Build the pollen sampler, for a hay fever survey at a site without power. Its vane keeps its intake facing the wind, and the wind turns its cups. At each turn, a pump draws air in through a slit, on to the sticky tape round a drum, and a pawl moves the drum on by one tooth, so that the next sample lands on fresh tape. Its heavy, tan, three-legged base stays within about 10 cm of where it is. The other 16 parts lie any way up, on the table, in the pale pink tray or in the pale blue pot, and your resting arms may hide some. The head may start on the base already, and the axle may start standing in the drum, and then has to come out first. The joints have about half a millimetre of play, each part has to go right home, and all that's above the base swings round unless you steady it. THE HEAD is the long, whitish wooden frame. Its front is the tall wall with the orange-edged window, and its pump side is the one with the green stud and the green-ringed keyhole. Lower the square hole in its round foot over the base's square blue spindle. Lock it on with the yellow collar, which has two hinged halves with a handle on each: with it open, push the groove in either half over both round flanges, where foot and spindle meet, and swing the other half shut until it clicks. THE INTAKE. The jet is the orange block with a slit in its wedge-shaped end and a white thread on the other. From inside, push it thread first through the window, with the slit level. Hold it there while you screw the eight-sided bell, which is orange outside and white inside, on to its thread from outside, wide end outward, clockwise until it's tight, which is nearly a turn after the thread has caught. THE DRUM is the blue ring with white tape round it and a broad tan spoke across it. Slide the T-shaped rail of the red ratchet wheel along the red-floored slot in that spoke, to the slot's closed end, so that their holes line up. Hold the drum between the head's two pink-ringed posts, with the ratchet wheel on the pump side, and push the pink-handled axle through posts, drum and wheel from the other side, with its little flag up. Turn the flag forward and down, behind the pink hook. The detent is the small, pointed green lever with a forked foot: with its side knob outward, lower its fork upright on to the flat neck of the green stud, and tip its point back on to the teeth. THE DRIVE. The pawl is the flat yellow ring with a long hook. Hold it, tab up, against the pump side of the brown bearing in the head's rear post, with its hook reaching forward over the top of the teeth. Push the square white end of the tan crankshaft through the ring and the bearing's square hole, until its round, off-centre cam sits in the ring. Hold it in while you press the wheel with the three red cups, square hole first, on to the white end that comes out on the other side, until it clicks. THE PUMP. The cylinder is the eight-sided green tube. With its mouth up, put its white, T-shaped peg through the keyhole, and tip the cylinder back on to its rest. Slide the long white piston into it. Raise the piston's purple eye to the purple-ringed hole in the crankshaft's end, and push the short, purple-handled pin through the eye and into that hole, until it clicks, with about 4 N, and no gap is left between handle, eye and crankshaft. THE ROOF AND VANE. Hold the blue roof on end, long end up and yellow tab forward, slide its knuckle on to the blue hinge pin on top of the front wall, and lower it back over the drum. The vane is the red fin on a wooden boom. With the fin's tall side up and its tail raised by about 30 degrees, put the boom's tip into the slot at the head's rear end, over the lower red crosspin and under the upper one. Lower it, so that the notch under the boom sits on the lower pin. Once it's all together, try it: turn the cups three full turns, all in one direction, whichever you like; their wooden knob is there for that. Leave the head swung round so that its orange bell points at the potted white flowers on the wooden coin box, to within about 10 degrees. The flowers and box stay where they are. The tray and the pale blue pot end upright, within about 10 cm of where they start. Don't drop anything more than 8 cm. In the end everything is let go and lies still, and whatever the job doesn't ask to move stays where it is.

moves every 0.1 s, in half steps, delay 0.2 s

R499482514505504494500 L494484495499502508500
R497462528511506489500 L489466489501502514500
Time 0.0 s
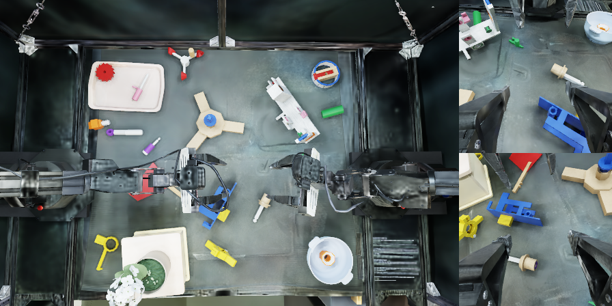C583 R527675257418558501516520597067 L501679257590545501505492400068

R498430536516506484500 L478432484500504518500
R502410538514506479500 L468404481500504520500
R517398528510502477500 L452394483502504524500
R531392515507496475500 L437392487503504524500
R549386497503486474500 L421390490503502526500
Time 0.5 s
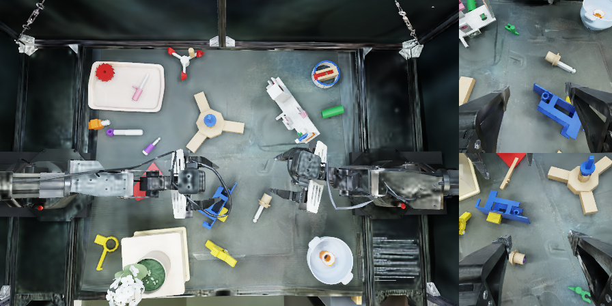C583 R529666262427568508520509598067 L495672254580559499504492400068

R560384484500480476500 L408388492503502526500
R568390487498480478500 L394392495503500524500
R571398491496482479500 L384396498503500524500
R563418533497502486500 L379406508504496523500
R553436566499520490500 L378414515502492522500
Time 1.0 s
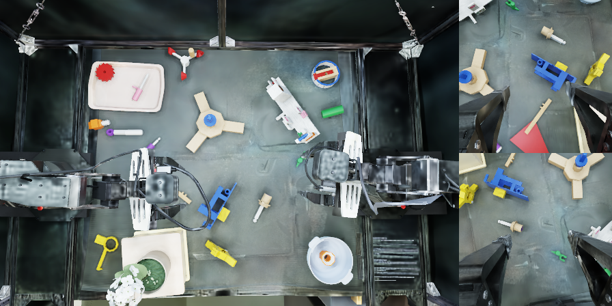C583 R541645260443582502509504600067 L475653252564577499504495400068

R548454601499538492500 L393430547500480518500
R550464618501548494500 L408442575500468516500
R558468621501554494500 L422456611501452514500
R564472617501554494500 L426464627499442512500
R560476597501546494500 L418468628497436510500
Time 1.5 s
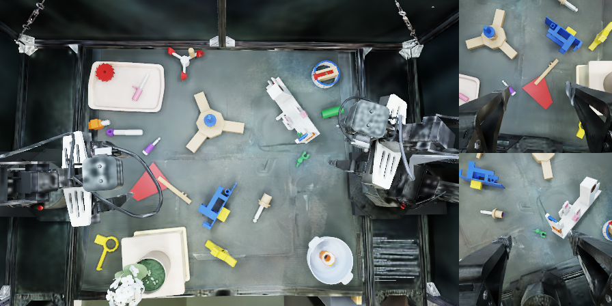C583 R554635278452587512530503595067 L451639260550586507517498402068

R558478578501540494500 L409470621497434510500
R533482546500522498500 L412472595497442508500
R514488522500508500500 L420474576497450506500
R501490510 L453480543498470504500
R495490506 L480484522500486500500
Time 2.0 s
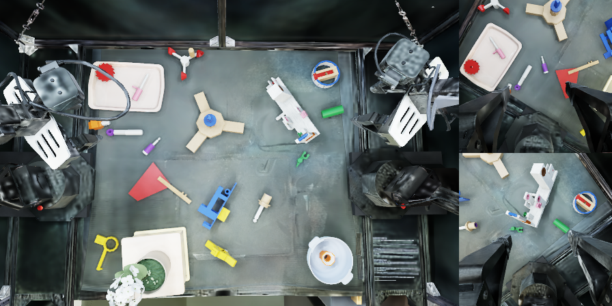C583 R566632294461589524557502582067 L433634285534591524559499419068

R495490506 L499488508
R497492506 L502490504
R500494504 L502490504
R498496502 L502490504
L502494504
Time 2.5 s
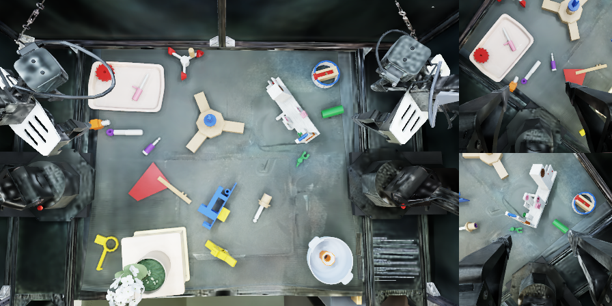C583 R566631295461589524557502582067 L428633288531592526566499425068

L500496504
hold
hold
hold
hold
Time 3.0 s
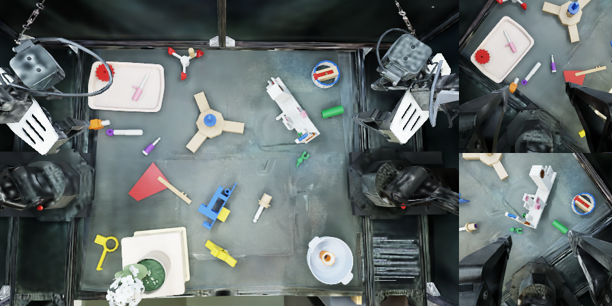C583 R566631295461589525557502582067 L428632288531591527566499425068

L533504513500502498482
L563506529503504494482
L602512543503506490489
L626516549505508486500
L640522549506508484500
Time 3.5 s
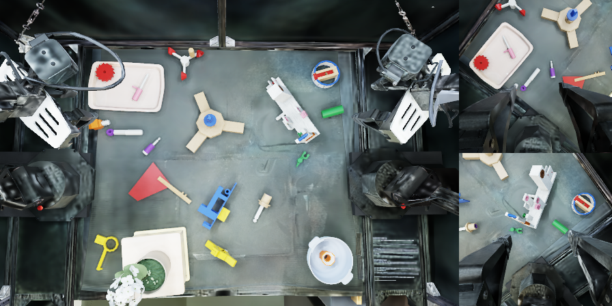C583 R566631295461589525557502582067 L435633292533591527566499425051

L644526547506508484500
L642534543504508484500
L643538539504508482500
L641544533504508482500
L640548529504508482500
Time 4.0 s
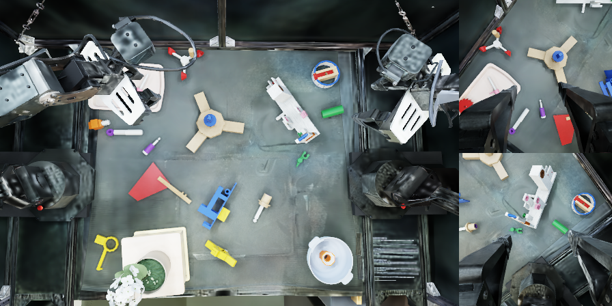C583 R566631295461589525557502582067 L467641305544586527561494421050

L638554524504508480500
L634556522504508480500
L631560518504506480500
L629564513504506480500
L626570507504506480500
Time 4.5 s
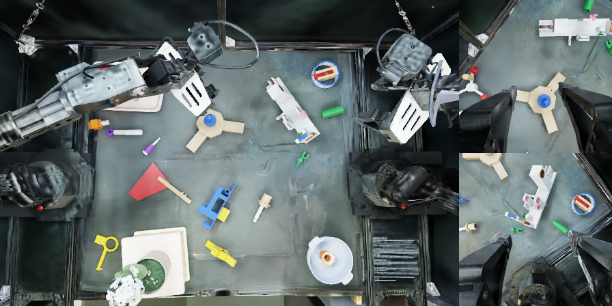C583 R566631295461589525557502582067 L494655311553581527557490418050

L622576503502506480500
L616578502502506480500
L613578500502506480500
L596564504504504482500
L582550504503502486500
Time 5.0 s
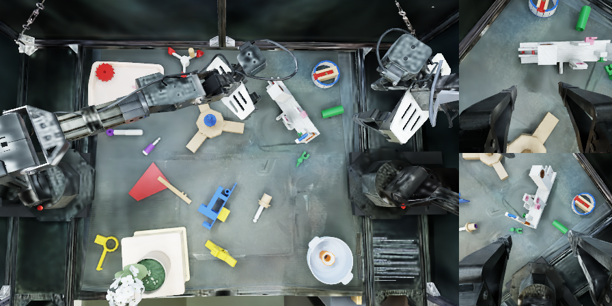C583 R566631295461589525557502582067 L520677314562574525553484417050

L550516503503502490500
L526488499503502492500
L513470495503502492500
L509466493503502494500
L507468493503502494500
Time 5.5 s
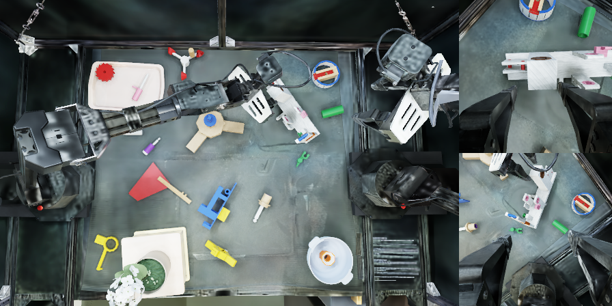C583 R566631295461589525557502582067 L531690316565572525552482416050

L507468493503502494500
L507470495
L505472494
L502472498
L502478500
L502490500
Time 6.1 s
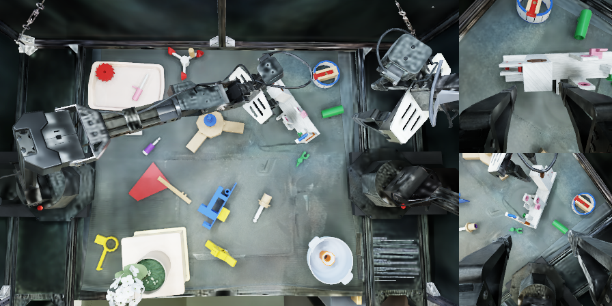C583 R566631295461589525557502582067 L532689315566571525551482416050

hold
hold
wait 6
L512516505
L525528513
L532548517
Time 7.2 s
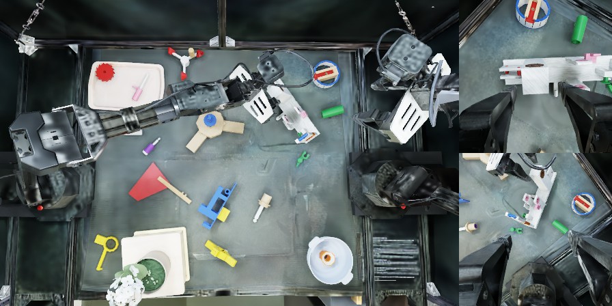C583 R566631295461589524557502582067 L532686315568569525550481416050

L532570517
L527566515
L519556512
L509544509
L501536506
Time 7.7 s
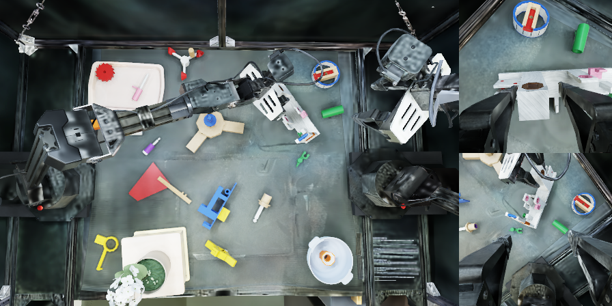C583 R566631295461589524557502582067 L540690318569568525550481415050

L496532504
L496530504
L496530504498500504470
L496524504498500504470
L498514504500500502482
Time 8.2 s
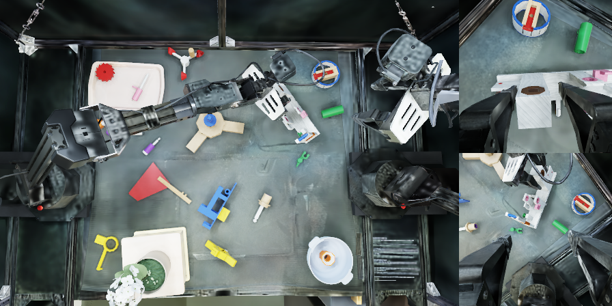C583 R566631295461589524557502582067 L541693318568568525550481415044

L498510500500500502488
L496512502500500502488
L498508500500500500488
L498510500
L496508500
L496486498
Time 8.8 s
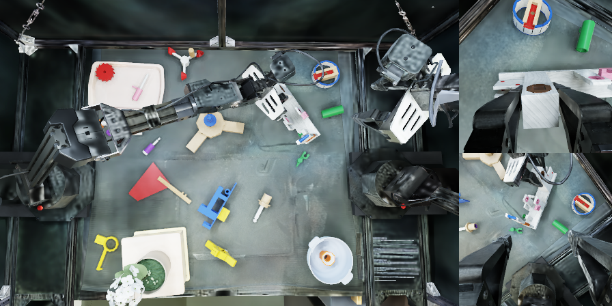C583 R566631295461589525557502582067 L541694319568568525550481415032

L496466498
L496448498
L498430498
L502432500
L506434503503500494490
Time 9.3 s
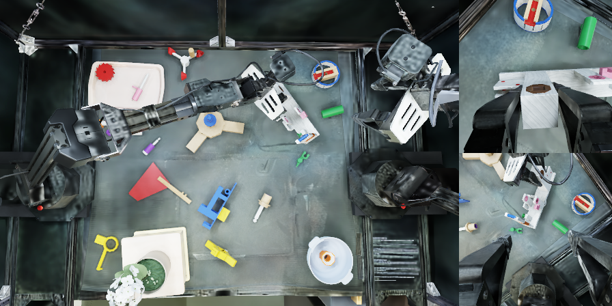C583 R566631295461589525557502582067 L539694318566571524550482416032

L510434503503500490490
L510434505503500488490
L512434505505500488490
L510438505503498488490
L510444505503498490490
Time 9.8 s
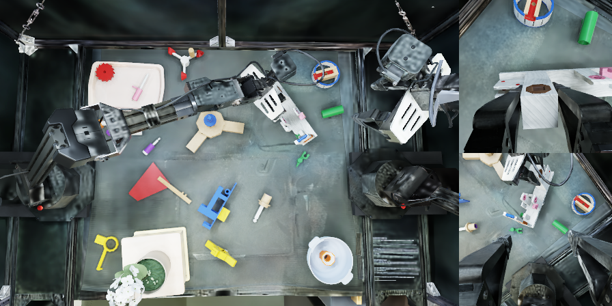C583 R566631295461589525557502582067 L539693318564573523550483415032

L506466503503498494490
L504482502
L500496500
hold
hold
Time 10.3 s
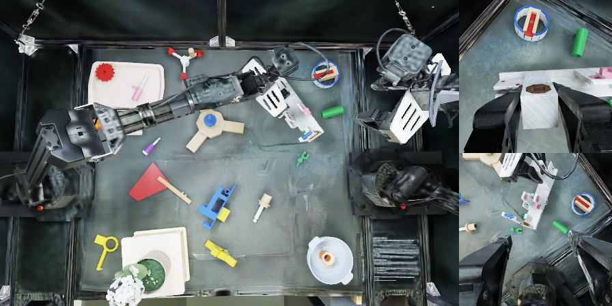C583 R566631295461589525557502582067 L540686319567570525550482415032

hold
hold
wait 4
L471490493493494507490
L443480488484488516490
L406470480477480526490
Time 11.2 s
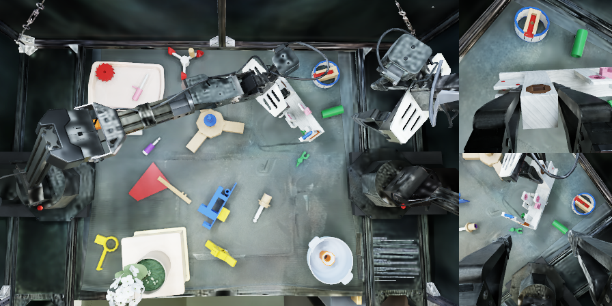C583 R566631295461589525557502582067 L539685319567570525551482416032

L382466476475472532490
R489520505495514489500 L364466478476468536490
R483540510490528479500 L357468481478466536490
R463562508491544467500 L353472479480464536490
R455572511498554460500 L353474479482464536490
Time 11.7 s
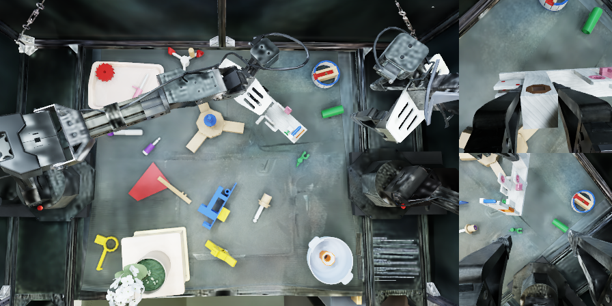C583 R565633296465590525561502579067 L519675313548584523569480431032

R439570504516556461500 L355478479484464535490
R436564501530558465500 L360480477486464535490
R423550490546552479500 L381496482491470529490
R417542483560546488500 L405512484493476525490
R409532468568534503500 L441532492494486517490
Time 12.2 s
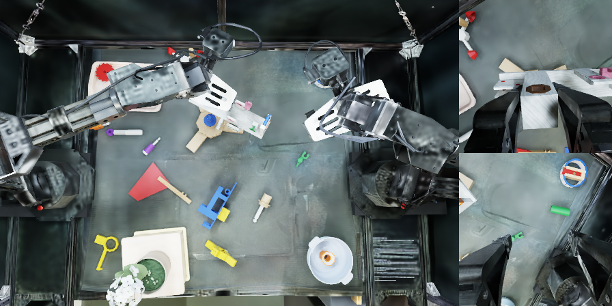C583 R553649295503593537587480544067 L489665308523595523588490454032

R404522458573528514500 L466544498497494514490
R402514440574516528500 L484542502497498510490
R403508430572508538500 L490532503497498508490
R403510426562498543500 L491526505497498508490
R403514428554494544500 L494524503497498508490
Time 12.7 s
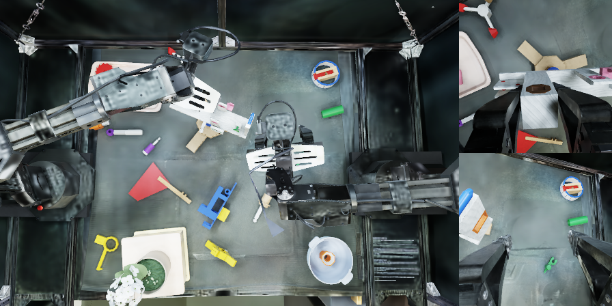C583 R532659284511566574597475508067 L480666306515596523592495461032

R404536460537494534500 L494524503497498508490
R403552486522496522500 L494524503497498508490
R406572516511500511500 L494522503497500508490
R410584533507502507500 L496520502499500506490
R419590548503502506500 L498516500
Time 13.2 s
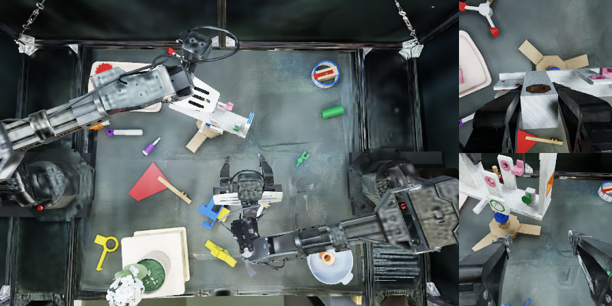C583 R510671272495543590600496507067 L480667306514596523592495462032

R424592552503502506500 L500512500
R439580548501502506500 L502508498
R451566543
R473526529504504504500
R486496521503504506500
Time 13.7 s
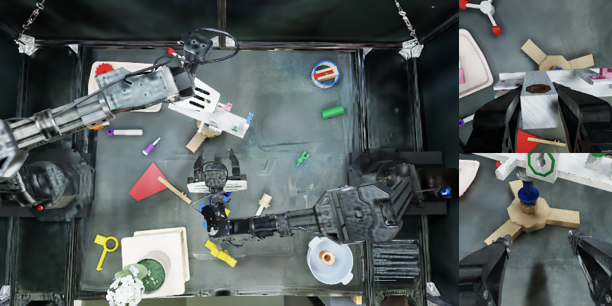C583 R494696278495543590600496508067 L479669307512597522593497462032

R495476514503502506500
R497472512503502506500
R497470512503502506500
R499472512503504506500
R499474512502504504500
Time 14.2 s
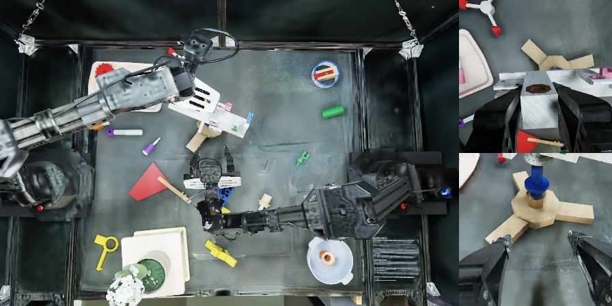C583 R491700280495543590600496508067 L479669307512597523593497462032

R499478508
R498482504
R498490500
R498494500
hold
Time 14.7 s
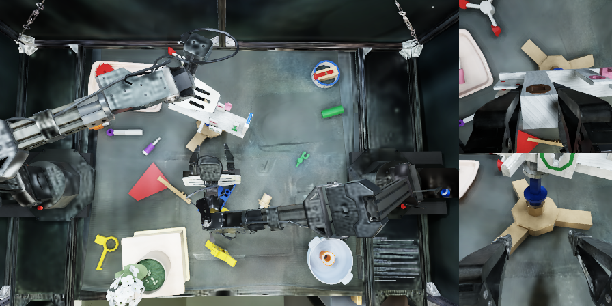C583 R491698282496542591600498506067 L479669307512597523593497462032

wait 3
L498498502
L498496502
L498498504498500500490
L498498504
L496498504
L495498508
L495498508
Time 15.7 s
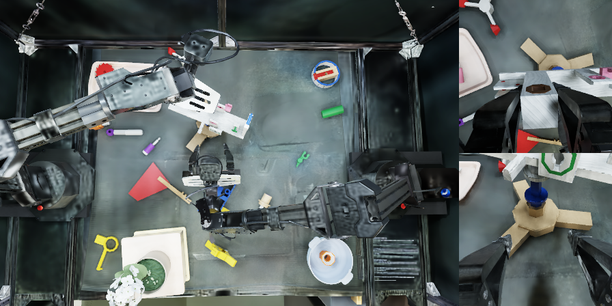C583 R491697282496542591600498506067 L479669306512597522593497462032

L495498506
L497498506
L497496506
L495498506
L498496504
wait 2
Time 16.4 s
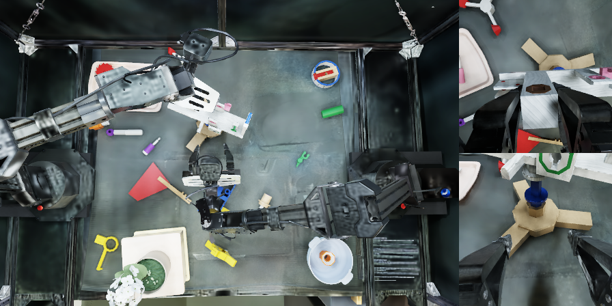C583 R491697282496542591600498506067 L479669307512597522593497462032

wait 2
L502496500
L502496502
L502496500
L502498500
L502498502
L502500502
hold
L500504502
L500508502
L500514500
L500518500
L496524500
L496528498
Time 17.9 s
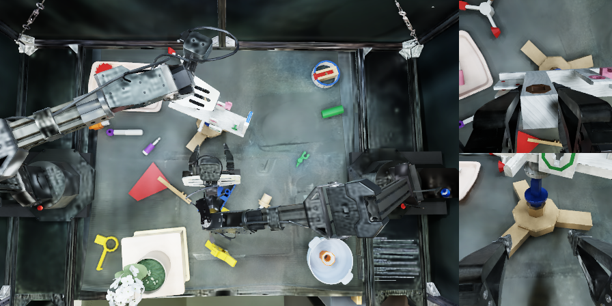C583 R491697282496542591600498506067 L480669308513597522592496462032

L494528497
L494530499
L494532497
L500500500500500500490
L500500500
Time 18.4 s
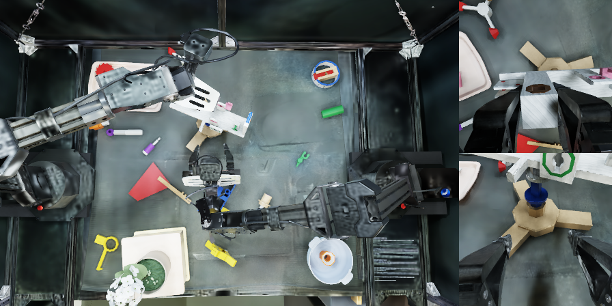C583 R491697282496542591600498506067 L480671308514596522592495462032

hold
L502504498
L500504498
L500504498
L502504498
L502504498
hold
L500504500
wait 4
L500500500
L498500498502500500490
L496500498502498502490
L494500497
L496500496
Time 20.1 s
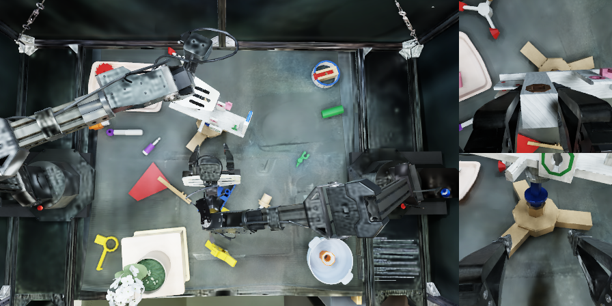C583 R491697282496542591600498506067 L480671308514596523592496462032

L496502496502500502490
L494504495
L494506495
L500500500
hold
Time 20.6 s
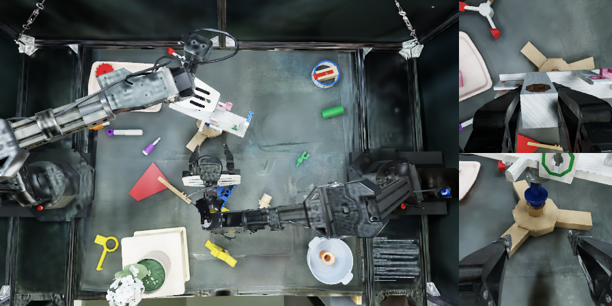C583 R491697282496542591600498506067 L480671308513596523593497462032

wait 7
L498500498
hold
L498498498
L498496496
L498498496
L496502496
L496502496
L497504494
L495506493
L494510497
L494510497
L494512497
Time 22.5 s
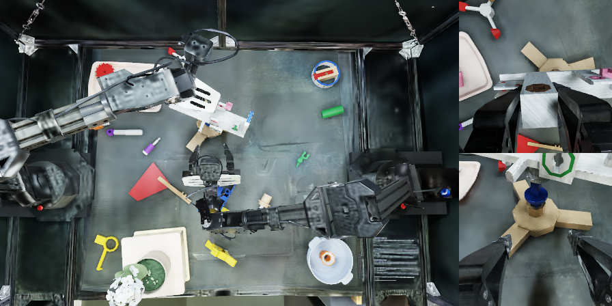C583 R491697282496542591600498506067 L480671308513596524593497462032

L500500500
L500500500500500500490
hold
hold
hold
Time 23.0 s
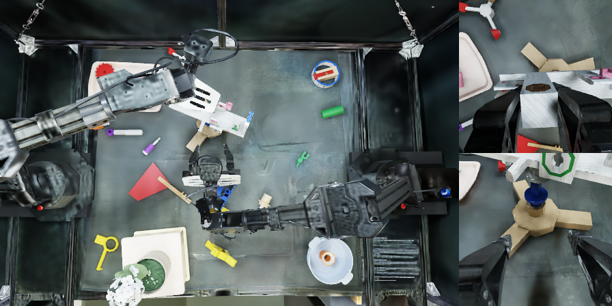C583 R491697282496542591600498506067 L480671308513596524593497462032

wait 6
L496500498
L496498498
L494498497502500502490
L494498495
L494498495
L492500495
L494502495
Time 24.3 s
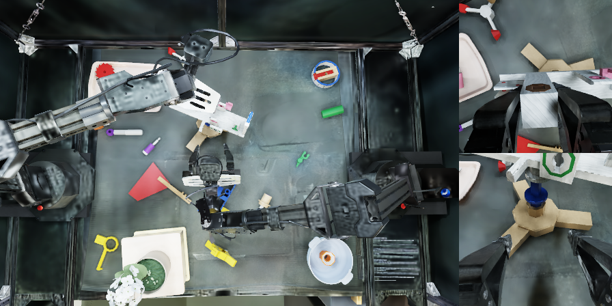C583 R491697282496542591600498506067 L480671308513596525593497462032

L494502495
L492506495
L494508497
L494512499
L494512499
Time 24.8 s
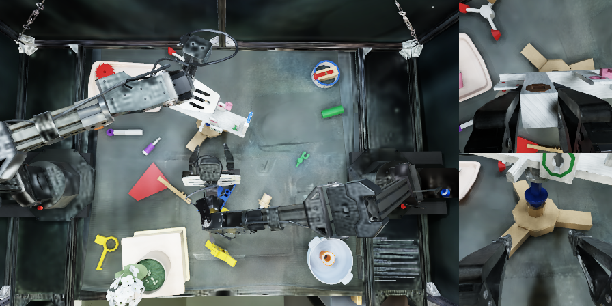C583 R491697282496542591600498506067 L480671308514596526593497463032

L494516499
L494520499497500506490
L496522498497500506490
L496524498497500506490
L496528496497500506490
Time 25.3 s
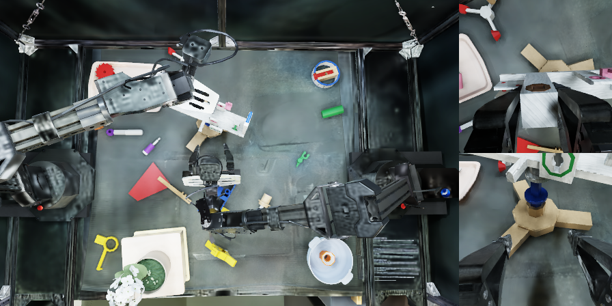C583 R491697282496542591600498506067 L480671308514595526593496462032

L497528494497500506490
L500500500500500500490
L500500500
L498504500
L498504498
L498504500
L498504500
L498504498
L498504498
hold
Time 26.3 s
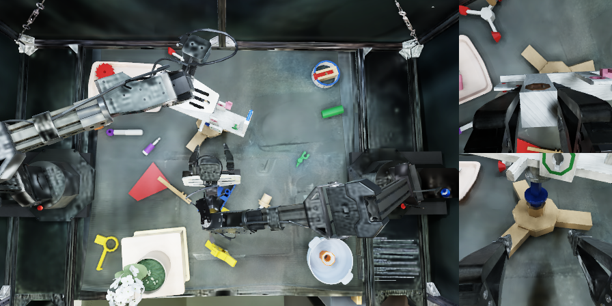C583 R491697282496542591600498506067 L480671308515595527593496463032

L498500502
L498494502502500500490
L498492500504500500490
L496488498506500501490
L494488495508500501490
L492488495508500501490
L494488497506500501490
L496488498
L496488500
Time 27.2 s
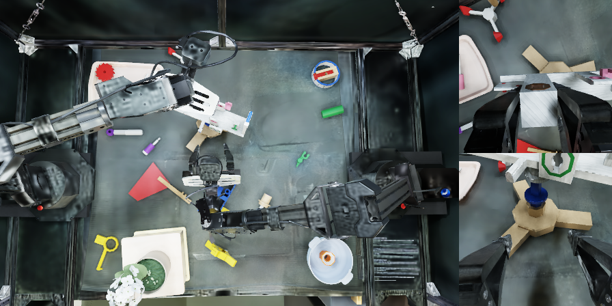C583 R491697282496542591600498506067 L479671308514595529593498463032

L496490500
L496490500
L496490500
L498490500
L500488502
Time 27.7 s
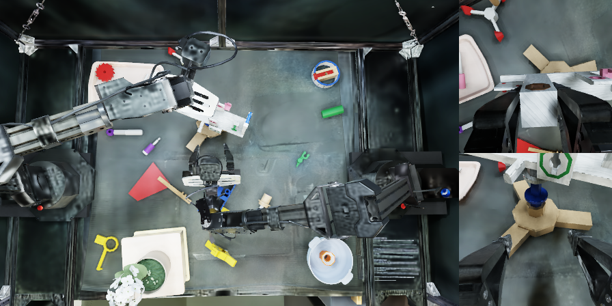C583 R491697282496542591600498506067 L479671307513595530593499463032

L500490502
L502490504
L502494502
L502496502
L504496500
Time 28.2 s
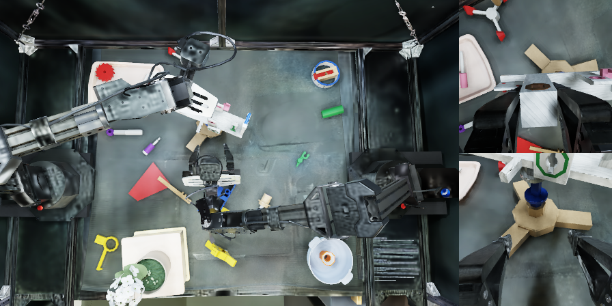C583 R491697282496542591600498506067 L478670307513594530593499463032

L502498502
L502498502
L502498502
hold
hold
L502500498
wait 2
L504502498500502500490
L504504498
L504506498
L502510498
L500514498
L500520498
L498526498
L496528498
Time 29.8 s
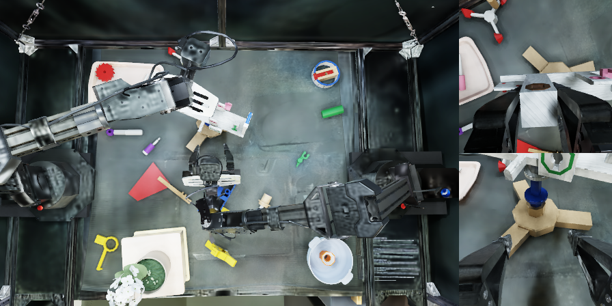C583 R491697282496542591600498506067 L479670307515594531593498462032

L496532498
L496530498
L500500500500500500490
L500500500
hold
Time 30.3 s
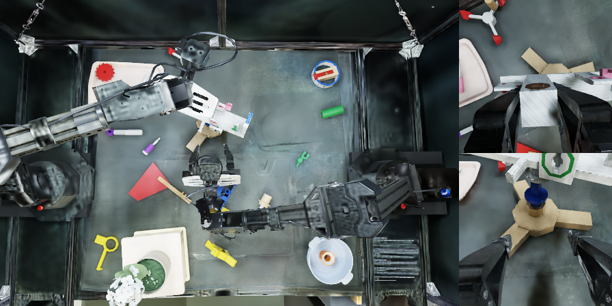C583 R491697282496542591600498506067 L480671308516593532592497462032

L500504498
L500504498
L500504498
hold
L500506498
hold
L500500500
L498498500
L500494502
L504490502
L504494502
L504494502
hold
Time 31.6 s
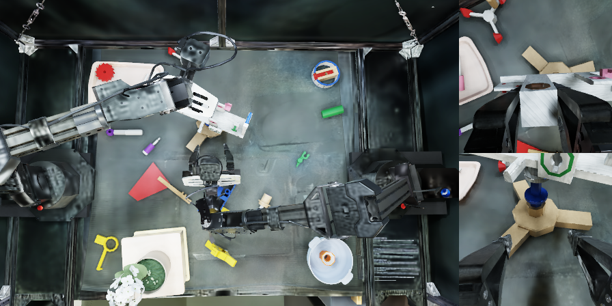C583 R491697282496542591600498506067 L479670307515594531593498462032

L504496502
L504496504
L504496502
hold
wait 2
L500502500
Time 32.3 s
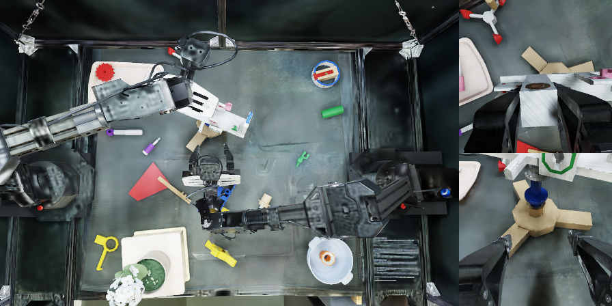C583 R491697282496542591600498506067 L480670307516594531592497462032

hold
L496502500
L494504497502498502490
L494504497
L492504495
L493506493
L493508493
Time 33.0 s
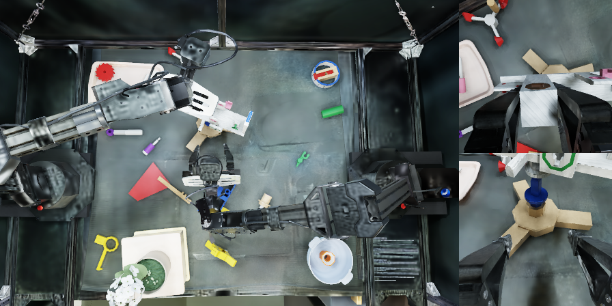C583 R491697282496542591600498506067 L480669308516593533593498462032

L495506493
L494504495
L497502494
L496502496
hold
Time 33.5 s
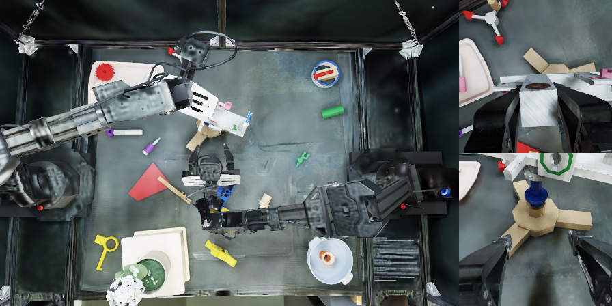C583 R491697282496542591600498506067 L479670308515593532593498462032

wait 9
L502502498
L502504498
L502508498
L500512500
L500516500
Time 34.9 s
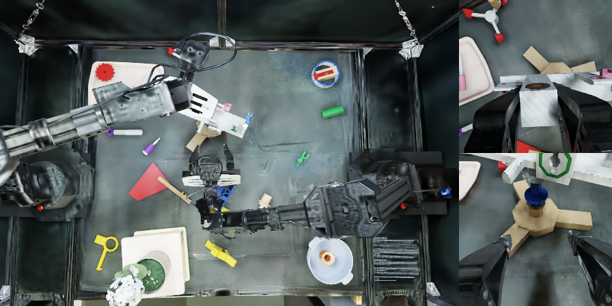C583 R491697282496542591600498506067 L479670307515593532593499463032

L502520500
L502522500
L500520502
L500500500
L500500500
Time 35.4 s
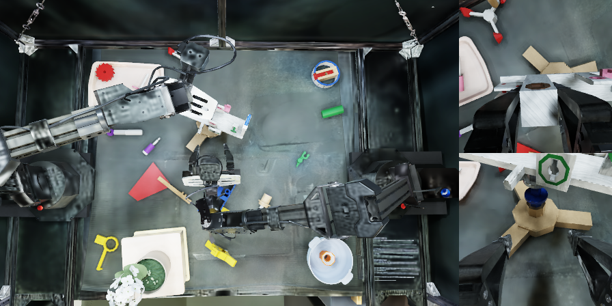C583 R491697282496542591600498506067 L479672307515593533593498462032

hold
hold
hold
hold
hold
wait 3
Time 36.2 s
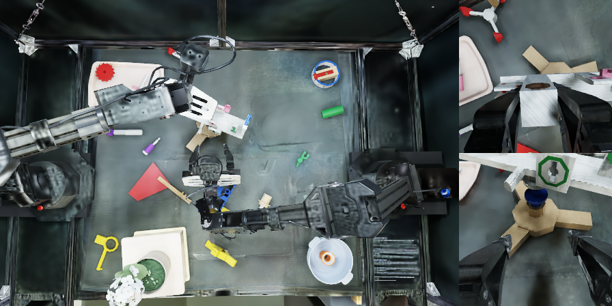C583 R491697282496542591600498506067 L479672307515593533593498463032

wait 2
L500508500
L502510500
L502514502
L500520502
L500524500
L500500500
L500500500
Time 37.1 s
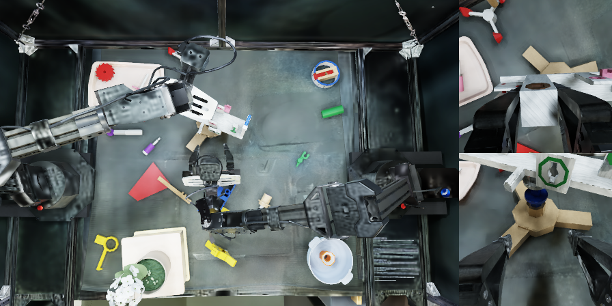C583 R491697282496542591600498506067 L479673307515593533592498462032

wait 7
L500504500
L500506500
L500508500
L500510500
L500514500
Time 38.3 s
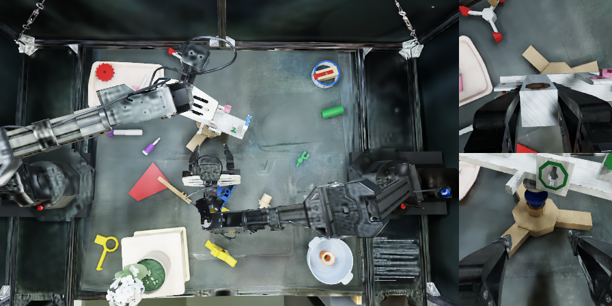C583 R491697282496542591600498506067 L479673307515593532593499462032

L500516500
L500518498
L500520500
L498518500
L498518500
L498518498
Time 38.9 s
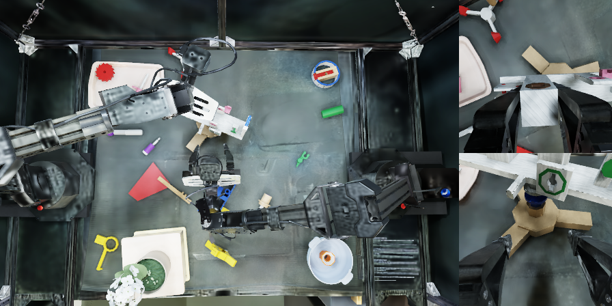C583 R491697282496542591600498506067 L479675307515593533592499462032

L498516498
L498512500
L498510500
L498508500
L498508498
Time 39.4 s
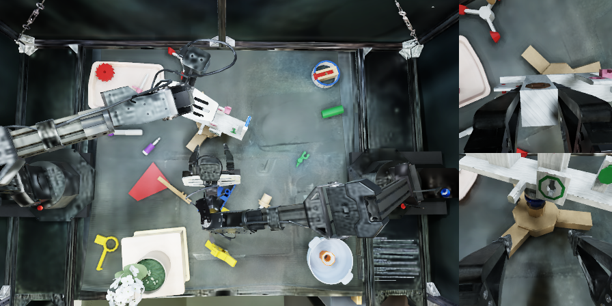C583 R491697282496542591600498506067 L479677307515593533593499462032

L496508500
hold
hold
hold
hold
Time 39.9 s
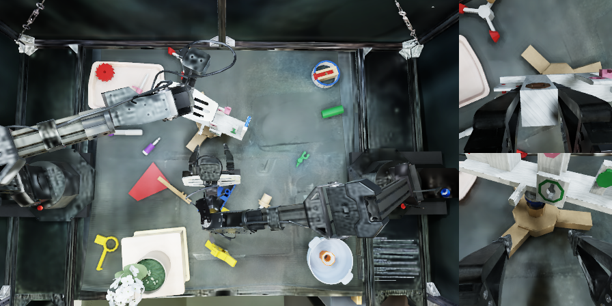C583 R491697282496542591600498506067 L479678307515593533593498462032

hold
L497500494500490500490
L493500489498478500490
L491500487500474502490
L493500489500474502490
L497500490500476502490
L497498490500476502490
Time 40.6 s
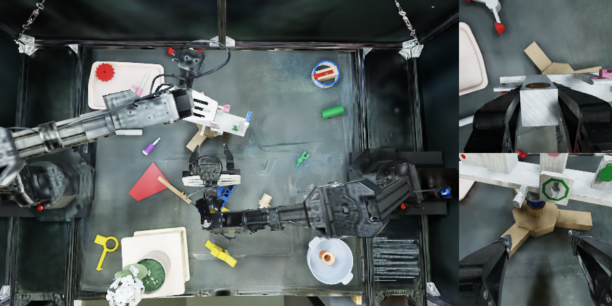C583 R491697282496542591600498506067 L478678306511593534597497475032

L497500488500476502490
L497498488500476502490
L499498488500476502490
L499498488500476502490
L499500488500476502490
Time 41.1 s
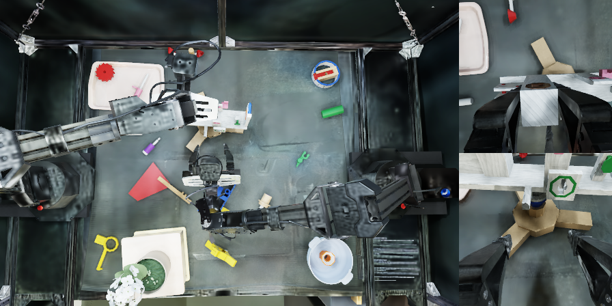C583 R491697282496542591600498506067 L477678303504594535600497495032

L501500488500476500490
L501498488500476500490
L501498488500476502490
L503498486500476502490
L503498488500476500490
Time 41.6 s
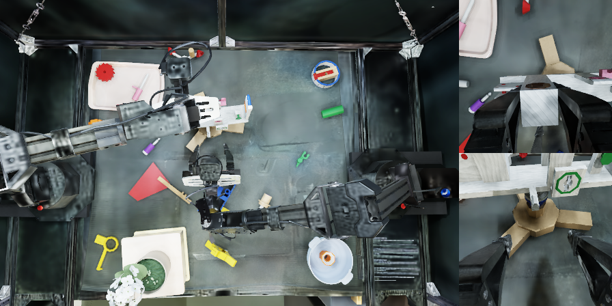C583 R491697282496542591600498506067 L476678301497594535599497515032

L503500486500476500490
L503500488500476500490
L503500486500472502490
L504500484498470502490
L505498490498482502490
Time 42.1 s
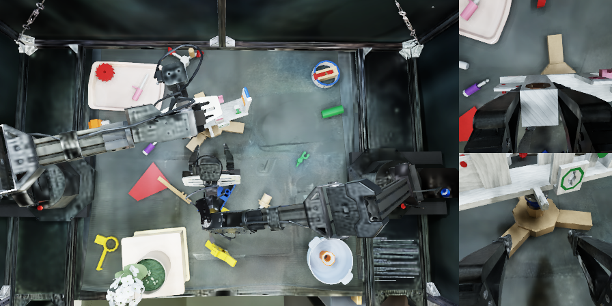C583 R491697282496542591600498506067 L476678298490594534594498534032

L502498496500492502490
L504500496
L504500498
L504500498
hold
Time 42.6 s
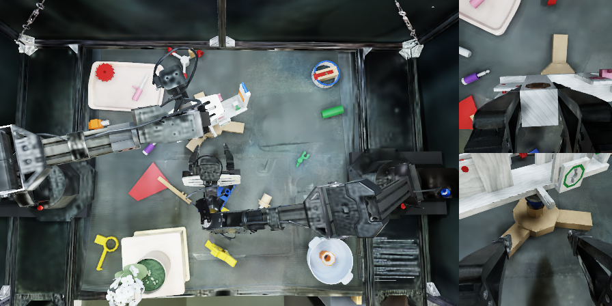C583 R491697282496542591600498506067 L476678297486594532590498545032

hold
hold
hold
hold
hold
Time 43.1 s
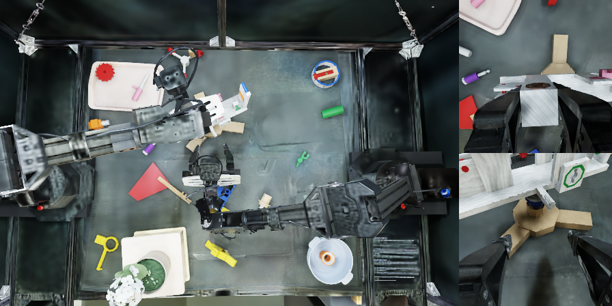C583 R491697282496542591600498506067 L476678297485593532589499545032

L498498502500500500516
L496498502500500500516
L498482498500500500512
L503468492
L505450486
L510438481
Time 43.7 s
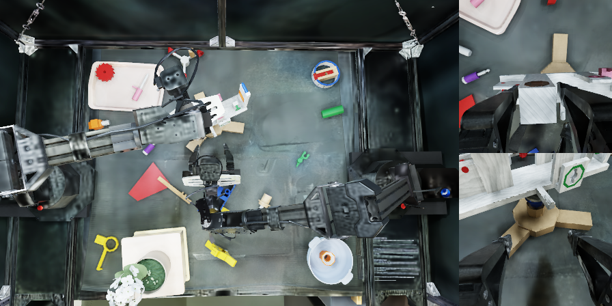C583 R491697282496542591600498506067 L477677296485593532589499545046

L508438481
L506444484
L501464492
L498480500
L496490504
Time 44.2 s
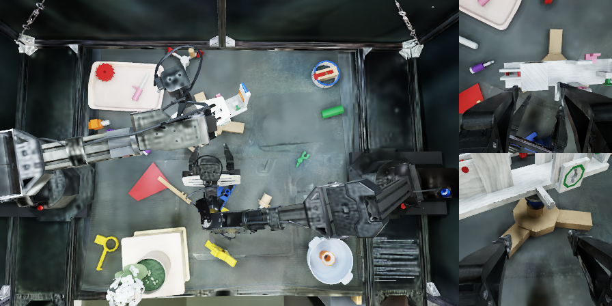C583 R491697282496542591600498506067 L479667292485593532589499545046

L496492504
L496492504
L496492504
L496492504
L498492504
L498492502
L498494502
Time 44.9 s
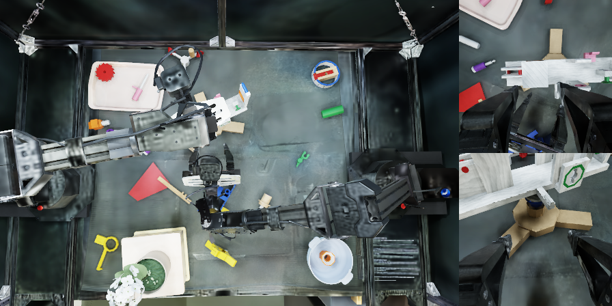C583 R491697282496542591600498506067 L479666292485593532590499544046

L500494502
L500494502
hold
hold
hold
hold
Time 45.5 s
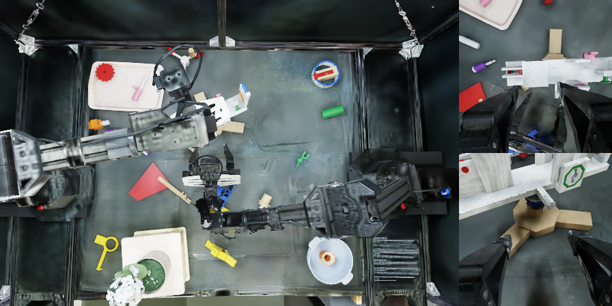C583 R491697282496542591600498506067 L479665292485593532590499544046

R515486471491492493468 L495472485500518496482
R528476443477486486468 L491444469501536492482
R539470399464474476480 L480414446503556488490
R544474368457466471500 L473402427505570488500
R540484347453460471500 L464396422509576489500
R536494343451456471500 L456400423511578489500
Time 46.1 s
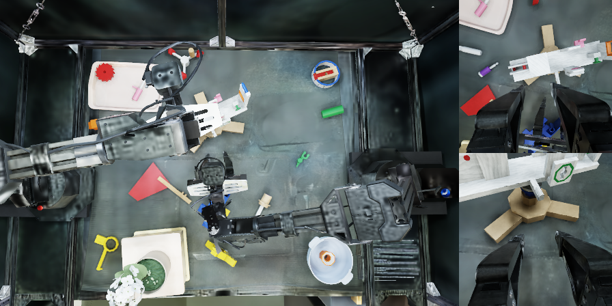C583 R496693273493555583598489516035 L477653287499594535597493522030

R535498341451454473500 L457418431513578489500
R535498341452452475500 L462434438517578490500
R537494339454450479500 L494474445521576490500
R541492339454450481500 L523506450523574490500
R535496339455448485500 L552536449525574491500
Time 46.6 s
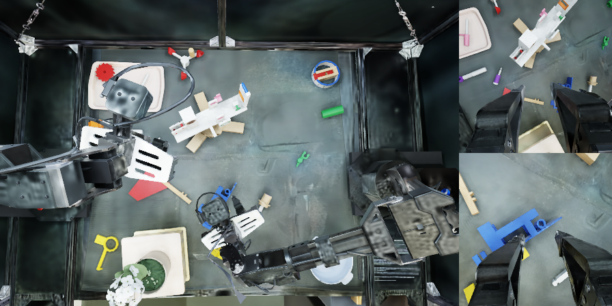C583 R502690240484583554583482553035 L468631273531588535591484461030

R529504340457448488500 L564548446527574489500
R519510357463454492500 L565554438528574487500
R511510372466460495500 L563556434530574485500
R502504418478476498500 L551548437526564487500
R499504456488490501500 L540542442523554488500
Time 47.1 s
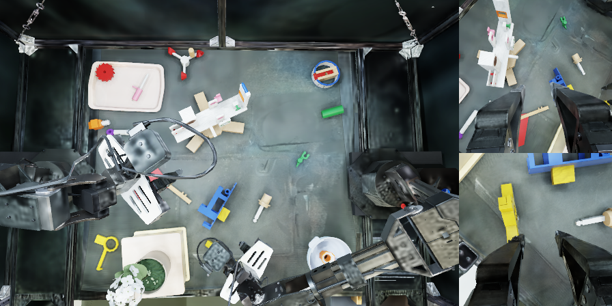C583 R508689209479596519555495583035 L477635262558577526553489416030

R498506478494496499500 L522534462513532495500
R498508484 L512524477504514498500
R499506488 L507520489
R499508488 L505520490
R499506490 L505522490
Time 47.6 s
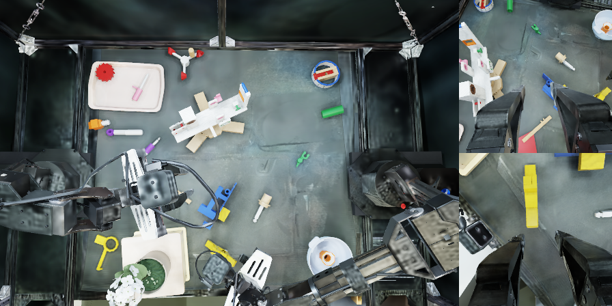C583 R509689203479597511550501587035 L482639255570569517527497404030

R499504492 L505520490
R500502496 L505518490
R500502496 L505516494
L502510498
L502506498
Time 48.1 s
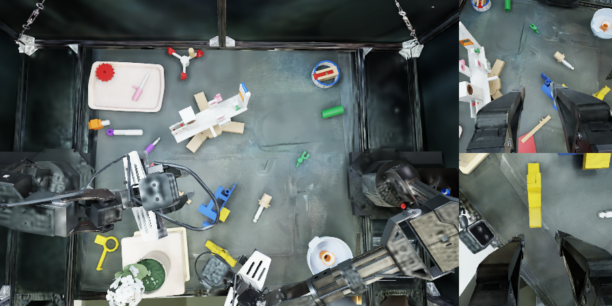C583 R508690202479597510549502587035 L482641254570570516526497403030

L500504500
hold
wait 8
R498514502504500502493
R496528500507500507493
R496546500509500507495
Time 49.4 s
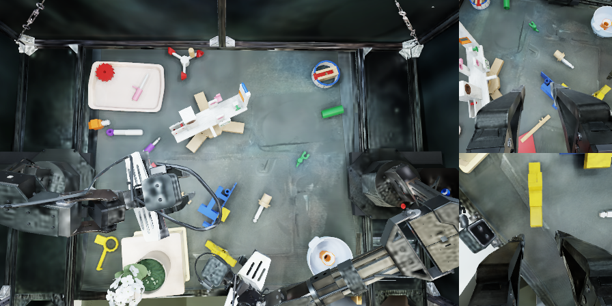C583 R508690202479597510549501587034 L483641254570570516526497403030

R500558502510500505500
R499558506508502503500
R499550510
R499540508
R501534508
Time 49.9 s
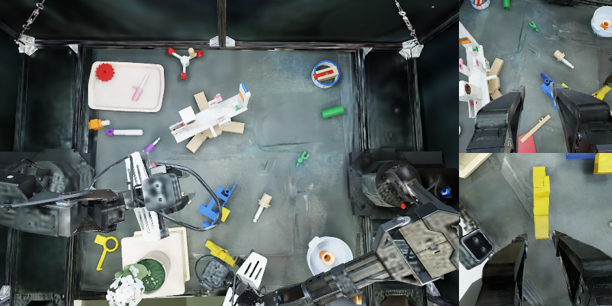C583 R506698201474595515548500587028 L483641254570570516526497403030

R503524510
R505514511
R505510511
R507510511
R507510511502502498480
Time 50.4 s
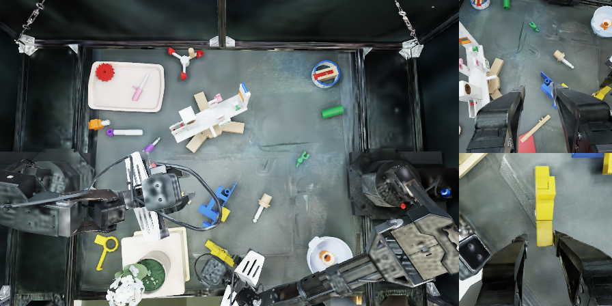C583 R505702201473595515548499588028 L483641254570570516526497403030

R505508511502502498480
R503506508500502500489
R503504506500502500491
R503504506500502500491
R504504504500500498491
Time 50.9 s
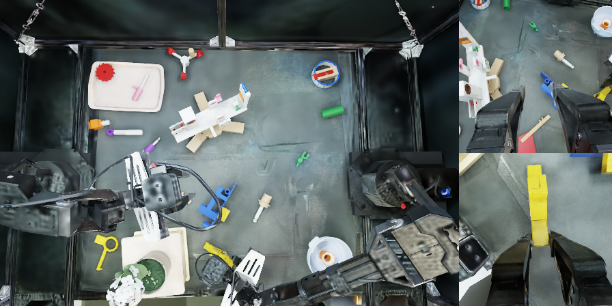C583 R506703201473595516548499588017 L483641254570570516526497403030

R504504504
R503504506
R503484506
R502464504
R500446502
R492430497
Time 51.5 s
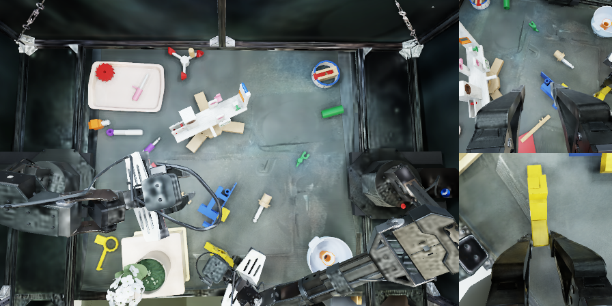C583 R506703202474595516549498587017 L483641254570570516526497403030

R489438493497500506490
R487458493497500506490
R489472493497498506490
R489474493497498506490
R489474491495498506490
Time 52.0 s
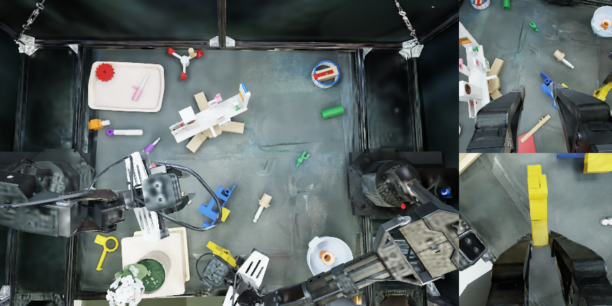C583 R508697203477596518550496587017 L483641254570570516526497403030

R489476491495498506490
R491482493497498506490
R494488495
R496492498
R498496500
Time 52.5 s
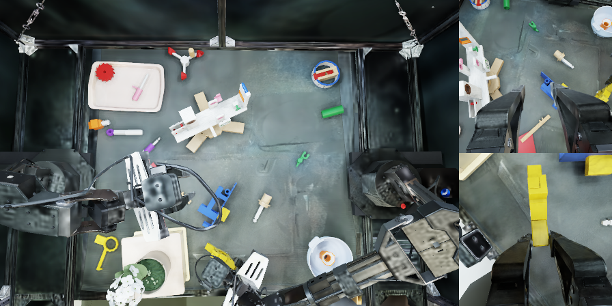C583 R507694202475595517549498587017 L483641254570570516526497403030

hold
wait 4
R520488520495500491490
R542476543490500483490
R571468570479504472490
R587468587472506463490
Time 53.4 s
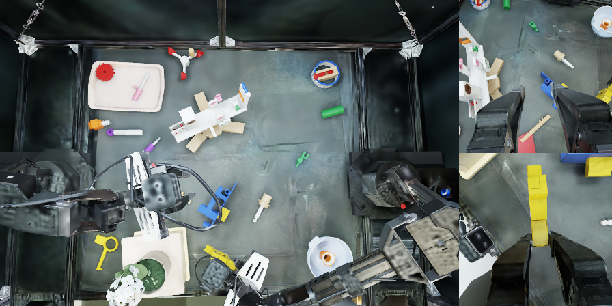C583 R508692203475596514547500588017 L483641254570570516526497403030

R590476586460506458490
R586486577451506453490
R568488563438508459490
R553482550429508467490
R532468540423510482490
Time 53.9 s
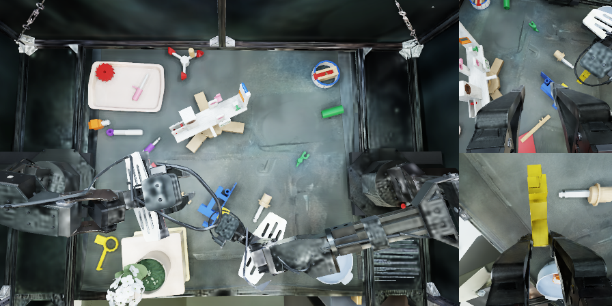C583 R523683220500599487548511587017 L483641254570570516526497403030

R519454532418510492490
R499442528419512508490
R485438527420514516490
R466438533423516526490
R456436538426518535490
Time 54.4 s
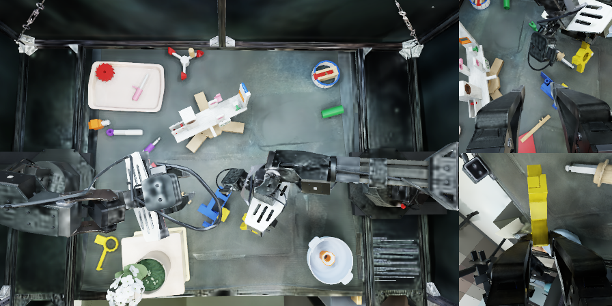C583 R526673230503577437550554568017 L483641254570570516526497403030

R448440551431522541490
R445440563435526544490
R445440581443530548490
R446438593448534553490
R458448592459534546490
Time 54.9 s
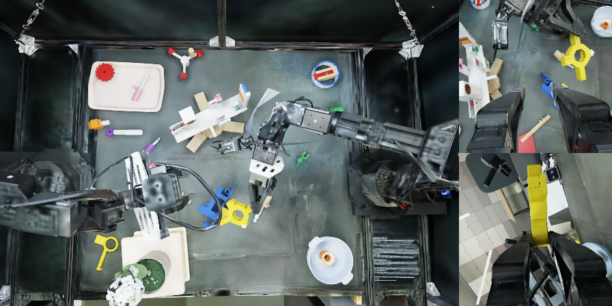C583 R516658241474536411530591528017 L483641254570570516526497403030

R467458587466532541490
R481480552478520522490
R491496525485510509490
R497504506490502501490
R498508502490502499490
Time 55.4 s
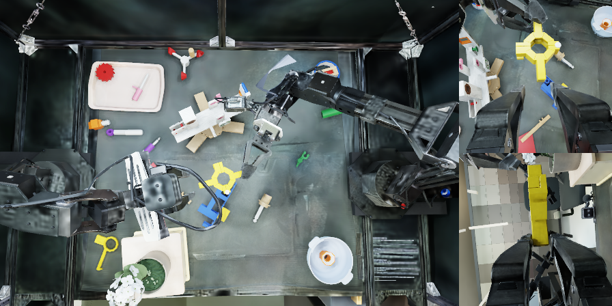C583 R509647257450506413503600506017 L483641254570570516526497403030

R498508500490502499490
R498510502492502499490
R498508500494500499490
R498504500
hold
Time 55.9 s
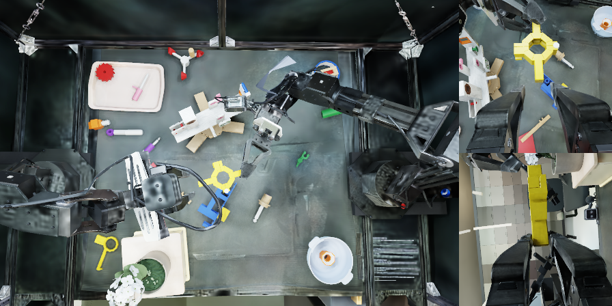C583 R508648258450503414503600502017 L483641254570570516526497403030

hold
hold
hold
L510510501
L520520502
L518516502
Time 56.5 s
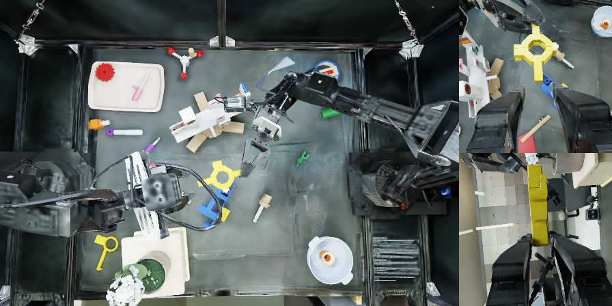C583 R508648258450502414503600501017 L483641254570570516526497403030

L516518506
L515516508502500500500
L515518510
L513516507
L512510505
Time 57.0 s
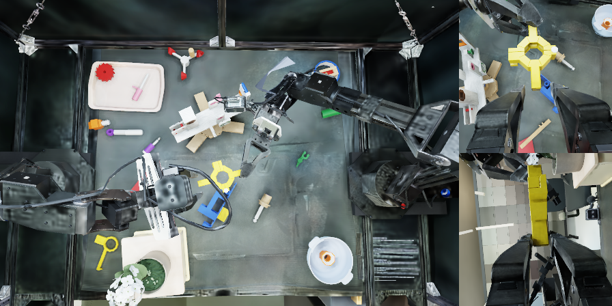C583 R508648258450502414503600501017 L486645254569570516525498403030

L510510505
L509510507
L511510507
L509506507
L506504505
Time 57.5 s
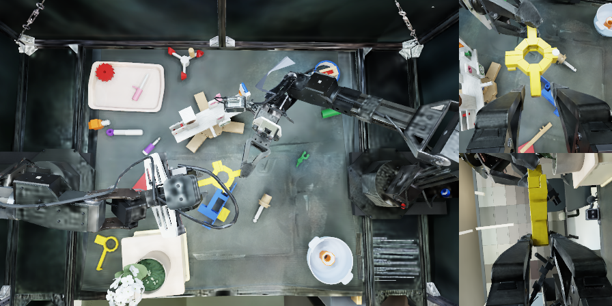C583 R508648258450502414503600501017 L489648254569570516524498403030

L502500504
L502498504
L499498506
L500500504500498498471
L500498502500498498471
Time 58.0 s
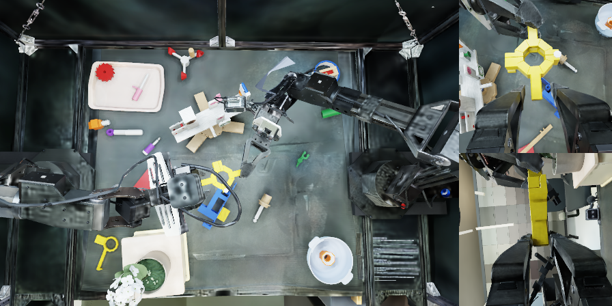C583 R508648258450502414503600501017 L490649254569570516524498403030

L500498500500500500484
L498498500500500500489
L500498500500500500489
L500498500500500500489
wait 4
R502500500500504500490 L498498498500496500490
R500500498500508500490 L498498496498490500490
R502500496500512498490 L499498494500484498490
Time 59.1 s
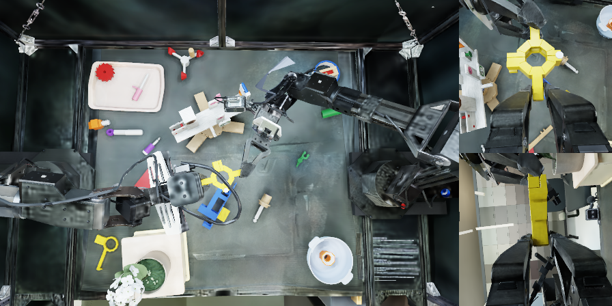C583 R508648258449502414503600501017 L490649255569570517526498403012

R505500494500512498490 L501496492500482498490
R507500495502514500490 L503498490500480498490
R507502495502516500490 L503498492500480500490
R507500493502516500490 L503498492502478500490
R507500493502514500490 L503496490502478500490
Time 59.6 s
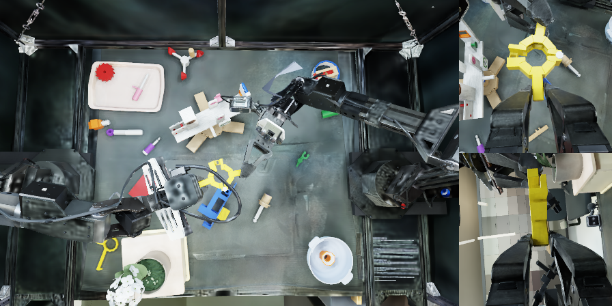C583 R508648258442502419503600500017 L489649254567570526539497408011

R507502491502514500490 L503498490502478498490
R505500490502514500490 L503496488500480498490
R505500490502512500490 L503496488502482498490
R505502490502510500490 L503496490502484498490
R505502492 L503496492502492498490
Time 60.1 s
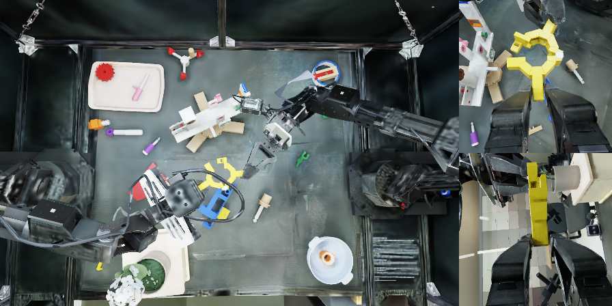C583 R509648257432502426503600500017 L489649253561570537554497416012

R503502494 L505496494
R503502494 L504494496
R503502494 L504496496
R503502494 L504496496
R503502494 L504496496
R502502496 L502496498
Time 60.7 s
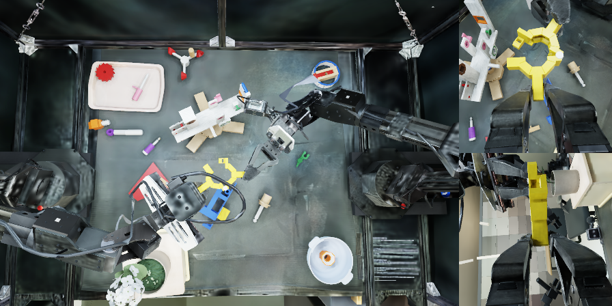C583 R509648257429503429503600501017 L489649252559570540559497419012

L502496498
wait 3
R500500498500506500490 L500500498498490500490
R500498496500512500490 L501500494498482502490
R501498494500518500490 L501502490500472502490
R501498492500522500490 L501504490500466502490
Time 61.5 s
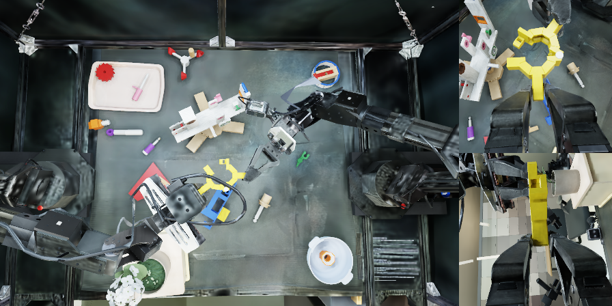C583 R510648256428502430503600500017 L489649251558570542561497421012

R501500492500526500490 L501504490500462502490
R501500492500528502490 L501502490500460502490
R501500494500530502490 L501504492500458502490
R499500494500530500490 L503504490500458502490
R499498494498528500490 L503502490500458502490
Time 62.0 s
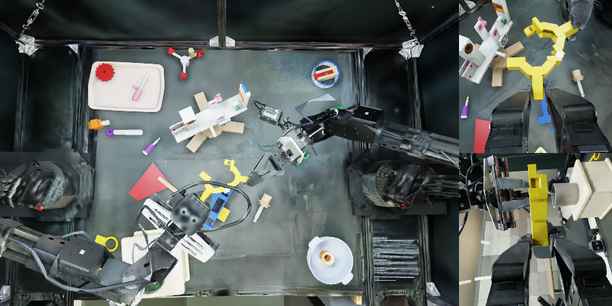C583 R511648254417502444502600501017 L490649248545570556580497440012

R499498494498528500490 L505502490500460502490
R497500494498528500490 L505502492500460502490
R496498496498528502490 L505502492500460502490
R496500498498524500490 L505502494500466502490
R498500498496520500490 L504502496498470500490
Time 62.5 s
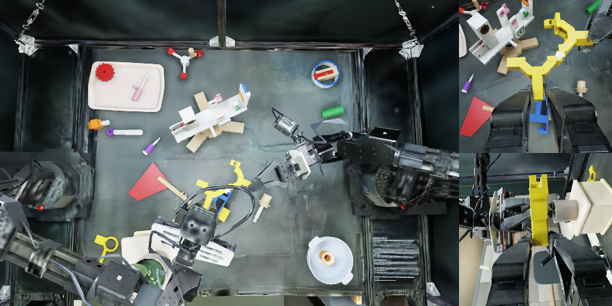C583 R511648252407502462502600501017 L491648245525570567594497467012

R498502500496512498490 L500504500498482502490
R498502504496506498490 L500502502498492502490
R495500508 L495502506
R495502506 L495504508
R495502506 L495502508
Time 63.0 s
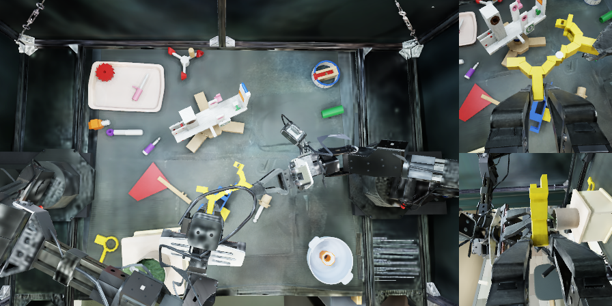C583 R512648251404502472502600501017 L493648243516570570598496481012

R495502506 L495502506
R495502506 L495502506
R498502504 L497502506
L498500504
L498500504
L498502504
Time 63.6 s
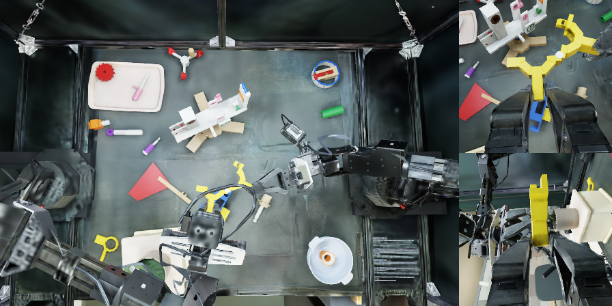C583 R512648251404502472502600500017 L493649243515570569598496482011

hold
hold
hold
R498496500
hold
hold
R500496500
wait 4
R500500500500500500516
R500500502500502500516 L500498500
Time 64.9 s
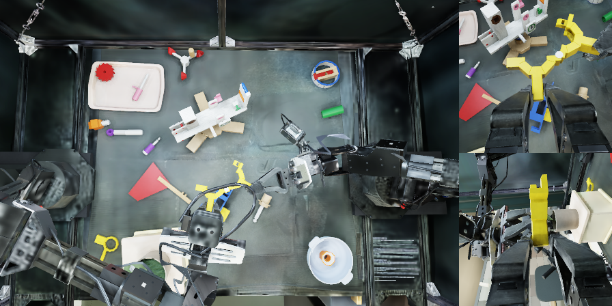C583 R511648251404502472502600500017 L492649244515570569598497482011

R516500506500500500512
R527500509 L498498496
R535502512 L498498496
R527510509 L499498494
R523512506 L498500496
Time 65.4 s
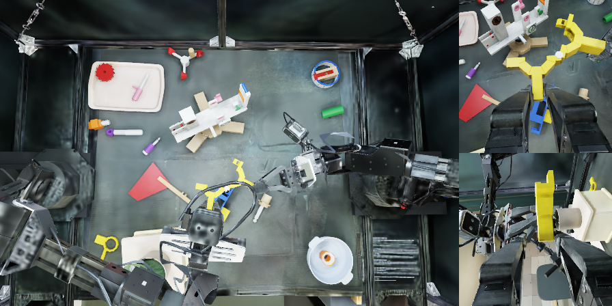C583 R513646252404501472501600499031 L492649244514570570598497483011

R524512504 L498502496
R523514506 L498502496
R523516506
R521516506 L500500496
R522516504
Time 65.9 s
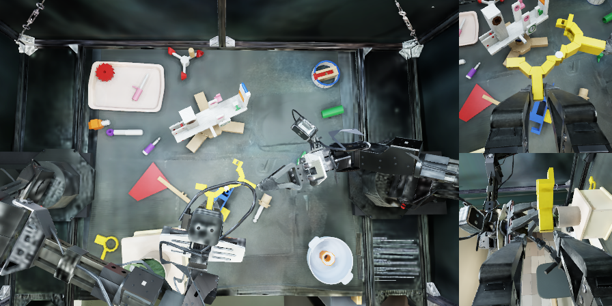C583 R517646253404500472500600499031 L492649244514570570598497483011

R518516504
R512516503
R508516503
R506516503
R506516503
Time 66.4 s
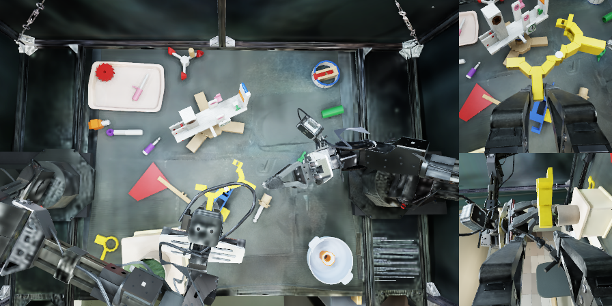C583 R520645254404500472500600500031 L492649244514570570598497482011

R506516503
R504512502
R502508502
R500504500
hold
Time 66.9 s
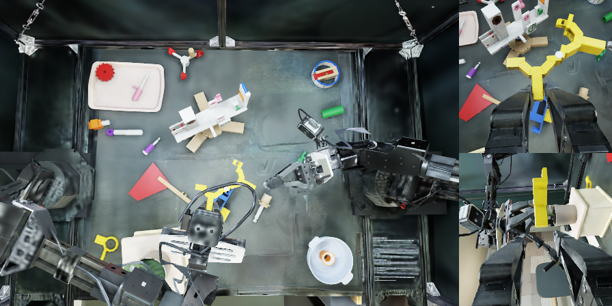C583 R521647254404501472502600499031 L492649244514570570598497482011

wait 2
L489490507502504502490
L476484516505506507490
L464490553498520516490
L461502582489532527490
L459522608475544532490
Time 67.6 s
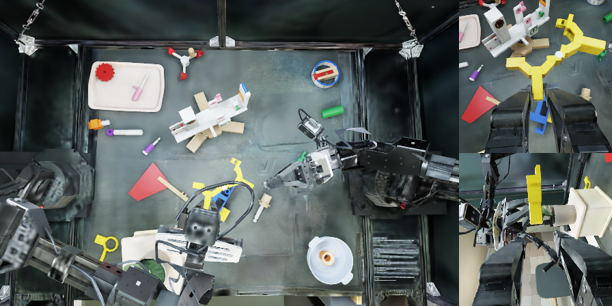C583 R521647254404502472502600499031 L490647245515570570598500479011

L453540622465550531490
R480480516482498500468 L444550617462558520490
R460460534466496498468 L435552606461562510490
R439438564446492496481 L430544593471560493490
R431426583436488493500 L427538583476556479490
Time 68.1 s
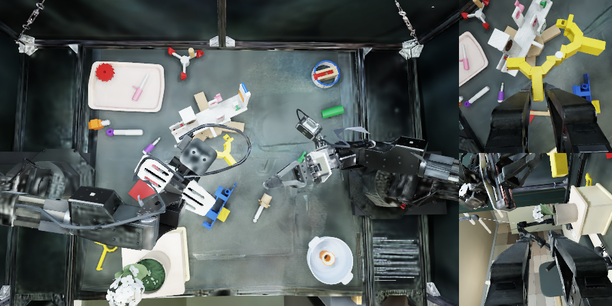C583 R519647255404501471504600492009 L479652268522586545579511440011

R435434600431486489500 L424528577491548467490
R441440604431482485500 L423524579504538460490
R454454612434482479500 L422520576512524463490
R466464617436480475500 L420516576515512467490
R481478623439482470500 L427518565508502481490
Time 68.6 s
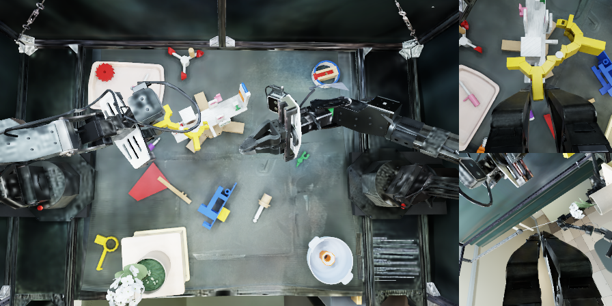C583 R506636273407494463518580442000 L462656287552582524547496412011

R493486624439482468500 L434516555501498488490
R505498625441484464500 L447516543497498494490
R515506624444486460500 L456512538495498493490
R529516626444488456500 L468516533494504497490
R538520623446490454500 L476520534494508501490
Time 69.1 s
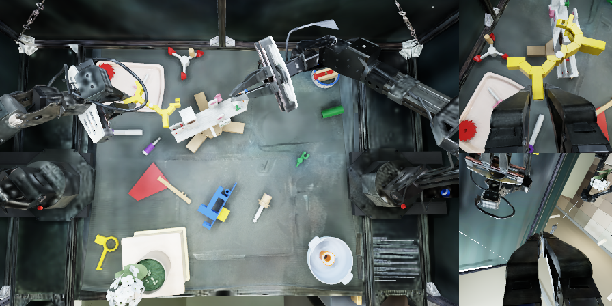C583 R503635298412497453544532416000 L446656300563572527541499409011

R550528620447494450500 L492532535493518509490
R558530617449496448500 L506540539492526515490
R567536611449500446500 L518548544492534519490
R573538608449502446500 L520554544492540519490
R561544591457504451500 L519564550490546517490
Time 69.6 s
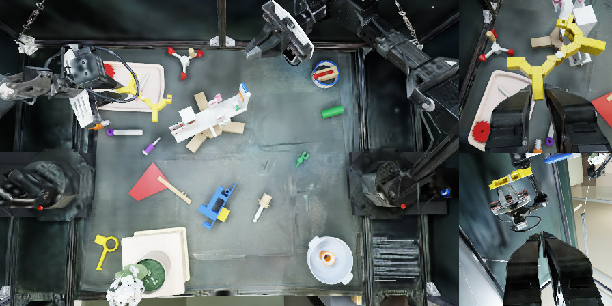C583 R512644324417509445551472418000 L442660307562577518526502403011

R547546573462504458500 L518572556488552515490
R499552530475502473500 L516582558485560509490
R458558498485502486500 L512590558483564504490
R421564464494500495500 L506598555483564494490
R402566442 L505600553481564488490
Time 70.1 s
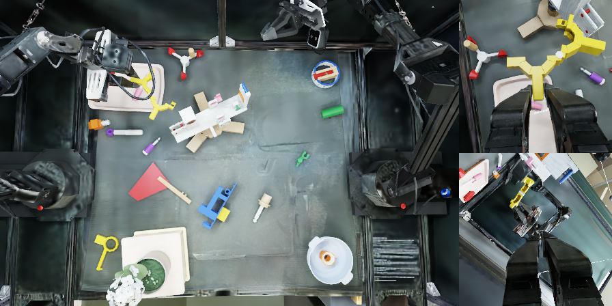C583 R521659339420517443534434433000 L445673318553584490481500402012

R401572427 L505600547480560478490
R407574424500502498500 L506596543481554472490
R428564434 L535576530483538474490
R442554442500502496500 L566558523486526478490
R467524466 L602532503489514487490
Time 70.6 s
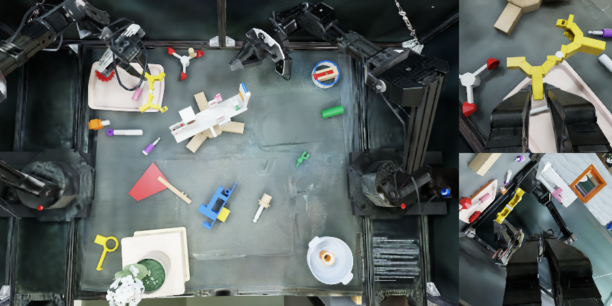C583 R502677327420519442533433434000 L446693328548576457436497423012

R485502486 L622514485493506491490
R496488500 L610504463494502495490
R498484504 L588504451494498495490
R498484504 L558504448494496495490
R500486502 L538504446494496497490
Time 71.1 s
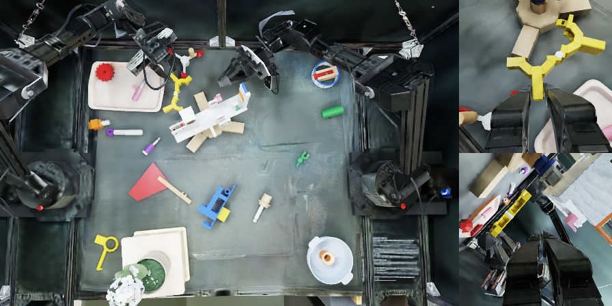C583 R496684320421520442531432434000 L465697327548572449428499430012

R500486502 L530500447494496497490
R500490502 L529494449496496498490
R500492500 L529492451496496498490
R500496500 L529494453496496498490
L526494460496496498490
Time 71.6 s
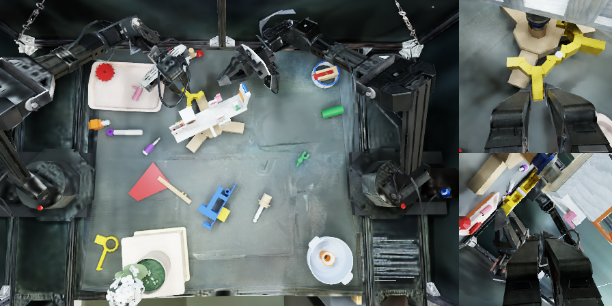C583 R496683321421520443532432433000 L472699317548571449429498430012

L525494468496496498490
L516496478494496497490
L509494487496496498490
L505494492496496498490
L503494494496496498490
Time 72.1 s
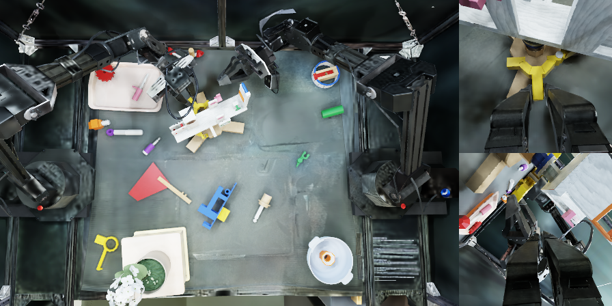C583 R496682321420520443531432433000 L477699311548571449428498430012

L503496494496496498490
L503496494496496498490
L502496496
hold
hold
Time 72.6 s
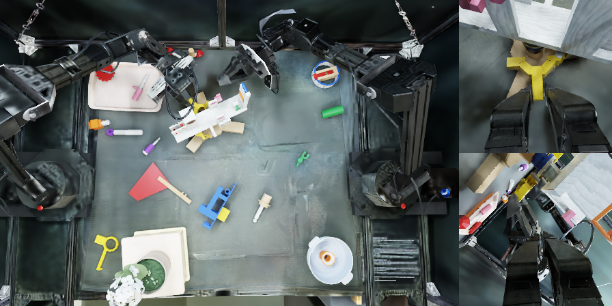C583 R496682321420520443531432433000 L477698310549570449429498429012

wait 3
L502500498
L504500498
L507500495
L509500491
L509498489500500502490
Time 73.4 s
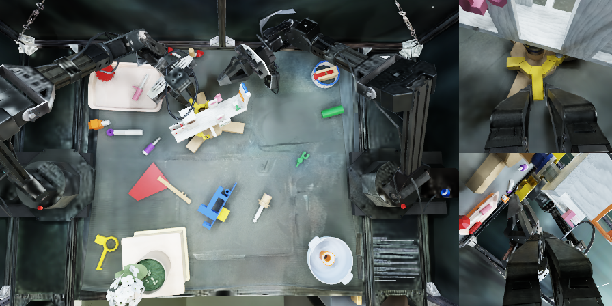C583 R496682321420520443531432433000 L477698310550570449430498429012

L507498491
L505500494
hold
hold
hold
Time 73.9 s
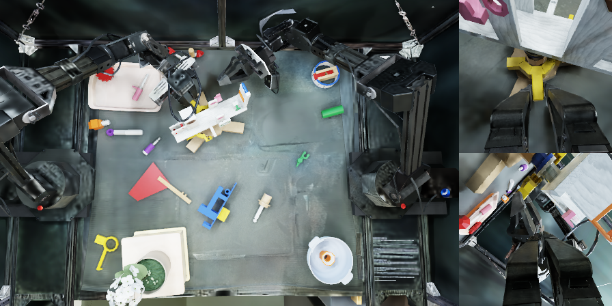C583 R496682321420520443531432433000 L479698309550570449430497428012

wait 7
L500500498
hold
L502500496
L504500496
L507498493
L509498491
L509498489
L511498489
L509496493
L504496496
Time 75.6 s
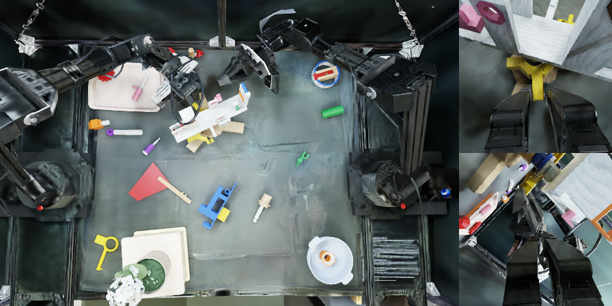C583 R496682321420520443531432433000 L480698307549571449430497429012

L502496500
L502496500
hold
L502496500
hold
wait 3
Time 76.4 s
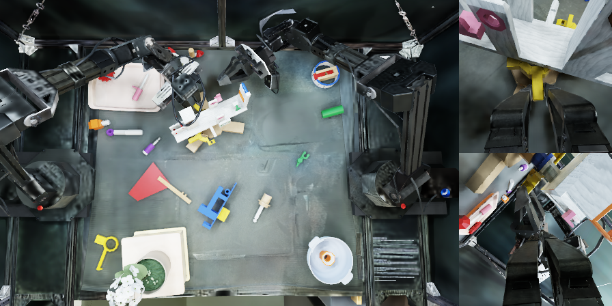C583 R496682321420520443531432433000 L481698306549571449430497429012

hold
L502500498
L502500496
L504498496500502498490
L507500493
L511498491
L514498485
L516498484
L511498489
L507498491
L505496492
L505496492
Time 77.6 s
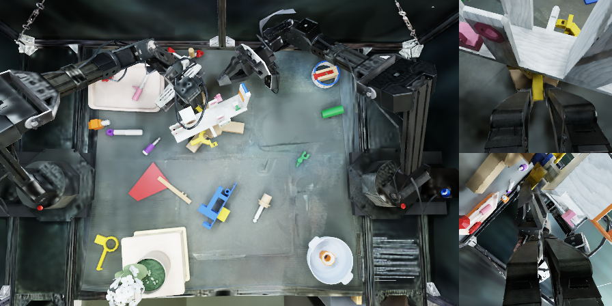C583 R496682321420520443531432433000 L482698305550570449430498429012

L505498492
L505496494
L505498494
L505498494
L505498494
L505498494
L500500500
L500500500
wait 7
R515472512
R530444523
R538410520512496501500
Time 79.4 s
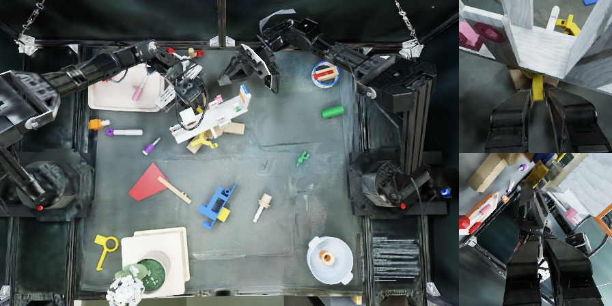C583 R496682320421520443531432434000 L483698304549570449430498429012

R541390514522494500500
R524378480542488502500
R509376453558482504500
R499382432570480505500
R495386417576476506500
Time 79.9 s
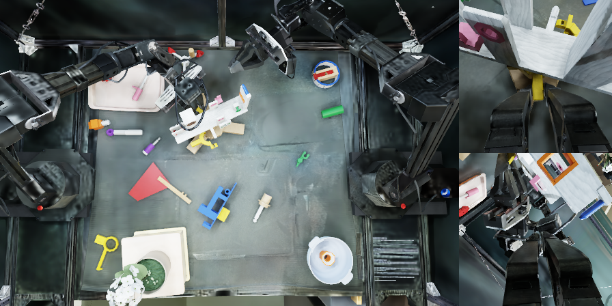C583 R503662321423528443534443425000 L483698304549570449429498429011

R493426413573472497500
R495466417569470489500
R492522425567466477500
R489556432566464469500
R488572444568462465500
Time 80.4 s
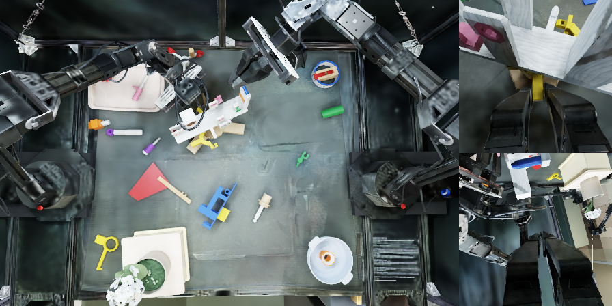C583 R504645304435558451549484415000 L483698304549570449429498429011

R487568454570462467500
R487554469573462471500
R484542476573462475500
R477526486575464480500
R473512489576462484500
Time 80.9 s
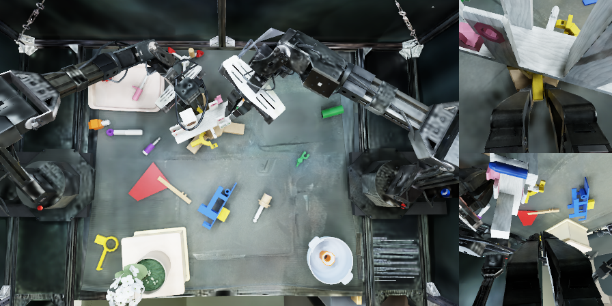C583 R503659292465590475571508430000 L483698304549570449429498429011

R465516492576460484500
R459526492575458480500
R451540491571456475500
R445552488569456473500
R440550480569454473500
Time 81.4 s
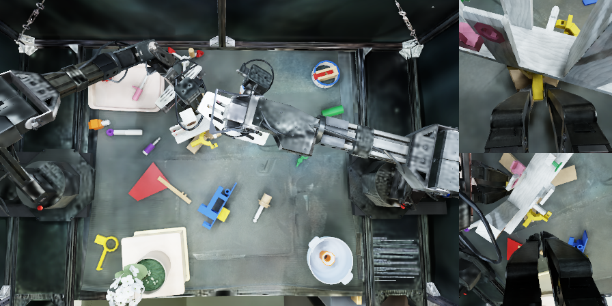C583 R498664288480596518589525463000 L483698304549570449429498429011

R436542473571452473500
R430532459571448475500
R425522448571448479500
R423520444568450485500
R424520442566452489500
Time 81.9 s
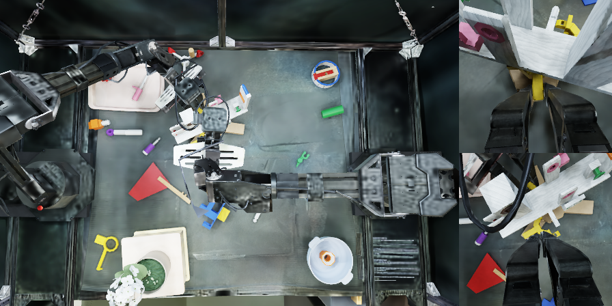C583 R487673282485581557599514505000 L483698304549570449429498429011

R433544467549462493500
R443570490535472496500
R458584520520486498500
R474588536512492499500
R487558531508496499500
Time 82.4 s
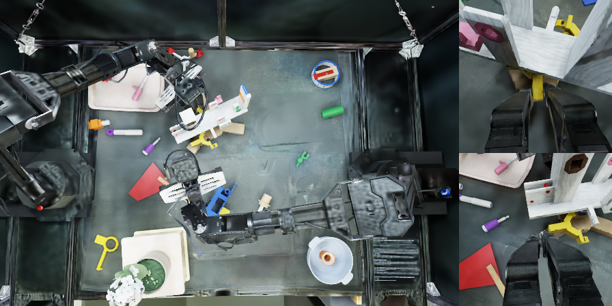C583 R474683273472559576594501534000 L483698304549570449429498429011

R492530521506498497500
R495510510504498498500
R494506503504496498500
R494502503504496498500
R494500503506496499500
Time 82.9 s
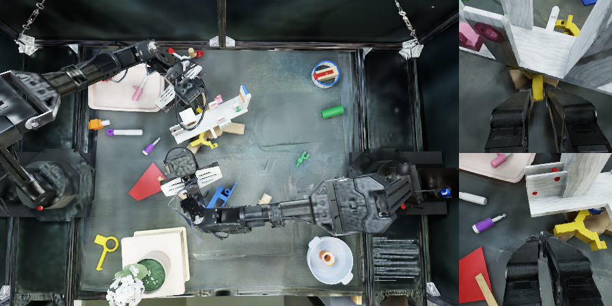C583 R473692277472558577594500535000 L483698304549570449429498429011

R496502504
R496502502
hold
R495508512
R492516523
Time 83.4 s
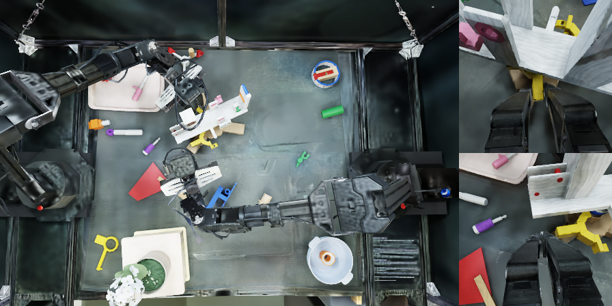C583 R472692277471556577593499536000 L483698304549570449429498429011

R497522532
R504524537
R526518519
R544516501
R558502488
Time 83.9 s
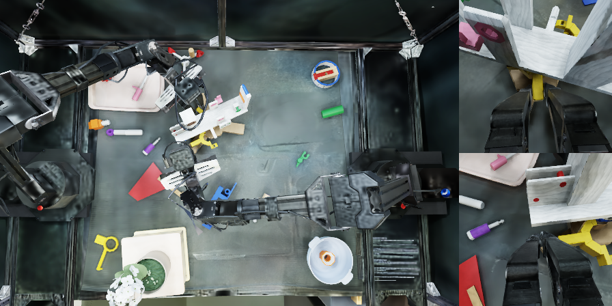C583 R472696282470556577593498537000 L483698304549570449429498429011

R564490485
R567488493
R568490499
R563492509
R559494516
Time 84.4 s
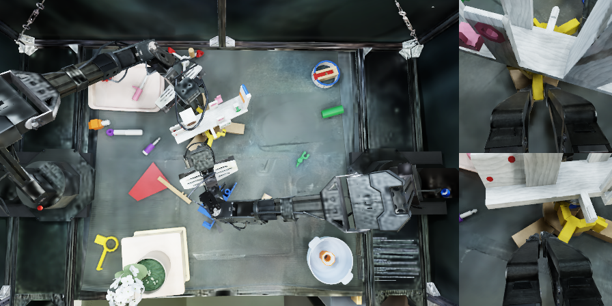C583 R484698282472556578593498536000 L483698304549570449429498429011

R539494514
R530494521
R529496527
R525496527
R523496529
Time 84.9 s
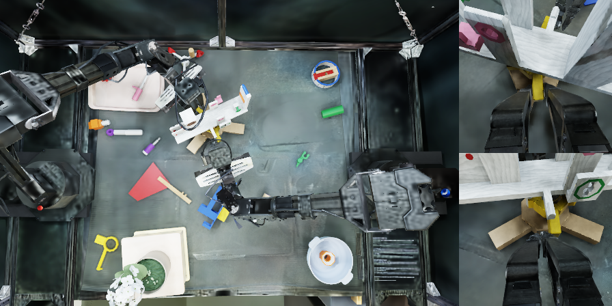C583 R493698284470556577593498538000 L483698304549570449429498429011

R521498528
R521498530498506502500
R520498536500510500500
R520500540500512500500
R522500542500512500500
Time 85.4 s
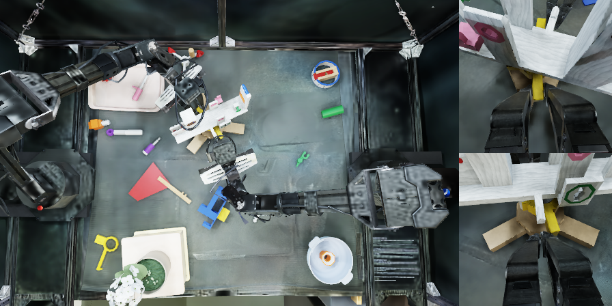C583 R494698285467556576592499540000 L483698304549570449429498429011

R522500544500512500500
R522498544500512500500
R522498542500512500500
R520498538500510500500
R520498536502510500500
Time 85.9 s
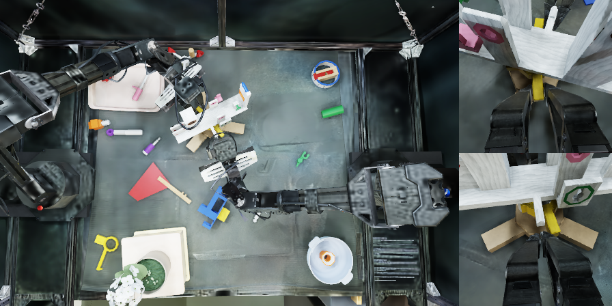C583 R495698287468556576592499539000 L483698304550570449430498429011

R522500537500512498500
R523500535500512498500
R523502535500512498500
R519502530502510498500
R516502522500506498500
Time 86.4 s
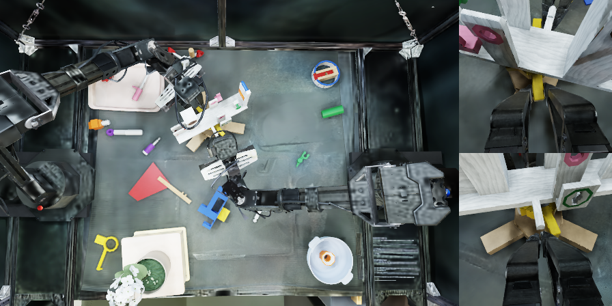C583 R495697288468556576592500538000 L483698304550570449430498429012

R514502520500506498500
R512500519500506500500
R510500517
R510500515
R506500505
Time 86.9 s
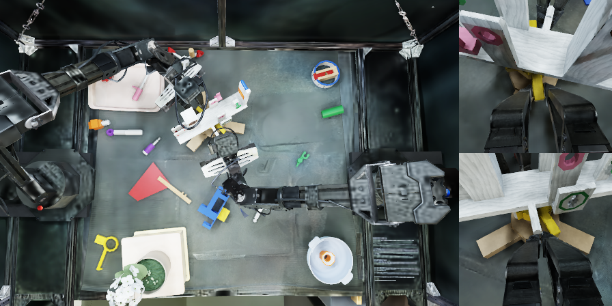C583 R496697290469556577593500537000 L483698304550570449430498429012

R501500492500504500500
R502496478
R500492466
R498490462500498500500
R492490461
R491482449500494502500
R494474439500494500500
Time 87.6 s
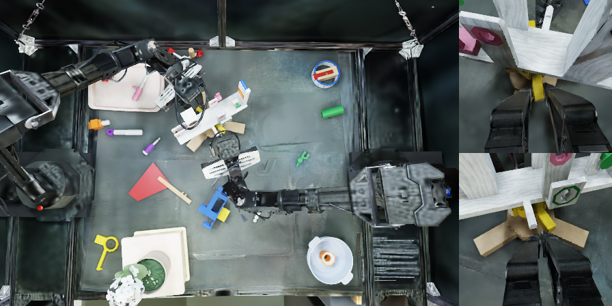C583 R498697288473556578594499533000 L483698304550570449430498429012

R490476443500492502500
R484482456498492504500
R485490468498492504500
R485490474498492504500
R485492474500492502500
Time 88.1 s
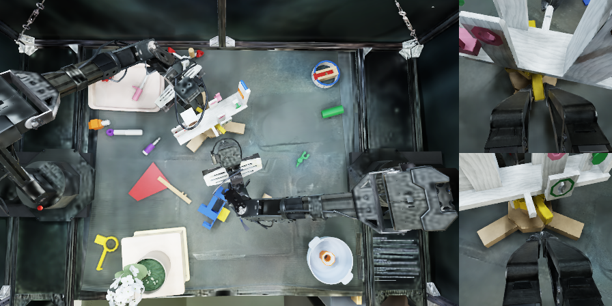C583 R499694284474556579594498533000 L483698304549570449430498429012

R487492474500494502500
R486494476500494502500
R492496483
R497498494
R498500498
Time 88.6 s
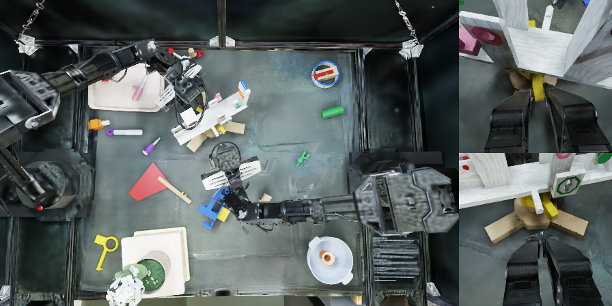C583 R497693281471556578594499535000 L483698304549570449430498429012

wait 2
L500500500500498500514
L500500500500498500511
L493492505500500500508
L482486518
L473478529
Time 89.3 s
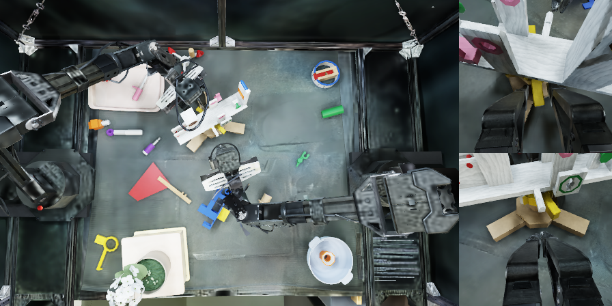C583 R497693281471556578593499536000 L484697303550569448429498429021

L468472539
L468472541504494502500
L470474539502494502500
L479486530
L484496522
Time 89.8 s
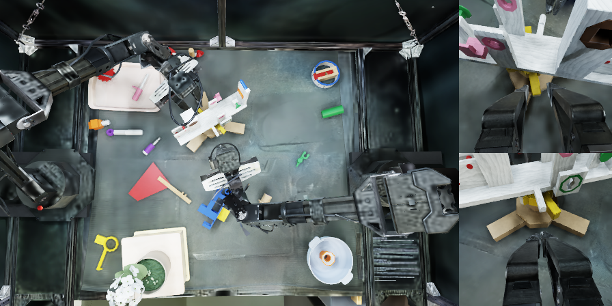C583 R497693281471556578593499536000 L480692305549569447428498430021

L488500517
L490502517
L490502517
L490502517
L493500513
L495500510
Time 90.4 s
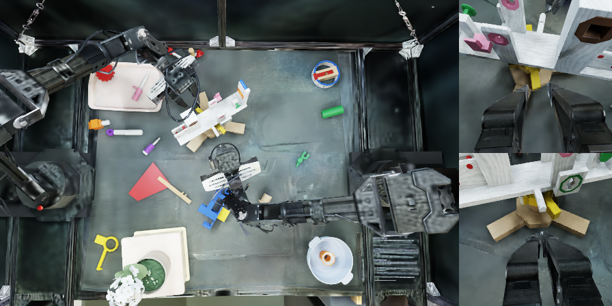C583 R497693281471556578593499536000 L479691307549569448429498430021

L498500504
hold
hold
hold
L470502501501490512521
L440504500501482526521
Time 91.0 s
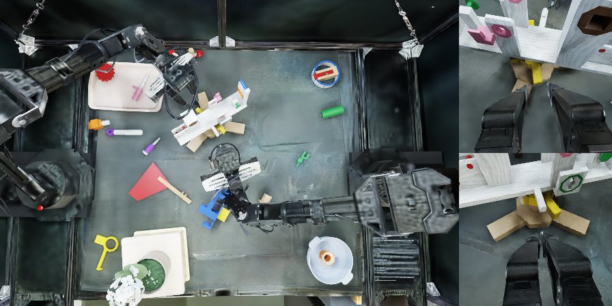C583 R497693280471556577593499536000 L478691308550570449430498429021

L398508495504470539512
L374516489505464547500
L361518484507460549500
L355520481507460549500
L354522477509460545500
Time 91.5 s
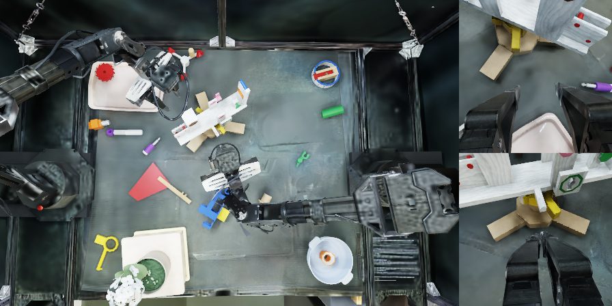C583 R497693280471556577593499536000 L461690309541582461448486416042

L354526475510458543500
L356526471512456541500
L355528467514456542500
L359530463516456540500
L361532463518458536500
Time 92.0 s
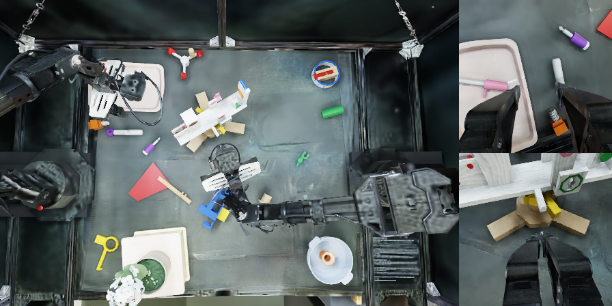C583 R497693280471556577593499536000 L430692305522595480486483402042

L379532465517464530500
L397530467513470526500
L436524477506484517500
L469520485499496510500
L487518489495500508500
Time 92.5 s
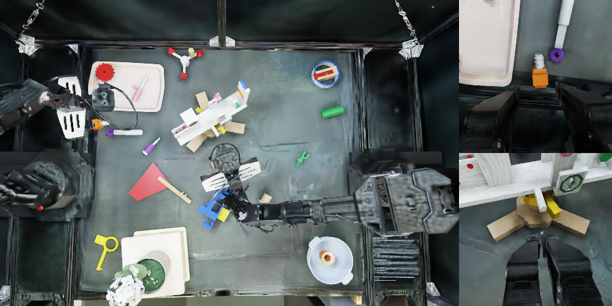C583 R497693280471556577593499536000 L406695299505600500518499402042

L491518491493500505500
L493516491493502505500
L495516491495502506500
L495514491496502504500
L497510494
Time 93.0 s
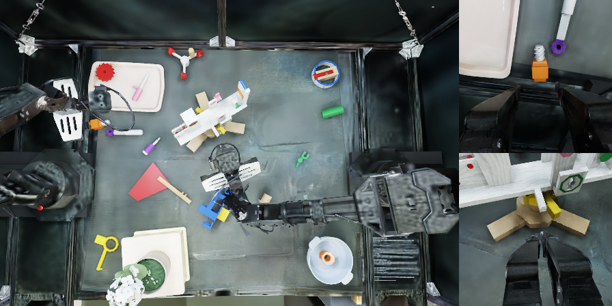C583 R497693280471556577593499536000 L404695298503600500520500402042

L498506496
hold
hold
hold
hold
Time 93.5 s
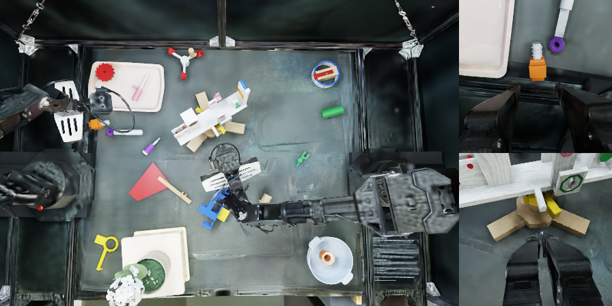C583 R497693280471556577593499536000 L403697297501600499520498402042

L483498530513510507500
L467494563529520515500
L453482600546534523500
L447470619555544528500
L453458622559550530500
L464448619557554532500
L481438609555558532500
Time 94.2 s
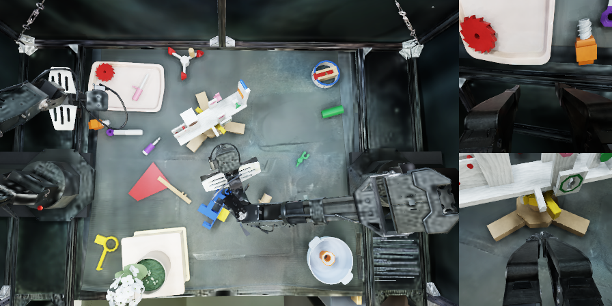C583 R497693280471556577593499536000 L395694314491596526495526404042

L492434600551560533500
L507432585547564533500
L518432574545566533500
L530438555539568534500
L540444542534570536500
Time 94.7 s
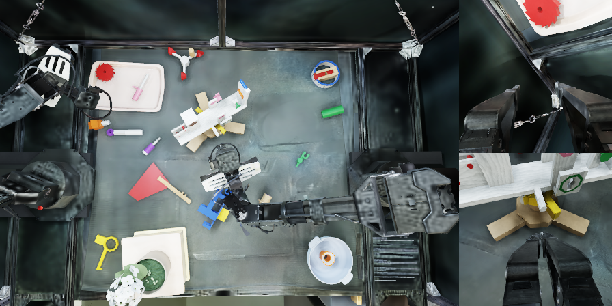C583 R497693280471556577593499536000 L393683336492576564445550433042

L548454525531570535500
L551464513526572537500
L555476496522572538500
L556488484518572538500
L552500467512572537500
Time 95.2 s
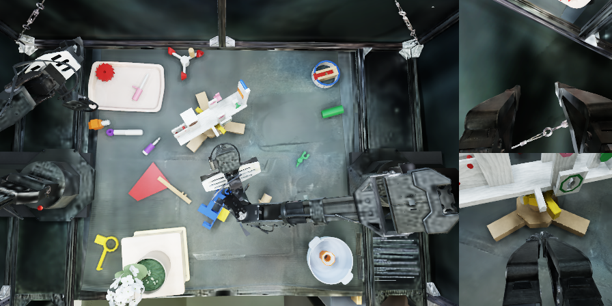C583 R497693280471556577593499536000 L405674343517560578407536492042

L545510456508572539500
L534526441504574543500
L527536432499574544500
L512546421493572544500
L499554413489570543500
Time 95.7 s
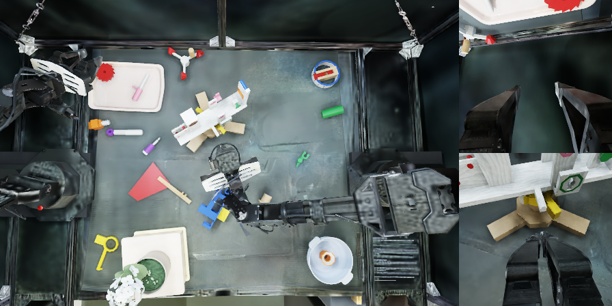C583 R497693280471556577593499536000 L414678334539564566410510543042

L480558405485568545500
L466560400483566547500
L446558396477564548500
L433556392475564548500
L425546406476552542500
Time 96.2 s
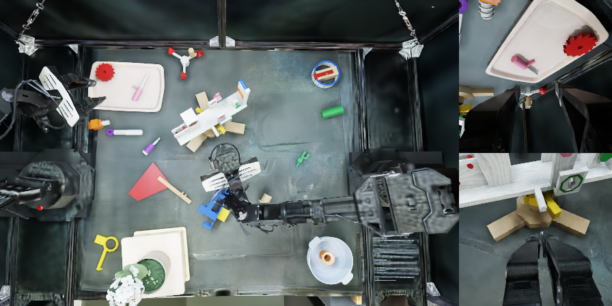C583 R497693280471556577593499536000 L413690314542584535446493584042

L428536416476542538500
L453518453486524523500
L476506479493510511500
L490500497
L496498502
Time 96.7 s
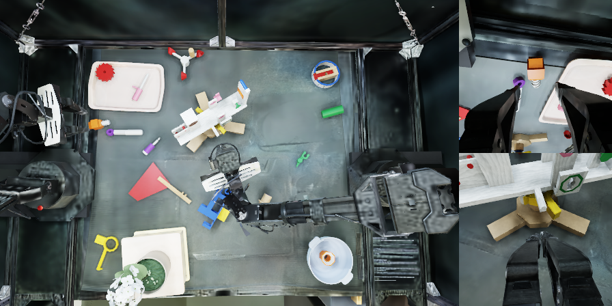C583 R497693280471556577593499536000 L401698297526596508478498598042

L498498504
L498498504
L498498504
L498498504
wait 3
L504518502
L508536505
L514552501
L516560498
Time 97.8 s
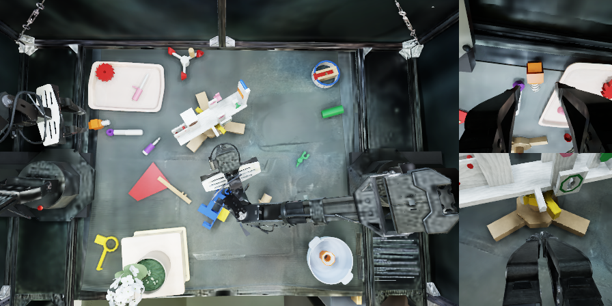C583 R497693280471556577593499536000 L400700298525597509477497597042

L515552493
L511542493
L505526490
L503514490
L503508490
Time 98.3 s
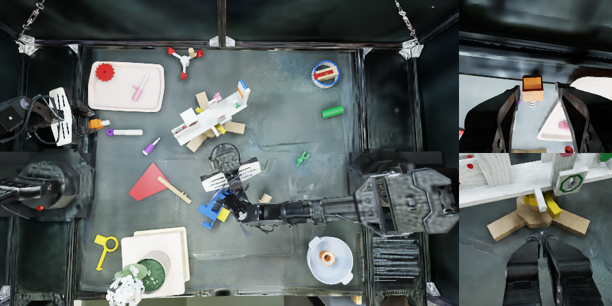C583 R497693280471556577593499536000 L402709299525596509477497597042

L503506490
L503506490498502500471
L503504492498502500471
L501502494500502500482
L500502496500502500489
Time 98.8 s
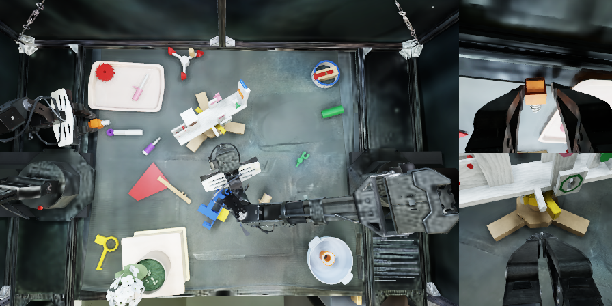C583 R497693280471556577593499536000 L402710298525597508478497597028

L500500498500502500489
L500500498500500500489
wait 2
L500480498
L502460498
L500446500
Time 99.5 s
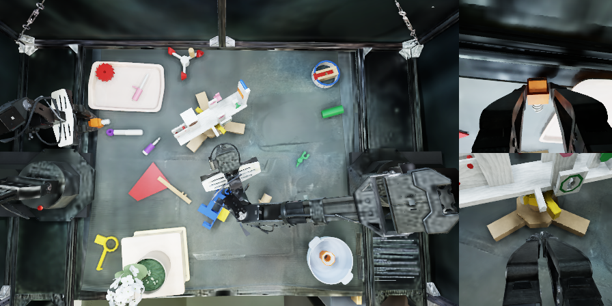C583 R497693280471556577593499536000 L402710298525597508478497598024

L499438508
L499456512
L499474512
L498486516
L499488514
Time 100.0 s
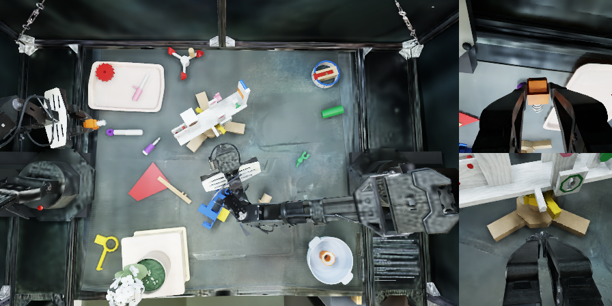C583 R497693280471556577593499536000 L403702296525597506479499598024

L499490514
L499490514
L499492510
L499494508
L500498504
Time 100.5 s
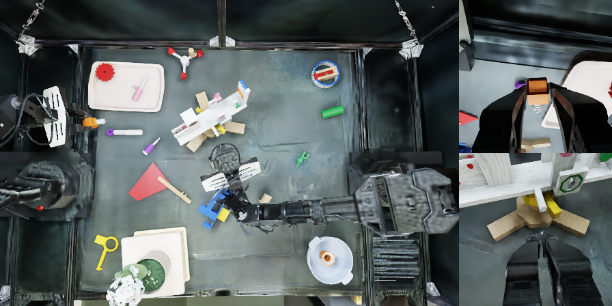C583 R497693280471556577593499536000 L403701297525597507479498598024

hold
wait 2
R513498467490502503540 L502466504500500498490
R529496437481504504540 L501434506
R551494399471506507540 L496398496
R569496376465508506524 L492376483
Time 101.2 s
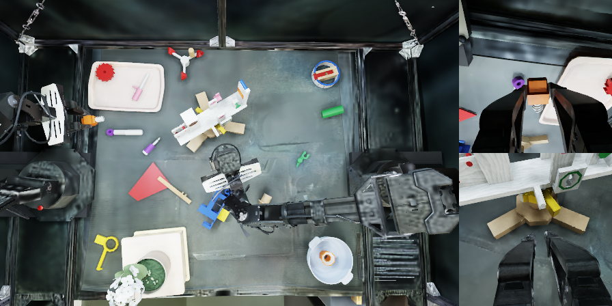C583 R498693278471558576594501535020 L403697298525596508478497598024

R584498370461508504511 L487386469
R592498373460510502500 L482404460
R599500380458510500500 L487446470
R605502384460510496500 L493476487
R610502389460508494500 L500494498
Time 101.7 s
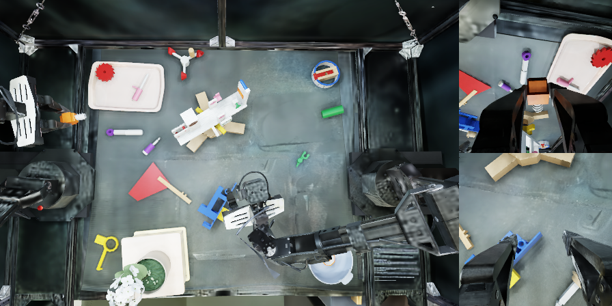C583 R513691251471576559595514528053 L401675293526596509478497598024

R614504391461508490500
R621504398461508488500
R625504402463508484500
R630502409464508482500
R634500413466508480500
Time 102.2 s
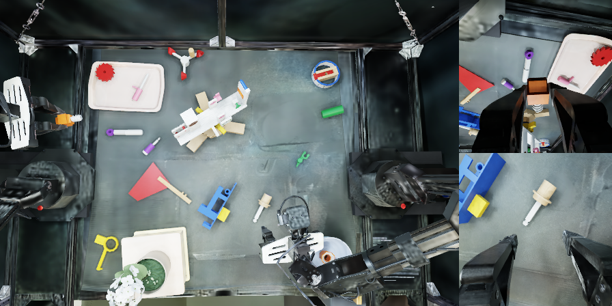C583 R536689226477591534597518518053 L400673292526596509478497598024

R637498424466508476500
R640498430468506475500
R626498445472506475500
R613500455478504476500
R569504477488504483500
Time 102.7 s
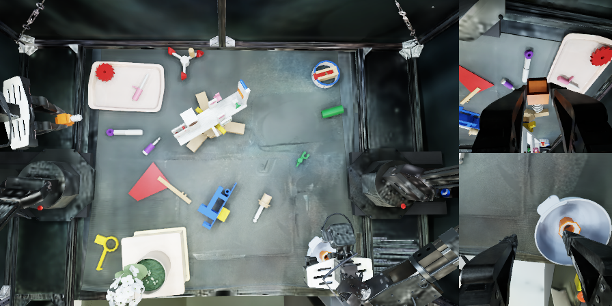C583 R564686207491599509599508511053 L400673292526596509478497598024

R535510492497502490500
R514514501503504494500
R508514505502504496500
R508514505
R506514505
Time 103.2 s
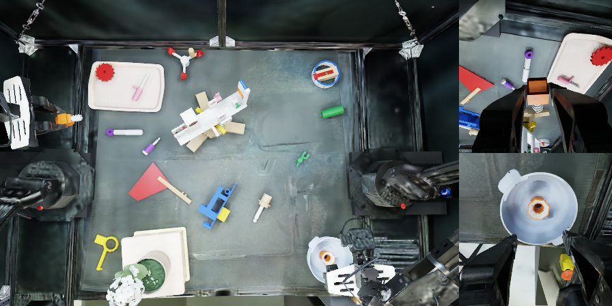C583 R574685203498600500600502510053 L400673292526596509478497598024

R504510502
R502506500
R502504502
hold
hold
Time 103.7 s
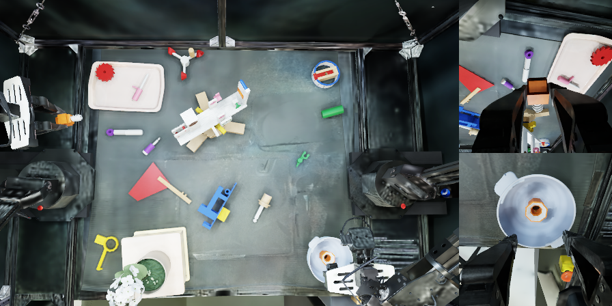C583 R575686203499600501600501509053 L400673292526596509478497598024

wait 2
R498520500500506500500
R498540498500512500500
R498564498500516500500
R498574498498520500500
R498572502498518500500
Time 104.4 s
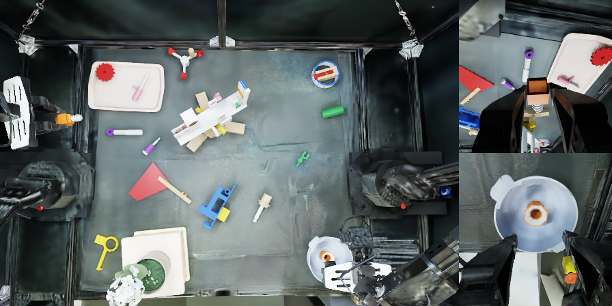C583 R575692203500600501600500502053 L400673292526596509478497598024

R498564502498514500500
R498548502500508500500
R500536504
R498520504
R500508504
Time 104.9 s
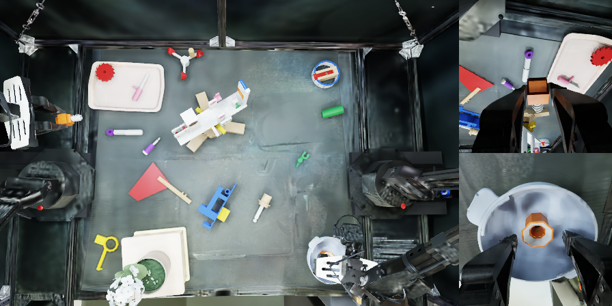C583 R575705202500600501600500494053 L400673292526596509478497598024

R498502504
R498502504
R498502504500500500471
R498500504500500500471
R498500504500500500483
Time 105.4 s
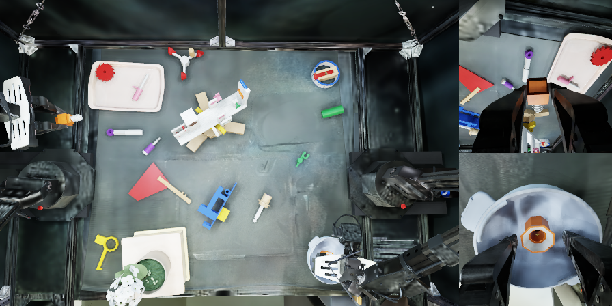C583 R575707202500600501600500493048 L400673292526596509478497598024

R500500502500500500490
R500500502500500500490
R500500502500500500490
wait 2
R500478500
R498458498
R498430496
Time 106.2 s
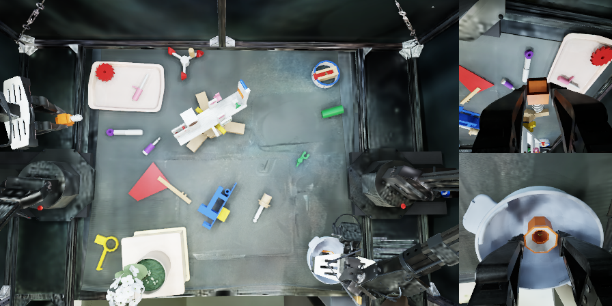C583 R575706203500600501600500493036 L400673292526596509478497598024

R495412489
R495412489
R495422489
R495450489
R497474490
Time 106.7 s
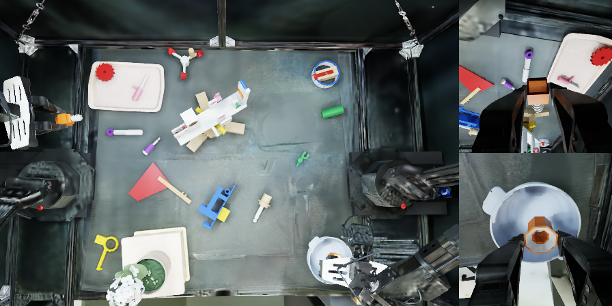C583 R576693204500600502600500492036 L400673292526596509478497598024

R495486489
R495490487
R495490487
R495490487
R497492492
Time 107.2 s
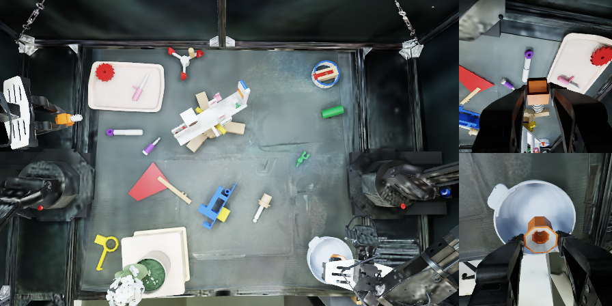C583 R576689204500600502600500492036 L400673292526596509478497598024

R498496496
hold
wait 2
R497496508496484496490 L524488525509504493490
R493490513493470491490 L545474549520508484490
R487480525485456486490 L573452576533512473490
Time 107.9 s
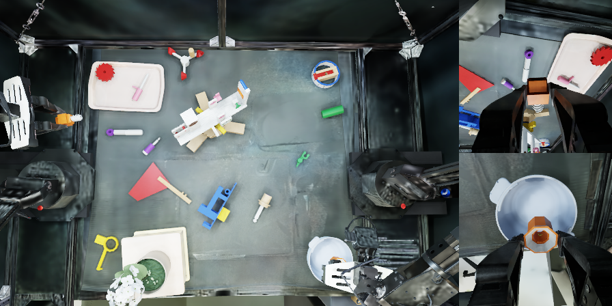C583 R575688203500600500600500495036 L400672293526596509478497598024

R483474528477446486490 L589436592540514466490
R481470528471442489490 L596422598544512462490
R481466526467442493490 L598414599546510463490
R480462522462440500490 L595406594546506463490
R478460522459440504490 L593398592544504462490
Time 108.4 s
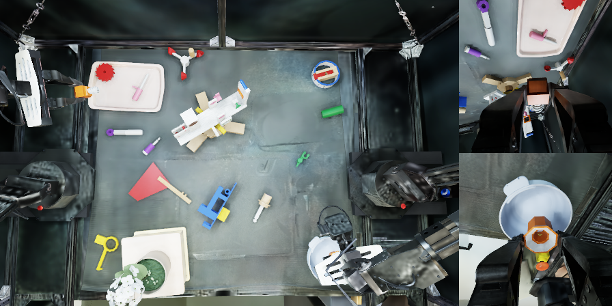C583 R572683208511599488592494538036 L417662309547584528484476596024

R474458519456442514490 L587390589542500462490
R474454519456442520490 L583386589542496460490
R470454519455444527490 L577378588542492460490
R468452521455448531490 L573374588540488460490
R457458530456454538490 L565370589538482460490
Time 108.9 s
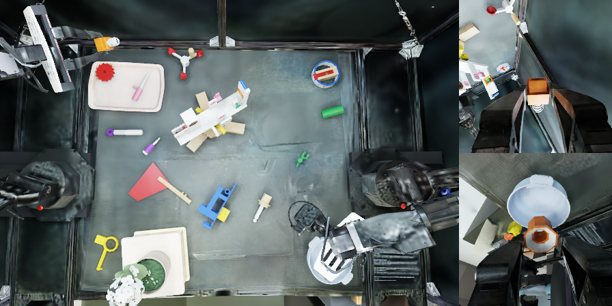C583 R567675214515592465561520577036 L436641329567555550476453585024

R448464537458458540490 L559366591537476458490
R432474551459464544490 L548370596531466457490
R423482564459468546490 L542372597527460457490
R419484580460476552490 L534398598514450459490
R420482590462480558490 L528424595500444462490
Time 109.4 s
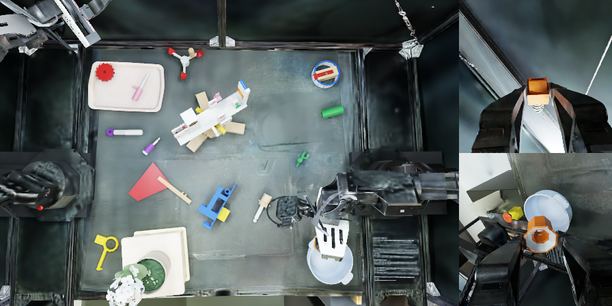C583 R554668224505579439511560579036 L452613351566515574444444561024

R423480601467486567490 L525466573487448472490
R451486567479494546490 L516492540481464486490
R452484571483498548490 L519520530469464487490
R453482588485494563490 L533556509456464493490
R445478619488500577490 L552588487443466502490
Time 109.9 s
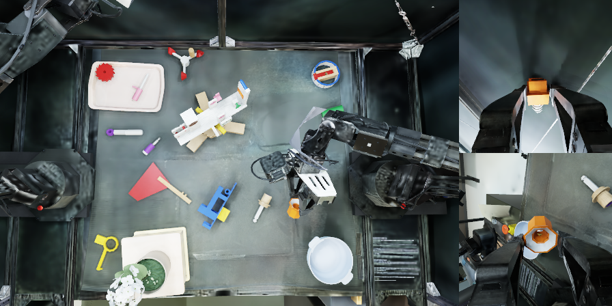C583 R541666241486564425475571566036 L458608366541512590420458542024

R454478634496506580490 L565604452439480510490
R464476633500508580490 L567604433438490514490
R476474636508512579490 L563596416440498516490
R486476639514516580490 L560588404442504518490
R492480640520518576490 L560576392446510519490
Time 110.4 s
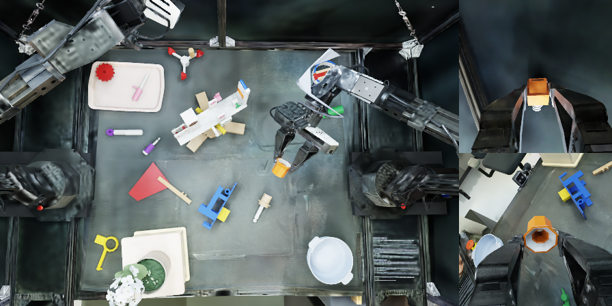C583 R532663267455546423437545563036 L470632360521554582415469542024

R494486640522518575490 L558570383446516519490
R484508637526514575490 L551558375448520517490
R476526634527510573490 L548550370450522517490
R471548628529510571490 L544542362450526517490
R473560624531512570490 L541536357450530517490
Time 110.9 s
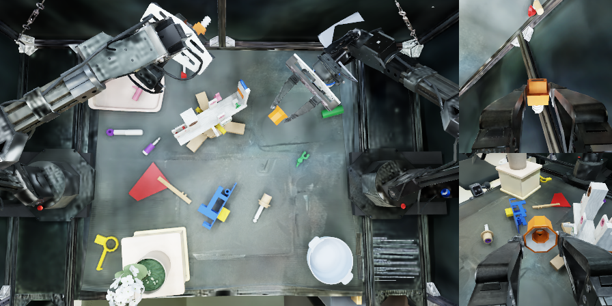C583 R530662298428524435431490572036 L483653335515586549425478562024

R481560607528514559490 L540532369456530516490
R489556591523516549490 L540530386461530512490
R494530556513512530490 L539536432473522507490
R499506526503508512490 L537538470484514502490
R501490510 L523518494494506499490
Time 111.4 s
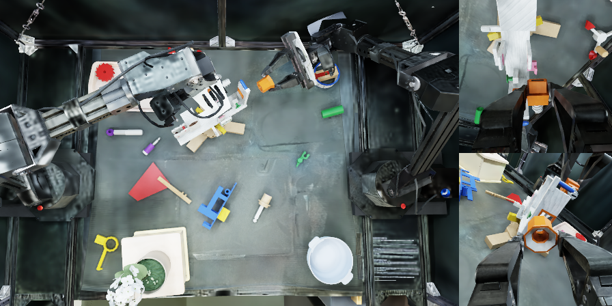C583 R525676320418503443451446568036 L493665308508599513442494581024

R502488504 L510496503
R502488504 L502480502
R502488504 L500478502
R502490504 L498476502
R502492502 L498476504
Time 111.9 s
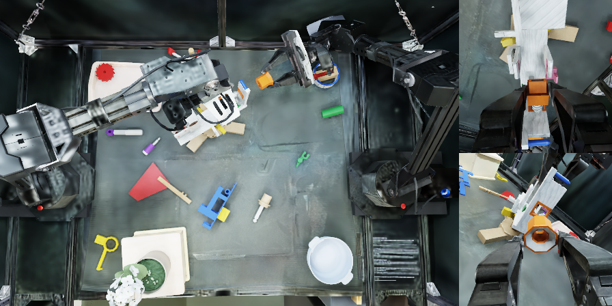C583 R525677322417501445454444569036 L497671305506600508446497584024

R502494500 L498478502
R502494500 L498480502
R500496498 L500480502
L498488502
L498492502
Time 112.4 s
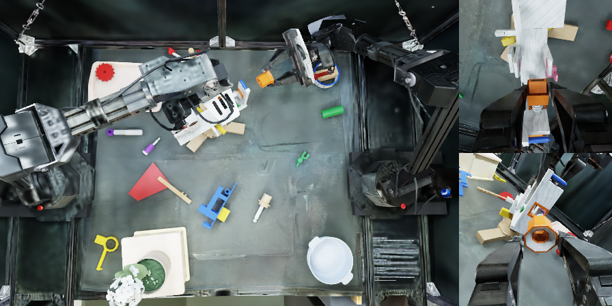C583 R525676323416500445455444569036 L497670305507599508446497584024

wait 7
L498502500
L498504498498498500490
L498506496
L498508498
L500512500496498502490
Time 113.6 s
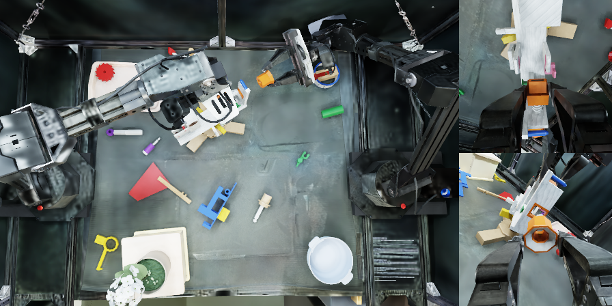C583 R525676323416500445455444569036 L497668305508599508446498584024

L502516502496498504490
L504520504495498506490
L508524505495500506490
L510526505495500506490
L510528505497500506490
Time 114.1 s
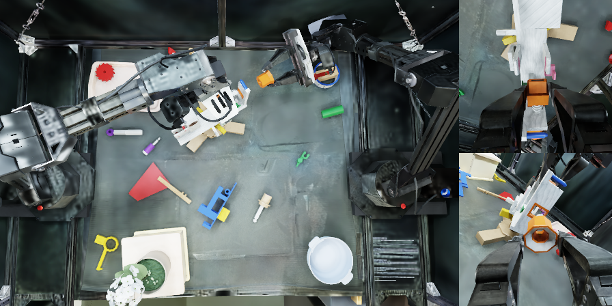C583 R525676323416500446455444569036 L497669305507600506445499584024

L510530505497500508490
L508528505497500506490
L508528503497500506490
L508526503497500506490
L506524503
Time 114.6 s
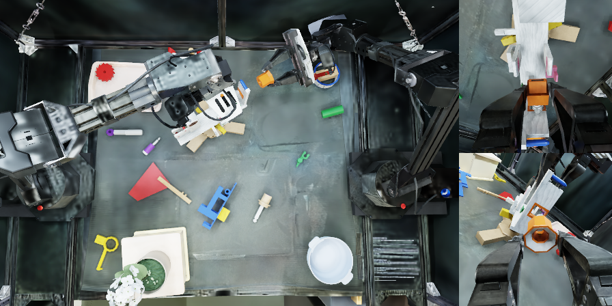C583 R525676323416500446455444569036 L498672306505600505445499584024

L504520502
L504516500
L504516502
L504514500
L502512500
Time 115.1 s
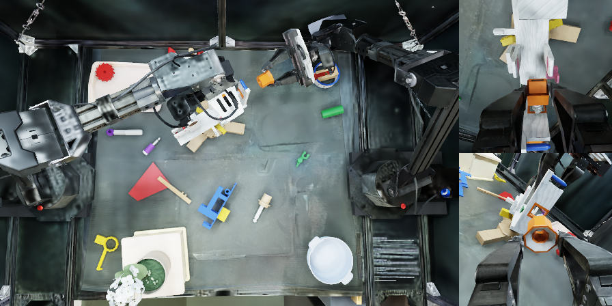C583 R525676323416500446455444569036 L498673306504600504445499584024

L500506500
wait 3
L504504502500500498490
L508506505503500494490
L511510509503500492490
L509512507505500490490
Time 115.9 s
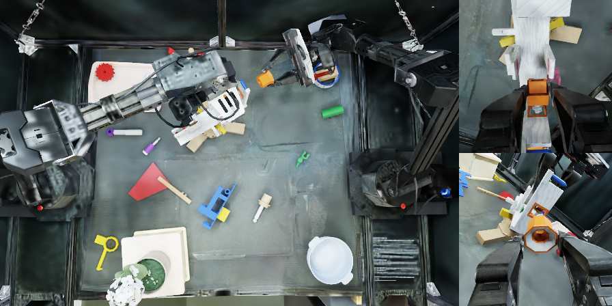C583 R525676323416500446455444569036 L499675307503600504445498584024

L507508507505500492490
L505504507505500488490
L505506507507500487490
L505504507509498487490
L506504505510498485490
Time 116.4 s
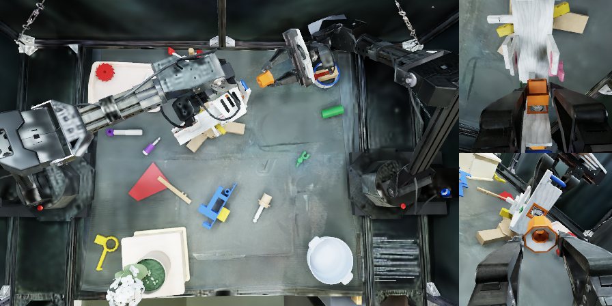C583 R525676323416500446455444569036 L502677308511599507446500584024

L504504504512500483490
L500500500500500500490
L500500500500500500490
hold
hold
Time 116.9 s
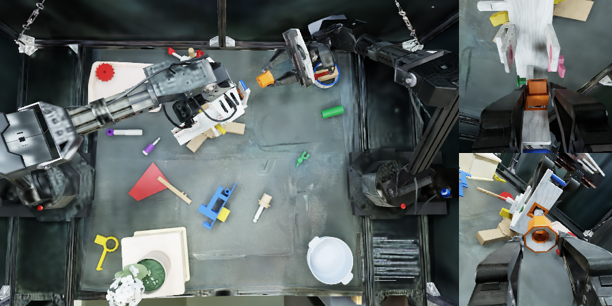C583 R525676323416500446455444569036 L504678310519597512446500584024

hold
L494504497
L496500498
L496500498
hold
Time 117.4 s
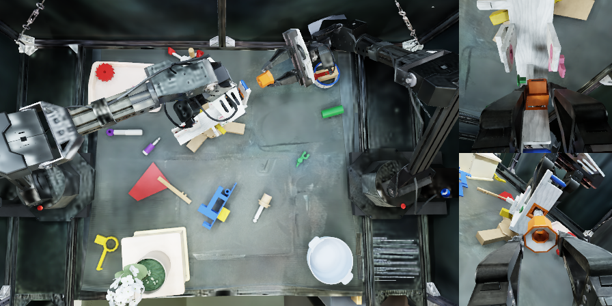C583 R525676323416500446455444569036 L504678310520597513446500584024

hold
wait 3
L498500500
L500496500502500498490
L500494500503500494490
L502494498505500492490
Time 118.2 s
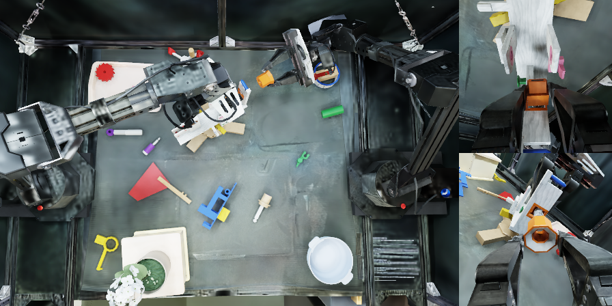C583 R525676323416500446455444569036 L504678310519597513446500584024

L502492498505500492490
L504492498505500494490
L504494500
L504492498
L504492500
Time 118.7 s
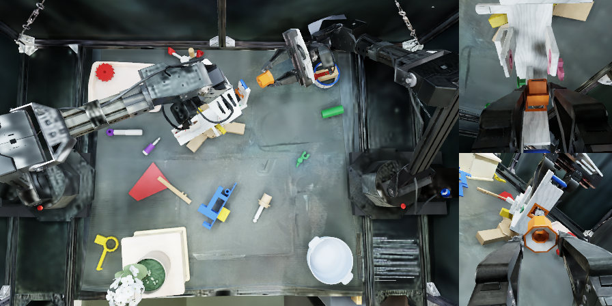C583 R525676323416500446455444569036 L503678310522596515445500584024

L504492500
L504494498
L504494500
L504492500
L504494498
L504494498
L502494500
L502494500
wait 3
L502498500
hold
L504500500
L506502501
L508500501500498498490
L508502503
L512502505
L513502507
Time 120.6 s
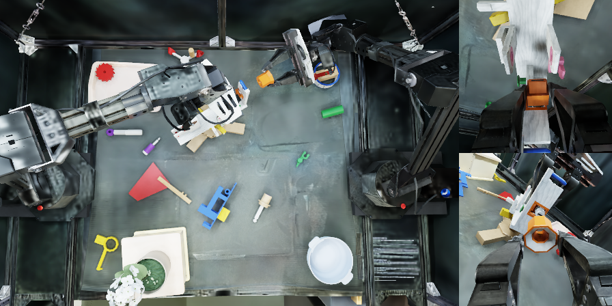C583 R525676323416500446455444569036 L503677309523596515445500583024

L500500500
L500500500
hold
hold
hold
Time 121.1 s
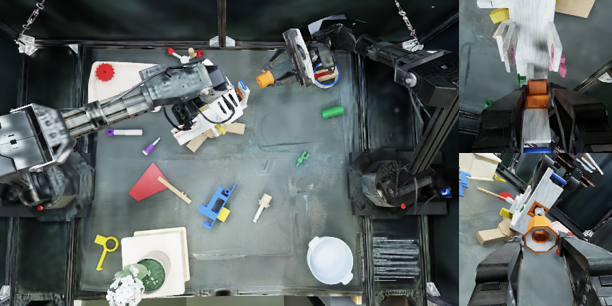C583 R525676323416500446455444569036 L504677310523596515445500583024

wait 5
L500502500
L500502498
L502504496500502502490
L502504496
L502504498
L504504498
L504504502
L504504500
L504504504
L503504506
L503502510500498500490
L503504512
L503502510
L505500509
L505500507
L505500507
L508500503
L510500501500500500490
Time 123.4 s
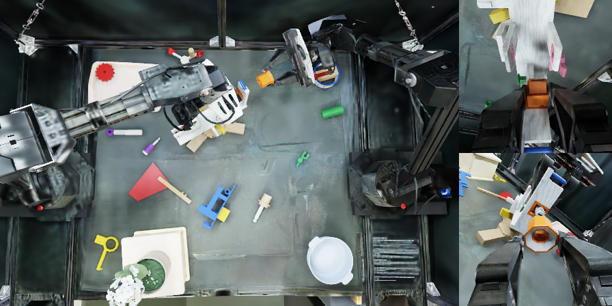C583 R525676323416500446455444569036 L504677310523596516445499583024

L512500499
L513504495500502498490
L512504497
L510506497
L508506501
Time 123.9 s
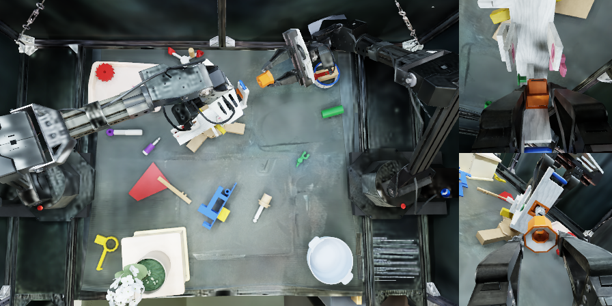C583 R525676323416500446455444569036 L504677309522596516445499583024

L506508503500500500490
L503506506
L501506510
L501506514
L498506516500498502490
L498504516
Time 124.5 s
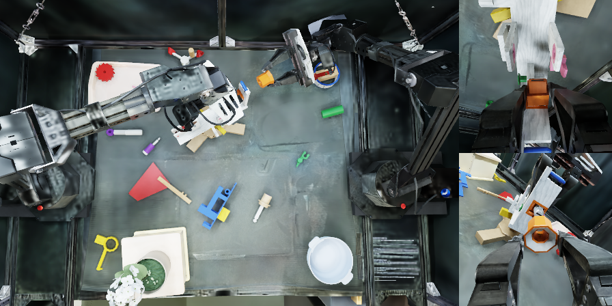C583 R525676323416500446455444569036 L504677309523596516445499583024

L501504514
L503500514
L503500514
L505502511500500498490
L507502507
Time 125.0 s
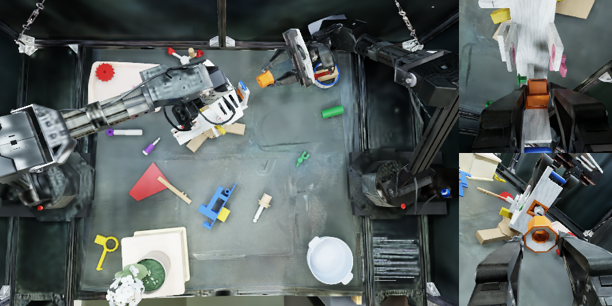C583 R525676323416500446455444569036 L504677309522596516445499583024

L510502505
L500500500500500500490
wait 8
L500502500
L504504498
L504506496
L507506495
L504508498
L504508500
L504508500
L504510502
L503508506
L503508508
L503506510
L503504512500498500490
L503504512
L503502510
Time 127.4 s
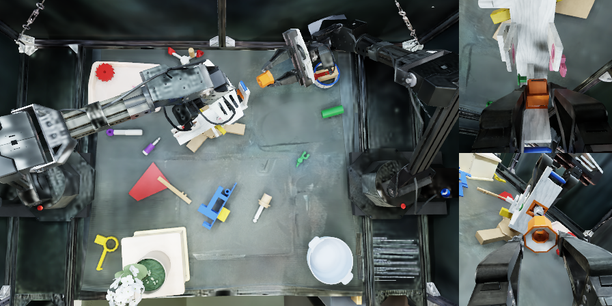C583 R525676323416500446455444569036 L504677309523596516445499584024

L505502509
L505500509
L508498503
L510500499500500498490
L513502495
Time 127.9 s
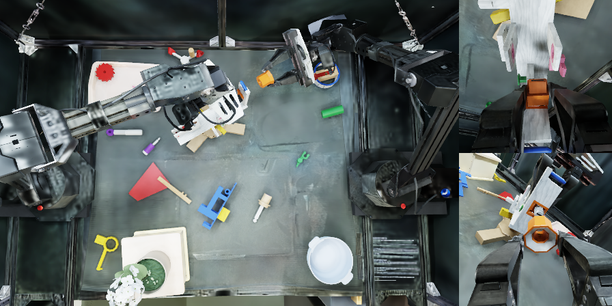C583 R525676323416500446455444569036 L504677309522596515445499584024

L513502491
L511504493
L511508495
L510508497
L506510499
L503508506
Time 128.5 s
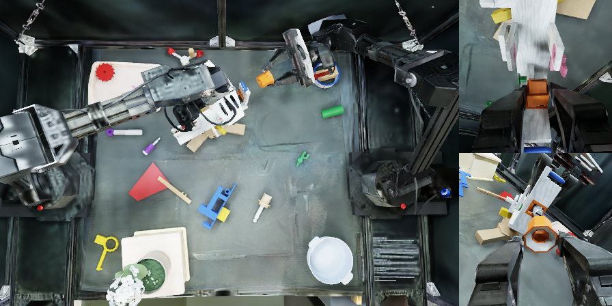C583 R525676323416500446455444569036 L504677309522596515445499583024

L501508510
L499506512500498500490
L494508516
L496506516
L496504516
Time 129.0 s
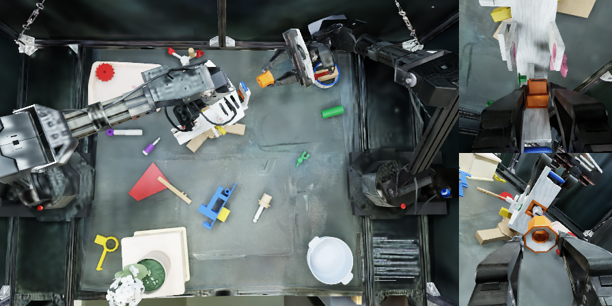C583 R525676323416500446455444569036 L505677309523596516445499584024

L499502514
L499498514
L503500506
L506500503
L510498497500500498490
L511500493
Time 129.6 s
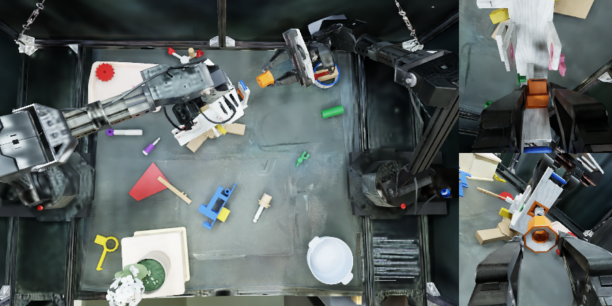C583 R525676323416500446455444569036 L504677309522596515445499583024

L511500495
L511504495
L508504497
L508506497
L508506499
L506504501
L506504501
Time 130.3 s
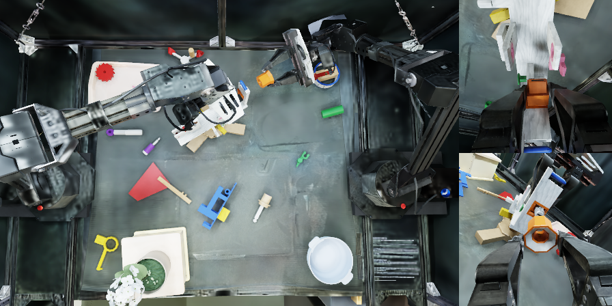C583 R525676323416500446455444569036 L504677309522596516445499583024

L506504503
L506504503
L504504504
L506504503
L506504503
L504506502
L506506503
L506504503
L504504502
L502504502
L502504500
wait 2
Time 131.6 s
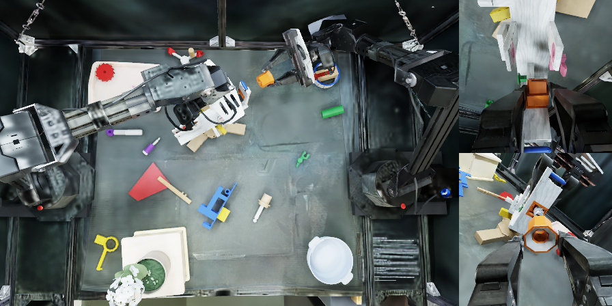C583 R525676323416500446455444569036 L505677309523596516445500583024

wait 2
L494504497
L490506495498500504490
L487506491
L481508488497500506490
L483508490
L485506490
L485506492
L485506490
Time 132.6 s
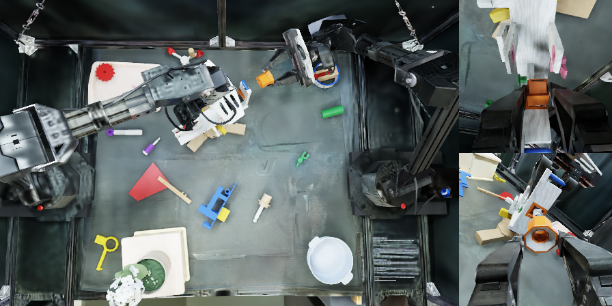C583 R525676323416500446455444569036 L505678309523596516445500583024

L485506490
L489506493
L492504495
L494504497
L498504498
L498504498
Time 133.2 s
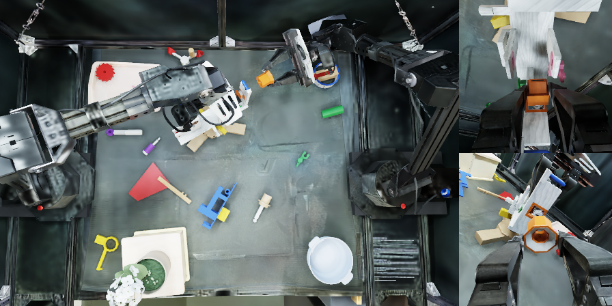C583 R525676323416500446455444569036 L503678309522596515445500583024

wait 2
L502500500502502498490
L504498500504502496490
L506492503507502495490
L508490503507502493490
L508490505507502493490
L508488505507502493490
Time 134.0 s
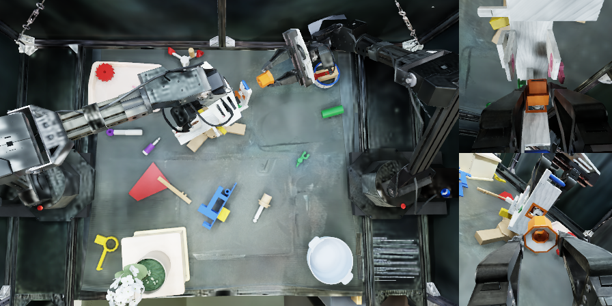C583 R525676323416500446455444569036 L503678309523596517445499584024

L508488505507502493490
L508488505505502494490
L507490507
L507490507
L507490507
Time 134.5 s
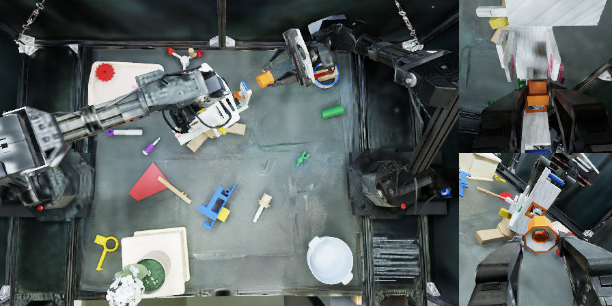C583 R525676323416500446455444569036 L503678308525595518446498584024

L505490507
L508492505
L506492505
L506492505
L506492505
L504494502
L502494502
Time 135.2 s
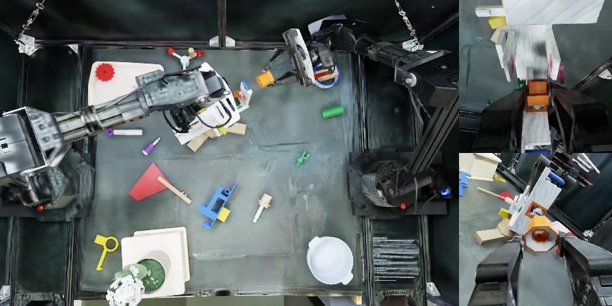C583 R525676323416500446455444569036 L503678309526595519447497585024

L504494502
L504494500
L504494502500502500490
L504494502
L500500500
L500500500
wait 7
L498502500500500502490
L498506498
L496510496500500504490
L497512494
L497512494
L496512496
L498514498
L496514498
L496512502
L496512504
L495512506
L495510508
L497510506
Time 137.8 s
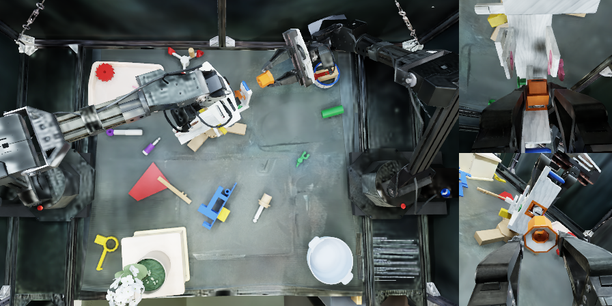C583 R525676323416500446455444569036 L504677309526595519448497585024

L498510504
L498506504
L498506502
L500508498
L500508496
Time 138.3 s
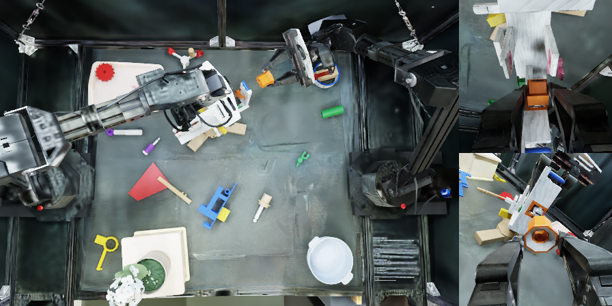C583 R525676323416500446455444569036 L504677309526595519448497586024

L503506492
L503508488
L503510490
L501512494
L501514494
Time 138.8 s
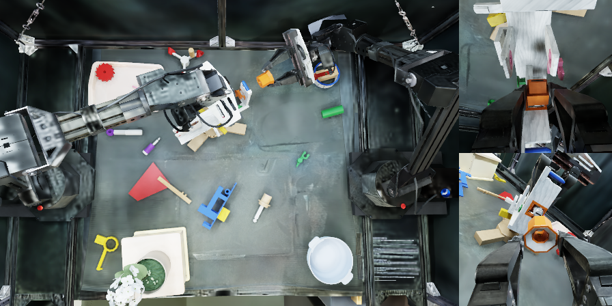C583 R525676323416500446455444569036 L504677309525595519448497585024

L501514494
L498514498
L494514501
L494514503
L493514505498498504490
L493512505
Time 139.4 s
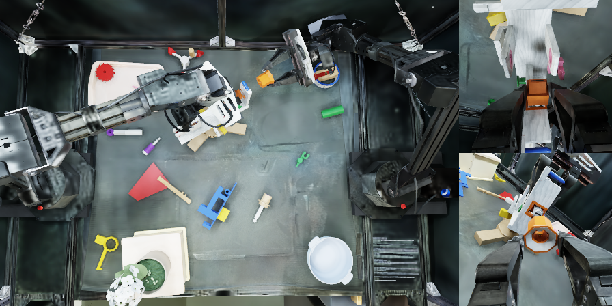C583 R525676323416500446455444569036 L504677309526595519448497585024

L493510505
L496508504
L494508503
L496506502
L498508496
L501508492500500504490
L503508490
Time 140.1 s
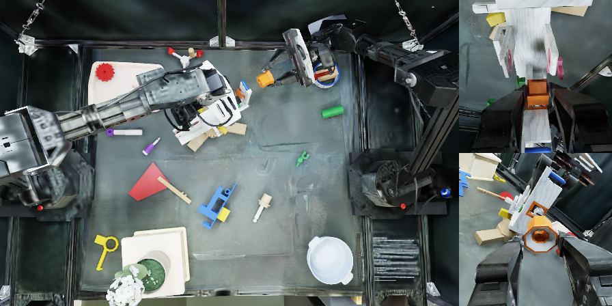C583 R525676323416500446455444569036 L504677309525595519448497585024

L503510490
L501510492
L499512494
L501512494
L499512494
L498510496
L498512498
L498512496
L499512494
L498510496
L498512496
L498512496
L498510496
L498510496
L498510496
L496508498
L496508498
L498506498
L498504498
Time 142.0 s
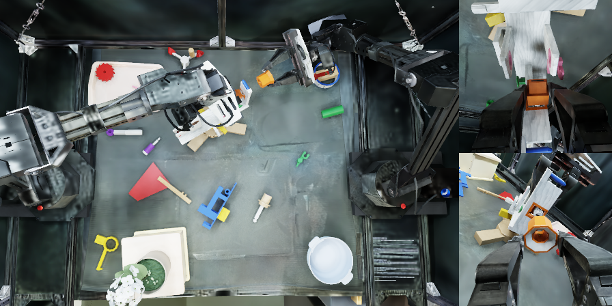C583 R525676323416500446455444569036 L504678310525595520447496585024

L498504498
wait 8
L502500496
L505498494
L509496495500502498490
L511494493
L510496497
L508496501
L508498501
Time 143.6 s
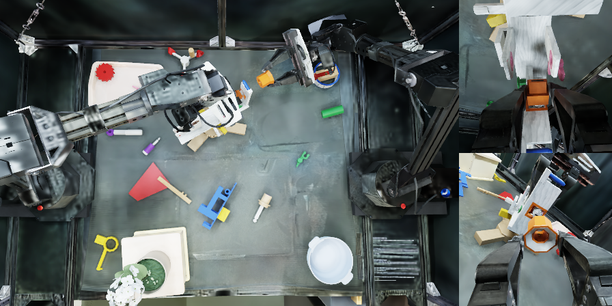C583 R525676323416500446455444569036 L504678309524595519447496585024

L508498503
L505496507
L505494511500500498490
L503496512
L503492514502498496490
L503492512
L503490510
L503490508
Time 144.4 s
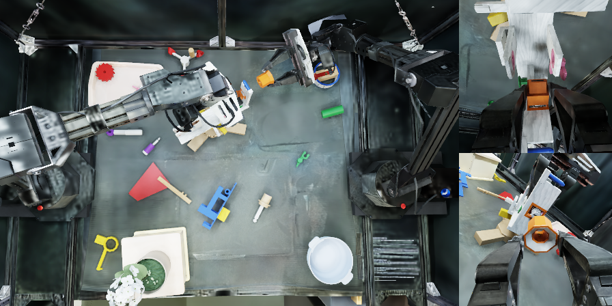C583 R525676323416500446455444569036 L505678309525595519448497585024

L505488507
L508488503
L508490501500502496490
L510490497
L513492493
L509494495
L506496501
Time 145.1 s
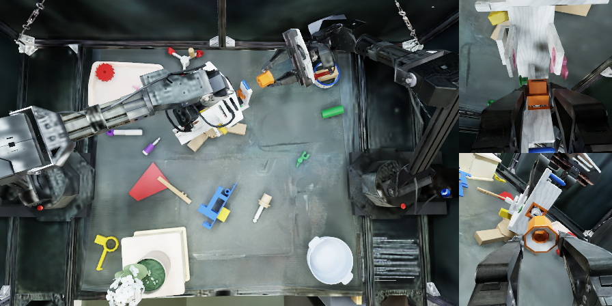C583 R525676323416500446455444569036 L505678308525595519448497585024

L504498504
L502500504
L499500510
L497498514502498500490
L494498517
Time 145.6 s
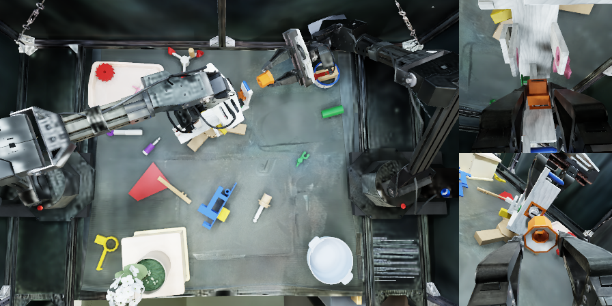C583 R525676323416500446455444569036 L506678308526595519448497585024

L492498519
L494496519
L494494519
L496490518500496498490
L498488516
L501490510502498498490
L506490505
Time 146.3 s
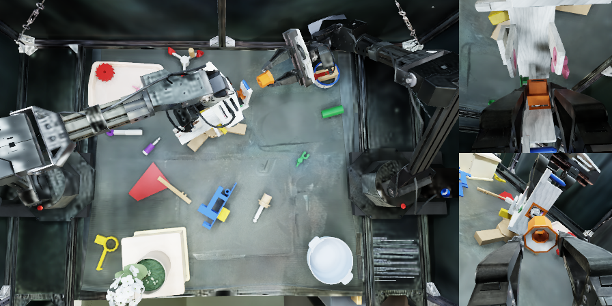C583 R525676323416500446455444569036 L505678309525595519448497585024

L510490501502500496490
L510490497500502496490
L510492497
L508494499
L506494505
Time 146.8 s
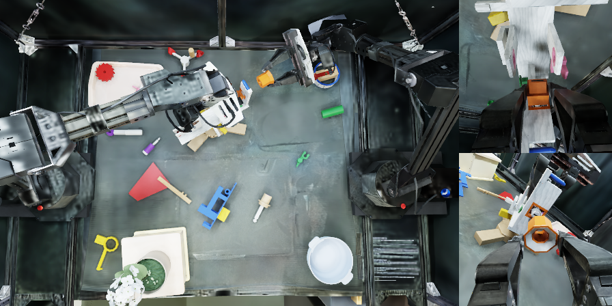C583 R525676323416500446455444569036 L505678309524595519447497585024

L506496505
L503494506
L501496508
L501494508
L501494510
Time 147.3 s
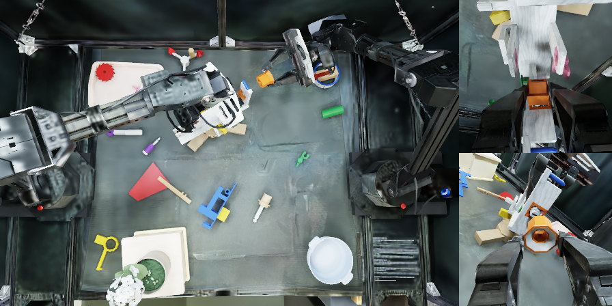C583 R525676323416500446455444569036 L505678308525595519448497585024

L501494508
L501494508
L501494508
L501494508
L501494508
L501494508
L501494508
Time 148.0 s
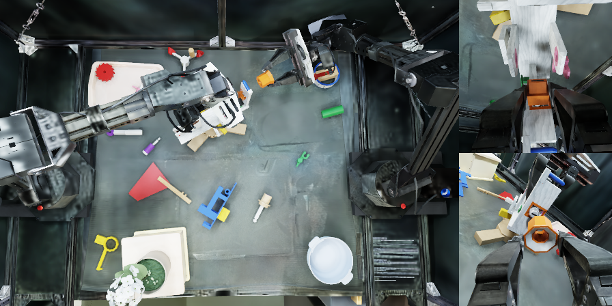C583 R525676323416500446455444569036 L505678308525595519448497586024

L502494504
L502494502
L502496500
L502496500
L504496502
L508496505
L509498507498500498490
L511498509
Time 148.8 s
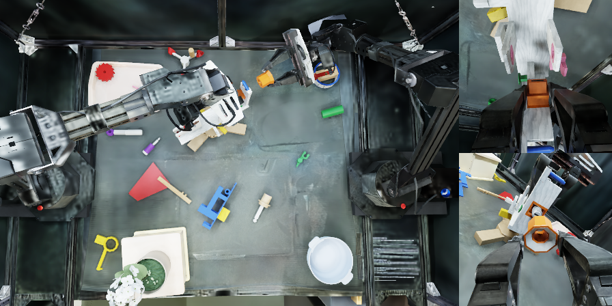C583 R525676323416500446455444569036 L506677309526595519448497585024

L507496509
L506496505
L504496504
L502498502
L504496502
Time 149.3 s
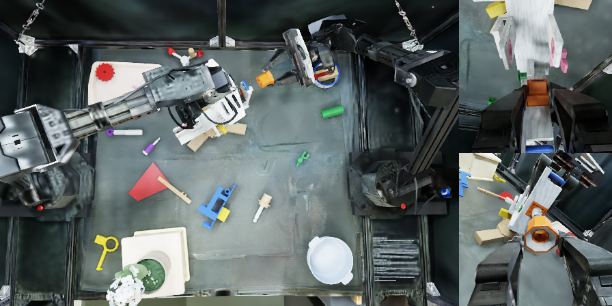C583 R525676323416500446455444569036 L507677310526595518448498586024

L502498502
L502496502
L502496504
L502498502
L502496502
L500500500
L500500500
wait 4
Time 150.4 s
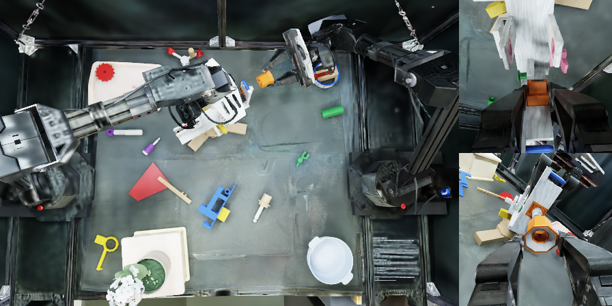C583 R525676323416500446455444569036 L507677310527595518448498585024

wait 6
R496500498
R493500493
R493500493
R489500489
R486498484498500498490
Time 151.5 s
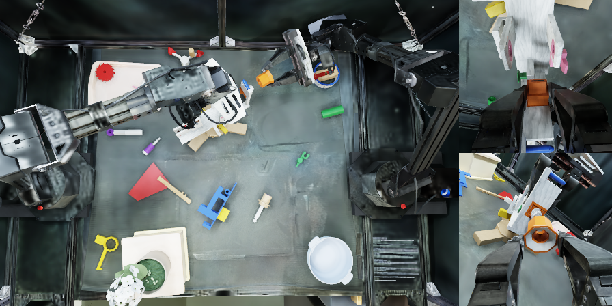C583 R525676323416501446455444569036 L507678311527595518448498585024

R486498482
R489498487
R489498487
R487498487498500498490
R489498487
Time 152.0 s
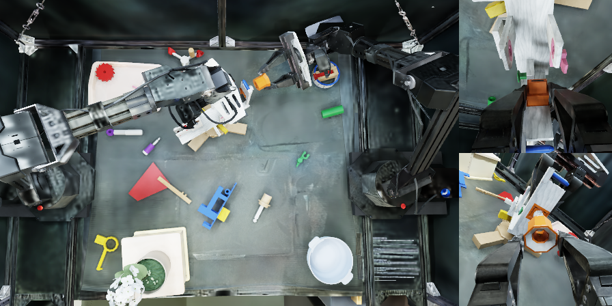C583 R523676321416501446455444570036 L507678310527595518448498585024

R493496489
R497496494
R498496496
R498496496
R498496496
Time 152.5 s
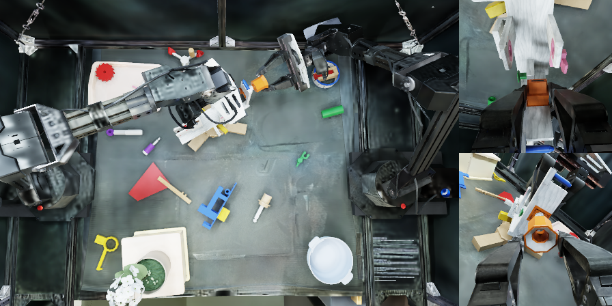C583 R522677320416501446455445570036 L507677310527595518448498585024

R498500496
hold
hold
hold
hold
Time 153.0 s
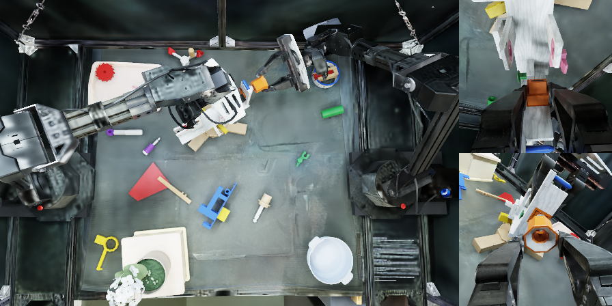C583 R521676319416501446454445570036 L507677310527595518448498585024

R498498500
hold
R496500500
R496500500
R494498499
R494498499
R496500500
R496498502
R496498500
R496500500
R496500498
R494500495
R497500494
R495500491
R497500492500498500490
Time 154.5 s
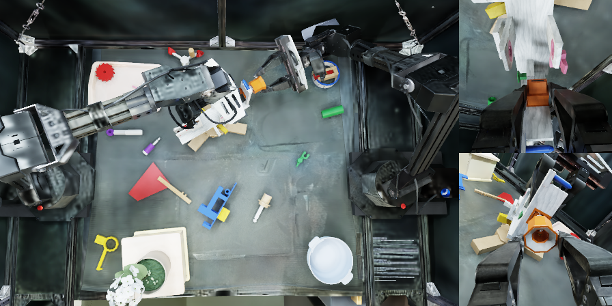C583 R520676319415502447454446571036 L507677310527595518448498585024

R497498492
R497498492
R497496492
R499496494
R499494494
R496494496
R498496498
R498496498
R496496500
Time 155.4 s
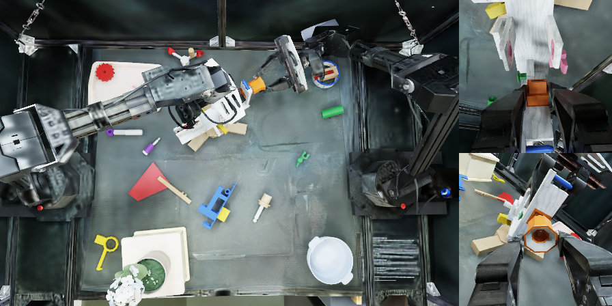C583 R520676319415502447454446571036 L507677310527595518448498585024

R496498500
R496500498
hold
R496502498
R498502498
R498500496
R497500494
R499500494
R499500494
R496498496
R496498496
R498498496
R498498496
R498498496
R496498496
R498498496
R498498496
R498498496
R498498496
hold
R500500500
R502500504502502498490
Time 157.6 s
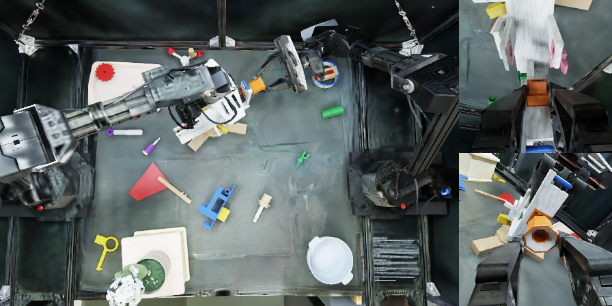C583 R519676318416502446454446571036 L507677310527595518448498586024

R503502506 L498500504
R503504508502504498490 L498502504
R502504504
R498502504
R494502501
R492502499
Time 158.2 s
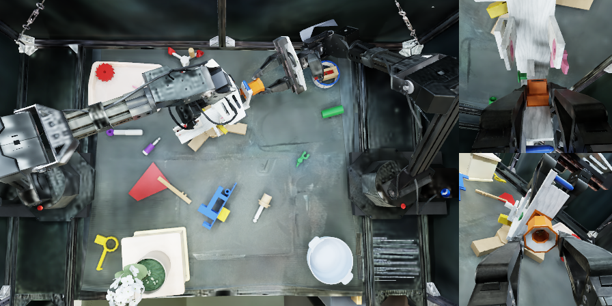C583 R519676318416502446454445570036 L507677310527595518448498586024

R496502502
R496502500
R496502500
R498504500
R496502500
R498502502
R496502500
hold
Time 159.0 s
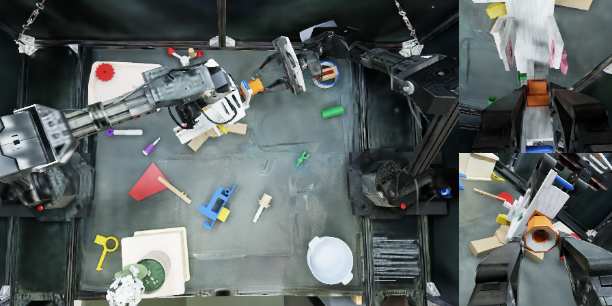C583 R518676318415503447455445570036 L507677310527595518448498586024

hold
hold
hold
R500500500
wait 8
R504500504468504481490
R507498509434506461490
R507498509415506451490
R506498505413504449490
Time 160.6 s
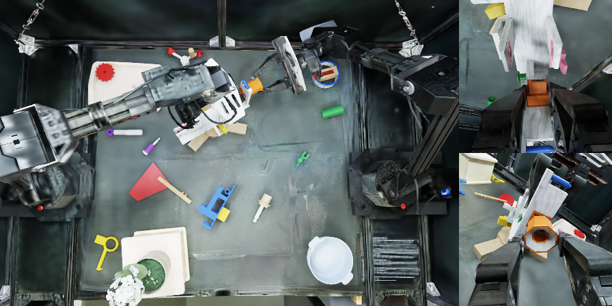C583 R518676318415503448451459577036 L507678310526595518448498585024

R503496506413504449490
R503496508413506449490
R501496506413506451490
R501496508413506451490
R501496508413506451490
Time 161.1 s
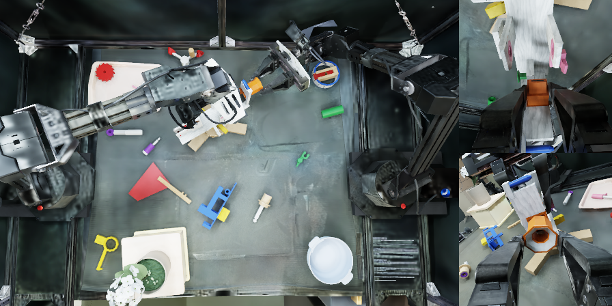C583 R518677318415502448454541578036 L507677310527595518448498585024

R501496510411506451490
R501496510413506451490
R501496510413506451490
R501496512413506451490
R501496512413506451490
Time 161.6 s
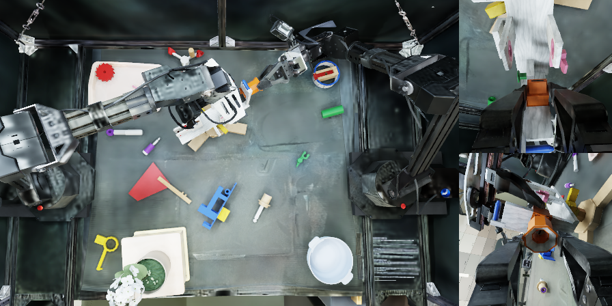C583 R518677317414502449487596526036 L507677310527595518448498585024

R501496512415506451490
R501498514415508451490
R501498514415508451490
R501498514413508451490
R503500514413508451490
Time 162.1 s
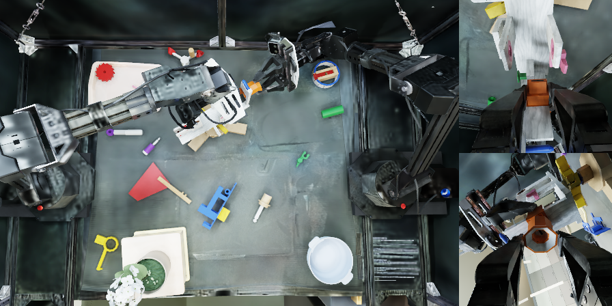C583 R518677316414503449529585456036 L507677310527595518448498585024

R501500514413508451490
R503500514413508451490
R503502512413508451490
R503502512411508449490
R505502513411508449490 L502498496
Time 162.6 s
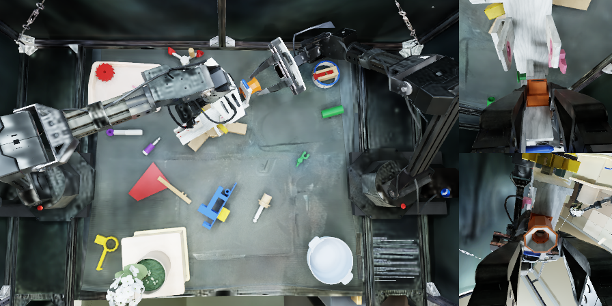C583 R518676316414504449551518416036 L507677311526595518448498585024

R505502513411508449490
R505504513413508449490
R505504511413508449490
R507504511411508447490
R507504509411508447490
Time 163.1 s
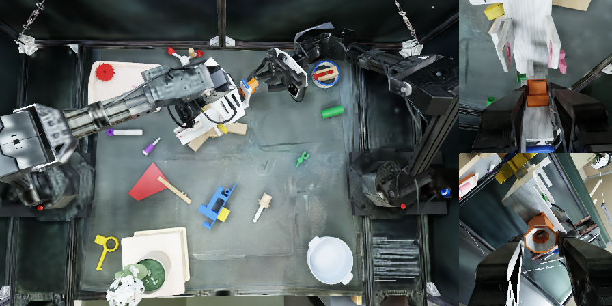C583 R517676317414504448539438431036 L506678311526595518448498585024

R507504509411508447490
R509504509443506466490
R509502509477504486490
R509502509496504498490
R509502511
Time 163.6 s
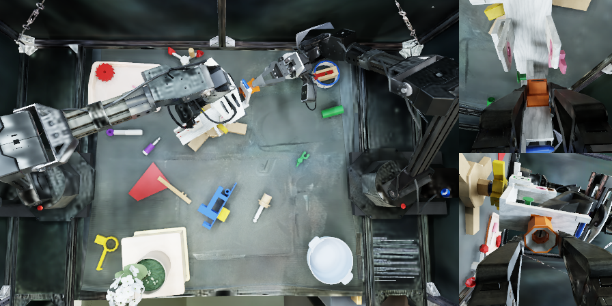C583 R516676317415504448508402480036 L506678311526595518448498585024

R509500511
R509500511
R509502511
R509500511
R507502509
R507500509
R505502509
R503502506
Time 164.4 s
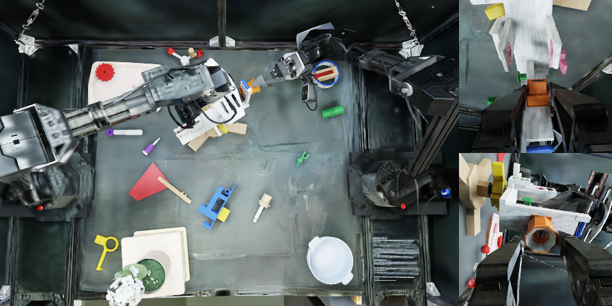C583 R517676317414504448507402481036 L507678311526595518448498585024

R503500506
R504500504
R503500506
R504500504
R503502506
R502500504
R502500504
R502500504
R502500504
R502500504
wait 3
R497500492470498481490
R492500481439496464490
R492500483422498454490
R492500483419496451490
R492500483419496451490
R492500483419496451490
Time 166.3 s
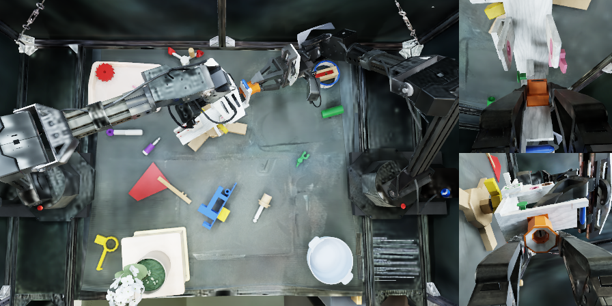C583 R517676317414503448486403518036 L507677311527595518448498585024

R491498485451496471490
R491498485481496488490
R491498485496494498490
R491498487
R491498485
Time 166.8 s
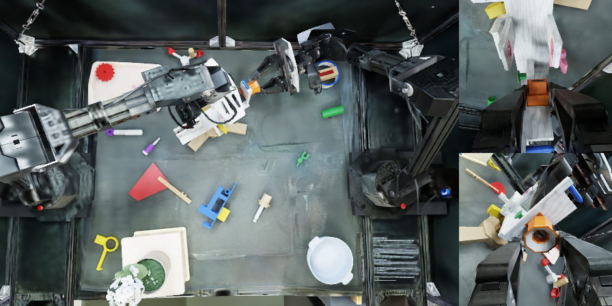C583 R516676317415503448465424555036 L507677311527595518448498585024

R491498487
R491498487
R491498487
R491498487
R491498487
R486496478500492500530 L502504500
R483496470500490500530 L502506498
R481496470522490516521 L502506498
R481494472547488531500 L502506500
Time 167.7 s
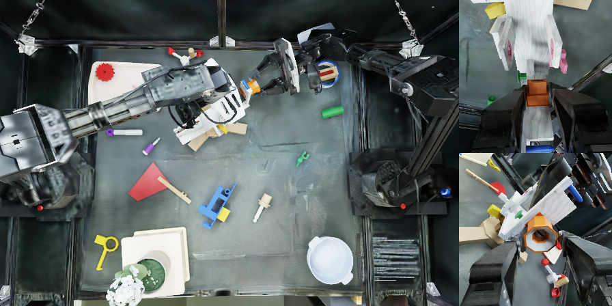C583 R517676317414503448464424555052 L507677311527595518448498585024

R483494474573488548500 L502506500
R483496474587490555500 L502506500
R483496474594490560500 L500506500
R483496474596490562500 L500506500
R483498474596490562500 L502506500
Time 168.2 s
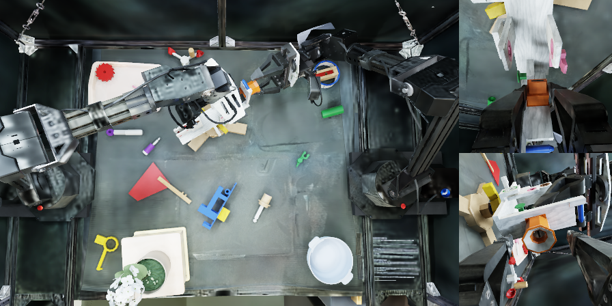C583 R517675317415502448492401509064 L507677311527595518448498585024

R483498474596490562500
R485498472596490562500 L500504500
R485500472596490562500 L500504500
R485500472596492562500
R485502472598492562500 L500506500
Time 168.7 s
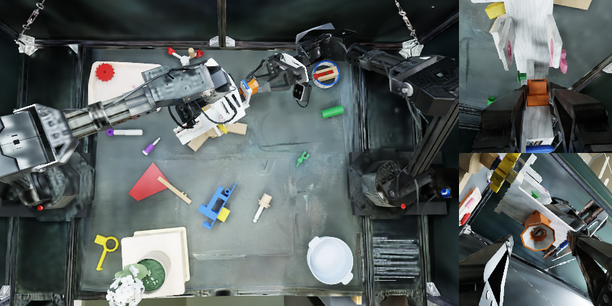C583 R517675316414502449536432436064 L507677311527595518448498585024

R485504472598492562500 L500506500
R487506472598492560500
R487506472596492560500 L498504498
R485508472596492560500
R487508472585492553500
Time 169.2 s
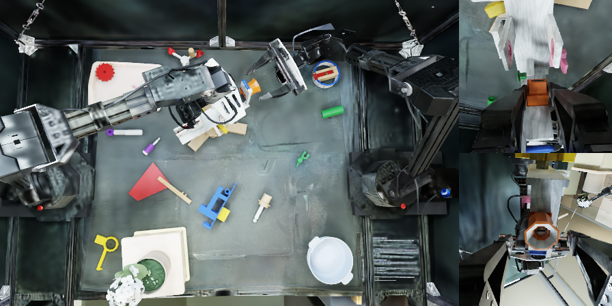C583 R517675316414502450550520415064 L507678311527595518448498585024

R487508472572492546500
R485506472541492526500
R485504474517492512500
R485504474504492502500
R485504474502492502500
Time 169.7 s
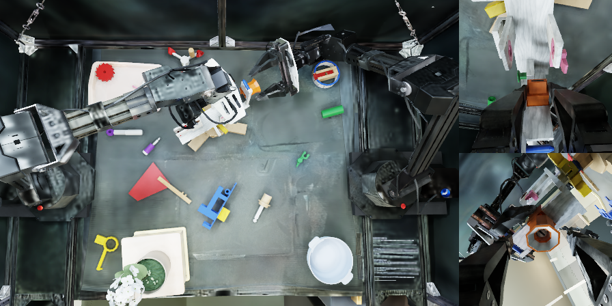C583 R517676316413501450534574442064 L507678311527595518448498585024

R485504474502492502461
R485504474502492502461
R486502476502492502473
R490502483502494500490
R491500485502494500490
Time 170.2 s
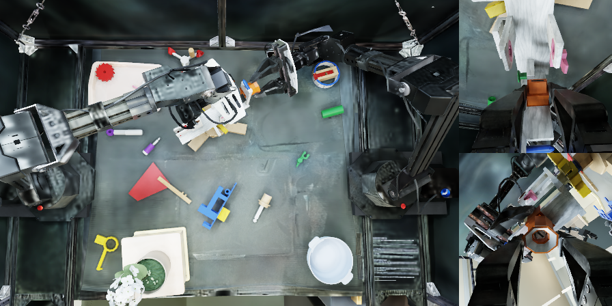C583 R517677315414501449534574442036 L507678310527595518448498585024

R491500485502494500490
R491500485
R491500487
R491500485
R491500485
R493500485
R493500487
R491500487
R491500487
R493500487
R491500485
R493500485
R491500485
R497500494492498495490
R500500500485500490490
R503498506483502488490
R503498508485502490490
R503500508479502488490
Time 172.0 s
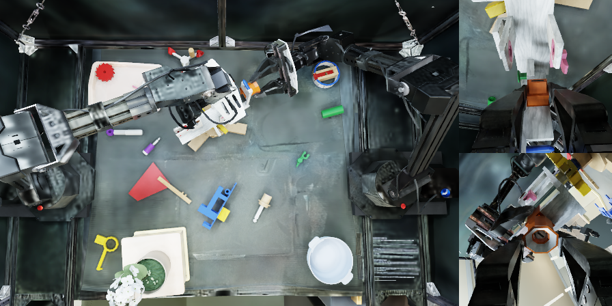C583 R517677315414500449536571440036 L507678310527595518448498585024

R503498508472502483490
R501498508466504480490
R501498508466504478490
R501498508466504478490
R501498508466504480490
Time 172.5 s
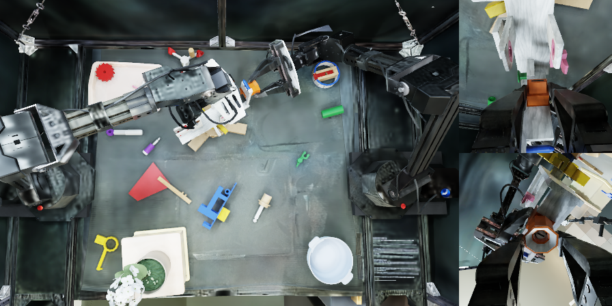C583 R517676315414500449543554428036 L507678310527595518448498585024

R501498508466504480490
R501498508466504480490
R501498508466504478490
R501498508464504478490
R501498508466504478490
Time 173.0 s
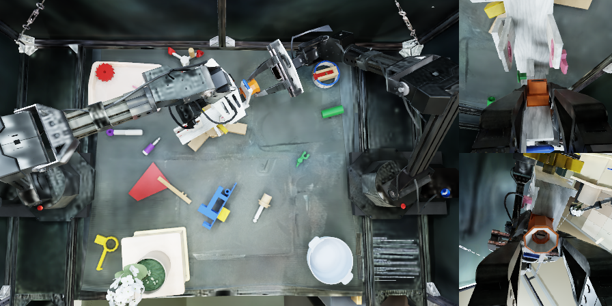C583 R516676315414501449549527417036 L507678311527595518448498585024

R503498508466504480490
R501500506466504480490
R503498508464504478490
R503498508462504478490
R503498506462504478490
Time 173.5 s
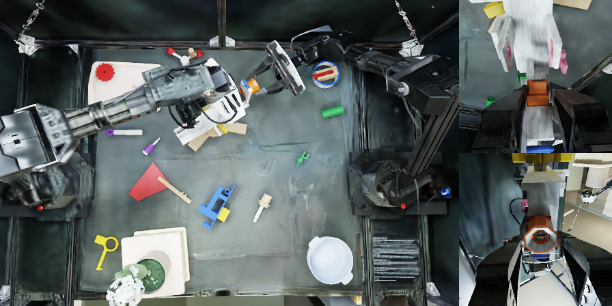C583 R516676316414501450550498414035 L507678311527595518447498585024

R503498506464504478490
R503500506462504478490
R503500506462504478490
R503500506462504478490
R503498506462504478490
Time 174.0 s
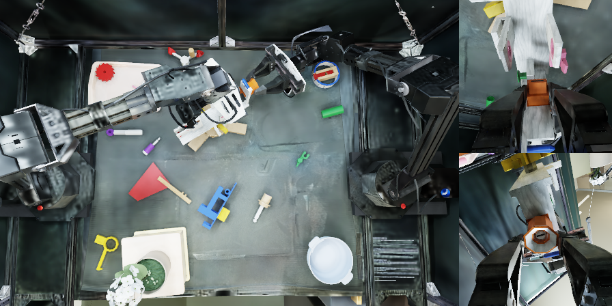C583 R516676316413501450547468418035 L507678311527594519447498585024

R500500500500500500490
R500500500500500500490
hold
hold
hold
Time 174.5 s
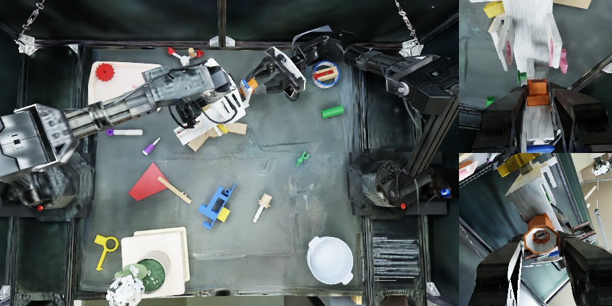C583 R516676316413501450545457422035 L507678311527594519448498585024

hold
hold
hold
hold
hold
R502498504500502500515 L501496508500500500515
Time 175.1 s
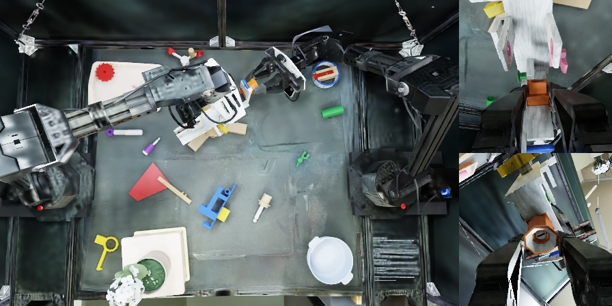C583 R516676316413501450544456422035 L507678311527594519448498585024

R503498506500502500515 L498496516500498498515
R517498512502502502511 L497482512500498498511
R528498521 L495472508
R532498525 L495464506
R530498525 L499466508
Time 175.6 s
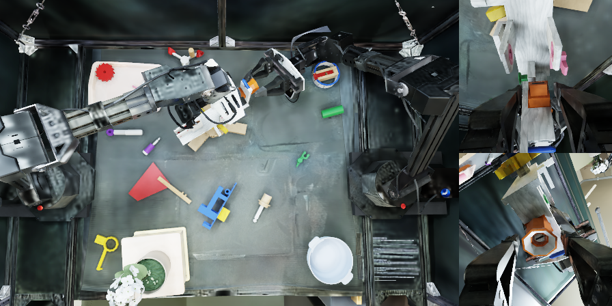C583 R516676315414501449545454423049 L506678310525595517448498586038

R528498525 L501460506503498494500
R526498523502504500500 L502462504503498494500
R526500523 L500458504503498494500
R526498523 L502458502503498494500
R528498523 L502458504503498494500
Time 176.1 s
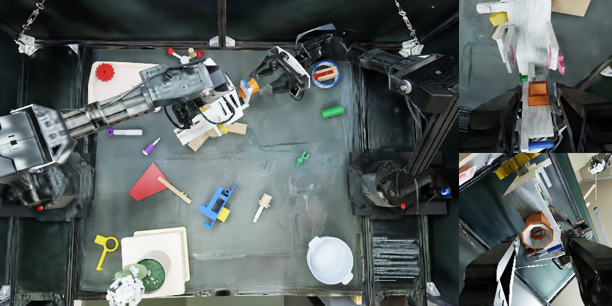C583 R519676317414501448545454424049 L505676309524596516449498586038

R526498523504504502500 L502462504503498494500
R520498522504504502500 L501466508505498492500
R514498520504504502500 L505470509505498492500
R512498517504504504500 L503474510503498492500
R510498517504504504500 L503480510503496494500
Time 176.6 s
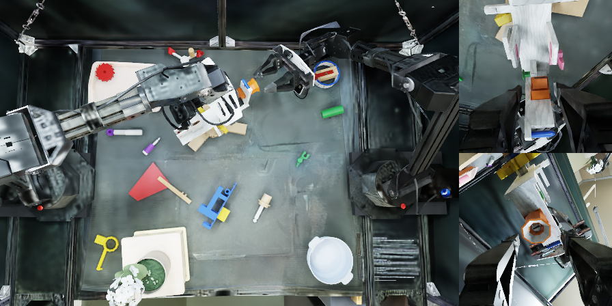C583 R522676318415502448545453424049 L504672308524596516449498586038

R510498517504504502500 L503480512503496494500
R508498517 L503480512503498494500
R507498511 L503482510503498494500
R504500504 L503486508
L501490506
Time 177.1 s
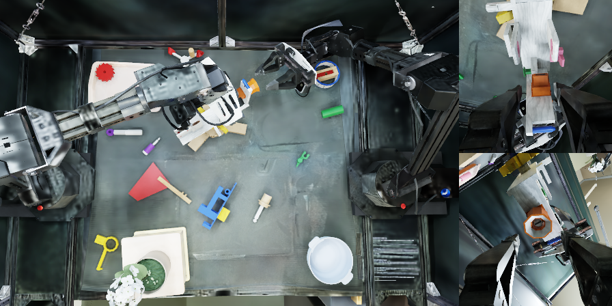C583 R523676320414501449544454423049 L504671308525595517449498586038

L499496506
L497496506
L498500504
hold
hold
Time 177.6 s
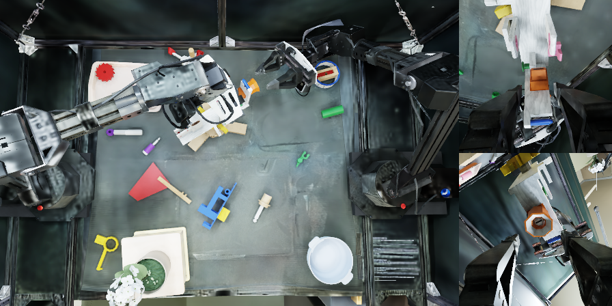C583 R523676320414502450544455423049 L505670309526595517449498586038

hold
R521504494506492484466 L471484507494482497529
R541506490511486467466 L444468516486466495529
R573508497520484446478 L403450524479448490517
R596510506527486432495 L379446526473436489500
R607522517534490425500 L365446518469430487500
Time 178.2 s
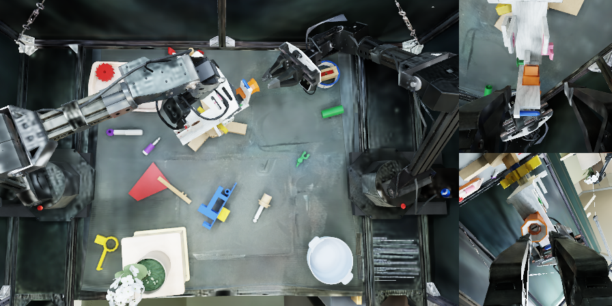C583 R528678319418514445543452424018 L499665311528595517437504578065

R612534526538494424500 L365456506467428487500
R605554535546492426500 L379484504465428484500
R598568542551490431500 L396508509465428484500
R593570558557486436500 L419542524465428484500
R590564568559480438500 L434562535465428484500
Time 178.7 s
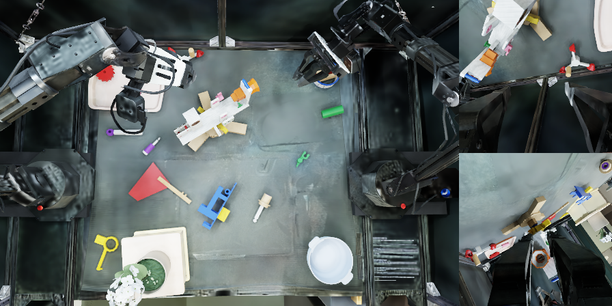C583 R550686323445567450523455414015 L472652315532594514408527529066

R584546581562476442500 L442576540465428484500
R579530591566474447500 L441578542465428484500
R565510591561476456500 L440576540465426484500
R552496584552476465500 L438574538466426482500
R527492551532484479500 L434574533468424483500
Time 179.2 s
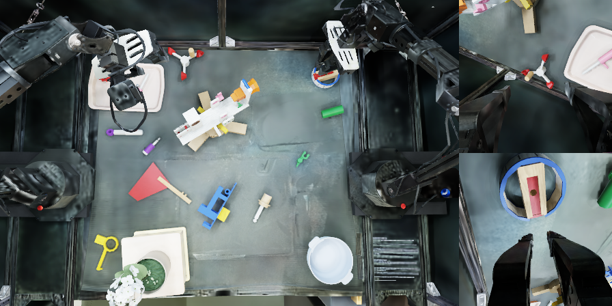C583 R570698339487598483522486404015 L456662324537592512414539469066

R507492527517492490500 L432572531468424483500
R497490512508496497500 L431572525468424483500
R493490507506498499500 L427572521468424481500
R493492507506498499500 L426570518470424481500
R493492505506498499500 L422568514472424481500
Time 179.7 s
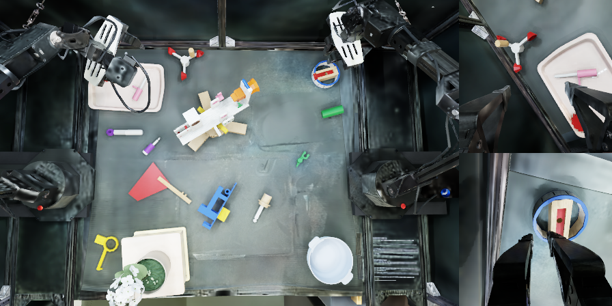C583 R576699347500600498529498404015 L442674332542589516454537419066

R493492505 L421568508472424481500
R498494504 L419568504472422481500
L418566499472422481500
L416566495472422481500
L417566487474422481500
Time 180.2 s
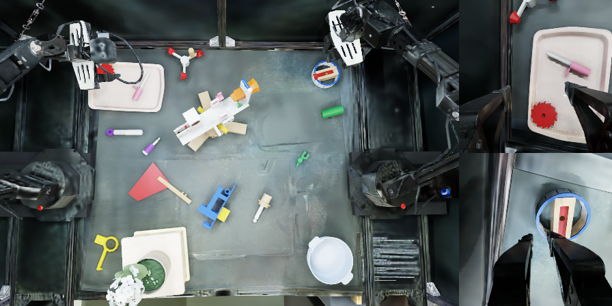C583 R575698347500600500530500404015 L425685335543586526514522404066

L415566483474422481500
L428560480478432484500
L436554479479442486500
L464540480485466492500
L484528484490486497500
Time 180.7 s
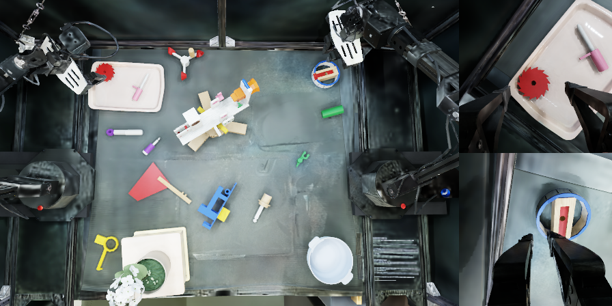C583 R575697347500600500530500404015 L408694335537585537566503425066

L497522486494498499500
L501520486494500499500
L501520488494500501500
L501520488494500501500
L501518490
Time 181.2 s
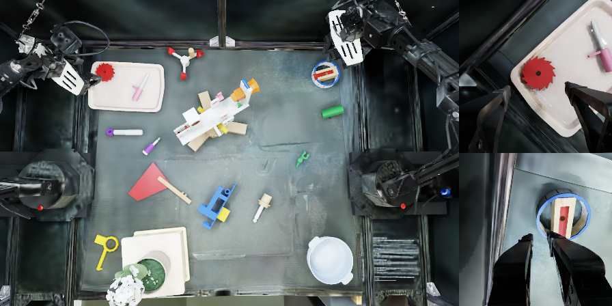C583 R575697347500600500530500404015 L404696334536585538574499433066

L503516490
L503510494
L502506498
hold
hold
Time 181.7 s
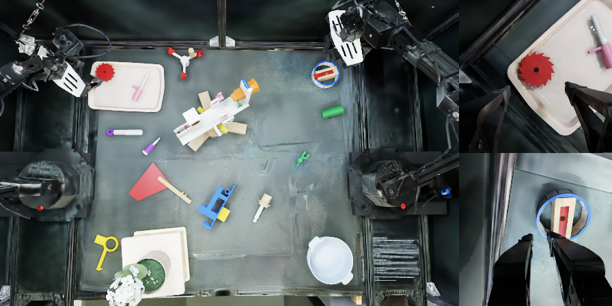C583 R575697347500600500530500404015 L404698333535586537574498433066

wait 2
R500510500 L504510504
R500516498 L507516509
R500520498 L509520511
R502520496 L505514507
R503522492 L503510506
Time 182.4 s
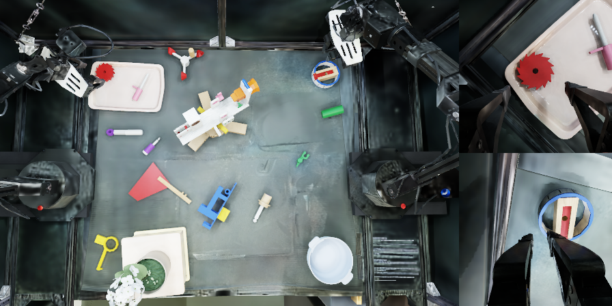C583 R575698348500600502530502405015 L405701333535586536574498433066

R505524492 L503510506
R505526492 L505512509
R505526492 L505514509
R505526492 L505512509
R505522494 L503506508
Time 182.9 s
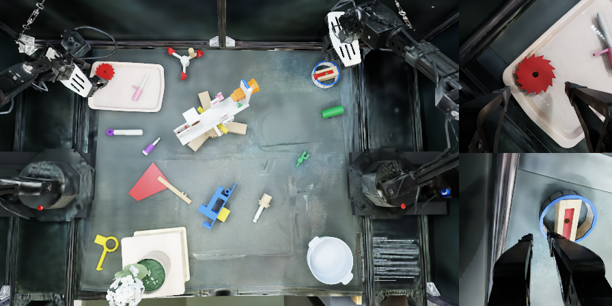C583 R575700348499600502530502405015 L406704334535587536574497433066

R505518492 L503500506
R505516492 L502496504
R505514492 L501494506
R505514492 L501496506
R505514494 L501494506
R505510494 L501494506
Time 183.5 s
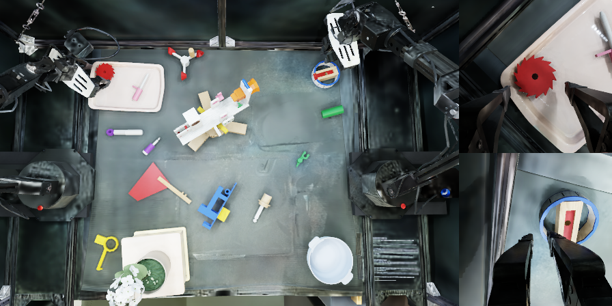C583 R575701348500600502530502404015 L406706334535587536574497433066

R502506498 L499496506
R500504498
hold
hold
hold
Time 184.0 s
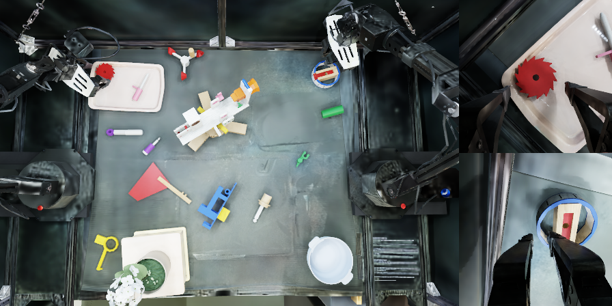C583 R575703347500600501530501404015 L406705335535586536574498433066

hold
R500506500 L502504502
R502510500 L504510504
R500512500 L505516507
R500510500 L506512505
R500512500 L506512505
R500514500 L504512504
R500516500 L506514505
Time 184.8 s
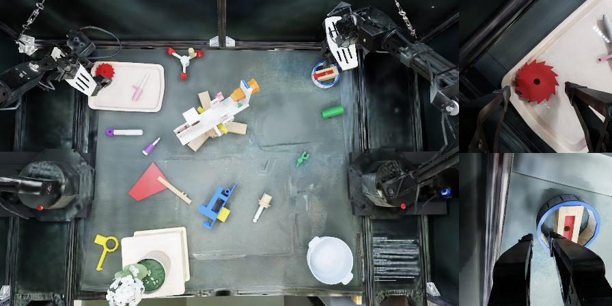C583 R575705347500600501530501404015 L407707336535586536574498433066

R502516500 L504514504
R502512500 L504510502
R502512500 L502504502
R502514500 L502504498
R502514502 L500504498
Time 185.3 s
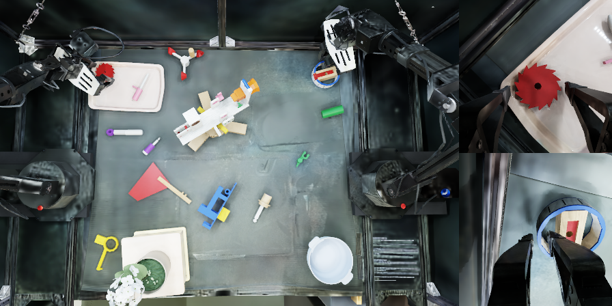C583 R575708347500600501529501404015 L408709337535586536574498433066

R502508502 L500504498
L500504498
L500504496
hold
hold
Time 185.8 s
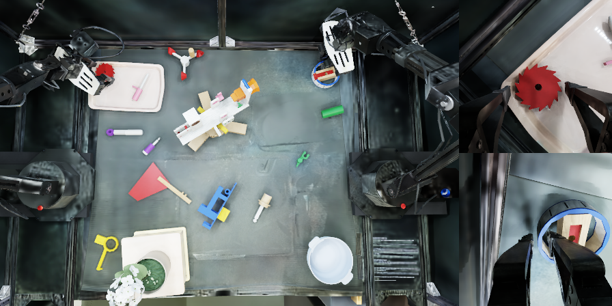C583 R575710347500600501529501404015 L408709338535586537574498433066

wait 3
R500500500500500500485 L500502496498502500478
R500500500500500500485 L500502498498500500478
R498500500500500500495 L500504496498500500487
L500502496498500500490
L500502496498500500490
L498502496498500500490
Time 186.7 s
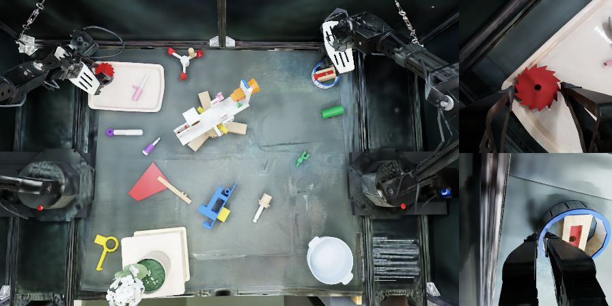C583 R575710347500600501529500404004 L408709338535586537574499432055

hold
hold
R500480500 L502482498
R500462500 L502460500
R500442504 L500444500
R497430508 L497430508
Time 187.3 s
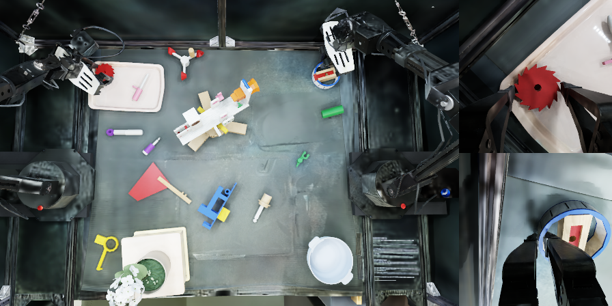C583 R576709347501600499529499404004 L408709337535587535574497433055

R495446510506500503496 L497446510508502501490
R495466510506500503496 L497466512508502501490
R497480512 L497478512506500499490
R497482512 L499482512506498499490
R495484512 L499482512506498499490
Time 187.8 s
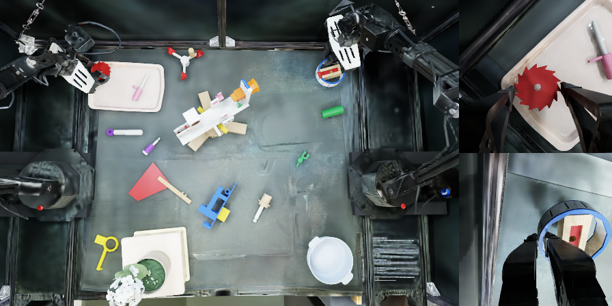C583 R576702346501600499529498404004 L408702335535588533573496432055

R497486510 L497482512506498499490
R499492506 L497486512
R500496502 L497492508
L498496504
hold
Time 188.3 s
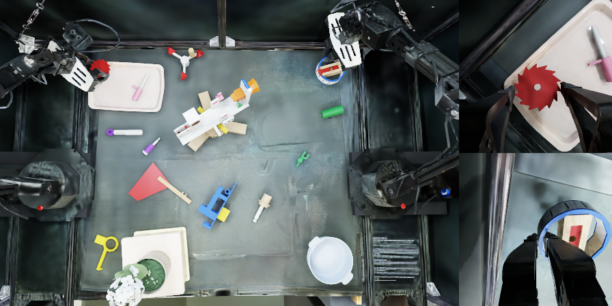C583 R575700347500600501529501404004 L408700337536587535573497432055

hold
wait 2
L530484497500512498490
L563468494500522496490
L600446484501536494490
L625434475501546494490
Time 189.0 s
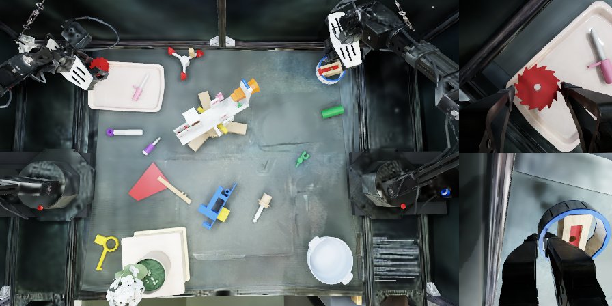C583 R575700347500600501529501404004 L410698337537586535572497430055

L631426461501550494490
L630422451501552494490
L621420438500550496490
L616420428500550496490
L607418417500550498490
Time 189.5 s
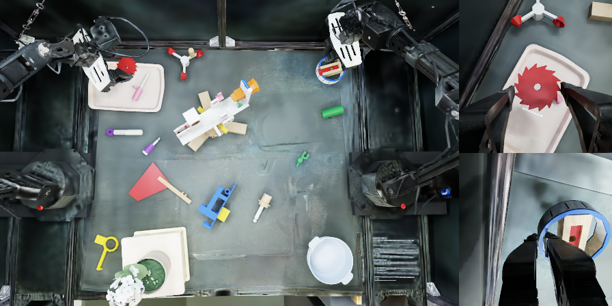C583 R575700347500600501529501404004 L438682329552584518540494409055

L600416410500550500490
L589414401500550500490
L579416394502550502490
L566414386504548502490
L557414381504548504490
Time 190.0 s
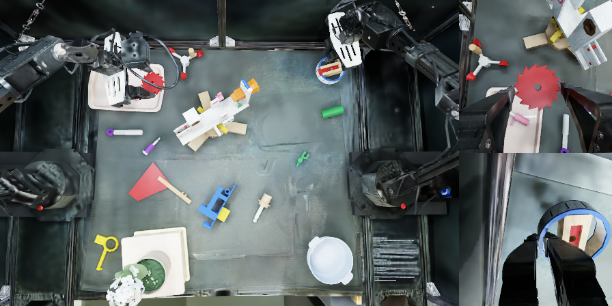C583 R575700347500600501529501404004 L457666312555584499507494400055

L549418380504548504490
L542424384504546504490
L557456411504540504490
L575484437502536502490
L602532468500528504490
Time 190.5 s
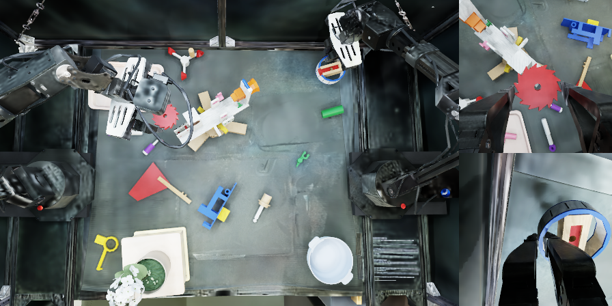C583 R575700347500600501529501404004 L468648288550585483472497404055

L620564486500524502490
L628588487500522502490
L628594483500522500490
L621600474498520500490
L616604470498520500490
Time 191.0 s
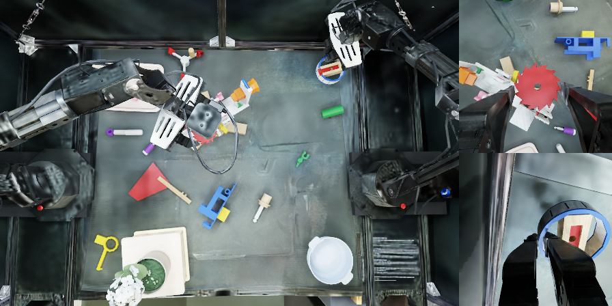C583 R575700347500600501529501404004 L490657283544586474453498412055

L606612463500520502490
L599614456500520500490
L592618451500518500490
L584618446500518500490
L567612451500516500490
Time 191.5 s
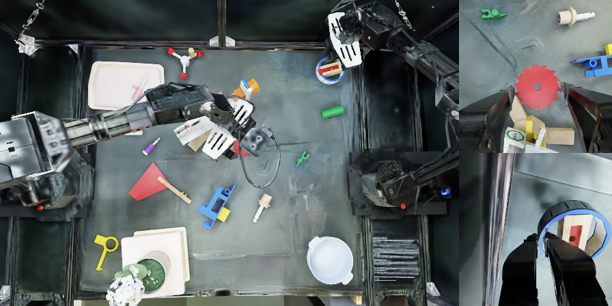C583 R575700347500600501529501404004 L513681277539586468440498420055

L555602453500512500490
L536580467500508498490
L520562480
L511542489
L505534492
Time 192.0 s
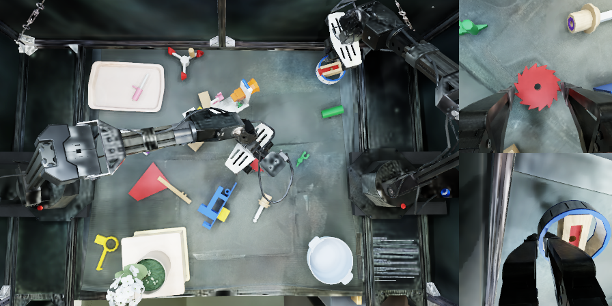C583 R575700347500600501529501404004 L525704269535587465433498426055

L503520492
L499510492
L499504492
L497504492
L497504492
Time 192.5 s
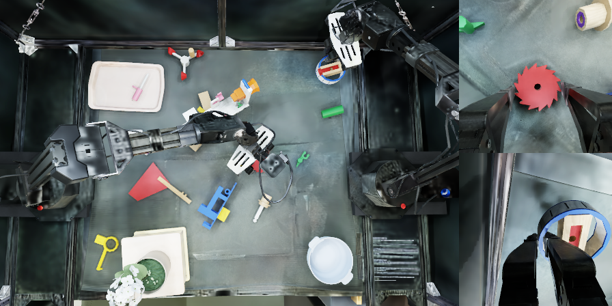C583 R575700347500600501529501404004 L526709269537586465432499426055

L497504492
L497504492
L499502494
L497502494
L497504494
L497504494500502502514
L498502496500502502511
L498500496500500502508
hold
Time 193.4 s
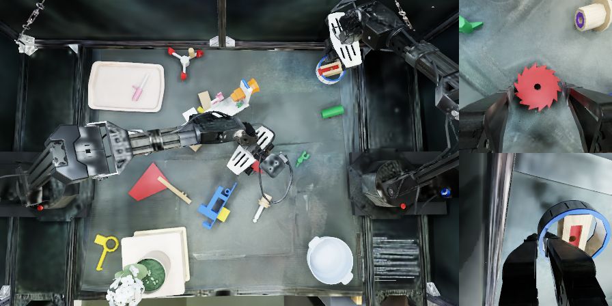C583 R575700347500600501529501404004 L526709268536586465432498426061

hold
L502498504
L497488508
L493480509
L488466515
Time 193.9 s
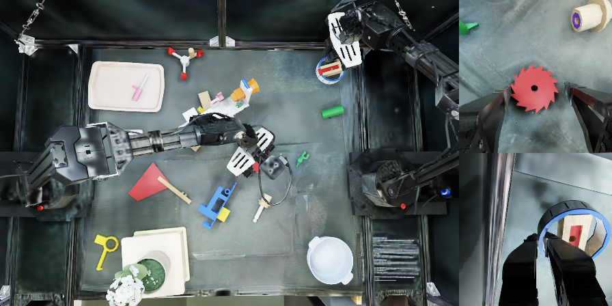C583 R575700347500600501529501404004 L526709267535587464432498427065

L484452520
L485442525
L490442523
L494456517
L497468510
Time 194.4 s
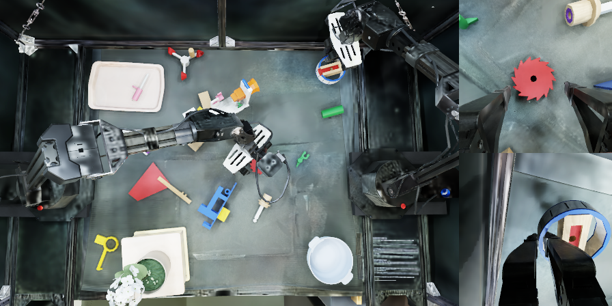C583 R575700347500600501529501404004 L523706269534587464432496427065

L501476508
L501476508
L503476508
L503476508
L501482506
L502488504
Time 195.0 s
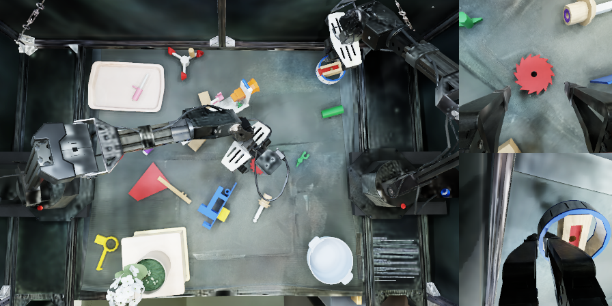C583 R575700347500600501529501404004 L522703270534587464432496427065

L500494502
hold
hold
hold
R474488483495510510496 L501486468509506491460
R449478465492520517496 L501470436518512482460
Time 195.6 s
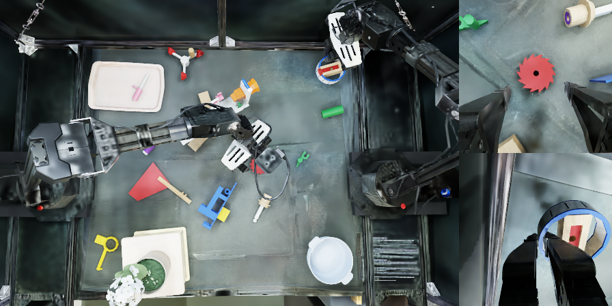C583 R575700347500600501529501404004 L522701271535587464432497427065

R420462441485530527496 L495452391527522473466
R400454421479536532496 L487442358532530467485
R393448406472536535496 L473438354532530461495
R393442402468536535496 L462434365533530457500
R400438399466534535496 L464416400531522451500
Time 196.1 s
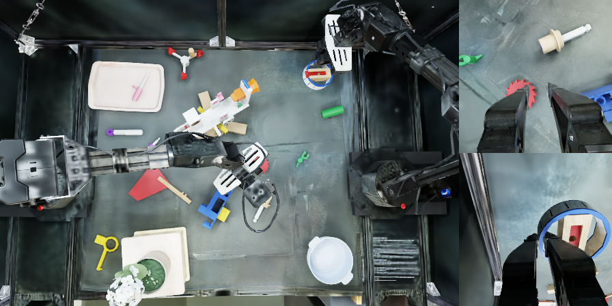C583 R562692339482598494510496401004 L520692254547584473426521436019

R404436398462534532496 L467400426528516447500
R408430396458530532496 L474380461524508440500
R412426394456528532496 L476366481523504436500
R419422393455524529496 L481372506527500436500
R425418394453522529496 L484384518530498439500
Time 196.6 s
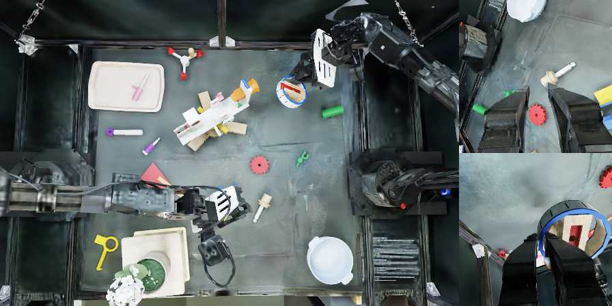C583 R541676319455587480489472405004 L513668237575563482437562453019

R431414392449520527496 L493406544544492442500
R437410395447518527496 L501424564554486447500
R443416390443514526496 L498438580559478454500
R447422388439512526496 L493442586563474458500
R451440388431512527496 L484444593564468462500
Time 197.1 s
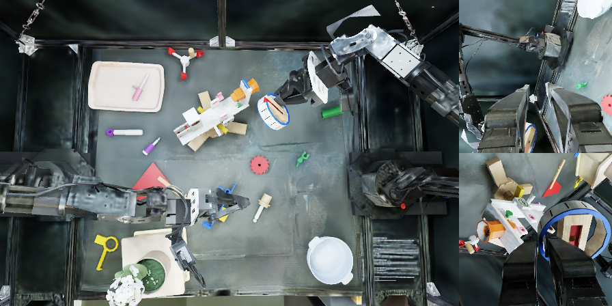C583 R527656298433565464484440422004 L511642246597524499476595478019

R455456393425514526496 L477448590564464466500
R465472414431514521496 L482458573551468475500
R473482433438514516496 L492470557540472482500
R484494464459510508496 L503494530523484492500
R490500483476506503496 L509514513510494501500
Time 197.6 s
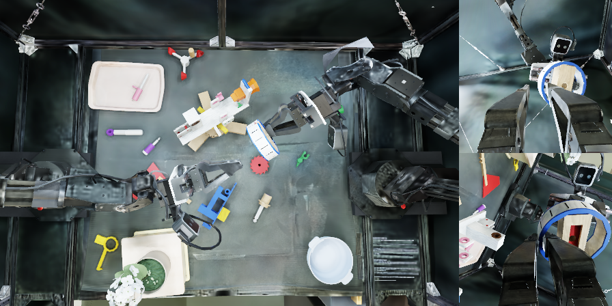C583 R518643278419530449494410456004 L506627264596491525504598521019

R495504493486502499496 L514526501504500504500
R494506495488502497496 L514528497503500506500
R497508494490500497496 L515528495503500506500
R497508494490500497496 L515528495501502506500
R496508496492500497496 L513522495
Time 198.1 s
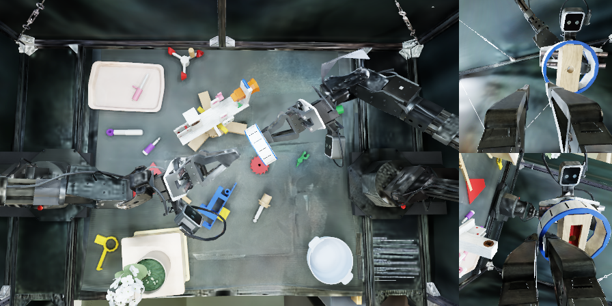C583 R517642275417522449496406466004 L505624268594485529506596528019

R498506498494500497496 L506512497
R498504498 L504504498
hold
hold
hold
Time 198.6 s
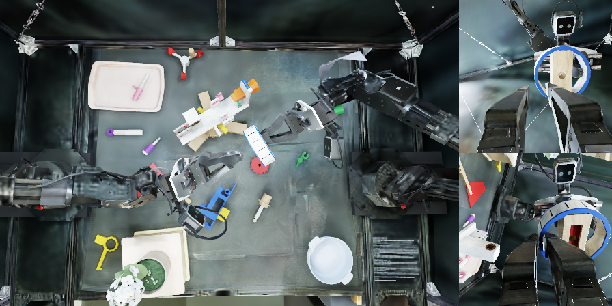C583 R516643274417521448495405470004 L507627267595487529504596528019

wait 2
L514496503
L525494507502500500500
L521496508
L519496510
L519494508
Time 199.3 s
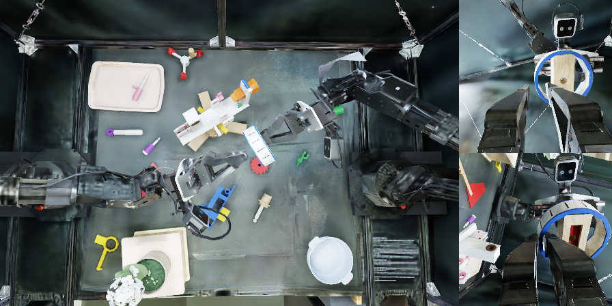C583 R516643274417521448495405470004 L509627267595488528504596529019

L521494510
L519492510
L513494509
L511494507
L513496507
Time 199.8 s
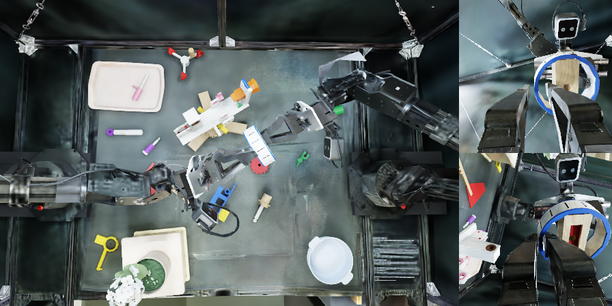C583 R516643274417521448495405470004 L514627268595488528504596529019

L515494508
L511496507
L505498507
L501498508
L499500506
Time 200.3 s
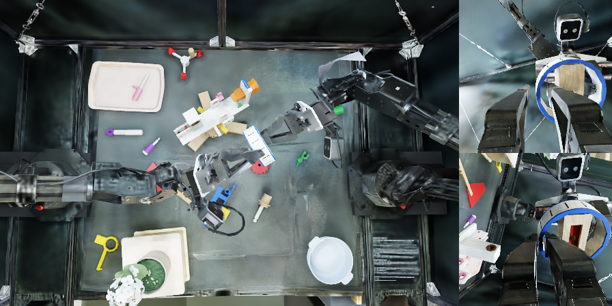C583 R516643274417521448494405470004 L516626269595488528504596529018

L499500506
L499498506
L499500506
L499500506
L499500506
L500500504
L500500504
L500498504
L500500502
hold
hold
hold
L500502502
hold
L498500502500498498500
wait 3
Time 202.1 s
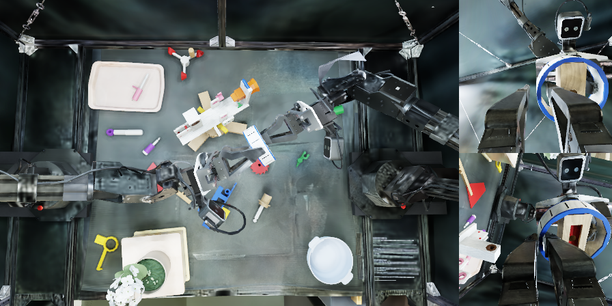C583 R516643274417521448494405470004 L516625270595487529504596529018

hold
hold
L500502498500500500482
L500502498500500500482
L498500496500502500493
hold
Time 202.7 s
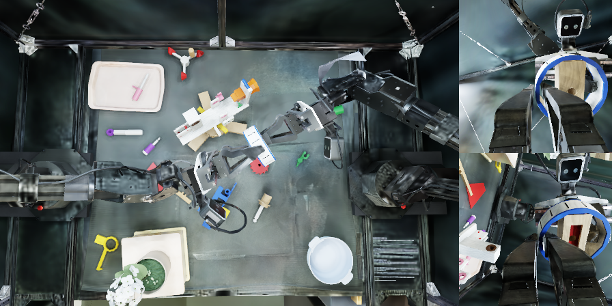C583 R516643274417521448494405470004 L516626270595487529505596529006

hold
hold
hold
hold
hold
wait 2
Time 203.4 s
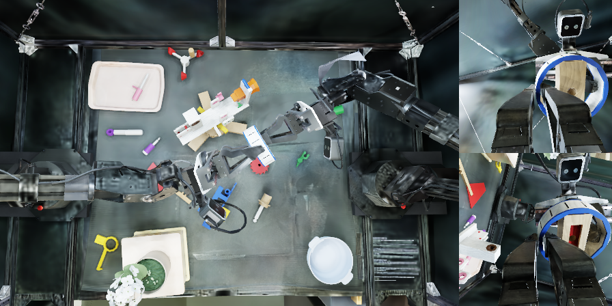C583 R516643274417521448494405470004 L516626270595486529505596529005

R500500500500500500514
R500500500500500500512
R502500502500500502508
L500494500
L500494500
L502494502
R513498509 L500496502
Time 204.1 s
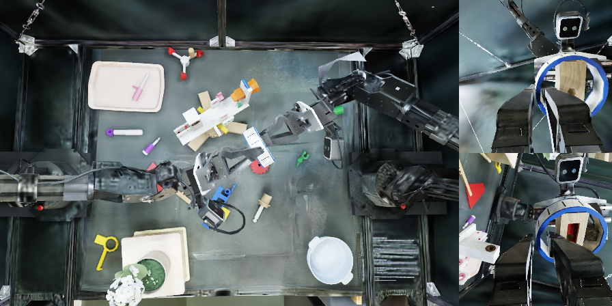C583 R516643274417521448495405470014 L516626270595487528504596529005

R522496516 L500496502
R528494521 L500496502
R521498514 L502496500
R519502512 L502496500
R517504512
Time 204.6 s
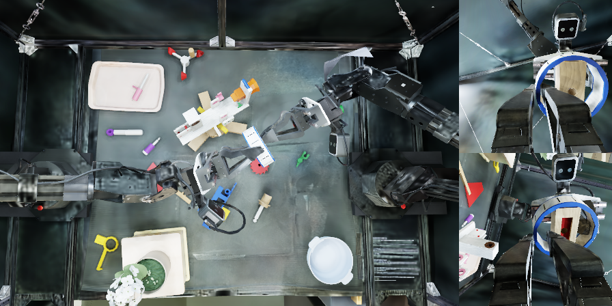C583 R519641276417519447497405470014 L516626270595487529504596528005

R519504514 L502496500
R519504514
R517504512
R517504512
R513504509
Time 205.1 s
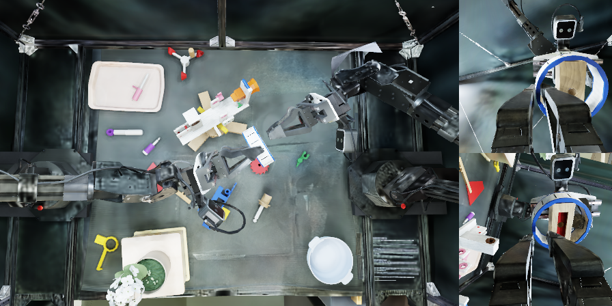C583 R522640278417519447497405470014 L516626270595487529504596528005

R509506507
R506508505
R504508504
R504508502
R502506504
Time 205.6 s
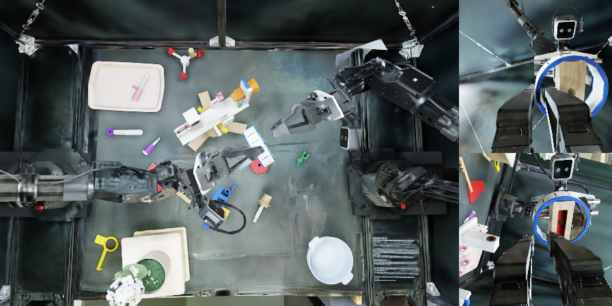C583 R524640279417519447497405469014 L516626270595487529505596528005

R502506502
R502504502
hold
hold
hold
hold
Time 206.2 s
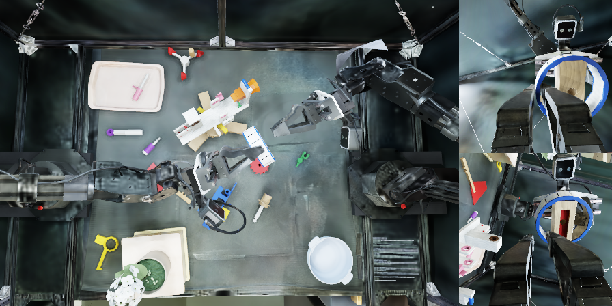C583 R524641279417520448496405470014 L516626270595487529505596529005

L476482498
L452464493
L431448491
L423448488
R497536486511492487540 L447468488
R497570472523486476540 L473488491
R501612454538474466539 L489504493
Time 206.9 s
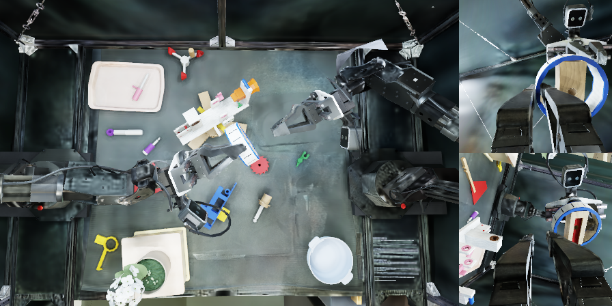C583 R525641279418522448495405469021 L507617270594486530505595529005

R508636443548464461520 L493506493
R518644448558458460508 L495504493
R525644456564454462500 L496502496
R527630471570450469500 L496502496
R528620479569446475500
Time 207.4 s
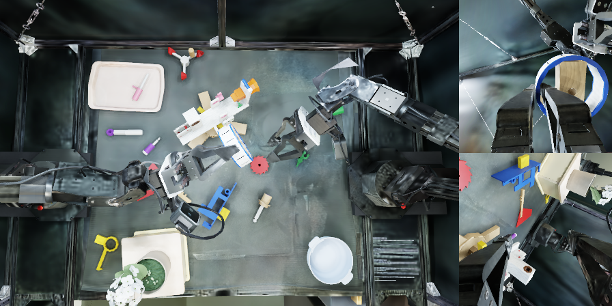C583 R526666271439559447481424438066 L504617269595487529505596529005

R523602490570442481500
R518592498570440487500
R508576503567436493500
R499564506565434497500
R493548505556438500500
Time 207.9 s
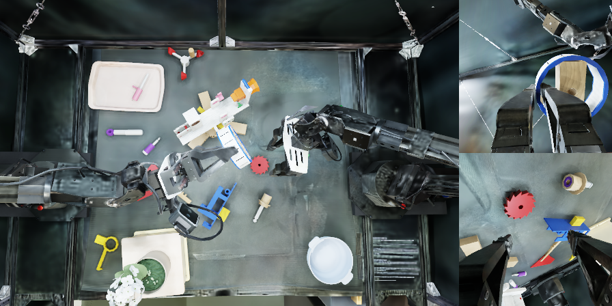C583 R531690268468589468502467406066 L504617269595487529505596529005

R488534503548444503500
R492520499530464501500
R496510498516480500500
R500506498506490499500
R500504498504492500500
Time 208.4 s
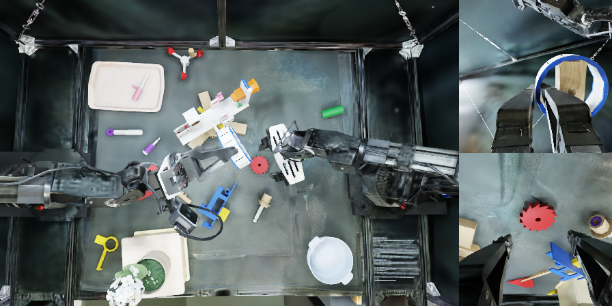C583 R530698269475596490534499406066 L504617269595487529504596529005

R498502496502494500500
R498502498502494500500
R500502498502494500500
hold
hold
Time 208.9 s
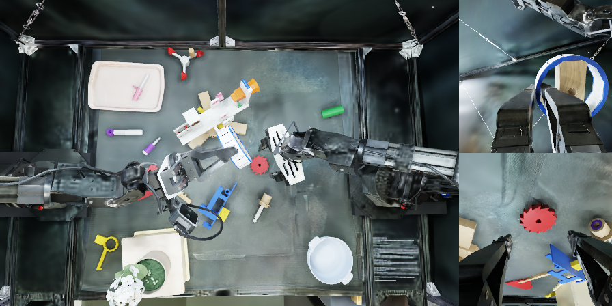C583 R530699269476597491536500407066 L504617269595487529504596529005

hold
hold
hold
R496510498500494500500
R492518499500492500500
R492524497500492500500
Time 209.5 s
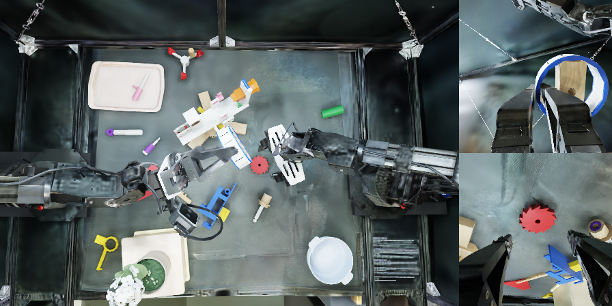C583 R530699269476597491538501408066 L504617269595487529504596529005

R494516497
R492512497500496500500
R494514497500496500500
R494514497500494500500
R494514499498494500500
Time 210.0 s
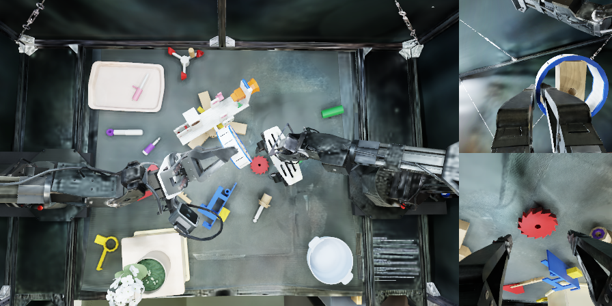C583 R529703268477597490543501410066 L504617269595487529505596529005

R494516499498496500500
R492508501
R494502501
R494498501
R494498501
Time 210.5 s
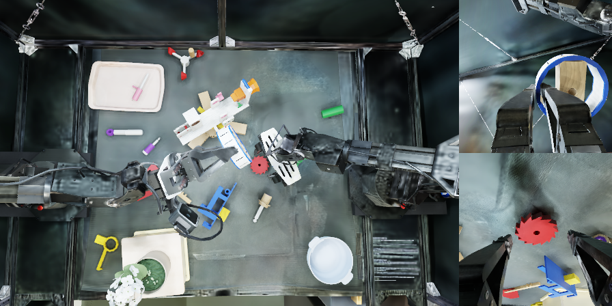C583 R529706268478597489547500412066 L504617269595487529505596529005

R494498503
R496498504
R496496502
R494496503
R496496504
R498498502
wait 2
R498504502
R496510500
R496512500
R496514500
R498516498
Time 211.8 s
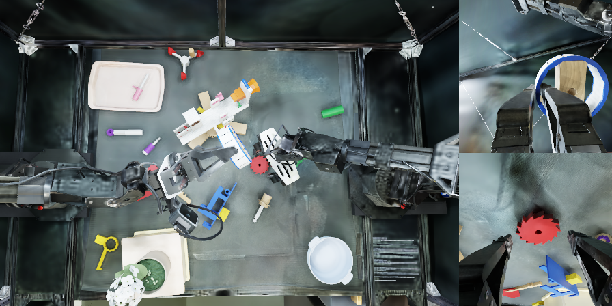C583 R527707268477597489546501411066 L504617269595487529505596529005

R498518498
R498516496
R500518496
R501518494
R501516494
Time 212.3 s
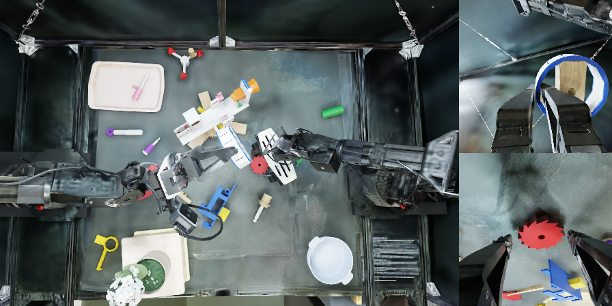C583 R527709268477597489546501411066 L504617269595487529505596529005

R503512494
R505508494
R505504494
R505504494
R505504494
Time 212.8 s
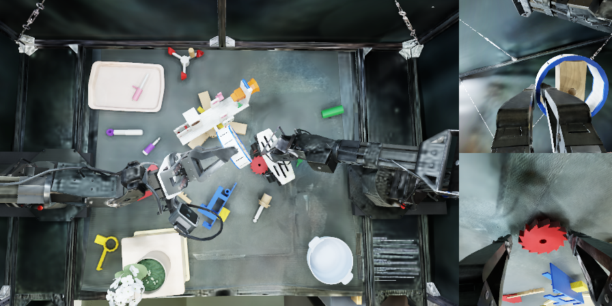C583 R526711268477597489546501411066 L504617269595487529505596529005

R503504494
R502502496
R504502498
R504502500
hold
hold
R504502500
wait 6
R502502498500500500477
R500500500500500500477
R500502500500498500486
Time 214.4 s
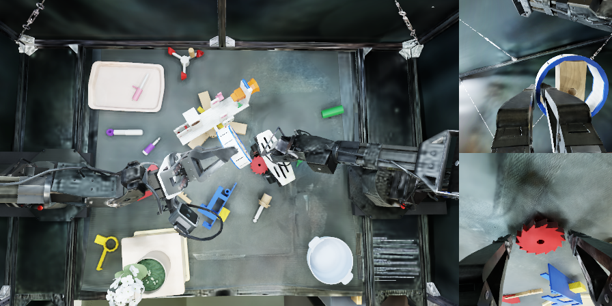C583 R526711267477597489546501411061 L504617269595487529505596529005

R500500500500498500487
R500500500500500500487
hold
hold
R498480500
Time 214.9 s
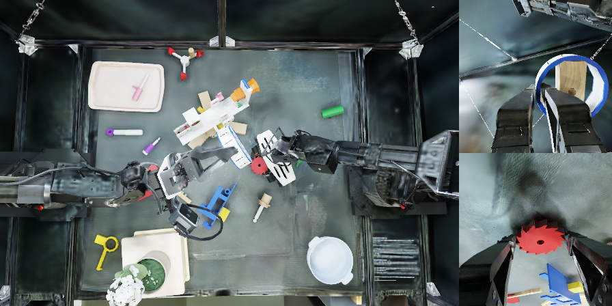C583 R526711267477597489547501412057 L504617269595487529505596529005

R498460500
R496442502
R490432503
R487448505
R486468503
R486480503
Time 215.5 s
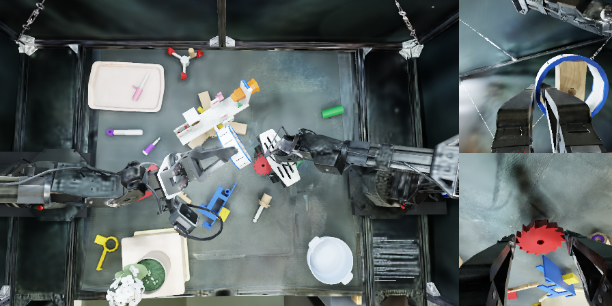C583 R528705267479597488548499412057 L504617269595487529505596529005

R485484505
R486484503
R486484503
R488488503
R494492501
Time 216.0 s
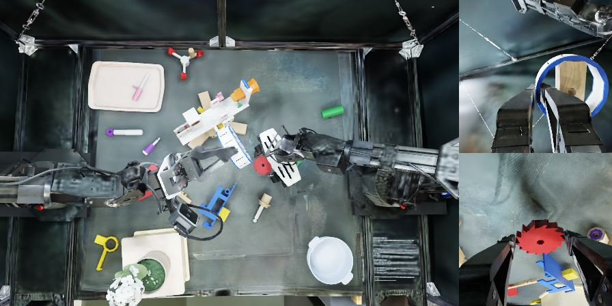C583 R528703267478597488547500412057 L504617269595487529505596529005

R496496500
hold
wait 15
L505528490490498499496
L508554483480494498496
R501480490488514503490 L507600471468490501496
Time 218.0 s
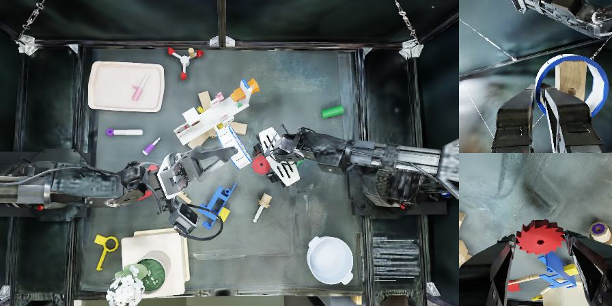C583 R527702267477597489547501412057 L504617269595487529505596528005

R502460482473528507490 L504624462463486504496
R498428476456542514490 L492638465465482506496
R499412470446550519490 L479638468469478507496
R496396465437552522490 L470620475477478508496
R492386463435550525490 L466602482485480507496
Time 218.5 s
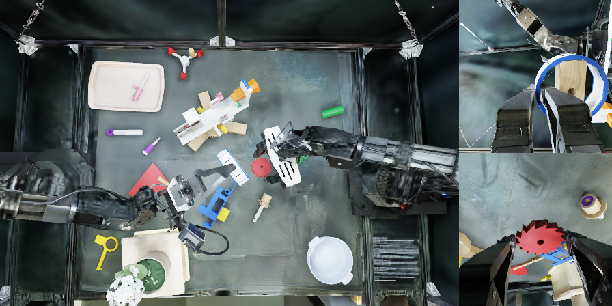C583 R525692264468592477532487406057 L504637262591494540503600506005

R485380468431546527490 L477564494491488505496
R481378474431542529490 L490534499498494504496
R463398488425538520490 L498516504
R448418501422536514490 L500514504
R429440521419532508490 L500512502
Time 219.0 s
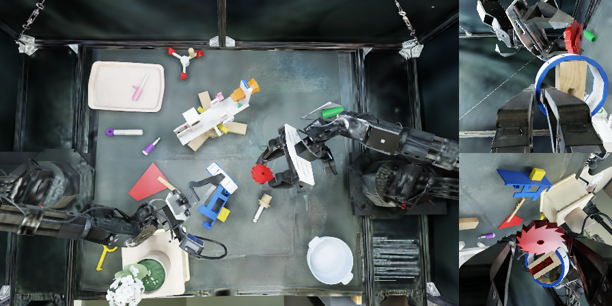C583 R520663257437561452506442419057 L499651258587501550501600497005

R418450538419530506490 L500512502
R418460552423528504490 L500510502
R424464558427526506490 L500506502
R433470565435524507490
R441472568441522508490
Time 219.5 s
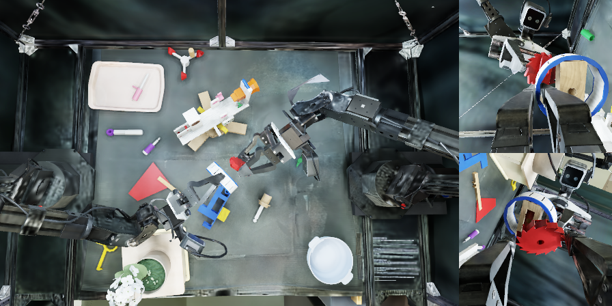C583 R506654263424530442497409458057 L499652258587501550500600497005

R445484563451520509490
R448496555459518510490
R449522527471512507490
R449544505481506504490
R460550482492502503490
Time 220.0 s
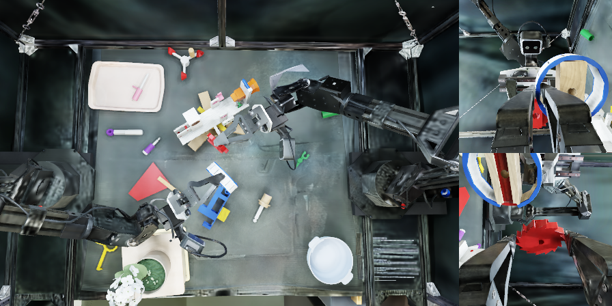C583 R494652276415505447498400494057 L499653258587502550500600497005

R471546467
R489528467
R505514472
R510508483
R507504489
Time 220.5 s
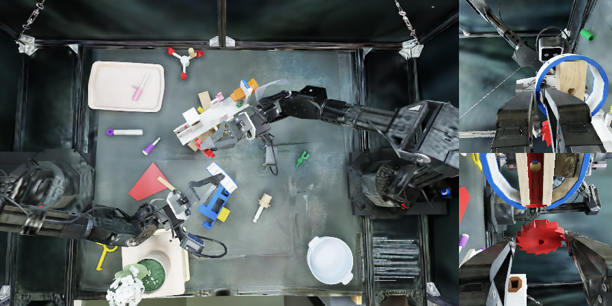C583 R487660273415501448500400497057 L499653258587502550500600497005

R505498492
R505498492
R505498492
R505498492
R503496492
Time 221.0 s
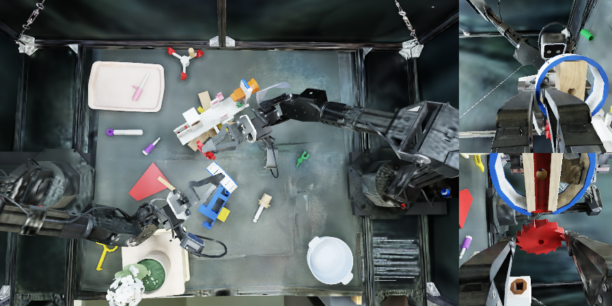C583 R488661272414501448500400498057 L499653259587502550500600497005

R503496494
R502496498
hold
hold
hold
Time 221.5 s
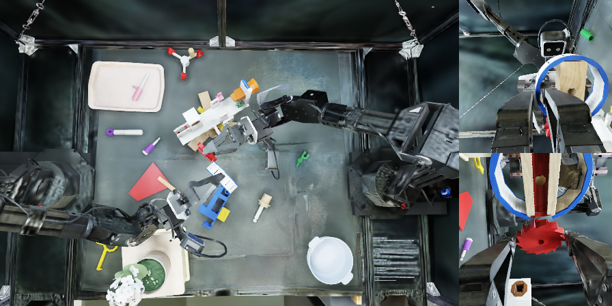C583 R488661271414501448500400499057 L499653259587502550500600497005

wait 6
R502500500
R502500500500502500490
R504498500
R502498500500502502490
R502498500
hold
hold
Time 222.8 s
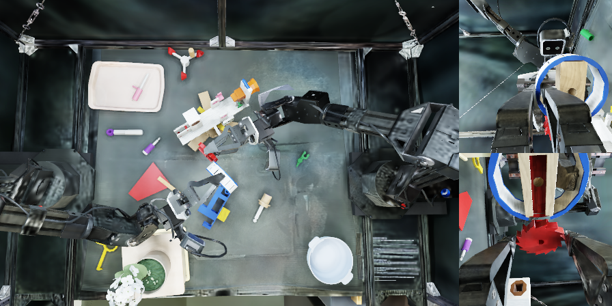C583 R489661271414500449500400499057 L499653258587502550500600497005

hold
hold
hold
hold
hold
hold
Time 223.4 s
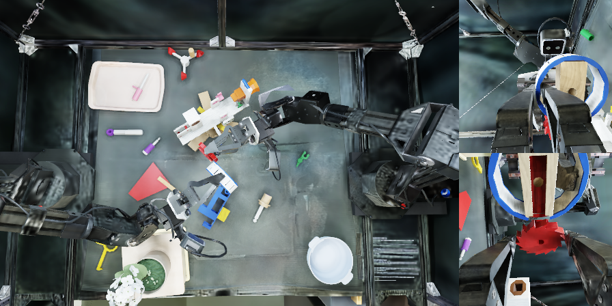C583 R489661271414500449501400499057 L499653259587502550500600497005

R502500498500502500490
hold
R503500494
R503500492
R505502492
R505502494
R505502492
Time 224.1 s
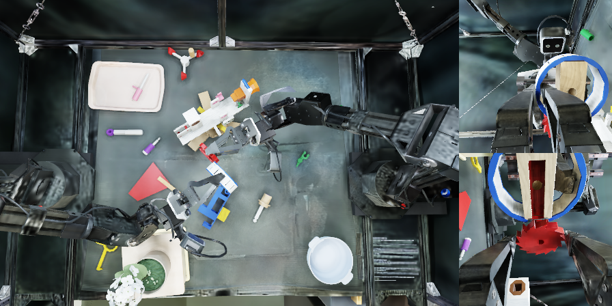C583 R490660270414500450501400499057 L499653259587502550500600497005

R507504493
R505502490
R505502488
R507502487
R508502483
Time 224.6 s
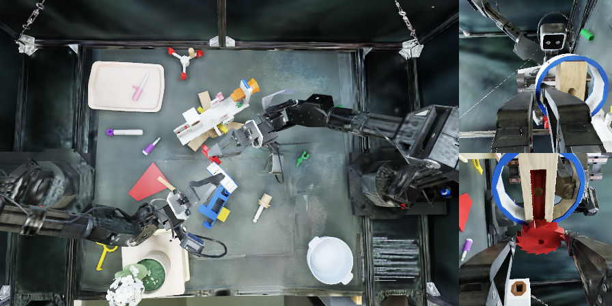C583 R491661269413500450501400499057 L499653258587501550500600497005

R500500500
R500500500500500500490 L498500504
L498500504
L499500506
L500500504
L497500506
L498502504
L497500506
L500500504
R500502500
R500506500 L498500504
R500508500500500498490 L497500506
R498508500 L500500504
R498508500
R500510498
R500508498
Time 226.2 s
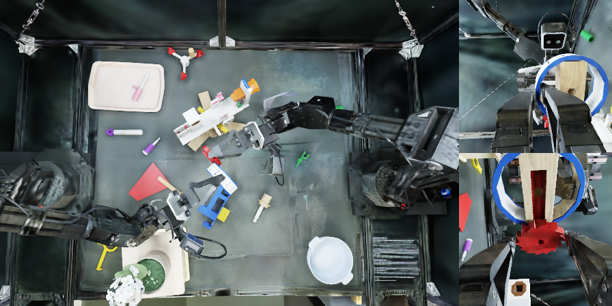C583 R491661269413499451501400500057 L499653258587501549500600497005

R502508496
R502508498
R502508498
R504508498
R504506498
R504504498
R504504496
R502500496
R502498496
R501500494
R501500492
R501502488
R499502488
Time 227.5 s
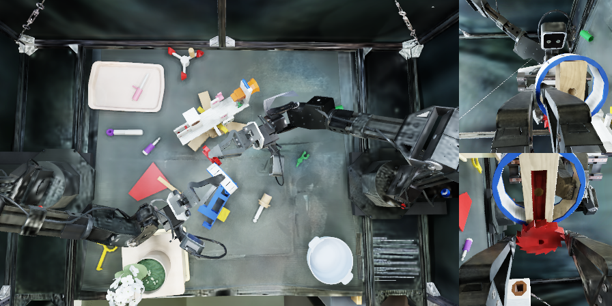C583 R491661269413499451501400499057 L499653258587502549500600497005

R499502488
R501506488
R501506490
R501506494
R500506496
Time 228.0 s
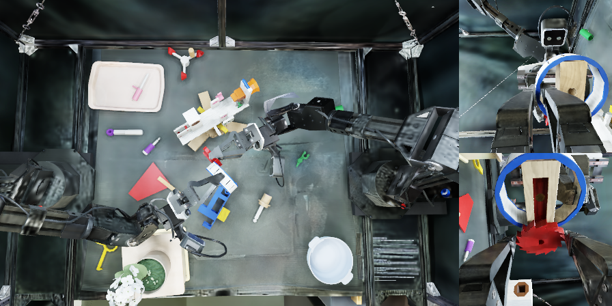C583 R491661268413500451501400500057 L499653259587502550500600497005

R500504500
R502504502
R502504504500502498490
R499504506
R500502504
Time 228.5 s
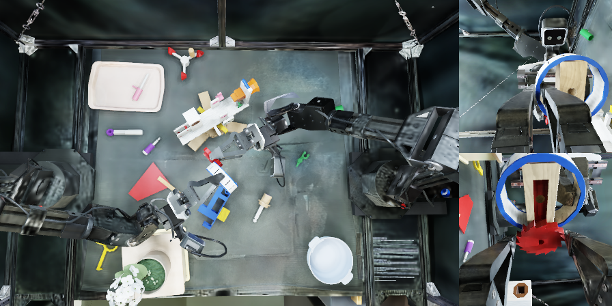C583 R492661268413499451501400499057 L499653259587502550500600497005

R500500504
R500498504
R498498502
R498498500500500498490
R498498498
R497498494
R496500496
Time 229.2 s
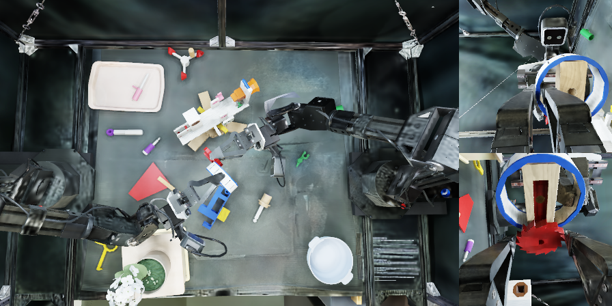C583 R492661268413500451501400499057 L499653259587502550500600497005

R496500496
R496502498
R496504498
R496504498
R496504498
R498502500
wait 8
R498498498498498500490
R498496496
R499496494498496502490
R503496492
R505496488
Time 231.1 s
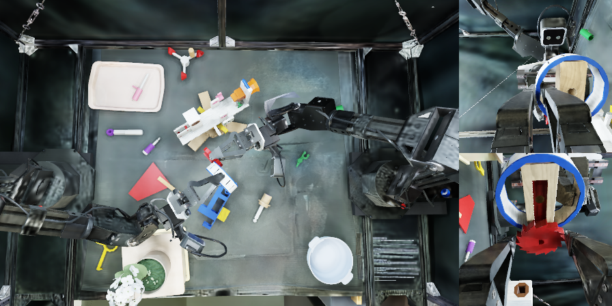C583 R492661268413500451500400500057 L499653259587502550500600497005

R509498487
R512496483
R512496485
R509498489
R507496491
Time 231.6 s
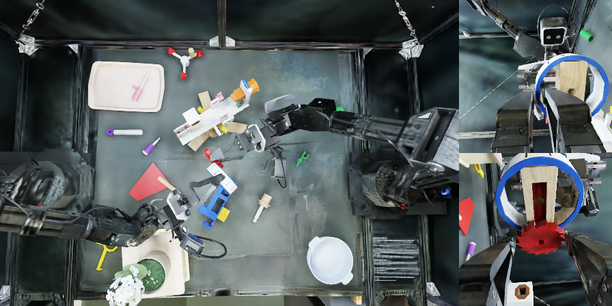C583 R492661267413500450500400501057 L499653258587502549500600497005

R507498493
R507498493
R505496492
R503496494
R503498494
R503498494
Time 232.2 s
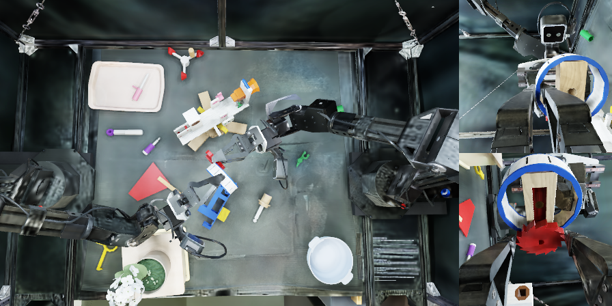C583 R493661266413499450500400501057 L499653258587502549500600497005

hold
hold
hold
R498498498500500500514
R498498498500500500511
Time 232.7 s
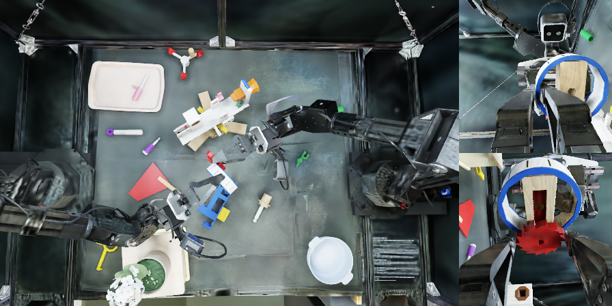C583 R493661266414499450500400500057 L499653258587502550500600497005

R500498500500500502508
R499500510
R499500510
R501502510 L500498496
R499500510 L500500496
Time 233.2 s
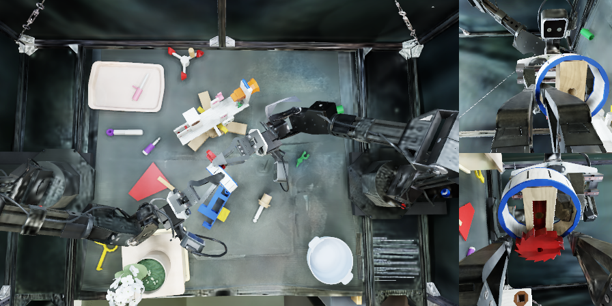C583 R493661264414499449501400500066 L499653259586502550500600497005

R509500515
R520502518
R528502523
R528502521
R524500519
R521502514
R513502509
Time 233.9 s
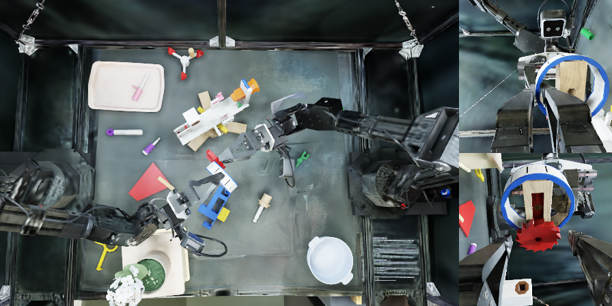C583 R497661267414498449501400501066 L499653259586502550500600497005

R511502511
R513500509
R517500514
R517502514
R511504509
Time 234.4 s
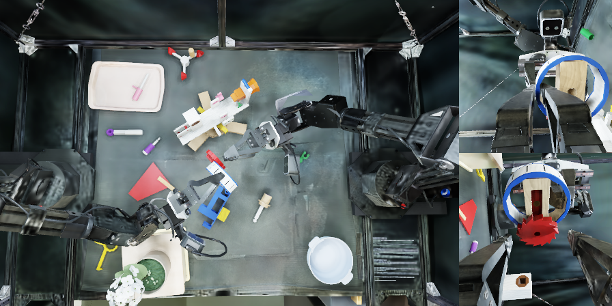C583 R500661269414498449502400501066 L499653259586502550500600497005

R507502507
R504502504
R504502504
R504502504
R504502504
R502502504
R500502504
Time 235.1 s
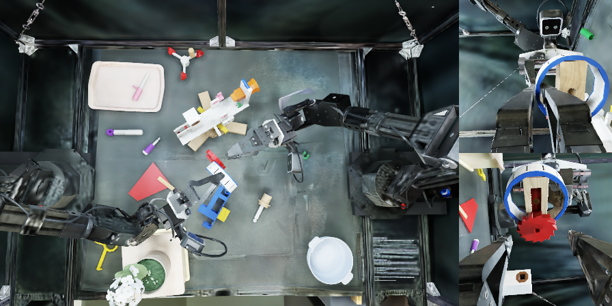C583 R502661270414498449502400501066 L499653259586502550500600497005

hold
hold
R508494501515498512472
R516488498530494525472
R526478497544492541484
R533474495551492550500
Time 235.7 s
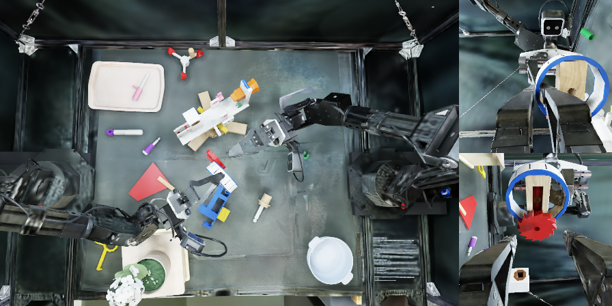C583 R503661270414498448506400494048 L499653259587502550500600497005

R539472494555492554500 L497464494505506494496
R541472492555494556500 L495428487511512487496
R545472493552496560500 L490386483520520478496
R545472495552498562500 L484364480527522475496
R547472495550500561500 L501368472536526467496
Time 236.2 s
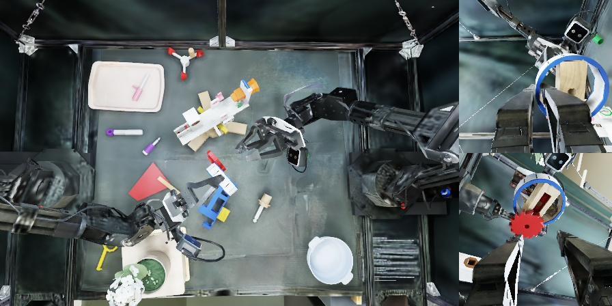C583 R510655269420488441544422456039 L499645257589495545505600501005

R549476495548500561500 L520384460542528462496
R549474495548502563500 L547422436548538461496
R551476497546506563500 L567450416550546461496
R552478499544508565500 L570494405550556467496
R552476499541510567500 L561524398549564473496
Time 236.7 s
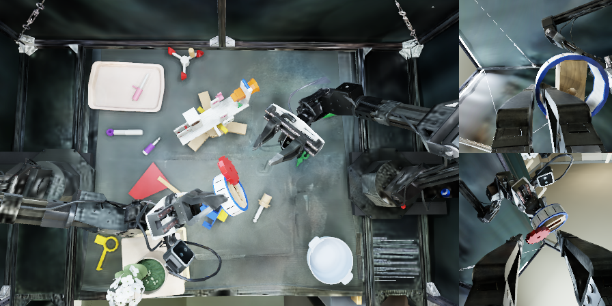C583 R521649268428475435570475433039 L502621246591462516534591524005

R554476500541512569500 L543548412540560482496
R554478502539514568500 L528558426531554491496
R556478502537516568500 L516540459517532496496
R556478504535518568500 L509516489506514497496
R544482499535520568500 L508504505
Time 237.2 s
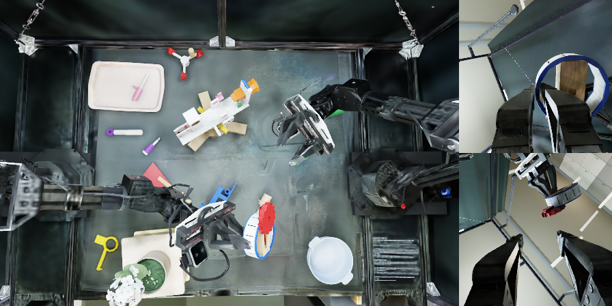C583 R532644268438463430559537428039 L512627227580451464559576528005

R535488494537522566500 L507500511
R510496479542522563500 L509498513
R489502469546524561500 L509500513
R474506457550522559500 L507498513
R467506452552520560500 L503500508
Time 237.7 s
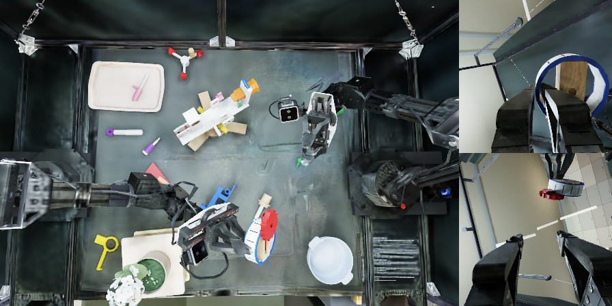C583 R539641267447456428516579440039 L512629225577451459561575527005

R465504452552520564500 L502498504
R465502452551520566500
R465502450550520565500
R465500448549518567500
R467498448549516569500
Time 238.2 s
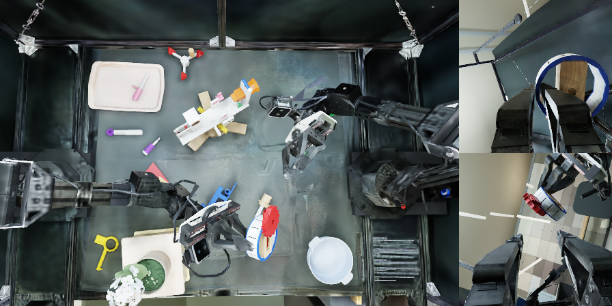C583 R532642258453462420467591476039 L513628226578451460561575527005

R467498448547516569500
R471498455540514560500
R474496459533510552500
R485496474521504532500
R491496485510502517500
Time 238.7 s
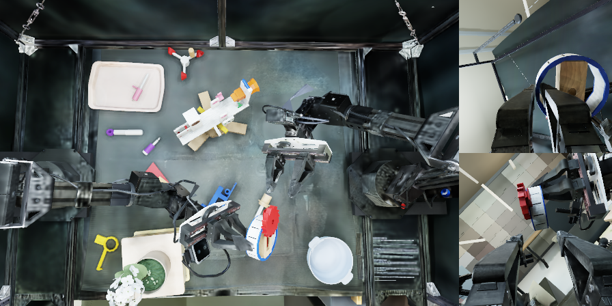C583 R526643249458469415426567512039 L513628226578451460561575527005

R495494493503500508500
R495494493
R496496496
R497496494
R496498496
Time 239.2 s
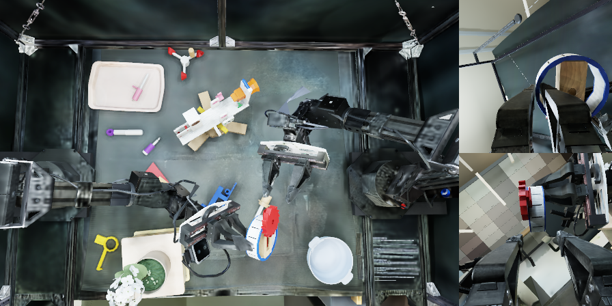C583 R525642247459470414421559517039 L513628226578451460561575527005

hold
hold
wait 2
R494490503500500500493
R487482507500500500493
R477468510
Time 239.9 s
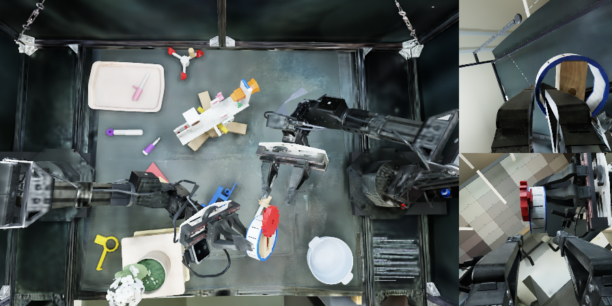C583 R524642246461470413420557517038 L513628226578451460561575527005

R473462511
R471456511502500500500
R471454511
R473456509
R477460508
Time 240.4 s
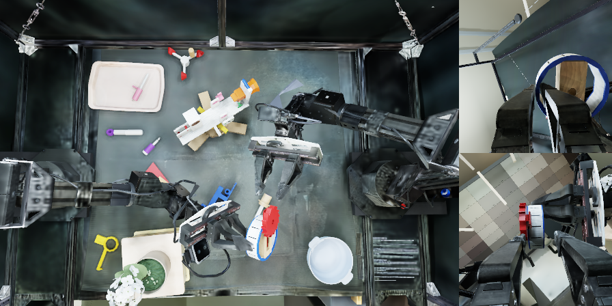C583 R519635248461470413420557516033 L513628226578451460561575527005

R487472505
R496484502
R500490500
R500494500
R500494500
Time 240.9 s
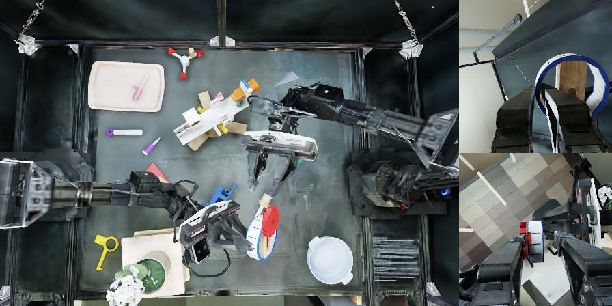C583 R515630250461470413419557517033 L513628226578451460561575527005

R500492500
R502494500
R502496498
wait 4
R501502494
R501504490
R502506484
R504508482
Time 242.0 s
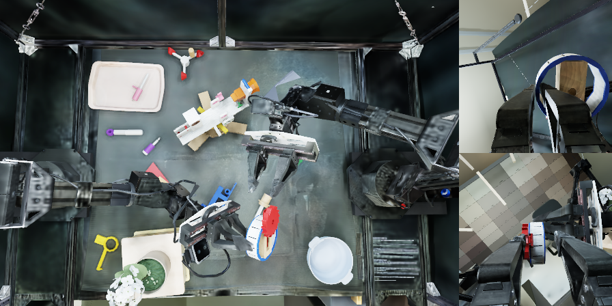C583 R515629249461470413419557517033 L513628226578451460561575527005

R504508484
R504508484502502500500
R502510484
R501510486
R502512484
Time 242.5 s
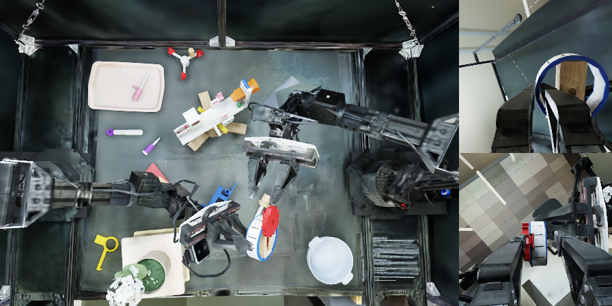C583 R516630246461471413419557517033 L513628226578451460561575527005

R504514480
R504514480 L500500504
R504514478 L501498506
R504516476 L501500508
R505516474 L501500508
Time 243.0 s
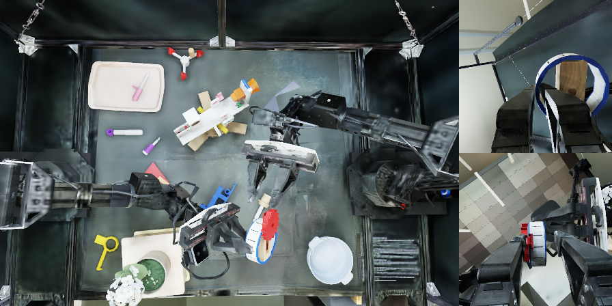C583 R515630245459470414419556519033 L512629225577451459561575526005

R507516471 L501498508
R507518469 L501498508
R506516477 L501500506
R504514482 L498500496
R504514484 L497500488
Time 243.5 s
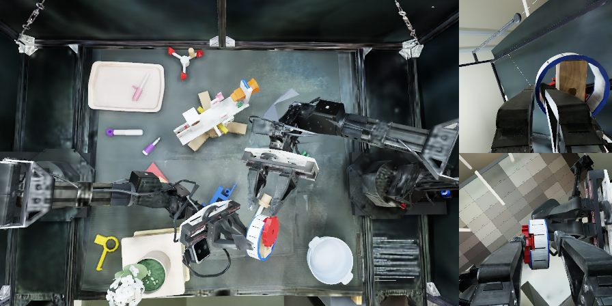C583 R516632241460471413419556518033 L513629227578451461561575527005

R503512486 L497500488
R503510486 L497500490
R503510486 L497500490
R503510490 L499500494
R503508494
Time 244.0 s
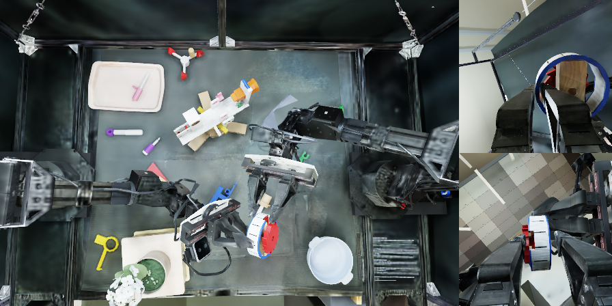C583 R516633238461471413419557518033 L513629227578451461561575527005

R504506496
R504506498
R502508498
R502508498
R502506498
R502506498
R502504498
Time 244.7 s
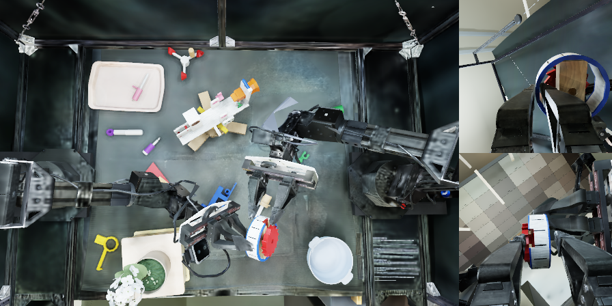C583 R516633237460471413419556518033 L513629226577451460561575527005

hold
hold
hold
hold
R501502506500500500506
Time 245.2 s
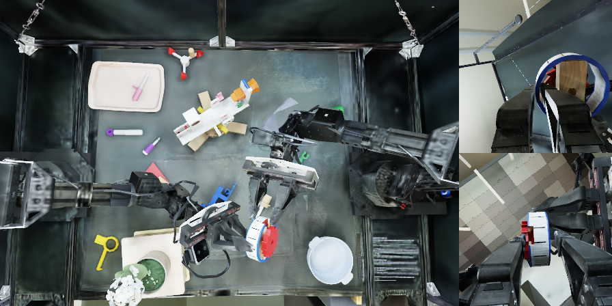C583 R516634237460471413420557518033 L513629226577451460561575526005

R503502510500500500506
R509510513
R511516513
R509516515
R507516513498502500500
R507516509
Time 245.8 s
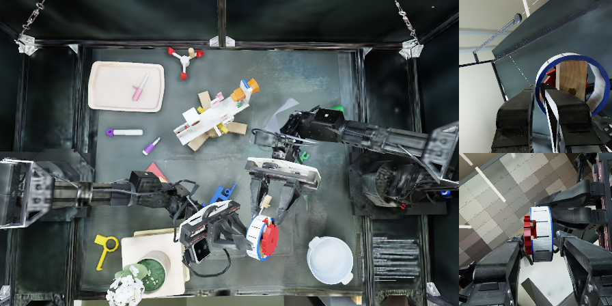C583 R518635237462471412419556517038 L513628226578451461561575527005

R507516509
R505514509
R504512504
R500508502498502500500
R498506504
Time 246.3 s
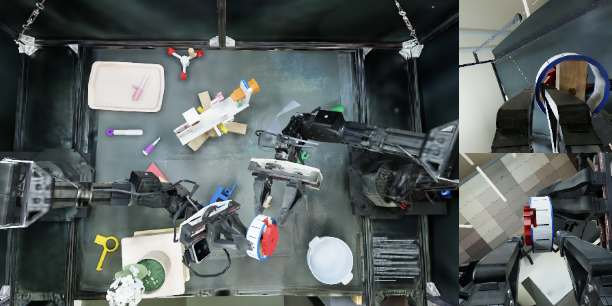C583 R520638236462471412419556517038 L513628226578451461561575527005

R498504504
R500502504
R500502504
R497502506
R498500504
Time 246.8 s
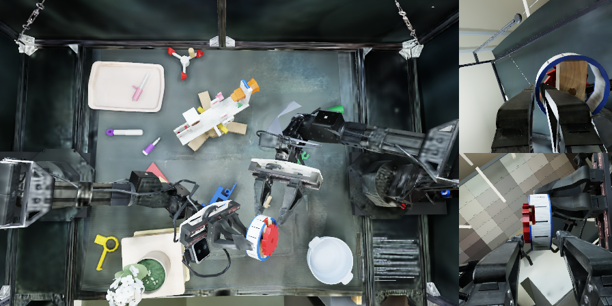C583 R520639236462471412419556517038 L513629226578451460561575527005

R498500504
R498500504
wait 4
R500498502500502502475
R500500502500502500475
R500500502500500500485
R500500500500500500489
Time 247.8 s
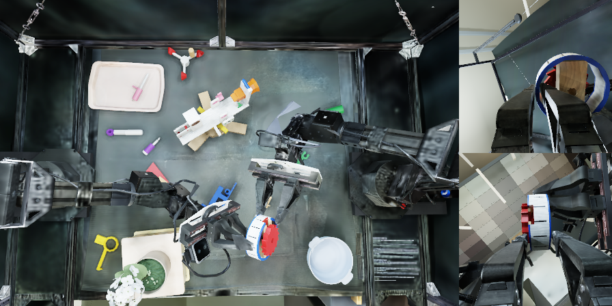C583 R520639237461470413419556517027 L513629226578451460561575527005

R500500500500500500489
R500500500500500500489
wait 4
L500498500500500500514
L500500500500500500511
L500500500500500500508
hold
hold
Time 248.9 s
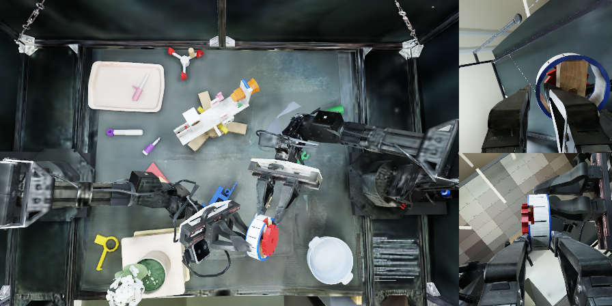C583 R520639237461470413419556517025 L513628226578451460561575527015

hold
L487506507
L479514512
L472518513
L480510514
L483504512
L483502510
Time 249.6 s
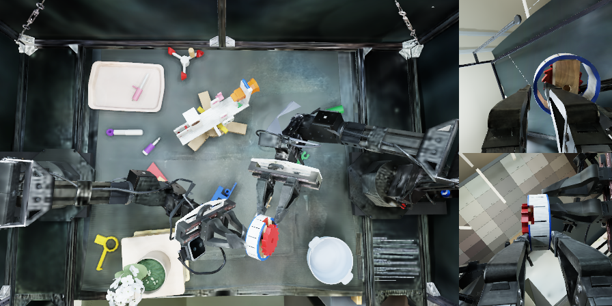C583 R520639237461470413419556517025 L510631227578451460561575526015

L481504510
L481502510
L479502510
L479500510
L483498508
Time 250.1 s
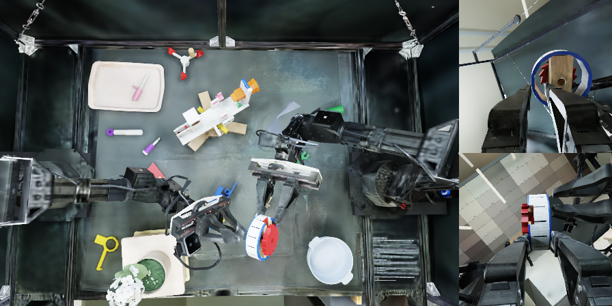C583 R520639237461470413419556517025 L508634229578452460560575526015

L489494507
L492494503
L492494503
L494492503
L494492503
L496494504
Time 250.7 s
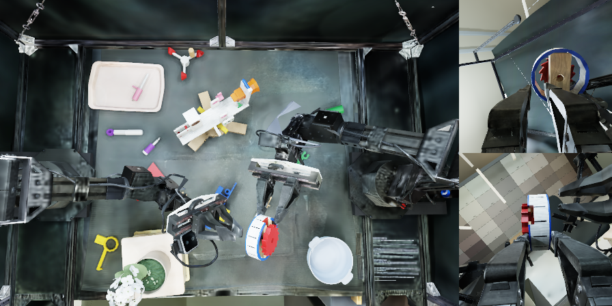C583 R520639237461470413419556517025 L506634230578451460560575526015

L498498502
hold
hold
hold
R517502506516498498490 L504496535493488509518
R535504512533494493490 L509492571486478517518
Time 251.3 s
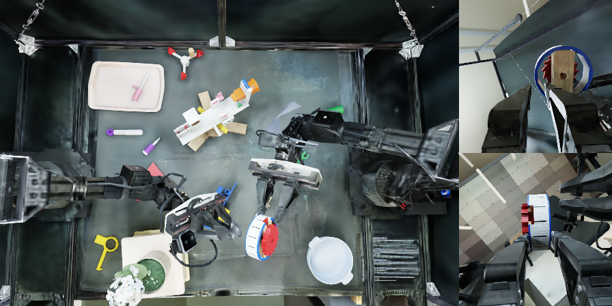C583 R520639237461470413419556517025 L505634230578451460561575526015

R551512527556496488490 L504490615475466524511
R560520540570498483490 L501494645467458529500
R548530561576504480490 L486500657461456530500
R532538580579510478490 L476508658457456530500
R505540605579514476490 L458518652451458527500
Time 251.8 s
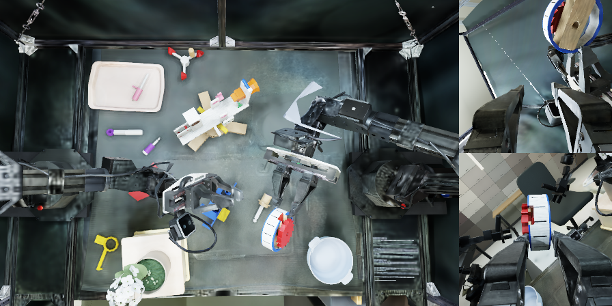C583 R529642241463504407423555533025 L505631250590459485544586526032

R485538623577516476490 L446526649447458525500
R475528642573520477490 L433536640444460520500
R470518650570522481490 L422544633442460518500
R462506651564522485490 L411556619436462515500
R455498646558520488490 L402562610432462513500
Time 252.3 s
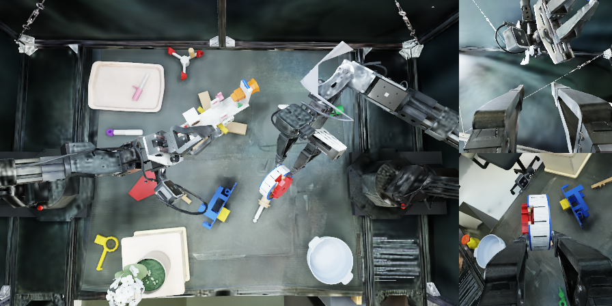C583 R530650265460559429437539567025 L494635283594478528522598501032

R430494629547514493490 L400578594427464508500
R407496617540508498490 L401592582423464504500
R387500599534504502490 L408608569424462500500
R377504584532500503490 L415620562424462498500
R387506565528500505490 L418626550424458494500
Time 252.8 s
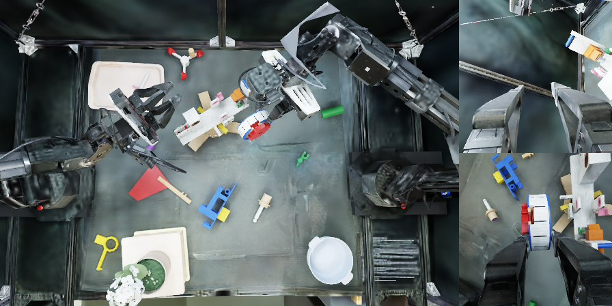C583 R517651294460582460447515584025 L471648305581507558523587457032

R400506552524500504490 L417628544426456492500
R437498530516500506490 L418626530429454489500
R469490513508500505490 L415626523431452487500
R486484503506502505490 L414624511433450487500
R490482501504502504490 L415620503433448485500
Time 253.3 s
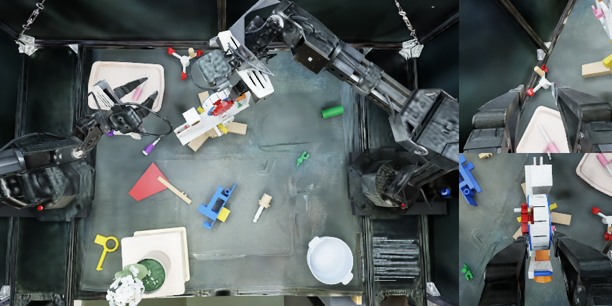C583 R498655305460587472446502584025 L452671314561537570550551430032

R492482499 L416614491435448483500
R492484499 L417608483438446481500
R494486499 L430592479447452484500
R494488497 L440580476455458487500
R498492498 L466552482472476495500
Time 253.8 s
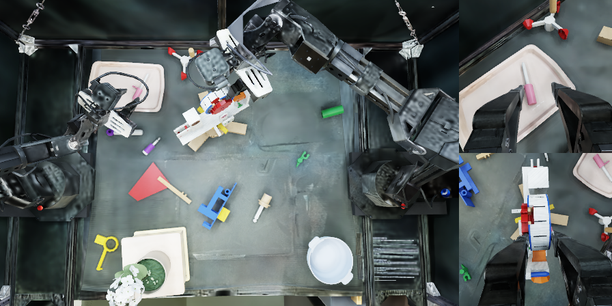C583 R497654306459587473447501585025 L434692314541561567582508443032

R498494500 L483532488486490501500
R502496502 L497520494494500503500
R502496502 L499518494495502506500
L498518496495502506500
L498518496495502506500
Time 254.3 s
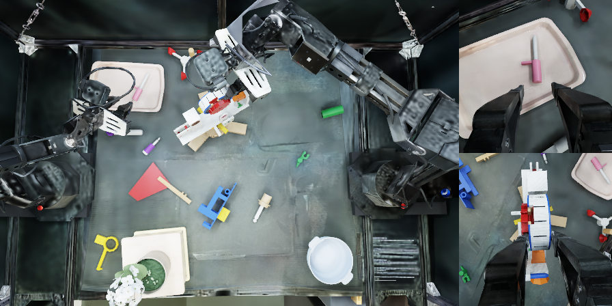C583 R497653305459587474447500585025 L428698312535568564590495456032

L500512496
L500506498
hold
hold
hold
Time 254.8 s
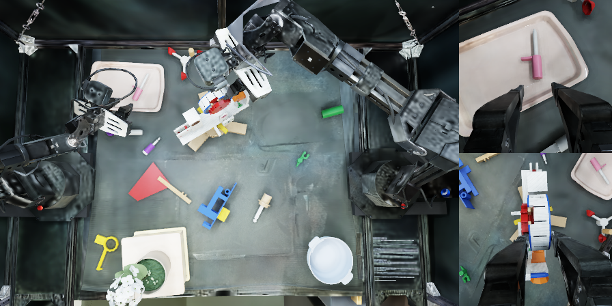C583 R497653305458587474447500585025 L428700312534570563590496456032

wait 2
L509512513500498500500
L515526526502496502500
L522536537
L524536541504498500500
L520528536
L515520532
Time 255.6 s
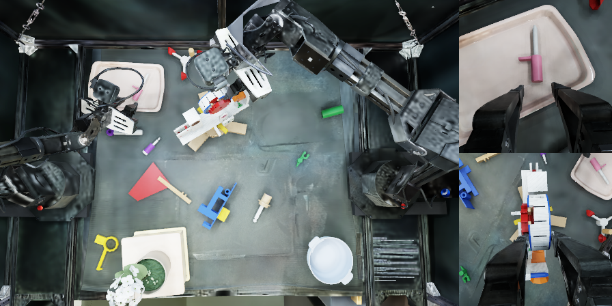C583 R497653305458587474447500585025 L430706315532572562591497458032

L510508521
L507498513
L505494509
L503494508
L503494506502500498474
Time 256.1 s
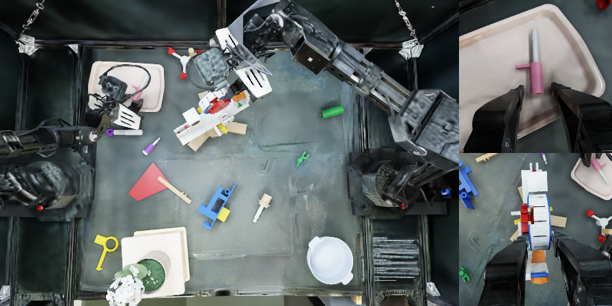C583 R497653305458587474447500585025 L432710318531571563590498457032

L501494508502498498474
L501494506502498498485
L500496504500498498492
L500498502500500500492
L502498502500500500492
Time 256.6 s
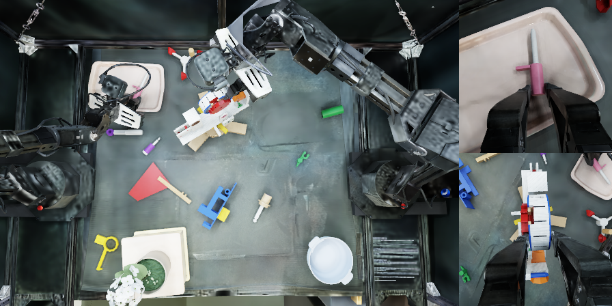C583 R497653305458587474447500585025 L432710319532571563591498458015

hold
hold
L498478500
L496456502
L500444500
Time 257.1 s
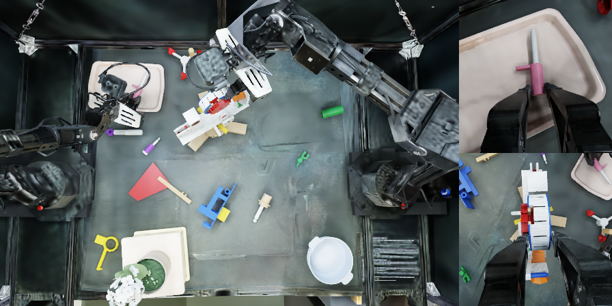C583 R497653305458587474447500585025 L432710319531571563591498458015

L502442498
L504462498498496496490
L504480498499496494490
L504496496
L506496499
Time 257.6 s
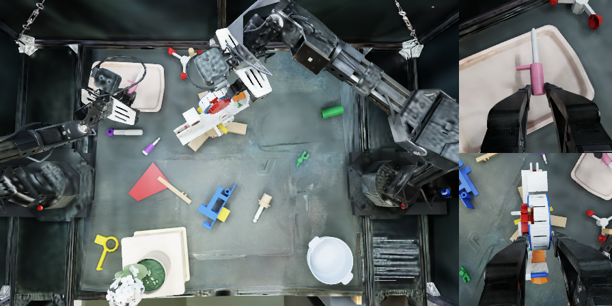C583 R497653305458587474447500585025 L432700320531571564591499458015

L506498499
L506498499
L504498496
L504498498
hold
hold
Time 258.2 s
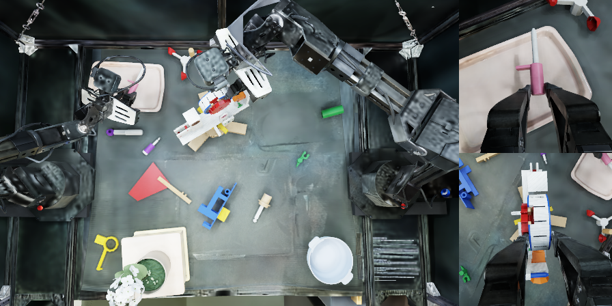C583 R497653305458587474447500585025 L432700319531571564591497458015

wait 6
L488474517516506506490
L474450534533512513490
L461416548554520522490
L448398551568524527490
L453384541575526530490
L463380528575526530490
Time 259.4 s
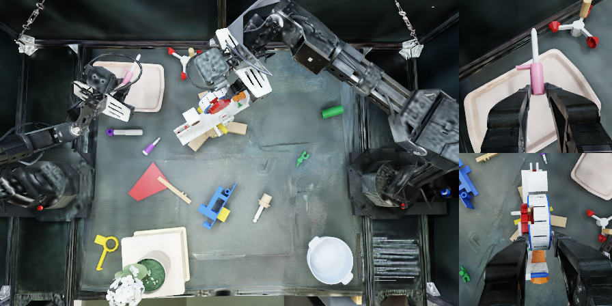C583 R497653305458587474447500585025 L430689325534557575586514451015

L488388521573528534490
L506400521571530535490
L538426524566536541490
L561446528562540543490
L584470523556546542490
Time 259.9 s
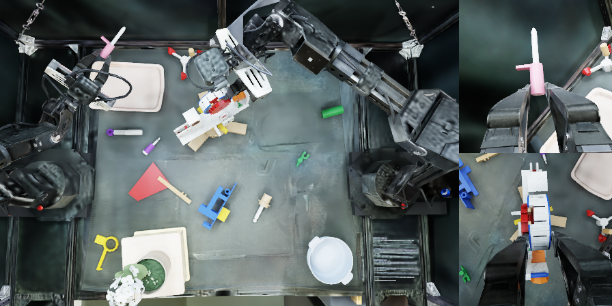C583 R497653305458587474447500585025 L427663333545518588566559454015

L595482516552552540490
L600502502549558535490
L603516495545564533490
L612522489542568524490
L616526490540572518490
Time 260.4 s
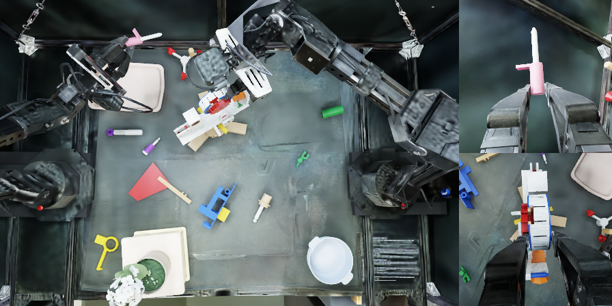C583 R497653305458587474447500585025 L446658336574501568528591468015

L616536486537574512490
L610546483535574510490
L591566475531574509490
L576580466527576509490
L550576463521562506490
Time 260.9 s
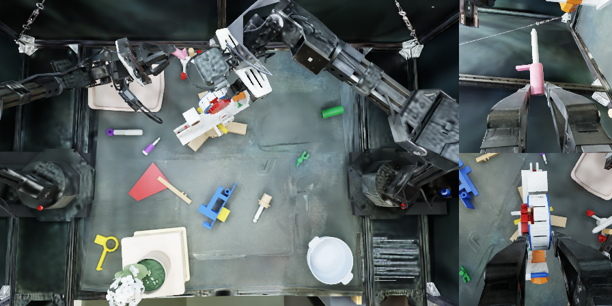C583 R497653305458587474447500585025 L472664332598498517504599490015

L530566465516548506490
L512538479506528503490
L505516490502512500490
hold
hold
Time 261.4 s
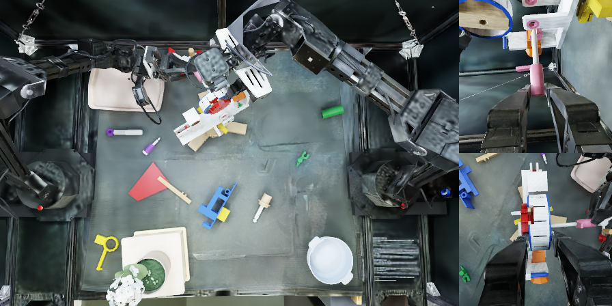C583 R497653305458587474447500585025 L481678326598503479498600503015

hold
hold
R500502500
R502504500
R504508500
R506510503500500502490
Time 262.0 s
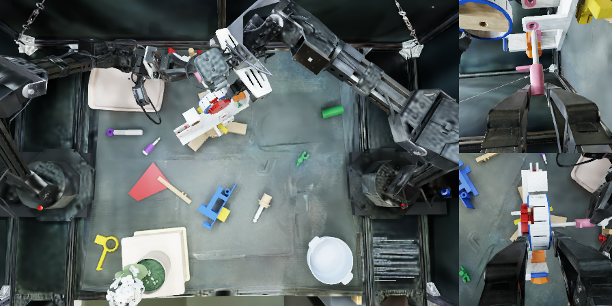C583 R497653305458587474447500585025 L481678326598502478498600504015

R506506503
R506506505
R506502505
R504500504
R503496506
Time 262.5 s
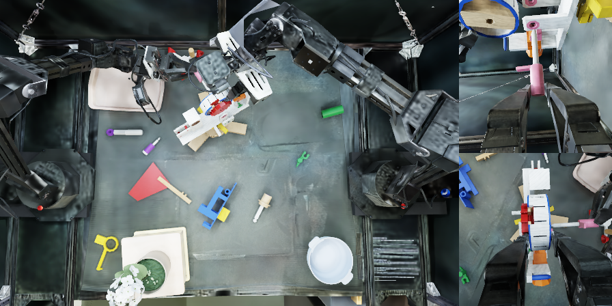C583 R497655305458587474446500584025 L481677326598502479499600503015

R503498506
R504498504
R504498504
hold
hold
hold
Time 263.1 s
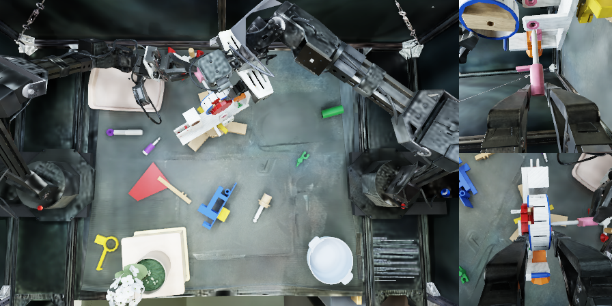C583 R498655306458587474447500585025 L481677326598502479499600503015

hold
R500502500500500502490
R500504500
R502506500
R500508502
R500510500
R500512500
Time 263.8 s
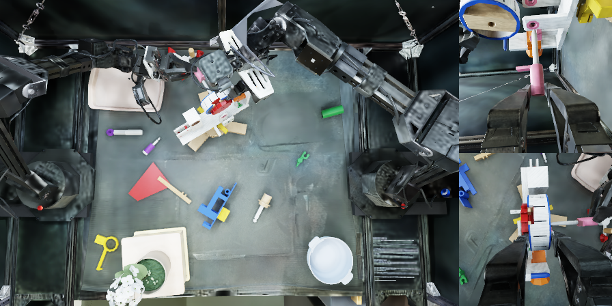C583 R498655306457586474447499585025 L481678326598502479499600503015

R500516500
R500518500
R500520500
R502520500
R500518500
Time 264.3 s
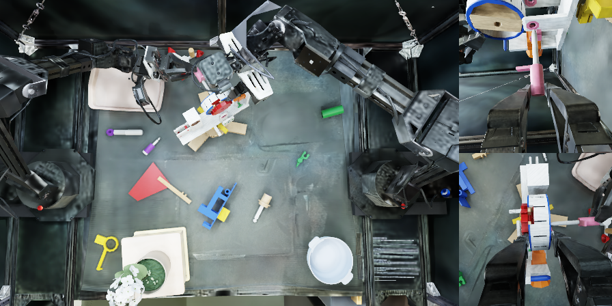C583 R498658306457586474447499585025 L481678326598502479499600503015

R500516500
R500518500
R500518500
R500520500
R500520500
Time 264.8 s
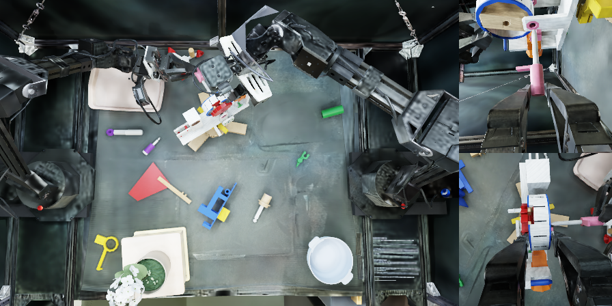C583 R498661306457586474447499585025 L481678326598502479499600503015

R500520500
R500522500
R500524498
R500524500
R500522500
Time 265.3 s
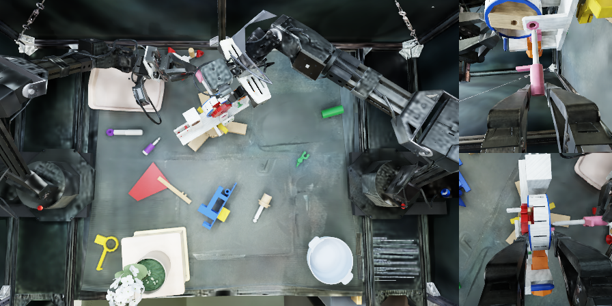C583 R498664306456586474447498585025 L481678326598502479499600503015

R500524500
R500526500
R500524500
R500526500
R500522502
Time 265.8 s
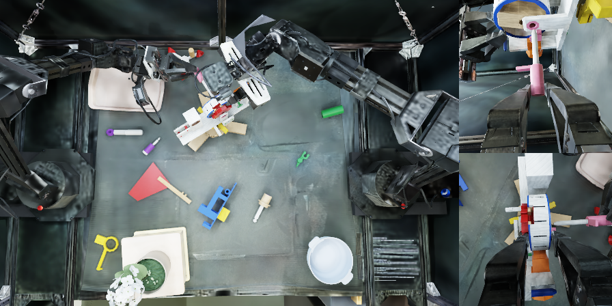C583 R498667306456586474447498585025 L481678326598502479499600503015

R500518502
R500516500
R500516500
R500516500
R500514500
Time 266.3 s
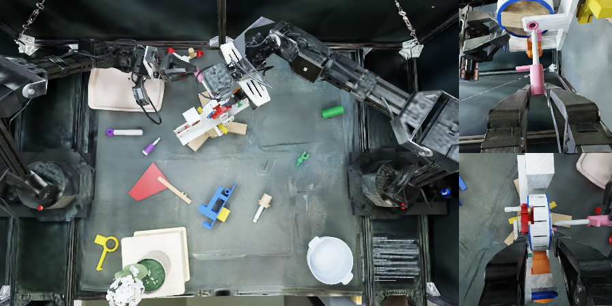C583 R498668306456586474447498585025 L481678326598502479499600503015

R500510500
hold
hold
hold
hold
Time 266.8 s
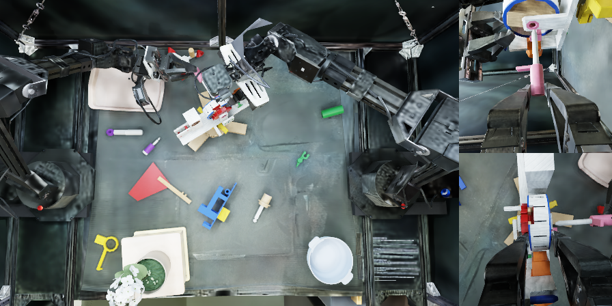C583 R498670306457586474447499585025 L481678326598502479499600503015

hold
L500502498500502498490
L500500496
L500500496503502494490
L500496496505502490490
L500498498505502490490
L500496498505502490490
L502496498503502494490
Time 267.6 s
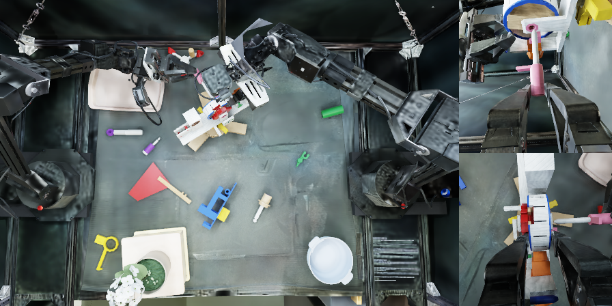C583 R498670306457586474447499585025 L481678326597499478502600504015

L502494502
L504492502
L504494504
L502496502
hold
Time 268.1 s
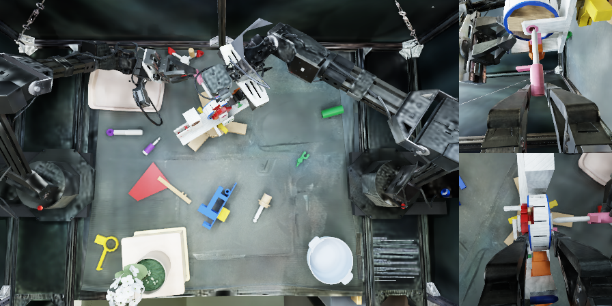C583 R498670306457586474447499585025 L481678325597497477504600505015

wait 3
L502500498
L502498498502498498490
hold
L500498498
L500500496
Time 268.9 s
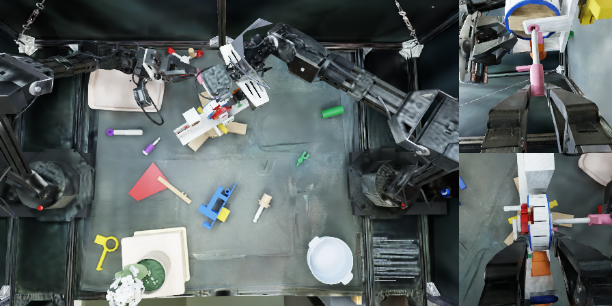C583 R498670306457586474447499585025 L481678326597496477505600506015

L503500490
L505500488
L505500488
L507498487
L508496485
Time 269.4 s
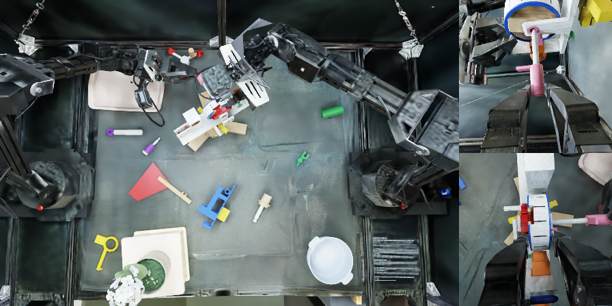C583 R498670306457586474447499585025 L482678325597496477505600506015

L508496485
L510494481
L515494475
L500500500500500500490
L500500500
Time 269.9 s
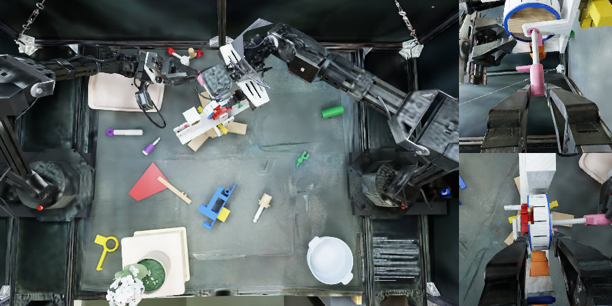C583 R498670306457586474447499585025 L482678324598495479506600505015

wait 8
R500498498
R500500496
R499500494500502500490
hold
R502498496
R502496496
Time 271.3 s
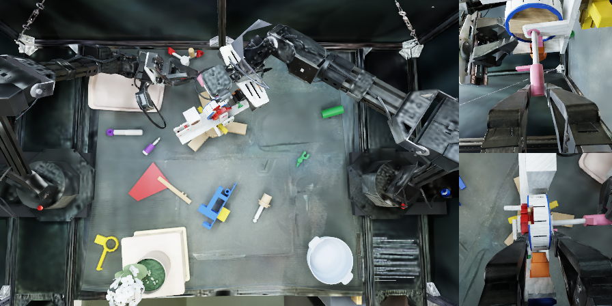C583 R498670306457586474447499585025 L482678324598495479506600505015

R502494498
R502494498
R502494498
R502494498
hold
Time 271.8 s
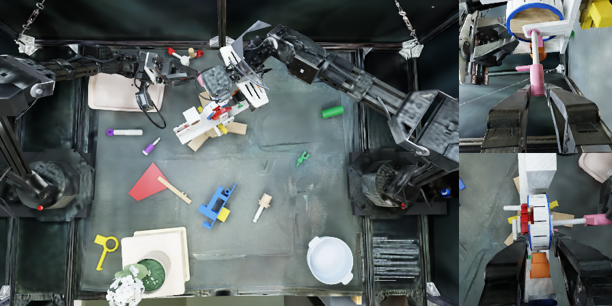C583 R498670306457586474448499585025 L482678324598495479506600505015

hold
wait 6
L500498504
L499498506502502498490
L499498508502502496490
L499498510502504496490
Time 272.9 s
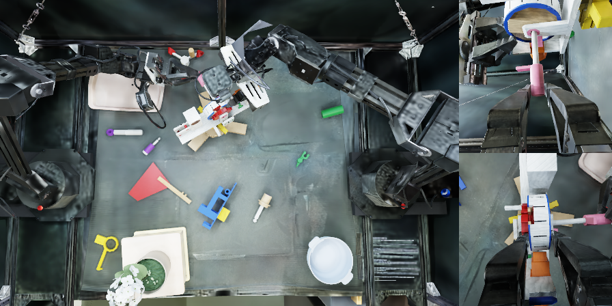C583 R498670306457586474448499585025 L482678324598496479506600505015

L497498508
L495500506
L496500504
L498500502
L498502500
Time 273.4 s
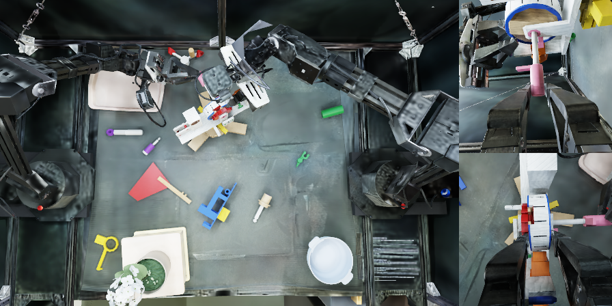C583 R498670306457586474448499585025 L483677324597495476507600507015

L502504498
L502504496
L505504494
L505504492
L507502491
L507500487
L510500485
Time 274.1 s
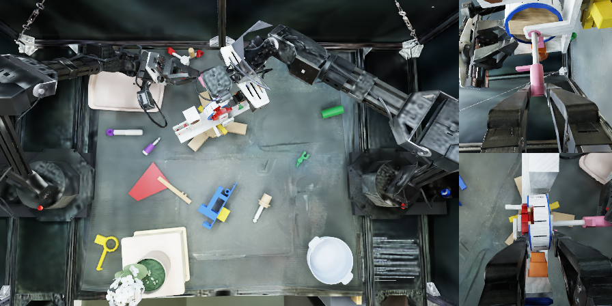C583 R498670305457586474448499585025 L483677323597495476507599507015

L510498481
L510496479
L510498477500504500490
L513496473
L515496471
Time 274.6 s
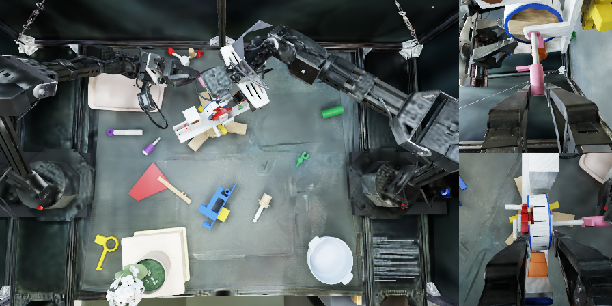C583 R498670305457586474448499585025 L483678323597494478507600506015

L517498468
L518500466502506500490
L500500500500500500490
L500500500
hold
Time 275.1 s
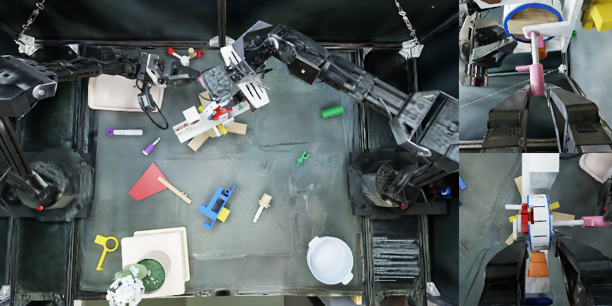C583 R498670305457586474448499585025 L483678323598494479507600506015

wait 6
R500500500500504500490
hold
R500502500498506500490
R500502498500508500490
hold
hold
hold
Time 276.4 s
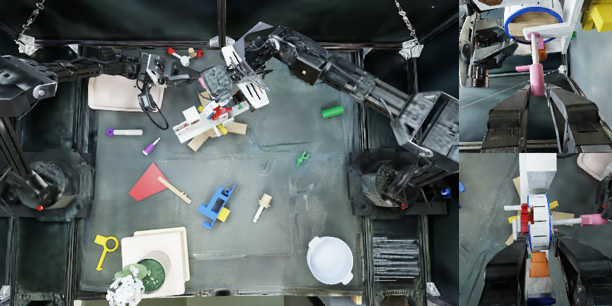C583 R498670306456586476451499587025 L484678323598494479507600506015

hold
L500498502
L501496506502502498490
L499496510502504498490
L499496510502506498490
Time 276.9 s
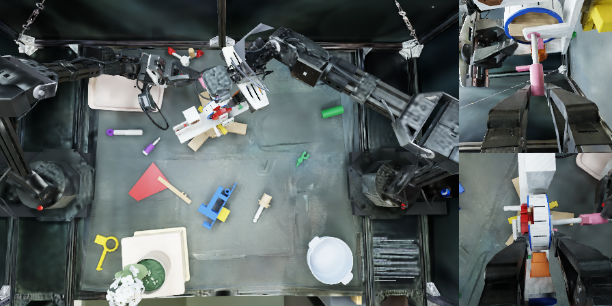C583 R498670305455586476451499587025 L484678323597495478507600507015

L497498508
L495498508
L495500506
L496500504
L498500502
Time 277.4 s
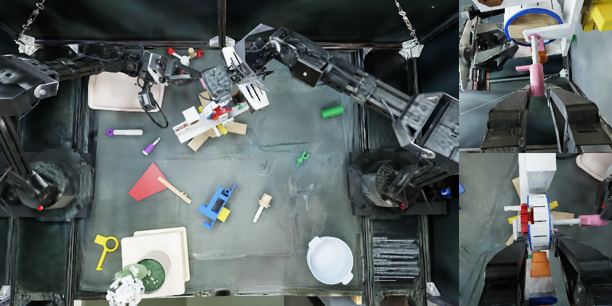C583 R498670305455586476452499587025 L484677322597495475508599509015

L500500498
L502502496
L505502494
L507500491
L509498489
L512498485498502498490
L512498483
L512496479
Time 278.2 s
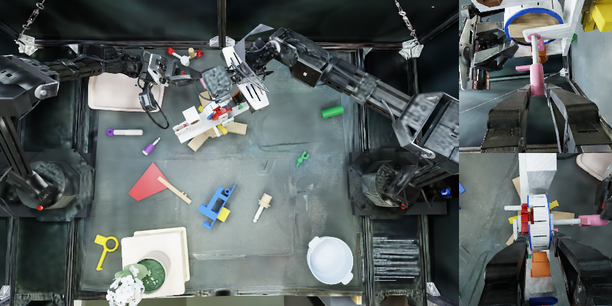C583 R498670305456586476452499587025 L485677322597494476508599508015

L513496475
L511498473
L511498469
L514498465500508500490
L516496463502508500490
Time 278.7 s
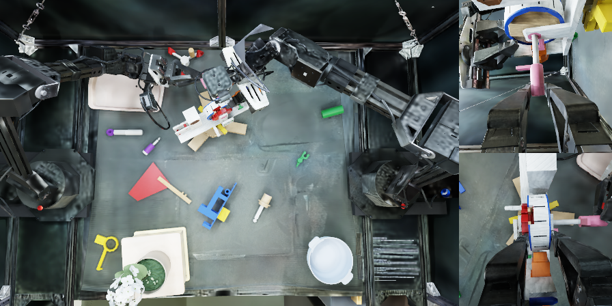C583 R498670305456586476451499587025 L485677322597494477508599507015

L518498462502508500490
L520500458502508500490
L523500456500510500490
L525498454500510500490
L525498452500512500490
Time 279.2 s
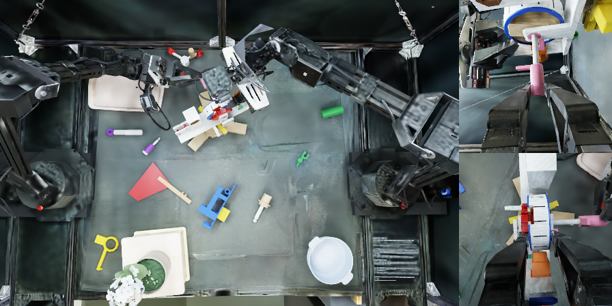C583 R498670305456586476451499587025 L485677322597493479508599507015

L500500500500500500490
hold
L503500494
L503500494
L503500494
L503500494
L503500494
L503500494
L503500494
L503500494
L500500500
L498498504500498498490
L493498507
L491496511500496496490
L493498507
L493498505
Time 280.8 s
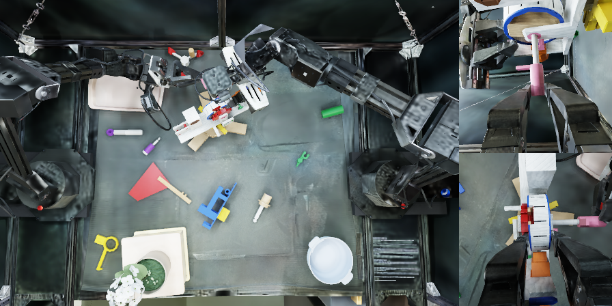C583 R498670305455586476452499588025 L485677322597493479509599508015

L494498503
L494498501
L496500500
L500500496498500498490
L503502492
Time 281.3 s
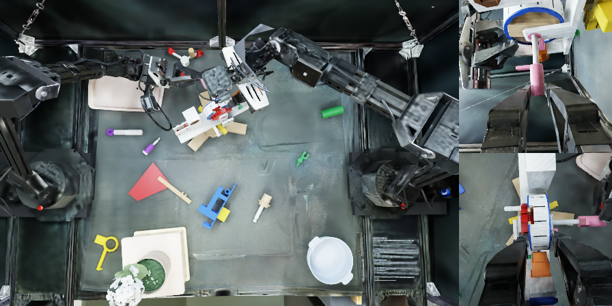C583 R498670305455586476452499588025 L485677322598492480510599509015

L507502491
L507500487
L510500485
L512498481
L514498477498504500490
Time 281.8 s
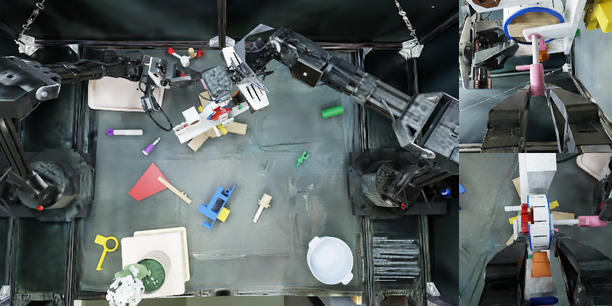C583 R498670305455586476452499587025 L485677322598492480510599509015

L513496473
L513496471500506500490
L514496465500508500490
L514494463500508500490
L516496459500508500490
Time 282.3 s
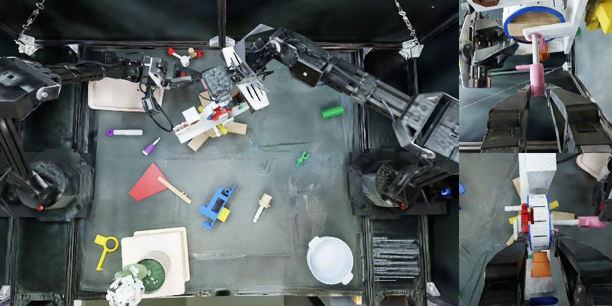C583 R498670305455586476452499587025 L485677322598491482510599508015

L519496456500510500490
L521500454500510500490
L511500467
L511500473
L513500471
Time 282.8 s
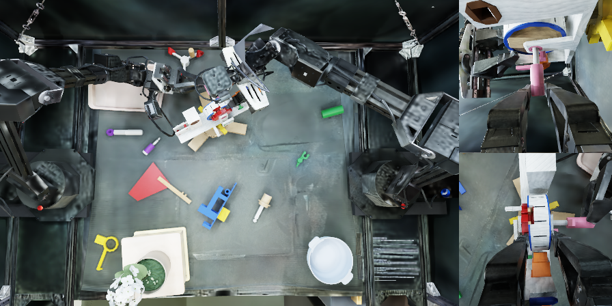C583 R498670305455586476452499588025 L487677318597491479511599508015

L515498467500508500490
L517496468500508500490
L518496462500508500490
L520494458500508500490
L521494454500510500490
L521494452500510500490
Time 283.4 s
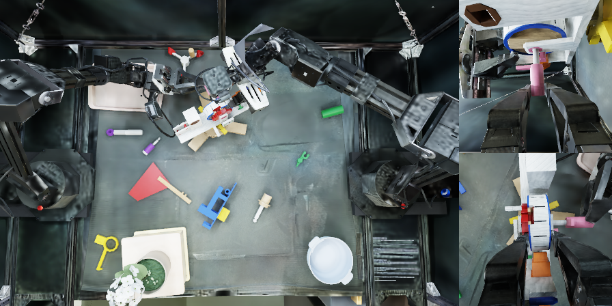C583 R498670305455586476452499588025 L488677318598491480511599508015

L500500500500500500490
hold
hold
hold
hold
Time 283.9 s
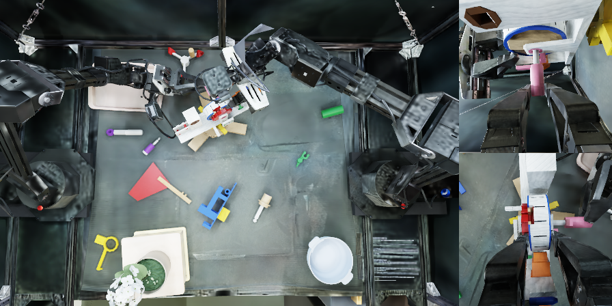C583 R498670305455586476452499588025 L488677317598491481511599508015

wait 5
L498500504500498500490
L493500509500496500490
L493500511500494500490
L488498517500492500490
L486500521498490500490
L484500522498490500490
L486498519500492500490
L486498515500492500490
L487498511500492500490
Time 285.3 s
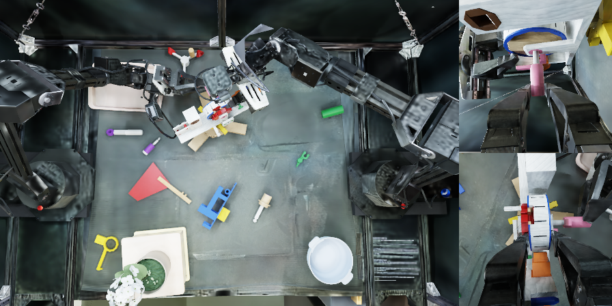C583 R498670305455586477452499588025 L488678317598491481511599508015

L489500509500494500490
L493500507
L496500502498496500490
L496500502
L500502500500498500490
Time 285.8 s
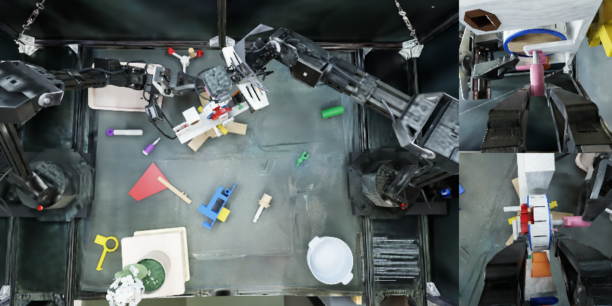C583 R498670305455586477452499588025 L488677317598491482511599508015

L500502498
hold
L500502498498498500490
L503500492498500502490
L505500492
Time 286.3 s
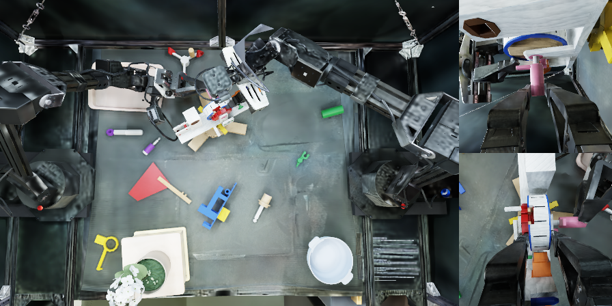C583 R498670305455586476452499588025 L489677316598490482511599508015

L507498489
L508498483498502502490
L508498483
L508498477
L511496473498504500490
L511496471
L511496467500506500490
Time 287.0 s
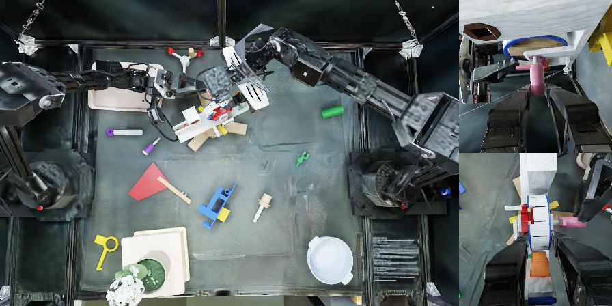C583 R498670305456586476452499588025 L489677316598491483511599508015

L512496461500508500490
L514496461500508500490
L514498457500510500490
L517498455500510500490
L517500452500512500490
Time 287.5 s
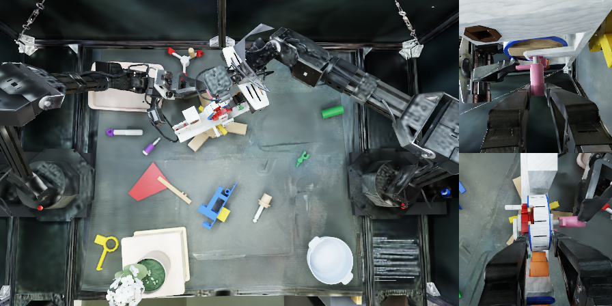C583 R498670305456586476452499588025 L489678315598491484511599508015

L517502450500512500490
L519502450500512500490
L516500459500510500490
L514500465500508500490
L514500465500508500490
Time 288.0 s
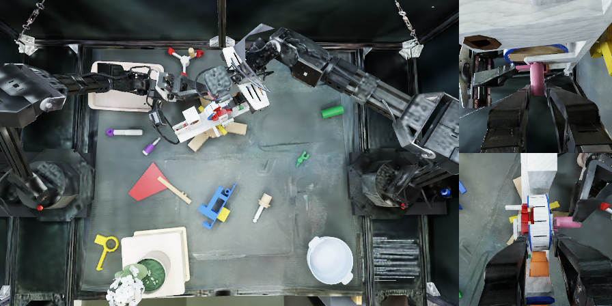C583 R498670305456586476452500588025 L490677314598490482511599508015

L514500463500510502490
L512500465500508502490
L514500463500508502490
L512500465500510500490
L512500465500510500490
L512500463500510500490
L512502463500510502490
L512502463500510502490
R500500502 L511500467500508500490
R500500500 L509500471500508500490
L506500477498508500490
R500498498500498500490 L506500483498506500490
L503498486
R500498496 L503498488
R500498498500498500514 L501498488
R500498498500498500513 L503498486
R500498498500498500509 L501500488
L501500492
L501500492
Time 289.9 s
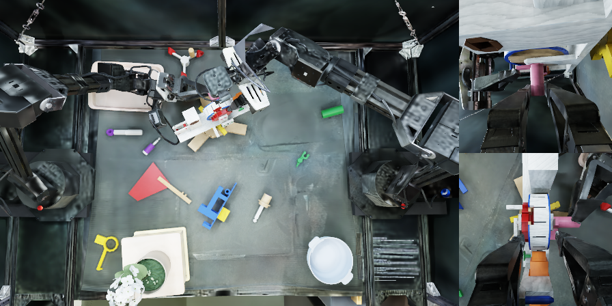C583 R498670305456586475451500587036 L490677313598490481511599508015

L501500494
L501500494
L501500494
L501500494
hold
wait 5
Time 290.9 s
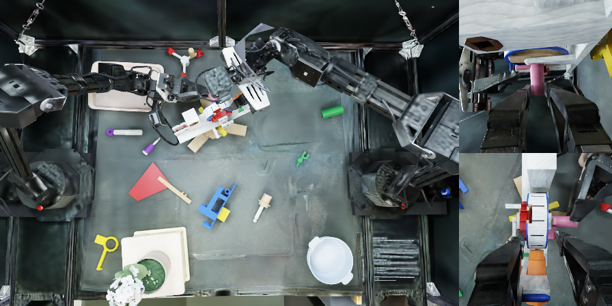C583 R498669304456586475451500587036 L490677312597490480511599508015

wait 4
L500500504
R506488505 L500500504
R511478507 L499502506500498502490
R519462512 L497504508
R525450515 L497504508498496504490
R526446521 L497504508492496517490
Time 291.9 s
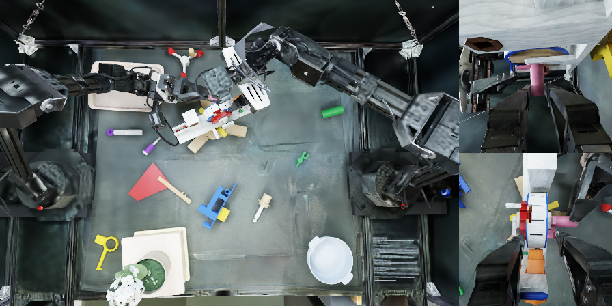C583 R499668304457586474450501586036 L490677312597490479511599507015

R524448521 L499502508487498529490
R516464516 L498502504481500546490
R511478511 L496502504476500558490
R507484509 L496502502473500566490
R505486509 L496500502475500566490
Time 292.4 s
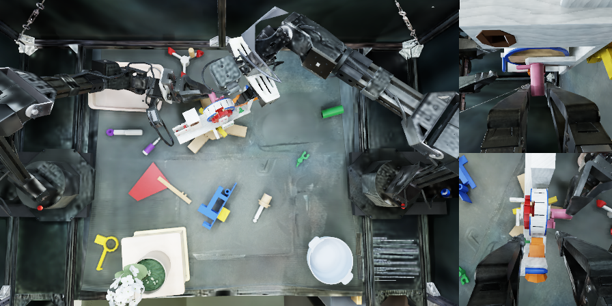C583 R502662306457586474449501586036 L490678312598507480492600494015

R505484509 L496500502479500562490
R505486509 L496498504482502556490
R505488507 L498498504487502551490
R504492504 L499498506489502545490
L499498506490504541490
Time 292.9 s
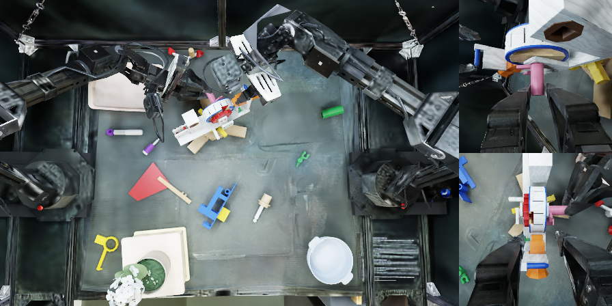C583 R503660307457586474449500586036 L489678312586544473449581470015

L499498508490504539490
L499498508488504539490
L499498508488502537490
L501498508486504537490
L501496510486502537490
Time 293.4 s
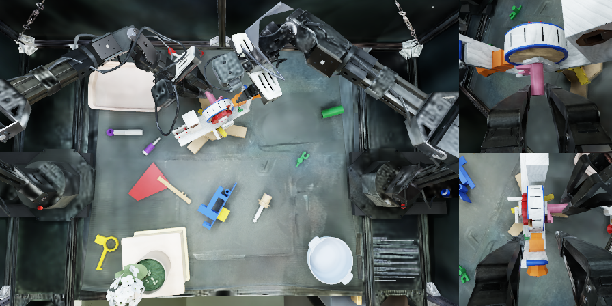C583 R503660307456586475450500587036 L489677311567565465426555461015

L501496510486502537490
L501496510486502535490
L501496510486504535490
L501496512484504535490
L501498512487502529490
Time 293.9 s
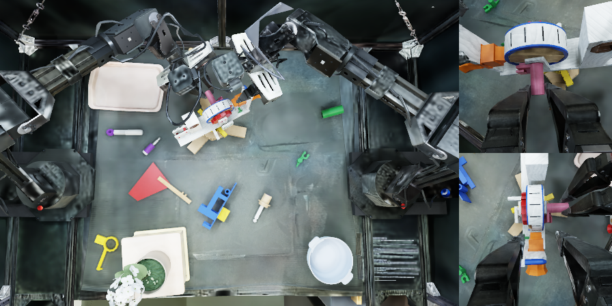C583 R503660307456586475450500587036 L489677311545576454414524455015

L501496512492502523490
L500500500500500500490
L500500500500500500490
L502496502
L504496502
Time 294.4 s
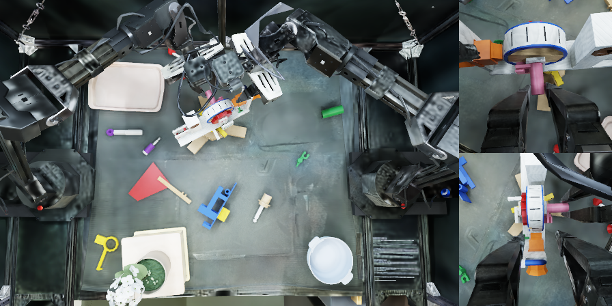C583 R503660307456586475450500587036 L489677311531579447411505455015

L504498502
L504498504
L504498504
L504498504
L504498504
L503496514502498496514
L500494524503496494513
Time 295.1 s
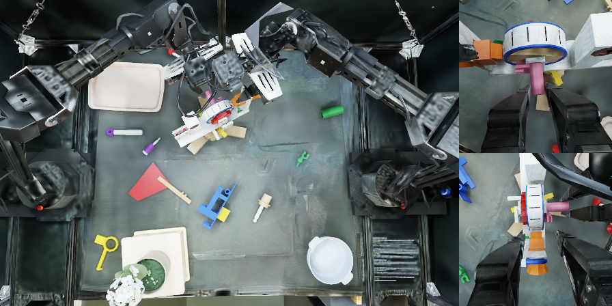C583 R503660307456586475450500587036 L488677311530579447411503454015

L497480528503498494510
L492466537503498494500
L488456543503496494500
L483454548505496494500
L487466545505494494500
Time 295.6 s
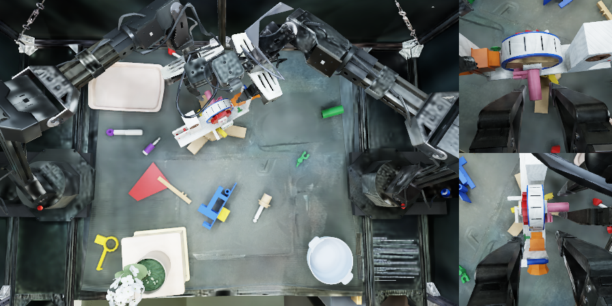C583 R503660307456586475450500587036 L488675309527579445410501457027

L492480541505494494500
L496488536505492492500
L498490534505492492500
L498490534505492492500
L498490534505494492500
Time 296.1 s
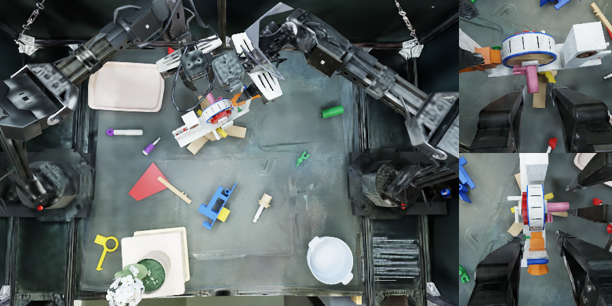C583 R503660307456586475450500587036 L487671311526579444409501458027

L499490528503494492500
L500492518503496494500
L501496506
hold
hold
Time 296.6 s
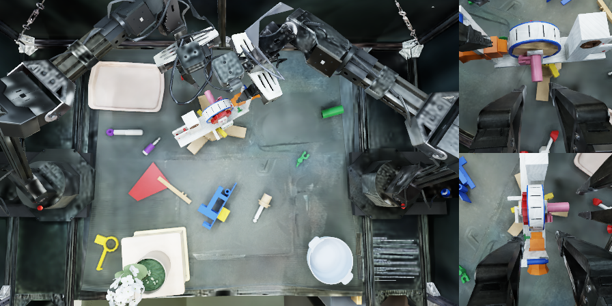C583 R503660307456586475450500587036 L486670315530579447411504455027

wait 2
R511496487506484499493
R521490474513468495493
R537488456521448492500
R544490442523436490500
R549510435523428490500
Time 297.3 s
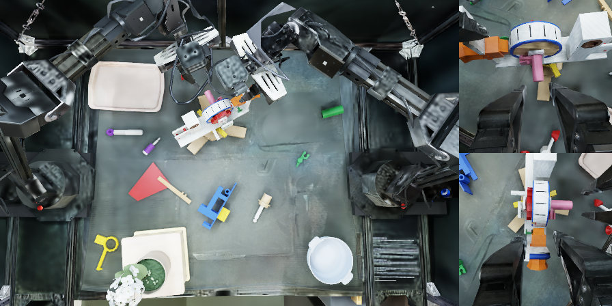C583 R506659306460588475441496581030 L486670316531579447411504455027

R553534435521426488500
R558564442520424486500
R562584442518424486500
R568592445516424486500
R570592447514422485500
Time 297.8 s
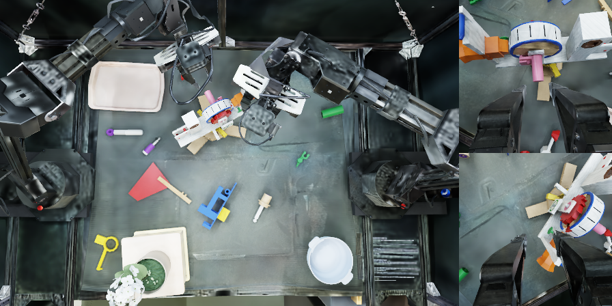C583 R516663293479595475407489536030 L486670316531579447411504455027

R576588448510422485500
R580586450508422485500
R586582451506422484500
R589580453504422484500
R593576455502422484500
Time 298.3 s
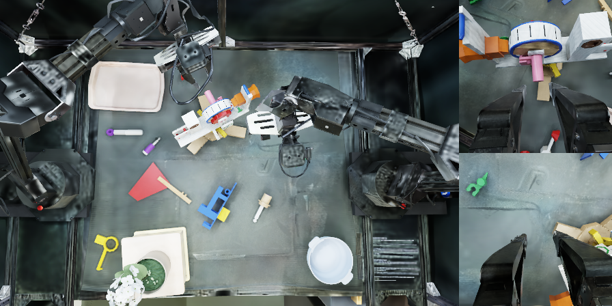C583 R531680283500598479403495477030 L486670316531579447411504455027

R595572460500424482500
R588560465498432484500
R578552470496442483500
R552534481497466488500
R531522489499484490500
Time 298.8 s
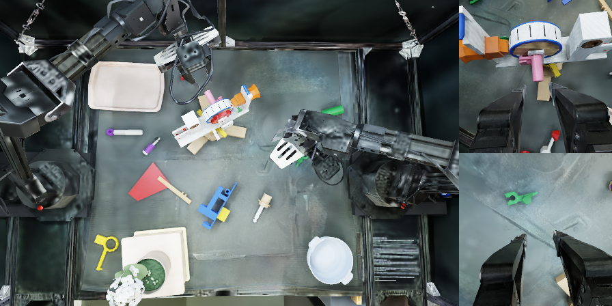C583 R547692275516597485429501429030 L486670316531579447411504455027

R521516492499492492500
R517514496499494492500
R517512494499494492500
R517512494499494492500
R513512495499496494500
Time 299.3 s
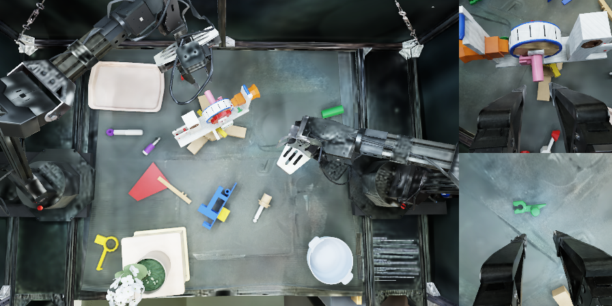C583 R551695274520597486436502423030 L486670316531579447411504455027

R508510497
R504504498
hold
hold
hold
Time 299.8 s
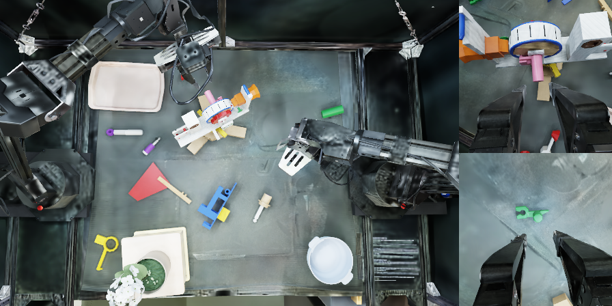C583 R553696273522596486438503422030 L486670316531579447411504455027

R506520497500494500500
R513538493500490502500
R515550490500490502500
R515554490500490502500
R513546491500494502500
R509536493
R504520496
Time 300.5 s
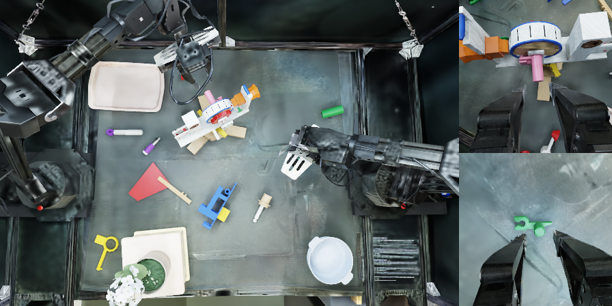C583 R556705271523597488443503418030 L486670316531579447411504455027

R502508498
hold
hold
R500502500500500500475
R500502500500500500475
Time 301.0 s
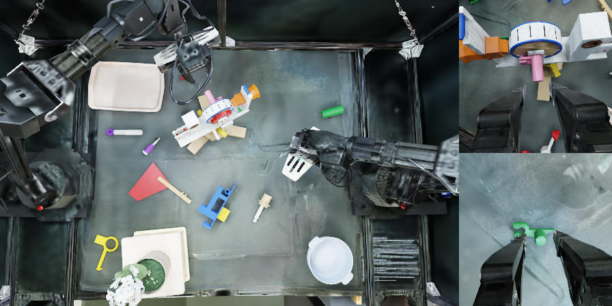C583 R556708271522597488443503418030 L486670316531579447411504455027

R500502500500500500487
R500500500500500500493
R500500500500500500493
R500500500500500500493
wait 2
R500480500
R500460500
R498444500
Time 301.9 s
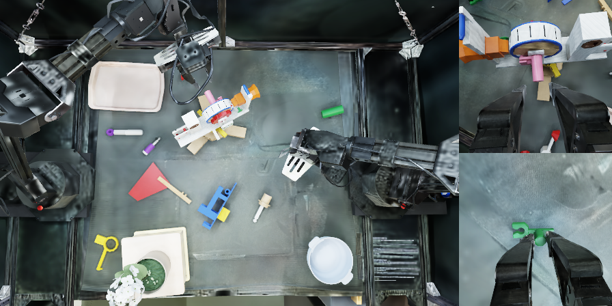C583 R557708271523597488443503418013 L486670316531579447411504455027

R492438501
R490456503
R490474503
R489488505
R489490505
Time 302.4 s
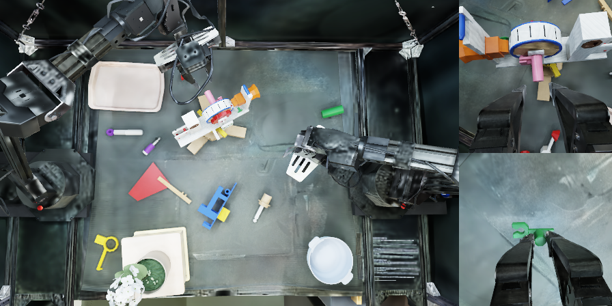C583 R558700270524596487444503417013 L486670316531579447411504455027

R488490503
R488490503
R492494503
R496496502
hold
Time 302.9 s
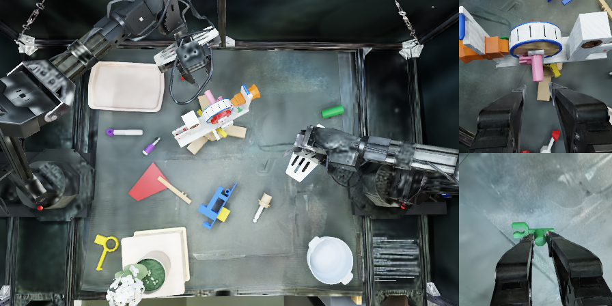C583 R557699270523597487444503417013 L486670316531579447411504455027

hold
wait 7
R467506487498508516490 L515494508510502499500
R437512471496514534490 L533484513523506496500
R400510459494526554490 L552494519535508496500
R382506454493534564490 L566510521541508494500
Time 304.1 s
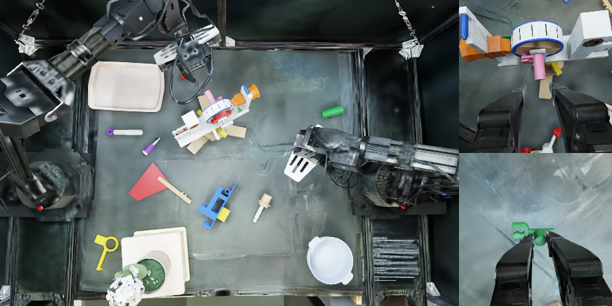C583 R553699270517598487442499419013 L487669317531581450411507456027

R379492461493542568490 L566532521539508494500
R381480470491546569490 L558548520533508495500
R395466487491552567490 L535542516518504500500
R403454500491556565490 L515532508508502503500
R420444518494560562490 L504522504
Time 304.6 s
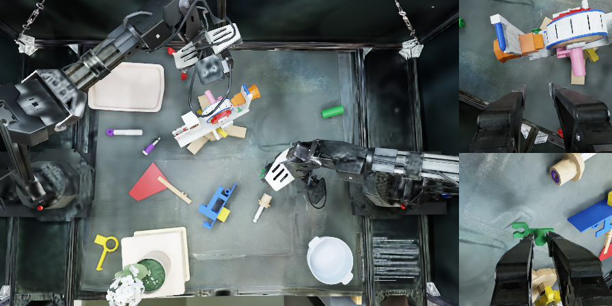C583 R525695261459590486430459441013 L500669321535590473409525466027

R432440531494562560490 L502522504
R455436550494564556490 L500522504
R470434561494564554490 L500522504
R494436576497568552490 L500514502
R511440584499572548490 L500510500
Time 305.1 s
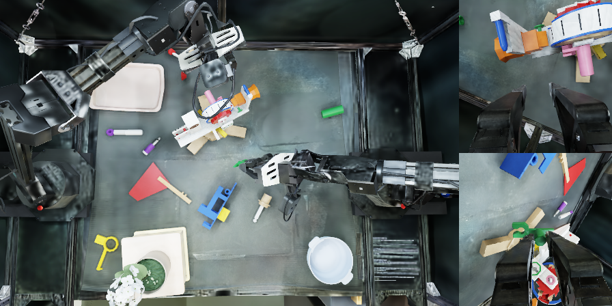C583 R510683267425565507435429472013 L501670321534590474409525467027

R520456595501572546490 L500506500
R524470601503572545490
R518484596507564547490
R511490588513556550490
R505490569517542550490
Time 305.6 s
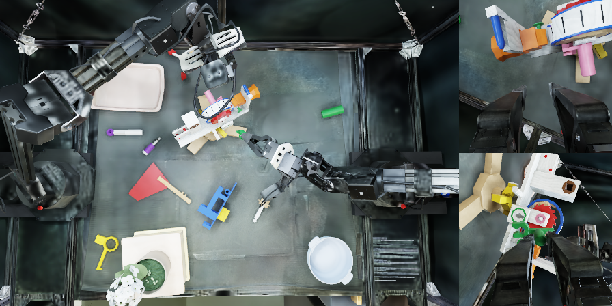C583 R511671286420536549460408502013 L501672321533590473409524467027

R500486554519530548490
R492484539516516538490
R488486535511510527490
R493490525507506515490
R500492518503504508490
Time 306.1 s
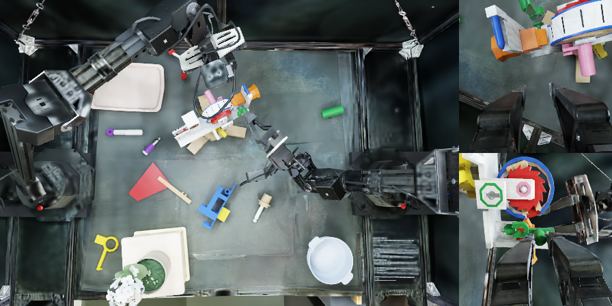C583 R511671298429506570492400501013 L501672321533590473409524467027

R503494510
R503492510
R503492510
R503494510
R503494508
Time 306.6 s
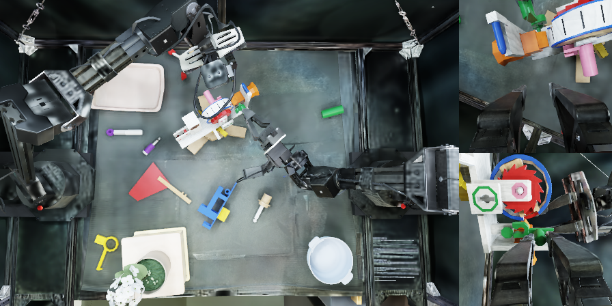C583 R511670300430502571496400500013 L501672321533590473409524467027

R502496504
hold
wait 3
R500500502500498500490
R500500504
R499502506500496498490
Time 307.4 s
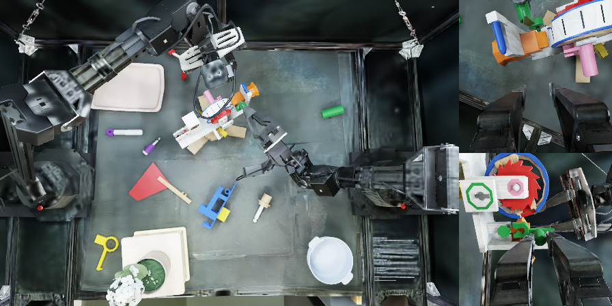C583 R511670301430501572497400499013 L501672321533590473409524467027

R500504504
R502504502
R502504500
R504504500
R504504500
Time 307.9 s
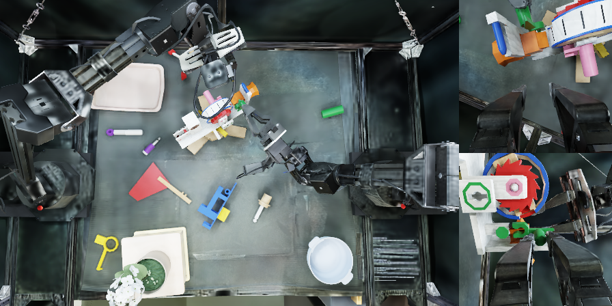C583 R510669302429501570497400498013 L501672321533590473409524467027

R504504500
R504504500
hold
hold
hold
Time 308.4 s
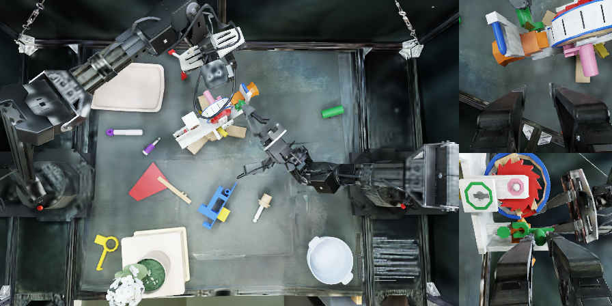C583 R510670302429501570497400499013 L501672321533590473409524467027

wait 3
R498502500
R500504500502502502490
R500510498
R498514498
R498518496
R496520496
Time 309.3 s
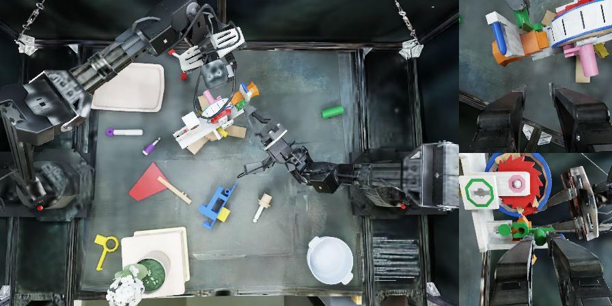C583 R511670302430500571498400498013 L501672321533590473409524467027

R496520498
R496518496
R500500500500500500490
R500500500
hold
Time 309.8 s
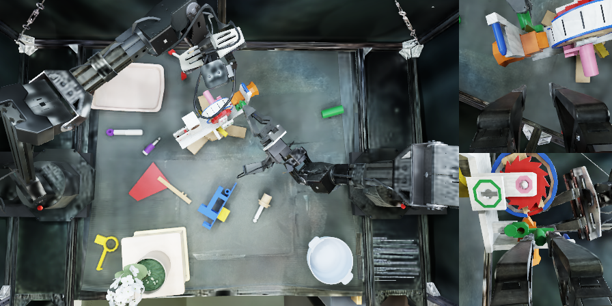C583 R511672302429499571499400497013 L501672321533590473409524467027

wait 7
R498500498
R498500498
R496498496500500498490
R494498495
R496500496
R496502496
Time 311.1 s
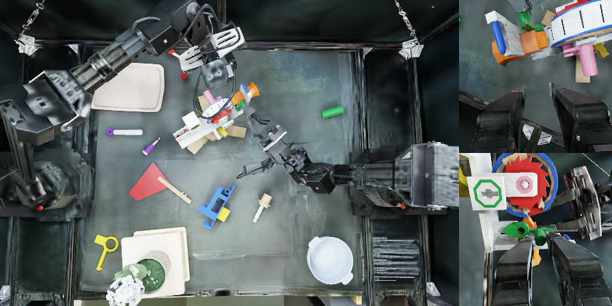C583 R511672302430499571499400498013 L501672321533590473409524467027

R496502496
R496504496
R494506495
R494510497
R494512497
R494512499498498498490
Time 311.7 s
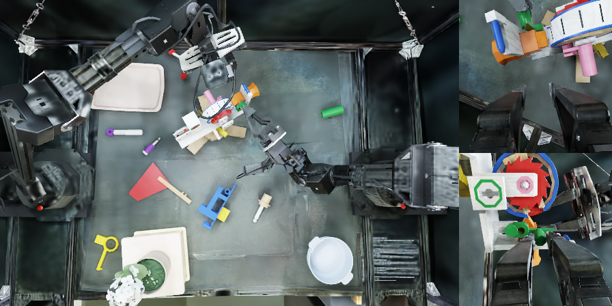C583 R511673302430499571498400497013 L501672321533590473409524467027

R496512500
R496512500
R496514500
R498516502
R498518500
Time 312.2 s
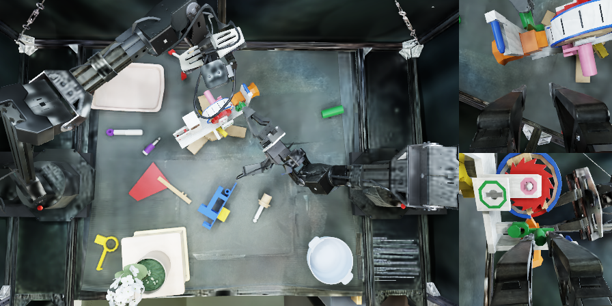C583 R511673302430499571498400497013 L501672321533590473409524467027

R498516500
R500514498
R500514496
R498512496
R498512498
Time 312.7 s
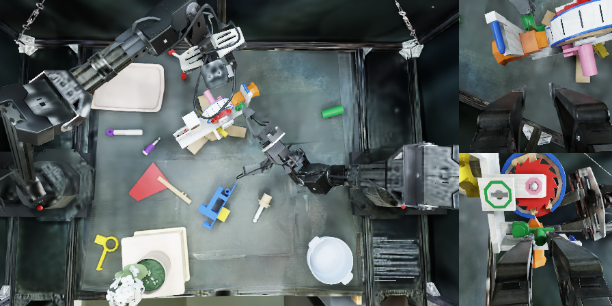C583 R511675302430499571498400497013 L501672321533590473409524467027

R498510498
R498510500
R498508498
R498508498
R498506498
R498504500
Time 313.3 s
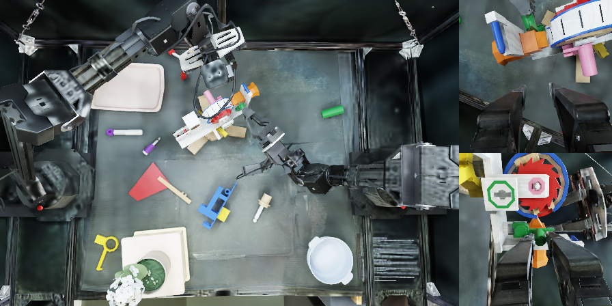C583 R511676302430500571498400497013 L501672321533590473409524467027

R500500500
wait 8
R496498496509500489490
R494496495519502476490
R492494495528504463490
R490492495533504455490
R491494493533504451490
R490494495533504449490
R490494495529504457490
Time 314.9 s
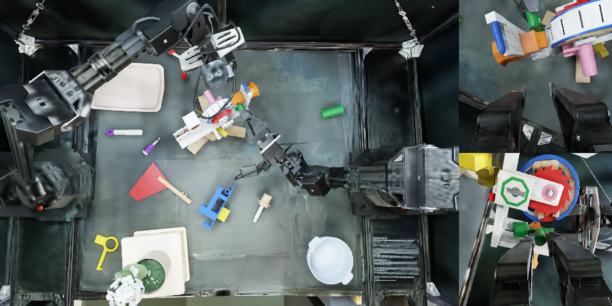C583 R509676301431504572473406479013 L501672321533590473409524467027

R492494497524502464490
R496492500514502479490
R500492502505502492490
R500492502
R500492502
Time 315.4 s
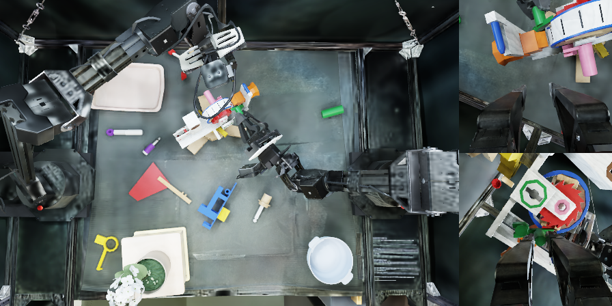C583 R507677299434510574448423464013 L501672321533590473409524467027

R500492502
R500492502
R500492500
R498492500
R498492500
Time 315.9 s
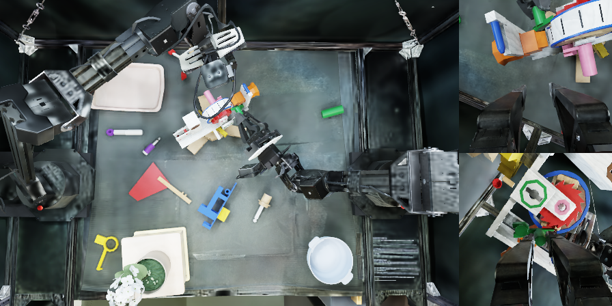C583 R507677299434511575447423465013 L501672321533590473409524467027

R500492500
R500492500
R500494502
R500496502
R500496502
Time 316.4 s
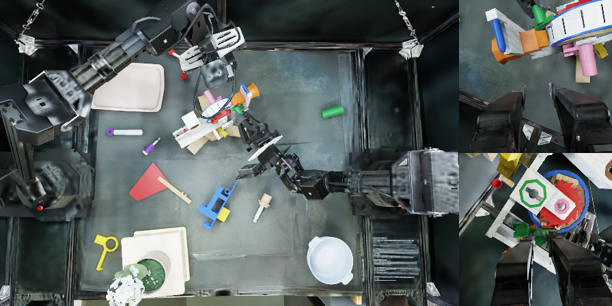C583 R507676299434511575447423465013 L501672321533590473409524467027

R500496502
R500496502
R500496502
R502496502
hold
R498502496500498500514
R493506489500496498513
R504502480500496498510
R513506473
R519506472498498498500
R513514475
R512516477
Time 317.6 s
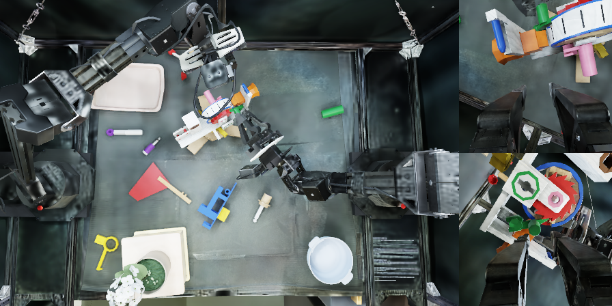C583 R509674298435509575448422464024 L501672321533590473409524467027

R514516479499496494500
R514514477499496494500
R514516477
R514516477498498496500
R512516479
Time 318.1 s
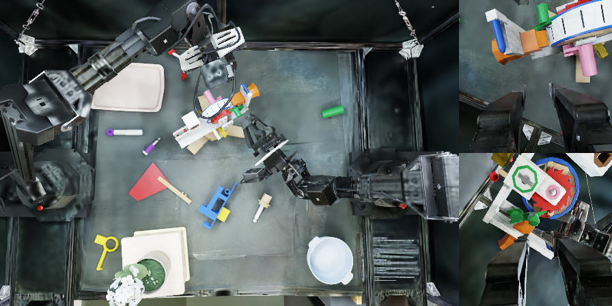C583 R511673296435509576449422465024 L501672321533590473409524467027

R506518481501496494500
R504520484501496494500
R501520488499496494500
R501522488499496494500
R501522488499494494500
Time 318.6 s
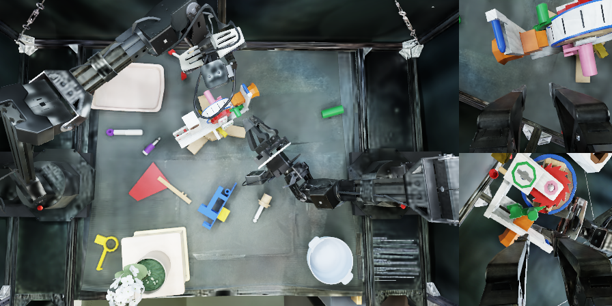C583 R513672295436507576449422465024 L501672321533590473409524467027

R501522488499494492500
R499518490499496494500
R499514492
R500508496
R502504500
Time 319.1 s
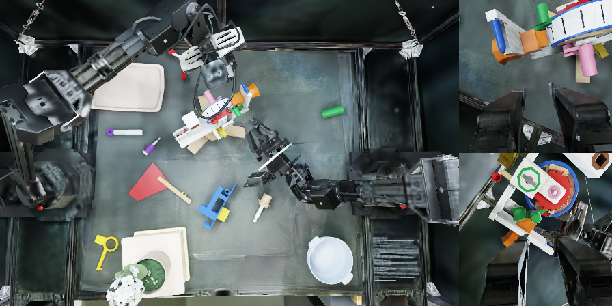C583 R513674294435509575448423464024 L501672321533590473409524467027

hold
hold
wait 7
R502490504491510513476 L481478488
R503478508483518526476 L460458478
R507464509473530543488 L431428463
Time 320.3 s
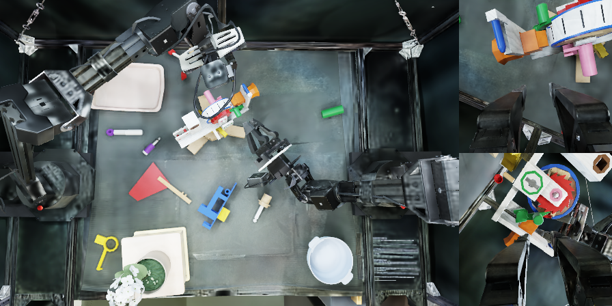C583 R514675293435510575447423465018 L500672321533591473409523467027

R509454507468536555500 L410410454
R514454503464540561500 L410420452
R516458500462542560500 L418436457
R517468496466538553500 L451466473
R515474491471532545500 L475486487
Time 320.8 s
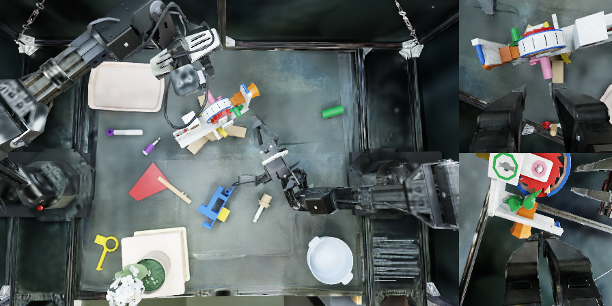C583 R517670295452510587470405495000 L486659313533591473409524467027

R507480495483518530500 L488498497
R498484496492508517500 L492498499
R494486497497502510500 L494496501
R492486497499502508500 L494496501
R492488497499500508500 L496498500
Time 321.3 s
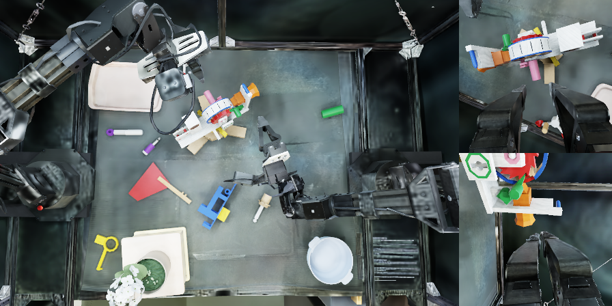C583 R521668295465514592491401512000 L482656310533591473409524467027

R492488499499500506500
R494492499
R496492500
R498494500
hold
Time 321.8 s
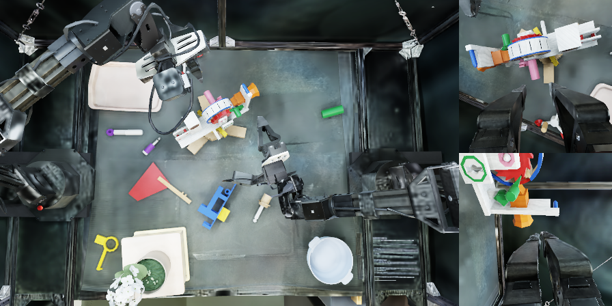C583 R520666295465514593494401513000 L482656310533590473409524467027

hold
hold
R495502512
R487504525
R479504544
R479510562500500498500
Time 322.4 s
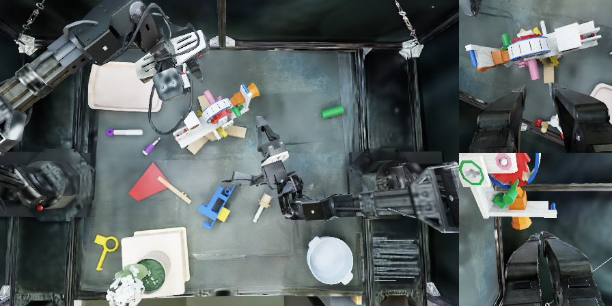C583 R519666295464514592495401513000 L482656310533590473409524467027

R474512574500492498500
R468510577500486498500
R462508576500476500500
R456508574500468498500
R455510568500466498500
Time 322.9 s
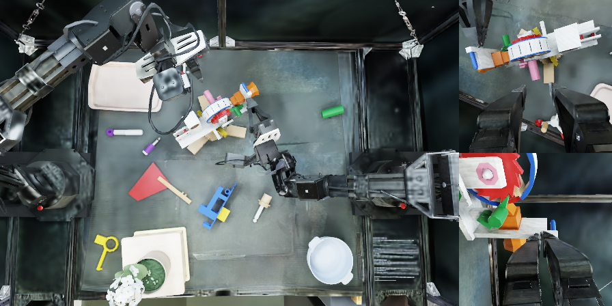C583 R512666307457513589495401512000 L482656310533590473409524467027

R453512562500468496500
R454514552498470496500
R453512545498474496500
R462510536498480496500
R471510531498486498500
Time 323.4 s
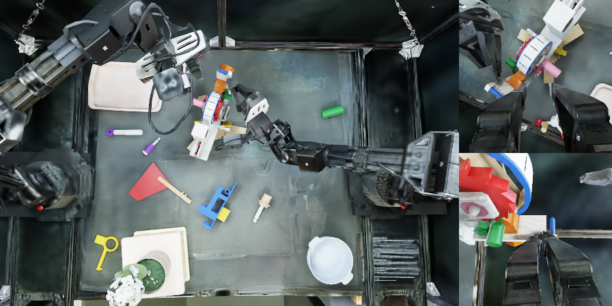C583 R500665318435512575492401509000 L482656310533590473409524467027

R494510523
R510508517
R527506509
R538506504498506500500
R538502500
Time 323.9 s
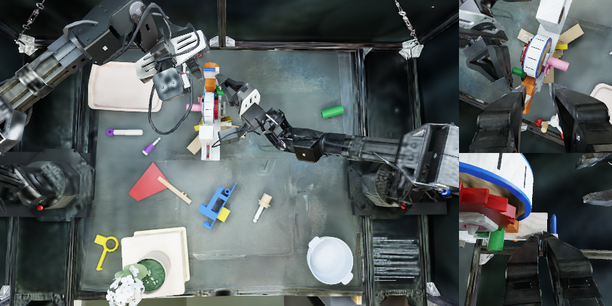C583 R494666320427513567490401508000 L482656310533590473409524467027

R532502499
R526504497
R527506495
R525506495
R523504492
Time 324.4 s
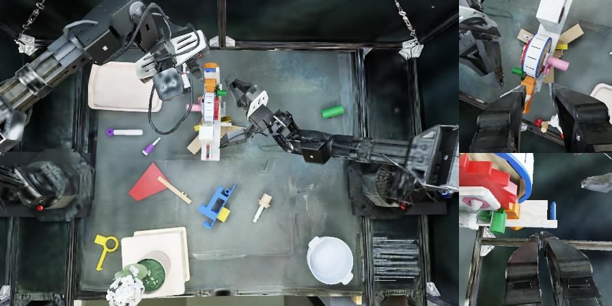C583 R499665319428513569490401508000 L482656310533590473409524467027

R521506490
R519506494
R514506497
R510508497
R510508499
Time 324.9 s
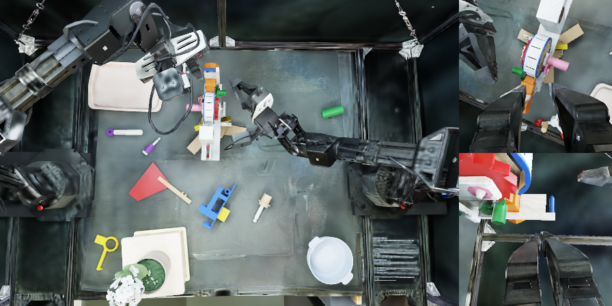C583 R502665318429513569490401508000 L482656310533590473409524467027

R510508499
R508508501
R506506501
R504506500
hold
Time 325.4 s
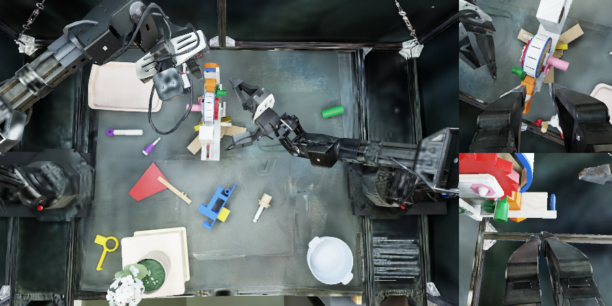C583 R503665318429513569490401509000 L482656310533590473409524467027

hold
hold
hold
L515490471493504493512
L530478441485508486512
L544462404476514479507
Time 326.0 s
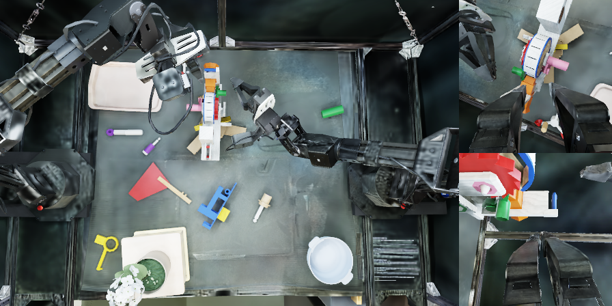C583 R503666318429513569490401509000 L482656310534590473409524466029

L555450375470518475500
L552440363467520472500
L547434360463520472500
L539428361461520472500
L533426361460520474500
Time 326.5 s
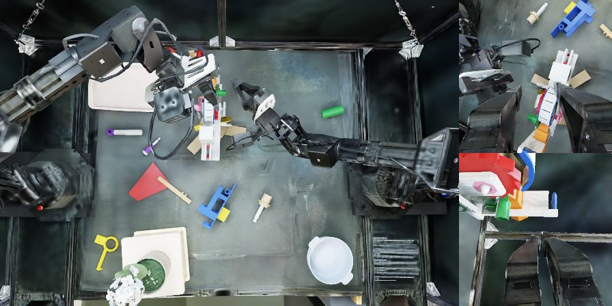C583 R503666318429513569490401509000 L491647289543577453410532470038

L524420364460520474500
L516414365458520476500
L508408368456520475500
L501404371454520477500
L493398377454522477500
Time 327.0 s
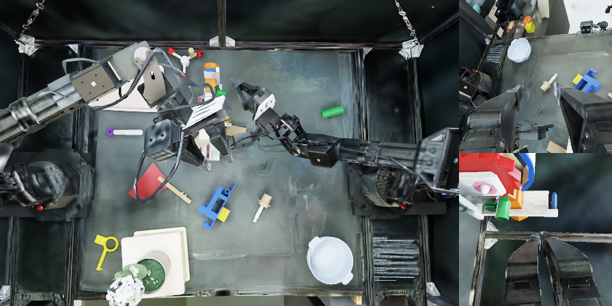C583 R503666318429513569490401509000 L497630260547550427413541472038

L486396380452522479500
L476392387450522481500
L467388392448522481500
L460384403446522482500
L453380411443524484500
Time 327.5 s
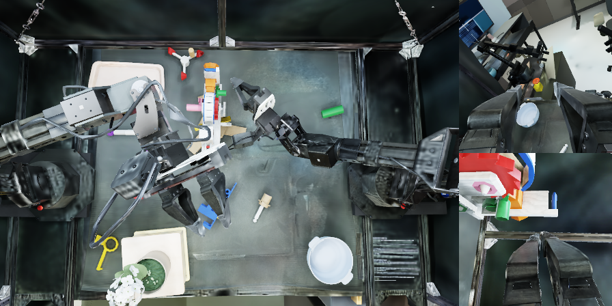C583 R503666318429513569490401509000 L495607234540513409416545469038

L446376424439524486500
L441376432437526487500
L433374449433526489500
L428372460431526489500
L425374482426528492500
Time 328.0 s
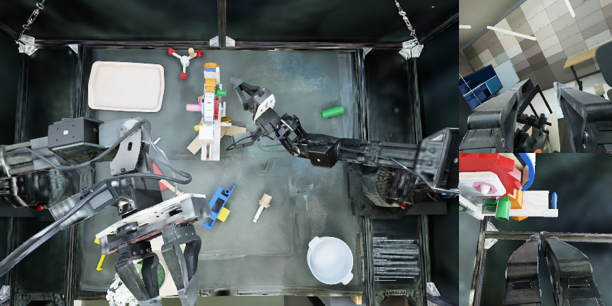C583 R503666318429513569490401509000 L483580216523468408416541465038

L426380498424530496500
L430392519421530502500
L434402533421530504500
L444422551421530508500
L455438562422530512500
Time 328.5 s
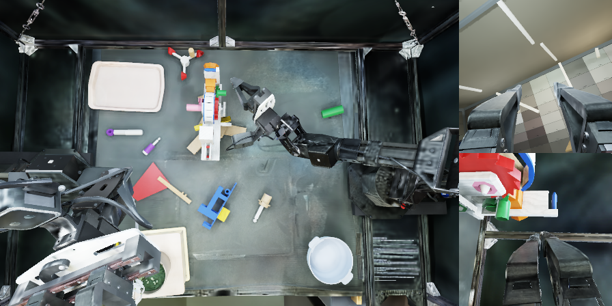C583 R503666318429513569490401509000 L465552214503422437410526464038

L470460573422530516500
L480476576424532518500
L496498580425530524500
L506516579427530527500
L513520548454520519500
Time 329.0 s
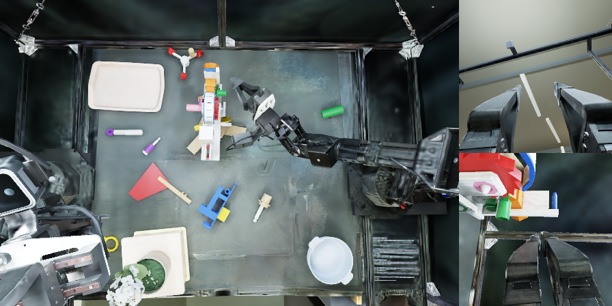C583 R503666318429513569490401509000 L454539230502400493402499479038

L517518514481510512500
L519514496497502506500
L517512488
L516510486506500505500
L516510486506500505500
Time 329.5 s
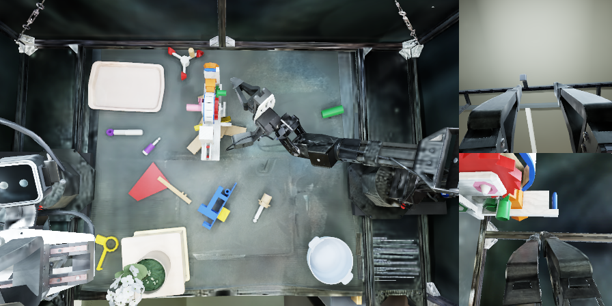C583 R503666318429513569490401509000 L453539239511403520401487492038

L515510488
L513508489
L511506491
L505504494
hold
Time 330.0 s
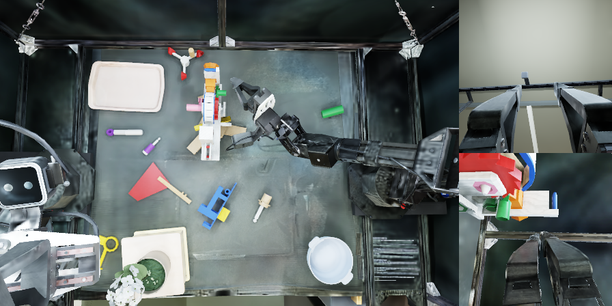C583 R503666318429513569490401509000 L455540238512403518401486491038

L507520527475510511500
L513538554450522521500
L515560566433528529500
L515574566428530533500
L519594554430530537500
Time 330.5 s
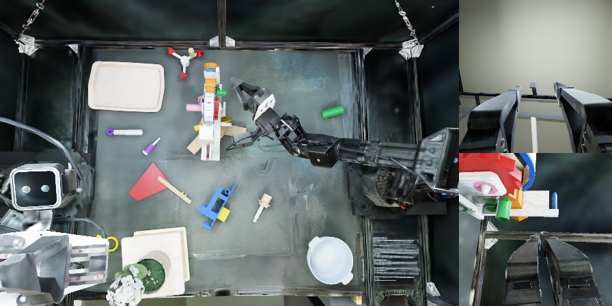C583 R503666318429513569490401509000 L458545242523409533403476502038

L524610543433530541500
L523626527435530546500
L523634514437530548500
L515644495441528550500
L508650485442528550500
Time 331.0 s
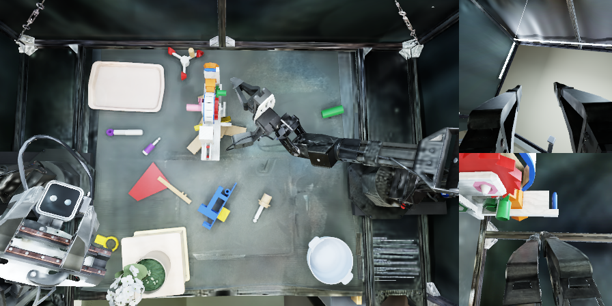C583 R503666318429513569490401509000 L463568251558447562418458540038

L497650470446528553500
L488650461450528553500
L475646451454528552500
L467644446458526552500
L454636441462526552500
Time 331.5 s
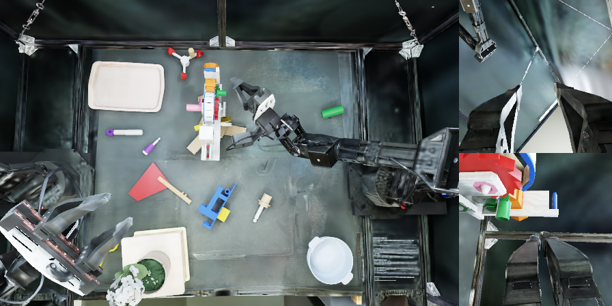C583 R503666318429513569490401509000 L463600245581502558449455573038

L446632438464524555500
L432626437466524555500
L422622436468524553500
L410614436470524553500
L404608436472524555500
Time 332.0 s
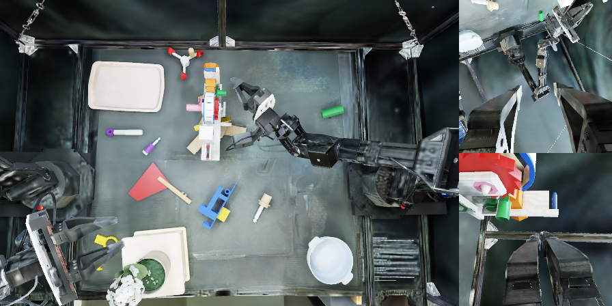C583 R503666318429513569490401509000 L452629232580548536482463591038

L392598440474524556500
L385592444476524556500
L375584449478524556500
L368576454480524558500
L382578460485520551500
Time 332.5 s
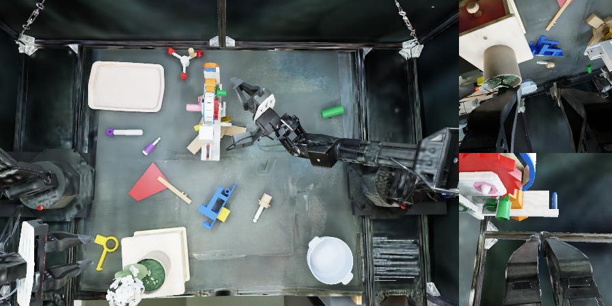C583 R503666318429513569490401509000 L430651219557582510511481598038

L397584463488516543500
L437606467493510527500
L469624473496504516500
L487642487499500508500
L492648499
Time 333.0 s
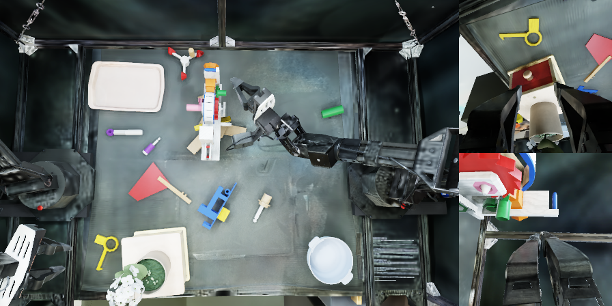C583 R503666318429513569490401509000 L410670211531595495528496596038

L491630513499498506500
L488610519
L492566517
L495530510
L497510506
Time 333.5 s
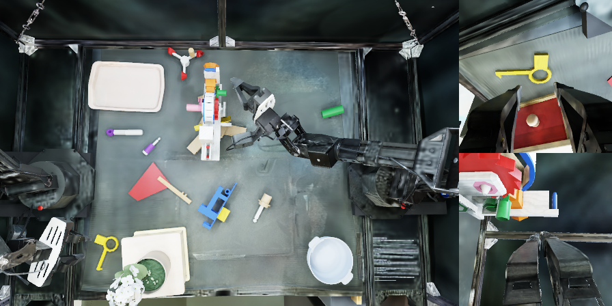C583 R503666318429513569490401509000 L407697212528596494530498595038

L497506506
L498506504
L498506504
L498504502
hold
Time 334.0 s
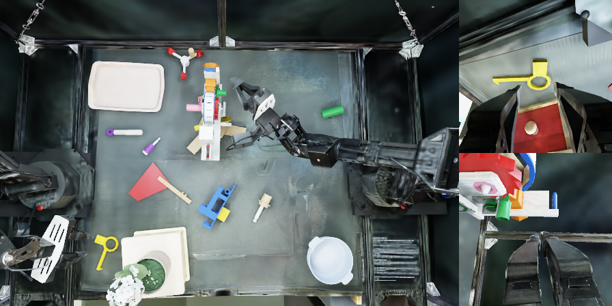C583 R503666318429513569490401509000 L407699212527596494529497596038

hold
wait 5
L506520501502500502500
L512536503506498503500
L510532503506498503500
L508528503
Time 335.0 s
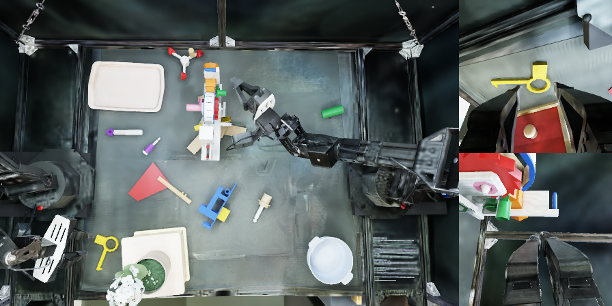C583 R503666318429513569490401509000 L407701213526596495528497596038

L508528503504500500500
L508526503
L506522501
L506520503502500500500
L504512502
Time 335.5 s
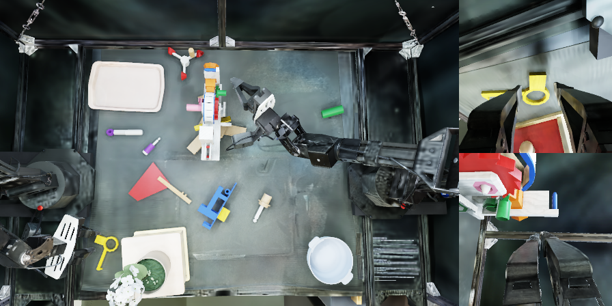C583 R503666318429513569490401509000 L409708213525597499526494596038

L504512502
L504512500
L504516500
L504512502
L502508502
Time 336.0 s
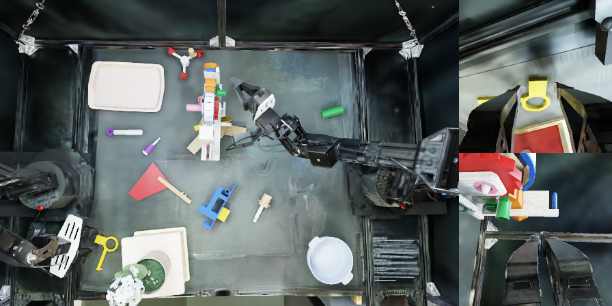C583 R503666318429513569490401509000 L410711213525597499526494596038

L500504502
L500504504
L497504506
L497504506
L500504504
L500504504
L497504506
L497504506
L497504506
L500504504
L497504506
L497504506504500500471
L497504506504500500471
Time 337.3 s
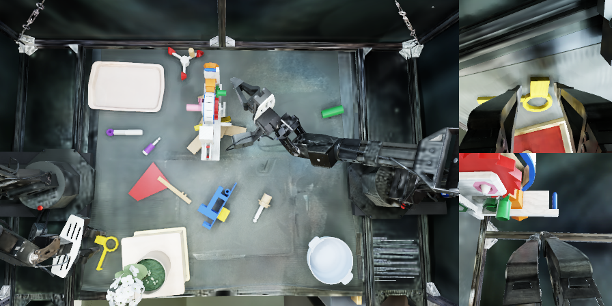C583 R503666318429513569490401509000 L410711212525597498526495596038

L499504506504502500482
L498504504502502502489
L498484504502502500489
L500464504502500500489
L498446502
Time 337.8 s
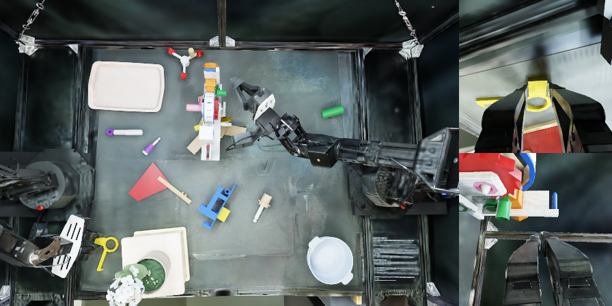C583 R503666318429513569490401509000 L411711213525597499526494596022

L499438494
L499456492
L499476490
L501488488
L501490488
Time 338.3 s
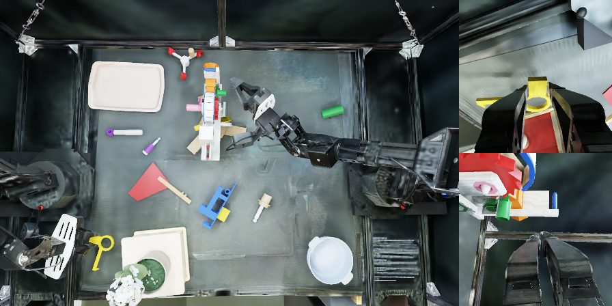C583 R503666318429513569490401509000 L410704215525597501525492597022

L501490488
L501490488
L501494492
L500496496
L500498498
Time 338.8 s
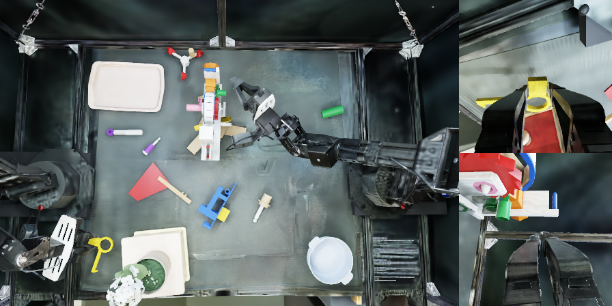C583 R503666318429513569490401509000 L410703214525597500525493596022

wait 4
R528498499491500491540 L505464494
R556500500482498484540 L505430490500498496490
R590498485472492479530 L500388496
R611502477464490474511 L494366503
R609522455460484474500 L482356520
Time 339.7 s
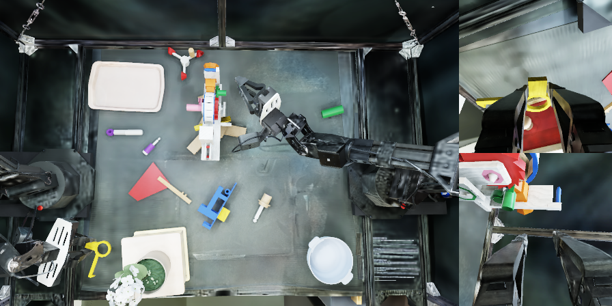C583 R509666316429523567484403516034 L411694212527596500526493596022

R599544436457478473500 L474356534502500502490
R580578426453474469500 L470376541502502504490
R565604420447472464500 L471396545501502506490
R556616407441468464500 L483440528
R553614397435466465500 L493474513
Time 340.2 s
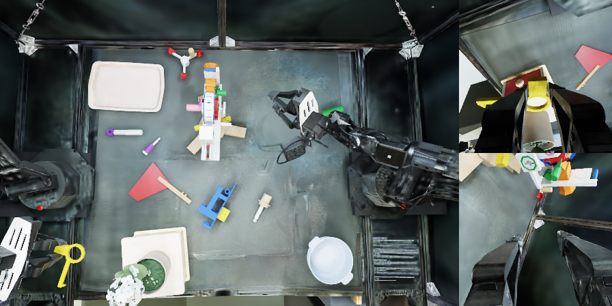C583 R529674305429555544460417540040 L407665218526596500526493596022

R546592382428464474500 L498494502
R541574374426462480500
R525556372423460486500
R511544376423460490500
R491534391422462494500
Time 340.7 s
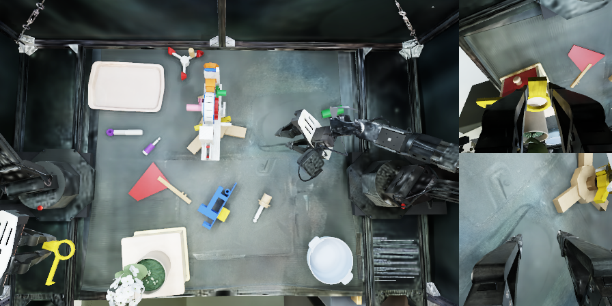C583 R539694282438578491432452555040 L405660221525597500526494596021

R476526403422464496500
R472518417424468500500
R472510425423472504500
R478502441431480507500
R481498454441486508500
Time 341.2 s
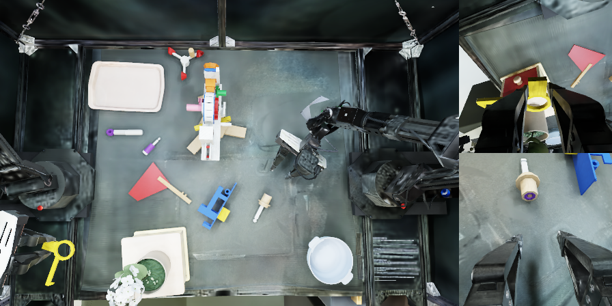C583 R537703260454560435414489551040 L405660220525597500526494596021

R487494474463492508500
R493492487481496506500
R496492496493498505500
R496492498
R496492498
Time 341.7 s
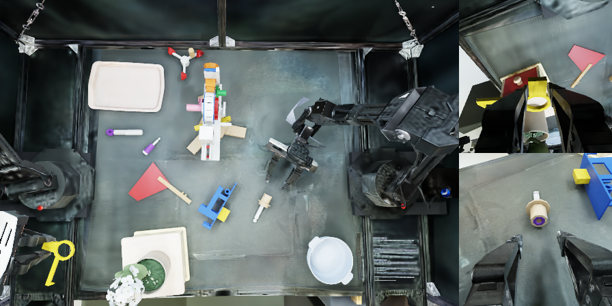C583 R535704253458536417411502545040 L405660220525597500526494596021

R496492498
R498496498
hold
hold
hold
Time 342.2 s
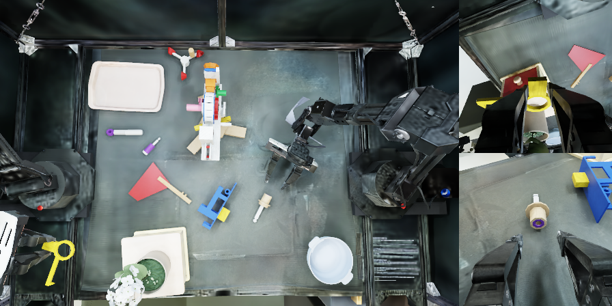C583 R535703253458534416411500545040 L405660220525597500526494596021

hold
R492506483
R481512468
R477518451
R477522447
R482520458
R489516467
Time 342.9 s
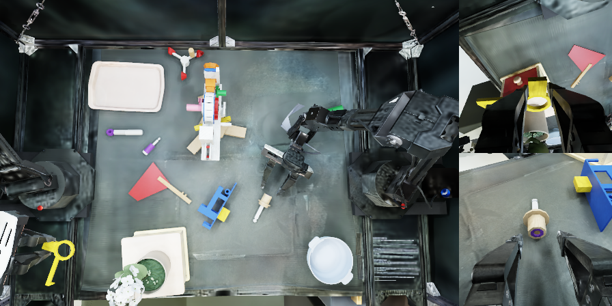C583 R531705248458534416411499545040 L405660220525597500526494596021

R496510481
R501506490
R504504496
R504502496
R504502496500500498471
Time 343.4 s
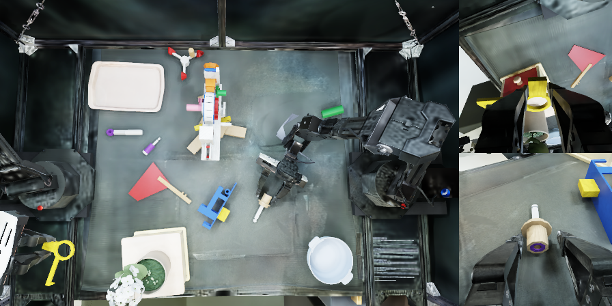C583 R528707243458534416411500545040 L405660220525597500526494596021

R504502496500500498471
R504502496500498498482
R502502498500500498489
R504502498500500498489
R504500498500500498489
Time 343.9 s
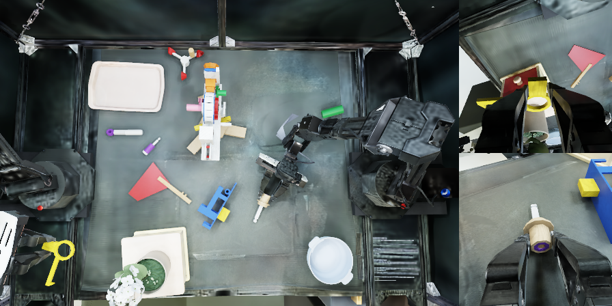C583 R528707243457534416411500545023 L405660220525597500526494596021

hold
hold
R502480498
R502460498
R498444500
R496438502
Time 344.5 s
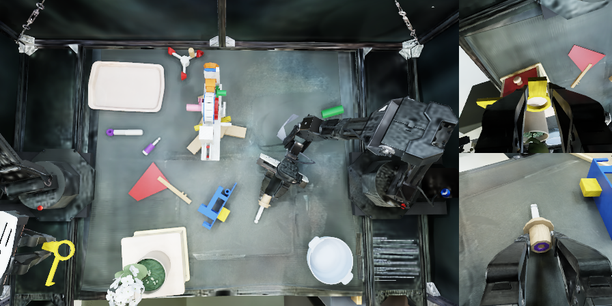C583 R529706242458535416411501545023 L405660220525597500526494596021

R496458502
R496478502
R498490502
R496492502
R496492502
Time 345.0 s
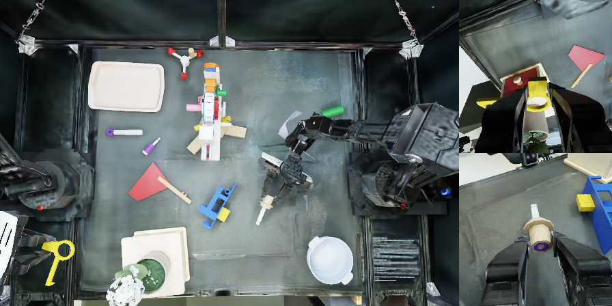C583 R529699242459535416410501544023 L405660220525597500526494596021

R496494502
R496494502
R498496502
R498498502
hold
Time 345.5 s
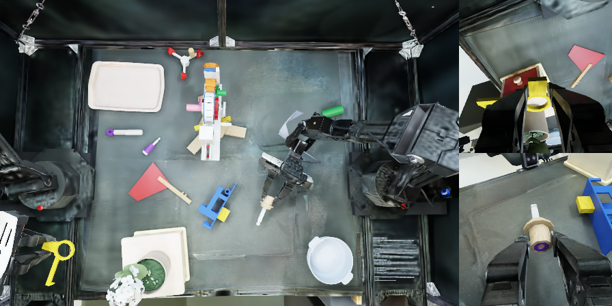C583 R529698242458535416410501545023 L405660220525597500526494596021

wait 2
L521484492499516492490
L540470486500532484490
L564450483503548472490
L580436484508556463490
L588424489512558457490
L589418495519558454490
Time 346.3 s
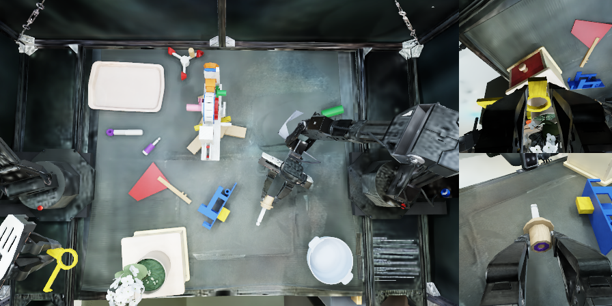C583 R529698242458535416411501545023 L412654218534594494548488587021

L588416507525554452490
L585414515531552453490
R504480502489510489490 L580410522537548452490
R508460503478520478490 L578408528541544452490
R516434504464530464490 L573408536547540453490
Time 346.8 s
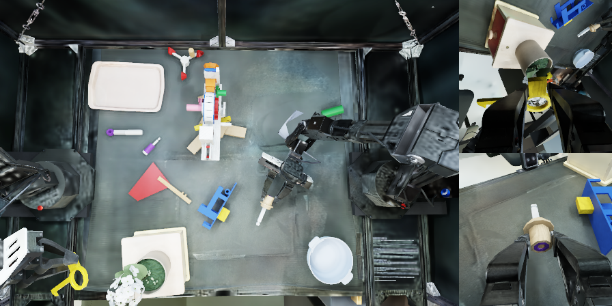C583 R529697242458534416411502545023 L430637218560579488572454552021

R522422504456536457490 L572410542551536453490
R524418502448536454490 L584424539557530454490
R524422500446536454490 L597438536561526454490
R516434504442534456490 L617466532565524458490
R507444509442534456490 L631486532568522463490
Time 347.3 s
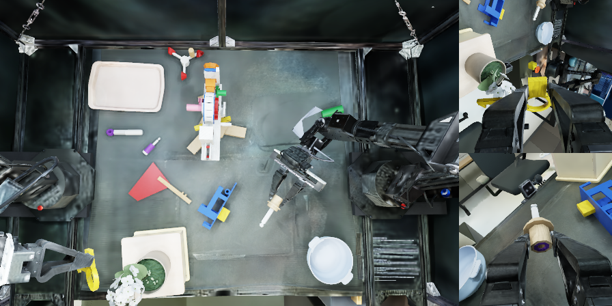C583 R533682242447523418430543557023 L446620224580559493559420503021

R492460515440534458490 L636508544572522467490
R484468522440532458490 L632524550575522472490
R479474526438530459490 L622536567577522478490
R479476530436530459490 L613544574578524482490
R481478532434528461490 L599552589578526486490
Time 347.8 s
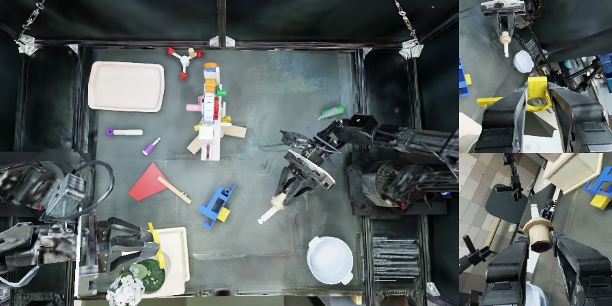C583 R533672245433508426466585540023 L474620232592538502534420450021

R482480536433528463490 L589558594575526490490
R482480540431526467490 L572566604573526492490
R483482545431526467490 L559572609571528493490
R487482547429524468490 L537578612569528495490
R487484549428524472490 L522580613565530497490
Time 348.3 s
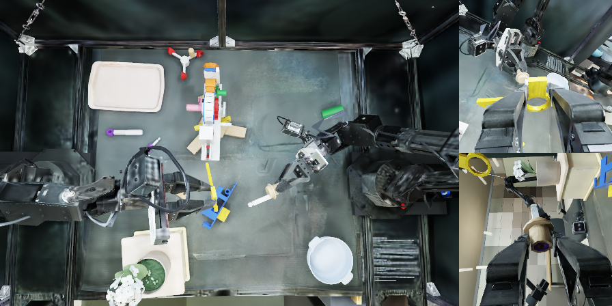C583 R529666251420495441499600493023 L496633251596529503514461409021

R491484551426522474490 L501580611557528496490
R492488554426520476490 L485578607553528493490
R494490558426520480490 L471568581539522492490
R492494559423518482490 L466560557527516493490
R483506563423516486490 L471544525513510495490
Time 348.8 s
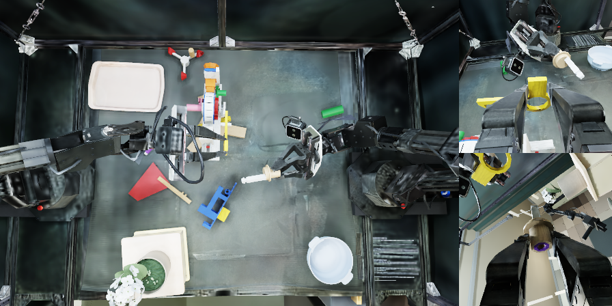C583 R526661261409484461513578439023 L499652276596527495493507401021

R475520566421516490490 L477534508504504496490
R467540567422516494490 L486514499
R457552566424514496490 L490504497
R460556558434512499490 L492494499
R467556547444510500490 L492494499
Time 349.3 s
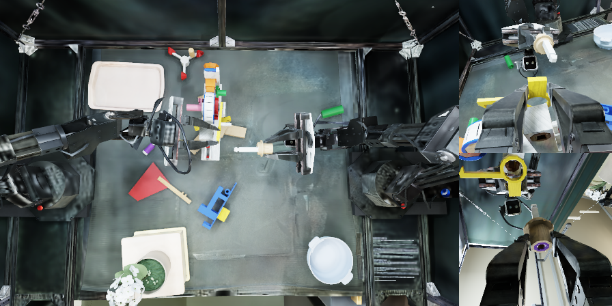C583 R522664276404476486508526404023 L495662282596526491487517402021

R481536526468506501490 L492492501
R491516509488502501490 L492492501
R496506500 L494490501
R496502498 L496490500
R496502496 L498490500
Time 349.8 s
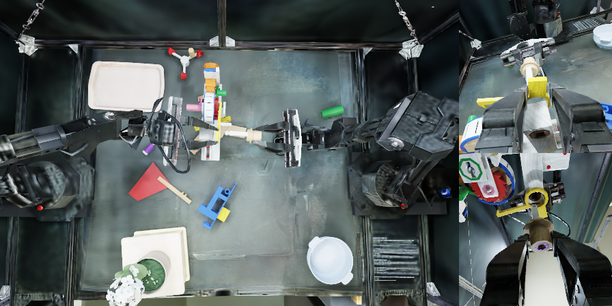C583 R517672283403474500501496400023 L495662282596526492487516402021

R496502496 L500494498
R496502496 L500496498
R498502496
R500502498
hold
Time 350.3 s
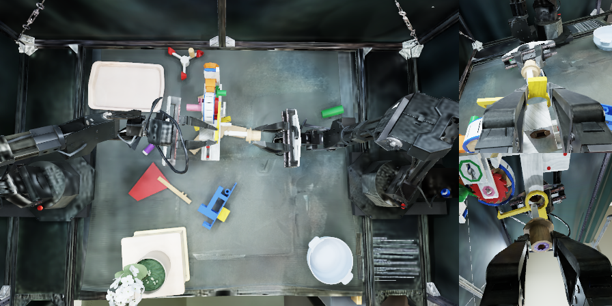C583 R517672283403474499502496400023 L494661282597525492488516402021

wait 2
R490500499
R484500500500498498490
R480500500
R486500501
R486498501
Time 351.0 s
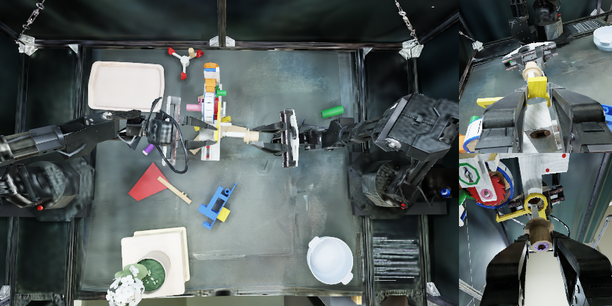C583 R515673283403475498503496400023 L494661282597525492488516402021

R484496500
R484498500
R484498500
R490498501
R494500501
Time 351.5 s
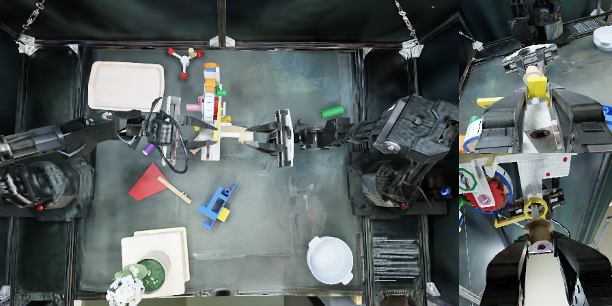C583 R512673283403475498503496400023 L494661282597525492488516402021

hold
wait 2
R496498502
R492500501502498500490
R490500501
R490500503502500502490
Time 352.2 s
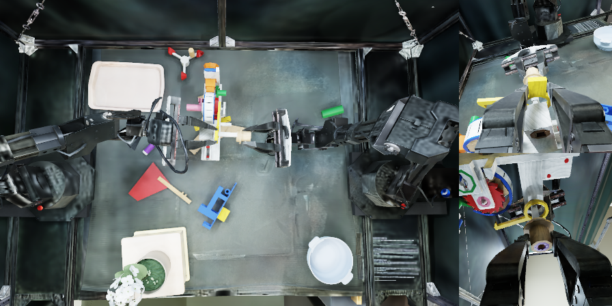C583 R511672283403475498503496400023 L494661282597525492488516402021

R494502501 L498506500
L494510503498496502490
L494510501
L494514501
L494514501500496500490
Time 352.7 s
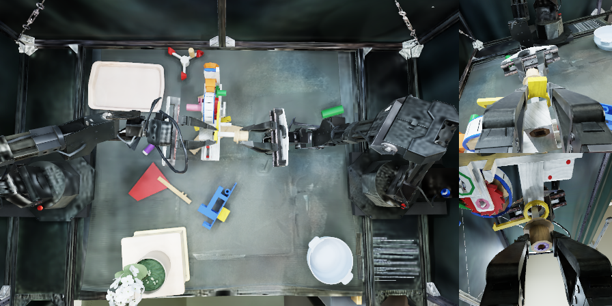C583 R509672283403474497504496400023 L494662282597525493489516402021

L496512502
L498508500
L500506496
L500506496
L500506496
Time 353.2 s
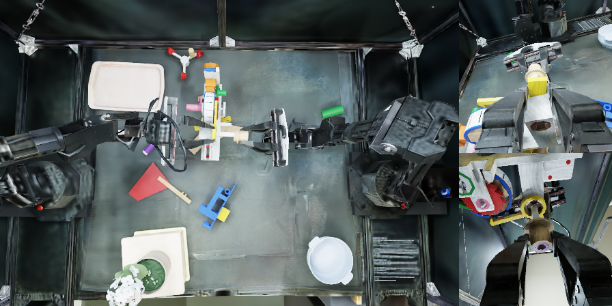C583 R509672283403474497504496400023 L493663283597525495491516402021

L500506496
L500508498
L500506496
L500506498
L500504500
L500504500
L500504500
hold
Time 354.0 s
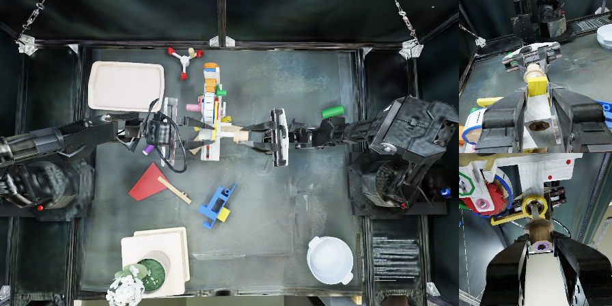C583 R509673283403474497504496400023 L493664282597525495491516402021

hold
hold
L500500500500500500514
L500500500500500500513
L500500500500500500510
hold
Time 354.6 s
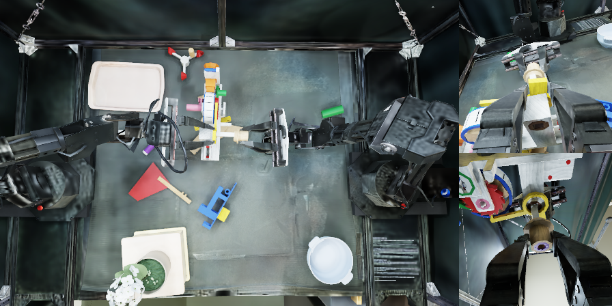C583 R509673283403474497504496400023 L493664282597525495491515402028

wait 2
L488496501
L476492502
L472488503
L477486506
L481486504
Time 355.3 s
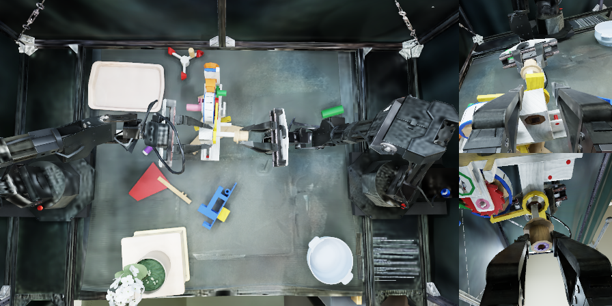C583 R509673283403474497504496400023 L491665282596526494490515402033

L482486502
L481486504
L481486504
L479488504
L481488504
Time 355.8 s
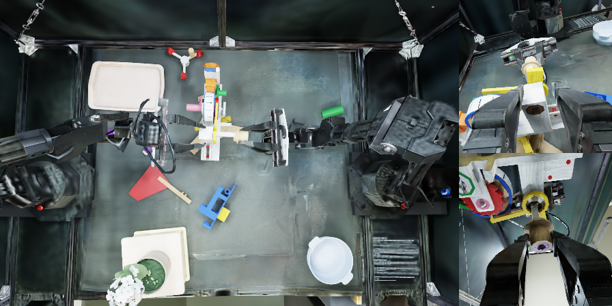C583 R509673283403474497504497400023 L487664282596526494490515402033

L487488505
L494490503
L498492504
L498492504
L498492504
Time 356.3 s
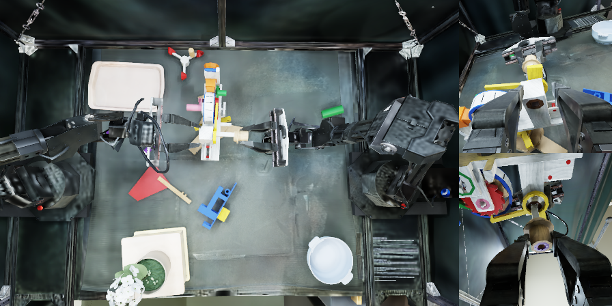C583 R509673283403474497504497400023 L485663282596526494490515402033

L498494504
L498496502
hold
hold
hold
hold
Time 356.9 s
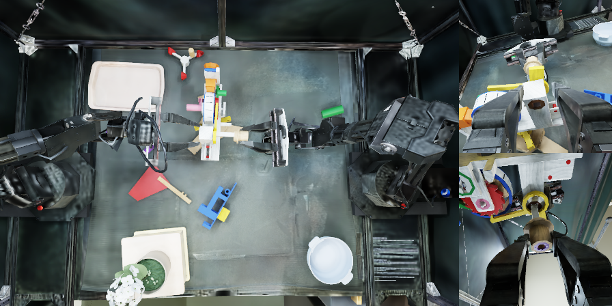C583 R509673283403474497504497400023 L484662282597525495490515402033

L507484509496488504528
L512468515489478507528
L516438518481464506516
L516416520476456503500
L504402517470450499500
L496396516466446495500
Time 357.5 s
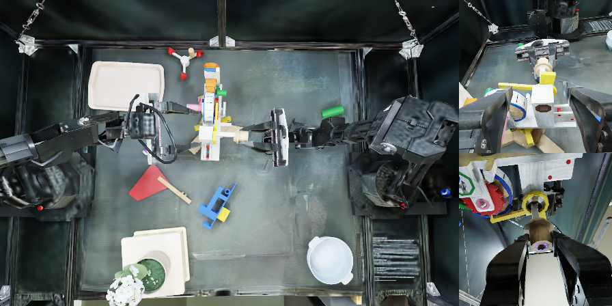C583 R509673283403474497504497400023 L485657286595530508507505400060

L495424506462446498500
L498458496457448504500
L508508477456448514500
L516540463456448522500
L514562447463448528500
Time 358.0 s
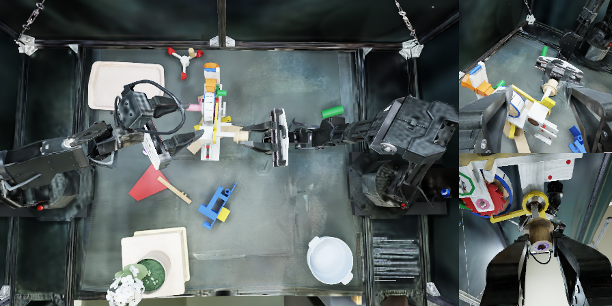C583 R509673283403474497504497400023 L484643287585539536547476415060

L505566436467446531500
L497564433477446532500
L497562435485446531500
L507570452495448530500
L519580468503452530500
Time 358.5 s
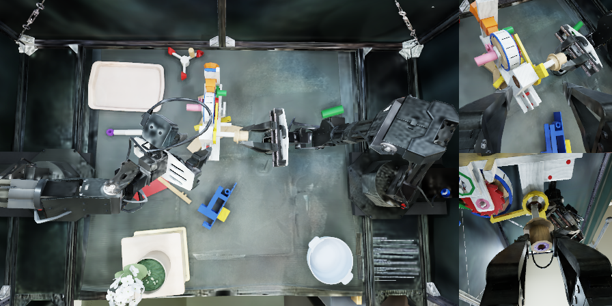C583 R509673283403474497504497400023 L485657276555566552582469452060

L528592485509456531500
L529600493511458531500
L523590496513466526500
L517578494514472522500
L511542493509484513500
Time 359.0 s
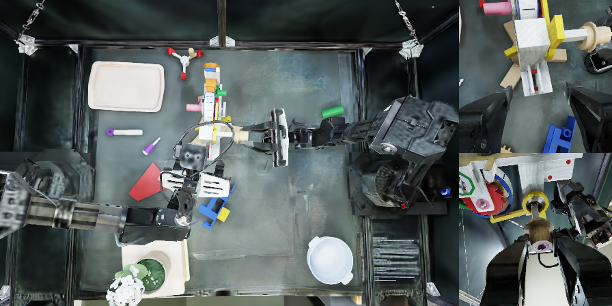C583 R509673283403474497504497400023 L488677271517573566599490486060

L509514495506494505500
L506496497
L506492497
L506492497
L506490497
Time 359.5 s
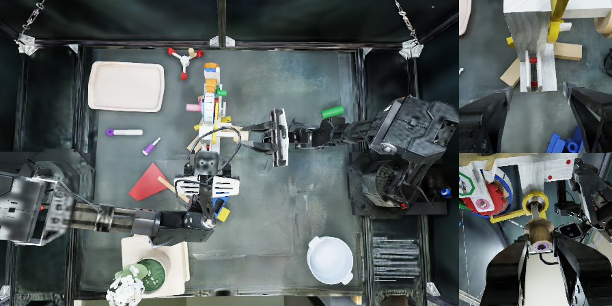C583 R509673283403474497504497400023 L489686271504572569600497496060

L504492498
L502496498
hold
hold
hold
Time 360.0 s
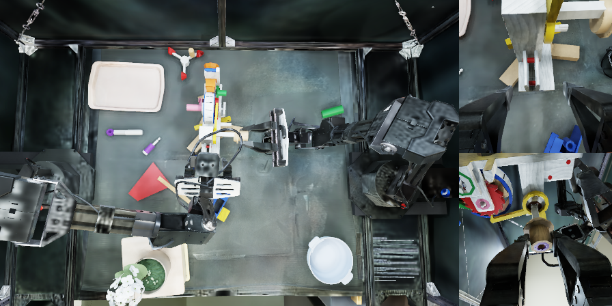C583 R509673283403474497504497400023 L490685270505571570600497496060

L501508508
L500518516
L498518516
L494518519
L492520523
L492522523
L492520523
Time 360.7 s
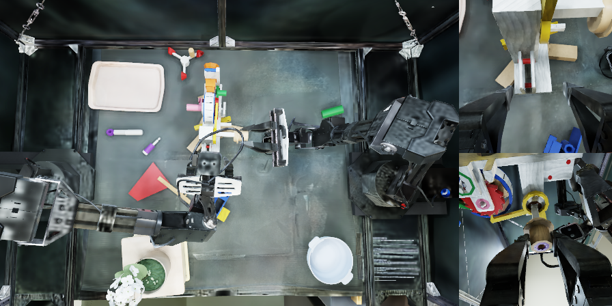C583 R509673283403474497504497400023 L491687271507571570600496494060

L492516517
L492516517
L492518519
L490516519
L490512517
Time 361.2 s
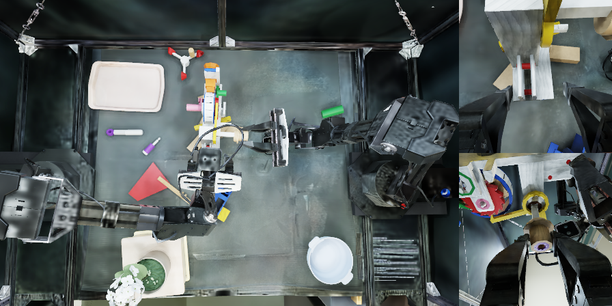C583 R509673283403474497504497400023 L491689274507571570600496494060

L491510511
L491508507
L491508509
L491506509500498504476
L493506507500498502476
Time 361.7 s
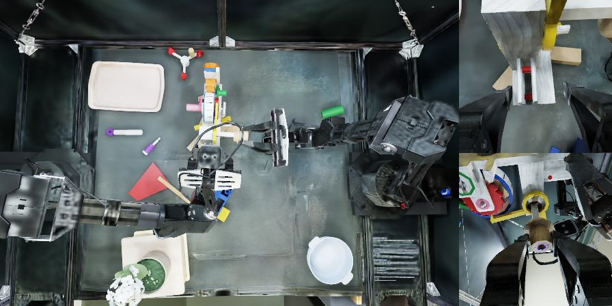C583 R509673283403474497504497400023 L491691275506571570600496494060

L496502504500498502486
L496502504500500502489
L498504504500500502489
L498502504500498502489
L498502504
L498502504
hold
hold
L498502504
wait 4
L500500498500500500490
L503498492500502498490
L505496488
L505498488
L505498490
L503498490
L505498490
L505498490
L503500490
L503498490
L503498490
L503500492
L503498492
L503498492
L503498494
L503498494
L503498494
L503498494
L503498492
L503498494
R500498500502498500490 L503500494
L503498494
R500498502504496500490 L503498494
R500498504506494501490 L503498494
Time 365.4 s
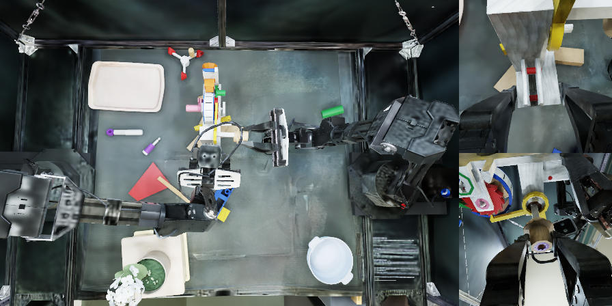C583 R509673283404474497504497400023 L491691275506571571600497495049

R500498504508494501490 L502498496
R502498504506496501490 L502498496
L502498496
hold
hold
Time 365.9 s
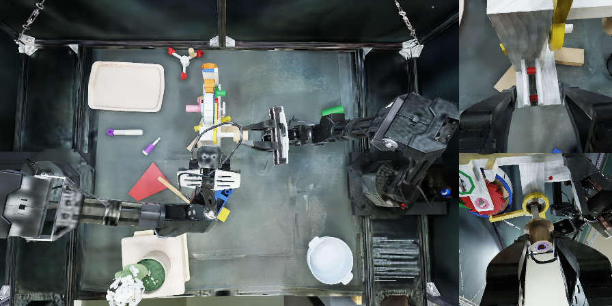C583 R509673283404474493508500400023 L491691275505571571600497495049

hold
hold
hold
R500498498502498502490
hold
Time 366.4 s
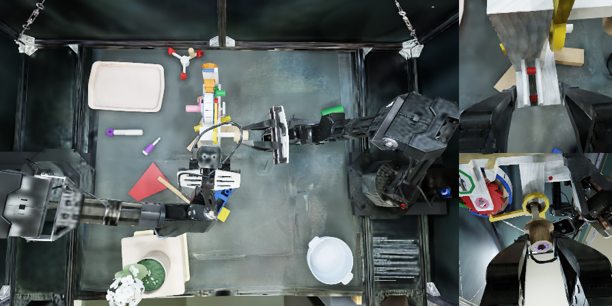C583 R509673283404474492508500400023 L491691275505571571600497495049

R496500500
R494500499
R488500499
R484498496
R486498499
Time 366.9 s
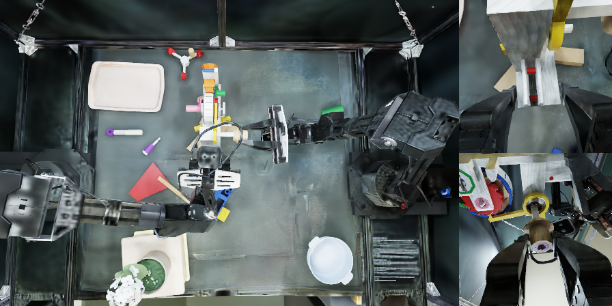C583 R509672283404474491508501400023 L491691275505571571600497495049

R486498499
R486498499
R488498497
R492498497
R496500500
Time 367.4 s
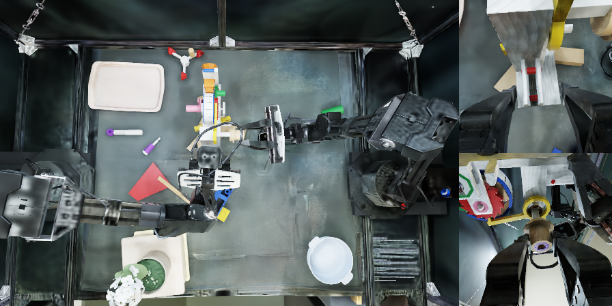C583 R506672283404474491508502400023 L491691275505571571600497495049

R496498498
R496498498
hold
hold
hold
hold
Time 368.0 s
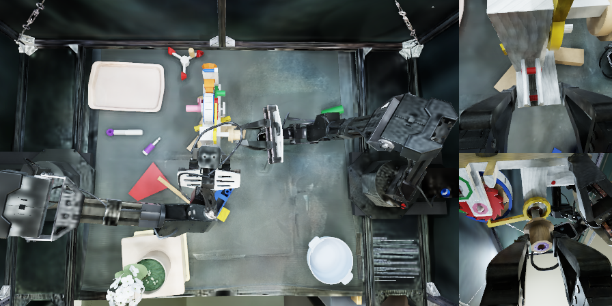C583 R506672283404474492508502400023 L491691275505571571600497495049

hold
R500500496498500498490
R501500494
R501500494
R497500494
R493500493
R488500495
R484500494
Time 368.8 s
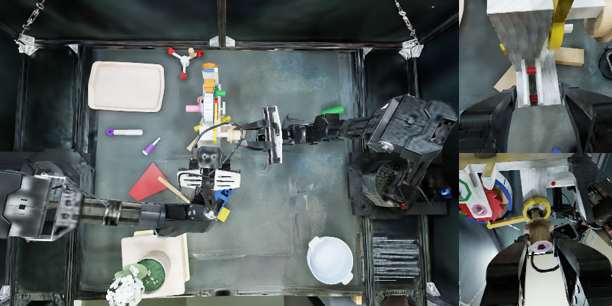C583 R505672283404474492508501400023 L491691275505571571600497495049

R486502495
R486502497
R484500496
R486502497
R484502494
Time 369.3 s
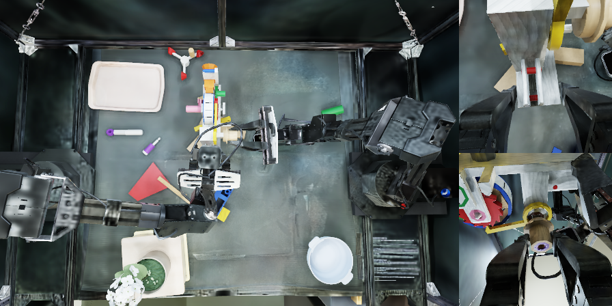C583 R502672283404474492508501400023 L491691275505571571600497495049

R484502494
R486502495
R484502496
R484502496
R486502497
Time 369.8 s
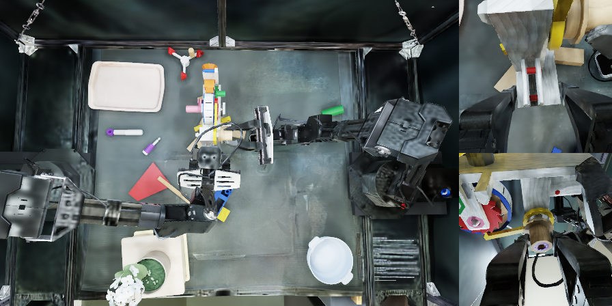C583 R499672283404474492508501400023 L491691275505571571600497495049

R486502495
R486502495
R490502495
R494502495
R500500500
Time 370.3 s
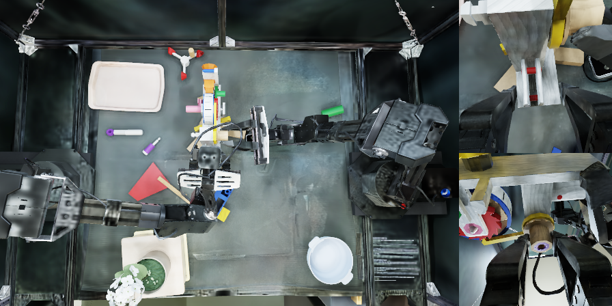C583 R497672283404474492508501400023 L491691275505571571600497495049

hold
hold
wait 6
R500498502500502502490 L495500514500498502514
R502496504 L489500527502494502513
R502496502 L492492517502496502510
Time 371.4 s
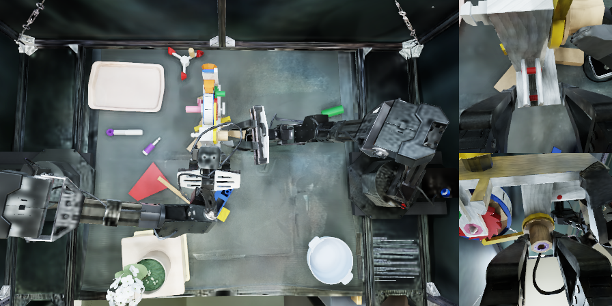C583 R497672283404474492508501400023 L491691274505571571600497495050

L492484515
L493478505500496500500
L496476500
L496474504
L495476510
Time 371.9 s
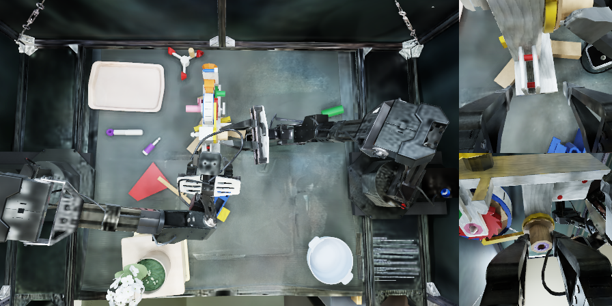C583 R497672283404474492508501400023 L491690270506571570600498493061

L496480520
L496480520
L496480520502496498500
L496478516
L497478514
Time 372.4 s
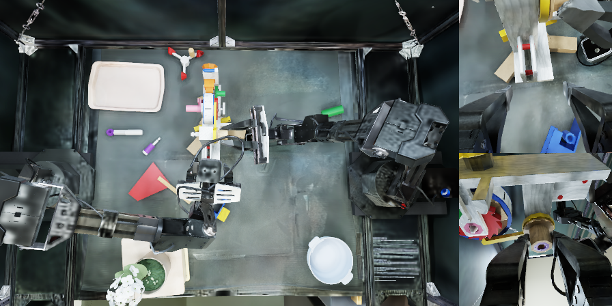C583 R497672283404474493508501400023 L491688267507571570600497493061

L496478520
L496482524
L497486528
L497488530
L495488530
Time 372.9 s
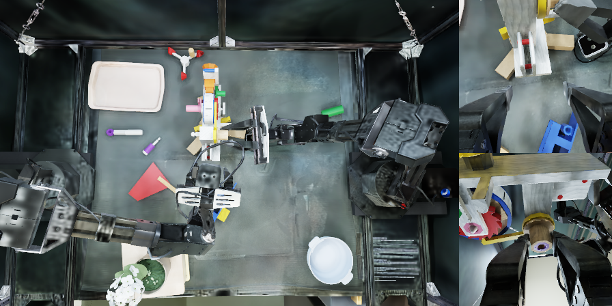C583 R497672283404474493507500400023 L491686264508571570600497492061

L495488530
L495490528
L498494522
L497498512
L500498504
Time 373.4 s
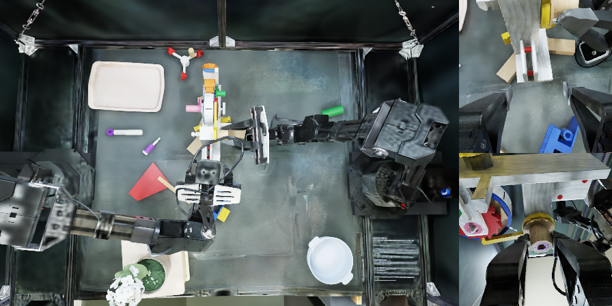C583 R497672283404474493507500400023 L491685267507571570600497494061

hold
hold
hold
L499492472498502500462
L500484446500502500462
L518458442501510492475
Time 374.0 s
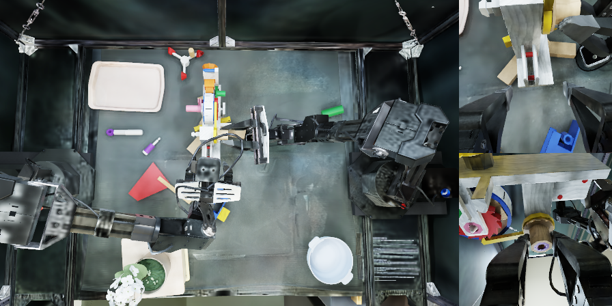C583 R497672283404474493507500400023 L491685268506571571600497494055

L535438449504518484494
L561416494509530475500
L579402532513540469500
L587390551519546468500
L582384561523548468500
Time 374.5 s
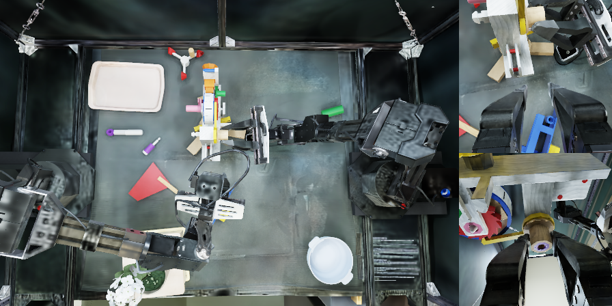C583 R497672283404474493507500400023 L497673261522567571597488481024

L573376556529550471500
L565372549533550473500
L552364538539552476500
L545362529544552478500
L530358517550554481500
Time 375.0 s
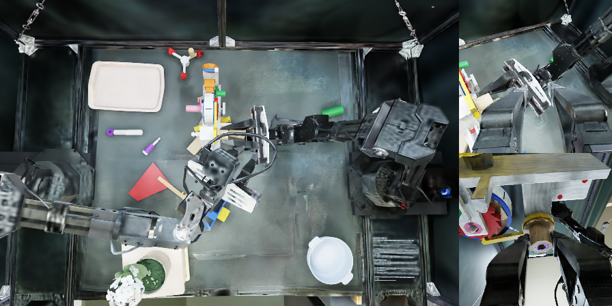C583 R497672283404474493507500400023 L514645272561543566578475443024

L521356508556554484500
L506366499561552490500
L497376490565550495500
L495408493568546503500
L496432502571540509500
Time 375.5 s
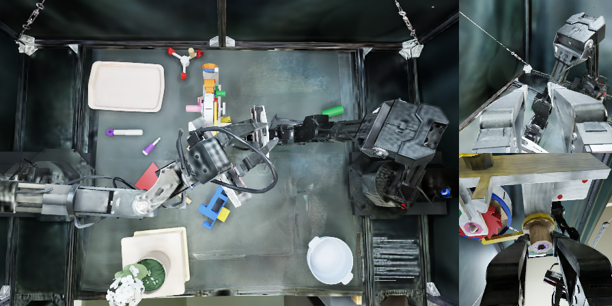C583 R497672283404474493507500400023 L518613276588510546546497411024

L503476524572532520500
L508504537572528528500
L505536553569524535500
L500548560566522539500
L489564567562520547500
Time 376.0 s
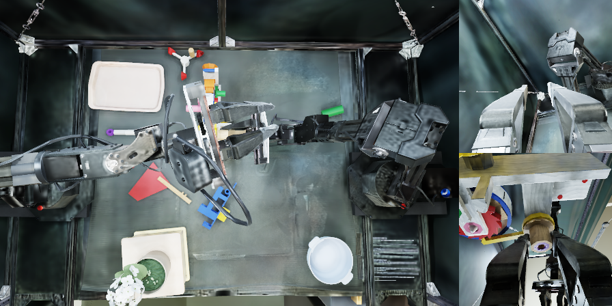C583 R497672283404474493507500400023 L517601280598501521518551416024

L480578572561520553500
L465590583557518556500
L454598590552516560500
L442604595542512561500
L432606593536510562500
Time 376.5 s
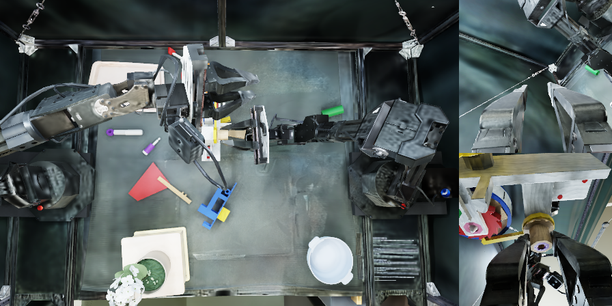C583 R497672283404474493507500400023 L510613296595528513481586453024

L420602590528510561500
L413598587524508561500
L419600584516508560500
L427604579510508559500
L450622573502510561500
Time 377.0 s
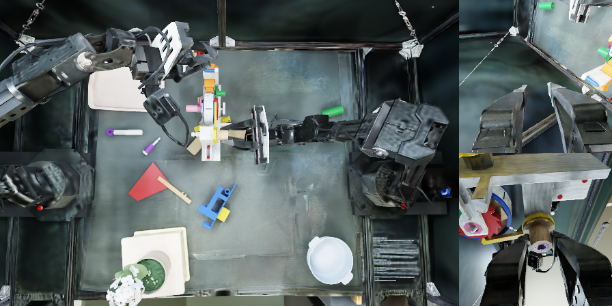C583 R497672283404474493507500400023 L491632315575563519440578482024

L467634571496512560500
L475646566490514559500
L474650562486516559500
L466648561484514559500
L456648558482514558500
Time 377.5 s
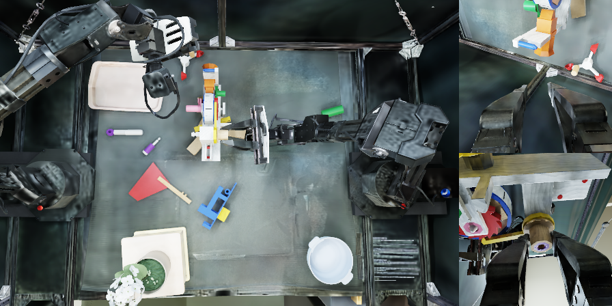C583 R497672283404474493507500400023 L480657331542589516410543492024

L455644548482512552500
L454646535483510547500
L468626517487506531500
L482610498490502519500
L493570491493500509500
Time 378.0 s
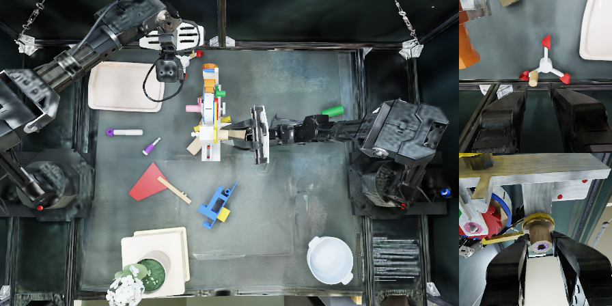C583 R497672283404474493507500400023 L470685342505600505400505500024

L497544490493500505500
L499528488494500503500
L499524488494498503500
L499524488492498503500
L501520488494498501500
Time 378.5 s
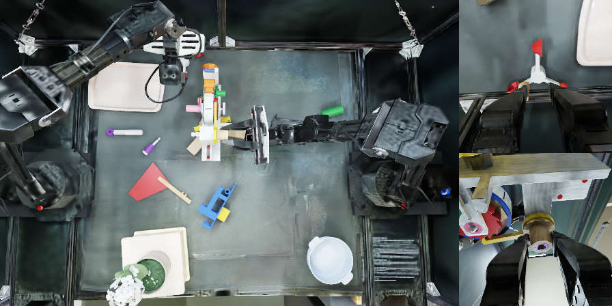C583 R497672283404474493507500400023 L469694343500600504400500501024

L501516490
L501508494
L500506496
hold
L502502498
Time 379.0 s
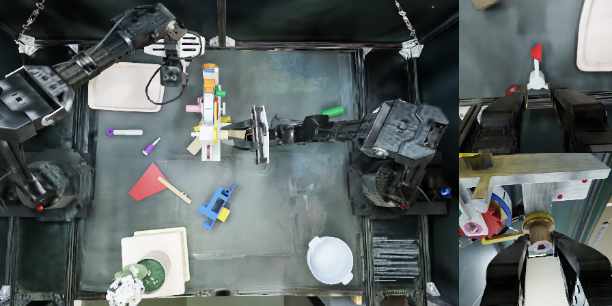C583 R497672283404474493507500400023 L468696342499600501400499500024

hold
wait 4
L500518498
L500538498
L500554496500502502500
L500560496
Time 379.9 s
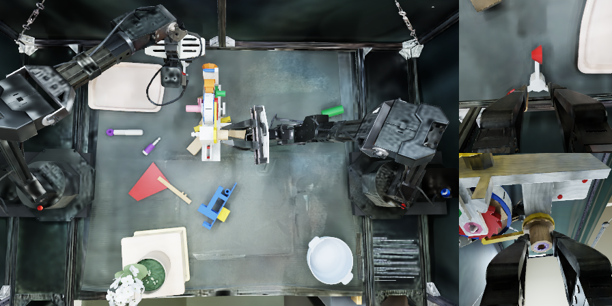C583 R497672283404474493507500400023 L468698342499600501400499500024

L500550498
L500540498
L500522500
L498510502
hold
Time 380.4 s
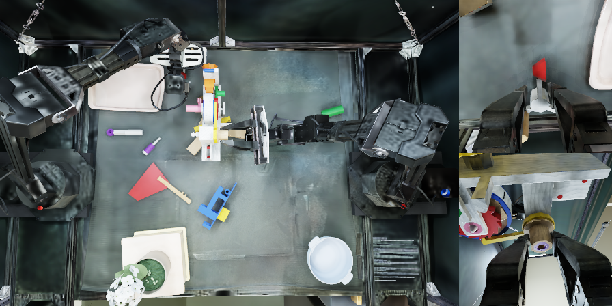C583 R497672283404474493507500400023 L469708341499600501400499501024

hold
L500502500500500500476
L498502500500500500476
L498500500500500500489
L498502500500500500495
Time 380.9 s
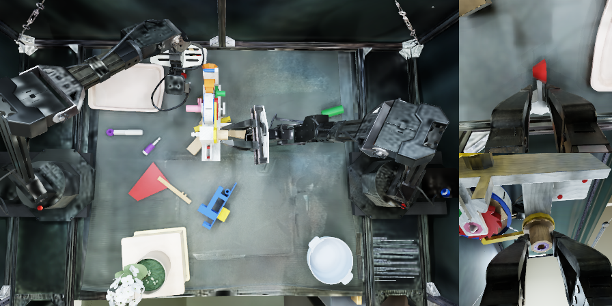C583 R497672283404474493507500400023 L469709341499600501400499501008

L500502500500500500495
L498502500500500500495
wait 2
L500480500
L500460500
L500444500
L504424504
L507434509504500496495
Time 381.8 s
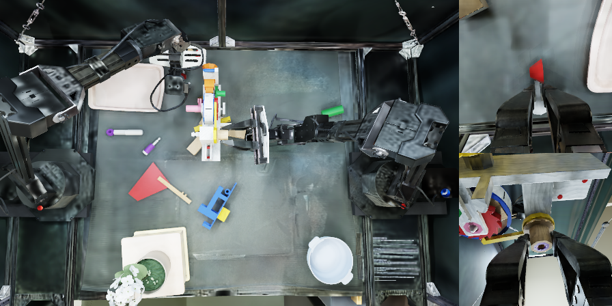C583 R497672283404474493507500400023 L468708340497600500400497501006

L509452509505500494495
L507466509505500494495
L507470509505500494495
L509470509505500494495
L509470507505500494495
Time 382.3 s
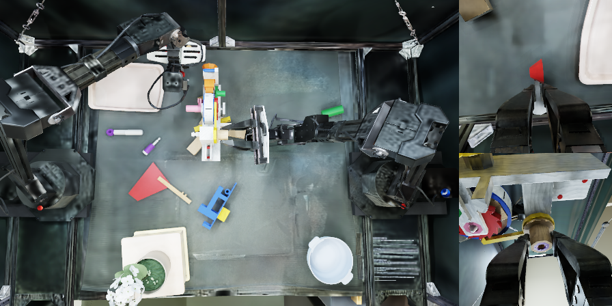C583 R497672283404474493507500400023 L467703340496600499400496501005

L507478507
L504488504
L502492502
L502496500
hold
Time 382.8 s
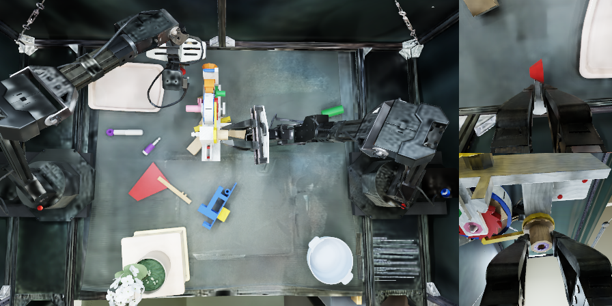C583 R497672283404474493507500400023 L468700341498600501400498501005

hold
hold
L504468504
L507438509
L509394509
L507370507
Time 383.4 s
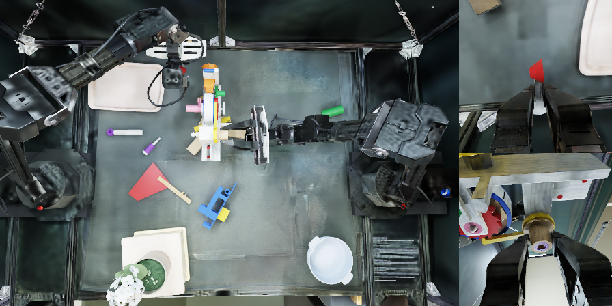C583 R497672283404474493507500400023 L469696341498600501400498501005

L498358500
L491356491
L481384472490490495495
L472412457481484492495
L464458438463470484495
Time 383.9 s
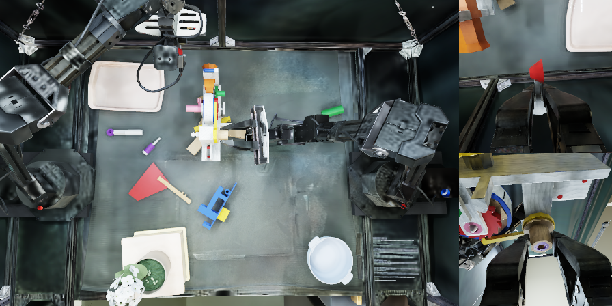C583 R497672283404474493507500400023 L470669341499600500400499501005

L460490423452458481495
L459510411444450480495
L464516406440448480495
L472510405440446480495
L475506407438446479495
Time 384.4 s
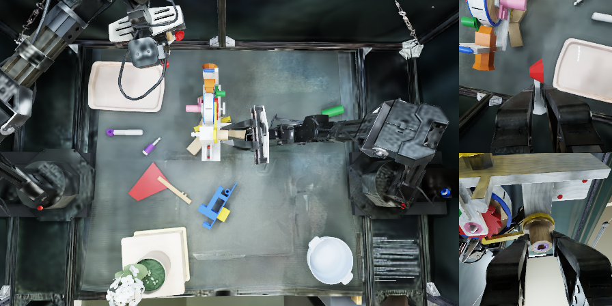C583 R497672283404474493507500400023 L463660326515595473404508473005

L481500412438444481495
L485498416437444483495
L488494422437444485495
L487490428435444485495
L490488439435442485495
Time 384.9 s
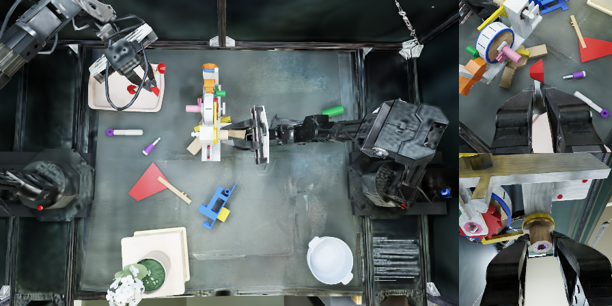C583 R497672283404474493507500400023 L458658307545573449425500434005

L489488447435442485495
L491490455435442485495
L490490461435444485495
L489492471433444485495
L488494477433444485495
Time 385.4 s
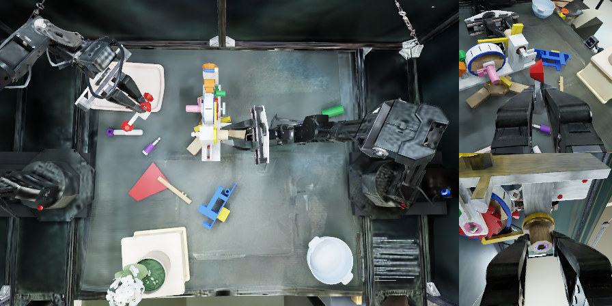C583 R497672283404474493507500400023 L455653294574543448457472414005

L484498484433444485495
L481502488433444483495
L478510496431446483495
L476514502434446481495
L495520510444456480495
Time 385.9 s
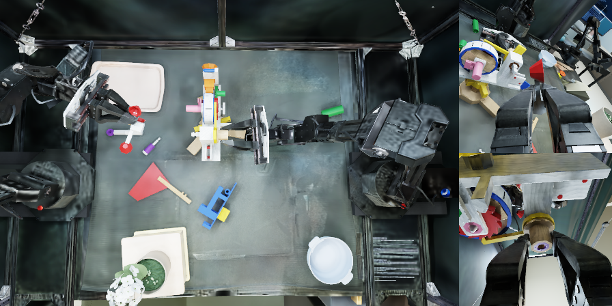C583 R497672283404474493507500400023 L451650288595514471486437424005

L514526516454466481495
L555542516467480487495
L585558513477492492495
L602580501482498500495
L605590495487498507495
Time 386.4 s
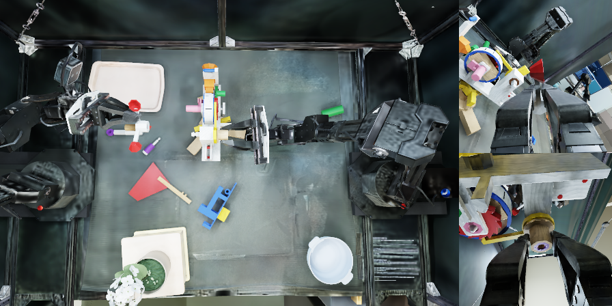C583 R497672283404474493507500400023 L455651290600494496493419442005

L587584493491496511495
L569570491493496511495
L539550496493498509495
L516536500493500505495
L504528502495500506495
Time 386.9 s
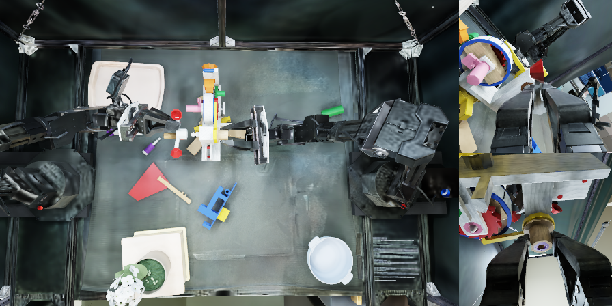C583 R497672283404474493507500400023 L474663288600496497495416445005

L500524502496498504495
L500524502496498504495
L500524500495500506495
L498520498496500504496
L498512496
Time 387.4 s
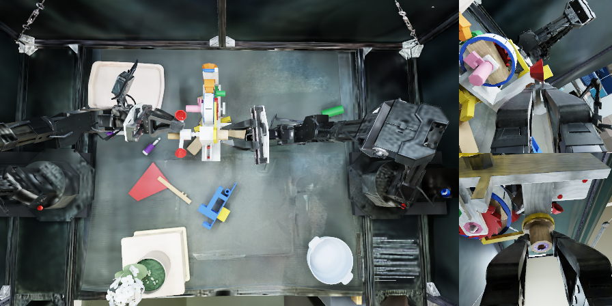C583 R497672283404474493507500400023 L475665289600497498496416446005

L498508498
L498506498
L498504498
hold
hold
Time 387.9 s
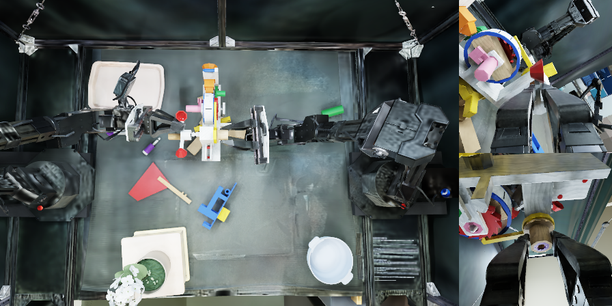C583 R497672283404474493507500400023 L475667289600498498497415447005

hold
hold
hold
hold
L500498502
hold
L500498504498498498495
L500498504
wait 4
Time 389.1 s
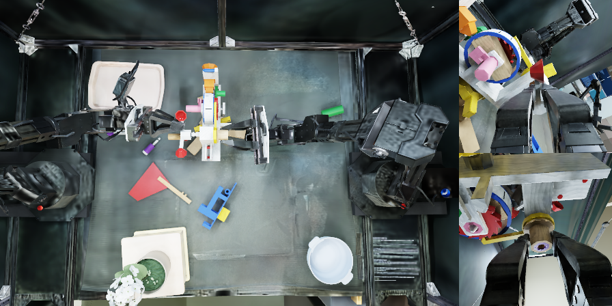C583 R497672283404474493507500400023 L475667289600497498497415448005

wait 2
L502500502
L504500500502498500496
L508500501
L512500499
L516500500
L518498500
L514498499
L500500500500500500496
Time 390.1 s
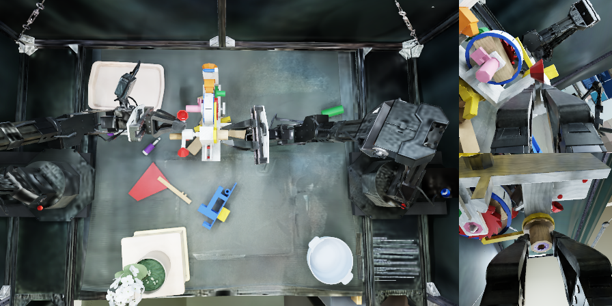C583 R497672283404474493507500400023 L476667289600497500498415448005

L500500500
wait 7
L502498500
L502496498502502498495
L502496496
L502496496502504496495
L502494498
L504496498
L506496499
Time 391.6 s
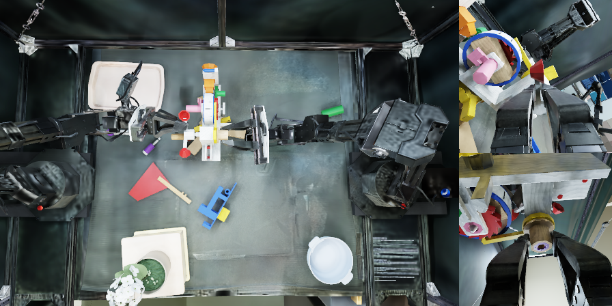C583 R497672283404474493507500400023 L477667289600497500497415448005

L506496501
L508494499
L508492499
L510492497
L510492497
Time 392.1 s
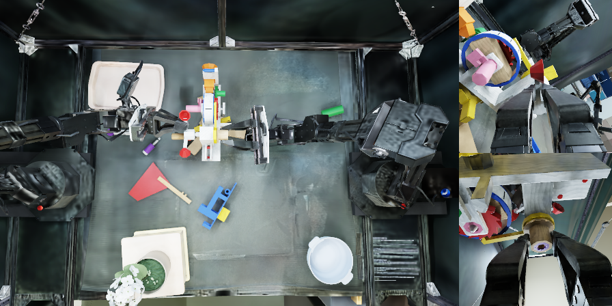C583 R497672283404474493507500400023 L477667289600497499497415448005

L511494495
L513494495
L513494495
L513496493
L513496493
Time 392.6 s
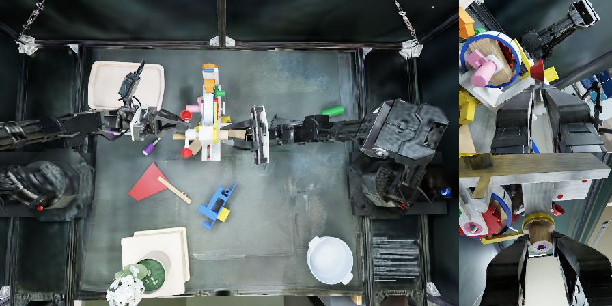C583 R497672283404474493507500400023 L478667289600497499497415448005

L515496495
L515494495
L513494495
L511494495
L511494493
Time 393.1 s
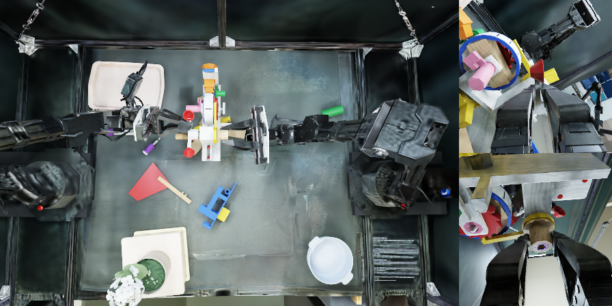C583 R497672283404474493507500400023 L479667289600497499497415448005

L511492493
L511492493
L509492495
L509492493
L509494493
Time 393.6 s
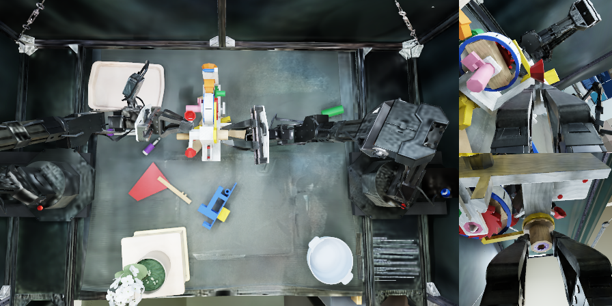C583 R497672283404474493507500400023 L480667289600497499497415448005

L509494493
L509494493
L509494493
L509494493
L509494493
L507492493
L507492493
L509494493
L507494493
R502506504500500498514 L504496500502500498514
R503508506500502498513 L499498506502498498513
R513510507500502498509 L486498503500500498510
R521512506 L473500505
R526516505 L467502505
R520514504 L473500505
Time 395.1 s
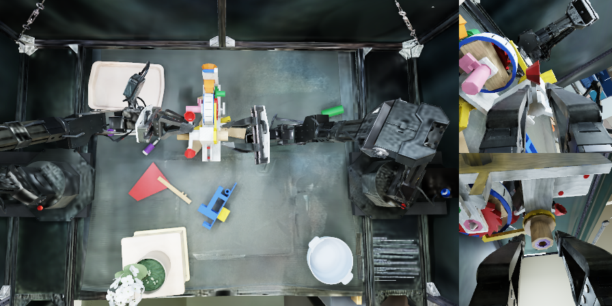C583 R498671283404473493507500400034 L480666288600496498496415447017

R518516504 L478496502
R518514504 L476498500500500500500
R518514504 L474498499
R520514504500500498500 L474498501
R520514502 L474498501
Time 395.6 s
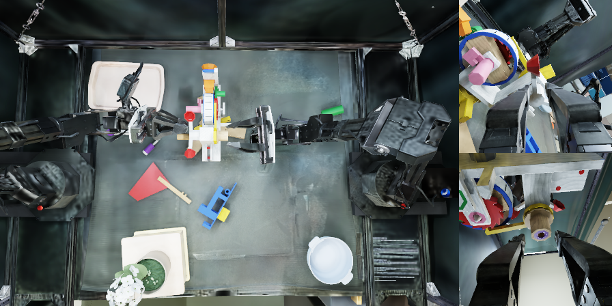C583 R501672283404472493507500400034 L477666288600496497495415447017

R516516504 L478498502
R510518503 L484498502
R506518503 L488498503
R506518503 L489498505
R506520503499500494500 L491498505
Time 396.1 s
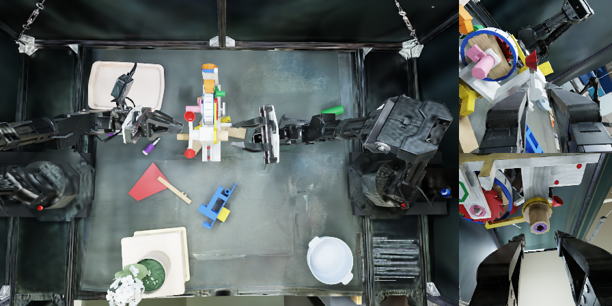C583 R503671283405471492508501400034 L474666288600496497495416447017

R506518503 L491498505
R504516502 L494500503
R502512500 L496500502
R502508500
R500504500
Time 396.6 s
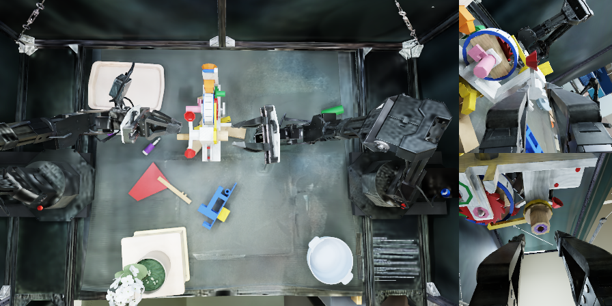C583 R504673284404472492508500400034 L473666288600496498495415447017

hold
hold
hold
R518478502 L482492498506504499483
R534454502 L466478496512508497483
R558424500500500504500 L473446493530518499494
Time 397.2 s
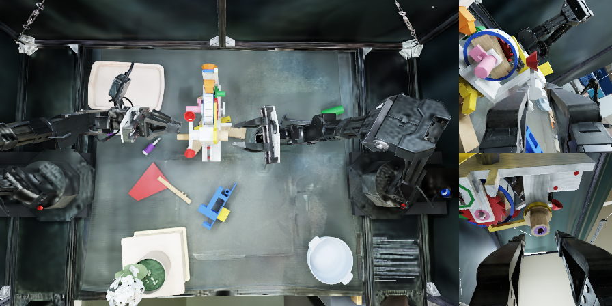C583 R504674283404474492508500400034 L472666288600496498495415447012

R575410496 L489420487546524501500
R586412487 L511412491564530507500
R591420477 L522418500573532514500
R592436467 L521452528574530526500
R590450461 L517482552573526536500
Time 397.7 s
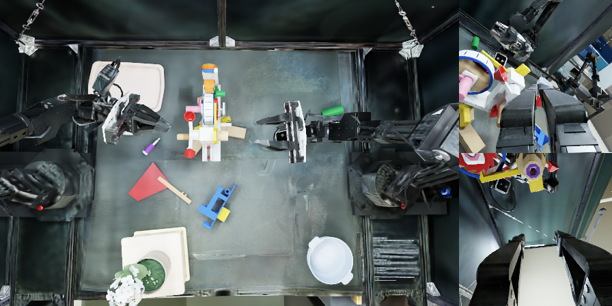C583 R519658282404472492508501400034 L469653285598501480486434426000

R576468464500500498500 L513510586568520545500
R562480466 L511526608565516549500
R534492479 L515544630561510551500
R513500491 L518554641557508550500
R502502500 L519550631548506543500
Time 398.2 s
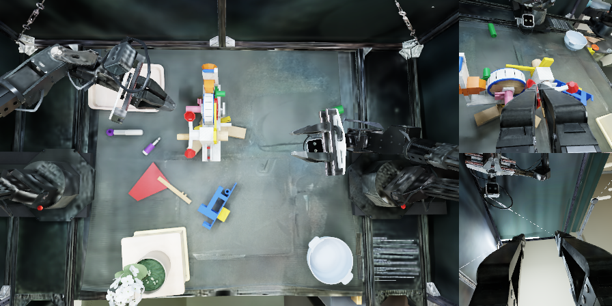C583 R536648275404472492508502400034 L472653299586542472482473405000

R500502504 L516542616541504534500
R500502504 L515520570526502519500
R498502504 L514504536513500507500
L515494514506500501500
L513492507
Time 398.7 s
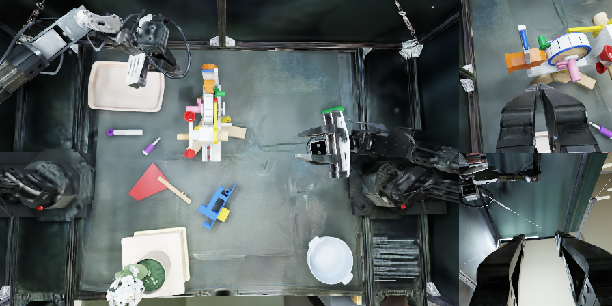C583 R537648274404473492508502400034 L472663320569570484482496402000

L514492505
L514492505
L512492505
L506494503
L504498500
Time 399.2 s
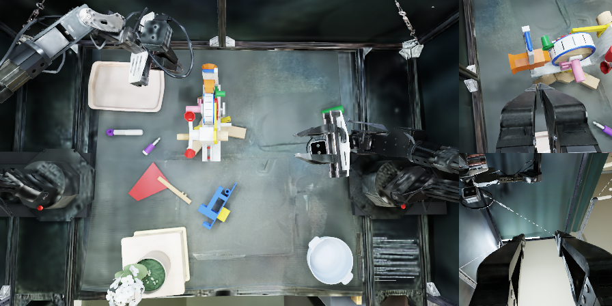C583 R537648274404473492508501400034 L474663321569571485482497402000

hold
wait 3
L510510499
L522518498
L538526498500502500500
L551528495
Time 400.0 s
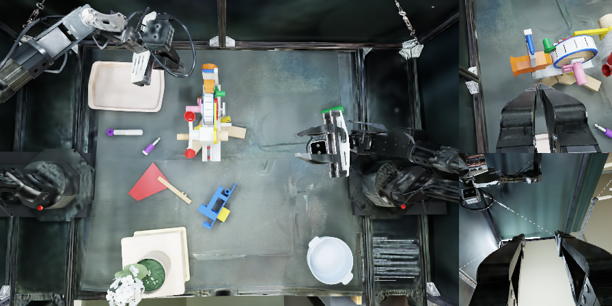C583 R537648274404473492508501400034 L475663322569571486482498402000

L562522498500512500500
L572514499500520500500
L579506498500528500500
L581500492500534500500
L555498492502526500500
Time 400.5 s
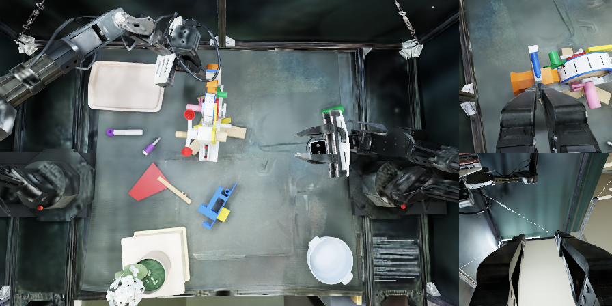C583 R537648275404473492508501400034 L488668322568570480475497403000

L552498481502528500500
L561494472502534498500
L549494477502526498500
L548494463502528498500
L553492455504534498500
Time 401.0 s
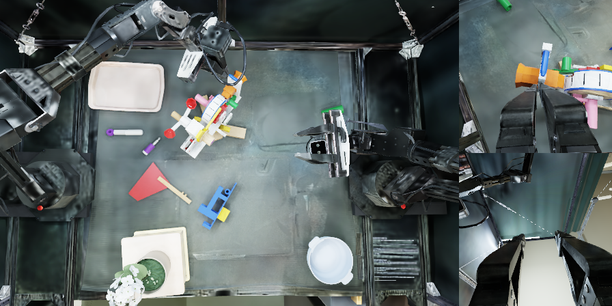C583 R537648275404473492508501400034 L502669320562570466456496410000

L540492462504526498500
L538492448502528498500
L537490437502532498500
L527490451502526498500
L522492440502528498500
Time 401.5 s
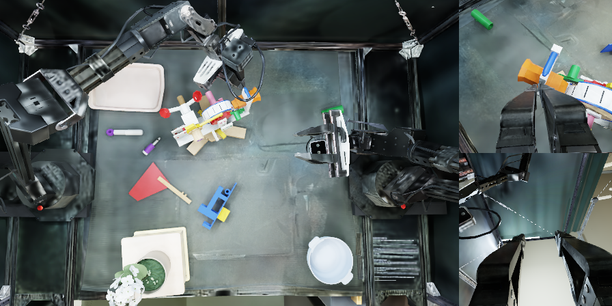C583 R537648275404473492508501400034 L511669312555570455439497421000

L520490428502534498500
L514490443502526500500
L507490432502530500500
L500490424502534498500
L498492441502526498500
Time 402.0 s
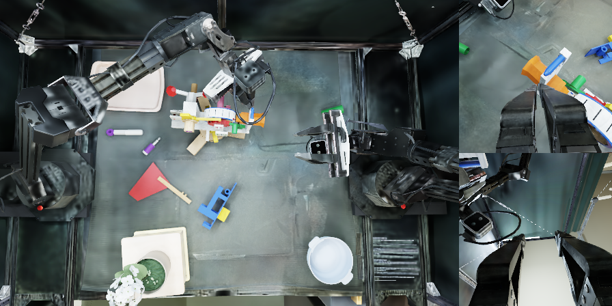C583 R537648275404473492508501400034 L516669300545570445425497434000

L488490436502528498500
L479490429502534498500
L480490444502526498500
L470488439502528500500
L456480435502532498500
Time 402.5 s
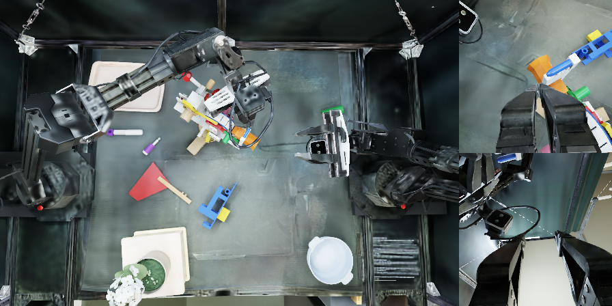C583 R537648275404473492508501400034 L514671286531571436412497453000

L446476436502536496500
L444476440502536496500
L460474462502522496500
L465476470500516498500
L466478474502516498500
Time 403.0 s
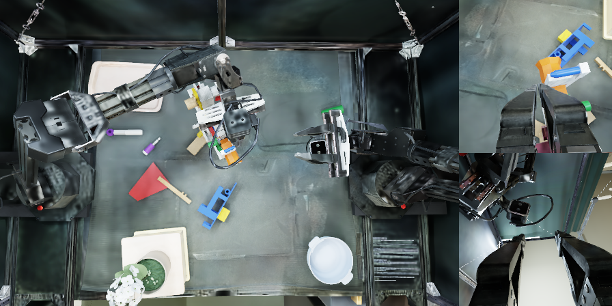C583 R537648275404473492508501400034 L507671277518571432404497472000

L476476483502514496500
L489474491502508496500
L497466506
L502458516
L502458524
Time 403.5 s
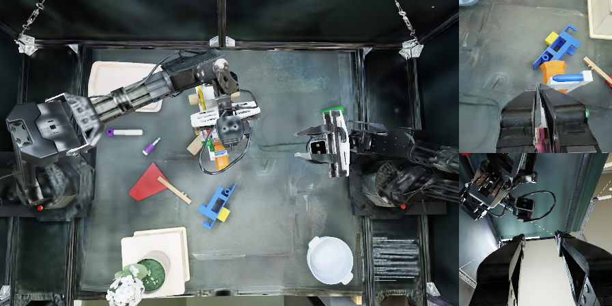C583 R537648275404473492508501400034 L503670274512571430402497480000

L499464530
L495474526
L494484517
L495492508
L496492504
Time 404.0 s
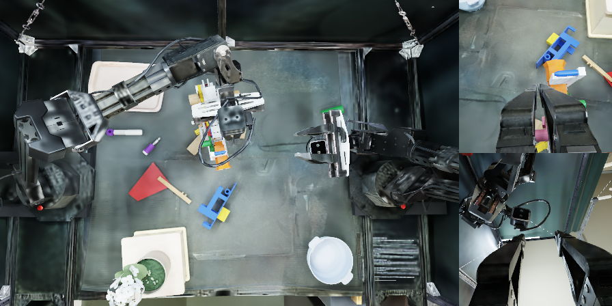C583 R537648275404473492508501400034 L504664277512571431402498481000

L496492504
L495492506
L498492504
L498492502
L498494502
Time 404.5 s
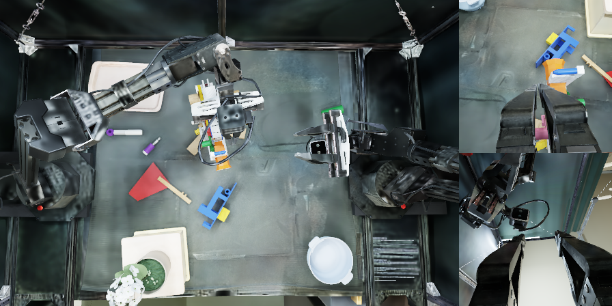C583 R537648275404473492508501400034 L504664278512571431402498481000

L500496500
L500496500
L500496500
L500496500
L498496500
L500496500
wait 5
R495486471500482500506
R490474443500462500506
R493462409506440497500
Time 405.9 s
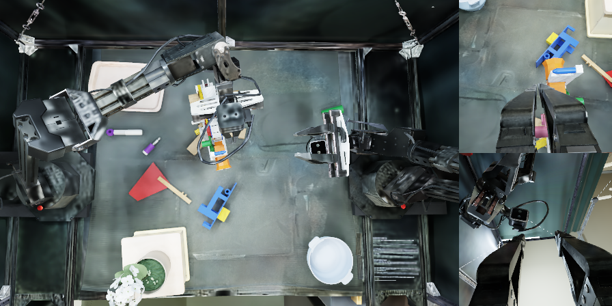C583 R537648274404473491509501400036 L504663278513571431402499481000

R498460387509426493500
R512468383516422484500
R524478384521422476500
R537494399530430467500
R546506410534434461500
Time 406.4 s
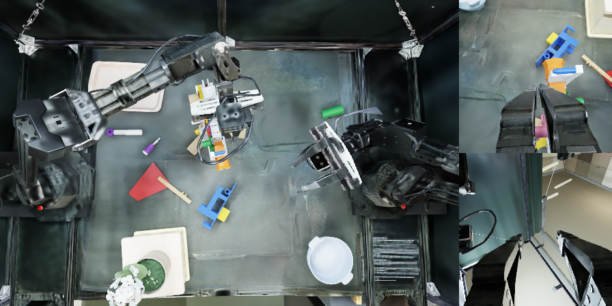C583 R537641254417481447554501416040 L504663278513571431402499481000

R551518435541444454500
R555526453545452450500
R554542480546466444500
R551554497544474440500
R548570517539482434500
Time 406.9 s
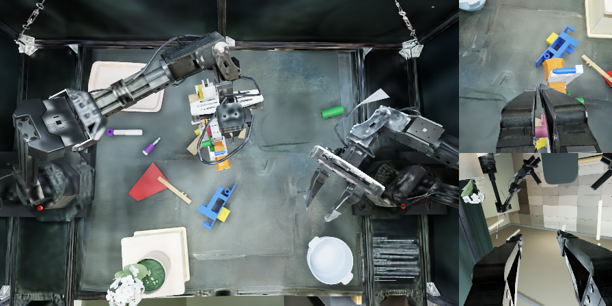C583 R548644239449523417584493446040 L504663278513571431402499481000

R545580527533486429500
R544584541532492425500
R545584547534494425500
R548578557540496426500
R550572565542498428500
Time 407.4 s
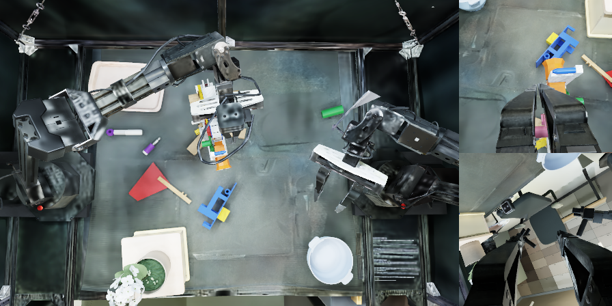C583 R559660243483564425577461450040 L504663278513571431402499481000

R548564575547500433500
R546558583551500435500
R541546593559500440500
R536538598562502442500
R529528606566502447500
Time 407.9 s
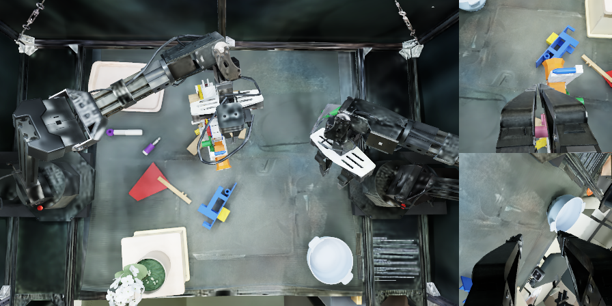C583 R569675258524583449549445433040 L504663278513571431402499481000

R523520611567500451500
R513524610565498452500
R503530607561496452500
R493546602554494449500
R490558597548492449500
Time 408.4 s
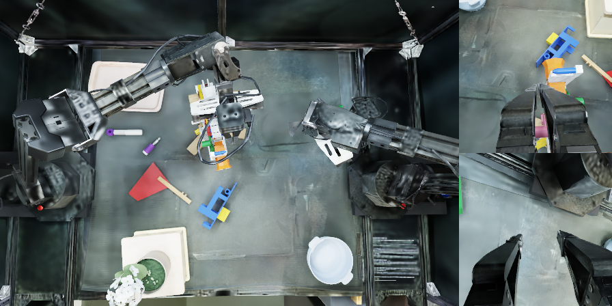C583 R574683280558581488528467410040 L504663278513571431402499481000

R489570589546486448500
R489572585545482450500
R489566571539480458500
R488558561534482467500
R492530537522488482500
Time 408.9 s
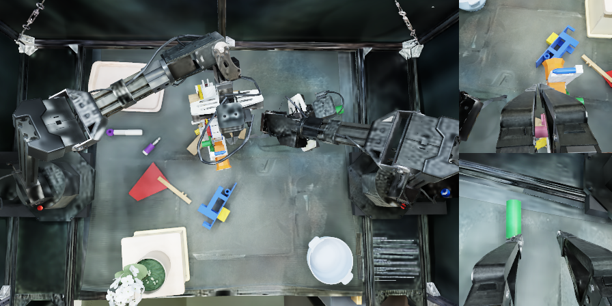C583 R573698299584551516525489404040 L504663278513571431402499481000

R494508519511492493500
R495494508504496498500
R495492506
R496490504
R496490504
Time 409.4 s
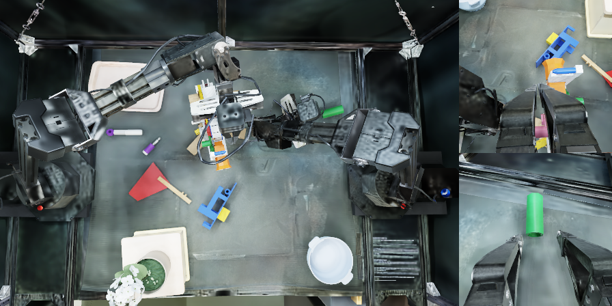C583 R572705305588539525529495405040 L504663278513571431402499481000

R496492502
R496494502
R498496502
R498496502
hold
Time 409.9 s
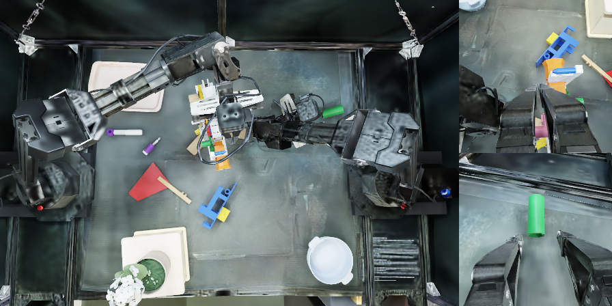C583 R572704305588539527530496405040 L504663278513571431402499481000

hold
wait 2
R514506505502502500500
R529510509504504502500
R547516515504506502500
R558520518502510500500
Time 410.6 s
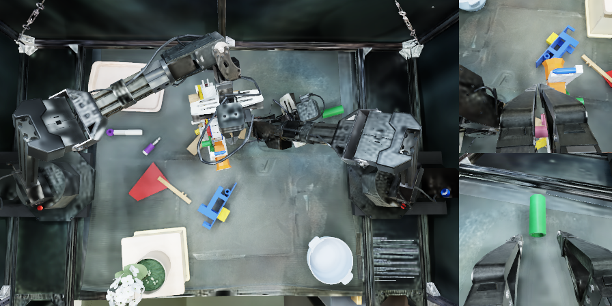C583 R572704306588539527531498405040 L504663278513571431402499481000

R559520516500508498500
R555518512500506498500
R544516507
R536512504
R526508503
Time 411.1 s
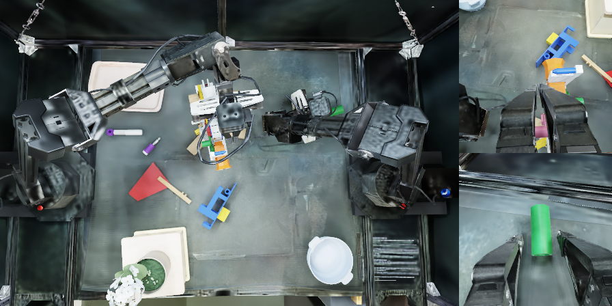C583 R581708309588540525527501404040 L504663278513571431402499481000

R518504500
R514502499
R514502497
R514504497498502498471
R514504497498502498471
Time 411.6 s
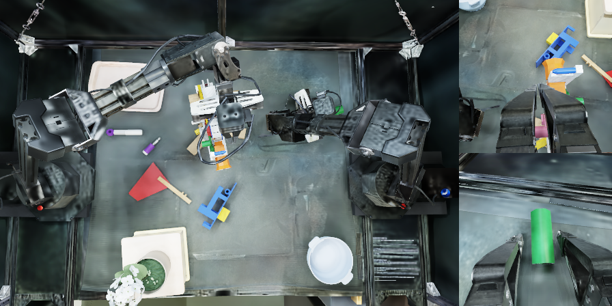C583 R583708310588540525527501404040 L504663278513571431402499481000

R510502499498502498483
R506502499498502498489
R504502498498502500489
R504502498498502498489
hold
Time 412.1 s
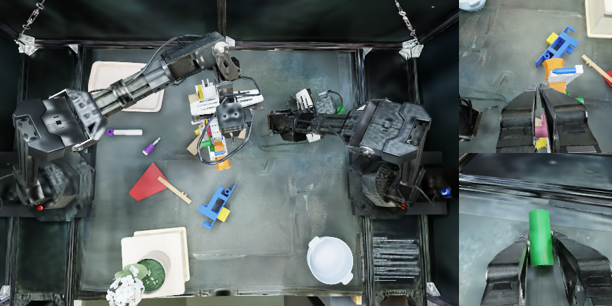C583 R584709310588540525526501404023 L504663278513571431402499481000

hold
R500482500
R500462498
R498444500
R498438500
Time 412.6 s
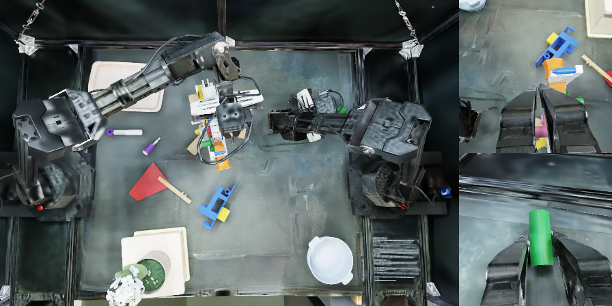C583 R585707309589539523525500403023 L504663278513571431402499481000

R498458500
R498478500
R498492502
R498494502
R498494502
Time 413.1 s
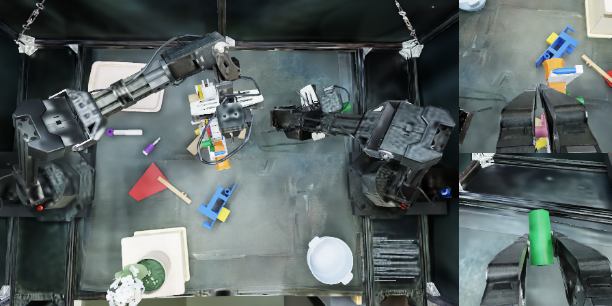C583 R585700309589539523525500403023 L504663278513571431402499481000

R498494502
R498496502
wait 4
R486502478485496509490
R474502455469494513490
R459502425450488521490
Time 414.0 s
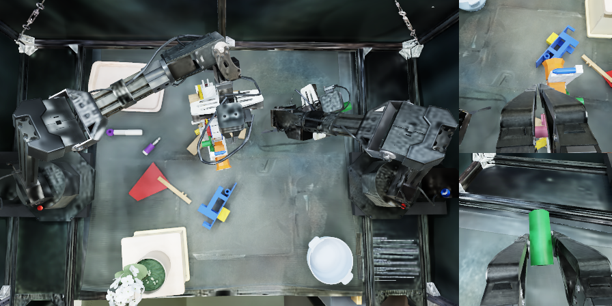C583 R585699309589540523525499403023 L504663278513571431402499481000

R449502406439482528490
R444500396434476531490
R443498392434474533490
R445496388436472534490
R447492388438470536490
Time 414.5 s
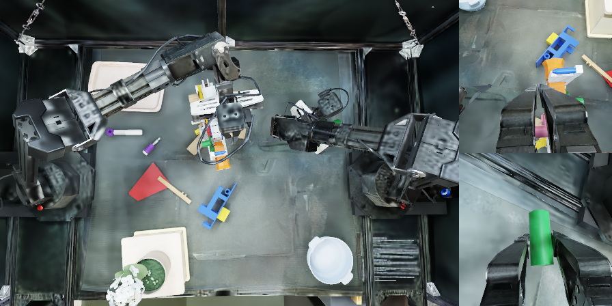C583 R576698293578562512541465415023 L504663278513571431402499481000

R441494389438468536490
R435496389440466536490
R419506391444464538490
R401512391445464543490
R389516392447464545490
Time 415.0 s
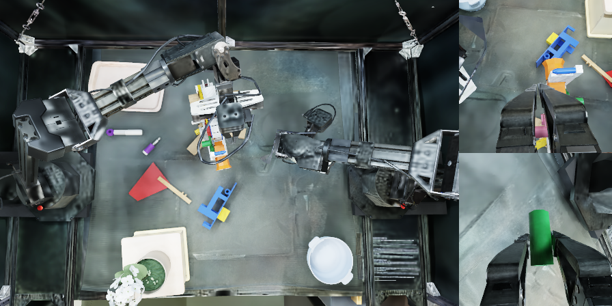C583 R564696270558581494570447453023 L504663278513571431402499481000

R387516390449464543490
R387512386453464543490
R388508382453464545490
R392502378455466546490
R392498378457468548490
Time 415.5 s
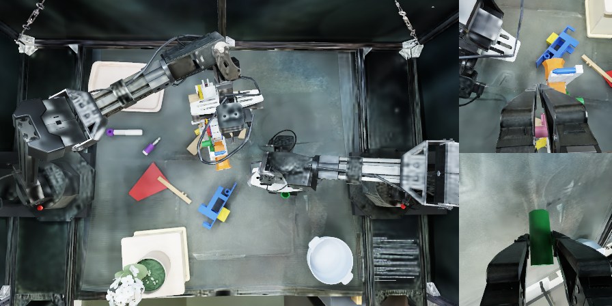C583 R543699247535590474593463497023 L504663278513571431402499481000

R408502394466474541490
R423504410472480535490
R448518440482488522490
R464528464488494515490
R476530481495500508490
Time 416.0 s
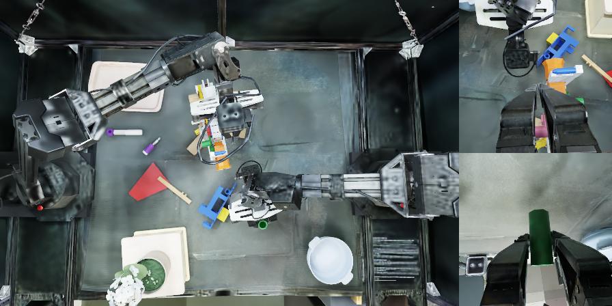C583 R526700227517588456597494525023 L504663278513571431402499481000

R481526488
R487516489
R491510489
R493504489
R493504489
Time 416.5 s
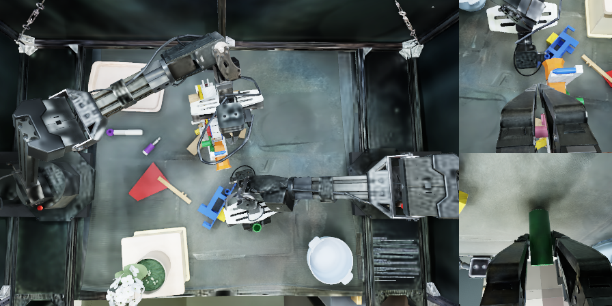C583 R523705224514588454596498527023 L504663278513571431402499481000

R495502489
R495502489
R495500491
R496500496
R496500498
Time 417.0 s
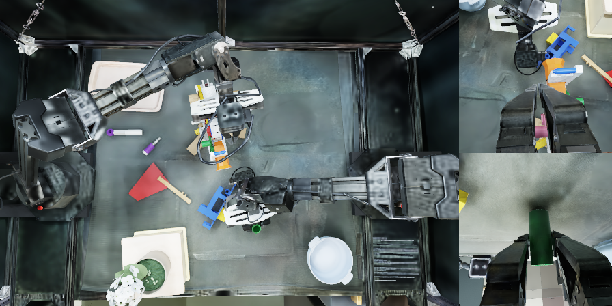C583 R523706224514587453596499527023 L504663278513571431402499481000

R496500500
R496498500
R496498500
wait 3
R500500502500500500514
R500500502500500500511
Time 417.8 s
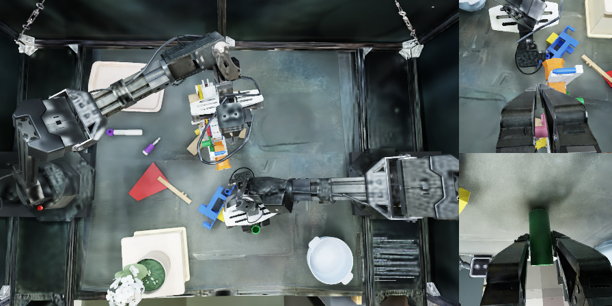C583 R523706223513587453596499527023 L504663278513571431402499481000

R500500502500500500507
hold
hold
hold
R497490506
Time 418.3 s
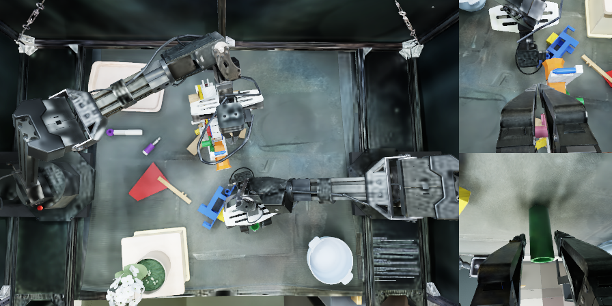C583 R523706223513587453596499527033 L504663278513571431402499481000

R497480512
R494466519
R492456523
R489454527
R491458525
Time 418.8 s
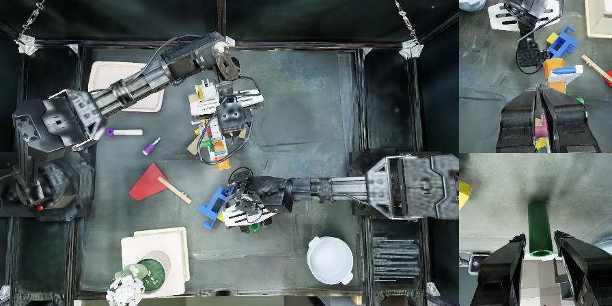C583 R523703224515587453596499528033 L504663278513571431402499481000

R494470519
R495482512
R495488508
R495490508
R497490508
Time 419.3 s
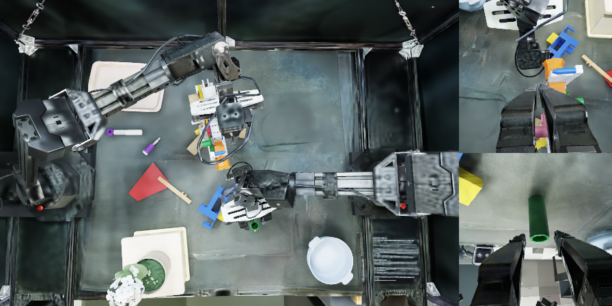C583 R522698227515587453596499529033 L504663278513571431402499481000

R497490508
R497492506
R498496504
hold
hold
hold
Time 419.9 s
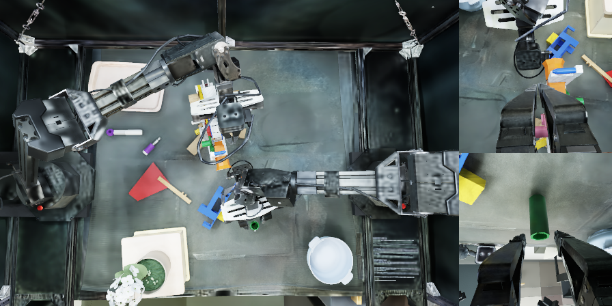C583 R521697227514587453596500527033 L504663278513571431402499481000

R503510494
R505522486
R508532483
R516540480
R518536482499496494478
R516524486498496496478
R515518490498496496487
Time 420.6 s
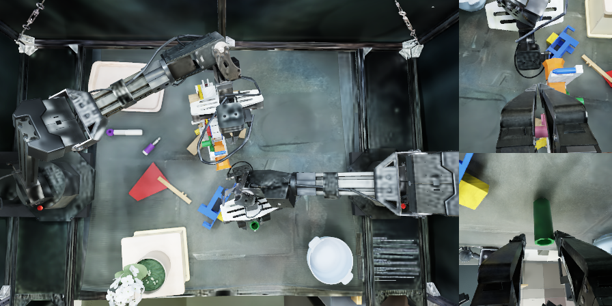C583 R520700226511588453597501525029 L504663278513571431402499481000

R517516492500496496489
R517516492500496496489
R517518492501496494489
R513514493500494496490
R513512493500494496490
R515512493500480496490
R515510493501468494490
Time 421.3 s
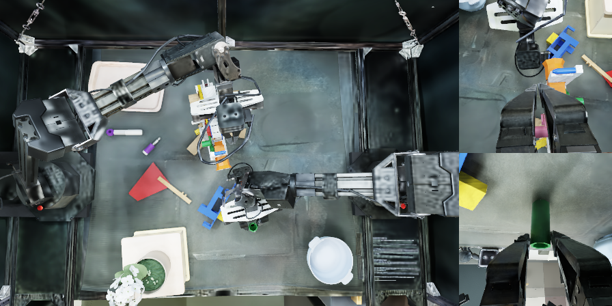C583 R521700226511587452597502525023 L504663278513571431402499481000

R513510493503452494490
R511510495502442496490
R511512495502434496490
R511510495503432494490
R510512497503436494490
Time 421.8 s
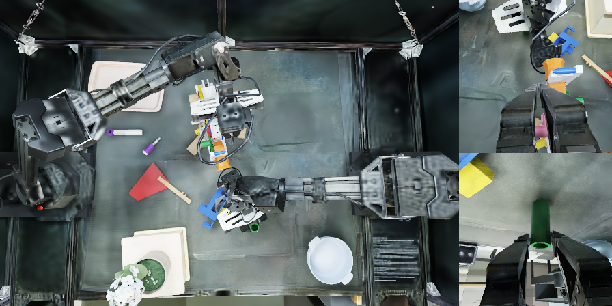C583 R521700226524587458586501551023 L504663278513571431402499481000

R510512499503440494490
R508512499502456496490
R508514499504470496490
R508514499504484496490
R506514497502490496490
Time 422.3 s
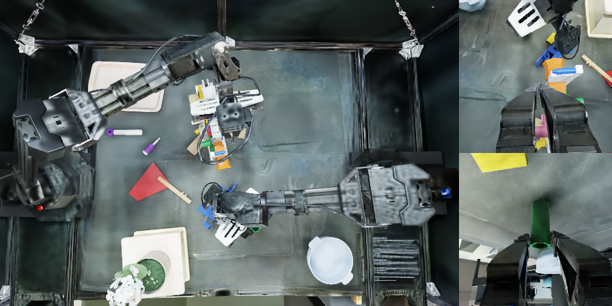C583 R522701226539587471558501581023 L504663278513571431402499481000

R506514497502494496490
R506514499
R506514499
R506516497
R506516497
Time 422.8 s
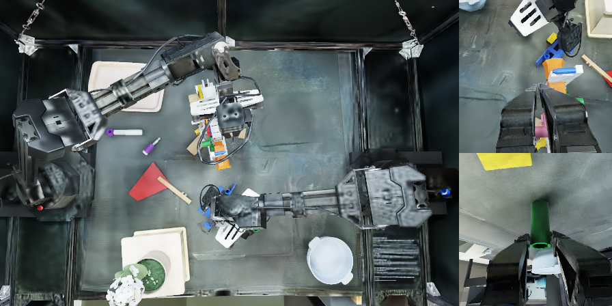C583 R522701226541587473555500583023 L504663278513571431402499481000

R506514497
R506514497
R506514497
R506514497502496498514
R506514497502496498513
R506512497500496498509
R506504497
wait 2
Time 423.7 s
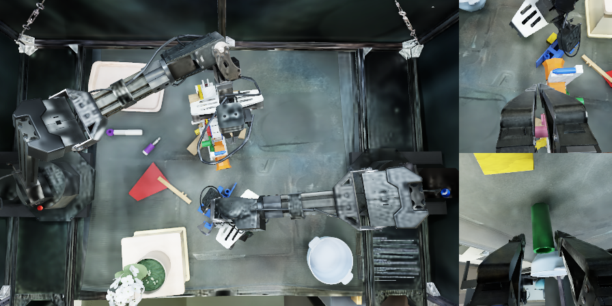C583 R522703226541587475554499584034 L504663278513571431402499481000

R496490502
R491480505
R483466510
R472456513
R472458513
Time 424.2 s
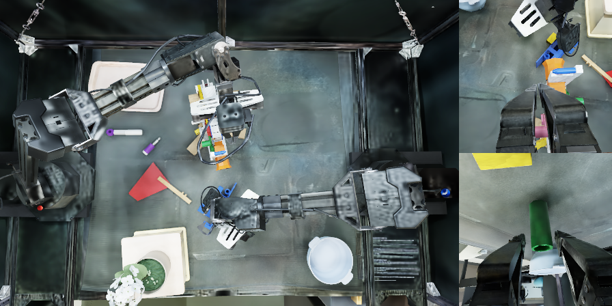C583 R522701226543587475553498585034 L504663278513571431402499481000

R474460517
R480474514
R485484510
R487490509
R489492509
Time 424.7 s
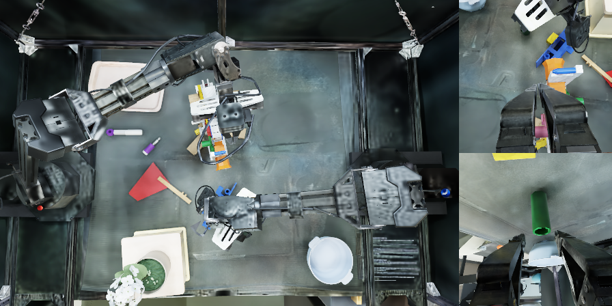C583 R520695227544587475552499586034 L504663278513571431402499481000

R489492509
R491494507
R494496503
R496498500
R500500500
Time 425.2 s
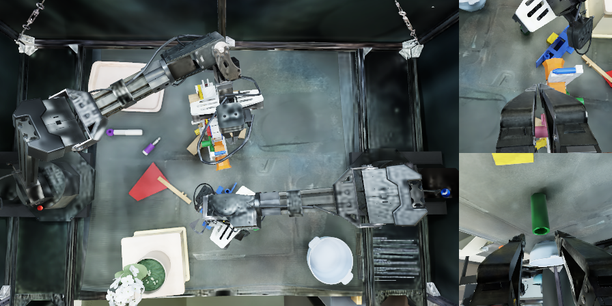C583 R518694228542587475553499585034 L504663278513571431402499481000

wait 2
R517474506
R535448510
R564428519 L493482507493494505540
R586424525 L487462513487488507540
R603450531 L477442504478478514531
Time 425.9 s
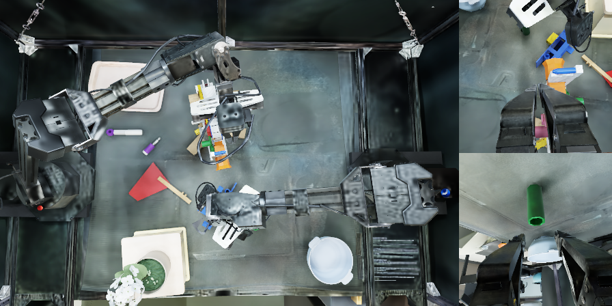C583 R522689229542587474553499585034 L504663278512571430402498480005

R613478536 L471430493470468519511
R621508537 L470448457480476514500
R627524537 L474474425493490509500
R616530528 L487512396512504499500
R602530525 L495540375523514494500
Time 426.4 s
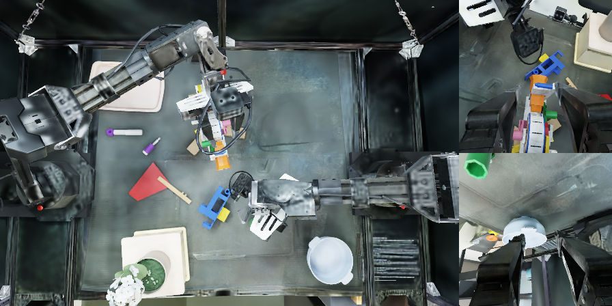C583 R544681236541587474554499584034 L499652275518562424408484466040

R565522513 L517554371517502492500
R533516507 L537558377507488495500
R516512504 L554564385494468499500
R512508501 L562566386484456502500
R510506501 L556572387481446506500
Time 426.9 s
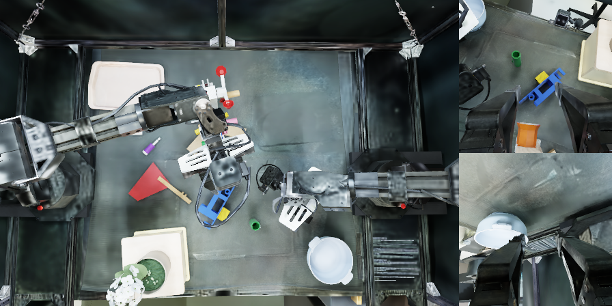C583 R558685239540588474554499584034 L502660249522568430408491463040

R510508501 L548578388481442510500
R508506501 L533590413489442509500
R504504500 L523600438497442510500
L514612485516452504500
L508618521531464495500
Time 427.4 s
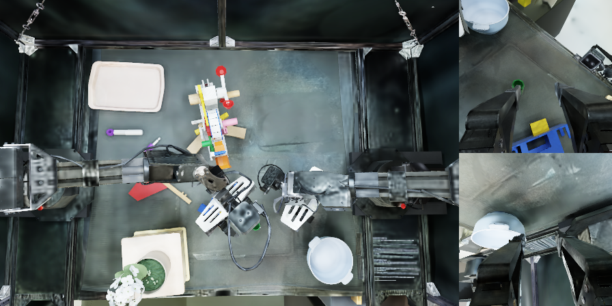C583 R559685239541587475554499584034 L512676226546562437431481430040

L502616534531478495500
L496618536526486501500
L494584521514494505500
L491554507507498507500
L492534501503500506500
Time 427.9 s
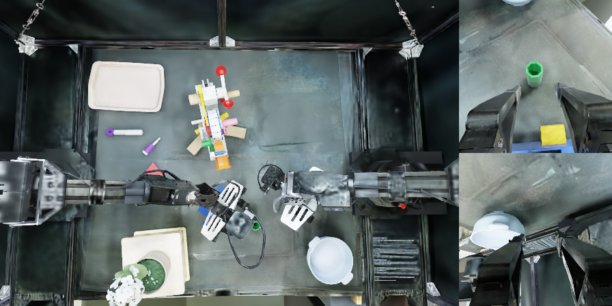C583 R559686239542587475554499584034 L515695229561568460447497415040

L490530499
L490530499501502506500
L492530499
L494524499
L496514500
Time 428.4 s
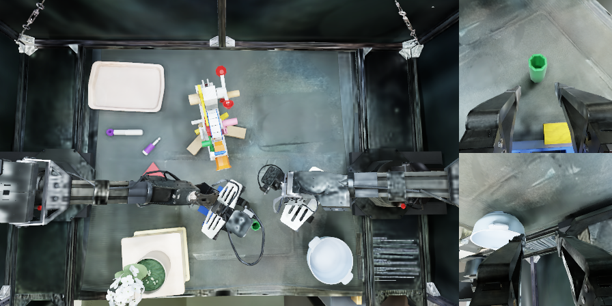C583 R559686239542587475554499584034 L514698230561569461448498415040

L498506498
hold
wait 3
L511514493500496500500
L522528484500494500500
L533534477500492498500
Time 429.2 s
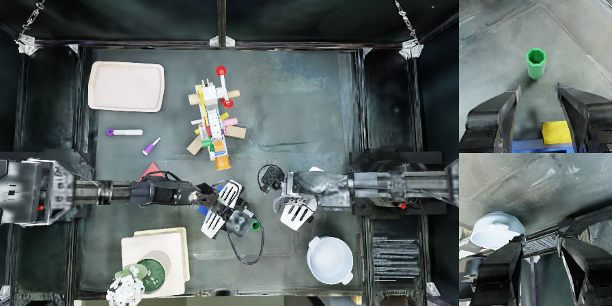C583 R559686239542587475554499584034 L514701229559571461448497415040

L543530476500492496500
L540520480500494496500
L533514487
L525500495
L516492500
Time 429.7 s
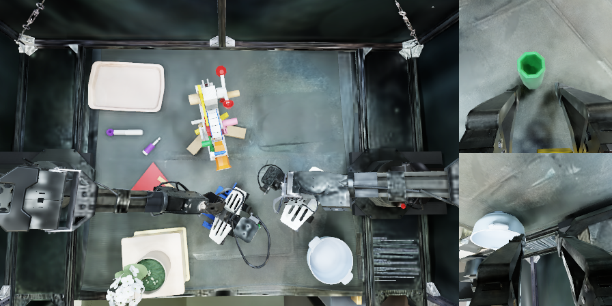C583 R559686239542587475554499584034 L518710225560572464451498413040

L512488501
L512490501
L512490501498500498471
L510490501498500498471
L508492501498500498482
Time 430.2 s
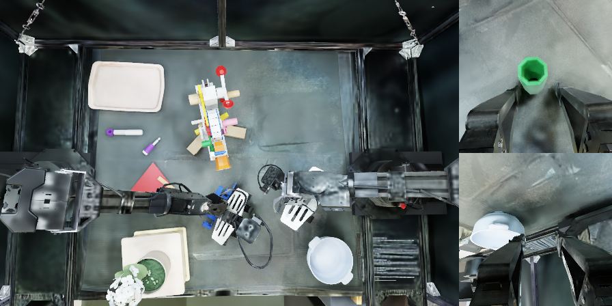C583 R559686239542587475554499584034 L520710224561571465451498413035

L506494503500498498489
L504494500500500498489
L502494500500500500489
L502496500
hold
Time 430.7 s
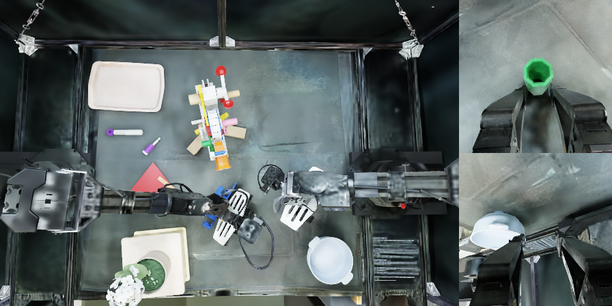C583 R559686239542587475554499584034 L521710224561571464451498413023

L500478500
L500458498
L502438500
L504422500501502494490
L504442500501502494490
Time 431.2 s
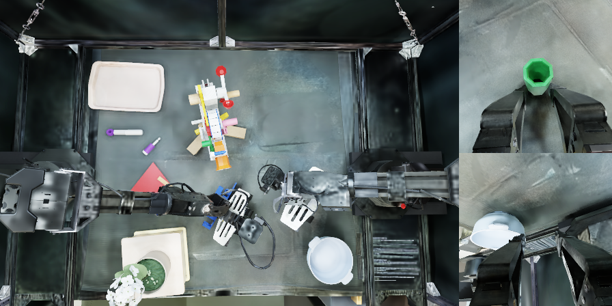C583 R559686239542587475554499584034 L520708224559572465452496412023

L504462502501502494490
L504478502
L504478502
L504480504
L504480504
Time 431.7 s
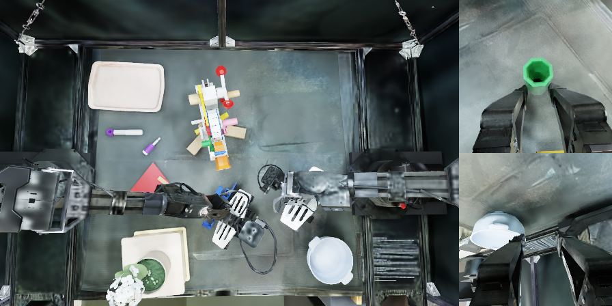C583 R559686239542587475554499584034 L520702224560572464451497413023

L504484504
L502492504
L502496502
hold
hold
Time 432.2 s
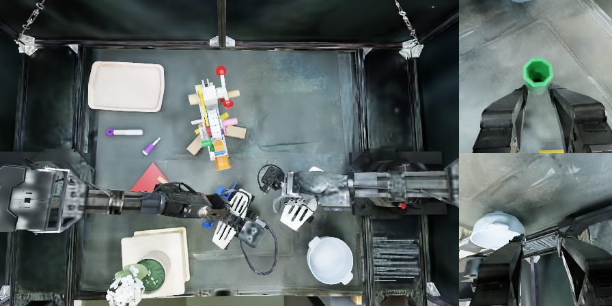C583 R559686239542587475554499584034 L521700224561571464451498413023

hold
L486470501494494501490
L472438501488490503490
L445406502481486504490
L425396504477482508490
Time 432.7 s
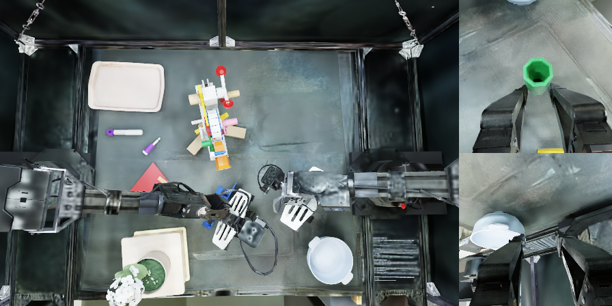C583 R559686239542587475554499584034 L520696224562570463453495412023

R473486511507494511500 L409394507477480510490
R445472522514488520500 L400400510477480510490
R414446533523482533500 L390410513477478512490
R396428537528478541500 L382422516476476514490
R388410537531476545500 L382440530480476514490
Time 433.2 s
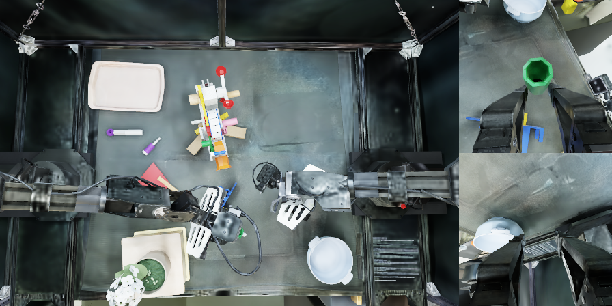C583 R553683242536591481551498586034 L504670225565565461469476408023

R390398535531478545500 L385458542487476513490
R398386532531482545500 L406484577499480510490
R404378530531486547500 L421504600509484507490
R413368529529488547500 L433520624517488508490
R419360526529490549500 L436526632523492506490
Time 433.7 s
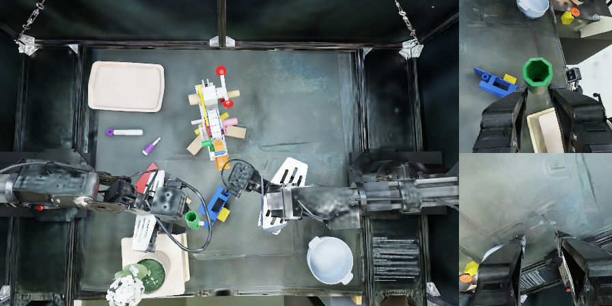C583 R531665251508599506539491592034 L480654235569564466487464407023

R426366531534492544500 L430530631525492509490
R430374533538494540500 L423532627525494509490
R428402539551496527500 L412532615525494509490
R421426546563498517500 L404534607523494510490
R415444539573500512500 L398534592521494510490
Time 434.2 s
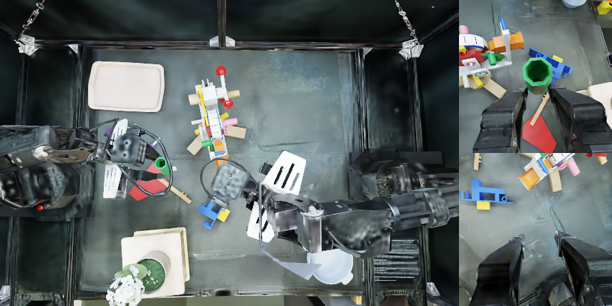C583 R515639258478593531538479590034 L465654264571568484493484401023

R414448531577502510500 L393536579519496512490
R420472516572500503500 L393538563519496512490
R427496506562502498500 L396536552519496512490
R438542502550502487500 L404538536515496510490
R444578500540500480500 L409538527513498509490
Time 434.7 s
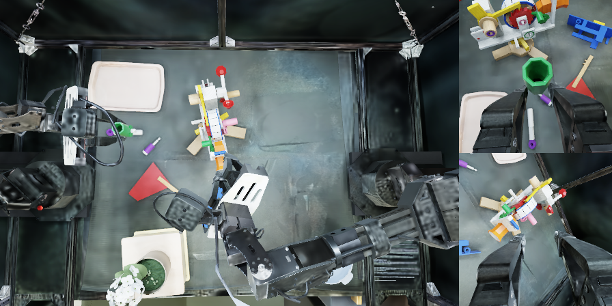C583 R497633265476565572538438568034 L441656284569572503497507400023

R453602503537500476500 L451536525508498503490
R460608502533500473500 L491532525500498496490
R467612505533498473500 L560534526487500487490
R471612505531498473500 L603538531480498480490
R480594502526496479500 L637554518474496481490
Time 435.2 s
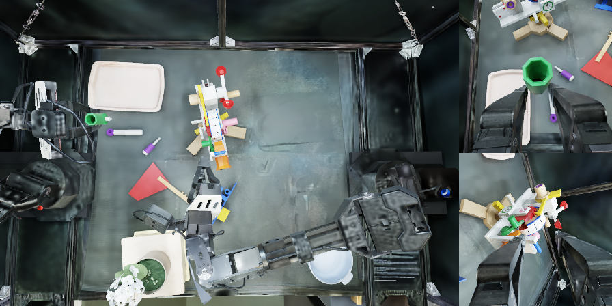C583 R486657266488545588521414547034 L429658291569571516499523403023

R486578503524496482500 L646564505469492485490
R490532501515498493500 L640582488469488493490
R494502497508498501500 L633594480470484499490
R494478495503498506500 L618604468477482508490
R494474495503498508500 L605614459481482512490
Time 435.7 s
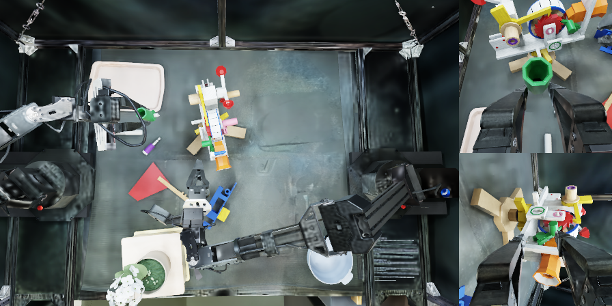C583 R483679267494532594504406533034 L457667293577562510507508401023

R494476495503498508500 L581600460487484513490
R494474495501498508500 L560586466491488513490
R496478496501500506500 L532558481495492512490
R498480496499500506500 L513540489497496510490
R498482498 L504526496497500506490
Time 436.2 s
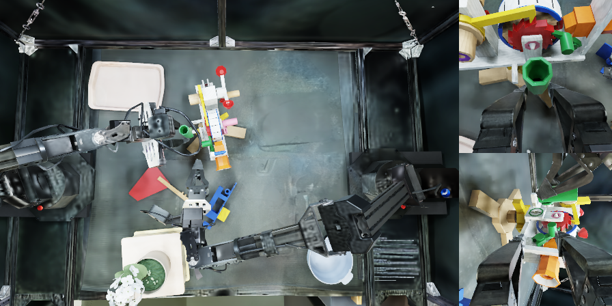C583 R483678267493531595504405531034 L475683286574567513518499402023

R498488498 L502526496499502506490
R500494498 L500526496497502506490
L500526496497502508490
L500520496497502506490
L500510498
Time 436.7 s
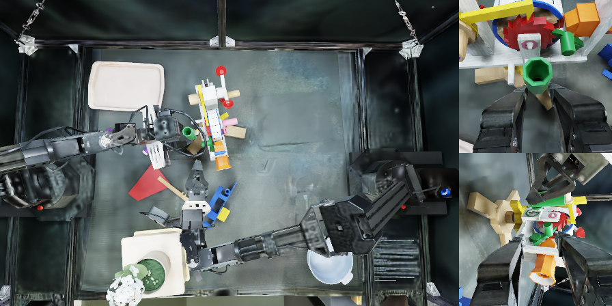C583 R482676267492531595506405531034 L476686285572568513520498402023

L500504500
L500502498
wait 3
L500500500
L500502500502500502490
hold
L502502500
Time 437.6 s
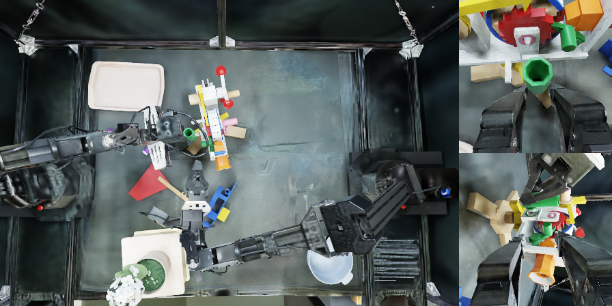C583 R482676266492531595507405531034 L476687285571569512519498402023

L500504498502502502490
hold
hold
hold
hold
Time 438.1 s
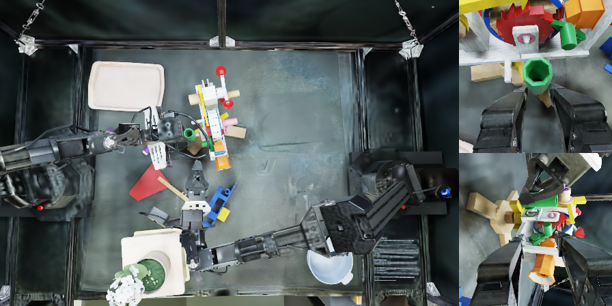C583 R482676266492531595507405531034 L476688285570570513518499402023

hold
L502500500
L504500500
L506500503
L508500503500502500490
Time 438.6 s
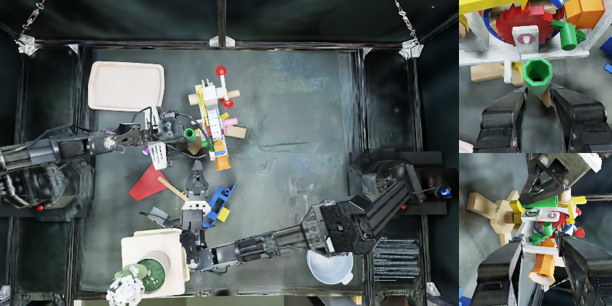C583 R482676266492531595507405531034 L476688285570570513518499402023

L510500501
L512500503
L514498503
L514498503
L508498501
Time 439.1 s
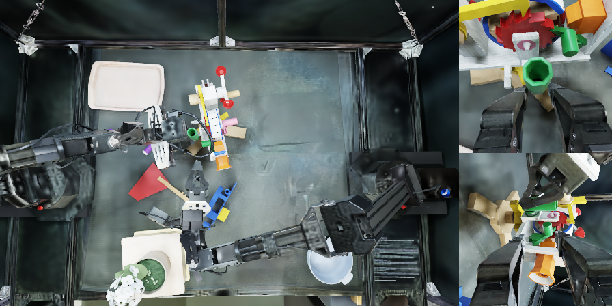C583 R482676266492531595507405531034 L478688285570570512518499402023

hold
hold
hold
L500500500488500499490
L498504498476500498490
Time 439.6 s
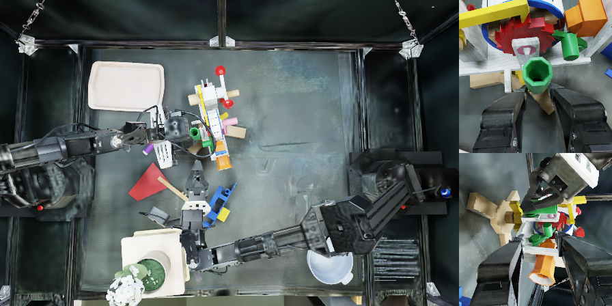C583 R482676266492531595507405531034 L480688286570570512518499402023

L498504498458500494490
L500504496449498491490
L500502496441498488490
L500502496439500486490
L500502496437500483490
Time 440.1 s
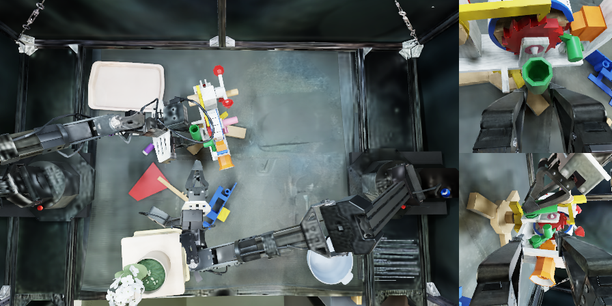C583 R482676266492531595507405531034 L480688285573568495517474405023

L501500494437500483490
L501500494437502485490
L498498496437502485490
L500498496437500485490
L500498496437500485490
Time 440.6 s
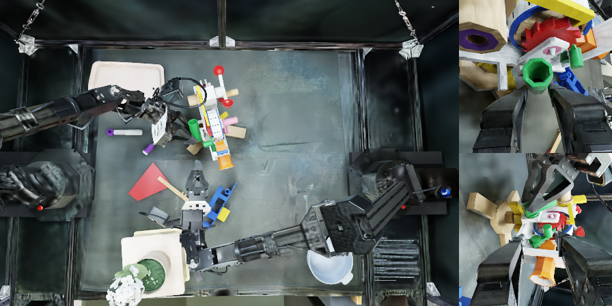C583 R482676266492531595507405531034 L480687284580550466512432428023

L500496496439500484490
L500496496439500484490
L498496498447500486490
L498496500455500489490
L498498500473498493490
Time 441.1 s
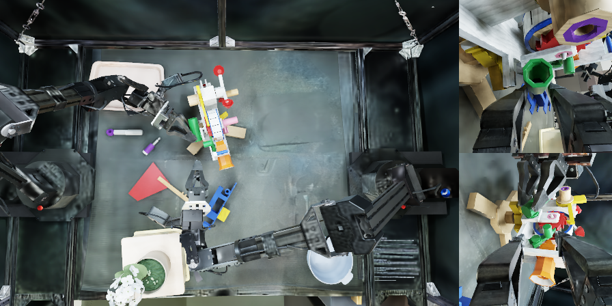C583 R482676266492531595507405531034 L480687284583521449503406466023

L500498500488498497490
hold
hold
L498496498498500498514
L498492496496500498513
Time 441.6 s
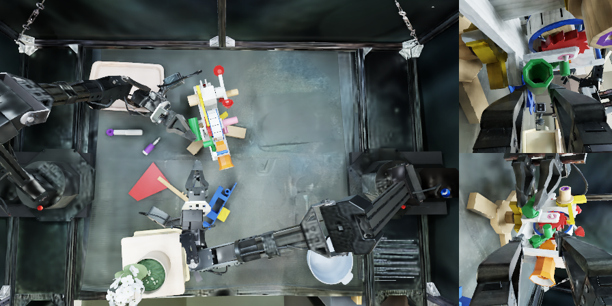C583 R483676266492531595507405532034 L480686284584511446500402481023

L487492505498500498509
L477490512
L472492517
L478490514
L481490510
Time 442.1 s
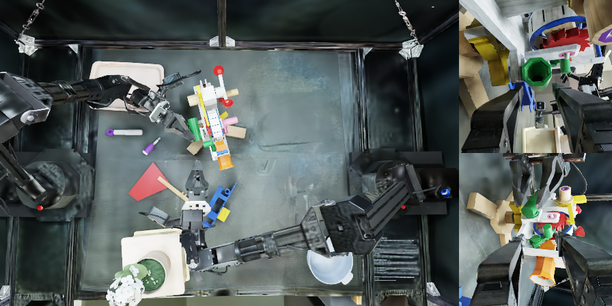C583 R483676266492531595507405532034 L479687284583511445501402481034

L483490508
L481490510
L481490512
L479490510500496498500
L481490510
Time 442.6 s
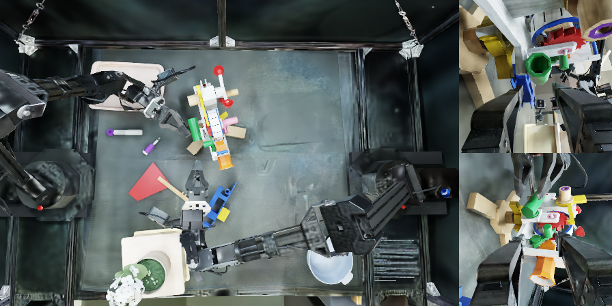C583 R483676266492531595507405532034 L476687287583511446501402481034

L485490505
L490488501
L490488497
L492488497
L492488497
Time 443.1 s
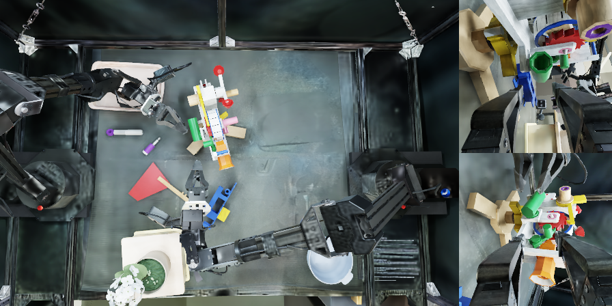C583 R483676266492531595507405532034 L474687289584511447501402481034

L492488495
L494488499
L496492502
L500496500
hold
hold
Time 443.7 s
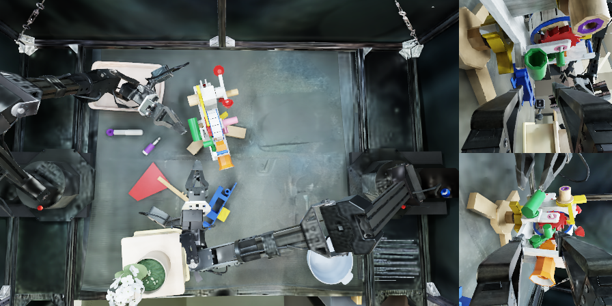C583 R483676266492531595507405532034 L473686288584510447500402481035

hold
L478496484513510507493
L453494467527518515493
L422500458544526523500
L402508452553532530500
L387516462561530532500
L380524471565530533500
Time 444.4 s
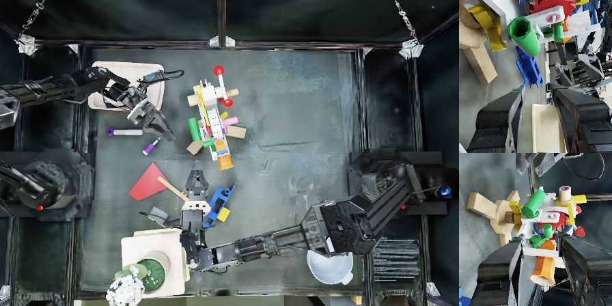C583 R483676266492531595507405532034 L464684283576528441505407463028

L378530489567526535500
L377534501567522535500
L382538518567520535500
L386540530569518535500
L402546550569518531500
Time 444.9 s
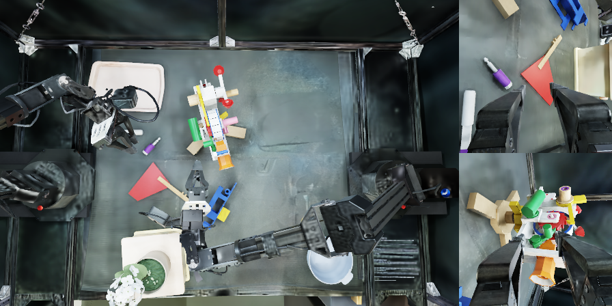C583 R483676266492531595507405532034 L438688278552571453510440420028

L417550566569518529500
L441544568560518524500
L457536562550518519500
L480522538529514511500
L492514517512506505500
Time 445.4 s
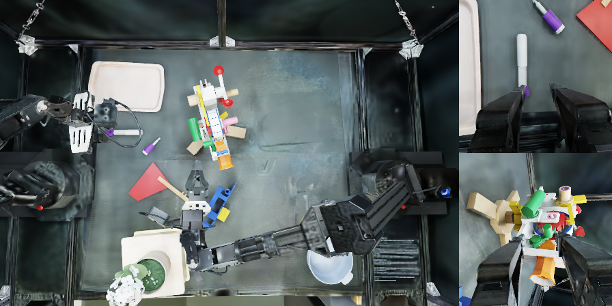C583 R483676266492531595507405532034 L419697289531594490504488401028

L499508506
L502506502
L502506502
L502508502
L502506502
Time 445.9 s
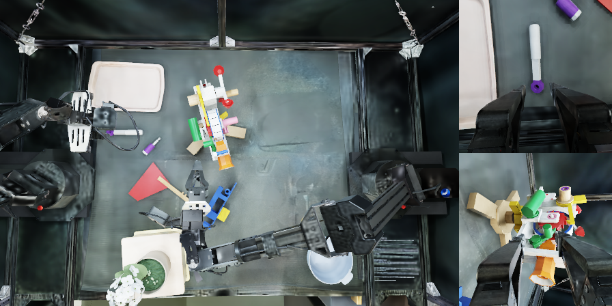C583 R483676266492531595507405532034 L417698292529596498500498400028

L502504502
hold
hold
hold
L502498504
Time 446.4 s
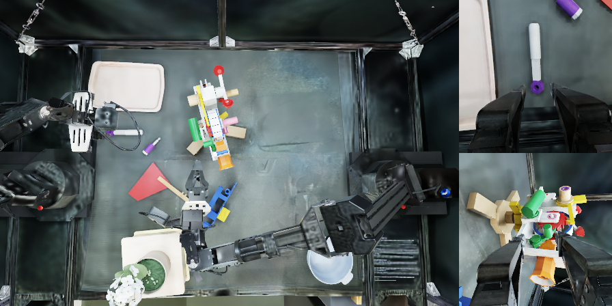C583 R483676266492531595507405532034 L417699292528596497500497400028

L502498504
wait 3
L502508502486500503500
L504518502472500503500
L508530503456500501500
L510536503448498501500
L510538499454498499500
L511536495466498498500
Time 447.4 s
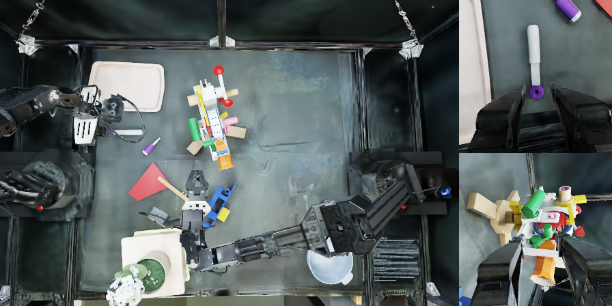C583 R483676266492531595507405532034 L419703293526594480500479402028

L509532491482498498500
L507526491492500499500
L505514492
L501506492
L501500492
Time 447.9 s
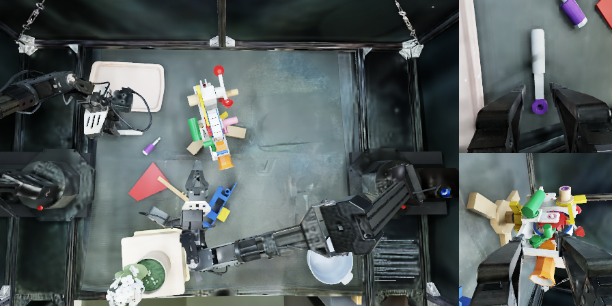C583 R483676266492531595507405532034 L421710293527589463501461408028

L499500492
L499500492
L499500492
L499500494
L499500494
L499500494
L499500494
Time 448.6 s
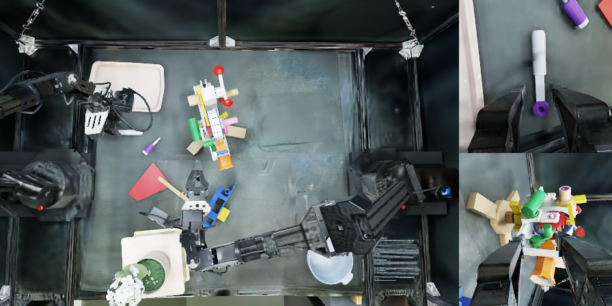C583 R483676266492531595507405532034 L421710292527589463501461408028

L498500496
hold
L498498498500500500472
L498500498500500500472
L500498502502500500485
L502498504502500500491
L502498502502500500491
L502500502502498500491
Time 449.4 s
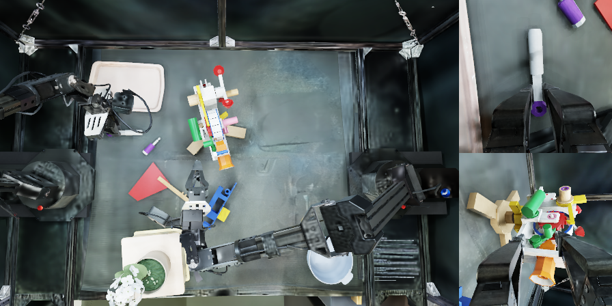C583 R483676266492531595507405532034 L421710291526589462501460408010

L500498502
hold
L500480502
L500460502
L500446502
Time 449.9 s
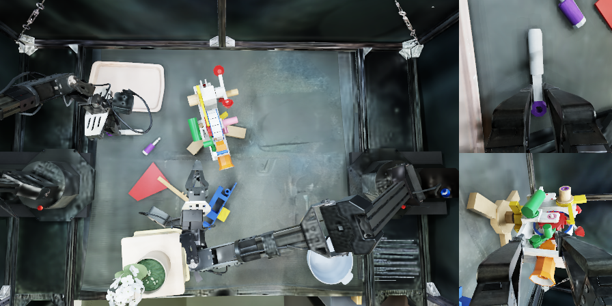C583 R483676266492531595507405532034 L421710291526589463501461408010

L502442504
L501460506
L503480508
L503492508
L503494508
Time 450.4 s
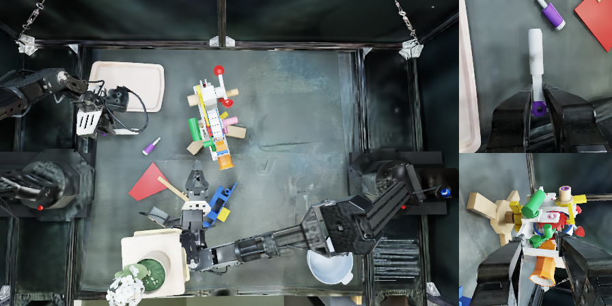C583 R483676266492531595507405532034 L420701290526589462501461408010

L503496508
L503496508
L503498508
L503498506
hold
hold
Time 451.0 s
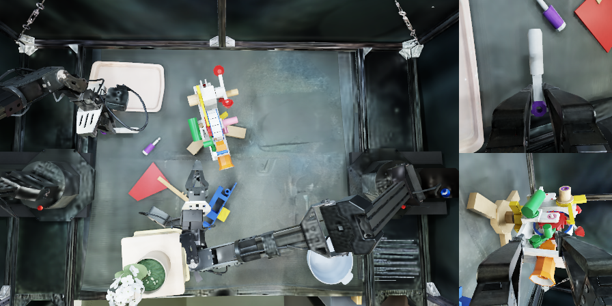C583 R483676266492531595507405532034 L421700291526589463501461408010

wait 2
R495486508490506515500 L479502524516504504491
R493474513479514528500 L459502550535510508491
R486454523467522547500 L437494586557516514491
R482440534460528558500 L423488603568520519491
R480430540455532564500 L426484617574522522491
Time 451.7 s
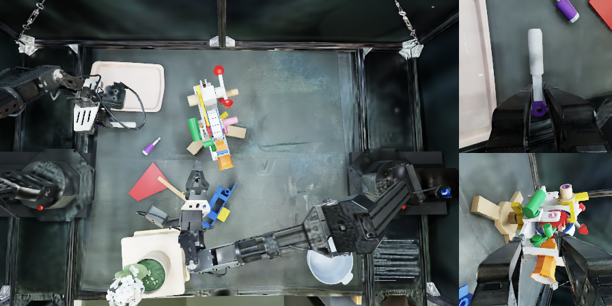C583 R482674266493537592517409538034 L417700297523594474498474403010

R478426538455532566500 L435484626576522522491
R478420534455532566500 L466486635579526518491
R477416528455530566500 L490486638577530514491
R477406526455530566500 L523480629574538508491
R479400526455528566500 L545476613570544505491
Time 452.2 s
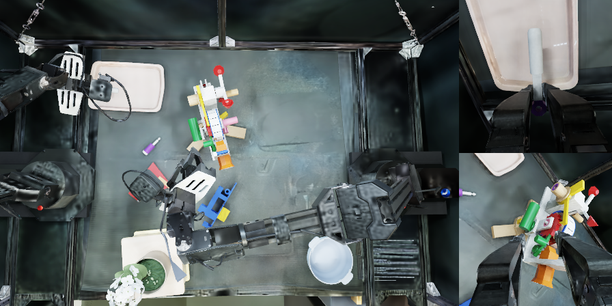C583 R478659272489562578564445553034 L405697325510596527481529406010

R481412526453530564500 L573468588567552497491
R481426528451530561500 L596464566561558492491
R480480534449538549500 L615460534554564485491
R480526536446542539500 L626462507548568479491
R482570538443548528500 L634464470541572474491
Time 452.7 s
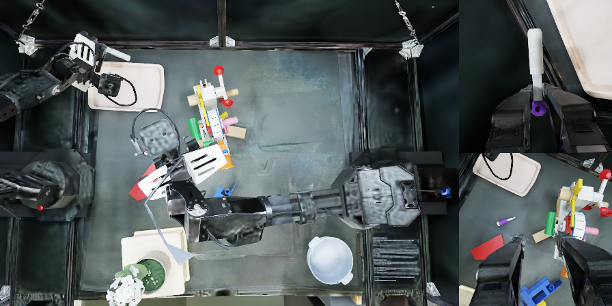C583 R475642276472577557590501543034 L418689348528570566456570444010

R484592537441550522500 L636466446533574471491
R490598535442554518500 L633470419525576468491
R495596532442556516500 L627476401518576466491
R499592532444556512500 L622488392514576461491
R499586530445556510500 L618500392510576459491
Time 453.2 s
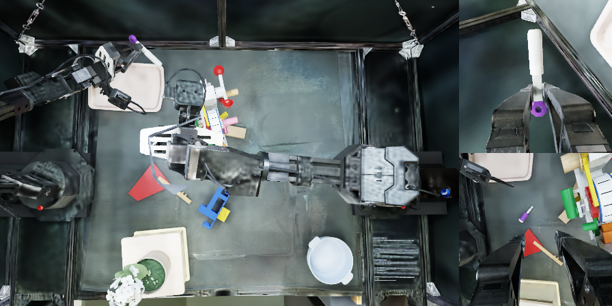C583 R473655282471590532595532496034 L446681342573540555456589493010

R501572528453550509500 L603506394511570455491
R500564524459544506500 L589506399509564453491
R500546516476526502500 L561506412504548458491
R501532508488510499500 L540504426500536466491
R500526504 L519500456498520480491
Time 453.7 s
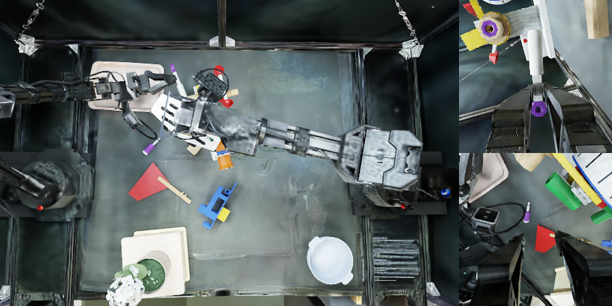C583 R473667286470595510581531450034 L468682321599510512488598517010

R500522504 L506496477497510492491
R499520506 L501496490
R499520506 L499498492
R499518508 L499496494
R499512506 L499498494
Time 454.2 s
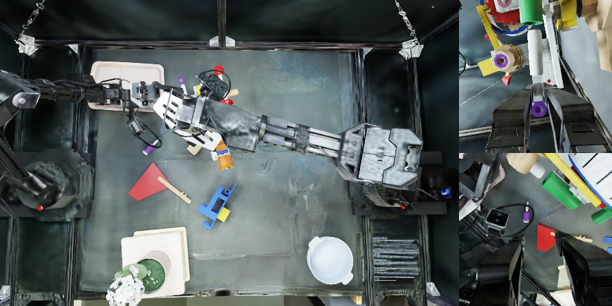C583 R473669286470595508580529447034 L472683314600499500501598518010

R501508506 L499498494
L500498496
hold
hold
hold
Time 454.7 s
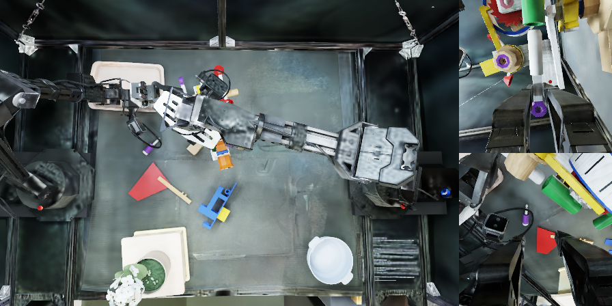C583 R473670287471596507579528446034 L472682314600499500501598517010

hold
L500500498500498500491
hold
L498500498500496502491
L500498498
L500498496502496502491
L502496496
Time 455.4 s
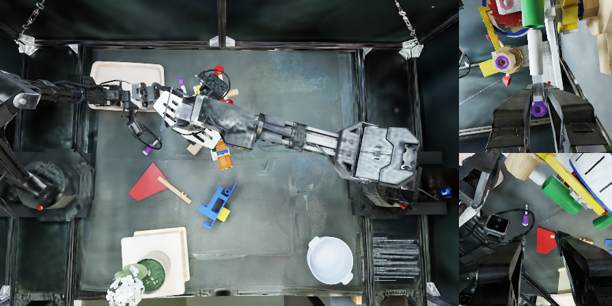C583 R473670287471596507580528446034 L472683314600499501501599516010

L503496492
L503498492
L503498488
L503498486
L503498486
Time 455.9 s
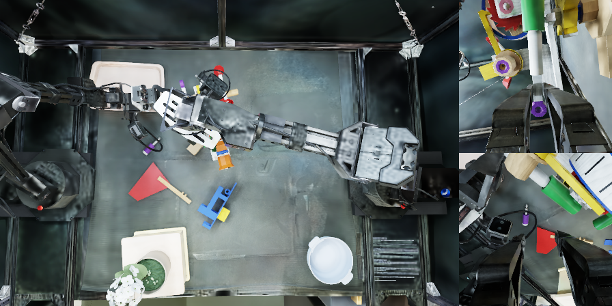C583 R473671287471596507580528446034 L472683312600500502500599516010

L505498486
L503498490
L500498496
hold
hold
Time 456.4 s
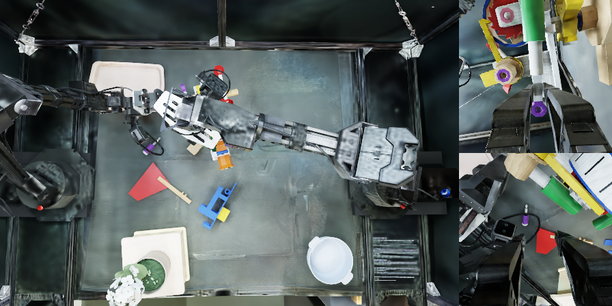C583 R473671287472596507580528446034 L473683310600500502500599516010

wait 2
L500498498498498500491
L500500498496498502491
L500502496494498501491
L500502498494500503491
L503502492
L505502488
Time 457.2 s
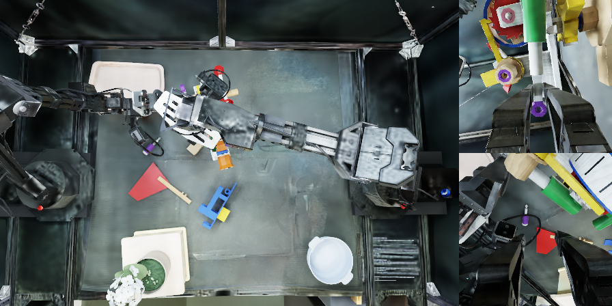C583 R473671287472596507580528446034 L473683309600501503499599515010

L506504484
L506504483
L506502483
L506502481
L506502484
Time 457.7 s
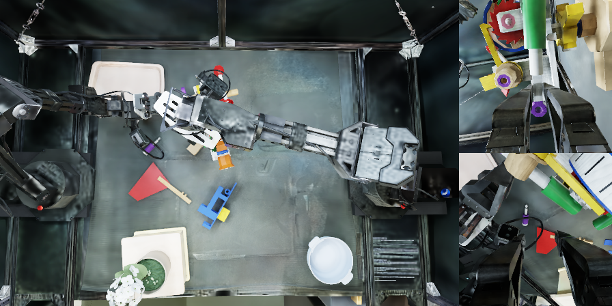C583 R473671287472596507580528446034 L474684307600502503498599513010

L505500488
L503500492
hold
hold
hold
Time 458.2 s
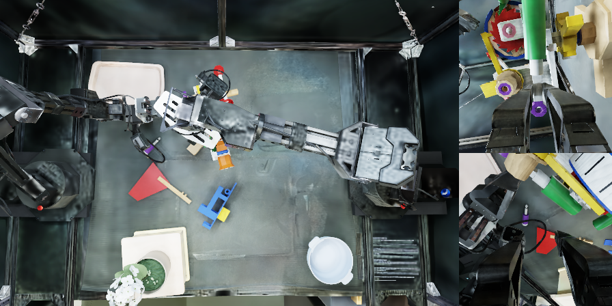C583 R473671287472596507580528446034 L474684305600502503497599513010

L500500498498500500514
L500500498498500498513
L500500498500500498510
hold
L500504502
L500504504
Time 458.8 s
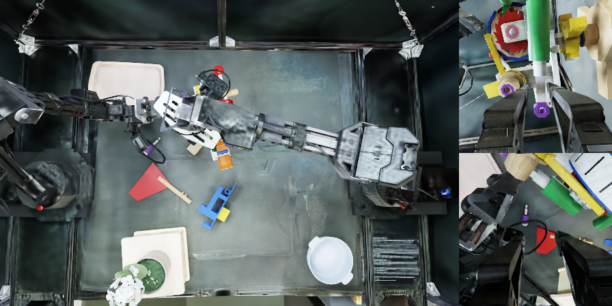C583 R473671287472596507580528446034 L475683304600501503499599514021

L486504501
L474506501
L468504503
L475502505
L479502504
L482500500
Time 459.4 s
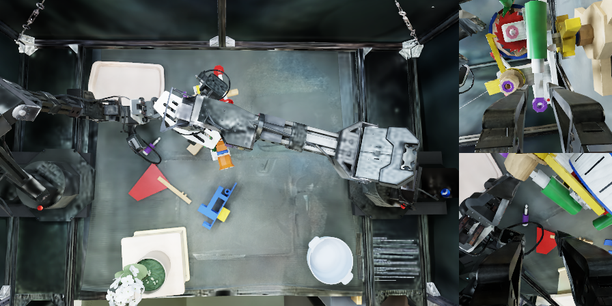C583 R473671287472596507580528446034 L471684304600501503499599513021

L480500502
L479498504
L480498502
L482498500
L488498503
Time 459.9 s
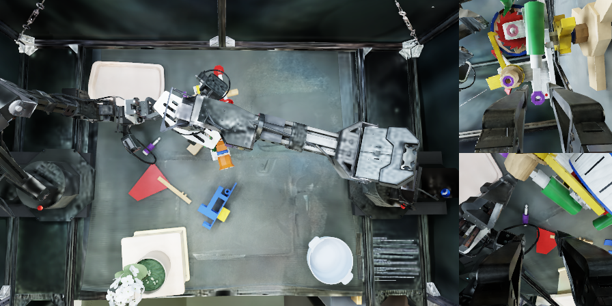C583 R473671287472596507580528446034 L468684304600501503498599513021

L494496503
L496496502
L496496502
L496496502
L496498504
L498498504
hold
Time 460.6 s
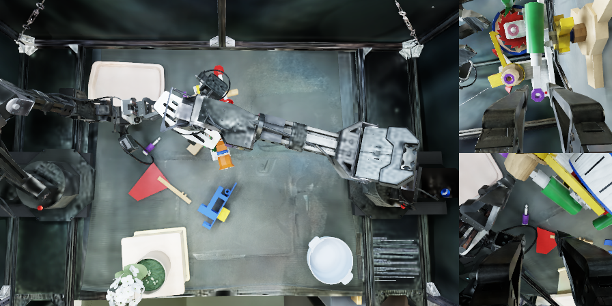C583 R473671287472596507580528446034 L466684304600501503498599513021

hold
hold
L502496480485504512512
L504492460469510523512
L498492438454510535507
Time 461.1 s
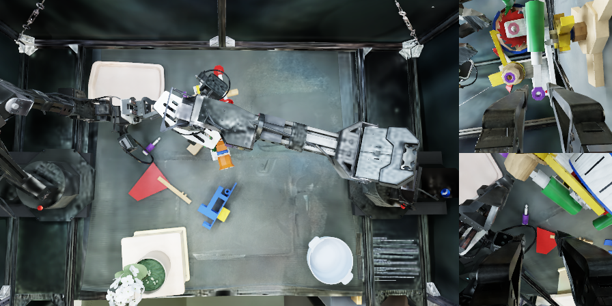C583 R473671287472596507580528446034 L466684304600502503498599512023

L492498425447506543500
L477504429449494547500
L464510440453484549500
L454512461457472544500
L448516475460462540500
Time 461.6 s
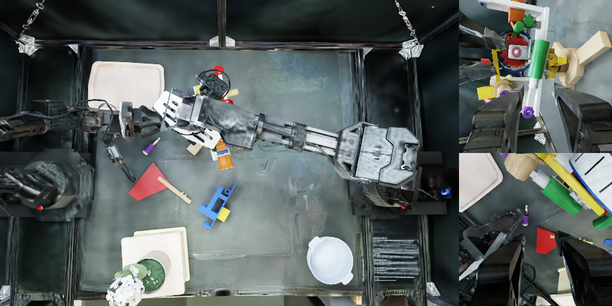C583 R473671287472596507580528446034 L463681292596529497471592475032

L459522492456452532500
L472526501455446526500
L487534505450442519500
L496538504446440515500
L496540498442438512500
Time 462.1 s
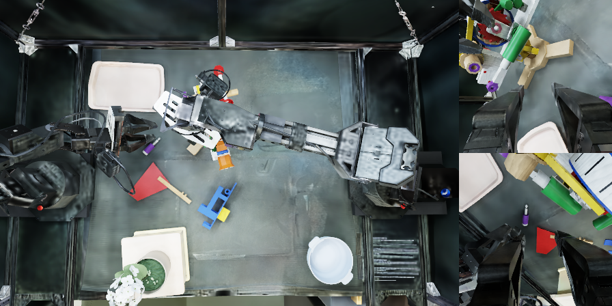C583 R473671287472596507580528446034 L454684288584553513467568434032

L493538493444436512500
L487534487447434511500
L488530483451434509500
L482528476453432509500
L477526471455430509500
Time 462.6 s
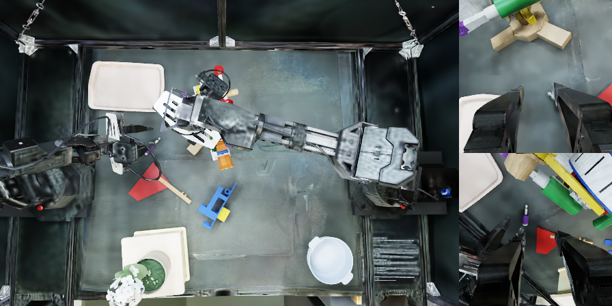C583 R473671287472596507580528446034 L450693285568569525505530405032

L469524465459430510500
L464522460463430512500
L464518462469438513500
L466514464475446511500
L482506478487468507500
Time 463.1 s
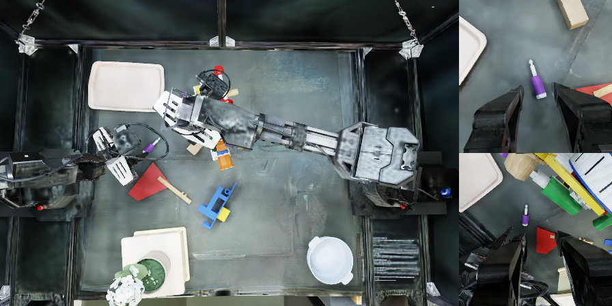C583 R473671287472596507580528446034 L442699278547582532556500417032

L497500490496488504500
L508496499
L510496501
L510496501
L510496501
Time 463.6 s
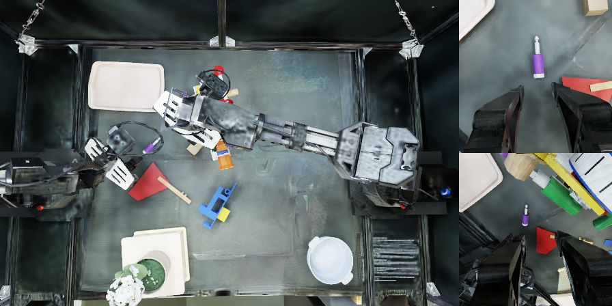C583 R473671287472596507580528446034 L437700274538587533571495430032

L508498501
L504500498
hold
hold
hold
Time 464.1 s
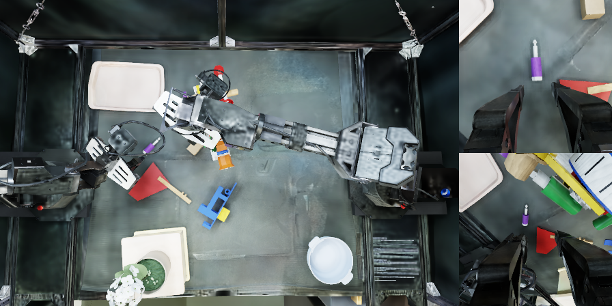C583 R473671287472596507580528446034 L438700275538586533571496430032

hold
L507518507502498500500
L515532514
L513530511
L509528511502498500500
L507528511
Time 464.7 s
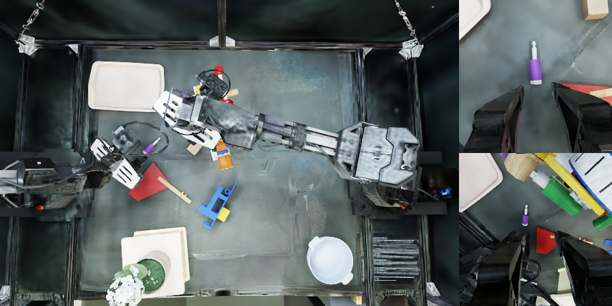C583 R473671287472596507580528446034 L440703275537586534572496430032

L505526511
L503522508
L501520508
L499514506
L499512508
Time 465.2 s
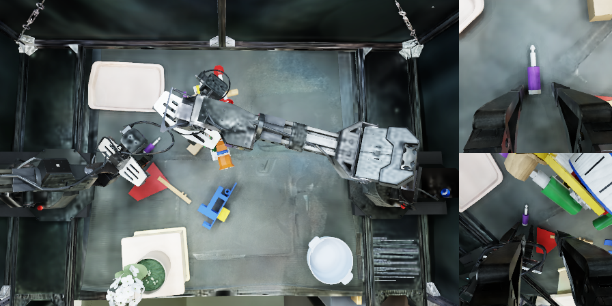C583 R473671287472596507580528446034 L442708277538586535572497431032

L499512508
L501514508
L501512506
L499508508
L497502506
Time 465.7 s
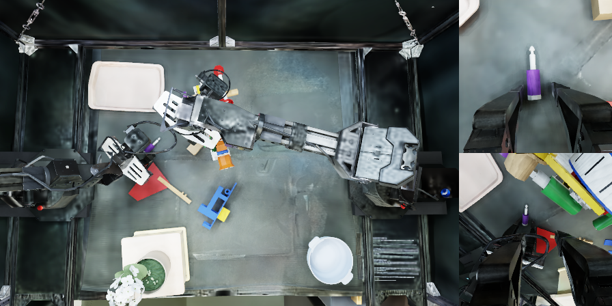C583 R473671287472596507580528446034 L443711278537586535572497430032

L494502503
L492502503
L492502503
L494502503
L494502501
L494502501
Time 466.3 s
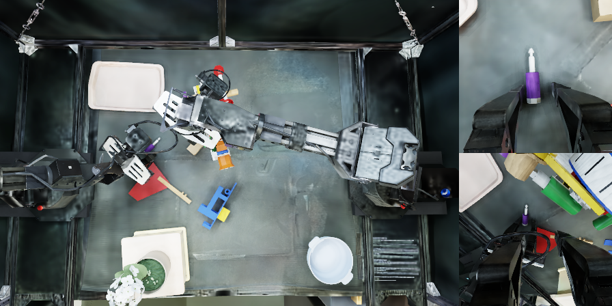C583 R473671287472596507580528446034 L444711278538586535572497430032

L496502500
L496502500
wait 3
L498500500498500502474
L498500500500500502474
L498500500500500500485
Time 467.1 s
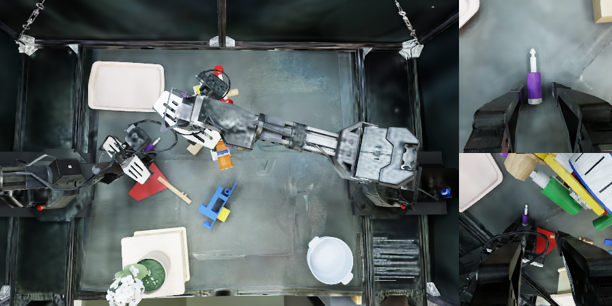C583 R473671287472596507580528446034 L444711278538586535572496431027

L500500502500500500492
L500480502500500500492
L501460506502500500492
L504444502
L508436497498498496490
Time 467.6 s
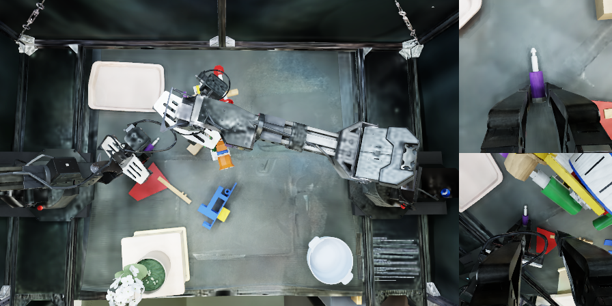C583 R473671287472596507580528446034 L442710278536586535572498430015

L515452495497498494490
L517472496497498494490
L519484496499500494490
L520486498
L520486498501504494490
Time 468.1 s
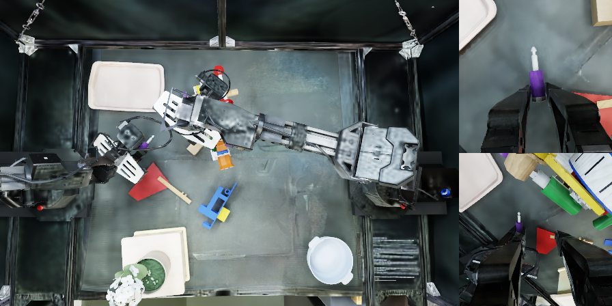C583 R473671287472596507580528446034 L441703279534587535573499432015

L518486500
L514490499
L510492499
L506496499
hold
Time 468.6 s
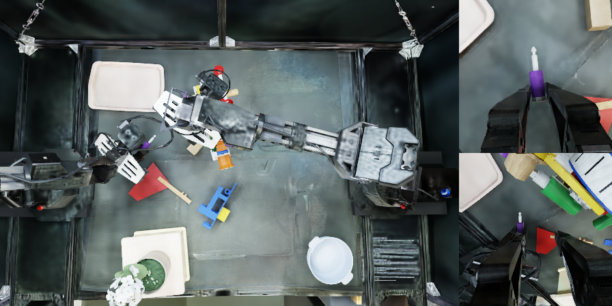C583 R473671287472596507580528446034 L442702279536586535573497431015

hold
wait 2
R518478518500500500493 L504484517513512507490
R538458538500500500493 L506470535527524515490
R569426555498504500495 L512448556544538525490
R590400566498510502500 L515430570553544530490
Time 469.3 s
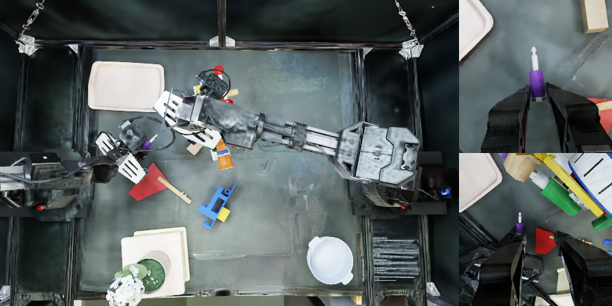C583 R475670288473596507581527447029 L444699281536585538567505426015

R605394549494518503500 L518420580559542532490
R612398528490522501500 L519418586561540534490
R610430523482536500500 L536436594559534534490
R610462527474548499500 L552460598557530536490
R594508544470560497500 L558488578541522526490
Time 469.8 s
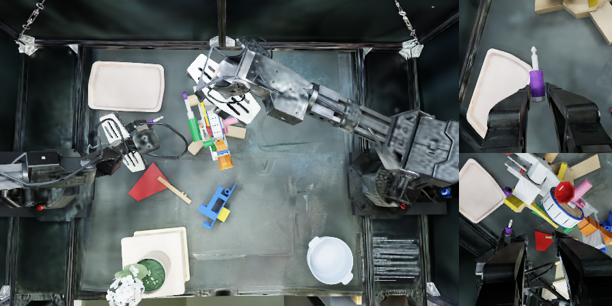C583 R494651298473596506574525438028 L448686295534574558535547419015

R581536555468564497500 L556504558528514519490
R540572556472556497500 L533506534513506509490
R508594555476548498500 L514502518506502503490
R486604543482534498500 L501500510
R477604532486522499500 L499500508
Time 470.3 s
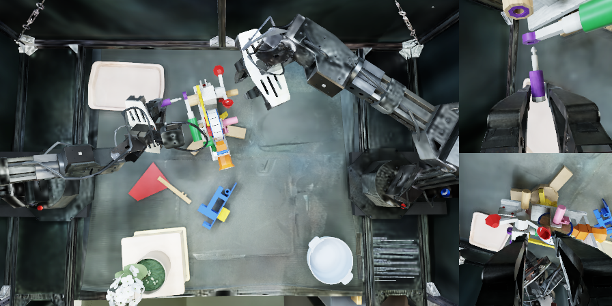C583 R509655308475597497541508409028 L459683307532564570514570430015

R484570518492512497500 L497502506
R495536508494508497500 L495502506
R502516502 L498500504
R502512500 L498500504
R502512500
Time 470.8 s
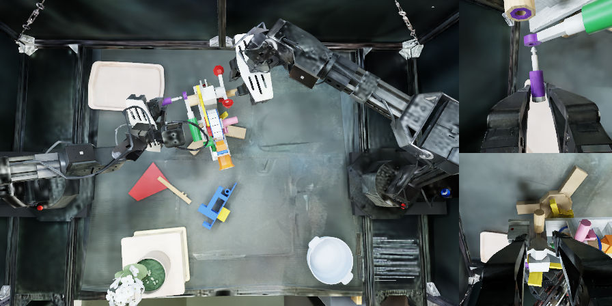C583 R506669313475597494530502405028 L459683308533564570514570430015

R502508500
R502510502
R502506502
hold
hold
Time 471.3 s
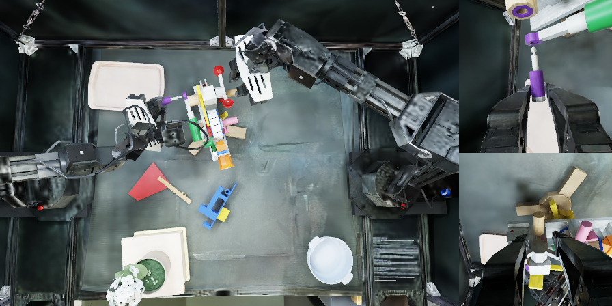C583 R506670313475597493528501404028 L459683308532564570514570430015

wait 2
R498512500
R496524500
R496520500
R494518497
R494520495
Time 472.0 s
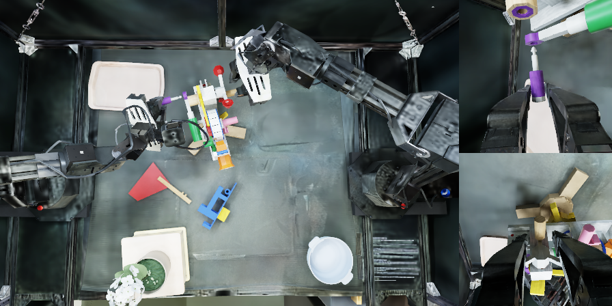C583 R506673313475597493528500404028 L459683308532564570514570430015

R494520495
R494518495
R496514496
R494512495
R495516493
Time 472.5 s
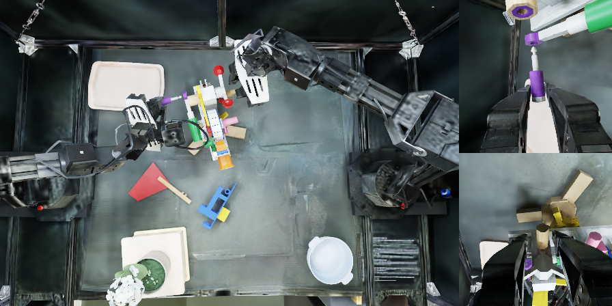C583 R506677313475597493527500404028 L459683308532564570514570430015

R493514493
R495510493
R495504491
R495500491
R495500491
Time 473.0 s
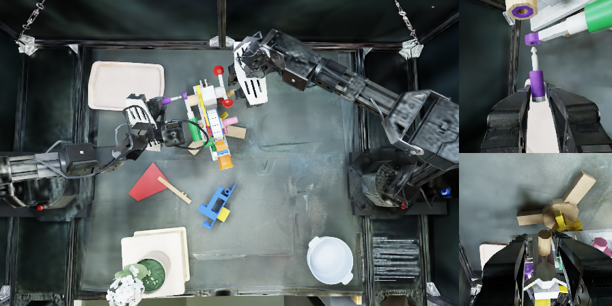C583 R505679314475597494526500403028 L459683308532564570514570430015

R495500491500496502479
R495500491500496502479
R497498494500498502489
R499498494500498500493
R496498496500498500493
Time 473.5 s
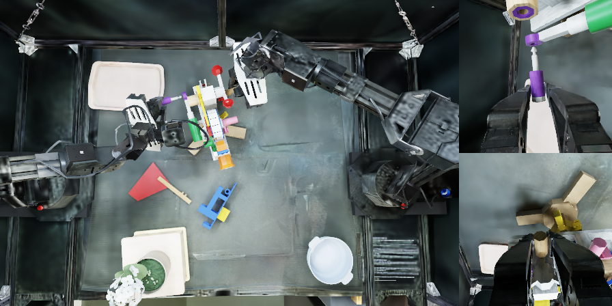C583 R505680313475597493526500404014 L459683308532564570514570430015

R496496498502498500493
R498496498
R496496496
R498498496
R498498498
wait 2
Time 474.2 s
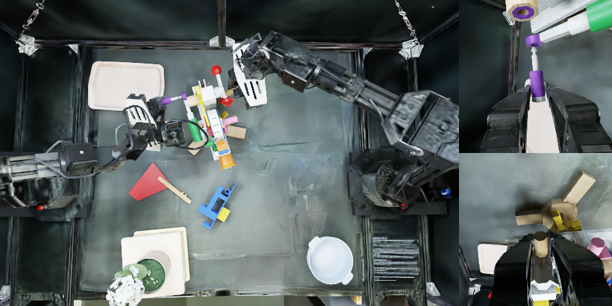C583 R505680313475597493527500404014 L459683308532564570514570430015

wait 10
L500502498500498500490
L500502496
L501502494500494500490
L503502492500494498490
L505502490502494498490
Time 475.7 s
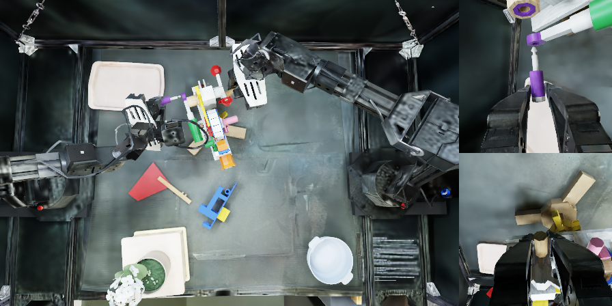C583 R505680313475597493528501404014 L458683308531564571515570430015

L505500490
L507498493
L506498497
L504498498
L504498498
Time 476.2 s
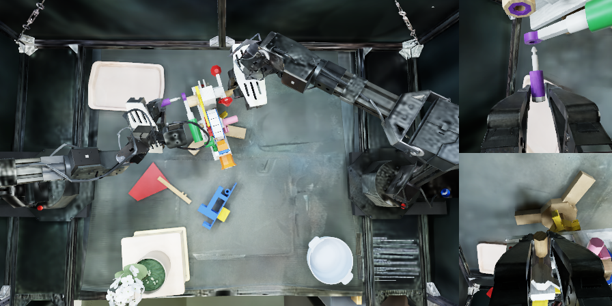C583 R505680313475597494528501404014 L458684307528563572518571432015

L504498498
L504498498
L504498498
hold
hold
hold
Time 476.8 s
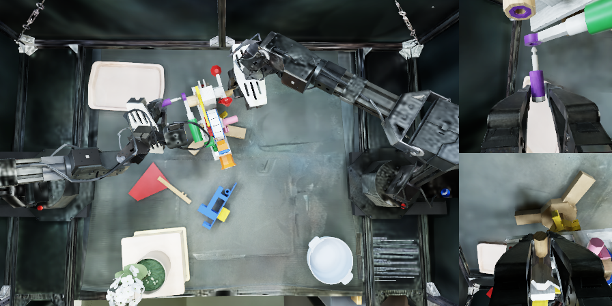C583 R505680313475597494528501404014 L459684307529563572518571432015

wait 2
L500502500500498500490
L500502500
L504502500
L506502501
L508500501
L510500501
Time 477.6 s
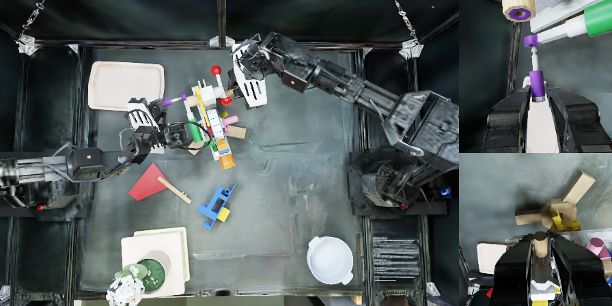C583 R505680313475597494528501404014 L459684307528563573519571432015

L512500501
L514502503
L516500504
L510500503
L512500503
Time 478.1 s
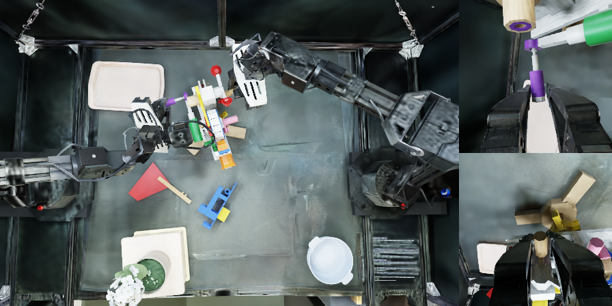C583 R505680313475597494528501404014 L461684308528562573519571432015

L514500503
L510500501
L504500500
hold
hold
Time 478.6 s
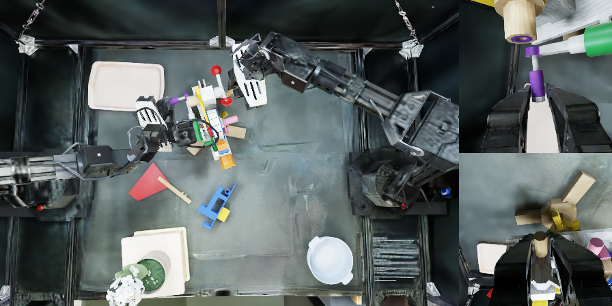C583 R505680313475597494528501404014 L464684308528562573519571432015

L500500500498502502490
L500498502498504504490
L500498504
L500496502498504504490
L502496502
L506496501
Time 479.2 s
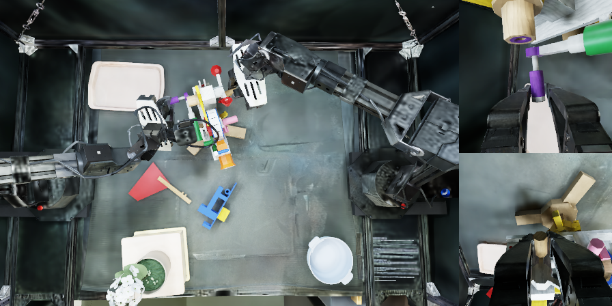C583 R505680313475597494528501404014 L463684309528564572516571431015

L500500500
L500500500
hold
hold
hold
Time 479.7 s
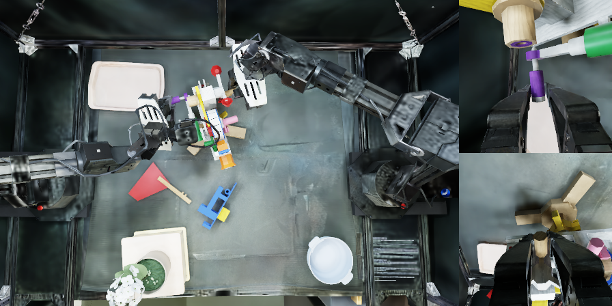C583 R505680313475597494528501404014 L464684309528564571515570430015

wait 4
L492494497
L490488495502498498490
L487480491
L487474487504500498490
L490474485
L489476487
L495484491
L497492494
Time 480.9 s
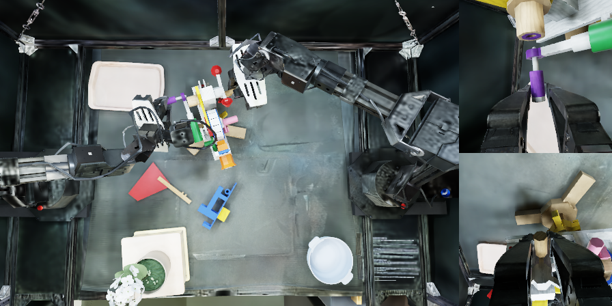C583 R505680313475597494528501404014 L462680307528563572516571432015

L498496496
L498498496
L498498496
L498498496
hold
hold
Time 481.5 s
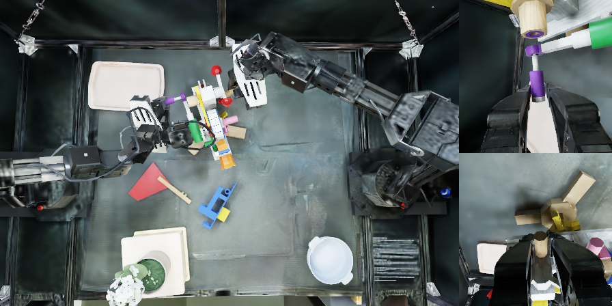C583 R505680313475597494528501404014 L462679307528563572516571432015

hold
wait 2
L500496498
L502492496
L505488492
L507484491
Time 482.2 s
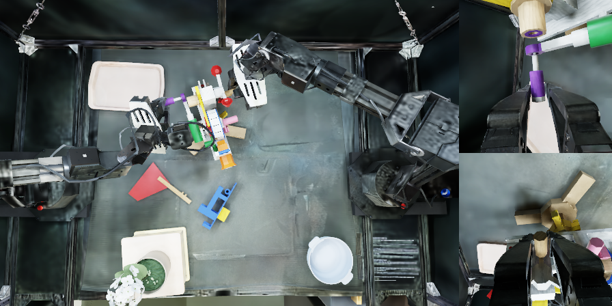C583 R505680313475597494528501404014 L461678306528563572516572432015

L509484493
L511480495501500494490
L511480493
L511482493
L513484491
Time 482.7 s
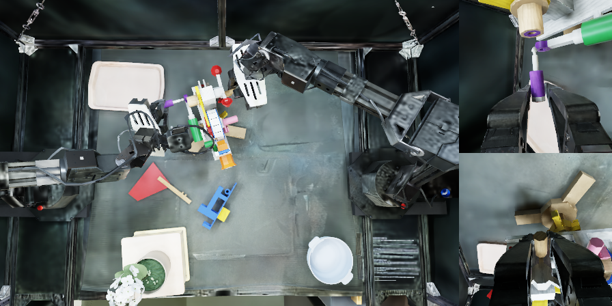C583 R505680313475597494528501404014 L461677304528563572515572432015

L513484491
L513484489
L513484489
L513486491
L511488491
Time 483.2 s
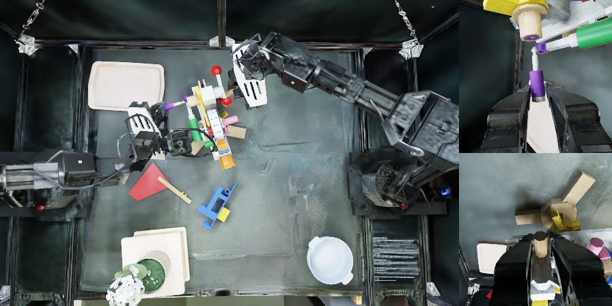C583 R505680313475597494528501404014 L462675302529563572515572432015

L511488495
L510490499
L510490501
L508490503
L508490503
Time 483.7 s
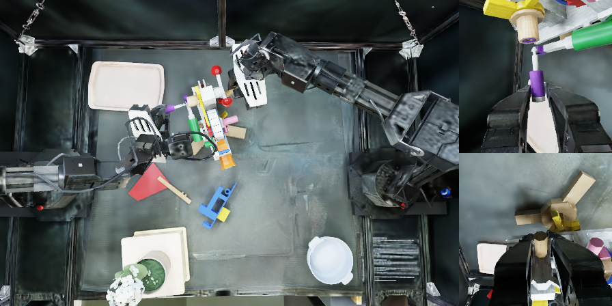C583 R505680313475597494528501404014 L463675301529563572515572432015

L508490503
L506494501
L504496500
hold
hold
hold
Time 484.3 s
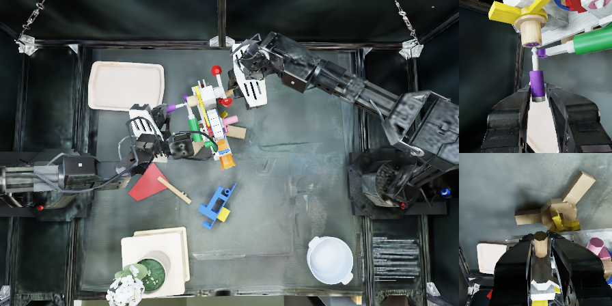C583 R505680313475597494528501404014 L464673301529562572516571432015

hold
L494506503500500498490
L489510505
L481518510500502498490
L477524512
L474532517
L478532516500498500490
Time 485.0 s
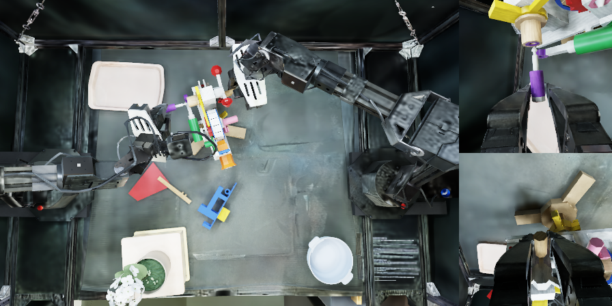C583 R505680313475597494528501404014 L463674301531561572517571432015

L483526512
L485526510
L487530509
L487532509
L487530509
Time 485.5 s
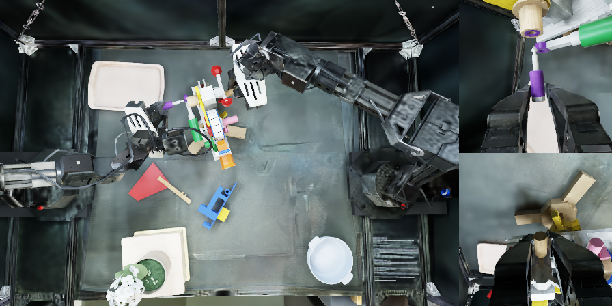C583 R505680313475597494528501404014 L461677304533560573519571432015

L487530509
L487532507
L487530507
L487524505
L488520503
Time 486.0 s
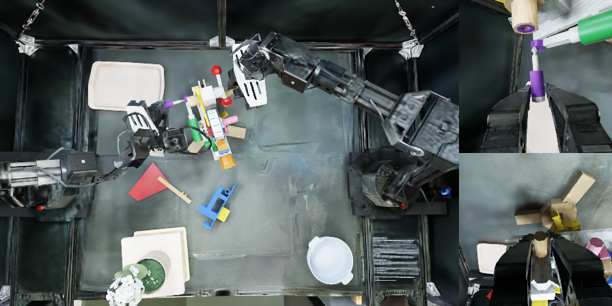C583 R505680313475597494528501404014 L461681305533560573519571432015

L488516503
L488516503
L488516503
L488516501
L492512501
L494508501
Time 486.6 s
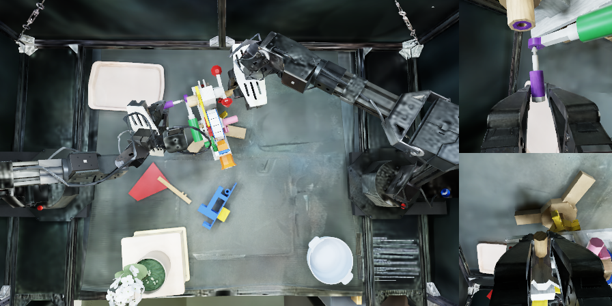C583 R505680313475597494528501404014 L460682305532561573518571432015

L496504502
hold
hold
hold
hold
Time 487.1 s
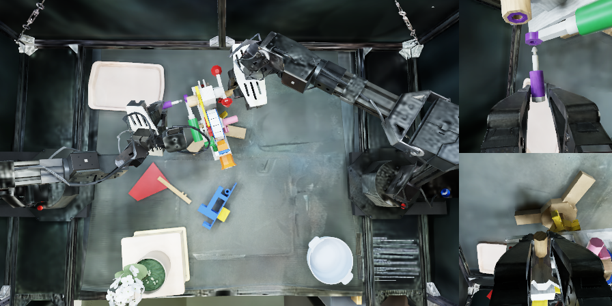C583 R505680313475597494528501404014 L459683305531561572518571432015

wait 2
L502498500500500502490
L502498502499500506490
L504496504497500512490
L508492505497500512490
L510490505497500510490
L510490503497500508490
L510490501
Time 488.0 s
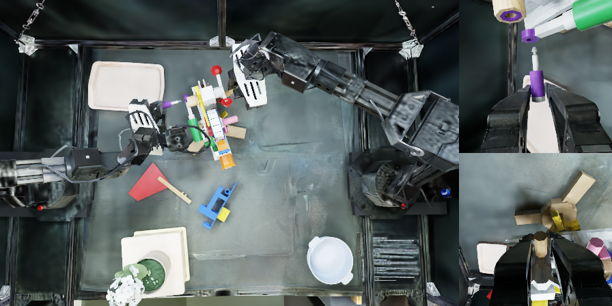C583 R505680313475597494528501404014 L459684306527565571511571431015

L510492501
L508492501
L508492501
L508492501
L506494501
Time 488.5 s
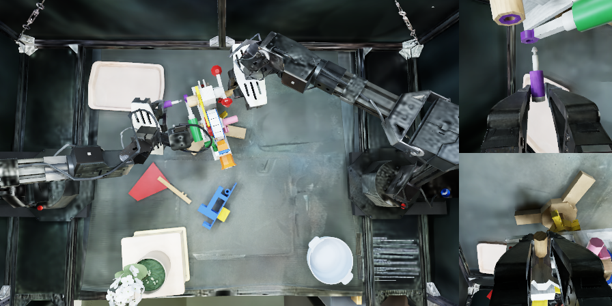C583 R505680313475597494528501404014 L459683306524567571509571430015

L504496500
hold
hold
hold
hold
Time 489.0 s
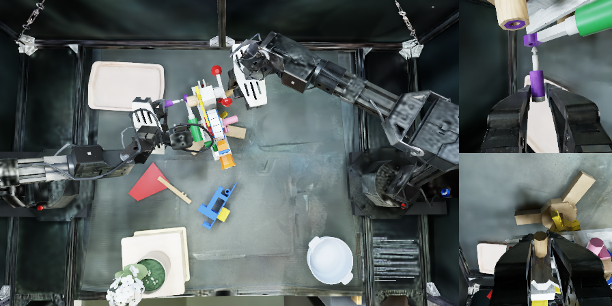C583 R505680313475597494528501404014 L460683306525566571510571430015

L502500500
L504500500500500502490
L506498503
L508500503
L510502503
L512502503
L514500503
L516502504
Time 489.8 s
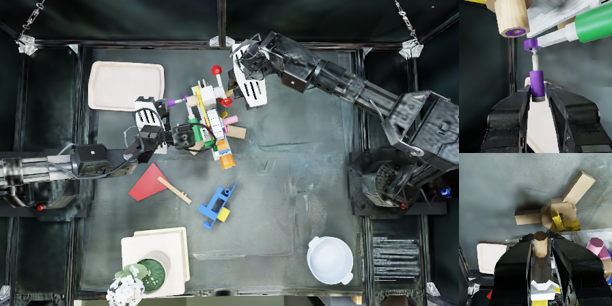C583 R505680313475597494528501404014 L461683307524566571509571430015

L514502501
L514502503
L514500501
L510502501
L506500501
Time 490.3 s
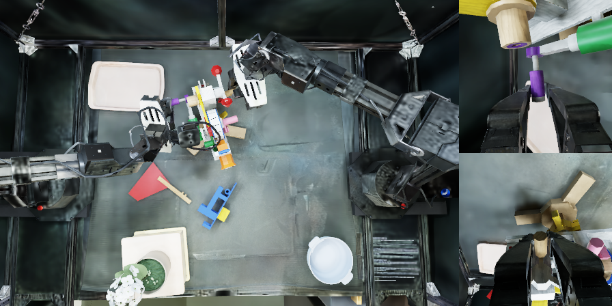C583 R505680313475597494528501404014 L464683307524566571509571430015

hold
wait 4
L502498496501500494490
L499496494503500488490
L499492490505500486490
L495488485507500489490
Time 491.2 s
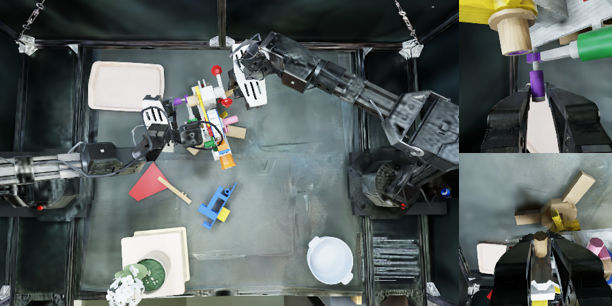C583 R505680313475597494528501404014 L465683308525566571511571430015

L497488486505502490490
L493486487503502494490
L491484487
L493488489
L491490491
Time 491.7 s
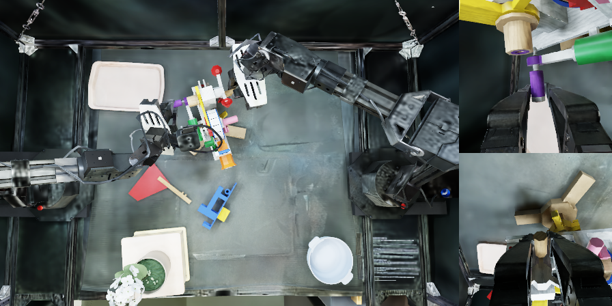C583 R505680313475597494528501404014 L466681306530562573516572432015

L489490491
L489492493
L490494495
L492496497
L492498497
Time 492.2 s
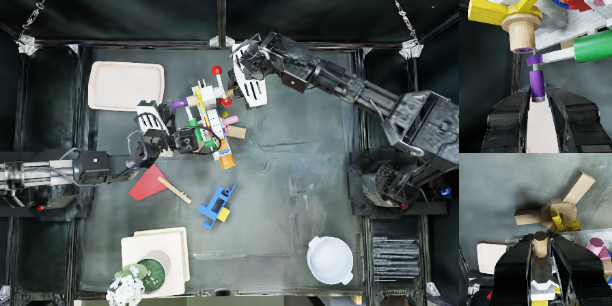C583 R505680313475597494528501404014 L466680305530562573516572432015

L492496497
L492496497
L494498497
L496500498
hold
hold
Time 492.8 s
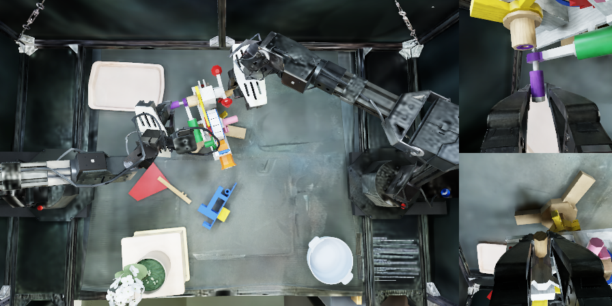C583 R505680313475597494528501404014 L465679304530562573516572433015

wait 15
L498498500
L498494498
L498488496502500498490
L497488494
L497488494
L497490494
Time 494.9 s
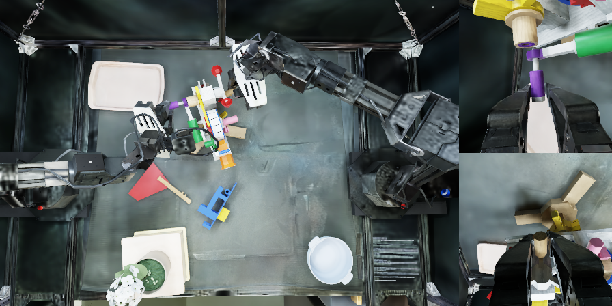C583 R505680313475597494528501404014 L464678304530561573517572433015

L498494496
L498498498
hold
hold
L498494498500502498490
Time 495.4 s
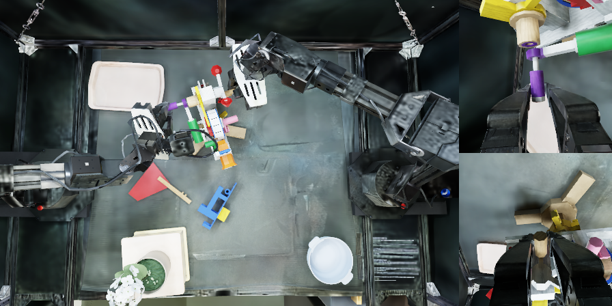C583 R505680313475597493528501404014 L464677303531561573517572433015

L501492494500504496490
L501488494
L500500500500500500490
L500500500
hold
hold
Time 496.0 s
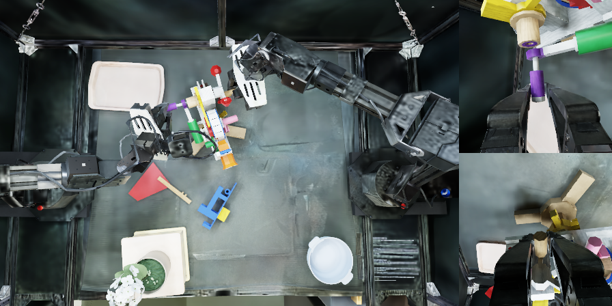C583 R505680312475597493528501404014 L463676302532561573517572433015

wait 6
L502500500
L504498498500502500490
L504496498
L506494497
L507492495
L507488493
L507484491
L509482489
L509480489
L511478489
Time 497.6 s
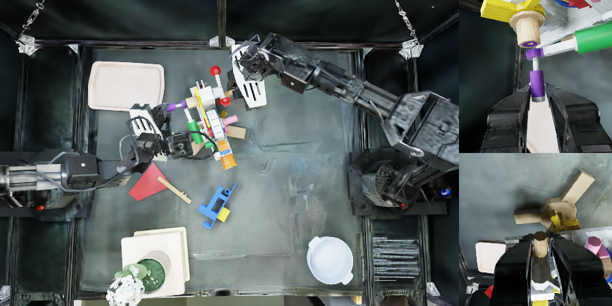C583 R504679312475597493528501404014 L463676302531561573516572433015

R502500504 L513478489
R502500504 L511480491501502494490
R501500506 L513480493501502494490
R501500506 L513480493501504494490
R501500506 L513480493503504494490
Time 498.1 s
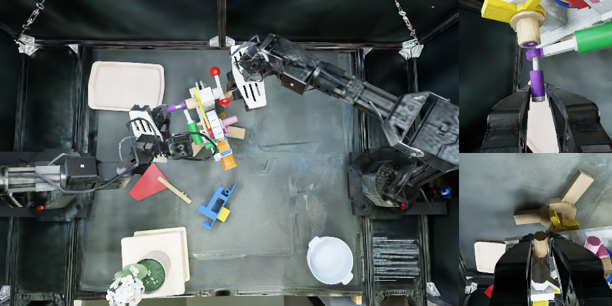C583 R504679312475597493529501404014 L463675301530562573516572432015

R502498504 L513482493503502494490
R502500504 L513482495
R502500504 L513482495
R502500504 L513482495
R500500504 L513482495
R502500504 L510484497
R502502504 L510488497
R502500504 L510490497500502496490
L508494499
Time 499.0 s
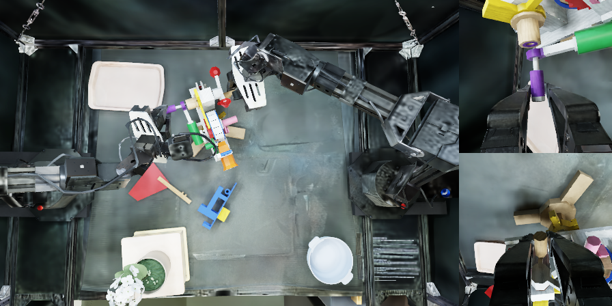C583 R504679312475597493529501404014 L463675300530562573516572432015

L508496499
L506500501
L506502501500502500490
L504504500
L504502498
L504504498
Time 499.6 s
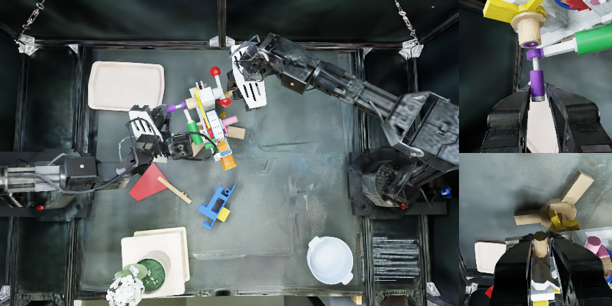C583 R504679312475597493529501404014 L463675301531561573517572432015

L504504498
L504502498
L504502498
L504502498
L504502498
L504502498
R498500500 L502504500
R496500496 L500504502
R495500491 L498504502
R491500489500498502490 L498504504498498500490
R491502485 L495502506
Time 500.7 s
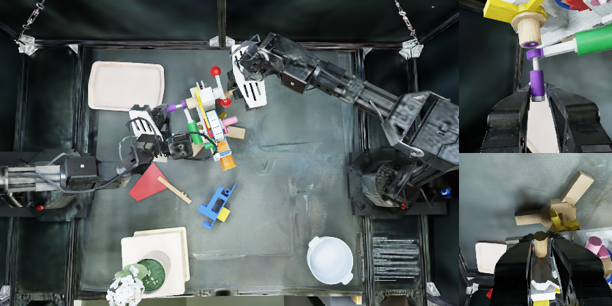C583 R505679312475597493528501404014 L463675301531561573516572433015

R490500485 L495502506
R491502485 L493500507
R490500485 L493500509500496500490
R490502485 L493500507
R490500485 L493500507
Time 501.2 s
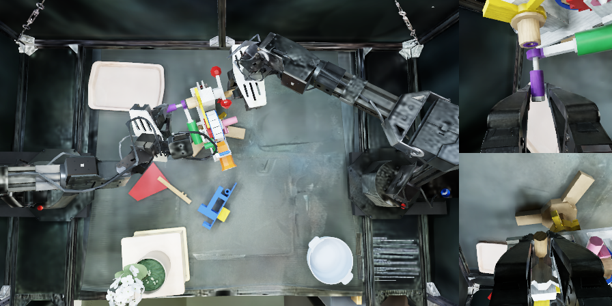C583 R505679312475597494527501404014 L463676301531561573516572432015

R490500485 L493500505
R490500483498494502490 L493500505
R492500483 L498502504
R491500485 L500502498500500500490
R491500487 L503504494
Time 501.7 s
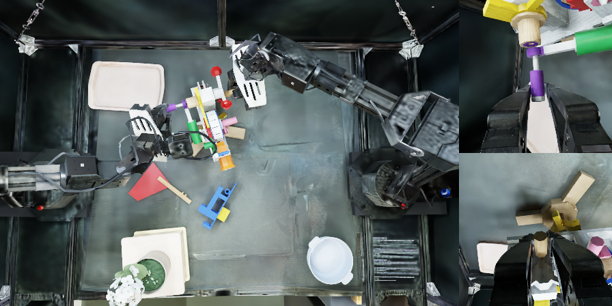C583 R505679312475597493527500404014 L463675301531561573516572432015

R493500487 L505506490
R495502489 L503504492
R495502489 L503504494
R497500492 L502502496
R497500492 L502502496
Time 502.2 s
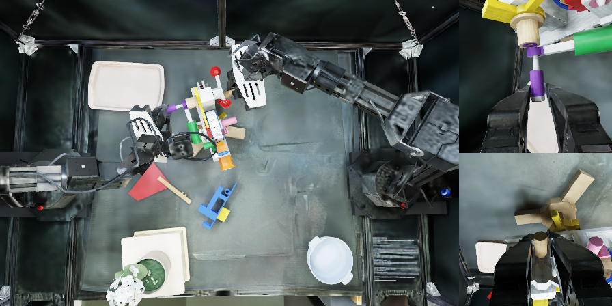C583 R504679312475596493528500404014 L463676301530561573517572432015

R497500494 L500500500
R497502494 L500500504
R497500494 L497500506
R499500494 L495500510
R496500496 L495500506
R496500496 L498498504
hold
L498498502
hold
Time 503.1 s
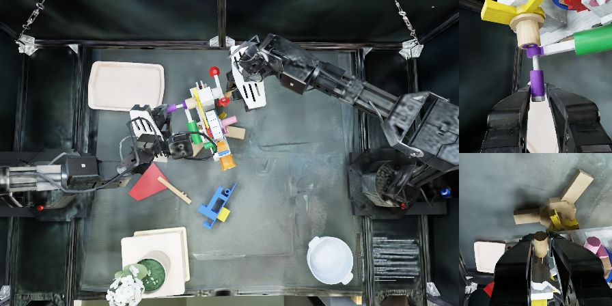C583 R504679311475597493528500404014 L463676301531562573516572432015

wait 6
L498498500
hold
L496500498
L496502498
hold
L498498498
L500494496
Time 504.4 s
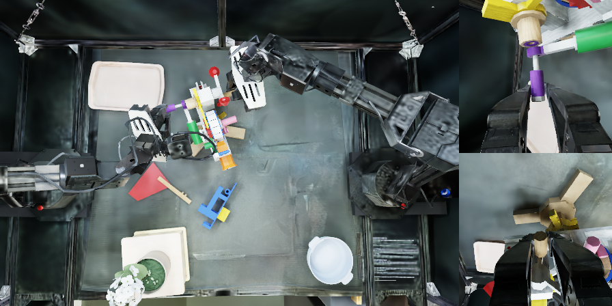C583 R504679311475597493529500404014 L463676301530561573516572432015

L503490492
L505488492
L507484491
L509482489
L511482489
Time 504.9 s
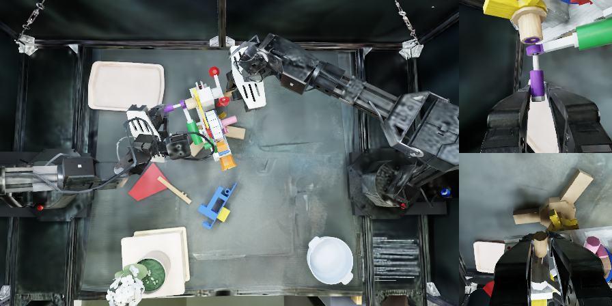C583 R504679311475597493529500404014 L462675301529562573516572433015

L513482491
L511486495
L511490495
L511490495
L511492495
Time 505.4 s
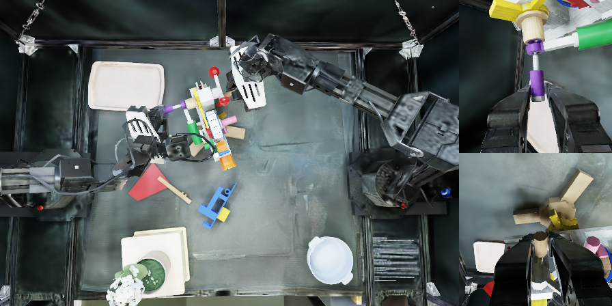C583 R504679311475597493529500404014 L462673300529562573516572433015

L511492495
L508494497
L504498498
hold
hold
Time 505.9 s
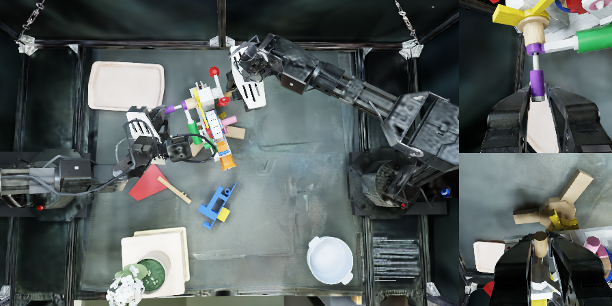C583 R504679311475597493529500404014 L463672299530562573516572432015

hold
L502500498
hold
L504500498
L504500498
L506502501
L508504501
L510504503
L512504503
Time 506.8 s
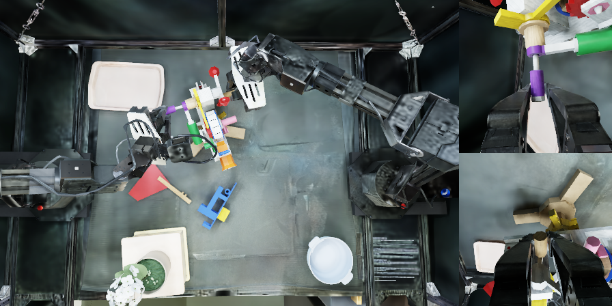C583 R504679311475597493529500404014 L464672299531561573517572432015

L512502505
L512500505
L510500503
L508500503
L508498503
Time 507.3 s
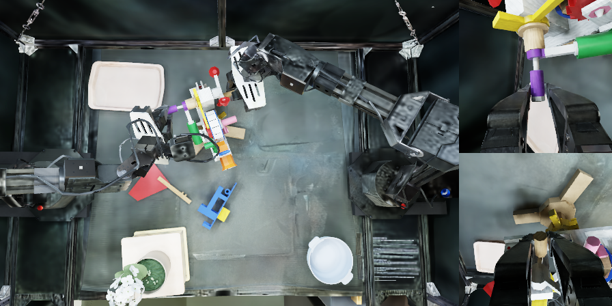C583 R504679311475597493529500404014 L465672299530562573517572432015

L506500503
L506500503
L504498502
hold
hold
hold
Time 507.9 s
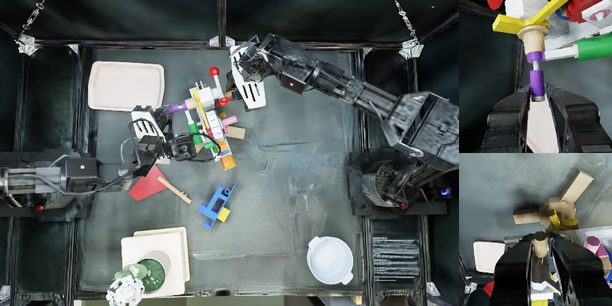C583 R504679311475597493529500404014 L465672300530562573517572432015

L500502502
L500504500500502496490
L498504502501502494490
L496506502501502494490
L498504500
L502502500
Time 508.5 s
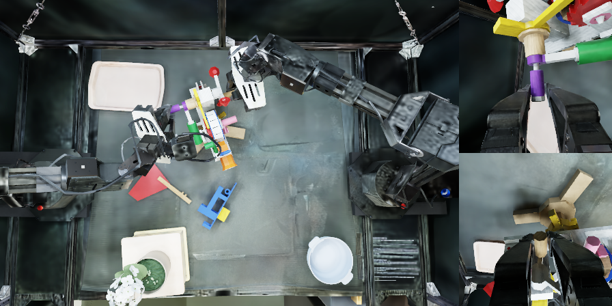C583 R504679311475597493529500404014 L466673300532561573517572432015

L506502503
L512502503
L512502501
L510502501498502498490
L514500501
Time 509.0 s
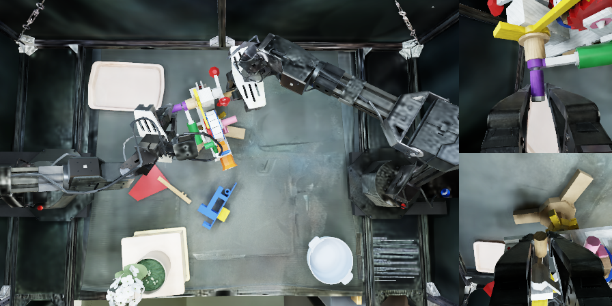C583 R504679311475597493529500404014 L467673301533560573518572433015

L512500499
L508500499
L500500500500500500490
hold
hold
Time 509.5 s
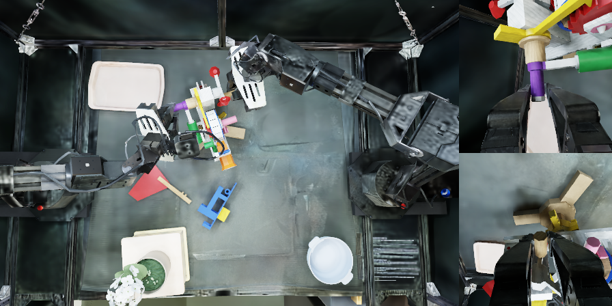C583 R504680311475597493529500404014 L468673301533560573518571432015

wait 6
R500500500 L500500500
L498502500
R502500502 L496502500
R502498504 L494502501500498502490
R503498506 L492502501
R505500507 L490504503
R505500507500504500490 L490506501
R505498509 L488504501500496502490
R505498509 L488504503
R505498509 L490504503
R505500509 L490506503
R505500507 L490504503
R505500507 L490506503
R505500507 L490504503
R505498507 L492504501
R505498507 L492504501
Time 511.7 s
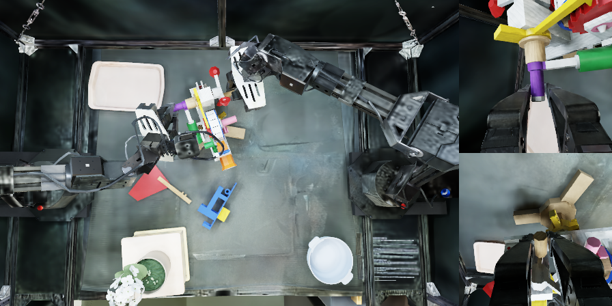C583 R504680311475597493529500404014 L468673301533560573518572433015

R506498505 L492504501
R506498505 L494504501
R506498505 L494504501
R504498502 L496504502
R504500502 L496502502
R504500502 L496502502
R504498504
R504498504
L496502502
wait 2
R500500500500500500514 L504500496500502500514
R496500498500498500513 L511498491500506498513
R502482500500498500510 L502488480500504498510
R506466503 L495474471
R509454507 L490468463500502500500
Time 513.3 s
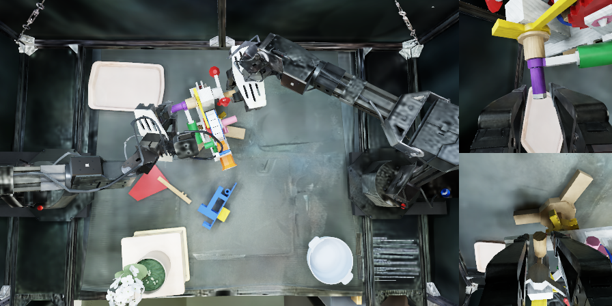C583 R505679311476597492528499404025 L467674301532561573519571432026

R507446511 L488468459
R501462508 L497478470
R495478506 L506486481
R494490503 L509492487
R490494503 L511492489
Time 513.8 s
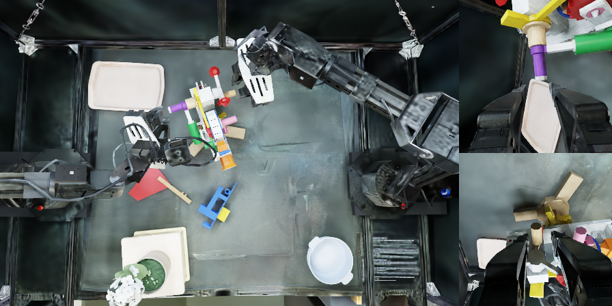C583 R508672312476597492528499404025 L463669297530561573520571433027

R489494505 L511492489
R490494503 L511494493
R494498503 L509494495
R496500502 L506494499
L504496498
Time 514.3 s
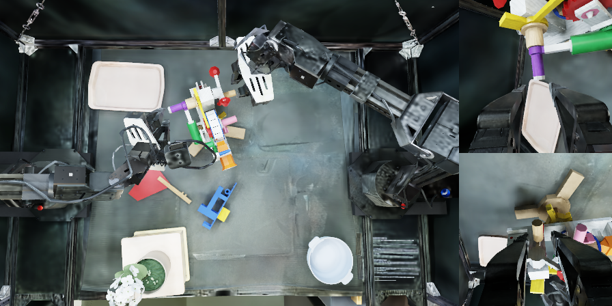C583 R507671312475597492528499404025 L463669295531561573518571432027

L504496498
L504498498
R498504498
R498504498
R498504498
R500502500
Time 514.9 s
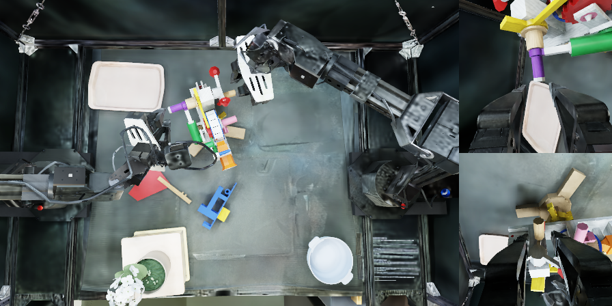C583 R507671312475596493528500404025 L464668295532561573518572432027

hold
hold
R509470493508492505474 L479482490500498500500
R518438486517484508474 L460460478
R534406467525472513487 L441452470
R543392452531462515500 L431458469
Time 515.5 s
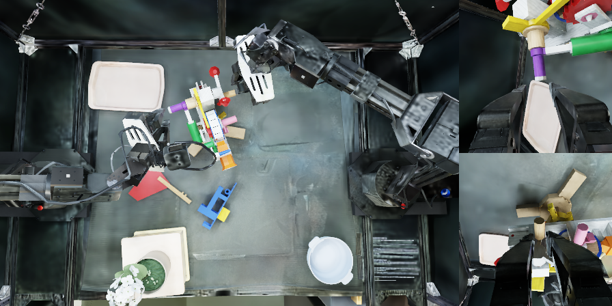C583 R507669313474596494531503405007 L463666294532560573519571433027

R531420433533450513500 L450480483
R520456420533444507500 L473496493
R502502402532434503500 L486508499
R493530391532428499500 L490512501
R493544389532426499500 L492510501
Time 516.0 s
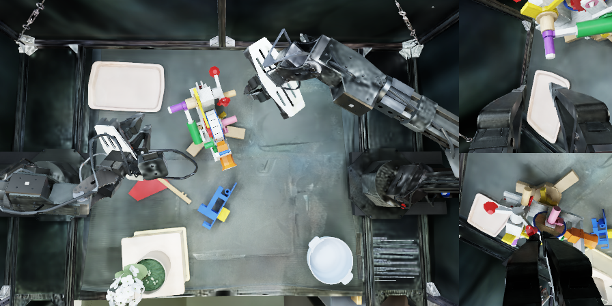C583 R513651302464593507560529425000 L455658290533560573520571433027

R497548389532426499500 L492512499
R504542406528436499500 L494508499
R506536418524446498500 L496506500
R507526452514468499500
R508516479506486499500
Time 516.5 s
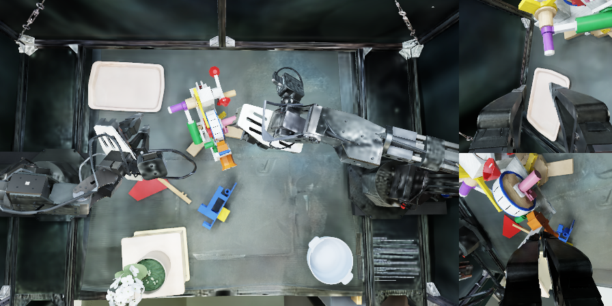C583 R511658279459591508587542475000 L454659290532560573519571433027

R506512497
R506510499
R506510501
R506510501
R506508501
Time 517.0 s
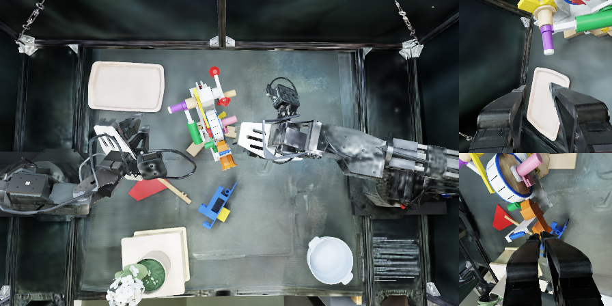C583 R511660275457590508589543485000 L453659290532561573519571433027

R504504500
hold
hold
hold
R494512499
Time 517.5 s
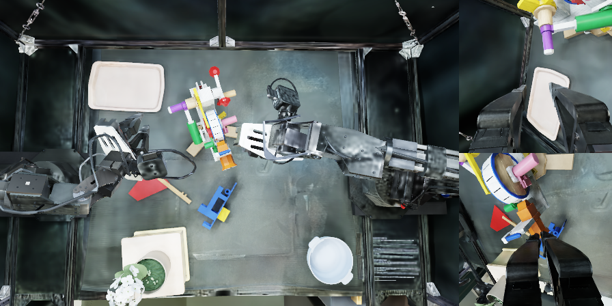C583 R512661275458591508589542486000 L453659290532561573519571433027

R486522501
R476536502
R470546499
R455536487
R444528478
R430510473
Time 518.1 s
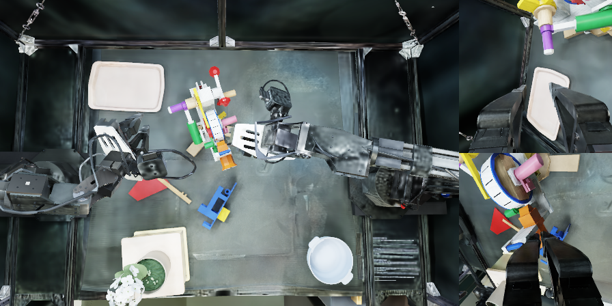C583 R508666276458591508589542486000 L453659290532561573519571433027

R422498472
R426494480
R431494485
R443494488
R452494493
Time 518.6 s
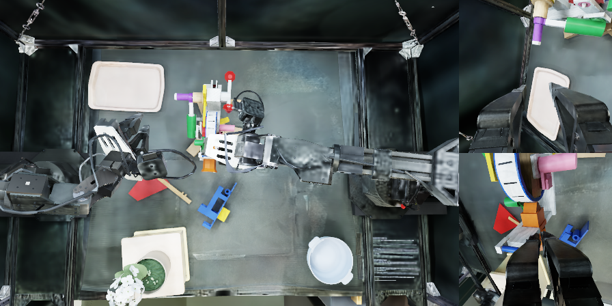C583 R495670271459591508590541486000 L453659290532561573519571433027

R475490491
R491486491
R507474487
R517462488
R524452486
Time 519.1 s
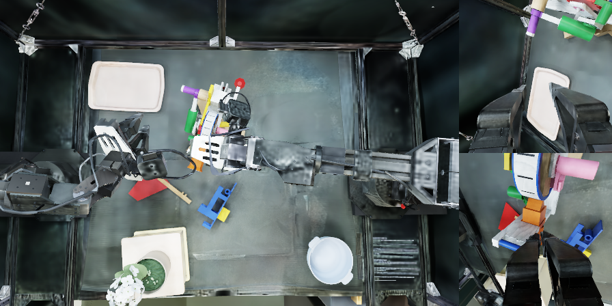C583 R490670270460591508590541486000 L453659290532561573519571433027

R525454489
R517468490
R509484493
R503492494
R503494494
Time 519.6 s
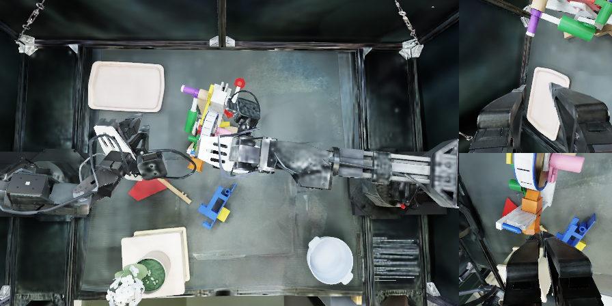C583 R494663269459591508590542487000 L453659290532561573519571433027

R503494494
R501494494
R500494496
R500494498
R500496500
hold
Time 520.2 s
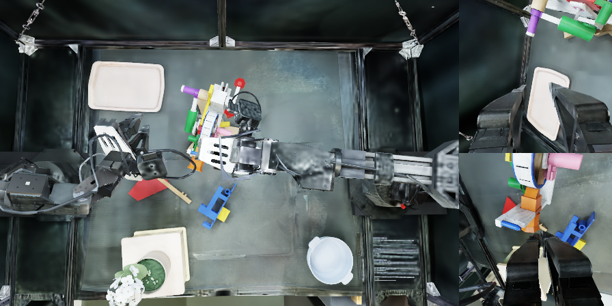C583 R494663268459591508590542486000 L453659290532561573519571433027

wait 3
R512502479506484497540
R526506460513470489540
R535522435522448484540
R536538421526436481523
R531560415528430479509
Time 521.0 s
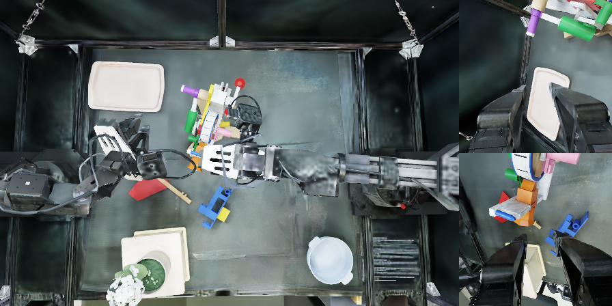C583 R496663264460592508592540498036 L453659290532561573519571433027

R525574414529428477500
R523586416529428477500
R523594418529428477500
R514602425526432479500
R505608430526434481500
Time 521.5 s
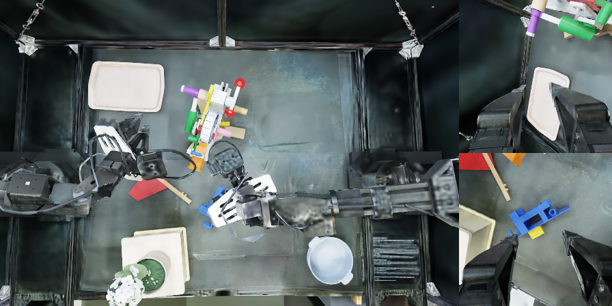C583 R502675246470595509582521553051 L453659290532561573519571433027

R498604443522446484500
R495598453518454486500
R497564476509474491500
R497532492505488494500
R496510502
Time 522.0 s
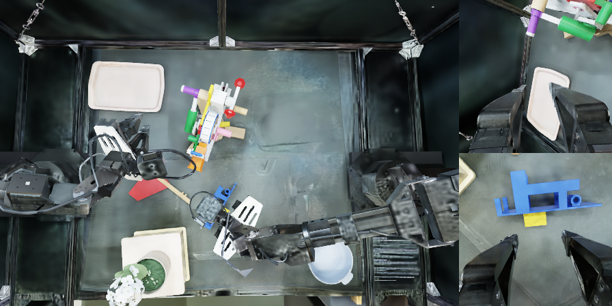C583 R503694232476596513553502585051 L453659290532561573519571433027

R496508502
R496504502
R496504500
R496502502
hold
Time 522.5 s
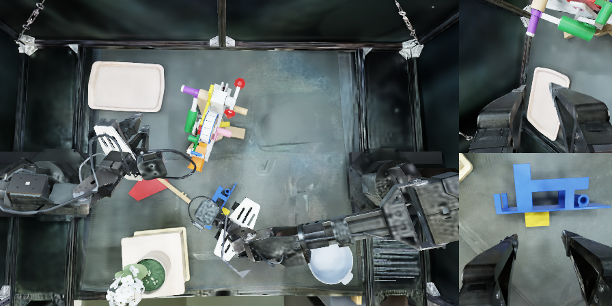C583 R503697232478597513550500587051 L453659290532561573519571433027

hold
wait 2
R494518503
R489538505
R487552507
R485556509
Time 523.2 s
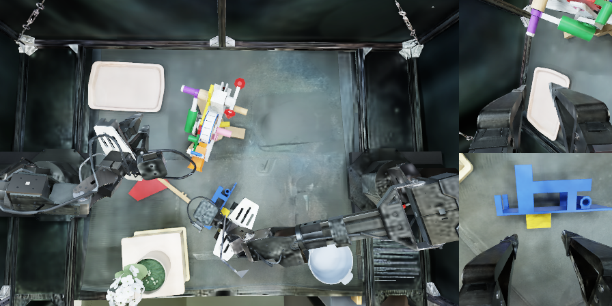C583 R502699231478597513549499587051 L453659290532561573519571433027

R489548513
R493538511
R497522510
R501510506
R501504506
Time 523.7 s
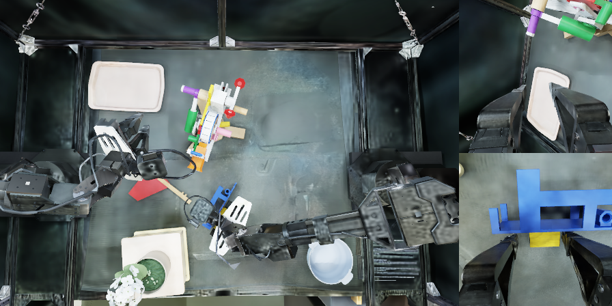C583 R499708232477596513548499588051 L453659290532561573519571433027

R503502506
R503502506500502500471
R503502506500502500471
R504502504500502500482
R504502504500502500488
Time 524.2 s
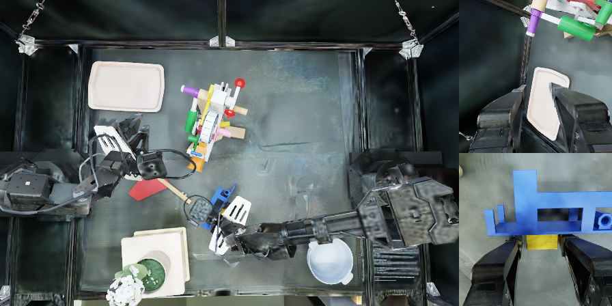C583 R499709232477596513548499588038 L453659290532561573519571433027

R504502504500502500488
R504502504500502500488
R506504505
R504502502
R502482502
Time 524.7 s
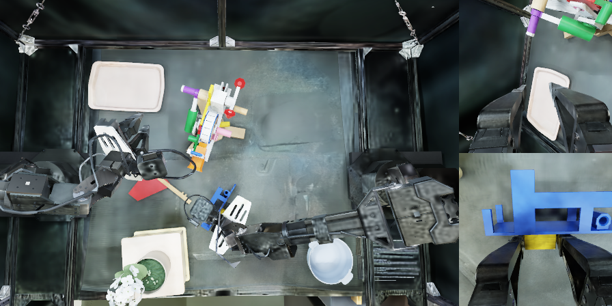C583 R499709232476596514548500587036 L453659290532561573519571433027

R502462500
R500444500
R492430495
R485442490497496506490
R485460488497496506490
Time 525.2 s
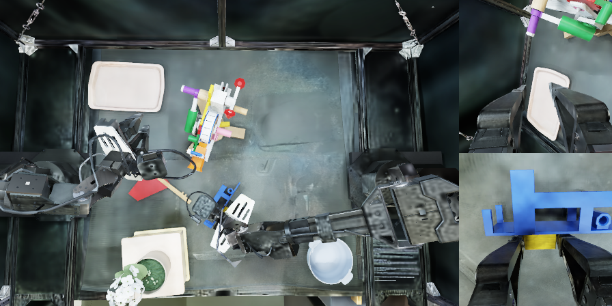C583 R501705234480597514551498586036 L453659290532561573519571433027

R487474491499496506490
R487478491499494506490
R485478492499496506490
R485478490499496506490
R489482493
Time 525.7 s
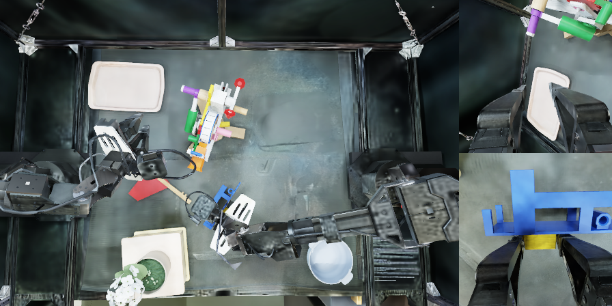C583 R501702234480597514551498586036 L453659290532561573519571433027

R493488493
R496494496
hold
hold
hold
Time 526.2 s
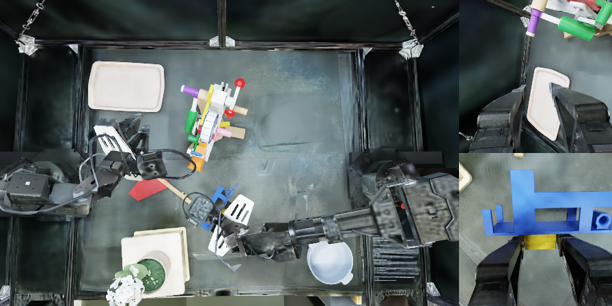C583 R499699233477596513550500586036 L453659290532561573519571433027

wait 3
R515486469487496509490 L517500474491502493500
R532470441472494519490 L536502447482506484500
R557450413455496531490 L555500411470508475500
R576440403444500538490 L566498388463510470500
R577432416441506544490 L560496390462510474500
R572430431441510546490 L551494401466510478500
R537426454443520546490 L530496441479504488500
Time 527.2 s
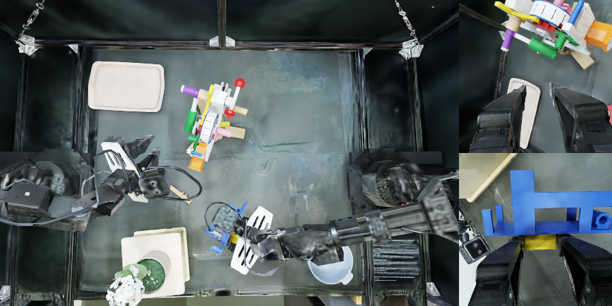C583 R507688218456589486544534583036 L461660275543567560525555420027

R505424472445528547490 L517496472490502495500
R478416500447536549490 L509496493
R468412521449542549490 L506494497
R467412551455550548490 L506494499
R470418571459554546490 L506494501
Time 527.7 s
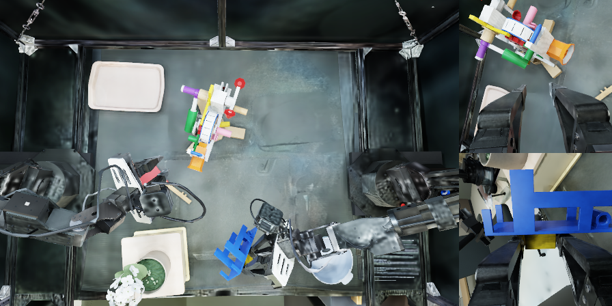C583 R511666210422553466532580551035 L465660265549571551525544414027

R464438599466562541490 L504496498
R456456614470564535490 L504498498
R446482633479570528490
R437500644486574523490
R442510657490578519490
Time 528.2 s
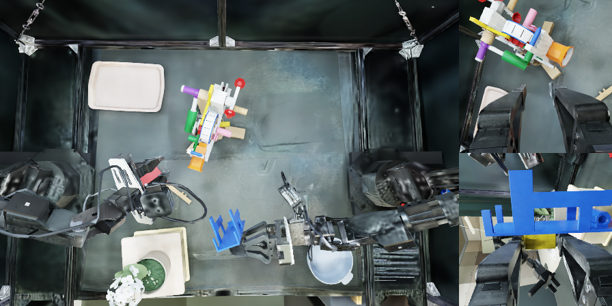C583 R502645227401513494512598514035 L466660265550571550526544414027

R453516662494580517490
R463522639499568512490
R466526615501556506490
R464526575504534500490
R461522548504518498490
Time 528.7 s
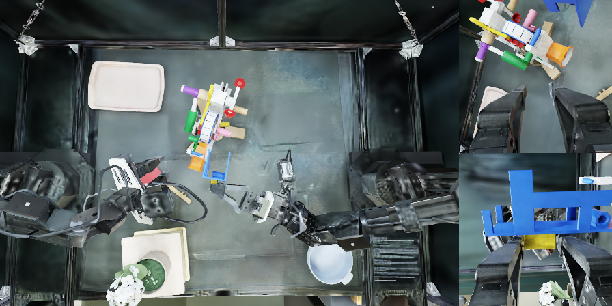C583 R492644256411499545500600501035 L466660265550570550526544414027

R473518525502508496490
R486518517505504494490
R495518512505502494490
R497522510505502494490
R497520510505502494490
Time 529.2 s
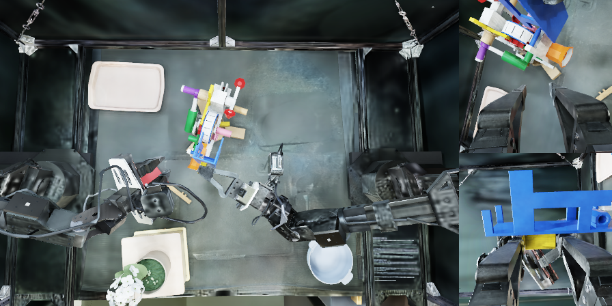C583 R487645263416498554498600501035 L466660265550571550525544414027

R497520510505502494490
R497514510
R499508506
R500504502
hold
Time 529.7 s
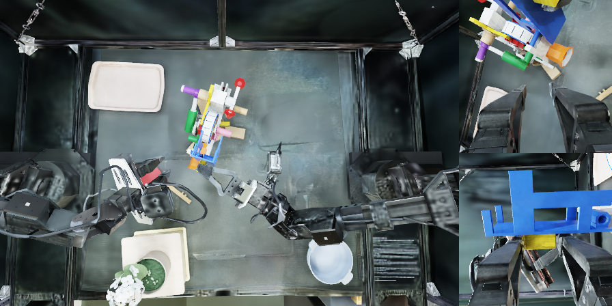C583 R487647264416499554500600503035 L466660265550571550525544414027

hold
R500502502
R500504502498500500490
R500502502
R500504502496498502490
R498502504
R499502506496500502490
R500504502
R500504500
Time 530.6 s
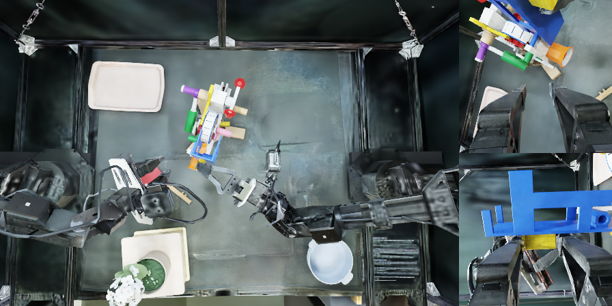C583 R486647265416499554500600502035 L466660265550571550525544414027

hold
hold
hold
hold
R500500502
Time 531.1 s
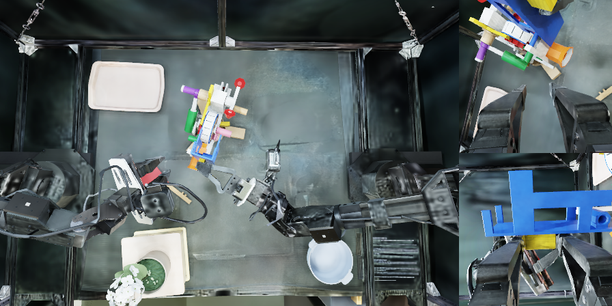C583 R486647265416499554500600501035 L466660265550571550525544414027

R498500502
R496500504
R492500503498500498490
R488498503
R485500505
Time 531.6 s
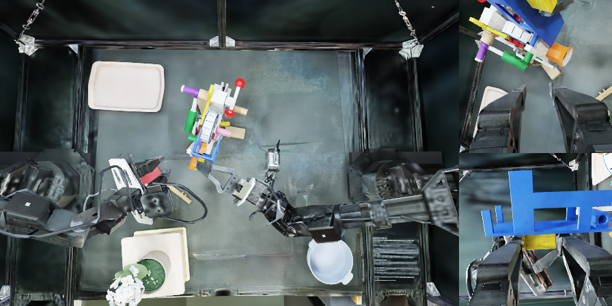C583 R486648265416500554500600501035 L466660265550571550525544414027

R483500504
R483500504
R489500505
R494500503
R496498502
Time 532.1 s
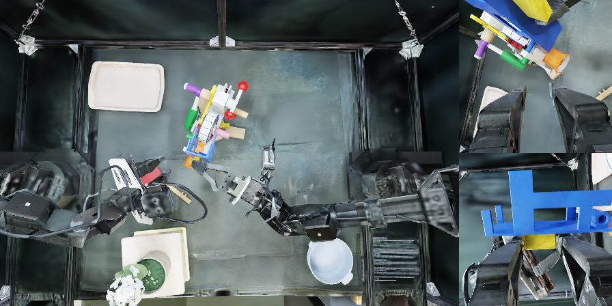C583 R483648266416501554500600499035 L466660265550571550525544414027

R496498502
hold
hold
hold
hold
hold
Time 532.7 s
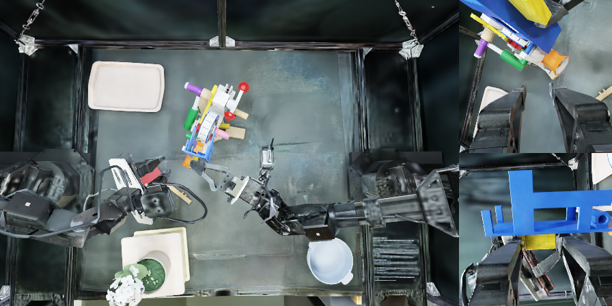C583 R483648266416501554501600500035 L466660265550571550525544414027

hold
R502498500
R504496498
R506498497502500502490
R509498493
R507496493
R505500490
R505500490
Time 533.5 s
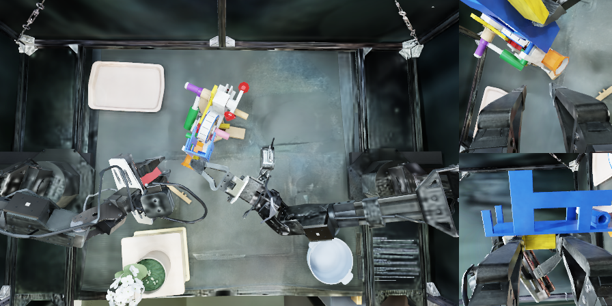C583 R483647266416500555500600501035 L466660265550571550525544414027

R505500490
R505500490
R503498492
R503496490
R501494492
R500496496
hold
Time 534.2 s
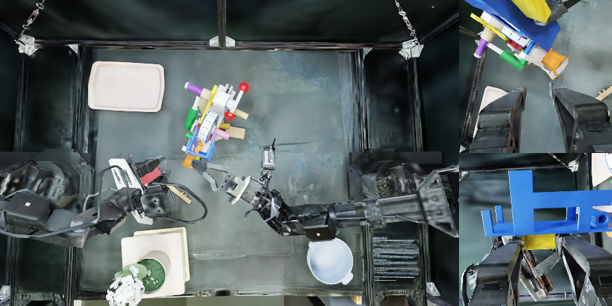C583 R484648266416500555500600501035 L466660265550571550525544414027

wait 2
R500500502500504500490
R498500502500508500490
R494500501500512500490
R490502501500516500490
R490502501500516500490
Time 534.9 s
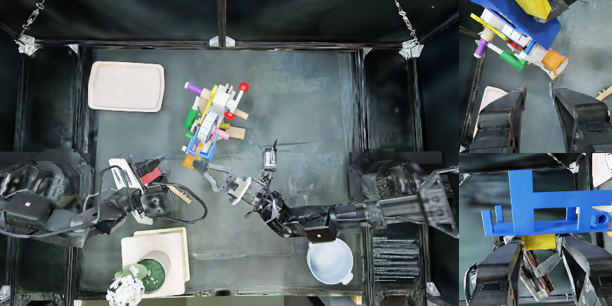C583 R484647266418500557500600500035 L466660265550571550525544414027

R490502501500514500490
R492502501500508500490
R494502499
R494502497
R494502497
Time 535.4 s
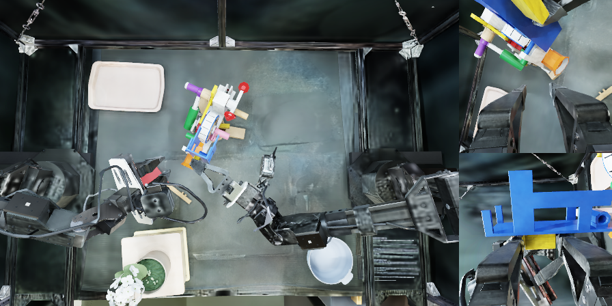C583 R483647266423499564499600500035 L466660265550571550525544414027

R494502499
R494502499
hold
hold
hold
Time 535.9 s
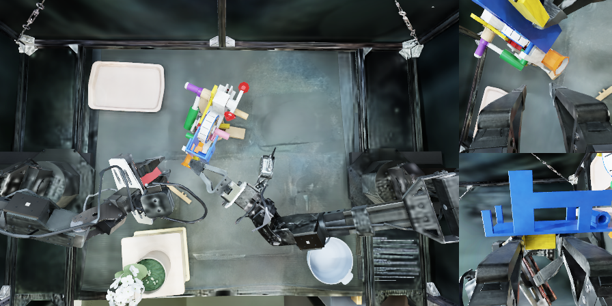C583 R483648266423499564499600500035 L466660265550571550525544414027

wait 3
R498500500
hold
R496500500500502498490
R494500501
R489498505
R487500505
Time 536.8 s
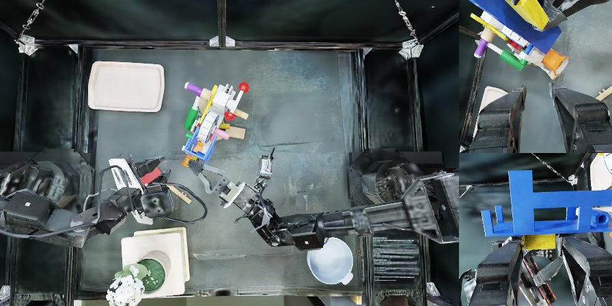C583 R482648266424500564500600501035 L466660265550571550525544414027

R487500509
R487500509
R491500507
R495500508
R498500504
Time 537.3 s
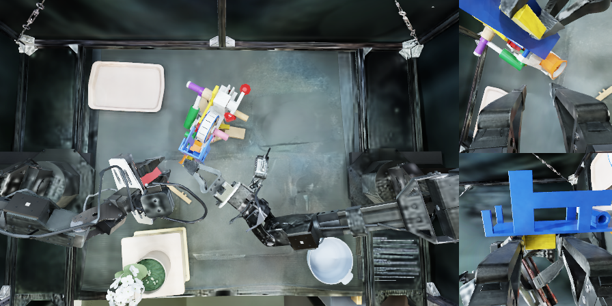C583 R480648266424500565500600500035 L466660265550571550525544414027

R497498506
R497500506
R498500504
R500498504
R500498504
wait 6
R504500500
R506498499
R508498497
R513498495
R511500493
R511500495
R509502495
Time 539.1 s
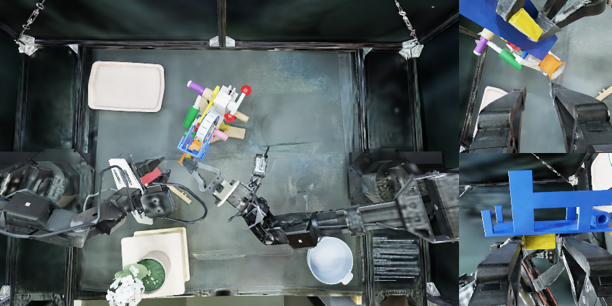C583 R479647267424500565500600501035 L466660265550571550525544414027

R509502495
R509502495
R509502495
R506500497
R504500496
R502498496
R500498496
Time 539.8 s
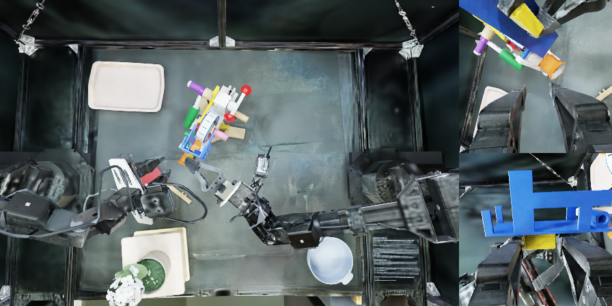C583 R480648267424500565501600501035 L466660265550571550525544414027

R498500496
hold
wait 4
R498500500500504500490
R498500500500508500490
R496500500500512500490
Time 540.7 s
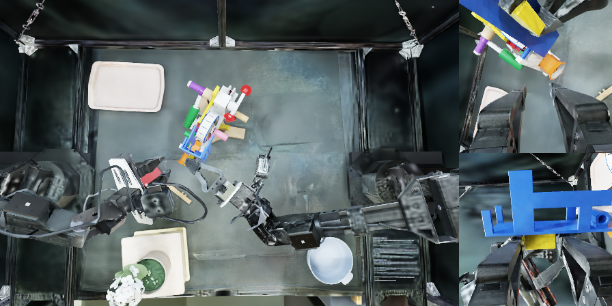C583 R481648267424500565500600500035 L466660265550571550525544414027

R494498499500510500490
R494500499500510500490
R494500499500506500490
R494500499
R496500500
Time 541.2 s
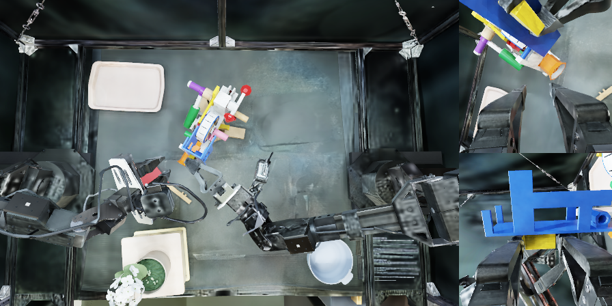C583 R481647267428500570500600500035 L466660265550571550525544414027

R496500500
hold
hold
hold
hold
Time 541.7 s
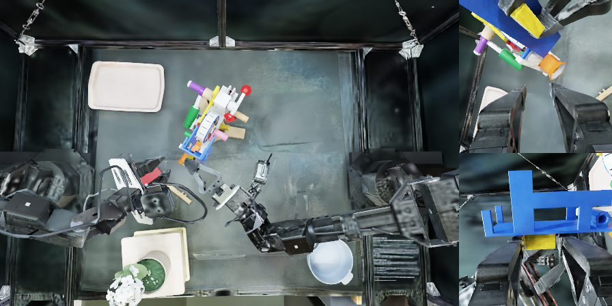C583 R480647267429500570500600500035 L466660265550571550525544414027

hold
R498500500
R498500502
R494500503
R493500505
R489500509
R487500511
R487500513
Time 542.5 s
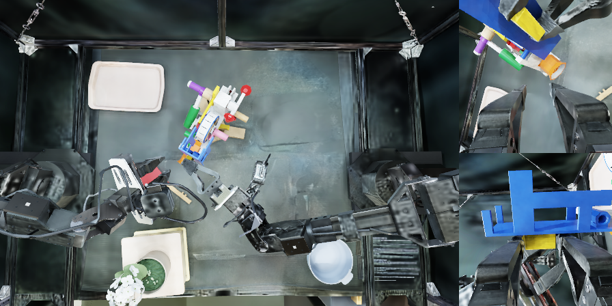C583 R479647266429500570500600500035 L466660265550571550525544414027

R487498513
R491498511
R495498510
R497500508
R499498508
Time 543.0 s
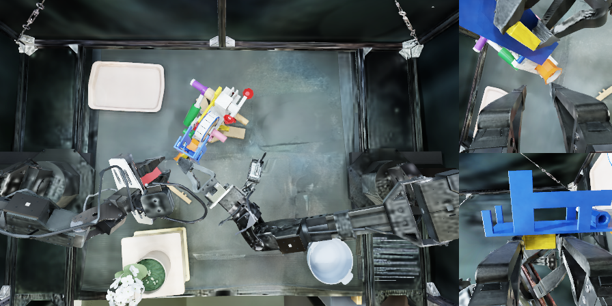C583 R477648267429500570500600500035 L466660265550571550525544414027

R499498506
R502498504
hold
hold
hold
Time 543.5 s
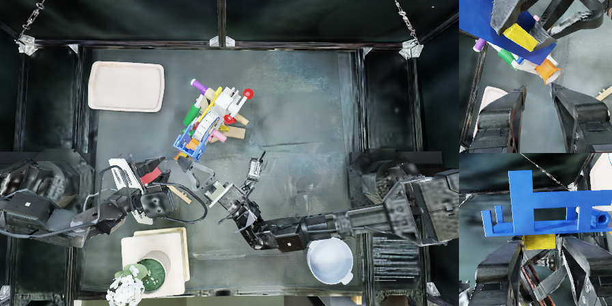C583 R477647268429500570500600500035 L466660265550571550525544414027

R504498498
R509500495
R509500495
R509500495
R506500497
R507498495
R507498495
R504500496
R502500496
hold
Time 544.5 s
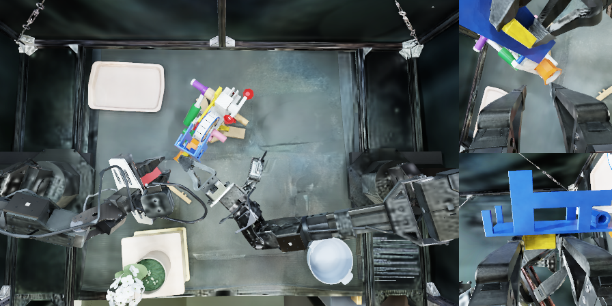C583 R478647268429500571500600500035 L466660265550571550525544414027

hold
R500500496
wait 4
R498500500502504500490
R498500500502508500490
R494500497502510500490
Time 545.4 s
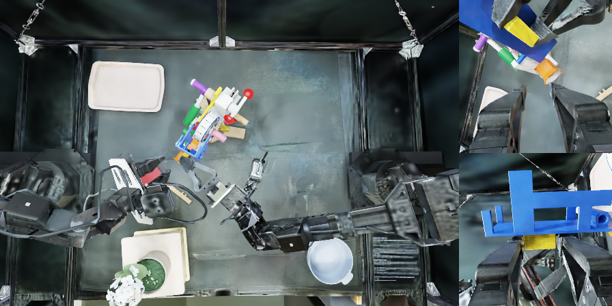C583 R478647268429500571500600500035 L466660265550571550525544414027

R488502495500512498490
R488504495500512498490
R490504495500510498490
R492502497
R492502497
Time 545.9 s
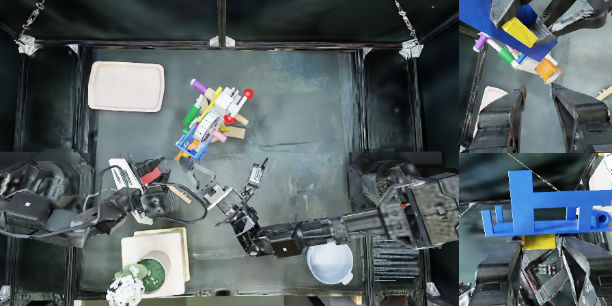C583 R478647268435500576500600500035 L466660265550571550525544414027

R494504499
R494502497
R496502498
hold
hold
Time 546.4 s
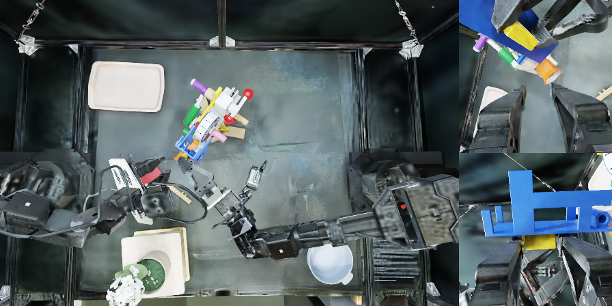C583 R477647268437500577500600500035 L466660265550571550525544414027

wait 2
R498502500
R496500504
R495500506
R493500507
R489500511
R487498513
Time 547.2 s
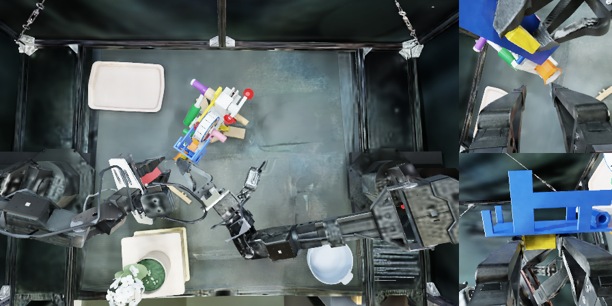C583 R476647267436500577500600500035 L466660265550570550525544414027

R486498517
R488498519
R492498519
R498498518
R498500516
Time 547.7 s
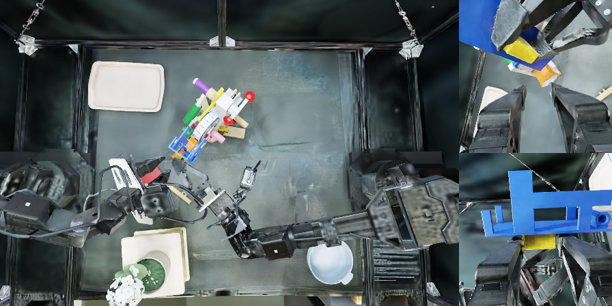C583 R474648267436501577500600500035 L466660265550570550525544414027

R501498514
R500498516
R501498514
R501498512
R501498508
hold
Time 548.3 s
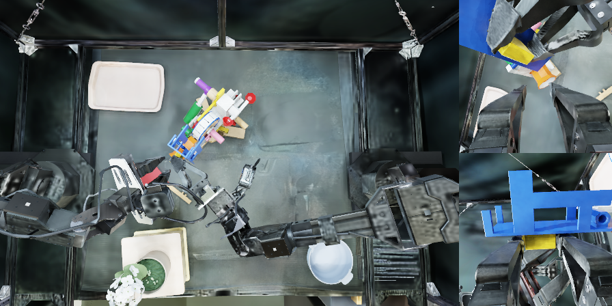C583 R474647268436500577500600500035 L466660265550570550525544414027

hold
hold
hold
R500498496
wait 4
R502498498500504500490
R504498496502510500490
R503498494502518500490
R499502494502522500490
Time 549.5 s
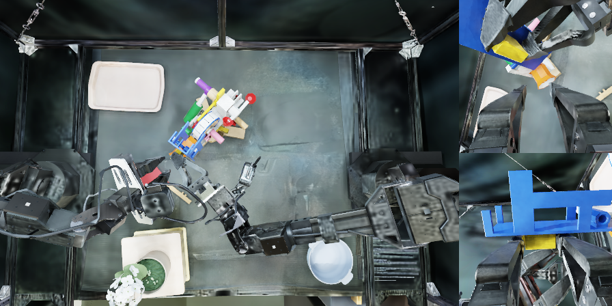C583 R474647270438500578500600500035 L466660265550570550525544414027

R499504494500516500490
R498504496500508500490
R498502496
R498504496
R498502496
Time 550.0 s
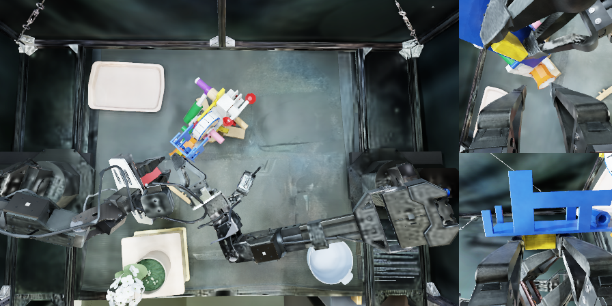C583 R475647269446499584500600501035 L466660265550570550525544414027

R498504496
R498502496
R498502496
hold
hold
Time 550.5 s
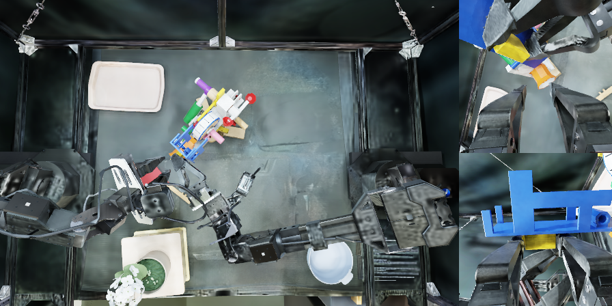C583 R474647269447499584500600501035 L466660265550570550525544414027

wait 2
L478490496497500506473
L457482491495498512473
L419496502479498526486
L396516509466500541500
L387536506449502545500
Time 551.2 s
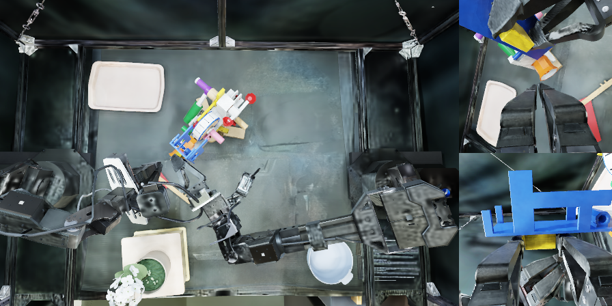C583 R474647269446499584500600501035 L461659264545575549523544413000

L386550496437506546500
L399562482429506541500
L414568473428502539500
L437564465422498530500
L452558459419496524500
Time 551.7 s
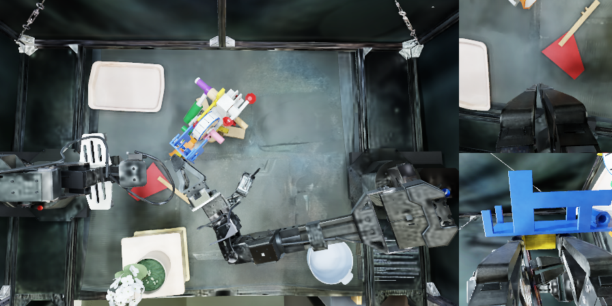C583 R474647269446499584500600501035 L439667265517598512506511401000

L476538459415492507500
L492520459414490493500
L519500474418486475500
L536486486421484464500
L555482508428482456500
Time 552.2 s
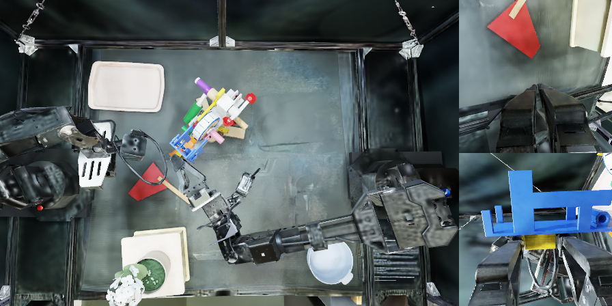C583 R474647269446499584500600501035 L432675259509589455507454411000

L570480525430482455500
L581486551437482449500
L587486573442478444500
L582496599448470438500
L574502616454462437500
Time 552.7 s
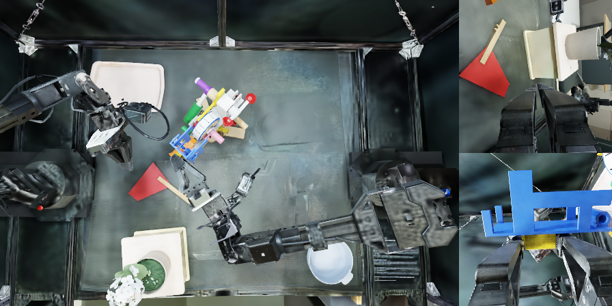C583 R474647269446499584500600501035 L446673266542543420490415449000

L567508608464460442500
L565512591473460449500
L562506543483470466500
L560500502492480479500
L548492481497490490500
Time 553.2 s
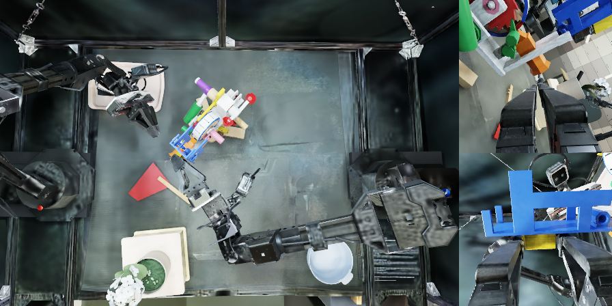C583 R474647269446499584500600501035 L459677285569504427469412465000

L537494474497496494500
L520494484
L507494491
L502492496
L500494498
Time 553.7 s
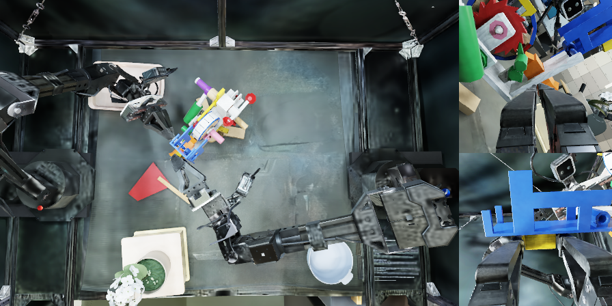C583 R474647269446499584500600501035 L467677283572499431466413465000

L500494498
L500494496
L500494498
L500494498
L500496498
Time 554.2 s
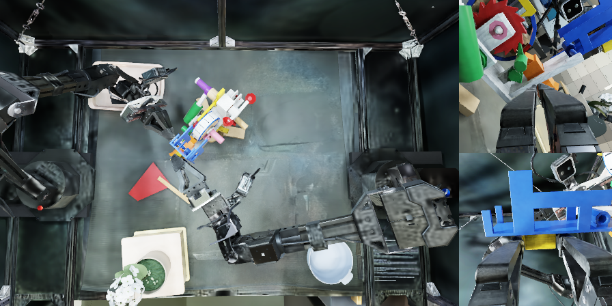C583 R474647269446499584500600501035 L467677282573498432465413465000

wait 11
L502500496
L507500495
L509498491
L511500491
L507500495
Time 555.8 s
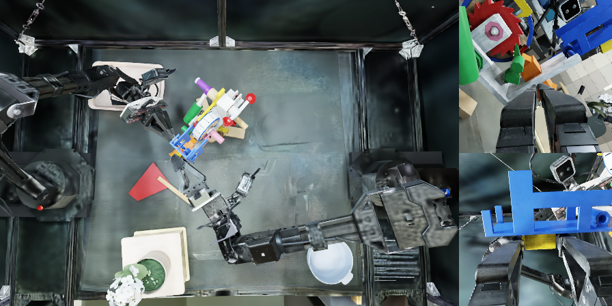C583 R474647269446499584500600501035 L468676281573497432465413466000

hold
hold
hold
L502502502
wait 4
R498500500
R498498502
R496500504
R495498506
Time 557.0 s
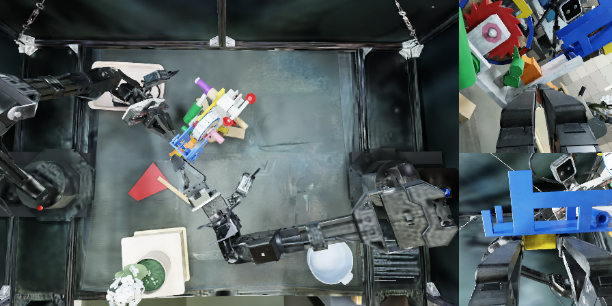C583 R474647269446499584500600501035 L469676281573498432465413465000

R493498509
R493498511498500500490
R491498513
R490498519
R488500521
R488500523
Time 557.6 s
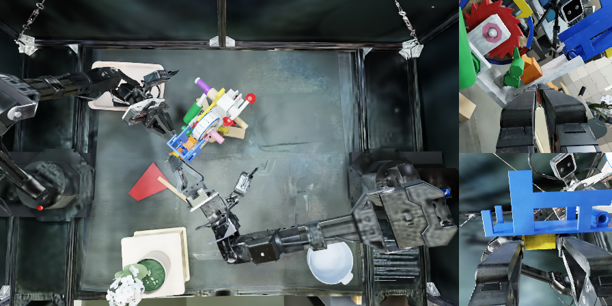C583 R473647269445500584500600500035 L469676281573498432465413465000

R492498521
R500500500500500500490
R500500500 L502500496
L502500496
L502500496
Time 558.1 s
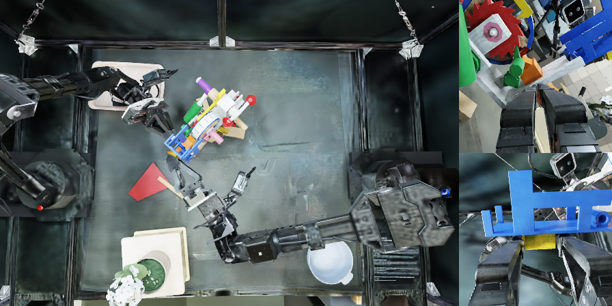C583 R472647268445500584501600500035 L468676281573498432465413465000

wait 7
R500498498
R503498494
R505498490
R505498488
R505498490
R503498492
R503498492
R503498494 L498500504
R503498494 L500500504
R503496494
R503498494
R502498496 L500500504
R500498496 L500500504
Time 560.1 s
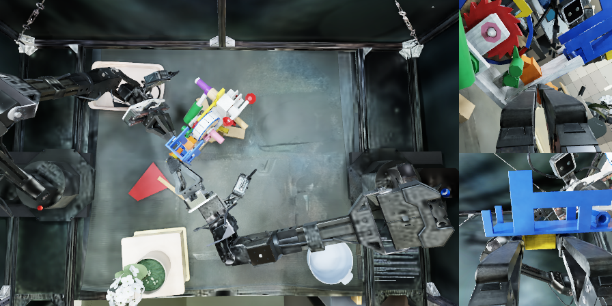C583 R472648268445500584501600500035 L469676280573497432465413466000

R502498496 L500500504
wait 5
R502500504
R503498506
R505498509
R507498513
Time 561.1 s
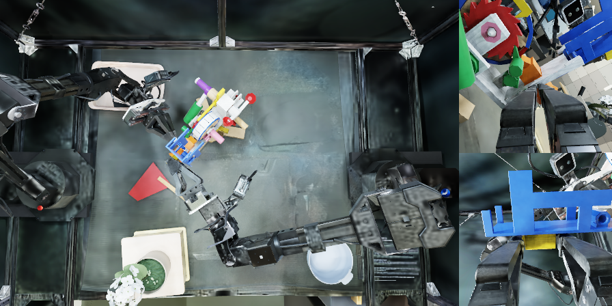C583 R473647267445500584501600500035 L469676280573497432465413466000

R507500515
R505500515500502502490
R503500514
R503500514
R503498514
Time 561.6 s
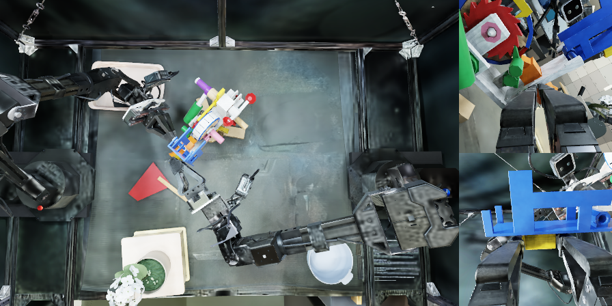C583 R474647267445501583501600500035 L469676280573497432465413466000

R501498514
R501498514
R501498510
R501500506
hold
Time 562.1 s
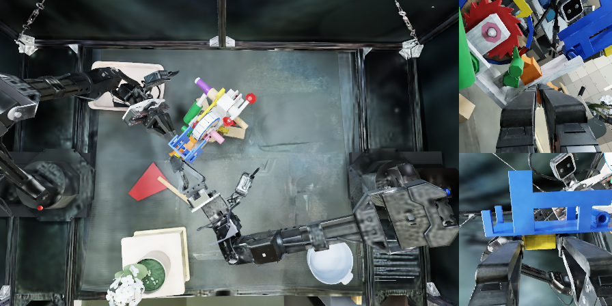C583 R474647268445500584501600500035 L469676280573497432465413466000

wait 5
R500500504
hold
R497498506
R495502506500502500490
R491502505
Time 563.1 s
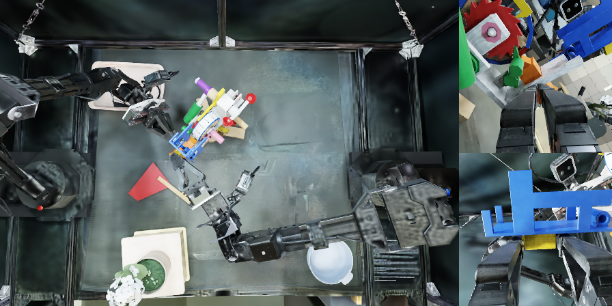C583 R474647270446500584500600500035 L469676280573497432465413466000

R487500509
R483502510
R483504512
R485504509
R489502505
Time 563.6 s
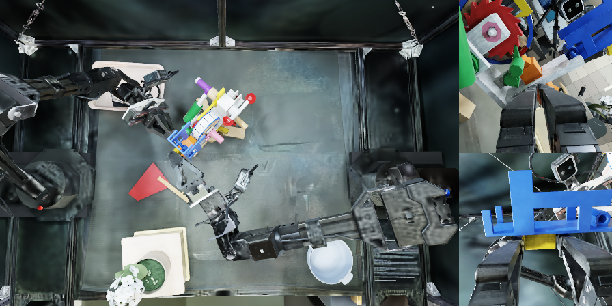C583 R473647271446500584500600500035 L469676281573497432465413466000

R492502503
R492502501
R492502501
R494502501
R496502500
R496502500
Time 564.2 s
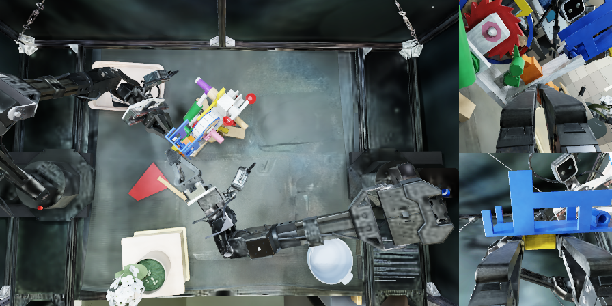C583 R472647272446500584500600500035 L469676281573498432465413466000

hold
hold
hold
hold
hold
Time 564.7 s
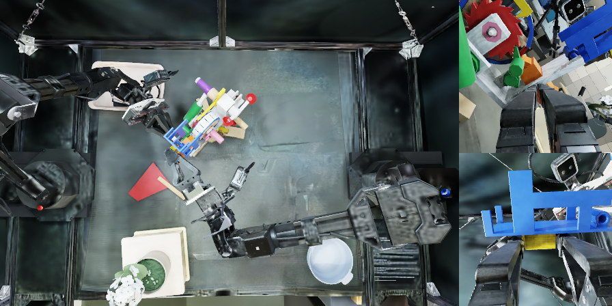C583 R471647272446500584500600500035 L469676281573498432465413466000

R502500502
R502500504
R503500508
R503500510500502502490
R501500512
R497500514
R492500515
R490500519
R492502517
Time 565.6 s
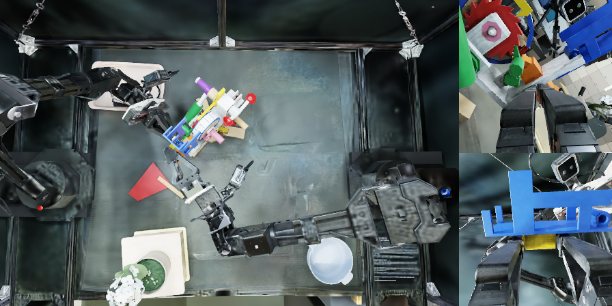C583 R470647273446500584500600500035 L469676281573498432465413466000

R492502515
R492500515
R495500512
R499502510
R501500510
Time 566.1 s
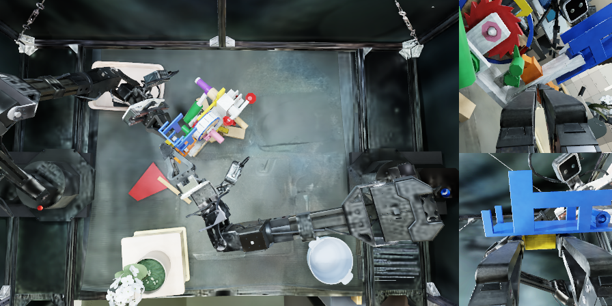C583 R468647275447500584499600500035 L469676281573498432465413466000

R501502510
R501502510
R499500510
R501502510
R501502510
R501502508
R501500508
R501502508
R500500500
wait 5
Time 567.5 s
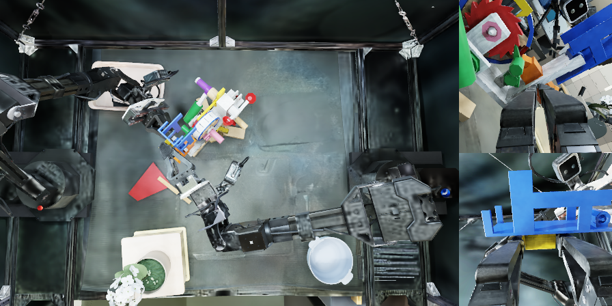C583 R468647275447500585500600500035 L469676281573498432465413466000

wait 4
R506498503487498511490
R512496505476498520490
R521494512462498532490
R527496513454498537490
R529498515449498541490
R528502517447498543490
R529508515449496545490
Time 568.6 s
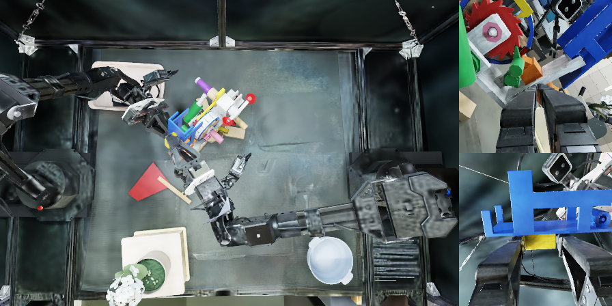C583 R471646278446508584478595477035 L468676281573498432465413465000

R529510515449496545490
R529514515449496545490
R525518513449496543490
R525522511449496543490
R523526510449498543490
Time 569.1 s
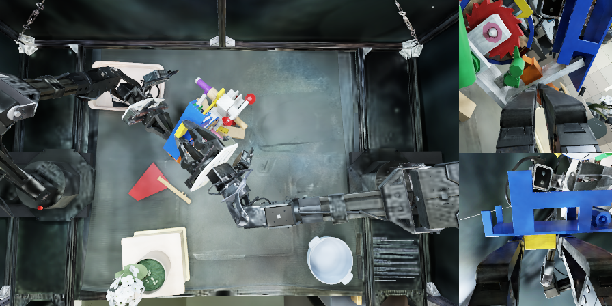C583 R476648284441520578449565445035 L469676281573498432465413465000

R519526506454498539490
R518524504458496536490
R514524499465496531490
R511520495469496527490
R509516493476498522490
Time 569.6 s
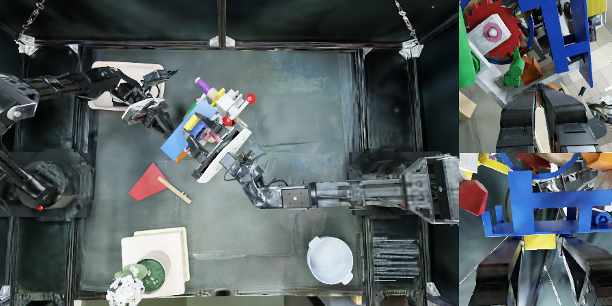C583 R480654288433527570434522428035 L468676281573498432465413465000

R509514491480498516490
R505506490489498509490
R505504488496498504490
R505502488
R503502488
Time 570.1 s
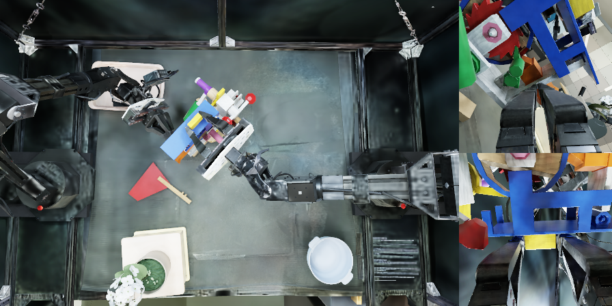C583 R481656289430528565433503426035 L469676281573498432465413465000

R503502488
R505502490
R503502490
R501502490
R501500490
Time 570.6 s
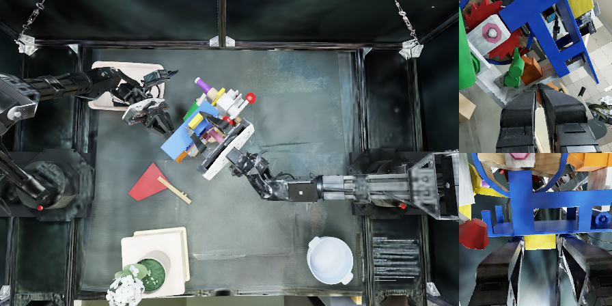C583 R481656289429528565433502426035 L469676281573497432465413466000

R501502492
R501502494 L498502502
R498500496
hold
L498502504
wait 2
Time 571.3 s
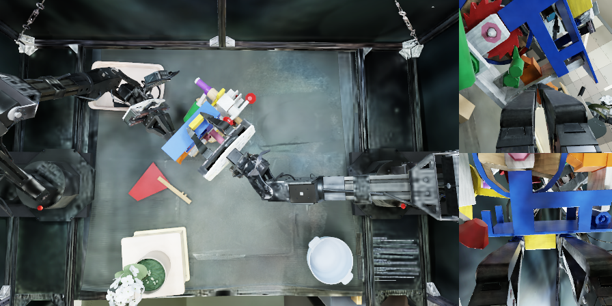C583 R482657289429528565433502426035 L469676280573498432465413466000

L500500504
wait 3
R500498500500500500514 L493500507
R500498502500500500514 L489500513
R500498502500500502511 L484500516
L484502516
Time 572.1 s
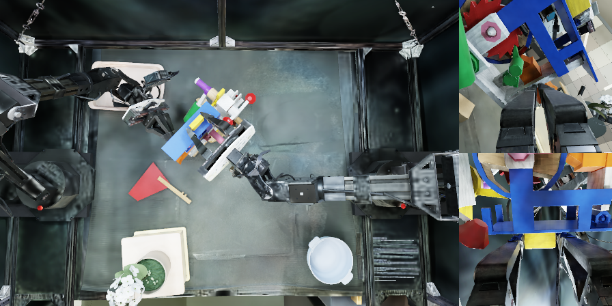C583 R482657289429528565433502426047 L468676281573498431465413466000

R513494493 L482502516
R522494484 L482504516
R524494478 L482504516
R518498486 L489506511
R517500492 L491506509
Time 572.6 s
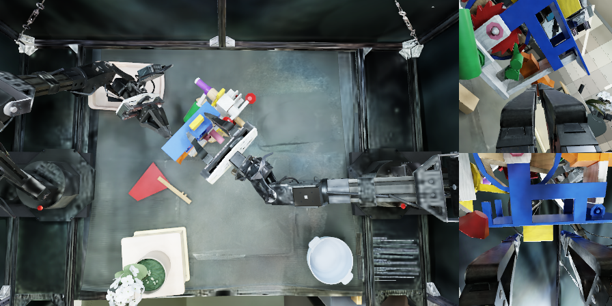C583 R483655286429527565433501426048 L465676284573498432464413465000

R517504494 L491506507
R517502492 L491506509
R515502491 L491506509
R515502493 L491506507
R515504491 L491506509
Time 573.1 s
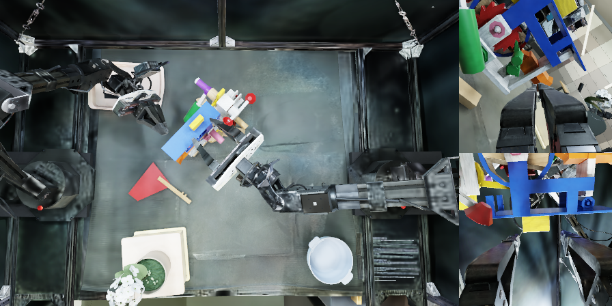C583 R486653283429527565433500426048 L463676286573498432464413465000

R513504495 L493504507
R508508499 L496506504
R506508503 L498506502
R504508504 L500506500
R502508502 L500506500
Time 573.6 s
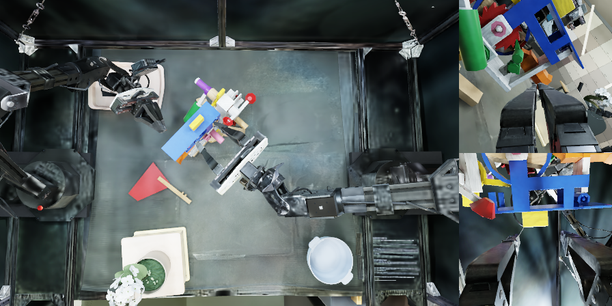C583 R488653281429527565433500426048 L461676287573498432464414465000

R504508502 L500506500
R502506502 L500504500
R500504502
R500502502
hold
hold
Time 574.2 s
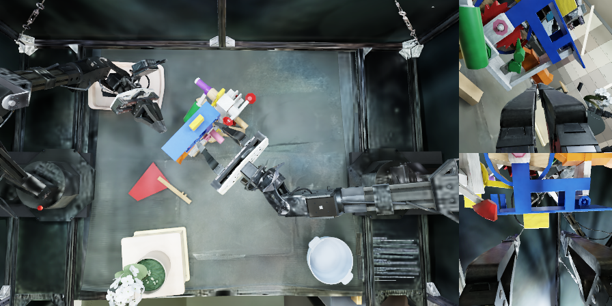C583 R489653282429527565433501426048 L461676287573497432464413465000

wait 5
L481506490512512505529
L462510478525522511529
L434514475544534519520
L416516475556542524500
L402520492563544529500
L395524503565544531500
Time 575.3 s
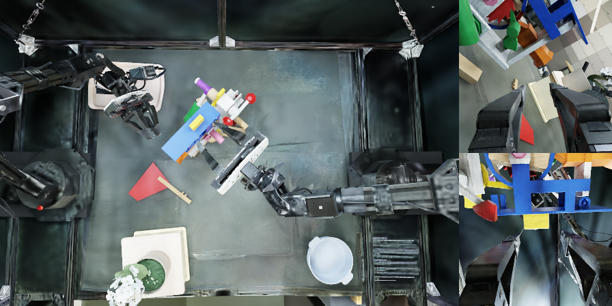C583 R489654282429527565433501426048 L454679283561515422466416458028

L398520510563540531500
L402514510559538530500
L430504473543536529500
L453498431527534527500
L468496384511536525500
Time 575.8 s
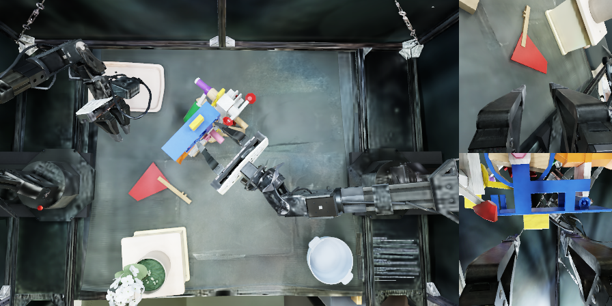C583 R489654282429527565433501426048 L432683283528560425467433434028

L470498362503536524500
L457500357502536522500
L442504357502536522500
L450516382509532515500
L464528404512526505500
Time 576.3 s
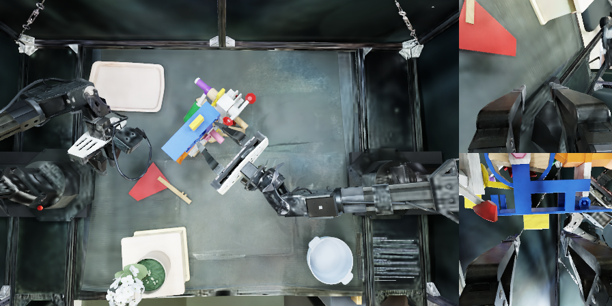C583 R489654282429527565433501426048 L424682259496569427463432437028

L516546443520516482500
L565558475524506462500
L606560503530498447500
L625556515534494443500
L632546528538492442500
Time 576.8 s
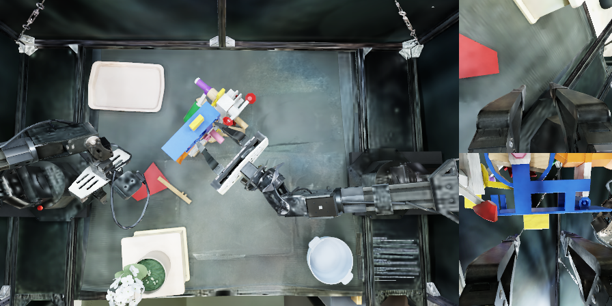C583 R489654282429527565433501426048 L426690245495579439448446434028

L629540532540490444500
L609528533535490453500
L589518531532490463500
L548512519518494480500
L519510506509498491500
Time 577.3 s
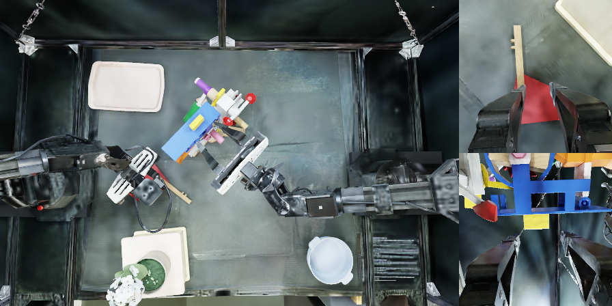C583 R489654282429527565433501426048 L454698251535587464438492422028

L500508498
L496510498
L496508496
L494508495
L496506496
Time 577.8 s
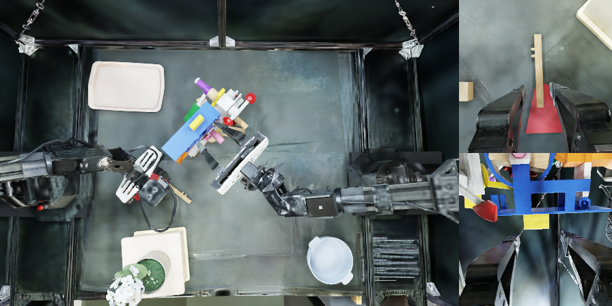C583 R489654282429527565433501426048 L458699253542586470440501420028

L498504498
hold
hold
hold
hold
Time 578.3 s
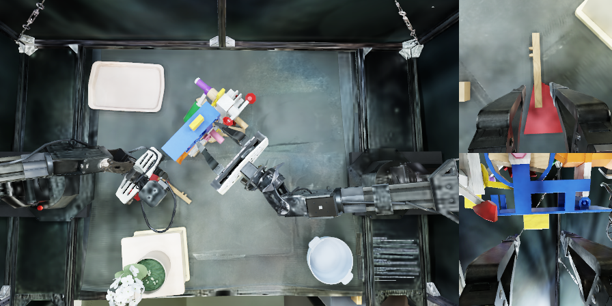C583 R489654282429527565433501426048 L458700253541586470439501420028

L509518495
L515532488
L513530489
L513526491
L511526493
L511524491
L509520493
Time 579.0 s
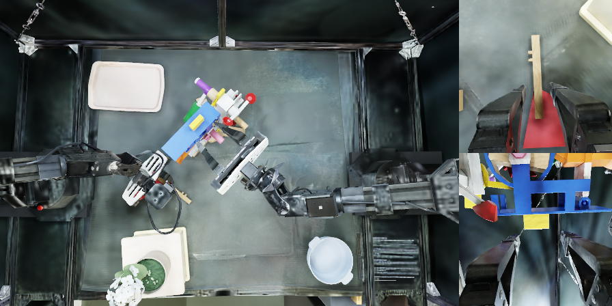C583 R489654282429527565433501426048 L460706251541586470439501421028

L507518495
L506510499
L506508497
L507510495
L509512495
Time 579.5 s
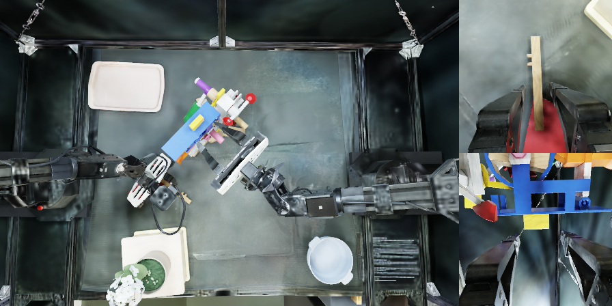C583 R489654282429527565433501426048 L462709250541586470439501421028

L508508497
L506504499
L504502498
L502502500
hold
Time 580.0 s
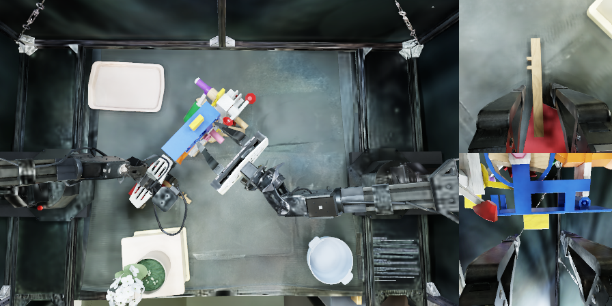C583 R489654282429527565433501426048 L463711249541586470440501420028

hold
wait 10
L502502500502502502472
L502502500502502502472
L502502502502500500485
L502502502500500500490
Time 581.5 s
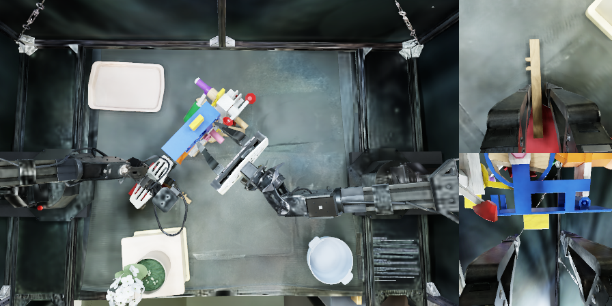C583 R489654282429527565433501426048 L463711248541586470439501421013

L504482502500500500490
L504460502500500500490
L504442502
L508432505
L509450507
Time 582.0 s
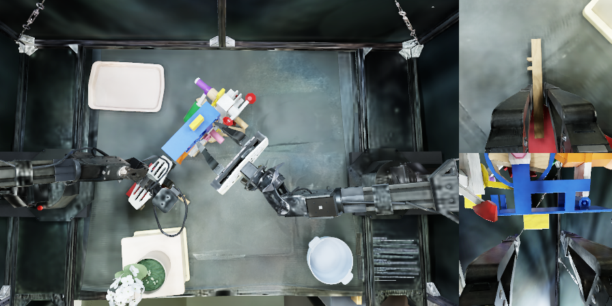C583 R489654282429527565433501426048 L462709248539587470440499420011

L509470507
L509482507
L511482507
L513482507
L510488505
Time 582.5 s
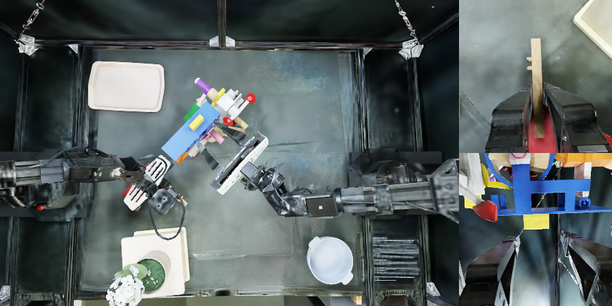C583 R489654282429527565433501426048 L462703248539587469438500421011

L506494503
L502496500
hold
hold
hold
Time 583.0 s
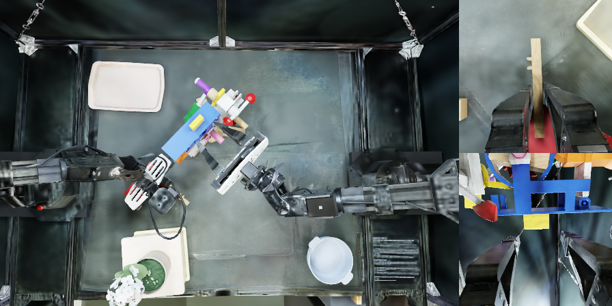C583 R489654282429527565433501426048 L463702249540586470439501421011

hold
R517470494496500504467 L500474500501496488490
R534436485491502507467 L498448500504492478490
R551402471478504516479 L488422499506488464490
R557392456470502521500 L478410496506486458490
R539400438455502531500 L472408495505484454490
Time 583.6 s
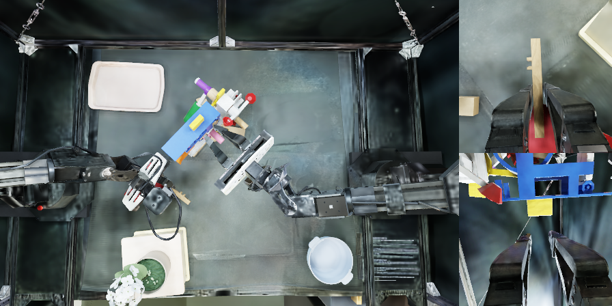C583 R492647281429528565432497427018 L463695249550582473442508419011

R517410429444504540500 L468410495503482454490
R481452430440502540500 L486408499497480451490
R454488435442502536500 L504404498495478451490
R434530455455500526500 L528394503487472452490
R429554467468498517500 L542384500481470452490
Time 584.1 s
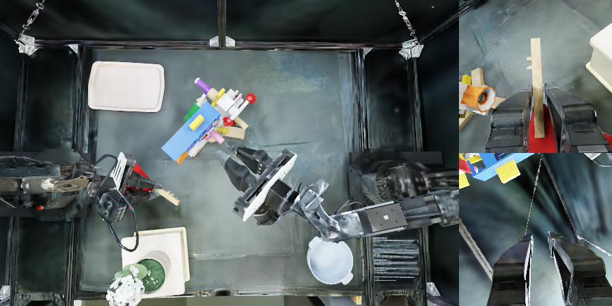C583 R497630269424531557435456438016 L461671250581557484462528412011

R450540479483498510500 L542372504475466451490
R475518491491500505500 L539358508471464449490
R490498499 L533370528467456454490
R494494499 L531384545464448462490
R496496502 L537422572466438474490
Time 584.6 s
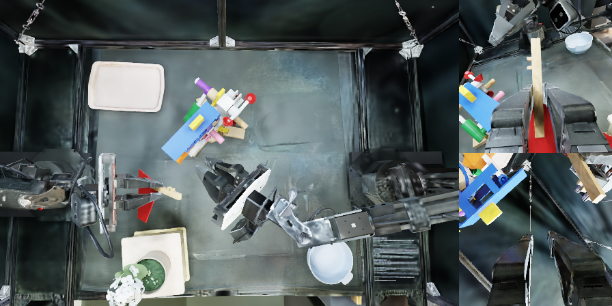C583 R487637263421534551440441446016 L468643251598521501497519402011

R496498502 L543454589467432485490
R498498502 L540484599473426493490
L534498598476424496490
L520510580482434500490
L510516563486442501490
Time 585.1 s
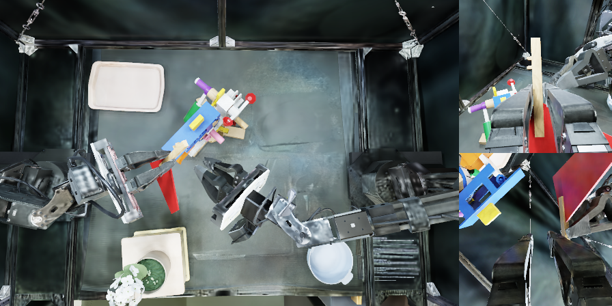C583 R487637263421533551441440447016 L476629268588509546547491412011

L506514537494466501490
L507508515500484502490
L506504503
L506502499
L508502499
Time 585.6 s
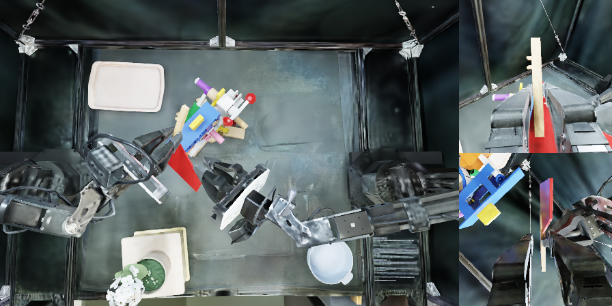C583 R487637263421533551441439447016 L477630279570514570571483432011

L508500497
L506500499
hold
hold
hold
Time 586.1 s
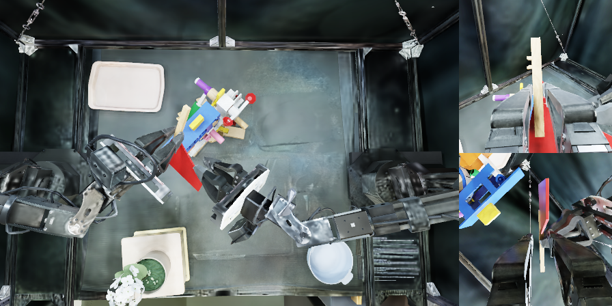C583 R487637263421533551441439447016 L478631279570514570571484432011

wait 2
R487502507
R475504509500498498500
R479504512
R481506512
R481506510
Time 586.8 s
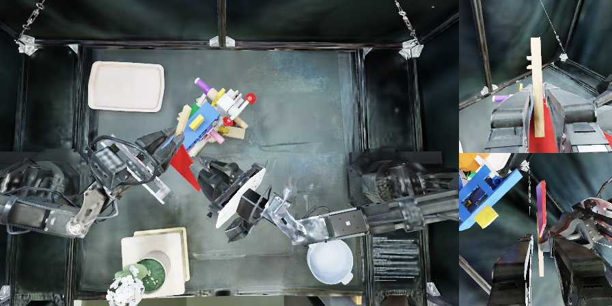C583 R484637264420534550441439448016 L478630279570514570571484432011

R479504510
R481504510
R487504509
R487504507
R487504509
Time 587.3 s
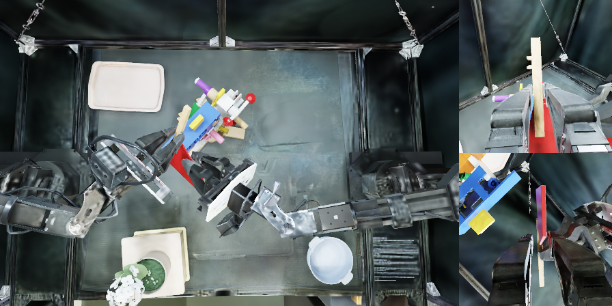C583 R480638266421534550441439448016 L478630279570514570571484432011

R487504511
R489502509
R493500505
hold
hold
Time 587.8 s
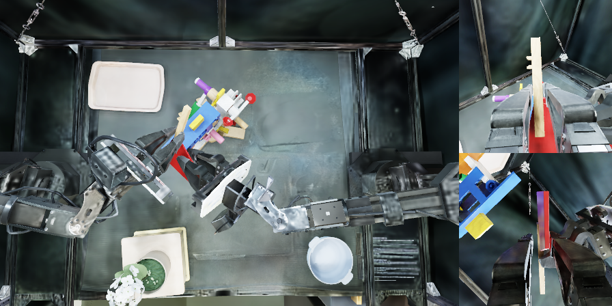C583 R478639268421534550441439448016 L478630279570514570571484432011

hold
hold
R500498502
R500498502500502498500
R500498504
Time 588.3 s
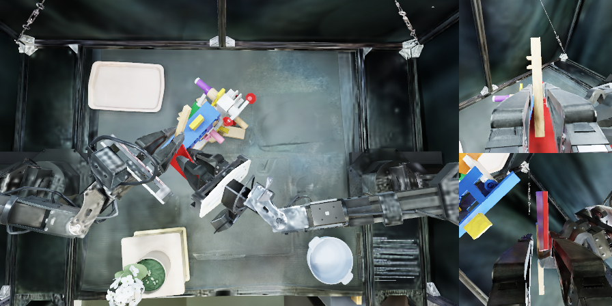C583 R478639268420534550441439447016 L478630279570514570571484432011

hold
hold
hold
hold
R500500500500500500484
R500500500500500500484
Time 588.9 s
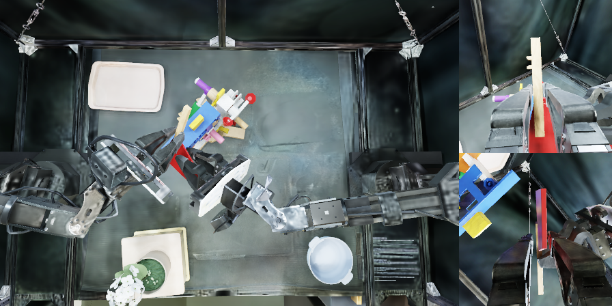C583 R478639268421535551440440447016 L478630279570514570571484432011

R500500500500500500495
hold
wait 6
L500500500500500500514
L500498500500500500511
L500500500500500500509
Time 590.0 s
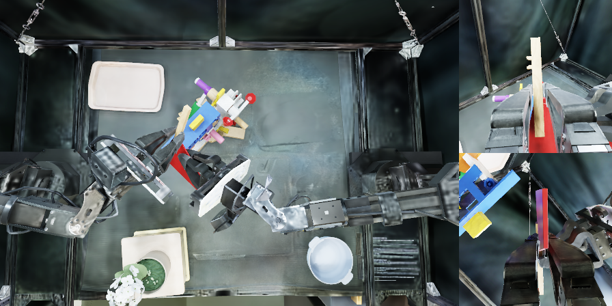C583 R478639268421535551440440447002 L478630279570514570571484432012

hold
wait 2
L489498487
L480496478
L477494473
L482498482
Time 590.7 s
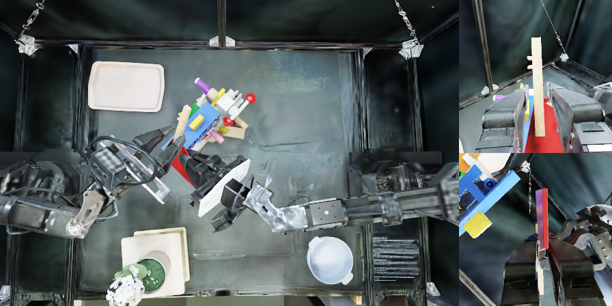C583 R478639268421535551440440448002 L477630278570514570572484432021

L481502488
L481502490
L481502488
L481502488
L483502488
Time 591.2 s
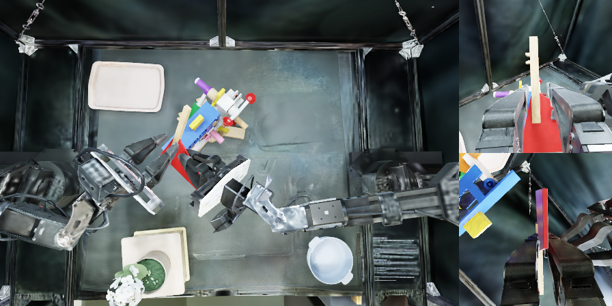C583 R478639268421535551440440448002 L474629274570513570571483432021

L483502488
L487504491
L490504495
L492504499
L494506501
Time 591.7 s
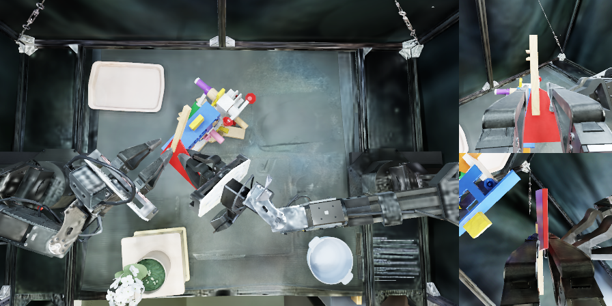C583 R478639268421535551440440448002 L472628272570513570571483432021

L494506499
L496506500
L496504502
hold
hold
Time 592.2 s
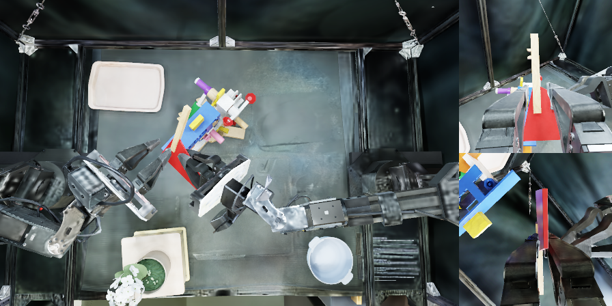C583 R478639268421535551440440448002 L471629272570514570571484432021

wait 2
R530492499500498500498 L505466507507502487500
R562482498500496500498 L509432515515502471500
R578464508504492504498 L508386521525502454500
R573454518505488507498 L503360524534504445500
R534436544517484512498 L497342512540508440500
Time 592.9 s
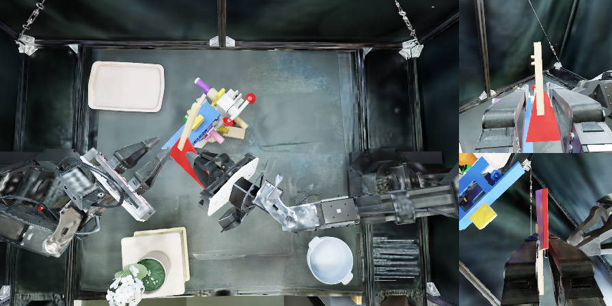C583 R483636269420534550441439447002 L472622272572503569568481430021

R499422570525484515498 L490338499543512438500
R478414592535484514498 L480338480546518440500
R474408600541484512498 L471340465550522443500
R481404607548482507498 L464348442556526445500
R488410611550482501498 L459358427559530450500
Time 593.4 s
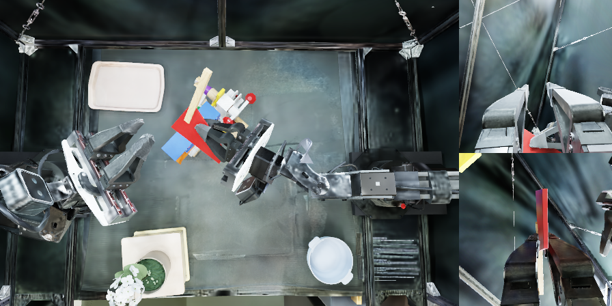C583 R487621282413518545453444432002 L471590272569452555550477417021

R506432621553486489498 L459382411565532458500
R519446625554488480498 L462402404568532467500
R525468609547490477498 L491446411572528483500
R522488577529494477498 L503474448547516495500
R528502575529496471498 L524498460548510503500
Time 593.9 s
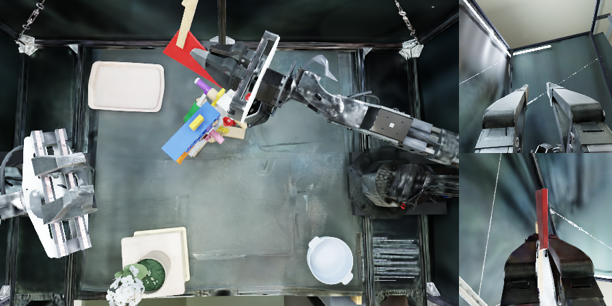C583 R487604308408506539461477411002 L464566254556417507522507403021

R511526553533486457498 L555532474556510518500
R499546544531480449498 L579564492565506531500
R477578508526472438498 L590596525562500543500
R462596480521466434498 L586610543553498550500
R468614479518468427498 L572618564543494555500
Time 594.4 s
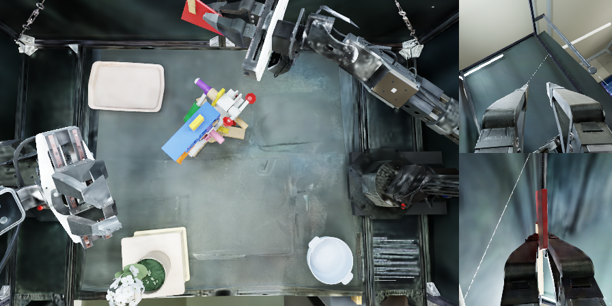C583 R490608322409524533469510405002 L472572247563430466509550414021

R480618482518470425498 L560620579534492556500
R502614496518480423498 L545618591527488553500
R519610508518486423498 L532616598523486553500
R540596526520496422498 L517610604517484552500
R553586536520502422498 L507610609513482552500
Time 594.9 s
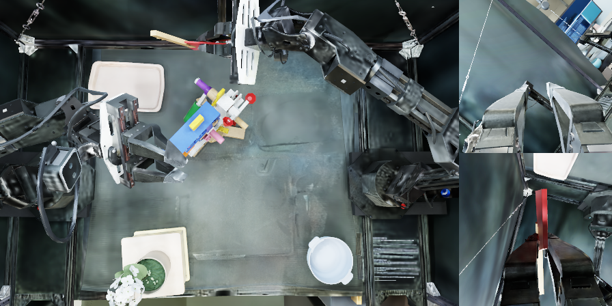C583 R487633321430568522501531405002 L485600260585475453485573433021

R566568545522510422498 L494604614509480549500
R573552548522516424498 L486600615507480547500
R576534540524512428498 L488596617505482547500
R573524532525506430498 L494592618505482545500
R565514513521488430498 L506590619506486543500
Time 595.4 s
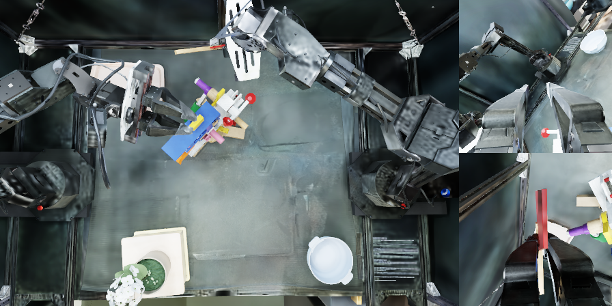C583 R501651331480591536518539410002 L485626282592516463463569438021

R555512498515474429498 L515588622506488541500
R550506487509466429498 L515588624504488541500
R548500485505464428498 L513588624504488539500
R544492480503466428498 L505588623506486537500
R542490478502468426498 L499590623506486535500
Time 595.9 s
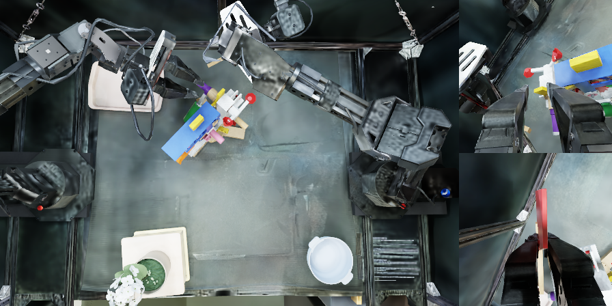C583 R515655334523585548550532419002 L486649306582549472445556438021

R529494475500474440498 L495574610505486529500
R517500472499480452498 L492562594505488525500
R503514472501488470498 L496528560503490512500
R495524473502494482498 L501502532502494502500
R494516481501496492498 L502484516500494496500
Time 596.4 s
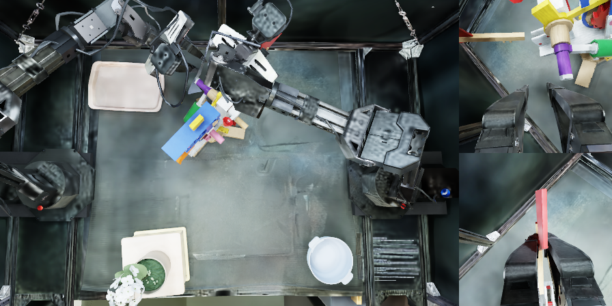C583 R522655331547569554574503432002 L485669327568571479436543437021

R499508488 L505482513498494496500
R503502492 L505480513499494494500
R503500494 L505480511499496494500
R503500494 L503486508
R501500492 L502490504
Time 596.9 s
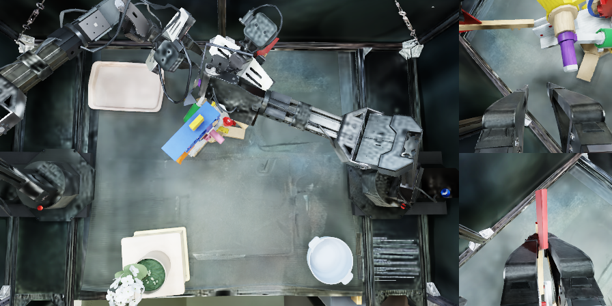C583 R521658329549567555575499434002 L485670330567572481436543436021

R503498494 L502494502
R501496494
R500494498
R500494498
R500494500
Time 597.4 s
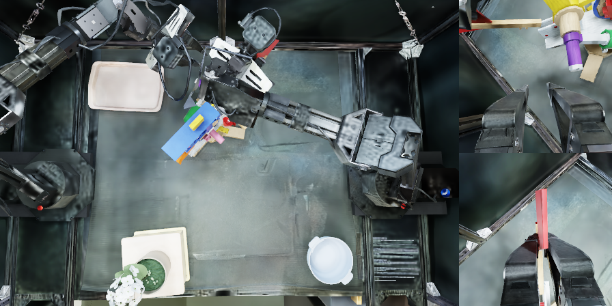C583 R521659328550567555575498434002 L485668331569570481437544435021

R500494500
R500494500
R500496500
hold
hold
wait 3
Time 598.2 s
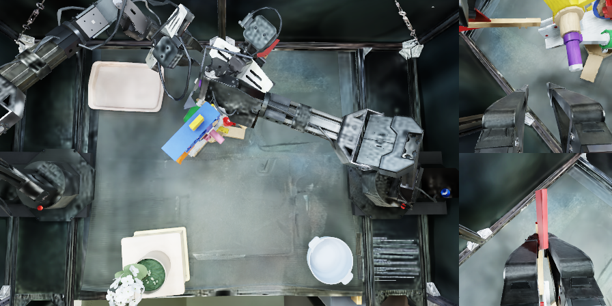C583 R521658328550567556575499434002 L485668331569570481437544435021

R500502500
R500506500
R500514500
R500518498
R500518498
R500516498
R500510498
R500506498
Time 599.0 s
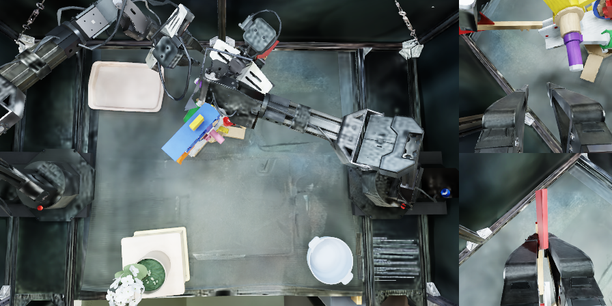C583 R521660328550566556575499434002 L485668331569570481437544435021

R500506500
R500504500
R500504500
R500504500
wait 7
R498504498
R496506496
R491508491
R487510487
R487508489
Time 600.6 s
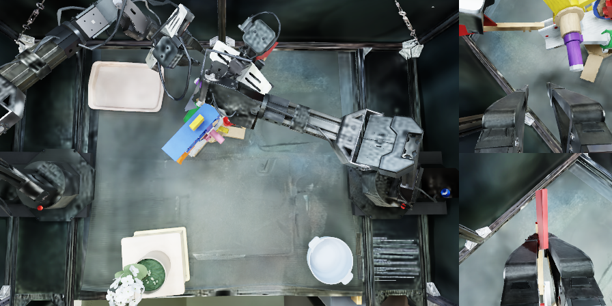C583 R521661328550567556575499434002 L485668331569570481437544435021

R487506489
R485504488500498500498
R485504488
R487502491
R487502491
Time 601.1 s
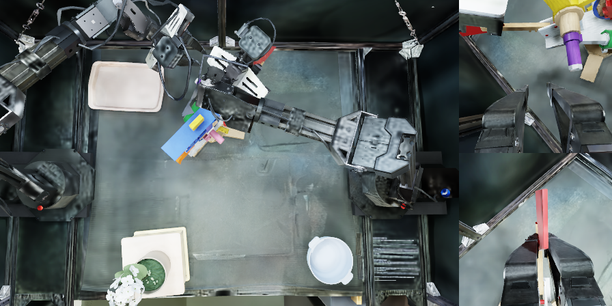C583 R520663326551566555575498434002 L485668331569570481437544435021

R487502489
R487502491
R489500493
R489498493
R491500493
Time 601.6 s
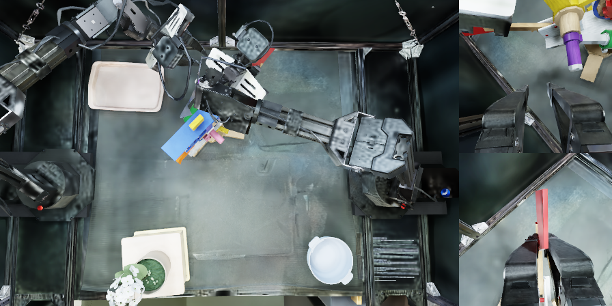C583 R519664325551566555575498434002 L485668331569570481437544435021

R491500493
R492498495
R494500497
hold
hold
hold
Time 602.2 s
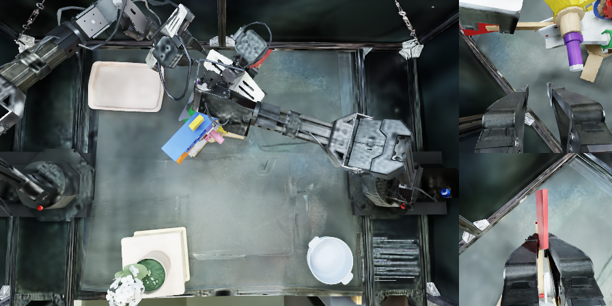C583 R518664324550566556575498434002 L485668331569570481437544435021

hold
R498502498498500502498
R496510496496500504498
R496518496489500507498
R496522496485500510498
R504524502480502516498
R513522509478502518498
R515522510476502520498
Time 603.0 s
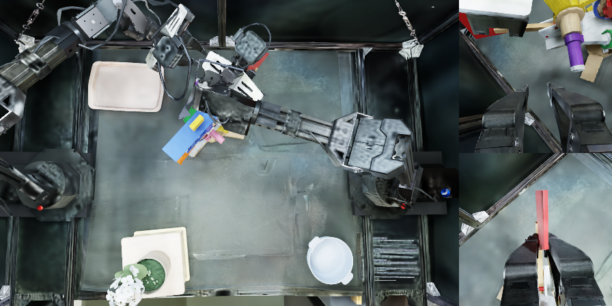C583 R517667323547572552576498435002 L485668331569570481437544435021

R513520507478500518498
R513522507478500520498
R513520507478500518498
R512514503483500512498
R510510503485500512498
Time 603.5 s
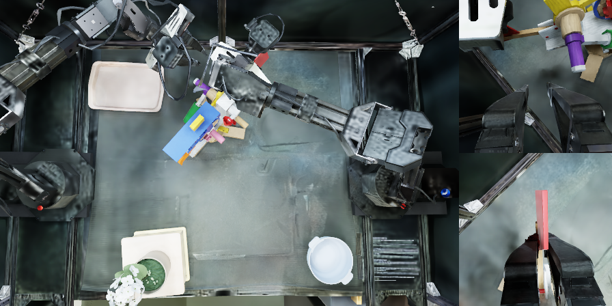C583 R519672326536585539576498434002 L485668331569570481437544435021

R512512503485500512498
R512514503482500514498
R510510501487502509498
R510510503487502509498
R512512503485500510498
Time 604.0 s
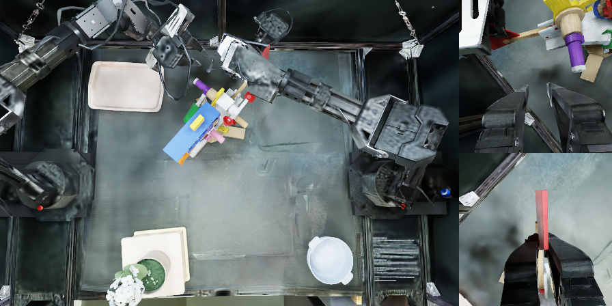C583 R520675327528591530576498435002 L485668331569570481437544435021

R512510503489500509498
R508506501493502505498
R508502499
R506500497
R506500497
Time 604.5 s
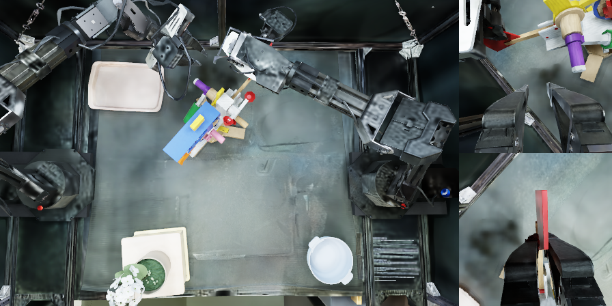C583 R520676328523594524576498435002 L485668331569570481437544435021

R508502497
R506500501
R504500500
hold
hold
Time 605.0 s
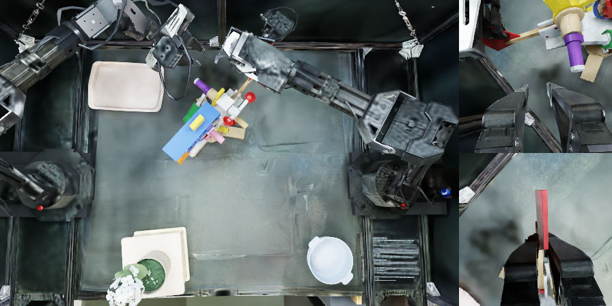C583 R521676328522595523576498435002 L485668331569570481437544435021

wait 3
R502498502500500500514
R502496504502500500513
R496480500502500500510
R492466495
R487452493
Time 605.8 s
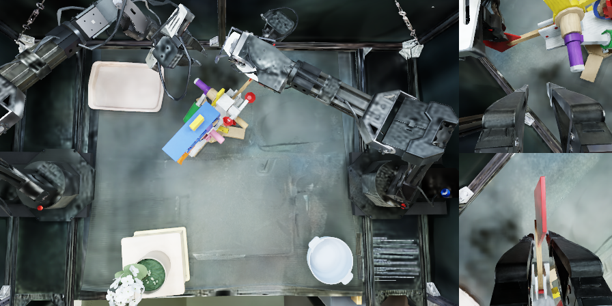C583 R521676327523595522575497434013 L485668331569570481437544435021

R481448490
R485462492
R488480497
R492490501
R492494503
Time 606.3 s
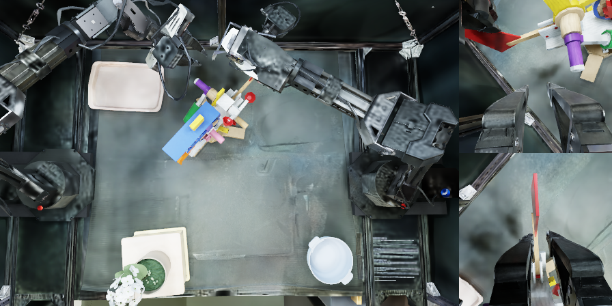C583 R520669326523595522575497434014 L485668331569570481437544435021

R492494503
R494496501
hold
hold
hold
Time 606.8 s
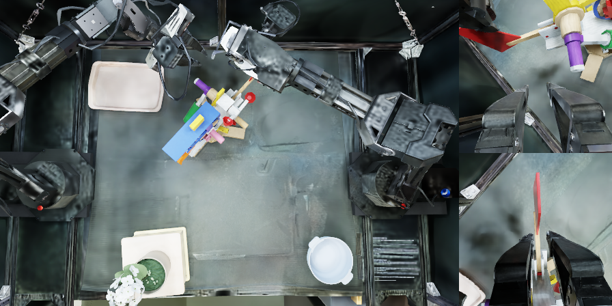C583 R519668326522595523575498434014 L485668331569570481437544435021

hold
R498482482500494496513
R502462464501492494513
R524432442503484488508
R545406432506478484500
R573394431506474479500
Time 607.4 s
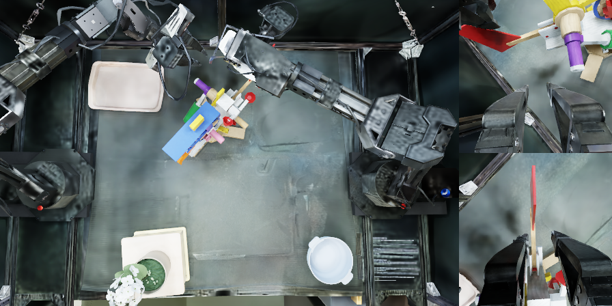C583 R519665322524594524578496437026 L485668331569570481437544435021

R591400435507474475500
R603410438507474473500
R603420440507474471500
R584446444509466467500
R566470449510460461500
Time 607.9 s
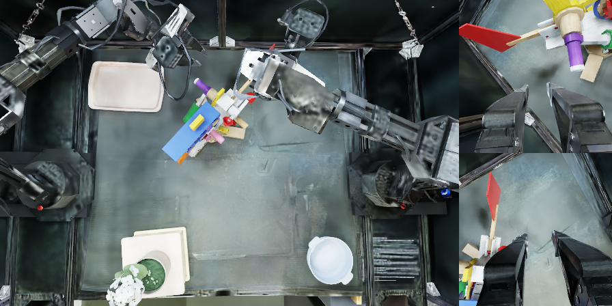C583 R535642308532588535588486455027 L485668331569570481437544435021

R539500452511452453500
R521516454514446447500
R509522457516442443500
R504518460518442444500
R502514462520442446500
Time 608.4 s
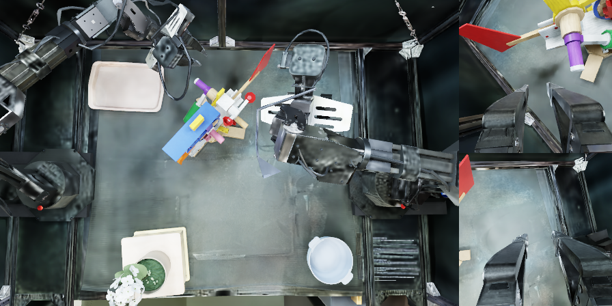C583 R545637297541572556590460487027 L485668331569570481437544435021

R500510462522442446500
R496506461526444446500
R494504461527444449500
R479514468527448451500
R463522472529452455500
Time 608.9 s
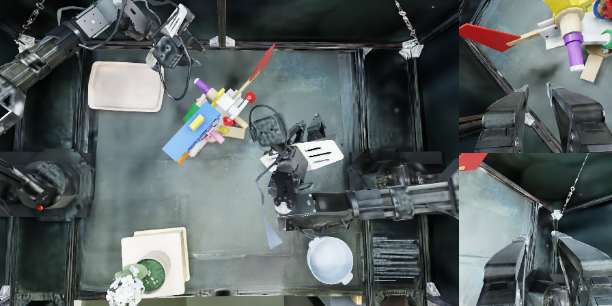C583 R544639287533547582565426516027 L485668331569570481437544435021

R435552485528462461500
R414576495526468466500
R405600504523470468500
R405612508519472470500
R412620511517472470500
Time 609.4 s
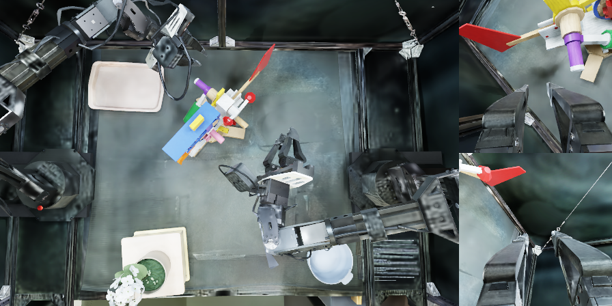C583 R530647282513523596535408517027 L485668331569570481437544435021

R420622514515474471500
R439602522510480479500
R456584532508486483500
R477548526505494492500
R494524519
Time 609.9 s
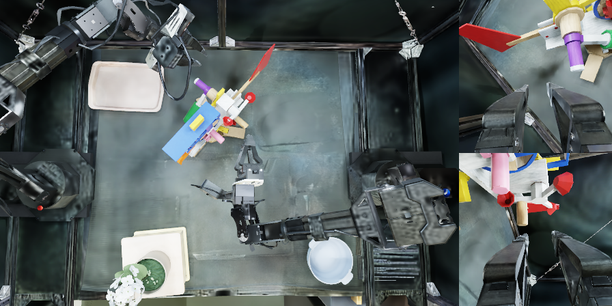C583 R511672284495512599510401512027 L485668331569570481437544435021

R501508512
R503506508
R505504509
R505504509
R505504509
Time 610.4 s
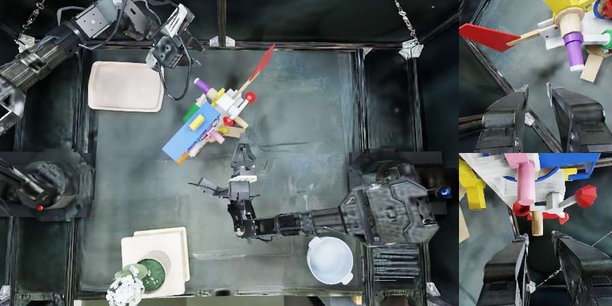C583 R510675285493511599509401512027 L485668331569570481437544435021

R503502506
R504500502
hold
hold
hold
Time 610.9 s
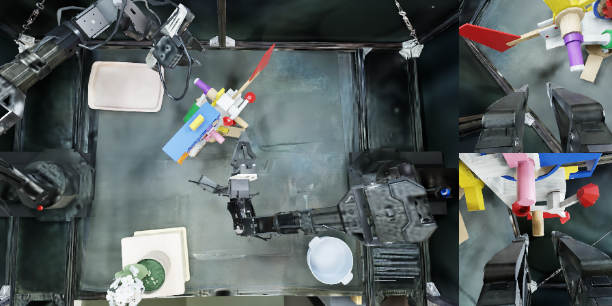C583 R510675286495511599510401511027 L485668331569570481437544435021

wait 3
R501504512
R502504524502498500500
R502504522
R502502522
R500500520500496502500
R500500520
R500498520
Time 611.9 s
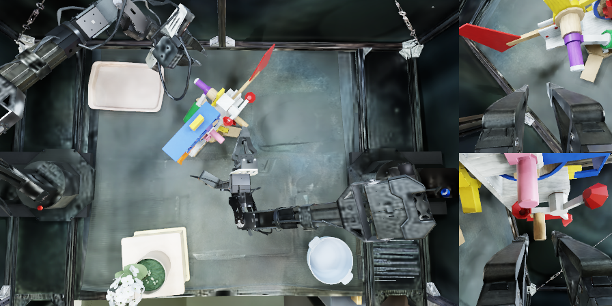C583 R511676290494509599509401510027 L485668331569570481437544435021

R499494514
R499492512
R499492514
R501494514
R499492510
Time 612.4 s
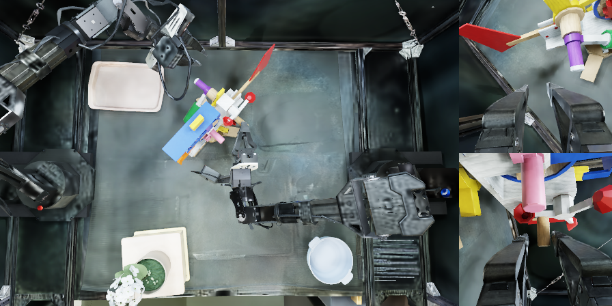C583 R511677293492509599509401510027 L485668331569570481437544435021

R499492506
R500490502
R500490502
R500492502500500502479
R500492502500500502479
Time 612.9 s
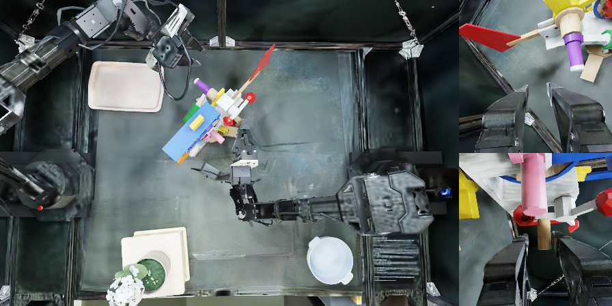C583 R511677294492509599509401510027 L485668331569570481437544435021

R500494502500500502489
R500498500500500502493
R500498500500500502493
R500498500500500500493
hold
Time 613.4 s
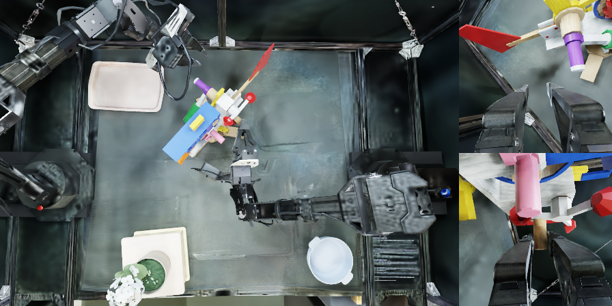C583 R511677294492509599510401510014 L485668331569570481437544435021

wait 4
R504500504
R505502507
R509500511
R512500515
R518494522
R519490526
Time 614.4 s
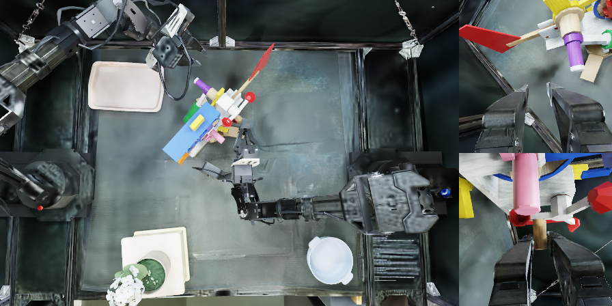C583 R512676295492509599509401510014 L485668331569570481437544435021

R520480524
R518474522
R512468517
R507464511
R500464502
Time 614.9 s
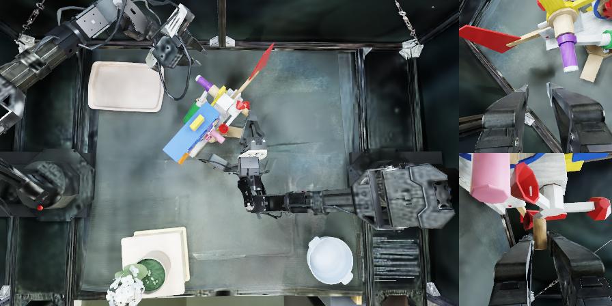C583 R515673300492509599510401510014 L485668331569570481437544435021

R496464498
R489466489
R484466482
R476472475
R473478471
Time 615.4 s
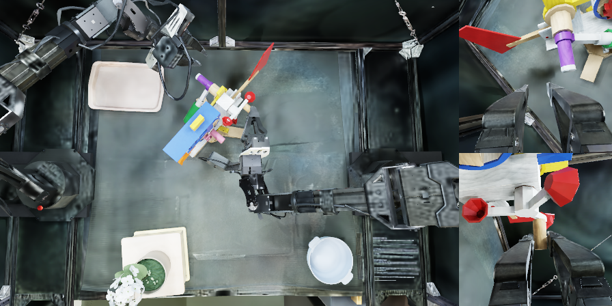C583 R515666300492510599508401510014 L485668331569570481437544435021

R469488467
R467498466
R467512464
R467522464
R471534471
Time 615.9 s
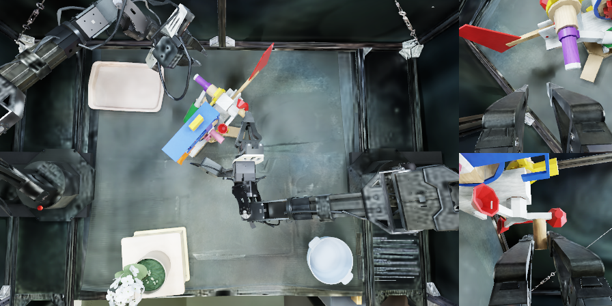C583 R512663295494509599510401510014 L485668331569570481437544435021

R476544475
R486550484
R491550493
R502548504
R507548511
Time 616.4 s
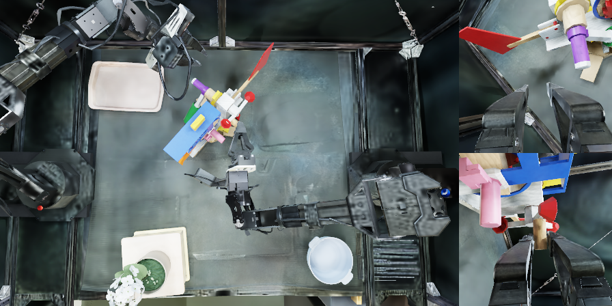C583 R508668291492508599510401509014 L485668331569570481437544435021

R516542520
R523538529
R527526535
R532518540
R532502540
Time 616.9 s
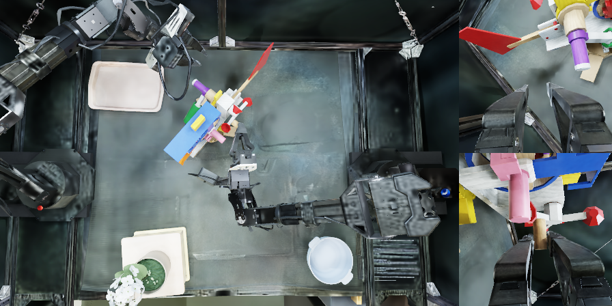C583 R509675292490509599510401510014 L485668331569570481437544435021

R529488535
R521478528
R518472522
R510468515
R507464511
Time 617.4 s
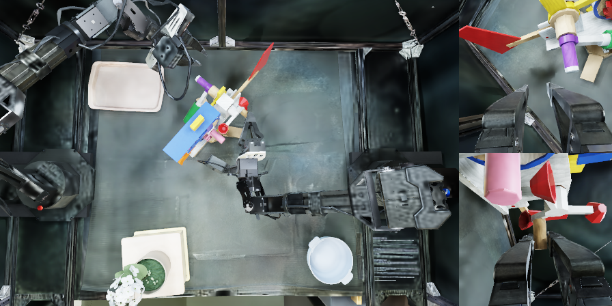C583 R515674299492509599510401510014 L485668331569570481437544435021

R500464500
R494464495
R487468489
R482468480
R477472473
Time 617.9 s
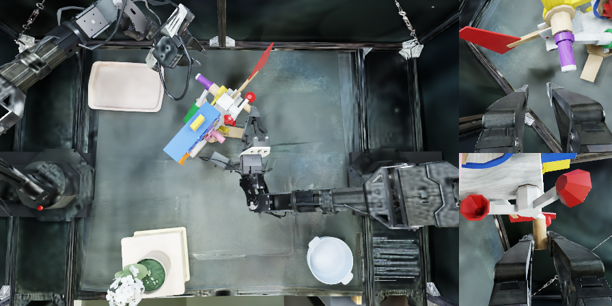C583 R516667300492510599509401510014 L485668331569570481437544435021

R473478469
R469490467
R471500469
R475504471
R478506478
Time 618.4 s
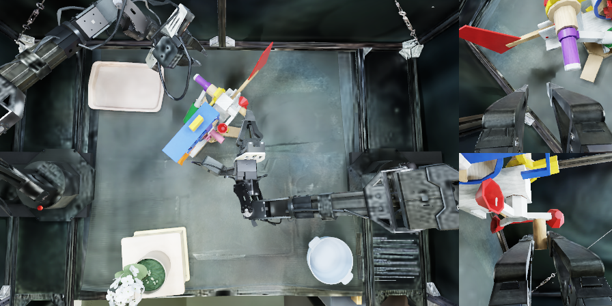C583 R513663297493510599510401510014 L485668331569570481437544435021

R480512478
R480516480
R480520480
R480520478
R482520482
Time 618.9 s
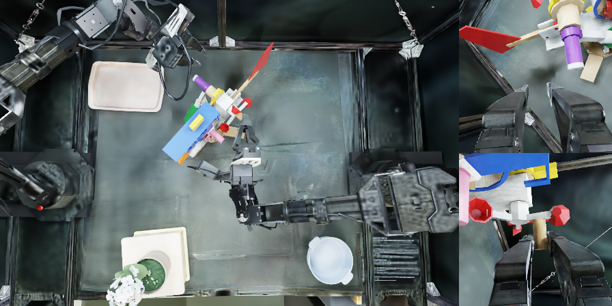C583 R510663294494509599510401509014 L485668331569570481437544435021

R485518486
R489514491
R493512491
R493510493
R493510491
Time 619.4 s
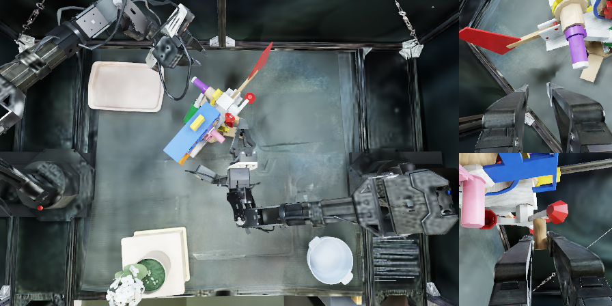C583 R509664292493509599510401509014 L485668331569570481437544435021

R493510491
R494510495
R496506498
R496504498
hold
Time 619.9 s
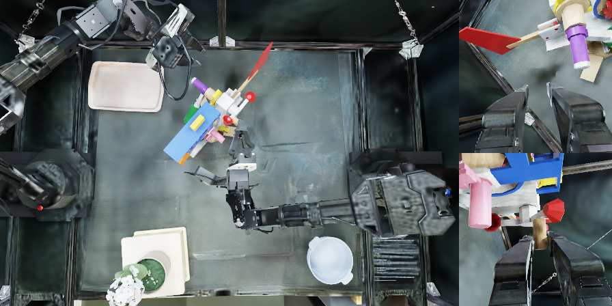C583 R508665291492509599510401510014 L485668331569570481437544435021

hold
hold
hold
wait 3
R496510498
R494524495
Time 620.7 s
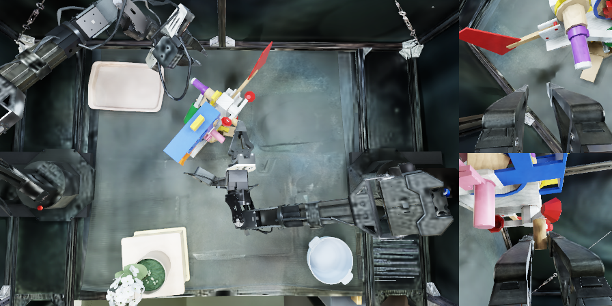C583 R508666291492509599510401510014 L485668331569570481437544435021

R498534498
R502538500
R507536507
R515536514
R520530522
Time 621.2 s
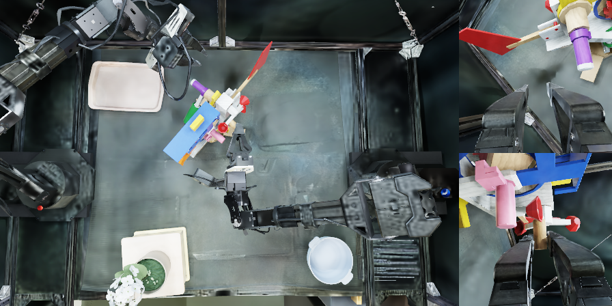C583 R507671291492509599511401510014 L485668331569570481437544435021

R525526529
R529516533
R533508536
R533494536
R531484533
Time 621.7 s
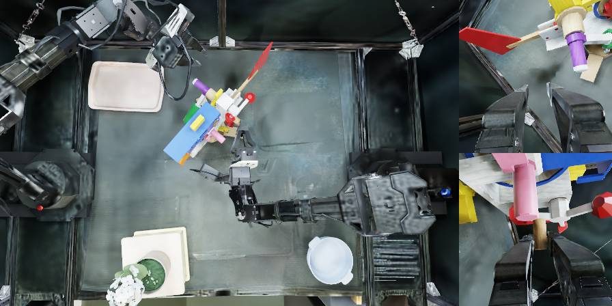C583 R510676294492509599511401510014 L485668331569570481437544435021

R529474531
R527466529
R520458520
R513452513
R504452502
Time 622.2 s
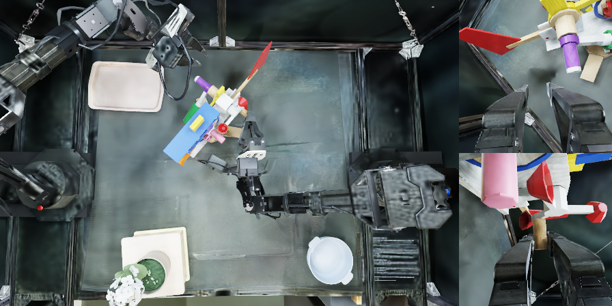C583 R515674299492510599511401511014 L485668331569570481437544435021

R498452496
R491456487
R484460480
R479468472
R471474467
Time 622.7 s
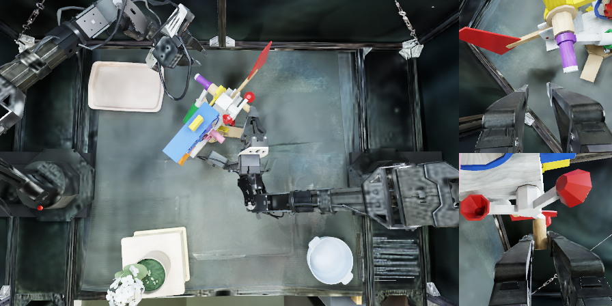C583 R515667300494510599509401510014 L485668331569570481437544435021

R468486462
R466500462
R471516467
R477526473
R484534482
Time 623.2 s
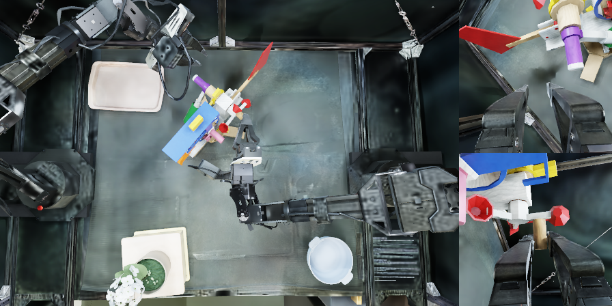C583 R510663294493509599511401509014 L485668331569570481437544435021

R489536487
R496538496
R502538502
R509534509
R514534516
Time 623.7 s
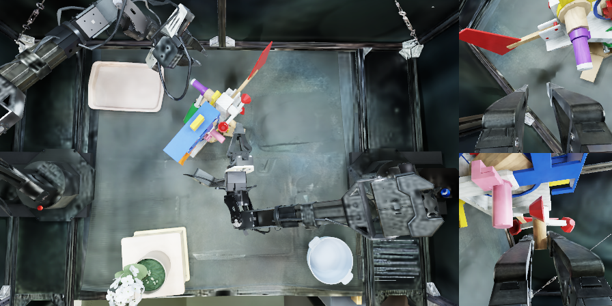C583 R507670291492509599511401510014 L485668331569570481437544435021

R522528522
R525522529
R529514533
R533504536
R531492533
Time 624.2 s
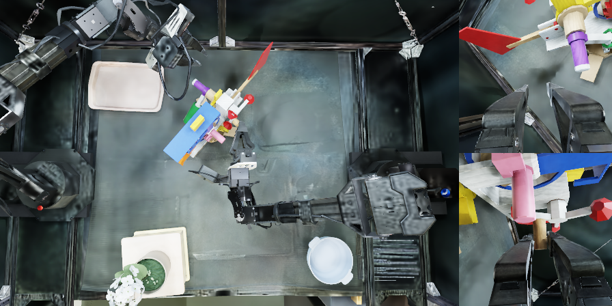C583 R510676293492509599511401510014 L485668331569570481437544435021

R531484533
R529472531
R525462527
R518456520
R513452511
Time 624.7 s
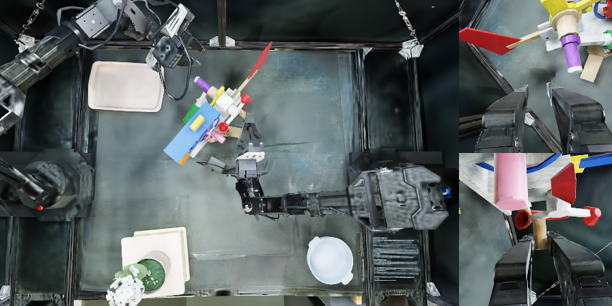C583 R514675299492510599510401511014 L485668331569570481437544435021

R506458505
R502464498
R500476498
R502482500
R502484500
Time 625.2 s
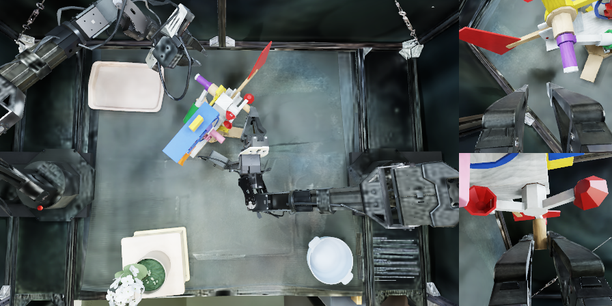C583 R516669301493510599510401511014 L485668331569570481437544435021

R502484500
R500484500
R500486500
R502490500
R502494500
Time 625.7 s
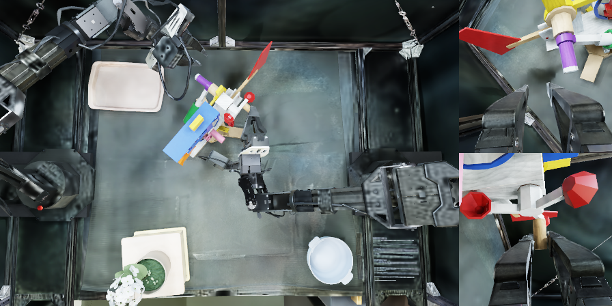C583 R516668301492510599510401510014 L485668331569570481437544435021

R500496500
hold
hold
hold
L494470497
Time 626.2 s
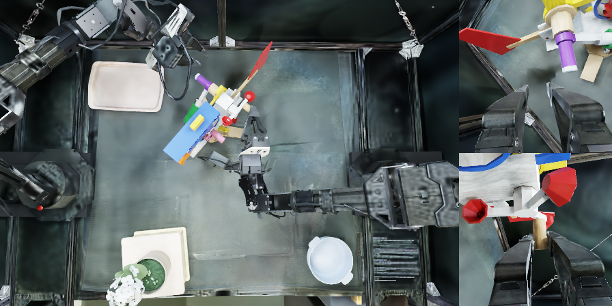C583 R516667300492509599510401510014 L485668331569570481437544435021

L491440493
L487414491
L485404490
L489432493
L494464497
L498484502
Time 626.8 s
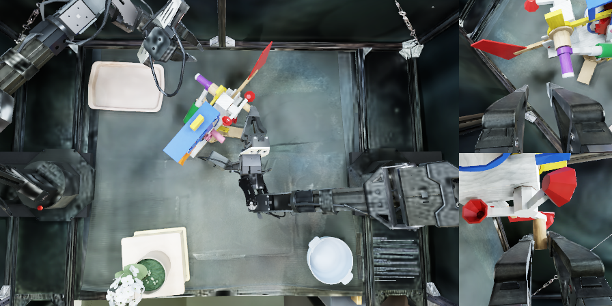C583 R516667300492509599510401510014 L483657329568570480437543435021

L498488502
L498490502
L500492502
L500494502
hold
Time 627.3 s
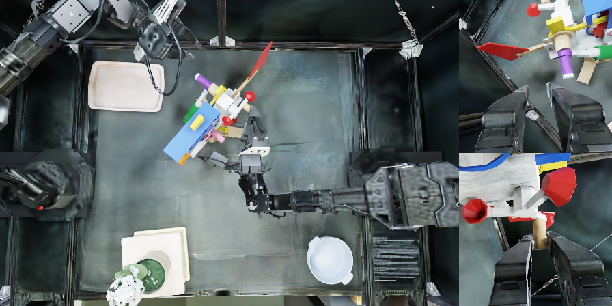C583 R516667300492509599510401510014 L483654328568570481437543435021

hold
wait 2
R497500510500490500490
R496498522500480500490
R493500527500472500490
R493504527500472500490
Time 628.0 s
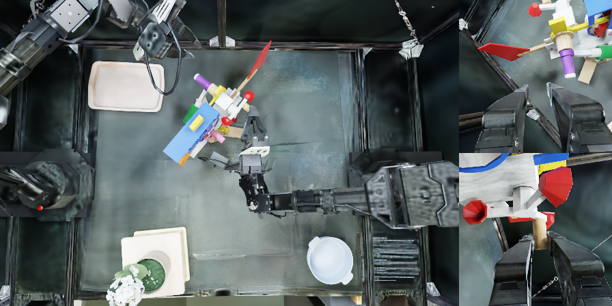C583 R515666301489509599510401510014 L483653329569570481438544435021

R495506526500476500490
R496506522500478500490
R498508516498486500490
R498508516498486498490
R498508518498482498490
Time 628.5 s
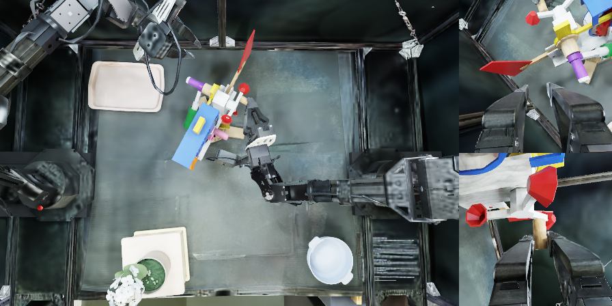C583 R513665305472509596508401511014 L483653329569570481438544435021

R498510518498480498490
R499510512498488500490
R503510506
R504508504
R504508504
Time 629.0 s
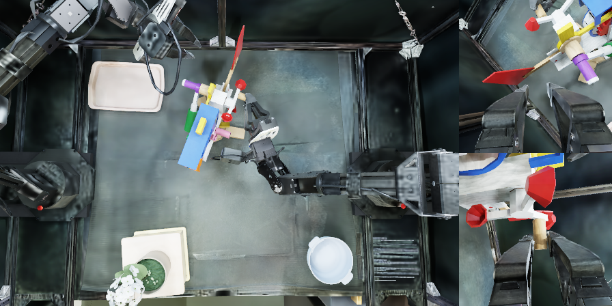C583 R512665308462509592507401513014 L483653329569570481438544435021

R506508505
R506510503
R506508503
R504506500
R502506502
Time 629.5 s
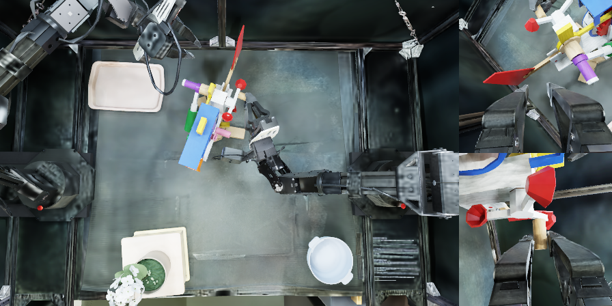C583 R512666308461509592507401513014 L483653329569570481438544435021

hold
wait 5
R500502500500500498514
R502502500500500498513
R500500500500500500510
hold
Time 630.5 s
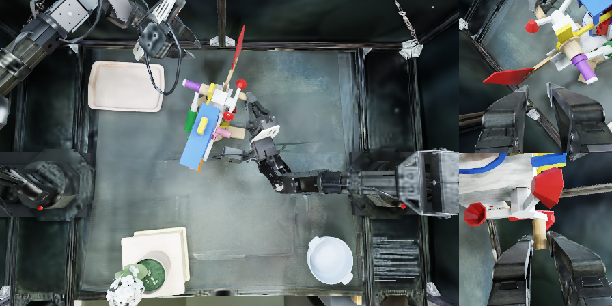C583 R513666308461510592507401513020 L483653329569570481438544435021

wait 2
R506500484
R509498475
R511496469
R505494474
R504494478
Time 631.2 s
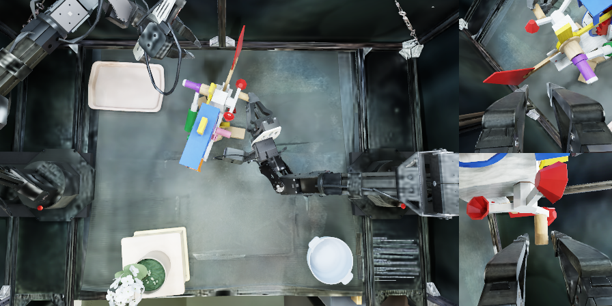C583 R514667307462510592506401513025 L483653329569570481438544435021

R504494480
R506494477
R504492476
R504494476
R504494478
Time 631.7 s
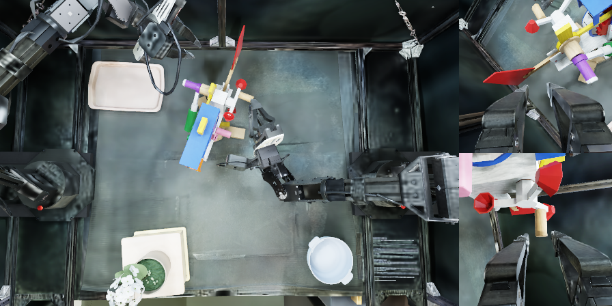C583 R515666303462510592507401513025 L483653329569570481438544435021

R502494484
R501494490
R501494492
R501496494
R499496494
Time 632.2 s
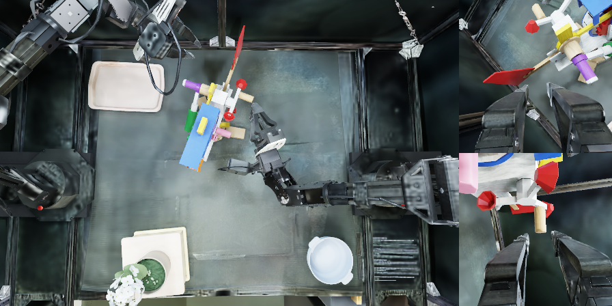C583 R516666301462510592507401514025 L483653329569570481438544435021

R499496494
R499496494
R498498496
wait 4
R515500490
R530500479
R537498470
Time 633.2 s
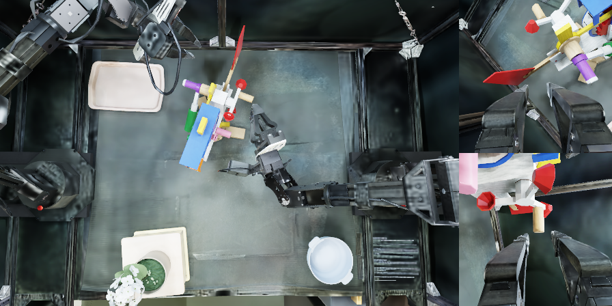C583 R516666300462510592507401513025 L483653329569570481438544435021

R537498470
R533498475
R528500481
R517502488
R513502489
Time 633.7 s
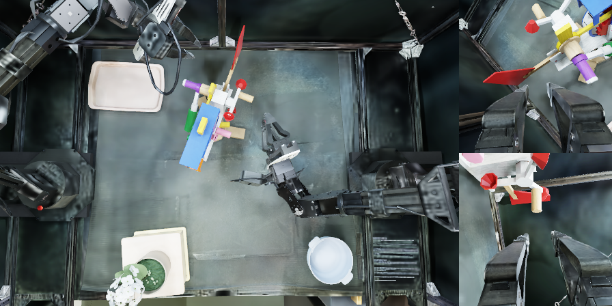C583 R524665295462510592506401513025 L483653329569570481438544435021

R513502491
R515502491
R515502491
R515502491
R513502491
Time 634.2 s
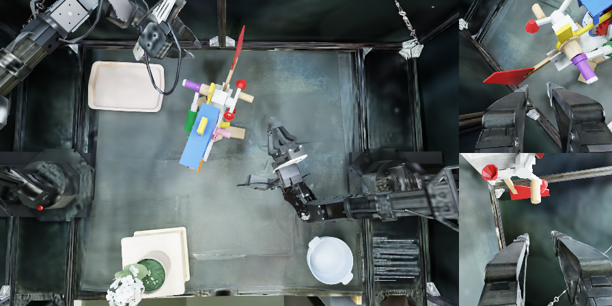C583 R527665292462510592506401513025 L483653329569570481438544435021

R509502495
R504504496
R502504498
hold
hold
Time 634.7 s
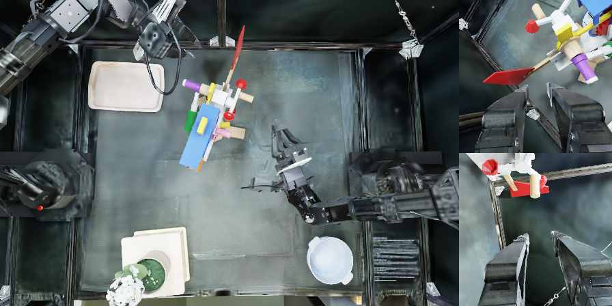C583 R529665291462510592506401513025 L483653329569570481438544435021

hold
hold
hold
hold
hold
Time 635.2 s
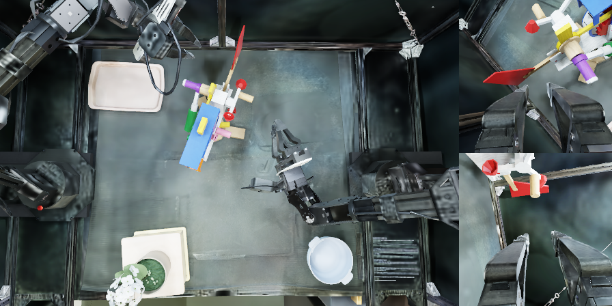C583 R529665291462510592507401513025 L483653329569570481438544435021

hold
hold
hold
hold
hold
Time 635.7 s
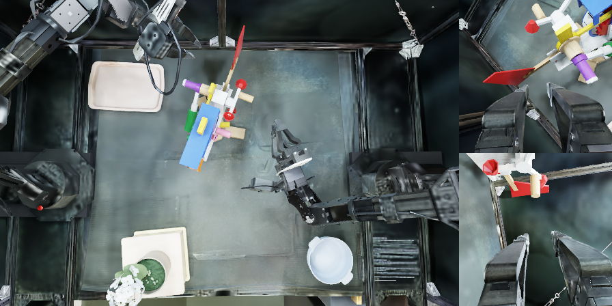C583 R529665291462510592507401513025 L483653329569570481438544435021

hold
hold
hold
hold
hold
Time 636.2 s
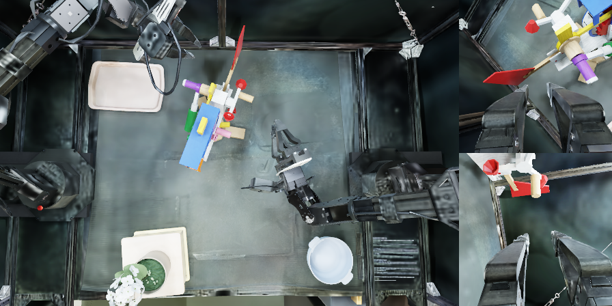C583 R529665291462510592507401513025 L483653329569570481438544435021

done
